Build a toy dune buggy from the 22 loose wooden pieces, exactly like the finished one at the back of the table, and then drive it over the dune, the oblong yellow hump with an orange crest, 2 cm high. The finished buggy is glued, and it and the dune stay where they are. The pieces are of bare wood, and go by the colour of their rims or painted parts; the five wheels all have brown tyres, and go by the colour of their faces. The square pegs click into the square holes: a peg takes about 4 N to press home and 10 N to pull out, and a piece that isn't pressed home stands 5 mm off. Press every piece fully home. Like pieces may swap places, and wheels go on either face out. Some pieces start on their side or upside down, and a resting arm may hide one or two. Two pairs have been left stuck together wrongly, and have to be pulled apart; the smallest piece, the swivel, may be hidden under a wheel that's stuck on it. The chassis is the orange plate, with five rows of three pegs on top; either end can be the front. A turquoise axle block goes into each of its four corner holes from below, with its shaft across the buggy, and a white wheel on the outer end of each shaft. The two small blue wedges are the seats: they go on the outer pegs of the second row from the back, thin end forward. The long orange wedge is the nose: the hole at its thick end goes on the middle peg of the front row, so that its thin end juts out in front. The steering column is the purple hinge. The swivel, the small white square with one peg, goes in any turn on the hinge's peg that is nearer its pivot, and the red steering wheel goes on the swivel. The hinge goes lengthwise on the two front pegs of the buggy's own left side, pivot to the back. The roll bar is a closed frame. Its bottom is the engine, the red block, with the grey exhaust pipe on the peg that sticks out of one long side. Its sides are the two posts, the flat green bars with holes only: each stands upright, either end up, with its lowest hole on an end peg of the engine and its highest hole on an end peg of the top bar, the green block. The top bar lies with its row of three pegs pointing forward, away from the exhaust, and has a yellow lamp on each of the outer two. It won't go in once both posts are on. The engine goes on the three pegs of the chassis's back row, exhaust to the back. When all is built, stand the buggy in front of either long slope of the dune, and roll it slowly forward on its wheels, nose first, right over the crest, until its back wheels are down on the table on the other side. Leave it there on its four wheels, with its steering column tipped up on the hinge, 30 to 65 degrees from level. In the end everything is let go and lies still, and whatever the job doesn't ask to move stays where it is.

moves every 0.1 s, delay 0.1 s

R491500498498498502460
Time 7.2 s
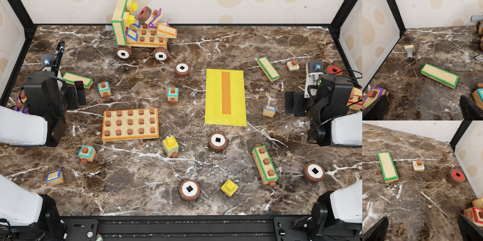C558 R591657377520550584597477491095 L414652378472538588596516523094

R482500497496496503460
R469498493493493506478
R461494491491492508500
R458492488490492509500
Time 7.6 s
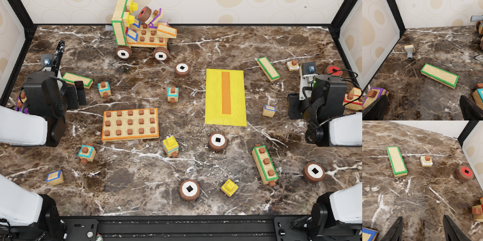C558 R586658375514556582598478497054 L414652378472538588596516523094

R457494484487492509500
R464499482487493508500
R464501482486494507500
R462502483485494507500
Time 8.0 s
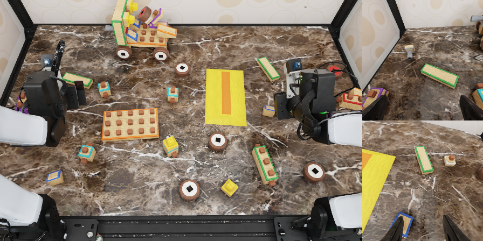C558 R572656371502564577599486509054 L414652378472538588596516523094

R457500485485494507500
R457497484485494506500
R458497481484495505500
R459498478483495504500
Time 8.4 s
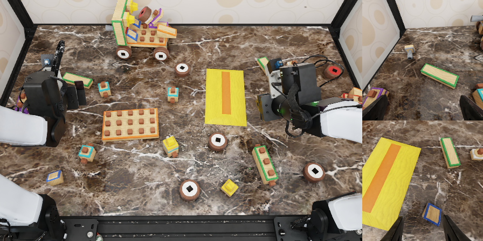C558 R558655367492573567598493520054 L414652378472538588596516523094

R473501482486497503500
R474502480485498502500
R472502477484497500500
R463498475484495500500
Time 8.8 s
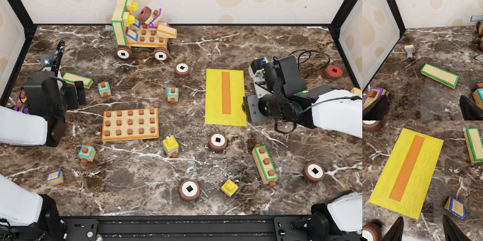C558 R549654363486580558597499525054 L414652378472538588596516523094

R473497481487497500500
R475499482486498499500
R471500482485498498500
R461499481484496498500
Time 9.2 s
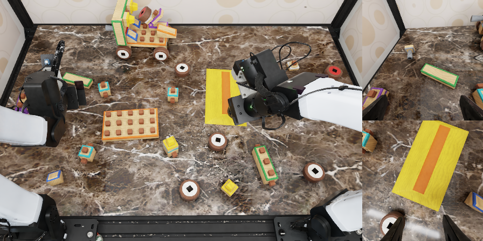C558 R537653357482587546595503532054 L414652378472538588596516523094

R471499484487497498500
R475500482487498497500
R474500478486498495500
R465499475485497495500
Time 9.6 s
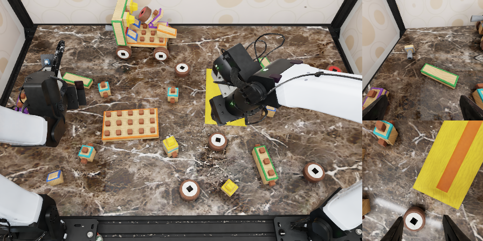C558 R526652354482592534593505536054 L414652378472538588596516523094

R474499479488498496500
R478500479487499494500
R477500478486499492500
R467498476486497491500
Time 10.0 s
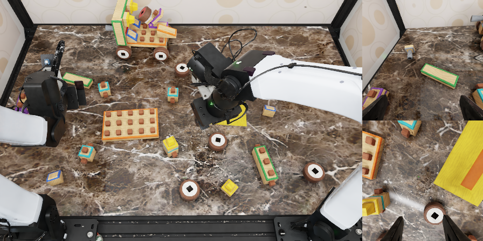C558 R515652349483596524592506540054 L414652378472538588596516523094

R464498473486496491500
R470499473486497490500
R477499477487499489500
R492501482489500491500
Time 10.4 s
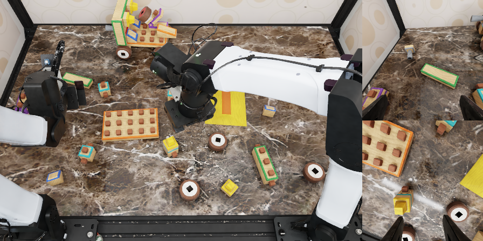C558 R501651344487598514589506544054 L414652378472538588596516523094

R497504482491500491500
R499506482492500491500
R494507483493500492500
R492507484493499493500
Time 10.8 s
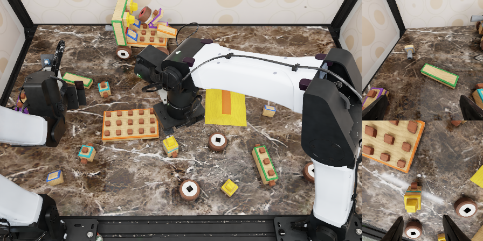C558 R495651341492600506589504545054 L414652378472538588596516523094

R496505486494500493500
R500503490495500494500
R503505491496500495500
R504507492496500495500
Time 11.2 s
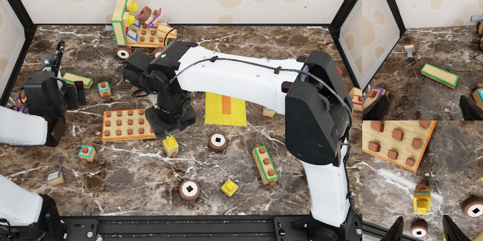C558 R492653339495600503589503546054 L414652378472538588596516523094

R503510492497500495500
R502512492497500495500
R502510492497500496500
R503507494498500497500
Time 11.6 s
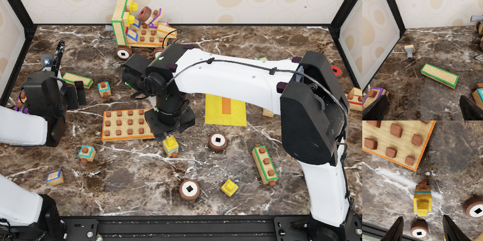C558 R492654338497600502589502546054 L414652378472538588596516523094

R504506495498500497500
R504506495498500497500
R505505494498500496500
R505505494498500496500
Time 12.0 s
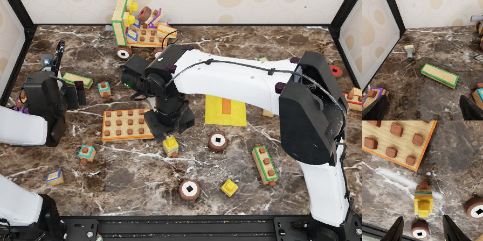C558 R492655338496600502589502546054 L414652378472538588596516523094

R504505494498500497500
R504505495498500497500
R504503497498500497500
R503502498
R502500499
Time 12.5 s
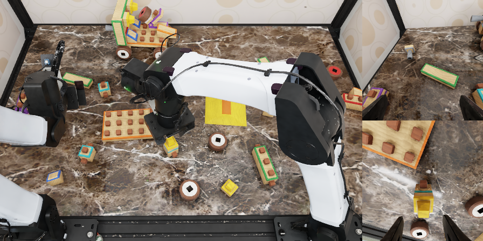C558 R493656336499600500589501546054 L414652378472538588596516523094

R500497501
R499497501
R498497501
R498497502
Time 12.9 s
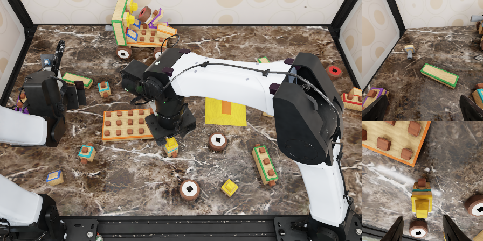C558 R493657336500600499589500546054 L414652378472538588596516523094

R498497502
R498497501
R498498501
R499498501
R499498501
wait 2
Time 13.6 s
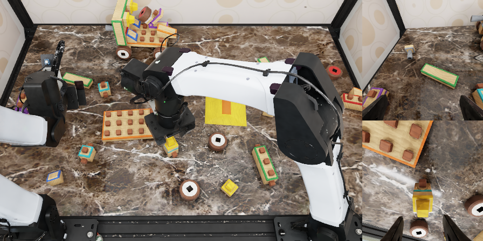C558 R493656336500600500589500546054 L414652378472538588596516523094

hold
R500504501
R500509503501501501500
R500513503
R501516502
R501516502
R501516502
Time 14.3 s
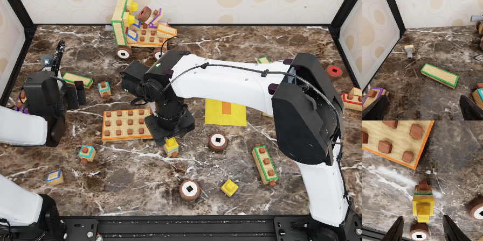C558 R493658336499600500589501546054 L414652378472538588596516523094

R501514502
R502516502
R501516502
R502515502
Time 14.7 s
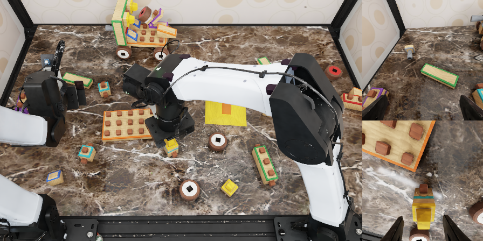C558 R492660337498600501589501546054 L414652378472538588596516523094

R502513501
R503512501
R503511500
R504511500
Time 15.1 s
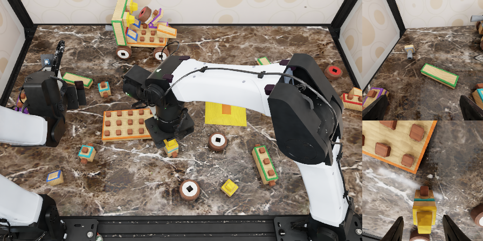C558 R492661337498600501589502546054 L414652378472538588596516523094

R504511500
R503509500
R502505501
hold
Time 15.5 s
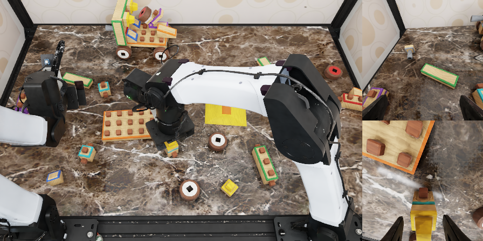C558 R493663337499600500589501545054 L414652378472538588596516523094

hold
hold
hold
R500499500500500500460
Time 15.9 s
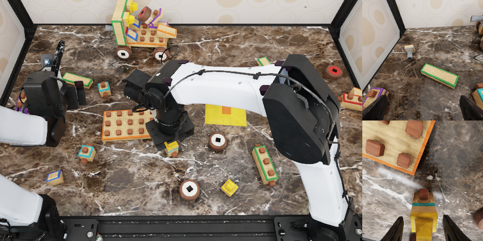C558 R492664337499600500589501545054 L414652378472538588596516523094

R500499500500500500460
R500499500500500500466
R500499500500500500471
R500499500500500500471
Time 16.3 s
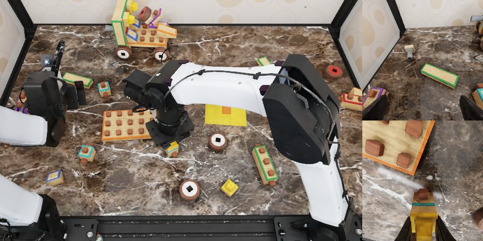C558 R492664337499600500589501545030 L414652378472538588596516523094

R500499500500500500471
R501489500499500501490 L506496497501504500477
R501479499499500503490 L512492494501507500477
R504469498498502508490 L521487488502512501488
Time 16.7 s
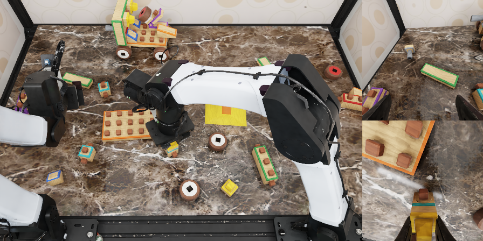C558 R493664336499600500589501545030 L414653378473539588596516522078

R505460498498503514490 L526481485504516501500
R507452497499504521490 L534480480504521502500
R507451495500503525490 L538482478504523503500
R500464497500501520490 L530489483502518502500
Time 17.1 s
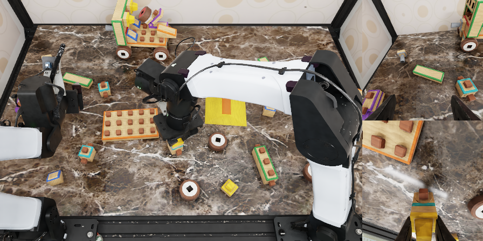C558 R496658336492600497591508542030 L420648374483535592598515512072

R497466497501500521490 L532490484502519503500
R495466498501500524490 L535490483502521503500
R498470497501499520490 L531492484502518503500
R498461499503499524490 L533488483503519503500
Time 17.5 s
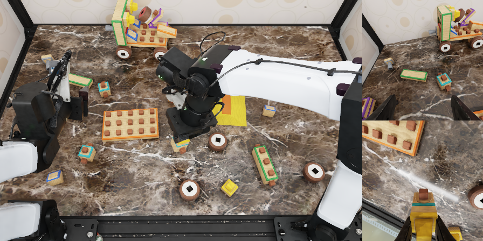C558 R500649334474597496589525537030 L430642368502530595598517492072

R496458499504498526490 L535488482503521503500
R498465497503498522490 L531491483502518502500
R498461498505497524490 L532489480503519502500
R497459497506496526490 L535491477503521503500
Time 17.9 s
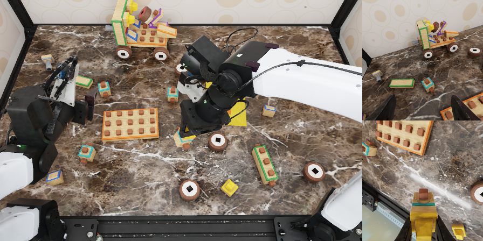C558 R503641333459591497585539535030 L438637364517526595596519478072

R498465496506496523490 L530494479503518503500
R498458498507496524490 L531492477504520503500
R497455498509495526490 L532493474504521503500
R497462499508495523490 L528495477503518503500
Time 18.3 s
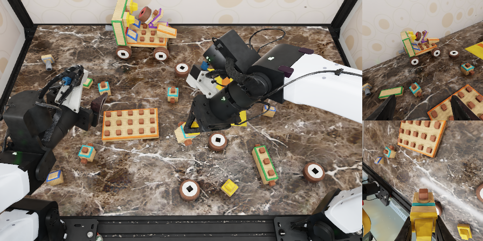C558 R505634331444583499577553536030 L446633359532521592590523463072

R499458497510494524490 L532492477505519503500
R500455495511493526490 L535492478505521503500
R500461496510494522490 L529494481504517503500
R500456495512493523490 L530491481505518503500
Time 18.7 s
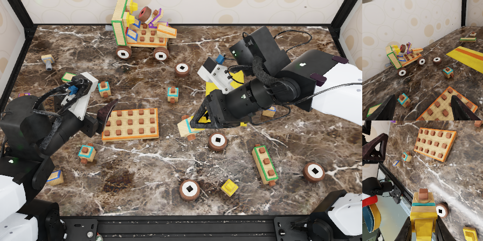C558 R509625330429570502565565538030 L457628352551515585580528447072

R500453495514492524490 L533487479507519503500
R501460495513492521490 L529486482507517502500
R503456494515492522490 L529481480509518501500
R503453492517491523490 L530477478510519501500
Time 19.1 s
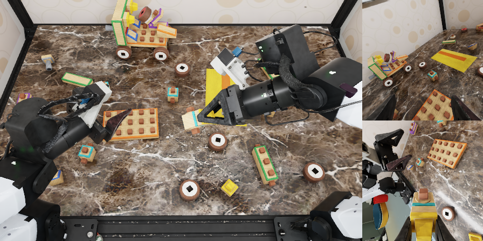C558 R511617329418557505553572544030 L466627347564515575569531435072

R503459493515491520490 L527477480510517500500
R499466494513492515490 L528473478511518500500
R496475496510493511490 L529470475512519500500
R496482497508495508490 L524471479511516499500
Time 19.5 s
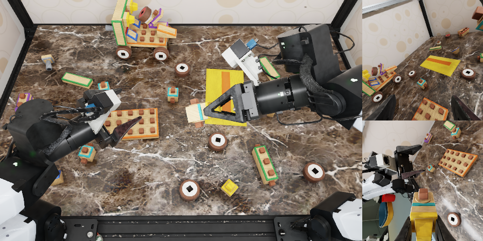C558 R514610328411546506542575551030 L473625342575512565558535427072

R497484498508496507490 L527471478512517499500
R497484499508496506490 L529473478512518499500
R497484499508497506490 L526474481511516499500
R498486499507497505490 L526471482513516498500
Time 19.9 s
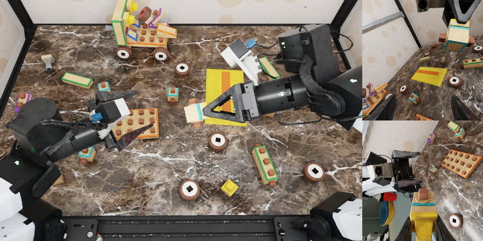C558 R513609327410543504539576553030 L481619334585507552545542421072

R499489499505498504490 L525470482514516497500
R500494500503499502490 L524471481513515497500
R500499500 L522472484512513496500
L520474487511510496500
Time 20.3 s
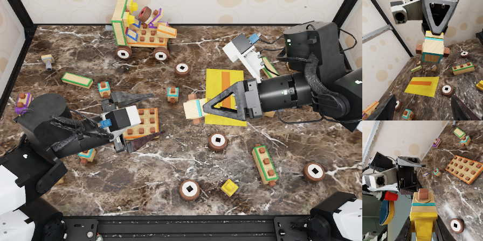C558 R513605327408539505534574558030 L490615329593505537530548417072

L518476490510509496500
L515478493509507496500
L512478495509505496500
L511479496508504496500
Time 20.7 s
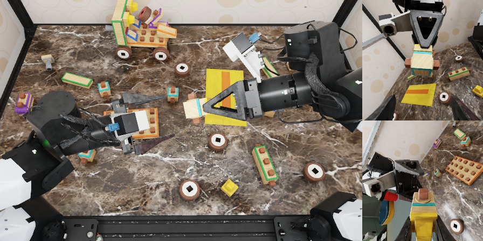C558 R513605327408538505534574559030 L495614326596503529524551417072

L510480497507503496500
L510481499506502496500
L510483500506501496500
L508483501505501497500
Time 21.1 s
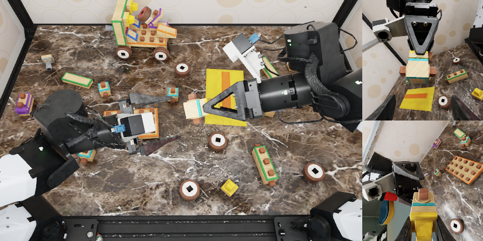C558 R513605327408538505534574559030 L499613325597502525520552417072

L505482501505500496500
L503482502505499496500
L502484501505500497500
L502485501504500497500
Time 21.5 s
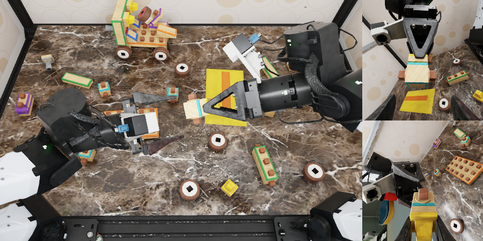C558 R513605327408538505534574559030 L500613325597502525520553418072

L502486501504500497500
L501488500503500497500
L501493500
L500497500
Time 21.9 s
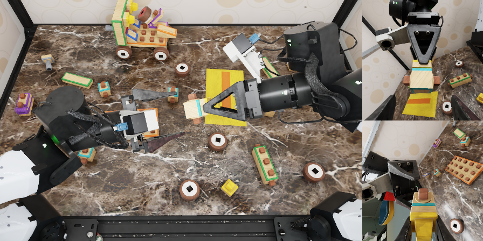C558 R513605327408539505534574559030 L500610326597499524521555419072

L500498500
hold
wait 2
L505500502
L511499504501501500500
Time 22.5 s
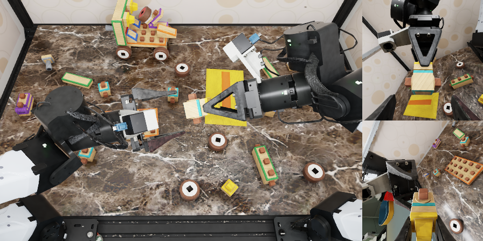C558 R513605327408539505534574558030 L501609326597498524521556420072

L515500505
L514499505
L511498504
L509497504
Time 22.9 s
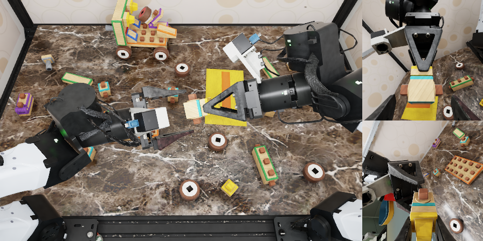C558 R513605327408539505534574558030 L505610327597499523520555419072

L508498504
L508499503
L508500503
L506499503
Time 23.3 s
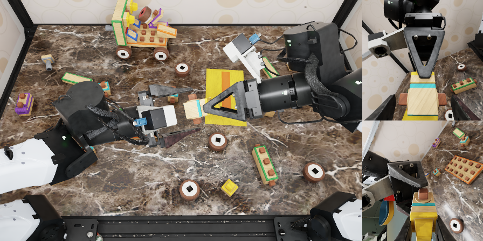C558 R513605327408539505534574558031 L508609327597498523520556420072

L503500503
L501500502
hold
hold
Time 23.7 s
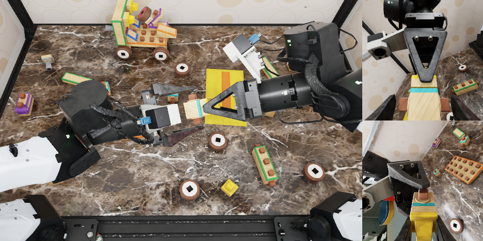C558 R513605327408539505534574558031 L509609328597498523521556420072

hold
L500501500500500501460
L500501500500500501460
L500500501500499500460
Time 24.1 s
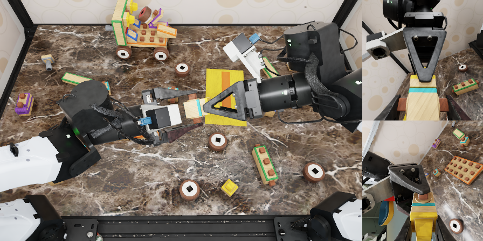C558 R513605327408539505534574558031 L509609328597498523520556420057

L500500500500499500460
L500500500500499500460
hold
hold
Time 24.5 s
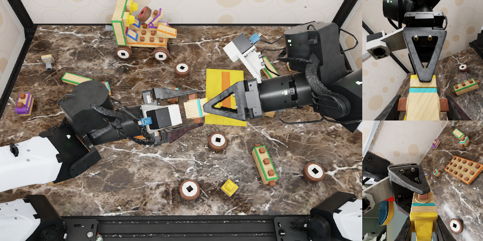C558 R513605327408539506535574558031 L510609328597498524521557420057

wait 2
R500497501 L497507503498498502490
R501495502501501501490 L496515506496497505490
R502493503 L494522508494495507490
R502490503502501502490 L492530510492494509490
R503488504503500503490 L490536511490493510490
R503486504503500504490 L489542512489492512490
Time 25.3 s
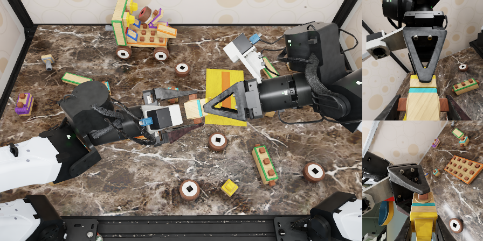C558 R513605327408539506535574558031 L510609328597498524521557420057

R504485504503498505490 L487546513488491513490
R504484504503498506490 L486549514487490514490
R504484504504501504490 L486549514487490514490
R505484505505504502490 L486549514487490514490
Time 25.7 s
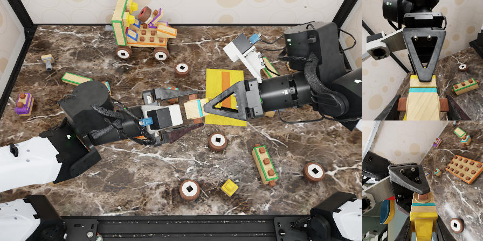C558 R513605327408538504533574558031 L510609328597499524521557420057

R506484505506507499490 L486549514487490514490
R506484506507509497490 L486548514487490514490
R507483506506507499490 L486548514488491514490
R507481505506504502490 L486546513488491513490
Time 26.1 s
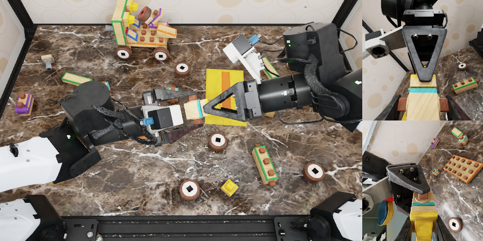C558 R513606327409541507537573557031 L509611329597501525521556420057

R508482503504500504490 L491531508492494508490
R506488500501497503490 L501504496499502501490
R504491499500496502490 L507485493503506496490
R503492497500496502490 L509476490506507493490
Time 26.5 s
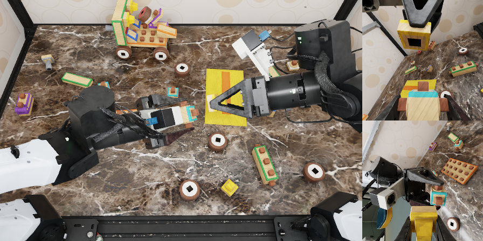C558 R516604328409539509537573557031 L506621333593513534523551417057

R503493497501496501490 L510471489507508492490
R504494498501497501490 L510468489508509490490
R503494499 L511465488509510490490
R503493499 L512464487509510489490
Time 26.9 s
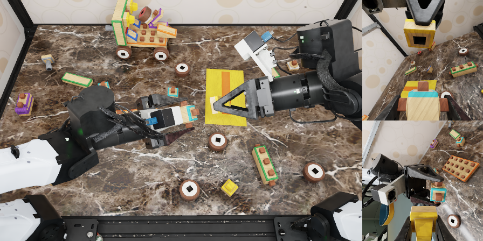C558 R517604327408539507536574557031 L506621332593513534523551417057

R502492499502498501490 L511465487509510490490
R503492500 L511465486509510490490
R503491499502498501490 L511465486508510490490
R503491500502498501490 L510466486508509491490
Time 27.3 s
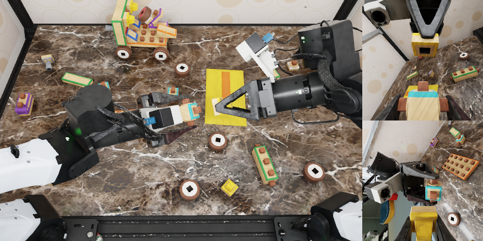C558 R518605327409540506536574556031 L507617332595508532523553418057

R501491500502498501490 L509469487507509492490
R500491500502498501490 L508472488507508492490
R499492501502498501490 L508473489507508492490
R499492501502498502490 L507474489506507493490
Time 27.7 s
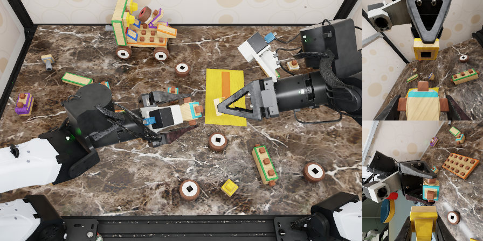C558 R519604326409540505536575556031 L507616331595506531523554419057

R499492502502499502490 L507475489506508493490
R499493502 L506479491505506494490
R499495501 L504484494504504496490
R500497501 L502492496502502498490
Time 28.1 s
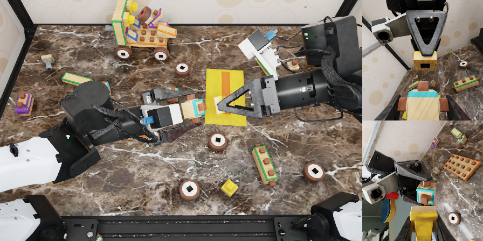C558 R519603326408539505535574557031 L509610329597500526521556420057

L500497498
L500500500
hold
hold
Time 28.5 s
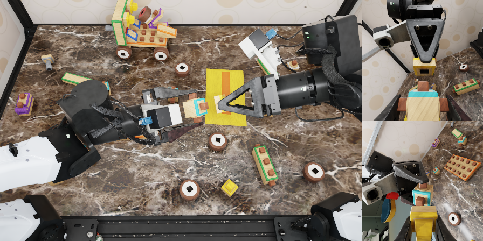C558 R519602326408539505534574557031 L510609328597498524521557420057

hold
L499502501
L499502501
hold
L499502501
L500502501
L500502501
L500502500
L500502500
L500502500
L500502500
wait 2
R506499500
R513497500500500499490
R518503497497502495490
R520512493494503491490
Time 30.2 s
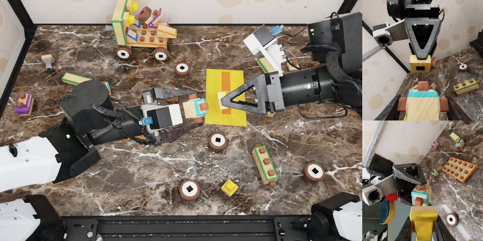C558 R521601328408539508536573558031 L510609328597499524521557420057

R521526487489504486490
R523535486487506483490
R524541486486508479490
R525544487486509477490
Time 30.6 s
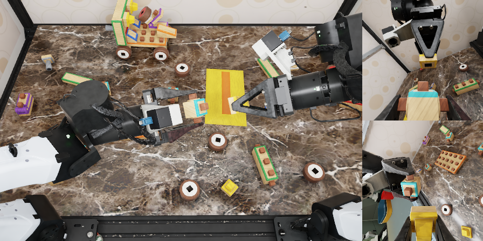C558 R527606327413548509545573551031 L510609328597499524521557420057

R527547487487509475490
R528549486487509474490
R530551484486509472490
R532552483486509472490
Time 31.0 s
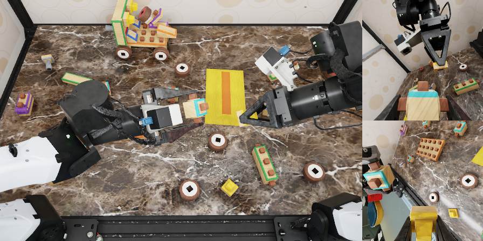C558 R533616326425565511564566540031 L510609328597499524521557420057

R532552482486508471490
R532553482486508470490
R532552482487507470490
R533551482488507469490
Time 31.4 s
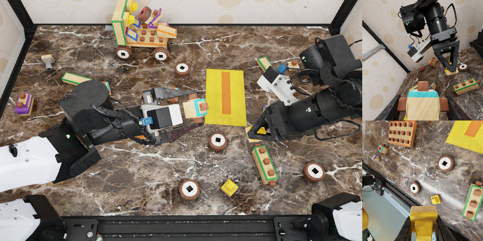C558 R539627324441580510578554531031 L510609328597499524521557420057

R535549483490507469490
R536546483491507469490
R537544484492507469490
R535541485493506471490
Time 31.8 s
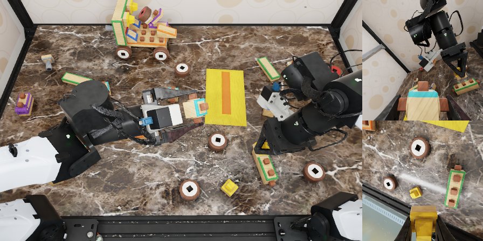C558 R546641321466594505592532523031 L510609328597499524521557420057

R529532487495504476490
R525528489496503480490
R521524491498503484490
R519523491498502485490
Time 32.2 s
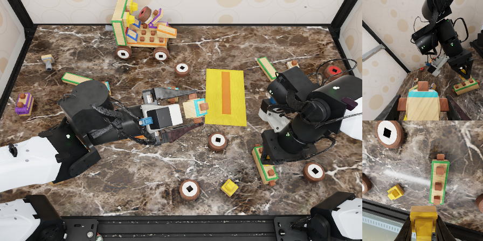C558 R552650319484599503597515520031 L510609328597499524521557420057

R518520491498502487490
R516517492498501489490
R514516492497501490490
R513516491497501491490
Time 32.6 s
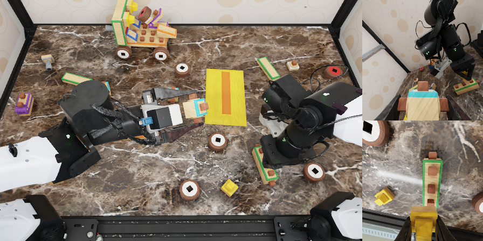C558 R554654319491600503598509519031 L510609328597499524521557420057

R512516490497501492490
R512516490497501492490
R512513490497501493490
R511510490497500493490
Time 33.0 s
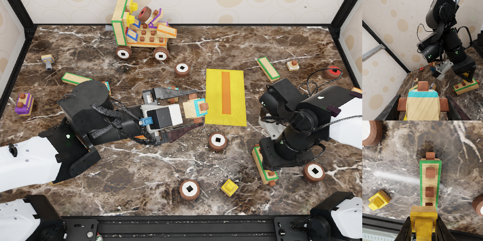C558 R554657319493600503598507519031 L510609328597499524521557420057

R511508490497500493490
R511507490497500493490
R511507489497500493490
R512507489496500493490
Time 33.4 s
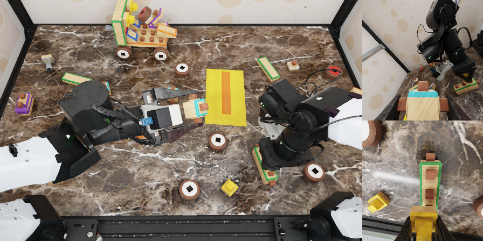C558 R554658319493600504598506519031 L510609328597499524521557420057

R510506490497501494490
R508503493498501496490
R505502494498500497490
R503500496
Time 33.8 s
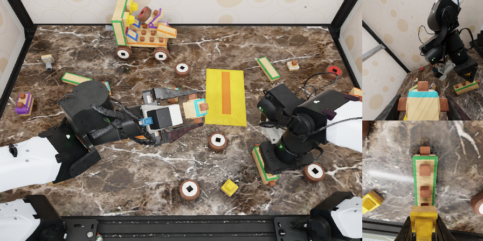C558 R556659318498600502598502518031 L510609328597499524521557420057

R501500498
hold
hold
hold
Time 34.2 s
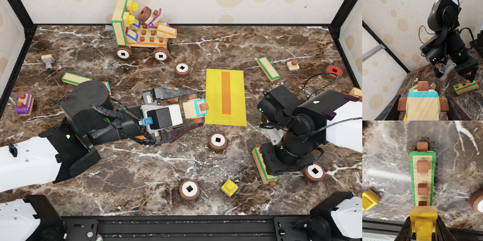C558 R557660317499600501598501519031 L510609328597499524521557420057

R499501500
R499503500
R499504500
R499504500
R498503502
R498502503
R497502503
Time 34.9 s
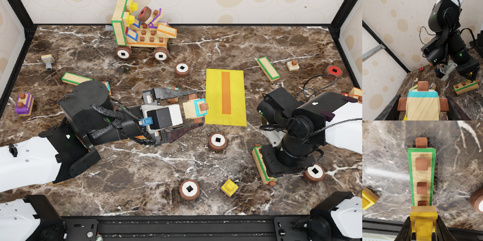C558 R557660316500600500598500519031 L510609328597499524521557420057

R498502503
R498502503
R498501502
R498501502
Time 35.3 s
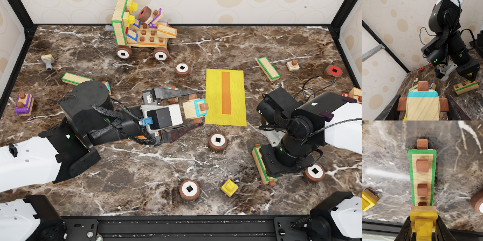C558 R557661316499600500598501519031 L510609328597499524521557420057

R499500501
hold
hold
hold
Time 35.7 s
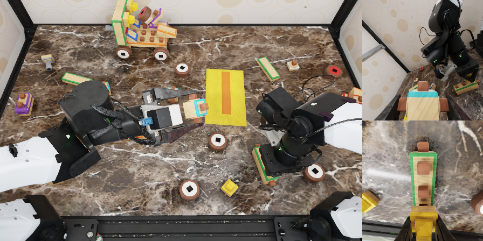C558 R557661317499600501598501519031 L510609328597499524521557420057

hold
R500500500500501500490
hold
R500501500
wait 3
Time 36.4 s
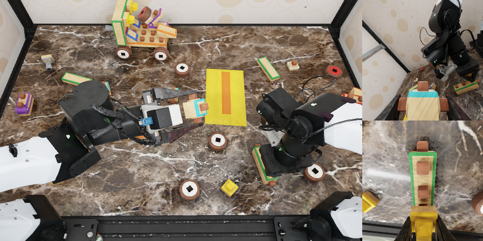C558 R557661317499600501598501518031 L510609328597499524521557420057

R499501500
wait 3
R500501500
hold
R500502500
hold
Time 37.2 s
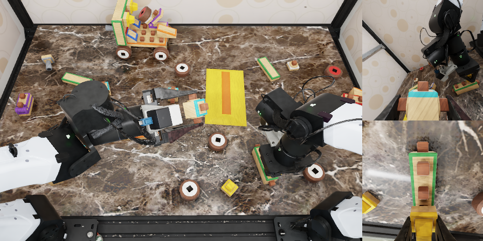C558 R557662317499600501598501518031 L510609328597499524521557420057

R500502500
hold
hold
hold
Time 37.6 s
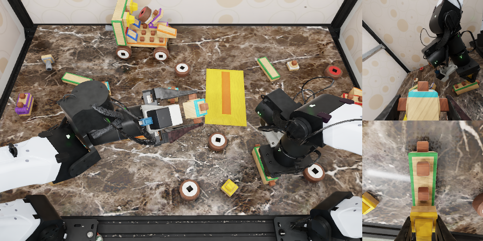C558 R557662317499600501598501518031 L510609328597499524521557420057

hold
R501504498
R502507497
R503510495498500499490
R504510493497500499490
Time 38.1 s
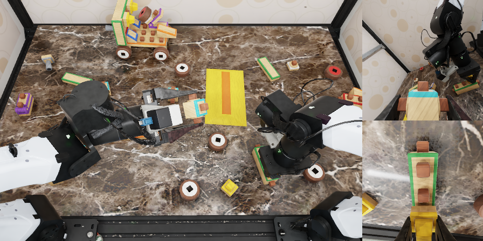C558 R557663317499600501598501518031 L510609328597499524521557420057

R505509492496500498490
R505508492496500498490
R505508492496500498490
R505508492496500498490
R505508492496500498490
R505508492496500498490
R503505495498500499490
R501502498499500500490
R500501499
R499499501500500500490
R500497500
R499494501
R499494501
R499494501
R499494501
R499494502
R499494502
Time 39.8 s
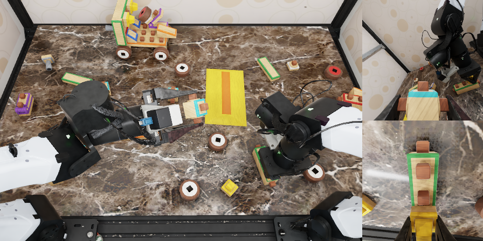C558 R557664316499600501598501518031 L510609328597499524521557420057

R499495502
R499496502
R499498501
R499498501
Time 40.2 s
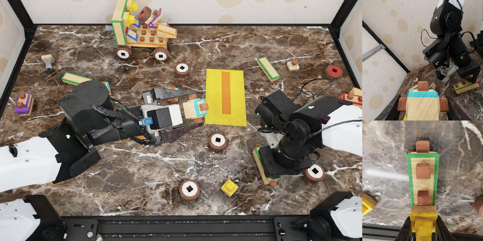C558 R557663317499600501598501518031 L510609328597499524521557420057

hold
hold
hold
hold
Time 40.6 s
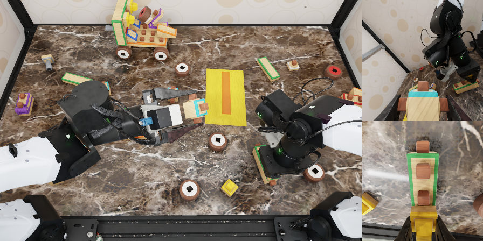C558 R557663317499600501598501518031 L510609328597499524521557420057

hold
R500503501
R500506501
R500506501500500500514
R500506500500500500513
R501506499499500500511
R502506498
R502506498
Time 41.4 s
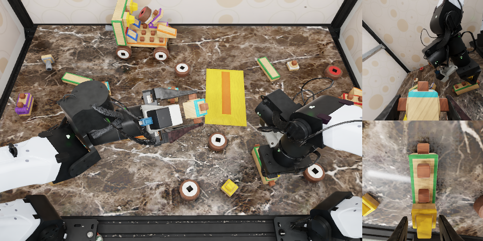C558 R556663317498600502598501518042 L510609328597499524521557420057

R502506497
R502496497 L496502502497498502490
R502485497 L493504504495496504490
R499471498499498500500 L487508506492493507490
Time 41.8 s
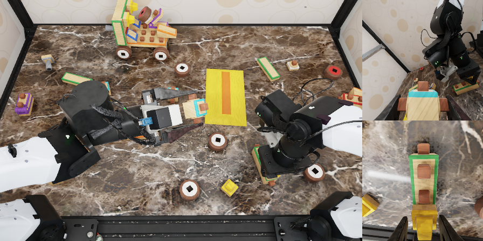C558 R556663317498600502598501518042 L509609328597499525521557420057

R495458499500497500500 L483513508489491509490
R487462495500490500500 L478518508486488512490
R480472488498484499500 L473521510483486514490
R475488483497480497511 L470524511481484515490
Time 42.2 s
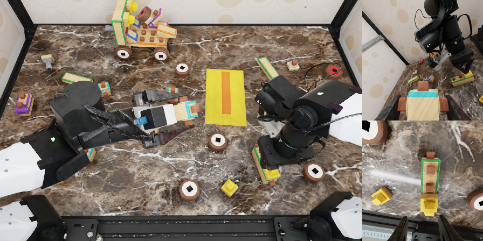C558 R553653319496600504598503521042 L505610328595506530522554419057

R473496485497479497511 L469525513480483516490
R470502488498479498506 L469526513479483517490
R468503491499479499500 L468527513479483517490
R465508494500478501500 L466526510479482517490
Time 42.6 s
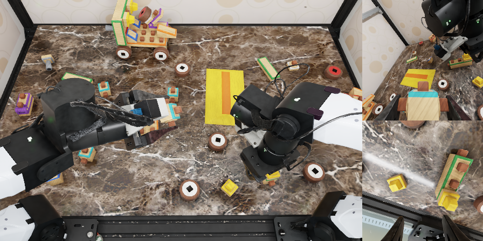C558 R544652312499600500589501546053 L495617330587526542529543415057

R463513495501478502500 L464525507479482517490
R468521497501481502500 L462523503480482517490
R472526499502485503500 L459522501480482517490
R481524501502490503500 L459523502480483517490
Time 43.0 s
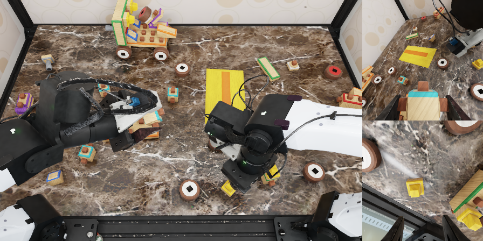C558 R535656309501600499578500563053 L487622332575544548535535413057

R489522500501494502500 L460524503480483517490
R493513502501497502500 L461524504480483517490
R495507502 L462523503480484517490
R497503500 L461522501480484517490
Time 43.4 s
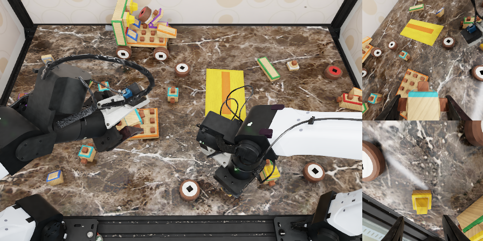C558 R531663309499600500573501568053 L475628334557565550545526415057

R499502499 L461520498480484516490
R500502498 L461519496480485516490
R501502498 L461516495481485516490
R501502499 L463516496481486516490
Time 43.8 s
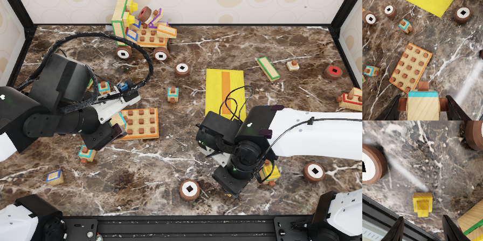C558 R530663309498600500573501569053 L464635335538582543554519418057

R501501499 L466515496483487514490
L471512496485489512490
L479507496489492508490
L483504496491494507490
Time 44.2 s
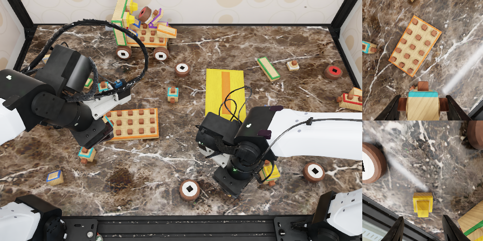C558 R530664309498600500572501569053 L455640335522591534561514422057

L484503496491494506490
L485503497491494506490
L485503497492494506490
L486503496492495506490
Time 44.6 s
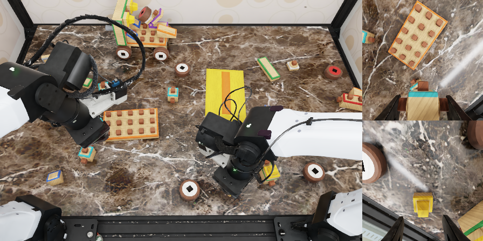C558 R530664309498600500572501569053 L452641335516594529563513424057

L486502496492495505490
L486502497492495505490
L489501497494496504490
L492500496495497503490
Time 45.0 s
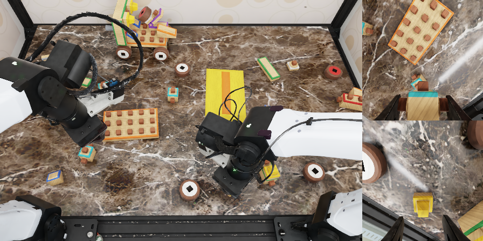C558 R530664309498600500572501569053 L449643335512596525566511425057

L494499496496498502490
L495498496496498502490
L495498496496498502490
L495498497496498502490
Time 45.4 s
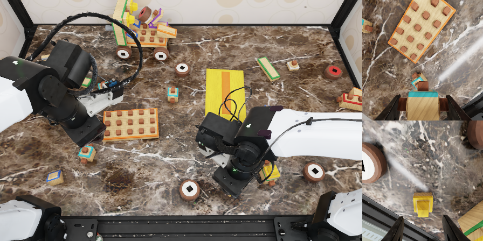C558 R530664309498600500572501569053 L448643335511596524566511426057

L496499497497498501490
L497500497
L498501497
hold
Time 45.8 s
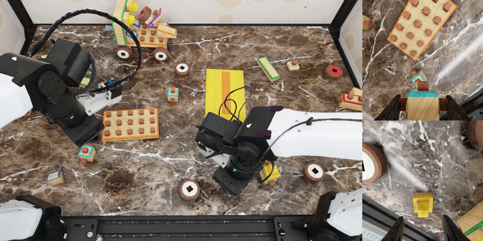C558 R530664309498600500572501569053 L447642334510597522566510426057

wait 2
R499505500
R499510500
R499514500
R498515501
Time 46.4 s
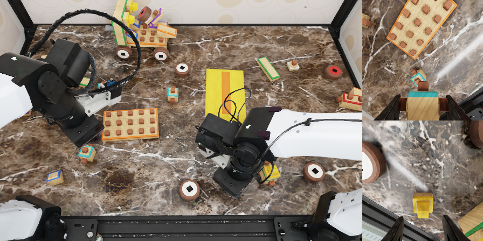C558 R531664309499600500572501569053 L447642334509597521567510426057

R497513502
R495511503
R496510503
R496510503
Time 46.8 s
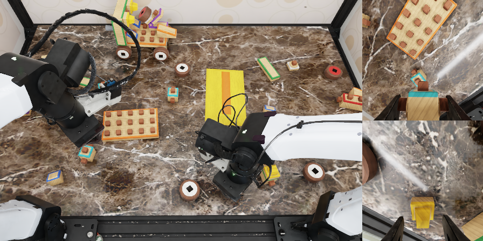C558 R531669308500600499572501569053 L447642334509597521567510426057

R496511502
R497509502
R497506502
R496503502
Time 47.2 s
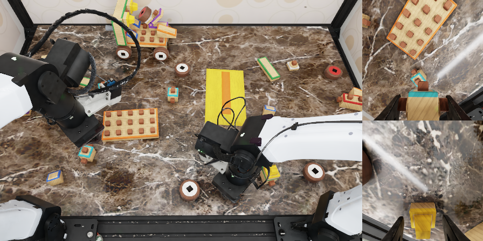C558 R531671308500600499572501569053 L447642334509597521567510426057

R497502502
R497502502
R499502501
hold
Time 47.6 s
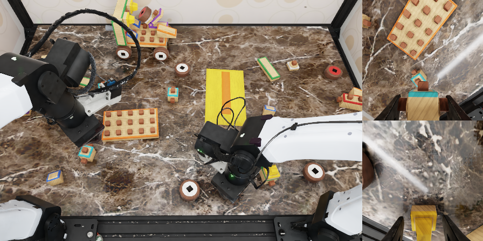C558 R530672309499600500572501569053 L447642334509597522567510426057

hold
hold
hold
R500500500500499500460
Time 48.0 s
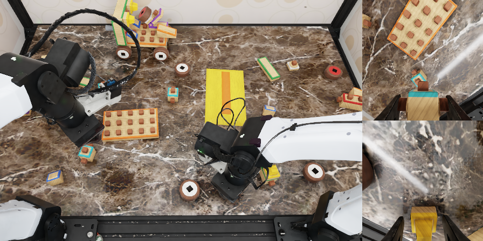C558 R530672309498600500572501569053 L447642334509597522567510426057

R500500500500499499460
R500500500500500499466
R500500500500500500471
R500499500500500500471
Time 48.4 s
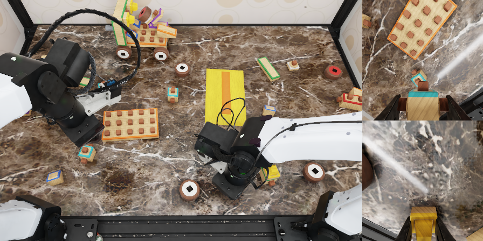C558 R530672309499600500572501569030 L447642334509597522567510426057

R500500500500500500471
R501489502
R502479504500502500490
R508466510500506500490
R513457517501511501490
R522458523501516501490
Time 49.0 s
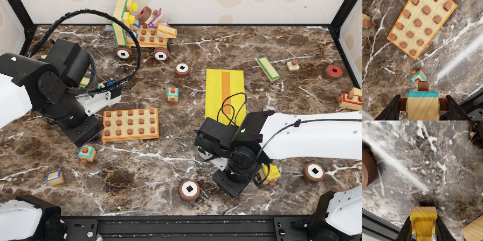C558 R531669309500600499572501569030 L447642334509597522567510426057

R530465525500519500490
R526478516499514498490
R526482517499515499490
R526482521500517499490
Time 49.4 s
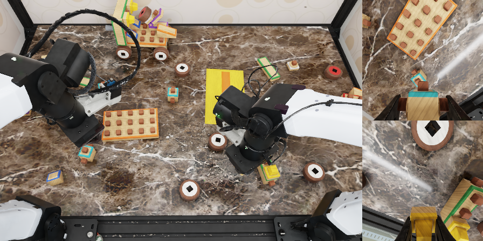C558 R538659318499600500585501552030 L447642334509597522567510426057

R521484520501515501490
R521485522502515501490
R520487520502514501490
R519488520502514501490
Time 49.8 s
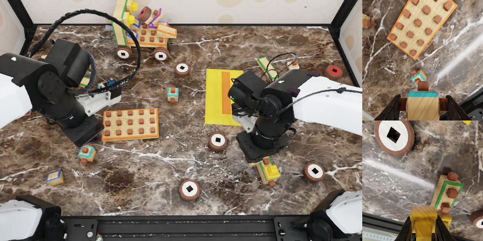C558 R544657324500600499592501539030 L447642334509597522567510426057

R517493519502512501490
R513499514502509501490
R511502512502508500490
R509503512502507500490
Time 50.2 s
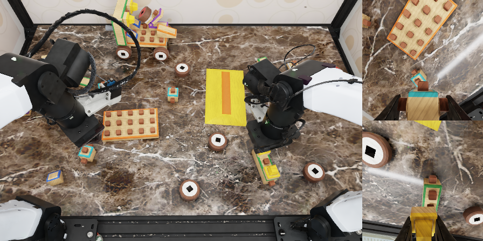C558 R550655329499600499597501526030 L447642334509597522567510426057

R507504510501505500490
R506505508501504500490
R505506506502503500490
R504508505502503500490
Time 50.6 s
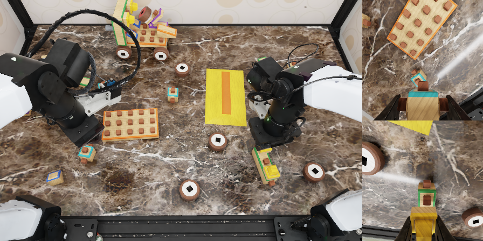C558 R552657332499600499598501521030 L447642334509597522567510426057

R504509504501503500490
R504506504
R503504504
R503501503
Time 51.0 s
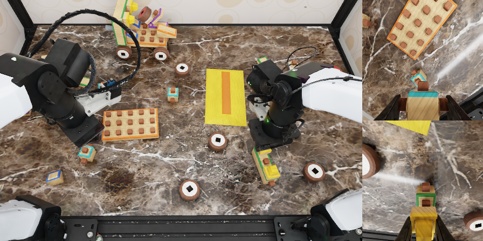C558 R552659332499600499598501520030 L447642334509597522567510426057

R503501503
R503501502
R503501502
R503500501
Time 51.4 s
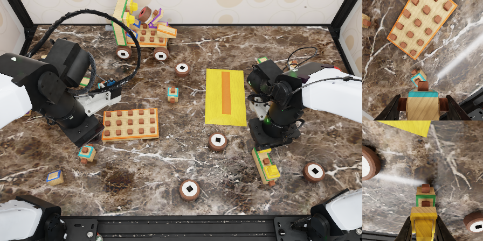C558 R552659333499600500598501520030 L447642334509597522567510426057

R502500501
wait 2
R501501501
R501503501502501500490
R501503501
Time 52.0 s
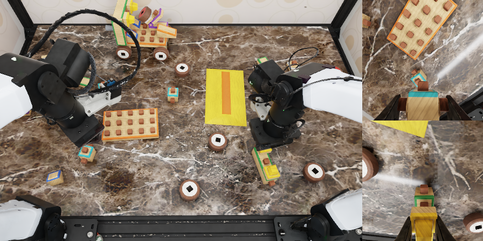C558 R553660333499600500598501519030 L447642334509597522567510426057

R501503501
R500500502
R500499502
R500499502
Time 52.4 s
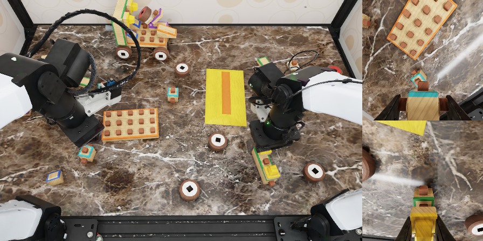C558 R553661333499600500598501518030 L447642334509597522567510426057

R500499502
R500498502
R500498501
hold
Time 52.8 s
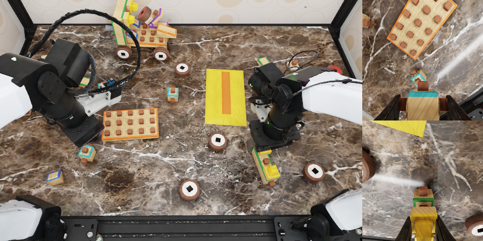C558 R553661333499600501598501518030 L447642334509597522567510426057

hold
hold
hold
hold
R500500500
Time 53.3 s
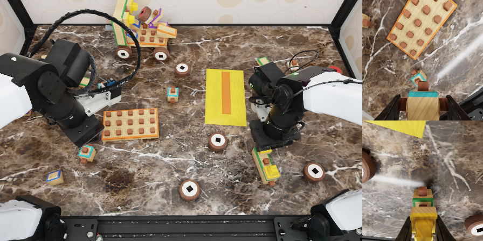C558 R553661333499600502598501518030 L447642334509597522567510426057

hold
R500501500
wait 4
R500502500
hold
hold
R500502500
R500502500
R500503500
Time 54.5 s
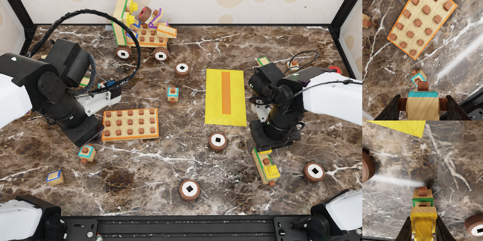C558 R553661333499600502598501518030 L447642334509597522567510426057

R500502500
R500502499
R500502499
R500502499
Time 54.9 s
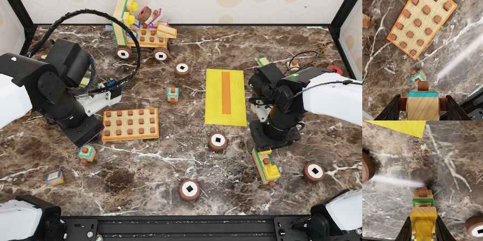C558 R553662333499600502598501518030 L447642334509597522567510426057

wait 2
R501505498499499499490
R501509497498499499490
R503512495497500498490
R503512494496500498490
R504512493496500498490
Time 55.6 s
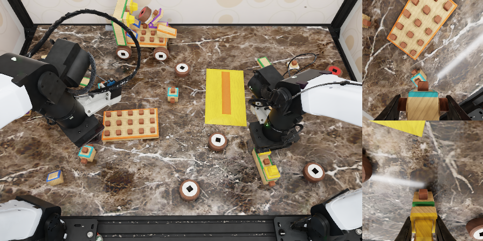C558 R553663333499600502598501518030 L447642334509597522567510426057

R504510492496500498490
R504509492496500498490
R504509492496499498490
R504509492496500498490
R504509491496500498490
R502505495498499499490
R501502499499499500490
R500500500500500500490
R499499501
R499496501
R499494501
R499494502
R499494502
R499494502
R499494502
R499494502
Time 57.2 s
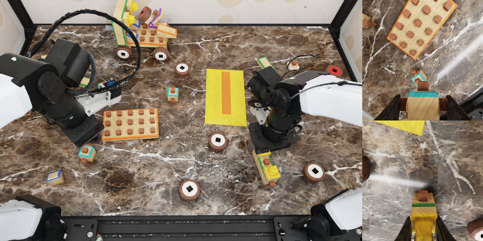C558 R553664333499600501598501518030 L447642334509597522567510426057

R499495502
R499496502
R500498501
hold
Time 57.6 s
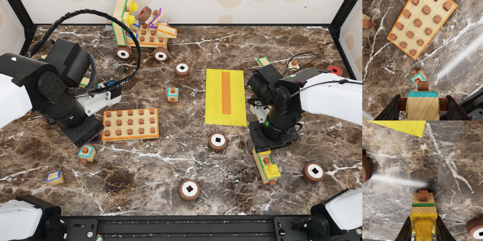C558 R553663333499600501598501518030 L447642334509597522567510426057

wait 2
R499502501
R499505501
R500504501501500501514
R500504501501500501513
R500504500501500500512
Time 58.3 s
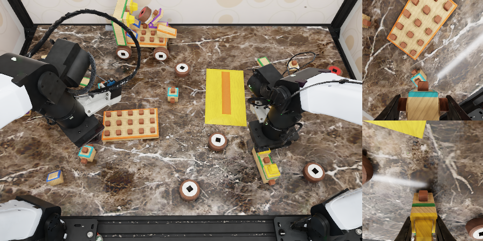C558 R553663333499600501598501518036 L447642334509597522567510426057

R500504499
R500504499
R501504499
R501492499 L506497501502502499490
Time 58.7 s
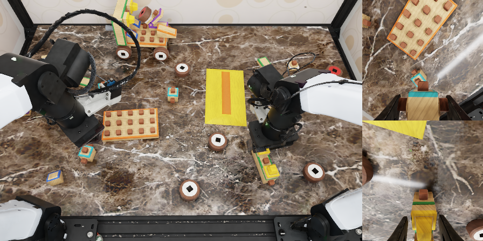C558 R553663333499600502598501518042 L447642334509597522567510426057

R500480500 L512494501505504497490
R497466499500500504500 L520490500509506495490
R493455499500500509500 L527487500511508493490
R488454495499499515500 L533484499513509491490
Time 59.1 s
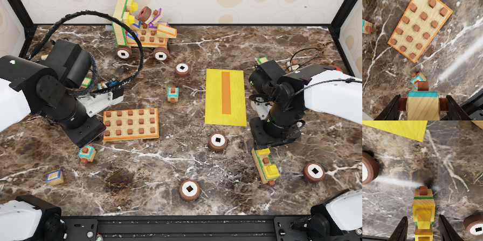C558 R553658334497600504598502518042 L450641334512596526564512424057

R484458490497498520500 L536482500513510489490
R480462487496496524500 L540481501514511487490
R476463487496495526500 L542480503515511486490
R473460489498493528500 L545480503515512484490
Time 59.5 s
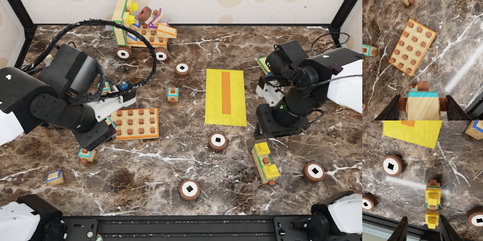C558 R550645334480598506597519517042 L460636333524590537555518419057

R471458490500493530500 L547478503516512483490
R470455491502492530500 L548475501516513482490
R470453491503492531500 L549471500516513482490
R469451492504491531500 L549469500516514481490
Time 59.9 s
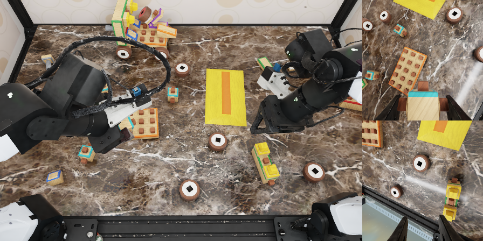C558 R544634331456590505588542521042 L472631332541580544546524415057

R469452493504490531500 L550469501515514480490
R470451492505489531500 L550470501515514480490
R471449492506489531500 L552469502515515479490
R472447492508489531500 L552466500516516479490
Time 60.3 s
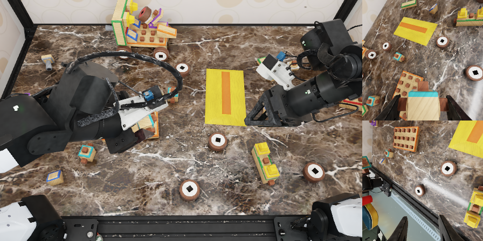C558 R537622330434575505573562528042 L484626331557567547539529412057

R472445493510489531500 L551464498517517479490
R473445495511489530500 L551463495517518479490
R474446497511488530500 L550462494517518479490
R475455498510490525500 L548463495516517479490
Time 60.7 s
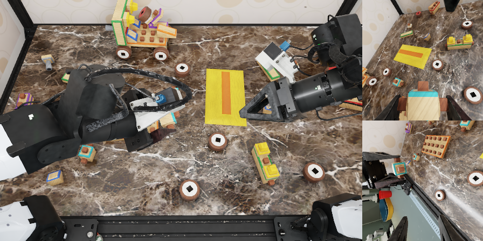C558 R531611327418557503554576537042 L497620330574551545531534411057

R477465498508492520500 L543465495514516481490
R480473498507493515500 L537467495512514482490
R484481496504494511500 L529471495510511485490
R487487498502495509500 L525474494509510487490
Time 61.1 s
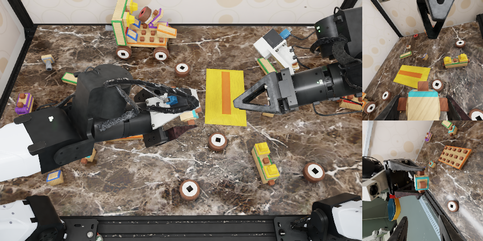C558 R526603327410544503540580545042 L507614330584536540525539411057

R489491498501496507500 L522478493509509489490
R490492497501497506500 L520480493508509490490
R491492497501497505500 L518482492507508491490
R492492497501497505500 L517483493507508491490
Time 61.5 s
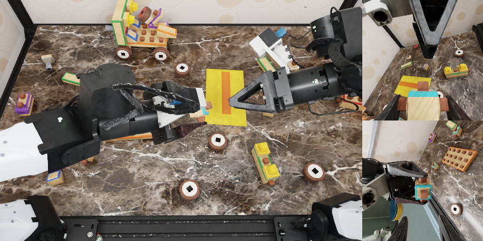C558 R524602327409541502537581545042 L511611330589528537523542412057

R492493498502497504500 L517484493506508491490
R492494498502497504500 L517485493506508492490
R493495498502497504500 L514486493506507493490
R495495498502498504500 L511486493505506494490
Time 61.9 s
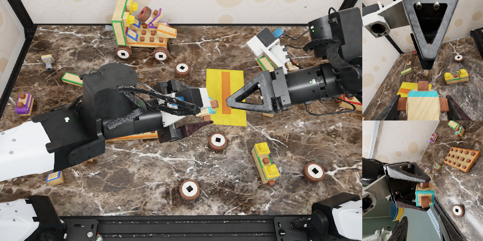C558 R523602327408540501536581545042 L514610329591523534522543412057

R496494498502498503500 L509487493504505494490
R496493498502497503500 L508490494503504495490
R496493498502497503500 L508491494503504496490
R496494499502498503500 L507492494503503496490
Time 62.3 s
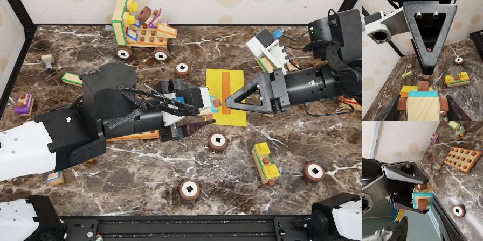C558 R523602327408540501536582545042 L515608329592520533521544413057

R497494499501498503500 L506493495502503497490
R498495499 L504495498502502498490
R499497499 L502497500
hold
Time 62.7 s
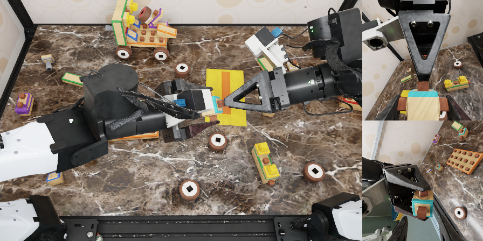C558 R522601327407537500533582547042 L517606327594517530520546413057

hold
hold
hold
R496502501
R491505501501501500500
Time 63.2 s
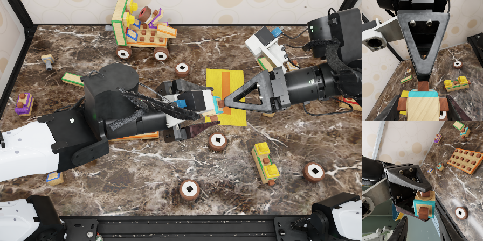C558 R522601326407537500532582547042 L517606327594517530519546413057

R487507502
R488510503
R491509505501503498500
R492508505501503499500
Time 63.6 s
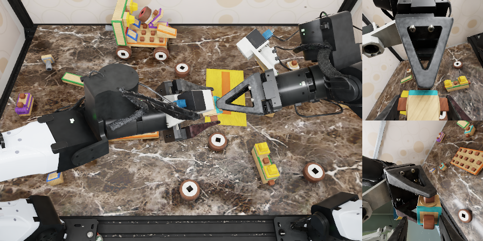C558 R518602326407536498531582547042 L517606327594517530519546413057

R491506504
R490505503
R490505503
R491504502
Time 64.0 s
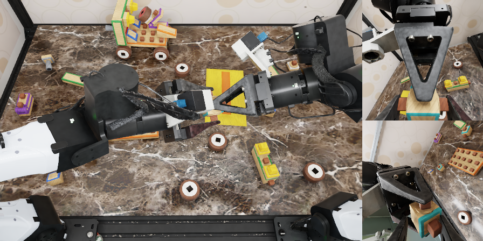C558 R516603327407537500533582546043 L517606327594517530519546413057

R493502501
R496502501
R497502500 L499502500
R497502500 L499502500
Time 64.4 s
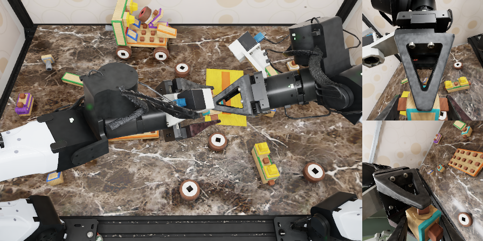C558 R515604327407537501533582546043 L517606327594516530520546413057

R497502500 L500502500
R497501500
R498500500
hold
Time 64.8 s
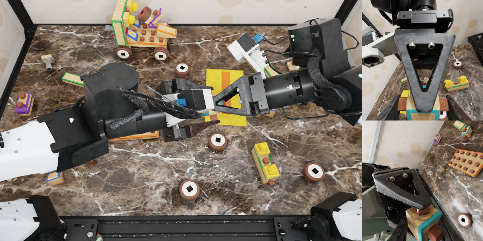C558 R515604327407537501533582547043 L517606328594517530520546413057

hold
hold
R499500500500500500460
R499500500500500500460
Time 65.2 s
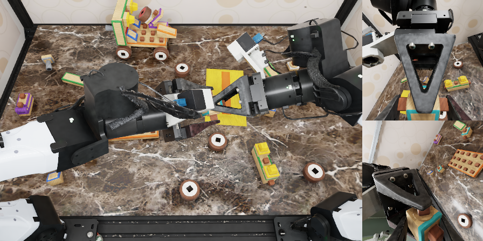C558 R514604327407537501533582547042 L517606328594517531520546413057

R499499499500499500460
R499499499500499500460
R499499498500499500460
R499499498
R499499498
R499499498
R499499498 L501500498
R499499498 L501499498
R499499498
R499499498 L501499498
R499499498 L501500498
R499499498499499501523 L501499498
R499499498499499501523
R499499498499499500521 L501499498
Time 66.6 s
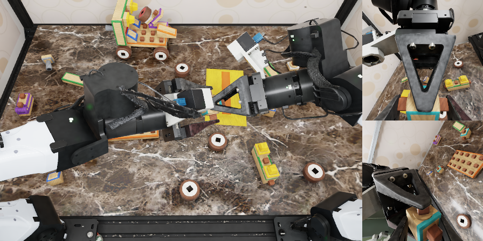C558 R514604327407537501533581548051 L517606328594517531520546413057

R502502501 L501500498
R503504502498502498500
R503503501498502498500
R503503501
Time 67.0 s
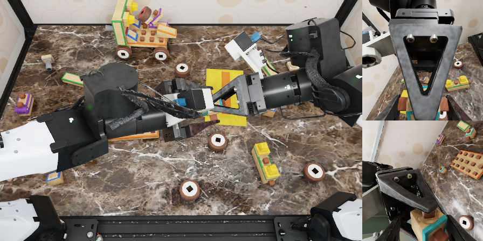C558 R513603326407536500531581549062 L517606328594517530520546413057

R503502501
R502501501
R502501502500500501500 L499501501501502496490
R502500503501499503500 L499502502502504493490
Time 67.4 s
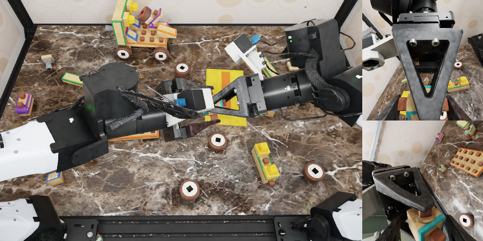C558 R513604326407537499532582547062 L517605327594516530520546414057

R501499503501498505500 L498502502503507487490
R499500501500495508500 L498500503504508483490
R498500500500493509500 L499495502504510479490
R498500500500492510500 L499487499505512476490
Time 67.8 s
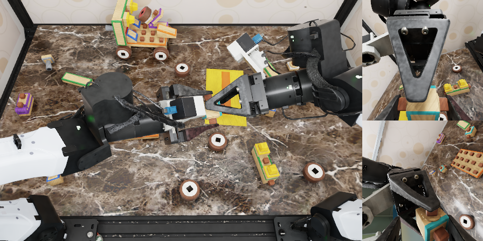C558 R514604327406534499529583547062 L517609327597506524518546413057

R498496499501492511500 L499483498505511476490
R498495497502492511500 L497482497505510478490
R498494496502493509500 L496482497504507484490
R498495497502495506500 L495483498503504489490
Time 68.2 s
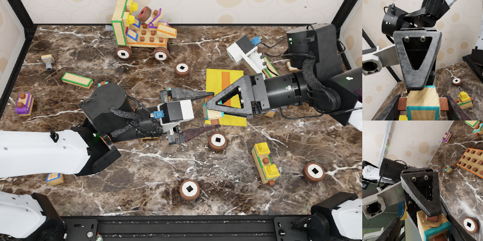C558 R514605327404527493521586546062 L518609327598488514518546413057

R499497498501497504500 L495486499502502493490
R499499499501498503500 L496494502499500496490
L497500505
L497504506497498500490
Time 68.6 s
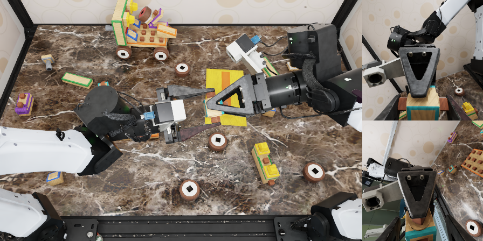C558 R514604327403523491516586548062 L517604325597478508518549415057

L498506506497498501490
L499505504497499502490
L500503503
L500502502
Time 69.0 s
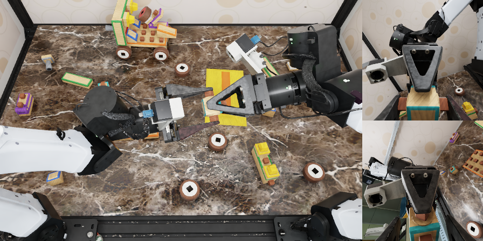C558 R514604327403522490515586549062 L517605327597478510519547414057

L500502501
hold
hold
hold
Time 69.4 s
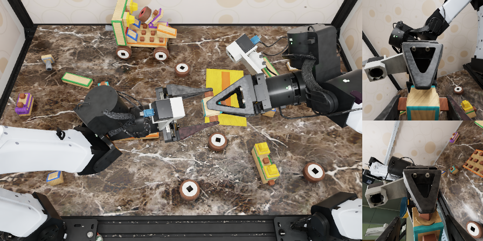C558 R514604327403522490515586549062 L517606327597480510519546413057

L500498500
L500497500
L500496500
L500496500
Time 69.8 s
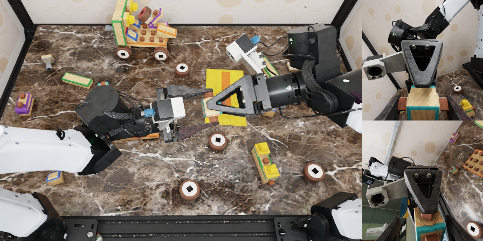C558 R514604327403522490515586549062 L517606327598481510518545413057

L500496500
L500496500
L500497500
L500498500
hold
L500498500
L500498500
R502502500497497507494 L500499500501502496490
R503503500496495514494 L500499500502504493490
R502501500497495514490 L500500500501504494490
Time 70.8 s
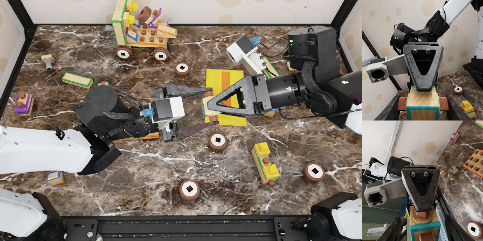C558 R514606327402520490513588546058 L517605327597479510519546413057

R500491499501495511493 L500502498500503496490
R498482499505496507500 L498495495501503496490
R499485500505497505500 L498497495501502497490
R499490500503498503500 L499501496
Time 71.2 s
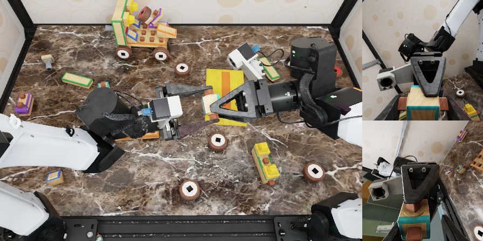C558 R515607327402511486504590543050 L517605328596475509520546413057

R499491500503499502500 L500503497
R499494500502499501460 L500505497
R500495501502500501460 L501506498
R500498502501501500469 L500502498
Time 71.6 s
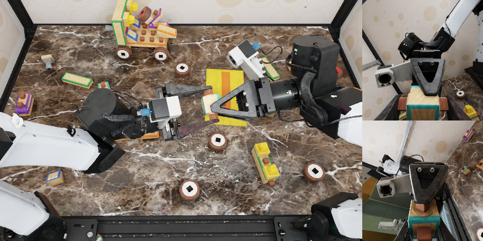C558 R515605326402508483500590544031 L517605328596474509520545413057

R499499503501502499470 L500502498
R499499503501502499470 L500502498
R500499503501502500470 L500502498
R500499503 L500502498
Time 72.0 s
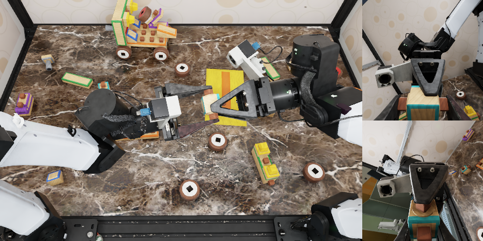C558 R515605326402508483500590544031 L517605328596473508520545413057

R500499503 L500502498
R500500502 L500503498
R500500503 L500503499
R500500503 L500502499
R500500503 L500503499
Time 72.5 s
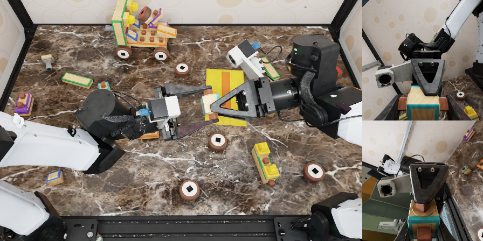C558 R515604326402508483500590544031 L517605328596473508520545413057

R500500503 L501503499
R500500503 L500503499
R500501502 L500503500
R501501502 L500504500
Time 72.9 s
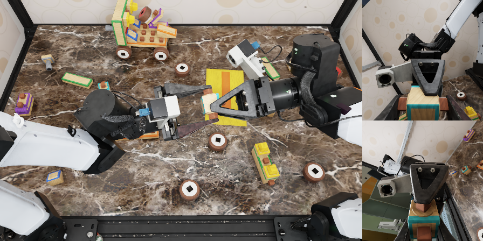C558 R515604326402508483500590545031 L516605328596473508521545413057

R501501502 L501504499500501501514
R501501502 L501504499500501501513
R501501502 L501504499500501501511
R501501497
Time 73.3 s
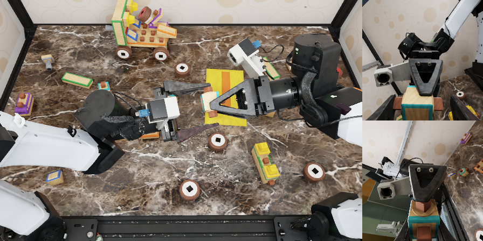C558 R515604327401509486501589545031 L516605327596473508520545413070

R501500497
R501500497
R501500497 L491503500499499502500
R500500497 L481504500497498502500
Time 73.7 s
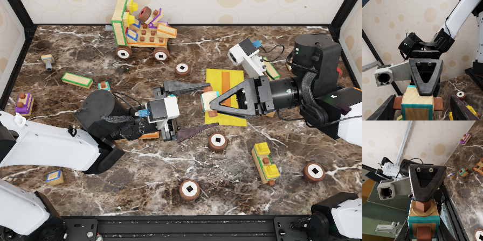C558 R515604327401509486502589545031 L516605328596473508520545413070

R500500497 L475504501494496504500
R500500497 L475500503491493505500
R499500495500497500490 L476498508487489505500
R499500494500496500490 L475500512484485506500
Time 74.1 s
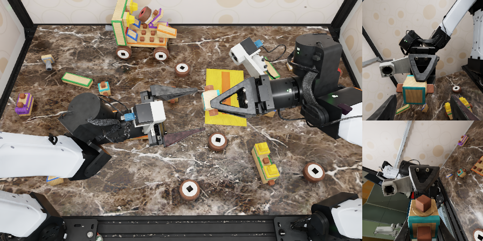C558 R515605328401509488503589545031 L509606325597477510520544412069

R495504495497498498490 L472511516481482508500
R492508497494499495490 L470518518479480510500
R488515499491502492490 L469523522477478511500
R485521500488504488490 L470525524476477512500
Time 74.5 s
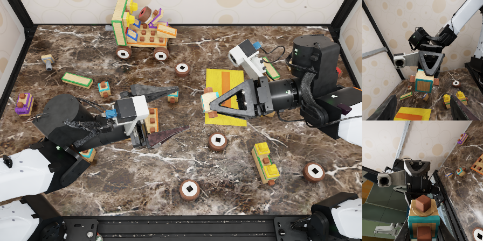C558 R514606327401511488504590544031 L501605325596483523528536411069

R483530501486506484490 L470525527475476512500
R483534502485507481490 L469523529475476512500
R481538504485508478490 L466516526476475511500
R481539505485508476490 L464509522479475510500
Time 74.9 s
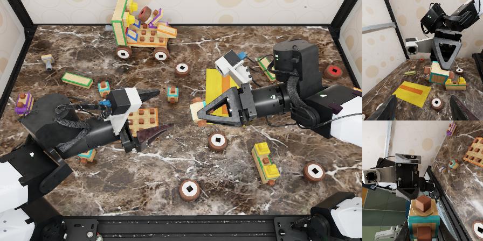C558 R509613327403523489518592535031 L492611330591501542541522411069

R481540505486508474490 L460508515480475509500
R483541504488508473490 L456511511480475510500
R485542502490508472490 L453513508480475510500
R488543499491507471490 L451513505480475510500
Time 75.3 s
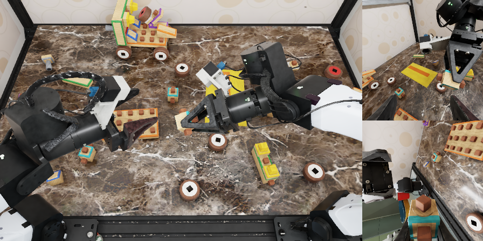C558 R502624327411544490541588524031 L482613333580517557556511418069

R489542499492506470490 L453512507481475510500
R490541500494505470490 L454513510481475511500
R490541501496504469490 L455511511482476511500
R490541501497504469490 L455509511482476510500
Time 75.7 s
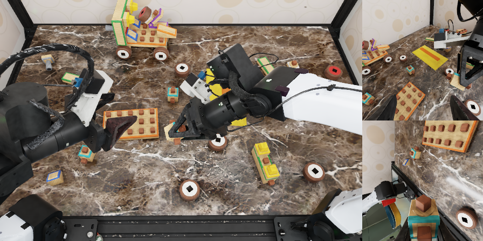C558 R496634327425565490563575520031 L470617334565535567571504429069

R492541499498503469490 L456507507483477510500
R494541498499502469490 L456506504483477509500
R497541496501501468490 L456504500484477509500
R499540495502500468490 L455503498484477509500
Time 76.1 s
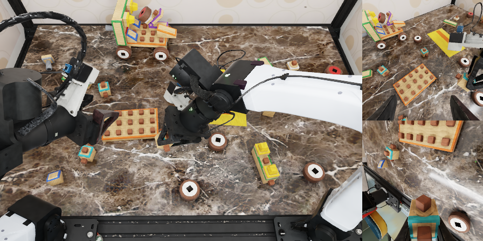C558 R490643328442581490578559520031 L460620336549552570582500442069

R500539495504499468490 L455503498484477510500
R501538497505499469490 L454503499484477510500
R501537497506498469490 L454504500484478511500
R504535497506498471490 L456503500485479511500
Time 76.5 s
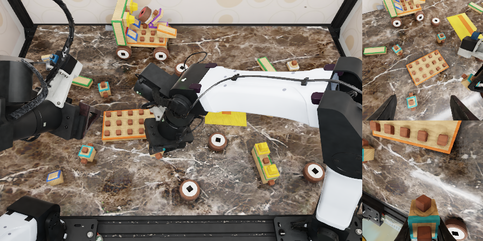C558 R484654327468594493591533527031 L447623337529569566592498461069

R508527497505499476490 L467500499490484509500
R512524497504499480490 L471498497492487508500
R513522497503500483490 L472496497493488507500
R510522497503500485490 L472494498494487507500
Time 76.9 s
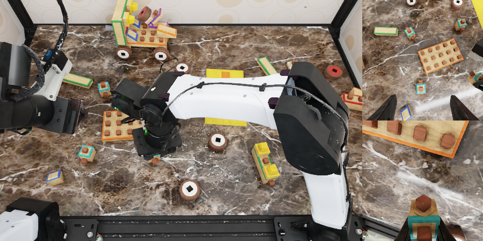C558 R482661327484599498593516532031 L439626337516580557597499474069

R509522495502500486490 L475492499496489507500
R509518495501500487490 L480494498496491506500
R509517496501500489490 L483493498498493505500
R509516496500501491490 L487491498500495505500
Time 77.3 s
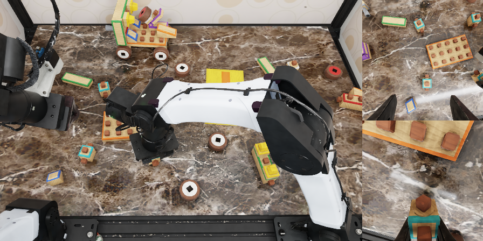C558 R482665327491600501594508534031 L435627337510585552598500481069

R510518495500501491490 L489490498502496504500
R509519495500501492490 L490489499503496504500
R509518495500501492490 L490488500503496504500
R509516494500501492490 L490489500503496504500
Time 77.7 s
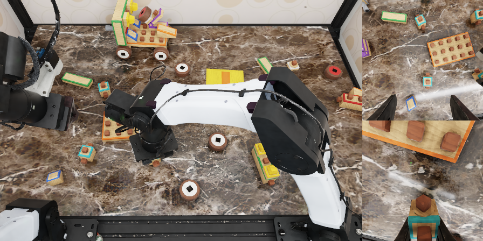C558 R482666327493600502594506534031 L434627337509586550598501482069

R509515494499501492490 L492490500503497503500
R509515494499501493490 L494494499502497502500
R509514495499501493490 L497498499
R509513495499501493490
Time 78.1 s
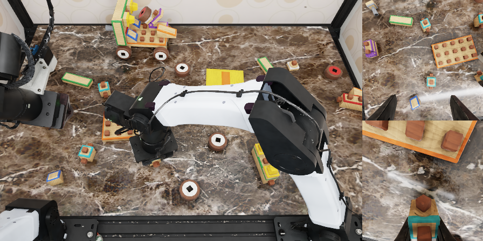C558 R482667327494600502594505534031 L432625337505585553599504484069

R508511495499501494490
R507507496500501496490
R505502498
R505500499
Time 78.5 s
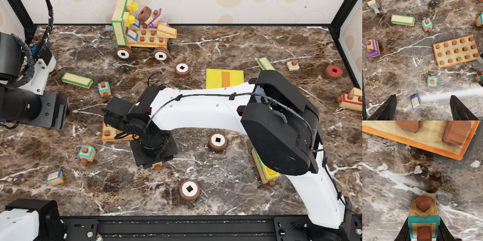C558 R483670326497600502594502534031 L432625336504585553599505485069

R505500499
R504500499
R505500499
R505500499
R504500499
R504500499
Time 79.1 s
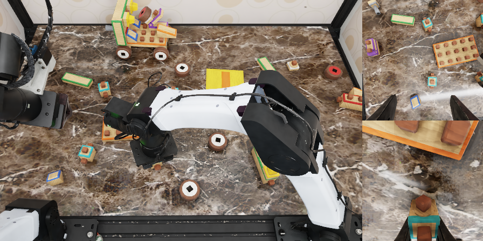C558 R483670326497600502594502533031 L432625336504585553599504486069

R504500499
R504500499
R504500499
R503500499
R503500499
R503500499
R503500499499500498514
R503500499499500498513
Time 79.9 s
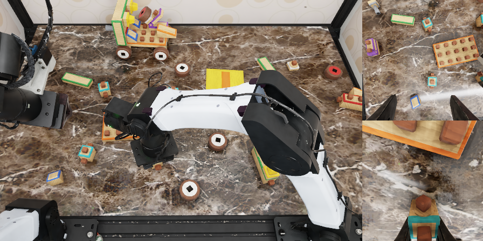C558 R483670326498600502594501533031 L432625336504585553599504486069

R501500499499500499511
R493499502
R489499504501500504500
R489499504501500504500
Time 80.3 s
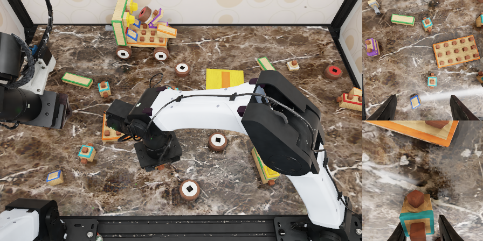C558 R487671325503600500594497533042 L432625336504585553599504486069

R489489504501500504500
R490480504501500504500
R496467504501500504500 L503503503498503502525
R505459502 L507506505497506503525
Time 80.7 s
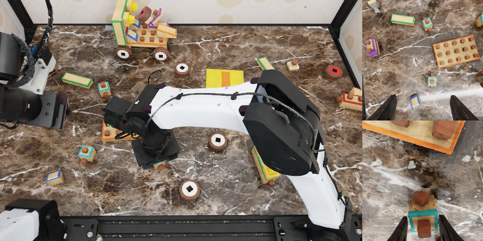C558 R484668326500600502594499533042 L432625337504585553599504486075

R521460502501502503500 L511509506495510505514
R532461504502503505500 L513511507494511507500
R536469506502503505500 L510510506495511507500
R538478508502503505500 L510510506495511507500
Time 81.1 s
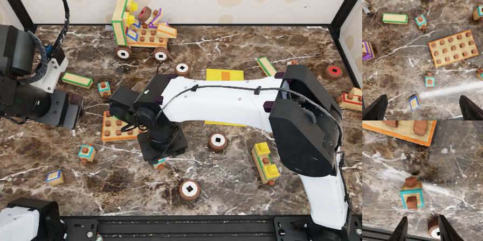C558 R491660326500600502595500531042 L435628339506588547597506477094

R536484509503502505500 L511510506496512508500
R537487508503502505500 L513510506495514508500
R535484509504502506500 L514512507494515509500
R535484510505502507500 L512511507494515509500
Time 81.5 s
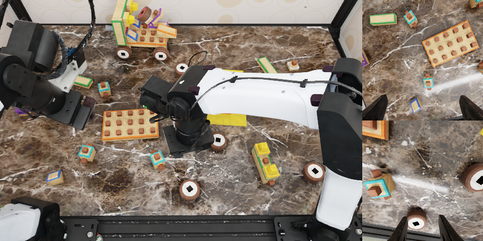C558 R505657328499600502596500526042 L440631341505591541593510465094

R535485509506502506500 L513511507494515509500
R537487509506502506500 L513512507494515509500
R538487510506502506500 L513513506493516509500
R538488510506501505500 L513514506493516509500
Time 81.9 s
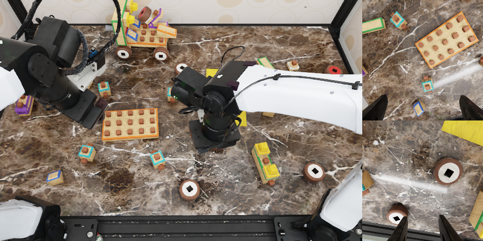C558 R517654329497600504597502522042 L444634344504594535587513453094

R538488510506501505500 L513514505493516509500
R538488509507501504500 L514515504493517509500
R538489509506501503500 L513515503493516509500
R539489508507500503500 L513515504493517509500
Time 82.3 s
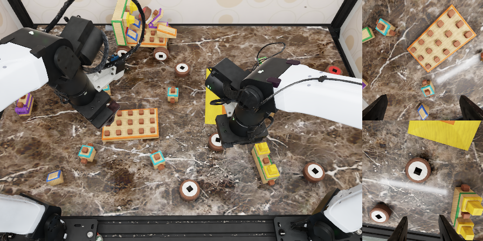C558 R532651332494599509599505517042 L450639347502596527577515438094

R540491507506500502500 L512514504492517509500
R541492505506500502500 L512513504492517509500
R541491505506500501500 L511513503492517510500
R542492503506500501500 L511514501491517510500
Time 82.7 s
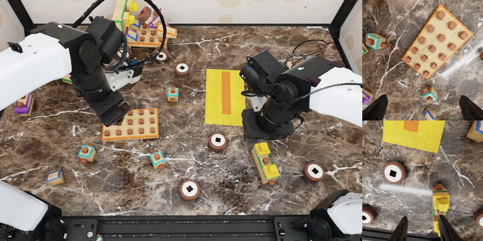C558 R546649335493599514599506512042 L456643351500598521565516426094

R541492502505499500500 L510514499490517510500
R526494500504497500500 L511518499489519511500
R510496499502496501500 L513521498487521513500
R499499498501495501500 L515523499486524514500
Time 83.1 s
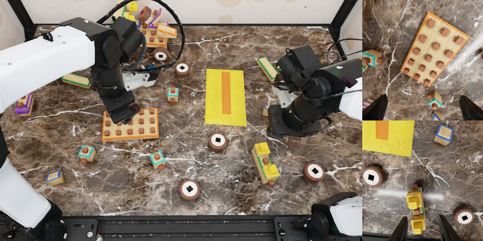C558 R559646336494598519600505507042 L461647354496599516551516416094

R498500498501496502500 L515523499485524514500
R498499498501497502500 L513522498485524514500
R498499498 L510519497486523513500
R497498499 L503514493488518511500
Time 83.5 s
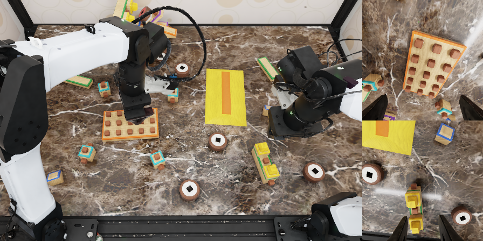C558 R559647336494598519599504511042 L470654359489599508530511405094

R497498500 L499514490489515510500
R498499501 L497514489490512509500
L498515490490511509500
L498515489490509508500
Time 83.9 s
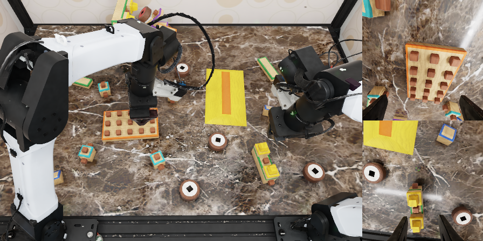C558 R559646335493598519599505512042 L473658360485599505517508402094

L496512489491507508500
L494510488493506507500
L493511487493505506500
L492512487493504506500
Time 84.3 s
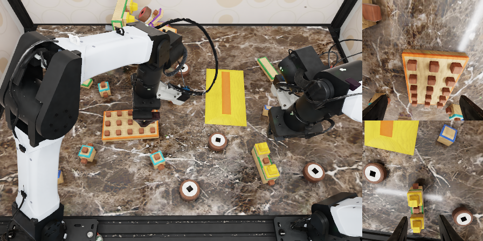C558 R558646336492598520599506512042 L474660361482598504512506401094

L492515487493503506500
L492515487493503506500
L492513486493503505500
L491511486493503505500
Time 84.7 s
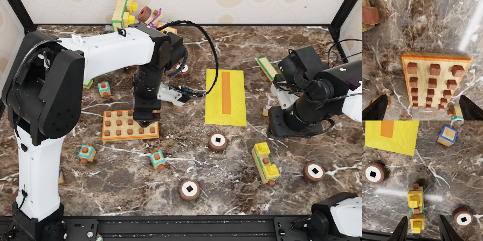C558 R558646336492598520599506512042 L475662361482598504511506401094

L491510485493503505500
L491510484493502506500
L491509484493502506500
L492508486494502505500
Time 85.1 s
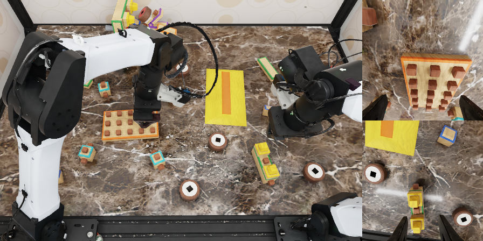C558 R558646336492598520599506512042 L474663361482598503510505401094

L493505489495502504500
L495502494497501502500
L497500497
hold
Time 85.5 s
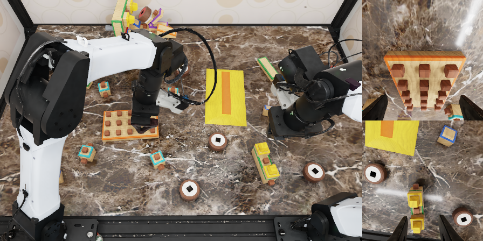C558 R558646336492598520599506512042 L473664358478598499508501400094

hold
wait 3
L500502501
L500505501
L501508501
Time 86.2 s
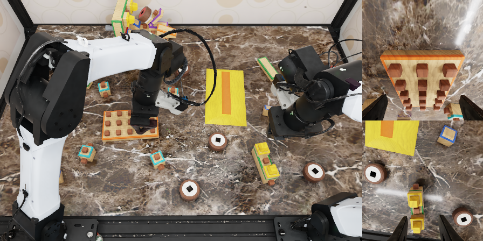C558 R558646336492598520599506512042 L472665357478597498508500400094

L501509503
L503510504
L503510504
L503509504
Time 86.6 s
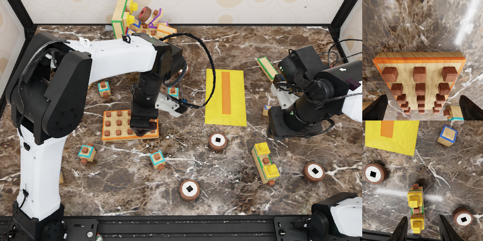C558 R558646336492598520599506512042 L472667357477597497508499400094

L502508504
L503506504
L502505504
L502503504
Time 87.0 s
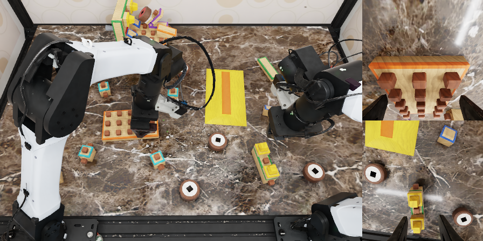C558 R558646336492598520599506512042 L472668357477597497508499400094

L502503504
L502503503
L502503503
L502502503
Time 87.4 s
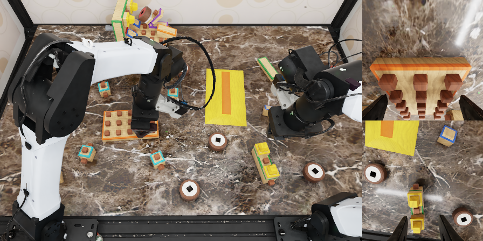C558 R558646336492598520599506512042 L472669357478597498508500400094

L501501502
hold
hold
hold
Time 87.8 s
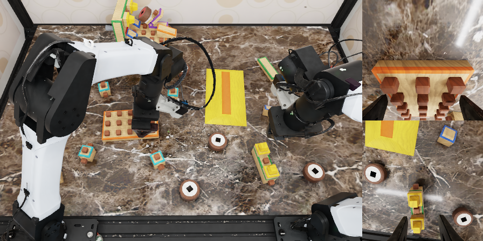C558 R558646336492598520599506512042 L472669358478598499508500400094

hold
L500500500500500501460
L500500500500500501460
L500500500500500501460
L500499500500500501460
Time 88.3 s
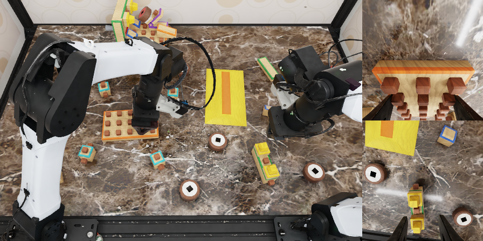C558 R558646336492598520599506512042 L472669358478598499508500400077

L500499500500500501460
L497491502
L494482504500499501490
L483477510500497500490
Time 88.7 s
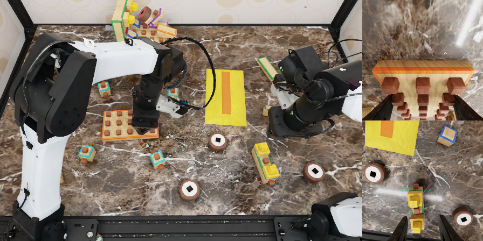C558 R558646336492598520599506512042 L472669358478597498508500400077

L474473515501496500490
L462473519501495500490
L459472521501495499490
L466472518502497499490
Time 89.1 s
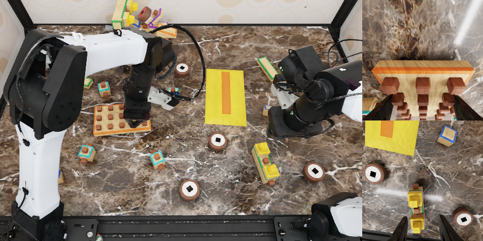C558 R558646336492598520599506512042 L465666362477597495514498401077

L468471519503497499490
L468470519503497499490
L467470519503497498490
L463471520503496499490
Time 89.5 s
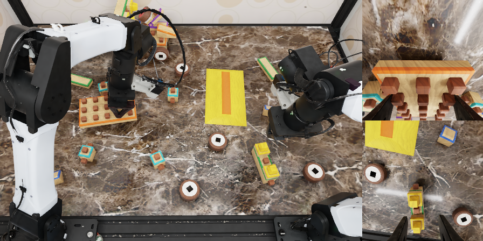C558 R558646336492598520599506512042 L454662368478597494519498402077

L465473517502497499490
L469475515502498500490
L477480510
L481487507500499500490
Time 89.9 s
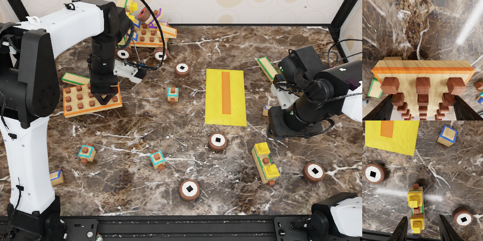C558 R558646336492598520599506512042 L445657374479598495525500403077

L483493505
L484495506
L485496506500499500490
L488494506
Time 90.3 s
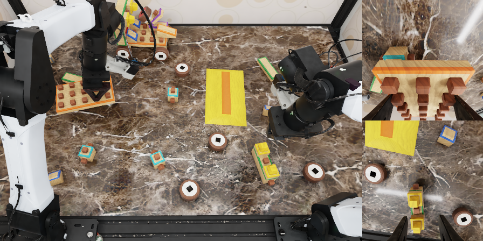C558 R558646336492598520599506512042 L439656376479598494526500403077

L491496505
L492499504
L493501503501499500490
L494502503
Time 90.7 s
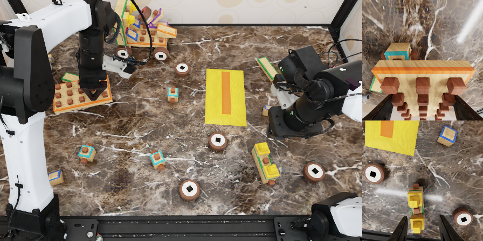C558 R558646336492598520599506512042 L437656377479598493526499404077

L495501503
L496500502
L496499501
L495499501
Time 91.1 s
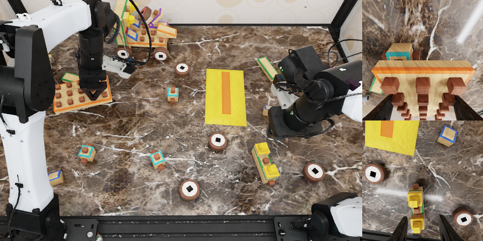C558 R558646336492598520599506512042 L437657378480598494527499404077

L495499500
L496499500
L496499500
L498497500
L499497500
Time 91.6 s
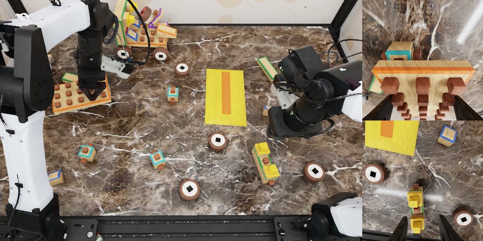C558 R558646336492598520599506512042 L436657378480598494528499404077

L500497500
L500497500
L500497501
L500497501
L500497501
L500497501
L500497501
L500497501
L500497501
L500497501
L500497501
L500497501
L500497500
L500497500
L500498500
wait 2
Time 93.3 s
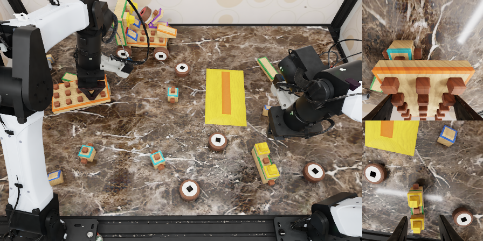C558 R558646336492598520599506512042 L436657378480598494527500404077

hold
L500502500
L500503499
L500504499
L500505499
L500505499
L500504499
L500504500
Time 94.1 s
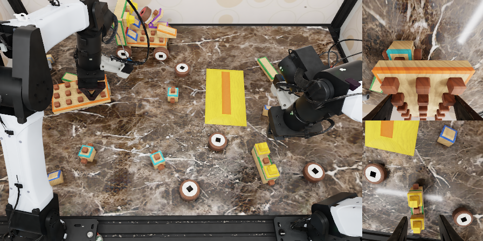C558 R558646336492598520599506512042 L436657378480598495527500404077

L500504499
L500504499
L500503499
L500502499
hold
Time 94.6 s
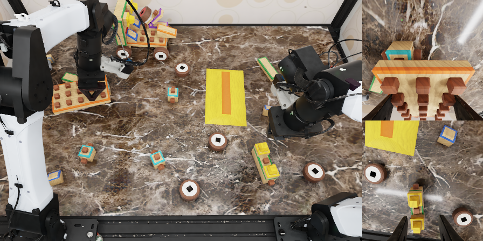C558 R558646336492598520599506512042 L436658378480598495527500404077

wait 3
L500502500
L500502500
L500503500
L501503499
L500502500
L500502500
hold
L501502500
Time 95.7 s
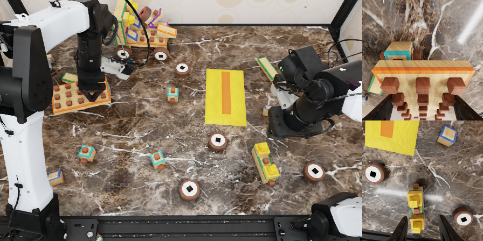C558 R558646336492598520599506512042 L436658378480598495527500404077

L501502500
L500502500
L500502500
L500502500
L500503499
L500503499
L500504499
L500503500
L500503500
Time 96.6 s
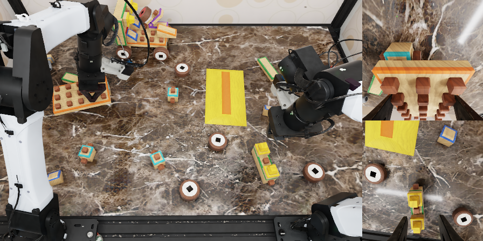C558 R558646336492598520599506512042 L436659378480598495527500404077

L500502500
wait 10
L501508497498500501490
L501514494496500500490
L501521488493500500490
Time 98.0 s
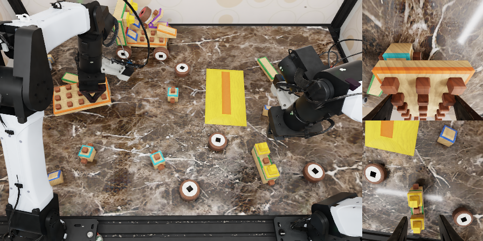C558 R558646336492598520599506512042 L436660378480598494527500404077

L502525484490500500490
L502526482489500500490
L502526480487500499490
L502525480488500499490
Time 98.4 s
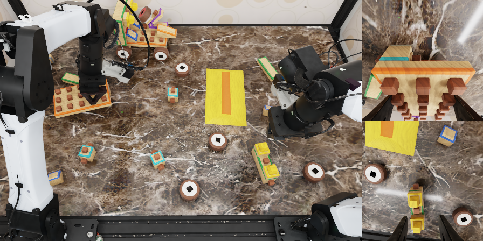C558 R558646336492598520599506512042 L435661377479598494527500404077

L502525480488500499490
L502525480488500499490
L502525480488500499490
L502516488492500500490
L501507496497499500490
L501503499499499500490
L501499502501499500490
L502497502
L502494501
L502495501
L502495502
L502495502
L502495501
L502495501
L502495502
L502495502
L502496502
L501498500
hold
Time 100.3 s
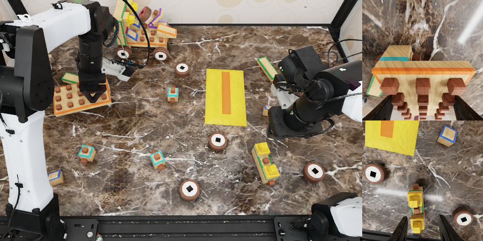C558 R558646336492598520599506512042 L435660378479598494528500404077

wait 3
L500490496500502500490
L500481492500504500490
L498479479500509500490
L496477469501513500490
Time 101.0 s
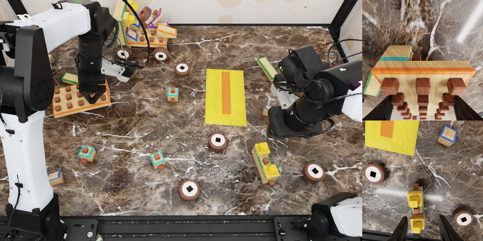C558 R558646336492598520599506512042 L435660376479597492528499404077

L495479458502518500490
L496483459503520500490
L497489468504519500490
L497492470504520501490
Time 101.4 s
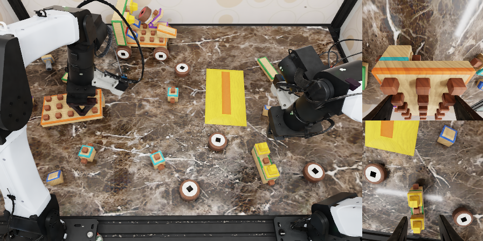C558 R558646336492598520599506512042 L433655362479597493515496401077

L496494470504520501490
L496494469504520501490
L497494479504516501490
L498497485504514501490
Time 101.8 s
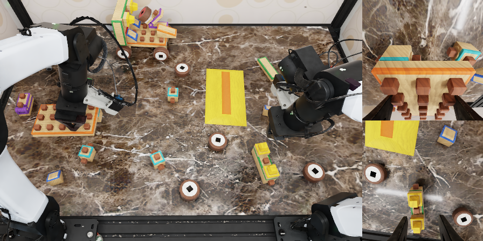C558 R558646336492598520599506512042 L432653350478598497499497400077

L498502488504512502490
L498504486503512502490
L498502488503510501490
L498500492504509501490
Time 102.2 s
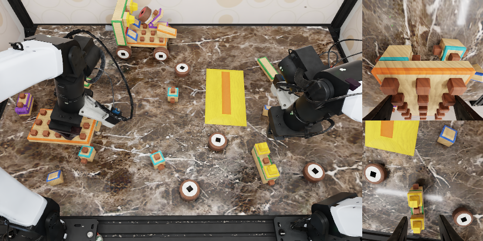C558 R558646336492598520599506512042 L432654345478597500490497401077

L499500496504507501490
L499503497503506501490
L499505499502505501490
L499507499502505501490
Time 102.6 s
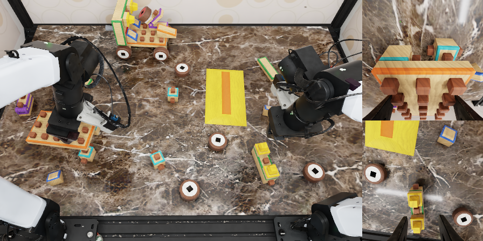C558 R558646336492598520599506512042 L432654343478597502486498401077

L499508499503505501490
L499506499503504501490
L500503500503504501490
L500499502504504501490
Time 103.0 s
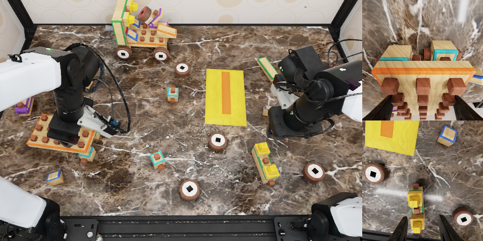C558 R558646336492598520599506512042 L431657341477597501485497401077

L500498502503504501490
L499498501503503501490
L499499501503503501490
L500499500502503501490
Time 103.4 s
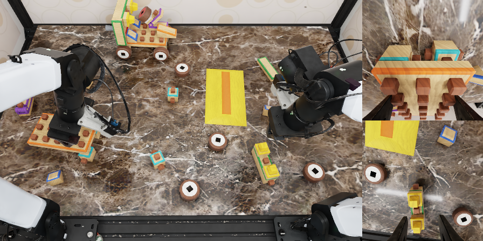C558 R558646336492598520599506512042 L431657342477597503483499401077

L500501501
L501503501
L500504500
L500504500
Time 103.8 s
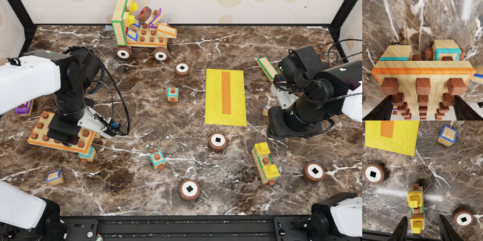C558 R558646336492598520599506512042 L431657342477597505481500402077

L500504500
L500503500
L500503500
L500503499
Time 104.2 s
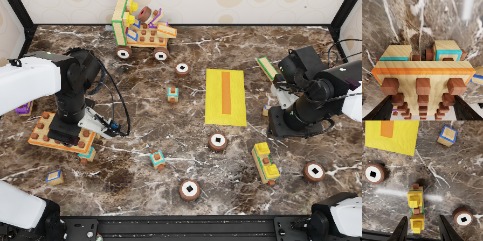C558 R558646336492598520599506512042 L432658342477597505481501402077

L500503499
L500503499
L500502499
hold
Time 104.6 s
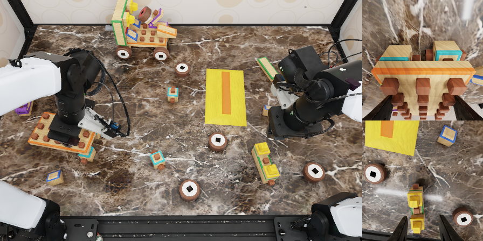C558 R558646336492598520599506512042 L432658342477597505481501402077

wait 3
L500502500
hold
L500502500
hold
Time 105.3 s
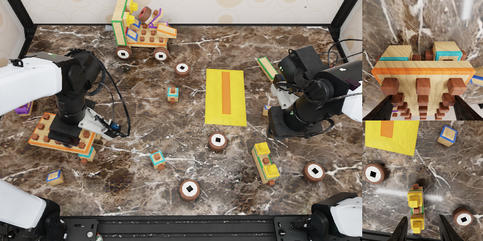C558 R558646336492598520599506512042 L432659342476597505481500402077

hold
hold
hold
L500501500
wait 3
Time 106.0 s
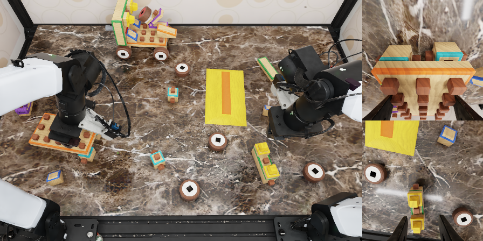C558 R558646336492598520599506512042 L432659342476597505481500402077

L500501500
L500502500
L500502500
L500502500
hold
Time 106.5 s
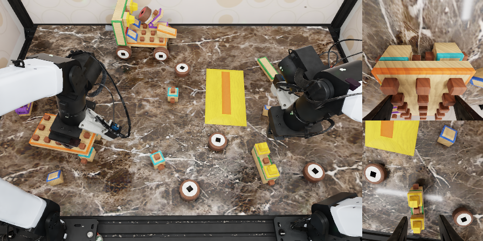C558 R558646336492598520599506512042 L432659342476597505481500402077

hold
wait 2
L500505500
L501509499
L502512498500500499490
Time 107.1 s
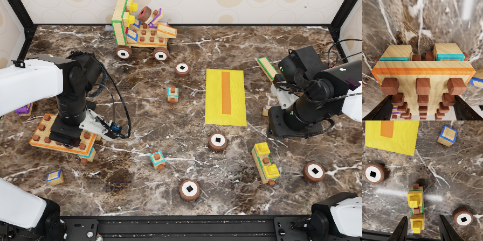C558 R558646336492598520599506512042 L432660342476597505481500402077

L502515498499499498490
L502514497
L502513496498499498490
L502513496498499499490
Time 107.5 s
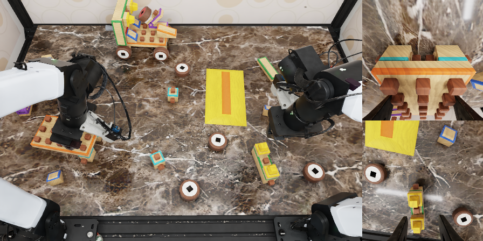C558 R558646336492598520599506512042 L432661342476597505480501402077

L502513496
L502513496498499499490
L501513496498499498490
L500508497498499499490
L500504499499499500490
L499502499
L499500500
L500498500
L500495501
L500495501
L500495501
L500495501
L501495501
L501496502
L501497502
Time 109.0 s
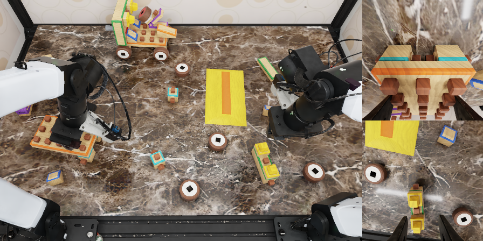C558 R558646336492598520599506512042 L432661342476597505480500402077

L501499501
hold
hold
hold
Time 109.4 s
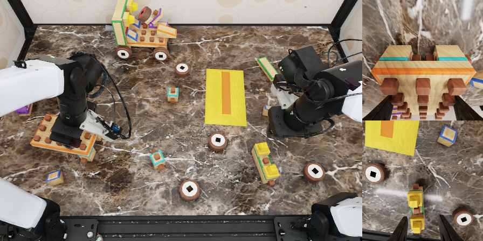C558 R558646336492598520599506512042 L432660342477597505480500402077

L505492500501500498490
L509485499501500497490
L521486496500500493490
L532489492500500490490
L539496488499499487490
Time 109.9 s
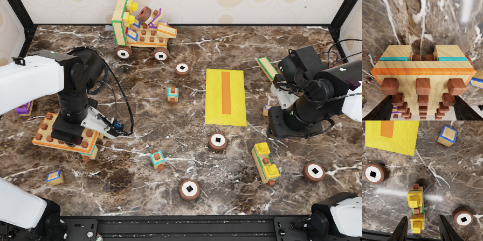C558 R558646336492598520599506512042 L435658342479598504481500402077

L538499487498498487490
L534500490499497487490
L525499493500497490490
L520502495500498492490
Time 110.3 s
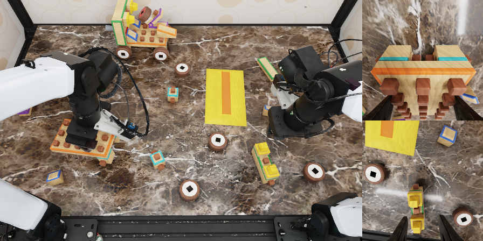C558 R558646336492598520599506512042 L444658339489599502481500402077

L517504497500498493490
L516506497500499494490
L515508497500499494490
L512509497500500495490
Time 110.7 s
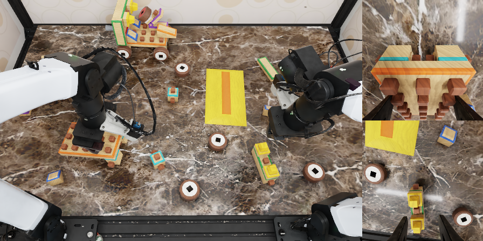C558 R558646336492598520599506512042 L450658338495600501483501401077

L509511496499500496490
L507513495
L507515495
L506513496
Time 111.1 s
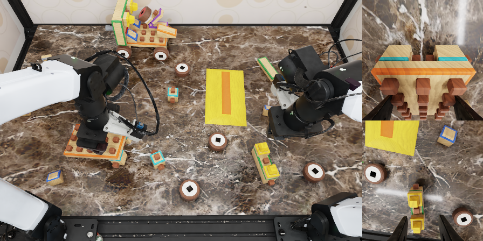C558 R558646336492598520599506512042 L452660338498600501483501401077

L505510497
L504507498
L503506497
L503506496
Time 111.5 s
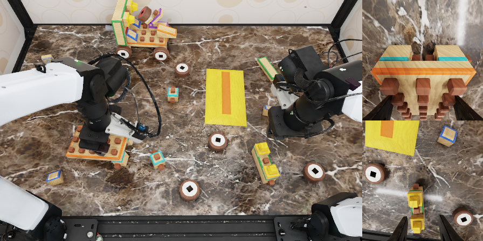C558 R558646336492598520599506512042 L452662338498600501484501401077

L502506495
L502505496
L501503498
hold
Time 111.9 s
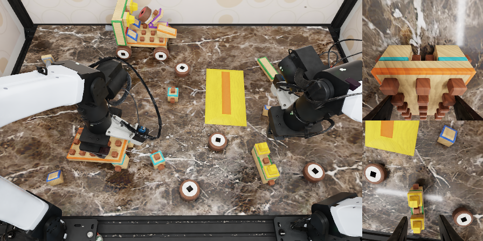C558 R558646336492598520599506512042 L453663337499600501483500401077

hold
L501501499500500499514
L501501499499500500512
L501501499499500500511
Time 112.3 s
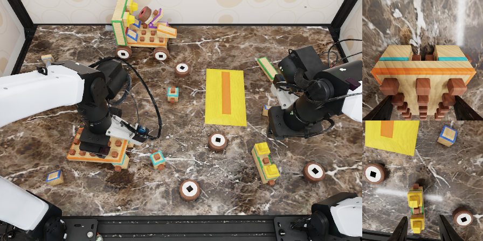C558 R558646336492598520599506512042 L453663337499600501483500401077

hold
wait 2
L499488500500499500500
L499477500
L499473501500493499500
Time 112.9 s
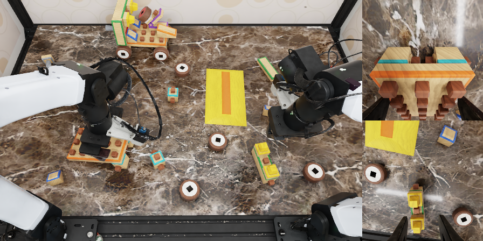C558 R558646336492598520599506512042 L453663336499600500483499401089

L498473502501487498500
L496481500501481498500
L494487499500477498500
L493490501500474498506
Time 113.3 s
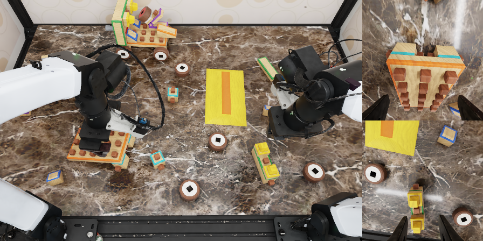C558 R558646336492598520599506512042 L453658336500600499494499400089

L493490503501472497505
L494490504502471497500
L495490505502471497500
L495490505502471497500
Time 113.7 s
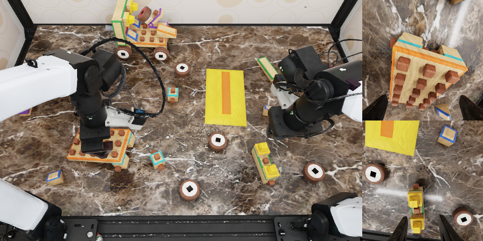C558 R558646336492598520599506512042 L451657336501600498519497402093

L494490505501470497500
L494490505501470497500
L494490505502470497500
L495490505502470497500
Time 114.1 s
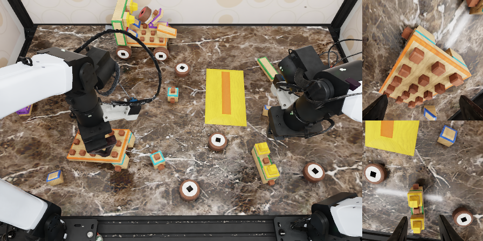C558 R558646336492598520599506512042 L450657336503600497545496411093

L495490505502470498500
L494491505501470498500
L494491505501470498500
L494490505501470498500
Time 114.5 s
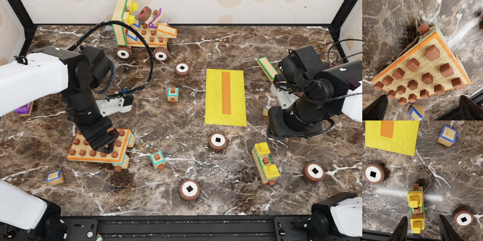C558 R558646336492598520599506512042 L448657336505600497568494427093

L494490505501470498500
L494490506501470498500
L493490506501470498500
L494489506501471498500
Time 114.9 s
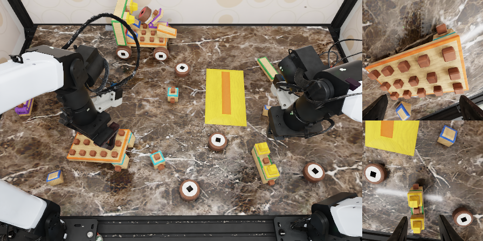C558 R558646336492598520599506512042 L447657336507600496586492449093

L494489506501471498500
L494489506501471499500
L493489506501470499500
L493490506501470499500
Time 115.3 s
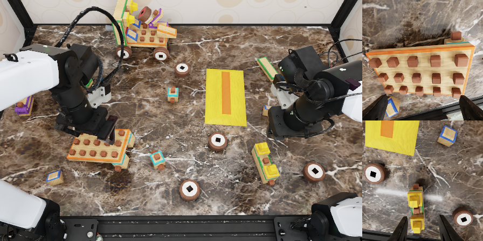C558 R558646336492598520599506512042 L446656336509600495596490475093

L493490506501470499500
L493490506500470499500
L493490506500470499500
L492490506500471499500
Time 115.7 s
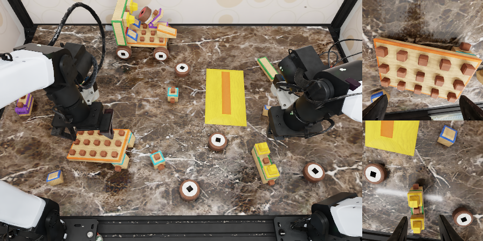C558 R558646336492598520599506512042 L444656336511599495599490503093

L492490506500471499500
L492490506499471499500
L492490505499471500500
L493490505499471500500
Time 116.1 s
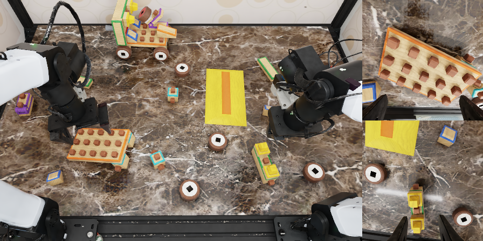C558 R558646336492598520599506512042 L443655336513599495596489527093

L492491505499471500500
L492490505499470500500
L491490505499470500500
L492490504498471500500
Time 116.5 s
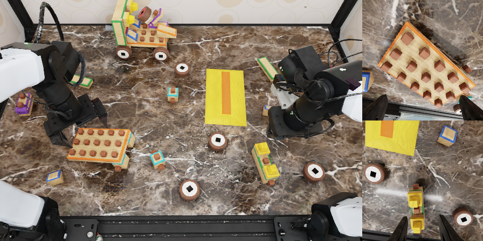C558 R558646336492598520599506512042 L442655337514599495583491555093

L491490504498471500500
L491490504498471500500
L491491504498471500500
L492491504498472500500
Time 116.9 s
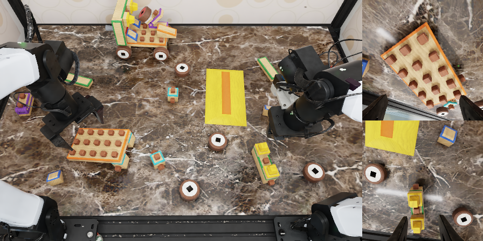C558 R558646336492598520599506512042 L441655337517598494565494576093

L492491504498472500500
L491491504497472500500
L491490504497472500500
L491494503497473500500
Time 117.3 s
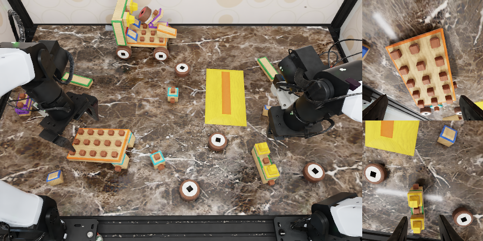C558 R558646336492598520599506512042 L440654337519598494543497590093

L492498503497475500500
L493499502498481501500
L494502501499488501500
L495505500500492501500
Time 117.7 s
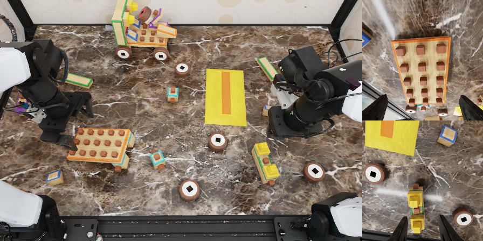C558 R558646336492598520599506512042 L439654338521598495523500597093

L494508499500495501500
L494509499500496501500
L494506501501497501500
L495504501501497502500
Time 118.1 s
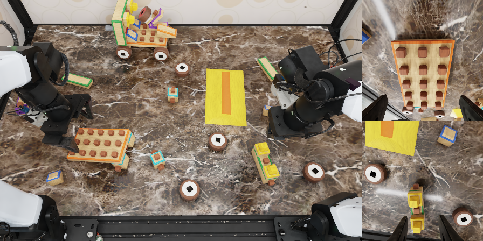C558 R558646336492598520599506512042 L439656338521598495519501598093

L495502500
L494502499
L494502499
L494501499
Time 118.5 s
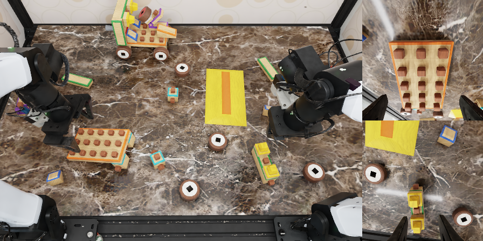C558 R558646336492598520599506512042 L439656338521598496518500598093

L495500499
L496500499
L497500499
L498500499
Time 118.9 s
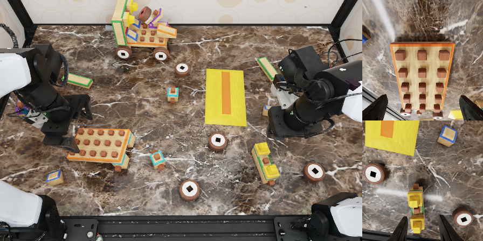C558 R558646336492598520599506512042 L438657338521598496517500599093

hold
hold
hold
hold
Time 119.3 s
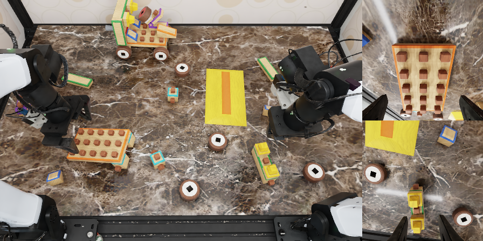C558 R558646336492598520599506512042 L438657338520598496517500599093

hold
hold
L499506501
L497513501
L498518501
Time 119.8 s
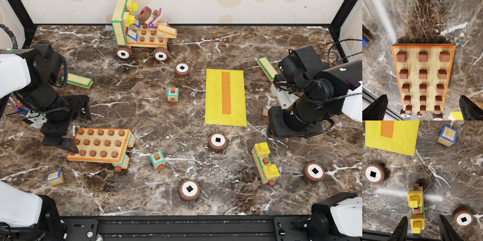C558 R558646336492598520599506512042 L438657338520598497516500599093

L499519502
L500518503
L500516504
L500514503
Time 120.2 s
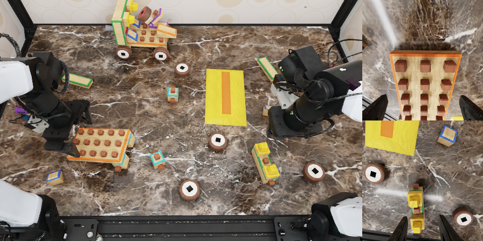C558 R558646336492598520599506512042 L437662337520598497515500599093

L500511503
L500511502
L500512501
L500514500
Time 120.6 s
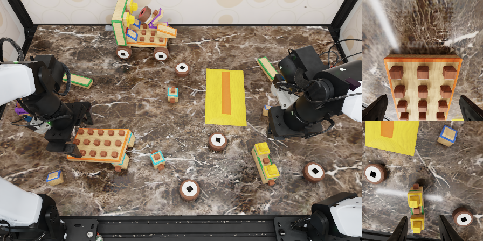C558 R558646336492598520599506512042 L437664338520598498515499599093

L500511500
L500508501
L500505501
L500505500
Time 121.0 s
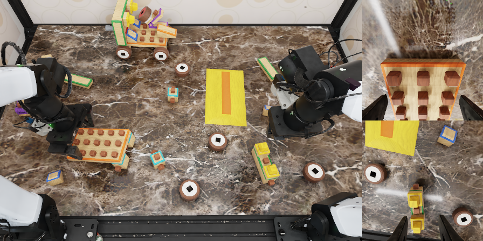C558 R558646336492598520599506512042 L437666338520598498515499599093

L500505499
L500505499
L500504499
L500502499
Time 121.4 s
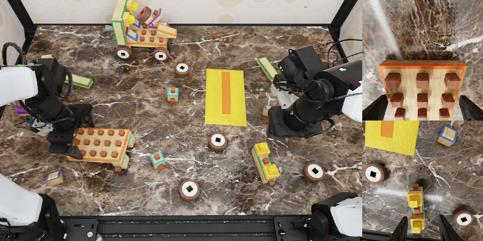C558 R558646336492598520599506512042 L437667338520598497515500599093

hold
hold
hold
L500500500500501499460
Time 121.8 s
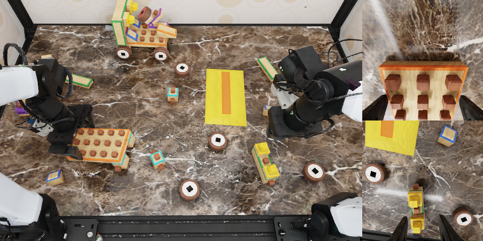C558 R558646336492598520599506512042 L437667338520598497516500599093

L500500500500501499460
L501500500500500499460
L501500500500500500460
L501500500500500500460
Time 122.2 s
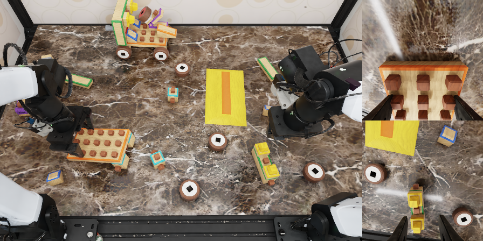C558 R558646336492598520599506512042 L437667338520598497516500599077

R503502498498503500531 L501490501500502500490
R507504496497507500531 L503480502500504500490
R511506494495511500516 L506477505502510500490
R515509491493515501500 L509476508503514500490
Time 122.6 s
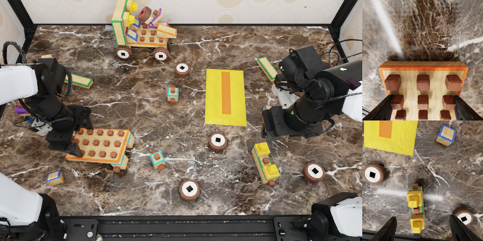C558 R559646336492598520599506511072 L437667338520598496518501598077

R518512487490518501500 L512479509505519500490
R520514484489520501500 L515481509505523501490
R521516483487522502500 L517482509505525501490
R522516482487523502500 L518482510505526501490
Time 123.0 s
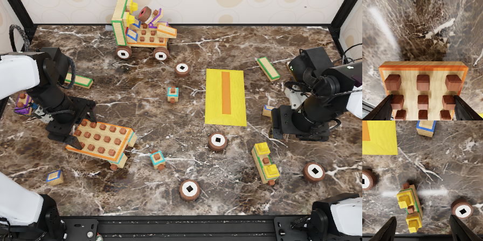C558 R565648335494599515599507491073 L439661341518598497535497593077

R521516481487523503500 L518482510505527501490
R519515480487523503500 L518482509505528501490
R519515480487523504500 L518484509505528501490
R519515480487523504500 L517485509505528501490
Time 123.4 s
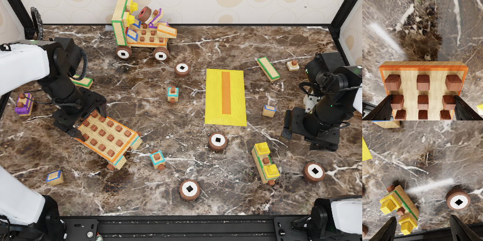C558 R572652332494600507594508466073 L444658344516599497559493581077

R519515480487523504500 L516487510505528501490
R518514479487523504500 L516488512505528501490
R517514479487522505500 L516489512505528501490
R516513479487522505500 L517489512505528501490
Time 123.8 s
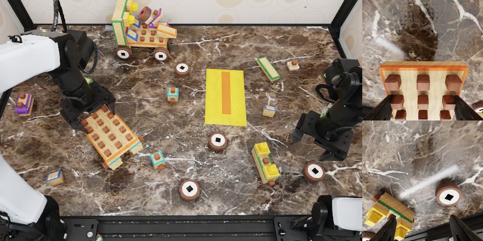C558 R579655329491600500583507445073 L447656347515599497576491564077

R515513479487522506500 L517489511505529500490
R514513479487521506500 L518489511506529500490
R511516480488519506500 L518490511506529500490
R508519481489517506500 L519490511505529501490
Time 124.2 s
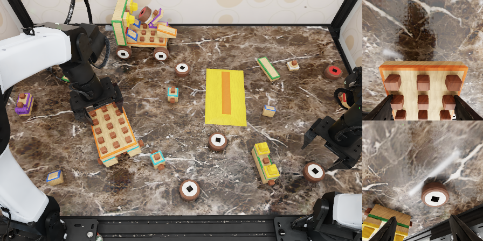C558 R587659326485599492565504424073 L452655351513599497592489537077

R503520485492511505500 L519490511505529501490
R501520490495507503500 L520490511505529501490
R499514494498503502500 L519490509505529501490
R498509496 L519490509505529501490
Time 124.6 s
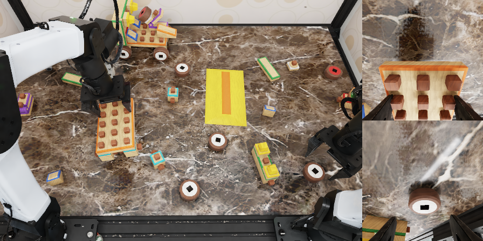C558 R589665322480597487556500417073 L456655354512599497598489513077

R498505496 L519490510505528500490
R498503495 L518490512505528500490
R497503493497501501500 L518490513505529500490
R497503492497501501500 L518489513505529501490
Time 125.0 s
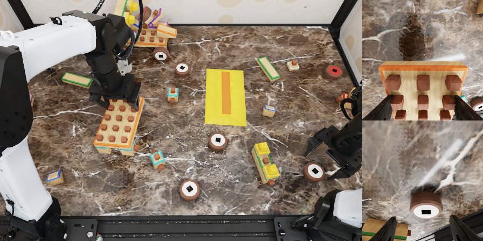C558 R590666323480597489555502417073 L462654358511599497598489483077

R498502493497501501500 L518489511505529501490
R498501495 L519490510505529501490
R499500497 L518491510504529501490
R499500497 L519491510504530501490
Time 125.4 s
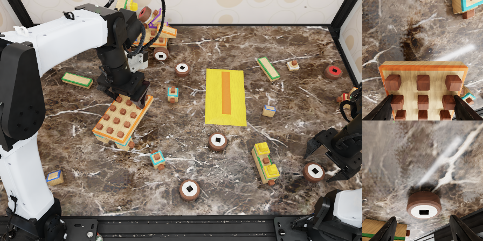C558 R589667322480597487555501416073 L466653362509600498589491456077

R499500497 L519491510504530501490
R499500497 L519491509504530501490
R499500498 L519491508504529501490
L520491508504529501490
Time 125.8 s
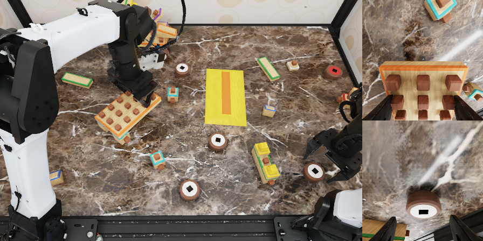C558 R589667321479597487555500416073 L471653366508600498574493433077

L520492508504529501490
L520492509504530501490
L519493510504529501490
L518494510504529501490
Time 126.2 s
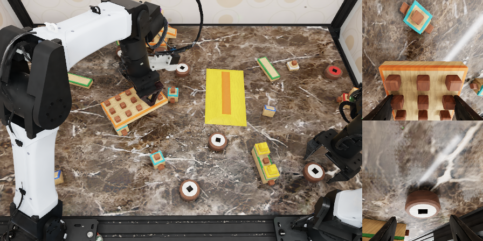C558 R589667321479597486555500416073 L476653369507600499552495415077

L518494510504529502490
L519494509504529502490
L519494509504529502490
L519495508503529501490
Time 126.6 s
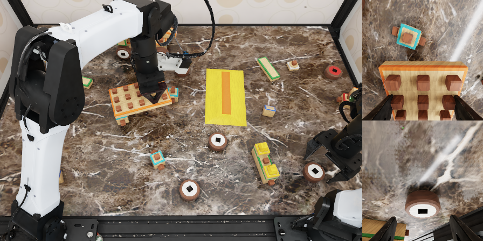C558 R589667321479597486554500416073 L481653373505600499528498404077

L517498506503525501490
L514500505502521501490
L512501503502517501490
L511498503503512500490
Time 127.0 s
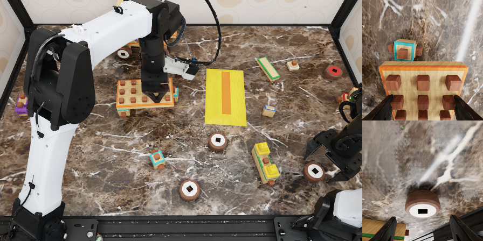C558 R589667321479597486554500416073 L484655375504600499505498400077

L510497502503508500490
L509498502503505499490
L509501503503504499490
L509504503503503499490
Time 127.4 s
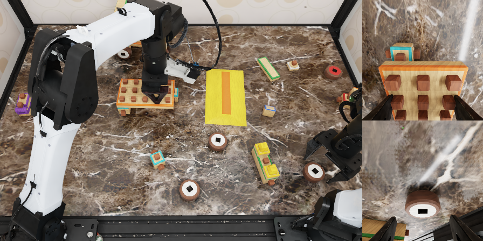C558 R589667321479597486554500416073 L485656375503600499498499400077

L508504501502503499490
L507503500
L507500500
L507499500
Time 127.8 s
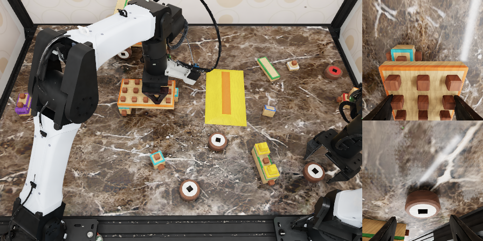C558 R589667321479597486554500416073 L485658376504600499496499400077

L507499499
L506499499
L504499499
L502499500
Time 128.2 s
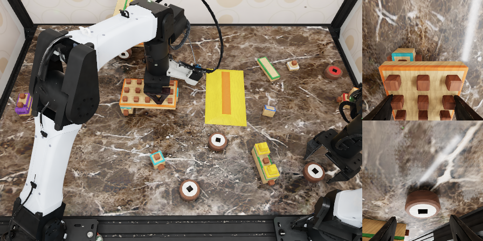C558 R589667321479597486554500416073 L487658375504600500495500400077

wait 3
L500501500
L500502500500499501490
L500503500
L500504499
L500504499
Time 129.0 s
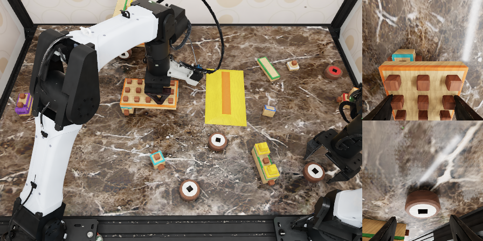C558 R589667321479597486554500416073 L487658375504600501494501400077

L500504499
L500503499
L500503499
L500503499
L500503499
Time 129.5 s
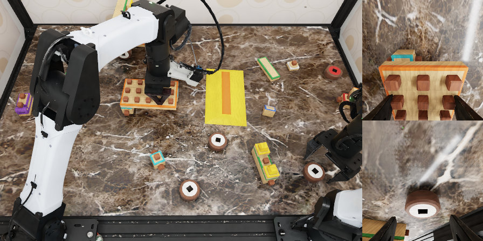C558 R589667321479597486554500416073 L487658375504600501494501400077

hold
hold
hold
hold
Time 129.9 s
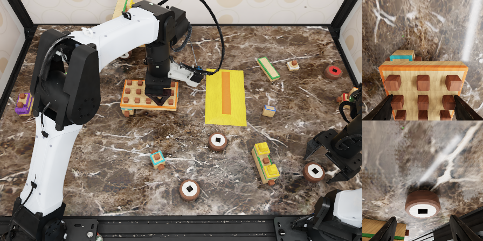C558 R589667321479597486554500416073 L487659375503600500495501400077

hold
hold
hold
L500501500
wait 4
L500500500
L501501500
hold
hold
hold
L499501500
hold
L500502500
L500501501
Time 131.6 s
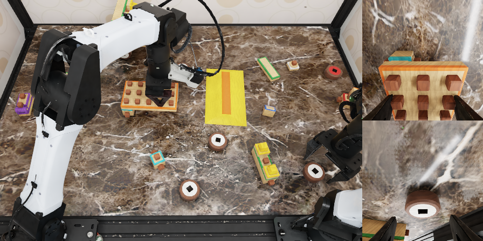C558 R589667321479597486554500416073 L487660375503600500495500400077

hold
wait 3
L497508497497500502490
L495515493495500503490
L490524487492500506490
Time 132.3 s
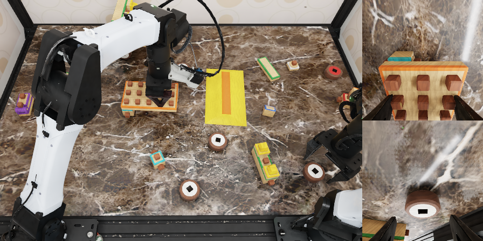C558 R589667321479597486554500416073 L487661375503600500495500400077

L486530481489500508490
L484532478487500509490
L483532476486500510490
L483531477486500509490
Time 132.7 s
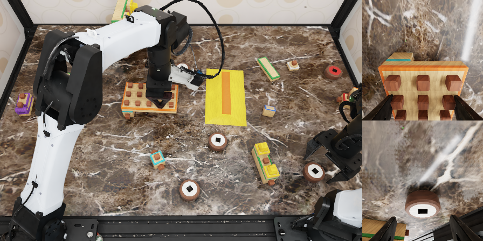C558 R589667321479597486554500416073 L487662375502600500495500400077

L483531477486500509490
L483531477486500509490
L483531477486500509490
L489520486491500506490
L496509495496500502490
L498504498498500501490
L500499502500500499490
L501496501
L500494501
L500494501
L500494501
L500494501
L500494501
L500494501
L501495502
L501496501
L501498501
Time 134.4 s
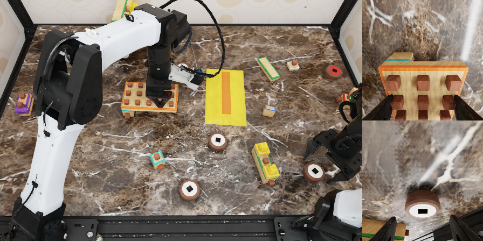C558 R589667321479597486554500416073 L487661375502600500495500400077

hold
hold
hold
hold
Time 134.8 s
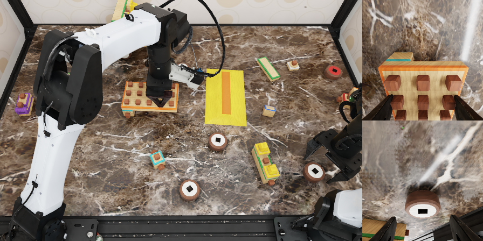C558 R589667321479597486554500416073 L488660375503600499495499400077

L500491497500499500490
L499482493500497500490
L495481482500494500490
L491481472501490500490
L489481461502487499490
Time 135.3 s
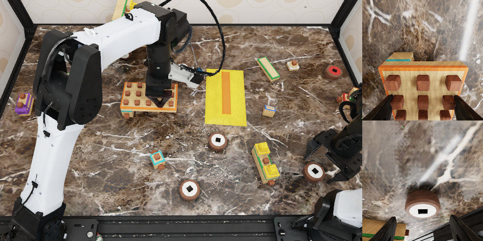C558 R589667321479597486554500416073 L486660373502600497498497400077

L491479457504485498490
L496480468505486497490
L496484470505485497490
L494489468505484497490
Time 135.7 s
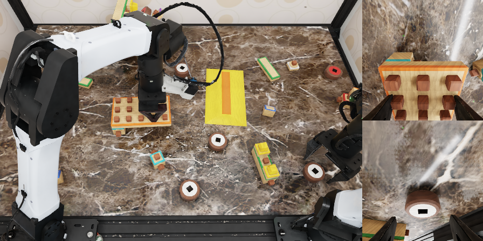C558 R589667321479597486554500416073 L483656359501600496509496400077

L491492462504484498490
L490490459504483498490
L492489463504483497490
L492491467504484497490
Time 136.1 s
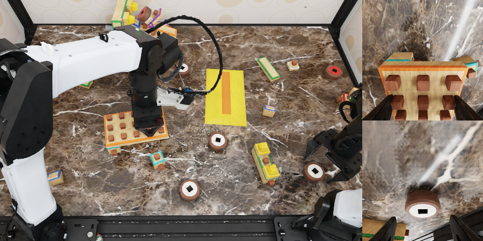C558 R589667321479597486554500416073 L479655346501600497522497403077

L494493476504487498490
L496497480503488498490
L496501483503490498490
L496502484503491499490
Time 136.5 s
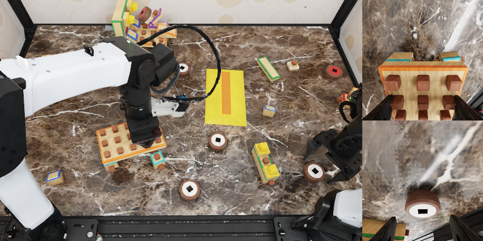C558 R589667321479597486554500416073 L477654338501600499533498406077

L496501485503493499490
L498500489503494498490
L497499493503495498490
L498501495503496498490
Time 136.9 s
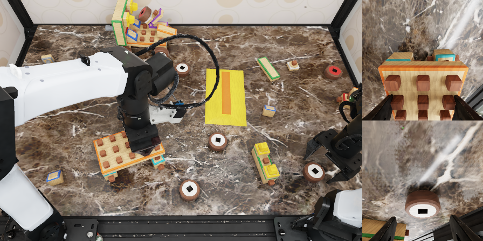C558 R589667321479597486554500416073 L476655334501600499539498408077

L498503495503497499490
L498505495502497499490
L498505495502498499490
L499502497503498499490
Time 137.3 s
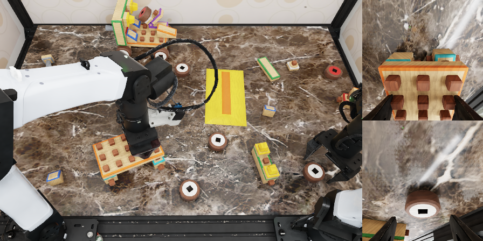C558 R589667321479597486554500416073 L475657333501600499541498409077

L499500497503499498490
L500498498503499498490
L499498498502499499490
L499497498
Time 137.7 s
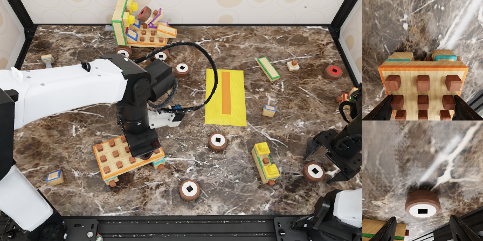C558 R589667321479597486554500416073 L475658333501600499541499409077

L499497497
L498498498
L499499498
hold
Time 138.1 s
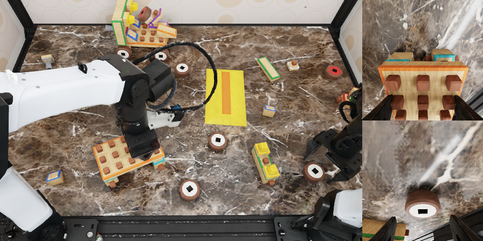C558 R589667321479597486554500416073 L475657332502600500542499409077

hold
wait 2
L499502500
L500504500
L500505500
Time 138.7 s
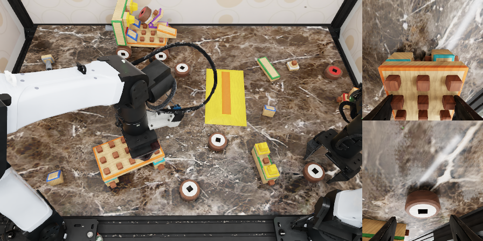C558 R589667321479597486554500416073 L475658332503600501542499409077

L500504500
L500504500
L500503500
L500502500
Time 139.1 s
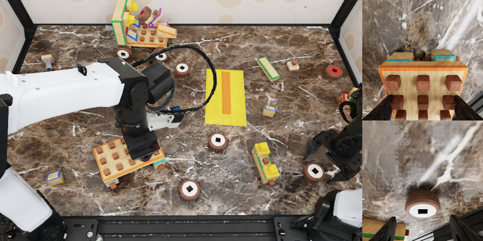C558 R589667321479597486554500416073 L475658332503600501542500409077

L500502500
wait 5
L500502500
L499503501
L499503501
L499503500
L499503500
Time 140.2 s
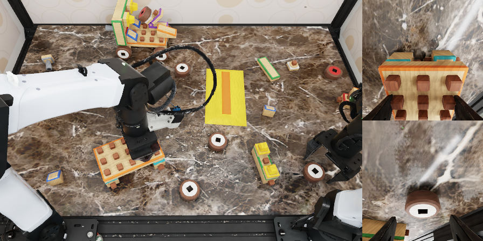C558 R589667321479597486554500416073 L475659332503600501542500409077

L499503500
L499502501
hold
L500501501
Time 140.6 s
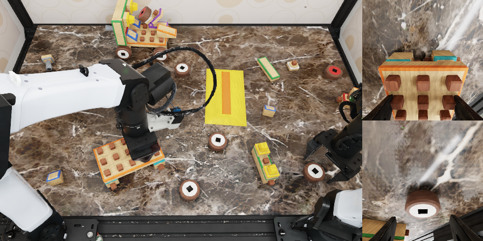C558 R589667321479597486554500416073 L475659332502600501542500409077

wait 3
L500500500
L500501500
hold
L500502500
L500502500
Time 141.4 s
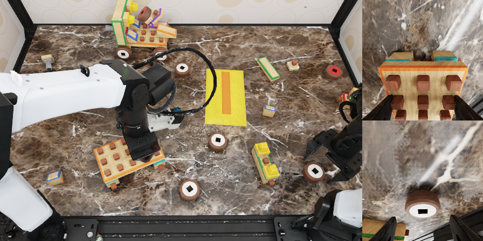C558 R589667321479597486554500416073 L475660332502600501542500409077

hold
hold
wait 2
L497505498500500502490
L494510498500500504490
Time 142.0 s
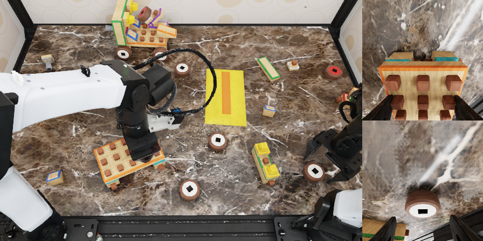C558 R589667321479597486554500416073 L475660332502600501542500409077

L489514496499500507490
L484518494498501509490
L482517493498501510490
L480516492497500511490
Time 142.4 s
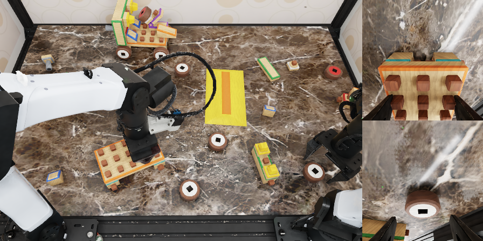C558 R589667321479597486554500416073 L475662332502600501542500409077

L480516492497500511490
L480516492497500511490
L480516492497500511490
L480516492497500511490
L488510495499500507490
L495505498500500503490
L497502500500500502490
L500500501501500500490
L500497501
L500495501
L500495501
L500495501
L500495501
L500495501
L500495501
L500495501
L500495501
L500495501
L500495501
L502495501
L503496501
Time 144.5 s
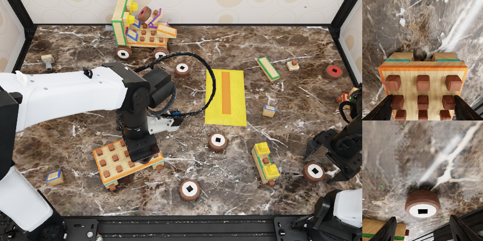C558 R589667321479597486554500416073 L474662332500600501542500409077

L503497502
L503498501
L502498501
L502499501
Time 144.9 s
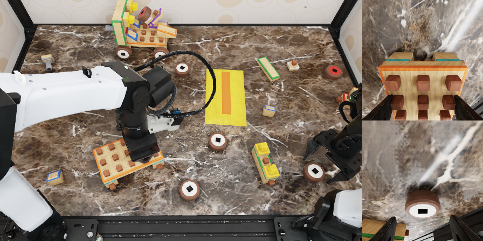C558 R589667321479597486554500416073 L475661332501600501542501409077

L502499501
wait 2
R500503501500499501500
R501507502
R500510501
R500511501
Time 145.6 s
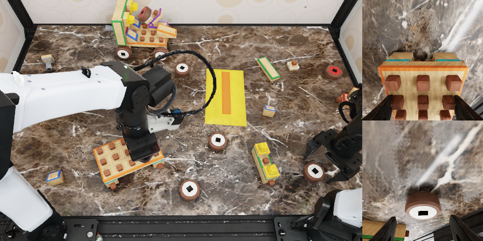C558 R589668321479597486555499416073 L475661332501600502542501409077

R500511500
R500510500
R500510499
R499509499
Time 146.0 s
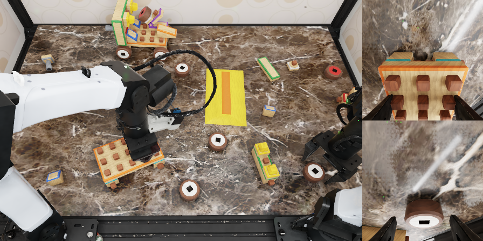C558 R589670322479597486555500416073 L475661332501600502542501409077

R499507499
R499505499
R499503499
R499503498
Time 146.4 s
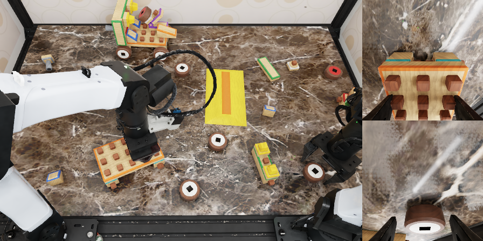C558 R589672322479597486555500416073 L475661332501600502542501409077

R499502497
R499502497
R499502497
R499501498
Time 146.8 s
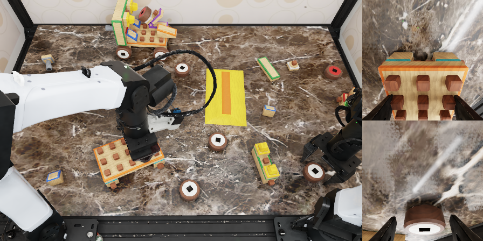C558 R589672322479597486555500416073 L475661332501600502542501409077

hold
hold
hold
R500500500500500500460
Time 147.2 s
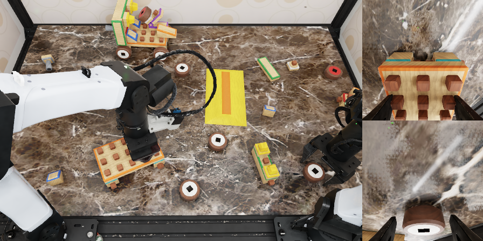C558 R589673321478597486555500417073 L475661332501600502542501409077

R500500500500500500460
R500500500500500500460
R500500500500500500460
R500500500500500500460
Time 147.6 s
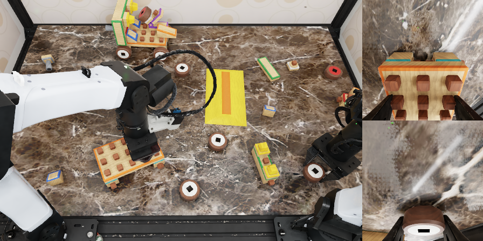C558 R589673321478597486555500417051 L475661332501600502542501409077

R500500500500500500460
R498490501501500500490 L501490500500499499490
R496480503503500500490 L503480500501498498490
R486469506507500500490 L507476500503494494490
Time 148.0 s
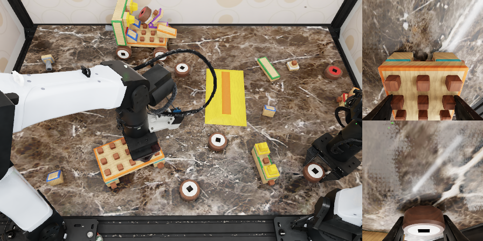C558 R589673321478597486555500417051 L475660333501600502542501409077

R478461510512500500490 L509477498504491491490
R479469508510501500490 L505487496502492493490
R475471505510502502490 L507491496502491492490
R472472505511503504490 L509493496501490490490
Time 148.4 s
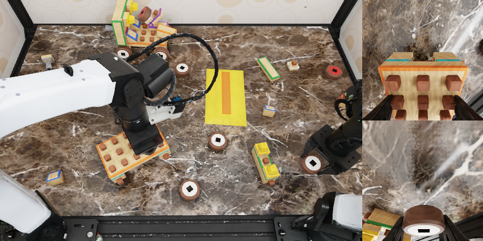C558 R584663324479598497557510418051 L478652334509599509549503413077

R471472506512502504490 L510494497502491489490
R468470508514502505490 L512493498502490487490
R467470510513502507490 L514493499503489486490
R468470511513502507490 L515494500502489486490
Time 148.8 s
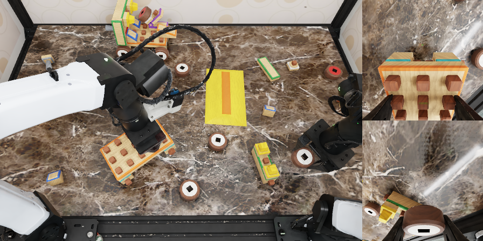C558 R575655325476597510558522421051 L481648333518597514557501418077

R467467511514502509490 L517492500502489485490
R466464511515501511490 L518491502502489484490
R466463510515500511490 L518491502503490484490
R465462512515500513490 L519489502503490482490
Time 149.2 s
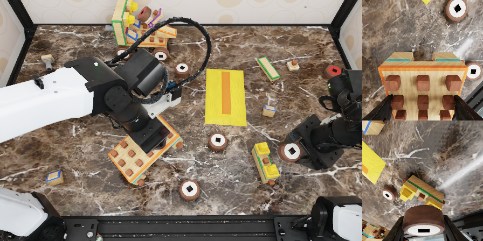C558 R566649326470593519557534425051 L484645333527595518564497424077

R464461515515499514490 L521487503503489481490
R467463517515499514490 L520488504502490482490
R466460518515498515490 L522487505502491480490
R464457518516497517490 L523486506502491479490
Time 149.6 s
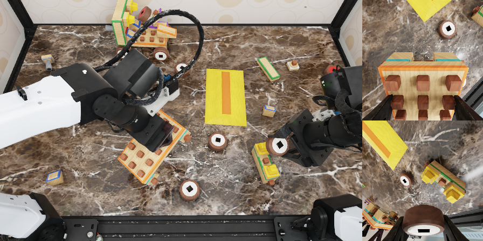C558 R555640326458586528555549432051 L488641333539589525572488431077

R465457518515496516490 L522487505502492480490
R464454516515495518490 L525483506502492479490
R462452515515494519490 L526480506502492477490
R465454513514494518490 L524481506502494478490
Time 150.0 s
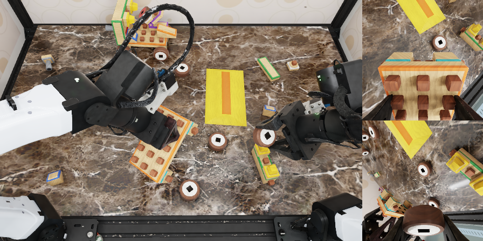C558 R546633329446578532551561439051 L492638333549582529575477438077

R464453514514493518490 L524479506501494477490
R465453514513493518490 L525478506501495477490
R466454514513492518490 L525479506501495477490
R475461512511494514490 L521482506502497482490
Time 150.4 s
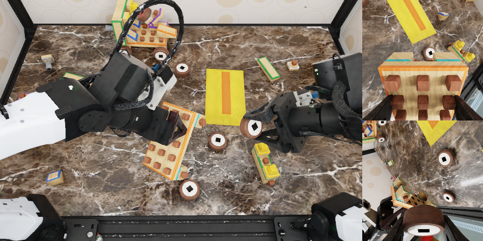C558 R538625330433567532545571446051 L496635333559574533575464445077

R477466512510495513490 L521481506502498482490
R477469511510495511490 L520479506503498482490
R477469510510495511490 L520479505503498481490
R479470510510496510490 L519479504503499482490
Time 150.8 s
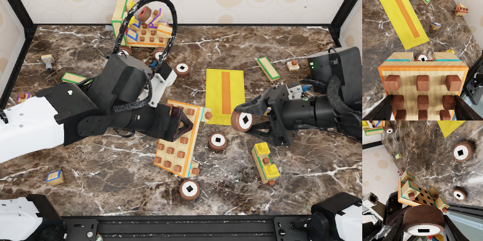C558 R532622332427561530542575449051 L499632334565567534573455449077

R482471510510497510490 L518480505503499483490
R483474510509497509490 L515482505504500486490
R484477510509497508490 L512485504504501489490
R484481510508498507490 L510486504505501491490
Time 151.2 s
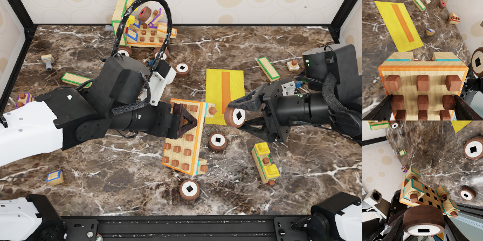C558 R529620333424558530540578451051 L501631334569562536571449451077

R485482509508498506490 L510487503505502492490
R487483508508498506490 L509488503505502492490
R491484507507499505490 L508489504504502493490
R492484506507499504490 L507489504504501494490
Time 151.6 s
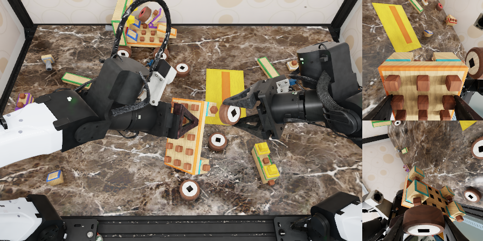C558 R527619334422556529539579453051 L502630334571560536569447451077

R493485505506499504490 L506490504504500495490
R493485504506499504490 L503493504503500497490
R494484505506499504490 L502496502
R495485504506500504490 L500499501
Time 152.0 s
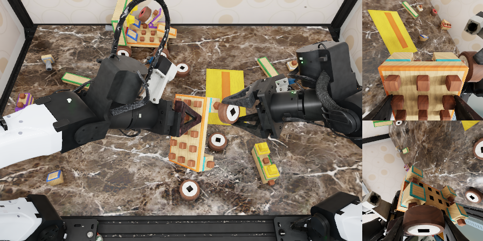C558 R526619335422555530539580454051 L504627335575555537566445449077

R496488503505500503490
R497490502504500502490
R499493501
R501495501
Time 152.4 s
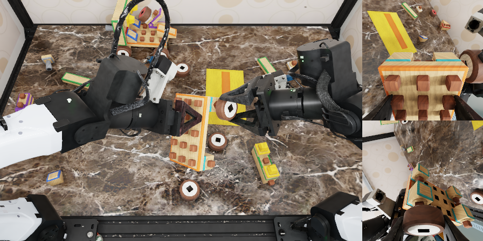C558 R524616335420552531537583457051 L504627335575555537566445448077

R501497501
R501498501
hold
hold
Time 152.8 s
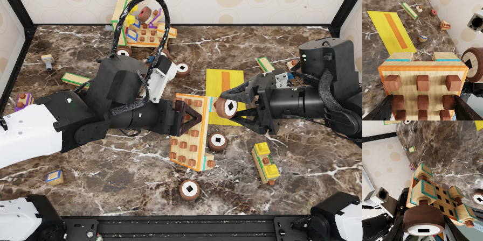C558 R524615336420550532536584458051 L504627335575555537566445448077

hold
R501502500
hold
hold
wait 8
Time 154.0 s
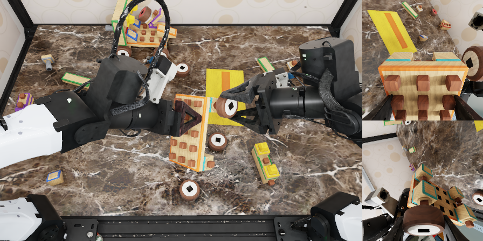C558 R525615336420551532536583458051 L504627335575555537566445449077

R499501499503497498490
R499501499506494495490
R499501499509492493490
R498501499510490492490
R498502499508492494490
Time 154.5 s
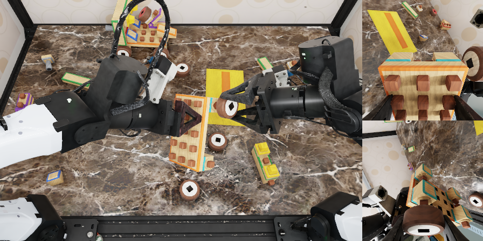C558 R525615335421552532541584465051 L504627335575555537566445449077

R498503499505495496490
R498503498502497498490
R498502499
R498501499
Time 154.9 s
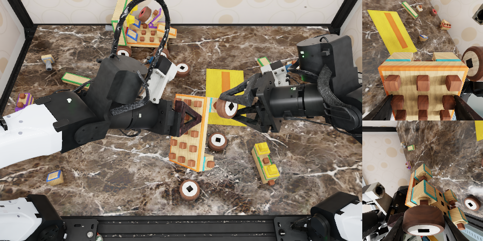C558 R524615335421553531545584471051 L504627335575555537566445449077

R498502499
R498501499
hold
hold
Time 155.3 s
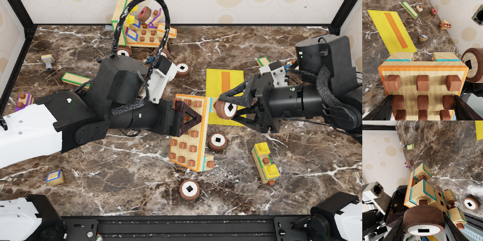C558 R524615335421554530546584471051 L504627335575555537566445448077

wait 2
R499500501
R497502501
R497502502
R497502503
R498501504
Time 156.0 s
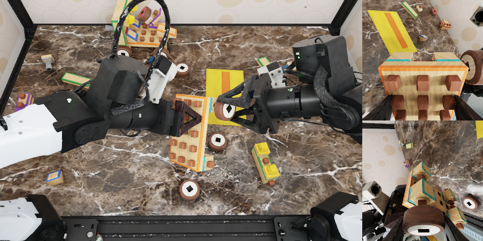C558 R523616335421555529547583471051 L504627335575555537566445448077

R498500503
R498499503
R499499503
R499499503
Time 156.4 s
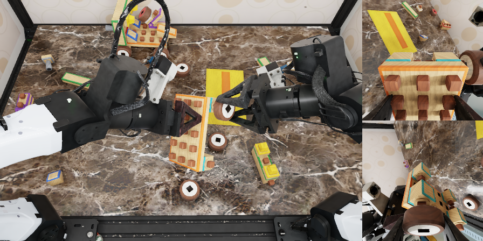C558 R523616335421555529548583471051 L504627335575555537566445448077

R499499503
R499500502
hold
R500502501
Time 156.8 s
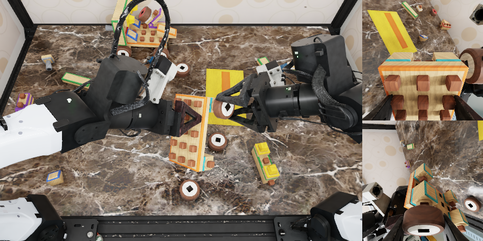C558 R523615336421554530547584472051 L504627335575555537566445448077

R501503500
R501503499
R501504499
R501503499
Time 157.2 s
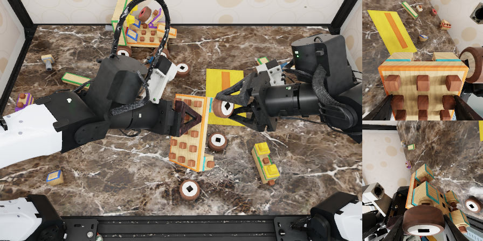C558 R523615336421553530546584472051 L504627335575555537566445448077

R501502499
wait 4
R501501500
R500501500
hold
hold
hold
R500502500
hold
R499501500
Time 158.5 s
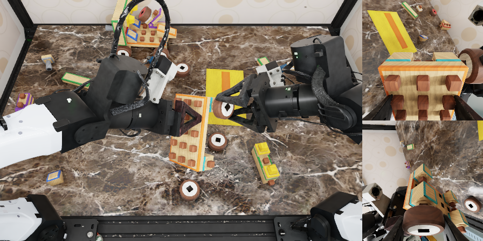C558 R523616336421554530546584471051 L504627335575555537566445448077

hold
R499500501
hold
R498500501
R498500501
R498500502
R498500502
R498500502
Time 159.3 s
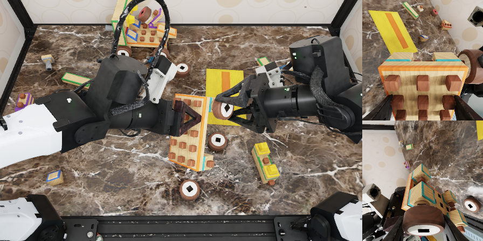C558 R523617336421554529547583471051 L504628335574556537566446449077

R498499501
R498499501
L502499499
L502499499
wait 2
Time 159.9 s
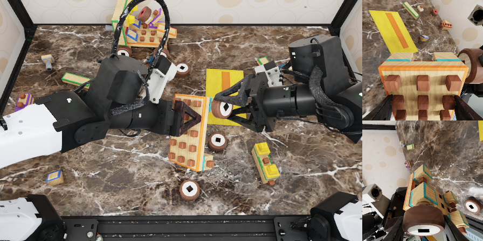C558 R522617336421554530546584472051 L504628335574556537567446449077

hold
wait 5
R500503502 L506492498501502497490
R499505504500501498490 L511483495503506493490
R499508505500502498490 L519472489505510489490
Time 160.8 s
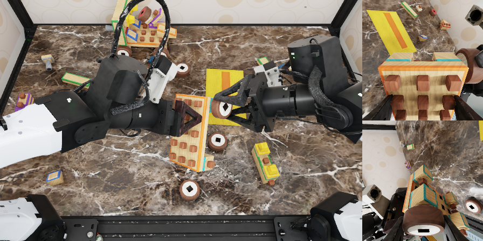C558 R522617337421554530546584472051 L504627335575555536566445448077

R499511507499502497490 L526460483507515484490
R499512507499502497490 L527457482507516483490
R500513507499503497490 L527456481507516483490
R501513506499503496490 L526456481507516483490
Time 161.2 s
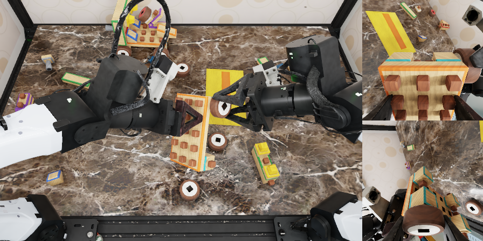C558 R521617337421554530546584472051 L505627334576555536565445448077

R501513506499503496490 L526456481507516483490
R501513506499503496490 L527456481507516483490
R501512506499502497490 L527456481507516483490
R501512506499502497490 L527456481507516483490
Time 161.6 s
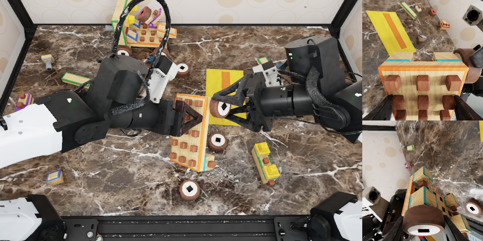C558 R521617337421554530546584472051 L504627334575555536565445448077

R501510505499502497490 L522464485506513486490
R500508504499501498490 L518471489505510489490
R500506503 L514478492504508491490
R500505502499500499490 L510484495503506494490
R500505501 L509486495502505494490
R500504501 L507490497502503496490
R499503500 L504493498501502497490
R499503500 L502495499501501498490
R499502500 L501498500500500499490
R499501499499499500490 L499500501500499500490
L498501502
R501500498 L499501501
R503498497 L499501501
R503499497
R503499497 L499501501
R503499497 L499501501
R503499497
R503499497
R502499497
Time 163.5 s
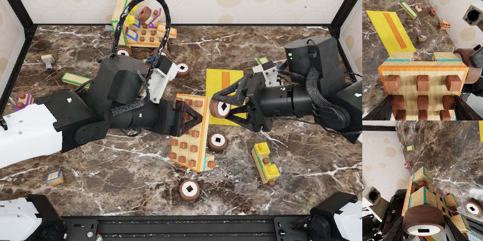C558 R521617337421554531546584472051 L504627334575555536565445448077

R502499497
R501499498
R501499498 L499502501
L498502501
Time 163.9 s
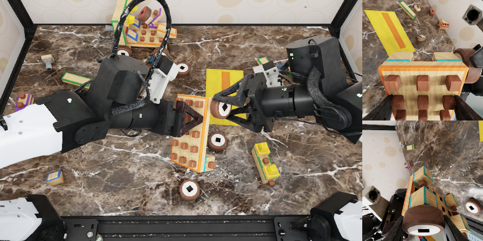C558 R522617337421554530547584472051 L505627334576555536565445447077

L498502501
L498503501
L498503501
L498503501
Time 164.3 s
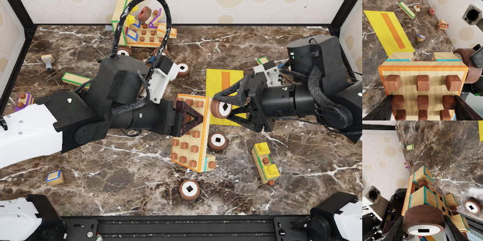C558 R522617336421554530547584472051 L505627334576554536564444447077

L498503501
L498502501
L498502501
L498502501
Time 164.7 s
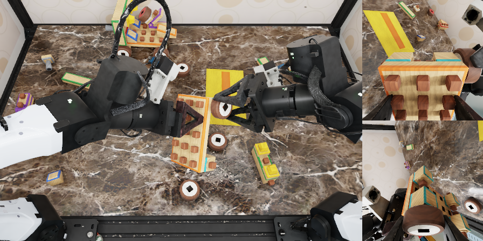C558 R522617336422554530547584472051 L505627334576554535564444447077

L498502501
L498502501
L498502501
L498502501
L498502501
L498502501
L498501501
R499500500500500500514 L498501501
R499500500500500500513 L498501501
R500500500500500500511 L498501501
R500498504 L502500496
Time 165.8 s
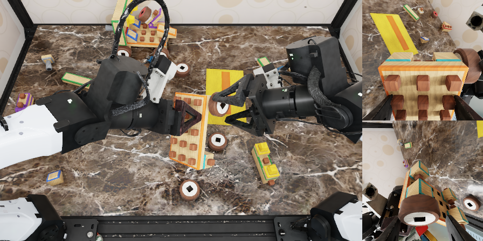C558 R522618335421555527548583470062 L504628336573555540568447449077

R500497506503502501500 L505498492498504499490
R499497506503502501500 L505498492498505499490
R508491503503502500500 L505498492498504499490
R516486500503502500500 L505497494498504498490
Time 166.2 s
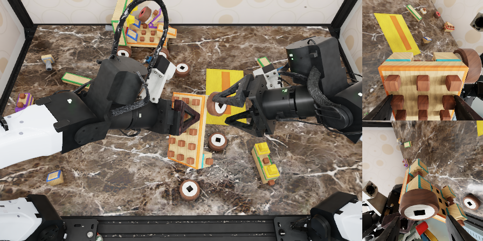C558 R522617335421555527547583470062 L503628336573556540568447450077

R526484497503501497500 L504496496499503498490
R531484493503500493500 L503496498
R530497492502498486500 L502496499
R528508492502497480500 L502497501
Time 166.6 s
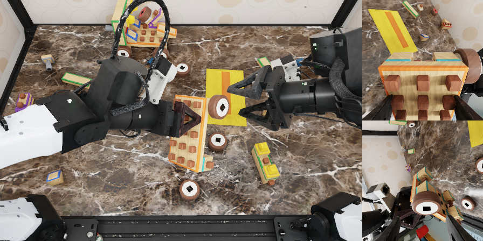C558 R530611336424555534548583472062 L504628335574556537566445449077

R528521493501496475500 L501497502
R530529497500497471500 L501497502
R532532500500496470500 L501497501
R534532500500496469500 L501497501
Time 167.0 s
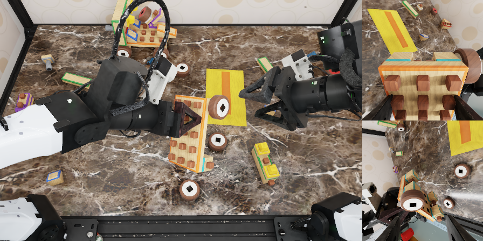C558 R536614335435568533565573477062 L504628334575556536566445449077

R535531500500494469500 L501497501
R535530500500493469500 L501497502
R534530501499492470500 L500498501
R534529501498491470500
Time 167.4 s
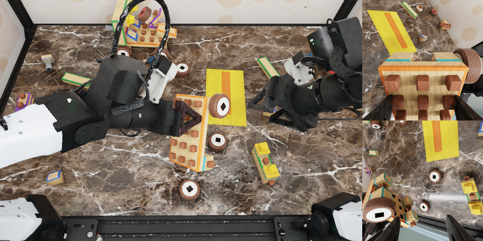C558 R543621335451582531581556481062 L504627335575555537566445448077

R533534501497490471500
R531537501497490474500
R526535500497491478500
R523536498496493481500
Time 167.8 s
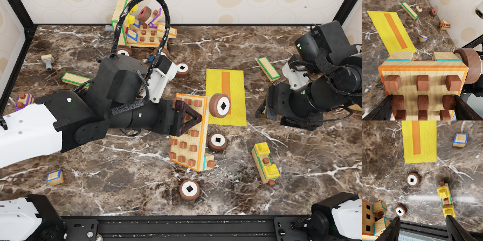C558 R550630336472592526594532490062 L504627335575555537566445448077

R519532499497494485500
R516528499497495487500
R514525499497496489500
R512521500498497491500
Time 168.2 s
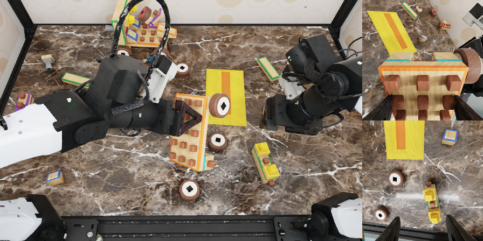C558 R554638336482596523598520495062 L504627335575555537566445448077

R511519499498498492500
R510518498497498492500
R510517498497498493500
R510518497497498493500
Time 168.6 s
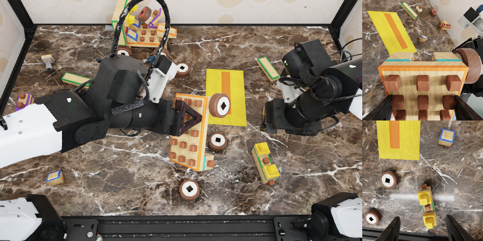C558 R556642336486596523599515497062 L504627335575555537566445448077

R510517496497498493500
R509514496497499494500
R508512497497500495500
R507510497497500495500
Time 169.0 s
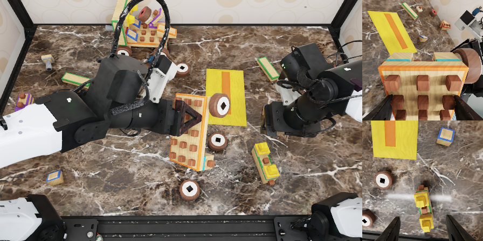C558 R557644336488597522599513499062 L504627335575555537566445448077

R507510496497500495500
R507510495496500496500
R507509495496500496500
R506508495497500497500
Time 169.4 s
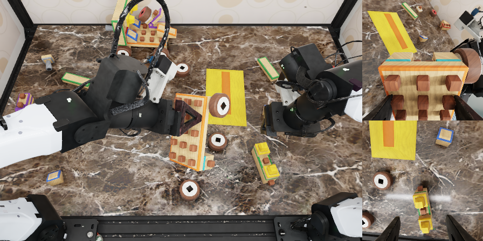C558 R557645337489597522599511499062 L504627335575555537566445448077

R505505496498500497500
R503502497
R502500499
R501500498
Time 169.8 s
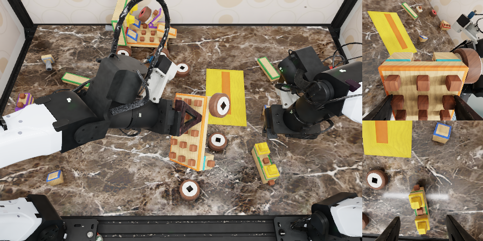C558 R558646336492598520600509499062 L504627335575555537566445448077

hold
R495502500499497500512 L493503501499498503490
R490504502498494499512 L486506501497495505490
R484506504498489498507 L476509501495492509490
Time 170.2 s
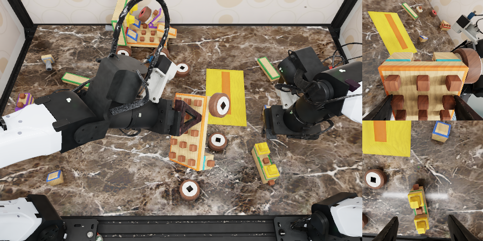C558 R558647335492598519600508500070 L504627335574555537566446449077

R478506506498486498500 L469512500494490512490
R473504511500482499500 L460515502492488515490
R469503515501480499500 L454517502491486517490
R467504516501479499500 L451516502489485518490
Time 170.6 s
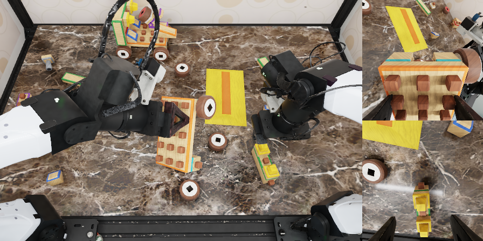C558 R553651335494599511599504513074 L495630335565564541575450457077

R465506515500478499500 L449515500489485518490
R473502512501484500500 L462511499491489514490
R474502512501483500500 L461512497490489514490
R472503511501482500500 L458513496489489515490
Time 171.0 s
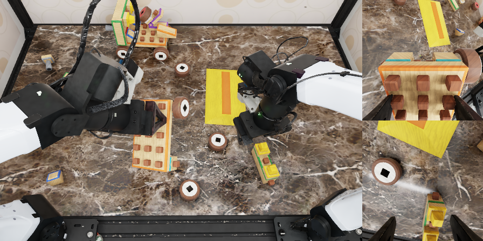C558 R545655337496600507595502532074 L482634336550575543587459471077

R474503510501484500500 L463510497490490513490
R473505509500483500500 L460511496489490514490
R472505510500482499500 L457512495488490516490
R474503510500484500500 L462511495489492514490
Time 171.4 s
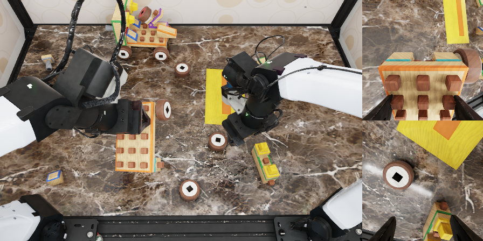C558 R539657339497600504588501547074 L472636336537583542593467484077

R473505508499483500500 L459513493487492515490
R474505507499483500500 L458516491485493516490
R476504506499485500500 L461515490485493515490
R480506504499487500500 L465513489486495514490
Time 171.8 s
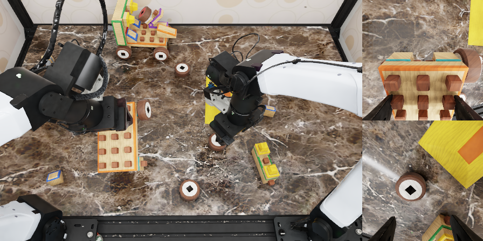C558 R532660341498600502580500561074 L461638337524589538597475497077

R484506503499490500500 L469511488487496512490
R485506503499492501500 L471510489487497511490
R486506503500493501500 L474509489488497511490
R487504503500494501500 L477509489488498510490
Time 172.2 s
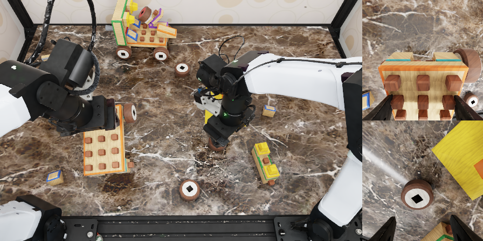C558 R529663341500600500574500567074 L454640336516593533598482504077

R487503503501495502500 L480508488489499509490
R488501503501496502500 L484506488490500507490
R490502502501497502500 L488505488491500506490
R491505502500497502500 L491504489492501505490
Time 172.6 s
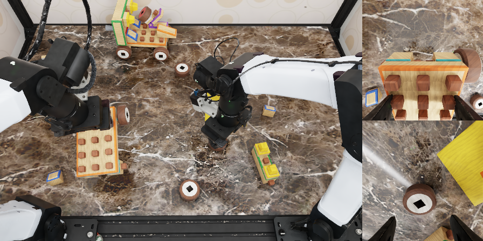C558 R528664341500600500571500570074 L449642336510595529599487508077

R491508502 L492504490492501505490
R491509501 L492504490492501505490
R492506500 L492504490493500505490
R493504499 L492504490493500504490
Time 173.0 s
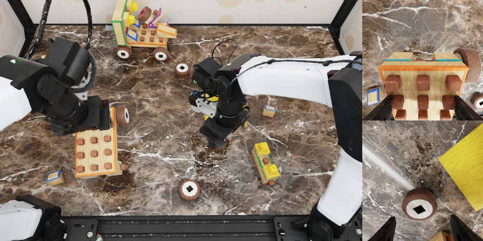C558 R527666342500600500570500571074 L449642336509596528599488508077

R494503498 L494503490495500503490
R494503497 L496502493496500502490
R495503496 L498501496
R495503496
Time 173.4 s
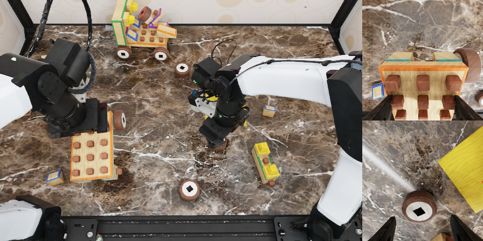C558 R526666343499600501570500571074 L447642334507597524599491508077

R496502496
R497502497
R499501498
hold
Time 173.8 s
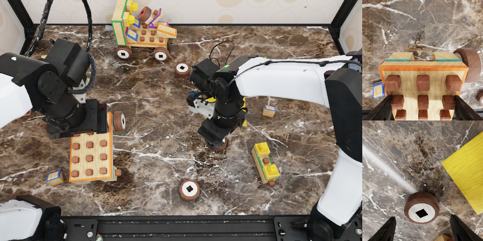C558 R526667342499600500569500572074 L447642333506597522599492508077

hold
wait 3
R499503500
R499507499
R499510499
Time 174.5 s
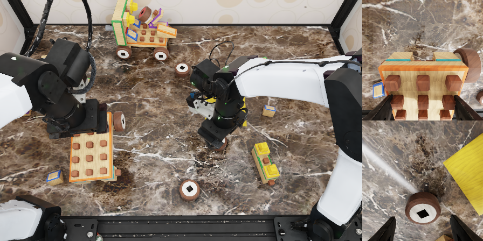C558 R525667342499600500569501572074 L447642333506597522599492508077

R499511500
R498510501
R498508502
R498508502
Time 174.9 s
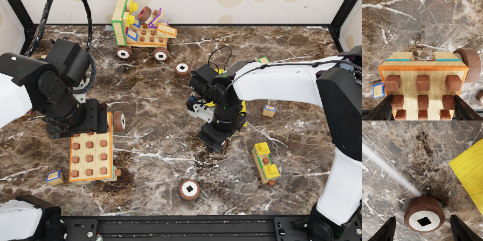C558 R526671341499600499569501572074 L447642333506597522599492508077

R498508502
R499505502
R499503502
hold
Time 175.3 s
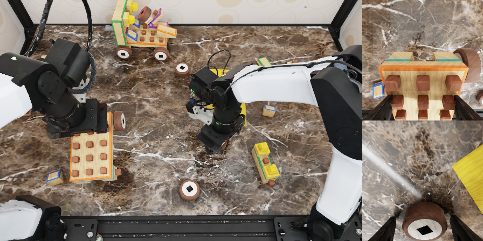C558 R525673341499600500569501572074 L447642333506597523599492508077

hold
hold
hold
R500500500500500500460
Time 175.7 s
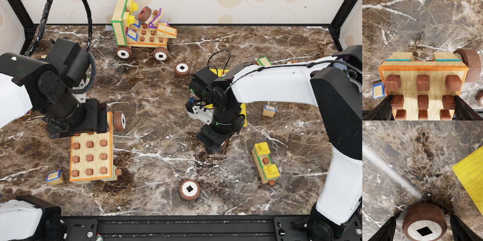C558 R525673342499600500569501572074 L447642333506597523599492508077

R500500500500500500460
R500500500500500500460
R500500500500500500460
R500500500500500500460
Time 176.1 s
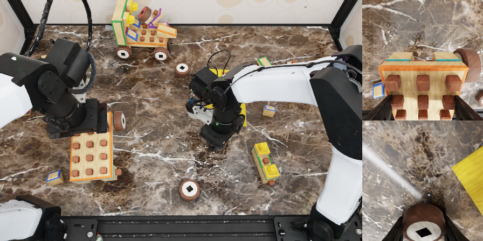C558 R525673342499600500569501572051 L447642333506597523599492508077

R500499500500500500460
R500490500499502500490 L503500499501504501490
R500480500499504501490 L505500499502507502490
R501476499497509502490 L509500499503512504490
R500473499496513504490 L512500498504516506490
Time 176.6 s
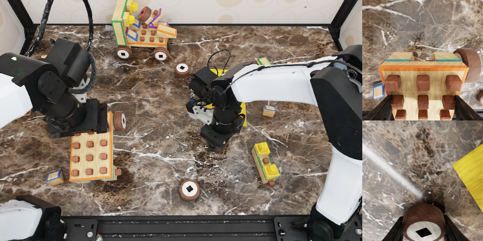C558 R525672341500600498570502571051 L448642334506597523600492506077

R501473498495518506490 L514499497505520507490
R502472498495522507490 L514499497506521508490
R502471498494525507490 L515499497507523509490
R501470498493526507490 L515499497508524509490
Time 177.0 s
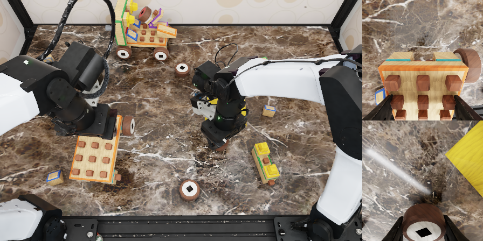C558 R526668340496600492580508560051 L453642333506596526599498487077

R500470498492526508490 L515499497509525510490
R501471497492527508490 L515499497509525510490
R501471496491527507490 L514499498509525510490
R501471496491526507490 L513500499509524511490
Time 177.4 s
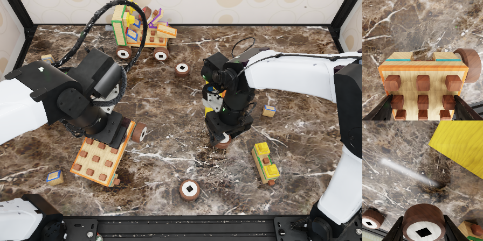C558 R526663339488598486591517537051 L459641332506595531592507462077

R500471496490526507490 L513501500509524511490
R501471496490526507490 L514501500509525511490
R500470497490527507490 L514502500509525512490
R500469497490526507490 L515502500510525512490
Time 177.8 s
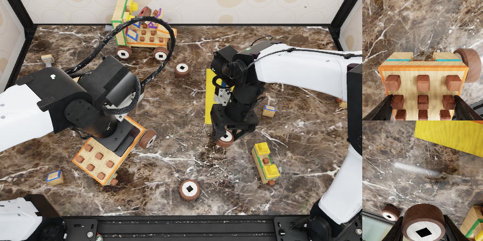C558 R527659338479596479597524511051 L464640331507593537579517441077

R500468497490526506490 L515502499510525512490
R500468496489526506490 L515502499510525512490
R500469495488526506490 L515502499511524513490
R500470495488526506490 L516502498511524513490
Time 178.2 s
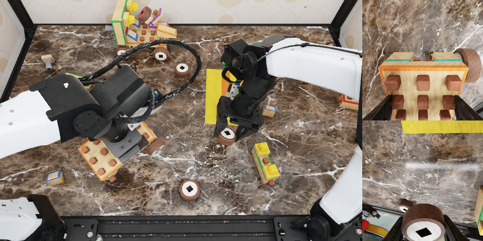C558 R528654338470592475595527484051 L470640330509590542560528425077

R501470495488525506490 L516502498511524513490
R501470495487525506490 L516501498512524512490
R501471495487525506490 L516500500512524512490
R501471494486525506490 L516501501513524512490
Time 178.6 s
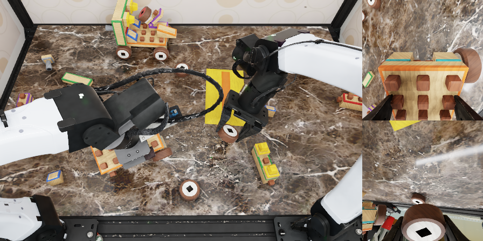C558 R529649337460587473587527458051 L477639329512588546537540416077

R501471494485524506490 L516502502513524513490
R502471492485524506490 L517501502513524513490
R502472492484523505490 L518501502514524513490
R502472491484523506490 L518500501514523513490
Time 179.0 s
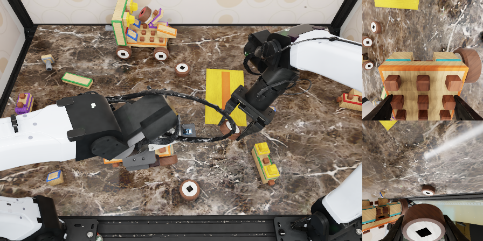C558 R530644337449582472573523436051 L483639328515585551511550414077

R502474490483523506490 L519499501515523512490
R502475490482522506490 L519499500515523512490
R502475490482521505490 L519498499515523512490
R502475490482521505490 L519499499516523513490
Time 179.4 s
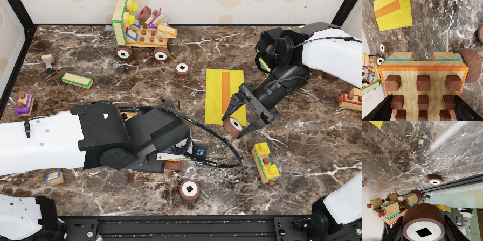C558 R531639336440575472557515419051 L490639327520581555485558420077

R500478489483519505490 L519499499516522513490
R497482488484518505490 L519499499516522513490
R492489488488513505490 L520498500517522512490
R489495490492509504490 L521498500517522512490
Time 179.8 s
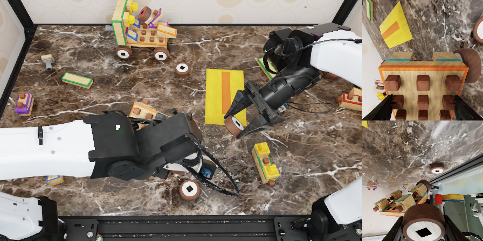C558 R531636333433569472541503409051 L496638325525578558461563433077

R491495495496506503490 L514498502514516508490
R493493498499504503490 L513498502513514508490
R496491499501503503490 L512498501513513507490
R498491498501502503490 L513498500513513507490
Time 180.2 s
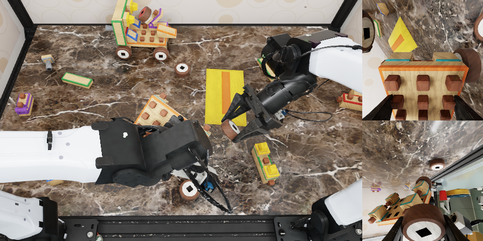C558 R529637332431567472536498407051 L501638325529575560446564446077

R499491497 L510499500511509505490
R499491497 L508499501510508504490
R499493497 L508498501510507504490
R500496498 L509499500510508505490
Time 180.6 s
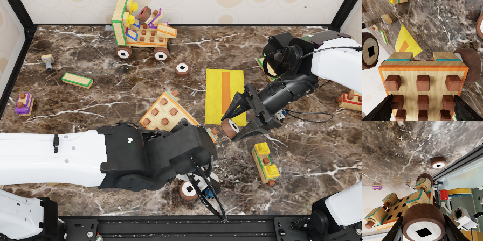C558 R529636332429566474534499406051 L505638324532572562436565458077

R500498499 L510499499511509505490
L509498499510508504490
L506497500508505502490
L503498501507502501490
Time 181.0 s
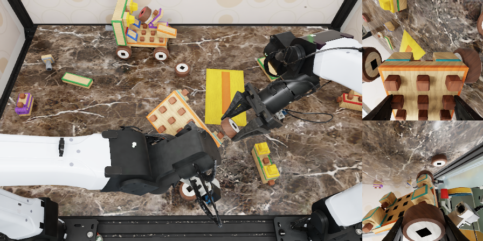C558 R528635332429565474534500406051 L507638324534570563430563467077

L501499502506501501490
L500499501505500500490
L500500501504500500490
L500500501504499500490
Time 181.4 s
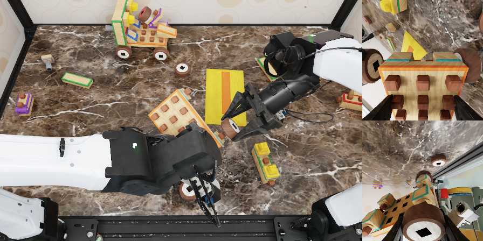C558 R528635331429565474534500406051 L508637324535569563428563470077

L500500501504500500490
hold
hold
hold
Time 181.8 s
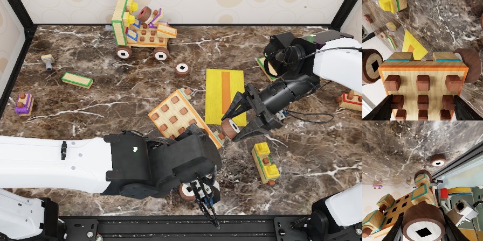C558 R528635331429565474534499406051 L508638324534567565428564472077

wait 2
R498502499498500500490
R496504498496500501490
R496504498496500501490
R496505498496499501490
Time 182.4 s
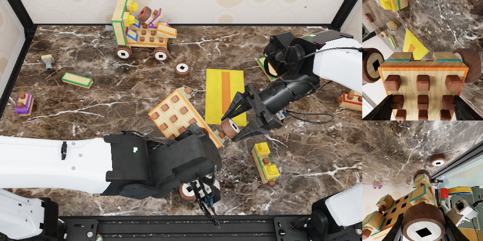C558 R528635331428565473534498406051 L508637324535567566428564473077

R496505498
R496504498
R496503498
R497503498
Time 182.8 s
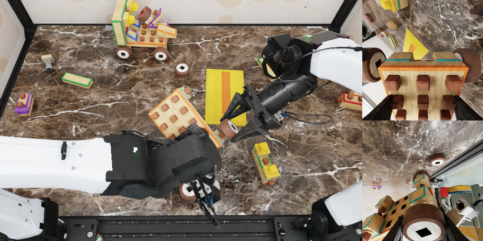C558 R528636331428564472534497406051 L508637324535567566428564473077

R497503499
R497503499
R497503499
R498503499
R499502500
hold
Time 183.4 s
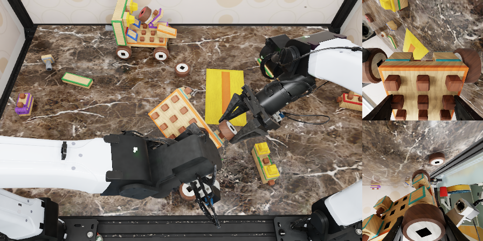C558 R527636331428563471535496406051 L508637324535567566428564473077

hold
hold
R500502499
hold
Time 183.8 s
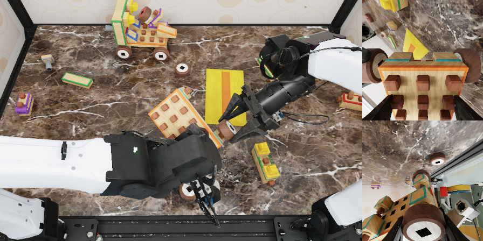C558 R527636331428563471535496406051 L508637324535567566428564473077

hold
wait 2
R500500500503500500490
R500500500505500500490
R500500500505501500490
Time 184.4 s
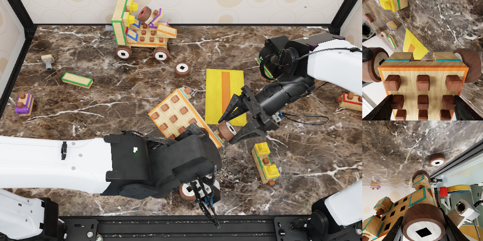C558 R527637331428563471535496406051 L508638324534567566428564473077

R500497501505500500490
R501496501504500500490 L502498500
R501496501504500499490 L502497501
R501496501504500499490 L502498501
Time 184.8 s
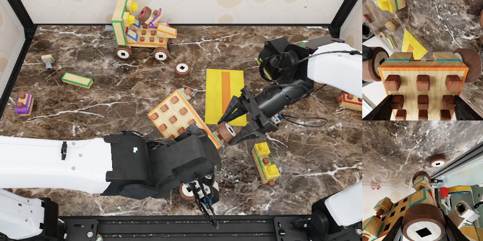C558 R527637331428563472534497406051 L507638324534567566427563473077

R501497501504500499490 L502498501
L501498501
R501501501
hold
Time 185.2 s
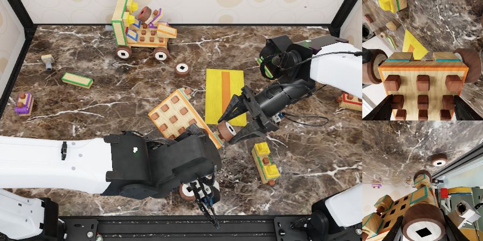C558 R527636331428564474535500406051 L508638324534567566428564473077

hold
R499501500
R499501499
R498501499
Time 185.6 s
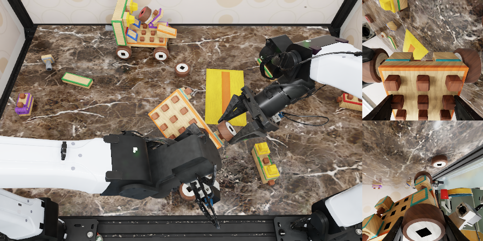C558 R527637331428565474534500406051 L508637324535567566428564473077

R498502499
R499502500
hold
hold
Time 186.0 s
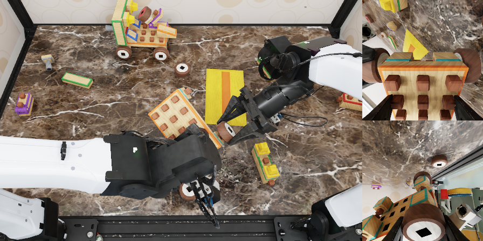C558 R526637330429565474535500406051 L508637324535567566428564473077

hold
R498503498499500500490 L507490502501499494490
R496505496 L515481503502498488490
R495506495498500500490 L519474505503498484490
R496507494 L523467506504497481490
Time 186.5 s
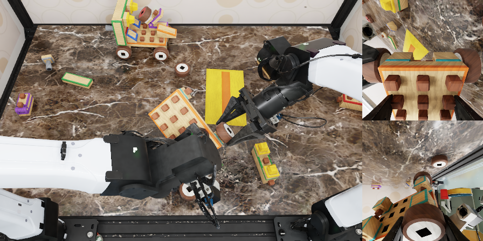C558 R526637330428565474534500406051 L508637324535567566428564473077

R496507493497499499490 L528459507505497477490
R496508492496498499490 L532451509505497472490
R497508492496498499490 L532452508505497473490
R497508491495498499490 L531452508505497473490
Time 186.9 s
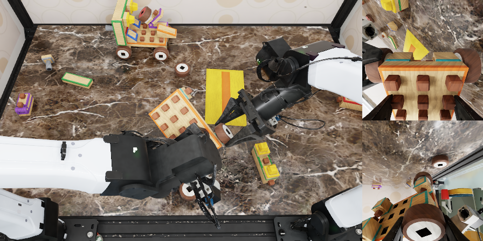C558 R525638330428565475534501406051 L508637324535567566429564473077

R497508491496498499490 L531452508505496473490
R497508491496498499490 L532452508505496473490
R497508492496497499490 L532452509505496473490
R497507492496497498490 L532452509505496473490
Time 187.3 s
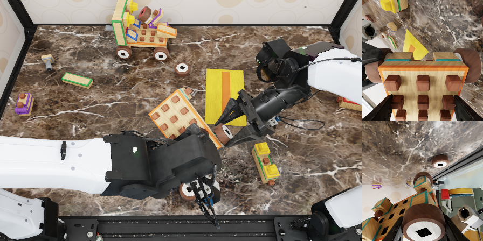C558 R525638330428564475534501406051 L508637324535567566428564473077

R498506493496498499490 L527459507505497477490
R498505495497498499490 L523467506504497481490
R499503496498499499490 L518475505503498485490
R499502498 L514481504502498489490
R499502498 L513482504502498489490
R499502498 L510486503502498492490
R500501499 L507490502501498494490
R500501499499500499490 L505493502501499495490
L503495501500499497490
R500501500 L501497501500499498490
R500500500 L500500500500499500490
hold
R502498501
R504497501
R504497501
R503497501
R502498501
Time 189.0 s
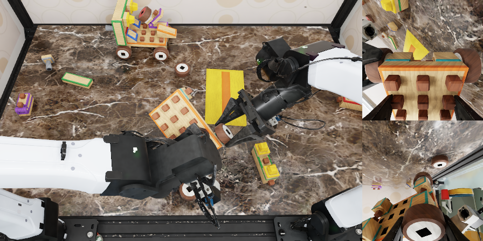C558 R525638330428565474534500406051 L508637324535567566428564473077

R502498501
R502498501
R502498501
R501498501 L498500501
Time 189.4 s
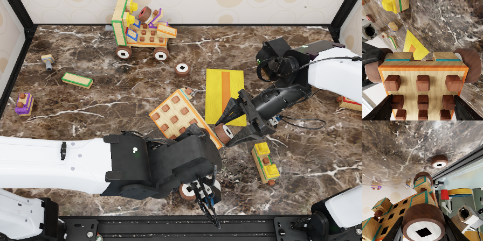C558 R525638330429565474534500406051 L508637324535567566429565473077

L498501501
L498501501
L498501501
L498501501
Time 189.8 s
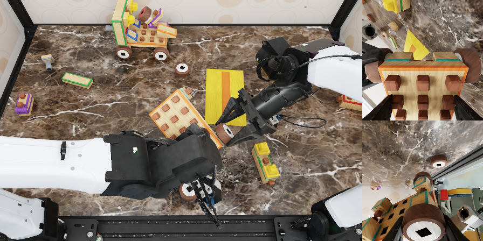C558 R525637330429565474535500406051 L508637324536566566429565472077

L498502501
L498502500
L498502500
L498502500
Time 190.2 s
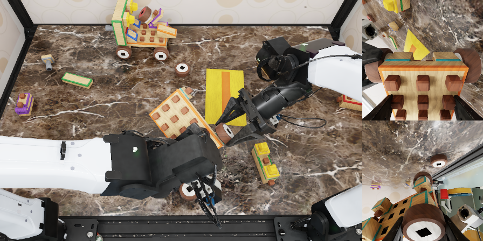C558 R525637330428565473534499406051 L508637324536566566429565472077

L498502501
L498502500
L498502500
L498502500
L498502500
L498502500
L498502500
L498502500
L498502500
L498502500
R500500500500500500514 L498502500
R500500500500500500513 L499502500
R501500500500500500511 L499502500
L504500499
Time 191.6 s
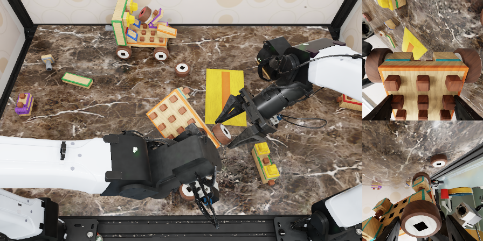C558 R526637330428564473534499406063 L507637324532567567427563472077

L507498499499501496490
L508498499499502496490
R505496502502499500500 L508498499499501496490
R512491504503498500500 L507498498499502496490
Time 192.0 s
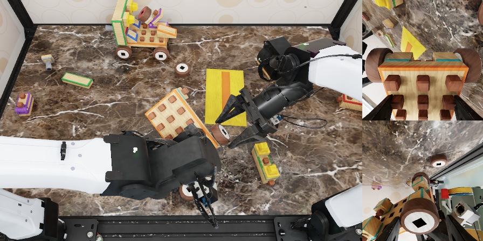C558 R526637330428564473534499406063 L506638324532567567427562472077

R517492505507495498500 L506499498499502497490
R518497504511493496500 L504499499
R517504499514489493500 L503499499
R518508499516487491500 L501499499
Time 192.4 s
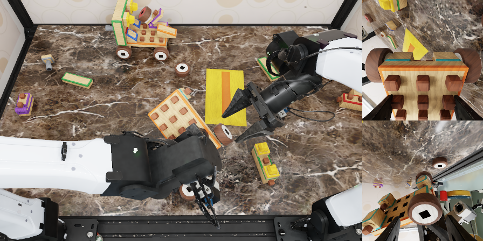C558 R530635332430567476537505407063 L508638324534567566428564473077

R519507500520486490500 L497502500497499501490
R520506502522485490500 L493504501494498502490
R521506503523484490500 L488508501490496504490
R521507502523484489500 L483510502486494506490
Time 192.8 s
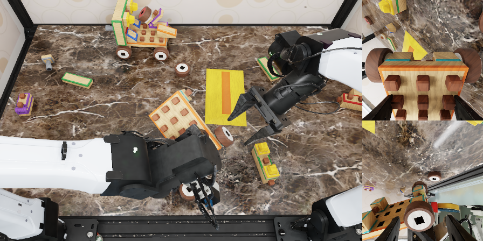C558 R534637332439576479550516415063 L507639324534569564428563471077

R522509503522484489500 L481511502483492506490
R523509502522483488500 L480512501481491506490
R523510503521483487500 L478514500479491507490
R523511504521482487500 L476516498477490507490
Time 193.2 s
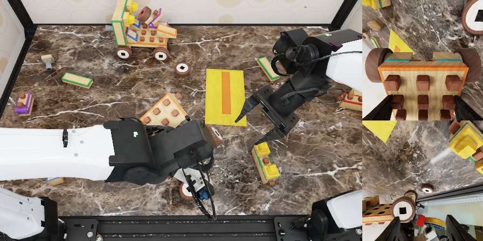C558 R540638333450585486564526427063 L502642325526579555427554458077

R522511505521482487500 L475516496475489507490
R522512505521482486500 L474515494475489507490
R522511507521482486500 L475515492474488506490
R521510507521481486500 L475515491474488505490
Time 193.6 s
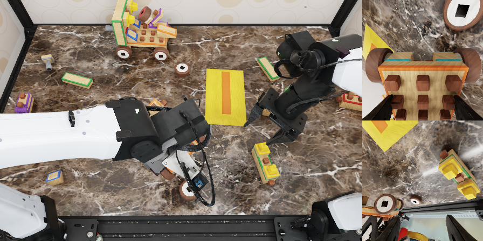C558 R546641333462592493577528443063 L496647327517590540430539440077

R521509508521481485500 L475514490474487505490
R521508509520481485500 L476513489474487504490
R521508510520481484500 L477512489475487504490
R521509510519481483500 L478511488475487503490
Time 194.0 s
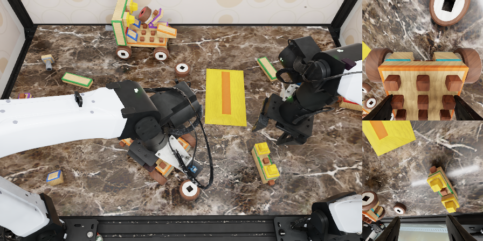C558 R552643333474597502589525462063 L489652328510597522438523425077

R514506509515485487500 L483507488480491503490
R513504509514487489500 L487507486483492502490
R512503510513489490500 L490507486485494502490
R512504509512489490500 L490508487486494502490
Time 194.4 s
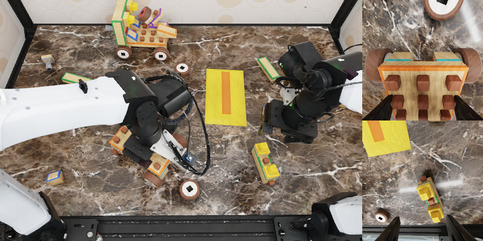C558 R556646334485598510596517478063 L486655328509599509445512417077

R509502509511491491500 L489509488487494503490
R506501508509494494500 L490508487489495503490
R503500507508496496500 L491509487490496503490
R502500506507498498500 L491510487491497503490
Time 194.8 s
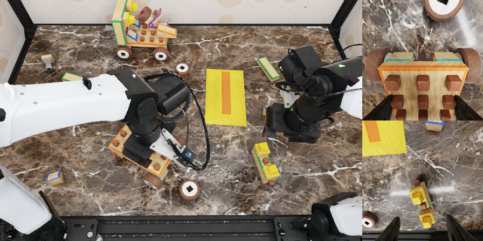C558 R558646334491599514598511486063 L485657328509600504448508415077

R501500506506498498500 L490512487491497503490
R500499506505498499500 L489511487491497503490
R499499505504499499500 L490508487491497503490
R500499504503500500500 L491506487492497504490
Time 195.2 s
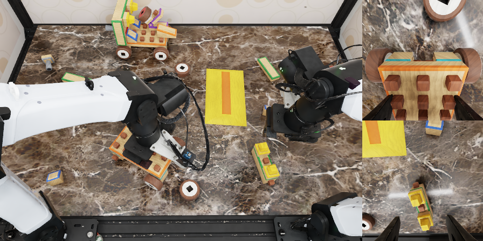C558 R559647335492598517599510488063 L485659328509600503449507415077

L491505487492498504490
L490505487492498504490
L490505487492498504490
L490505488493498504490
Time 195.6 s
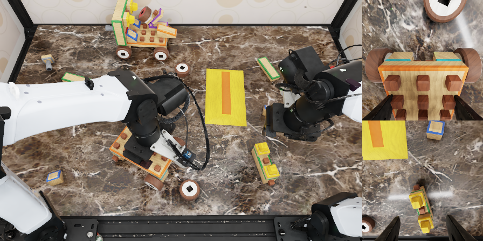C558 R558646336492598520599511489063 L485659328510599502449507414077

L491504489494498504490
L491504490495499504490
L492504490495500504490
L493503492496500503490
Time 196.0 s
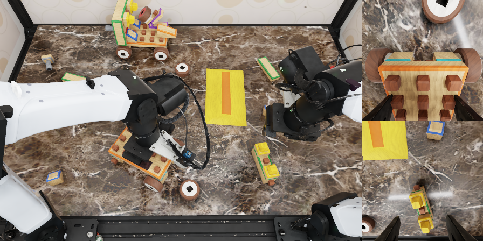C558 R558646336492598520599511489063 L484659327509600499451504413077

L496502495498500502490
L498501497
hold
hold
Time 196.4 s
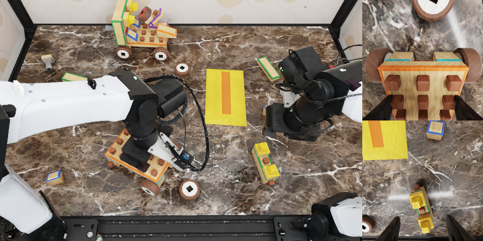C558 R558646336492598520599511489063 L483660325507600496451500413077

L500500500500500500514
L500500500500500500512
L500500500500500500511
L504499503
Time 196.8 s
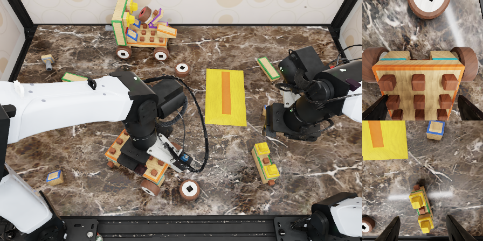C558 R558646336492598520599511489063 L482660324505600495451498413089

L504499504
L504499504
L504489504
L503479504
L499474506502495498500
L495470507503490497500
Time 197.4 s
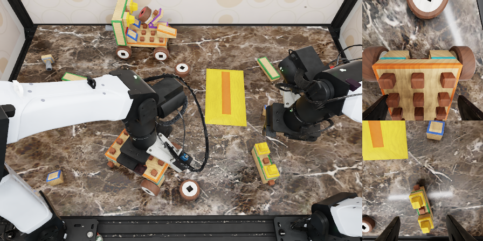C558 R558646336492598520599511489063 L482659324505600495451498413089

L488476507504484496500
L485480508504480496500
L483485509504478496500
L480491507503476497500
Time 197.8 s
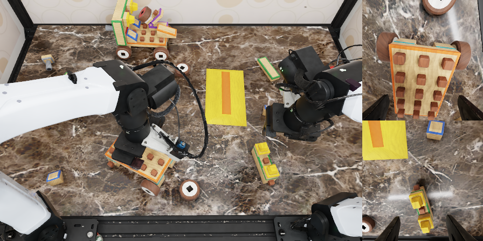C558 R558646336492598520599511489063 L479653326508600498465501406089

R490503495499499500511 L479493507503475497500
R481505492498497500511 L479492508504475497500
R470509486496496500506 L481491510505475497500
R465511484495497500500 L481491510505475497500
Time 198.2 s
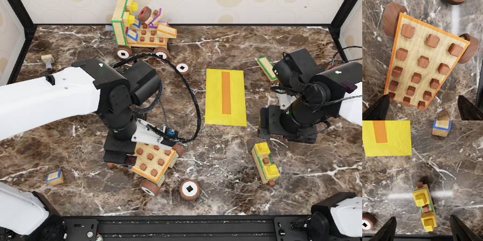C558 R555647334491598518599511492073 L472652327509600501488502401089

R475509489496499500500 L487493509505482497500
R474509490497500500500 L487493508505483498500
R470509490497500500500 L487494508505483498500
R465510488497499499500 L486493509505483498500
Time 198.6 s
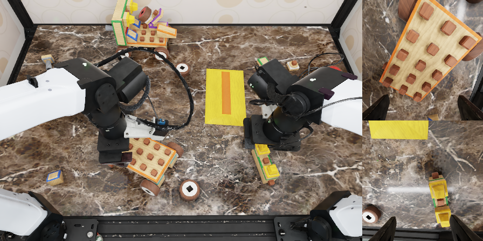C558 R546650328491599512599510496073 L467651328510599503508503400089

R463509487497499499500 L485493510506483498500
R461506489499499500500 L486493511506483498500
R458504490499499501500 L486493511506483498500
R456505490499499500500 L486493512506482498500
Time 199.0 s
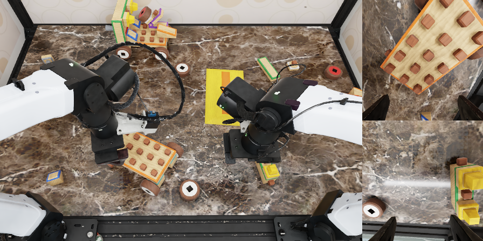C558 R535655321494600505600506502073 L462651328511599506525503403089

R456506489499500500500 L486493511506482498500
R456507488499499500500 L486493511507483498500
R456507486499499499500 L485493511507482498500
R457507486499499499500 L485493512507482498500
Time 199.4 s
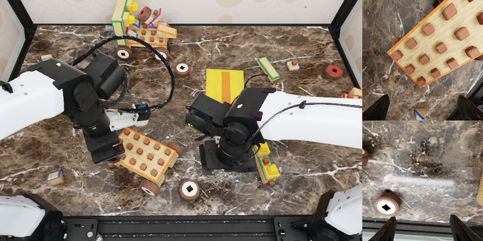C558 R523658316496600502600504506073 L458650329511599509541504409089

R460507487499499499500 L486493512507483498500
R471505491 L490493511506488498500
R477506494500501500500 L490493511507488498500
R481508495500500500500 L490493511507488498500
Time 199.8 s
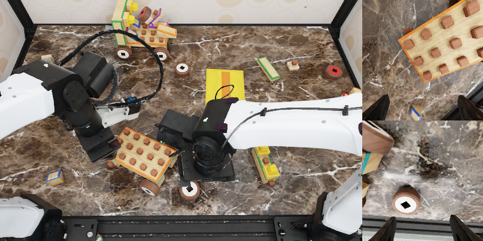C558 R512661311498600500600502509073 L454650330510599512554505416089

R481509495 L490494511507488498500
R482509495500499500500 L491494511506489499500
R484506496 L492494511506491499500
R486505498 L492494511506490499500
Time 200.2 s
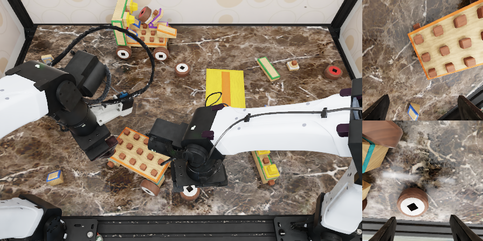C558 R509664309500600499600500510073 L452649331510598514563505422089

R489506499 L490493510507489499500
R491507500 L490493510507489499500
R491508500 L489493511507488499500
R493508499 L490493511507489499500
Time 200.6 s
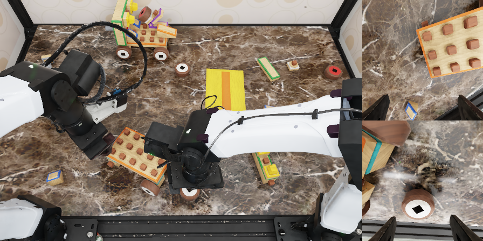C558 R507665309499600500600501510073 L450649331510598516569504428089

R495506499 L492494510506492500500
R496505499 L495495509506496500500
R497504499 L497495509506498500500
R498504499 L497495509506498500500
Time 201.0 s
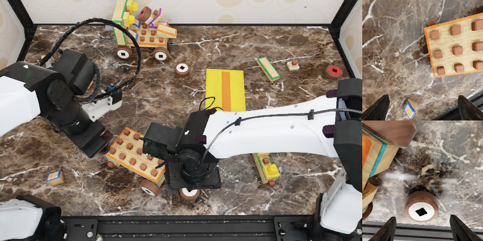C558 R506666309498600500600502509073 L448649332510598517574504433089

R498504498 L497494509506498500500
R498504498 L497494509506498501500
R498503499 L498495508505499501500
L499497506504499501500
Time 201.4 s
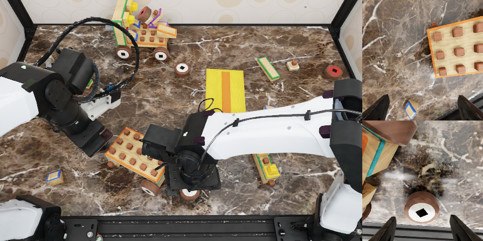C558 R506667308499600500600501510073 L448648333510598520575506434089

L499498504
L500499502
hold
hold
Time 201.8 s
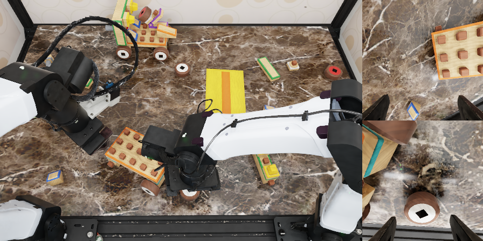C558 R506667308499600500600501510073 L447647334509597523576508435089

hold
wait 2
R500503501
R499507501
R499510501
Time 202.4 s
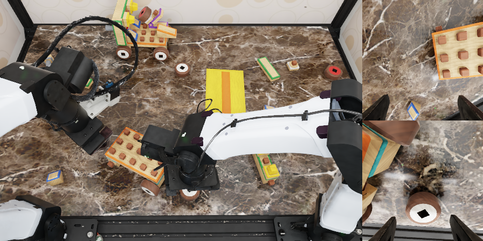C558 R505667308499600500600501510073 L447647334509597523576508435089

R500511501
R502511500
R503511499
R505512499
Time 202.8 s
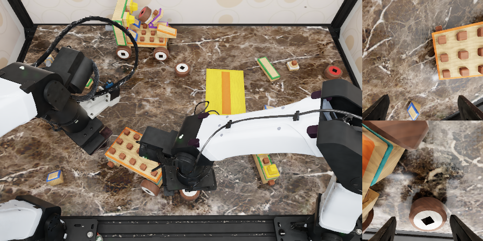C558 R503669309498600500599502510073 L447647334509597523576508435089

R506512499
R506510498
R506507498
R506505498
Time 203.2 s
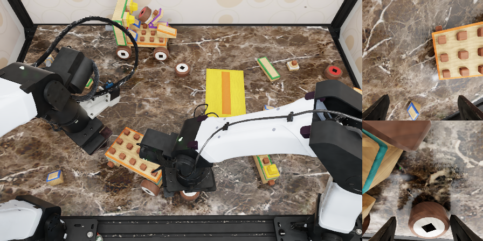C558 R503671309497600500599503510073 L447647334509597523576508435089

R507505498
R507505498
R508505498
R506504498
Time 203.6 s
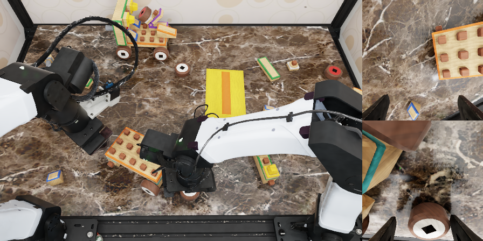C558 R503672309497600500599503510073 L447647334509597523576508435089

R504502499
hold
hold
hold
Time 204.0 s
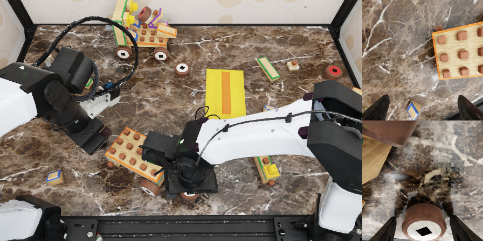C558 R505673308499600500600501510073 L447647334509597523576508435089

hold
R500499501500500500460
R500499501500500500460
R500499501500500500460
R500499501500500500460
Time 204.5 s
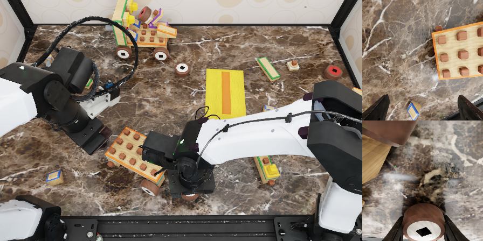C558 R505673308499600500600501510051 L447647334509597523576508435089

R500499501500500500460
R500499501500500500460
R501489501 L501500500499497499505
R502478502 L503500500498493498505
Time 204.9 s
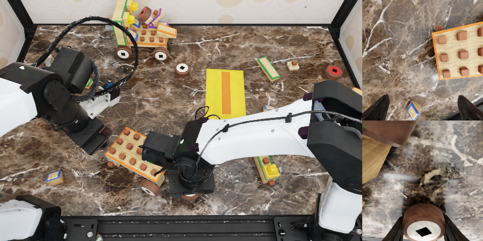C558 R505673308499600500600501510051 L447647334509597523576508436090

R511469508501504501490 L505500500497489497500
R518461514502508504490 L506500500496486496500
R518467513502507504490 L506499500497488497500
R527474515502509503490 L508497501498487496500
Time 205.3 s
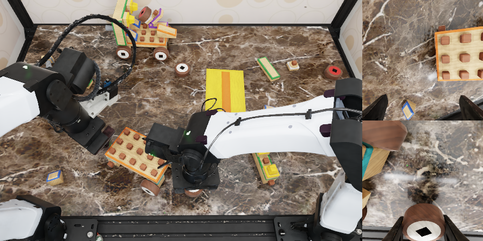C558 R507666310497600501600503506051 L447648334508598521582506444093

R535483514501510501490 L510496501498486496500
R540484516501512501490 L510496502498485495500
R540480519503513503490 L511495503497484495500
R538479518504513503490 L511495503498483495500
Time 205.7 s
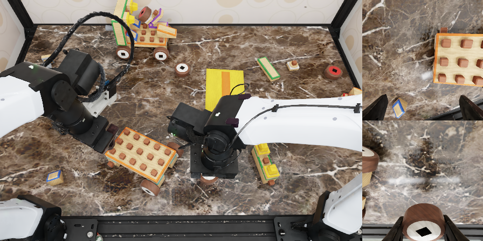C558 R518660316495600502600505494051 L449649333507598519589502455093

R539480517504512503490 L512494503497483495500
R528486512502508502490 L509494502498487496500
R529486512502508501490 L509494503498487496500
R531486514503509501490 L509495503498486496500
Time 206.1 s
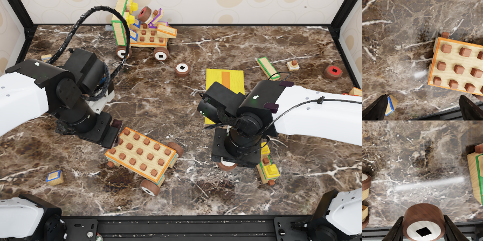C558 R528654322492599507598509480051 L450649333507598517595499470093

R538483517503511502490 L511495502497484496500
R530486513503508502490 L509495502498488497500
R529486511503507501490 L509495502498487497500
R531487510503507501490 L509495502498486497500
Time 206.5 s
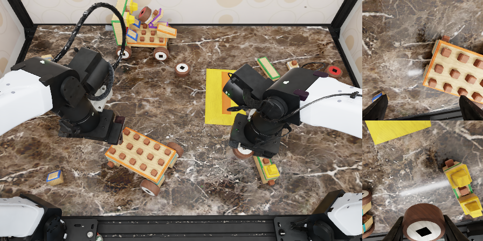C558 R538650328491599511594512468051 L452649333507599516598496483093

R538484513504510501490 L510496502497484496500
R530487510504507501490 L509495502498488497500
R528486509504506501490 L509495502498487497500
R531486510503507500490 L509495502498486497500
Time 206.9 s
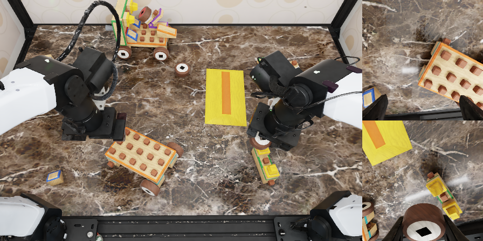C558 R548646332491598515589515458051 L454650333506599514600494495093

R537483515504510501490 L510496502497484497500
R527484511504507501490 L508496501497488498500
R511486507504501502490 L510496501497484498500
R500489504504498502490 L511496501496480497500
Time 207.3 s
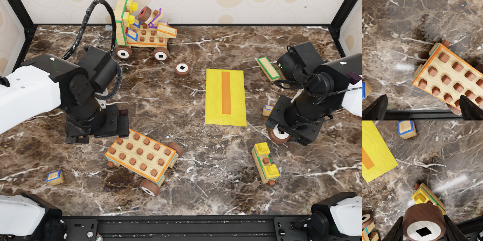C558 R560644335494598517584514447051 L456650332506599512599492510093

R497491504504497502490 L513496501495476497500
R497491504504498502490 L513496501494474497500
R497491504504498502490 L513497500494473497500
R497491504504499502490 L512497500494472498500
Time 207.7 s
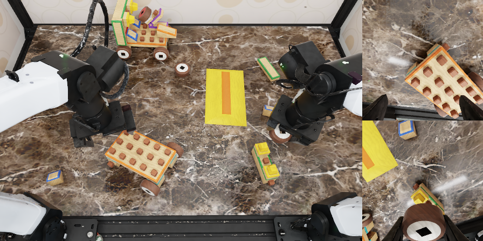C558 R560644335494598517584514448051 L458650332506599510595492529093

R498492504503499502490 L512497499494472498500
R498494503 L513497499494472499500
R498498502 L512497499494472499500
R498500500 L512497499494472499500
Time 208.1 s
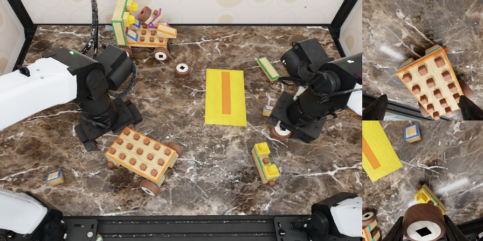C558 R560641336493598520585516450051 L462650332505600506582492556093

L511498499494473500500
L511498498494473500500
L510501498494475501500
L509504497495478501500
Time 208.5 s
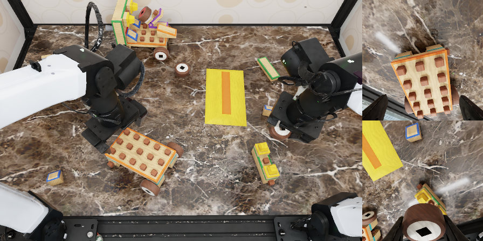C558 R559641336492598520585517450051 L465651333504600503567495574093

L507504498495483501500
L505505498497489500500
L504505500498493500500
L504507500499496500500
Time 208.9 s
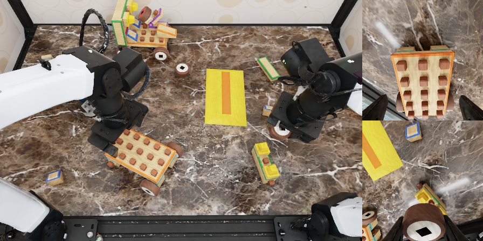C558 R559641336492598520585517450051 L467652332503600500552498586093

L502510498
L501510496
L501507496
L501504497
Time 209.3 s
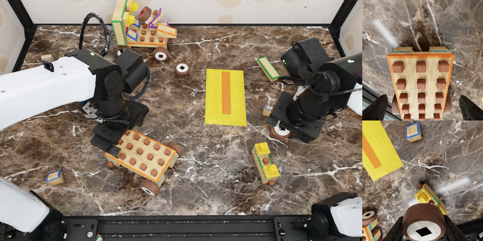C558 R559641336492598520585517450051 L468654332504600501549498587093

L501503497
L500503496
L500503496
L499502496
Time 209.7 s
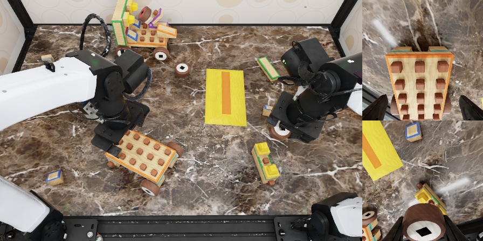C558 R559641336492598520585517450051 L468654333504600501549497587093

L499501497
L499500497
L499500498
L499500498
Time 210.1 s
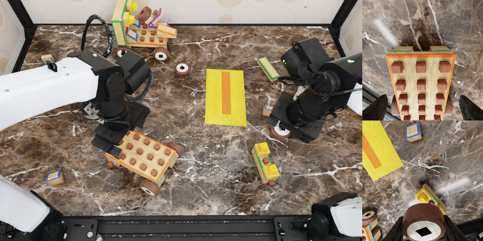C558 R559641336492598520585517450051 L468655332503600500549499587093

hold
hold
hold
hold
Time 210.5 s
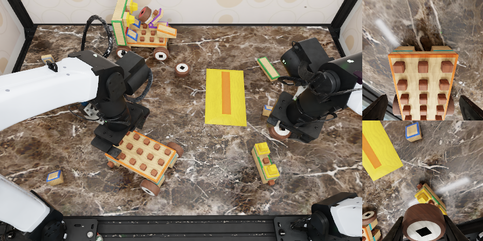C558 R559641336492598520585517450051 L468655332503600499549500587093

L500503501
L500507501
L500511501
L501512502
L502511503
L502510504
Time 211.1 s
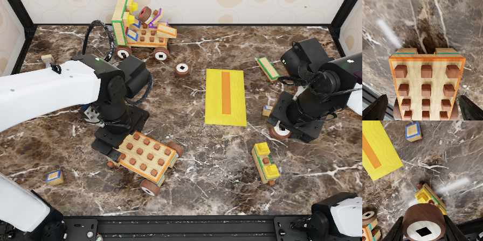C558 R559641336492598520585517450051 L467658331502600497549501587093

L502507504
L502507504
L502507504
L502506503
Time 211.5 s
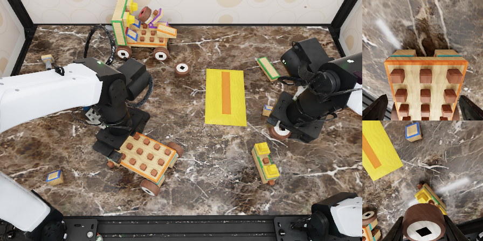C558 R559641336492598520585517450051 L468660331502600498549501587093

L501505503
L501503503
L501502503
L501502502
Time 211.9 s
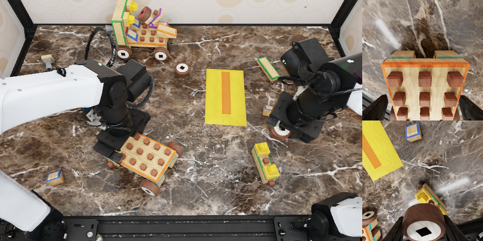C558 R559641336492598520585517450051 L468661331502600498549501587093

L501501502
L501501502
hold
hold
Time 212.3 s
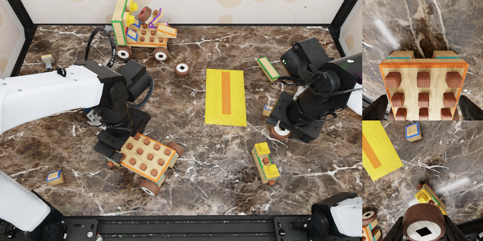C558 R559641336492598520585517450051 L468661332503600499549500587093

hold
L499501500499499500460
L499501500499499500460
L499500500499500500460
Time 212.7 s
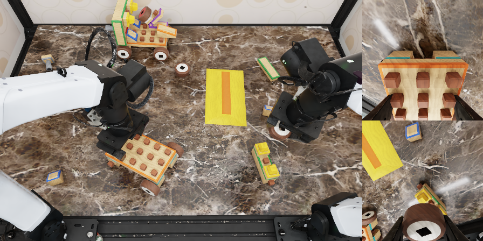C558 R559641336492598520585517450051 L468661332503600499549499587077

L500500499499500500460
L500500499499500500460
R495496499500499504490 L502490499501501500490
R490493497500498507490 L504480498502503499490
R482488495500497512490 L509475496504507497490
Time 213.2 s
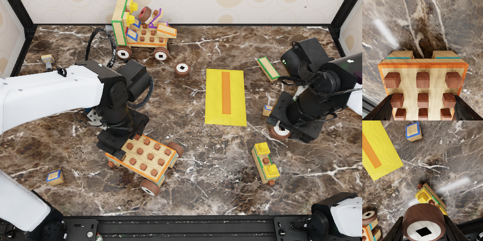C558 R559641336491598519585518450051 L468661332503600499549500587077

R476483494500495516490 L516471495508511494490
R470477492500494521490 L523468495512515490490
R466475490500493523490 L527467495515518488490
R462473487499491525490 L528469495516520487490
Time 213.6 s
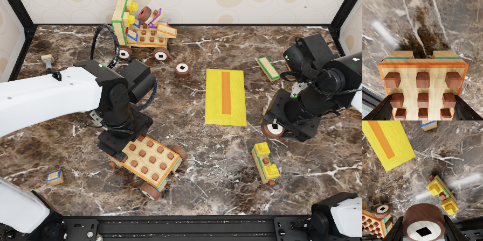C558 R553638335477596519583529453051 L471656329506600502558495582077

R461472486499490526490 L529473495516520487490
R459470486499489527490 L530474495516521487490
R458468486499488528490 L533472495517521485490
R457467487500487528490 L534470495518521484490
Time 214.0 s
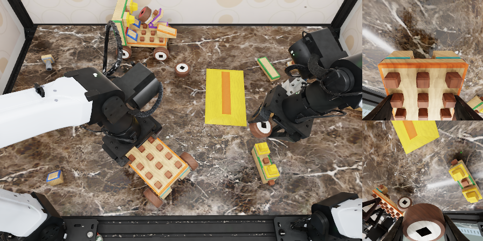C558 R544632333458590515578544456051 L477652325514598510570483570077

R457466487501487529490 L535469496519521483490
R458471488501488526490 L537468497519522482490
R460476489501489524490 L539467498519522482490
R466487491501491517490 L540465497519522481490
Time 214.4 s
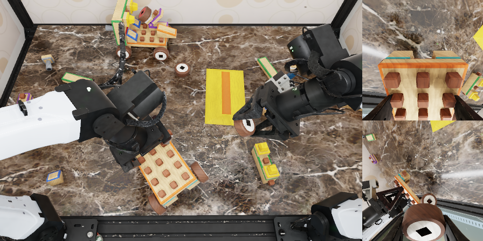C558 R532624329435576508569563464051 L485647321528594518581466548077

R473496493500494512490 L540463496520521480490
R482499495500497508490 L532467499516515483490
R489499497500498506490 L531466500516514483490
R493498498500498505490 L531466501515513483490
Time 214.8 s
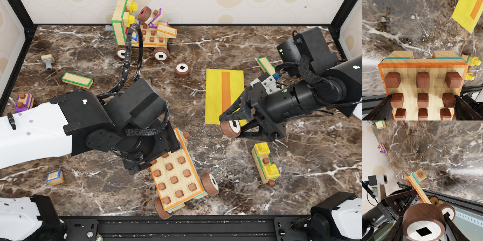C558 R525623328428569505564569467051 L492643318540589522584455529077

R495498497500498504490 L531466500515514482490
R495499496500498503490 L527468502513511483490
R496499496500498503490 L525467503512509484490
R497499496500498502490 L525467502512509484490
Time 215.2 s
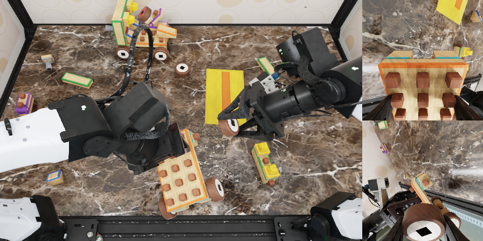C558 R525623328427568505563570467051 L496642317547585523584449518077

R498498497 L525467501512509484490
R499498498 L524467501511508484490
R499499498 L524466501511508484490
L524466501511508484490
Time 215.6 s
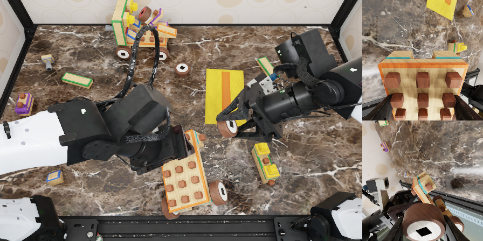C558 R524623328426567504562571468051 L499640316552582523583445509077

L523466501511507484490
L521467503510506485490
L518468504509504485490
L517469505508503486490
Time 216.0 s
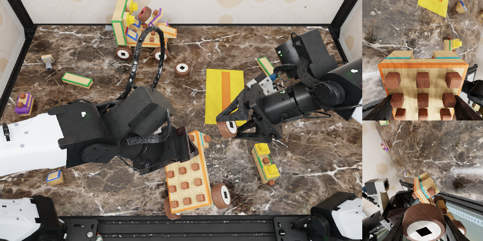C558 R524622327425566504562572468051 L501639315555580523582443504077

L516470504507503486490
L516470504507503487490
L516470504507503487490
L515472505506502488490
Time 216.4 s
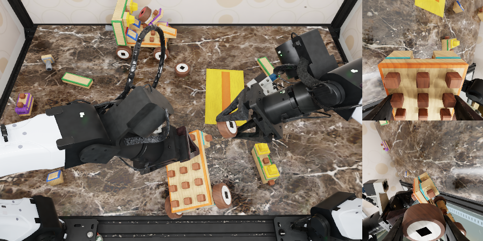C558 R524622327425566504562572468051 L501638315557579523581441502077

L513478504505501490490
L511485504504501493490
L508490503502500496490
L505493502
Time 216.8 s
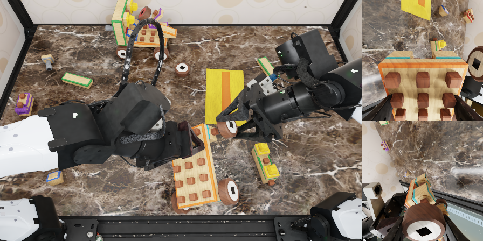C558 R524622327425566504562572468051 L504633316563573526576435498077

L502495502
L502496501
L501498501
hold
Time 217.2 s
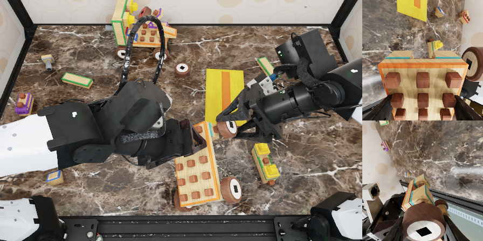C558 R524622327425566504562572468051 L505632316565572526575433497077

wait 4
L499502501
L499502500
L499502500
hold
hold
hold
R499500501500499501490
R497500501500498501490
R496501501
R496501501
R496501501
R497502501
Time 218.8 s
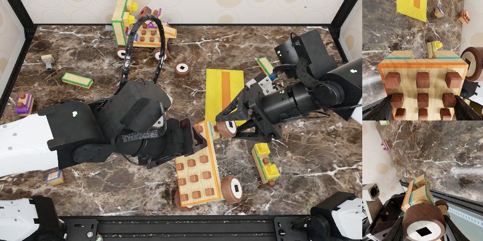C558 R523622327425566504562572469051 L505631316565572526575433498077

R497502501
R497502501
R497502500
R498502500
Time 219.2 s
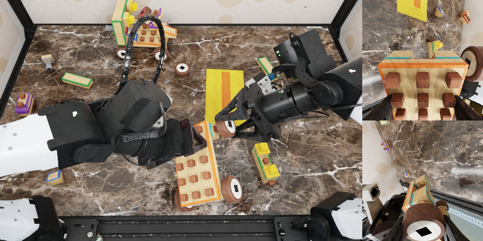C558 R523623328425566504562572469051 L505632316565572526575434498077

hold
hold
hold
hold
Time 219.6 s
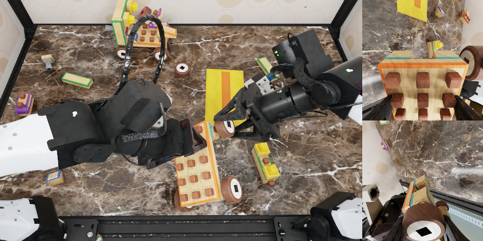C558 R522623328425566503562572469051 L505632316564572526575434498077

hold
R500501500
R499501500500499501490
hold
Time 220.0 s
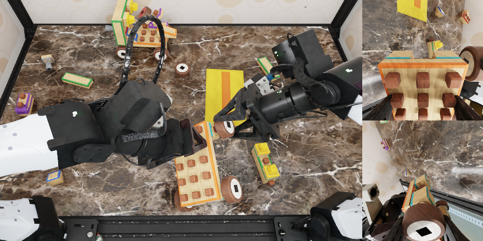C558 R522623328425566503562572469051 L505632316564572526575434498077

R499501500
hold
hold
hold
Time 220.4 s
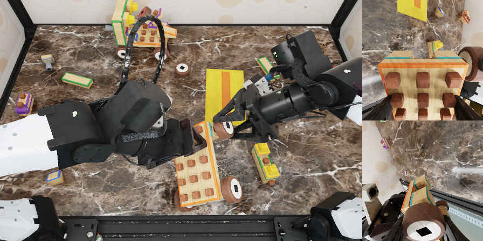C558 R522624327424565502562572470051 L505632316564572526575434498077

R500500500
R499500500
hold
R499501500
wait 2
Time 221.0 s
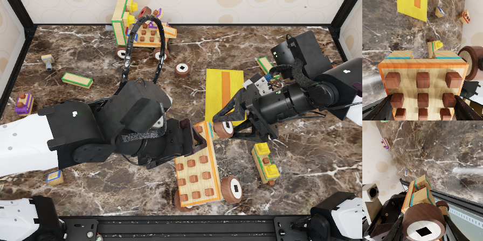C558 R522624328424565502562573470051 L505632316564572526575434498077

R499501499
R498501499
R498501500
hold
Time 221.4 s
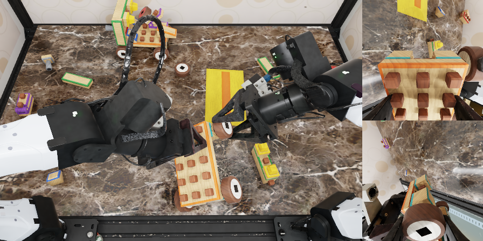C558 R521624327424565502562573471051 L505632316564572526575434498077

hold
hold
hold
R497504499 L508488501503502494490
R496507498499500499490 L516477502505503489490
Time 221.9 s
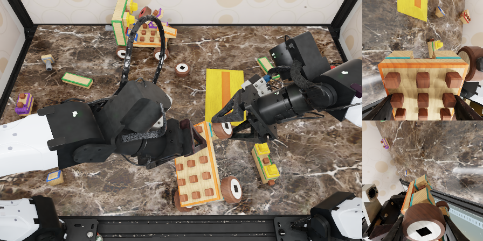C558 R521624327424565502562573470051 L505632316564572526575434498077

R495509497498500499490 L523464503507505484490
R495511497497499499490 L530451504510506478490
R496510497497499499490 L531449504510506478490
R498510496497499498490 L530450504510506478490
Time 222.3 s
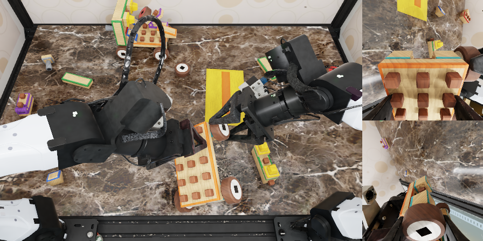C558 R520625327424565502562573470051 L505632316564572526575434498077

R499510495497499498490 L530450504510506478490
R499510495497499498490 L530450504510506478490
R499509495497499498490 L530449504510506478490
R499509495497499498490 L531449504510506478490
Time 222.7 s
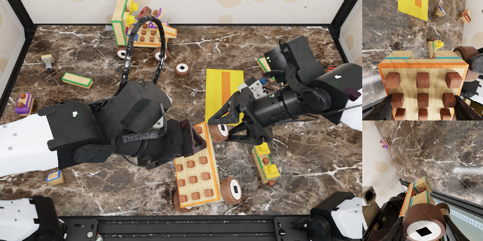C558 R520626327424565502562573470051 L505632316564572526575434498077

R500509495497499498490 L531449504510506478490
R500506497498499498490 L524460504508505482490
R500503498499500499490 L519470504506504486490
R501501499 L515477504505503489490
L515477504505503489490
R501500499 L512482503504502492490
R501500500500500500490 L509487503503501494490
R501499500 L506490503503501495490
L505493503502501496490
L503495502502500497490
R501498500 L501498502501500498490
R501498501 L500499502501500499490
R503496500 L501499502
R505494500 L501499502
R505494500 L501499502
R504495499 L501499502
R503495500 L500499502
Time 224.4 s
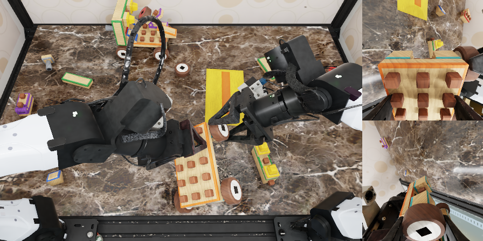C558 R520626327424565501562572470051 L505632316564572525575434498077

R503495500 L500500502
R503495500
R503495500
R502497500
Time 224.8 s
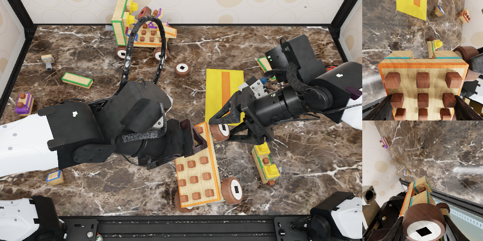C558 R520625327424565501562572470051 L506632316565572525574433497077

R501498499
L498502500
L498502500
L498501500
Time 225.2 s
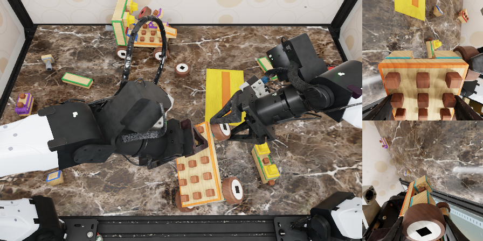C558 R521625327424565501562572470051 L506631316566571525574433497077

L498501500
L498501500
L498501500
L498501500
L498501500
L498501500
L498501500
L498501500
L498502500
L498502500
L499502500
L499502500
L499502500
L499502500
R500500500501500500514 L499502500
R500500500501500500513 L499502500
R500500500501500500511 L499502500
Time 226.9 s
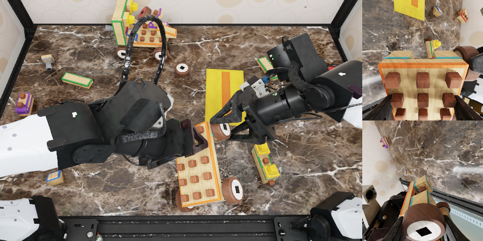C558 R521624327424565501562573470057 L505632316565571526574433497077

R500502502 L502498499
R500504502 L505494500500501497490
R500504502 L506493500500501497490
R504499503502500499500 L506494500500501497490
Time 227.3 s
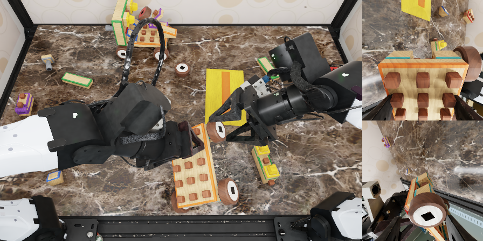C558 R521624327424564502561573471063 L504633316563573526577436498077

R508494504504499498500 L505494500501501497490
R505498514508496498500 L505494500501501497490
R501503523512494497500 L505494500
R496514532516491496500 L504495500
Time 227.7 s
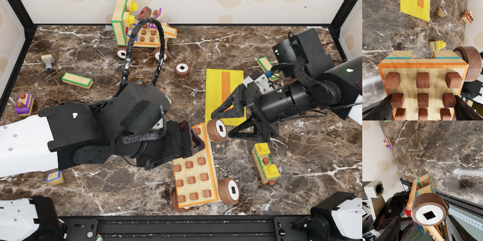C558 R522622328424565503562574473063 L504633316563573526576435497077

R493518539519490496500 L503496500
R494511533518493497500 L502497500
R493508537520493498511 L501497500502502500490
R492508541522492497511 L500498501505504501490
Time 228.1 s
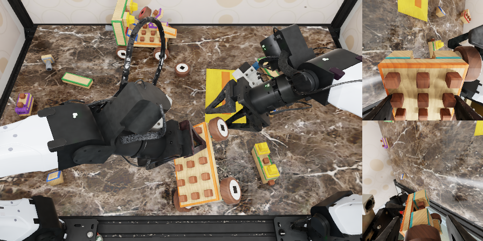C558 R520628336426567504566574489065 L505632316564572526575434497077

R493508537519493497506 L500498501505504502490
R493511540520492496500 L499498501508507503490
R493511543522491496500 L498498502511509504490
R494508539519493497500 L498498503511508504490
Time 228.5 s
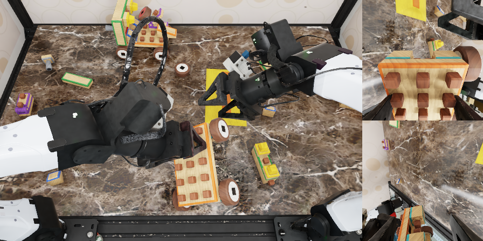C558 R517631345427568507568573506073 L505632316565572526576435491077

R494512541520493496500 L497498503513509505490
R493513542521492495500 L496498503515511506490
R494511538519493496500 L496498503514510506490
R494514541520492495500 L495498503516511507490
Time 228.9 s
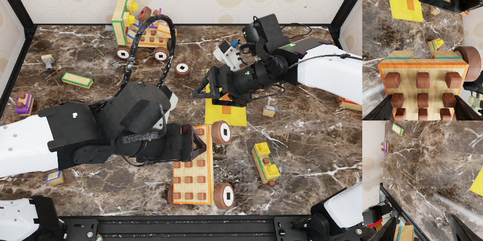C558 R514635355428568512569569523073 L505632317564571527576439478077

R495515543521492494500 L494498503517513507490
R495513539518493495500 L494498502515511507490
R494514541519493494500 L494498502517512507490
R494513543520492494500 L493499502518513509490
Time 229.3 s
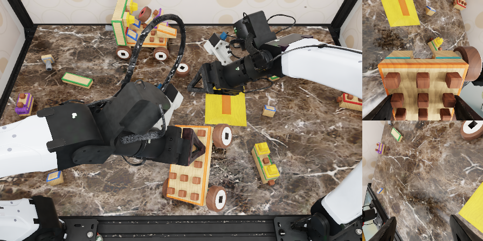C558 R511639364430569516569562537073 L504632317564571529576446464077

R494510539518493495500 L493499501516511508490
R494513541518492494500 L492500501516512509490
R494515542519492493500 L491500501517513510490
R495513538517493494500 L491501501515511509490
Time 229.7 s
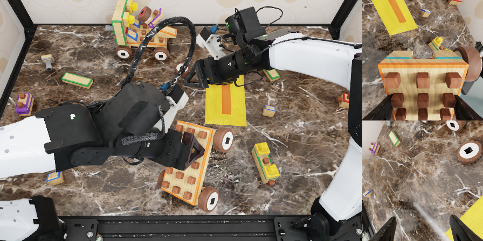C558 R508642375431569521567551553073 L504631318564570531573457447077

R496517538518493493500 L491501501516512510490
R496519540518492492500 L491502501517513510490
R496517538517493493500 L491503501515511510490
R496518540517493492500 L491503501516512510490
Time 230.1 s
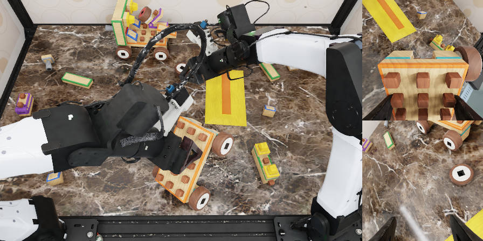C558 R505647385433570525564538566073 L503631319564569533568469434077

R496519541518492491500 L490504501516513511490
R496515538516494492500 L490504501514511511490
R497518539516493492500 L489505501515512512490
R497520538516493491500 L489505501516513512490
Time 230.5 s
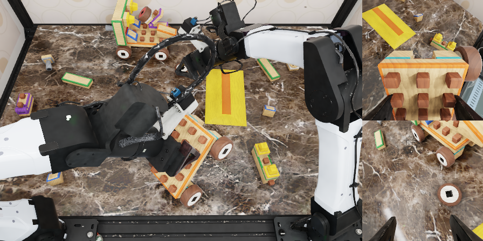C558 R502651395435570530560524576073 L503630319564569535561482423077

R498518535514494492500 L490504501515511511490
R500522529512495492500 L490504500515512511490
R501523523510496493500 L490505500515512512490
R501523522509497494500 L489506501515511512490
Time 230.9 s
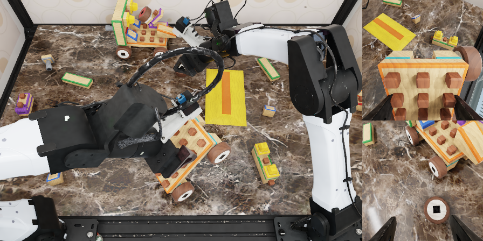C558 R500656403437570533555510583073 L502630320563569536552496415077

R502524518507498496500 L489506501516512513490
R503522514505499497500 L489506501516512513490
R503519511504500498500 L489507501514511512490
R503513510503501498500 L488507501516512514490
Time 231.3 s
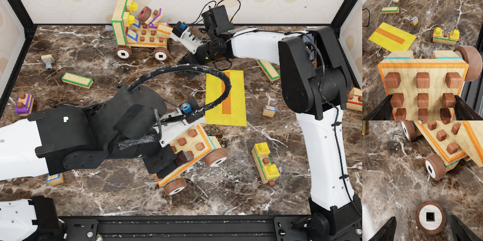C558 R500661406438570534552505585073 L502629320562569537543510410077

R503510508503502499500 L487507501518514515490
R503508507502502499500 L486507502520516517490
R503508507 L486508502520517517490
R504510505 L486509502521517518490
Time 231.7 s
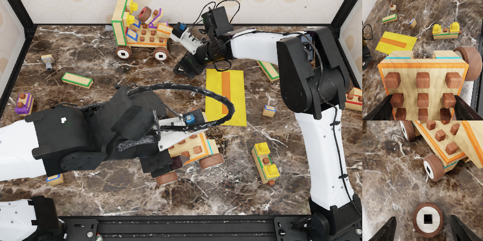C558 R500662407438570536552503585073 L501628320562568539530526408077

R504510505 L486510502521517519490
R503509504 L485511502521517520490
R503507503 L485511502520517520490
R502504502 L484511502520517520490
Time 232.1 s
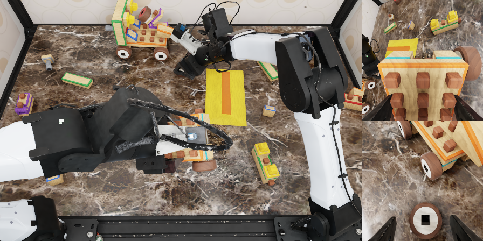C558 R500663408439570537553502585073 L500628321561568541510545411077

L485511502520517520490
L486511501515512516490
L488511501510507513490
L488511500506503510490
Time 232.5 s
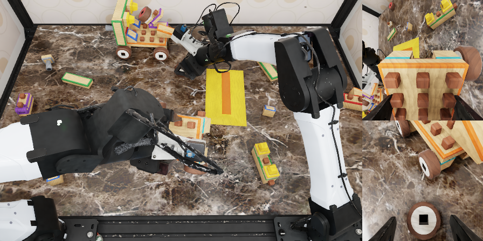C558 R501664409439570537553501585073 L499628322559568543490559420077

L489511500504501508490
L489511500503500507490
L490510500503500506490
L491509500502500505490
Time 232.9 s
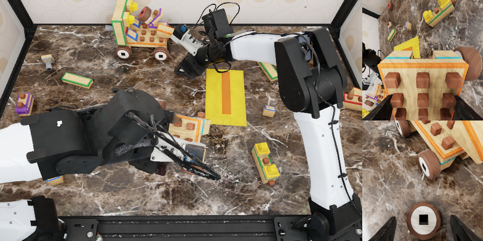C558 R501664409439570537553501585073 L498628322558569544484562423077

L494506500501500504490
L497502500
hold
hold
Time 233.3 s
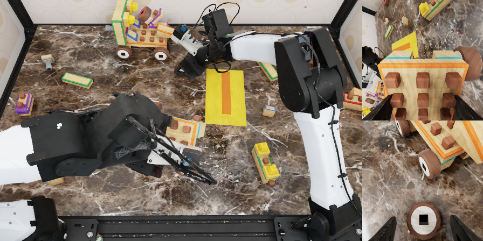C558 R501664409439570537553501585073 L496630322555571545482562424077

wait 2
R500503499
R500506500
R500509500
R500511499
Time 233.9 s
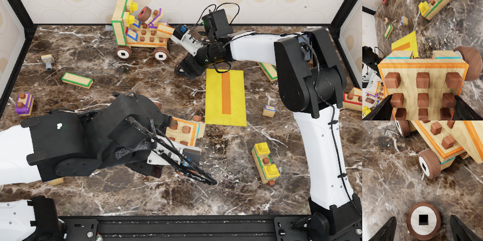C558 R501665409439570537553501585073 L496630322554571545482562424077

R500511499
R500510499
R501511498
R501512497
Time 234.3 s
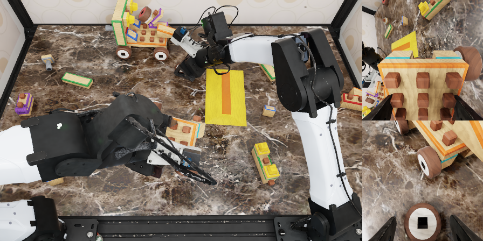C558 R501667409439570538553501585073 L496630322554571545482562424077

R501511496
R502510496
R502508495
R502508495
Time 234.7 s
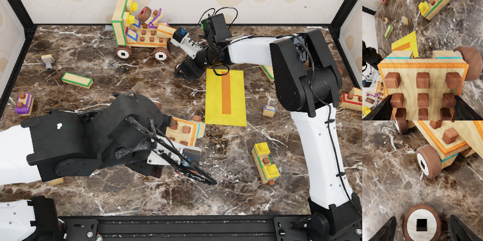C558 R500668410439569538553501585073 L496630322554571545481562424077

R502508495
R502507495
R502506496
R501503498
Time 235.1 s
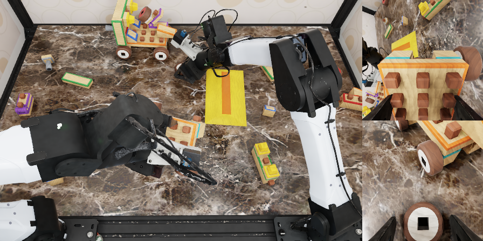C558 R501669409439570538553501585073 L496630322554571545481562424077

hold
hold
hold
R500500499500500500460
R500500499500500500460
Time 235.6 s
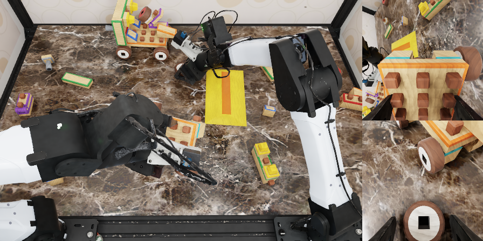C558 R501670409439570537553501585064 L496630322554571545481562424077

R500499500500500500460
R500499500500500500460
R500499500500500500460
R500499500500500500460
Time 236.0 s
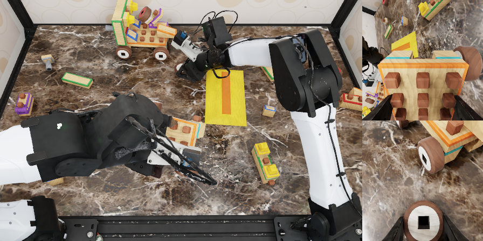C558 R501670409439570537553501585051 L496630322554571545481562424077

R500489497499500500490
R500479494498500501490 L500501499
R502470482494500502490
R503461471490499503490
R502460473491499503490
R500456471491499505490
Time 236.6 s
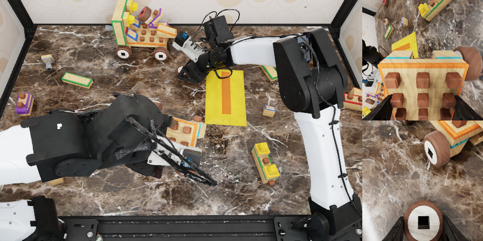C558 R502667404439573533553507584051 L496630321555571544481562424077

R501457466489500506490
R502460460487500505490
R501458458486500506490
R500456458486500506490
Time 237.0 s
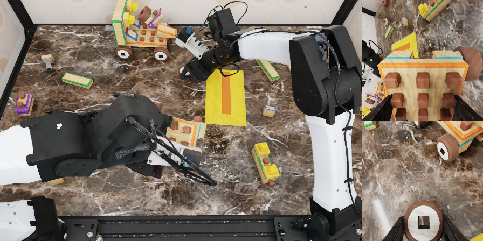C558 R504659396437574525553517583051 L496630321555571544481562424077

R502456455484500506490
R501465466488500505490
R501467464488500504490
R502468460486500504490
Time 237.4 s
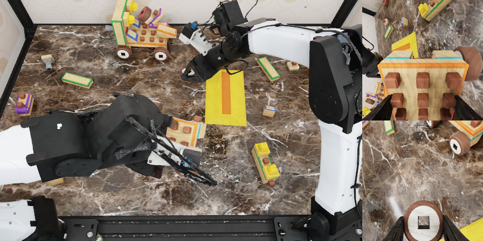C558 R505650386435574517554529579051 L496630321555571544481562424077

R503464453484500504490
R500466463488500504490
R499464461488500505490
R499465458487500505490
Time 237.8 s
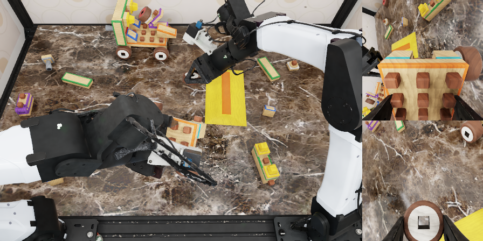C558 R507645379434574510554539574051 L496630321555571544481562424077

R500463450484499504490
R498467460488499504490
R499466459487499504490
R501467456486500504490
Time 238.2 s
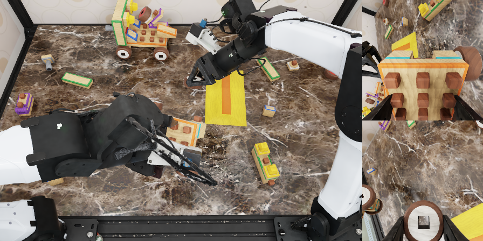C558 R508637369432573502554549568051 L496630321555571545481562424077

R502464450483500503490
R501468458487500503490
R500467457487500503490
R501468456486500503490
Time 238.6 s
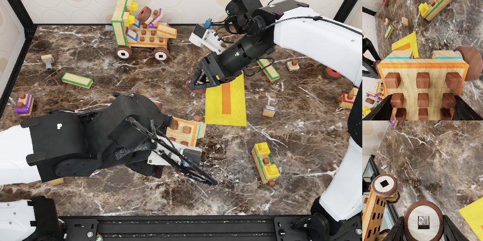C558 R509630360431572494555558561051 L496630321555571545482562424077

R502467453485500503490
R501470459487500503490
R501475461488500503490
R500481464489500502490
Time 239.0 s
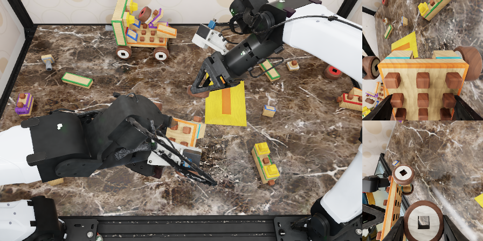C558 R510624351429570488555565553051 L496630321554571545481562424077

R500483466490499502490
R500483469492499502490
R500483473494499503490
R500485477495499502490
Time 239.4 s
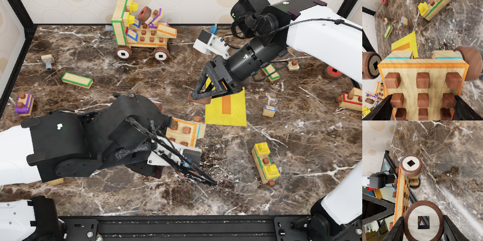C558 R510622345429569483555569547051 L496630321554571545481562424077

R498487479496499502490
R498490479497499502490
R498491478497499502490
R497490480499498503490
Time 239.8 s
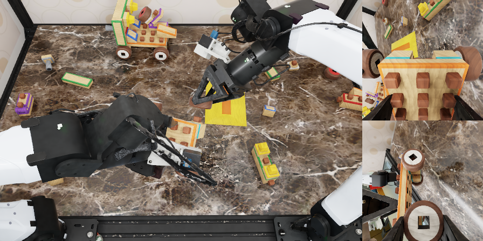C558 R511622342430568480556570544051 L496630321554571545481562424077

R496488485500498504490
R497488488501498504490
R497487490501499503490
R497487490501499503490
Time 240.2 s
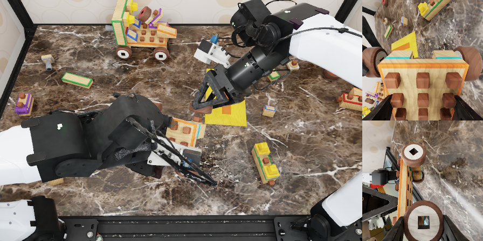C558 R510623340430568480556571544051 L496630321554571545481562424077

R497487491501499503490
R498487491501498503490
R498489492500498503490
R499493494
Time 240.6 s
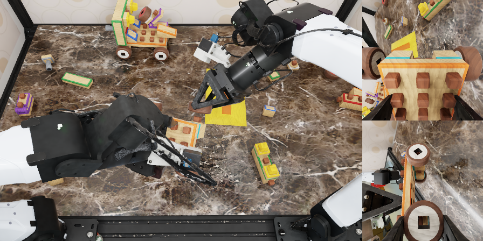C558 R510621338428567480554571545051 L496630321554571545481562424077

R500497496
R500499498
hold
hold
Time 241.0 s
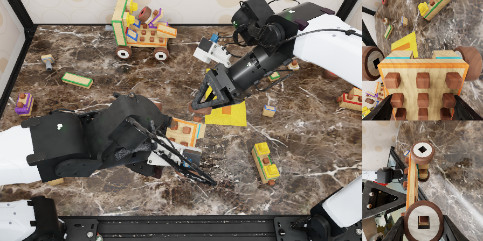C558 R510620337428566479553572544051 L496630321554571545481562424077

hold
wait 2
R499501499
R499502497
R499503497
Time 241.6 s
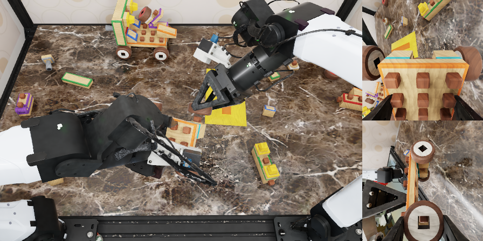C558 R510620337428566478553572544051 L496630321554571545481562424077

R499504497
R500505498
R500505499
R500505500
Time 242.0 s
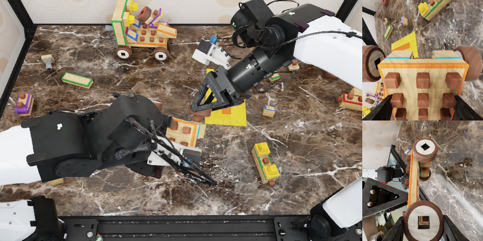C558 R509620336428566478552572545051 L496630321554571545481562424077

R500505500
R500505500
R501504500
R501503500
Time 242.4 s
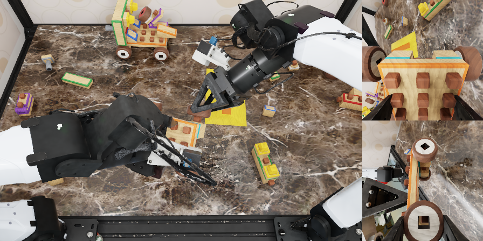C558 R509620336428566478552572545051 L496630321555571545481562424077

hold
hold
hold
hold
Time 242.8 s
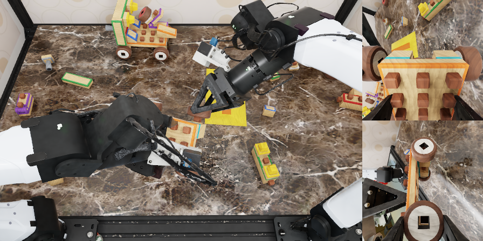C558 R509621335428566478553572545051 L496630321555571545481562424077

R500501501
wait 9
R500501501
R500501500
hold
R500502500
hold
hold
R500502499
R500502499
R500502498
R500502498
R500501498
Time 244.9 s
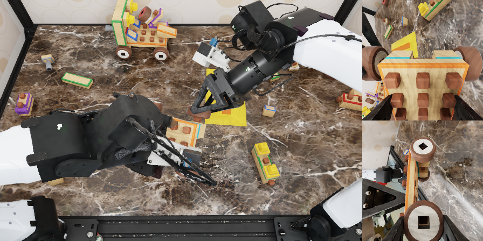C558 R509621336428566479553572545051 L496630321555571545481562424077

hold
R500500498
R500501498
hold
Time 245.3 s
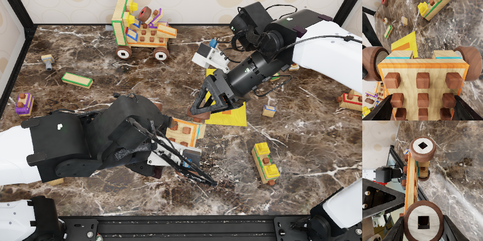C558 R509622335428566478553572544051 L496631321554571545481562424077

hold
hold
hold
R501503493498501498490 L503489506504498495490
R502508487495500497490 L507479513507495492490
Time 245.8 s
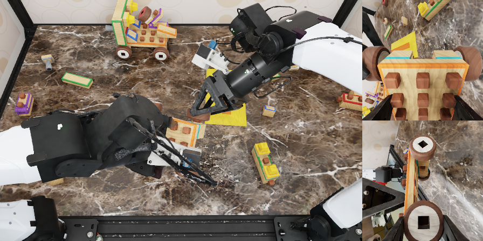C558 R509622335428566478553572544051 L496631321554571545481562424077

R504512479491499495490 L509467520510492487490
R506516473487498493490 L512454528513489482490
R506517472486498492490 L513450530514489481490
R507517471485497492490 L513450529514489481490
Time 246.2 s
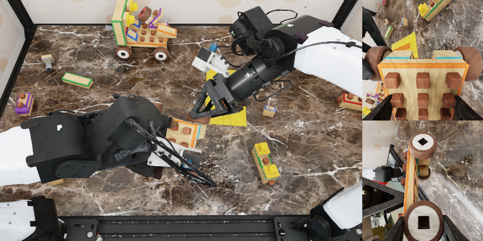C558 R509623333428566479553573544051 L496630321555571545481562424077

R508518469484497491490 L513451529514489481490
R508517469484497491490 L513451529514489481490
R508517469484497491490 L513451529514489481490
R508517469484497491490 L513450529514489481490
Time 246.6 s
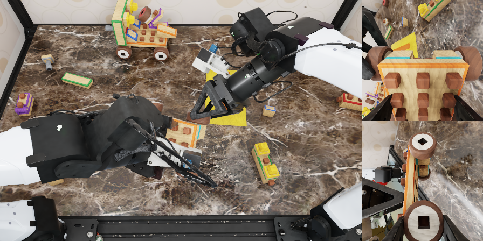C558 R509623333428566479553573543051 L496630321555571545481562424077

R508517469484496491490 L513450529514489481490
R505512478489497493490 L510462523511491485490
R503509485492498495490 L508471518509494489490
R502506491495498497490 L507478514507495491490
R501505493496498497490 L506481512506496492490
R500504495498499498490 L505485510504497494490
R500503497 L503489507503498496490
R500502499499499499490 L502492505502498497490
R500501499 L502494504502499498490
R499501501500499499490 L501497502501499499490
R499500502501499500490 L500499501500500500490
R499500502
R499498504 L499499502
R500496506
R500496506
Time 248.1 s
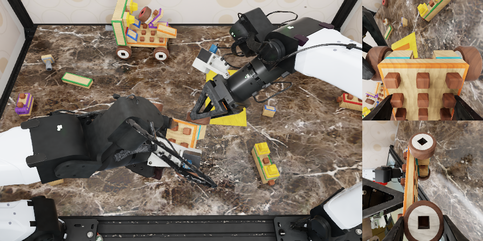C558 R509623333428566479553573543051 L496631321555571545481562424077

R500497506
R499498505
R499499505
R498499504
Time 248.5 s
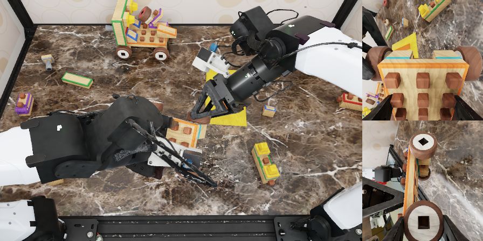C558 R509623333428566479553572545051 L497630321555570545482563424077

R498499504
R498499504
R499499503
R499499502
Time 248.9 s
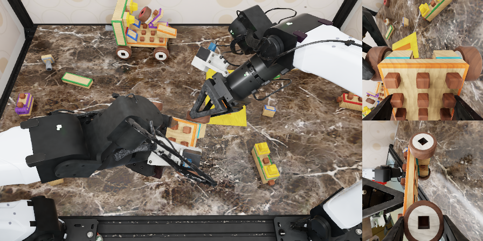C558 R509623334428566478554572544051 L496630321555570545482563424077

R500499502
R500499502
hold
hold
R500499501500501500514
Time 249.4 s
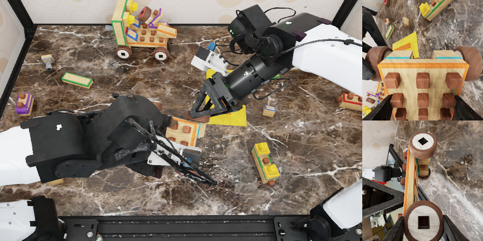C558 R509623334428566478553572545051 L496630322555570545482563424077

R500499501500501500513
R500499501500501500511
hold
R499500498 L502498501
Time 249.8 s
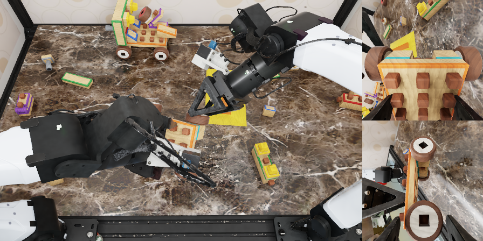C558 R509622335428566479553572545062 L496631321554572544481562424077

R499501498 L502497501
R508496501499501499500 L502497501
R516491504499502497500 L502497502
R523493507497506494500 L502497502
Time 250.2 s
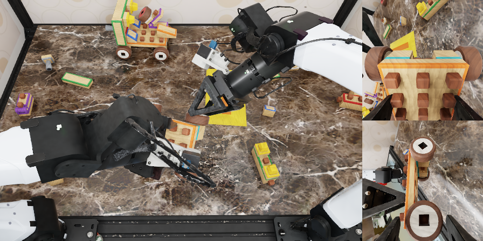C558 R510621335428566480554572544062 L496631321554572544481562424077

R525500507496509490500 L502497501
R528510505493512486500 L502497501
R530514505492514483500 L502498501
R534513507492517481491 L502499503499497498490
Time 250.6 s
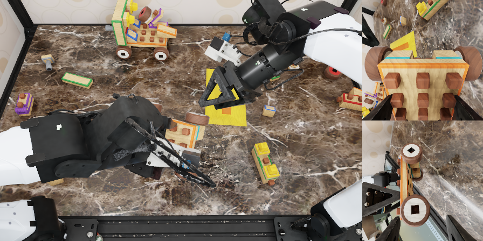C558 R516621339431570484562570536062 L496631321554571544481562424077

R536513508492519480491 L502500505496494498490
R538513507492520480495 L501503507493490497490
R539513506492521479500 L501505508489487497490
R540511505492521479500 L499509509486484497490
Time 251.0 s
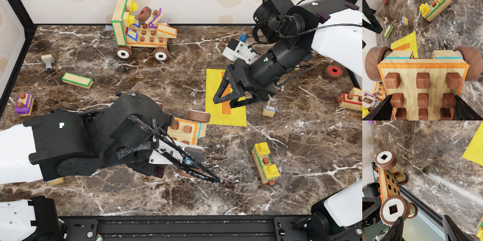C558 R525624343440580491578560518054 L497630322554571545485560422077

R540510505493521479500 L498511509484482497490
R540512506493521480500 L497513508482480497490
R539515508493522480500 L495515507481479497490
R539516509493522480500 L494516507480478497490
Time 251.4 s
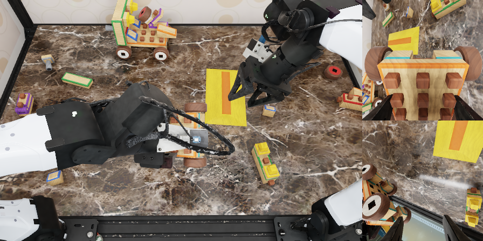C558 R535627347453588497588547498054 L498632326550574545502551414077

R538516510493522479500 L494516506480477497490
R539517510493522479500 L494516505480477497490
R540516509494523479500 L495516505480477498490
R542515507494523479500 L493516505480476498490
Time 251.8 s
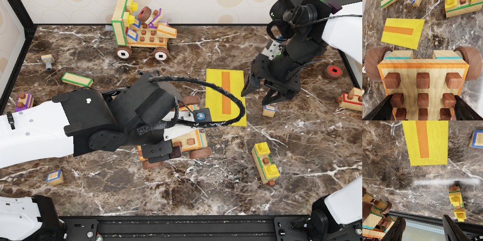C558 R544631352467595501592532477054 L498634330544578543523537410077

R543514507495523479500 L493517505480475499490
R543513506495523479500 L492518503480475499490
R544512505495523479500 L491519503480475499490
R545510504496523478500 L490519502480475499490
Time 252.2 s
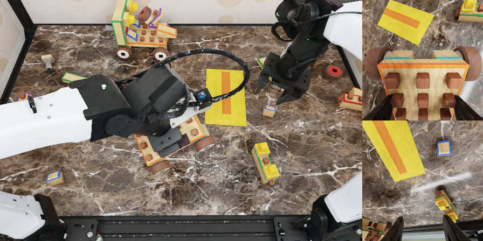C558 R554635356483598504588517456054 L499636334539583541544522413077

R545509503496523478500 L489519502480475500490
R546509503497523478500 L490519502481474501490
R546509504497523478500 L490519501481474501490
R546510506497523477500 L489520501481474501490
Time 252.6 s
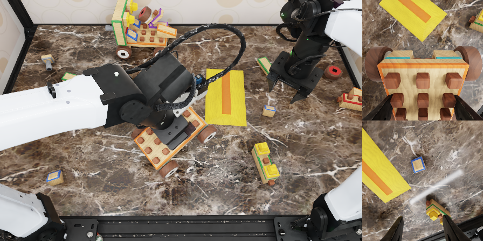C558 R565638359500600504577503437054 L499639337533586538564509424077

R546511508498523477500 L488520500481474501490
R546512508498523476500 L488519500481473502490
R547511508499523476500 L489519499481473502490
R547509509501522476500 L488519498481473503490
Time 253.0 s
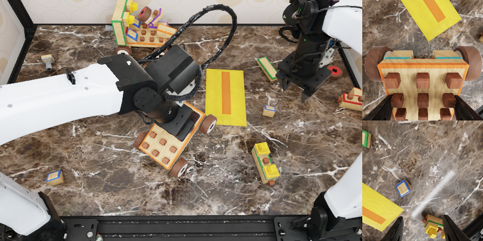C558 R577642363517599500561490421054 L499641341527590535580498441077

R548508508502522475500 L487519498480473503490
R548506508502521475500 L485520497480473504490
R548506508502521474500 L485520496481472504490
R548505507503520474500 L484521494481472505490
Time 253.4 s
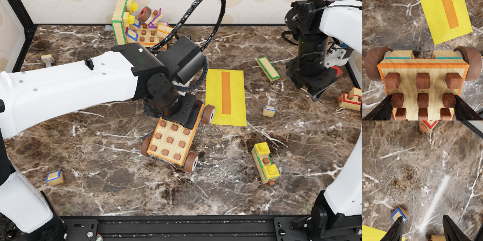C558 R587646367531595497543483411054 L500643344523592531591491460077

R548504505503520474500 L484521493481472505490
R548503505504519473500 L484521494481472506490
R549502505504519472500 L483521494481472506490
R549502507505518472500 L483521493480472506490
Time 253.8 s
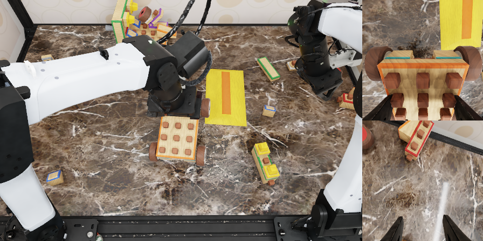C558 R600649371549587492517481403054 L500646348517595525598486488077

R549502508505517472500 L483520492480472507490
R549501509505516471500 L483520491480472507490
R549501509505516470500 L483519490481472508490
R548501507505514471500 L481519488481473508490
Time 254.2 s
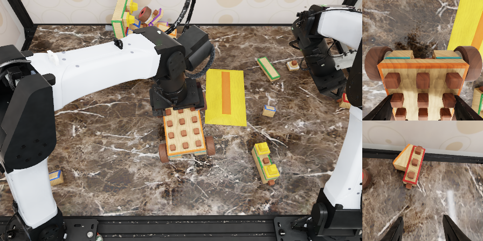C558 R612652375564576487496487401054 L500648352512597520598485513077

R544500505504512472500 L480519487481474509490
R535497501502509476500 L480517484483479508490
R528497501502506479500 L480519483484482509490
R523498499500504482500 L480520481484485509490
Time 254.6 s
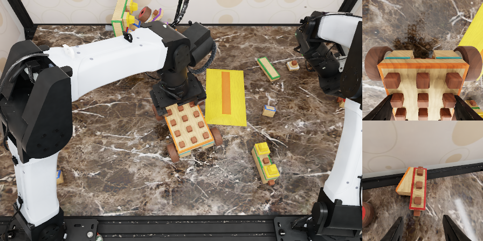C558 R623655378574564482480495402054 L500651355508598515593487535077

R521500498499503484500 L482521482485487508490
R520501498498503485500 L481520482485488508490
R516499497498502487500 L481517482486491508490
R512499497497501489500 L482517481487493508490
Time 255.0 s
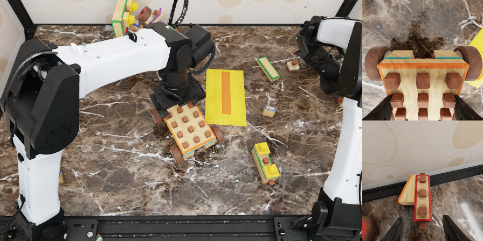C558 R627657379579558480475501403054 L500653355506599512589489544077

R510499496496500490500 L482518480488494508490
R509502495495500491500 L482520480488495508490
R509504495495499491500 L482522480488496508490
R509502494495499492500 L482523479488496508490
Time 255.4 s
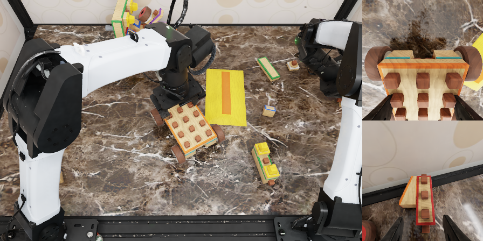C558 R628659379580556480474503404054 L500654356506599512588489547077

R509499494495499492500 L481521478487496508490
R508498492494499493500 L480520477487497508490
R507498491493499493500 L479519477487497509490
R507498490492499493500 L479519477487497509490
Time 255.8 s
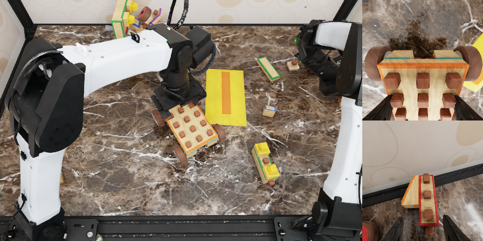C558 R628660380580556481473506404054 L501655356507599512587488548077

R507498490492499493500 L479519477487497509490
R506498490493499494500 L480517478488498508490
R504497491494499495500 L483510482491498507490
R502497494496499497500 L485507485493500507490
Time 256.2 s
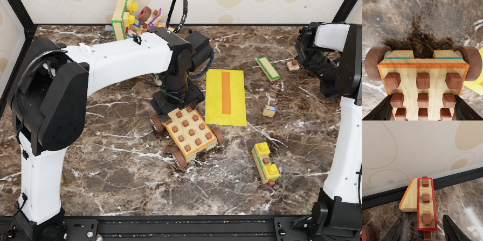C558 R629660379583552480474503403054 L500658354506600507586492551077

R501497498 L486505488495501507490
L490503492497501505490
L494502495498501503490
L498500498
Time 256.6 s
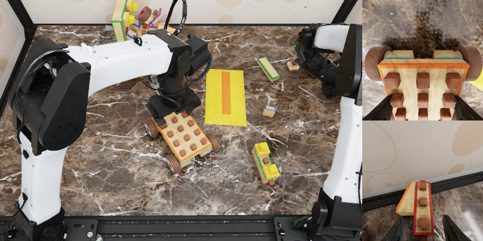C558 R630659378584549479475501403054 L496659351500600502586499551077

hold
hold
hold
hold
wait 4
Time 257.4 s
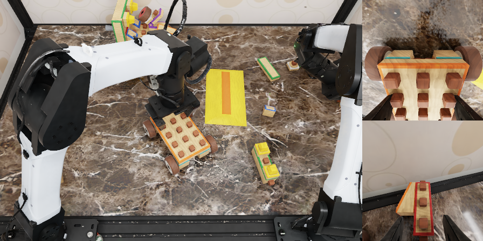C558 R630659378584549479475501403054 L496659350499600501586500551077

hold
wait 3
R499507500
R500513501
R500518501
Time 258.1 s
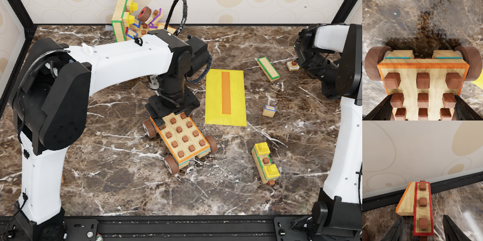C558 R630659378584549479475501403054 L496659350499600501586500551077

R500520501
R500520501
R500517502
R500515502
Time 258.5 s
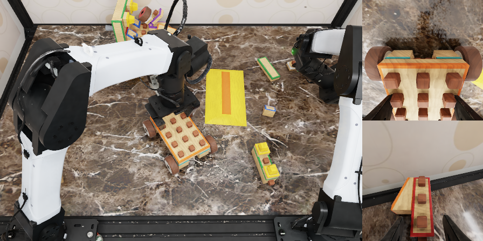C558 R630663377584549478475501403054 L496659350499600501586500551077

R500511502
R500511501
R500512501
R500513501
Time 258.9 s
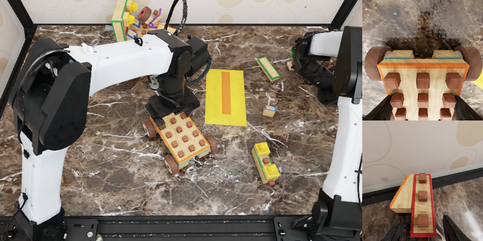C558 R630666378584549479475501403054 L496659350499600501586500551077

R500512501
R500509501
R500506500
R500505500
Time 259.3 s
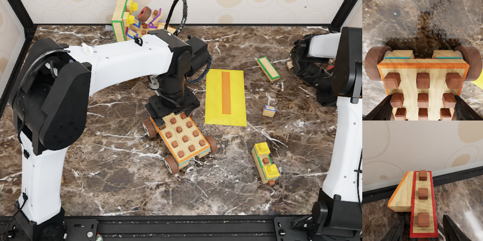C558 R630668378584549479475501403054 L496659350499600501586500551077

R500505500
R500504501
R500503500
R500502500
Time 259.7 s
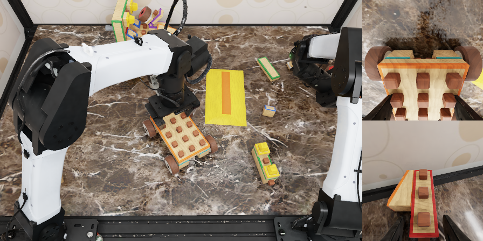C558 R630669378584550479475501403054 L496659350499600501586500551077

hold
hold
hold
R500500500500501500460 L500500501500500500514
R500500500500500500460 L500500501500500500512
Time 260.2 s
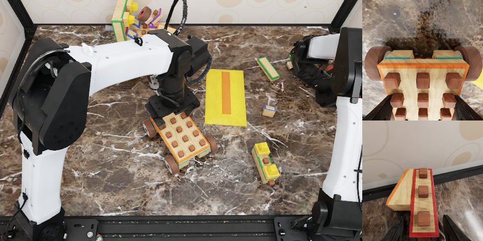C558 R630669378584550479475501403044 L496659350499600501586500551077

R500499500500500500466 L500500500500500500511
R500499500500500500470 L498503498
R500499500500501500470 L497504498
R500499500500500500470 L497504498
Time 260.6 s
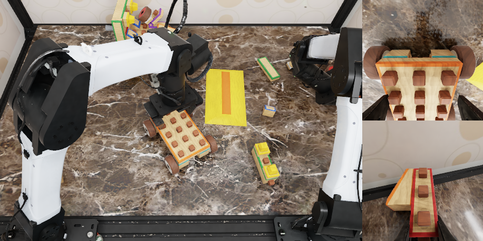C558 R630669378584550479475501403031 L496658351500600502586499551089

R496490500501499501490 L497494497499499500500
R492480500 L496484497499499498500
R479474498503495505490 L492475495499498494500
R468469495505491508490 L490467495500497489500
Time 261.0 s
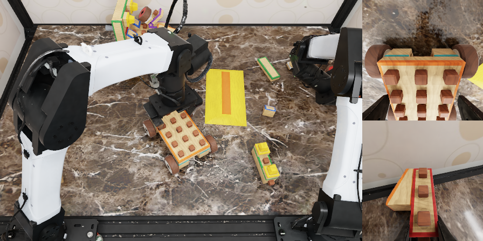C558 R630669377584550478475500403031 L496658350500600500586500551089

R469469497506491507490 L491468497501497489500
R465470502509489507490 L490470495501497487500
R463476501509488507490 L491475493500497486500
R465480496508488508490 L491479491499497487500
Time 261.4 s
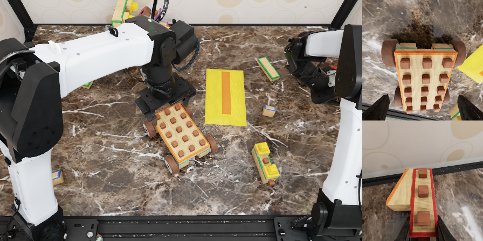C558 R620664374581558486483500402031 L493650349511599501583490555089

R462479497509486509490 L491473494501497484460
R460479498511485510490 L493470494503498481460
R464481498510486509490 L493473494503498482475
R461480501510485509490 L494470495504499481495
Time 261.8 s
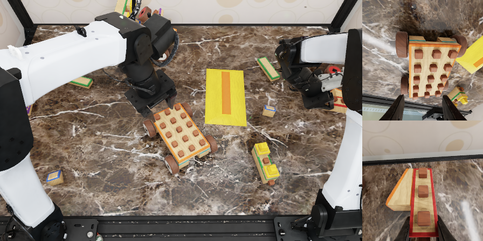C558 R609661369575566498495502400031 L488643346523597500578481559048

R459479503510484509490 L495469495505499480500
R462480503509485509490 L495473495505499482500
R459479502509484509490 L494471494506500481500
R458479501509484510490 L494468494507500480500
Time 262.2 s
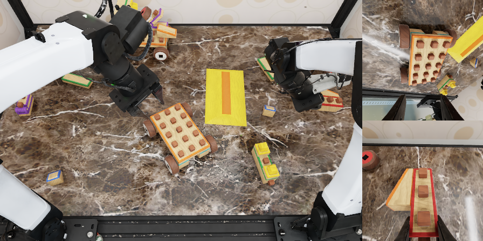C558 R597657368568572512510508401031 L485636344539592504572467561045

R463481499508485509490 L495472495507501482500
R461481497509484509490 L495470495508501482500
R460481495509483510490 L496470495509502481500
R464483496508485509490 L496475496508502484500
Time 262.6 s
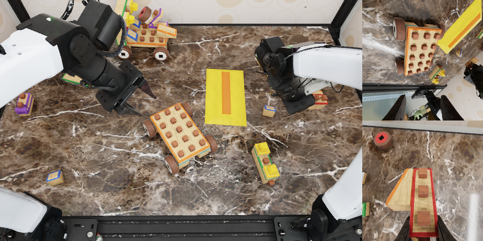C558 R585654366559577525524513404031 L481628342553584510564453561045

R462482496508484510490 L499476497508502484500
R461482494508483511490 L502478497509503484500
R467485493507485509490 L503483498508502487500
R463484493508483510490 L507489500507502490500
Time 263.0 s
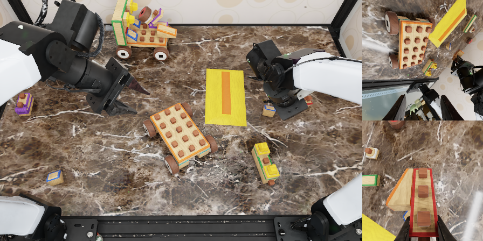C558 R575651362547581535537518409031 L479623340563576514557443559045

R460484493508481511490 L512494504507502492500
R467486496508485509490 L511497505506502494500
R462484499509483510490 L509496504505501495500
R458483502509482511490 L508493503504501495500
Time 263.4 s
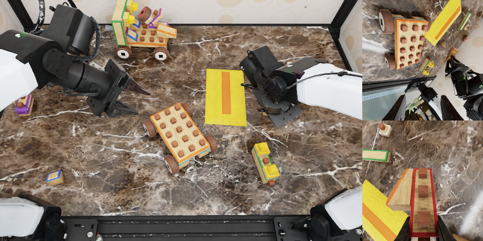C558 R565649358534584543549523416031 L480624340566573516554439557045

R464485503508484509490 L507493502504501495500
R461482502509483511490 L506493501503501496500
R458481501510481511490 L505493501503501496500
R463482501510484510490 L505493500503501497500
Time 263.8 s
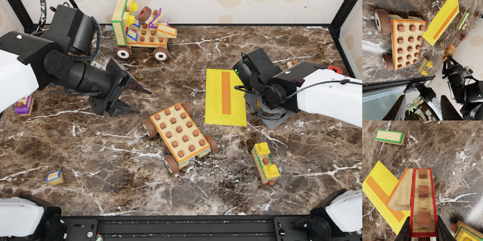C558 R556648357523585548558528424031 L481623340567572516554437557045

R459480499510482511490 L503495500502501498500
R457478498510481512490 L502497500
R463480499510484511490
R460476497510482512490
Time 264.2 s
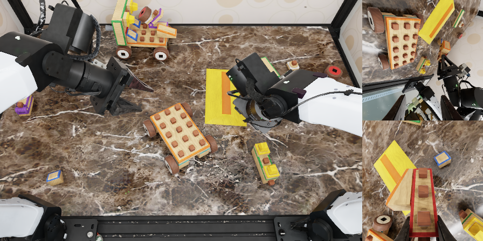C558 R545646353506584553569535437031 L482622341569570517552435555045

R457475494511481513490
R463477496510483511490
R460474493511482513490
R458473492511480514490
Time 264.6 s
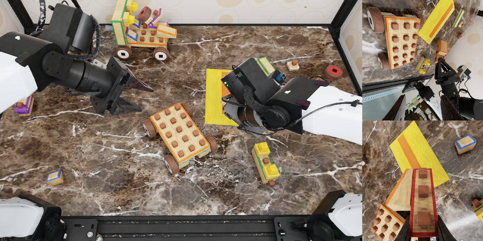C558 R536643350492583556576542450031 L482622341569570517552434554045

R463475493510483512490
R457473495511481514490
R453472496511480515490
R445471494512476516490
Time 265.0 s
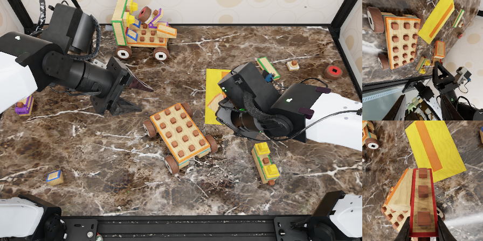C558 R527641346478580555580548463031 L482622341569570517552434554045

R442469493512474517490
R455472497511481515490
R458472497511482514490
R460474496511482514490
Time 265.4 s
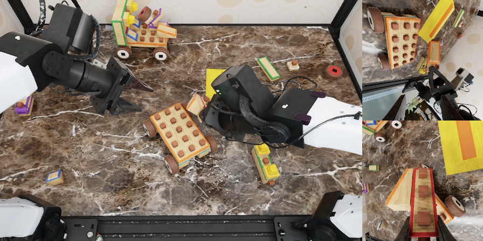C558 R516638343461576552581555480031 L482622341569570517552434554045

R459474494511482513490
R466476496510486512490
R469475497510488512490
R472474497509489512490
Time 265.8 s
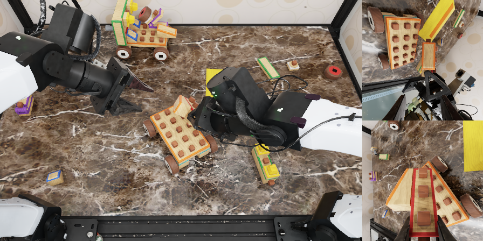C558 R509636341451572549580560493031 L482622341569570517552435555045

R473474497509489512490
R475476496509490511490
R476476497509490511490
R476476497509491511490
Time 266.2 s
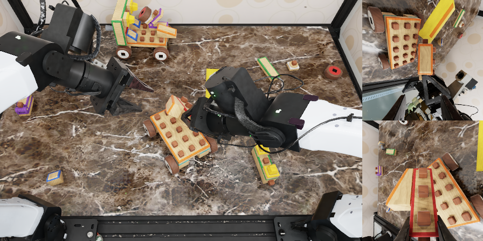C558 R505635340444569546578563500031 L482622340569570517552435555045

R477476497508491511490
R477476497508491511490
R480477498508493510490
R482477499508494510490
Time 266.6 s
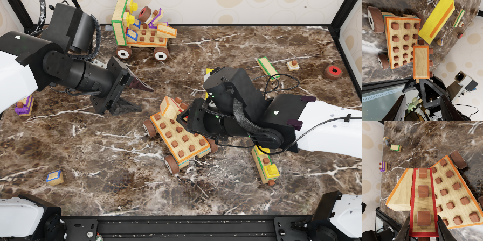C558 R502634338440567544576564505031 L482622341569570517552435555045

R484478500507495509490
R486478501507496509490
R486479501507496509490
R486478501507497509490
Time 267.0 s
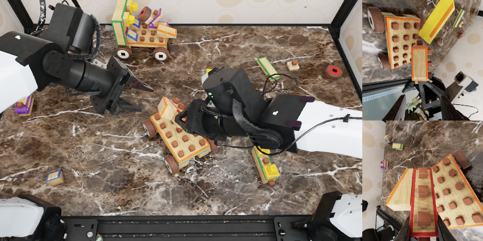C558 R501634338439566543576565507031 L482622341569570517552435555045

R488480501506497509490
R491482501505498507490
R494485502504499506490
R496488502503500504490
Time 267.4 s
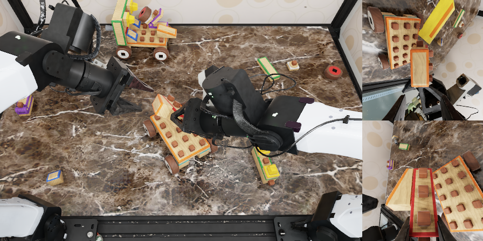C558 R498631338435562544572568511031 L482622341569570517552435555045

R498492501502500503490
R500497500
hold
hold
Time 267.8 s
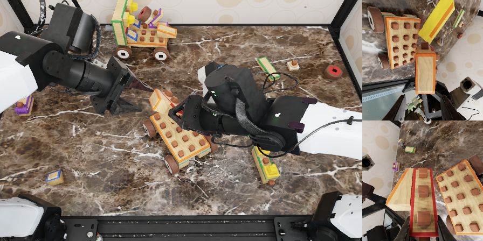C558 R498628338433558545570570513031 L482622341569570517552435555045

R501502500
R501502500
R501502500
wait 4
L501499501
L502498501501501502500
L506501502
L509506501
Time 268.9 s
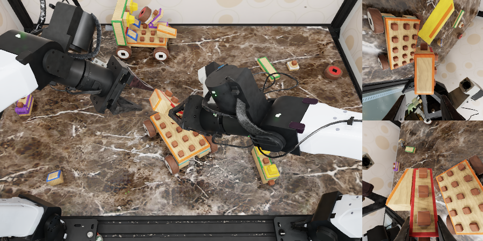C558 R498628338433558545570570513031 L482621341569570517553435554045

L510510501
L510511503
L509512503
L508514502
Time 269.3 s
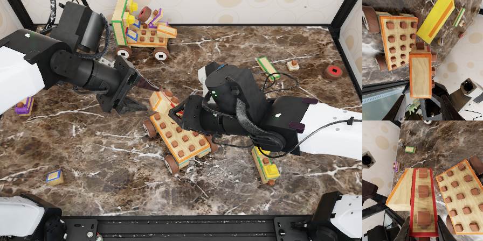C558 R498628338433558545570570513031 L485622341568571517554435553045

L506513502
L506513502
L507512502
L506512501
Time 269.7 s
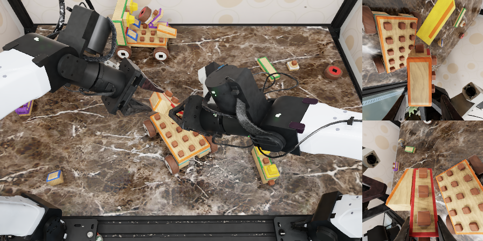C558 R498628338433559545570570513031 L487624342568571517554435553045

L503510500
L501508500
L500507500
L500507499
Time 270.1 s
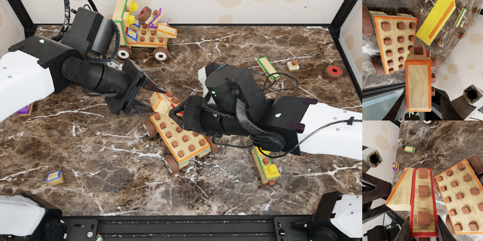C558 R498628338433559545570570513031 L488625342568571517554435553045

L500507499
L500506499
L501503499
L501501500
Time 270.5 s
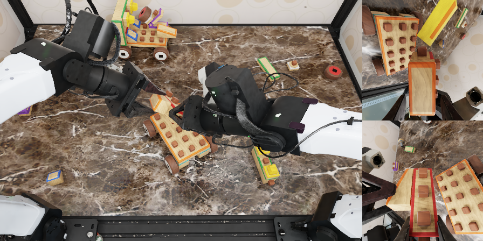C558 R498628338433559545570570513031 L488627342568571517554435554045

hold
hold
hold
L500501499499500500460
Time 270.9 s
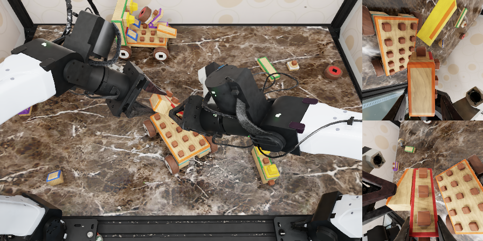C558 R498628338433559545570570513031 L488627342568571518554435553045

L500501499499500500460
L500500500499500500470
L500500500500500500471
L500500500500500500471
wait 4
R508512499498502494490 L499497501501499499490
R517525498495504489490 L499495502
R522532498494505486490 L498494503
R528539497492506483490 L497490504503499498490
R533546495491507480490 L497486505504498498490
R532545495491507480490 L497483505505499496490
R532544495491507481490 L496481507505499495490
R532544495492507481490 L496479507505500493490
R532544495491507481490 L496477507505500492490
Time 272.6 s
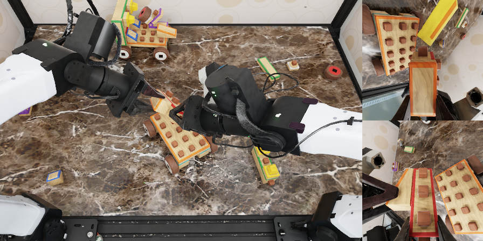C558 R498628338433559545570570513031 L488627342568571517554435554030

R532545495491506480490 L496478507506499495490
R532545494491506480490 L496479507507497498490
R533545494491506480490 L495479507508495501490
R533545494491506480490 L494479507509493504490
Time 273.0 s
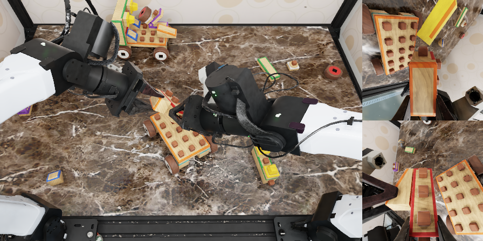C558 R498628338433558546570570513031 L488627342569570517553435554030

R532545494491506480490 L494477507509495502490
R532544495492506481490 L493476507508496499490
R532543495492507481490 L491477505505499497490
R532544495492507481490 L490478502503500496490
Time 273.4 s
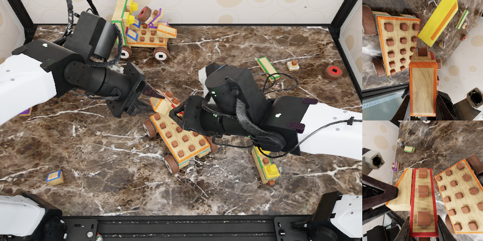C558 R498628338433559545570570512031 L488627342567572518554436554030

R525534496494505485490 L488479501503500497490
R520528498495504488490 L488480500503500498490
R517525499496504489490 L488481499
R514520499497503491490 L488482499503500499490
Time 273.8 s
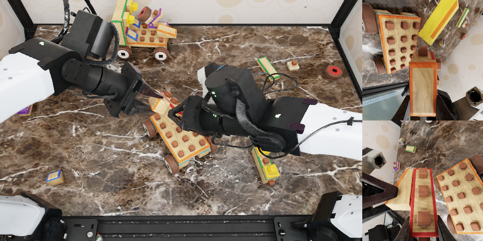C558 R497628338432558545569571513031 L488626342568571516554436555031

R513518499497503492490 L488483499
R508511500498502495490 L491484500
R501500503501501499490 L495486499503501499490
R498495504 L496487499503502499490
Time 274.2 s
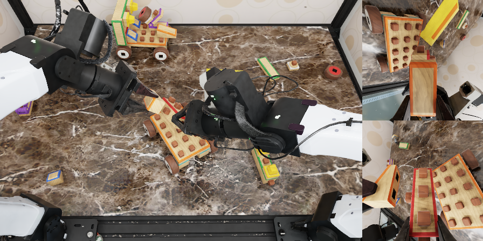C558 R499632337435563543573568511031 L485625341568572516554437556031

R496493504502500502490 L497486500503501499490
R495490504503500503490 L497486501503501499490
R493488504503500504490 L497486501503501498490
R493487504503500504490 L497487501503501498490
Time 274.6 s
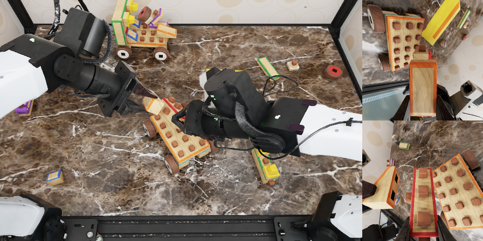C558 R499631337435562543573568511031 L484625341567572516554438556031

R494488504503500504490 L498490500503501498490
R494488505503500503490 L500492498
R495489504503500503490 L500495499
R495489504503500503490 L500497500
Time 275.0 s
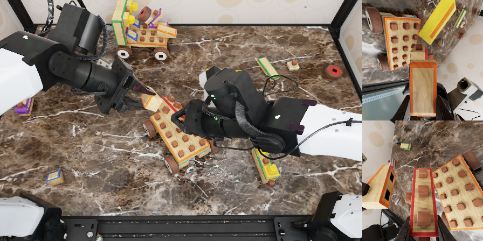C558 R499631337435562544572568511031 L484622341568571517554435554031

R495489505503500503490
R495489505503500503490
R495490504503500503490
R496492503
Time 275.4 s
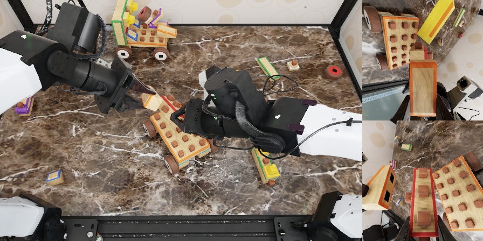C558 R498630337434561544571569512031 L484622341569571517554435554031

R498494502
R499497502
hold
hold
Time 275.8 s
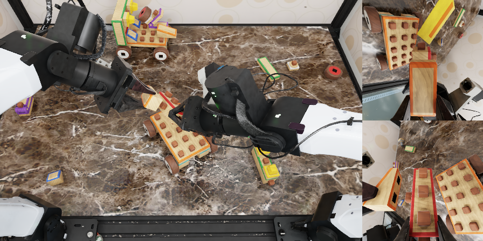C558 R498628338433558545570570513031 L484622341569571517554435554031

hold
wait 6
R510501500499502497490 L495497501499500502490
R518501500498504495490 L491493501498500504490
R531502499496507491490 L493500504497500508490
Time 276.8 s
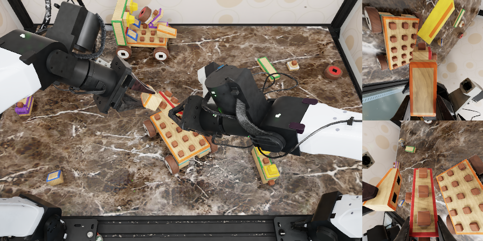C558 R497628338433558545570570514031 L483622341568571517554435554031

R542499499496509490490 L498511506494501513490
R549499499495511488490 L502525507492501517490
R554502498493512487490 L505530508492501520490
R546506497493510487490 L504526504494501517490
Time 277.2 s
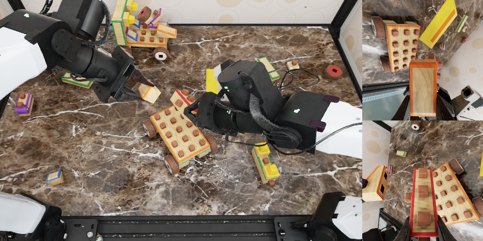C558 R508627339441564549576565506031 L483621345562577515559442556031

R548508494491510487490 L503524505496501518490
R550509492490510486490 L502524506496500519490
R550507492491510487490 L503524507496500519490
R551506492491510487490 L503527507495500520490
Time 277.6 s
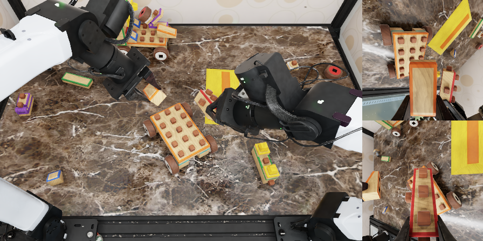C558 R520627340453573550582557494031 L486626348550586511568453557031

R553507491490509487490 L501528507495500521490
R551507491489509487490 L501526506496500520490
R552507489488508488490 L501526505496501521490
R551507485487508488490 L500526504496501521490
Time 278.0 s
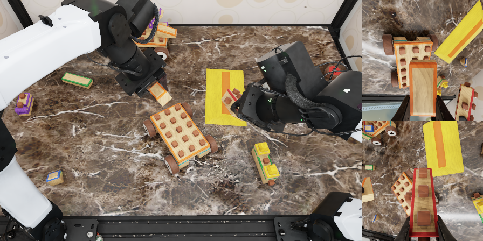C558 R535627341467580550586548481031 L489632352536593508576466556031

R549507483487507489490 L500525504497501521490
R547506481486506491490 L498526503497501521490
R544506481486505492490 L496525502497501520490
R539505481486504493490 L496522502498501519490
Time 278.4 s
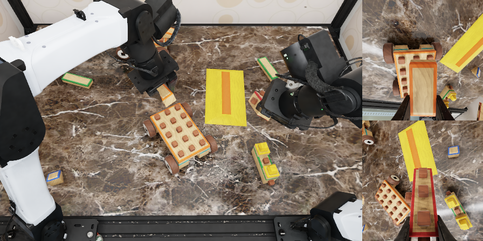C558 R549627341480587546587538467031 L492638356522597506582478554031

R530505480487502495490 L495520500498501517490
R517506482490500497490 L494520498498501516490
R508507483491499498490 L494521497498501515490
R502506485493498499490 L494522497498501514490
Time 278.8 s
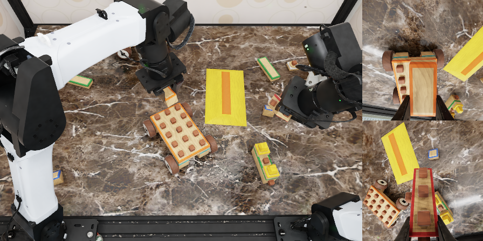C558 R558627340486590541586531461031 L493642358512599507585486552031

R502505487494499499490 L495521497498501512490
R501505488494499500490 L495518496498500511490
R501504489495499500490 L495516496498500509490
R501504490496499500490 L495516495498500508490
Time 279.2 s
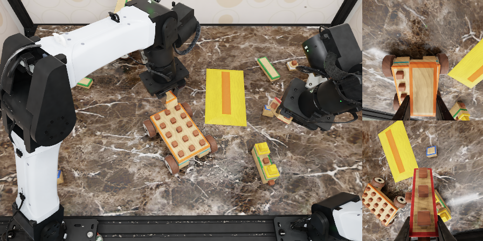C558 R559628339486591539587530461031 L493646359506600506586492551031

R501503493 L494517495498500508490
R501502496 L494518495498500508490
R500501498 L494517494498500508490
L494516493497500507490
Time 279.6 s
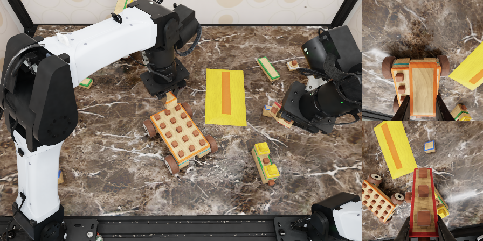C558 R559628337486592536587529461031 L493646359505600506586493551031

L494515492497500507490
L494515492497500507490
L494515491497500507490
L494515491497500507490
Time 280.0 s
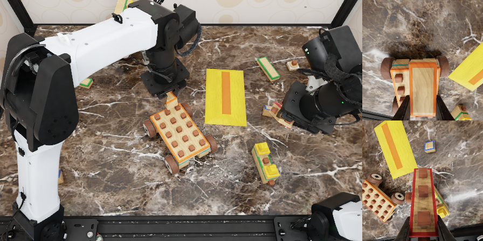C558 R559628337486592536587529461031 L493647360505600507586493550031

L494513492497500507490
L495509495498499505490
L496503498
L496500498
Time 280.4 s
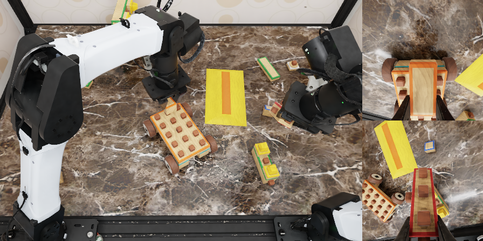C558 R559628337486592536587529461031 L492651358500600505586498550031

L498499498
L499499498
hold
hold
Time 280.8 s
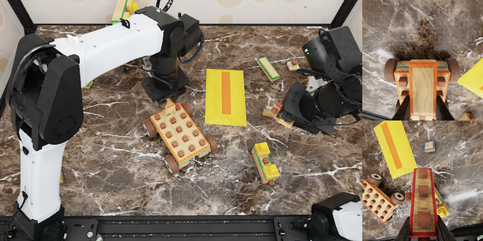C558 R559628336486592536587529461031 L492651358498600504586499551031

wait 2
L500501500
L500502499499501499490
L500503500
L501502501
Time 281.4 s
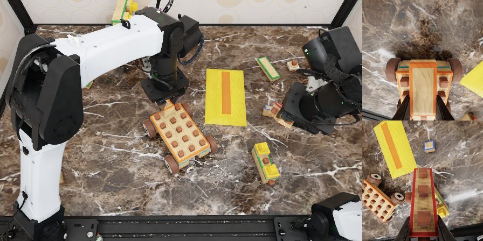C558 R559629336486592536587529461031 L491651357498600503586500551031

L502502502
L502502502
L503501502
L502501502
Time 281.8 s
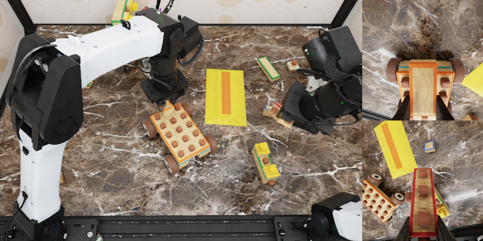C558 R559628337486592536587529461031 L491652357497600503586501551031

L503501503
L503500503
L503500502
L502500502
hold
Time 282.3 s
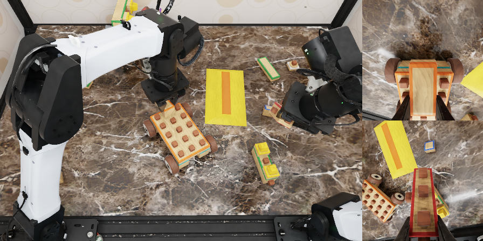C558 R559628337486592536587529461031 L491652357498600503586500551031

hold
hold
hold
hold
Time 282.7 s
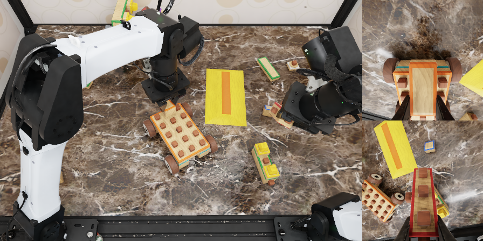C558 R559628337486592536587529461031 L492652357499600503586499550031

L499500501
hold
hold
hold
hold
hold
hold
hold
L498500501
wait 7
L500500500499499501490
hold
L500501500
hold
hold
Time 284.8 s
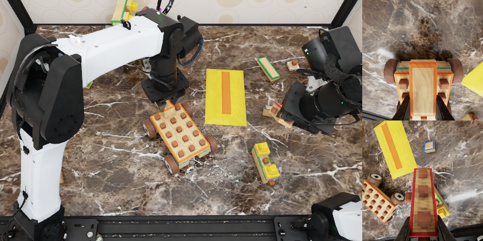C558 R559628337486592536587529461031 L491652357499600503587500550031

hold
hold
L500501500
hold
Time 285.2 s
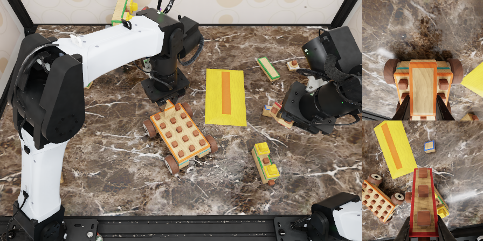C558 R559628337486592536587529461031 L491652358498600502586500550031

hold
hold
L500502500
hold
L500503500
L500503500
L500503500
L500503500
L500503500
L500504500
L500503500
L500503500
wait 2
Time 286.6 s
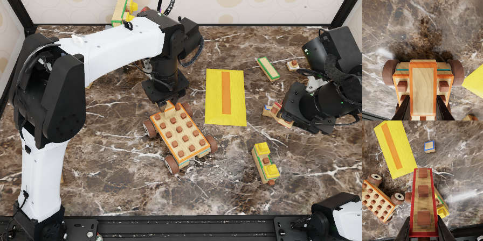C558 R559628337486592536587529461031 L491653358498600502586501551031

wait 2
L499504498
L498509497499500501490
L497514495497500502490
L495518493496500503490
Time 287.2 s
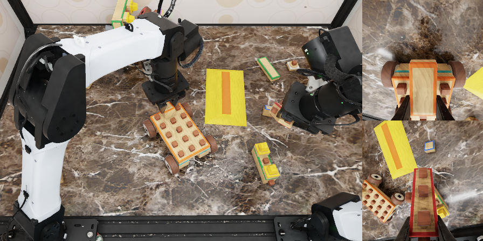C558 R559628337486592536587529461031 L491655358498600502586501551031

L495518492495500504490
L494519491495500504490
L494519492495500504490
L495519492495500504490
L494519492494500504490
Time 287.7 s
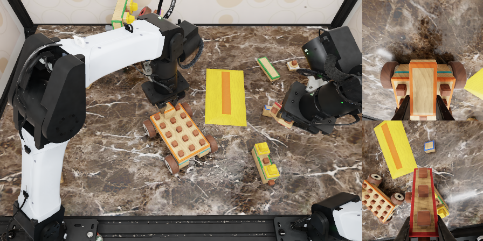C558 R559628337486592536587529461031 L491655358498600503586500551031

L494519492494500504490
L497512494496500503490
L500505497498500501490
L500502498499500500490
L501499500500500499490
L501497499
L501494499
L501494499
L501494499
L501494499
L501494499
L501494499
L501495500
L501495499
L501495500
L501496500
L501496500
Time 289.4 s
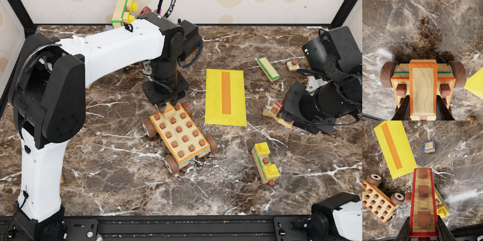C558 R559628337486592536587529461031 L491655358498600502586501551031

L502497501
L502497501
L501498501
hold
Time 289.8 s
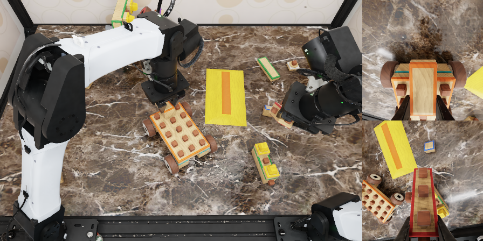C558 R559628337486592536587529461031 L491654358498600502586501551031

hold
L501502501
L501505500
L501505501500500500514
L500504500500500500513
L499504499500500500511
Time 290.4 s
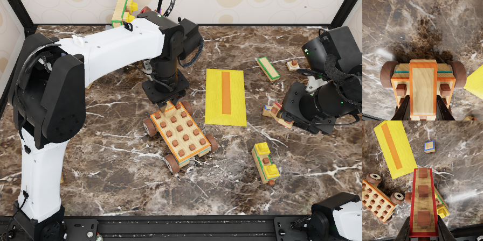C558 R559628337486592536587529461031 L492654358499600503586500551037

L499504499
L498505500
L498505500
R496498500502498500490 L496494501
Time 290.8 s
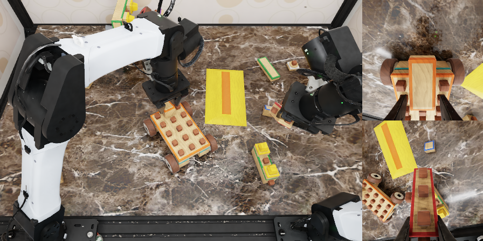C558 R559628337486592536587529461031 L492654358500600503586499551043

R491496501504495501490 L495482502
R485494501507492502490 L484479511504501499500
R481491502509489503490 L473479520507502496500
R484490502509491503490 L473486518506502497500
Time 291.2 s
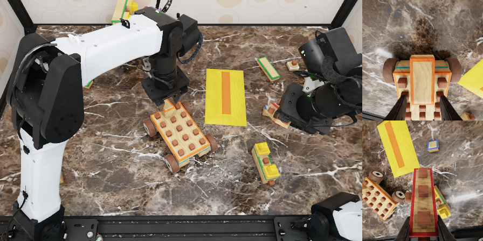C558 R557629337485592536588529463031 L492652358500600503586498551043

R484488503510490503490 L469495519507504497500
R482488502510489503490 L470503520509506497500
R479488501511488504490 L467507520510507497500
R478487502512487504490 L466504527512506497511
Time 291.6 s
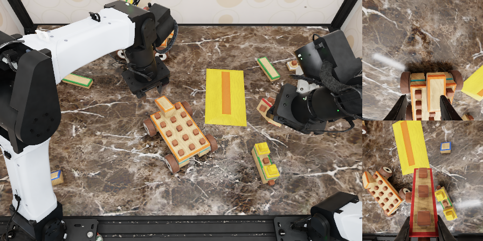C558 R551626336478588542591535475031 L479649364504599510586492551043

R477487503512487504490 L468502533515507496511
R476486505513487505490 L469502534516507496506
R482488505510490504490 L480502526512507497500
R482487505511490504490 L480501528513507498500
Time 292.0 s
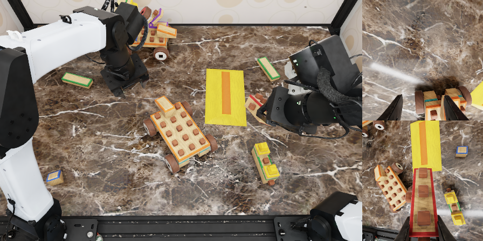C558 R546625336471584546592538487031 L468651370507598518586485549053

R479485504512488504490 L478500530514507498500
R475484503513486505490 L470502531515507499500
R480486503511489505490 L476499527513505499500
R480485503512489505490 L476498526514506500500
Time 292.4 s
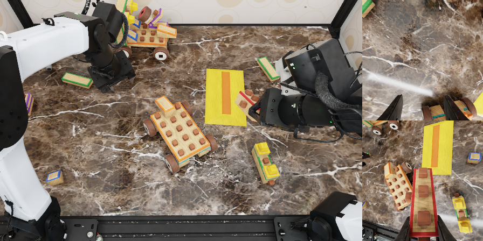C558 R541623336464579549591541500031 L457653377509596528587479545053

R478483501512488506490 L474497526515507501500
R474481500513486506490 L467498527516507502500
R479482501511489506490 L473496525514505502500
R478482502512489506490 L474496527515505503500
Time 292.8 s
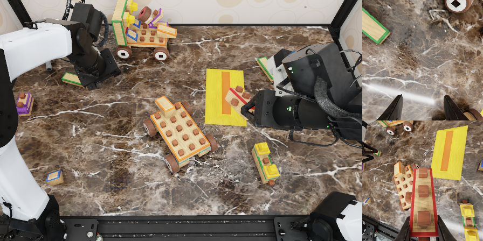C558 R536621336458574552590543512031 L448654382509592537588475541053

R476482501513488507490 L474496529516506504500
R472481500514486507490 L468497532517506505500
R477481501512488507490 L473496527515504504500
R477480502512488507490 L474496530515504505500
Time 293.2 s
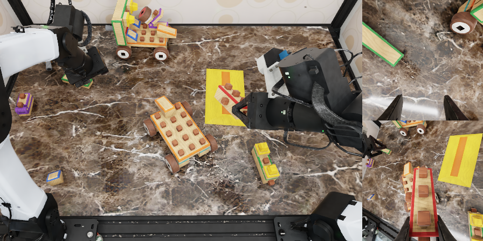C558 R530619335451569553587544524031 L438655388507588547589474536053

R475480503513488507490 L474499532515505507500
R472479501514486508490 L468501536516505508500
R476481501512488507490 L473504529513503507500
R476480501513488507490 L471509526512503507500
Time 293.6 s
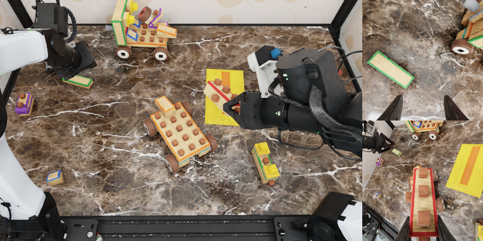C558 R526617336445563554583544533031 L431653394505582557591473532053

R475479500514487507490 L469509526512503509500
R472479499515486508490 L462508530513503510500
R477481500512489507490 L468507525511502508500
R476480499512489507490 L469506525511503510500
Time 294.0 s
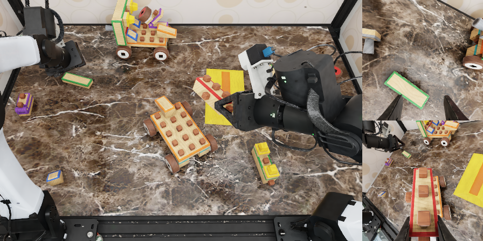C558 R521615335437556554578543546031 L419654400499576565593477529053

R474478499514488508490 L468504526512503511500
R472477497515486508490 L461505530513502513500
R477479498513488507490 L469506524511502511500
R476477498513488508490 L469504526511501512500
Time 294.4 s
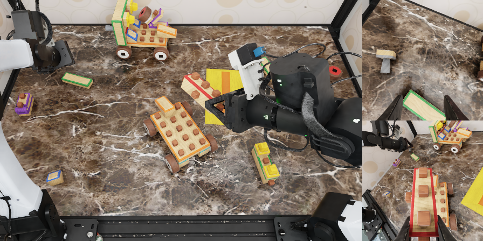C558 R515613335431549553572542556031 L409656406493570571594482527053

R474477498514487509490 L467501529512501513500
R472478497514487509490 L463502531513500514500
R476478497513488508490 L466500528511500513500
R477476496514489508490 L470497527511500512500
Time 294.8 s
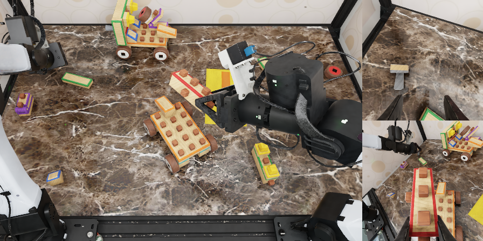C558 R510611335425543550565539565031 L400659410487565575596488526053

R478475496514489509490 L475494526511500512500
R478477495514489508490 L477496524511500511500
R481478496512490508490 L478500520509500510500
R483479495511490507490 L480500517508499508500
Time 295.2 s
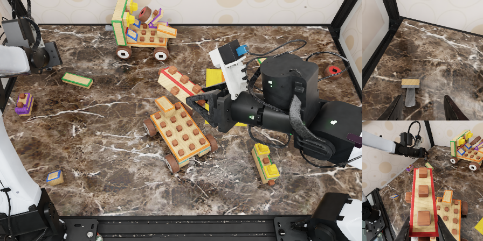C558 R505609335420536548559536572031 L395660414483560578596494526053

R486480495510492507490 L484498516507499507500
R489483495508493506490 L487498515507500506500
R492485495506495505490 L489500514506500506500
R493486496505495504490 L489504513506500505500
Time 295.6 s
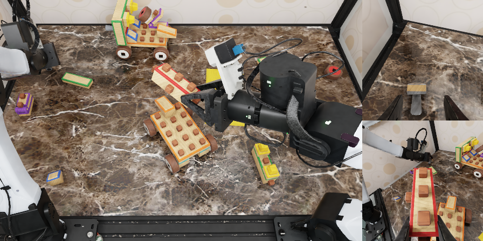C558 R503607335417531547555534576031 L392661416480557580596497526053

R493487496505496504490 L489506511505500505500
R494487496505496504490 L490504511505500504500
R495488496504496504490 L491501510505500504500
R497491498503497503490 L492500509505500504500
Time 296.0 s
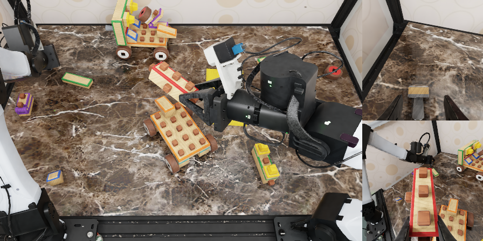C558 R502605334416528545553533578031 L391663416480556580596497526053

R498495499 L493500509504500504500
R500497499 L493501508504500503500
R501499500 L493502508503500503500
L494501507503500503500
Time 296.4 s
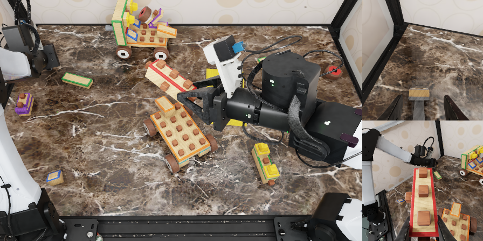C558 R501603333414525544550532580031 L390663417479555581597498526053

L496497506503500502500
L498494504503500502500
L499494503
L500498501
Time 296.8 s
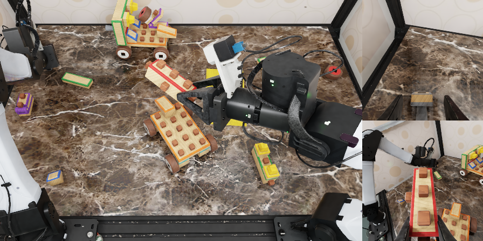C558 R501603333414525544550532580031 L389663419478552582597500526053

hold
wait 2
L500506499
L500511499
R500502500 L500515499
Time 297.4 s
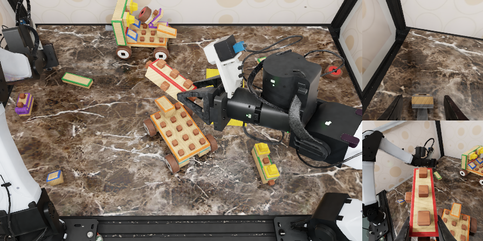C558 R501603333414525544550532580031 L389663419478551583597500526053

R500502500 L500518498
R500502500 L500517498
R500502501 L500514497
R500502501 L500513497
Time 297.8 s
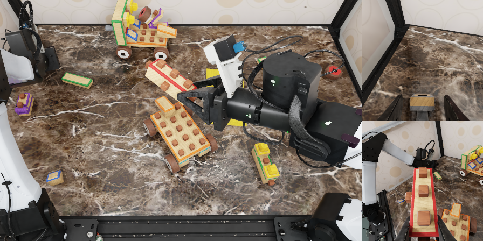C558 R501603333414525544550532580031 L389666419478551583597500526053

L500514496
L501516496
L501515495
L501513494
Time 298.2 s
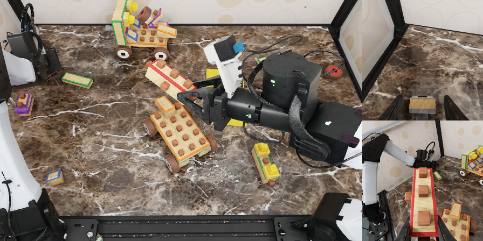C558 R501603333414525544550532580031 L389667420477550583597500526053

L501510494
L501509494
L501510494
L501511494497500499500
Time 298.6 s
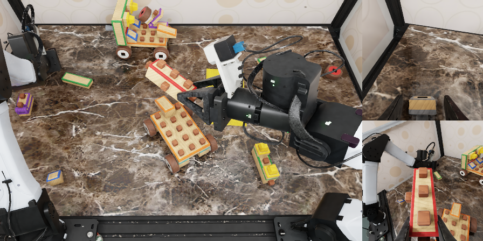C558 R501603333414525544550532580031 L388668420477550584597500526053

L501510494497500499500
L501508495
L501506497
L501503498
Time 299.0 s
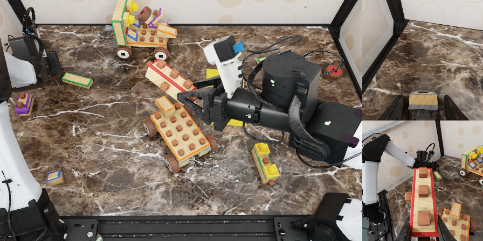C558 R501603333414525544550532580031 L389670419477552583596500526053

L501502499
hold
hold
L500501499500500500460
L500501500500500500460
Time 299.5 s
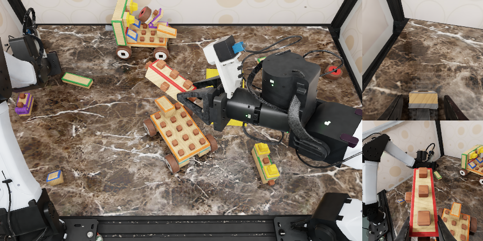C558 R501603333414526544550532580031 L389670419478552582596500526044

L500501500500500500466
L500500500500500500470
L500500500500500500470
L500500500500500500470
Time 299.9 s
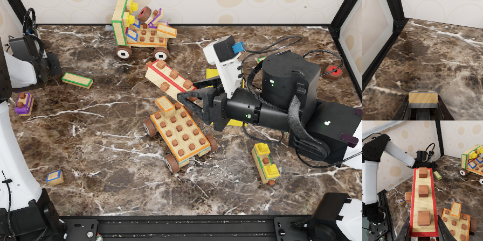C558 R501603333414526544550532580031 L389671419478552582596500526030

L502491498500500499490
L505481496500501498490
L514472489501503494490
L523463481501505490490
L520463487503505491490
L524460487505506490490
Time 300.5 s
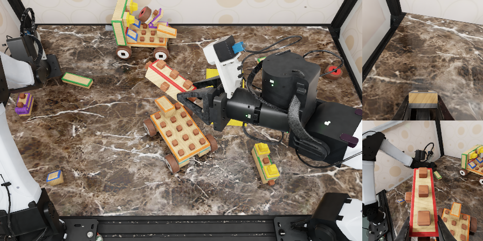C558 R501603333414526544550532580031 L392668414482556581597497524030

L528463484506506488490
L531467478504507487490
L534463479505507486490
L535461480506508485490
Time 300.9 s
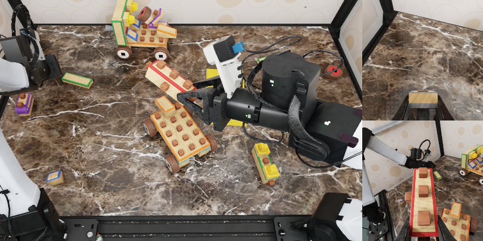C558 R501603333414526544550532580031 L398662407491556582597487520030

L537462477506508485490
L539463477504509484490
L541462478503509484490
L543461479502510484490
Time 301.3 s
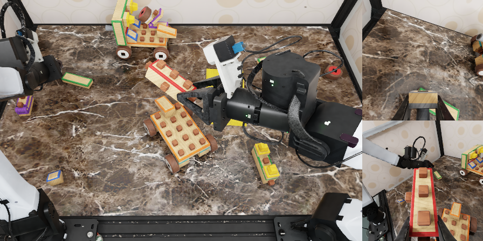C558 R501603333414526544550532580031 L405656400501555583596475515030

L544463476501510483490
L544465474500510483490
L543468472499510483490
L543470470498510483490
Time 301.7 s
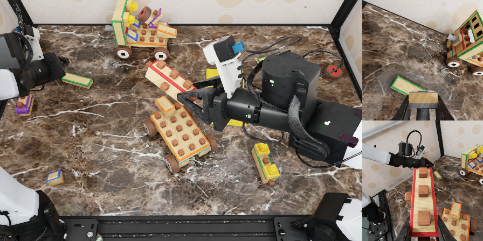C558 R501603333414526544550532580031 L417646392517553583592460506030

L542471468497510483490
L541472466497510484490
L541473465496510484490
L541475464496510484490
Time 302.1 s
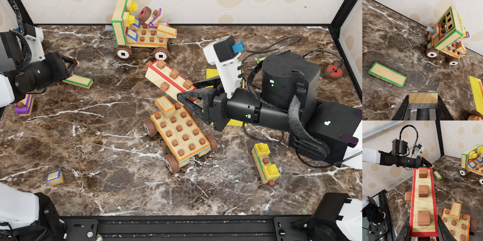C558 R501603333414526544550532580031 L427639383531552580586448501030

L541476463495510483490
L542476465494510483490
L544474467493510484490
L545473469493510484490
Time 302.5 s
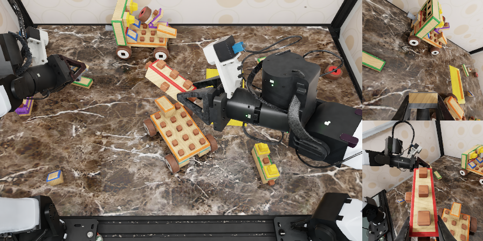C558 R501603333414526544550532580031 L437633374544550575578437497030

L543472468493510485490
L541469468493510485490
L539467469493510485490
L538465468493510485490
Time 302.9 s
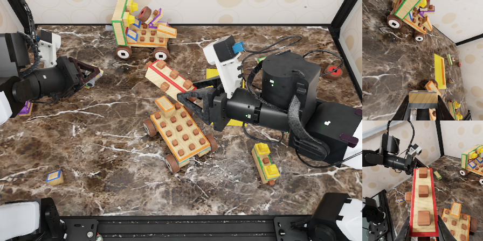C558 R501603333414526544550532580031 L449629365556550566568427496030

L537463466493510486490
L536463464493510486490
L534464462492510487490
L533465461491509487490
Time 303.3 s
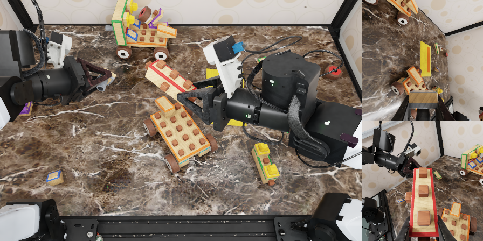C558 R501603333414526544550532580031 L459622357567547557559420497030

L532466459490509487490
L533465461490510487490
L534465463490510488490
L535465465490510488490
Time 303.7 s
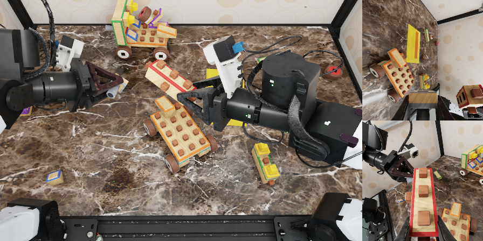C558 R501603333414526544550532580031 L469616346576545546551414501030

L535465464489509489490
L532465464489509489490
L528465467490507490490
L520470474493505492490
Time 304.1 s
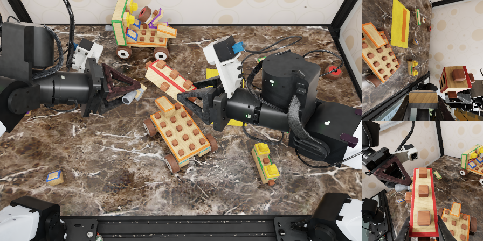C558 R501603333414526544550532580031 L480610337584544533544410506031

L517474478494505493490
L514476481495504494490
L514476482496504494490
L513478484497504494490
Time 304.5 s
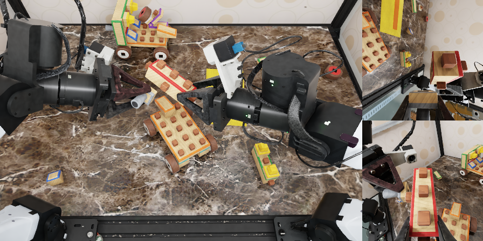C558 R501603333414526544550532580031 L485606332587542526541409512031

L511479486497503495490
L508480490499503495490
L507480494501502496490
L508483498501502496490
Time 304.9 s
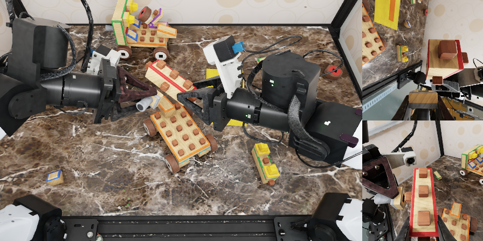C558 R501603333414526544550532580031 L487605329588542522539409515031

L510484499502503496490
L510483500503502496490
L508481499504502496490
L506480498505502495490
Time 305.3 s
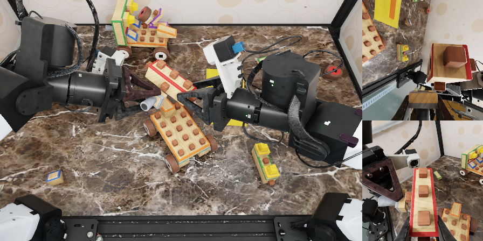C558 R501603333414526544550532580031 L489606330588543519540410518031

L504479498505501495490
L504480498505501496490
L503481497504501496490
L503481497505501496490
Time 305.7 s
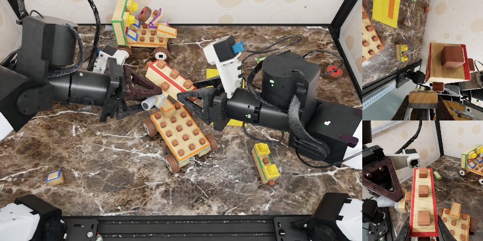C558 R501603333414526544551532580031 L490605330589542520539410518031

L503483497504501496490
L501488497503501497490
L500492497
L500497498
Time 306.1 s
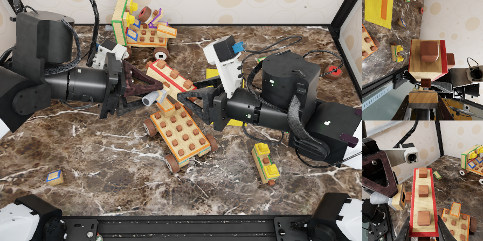C558 R501603333414526544551532580031 L491602330590539521536408514031

hold
hold
hold
hold
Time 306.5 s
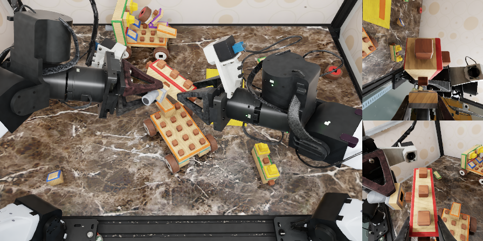C558 R501603333414526544551532580031 L491601330590538521536408514031

hold
L501501501500501501490
L502502501
L502502502
L502504503
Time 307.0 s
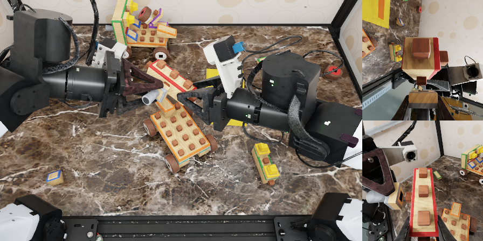C558 R501603333414526544550532580031 L491600330590538520535407514031

L502504503
L502503503
L502502502
L502501502
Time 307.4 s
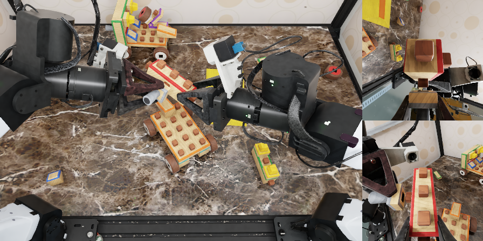C558 R501603333414526544550532580031 L491601330590538520536408514031

L501501502
L501501502
L501501502
hold
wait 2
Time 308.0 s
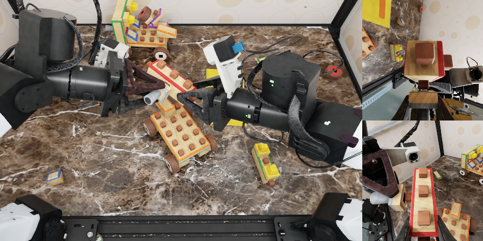C558 R501603333414526544550532580031 L491601330590539519536408514031

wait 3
L500500501
hold
L500501501
hold
L500501501
L500501502
L500502502
hold
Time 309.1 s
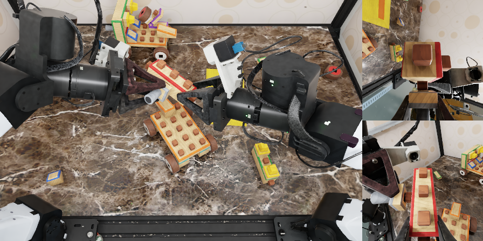C558 R501603333414526544550532580031 L492601331590538519536408513031

hold
L500500501
hold
L501501501
L501501502
L501501502
L501501502
L501500502
hold
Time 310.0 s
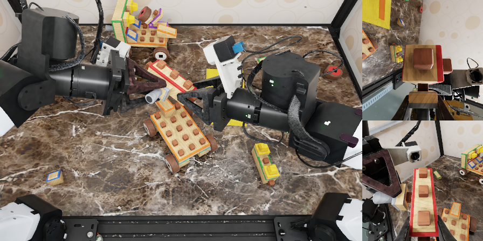C558 R501604333414526544551532580031 L492602331590539519537408514031

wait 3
R496495493500497502490 L501502506501498501490
R492490487501493503490 L501504512502496502490
R487482477502487506490 L500506519503494503490
R482474467504481509490 L499507524505491503490
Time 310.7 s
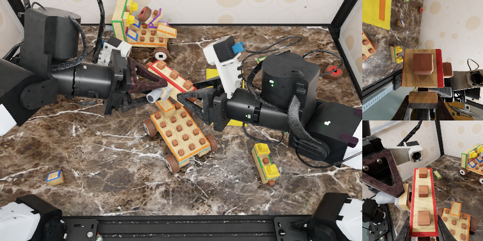C558 R501604333414526544550532580031 L493602332590539519537408514031

R481471463504478510490 L498507526505490504490
R480469460505477511490 L496507526506489504490
R480469460505477510490 L496507525505489504490
R480469460505477510490 L496506525506490504490
R480469461505477510490 L496507525505490504490
R480469461505477510490 L496507525505490504490
R484475468504481508490 L497504519505492503490
R487480476503486506490 L498503514504494502490
R490485482503489505490 L499502511503495502490
R492488487502492504490 L500502509502496501490
R494490490502494503490 L500502507502497501490
R496493493501496502490 L500501505501498501490
R497495495501497501490 L500501504
R499496497501499501490 L500500503501499500490
R500498499501500500490 L501500501500500500490
R501499501500501499490 L501499500
L499499498
L498498496
L498498496
L498498496
L498498496
L498498496
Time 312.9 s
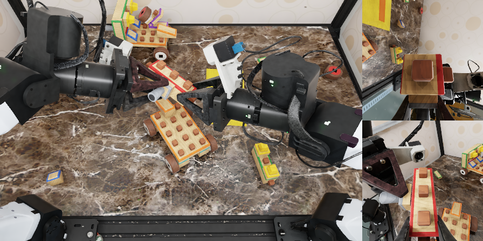C558 R501604333414526544550533580031 L493603333590539520537408513030

L498499497
L499500498
R502502501 L499501498
R502502501 L499501498
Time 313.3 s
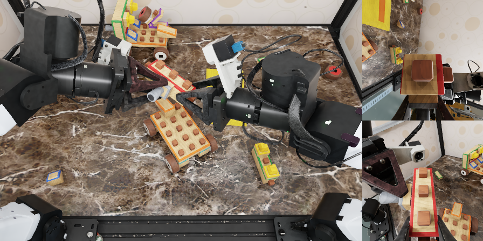C558 R501603333413526543550532581031 L493602332590539521537408513030

R502502501 L499501499
R501502501
R501502501
R501502501
R501502501
R501502501
R501502501
R501502501
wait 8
L500501499500501500514
L500501499500501500513
L501500499500501500512
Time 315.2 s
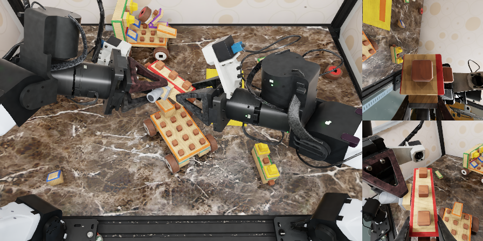C558 R501604333414527543551533580031 L492602332590539520537408513036

R498495499502499503490 L501498502
R496492498503497504490 L501498503
R496491498503497504490 L501498504
R496489498503497504490 L492494502
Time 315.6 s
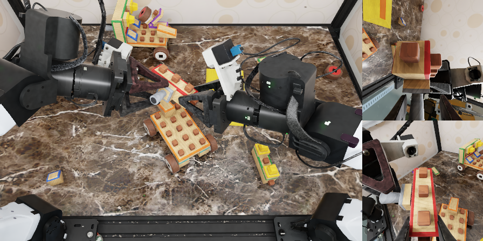C558 R502606333416530545553532578031 L492603331590540518538408512042

R496490498502498504490 L483491501
R497493498501498503490 L472489503499496501500
R498495498 L466491503498495503500
R499498498 L467501510496492507500
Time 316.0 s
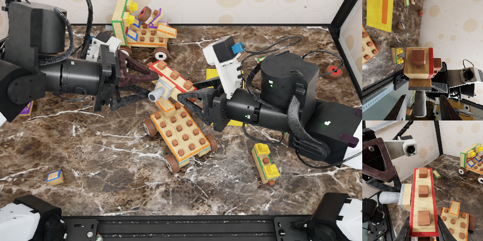C558 R502604333415527545552532580031 L488600333590539522537408513042

L469512517493489511500
L470521522490486514511
L467526527489483516511
L474523519491487513506
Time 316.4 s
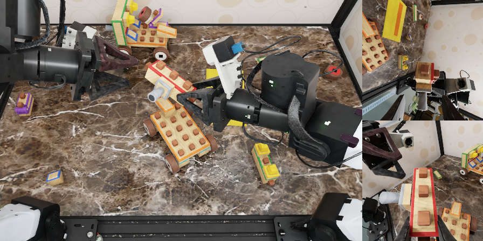C558 R501604333414526544550532580031 L477598339583546532541412521050

L473523519491487513500
L471524523491485515500
L475521520492487513500
L474524523492486514500
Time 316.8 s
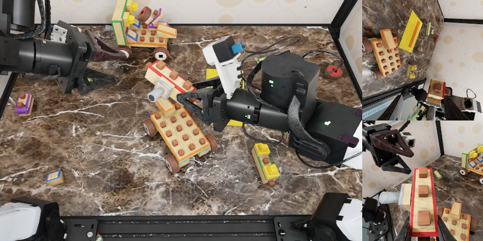C558 R501604333414526544550532580031 L470602346572557538547418533053

L472526525492485515500
L475523523493487513500
L471525525492485514500
L468525525491483515500
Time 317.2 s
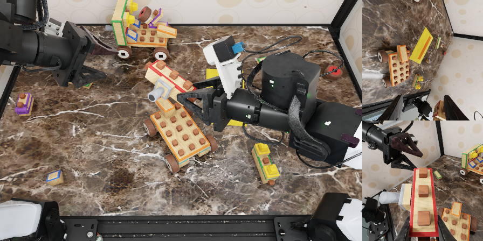C558 R501603333414526544550532580031 L464607353560567543552426542053

L471521521492485513500
L468523521492484514500
L464525521491483515500
L468522518492485513500
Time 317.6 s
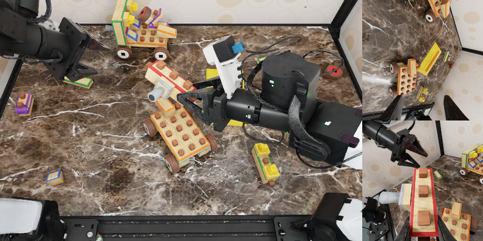C558 R501603333414526544550532580031 L457611359549574546555433550053

L466524520491484514500
L464525521490483515500
L468522519491485513500
L467525520491484515500
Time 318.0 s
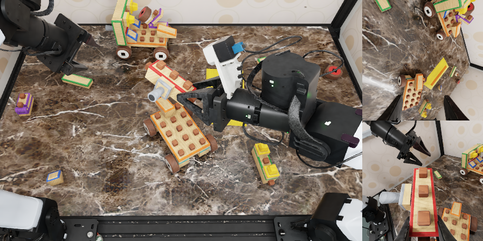C558 R501603333414526544550532580031 L449616368532582547555444562053

L465526521490483516500
L468522519491485514500
L465525520490484516500
L462527519490483517500
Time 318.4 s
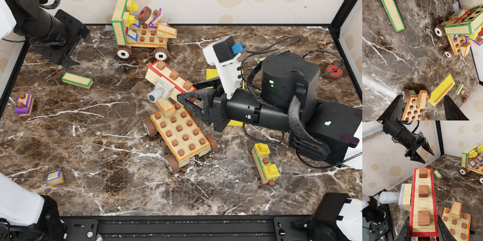C558 R501604333414526544550532580031 L442621375516588545554454570053

L466524516491485515500
L463526516491484517500
L460527516490483518500
L464523513491485517500
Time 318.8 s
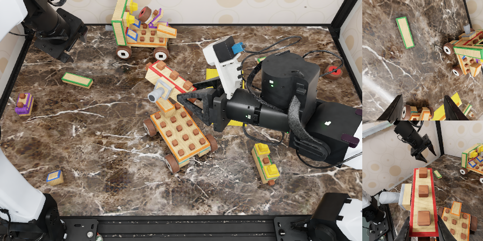C558 R501604333414526544550532580031 L434626383500591541551464578053

L464530512491486516500
L464534511491486516500
L464535513491486517500
L465539516491486517500
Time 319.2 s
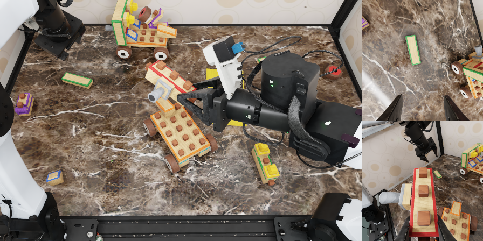C558 R501604333414526544550532580031 L428632388486592537547473584053

L466541516492487516500
L466542515493488516500
L472530508495490513500
L472531507495490513500
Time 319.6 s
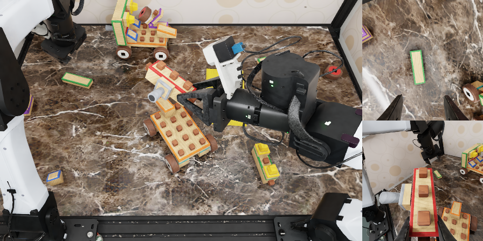C558 R501604333414526544550532580031 L420644395471592528542486590053

L472531508496490514500
L471536510495490515500
L474534504494491513500
L477531500494492511500
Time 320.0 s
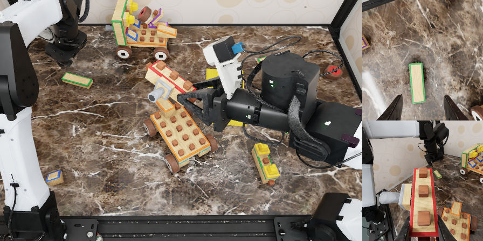C558 R501604333414526544550532580031 L416653400462589524538491592053

L479524498496493510500
L480522498497494509500
L482522497496494509500
L483523495495494508500
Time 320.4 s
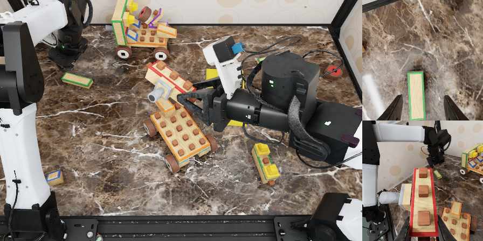C558 R501604333414526544550532580031 L413658402457587522536494593053

L485521493495495507500
L486519492495495507500
L486517492496495506500
L486520491495495506500
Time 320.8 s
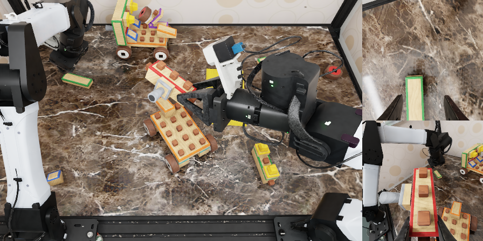C558 R501604333414526544550532580031 L412661403455587522535495594053

L487523490495496506500
L487522488494496506500
L488519487494496506500
L488518486493496506500
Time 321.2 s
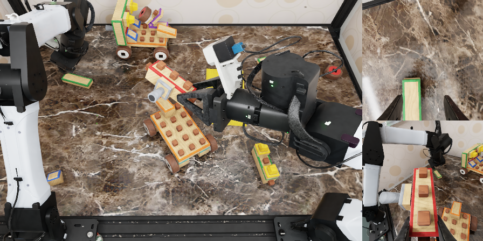C558 R501604333414526544550532580031 L412662404454586523534493594053

L488518485493496505500
L488518485493496505500
L489518485493496505500
L490516486493497504500
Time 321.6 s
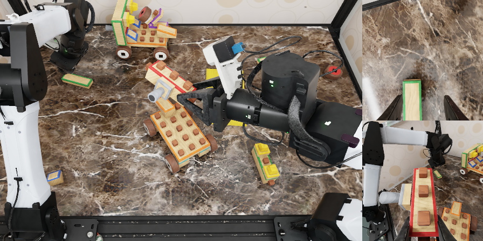C558 R501604333414526544550532580031 L411663403453585522533494594053

L493511490495498503500
L496503493497499502500
L499499497
L500498498
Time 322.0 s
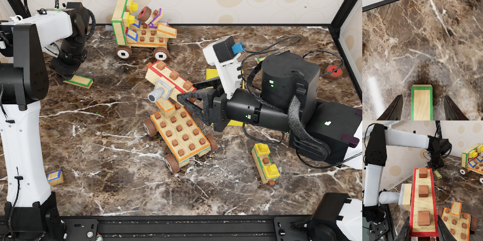C558 R501604333414526544550532580031 L409667401450585517531500595053

L501498499
L501499500
hold
L501499501
L501499501
L501499501
L501499500
L501498501
L501499501
L501498501
L501498501
L501498501
L501498501
L501499501
L501499501
L501502502
L501505502
L501508502
L501510502
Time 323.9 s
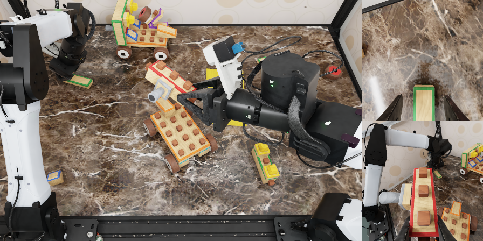C558 R501604333414526544550532580031 L408667400449585516531501595053

L501514502
L501514501
L501515500
L501517500
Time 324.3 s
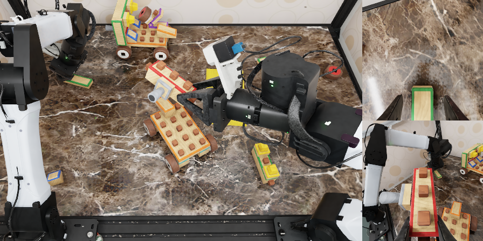C558 R501604333414526544550532580031 L408668400449584517531500595053

L501516500
L501514500
L501513499
L501513499
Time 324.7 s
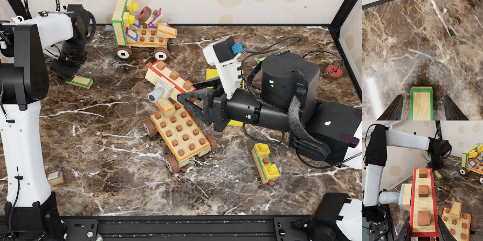C558 R501604333414526544550532580031 L408669401449584517531499595053

L501513499
L501512499
L501511499
L501507499
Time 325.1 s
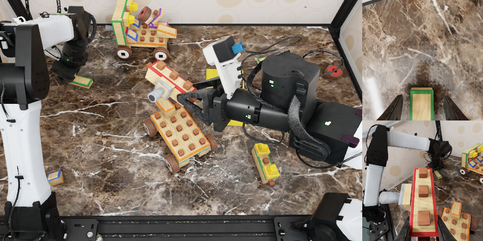C558 R501604333414526544550532580031 L408670401449584517531500595053

L501503500
hold
hold
hold
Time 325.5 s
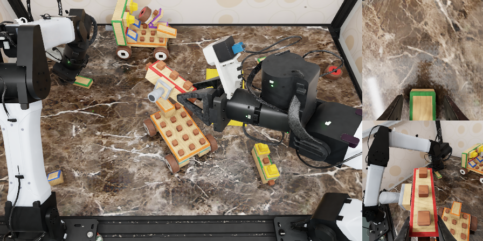C558 R501604333414526544550532580031 L408672400449585516531500595053

hold
L500499500500500500460
L500499500500499500460
L500499500500499500466
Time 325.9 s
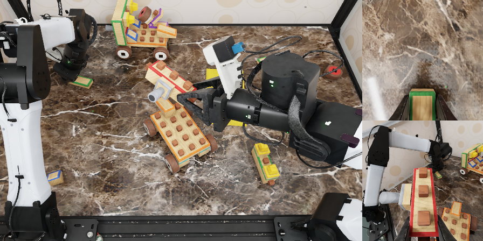C558 R501604333414526544550532580031 L408672400449585516531500595032

L500499500500500500470
L499499500500499500470
L499499500500499500470
R499503498503499498490 L502489498500500499490
R499506497506499496490 L504480497500501497490
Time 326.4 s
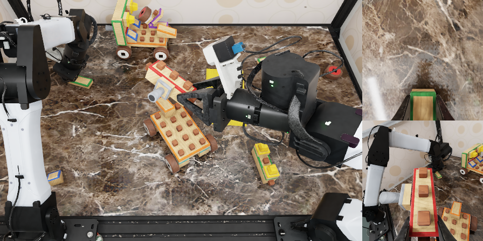C558 R501604333414526544550532580031 L408672400449585516531501595030

R499510494511498493490 L511472490500502493490
R499515492514497490490 L518465484500504488490
R499520491517496488490 L525460477500505484490
R500525491518496486490 L528459472500506481490
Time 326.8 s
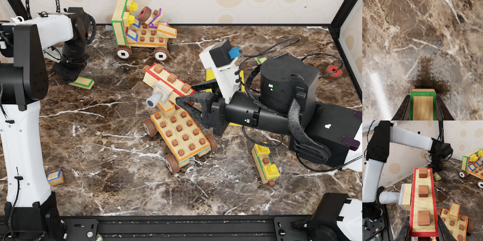C558 R501604331414526543550525583031 L410670398454588514532502595030

R501522494515497488490 L523468477500505485490
R501521494516497488490 L525473475499506484490
R501520494518497488490 L528476472498507482490
R501520493516497489490 L525478475498507484490
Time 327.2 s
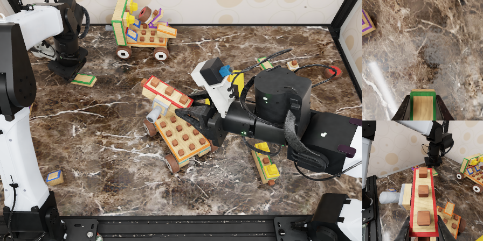C558 R500609328415530544547505588031 L418661390471595514535497594030

R501521493517496489490 L528472474499507483490
R501521493518496488490 L530470473499507481490
R501518494516497489490 L526474475499507483490
R500518493516496489490 L528473472499507482490
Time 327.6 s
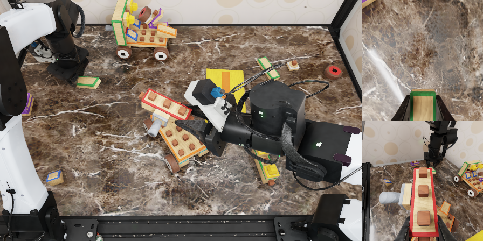C558 R500614325416532544542487590031 L425656382487598512538494592030

R501519494517496488490 L529472470499507481490
R502520494516497489490 L527474471499506483490
R502517496511498492490 L529471470499506482490
R502512499507500495490 L530471469500507481490
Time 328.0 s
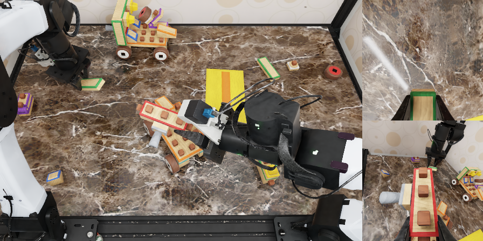C558 R499618323417533544536471589031 L433650375504599510540489591030

R502508501504501497490 L528474470499506482490
R502508500503500498490 L530473468499507481490
R502509499 L532472468499507480490
R502509499 L529475470499506482490
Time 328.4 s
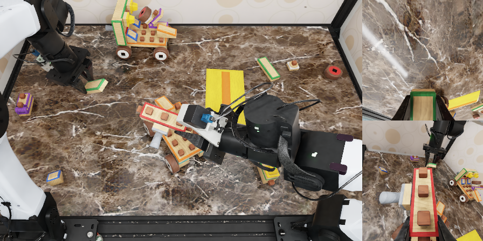C558 R499619323417533546535466587031 L440644367520598507541485590030

R502508499 L530473469499506481490
R501504500 L532472468499506479490
L530474470500506481490
L532471468500506480490
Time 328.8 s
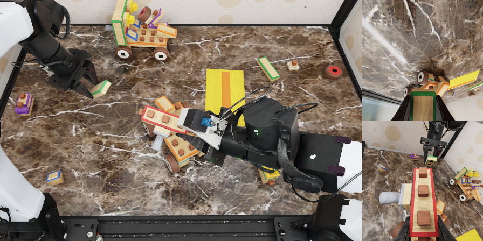C558 R500620323418534546534465587031 L447639359536593504541480589031

L533469466500506479490
L530471469500506480490
L531470468499505479490
L533470467499505478490
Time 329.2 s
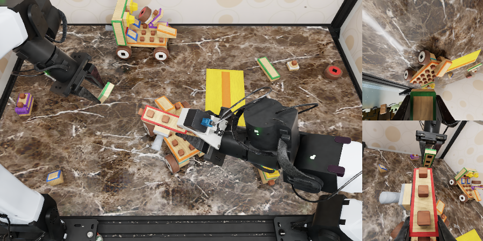C558 R500620323418533546534465587031 L454633351551586501540475588031

L532473469499505480490
L532471468500505479490
L530471470500504480490
L527472471499503480490
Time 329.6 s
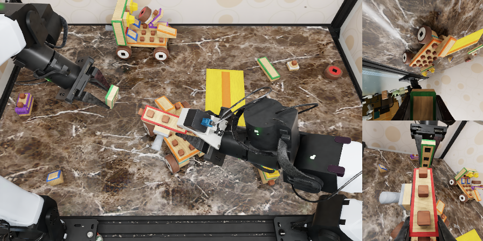C558 R500620323418533546534465587031 L462627343564577498539470587031

L521477479500502484490
L519481482499502487490
L519484484499501489490
L519484484500501490490
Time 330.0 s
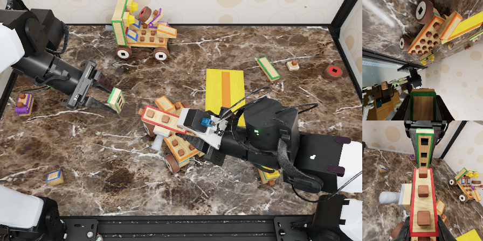C558 R500620323418533546534465587031 L467623338572569495537467587030

L516484486501501490490
L514485489501501491490
L511487492501500492490
L512489493501500493490
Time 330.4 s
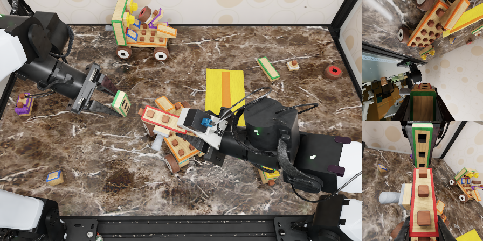C558 R500620323418533546534465587031 L471622335575565493536467587030

L512490493502500494490
L513490492502501494490
L512490493502501495490
L509490495502500495490
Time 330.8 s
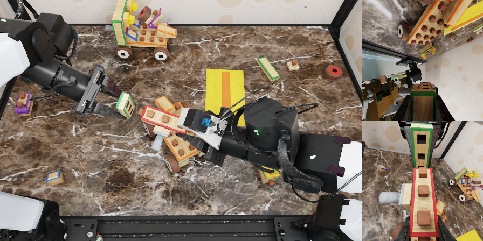C558 R500620323418533546534465587031 L473622333576564493536467587030

L507490496502500495490
L505490496502500495490
L505491495502501495490
L505491495502501495490
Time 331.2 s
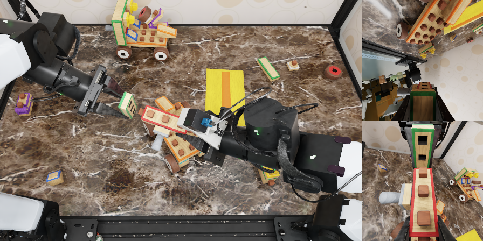C558 R500620323418533546534465587031 L474622333576564493535467588030

L505491495502501495490
L504491496502501496490
L503494497501501497490
L501497499
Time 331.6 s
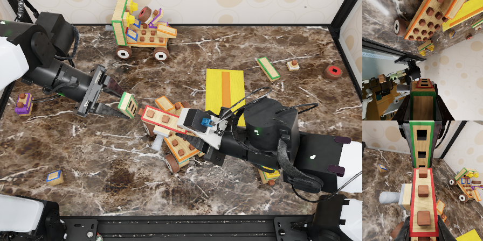C558 R500620323418533546534465587031 L475620332578562494535465587030

hold
hold
hold
hold
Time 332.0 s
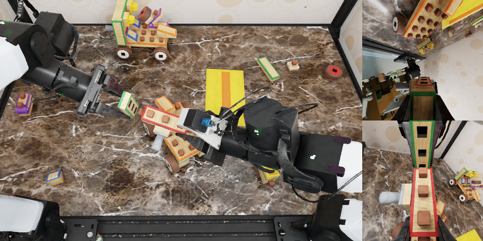C558 R500620323418533546534465587031 L475619332579561494535464587031

L502500500501500500490
L504500500501500499490
L505500499
L504500499
L503499500
L502499500
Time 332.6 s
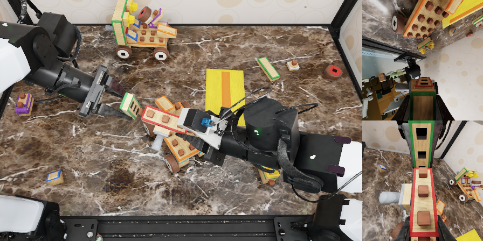C558 R500620323418533546534465587031 L477619332579560493535464586031

hold
hold
hold
hold
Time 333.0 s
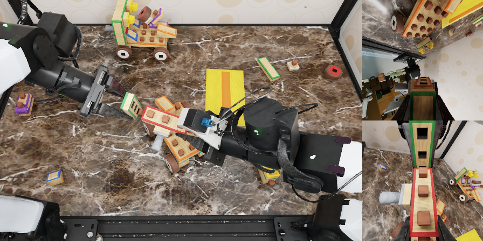C558 R500621323418534546534465587031 L477619332580560494535463586031

hold
hold
hold
hold
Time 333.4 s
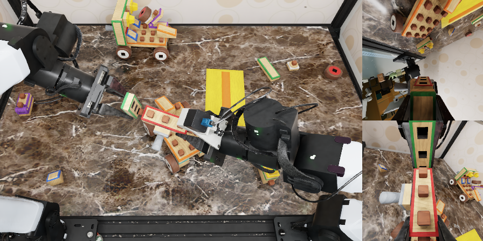C558 R500621323418534546534465587031 L477619332580560494534463586031

L501500500
L501501500
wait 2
L500500500
L501500500
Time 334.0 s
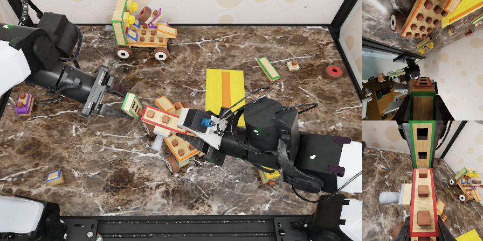C558 R500621323418534546534465587031 L477619332580560494534463586031

hold
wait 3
L501501500
hold
L501501499
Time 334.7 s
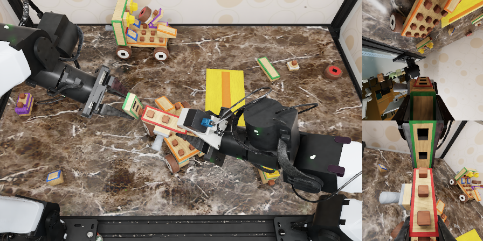C558 R500621323418534546534465587031 L478619332580560494534463586031

hold
L501500500
L502500500
hold
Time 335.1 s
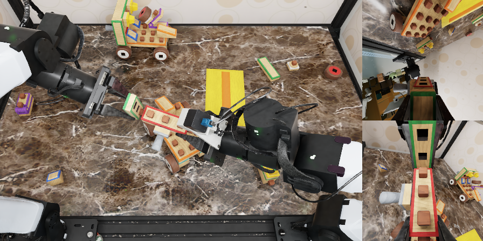C558 R500621323418534546534465587031 L478619332580560494534463586031

hold
hold
hold
R497495499501500502490 L503499497500500499490
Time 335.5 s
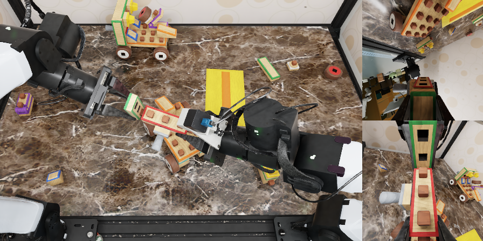C558 R500621323418534546534465587031 L478619331580560494534463587031

R495489499501499504490 L507499494499501497490
R492480499503498507490 L511496491498503496490
R489471499504497511490 L514494489496504494490
R489468499505497512490 L514493488495505494490
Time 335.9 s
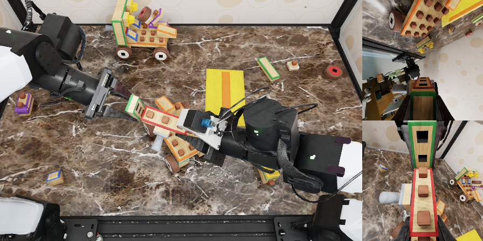C558 R500621323418534546534465587031 L479620331580560494534463586031

R488465499505497513490 L512493487495505493490
R488465499505497513490 L511493487496505493490
R488465499506497513490 L511493488496505493490
R488465499506497513490 L511492488496505493490
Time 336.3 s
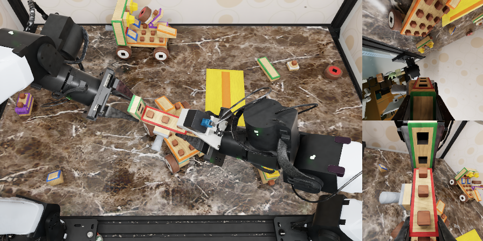C558 R500621323418534546534465587031 L480620331580560494534463586031

R488465499505497513490 L511492488495505493490
R491473499504498510490 L508494491496504495490
R493480500503499507490 L506496493497503496490
R495485500502500506490 L505497495498502497490
R496489501501500504490 L504498497499501498490
R496490500501500504490 L503498497
R497493500501500503490 L502499498
R498496500500500502490 L502499499499501499490
R499499500500501501490 L501500500500500500490
R500500500500501500490 L500500501
L498500502
L495499503
L495499503
L496499502
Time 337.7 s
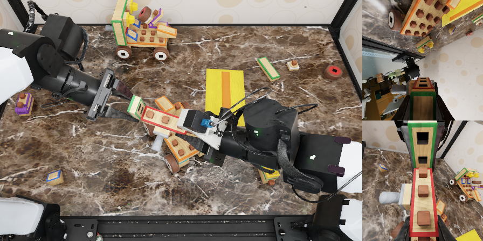C558 R500621323418534546534464587031 L480620331580560494534463586031

L497499502
L497499503
L497499503
L497499503
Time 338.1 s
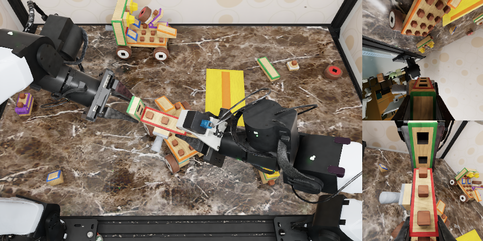C558 R499621322418534546534464587031 L480620330580559494534463586031

R501500502 L498499503
R501501502 L498500503
R501501502 L498501503
R501502502 L498501503
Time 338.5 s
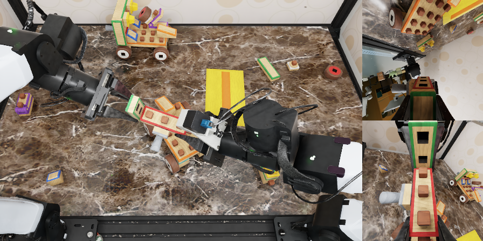C558 R499620322417533546534465587031 L479619330581559493534463586031

R501502501 L498501503
L499501502
L499501502
R501502501 L499501502501499501514
R501502501 L499501502501499501513
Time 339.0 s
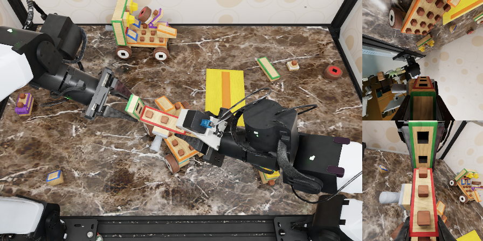C558 R499620322417533546534464587031 L479619330581559493534463586031

L499501502501499501511
hold
R499498498 L503499498
R498498498 L503499498
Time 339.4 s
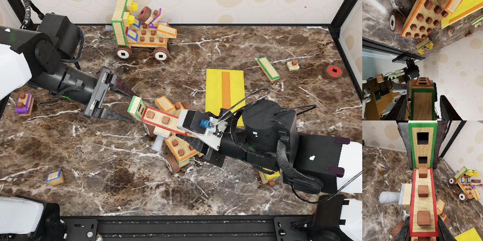C558 R500621323419534547535464587031 L478620332580560495533463587043

R499498499 L496498500
R499498499 L489498503500501500500
R499498499 L480500507503501502500
R498498499 L472505510506502504500
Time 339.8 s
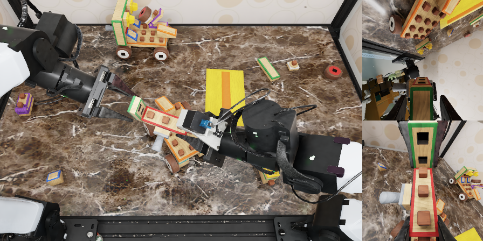C558 R500621323419534547535464587031 L476619333580560496533462586043

R499498499 L466512510510504508500
R499498499 L462517511512505511500
R499498499 L473514506510506509500
R499496500497500501490 L471515505510507510511
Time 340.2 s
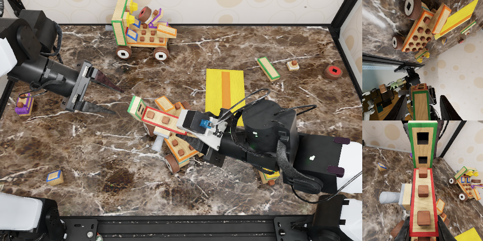C558 R500621323419535547535464587031 L466622339575565504535455582043

R500494501494501501490 L468516506511508512511
R499494500493501501490 L469515506510507511506
R500490500490502501490 L468517508510508513500
R500487500487503502490 L467519510510509514500
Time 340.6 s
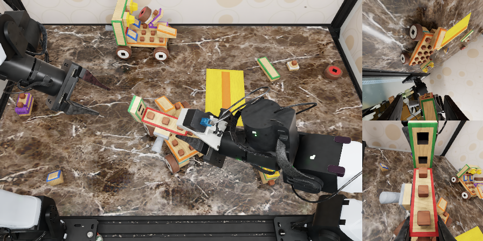C558 R500621322419536545535469588031 L457625342569572508544450575053

R501488501488503501490 L470516510509508512500
R502489500486504501490 L467517511509509513500
R504490498483505500490 L464518512509510514500
R504491498484505499490 L466516511508509513500
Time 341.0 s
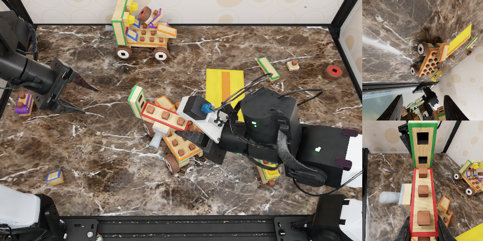C558 R500618323419539544539480590031 L447630346560579512554449567053

R506490497482505499490 L464518510508510514500
R508492496481506499490 L462518509508511515500
R509494496481506498490 L463516509507510514500
R509495495481506498490 L461517512506511515500
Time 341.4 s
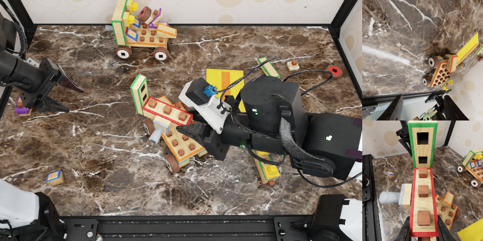C558 R501613322421545541544495590031 L436634349550585515565452559053

R510496495480507498490 L460518513505513516500
R509497495481506498490 L464517513505512515500
R508500496481507498490 L462519513504513515500
R508502496480507498490 L461519513503513515500
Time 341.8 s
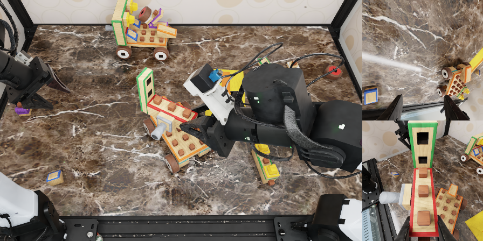C558 R502611322423551538550510586031 L425639354540591515576458550053

R507503496481507498490 L462517513503512514500
R507503496481508498490 L461518513502513515500
R506501496481508499490 L459518512501513516500
R506501496483508499490 L460517511500513515500
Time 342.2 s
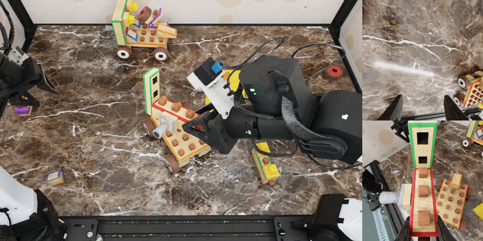C558 R504612321426558534556525579031 L414643358529595515586468540053

R507500496482508499490 L458519511499513515500
R507500496482508498490 L457519511498514515500
R507499496483508498490 L460518511497513514500
R508500495482509498490 L459518511496514514500
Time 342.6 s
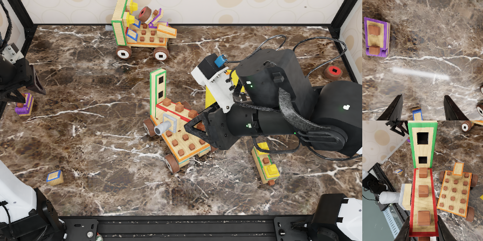C558 R505612321429563530562537569031 L402648363517598512593480530053

R509501494481509498490 L458519511495514514500
R508500495483509498490 L462518509495513512500
R509500494481510497490 L465522507494512511500
R510499493479511497490 L469526504494511510500
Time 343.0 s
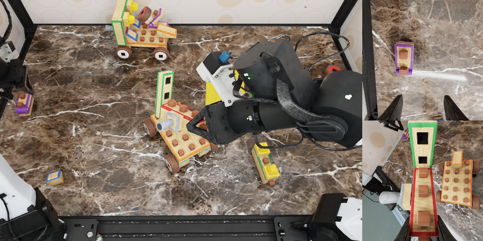C558 R506612321431568526568547556031 L390653367506599508598492519053

R511500493477513497490 L477526502495509507500
R512501492476515496490 L483525500496506505500
R512505491475515496490 L490517499497504503500
R512507491474515495490 L494512498498503502500
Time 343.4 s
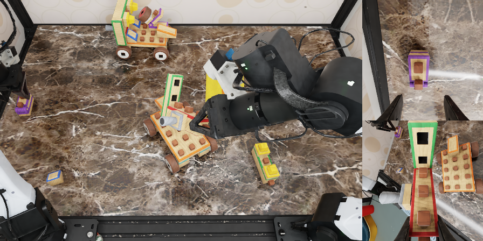C558 R508611321434572522574555538031 L385658369501600505599498512053

R512508492474516495490 L497510496497502501500
R512507491475516495490 L498510495497501500500
R512506490476516495490 L499510494497501500500
R512505490476516495490 L499510494497501499500
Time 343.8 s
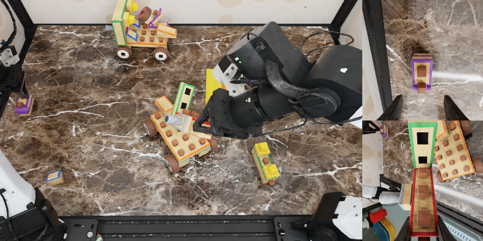C558 R510614320440579514580559509031 L384659370499600507599500510053

R512504491476517495490 L499510493496501499500
R512504491476517494490 L500508494497500499500
R512503490475517494490 L500504496
R512503489475517494490 L501501498
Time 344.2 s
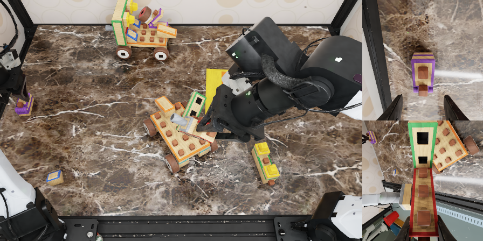C558 R512615320444582507581557483031 L383661369499600504600500510053

R513504489475517493490
R513505488476517493490
R511514489476517492490
R510523490476517492490
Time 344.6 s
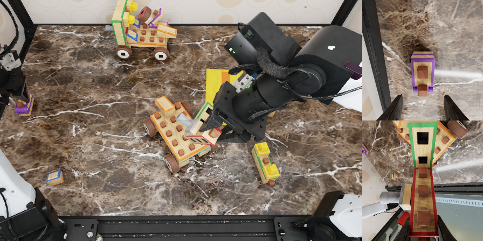C558 R514617319447585499577548457031 L383662369500600504600500510053

R510533491475518491490
R511542490475518491490
R511544490476518491490
R510542490477518492490
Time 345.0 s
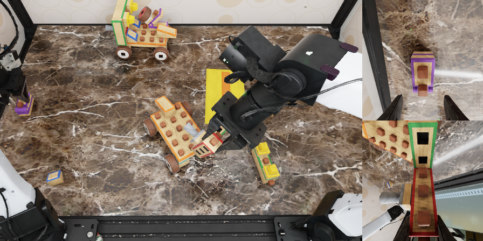C558 R516625319451587492571534438031 L383662369500600504600500510053

R510538491478518493490
R509535490479517493490
R508525490483512494490
R507521490486509495490
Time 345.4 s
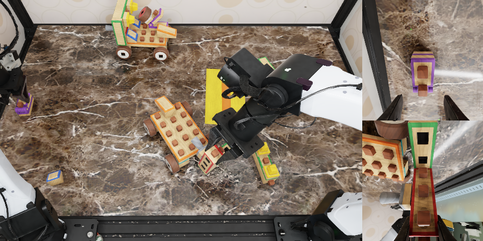C558 R519640318454587483557515420031 L383662369500600504600500510053

R507518490489507496490
R509519489489506495490
R509517489489505495490
R508514490490504495490
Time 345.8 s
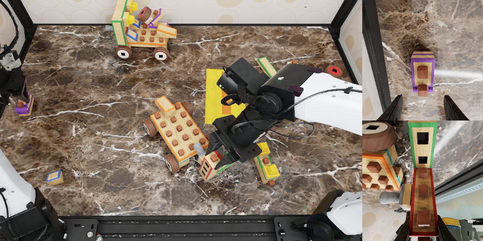C558 R519644317454587481552509415031 L383662369500600504600500510053

R508513490492502496490
R508513490493501496490
R509513489493500496490
R509513490493500496490
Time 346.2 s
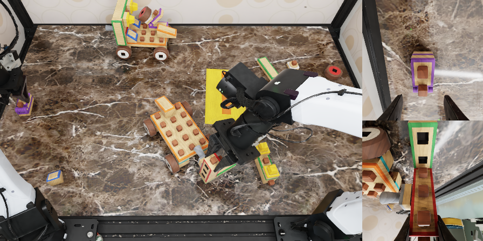C558 R519648317453586481549507413031 L383662369500600504600500510053

R509511490493500495490
R509509490493500495490
R509506489493500496490
R509506489493500496490
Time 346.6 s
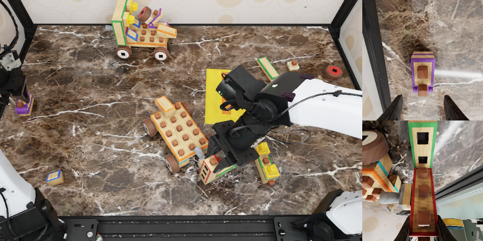C558 R519650317453586480548506413031 L383662369500600504600500510053

R509505489493500495490
R509504489493499495490
R509504489494499496490
R508502491495499497490
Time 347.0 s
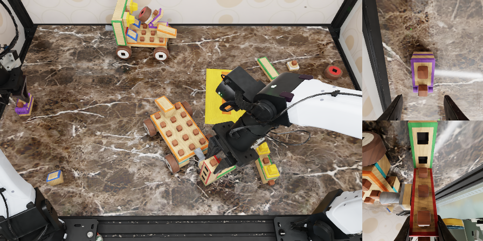C558 R519651317454586479548505412031 L383662369499600504600500510053

R506501492496500497490
R506502492496500497490
R506502493497500497490
R505502494497500497490
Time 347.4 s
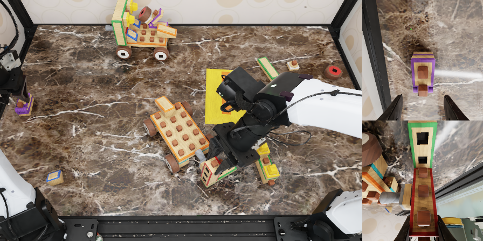C558 R520651316454586477549503413031 L383662369499600504600500510053

R504501496498500498490
R503501498
hold
hold
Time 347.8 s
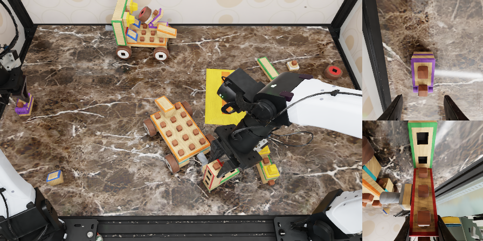C558 R521651314456586475549500413031 L383662369499600504600500510053

hold
L499505500
L499510500
L500515499
L500518498
L501521496
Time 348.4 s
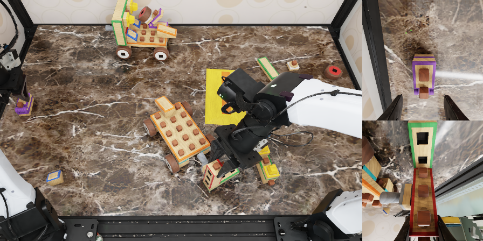C558 R521651314456586475549500413031 L383662370499600505600501510053

L501520496
L501518496
L501517496
L501517496
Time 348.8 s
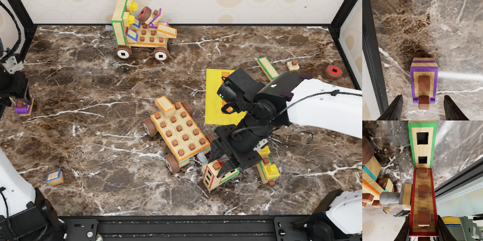C558 R521651314456586475549500413031 L383666370499600505600501510053

L501515496
L502513495
L502510495
L502509494
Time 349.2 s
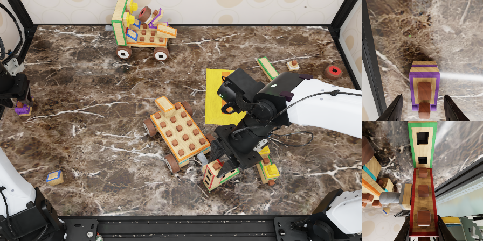C558 R521651314456586475549500413031 L383668370499600505600501510053

L502508494
L502508494
L502507495
L501504497
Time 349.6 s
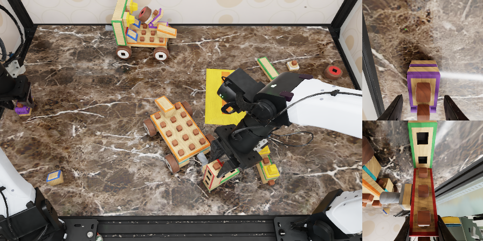C558 R521651314456586475549500413031 L383669369499600504600500510053

L500502499
hold
hold
hold
R499500500500500500514 L500500500500500500460
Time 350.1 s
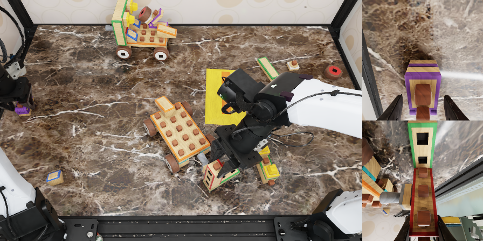C558 R521651314456586475549500413031 L383670368500600504600500510053

R499500500500500500512 L500500500500500500460
R499500500500500500511 L500500500500500500466
R497498503 L500500500500500500470
R495497504503499502500 L500500500500500500470
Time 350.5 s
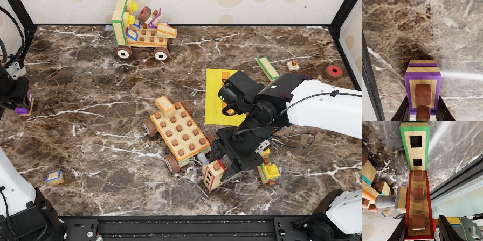C558 R523652313458587474548497412042 L383670368500600504600500510031

R495497504503499502500 L500500500500500500470
R499489507503499502500 L504491500
R504480510502499502500 L509481499
R511471514504499502500 L523477498500498500490
R517467516505497501500 L535472496501496500490
R516474509504496501500 L535472497502496501490
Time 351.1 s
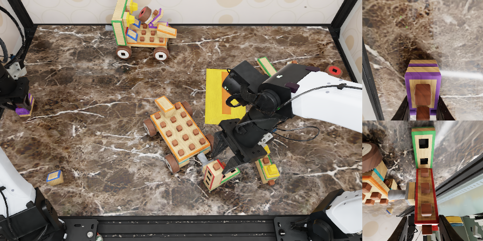C558 R524647318456587477546500411042 L385669368500600502599500511031

R516485509506493499500 L538473495503495501490
R517496511509491498500 L538476493503493501490
R518500516511490498500 L541479491502492500490
R518502522514489497511 L545478494503493500490
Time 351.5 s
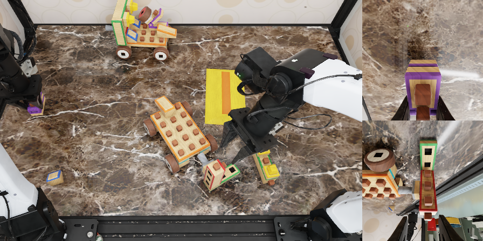C558 R529643321458588479549504413042 L397665365500600502599500514031

R518503523515488497511 L546477496503492500490
R517504525515488496506 L546477495503491500490
R512503520512490498500 L533480496503493500490
R511504522512490497500 L533481494502492500490
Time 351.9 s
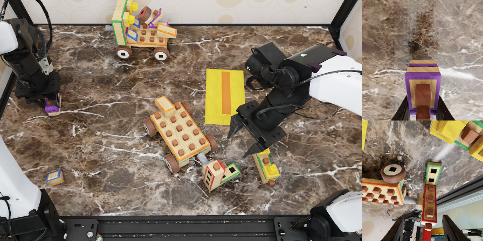C558 R535644327462592487556511418053 L411661364499600502598501518031

R512505524513489496500 L536481492502492500490
R514507528515488495500 L543480489502492500490
R510505524512490497500 L535481491502494500490
R511505525512490496500 L533481490502492499490
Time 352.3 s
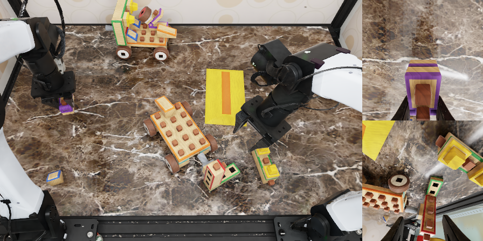C558 R539646332466594492562516423053 L420659363499600502598501522031

R514506526512489495500 L535482488502491499490
R517507529514489494500 L541481485502491499490
R512505525512490495500 L535482487502494499490
R512505526512490494500 L534482490502493499490
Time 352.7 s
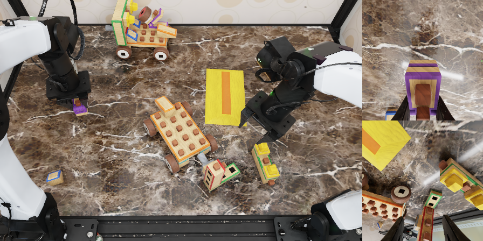C558 R544648338471596499569520431053 L433656360498600502596501526031

R514507526511489493500 L535482491502491499490
R517508531512488492500 L542481491502491499490
R513505526511490494500 L534480494503493499490
R512504527511490493500 L533478496503492499490
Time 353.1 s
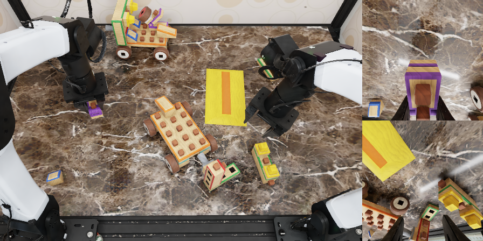C558 R548650343477597504576520438053 L444655357498600501595502530031

R514504529512489492500 L535477495503491499490
R517507533512488490500 L542476492503491499490
R513504529510491492500 L534480492503493499490
R514503530510490492500 L532482490502492499490
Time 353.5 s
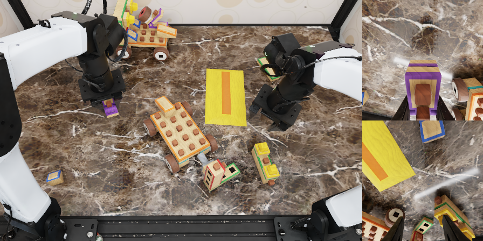C558 R553653348484598509582518446053 L456651356498600503594501535031

R515502532511489491500 L533482489501491499490
R519504535511489489500 L540480488501491499490
R514503529510491491500 L533483490501494499490
R514503530509490491500 L532487490500493500490
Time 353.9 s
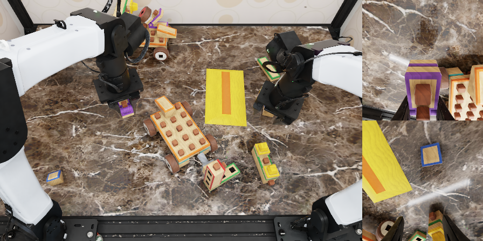C558 R557655354491599514587514454053 L467648353499600504592499540031

R515502531509490490500 L533487490499492500490
R517504533509490489500 L537486491499492500490
R514502529508491491500 L532487491500494500490
R512503526508492492500 L524490490500493500490
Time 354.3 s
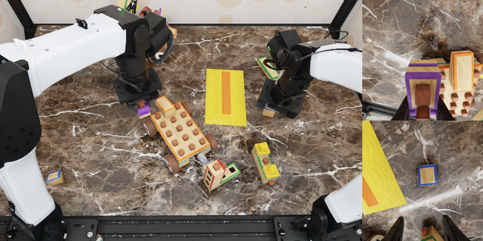C558 R562657360499598517592508461053 L477645351499600504590499544031

R510504525507493493500 L519493490499493501490
R508505523506494494500 L518494491499495501490
R507506521505495494500 L518495492500496500490
R506504519506496495500 L514494492500496500490
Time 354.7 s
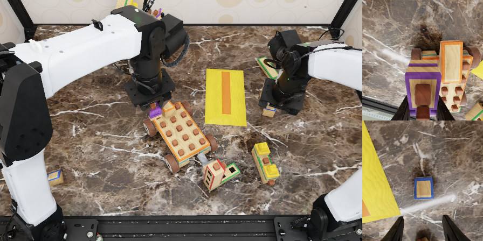C558 R565660363503598520594504467053 L484645349498600503588500548031

R505501518506497496500 L510493494500497500490
R504502516505497497500 L508496495
R503505513504498498500 L507499496
R503508511503498498500 L506502495
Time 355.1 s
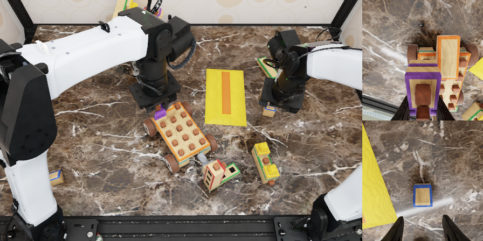C558 R566661366505597522595502469053 L486645348498600503587500550031

R503509510503498498500 L507504495
R503508508503498498500 L506504495
R502507506502499498500 L504502495
R502505506 L503501495
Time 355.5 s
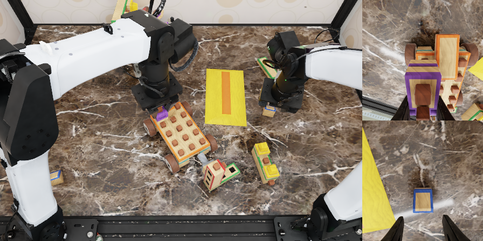C558 R566662367506597524595502470053 L487647348498600503586500550031

R501504506 L503499495
R501504506 L502499495
R501503506 L502499495
R501503505 L502499496
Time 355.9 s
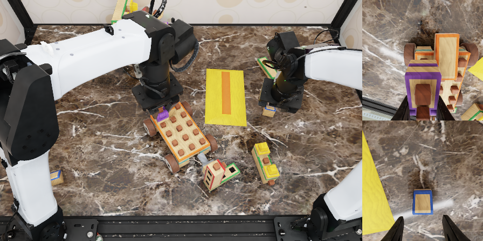C558 R566663367506597524595501470053 L488647348499600503586500550031

R501501503 L500499497
L499499498
L498499498
L498499499
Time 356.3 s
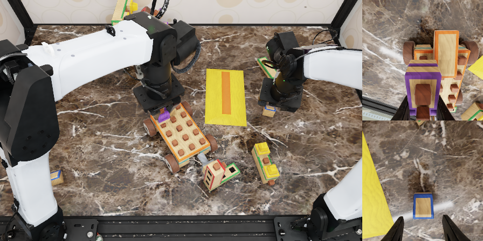C558 R566663369507596525595501470053 L488647348499600503586500550031

L499499499
hold
hold
hold
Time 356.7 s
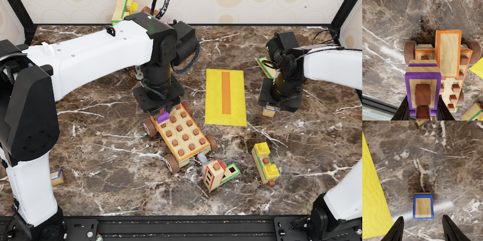C558 R566663369507596525596501470053 L488647347498600503586500550031

hold
L500498500
L500498500501499499490
L501502500
L501505500
L502508502
L504508503
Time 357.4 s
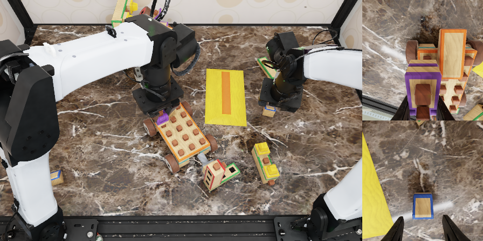C558 R566663369507596525596501470053 L488648346497600502586502551031

L505506504
L504506504
L504506504
L503507503
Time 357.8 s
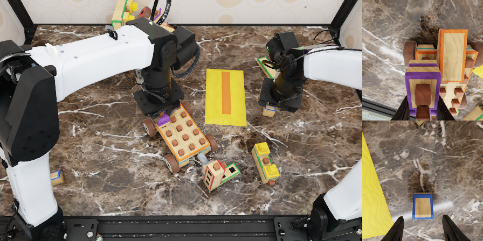C558 R566663369507596525596501470053 L488650347498600503586501551031

L503508503
L502508502
L502507502
L502506503
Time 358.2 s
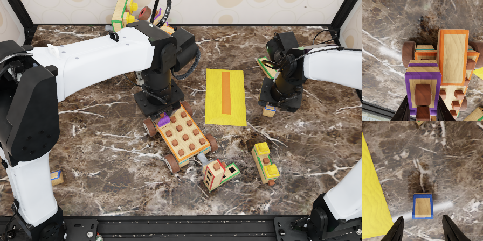C558 R566663369507596525596501470053 L488651347498600503586500551031

L502505503
L502505502
L502505502
L502505502
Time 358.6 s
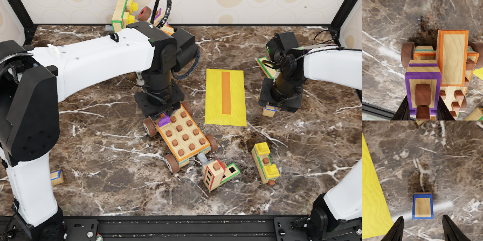C558 R566663368507597525596501470053 L488651347498600503586500551031

L501504501
L501504501
L500504500
L500502500
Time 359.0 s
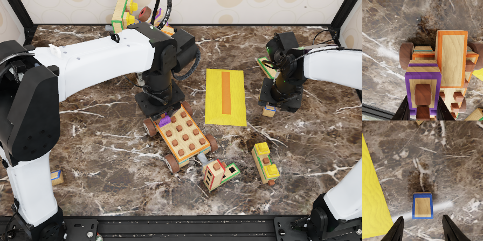C558 R566663368507597525596501470053 L489652347499600504586499551031

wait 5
L500500500
hold
hold
L500501500
hold
hold
hold
hold
L500501500
hold
L500502500
hold
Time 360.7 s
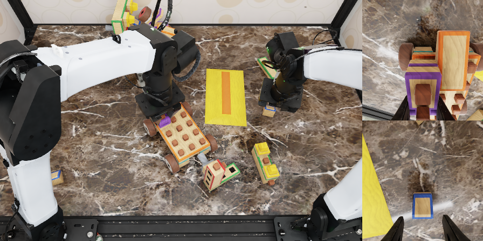C558 R566663368507597525596501470053 L489653347499600503586499551031

L500502500
L500502500
hold
hold
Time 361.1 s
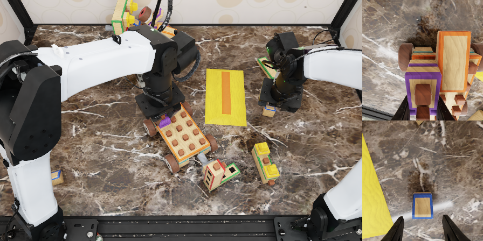C558 R566663368507597525596501470053 L489653347499600504586499551031

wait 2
L499507498498500501490
L497513495496500502490
L495520491494500503490
L492525487492500504490
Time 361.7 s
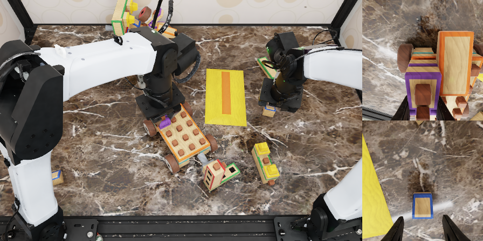C558 R566663368507597525596501470053 L489654347498600503586500551031

L491527486491500505490
L490527484490500506490
L490525485490500506490
L490525485490500506490
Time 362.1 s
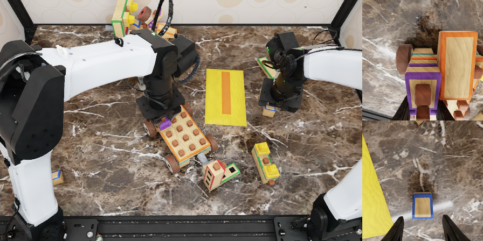C558 R566663368507597525596501470053 L489656347499600503586499551031

L490525485490500506490
L489525485490500506490
L493515491494500504490
L497506497498500502490
L498502500499500501490
L500499502500500500490
L500496501
L500494501
L500494501
L500494501
L500494501
L500494501
L500494501
L500494501
L501495502
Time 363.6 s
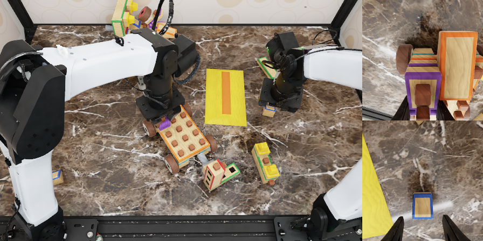C558 R566663368507597525596501470053 L489655347498600502586501551031

L502496503
L503496504
L503497504
L502498503
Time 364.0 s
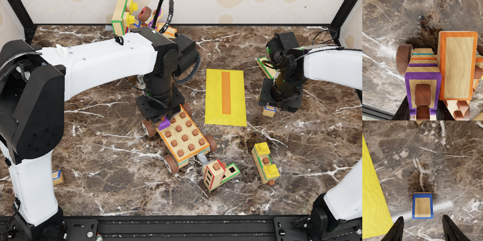C558 R566663368507597525596501470053 L488655347497600501586501551031

L502499502
L501499501
hold
hold
hold
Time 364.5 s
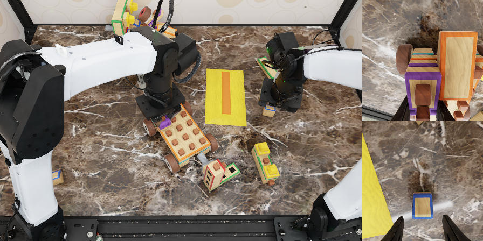C558 R566663368507597525596501470053 L489654347498600502586501551031

hold
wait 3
R500504500
R500507501
R500511501
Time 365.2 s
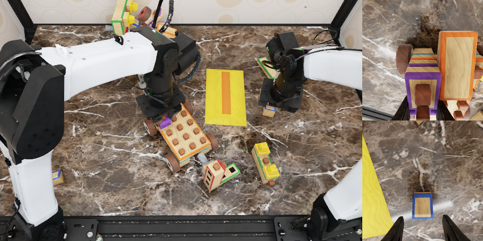C558 R566663368507597525596501470053 L489654347499600503586500551031

R499512502
R499513503
R499514503
R499513503
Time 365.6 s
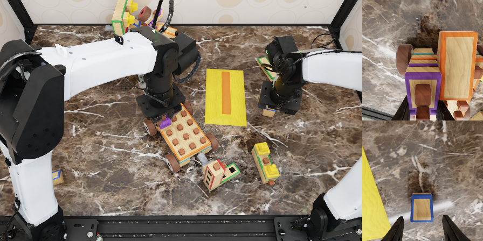C558 R566666368507597525596501470053 L489654347498600503586500551031

R500512503
R499509503
R499507503
R499506502
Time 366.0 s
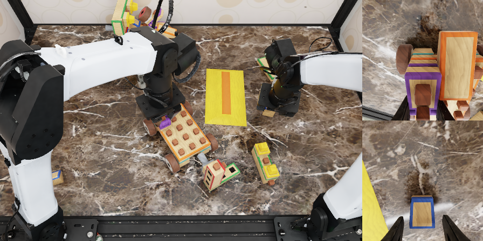C558 R566668368507597525596501470053 L489654347499600503586500551031

R500505502
R500506501
R500505501
R500505501
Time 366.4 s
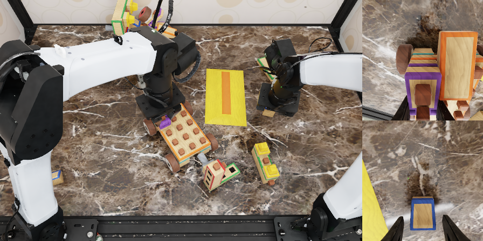C558 R566668368507596525596501470053 L489654347499600503586500551031

R500502500
hold
hold
hold
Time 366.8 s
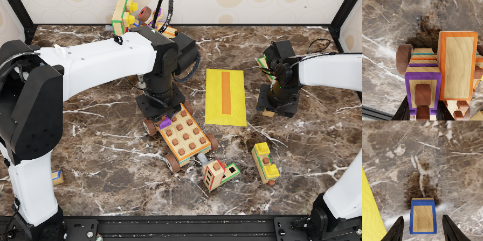C558 R566669368507597525596501470053 L489654347499600503586500551031

L501503500
L500506500
R500500500500500500460 L500506500500500500514
R500500500500500500460 L501504501500500500513
R500500500500500500466 L502502502501500500511
R500500500500500500471 L500503501
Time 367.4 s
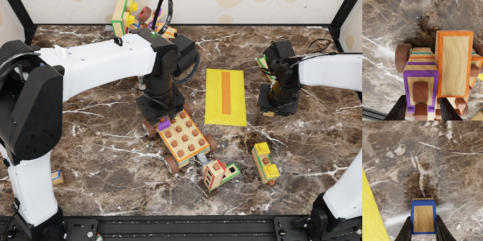C558 R566669368507597525596501470030 L489655347499600503586499551043

R500500500500500500471 L499505501
R500500500500500500471 L498506500
R497491499500499500490 L498495500
R493482498500497500490 L498484500
R482476493500493500490 L488474496499501502500
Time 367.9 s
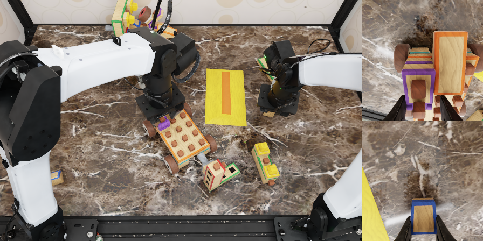C558 R566669368507597525596501470030 L489654347500600504586498551043

R472470489501488501490 L477469492
R473473493502489501490 L477477489499502502500
R471475492502488501490 L468485486499502502500
R471479491502487500490 L461497481497503504500
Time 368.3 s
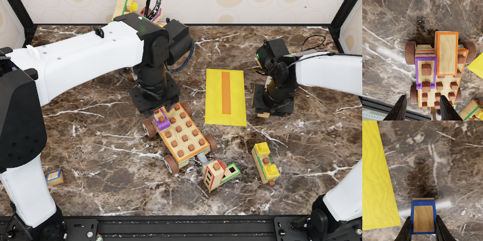C558 R560665365505597524598501478030 L486644346502600506586495550043

R466478488502485500490 L456504478496504505500
R463476487502484501490 L456503481498504503511
R464475487502484501490 L457503482499505502511
R464475487502484501490 L456504483500505502506
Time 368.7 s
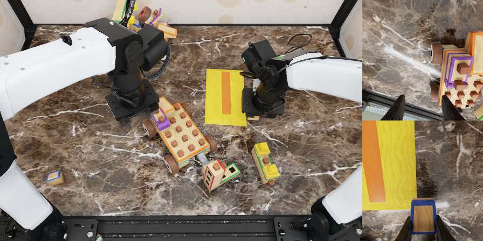C558 R550662360502597524600500492030 L473644339500600503587499549050

R473479491502488501490 L470503489500504502500
R473479491502488501490 L471506489500505502500
R471478490502487501490 L469508487500505502500
R464475487503484501490 L460511482499505502500
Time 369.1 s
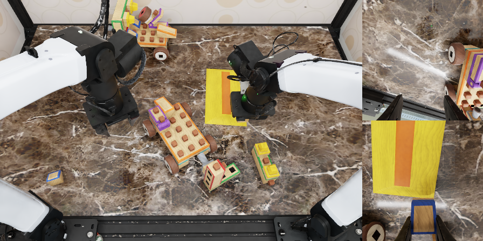C558 R542659356499597523600500505030 L462644335500600504588498547053

R471477490503487501490 L470507487500504502500
R472478489502487501490 L470506489500505502500
R471478488502487501490 L467508489499506502500
R464476485502484501490 L458510485499505502500
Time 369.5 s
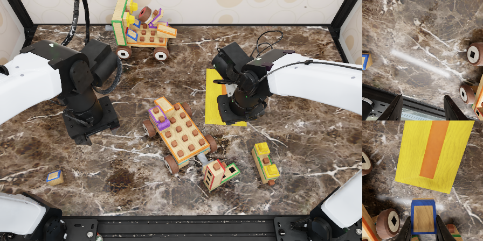C558 R533656352495597523598500518030 L452646330500600504589498545053

R471480488502487501490 L469506488499505502500
R474481488501488501490 L471508486499507502500
R474483487501488500490 L469511483498507502500
R467481484501485500490 L461515478497506502500
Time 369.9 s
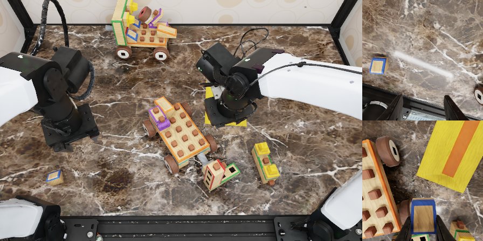C558 R525652349492597524596501529030 L443647327500600506590498543053

R473485487500487500490 L472510484498506502500
R478492488500489500490 L474513485498507502500
R482497489499490499490 L473518486498508502500
R480497489499490499490 L468522484497506502500
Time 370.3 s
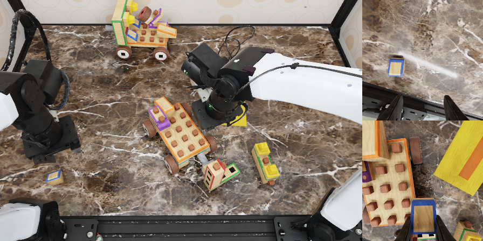C558 R516648345488596524592502540030 L433650321499600505591498542053

R482496491500491500490 L477516490499507501500
R487498494500494500490 L483515494500507501500
R491500496501496500490 L487515496500507501500
R492501497501496500490 L488516495500505501500
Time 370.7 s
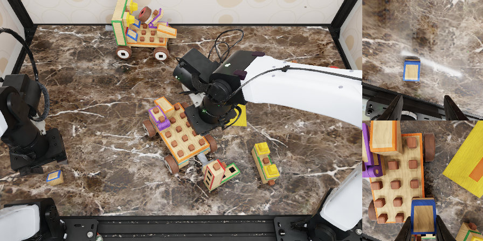C558 R513649342487597522589501546030 L425656316499600503591500540053

R492502498501496501490 L489515496500505501500
R493503498501497501490 L491512497500504501500
R494503498 L493509499500503501500
R495503497 L495509500
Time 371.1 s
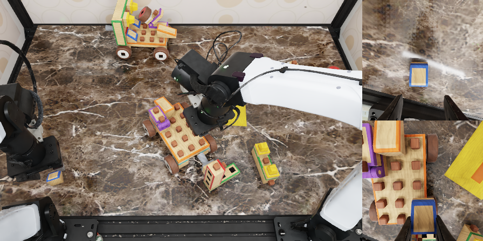C558 R512650342487597522588501547030 L421660314499600503593500538053

R495501497 L496510499
R495501497 L496511498
R495501497 L496512498
R495501497 L496509499
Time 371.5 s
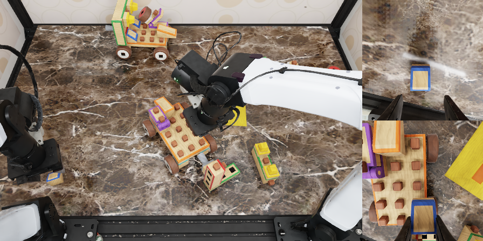C558 R511650342486597522588502548030 L421662314499600504593499537053

R496500497 L497507500
R498500499 L498504500
L498504500
L498504498
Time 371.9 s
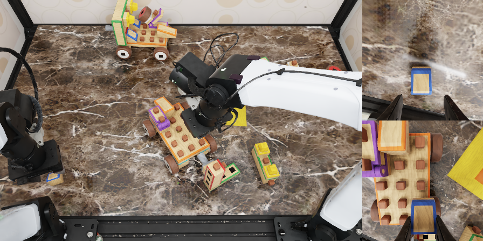C558 R510650341486597522587501549030 L420663314499600505593499536053

L498504498
L498504498
L499502499
hold
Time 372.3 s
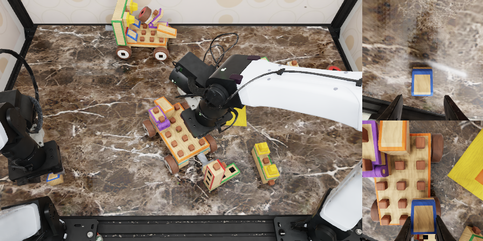C558 R510650341486597522587501549030 L420664313499600503593500536053

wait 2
R499501499
R498501497
R498501497
R499501498
R500502499
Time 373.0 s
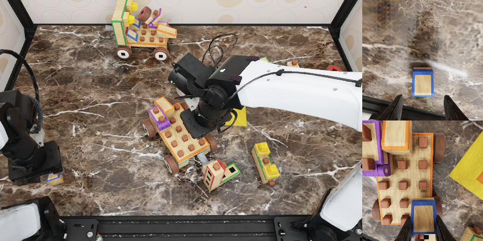C558 R510650340486597522587502550030 L420664313499600503593500536053

R500503500
R500504500
R501505499
R501504499
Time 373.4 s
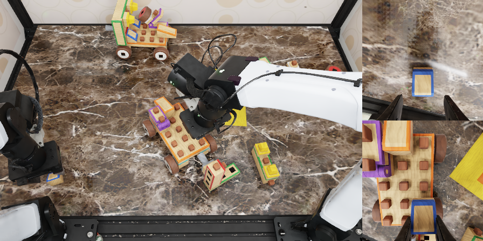C558 R509651340485596522586502550030 L420664313499600503593500536053

R501503499
R501502499
R501502499
R501502499
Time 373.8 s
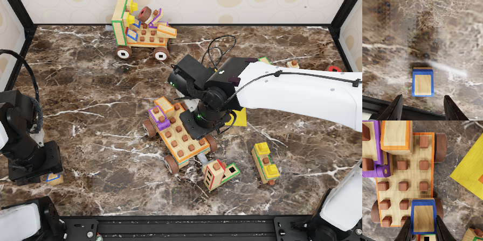C558 R510651340486597522586502550030 L420664313499600503593500536053

hold
hold
hold
hold
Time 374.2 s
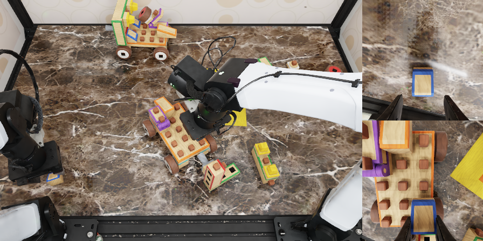C558 R510652340486597522587502550030 L420664313499600503593500536053

R501501500500501499490
hold
hold
hold
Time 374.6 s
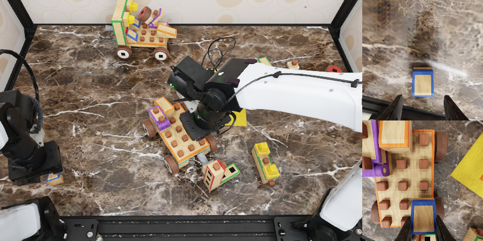C558 R510652340486597522587502549030 L420664313499600503593500536053

R501500501
hold
hold
R500501501
hold
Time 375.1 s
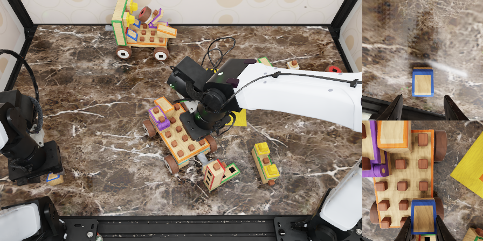C558 R510652340486597522587501549030 L420664313499600503593500536053

hold
hold
R500499500
R500500500
R500501500
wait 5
R503507497498500499490
R506513494497500498490
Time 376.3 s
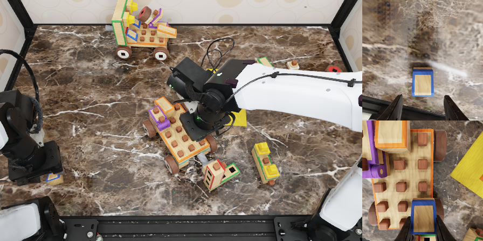C558 R510653340487597522587501549030 L420664313499600503593500536053

R511519489494500496490
R516524485492500493490
R518523483491500492490
R519522482490500491490
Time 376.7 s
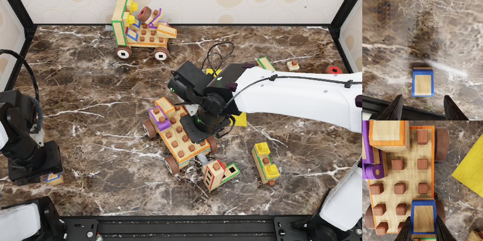C558 R510655340486597522587501549031 L420664313499600503593500536053

R519522481490500491490
R519522481490500491490
R519522481490500491490
R519522481490500491490
R512514488493500494490
R504506495497500498490
R501502498498500500490
R499499500500500501490
R500497500
R500494500
R500494500
R500494500
R500494500
R500494500
R500495500
R499495500
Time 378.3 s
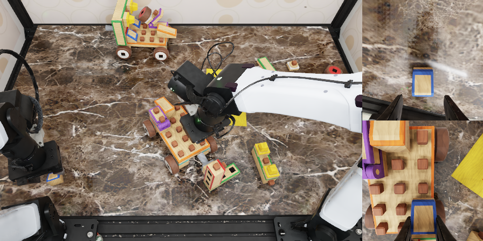C558 R510655340487597522587501549031 L420664314499600503593500536053

R499495500
R499496501
R498496502
R498496502
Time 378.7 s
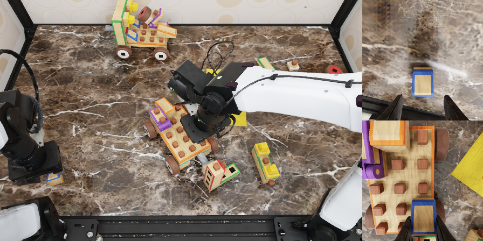C558 R510654340487597521587501549031 L420664314499600503593500536053

R498497502
R497497502
R497497502
R497497502
R498497502
R498497502
R497497502
R497497502
R498497501
R498497502
R498497502 L500504500
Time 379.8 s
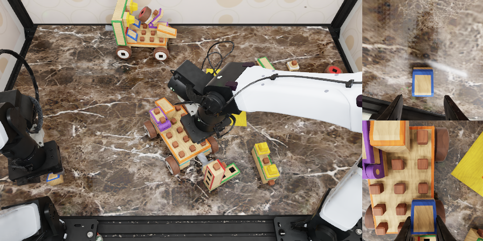C558 R510654340487597521587501549031 L420664314499600503593500536053

R498498501 L500507501
R498499501 L500510501
R498499501 L500513499
R498499502 L500514497
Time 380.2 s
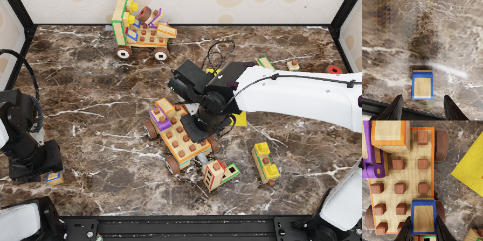C558 R510654340487597521587501549031 L420665315498600504593500536053

R498499501 L501514496
R498499501 L501513496
R498499501 L501513496
L501511496
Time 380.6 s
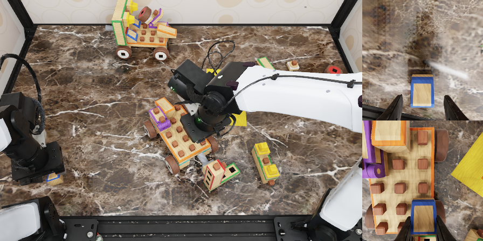C558 R510654340487597522587501549031 L420668315498600504593500536053

L501508496
L500506496
L501506495
L501506494
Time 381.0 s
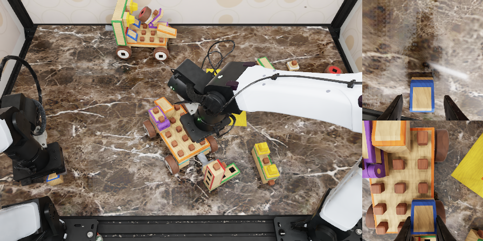C558 R510654340486597522587501549031 L420669315498600504593500536053

L501506494
L501505495
L500503497
hold
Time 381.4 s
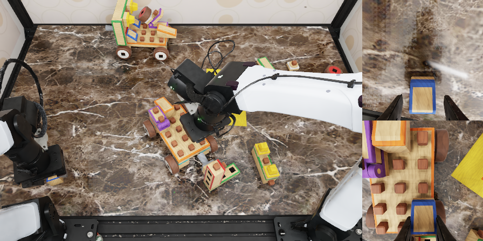C558 R510654340486597522587501549031 L420670314499600503593500536053

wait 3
R501503500
R500506500
R501506500500500500514 L500500500500501500460
R501506499499500499513 L500500500500501500460
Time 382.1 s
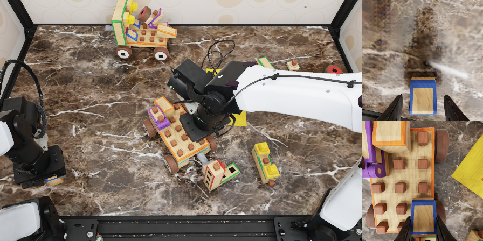C558 R509653340485596522587502549031 L420670314499600503593500536044

R503507498499500499511 L500500500500500500466
R507510494497500496500 L500499500500500500471
R510513492496500494500 L500500500500500500471
R512515491495500494500 L500499500500500500471
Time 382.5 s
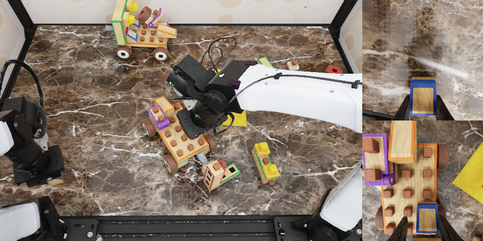C558 R507651342481595526587504549042 L420670314499600503593500536030

R514505491495500494500 L503490501
R515494492495500494500 L505481502
R522488501496501495500 L513472507500499500490
R528481514498502498500 L521466511
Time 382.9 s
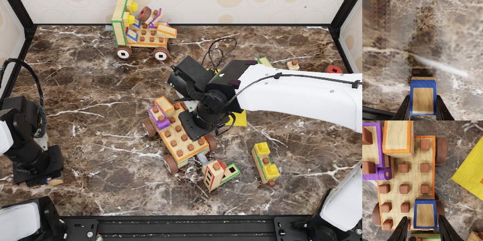C558 R509651341484596524587503548042 L420668314499600503594500535030

R525485514 L518475508501497500490
R528491516499501500500 L520478503500494500490
R528497517499500500500 L523479500499493500490
R530499519 L527476503500494500490
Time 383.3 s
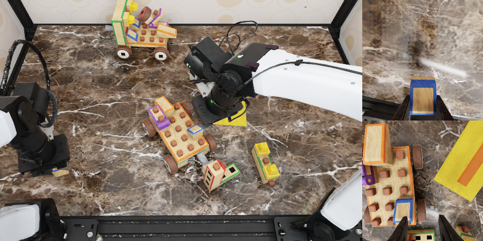C558 R517646348484596525590504543042 L427661317499600503594500534030

R534501523500500500511 L529476507501493500490
R533503523500500500511 L531478507500492500490
R532503524500500501506 L533480507499491500490
R532505525501499501500 L536482508499491500490
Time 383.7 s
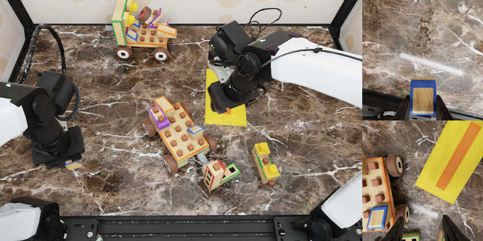C558 R528645357484595526592505538053 L437655319499600504594500533030

R530506527501499502500 L538484508500490500490
R529507528501499502500 L540486509500490500490
R518508518 L527489506500491500490
R518509518500497500500 L527490506501491500490
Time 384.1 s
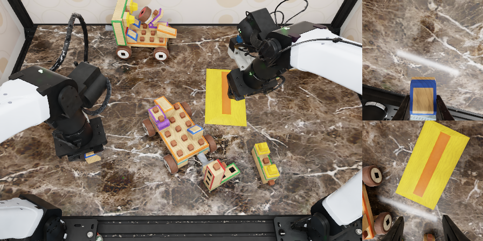C558 R539645366484594530594505533053 L449652322498600503593501536030

R521509521501498501500 L531489505501492500490
R527509527502499501500 L540487506501493500490
R522508522 L529489505501494500490
R520508523502499501500 L528490506501493500490
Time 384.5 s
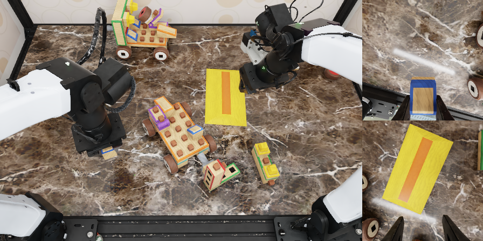C558 R548646373484593532595506531053 L459650323498600503592500539030

R520507526502498501500 L531490507500493500490
R525508531502499501500 L540488510500494500490
R520508525 L529490507501495500490
R519509524502499501500 L528491504500494500490
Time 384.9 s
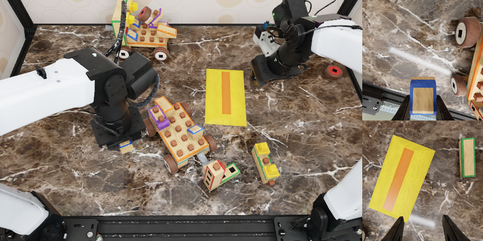C558 R556646380485592535596505528053 L469648327498600503591500542030

R520509525502499501500 L531492502500494500490
R524510532502500501500 L541492505500495500490
R520510525 L530494503500495500490
R521510523502500501500 L528495502500495500490
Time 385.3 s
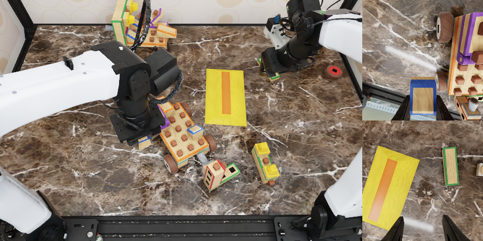C558 R564647388485591538597505525053 L480646329499600504589499545030

R523511522502499501500 L529495502499494500490
R528512528503500501500 L539496504500495500490
R523511523 L529497503499496500490
R522514522502499500500 L522501500499496501490
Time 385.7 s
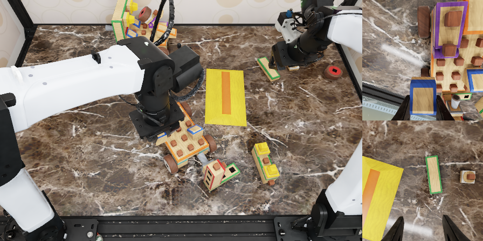C558 R573648395487590541597504522053 L489646331499600504588499547030

R522514524502499500500 L517504499499496501490
R526517530503500500500 L521506499499497501490
R521516523 L517505498
R522518522502500500500 L513505499
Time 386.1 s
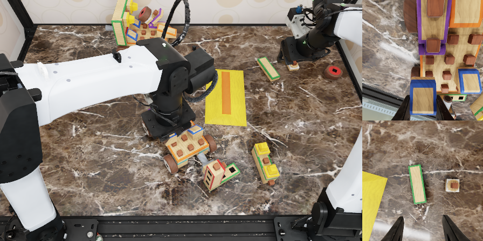C558 R581650402488589545598503519053 L495648331498600503587500549030

R521518523502499500500 L509504499
R523520527503500500500 L509506499
R520519522 L508506498
R516521516501500500500 L506505497
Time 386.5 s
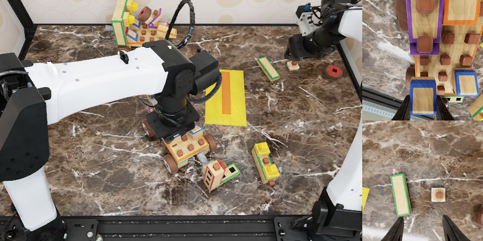C558 R587652408490588547598502517053 L496649332499600503587500550030

R511521514 L504504496
R509521513501498500500 L503503496
R509521512 L502503496
R508519509501499500500 L501502498
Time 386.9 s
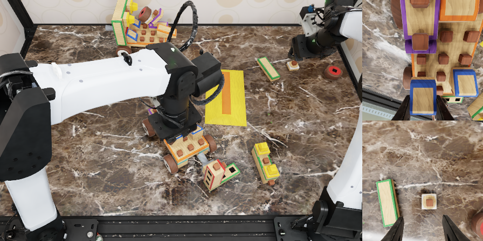C558 R593656413492587549599501515053 L498650332499600503586499550030

R506516508
R503516506
R502519505
R502523503
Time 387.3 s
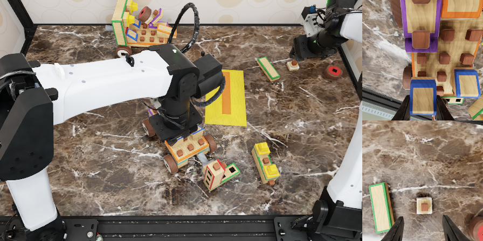C558 R594657415493586551599500515053 L498651331498600503586500551030

R502525502
R502523501
R501521500
R500519499498498501500
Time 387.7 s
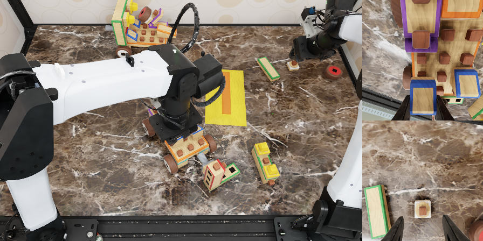C558 R595659416493586551599500515053 L498651331498600503586500551030

R500518498498498501500
R500519498497498502500
R499518497497499502500
R499513496
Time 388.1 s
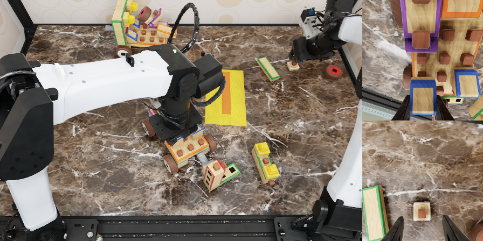C558 R595660416492585552599500515053 L498651331498600503586500551030

R498505498
hold
R500497501
R500498501
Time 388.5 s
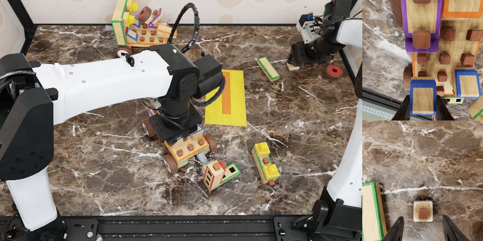C558 R595664415491587549599502516053 L498651331498600503586500551030

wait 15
L498501501
L496503502
L496503502
L497502502
L497503501
L497504501
L497505501
L497506501
L497507501
L497507500
L496506500
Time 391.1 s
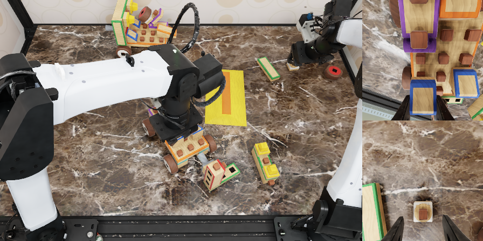C558 R595664415491586550599502516053 L498651331499600503586499551031

L496506500
L496506500
L496506500
L497504500
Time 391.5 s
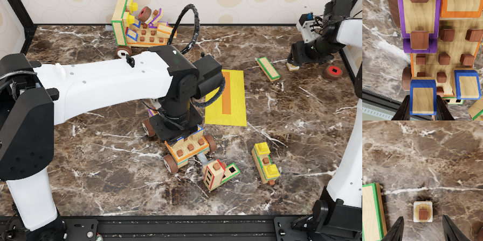C558 R595664415491586550599502516053 L498652331498600503586500550031

L498502501
hold
hold
hold
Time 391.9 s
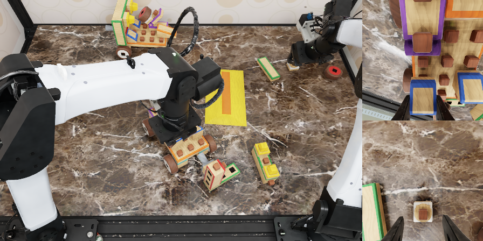C558 R595664415491586550599502516053 L497653331498600503586500550031

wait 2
L499499501
L499499502500500499490
L499499501
hold
L501498500
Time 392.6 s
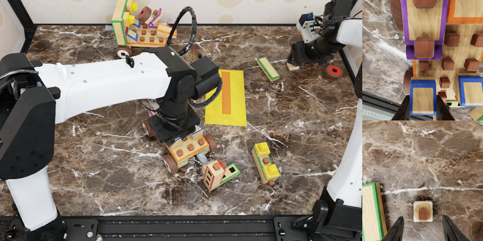C558 R595664415491586549599502516053 L497653332498600503586500551031

L501498500
L501497500
L501497500
L501498500
L500498500
L500498500
L500498500
L500498500
L500498500
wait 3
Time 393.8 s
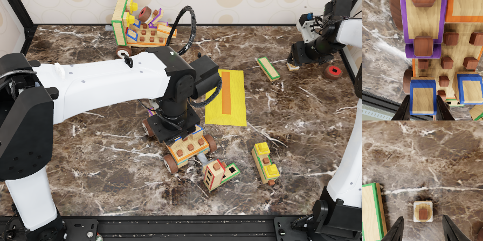C558 R595664415491586549599502516053 L497653332499600503586499550031

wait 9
L500501500
hold
hold
hold
L500501500
L500502500
L500502500
L500502500
L500503500
L500503500
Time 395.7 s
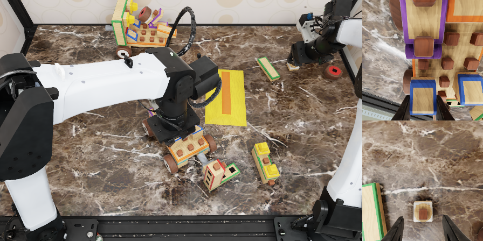C558 R595664415491586549599502516053 L497653332499600503586499550031

hold
hold
hold
L499506499
L498510498498500501490
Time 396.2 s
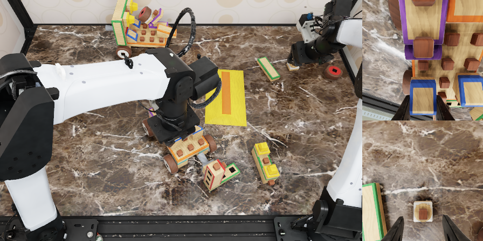C558 R595664415491586549599502516053 L497653332499600503586499550031

L496515496497500503490
L494517494496500504490
L492518493496500505490
L492518493495500505490
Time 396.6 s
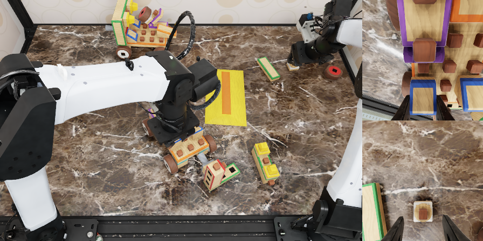C558 R595664415491586549599502516053 L497655332500600503586499550031

L492516493495500506490
L492515492495500505490
L492515493495500505490
L492515493495500505490
L495509495497500504490
L498504498498500502490
L500501499499500501490
L501499500500500500490
L501496500
L501494500
L501494500
L501494500
L501494500
L501494500
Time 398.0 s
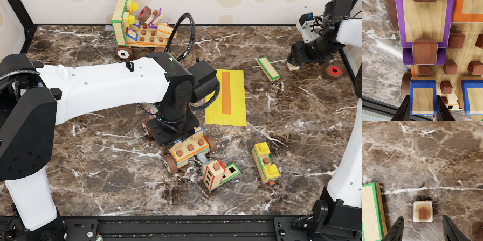C558 R595664415491586549599502516053 L497656332500600503586499550031

L501494501
L503495502
L503496503
L503498503
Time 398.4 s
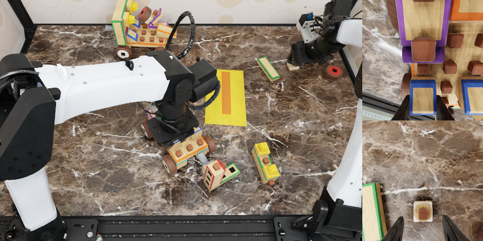C558 R595664415491586549599502516053 L496655331499600502586500550031

L503499503
L503499503
L502499503
L502499502
L502500502
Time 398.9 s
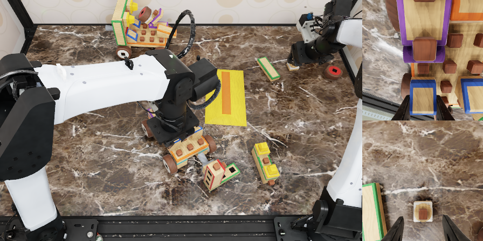C558 R595664415491586549599502516053 L496654331499600502586500550031

L501500502
hold
R500504500
R499508501
R499512500
R500515500
R500519500
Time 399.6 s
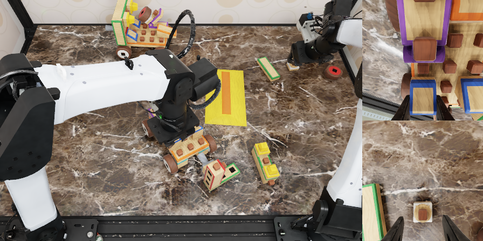C558 R595664416491586550599501516053 L497654331499600502586499550031

R500522498
R499523497
R499526496
R499528496
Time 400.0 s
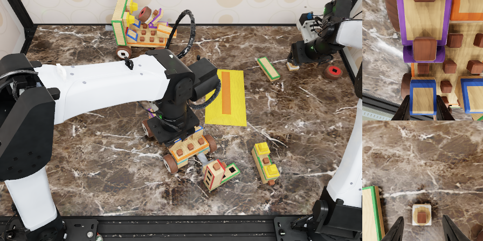C558 R595664417491585552599501516053 L497654331499600502586499550031

R499527496497500500500
R499525495497500500500
R499523495497500500500
R499521495497500501500
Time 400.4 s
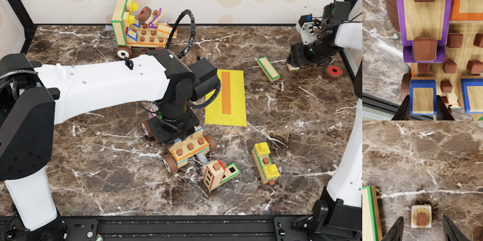C558 R596666417492585552599500516053 L497654332499600503586499550031

R499520496497500501500
R499520495497500501500
R499518495497500501500
R499513496
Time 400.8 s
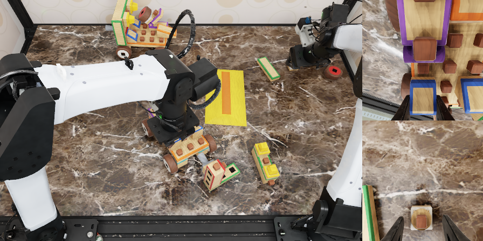C558 R595669416491586551599501516053 L497654332499600503586499550031

R499504500
hold
R500498501
hold
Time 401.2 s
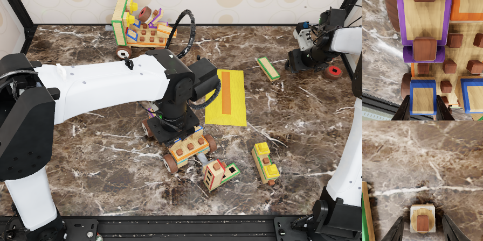C558 R595671415491586550599501516053 L497654332499600503586499550031

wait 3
L500503500
L500506500
R499499500500500500460 L500505500499500500514
R499499500500500500460 L499505499499500500513
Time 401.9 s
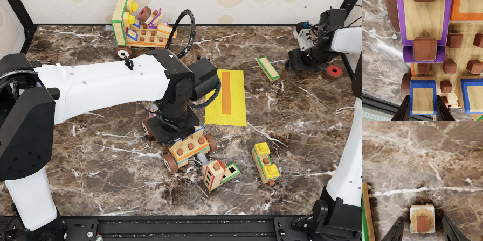C558 R595671415491586550599501516053 L497654332500600503586499550031

R500499500500500500466 L498505498499500501511
R500499500500500500471 L497506496
R500499500500500500471 L496506495497500502500
R500499500500500500471 L496506495497500502500
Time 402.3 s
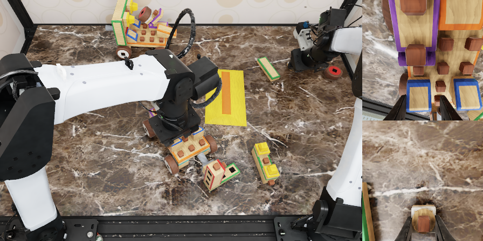C558 R595671415491586550599501516030 L498654333501600505586496550043

R496490498 L495495495497500502500
R492480496 L493485495
R481476490499498500490 L480480496499504500500
R469471484499497500490 L469478499501507498500
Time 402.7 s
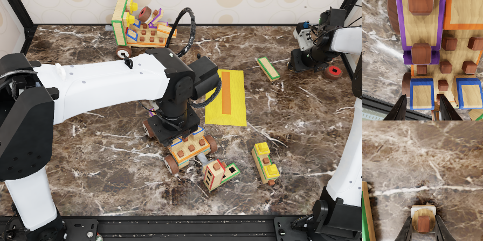C558 R595671415491587549599502515030 L497653333500600504586498550043

R470473487500497499490 L470483498501508498500
R468476484500497499490 L466492496501510499500
R470480481 L464501496502513500500
R470483476499499499490 L459505496502514501500
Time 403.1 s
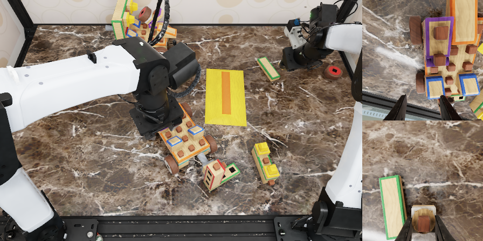C558 R585666410488587547598503520030 L487647333503600508589493545043

R467480478500498498490 L459501500505514499500
R465478481502498498490 L460499502506516499500
R464478480501498498490 L459500502507517499500
R477482486 L473501502505513500500
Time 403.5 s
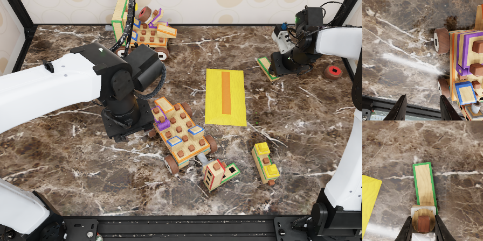C558 R575664403486588545597503523030 L474647332504599510592492537043

R477482487502499499490 L475502502505514501500
R475484484501500498490 L472503502506514501500
R468483480501499498490 L463504501506514502500
R473482487 L473502501505512501500
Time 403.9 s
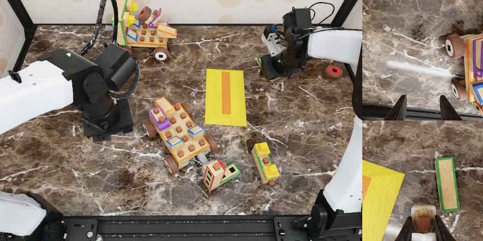C558 R566661398486589544597503525030 L463647333506599515596490527043

R475482485502499499490 L477501502505513502500
R477483482501500498490 L475503502505514502500
R472484476501500498490 L467504501506514503500
R477484482 L477502501505511502500
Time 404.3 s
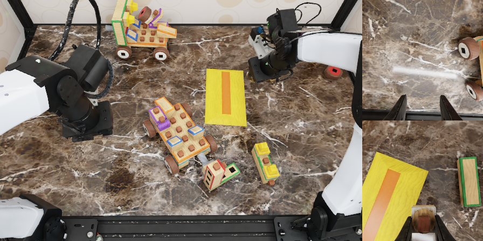C558 R554658392483589543596504529030 L451647333506598520598491517043

R477485480501499498490 L492502502503510501500
R478485480501500498490 L501503502501508500500
R474485474501500498490 L503504501500505500500
R479486480 L503504501500503499500
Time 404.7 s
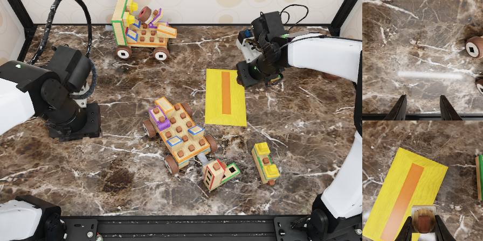C558 R544656385482589543595503532030 L447646333506597523599492510043

R478485482502500499490 L503504501
R476485484502500498490 L503504501
R470485481501500498490 L503502501
R476486485 L502502501
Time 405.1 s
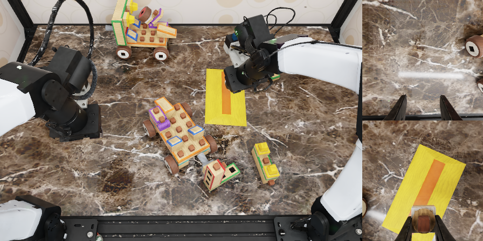C558 R535654379481589542593503535030 L447647333506597523599492508043

R477483486502500499490
R476479487504501499490
R470475485505500499490
R474476489505499500490
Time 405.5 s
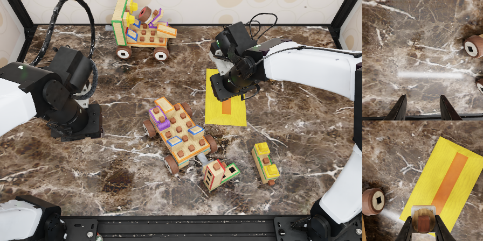C558 R526654372481590539592503538030 L447647333507597523599491507043

R476475489505500500490
R478476487505501500490
R473475483505501500490
R477476486505500500490
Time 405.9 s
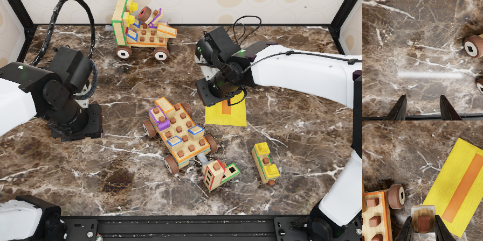C558 R516651366480590539591503541030 L447647333507597523599491507043

R477476487505500501490
R476475488505501501490
R470474485506500501490
R476477488505500500490
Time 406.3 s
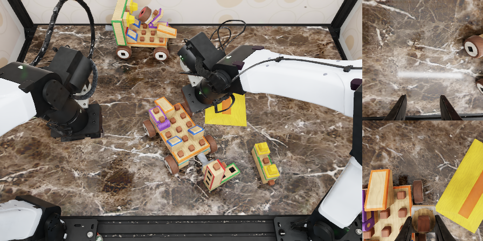C558 R507648360478589539590503544030 L447647333507597523599491507043

R476481488505500500490
R478484488504501499490
R475485488504501499490
R477489489503500499490
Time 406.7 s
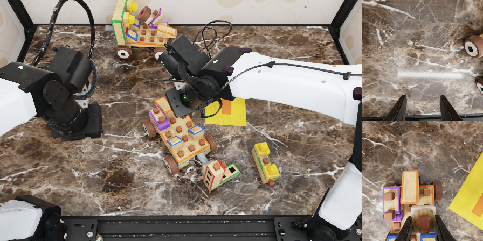C558 R499643355475588541588504547030 L447647333507597523599491507043

R483496491502501498490
R488499493502502497490
R488499494503502497490
R489497494503501498490
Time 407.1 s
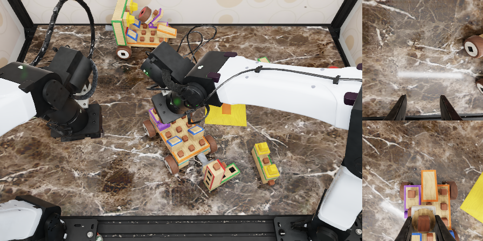C558 R491642350473587541587504549030 L447647333507597523599491507043

R491496497503501499490
R494496500503502499490
R496499502504502499490
R496502502504501498490
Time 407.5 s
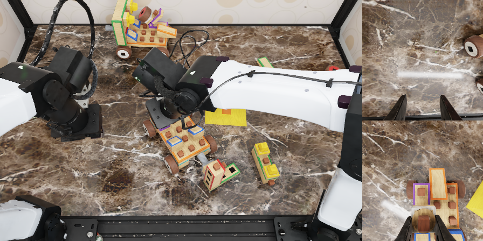C558 R488642347473587540587504549030 L447647333507597523599491507043

R497504502504501498490
R496506502503501499490
R497505502503501499490
R499504503503501499490
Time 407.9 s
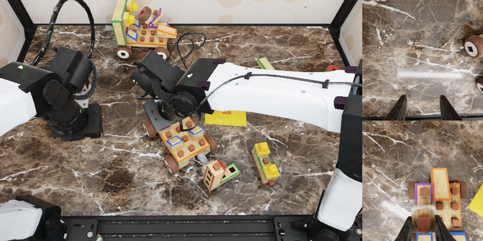C558 R487643347473587541587504549030 L447647333507597523599491507043

R500503503503501498490
R500503502503501498490
R500503502503501498490
R500503502503501498490
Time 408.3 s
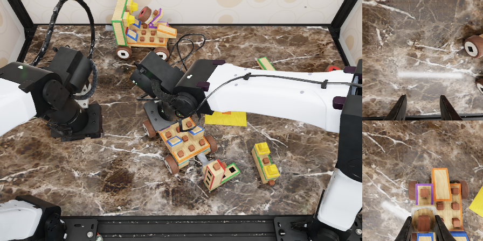C558 R487643347473587541587504549030 L447647333507597523599491507043

R500502502
R501501502
hold
hold
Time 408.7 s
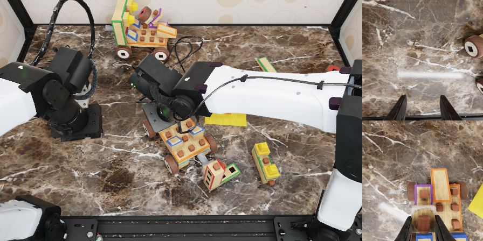C558 R487644347475587543587501549030 L447647333507597523599491507043

hold
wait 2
R500501498
R501502497500499500490
R501502497
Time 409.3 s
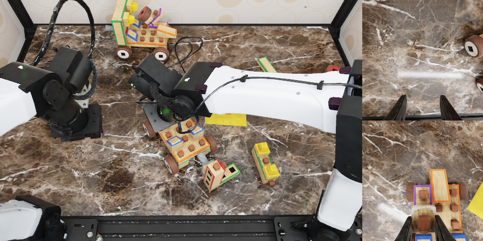C558 R487644347475586544587501548030 L447647333507597523599491507043

hold
R499497500
R499497501
R499498500
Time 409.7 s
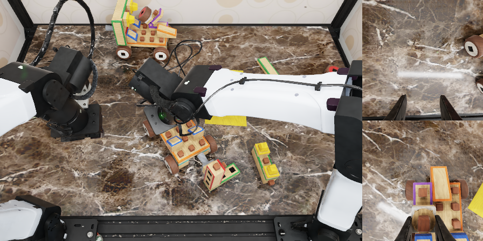C558 R487646347475587543587500549030 L447647333507597523599491507043

R500499500
R500499500
hold
hold
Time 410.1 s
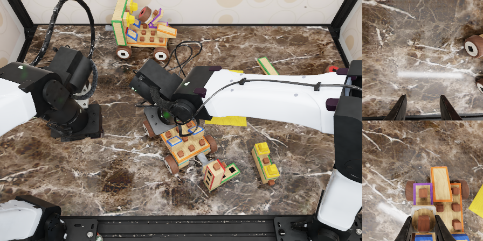C558 R487646347475586544587501549030 L447647333507597523599491507043

R500498500
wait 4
R500498500
R500498500
R500498500
hold
hold
hold
R500499500
hold
hold
hold
R500500500
hold
hold
R500500500
R500501500
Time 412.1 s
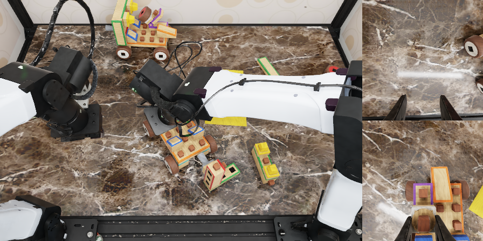C558 R487646347475586544587501549030 L447647333507597523599491507043

R500502500
hold
hold
hold
hold
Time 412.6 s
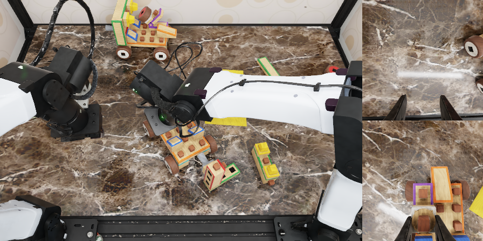C558 R487647347475586544587501549030 L447647333507597523599491507043

R504509496498499498490
R508517493496499495490
R515528487493499492490
R522537482490499488490
R525539480489499486490
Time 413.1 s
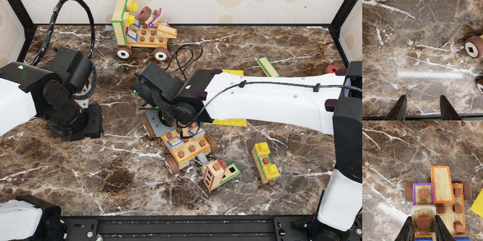C558 R488648346474586543587501549030 L447647333507597523599491507043

R526539479488499485490
R526538480488499485490
R526537480488499485490
R526537480488499485490
R526537480488499484490
R516523488493500490490
R506510497498500496490
R502504500499501498490
R498498502501501500490
R498496502
R499493502
R499494502
R499494502
R499494502
R499494502
R499494502
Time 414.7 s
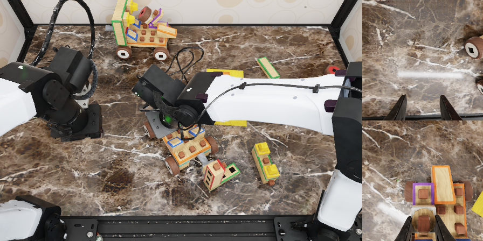C558 R488649346474586543587501550030 L447647333507597523599491507043

R498494502
R497494503
R496495503
R496496504
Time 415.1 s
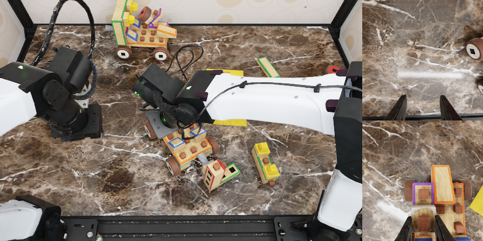C558 R488648346475587543587500550030 L447647333507597523599491507043

R496497503
R497497503
R497498503
R497498503
R497499502
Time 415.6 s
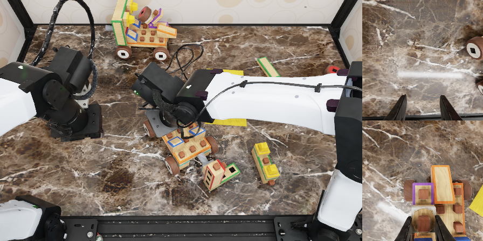C558 R488647346475587543587501549030 L447647333507597523599491507043

R498499502
R498500501
hold
hold
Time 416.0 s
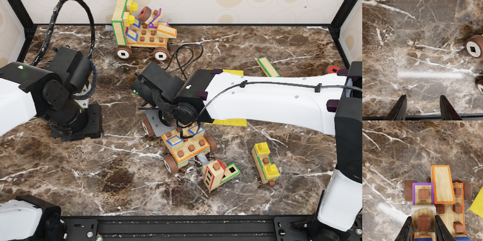C558 R488647347474586544587501549030 L447647333507597523599491507043

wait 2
R500504500
R500507500
R500507500499500499514
R501507499499500499513
R502507499499499499512
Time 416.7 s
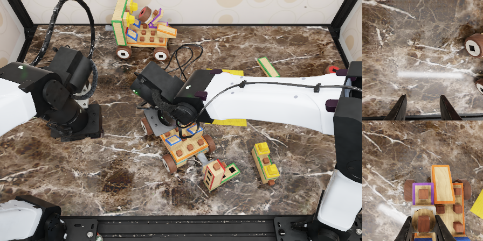C558 R487647347473585545587501549036 L447647333507597523599491507043

R504509496498499498500
R507512494496499497500
R508513493496499496500
R510503490495499496500
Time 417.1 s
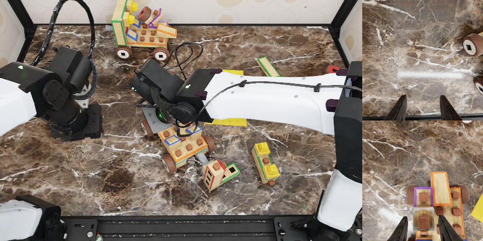C558 R485645349472583548587502549042 L447647333507597523599491507043

R511493488495499496500
R520483492495501496500
R526472498496503498500
R535472507497506499500
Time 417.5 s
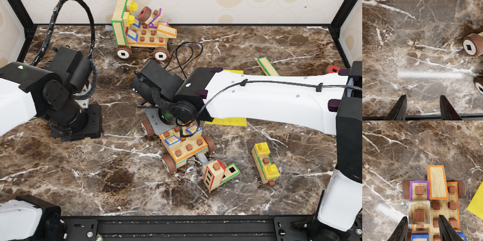C558 R488645347476586545587499548042 L447647333507597523599491507043

R542480514497508499500
R544491516496509499500
R545500513495508498531
R547504508494507497531
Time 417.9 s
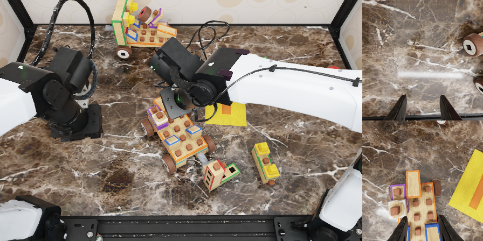C558 R499638353479585548592500540050 L447647333507597523599491507043

R547504507494507497516
R546503509494508498500
R545504511494508498500
R545505512494508498500
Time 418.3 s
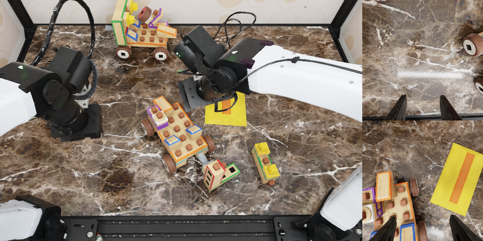C558 R512638359486587547596499530073 L447647333507597523599491507043

R545507512494507498500
R544507512494507499500
R543506512494506499500
R542506511494506500500
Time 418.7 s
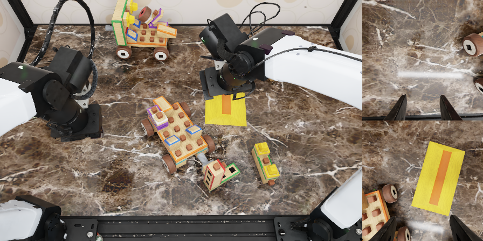C558 R526639367493588546598498518073 L447647333507597523599491507043

R542506509494506500500
R542507507494506500500
R543508505494507500500
R544509503493507500500
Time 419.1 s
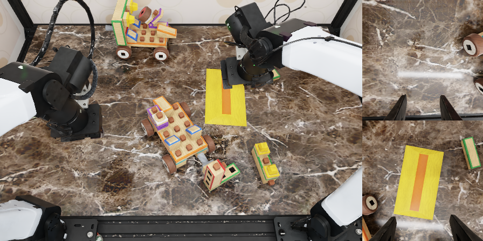C558 R540640374498589545600498508073 L447647333507597523599491507043

R544509502493507501500
R542509504493507501500
R541509507493507501500
R538510509493506501500
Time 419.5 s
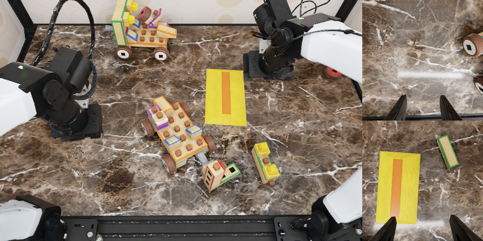C558 R555641378503590543600498497073 L447647333507597523599491507043

R537510514493506502500
R536509516493507502500
R535508517494507502500
R536509515494507503500
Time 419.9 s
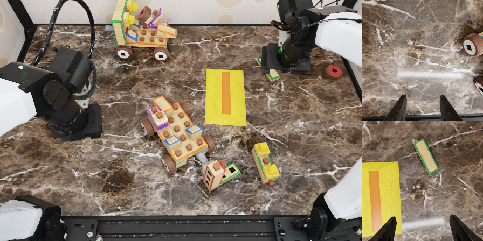C558 R568642385507591540599498486073 L447647333507597523599491507043

R537511512494507503500
R538512511493507503500
R538512510493507503500
R538512508493507504500
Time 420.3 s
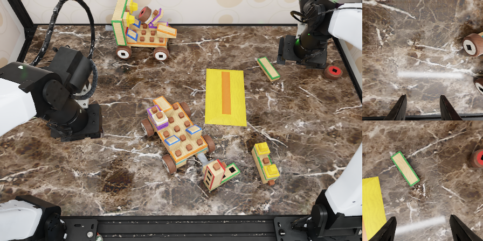C558 R580643391511592537597498477073 L447647333507597523599491507043

R539513506494507504500
R539515506494507504500
R538516508494507504500
R536516509494506505500
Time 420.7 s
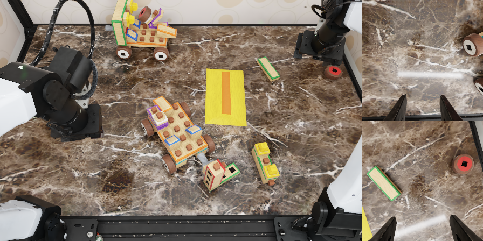C558 R596646397514593534594498466073 L447647333507597523599491507043

R535518511494506505500
R534520511494507505500
R533522511494507505500
R533525509494507506500
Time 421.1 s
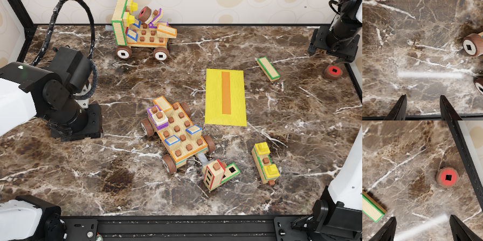C558 R608648403515594532591499459073 L447647333507597523599491507043

R532526506494508506500
R530525503494507506500
R520521499494505506500
R514521496495504506500
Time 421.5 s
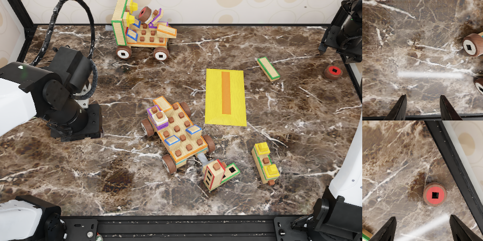C558 R621654409517594528587499451073 L447647333507597523599491507043

R509521495495503506500
R508522495496503505500
R508522496496503505500
R507520495496503505500
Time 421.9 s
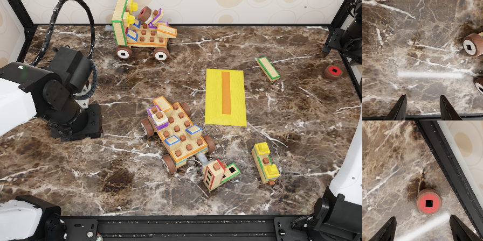C558 R625658409517595526586499449073 L447647333507597523599491507043

R505515497497503505500
R503515496498502504500
R501516495497502504500
R501518494497502505500
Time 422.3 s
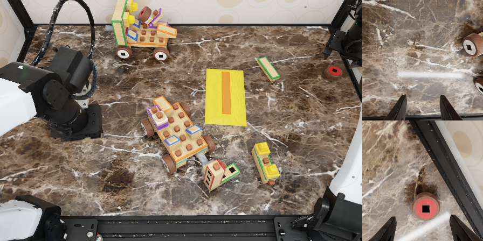C558 R627660410517595525585499447073 L447647333507597523599491507043

R502521494497502505500
R501520494497502505500
R501518494497502504500
R499517493497501504500
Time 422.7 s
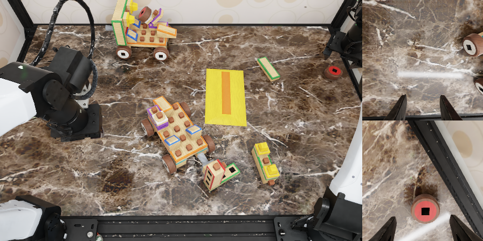C558 R627661410517595525585499447073 L447647333507597523599491507043

R499516493497501504500
R499517492497501505500
R499515493497501504500
R499514493497501504500
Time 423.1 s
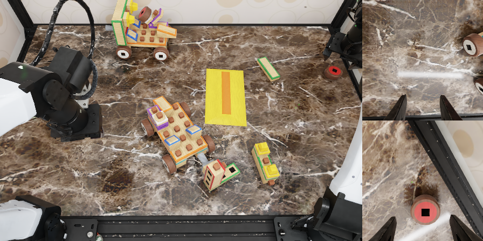C558 R627662410516595525584500447073 L447647333507597523599491507043

R499510495497501503500
R498505497
R498501498
R499498499
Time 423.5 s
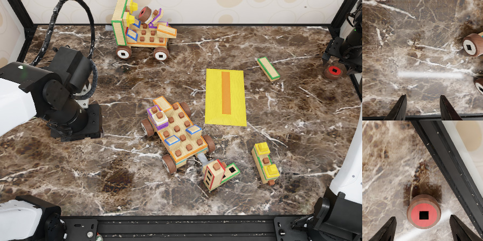C558 R627666409514596523584501446073 L447647333507597523599491507043

R500497500
R500497500
R500497501
R501497502
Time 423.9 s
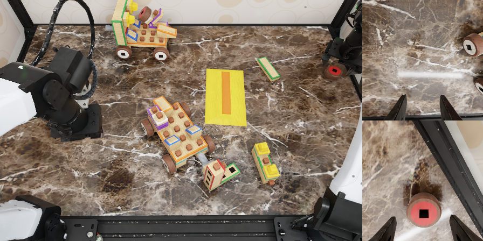C558 R627666408513597522584501446073 L447647333507597523599491507043

R501497502
R501498502
hold
hold
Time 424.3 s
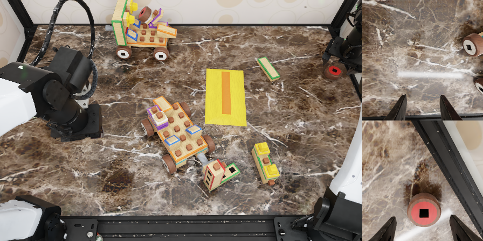C558 R627666409513597522584501446073 L447647333507597523599491507043

R501504500
R501507500
R501511500
R501514500
R501516499
R500517499
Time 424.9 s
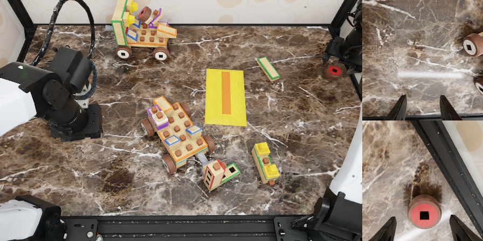C558 R627666409513596523584501446073 L447647333507597523599491507043

R500517499
R501515499
R500512499
R500510499
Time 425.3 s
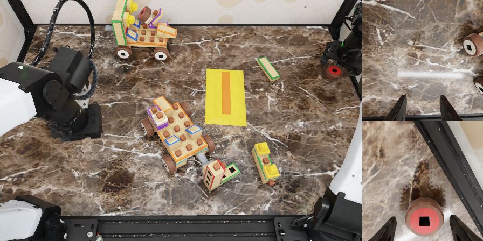C558 R627669409513597523584501446073 L447647333507597523599491507043

R501508499
R500508498
R500508498
R500508498
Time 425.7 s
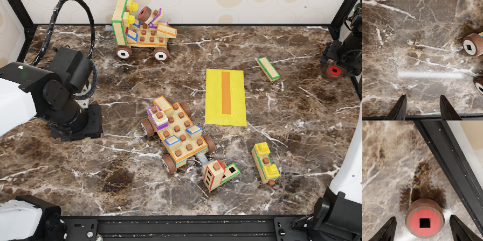C558 R627670409513596523584501446073 L447647333507597523599491507043

R500506498
R500504499
hold
hold
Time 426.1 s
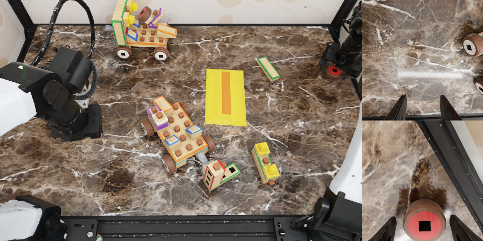C558 R627671409513597522584501446073 L447647333507597523599491507043

hold
hold
hold
R501500499500500500460
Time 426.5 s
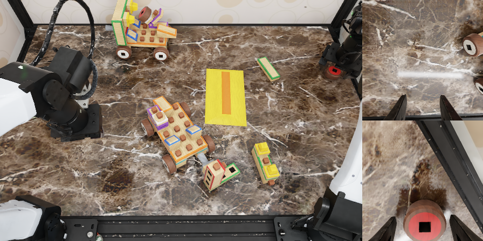C558 R627671409513597523584501446073 L447647333507597523599491507043

R500500499500500500460
R501500499501500500460
R501499500501500500460
R500499500501500500460
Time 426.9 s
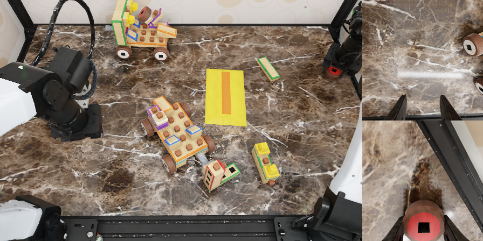C558 R627672409513597523584501446051 L447647333507597523599491507043

R500499500500500500460
R496490499 L500496500502503501500
R492480498501498500490 L500492500503505501500
R479475494500495500490 L500487500505508501500
R466470490500493500490 L501482500507511500500
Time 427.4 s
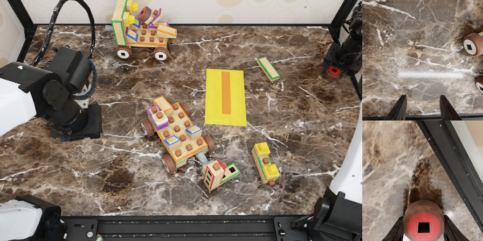C558 R627672408513597522584501446051 L447647333507597523599491506043

R467470491501493500490 L501483501507510500500
R462467493503491499490 L501481502508511500500
R461467492504490499490 L502480503508511501500
R460467490504490499490 L502478503509512501500
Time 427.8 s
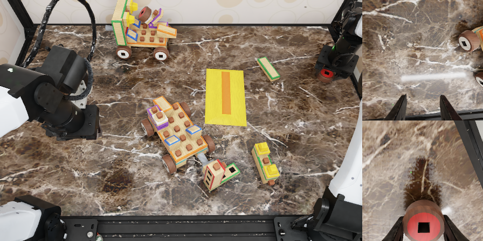C558 R617670403511598519587500451051 L447644333509596527600492497043

R459466492506489499490 L502476504510512501500
R458467493507489499490 L502476503510513501500
R457469490507488499490 L502475503511514502500
R470472496507491499490 L502480503508511501500
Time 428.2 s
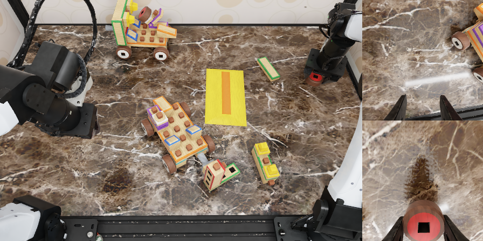C558 R605667396509598519591500459051 L447639333511594533599493486043

R468472499507491500490 L502486503506508501500
R465472500507491500490 L502491503504505500500
R457471496506490500490 L502492502503503500500
R464472498505492500490 L502492502503502499500
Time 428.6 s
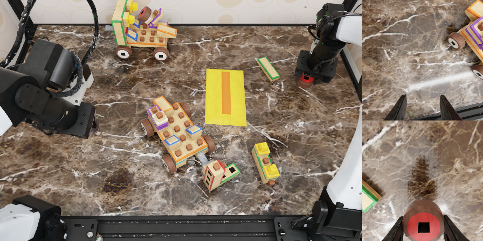C558 R595664393507598520594500467051 L447636333512592536598495479043

R465471497506492500490 L502492502503502499500
R465473492505492501490 L502493503503502499500
R459473487504492501490 L502494502
R466474492504493501490 L502497502
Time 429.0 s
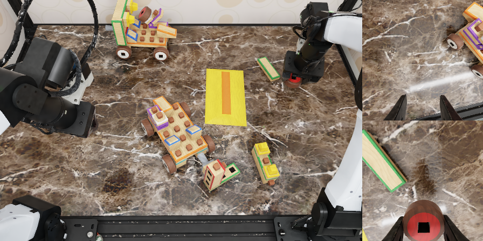C558 R586661391506597522597500475051 L447635334513592537597495478043

R465474490504493501490 L501499501
R466476484503493501490
R461476479503492501490
R468477484503493501490
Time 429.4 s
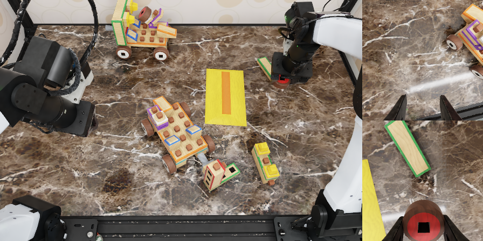C558 R574658387503597523599501484051 L447635334513591538597496477043

R468477484503493501490
R469478482503493500490
R463478476502492500490
R470478482503493500490
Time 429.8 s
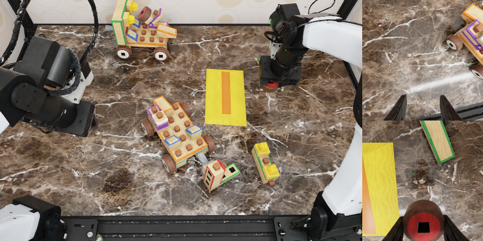C558 R563656382501597523600501493051 L447635334513591538597496477043

R469478486503494500490
R469478488503494500490
R462478486502493500490
R468477489503494501490
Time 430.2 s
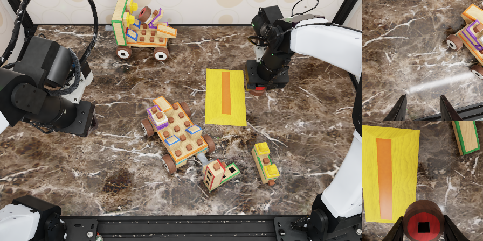C558 R553654377499597523600501501051 L447635334513591538597495477043

R468474490504494501490
R468472491504494501490
R461470489505493501490
R468472491505494501490
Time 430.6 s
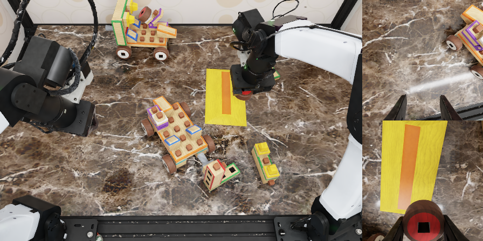C558 R542652372497598522600501509051 L447634334513591538597495477043

R469474488504494501490
R470474486503494501490
R464472484504493501490
R470474487504494501490
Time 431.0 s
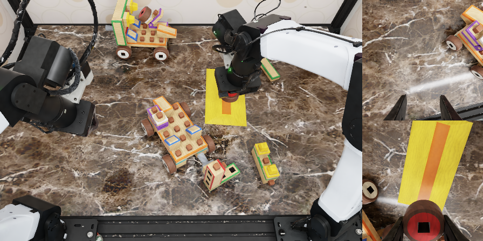C558 R531649368495597522598501517051 L447634334514591538597495477043

R471476484503494501490
R472477483503494501490
R466475480503493501490
R472478483503494501490
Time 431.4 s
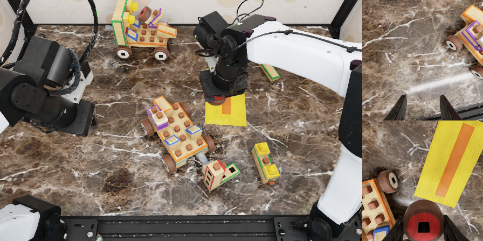C558 R523647364493597522597501524051 L447634334514591538597495477043

R471478486503494500490
R470480488502494500490
R463480487502493500490
R471485488501494499490
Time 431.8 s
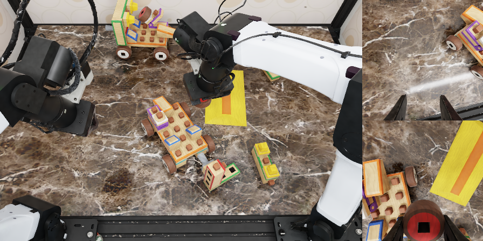C558 R511642358490597523594502533051 L447634334514591538597495477043

R472487485500494499490
R473486484500494499490
R469485484501493499490
R473486484501494499490
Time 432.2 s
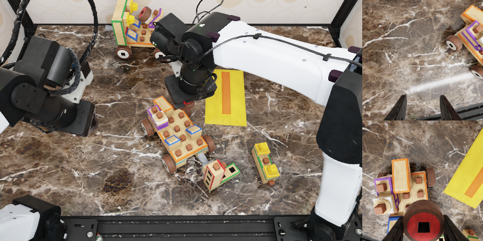C558 R502640355488597522592502539051 L447634334514591538597495477043

R479490485501495499490
R485493487501497499490
R486494489501497499490
R485493490502497500490
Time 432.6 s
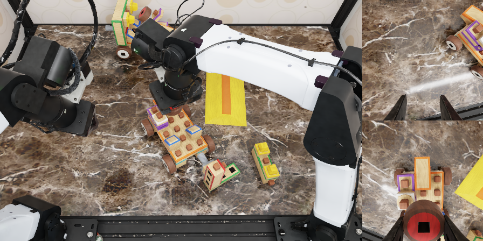C558 R494639350487597521589502545051 L447634334514591538597495477043

R487492492502497500490
R491491494
R493494496
R495497496
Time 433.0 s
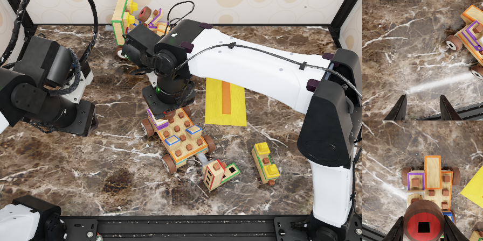C558 R490640348487597520587502548051 L447634334514591538597495477043

R495500496
R495502496
R496502497
R497501497
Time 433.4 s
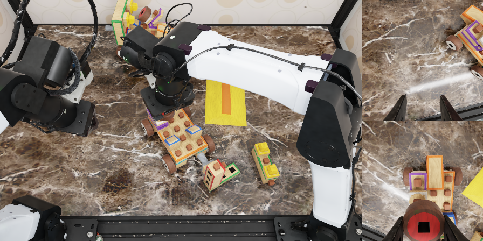C558 R489640347487597520587502548051 L447634334514591538597495477043

R497498498
R497497498
R497497498
R497497498
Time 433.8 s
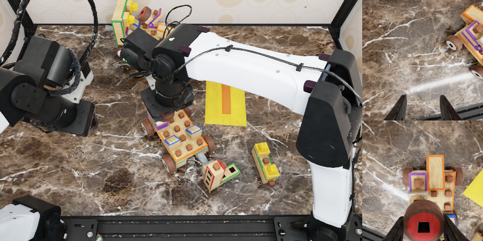C558 R489641347487597520588502548051 L447634334514591538597495477043

R497497498
R498497499
R499497500
R500498501
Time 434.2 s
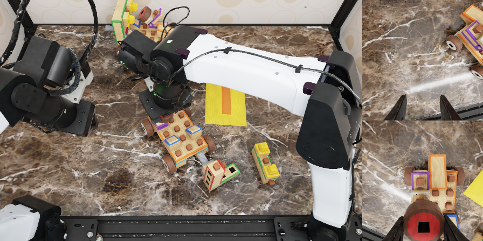C558 R488641346487597521587501549051 L447634334514591538597495477043

R500498501
R500498501
R500498500
R500498500
R500498500
R500498500
R500498500
R500498500
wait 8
R497497502
R495496504
R493495505501501500490
R493499505500502499490
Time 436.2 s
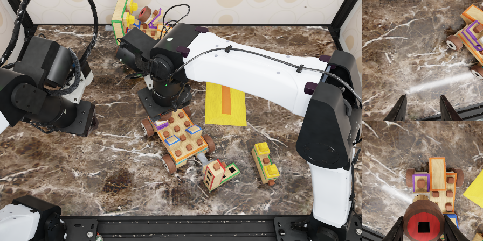C558 R487639347485596523587502549051 L447635334513591538597495477043

R497507502499502497490
R500514500497501496490
R502517498497501495490
R502516498497501496490
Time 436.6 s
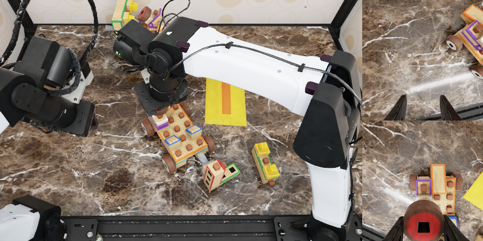C558 R485636349483595525588503547051 L447635334513591538597495477043

R502515498498500496490
R502515498498500496490
R502515498498500496490
R502515498498500496490
R502515498498500496490
R502514498498500496490
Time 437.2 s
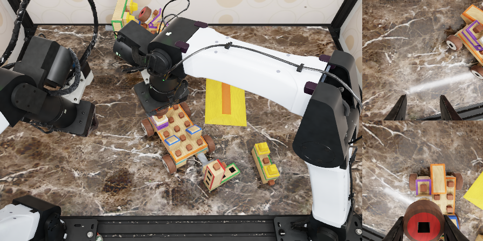C558 R485637349484596524588503547051 L447635334513591538597495477043

R501511499498500497490
R501505499
hold
hold
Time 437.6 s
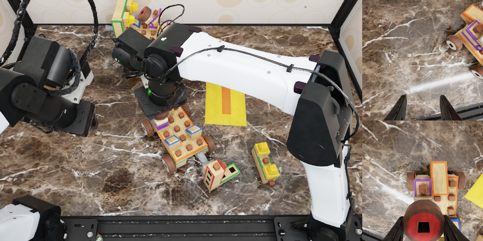C558 R486641348487597523588501547051 L447635334513591538597495477043

hold
hold
hold
hold
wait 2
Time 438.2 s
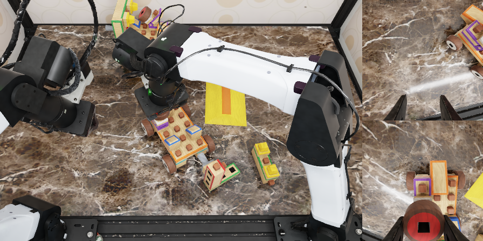C558 R486641348487597522588501547051 L447635334513591538597495477043

hold
R499498500
R499498500
R499498500
hold
R499498501
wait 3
R499500501
R499501501
R499502501
R499503501
R499503501
R499504501
R499504501
R499504501
R499504500
R499504500
R500503500
hold
hold
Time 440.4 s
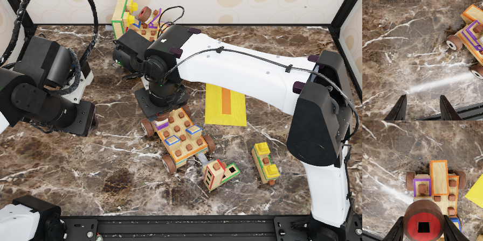C558 R486642348487597522588501547051 L447635334513591538597495477043

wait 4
R500500500
hold
R500500500
hold
R500501500
hold
hold
hold
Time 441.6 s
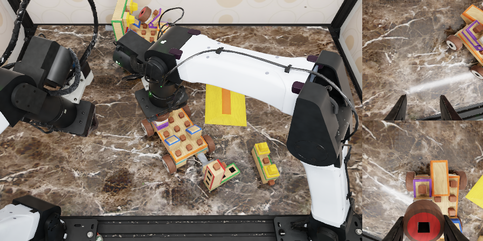C558 R486642348487597522588501547051 L447635334513591538597495477043

R500500500
R500501500
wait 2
R500500500
R500501500
R500502500
hold
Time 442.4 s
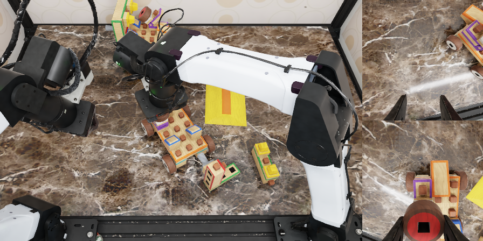C558 R486643348487597522588501547051 L447635334513591538597495477043

hold
hold
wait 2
R503507498499500499490
R505514496497500497490
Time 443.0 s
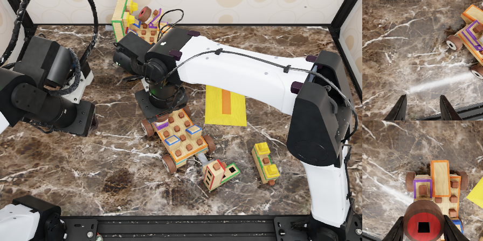C558 R486643348487597522588501547051 L447635334513591538597495477043

R509521492495500494490
R513527489493500492490
R515529487492500491490
R515528487492500490490
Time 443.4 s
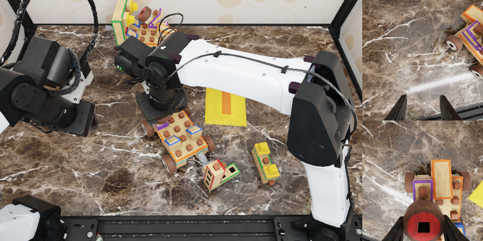C558 R486645348487597522588501547051 L447635334513591538597495477043

R515527487491499490490
R515527487491500490490
R515527487491500490490
R515527487491500490490
R509517493495500493490
R503506499498500497490
R501502500500500499490
R498498502501500500490
R499496502
R500493502
R499493501
R499493501
R499494502
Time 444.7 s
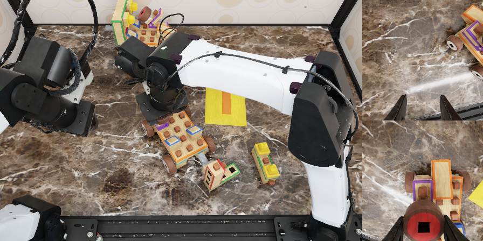C558 R486645348487597522588501547051 L447635334513591538597495477043

R498494502
R498494502
R498495503
R497497503
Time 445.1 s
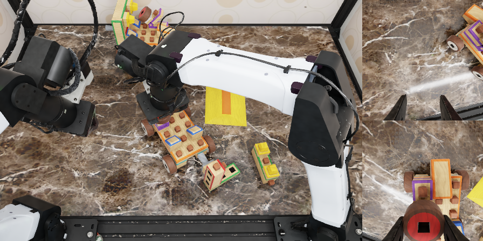C558 R486644348487597522588501547051 L447635334513591538597495477043

R498500502
R499501502
R500502501
hold
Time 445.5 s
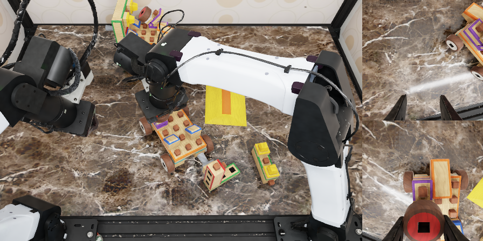C558 R486643348487597522588501547051 L447635334513591538597495477043

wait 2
R500503501
R500506501
R501505499506500503490
R502505497512500507490
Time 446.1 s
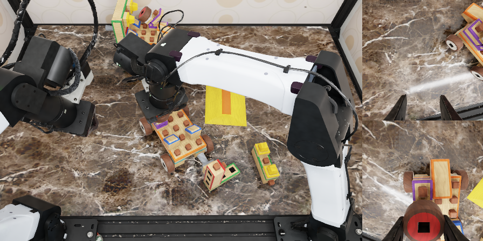C558 R486644348487596523588501547051 L447635334513591538597495477043

R504501495517500510490
R504498495519501511490
R502498499520502512490
R500498501520502513490
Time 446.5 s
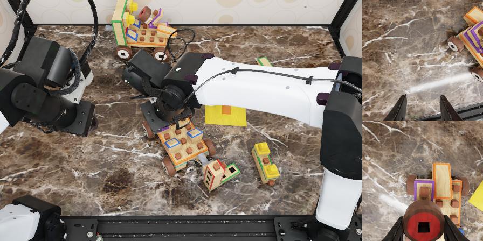C558 R487645345479591537587501549051 L447635334513591538597495477043

R500498501521502513490
R501499501521502513490
R501499501521502513490
R501499501521502513490
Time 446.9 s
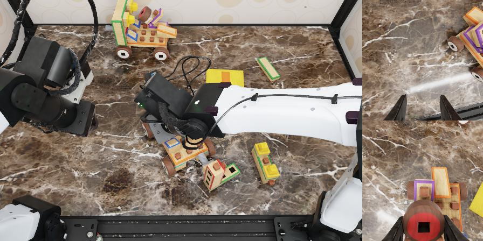C558 R488645343469578554587501549051 L447635334513591538597495477043

R501500501521501513490
R502500500521501513490
R502500499520501513490
R503501498520501513490
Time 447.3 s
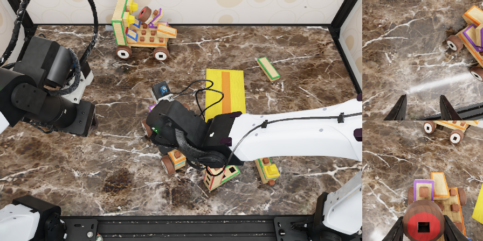C558 R489645342461561569588501548051 L447635334513591538597495477043

R502500499514500510490
R502499500509500506490
R501499501504500503490
R501499502503500502490
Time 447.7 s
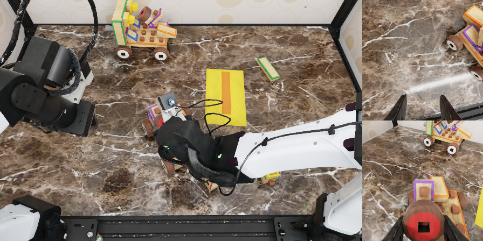C558 R489645341457549576588502548051 L447635334513591538597495477043

R501499502503500502490
R501499501503500502490
R501499502502501502490
R501499502
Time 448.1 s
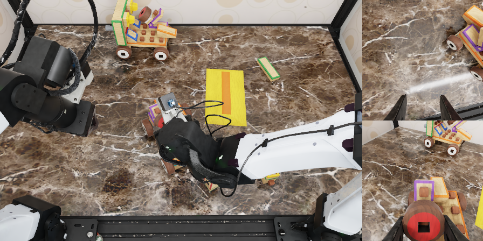C558 R489645341456548576587502549051 L447635334513591538597495477043

R501498502
R501499501
hold
hold
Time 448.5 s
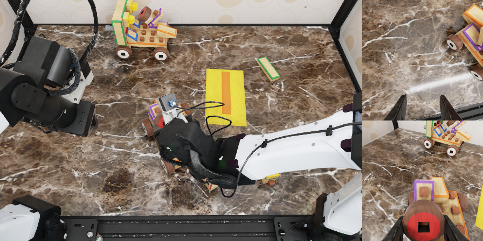C558 R489645342456547577587502549051 L447635334513591538597495477043

hold
hold
R500499500500500501514
R500499500500500501512
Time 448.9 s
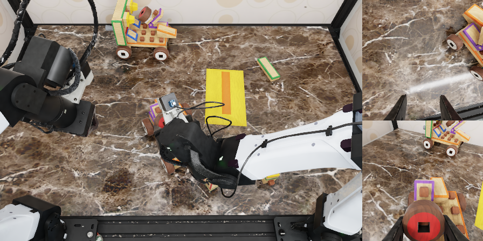C558 R489645342457547577588502548051 L447635334513591538597495477043

R500499500500500501511
R500503498
R501505497498498498500
R501505497498498498500
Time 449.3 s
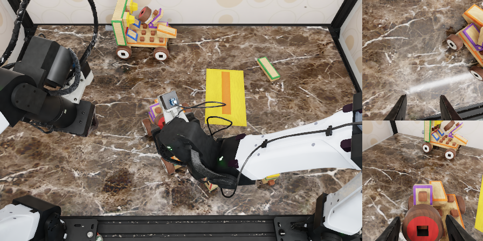C558 R489644343457544578588503547062 L447635334513591538597495477043

R503496492498498498500
R506487487498498498500
R510479484497498496500
R512475484496499495500
R518485489492501489500
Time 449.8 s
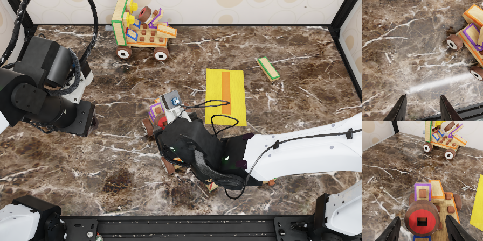C558 R491640340456546577588502548062 L447635334513591538597495477043

R522493494490502485500
R529499494487502481491
R536503493484502479491
R540505494481503478495
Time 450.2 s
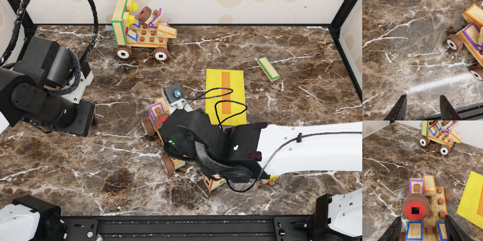C558 R496636338463557574588495547056 L447635334513591538597495477043

R541507495479503478500
R541512494477503479500
R541515492476503480500
R541516488474503480500
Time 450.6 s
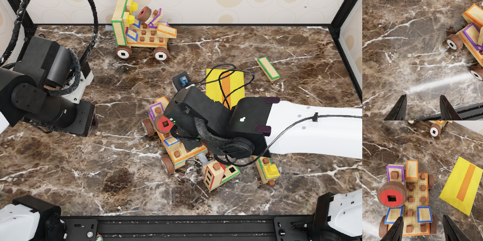C558 R506636339478573565589487544054 L447635334513591538597495477043

R541515486473503481500
R541513483472504482500
R542510481471505483500
R542512482470505485500
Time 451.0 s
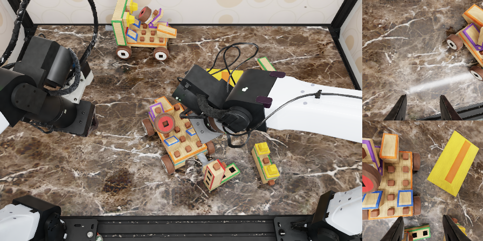C558 R517639339494588548589483542054 L447635334513591538597495477043

R542514483470505486500
R541514483469506487500
R538512482469505489500
R534508481469505492500
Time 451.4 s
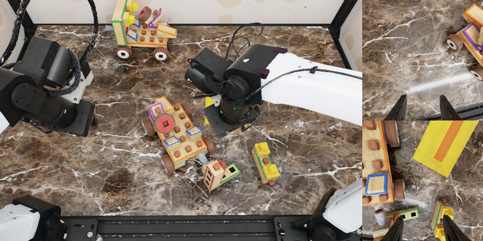C558 R527642339507596528591483539054 L447635334513591538597495477043

R533505480469506494500
R532504478468507495500
R530504477468507496500
R530509477468508497500
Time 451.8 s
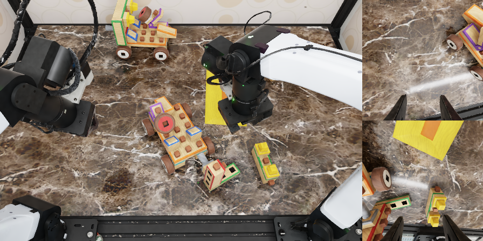C558 R538645339514599500594487532054 L447635334513591538597495477043

R530512478468508498500
R529514479469509500500
R526513480470509501500
R517506480476506502500
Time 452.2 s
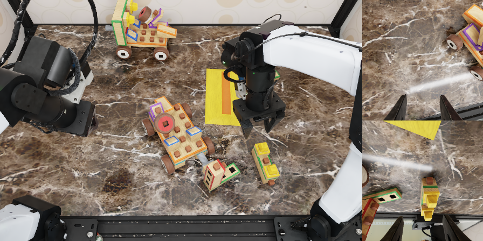C558 R548651338514596474597492524054 L447635334513591538597495477043

R511506480480503502500
R506506481484502502500
R506509481485502502500
R506510481485502501500
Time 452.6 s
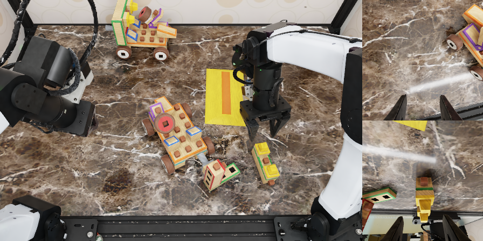C558 R551655337511592463598496520054 L447635334513591538597495477043

R506508484487502501500
R503506486489502501500
R502506486491501501500
R501507486491501501500
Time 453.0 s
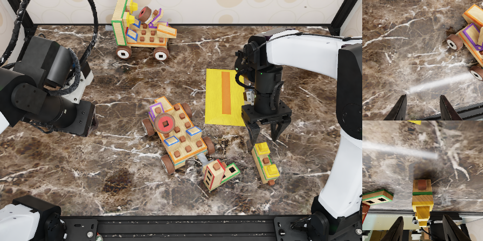C558 R553659336510591459598498518054 L447635334513591538597495477043

R501507486491501501500
R501505487491501500500
R502502487491501500500
R502500486491501500500
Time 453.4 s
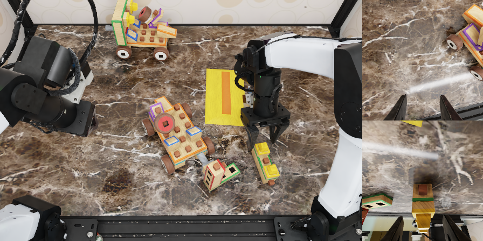C558 R553661336509590458598498518054 L447635334513591538597495477043

R502498486491501500500
R502498485491501500500
R502498485491501500500
R503497486491501500500
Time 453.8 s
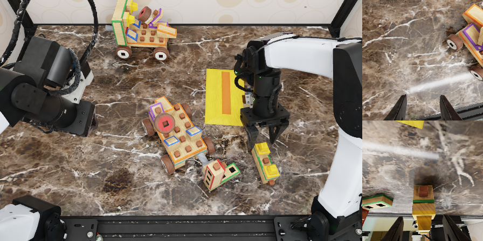C558 R552662336509590458598499518054 L447635334513591538597495477043

R503496488493500500500
R502496491495500499500
R501497495
R500498497
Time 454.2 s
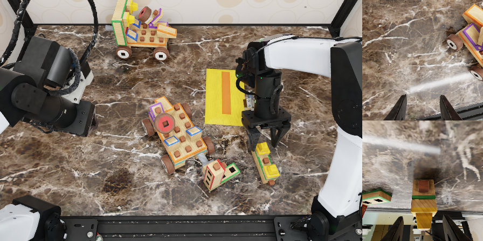C558 R553661333508588452599500517054 L447635334513591538597495477043

R500500499
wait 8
R500506502
R499511502
R499516502
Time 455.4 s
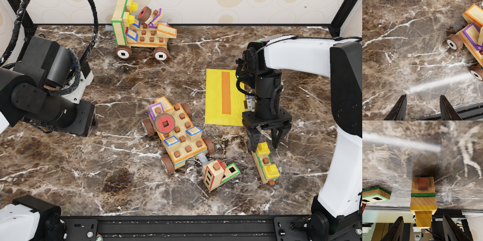C558 R553661332509587451599500517054 L447635334513591538597495477043

R499517503
R499515504
R498513505503500502500
R498511505503500502500
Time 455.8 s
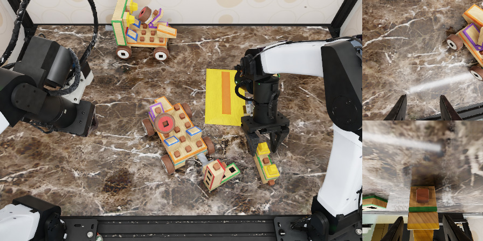C558 R554666331509586449599499517054 L447635334513591538597495477043

R498511505
R498511504
R498510503
R498507503
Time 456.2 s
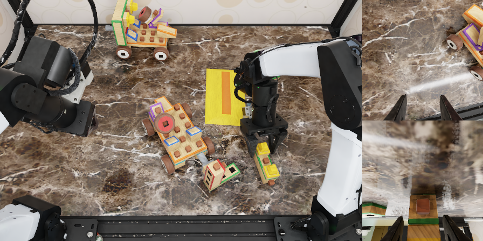C558 R554668332509586450599499517054 L447635334513591538597495477043

R498504504
R498502504
R498502503
R498502503
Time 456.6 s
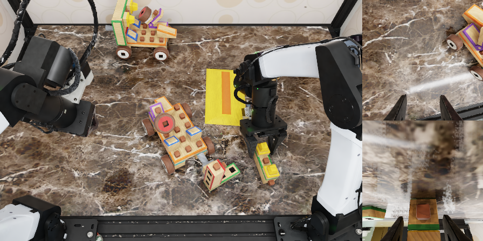C558 R554670332509586450599500517054 L447635334513591538597495477043

R498502503
R499501502
hold
hold
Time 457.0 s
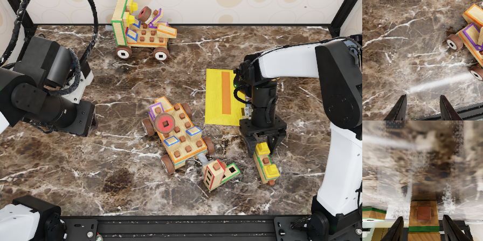C558 R553670332509587451599500517054 L447635334513591538597495477043

hold
hold
R500499500500499500460
R500500500500499500460
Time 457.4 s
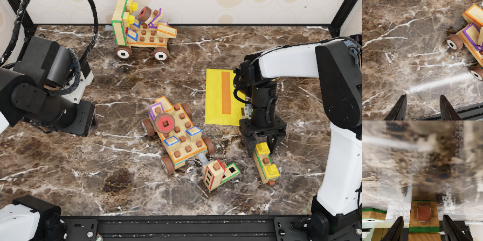C558 R553670332508587451598500517044 L447635334513591538597495477043

R500500500500500500466
R500499500500500500470
R500499500500500500470
R500500500500500500470
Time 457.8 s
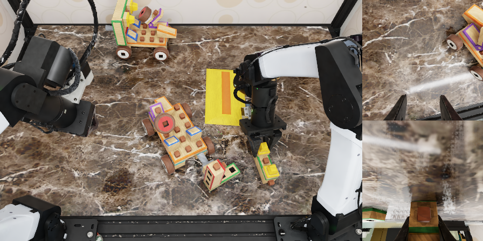C558 R553670332509587452598500518031 L447635334513591538597495477043

R499489500501499499490
R499479500503498499490
R497471499508495498490
R495464498512492498490
R494462497517490497490
R497464494519490496490
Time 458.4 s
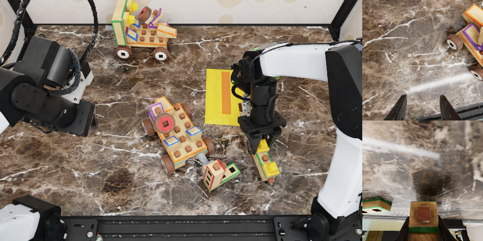C558 R551666332509590457598500522031 L447635334513591538597495477043

R499469492520490495490
R500471493522490495490
R499477496524491496490
R497483499526491498490
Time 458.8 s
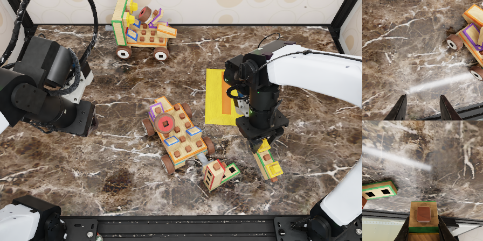C558 R548655329515597479593493535031 L447635334513591538597495477043

R495487502527492500490
R493488505529493502490
R491487508530494505490
R490486509531495507490
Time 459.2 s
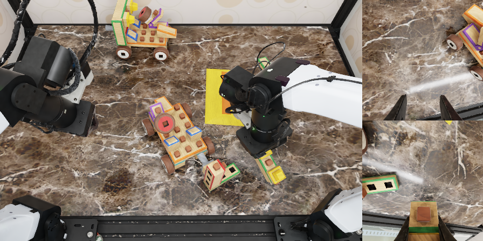C558 R547652325516599502588485544031 L447635334513591538597495477043

R488485510531495509490
R487484511531496511490
R485484512530497513490
R484483512530498514490
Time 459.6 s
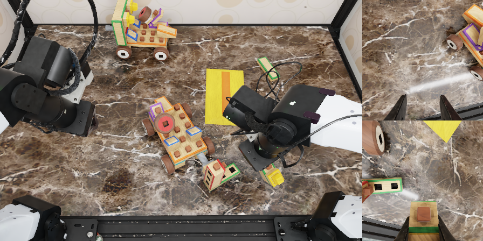C558 R545649322507596526585480549031 L447635334513591538597495477043

R483482512530498517490
R482481511529499519490
R482479511528500521490
R480477511528501523490
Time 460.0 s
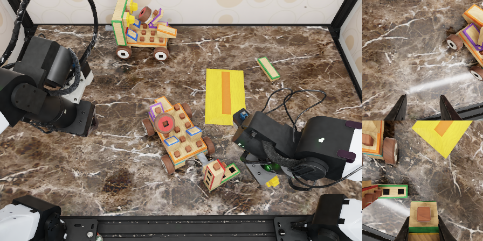C558 R543648320495590544583479552031 L447635334513591538597495477043

R479478511526501525490
R479478510525502527490
R479477510523503528490
R478476508521503530490
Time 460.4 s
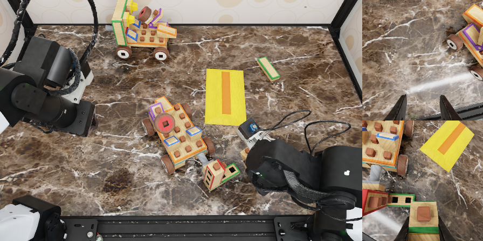C558 R540647318476576561583484553031 L447635334513591538597495477043

R479479508518504530490
R481482508516505528490
R484481509513505525490
R486482509510505521490
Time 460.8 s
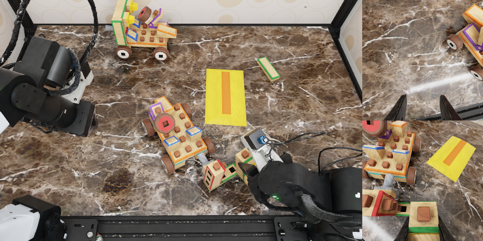C558 R537648317461562568583492554031 L447635334513591538597495477043

R488481510508506518490
R489483508507505516490
R489486507506505515490
R490485507506504514490
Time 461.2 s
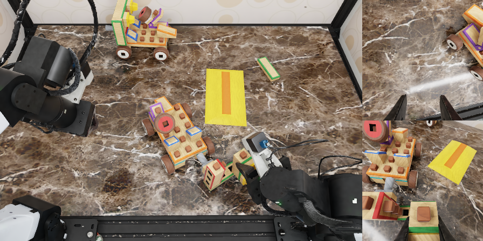C558 R536650318458557571584495554031 L447635334513591538597495477043

R491482507505504513490
R492482507504504512490
R492482506504504511490
R492482506504504511490
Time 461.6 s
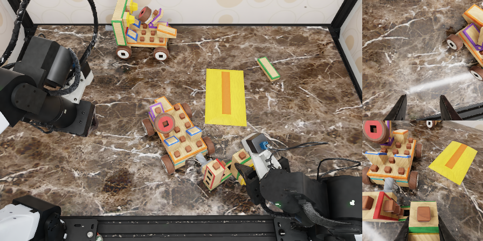C558 R535650318458555572585496553031 L447635334513591538597495477043

R492482506504504511490
R493483506504504510490
R494486504503503509490
R495489503502502506490
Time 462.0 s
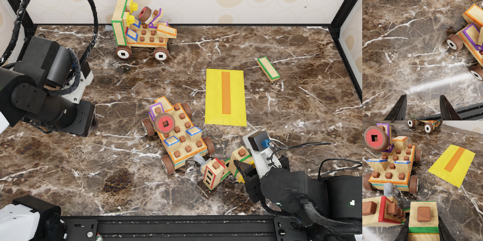C558 R535648319457552574586499551031 L447635334513591538597495477043

R497493501501501504490
R499497500
hold
hold
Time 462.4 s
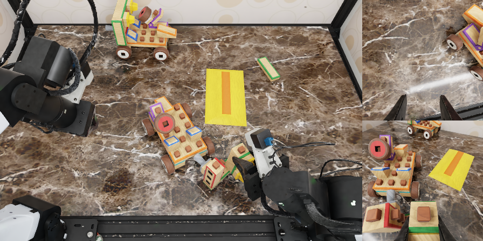C558 R534645320455548575587503550031 L447635334513591538597495477043

hold
R498499503500493499490
R496498506499489498490
R495500506499488497490
R491503502499484496490
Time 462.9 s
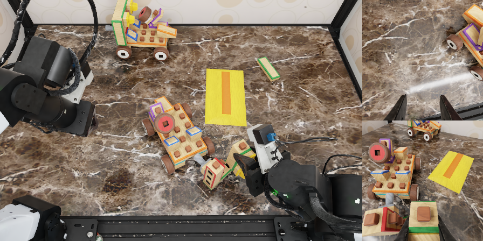C558 R535644322454547575586504550031 L447635334513591538597495477043

R488506498498480495490
R488504499498479497490
R489505497499482498490
R487505493499485499490
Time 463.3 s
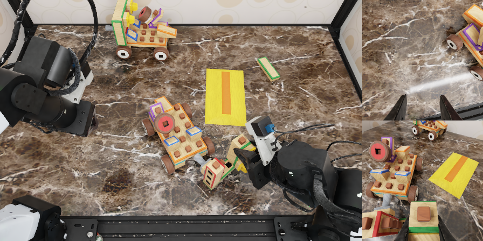C558 R535644325449550570582502558031 L447635334513591538597495477043

R487506491499488499490
R491507493499491500490
R493507494499494499490
R495507495499495499490
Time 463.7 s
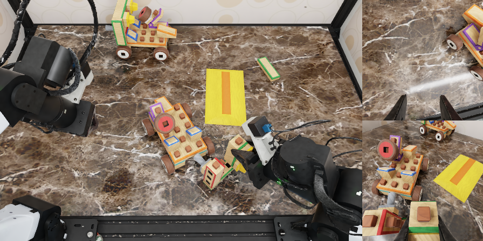C558 R533644324444550566577501564031 L447635334513591538597495477043

R496505496499496500490
R496505497499496500490
R496505497499496500490
R497504497500496500490
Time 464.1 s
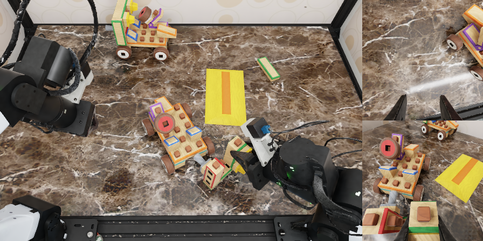C558 R532644323444550565576501565031 L447635334513591538597495477043

R498503498
R499501499
hold
hold
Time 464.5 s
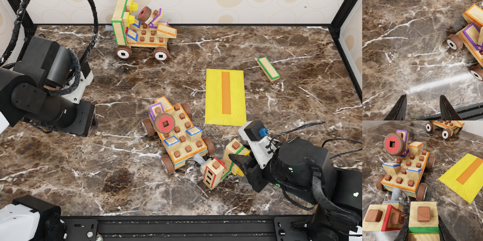C558 R531646322441551563573501568031 L447635334513591538597495477043

hold
hold
hold
hold
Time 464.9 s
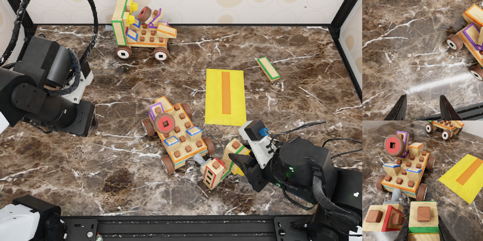C558 R531646322441551563573501568031 L447635334513591538597495477043

R501502501499501499490
R502504501
R502504501
R501505500
R500505500
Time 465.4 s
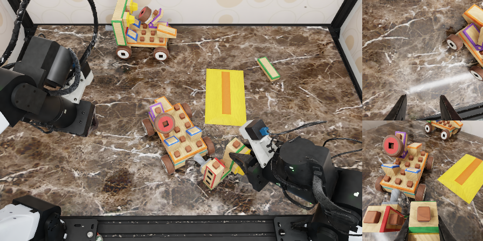C558 R532646323441551563574502567031 L447635334513591538597495477043

R500505499
R500504499
R500505499
R500504499
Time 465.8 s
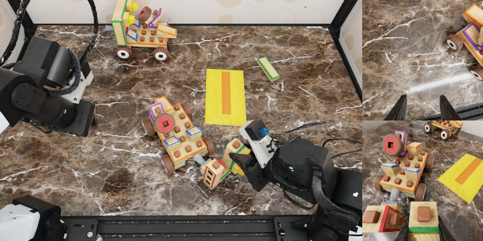C558 R532646323442551563574501567031 L447635334513591538597495477043

R500504499
R500503499
R500503499
R500503499
R500503500
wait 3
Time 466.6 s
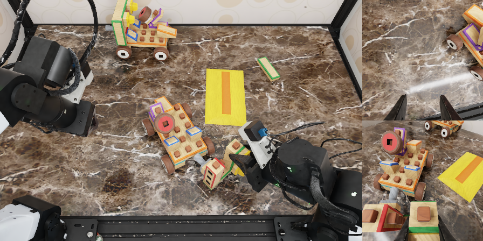C558 R532647323442552563574501567031 L447635334513591538597495477043

hold
hold
hold
R500501500
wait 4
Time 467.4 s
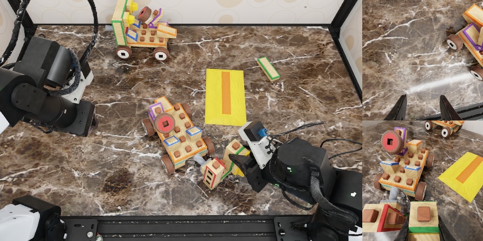C558 R532647323442552563574501567031 L447635334513591538597495477043

R500500500
hold
R500501500
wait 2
R500501500
hold
R500502500
R501503500
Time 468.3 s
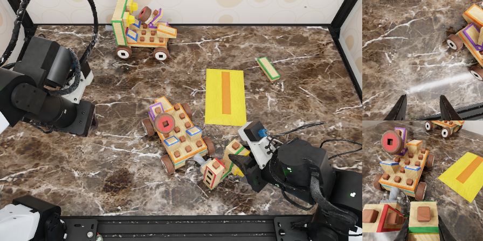C558 R532647323442551563574501567031 L447635334513591538597495477043

R501503500
R501503500
R501503500
R501503500
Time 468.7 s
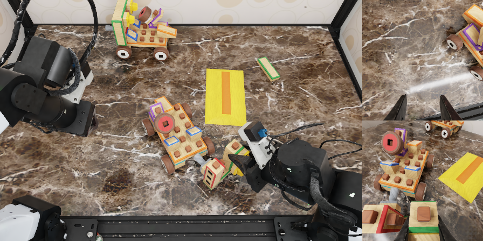C558 R532648323441551563574502567031 L447635334513591538597495477043

R501503500
R501502499
R501502499
R501502499
R501502500
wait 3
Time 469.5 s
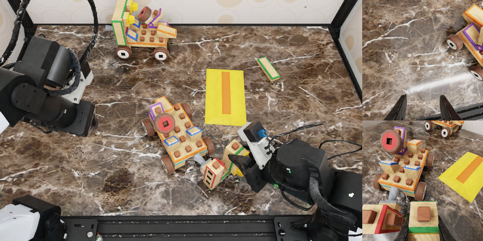C558 R532648323442551563574501567031 L447635334513591538597495477043

hold
R501497499500502500490
R501493498
R501491499
R501488500
R500489501
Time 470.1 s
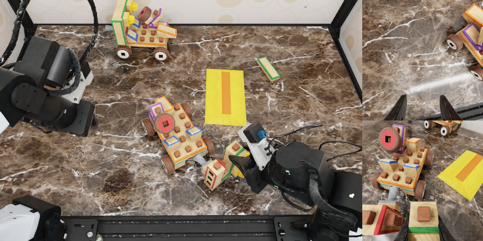C558 R532649322443552563575501566031 L447635334513591538597495477043

R499490501
R498491501
R498492501
R498492501
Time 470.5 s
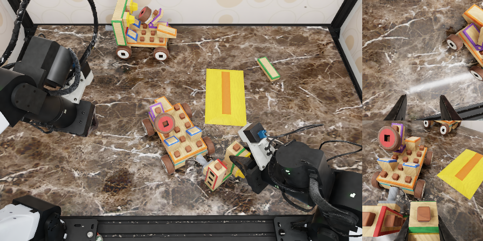C558 R532649322444553563575501566031 L447635334513591538597495477043

R498493501
R498493501
R498493501
R498493501
R498493501
R499493501
R499493502
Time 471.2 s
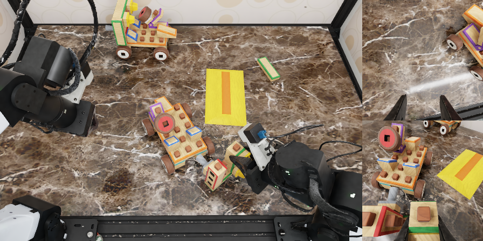C558 R532648322444553564575501566031 L447635334513591538597495477043

R499494501
R498495501
R499496501
R499496501
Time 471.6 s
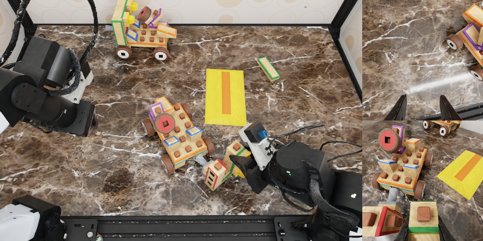C558 R532648322444552564575501566031 L447635334513591538597495477043

R499497501
R499498501
hold
hold
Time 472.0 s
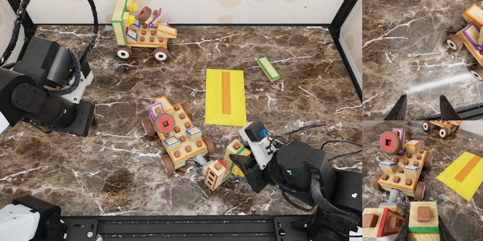C558 R532647323443551564575501566031 L447635334513591538597495477043

hold
R501495499
R503490497
R503492497
R504500497
R504510497498500497490
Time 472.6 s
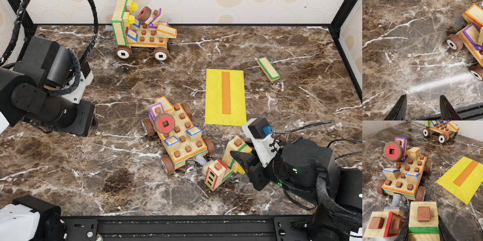C558 R532643323442548565575502566031 L447635334513591538597495477043

R504512497498500497490
R503510497498500497490
R503510497498500497490
R503511497498500497490
R503510497498500497490
R503510498
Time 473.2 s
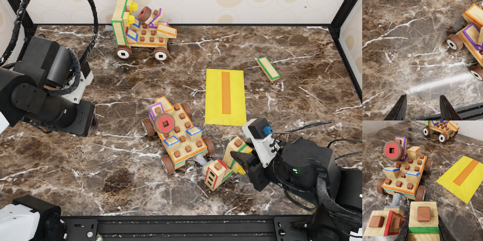C558 R532643322442549565575502566031 L447635334513591538597495477043

R503509498
R503508499
R502505499
hold
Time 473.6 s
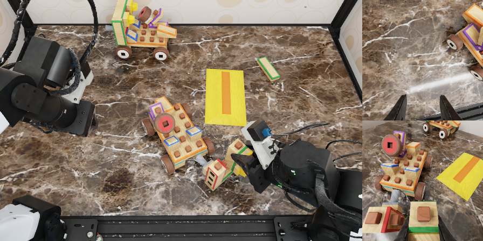C558 R533645322443551564575502566031 L447635334513591538597495477043

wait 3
R500501500
R500503501
R500503501
R499502501
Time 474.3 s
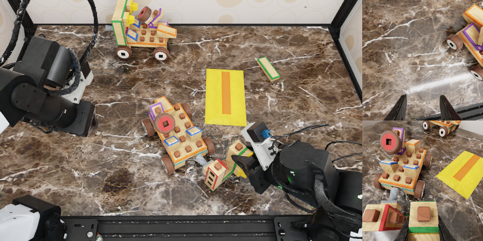C558 R533647322444552564575501566031 L447635334513591538597495477043

R498499501
R498498502
R498498502
R498498501
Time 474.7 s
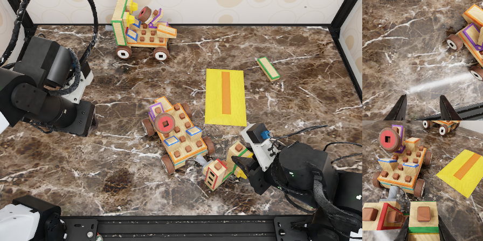C558 R533647322444553564576501566031 L447635334513591538597495477043

R498498501
R498498501
R499498501
R499498501
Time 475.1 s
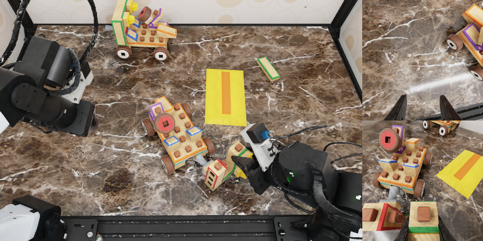C558 R533647322444552564576501566031 L447635334513591538597495477043

R499498501
hold
hold
hold
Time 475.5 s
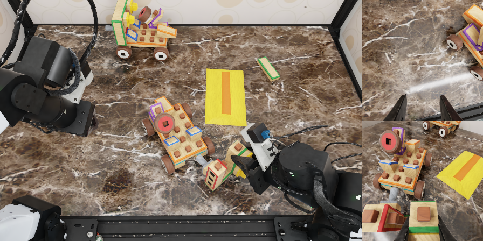C558 R533647322443551564576501566031 L447635334513591538597495477043

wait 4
R499501500
hold
hold
R500501500
hold
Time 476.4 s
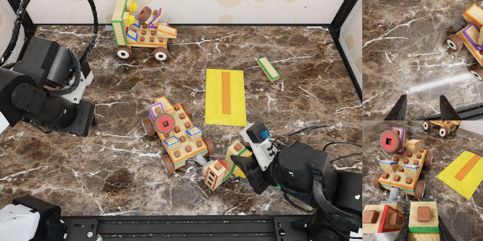C558 R533647322443552564575501566031 L447635334513591538597495477043

hold
hold
hold
R500501500
hold
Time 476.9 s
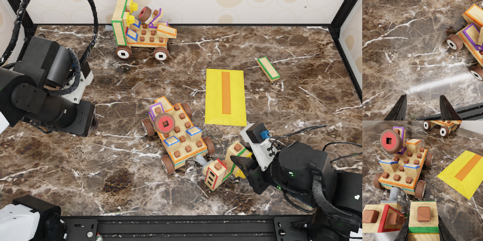C558 R533647322443552564575502566031 L447635334513591538597495477043

hold
R500502500
R501502500
R501503500
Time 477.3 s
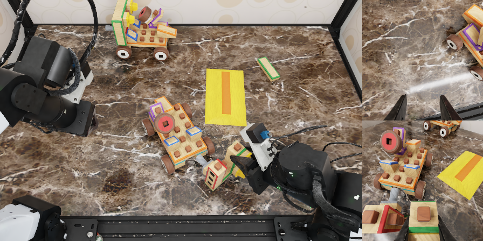C558 R533647322443551564575502566031 L447635334513591538597495477043

R501503499
R501503500
R501503500
R501503500
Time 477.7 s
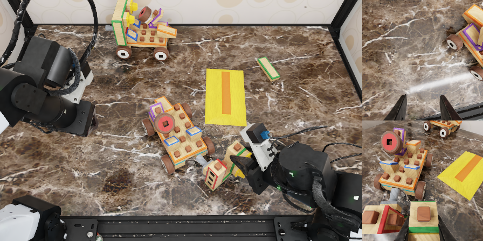C558 R532647322442550564575502566031 L447635334513591538597495477043

R501503499
R501503499
R501503499
R502503500
R502503500
R502503500
R501503499
R501503499
R501503500
R502503500
R502503500
R501502499
R501502499
R501502499
R502502500
R502502500
R501502500
R501502499
R501502500
R502502500
R502502500
R502499499
R502496499500501499490
R502494499
R502492500
R498488501
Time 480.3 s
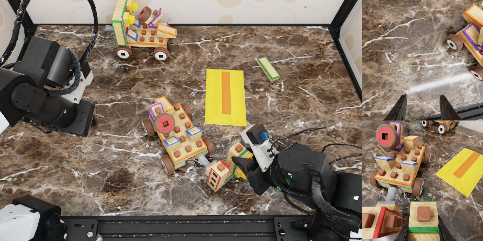C558 R534649322445553564576500565031 L447635334513591538597495477043

R497489501
R497490501502500503490
R497491501502500503490
R497491501502500503490
R497492501501500503490
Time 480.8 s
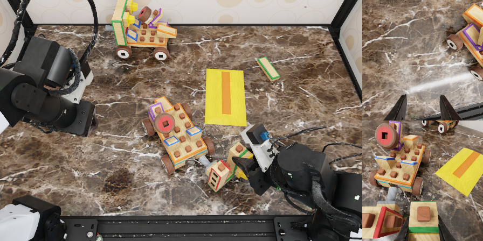C558 R534649322445553564576500565031 L447635334513591538597495477043

R497492501501500503490
R497492501501500503490
R497492501501500503490
R497492501502499503490
R497492501502499503490
R497493501502499503490
R496493501501499503490
R496493501501499503490
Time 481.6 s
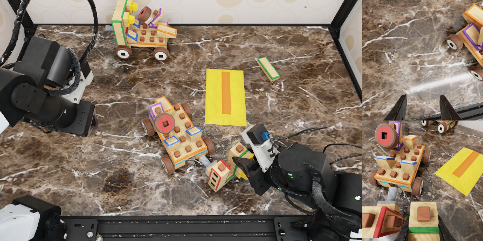C558 R534649322445553564576500565031 L447635334513591538597495477043

R496493501501499503490
R495493501501499503490
R495493501501499503490
R496493501501499503490
R496493501501499503490
R496494501
R496494501
R497494501
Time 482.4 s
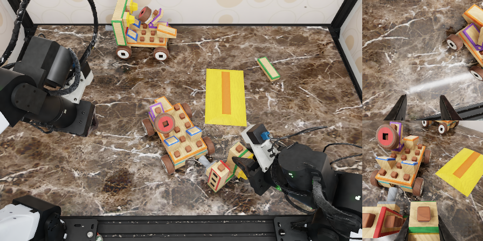C558 R534649322444553564576501565031 L447635334513591538597495477043

R498496501
R499497501
hold
hold
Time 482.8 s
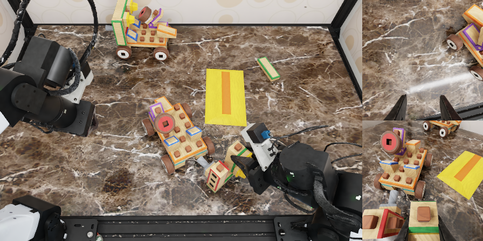C558 R533647322443551564575502566031 L447635334513591538597495477043

R502502500
R502502500
R502502500
R502502500
R502502500
R502502500
R502502500
R502502500
R501502500
R501502500
hold
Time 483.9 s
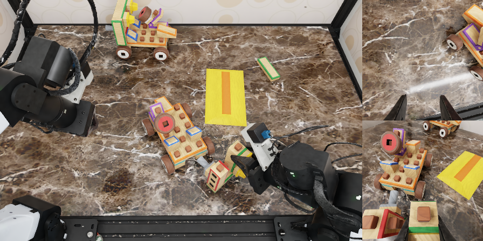C558 R533647322443551564575502566031 L447635334513591538597495477043

R502496499501499499490
R504490497501498499490
R503491497
R501495498
R500504497
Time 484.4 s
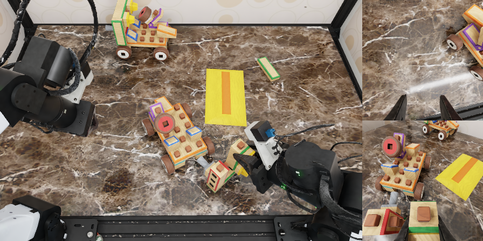C558 R534644322443550565575502566031 L447635334513591538597495477043

R499506498
R499504498
R499504498
R499504498
R499504498
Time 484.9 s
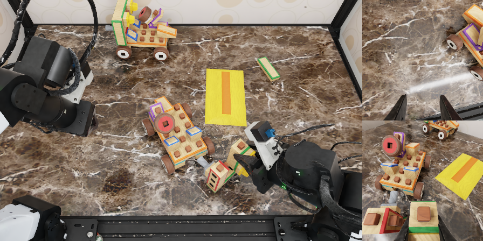C558 R534644322443550565575501566031 L447635334513591538597495477043

R499504498
R499504499
R500504499
R500503499
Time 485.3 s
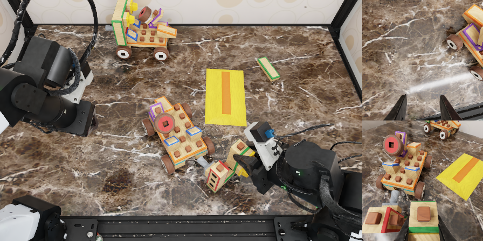C558 R534645321442551564574501567031 L447635334513591538597495477043

R500502500
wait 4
R500501500
R500503500
R500504500
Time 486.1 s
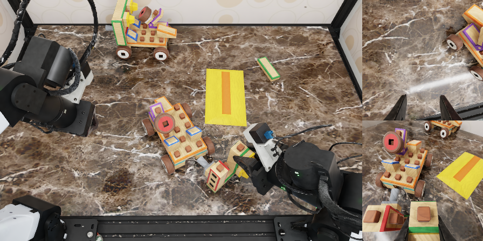C558 R534646321442552563574501567031 L447635334513591538597495477043

R499502501
R498499501
R498498501
R499498501
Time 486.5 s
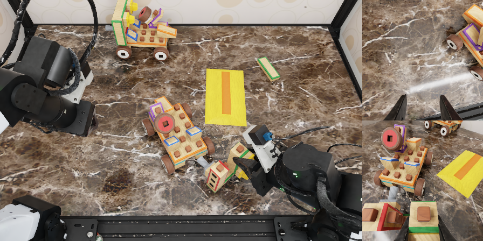C558 R534647321442552563574501567031 L447635334513591538597495477043

R499498501
hold
hold
hold
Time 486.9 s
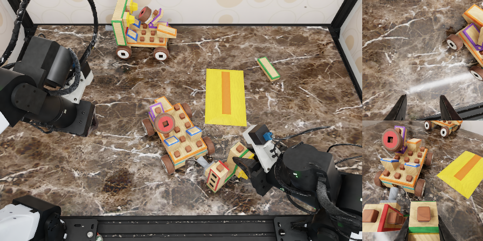C558 R534647321442551563574501567031 L447635334513591538597495477043

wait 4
R500501500
hold
R500502500
hold
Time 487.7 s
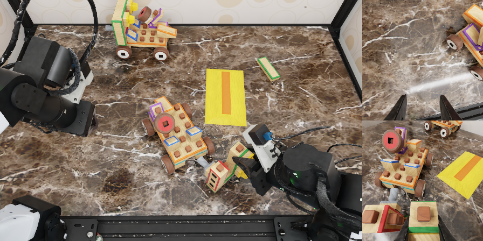C558 R534647321442551563574501567031 L447635334513591538597495477043

hold
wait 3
R501501501
hold
hold
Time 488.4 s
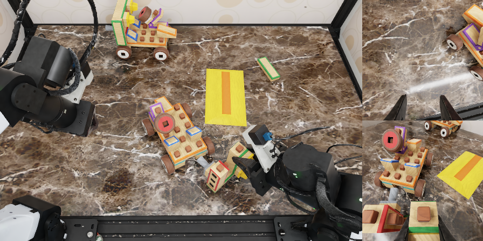C558 R534647321442551564574501567031 L447635334513591538597495477043

R500501500
R500502500
R500502500
R500503500
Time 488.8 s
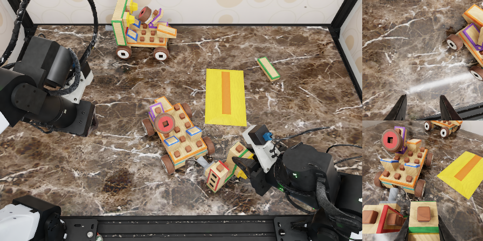C558 R534648321442551564574501567031 L447635334513591538597495477043

R501503500
R501502500
hold
hold
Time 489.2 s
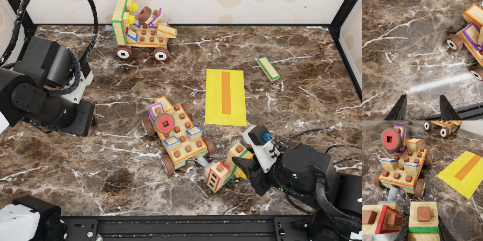C558 R534648321442551564574501567031 L447635334513591538597495477043

hold
R501498499
R501494499
R501492499
R501490499
R500490499
R500492499
R500494500
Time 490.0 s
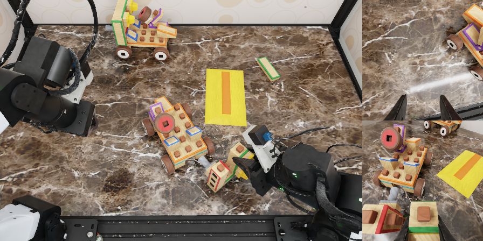C558 R534648321442552563574501567031 L447635334513591538597495477043

R500495500
R500496500
R500496500
R500496500
R500496499
R500496499
R500497499
R499498500
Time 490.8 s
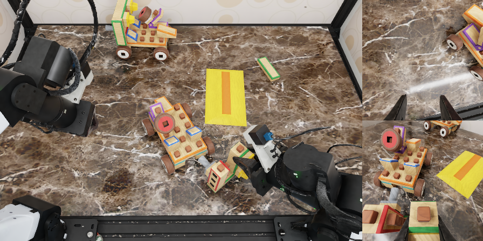C558 R534648321442551564574501567031 L447635334513591538597495477043

hold
R499498500
R499498500
R500498500
R500498501
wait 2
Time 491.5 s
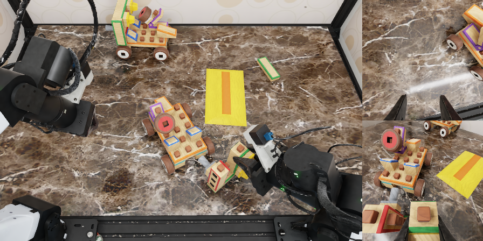C558 R534647321442551564574501567031 L447635334513591538597495477043

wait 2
R501499499500502500490
R502499498500504500490
R502500498500503500490
R502501500499503501490
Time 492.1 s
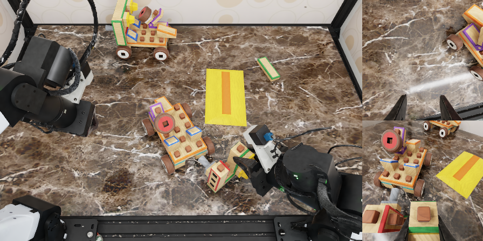C558 R534647321443551564575500566031 L447635334513591538597495477042

R503501501499503501490
R502501501
hold
hold
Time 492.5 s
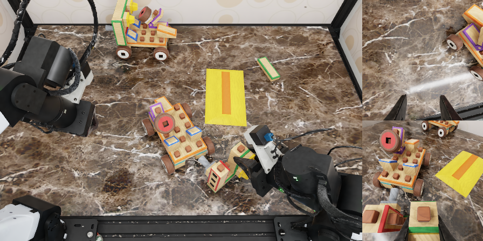C558 R534647321444551565576500565031 L447635334513591538597495477042

hold
hold
R500501500
R500502499
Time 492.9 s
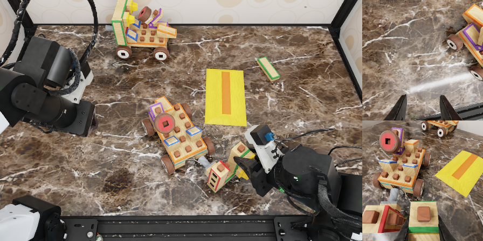C558 R534647321444551565576501564031 L447635334513591538597495477042

R500503499
R500503500
R500503500
R500504500
R500504499
R500504500
R500504500
R500504500
R499502500
R499501500
R500502500
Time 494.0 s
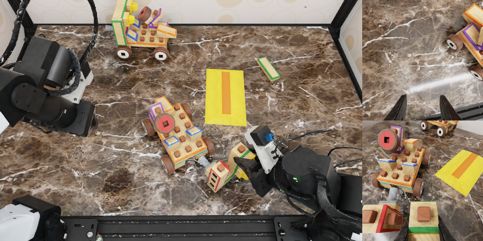C558 R535647321444551566577501564031 L447635334513591538597495477042

R500502500
R500503500
R500503499
R500502499
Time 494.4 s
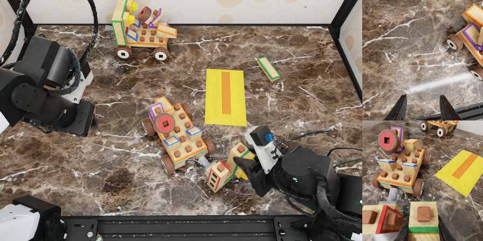C558 R534648321444550566577502564031 L447635334513591538597495477042

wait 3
R501497499
R501494499500501499490
R501492499
R501490499
R501490500
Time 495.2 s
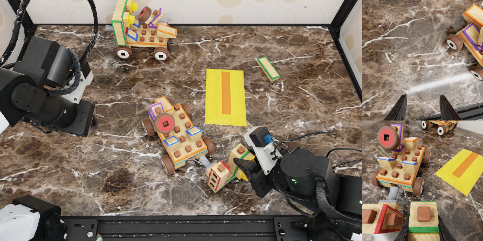C558 R535648320445551565577501564031 L447635334513591538597495477042

R500492501
R500494501
R500495501
R500495501
R500496501
R500496501
R500496501
R500496501
R500496501
R500496501
R500496500
R500496500
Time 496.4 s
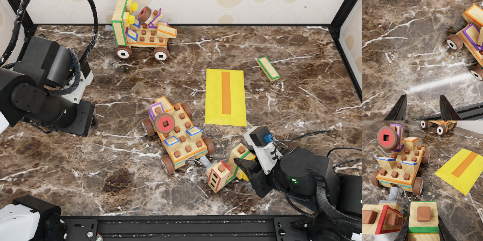C558 R535648320445552566577501564031 L447635334513591538597495477042

R500497500
R500497501
R500497501
R500497500
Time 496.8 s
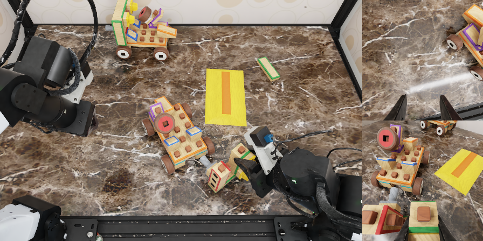C558 R535648321445551566577501564031 L447635334513591538597495477042

hold
hold
hold
hold
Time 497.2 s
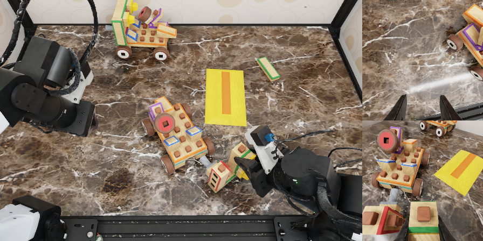C558 R535647321445551566577501563031 L447635334513591538597495477042

R501501499501501502490
R501501498502503503490
R501502498501502502490
R502507499
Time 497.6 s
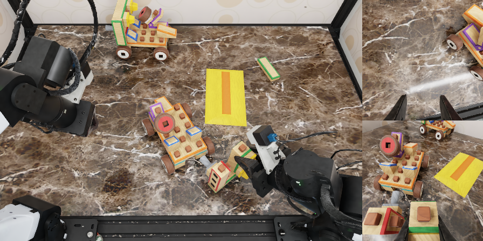C558 R534645320444548567577502563031 L447635334513591538597495477042

R504510501
R503510500
R503510500
R503509500
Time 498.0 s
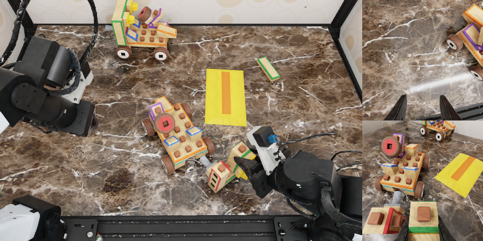C558 R534645320444548568578502563031 L447635334513591538597495477042

R502507500
R501503500
R500502500
hold
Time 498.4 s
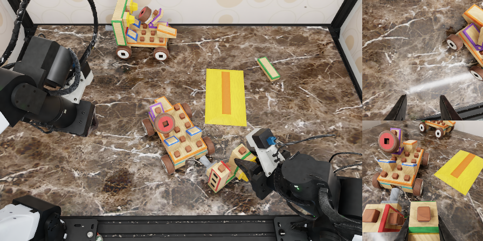C558 R535647320445549568578501563031 L447635334513591538597495477042

R500501500
R500501500
R500502500
R500503500
R500503500
R500503500
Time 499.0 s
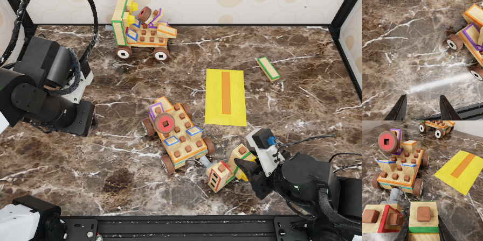C558 R535647320445548568578502562031 L447635334513591538597495477042

R500503500
R500503499
R500503499
R500503499
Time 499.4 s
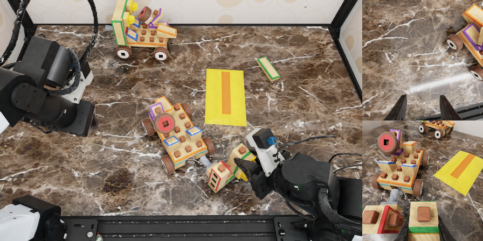C558 R535647320445548568578502562031 L447635334513591538597495477042

R501503499
R501503499
R501503499
R501503499
R501503499
R501502499
R501502499
R501503499
R500502499
R501502499
R501502499
R500502499
R500502499
R501502499
R500502499
R500502499
R501502499
R500502499
R500502499
R501499500
R502496501
R502494500
R501492500
R501493500
R498490501
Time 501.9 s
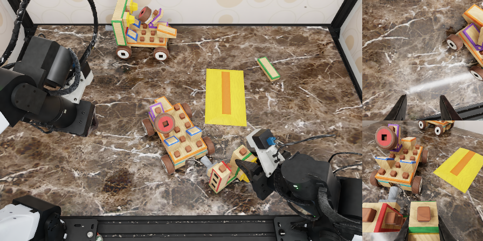C558 R536649320446551567578501562031 L447635334513591538597495477042

R497490502502501502490
R497491502502501502490
R498491503502501502490
R498492503502501502490
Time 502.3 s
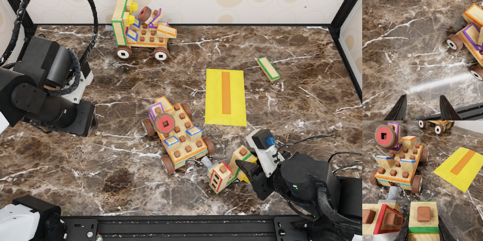C558 R536649320446551567578501562031 L447635334513591538597495477042

R498492503502501502490
R498492503502501503490
R498492503502501502490
R498492503502501502490
R498492502502501502490
R499492503502501503490
R499492503502501503490
R499493503502501502490
R498493502502500503490
R498493502502501503490
R498493502502501502490
R498493502
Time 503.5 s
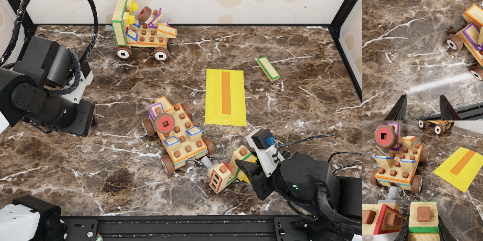C558 R536649320446551567578501562031 L447635334513591538597495477042

R498494502
R498494501
R498495501
R498495500
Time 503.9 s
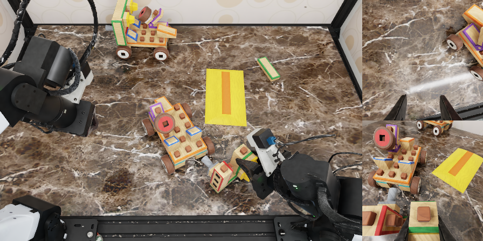C558 R536648320447550568579500561031 L447635334513591538597495477042

R498496500
R498497500
hold
hold
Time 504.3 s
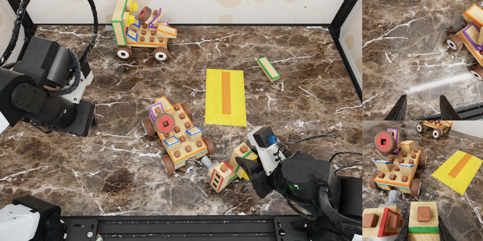C558 R536647321447549569579501561031 L447635334513591538597495477042

hold
R500502499
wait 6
R501501499500497500490
R503500500500496501490
R503500500500496500490
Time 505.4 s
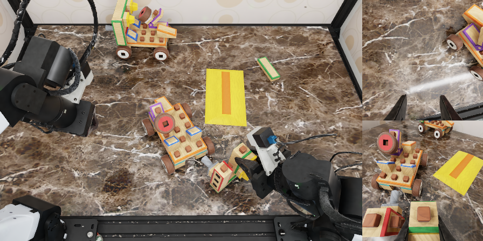C558 R535646320445548568578502562031 L447635334513591538597495477042

R503504499499497498490
R501508496499497497490
R501507497499498497490
R501506498
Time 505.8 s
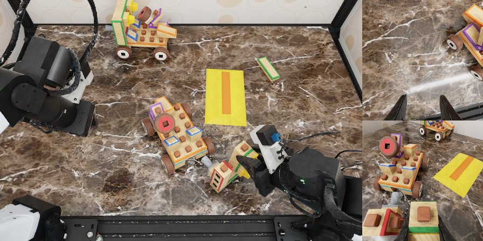C558 R536645321443547567577503563031 L447635334513591538597495477042

R502506499
R502505499
R501505499
R501504499
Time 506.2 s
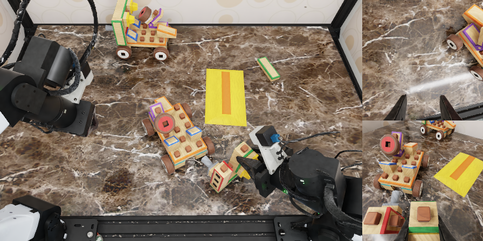C558 R536646320443548567577502564031 L447635334513591538597495477042

R501503500
R501503500
R501502500
R501502500
hold
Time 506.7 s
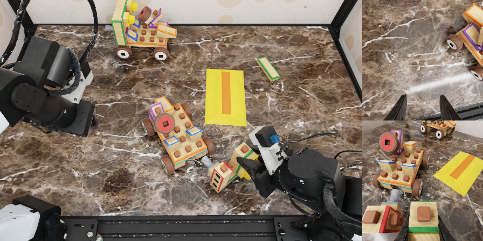C558 R536646320443549567577502564031 L447635334513591538597495477042

hold
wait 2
R500500501
hold
R500500501
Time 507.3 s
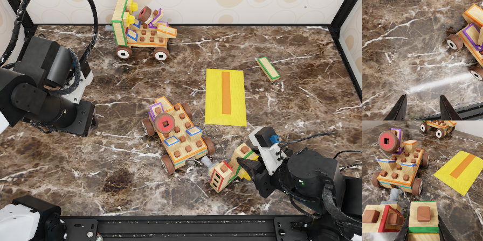C558 R536647320444549566577501564031 L447635334513591538597495477042

R500500501
hold
hold
hold
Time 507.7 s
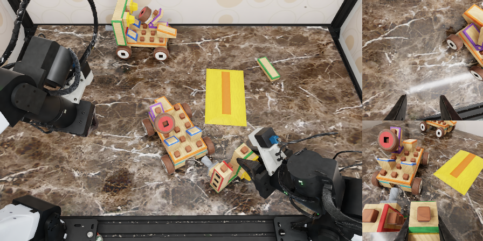C558 R536648320444549566577501564031 L447635334513591538597495477042

hold
R500499501
hold
R499500500
hold
R499500500
R500500501
R500501500
R500502499
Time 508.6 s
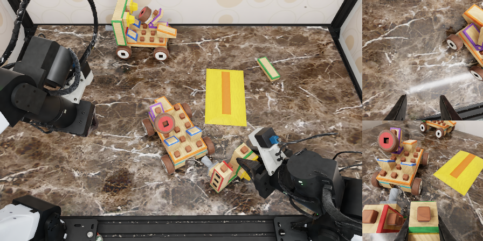C558 R536648320444549567577501564031 L447635334513591538597495477042

R500502499
R500502500
R500503500
R500502500
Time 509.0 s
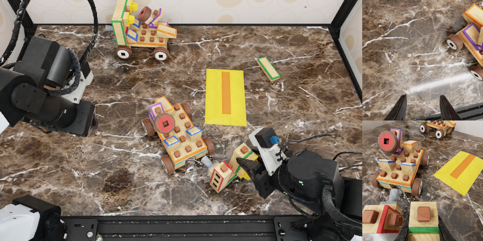C558 R536647320443548567577502564031 L447635334513591538597495477042

R500502499
R501502499
R501502499
R501502500
R500502499
R500502499
R500502499
R501502500
R501502500
R500502499
R500502499
R500502499
R500502499
R500502499
R501502499
R501502500
R501502499
R500502499
R501502499
R501502500
R501502499
R501499500
R501496500
R501494500
R501492500
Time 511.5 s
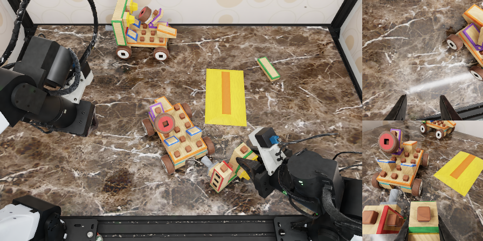C558 R536647321443548567577502564031 L447635334513591538597495477042

R501493500
R499491501
R498490502
R498490502
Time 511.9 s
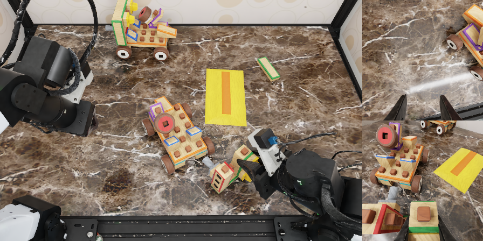C558 R537649320444551566577501564031 L447635334513591538597495477042

R498491502
R498491502
R498492502
R498492502
R498492502
R498492502
R498492502
R498492502
R498492502
R498492502
R498492502
R498493502
R498493502
R499493502
R499493502
R499494502
R498496501
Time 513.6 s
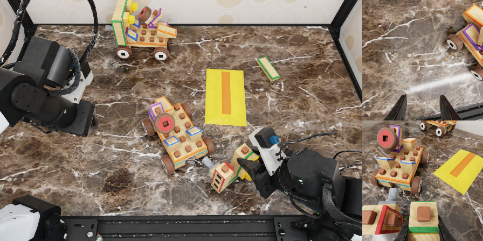C558 R537648320444550566577501564031 L447635334513591538597495477042

hold
hold
hold
R500502499
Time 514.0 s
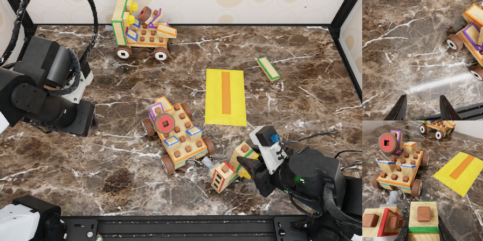C558 R536647321443548567577502564031 L447635334513591538597495477042

R500502499
R501502500
R501502500
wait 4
R501501499
R502500498500498500490
R502500499
R501501498
R501503498
R501503497
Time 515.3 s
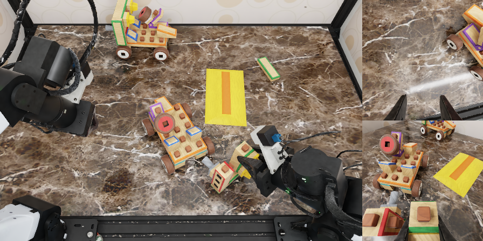C558 R536646321443547567576502564031 L447635334513591538597495477042

R501503498
R501502499
R501502499
R501502499
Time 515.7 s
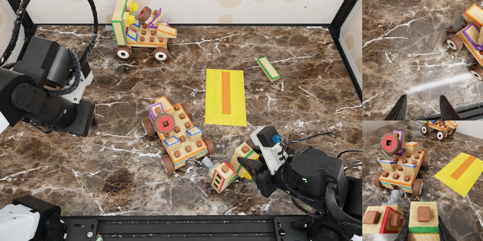C558 R537646320442548566576502566031 L447635334513591538597495477042

hold
hold
hold
hold
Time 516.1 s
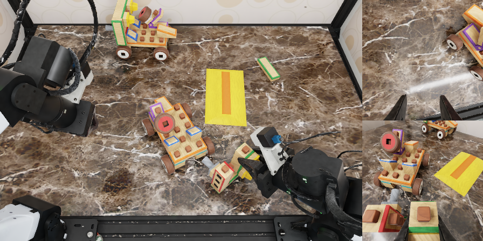C558 R537647320442548566575502566031 L447635334513591538597495477042

R500501501
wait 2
R500502501
R500502501
R500502501
R500502500
R499502500
hold
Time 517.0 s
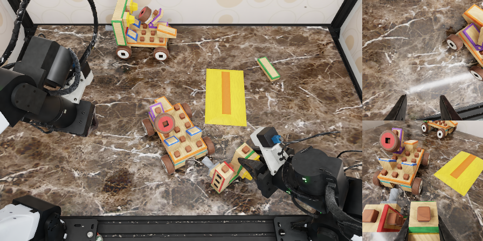C558 R537647320442549565576501566031 L447635334513591538597495477042

hold
hold
R500500500
hold
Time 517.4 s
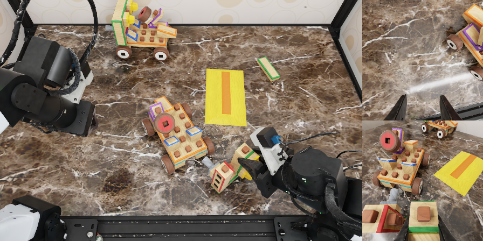C558 R537647320442548566575502566031 L447635334513591538597495477042

R500502500
hold
R500502500
R500502500
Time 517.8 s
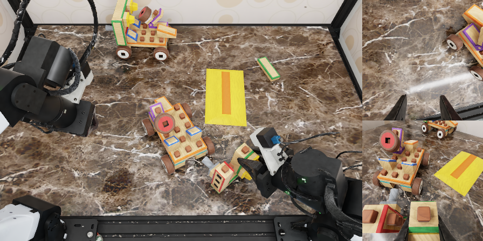C558 R537647320442548566575502566031 L447635334514591538597495477042

R501502500
R501502499
R501502499
R501502499
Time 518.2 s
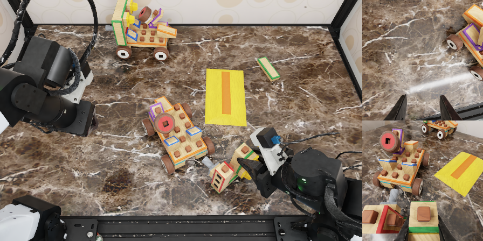C558 R537647320442548566575502566031 L447635334514591538597495477042

R501502500
R501502500
R501502499
R501502499
R501502500
R501502500
R501502500
R501502500
R501502500
R500502499
R501502499
R501502499
R501502500
hold
hold
R501502500
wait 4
R500499499
R500495499
R501494500
R501492500
R501493500
R500493500
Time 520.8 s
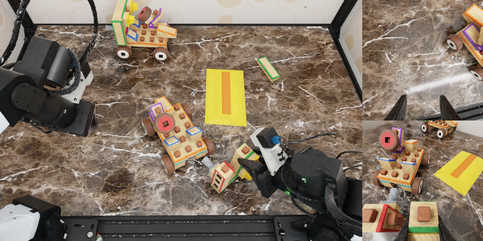C558 R537648320442548565575502566031 L447635334514591538597495477042

R498490502
R498490502
R498491502
R498491502
R498491502
R498492502
R498492502
R498492502
R498492502
R498492502
R498492502
R498492502
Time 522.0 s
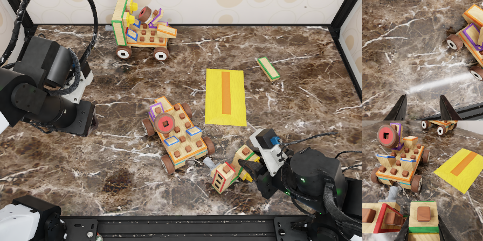C558 R537649320443550565576501566031 L447635334514591538597495477042

R498493502
R498494502
R498495501
R499496501
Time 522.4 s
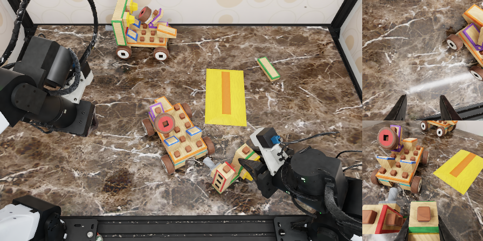C558 R537648320443550565576501565031 L447635334514591538597495477042

R499497500
R499498500
hold
hold
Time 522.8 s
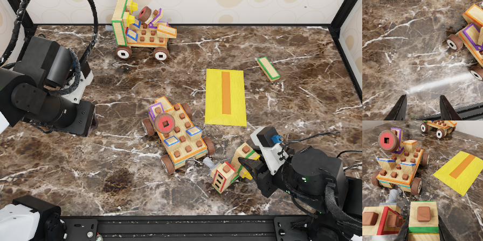C558 R537647321443549566576501565031 L447635334514591538597495477042

hold
R501499499
R501499499500499500490
hold
R501502498
R501504498
R501504498
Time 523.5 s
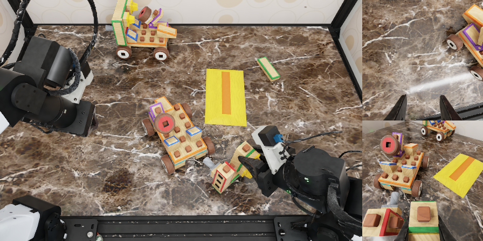C558 R537646321442547566576502565031 L447635334514591538597495477042

R501505498498498498490
R501504498
R501503499
hold
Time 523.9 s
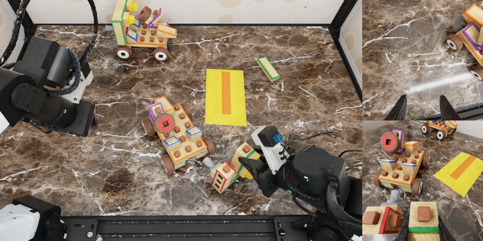C558 R537647320441548565575502566031 L447635334514591538597495477042

hold
hold
hold
R501499501
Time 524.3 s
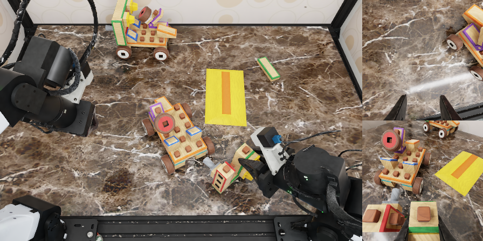C558 R537647320441549564574502567031 L447635334514591538597495477042

R501499502501501500490
R501499501
hold
hold
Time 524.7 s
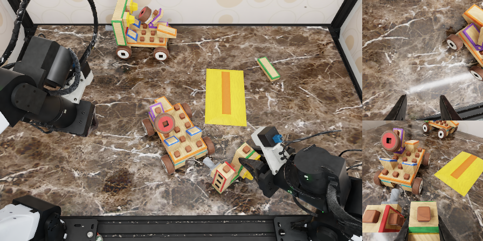C558 R537647320441549565575502567031 L447635334514591538597495477042

hold
R501500501
hold
hold
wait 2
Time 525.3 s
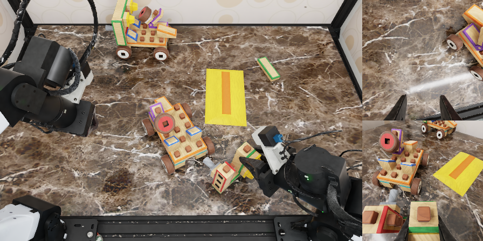C558 R538647321442549566575501566031 L447635334514591538597495477042

R499501499
R499502499
R499502499
R500502500
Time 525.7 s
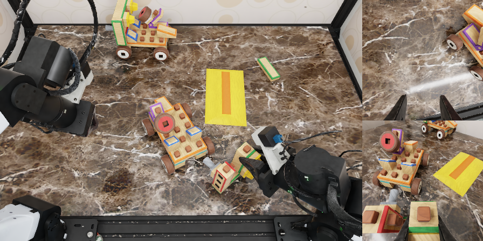C558 R538647320442548566575501566031 L447635334514591538597495477042

R500502500
R500502500
R500503500
R500503500
R500503500
R500504500
R500504500
R500504500
R500503500
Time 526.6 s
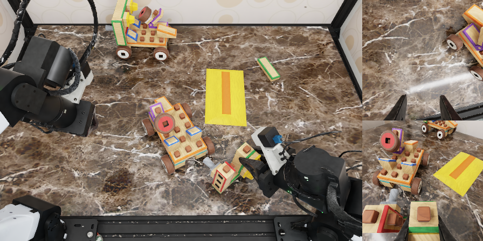C558 R537647320442548565575501566031 L447635334514591538597495477042

R500502500
hold
hold
hold
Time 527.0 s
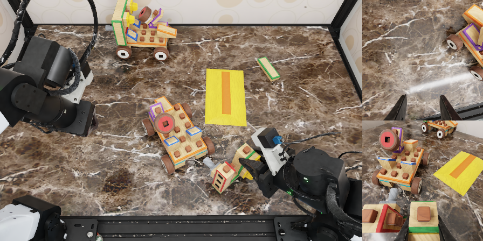C558 R538648320442548566575501566031 L447635334514591538597495477042

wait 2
R500502500
hold
R500502500
R500503500
R500503500
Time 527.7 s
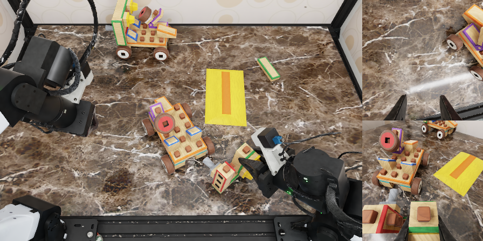C558 R537647320442548566575501566031 L447635334514591538597495477042

R500503500
R501503499
R501503499
R501503499
R501503499
R501502499
R501502499
R501502499
R501502499
R501502499
R501502499
R500502499
R501502499
R501502500
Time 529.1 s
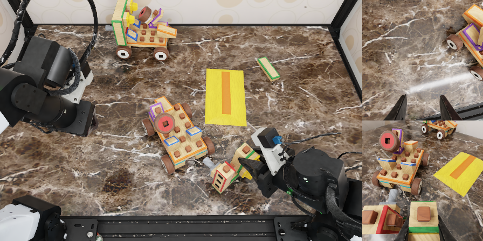C558 R537647321442547566575501566031 L447635334514591538597495477042

R501502500
R500502500
R500502499
R500502499
R500502499
R500502499
R500502499
hold
R500502499
hold
R500498500499499499490
R500495500
R500492499
R500491499
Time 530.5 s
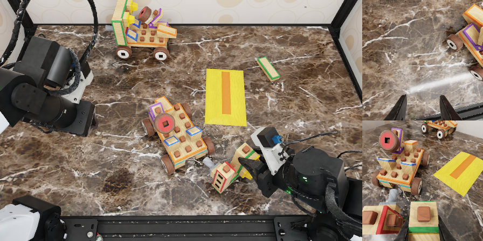C558 R537648321442549565575501566031 L447635334514591538597495477042

R500491500
R498488501502499503490
R498489502502499503490
R498490502502499503490
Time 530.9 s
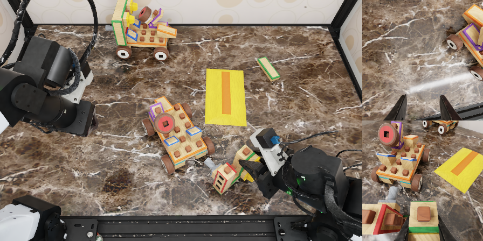C558 R538649320443551564575501566031 L447635334514591538597495477042

R498490502503499502490
R498490502503499502490
R498490502503499502490
R498491502503499502490
R498491502503499502490
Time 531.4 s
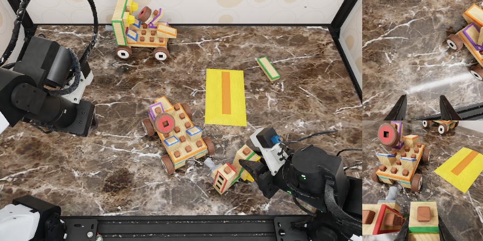C558 R538649320442552563575502566031 L447635334514591538597495477042

R498491502503500502490
R498491502503500502490
R498491502502500503490
R498492502502500503490
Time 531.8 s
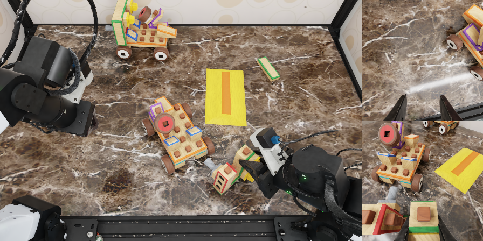C558 R538649320442552563574501567031 L447635334514591538597495477042

R498492501502500503490
R498492502502500503490
R498493502501501503490
R498494502
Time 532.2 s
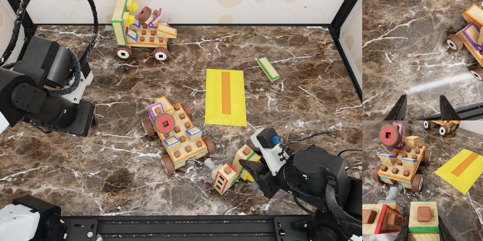C558 R538648320442551563574501568031 L447635334514591538597495477042

R498494502
R498495501
R498496501
R499497502
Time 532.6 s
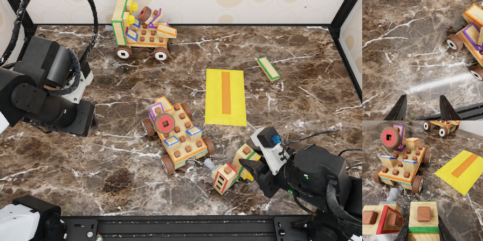C558 R537647320441550564574501567031 L447635334514591538597495477042

R500498502
R500500501
hold
hold
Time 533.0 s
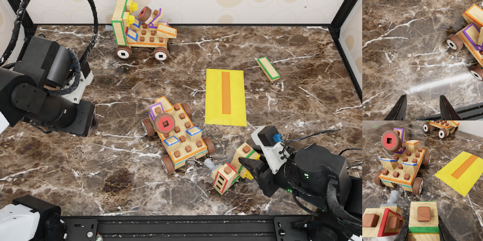C558 R537647320441549564574502567031 L447635334514591538597495477042

hold
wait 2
R501498499
R502495498501499500490
R503496497
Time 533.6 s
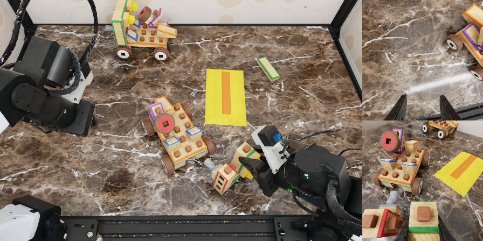C558 R537647321441549565575502566031 L447635334514591538597495477042

R505499495
R505504495
R504507496499499497490
R504508497498499497490
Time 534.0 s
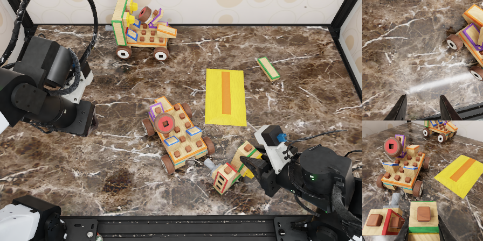C558 R538644320440546565574503567031 L447635334514591538597495477042

R503508498499499497490
R503508498
R502508497
R502508497
R502508498
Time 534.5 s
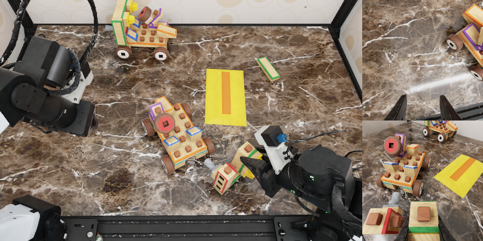C558 R538644320440546565574502567031 L447635334514591538597495477042

R503509498498500497490
R503509498498499497490
R502508498
R502507498
R501505498
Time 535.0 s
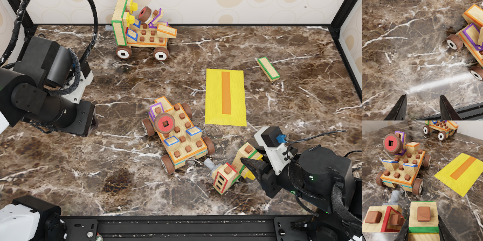C558 R538645319440548564574502567031 L447635334514591538597495477042

R500504499
R500504499
R500503500
hold
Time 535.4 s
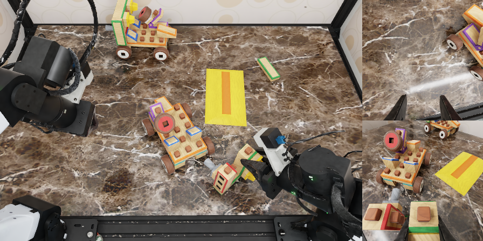C558 R538646319440549564573502568031 L447635334514591538597495477042

hold
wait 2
R500500501
R501501502
hold
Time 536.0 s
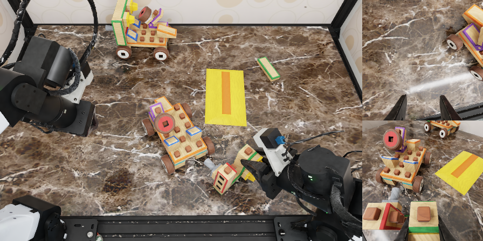C558 R538647319440549563573502568031 L447635334514591538597495477042

hold
R498499499
R498498500
R499499500
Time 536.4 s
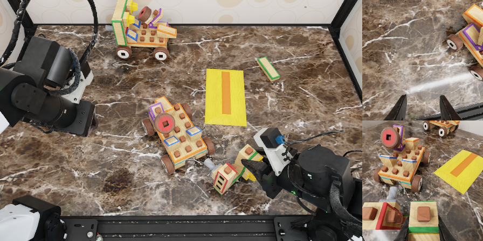C558 R539647320441550563574502568031 L447635334514591538597495477042

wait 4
R499500500
hold
R500501500
R500502500
R500503500
R501503500
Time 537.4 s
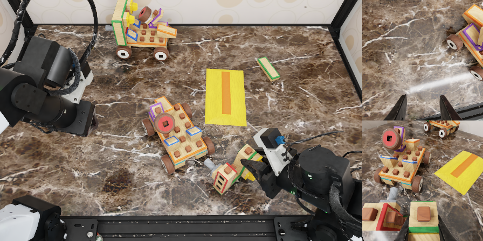C558 R538647320440549564573502568031 L447635334514591538597495477042

R501502500
R501502500
R501502500
R501502500
R501502500
R501502500
R501502500
R501502500
R501502500
R501502500
R501502500
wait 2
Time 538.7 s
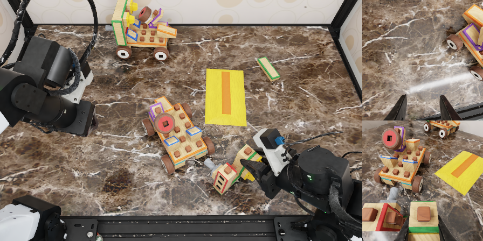C558 R538648320440548564573502568031 L447635334514591538597495477042

hold
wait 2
R500501500500501500490
R500503500
R500503500
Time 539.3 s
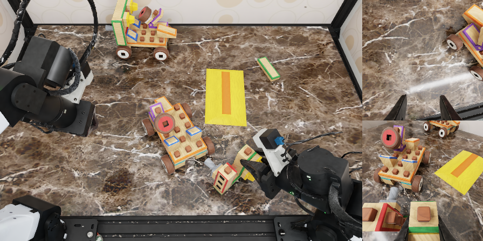C558 R538648320440549564574501568031 L447635334514591538597495477042

R499503500
R499501502
R500501503
R501500504500498500490
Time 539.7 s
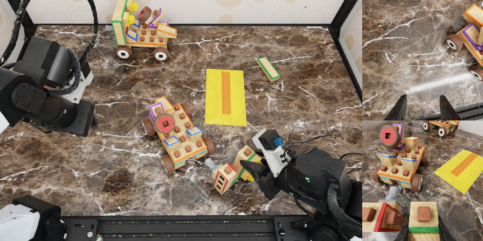C558 R538649320441549564574501567031 L447635334514591538597495477042

R502501504500495500490
R503501505501492500490
R502500504501489499490
R501500502502486499490
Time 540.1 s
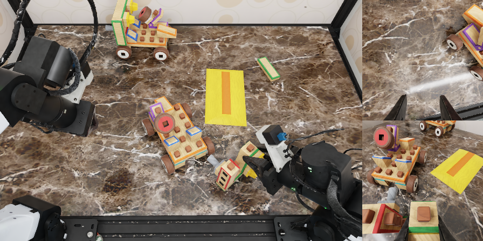C558 R541649323442549565575503566031 L447635334514591538597495477042

R499500501502483499490
R499500500502482499490
R498500499502482498490
R499500499502482498490
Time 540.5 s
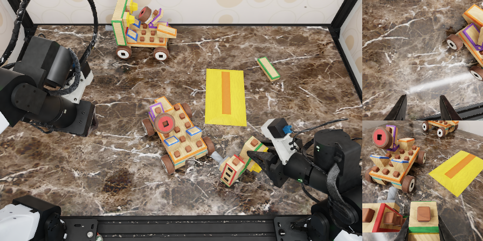C558 R543649326437549561571503570031 L447635334514591538597495477042

R500499500503483498490
R502499502503484498490
R503499502504485498490
R502498501504489498490
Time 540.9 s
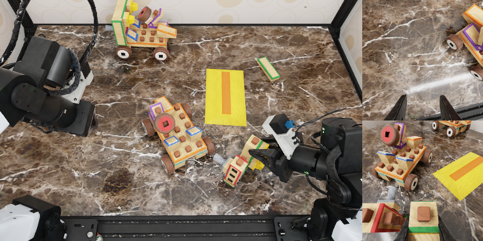C558 R544649327429549551561505579031 L447635334514591538597495477042

R503498502505490498490
R504498503505491498490
R505498504504492498490
R505498505504493498490
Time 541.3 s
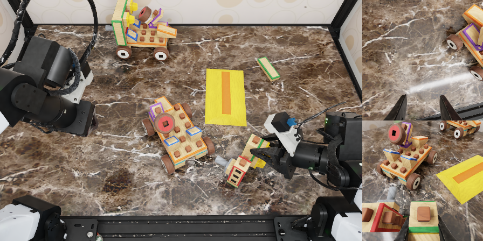C558 R545649328425549544553505584031 L447635334514591538597495477042

R506498505505493497490
R506497505504495497490
R506497505504496497490
R505498504504497497490
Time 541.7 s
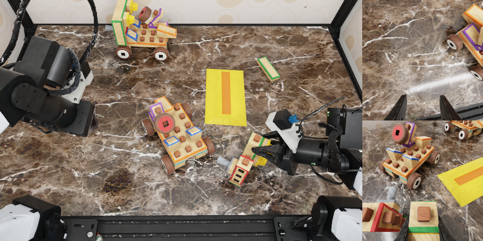C558 R546649328422548540548505588031 L447635334514591538597495477042

R504498503504499498490
R504498503503500498490
R504498503503500498490
R504499503503500498490
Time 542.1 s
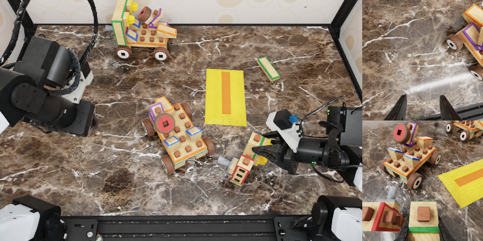C558 R546649329421548539546504589031 L447635334514591538597495477042

R504498503503500498490
R503498502
R502499501
hold
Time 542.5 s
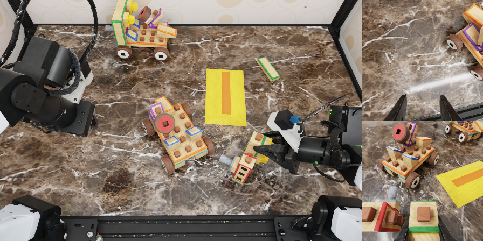C558 R547649329422548540546500589031 L447635334514591538597495477042

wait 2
R501506498496502499490
R503514496493503498490
R505524491489505495490
R508533486485506493490
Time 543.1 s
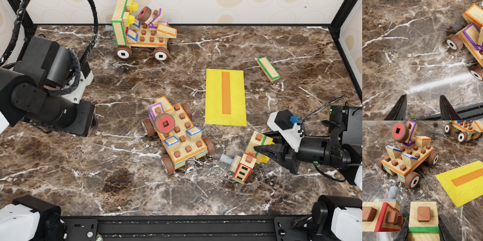C558 R547649329423549540546500589031 L447635334514591538597495477042

R509536483483506492490
R509539481482506492490
R508535481484505493490
R508535481484505493490
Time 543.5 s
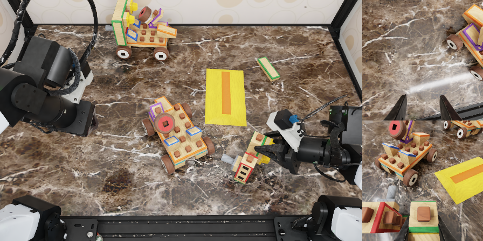C558 R548650330424551541548501588031 L447635334514591538597495477042

R507535481484505493490
R507535481484505493490
R503522489491502496490
R499508496497500500490
R498503498500499501490
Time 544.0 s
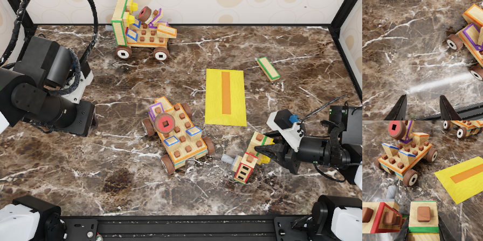C558 R548650330424551541548501588031 L447635334514591538597495477042

R496498500502498502490
R496495500502498502490
R496493500501498502490
R497493500
R497494500
R496495499501498502490
R495495499501498503490
R495495499501498503490
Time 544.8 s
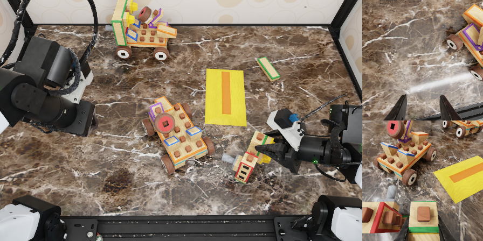C558 R548650330425552541549501587031 L447635334514591538597495477042

R495495499501498503490
R496495499501498503490
R496495500501498503490
R496496500501498503490
R496496500501498502490
R497496499501498502490
R497496498
R497497498
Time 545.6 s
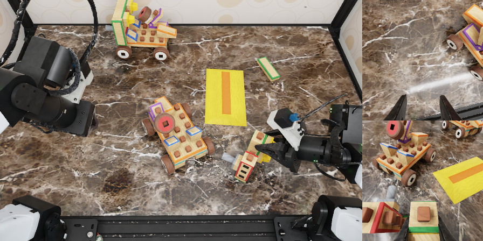C558 R548650330425551542549500587031 L447635334514591538597495477042

R497497499
R498498499
hold
hold
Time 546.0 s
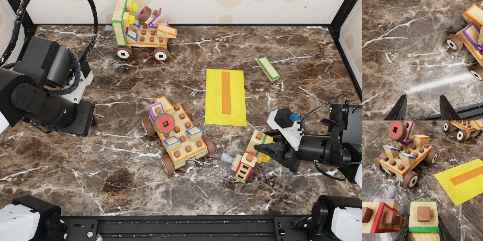C558 R547649330424550541547501588031 L447635334514591538597495477042

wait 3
R500503500
R500506500
R500506500500501500514
R501505500500501500512
R501506499499501500511
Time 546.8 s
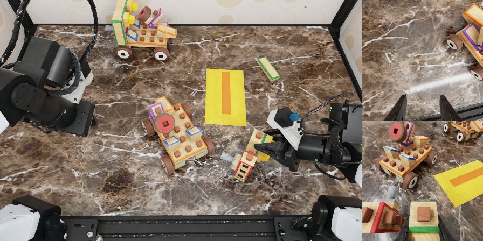C558 R547648330423549541547500588037 L447635334514591538597495477042

R501508497
R502509497
R502509497
R505505496
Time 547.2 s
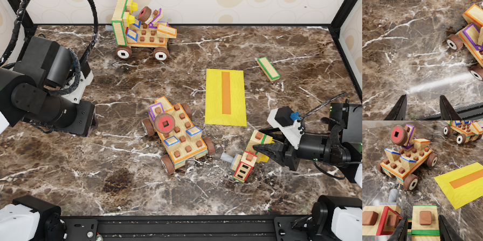C558 R547648330422548541547500588042 L447635334514591538597495477042

R507500495
R510492494
R512483494
R514473496499500499500
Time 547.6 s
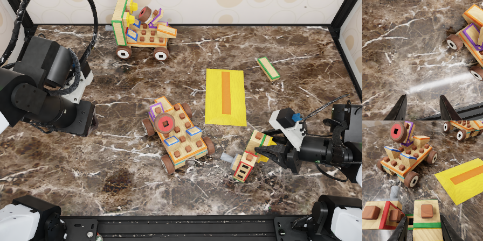C558 R549648330423549541548502588042 L447635334514591538597495477042

R515469496497499498500
R513475508491501497511
R511483518486502496511
R510492525484504495506
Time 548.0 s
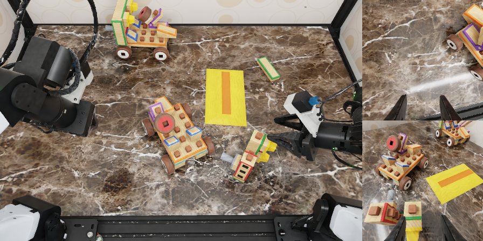C558 R554637334426551543550500586050 L447635334514591538597495477042

R511496531484507492500
R513498534485509490500
R514498537485511489500
R516503539484512489500
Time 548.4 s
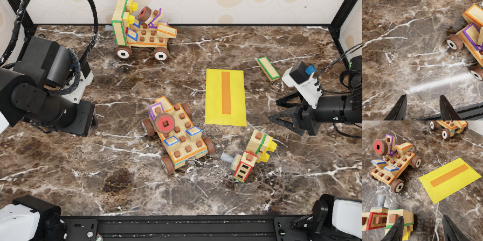C558 R556634345430560538554510584053 L447635334514591538597495477042

R517506539484512489500
R517508538484512489500
R517509538485513488500
R516510538486513488500
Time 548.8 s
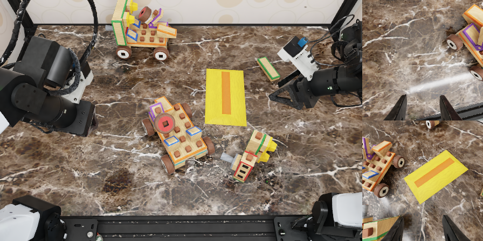C558 R559634360439571535562516576053 L447635334514591538597495477042

R517511538486513488500
R514510524489510490500
R515509524490510490500
R515508526489510489500
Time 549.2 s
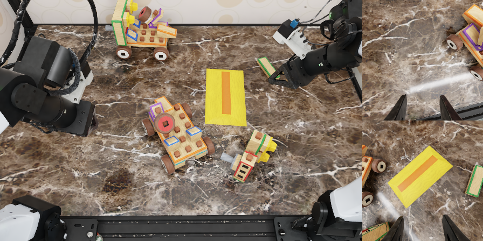C558 R562636372448579534571518568053 L447635334514591538597495477042

R516508537489511488500
R517512539489513487500
R518516535488514487500
R518516533488514487500
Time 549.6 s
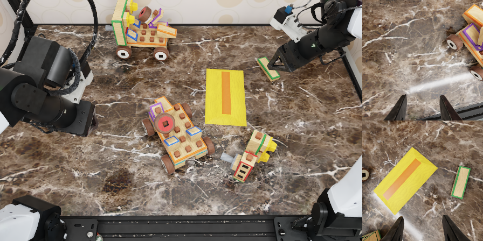C558 R564637386458585533578516560053 L447635334514591538597495477042

R518521531489513487500
R517527529490512487500
R517532527490512487500
R517535526491512488500
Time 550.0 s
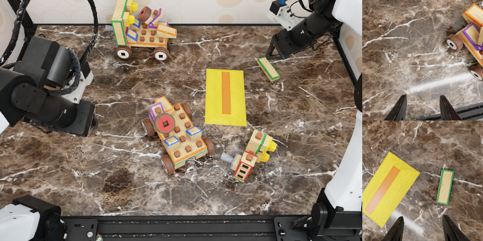C558 R567643399470590530586512550053 L447635334514591538597495477042

R516536525492511488500
R516533521493510489500
R513525514495508491500
R511523509496506492500
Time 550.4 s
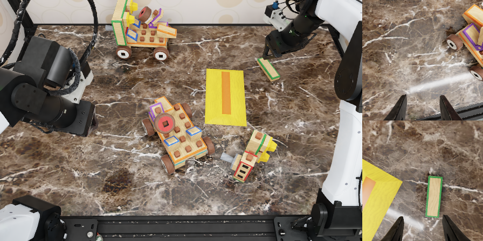C558 R570653409479594527591508541053 L447635334514591538597495477042

R510520506497505493500
R509520508498504493500
R508519508498503493500
R508517508498503494500
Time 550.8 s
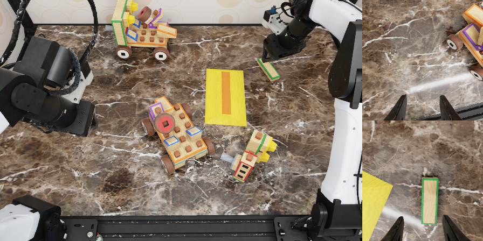C558 R571658410484595525593506537053 L447635334514591538597495477042

R507512506499502495500
R507511504499502495500
R506511503499501495500
R506514503499501495500
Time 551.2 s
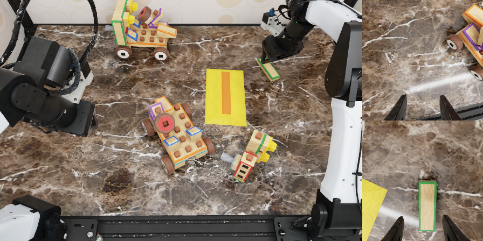C558 R572661412486596525593505535053 L447635334514591538597495477042

R506517502499501496500
R506515501499501496500
R505513499498501496500
R505512497497501496500
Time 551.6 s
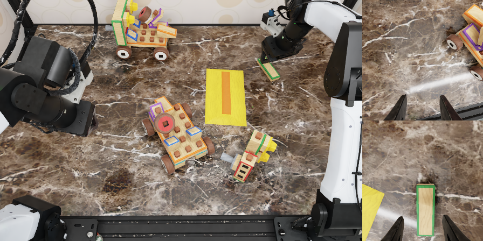C558 R572662413486595527594504535053 L447635334514591538597495477042

R506512497497501496500
R506512497497501496500
R505512497497500496500
R504511497497500496500
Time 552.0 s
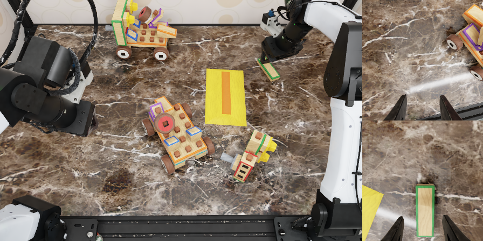C558 R572663413487596527594503535053 L447635334514591538597495477042

R503506497498500497500
R502501498
hold
hold
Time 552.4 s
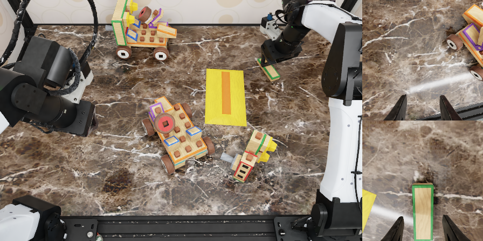C558 R573666413490596525594501534053 L447635334514591538597495477042

hold
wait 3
R500502499
R500506500
R500508500
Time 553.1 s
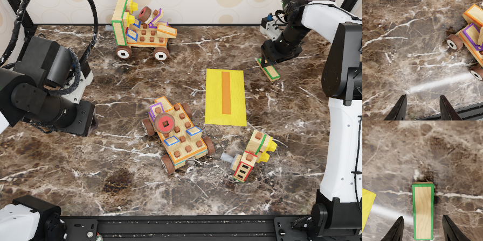C558 R573666412490597524594501534053 L447635334514591538597495477042

R500509502
R500509504
R500509504
R500509505
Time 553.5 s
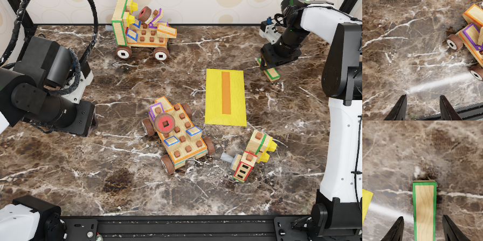C558 R573668411490597523594502534053 L447635334514591538597495477042

R500510504
R500508504
R500508504
R500506504
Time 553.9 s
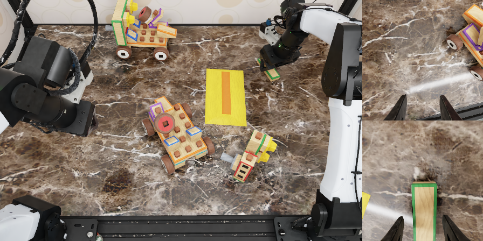C558 R573669412490597524594502534053 L447635334514591538597495477042

R500506503
R500506503
R500506503
R500506502
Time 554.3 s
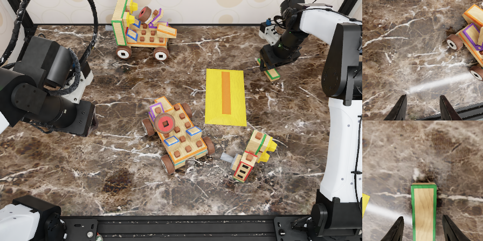C558 R573670412490596524594501534053 L447635334514591538597495477042

R500504501
hold
hold
hold
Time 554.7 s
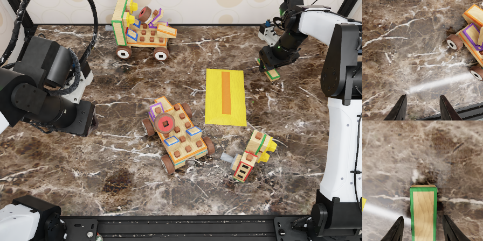C558 R573671412490596525594501534053 L447635334514591538597495477042

hold
hold
R500499499500500500460
R500499500500500500460
R500499500500500500466
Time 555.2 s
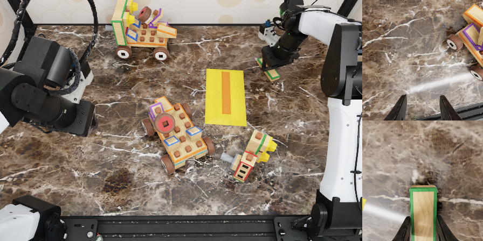C558 R573671413490596525594501534034 L447635334514591538597495477042

R500499500500500500471
R500499500500500500471
R500499500500500500471
R499489498
R498479496499501500490
R494467486498504500490
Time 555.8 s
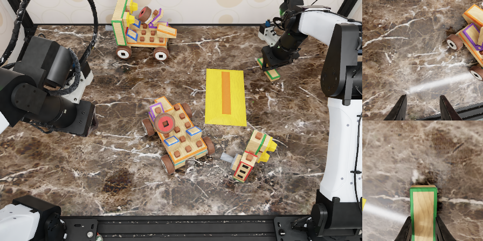C558 R573671412490596524594501534030 L447635334514591538597495477042

R490455478498507501490
R485443467498511501490
R483435459499513501490
R484441457499515501490
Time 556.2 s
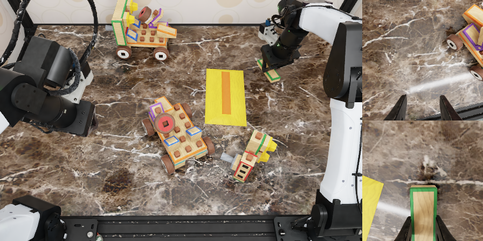C558 R570664405491598520595503530031 L447635334514591538597495477042

R485452458499515501490
R487464459498516500490
R487472458497516500490
R487473457498516499490
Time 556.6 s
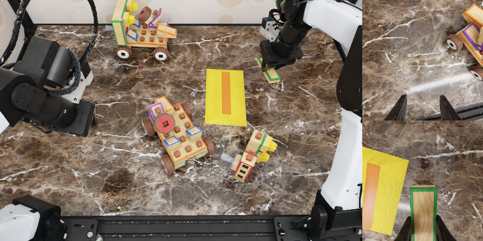C558 R564652393493598518598504519031 L447635334514591538597495477042

R487472457499516499490
R492475471501513500490
R494477471502514500490
R495480467502515499490
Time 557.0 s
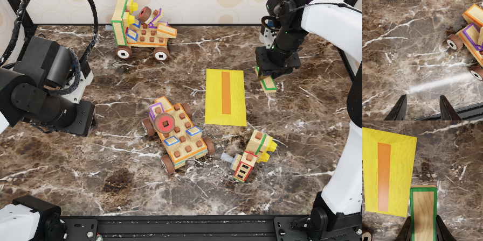C558 R559648382495599516600503509031 L447635334514591538597495477042

R492480458501516498490
R493479471502512499490
R492479472503513499490
R492481469502515499490
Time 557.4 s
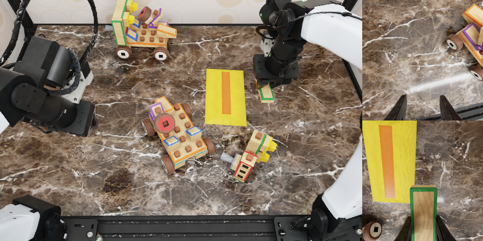C558 R556645371498599515600502499031 L447635334514591538597495477042

R489481459502516498490
R491481470503512499490
R495481470503514499490
R497483467503515498490
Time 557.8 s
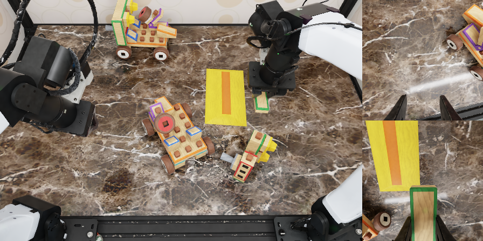C558 R551641361500599516599501488031 L447635334514591538597495477042

R496483458503517497490
R497484467503513498490
R499485468504515499490
R500488466504516498490
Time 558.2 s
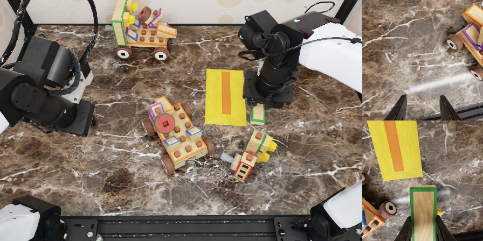C558 R547638350503599517598501479031 L447635334514591538597495477042

R498488462504516498490
R495487460504516498490
R498488464505517498490
R500491468505516498490
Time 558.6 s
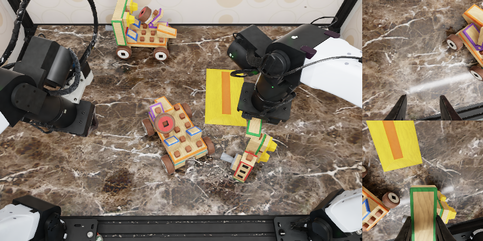C558 R543636339505598519595501469031 L447635334514591538597495477042

R505492479504514498490
R507495484504513498490
R508497486505511498490
R506498484505509498490
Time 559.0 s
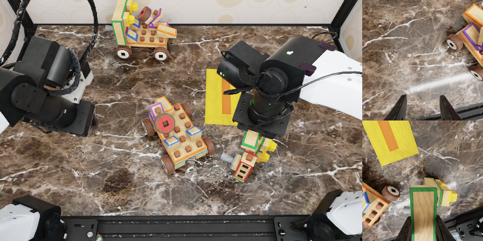C558 R542636332508598520592501460031 L447635334514591538597495477042

R506496486505508499490
R507495491504508499490
R508497494504506499490
R509500496504505499490
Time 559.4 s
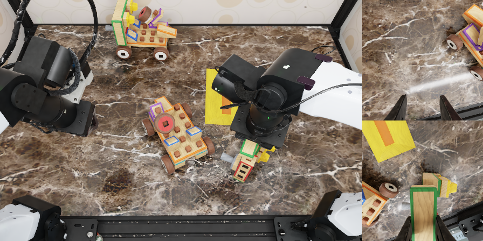C558 R541637328509597521590501457031 L447635334514591538597495477042

R509502497504504499490
R506502499504504500490
R504499501504503500490
R504496502505502500490
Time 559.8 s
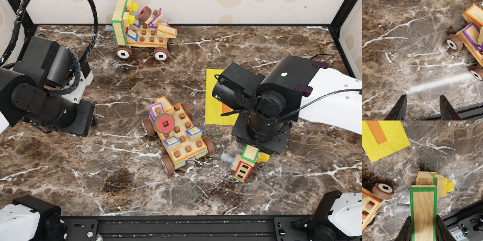C558 R542640326511597520589500454031 L447635334514591538597495477042

R504494502504502500490
R505494502504502500490
R505494502504502500490
R505494502504502500490
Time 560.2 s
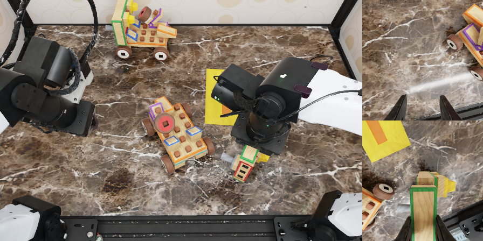C558 R542640326511597520589500454031 L447635334514591538597495477042

R505495501503501500490
R504497500
R503499500
hold
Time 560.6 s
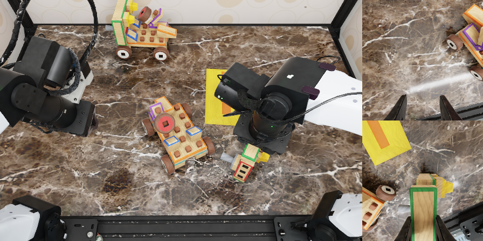C558 R543638327510597524588503453031 L447635334514591538597495477042

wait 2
R503501499500500499490
R504503500
R504502501
R502501501
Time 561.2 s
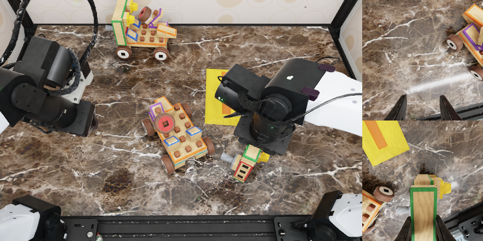C558 R544639327511597523588501453031 L447635334514591538597495477042

R500500502
R500501502
R499502502
R499502502
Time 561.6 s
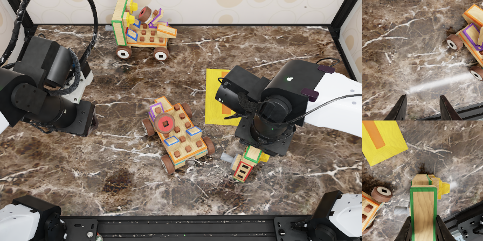C558 R544640326512597523588500453031 L447635334514591538597495477042

R498502503
R498501503
R497500503
R497500503
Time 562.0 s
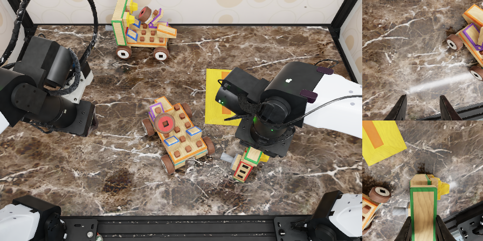C558 R544640326512597523588500453031 L447635334514591538597495477042

R497499503
R498499503
R498499503
R499500502
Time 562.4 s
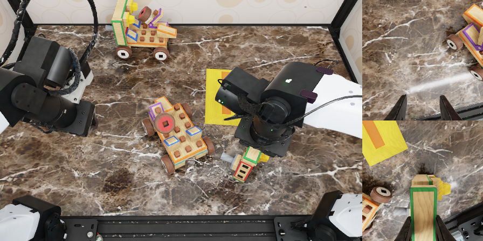C558 R544640327512597523588501453031 L447635334514591538597495477042

hold
hold
hold
hold
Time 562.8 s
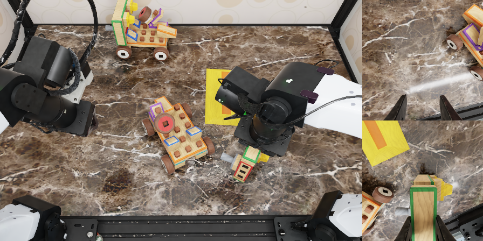C558 R543640327511596524588502453031 L447635334514591538597495477042

hold
R500500500499501499490
R501499501
hold
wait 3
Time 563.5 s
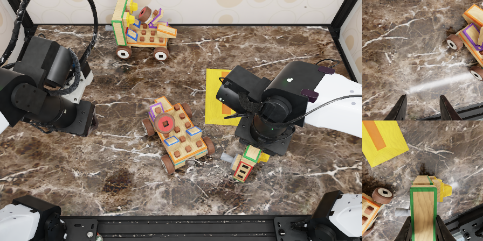C558 R544640327511596524588502452031 L447635334514591538597495477042

hold
hold
hold
hold
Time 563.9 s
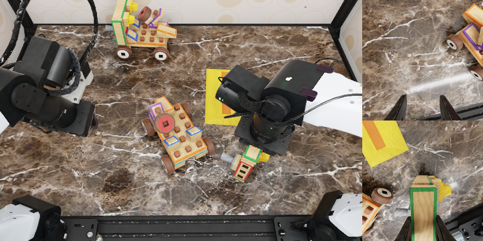C558 R544640327512597523588501452031 L447635334514591538597495477042

hold
R499501500
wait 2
R499501500
R499501500
R499502500
hold
R499502500
R500502500
R500502500
R501503499
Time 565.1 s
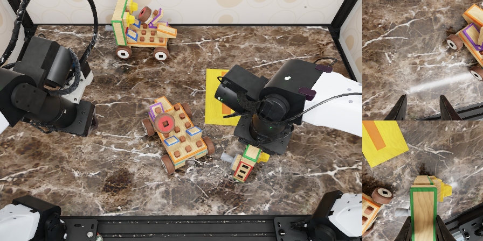C558 R544640328512597523588501452031 L447635334514591538597495477042

R501503499
R501503499
R501502499
R500502499
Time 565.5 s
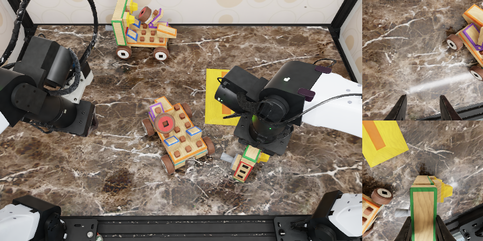C558 R544641327512597523588501452031 L447635334514591538597495477042

R501503499
R500502500
hold
hold
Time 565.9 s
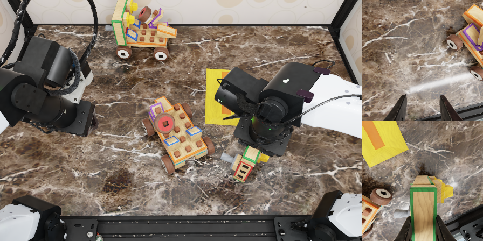C558 R544642327512597523588501452031 L447635334514591538597495477042

hold
R501505497498500499490
R502510494496500499490
R503516490494500498490
R505520485491500497490
R506521483490500496490
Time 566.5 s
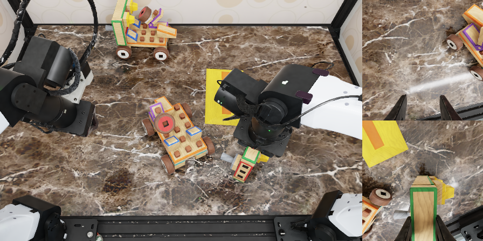C558 R544643327512597523588501452031 L447635334514591538597495477042

R507520482489501496490
R507518483489500496490
R507518483489501496490
R507518483489500496490
R507518483489500496490
R505511490493500497490
R502505496497500498490
R501502498499500499490
R500499501500500500490
R500497501
R500494500
R500494500
R500494500
R500494500
R500494500
R500494500
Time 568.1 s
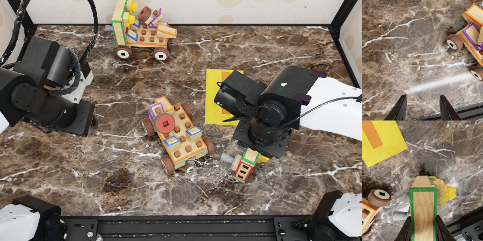C558 R544644327512597523588501452031 L447635334514591538597495477042

R499495501
R498496502
R498498501
hold
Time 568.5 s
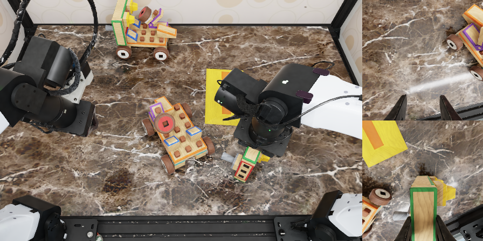C558 R544642327512597523588501452031 L447635334514591538597495477042

hold
hold
R498490501500499500490 L504497499500503499516
R497480501500497501490 L506494499501507499516
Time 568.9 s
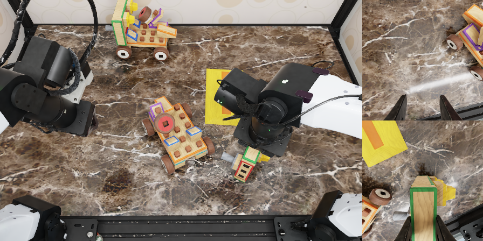C558 R544642327512597523588500452031 L447635334514591538597495477046

R494472501500492504490 L510489498502512498509
R493472499499488505490 L513485497503516497500
R492472496498483507490 L517480496505520495500
R490470495499480508490 L519478494506523495500
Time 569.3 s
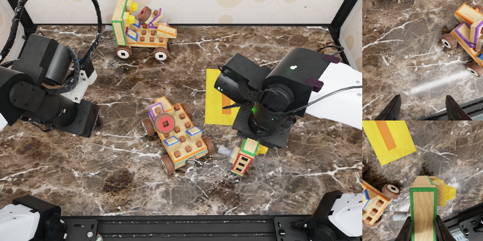C558 R541635329508597524590503456030 L449633334517591538595494470058

R489466494500477510490 L521476493507525495500
R487465494501475511490 L522476493507527494500
R487470494502473511490 L524476492508528494500
R486476495503473511490 L525476492508529494500
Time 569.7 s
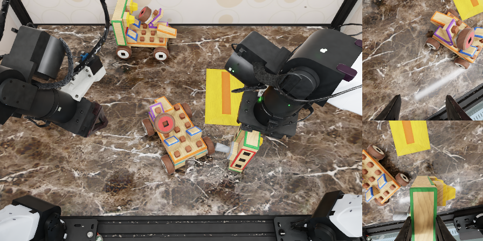C558 R538624328495597525596511476031 L454627333531587538585492448058

R484483495504472511490 L524475491510528494500
R481486497506472512490 L525474491511529494500
R478485499508472513490 L525475490511529494500
R477485501510473515490 L525474490512528493500
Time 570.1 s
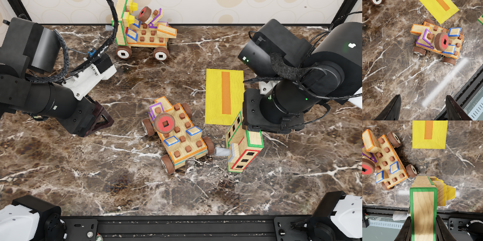C558 R535619326482596523598518500031 L460621332545582535569493428058

R477486502511473514490 L525474490513528493500
R477486502512473514490 L525474490513528493500
R476485502513473514490 L525473491514528492500
R475483502514473514490 L525472492515528492500
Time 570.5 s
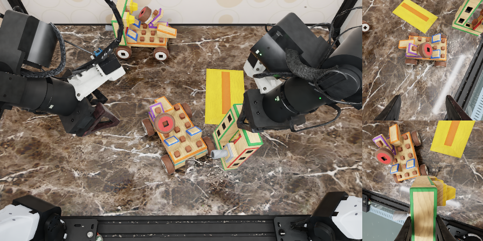C558 R531616325468592524594526524031 L466615330557576531550499413058

R475483502516473515490 L525473491515527492500
R474483503517473515490 L526473491516527491500
R474483504518474515490 L526472492517527491500
R472482505519474515490 L526471493517526490500
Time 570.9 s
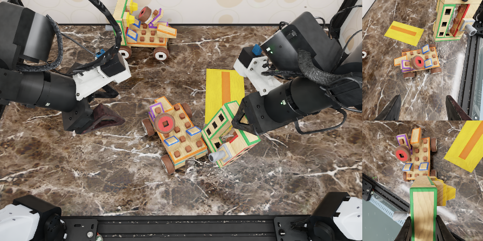C558 R528614324456587525584529547031 L472609328568569526528508404058

R471481505520474515490 L525471493518525490500
R472480504520475516490 L524472493518524490500
R473479504521475516490 L526476494517522491500
R474477503522475516490 L527479495516521491500
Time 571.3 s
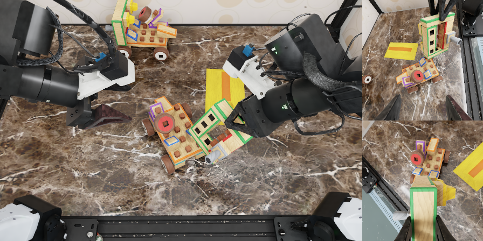C558 R524612323446580524570527567031 L478604327577561520509521403058

R474475503524475516490 L527486497512516493500
R474474502524475516490 L524492499509511494500
R475473501525476517490 L518494500505507495500
R475473501526476517490 L511497501503504496500
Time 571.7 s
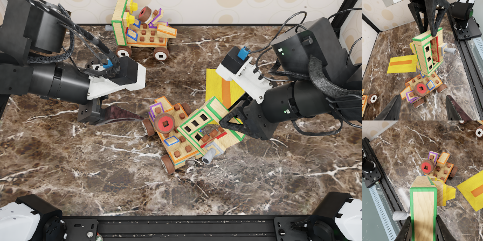C558 R520611323436573524553520582031 L485601326582556514496531405058

R475473501527477516490 L506499501501502497500
R474473502527477516490 L505500499500502498500
R474474502528477516490 L505500498
R475474502528478516490 L504499498
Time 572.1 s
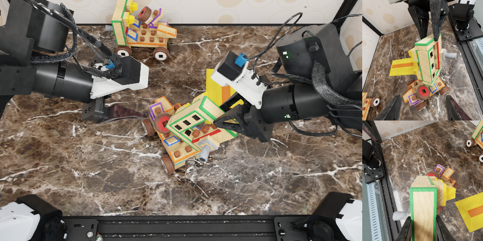C558 R517609322427564523536507593031 L486600326582555515495533406058

R479475501523483515490 L504500498
R480472500524483515490 L503500499
R480471499525482516490 L502500499
R483473499522484515490
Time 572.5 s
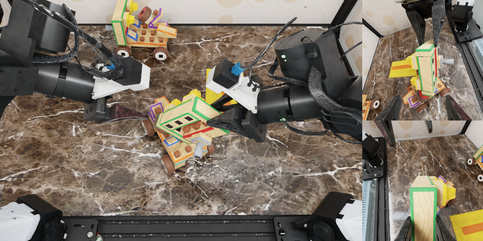C558 R514609323421557522523494597031 L487600326583554514494533406058

R483474498523484515490
R483473497526483515490
R485474497522485514490
R487473497518488513490
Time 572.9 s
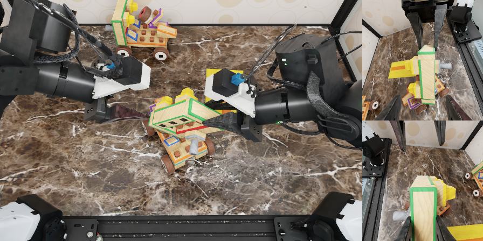C558 R511609322416551521512481597031 L487600326584553513494532406058

R489473497513491512490
R491476497511493511490
R492478497509494511490
R492479497509494511490
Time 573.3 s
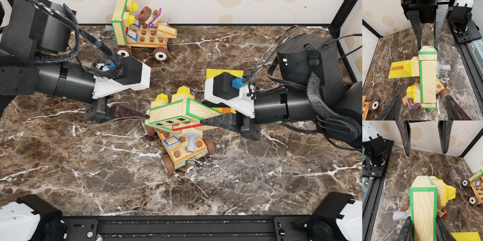C558 R510607322414547520509475596031 L487600326584553513494532406058

R493480498508495510490
R494482500506497508490
R495486502505498506490
R497491503503500503490
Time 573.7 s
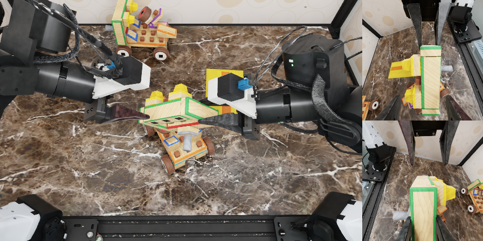C558 R509604321410541518506471596031 L487600326584553513494532406058

R499495503
R500499502
hold
hold
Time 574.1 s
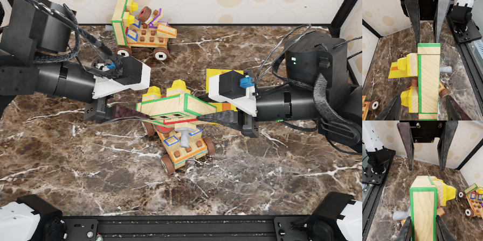C558 R509602321409538518506469595031 L487600326584553513494532406058

hold
L504503500
L509505499
L512508501
L512510504
L509509508501497500500
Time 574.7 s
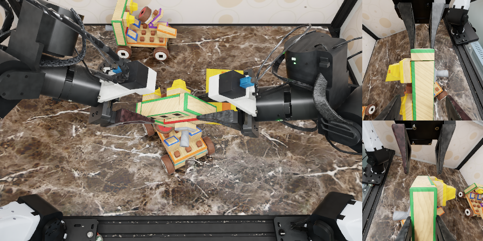C558 R509602321409538519506469595031 L490601324584553510492531405058

L508507509502497500500
L507506508502497500500
L508506508502497500500
L508507507502497500500
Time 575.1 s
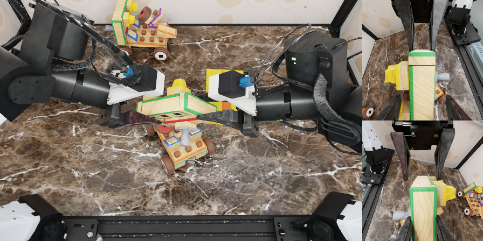C558 R509602322410538519507469595031 L492603325584553511493531405058

L506506507502497500500
L503504507502497500500
L501502507
L501502506
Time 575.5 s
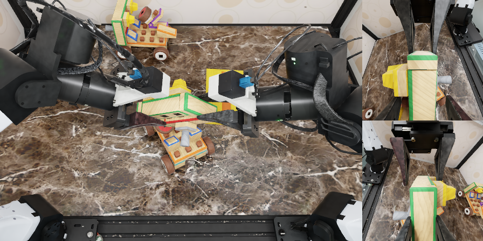C558 R509602322410538519507469595031 L494604325584552512493531405058

L500503505
L500503505
L500503504
L500502503
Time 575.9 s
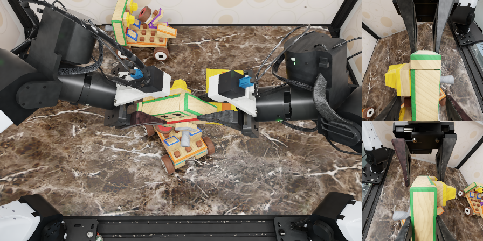C558 R509603321410539519507469595031 L494605326584553513495532405058

hold
hold
hold
hold
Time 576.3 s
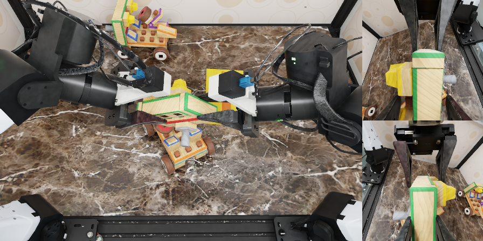C558 R509602322410539519507469595031 L494605327584553514495533406058

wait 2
L501501500499501500500
L501502501499502500500
L501502501
hold
L501497498
L500497498
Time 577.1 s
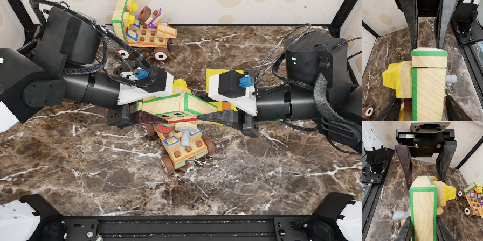C558 R509602322410538519507469595031 L495606327583554513495531405058

L500497498
L500497499
L500497499
L499498500
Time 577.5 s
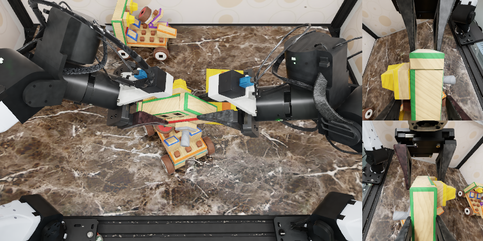C558 R509602322410539519507469595031 L495606327584553512493531405058

L499498501
L499498501
hold
hold
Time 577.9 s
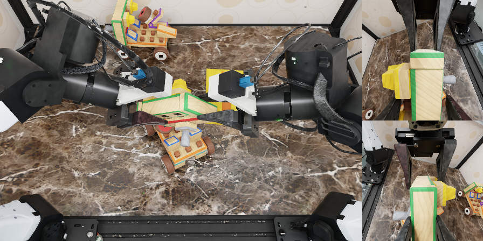C558 R509602322410539519507469595031 L495606327584553512493532405058

hold
L500499500500500500460
L500498500500500500460
L500499499500500500460
R500499502 L500499499500500500460
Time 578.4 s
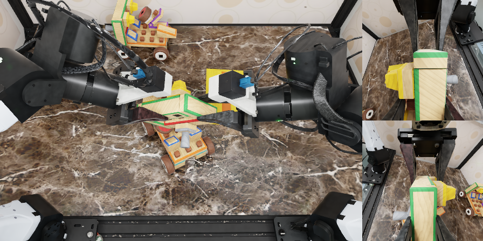C558 R509602321410539518506470595031 L495606327584553512493532406046

L500499499500500500460
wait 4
R500500501501500500514
R500500501501500500513
R500500501501500500511
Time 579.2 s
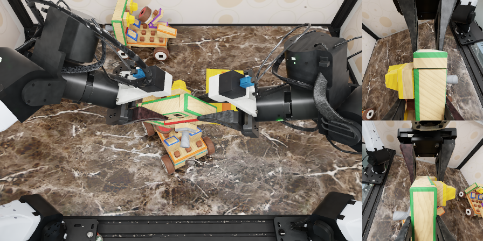C558 R509602321409538519507469595037 L495606327584553512493532405046

R500504499 L501498501
R500504499 L501498501
R501504499 L501498502
R510503499498501499500 L501498502
R520501498496502498500 L501498502
R525507499493506495500 L501498501
R527513499490509493500
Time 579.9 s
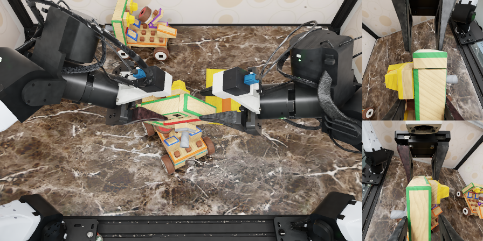C558 R511601323410537521509468594042 L494606327584553512494532405046

R525523497486510490500
R527533498482513488500
R529538500479516487500 L502501501498499501490
R530539501478518486500 L503503502496497502490
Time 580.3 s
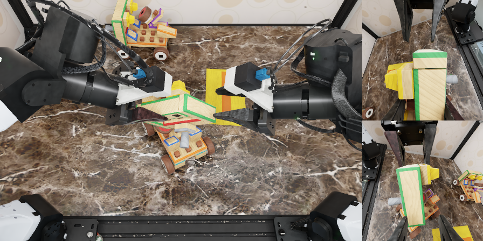C558 R517602324414543527516472595042 L494606327584553512494532405046

R531540501478519486500 L505506503492494505490
R531541502478519486500 L507509503489492507490
R533541501478519486500 L508512504486490510490
R533541500478520485500 L507515504485488512490
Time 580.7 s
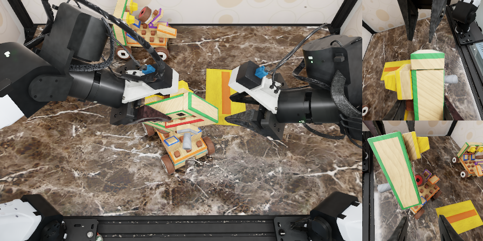C558 R524610327424556534530484594042 L496607327582556511495527404045

R534541498478520485500 L506517504484486514460
R534540496478520485500 L505519504484484515460
R535539498479520485500 L505520505484483517460
R535539498479520485500 L504521505485482518490
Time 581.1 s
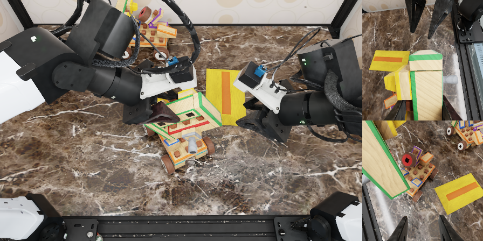C558 R533620331441571538548494587042 L500611328572569510504511401043

R535539498479520485500 L504522505486481518490
R535537496480520485500 L503522504487481519490
R536536494481520485500 L502523504488480520490
R536534493481520485500 L502523505490480521490
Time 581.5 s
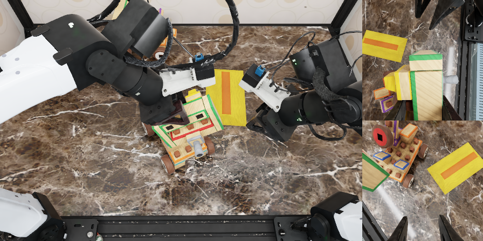C558 R541630334458583536564499577042 L504616330558581510517499402043

R537535493481521485500 L500523504492480521490
R535535492481519485500 L498522503493481520490
R528528490484515488500 L495518503495485517490
R525524488486512489500 L493518502497487514490
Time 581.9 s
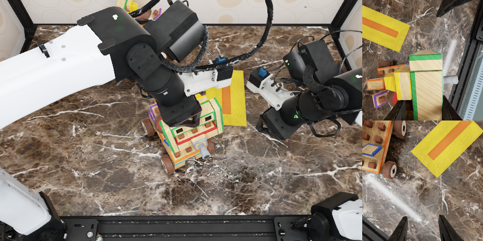C558 R549638337475592531577499564042 L507621331543590511533496406043

R523521487487511490500 L492517501498490512490
R522521487487510491500 L493517500499491511490
R521520486487509491500 L495516501499493510490
R518518485488508492500 L496514501499494509490
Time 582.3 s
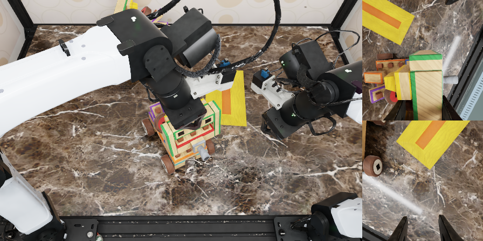C558 R553642338484595528583497556042 L507625331535593512541497409043

R515514484489506494500 L495511501500495508490
R512511483491504495500 L494511500500496507490
R510509483491503496500 L494512500500497506490
R509509482491502497500 L494515500500498506490
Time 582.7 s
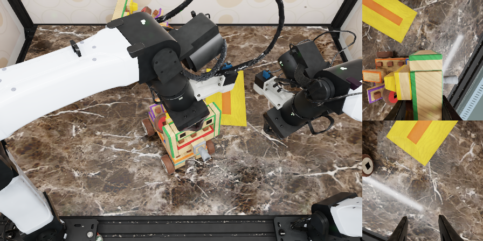C558 R555644339488596526585496553042 L507626332532594513544498410043

R508509482491502497500 L494517499500498506490
R508509482491502497500 L494517499500498506490
R507508484492502497500 L493516499499498506490
R506508487494501498500 L494514499500499506490
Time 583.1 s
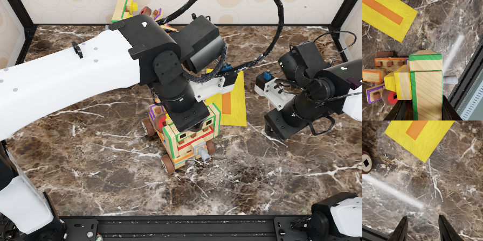C558 R556645337490597524585496552042 L507627332531594513545498411043

R504506491496501498500 L494513499500499506490
R502504494 L493513499500499506490
R501502497 L493513499499499506490
L494512499499499505490
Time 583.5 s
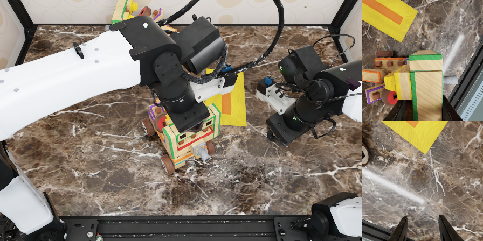C558 R558646335492598519586497551042 L507628332530594513545498411043

L496508499499499504490
L496504499
R499499502 L498501499
R499499502 L498500499
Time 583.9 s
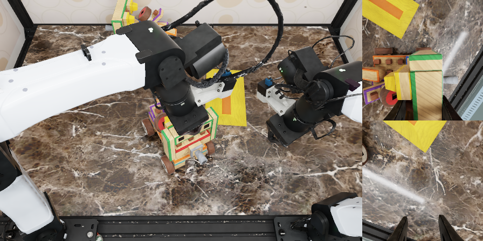C558 R558647334492598519586497551042 L506631332527595513545499411043

R499499502 L498500498
R499499502 L498500499
R499499502
R499499502
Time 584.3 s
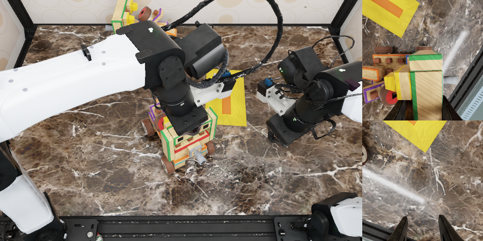C558 R558647334492598519586497551042 L506631331526596513546500411043

R499499502
hold
hold
hold
hold
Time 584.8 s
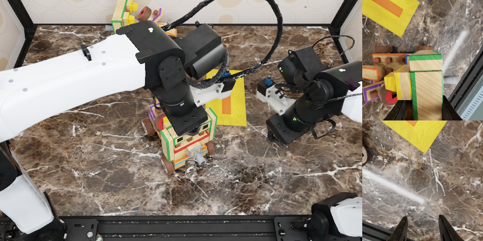C558 R558647335492598519586497550042 L506631331526596513546499411043

L501497501502502501490
L503496501503505502490
L503496501503505501490
L504495502502504500490
L505495503502503500490
L505495503502502499490
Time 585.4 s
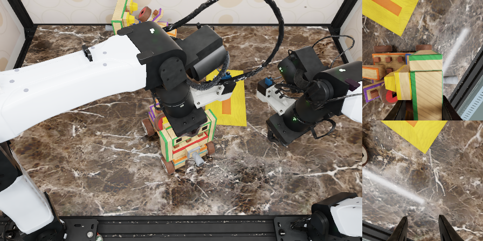C558 R558647335492598519586497550042 L505631331524596513544501410043

L505498503
L505502503
L504506504
L504509504
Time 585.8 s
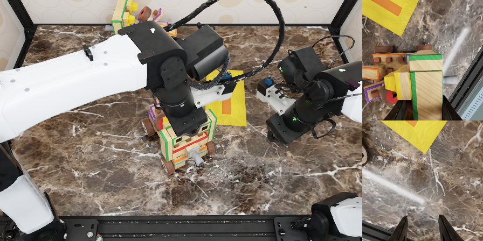C558 R558647335492598519586497550042 L506631331524596513543501410043

L502511504
L502508504
L502506504
L503506504
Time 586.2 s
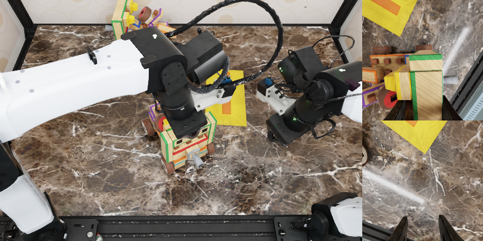C558 R558647335492598519586497550042 L506634331524596513543501410043

L502506504
L502506503
L502504503
L502504503
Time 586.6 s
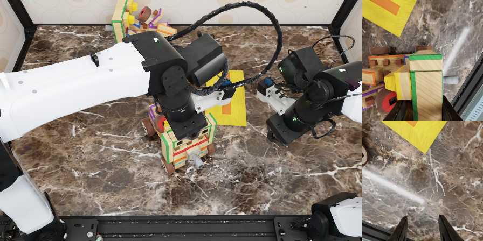C558 R558647335492598519586497550042 L506636331524596513542501409043

L502503503
L501503503
L501502503
L501501503
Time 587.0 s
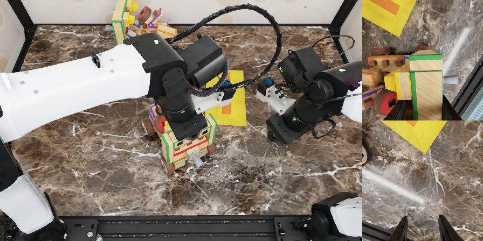C558 R558647335492598519586497550042 L506636331525596513542501409043

L501501502
L501501502
L501501502
hold
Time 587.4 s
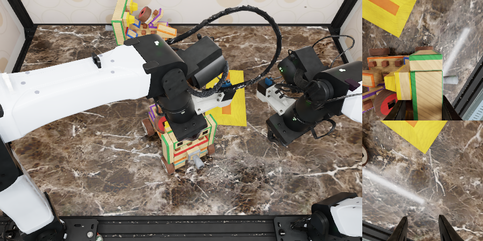C558 R558647335492598520586497550042 L506637332525596513542502409043

hold
hold
hold
hold
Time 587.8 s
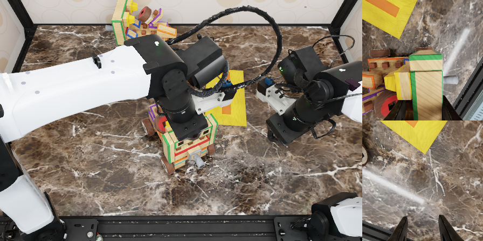C558 R558647335492598520586497550042 L507637332526596514542502409043

hold
L499499501
L498499502
L498499502
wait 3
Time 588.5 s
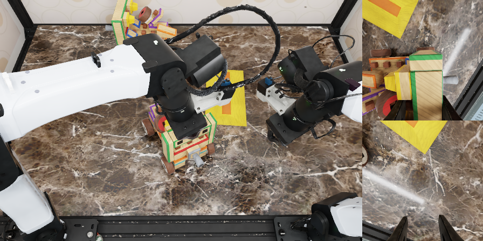C558 R558647335492598520586497550042 L506637332525596514542502409043

hold
hold
hold
L500500500
hold
hold
L500501500
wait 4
L500501500
hold
hold
L500500500
L500501500
L500502500
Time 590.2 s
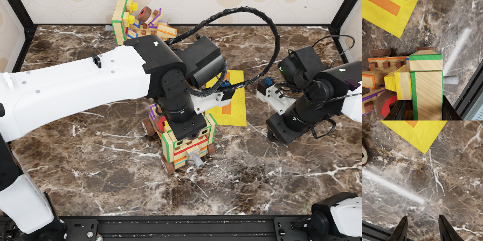C558 R558647335492598520586497550042 L506638332525596514542502409043

hold
hold
hold
hold
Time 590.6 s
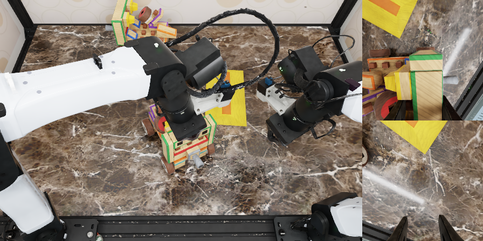C558 R558647335492598520586497550042 L506638332525596514542502409043

hold
L494509497498500504490
L490519494496500507490
L489522493496500508490
L485526491494500510490
L482533489493500512490
L480540487492500514490
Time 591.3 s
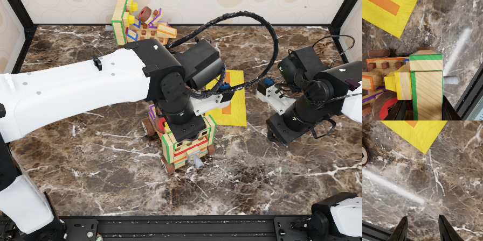C558 R558647335492598520586497550042 L506639332526596514542502409043

L478545486491500516490
L477548486490500517490
L476551485489500519490
L474551484488500520490
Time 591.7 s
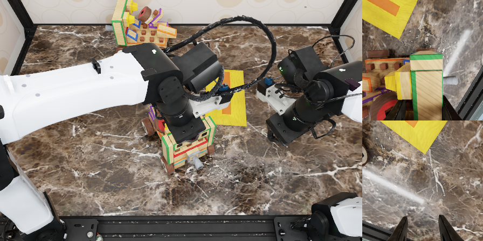C558 R558647335492598520586497550042 L506640332527595515542502409043

L472555482488500521490
L471557481487500522490
L469559481487500523490
L470557482487500522490
L471557482487500522490
L471558482487500522490
L471558482487500522490
L471558482487500522490
L471559482487500522490
L471559482487500522490
L471559482487500522490
L471558482487500522490
L471558482487500522490
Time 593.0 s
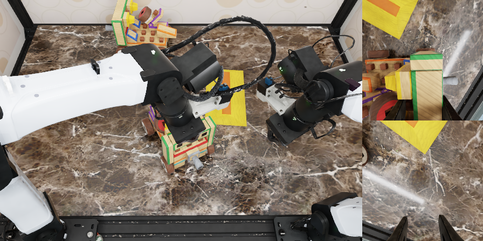C558 R558647335492598520586497550042 L506640332528595515542502409043

L471558482487500522490
L471559482487500522490
L500500500500500500490
hold
L498504499
L498505499
L498505499
L498505499
L498505498
L498505499
L498505499
L498505499
L498504499
L498504499
L498504499
L498504499
L498504499
L498504499
L498504499
L498504499
L498504499
L498499499
L499495499
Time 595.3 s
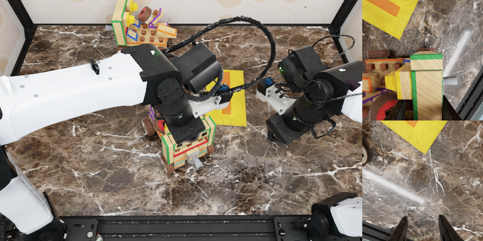C558 R558647335492598520586497550042 L506640332528595515542502409043

L499495499
L499495499
L499495499
L500495499
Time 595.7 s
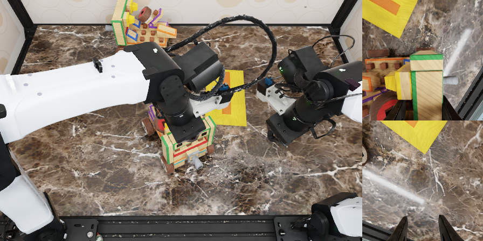C558 R558647335492598520586497550042 L506640333526595515542503409042

L500495499
L500495499
L500495499
L500495500
L501495500
L501495500
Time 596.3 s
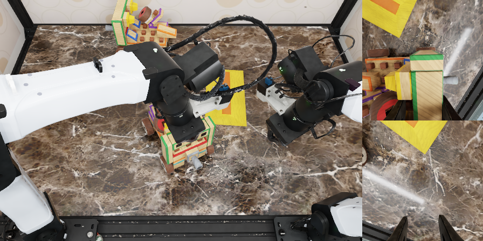C558 R558647335492598520586497550042 L506640332525596514541503409042

L501495501
L502495501
L502496501
L502496501
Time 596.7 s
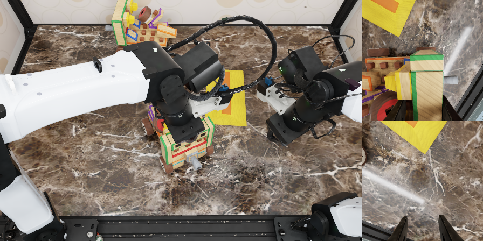C558 R558647335492598520586497550042 L505640332525596514541503409042

L502496501
L502496501
L502496501
L502497501
L502497501
L502497501
L502497501
L501497501
L501497501
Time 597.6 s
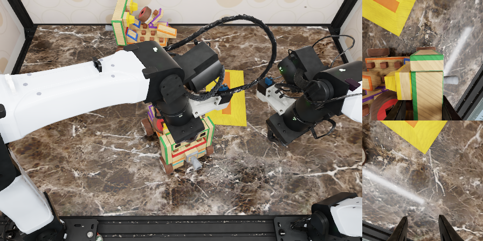C558 R558647335492598520586497550042 L505640332525596514542503409042

L502497501
L502498501
L502498501
L502498501
L502503501
L502508501
L502508501501501499514
L502508501501501499512
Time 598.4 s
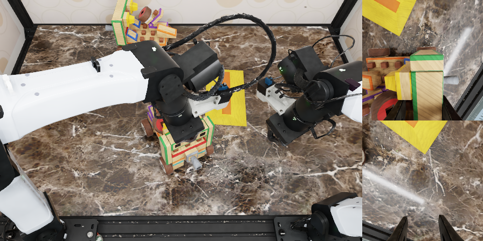C558 R558647335492598520586497550042 L505640332525596514542503409042

L502507501500501499512
L500512499
L498517498498501504500
L497518497497501504500
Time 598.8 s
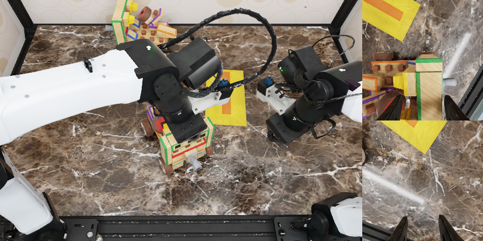C558 R558647335492598520586497550042 L506637333529594517542503409054

R496496500499496501540 L496508497497500504500
R492492500498493502540 L495497497497500504500
R486486501498488504525 L487484499497496504500
R482483500497484505505 L479475501498493503500
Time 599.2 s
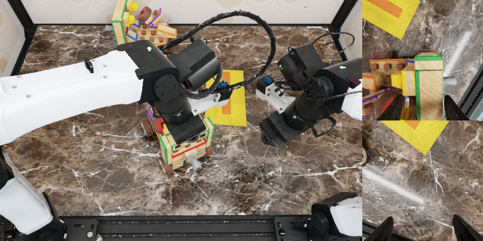C558 R558646335492598520586497552081 L506638332528595517542503409054

R479481497496482506500 L465477501497488504500
R478481495495480506500 L454480500497485504500
R481485493495482506500 L457483499498486503500
R481488492495482506500 L455492498498485504500
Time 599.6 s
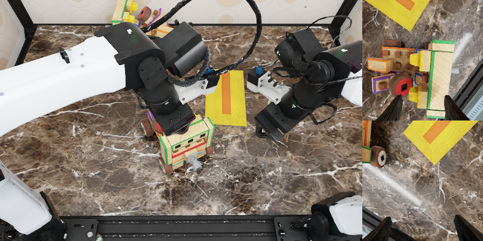C558 R552638337484597517576501565086 L497630334526595518552502415054

R480491492495481506500 L452502497497484505500
R480492493496482506500 L453506497496484506500
R479493495497481507500 L452506499497483505500
R479493495497481508500 L452505499498483504500
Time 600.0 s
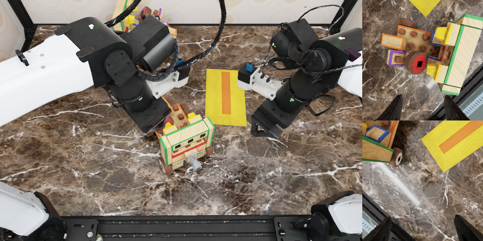C558 R547635336479597512566505575086 L486628334522596520563501423054

R479494495497481508500 L453507499497484504500
R477494495497481509500 L453508498497484504500
R477494495497480509500 L454510498497484504500
R477494495498481509500 L455511496497485504500
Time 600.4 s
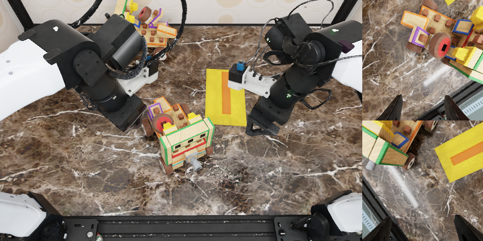C558 R541633336471596506550510586086 L470630335517596522577501436054

R477493495498481510500 L459518497497486504500
R477493494498481510500 L462525498498487503500
R477493495498482510500 L465529499498488503500
R477493495498481510500 L469531500499489502500
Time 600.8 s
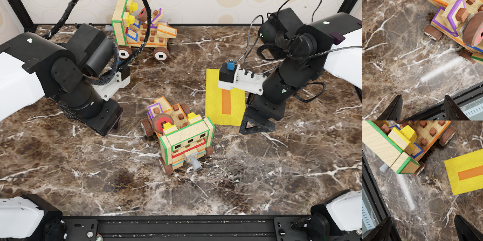C558 R536631336464593500534513593086 L457636334511597521586501450054

R476494494498481511500 L472531502500491501500
R477494494499482511500 L475531501501492501500
R474493494499479512500 L484520502501496501500
R471491495500477514500 L494508503
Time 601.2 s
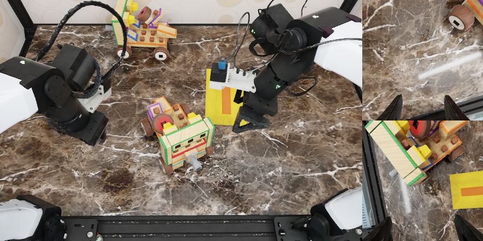C558 R530630336458591495517514598086 L447646332507598520592501462054

R468490495500476516500 L499501505
R468491494500475516500 L499500502
R467492494501475517500 L498501500
R467492494501475518500 L498501499
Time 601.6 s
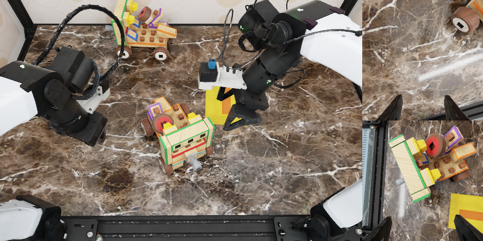C558 R522628336450586486494512599086 L447647333508597522592501462054

R468494493501476519500 L498501499
R470495495501478519500 L498501499
R477495495500484515500 L498501499
R480498496501486514500 L498501499
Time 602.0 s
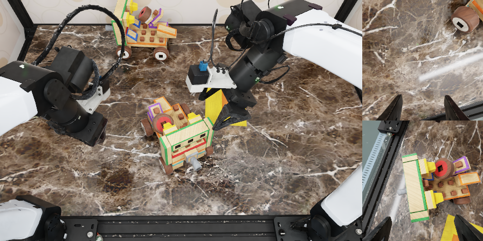C558 R515628336443579476471508595086 L447647334508597522592502461054

R482499495501488512500 L499501499
R483501496500489512500 L499501499
R485502496499492510500 L499501499
R489503497498494508500 L499501498
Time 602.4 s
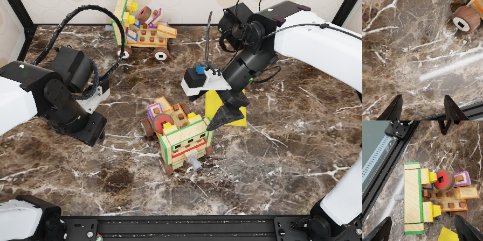C558 R511628336440575472461503592086 L447647334507597522592502461054

R492505496498496506500 L500501498
R493507495497497505500
R494510494496497505500
R496509493496497504500
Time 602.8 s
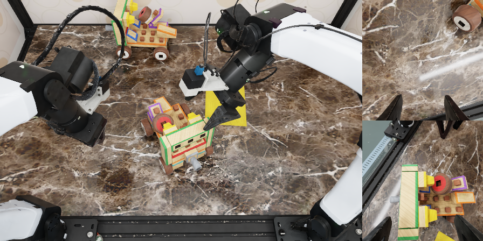C558 R509629337438574472458499591086 L447647333507597522592502461054

R497507493495498503500
R497504493495498503500
R497504493495499503500
R497504493495499503500
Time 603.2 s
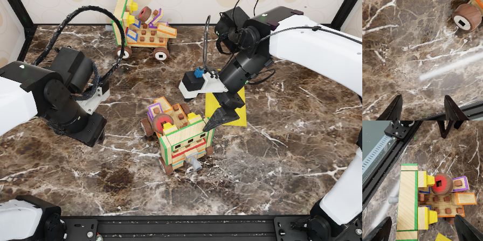C558 R509630337438573472457498590086 L447647333507597522592502461054

R497504493495499503500
R498502494496499502500
R498501496497499501500
R499500497
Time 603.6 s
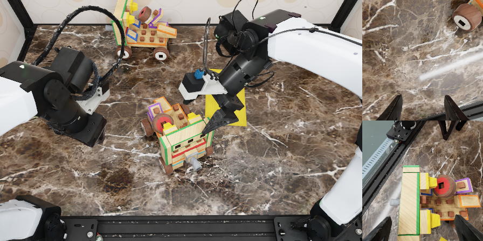C558 R509631335437571470457500590086 L447647333507597522592502461054

R500500498
hold
hold
hold
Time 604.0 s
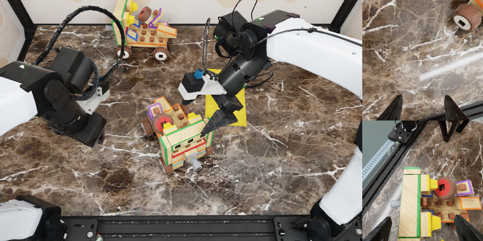C558 R508631335436570468456501590086 L447647333507597522592502461054

hold
hold
hold
R501506499
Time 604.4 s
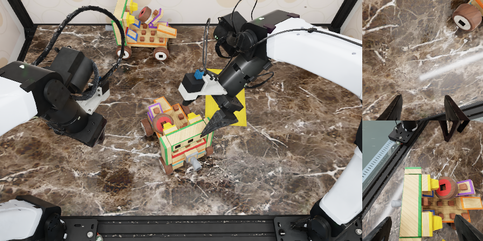C558 R508631335437570468456502590086 L447647333507597522592502461054

R501511498
R501516498
R499515501
R498511503503501502500
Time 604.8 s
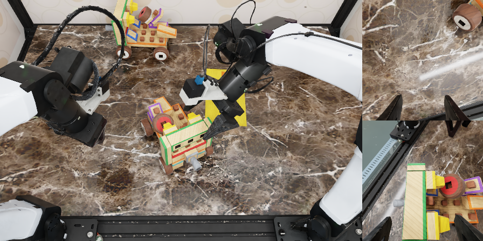C558 R509635333438570466456504590086 L447647333507597522592502461054

R497510504503501502500
R498509504503501502500
R497507505503501502500
R497508504
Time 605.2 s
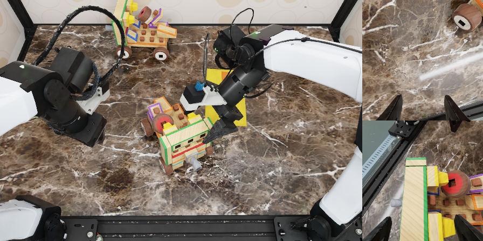C558 R509638333437570467456504590086 L447647333507597522592502461054

R498507504
R498504504
R498502504
R498501503
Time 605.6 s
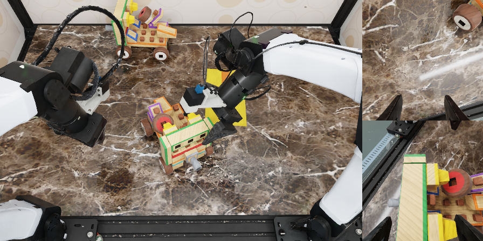C558 R509640333437570467456502590086 L447647333507597522592502461054

R498501503
R499501503
R499501502
hold
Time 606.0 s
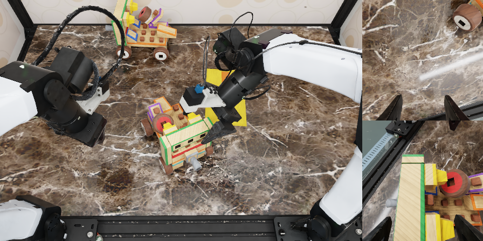C558 R509640334436570468456501590086 L447647333507597522592502461054

hold
hold
hold
R500500500500500500460
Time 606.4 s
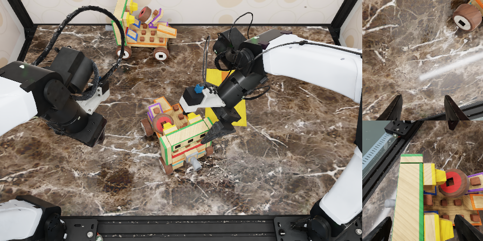C558 R509640334436570469457501590086 L447647333507597522592502461054

R500500500500500500460
R500500500500500500460
R500500500500500500460
R500500500500500500460
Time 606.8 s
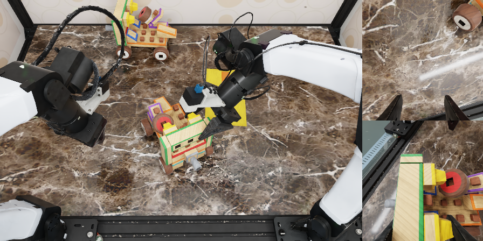C558 R509640334436570469457501590063 L447647333507597522592502461054

R500500500500500500460
R500490500 L495500501500497500500
R500479500 L490500502500494499500
R498467503499502497490 L484500503501491499500
R496455508499505494490 L481500503501489499500
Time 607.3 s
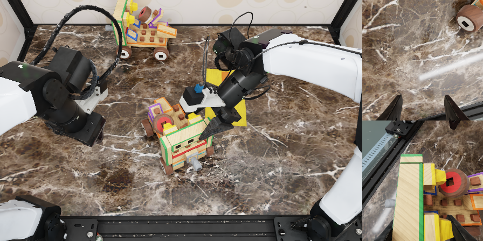C558 R509640334437571468457503590063 L445647333506597522593502464054

R492455513499509491490 L479500504501487499500
R489456516500512490490 L476499505501485499500
R487460515500515489490 L473500506501483498500
R488462515499518488490 L471499505501482498500
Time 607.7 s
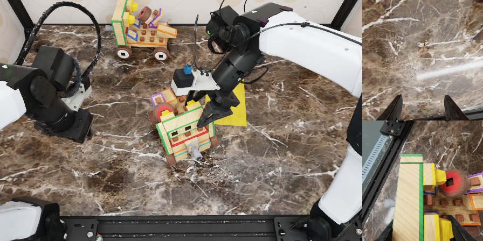C558 R507631338445578472466510594063 L437648334503597523598502478054

R490464516500520488490 L481499504501488498500
R491465517501522488490 L492499503501494499500
R492470519503523489490 L500499502
R492476519504524489490 L501499502
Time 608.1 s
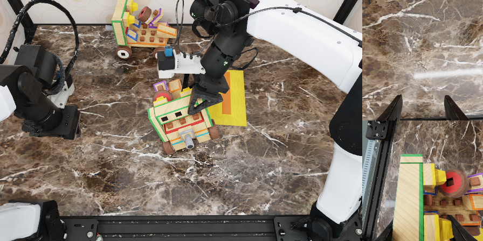C558 R503625343454586479487517598063 L431648335501597523600502491054

R492480521506524490490 L501499502
R491482523507525490490 L501499502
R491480525509526492490 L501499502
R490478526511526493490 L501499502
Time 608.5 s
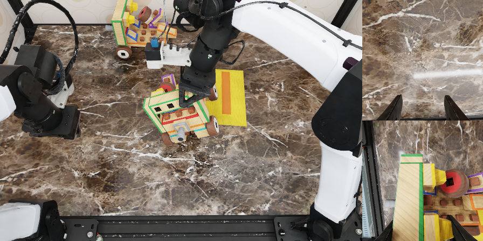C558 R500625347465593488511517598063 L431648335501597523600501492054

R491476526512527495490 L500499502
R491475527513527495490
R491475527514528497490
R492476528515528497490
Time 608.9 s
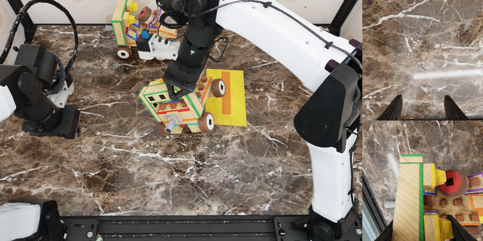C558 R497625353473596499536511593063 L431648335501597524600501492054

R493478529516528498490
R494479531518528499490
R494480532519529500490
R493479534520529501490
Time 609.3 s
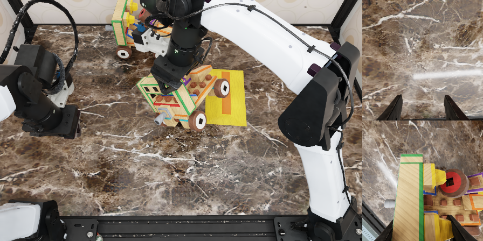C558 R494626357481598510558503582063 L431647335501597524600501492054

R491476537522529503490
R490474538524529504490
R491471537525529506490
R491469537526529506490
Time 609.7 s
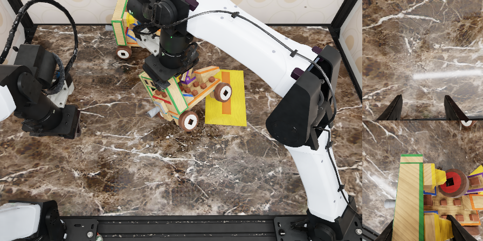C558 R491629362489597522576495565063 L431647335501597524600501492054

R491468538527528507490
R490468539528528508490
R491472540529528509490
R491475541529528510490
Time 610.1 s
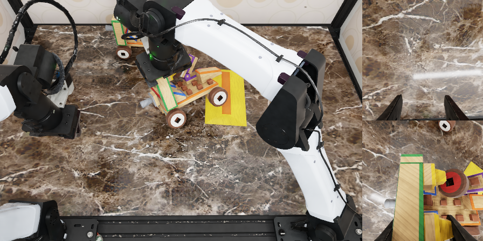C558 R488630367494594534589490544063 L431647335501597524600501492054

R492479542530528510490
R493483542530528510490
R494485540530528510490
R494483540530527511490
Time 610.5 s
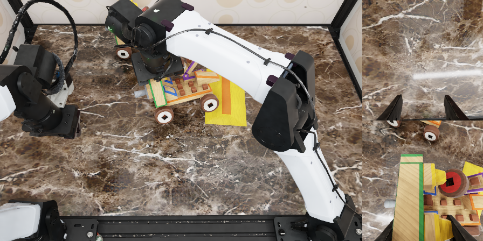C558 R485634372498589546597491521063 L431647335501597524600501492054

R495481537529524511490
R498484537527521509490
R501485536525518507490
R507486536522516504490
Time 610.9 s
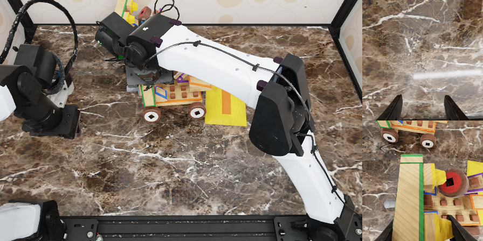C558 R481636374498583556600498506063 L431647335501597524600501492054

R512487534520513502490
R512488530518511500490
R512490528516509500490
R512491526514508500490
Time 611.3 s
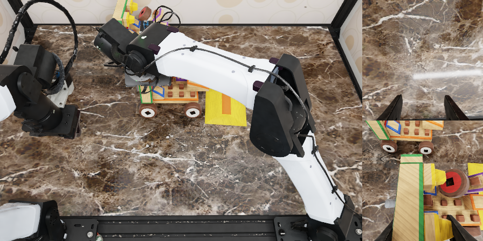C558 R480637376499579562600501499063 L431647335501597524600501492054

R512491524513508499490
R512490522511507499490
R512489521510507499490
R512489521510507499490
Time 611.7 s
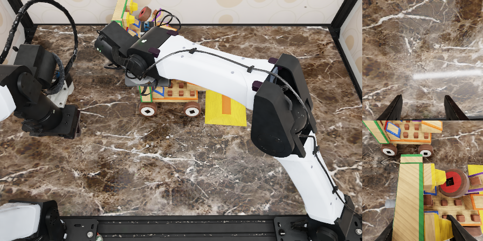C558 R480638377500577564600502498063 L431647335501597524600501492054

R512489521510506498490
R512489521510506498490
R512489520510506498490
R512489519509506498490
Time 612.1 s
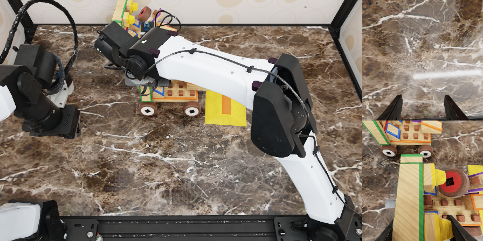C558 R480638378500576565600503497063 L431647335501597524600501492054

R511488517509506498490
R507488513508504499490
R500487507507502500490
R496487502505500501490
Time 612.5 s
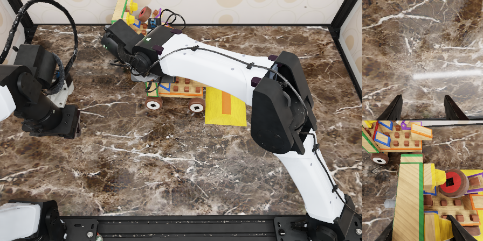C558 R484639383505574568600500492063 L431647335501597524600501492054

R495486500504499501490
R496487500504500501490
R497487500503500501490
R498488500503500501490
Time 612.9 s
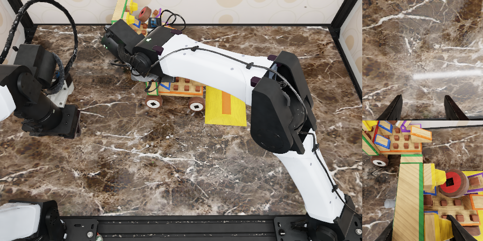C558 R484639383506573569600501491063 L431647335501597524600501492054

R497489499
R497490499
R497490499
R498491500
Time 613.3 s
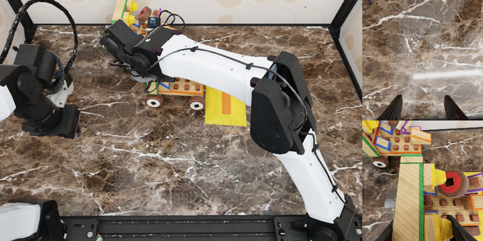C558 R484638383506572570600500491063 L431647336501597524600501492054

R499492500
R500494500
R501496500
R501502500500500499490
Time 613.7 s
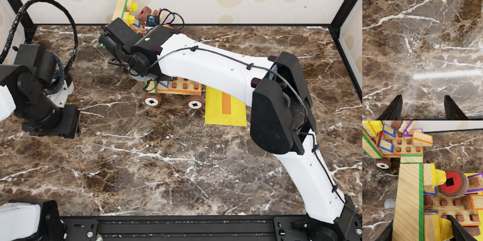C558 R483637384505571570600501491063 L431647336501597524600501492054

R500506500
R500507500
R500510500
R500513500
R501516499
R502519499
R502519498
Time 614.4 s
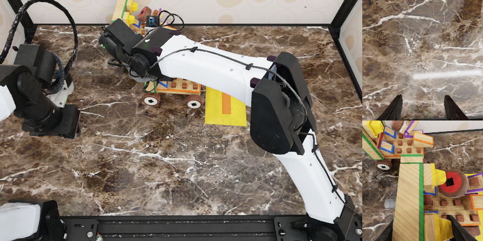C558 R483638384505570571600502491063 L431647336501597524600501492054

R501515498
R501513499
R501511499
R502511499
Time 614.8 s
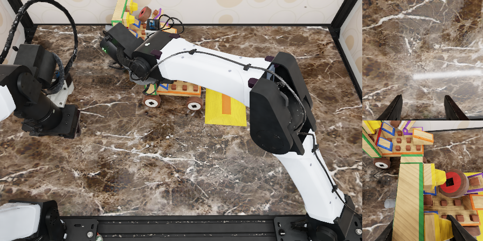C558 R483639384505570571600502491063 L431647336501597524600501492054

R502511498
R502511498
R502510498
R501509498
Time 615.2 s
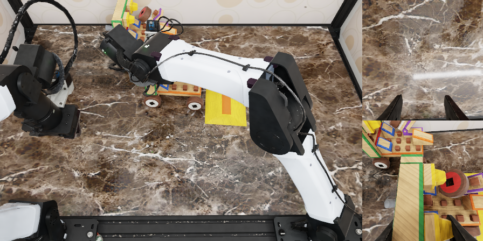C558 R483640384506570572600501491063 L431647336501597524600501492054

R501508498
R501508498
R501507498
R501507498
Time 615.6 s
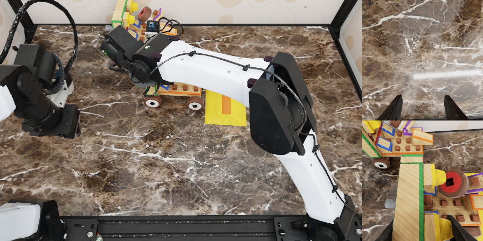C558 R483640384505569572600501491063 L431647336501597524600501492054

R501507498
R501507498
R501507498
R500507498
R500507498
R500507498
R500507498
R500506498
R500506497
R500506497
R500506498
R500506498
R500506498
R500506498
R500506498
R500505498
R500505498
R500502498499499499514
R500499498
R500499498
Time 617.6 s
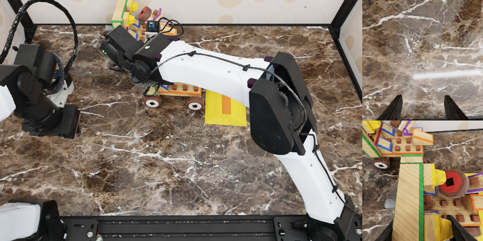C558 R483641384505570571600501492069 L431647336501597524600501492054

R501497500501500499491
R500495502502501500490
R500494503502501500494
R500494503
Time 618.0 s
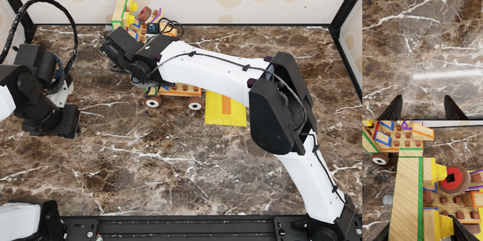C558 R483642383505571570600500492067 L431647336501597524600501492054

R500494504
R500494504
R500494504
R500494503
R500495503
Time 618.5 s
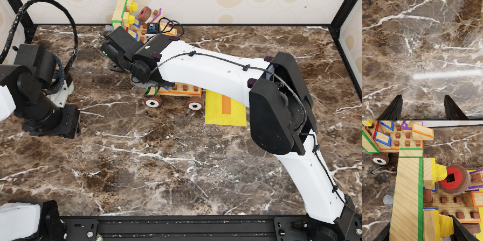C558 R483641383505572570600501492067 L431647336501597524600501492054

R501497502
R501498502
hold
hold
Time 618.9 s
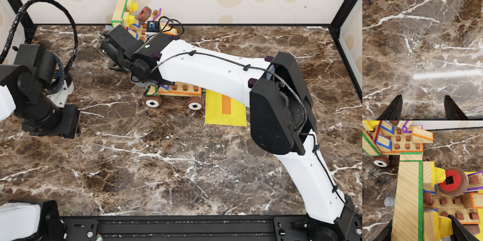C558 R483640383505570571600501491067 L431647336501597524600501492054

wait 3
R500501500
R502501500
R503501500
R507501499
R510502498
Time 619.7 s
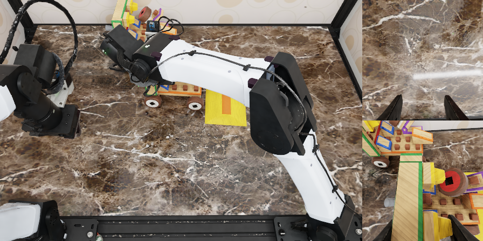C558 R484640383506570571600500492067 L431647336501597524600501492054

R515499497
R520492498
R522484499501500501500
R521479500502500500500
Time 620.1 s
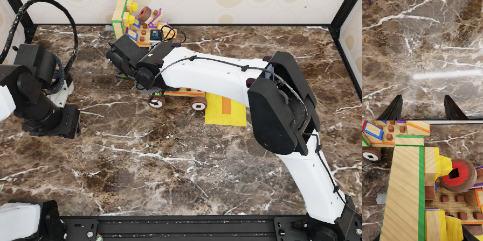C558 R487646382508571570600497492066 L431647336501597524600501492054

R517480500502500499500
R516482499502500497500
R518483498502500495500
R522484498501501493500
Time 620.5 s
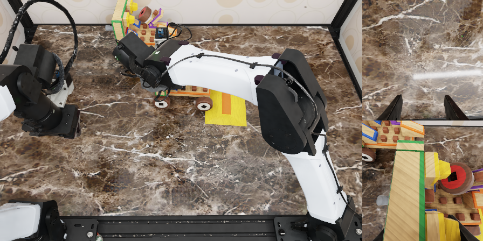C558 R490645383509571570600495493066 L431647336501597524600501492054

R526484497501501492500
R530484497501502490500
R535484497501502491500
R539485498501503492500
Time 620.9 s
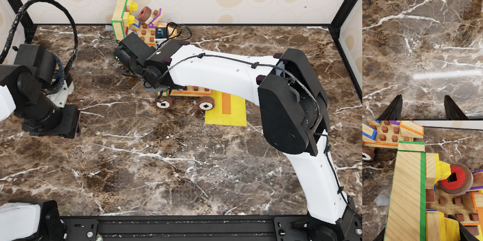C558 R492644382511570570599491494066 L431647336501597524600501492054

R541485498501503494500
R539485498501502496500
R536485499502502498500
R531484499503502501500
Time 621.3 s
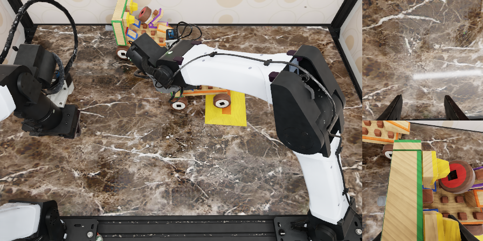C558 R501645381516571569598484493066 L431647336501597524600501492054

R528484499503501504500
R526484499504500507500
R526484499504500510500
R524484499503499512500
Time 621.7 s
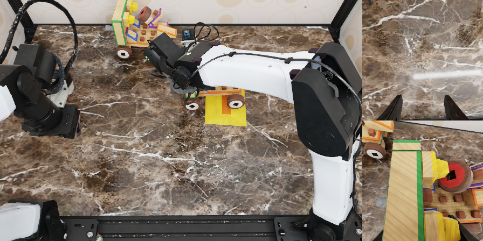C558 R511645381518570569598483491066 L431647336501597524600501492054

R521486499503499514500
R518488499503498514500
R518487498503497516500
R518486498503496517500
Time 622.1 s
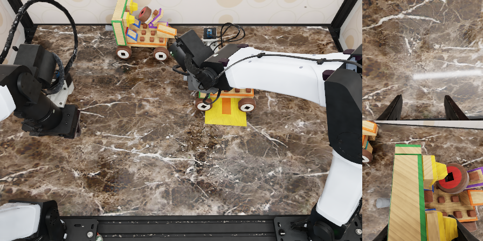C558 R522643381515571569599490489066 L431647336501597524600501492054

R519484497503496516500
R520483497503497515500
R520483498503497513500
R521483498503498513500
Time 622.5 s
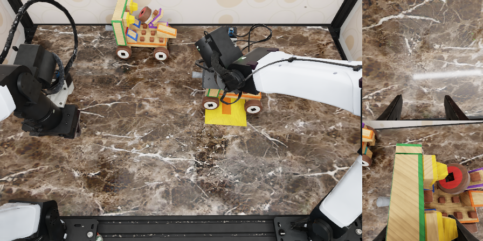C558 R529642380506571570599502490066 L431647336501597524600501492054

R523483497503498512500
R523483497504498512500
R520485497504497510500
R517487498504497508500
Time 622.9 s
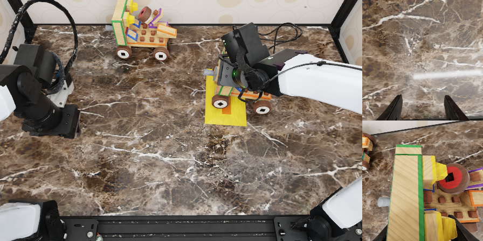C558 R538639379501572570599510489066 L431647336501597524600501492054

R514489498503497506500
R513491497503496505500
R514492496503497504500
R515492496503497504500
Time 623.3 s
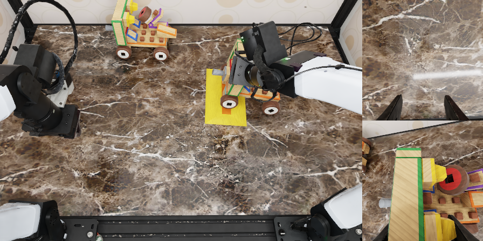C558 R544638379499571570599512489066 L431647336501597524600501492054

R512494496503497502500
R509496497503496500500
R506498496502496498500
R505498497502496497500
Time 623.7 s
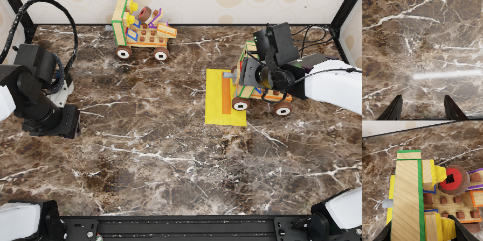C558 R551639379502572570599509488066 L431647336501597524600501492054

R506498497503496497500
R507499497503496496500
R508498497503496497500
R508497498503497498500
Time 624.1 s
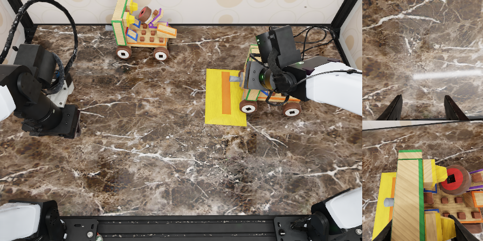C558 R555642378507572569599501488066 L431647336501597524600501492054

R508495498503497500500
R510493498504497501500
R511492498504498502500
R507492498504498503500
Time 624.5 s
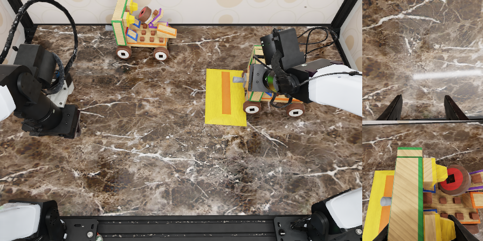C558 R558643378509572569599497490066 L431647336501597524600501492054

R504492498503498504500
R503493498503497504500
R504493498504497504500
R503493497504498504500
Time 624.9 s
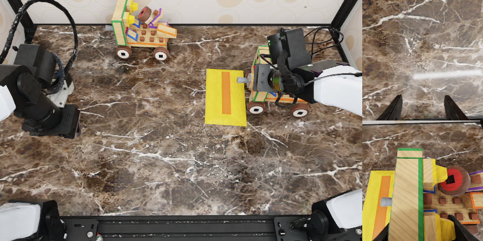C558 R561642378509572569599497490066 L431647336501597524600501492054

R502493497504498504500
R501493498503497504500
R500493498503497504500
R499493498503498504500
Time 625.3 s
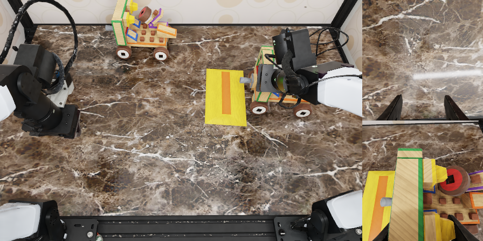C558 R563642378509572569599497490066 L431647336501597524600501492054

R497493498503498503500
R497493498503498503500
R497493498503498503500
R497493498503498503500
R498494498503498503500
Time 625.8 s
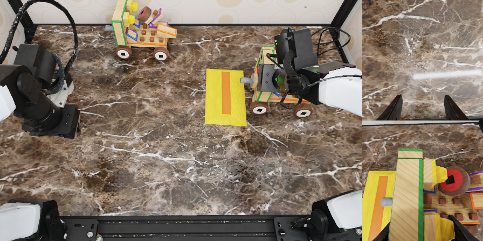C558 R563642377508572569600498490066 L431647336501597524600501492054

R498497499502499503500
R498499500
R498500501
hold
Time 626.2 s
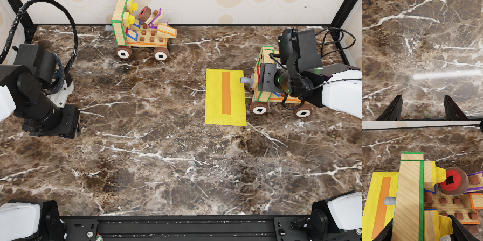C558 R563640377506570571600500492066 L431647336501597524600501492054

hold
hold
hold
R500501500500500500514
R500501500500500500514
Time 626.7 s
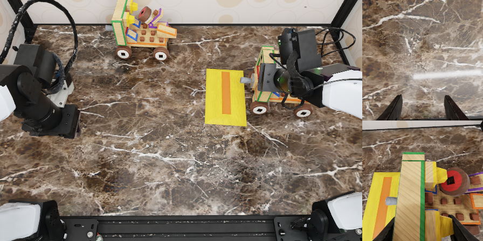C558 R563640377505570571600500492069 L431647336501597524600501492054

R500501500500500500507
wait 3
R500491496
R499481492
R502468483499501500500
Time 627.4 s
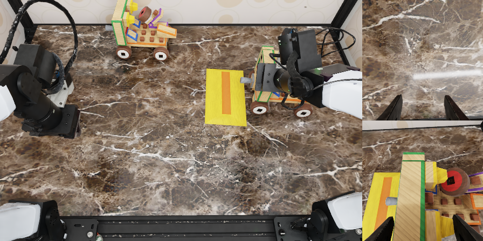C558 R563640377505570571600500492080 L431647336501597524600501492054

R505457476499502501500
R513464469497505502500
R520480461494507503500
R524496458491508503500
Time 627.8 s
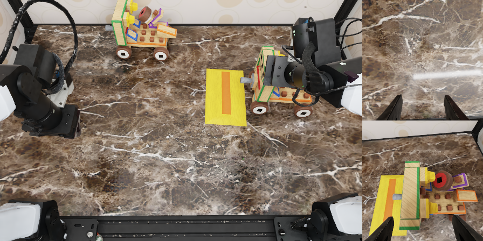C558 R565628371505569573599504490080 L431647336501597524600501492054

R526506457490508503500
R526513455489508504500
R526518453488508505500
R517514465490506504500
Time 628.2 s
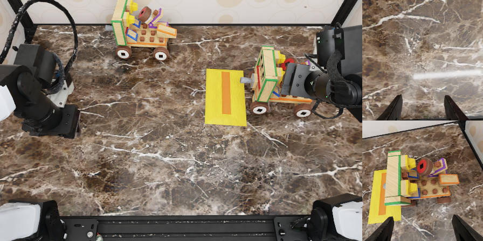C558 R574627360509572569598507480080 L431647336501597524600501492054

R516515466491505505500
R516518465492505505500
R520520460492507506500
R514515467493504504500
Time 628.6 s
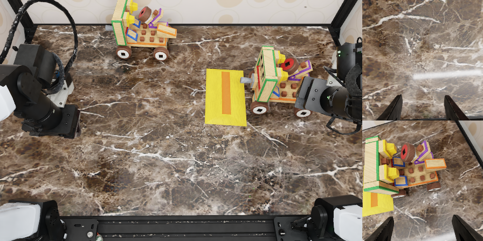C558 R581630350510576564595511472080 L431647336501597524600501492054

R509516474493502504500
R506519478493501504500
R505520479493501503500
R504516482495500503500
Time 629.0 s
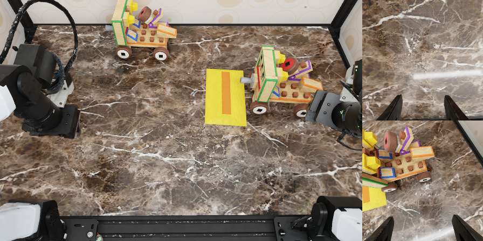C558 R586634343511578561593514465080 L431647336501597524600501492054

R502513485496499502500
R502512487496499502500
R501510488496499501500
R501509489496499501500
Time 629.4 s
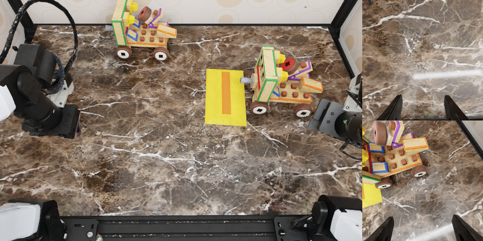C558 R587637339510579560592516463080 L431647336501597524600501492054

R501509489496499501500
R501510489496499501500
R500509491496499501500
R499507493497498501500
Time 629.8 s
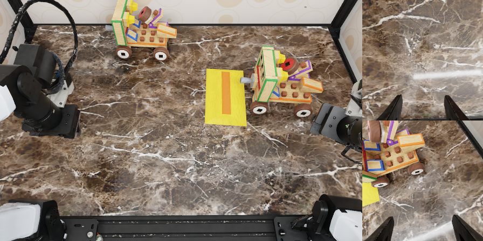C558 R589639338510580559591517462080 L431647336501597524600501492054

R498504494497498500500
R498504495497498500500
R498503495497498500500
R498503495497498500500
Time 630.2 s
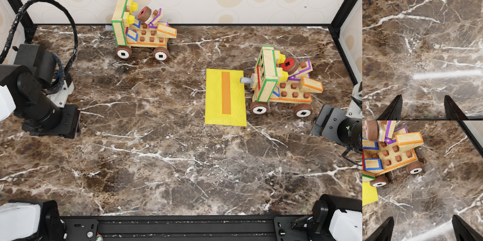C558 R589640337510580559591517461080 L431647336501597524600501492054

R498503496
R499502497
hold
hold
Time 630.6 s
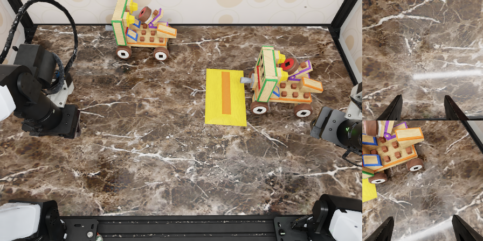C558 R589640336510581557591516463080 L431647336501597524600501492054

hold
hold
hold
hold
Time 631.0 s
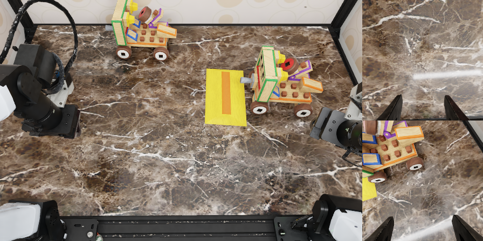C558 R588641336509582557591516463080 L431647336501597524600501492054

hold
hold
hold
hold
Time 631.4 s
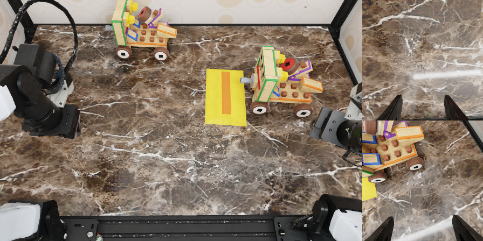C558 R588641336509582557591516463080 L431647336501597524600501492054

hold
hold
hold
hold
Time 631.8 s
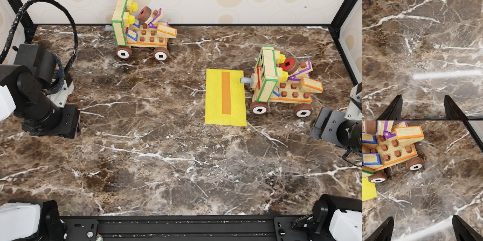C558 R588641336509582557591516463080 L431647336501597524600501492054

hold
hold
hold
hold
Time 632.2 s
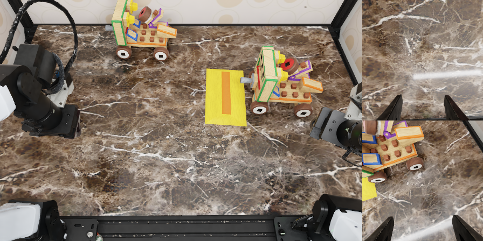C558 R588641336509582557591516463080 L431647336501597524600501492054

done
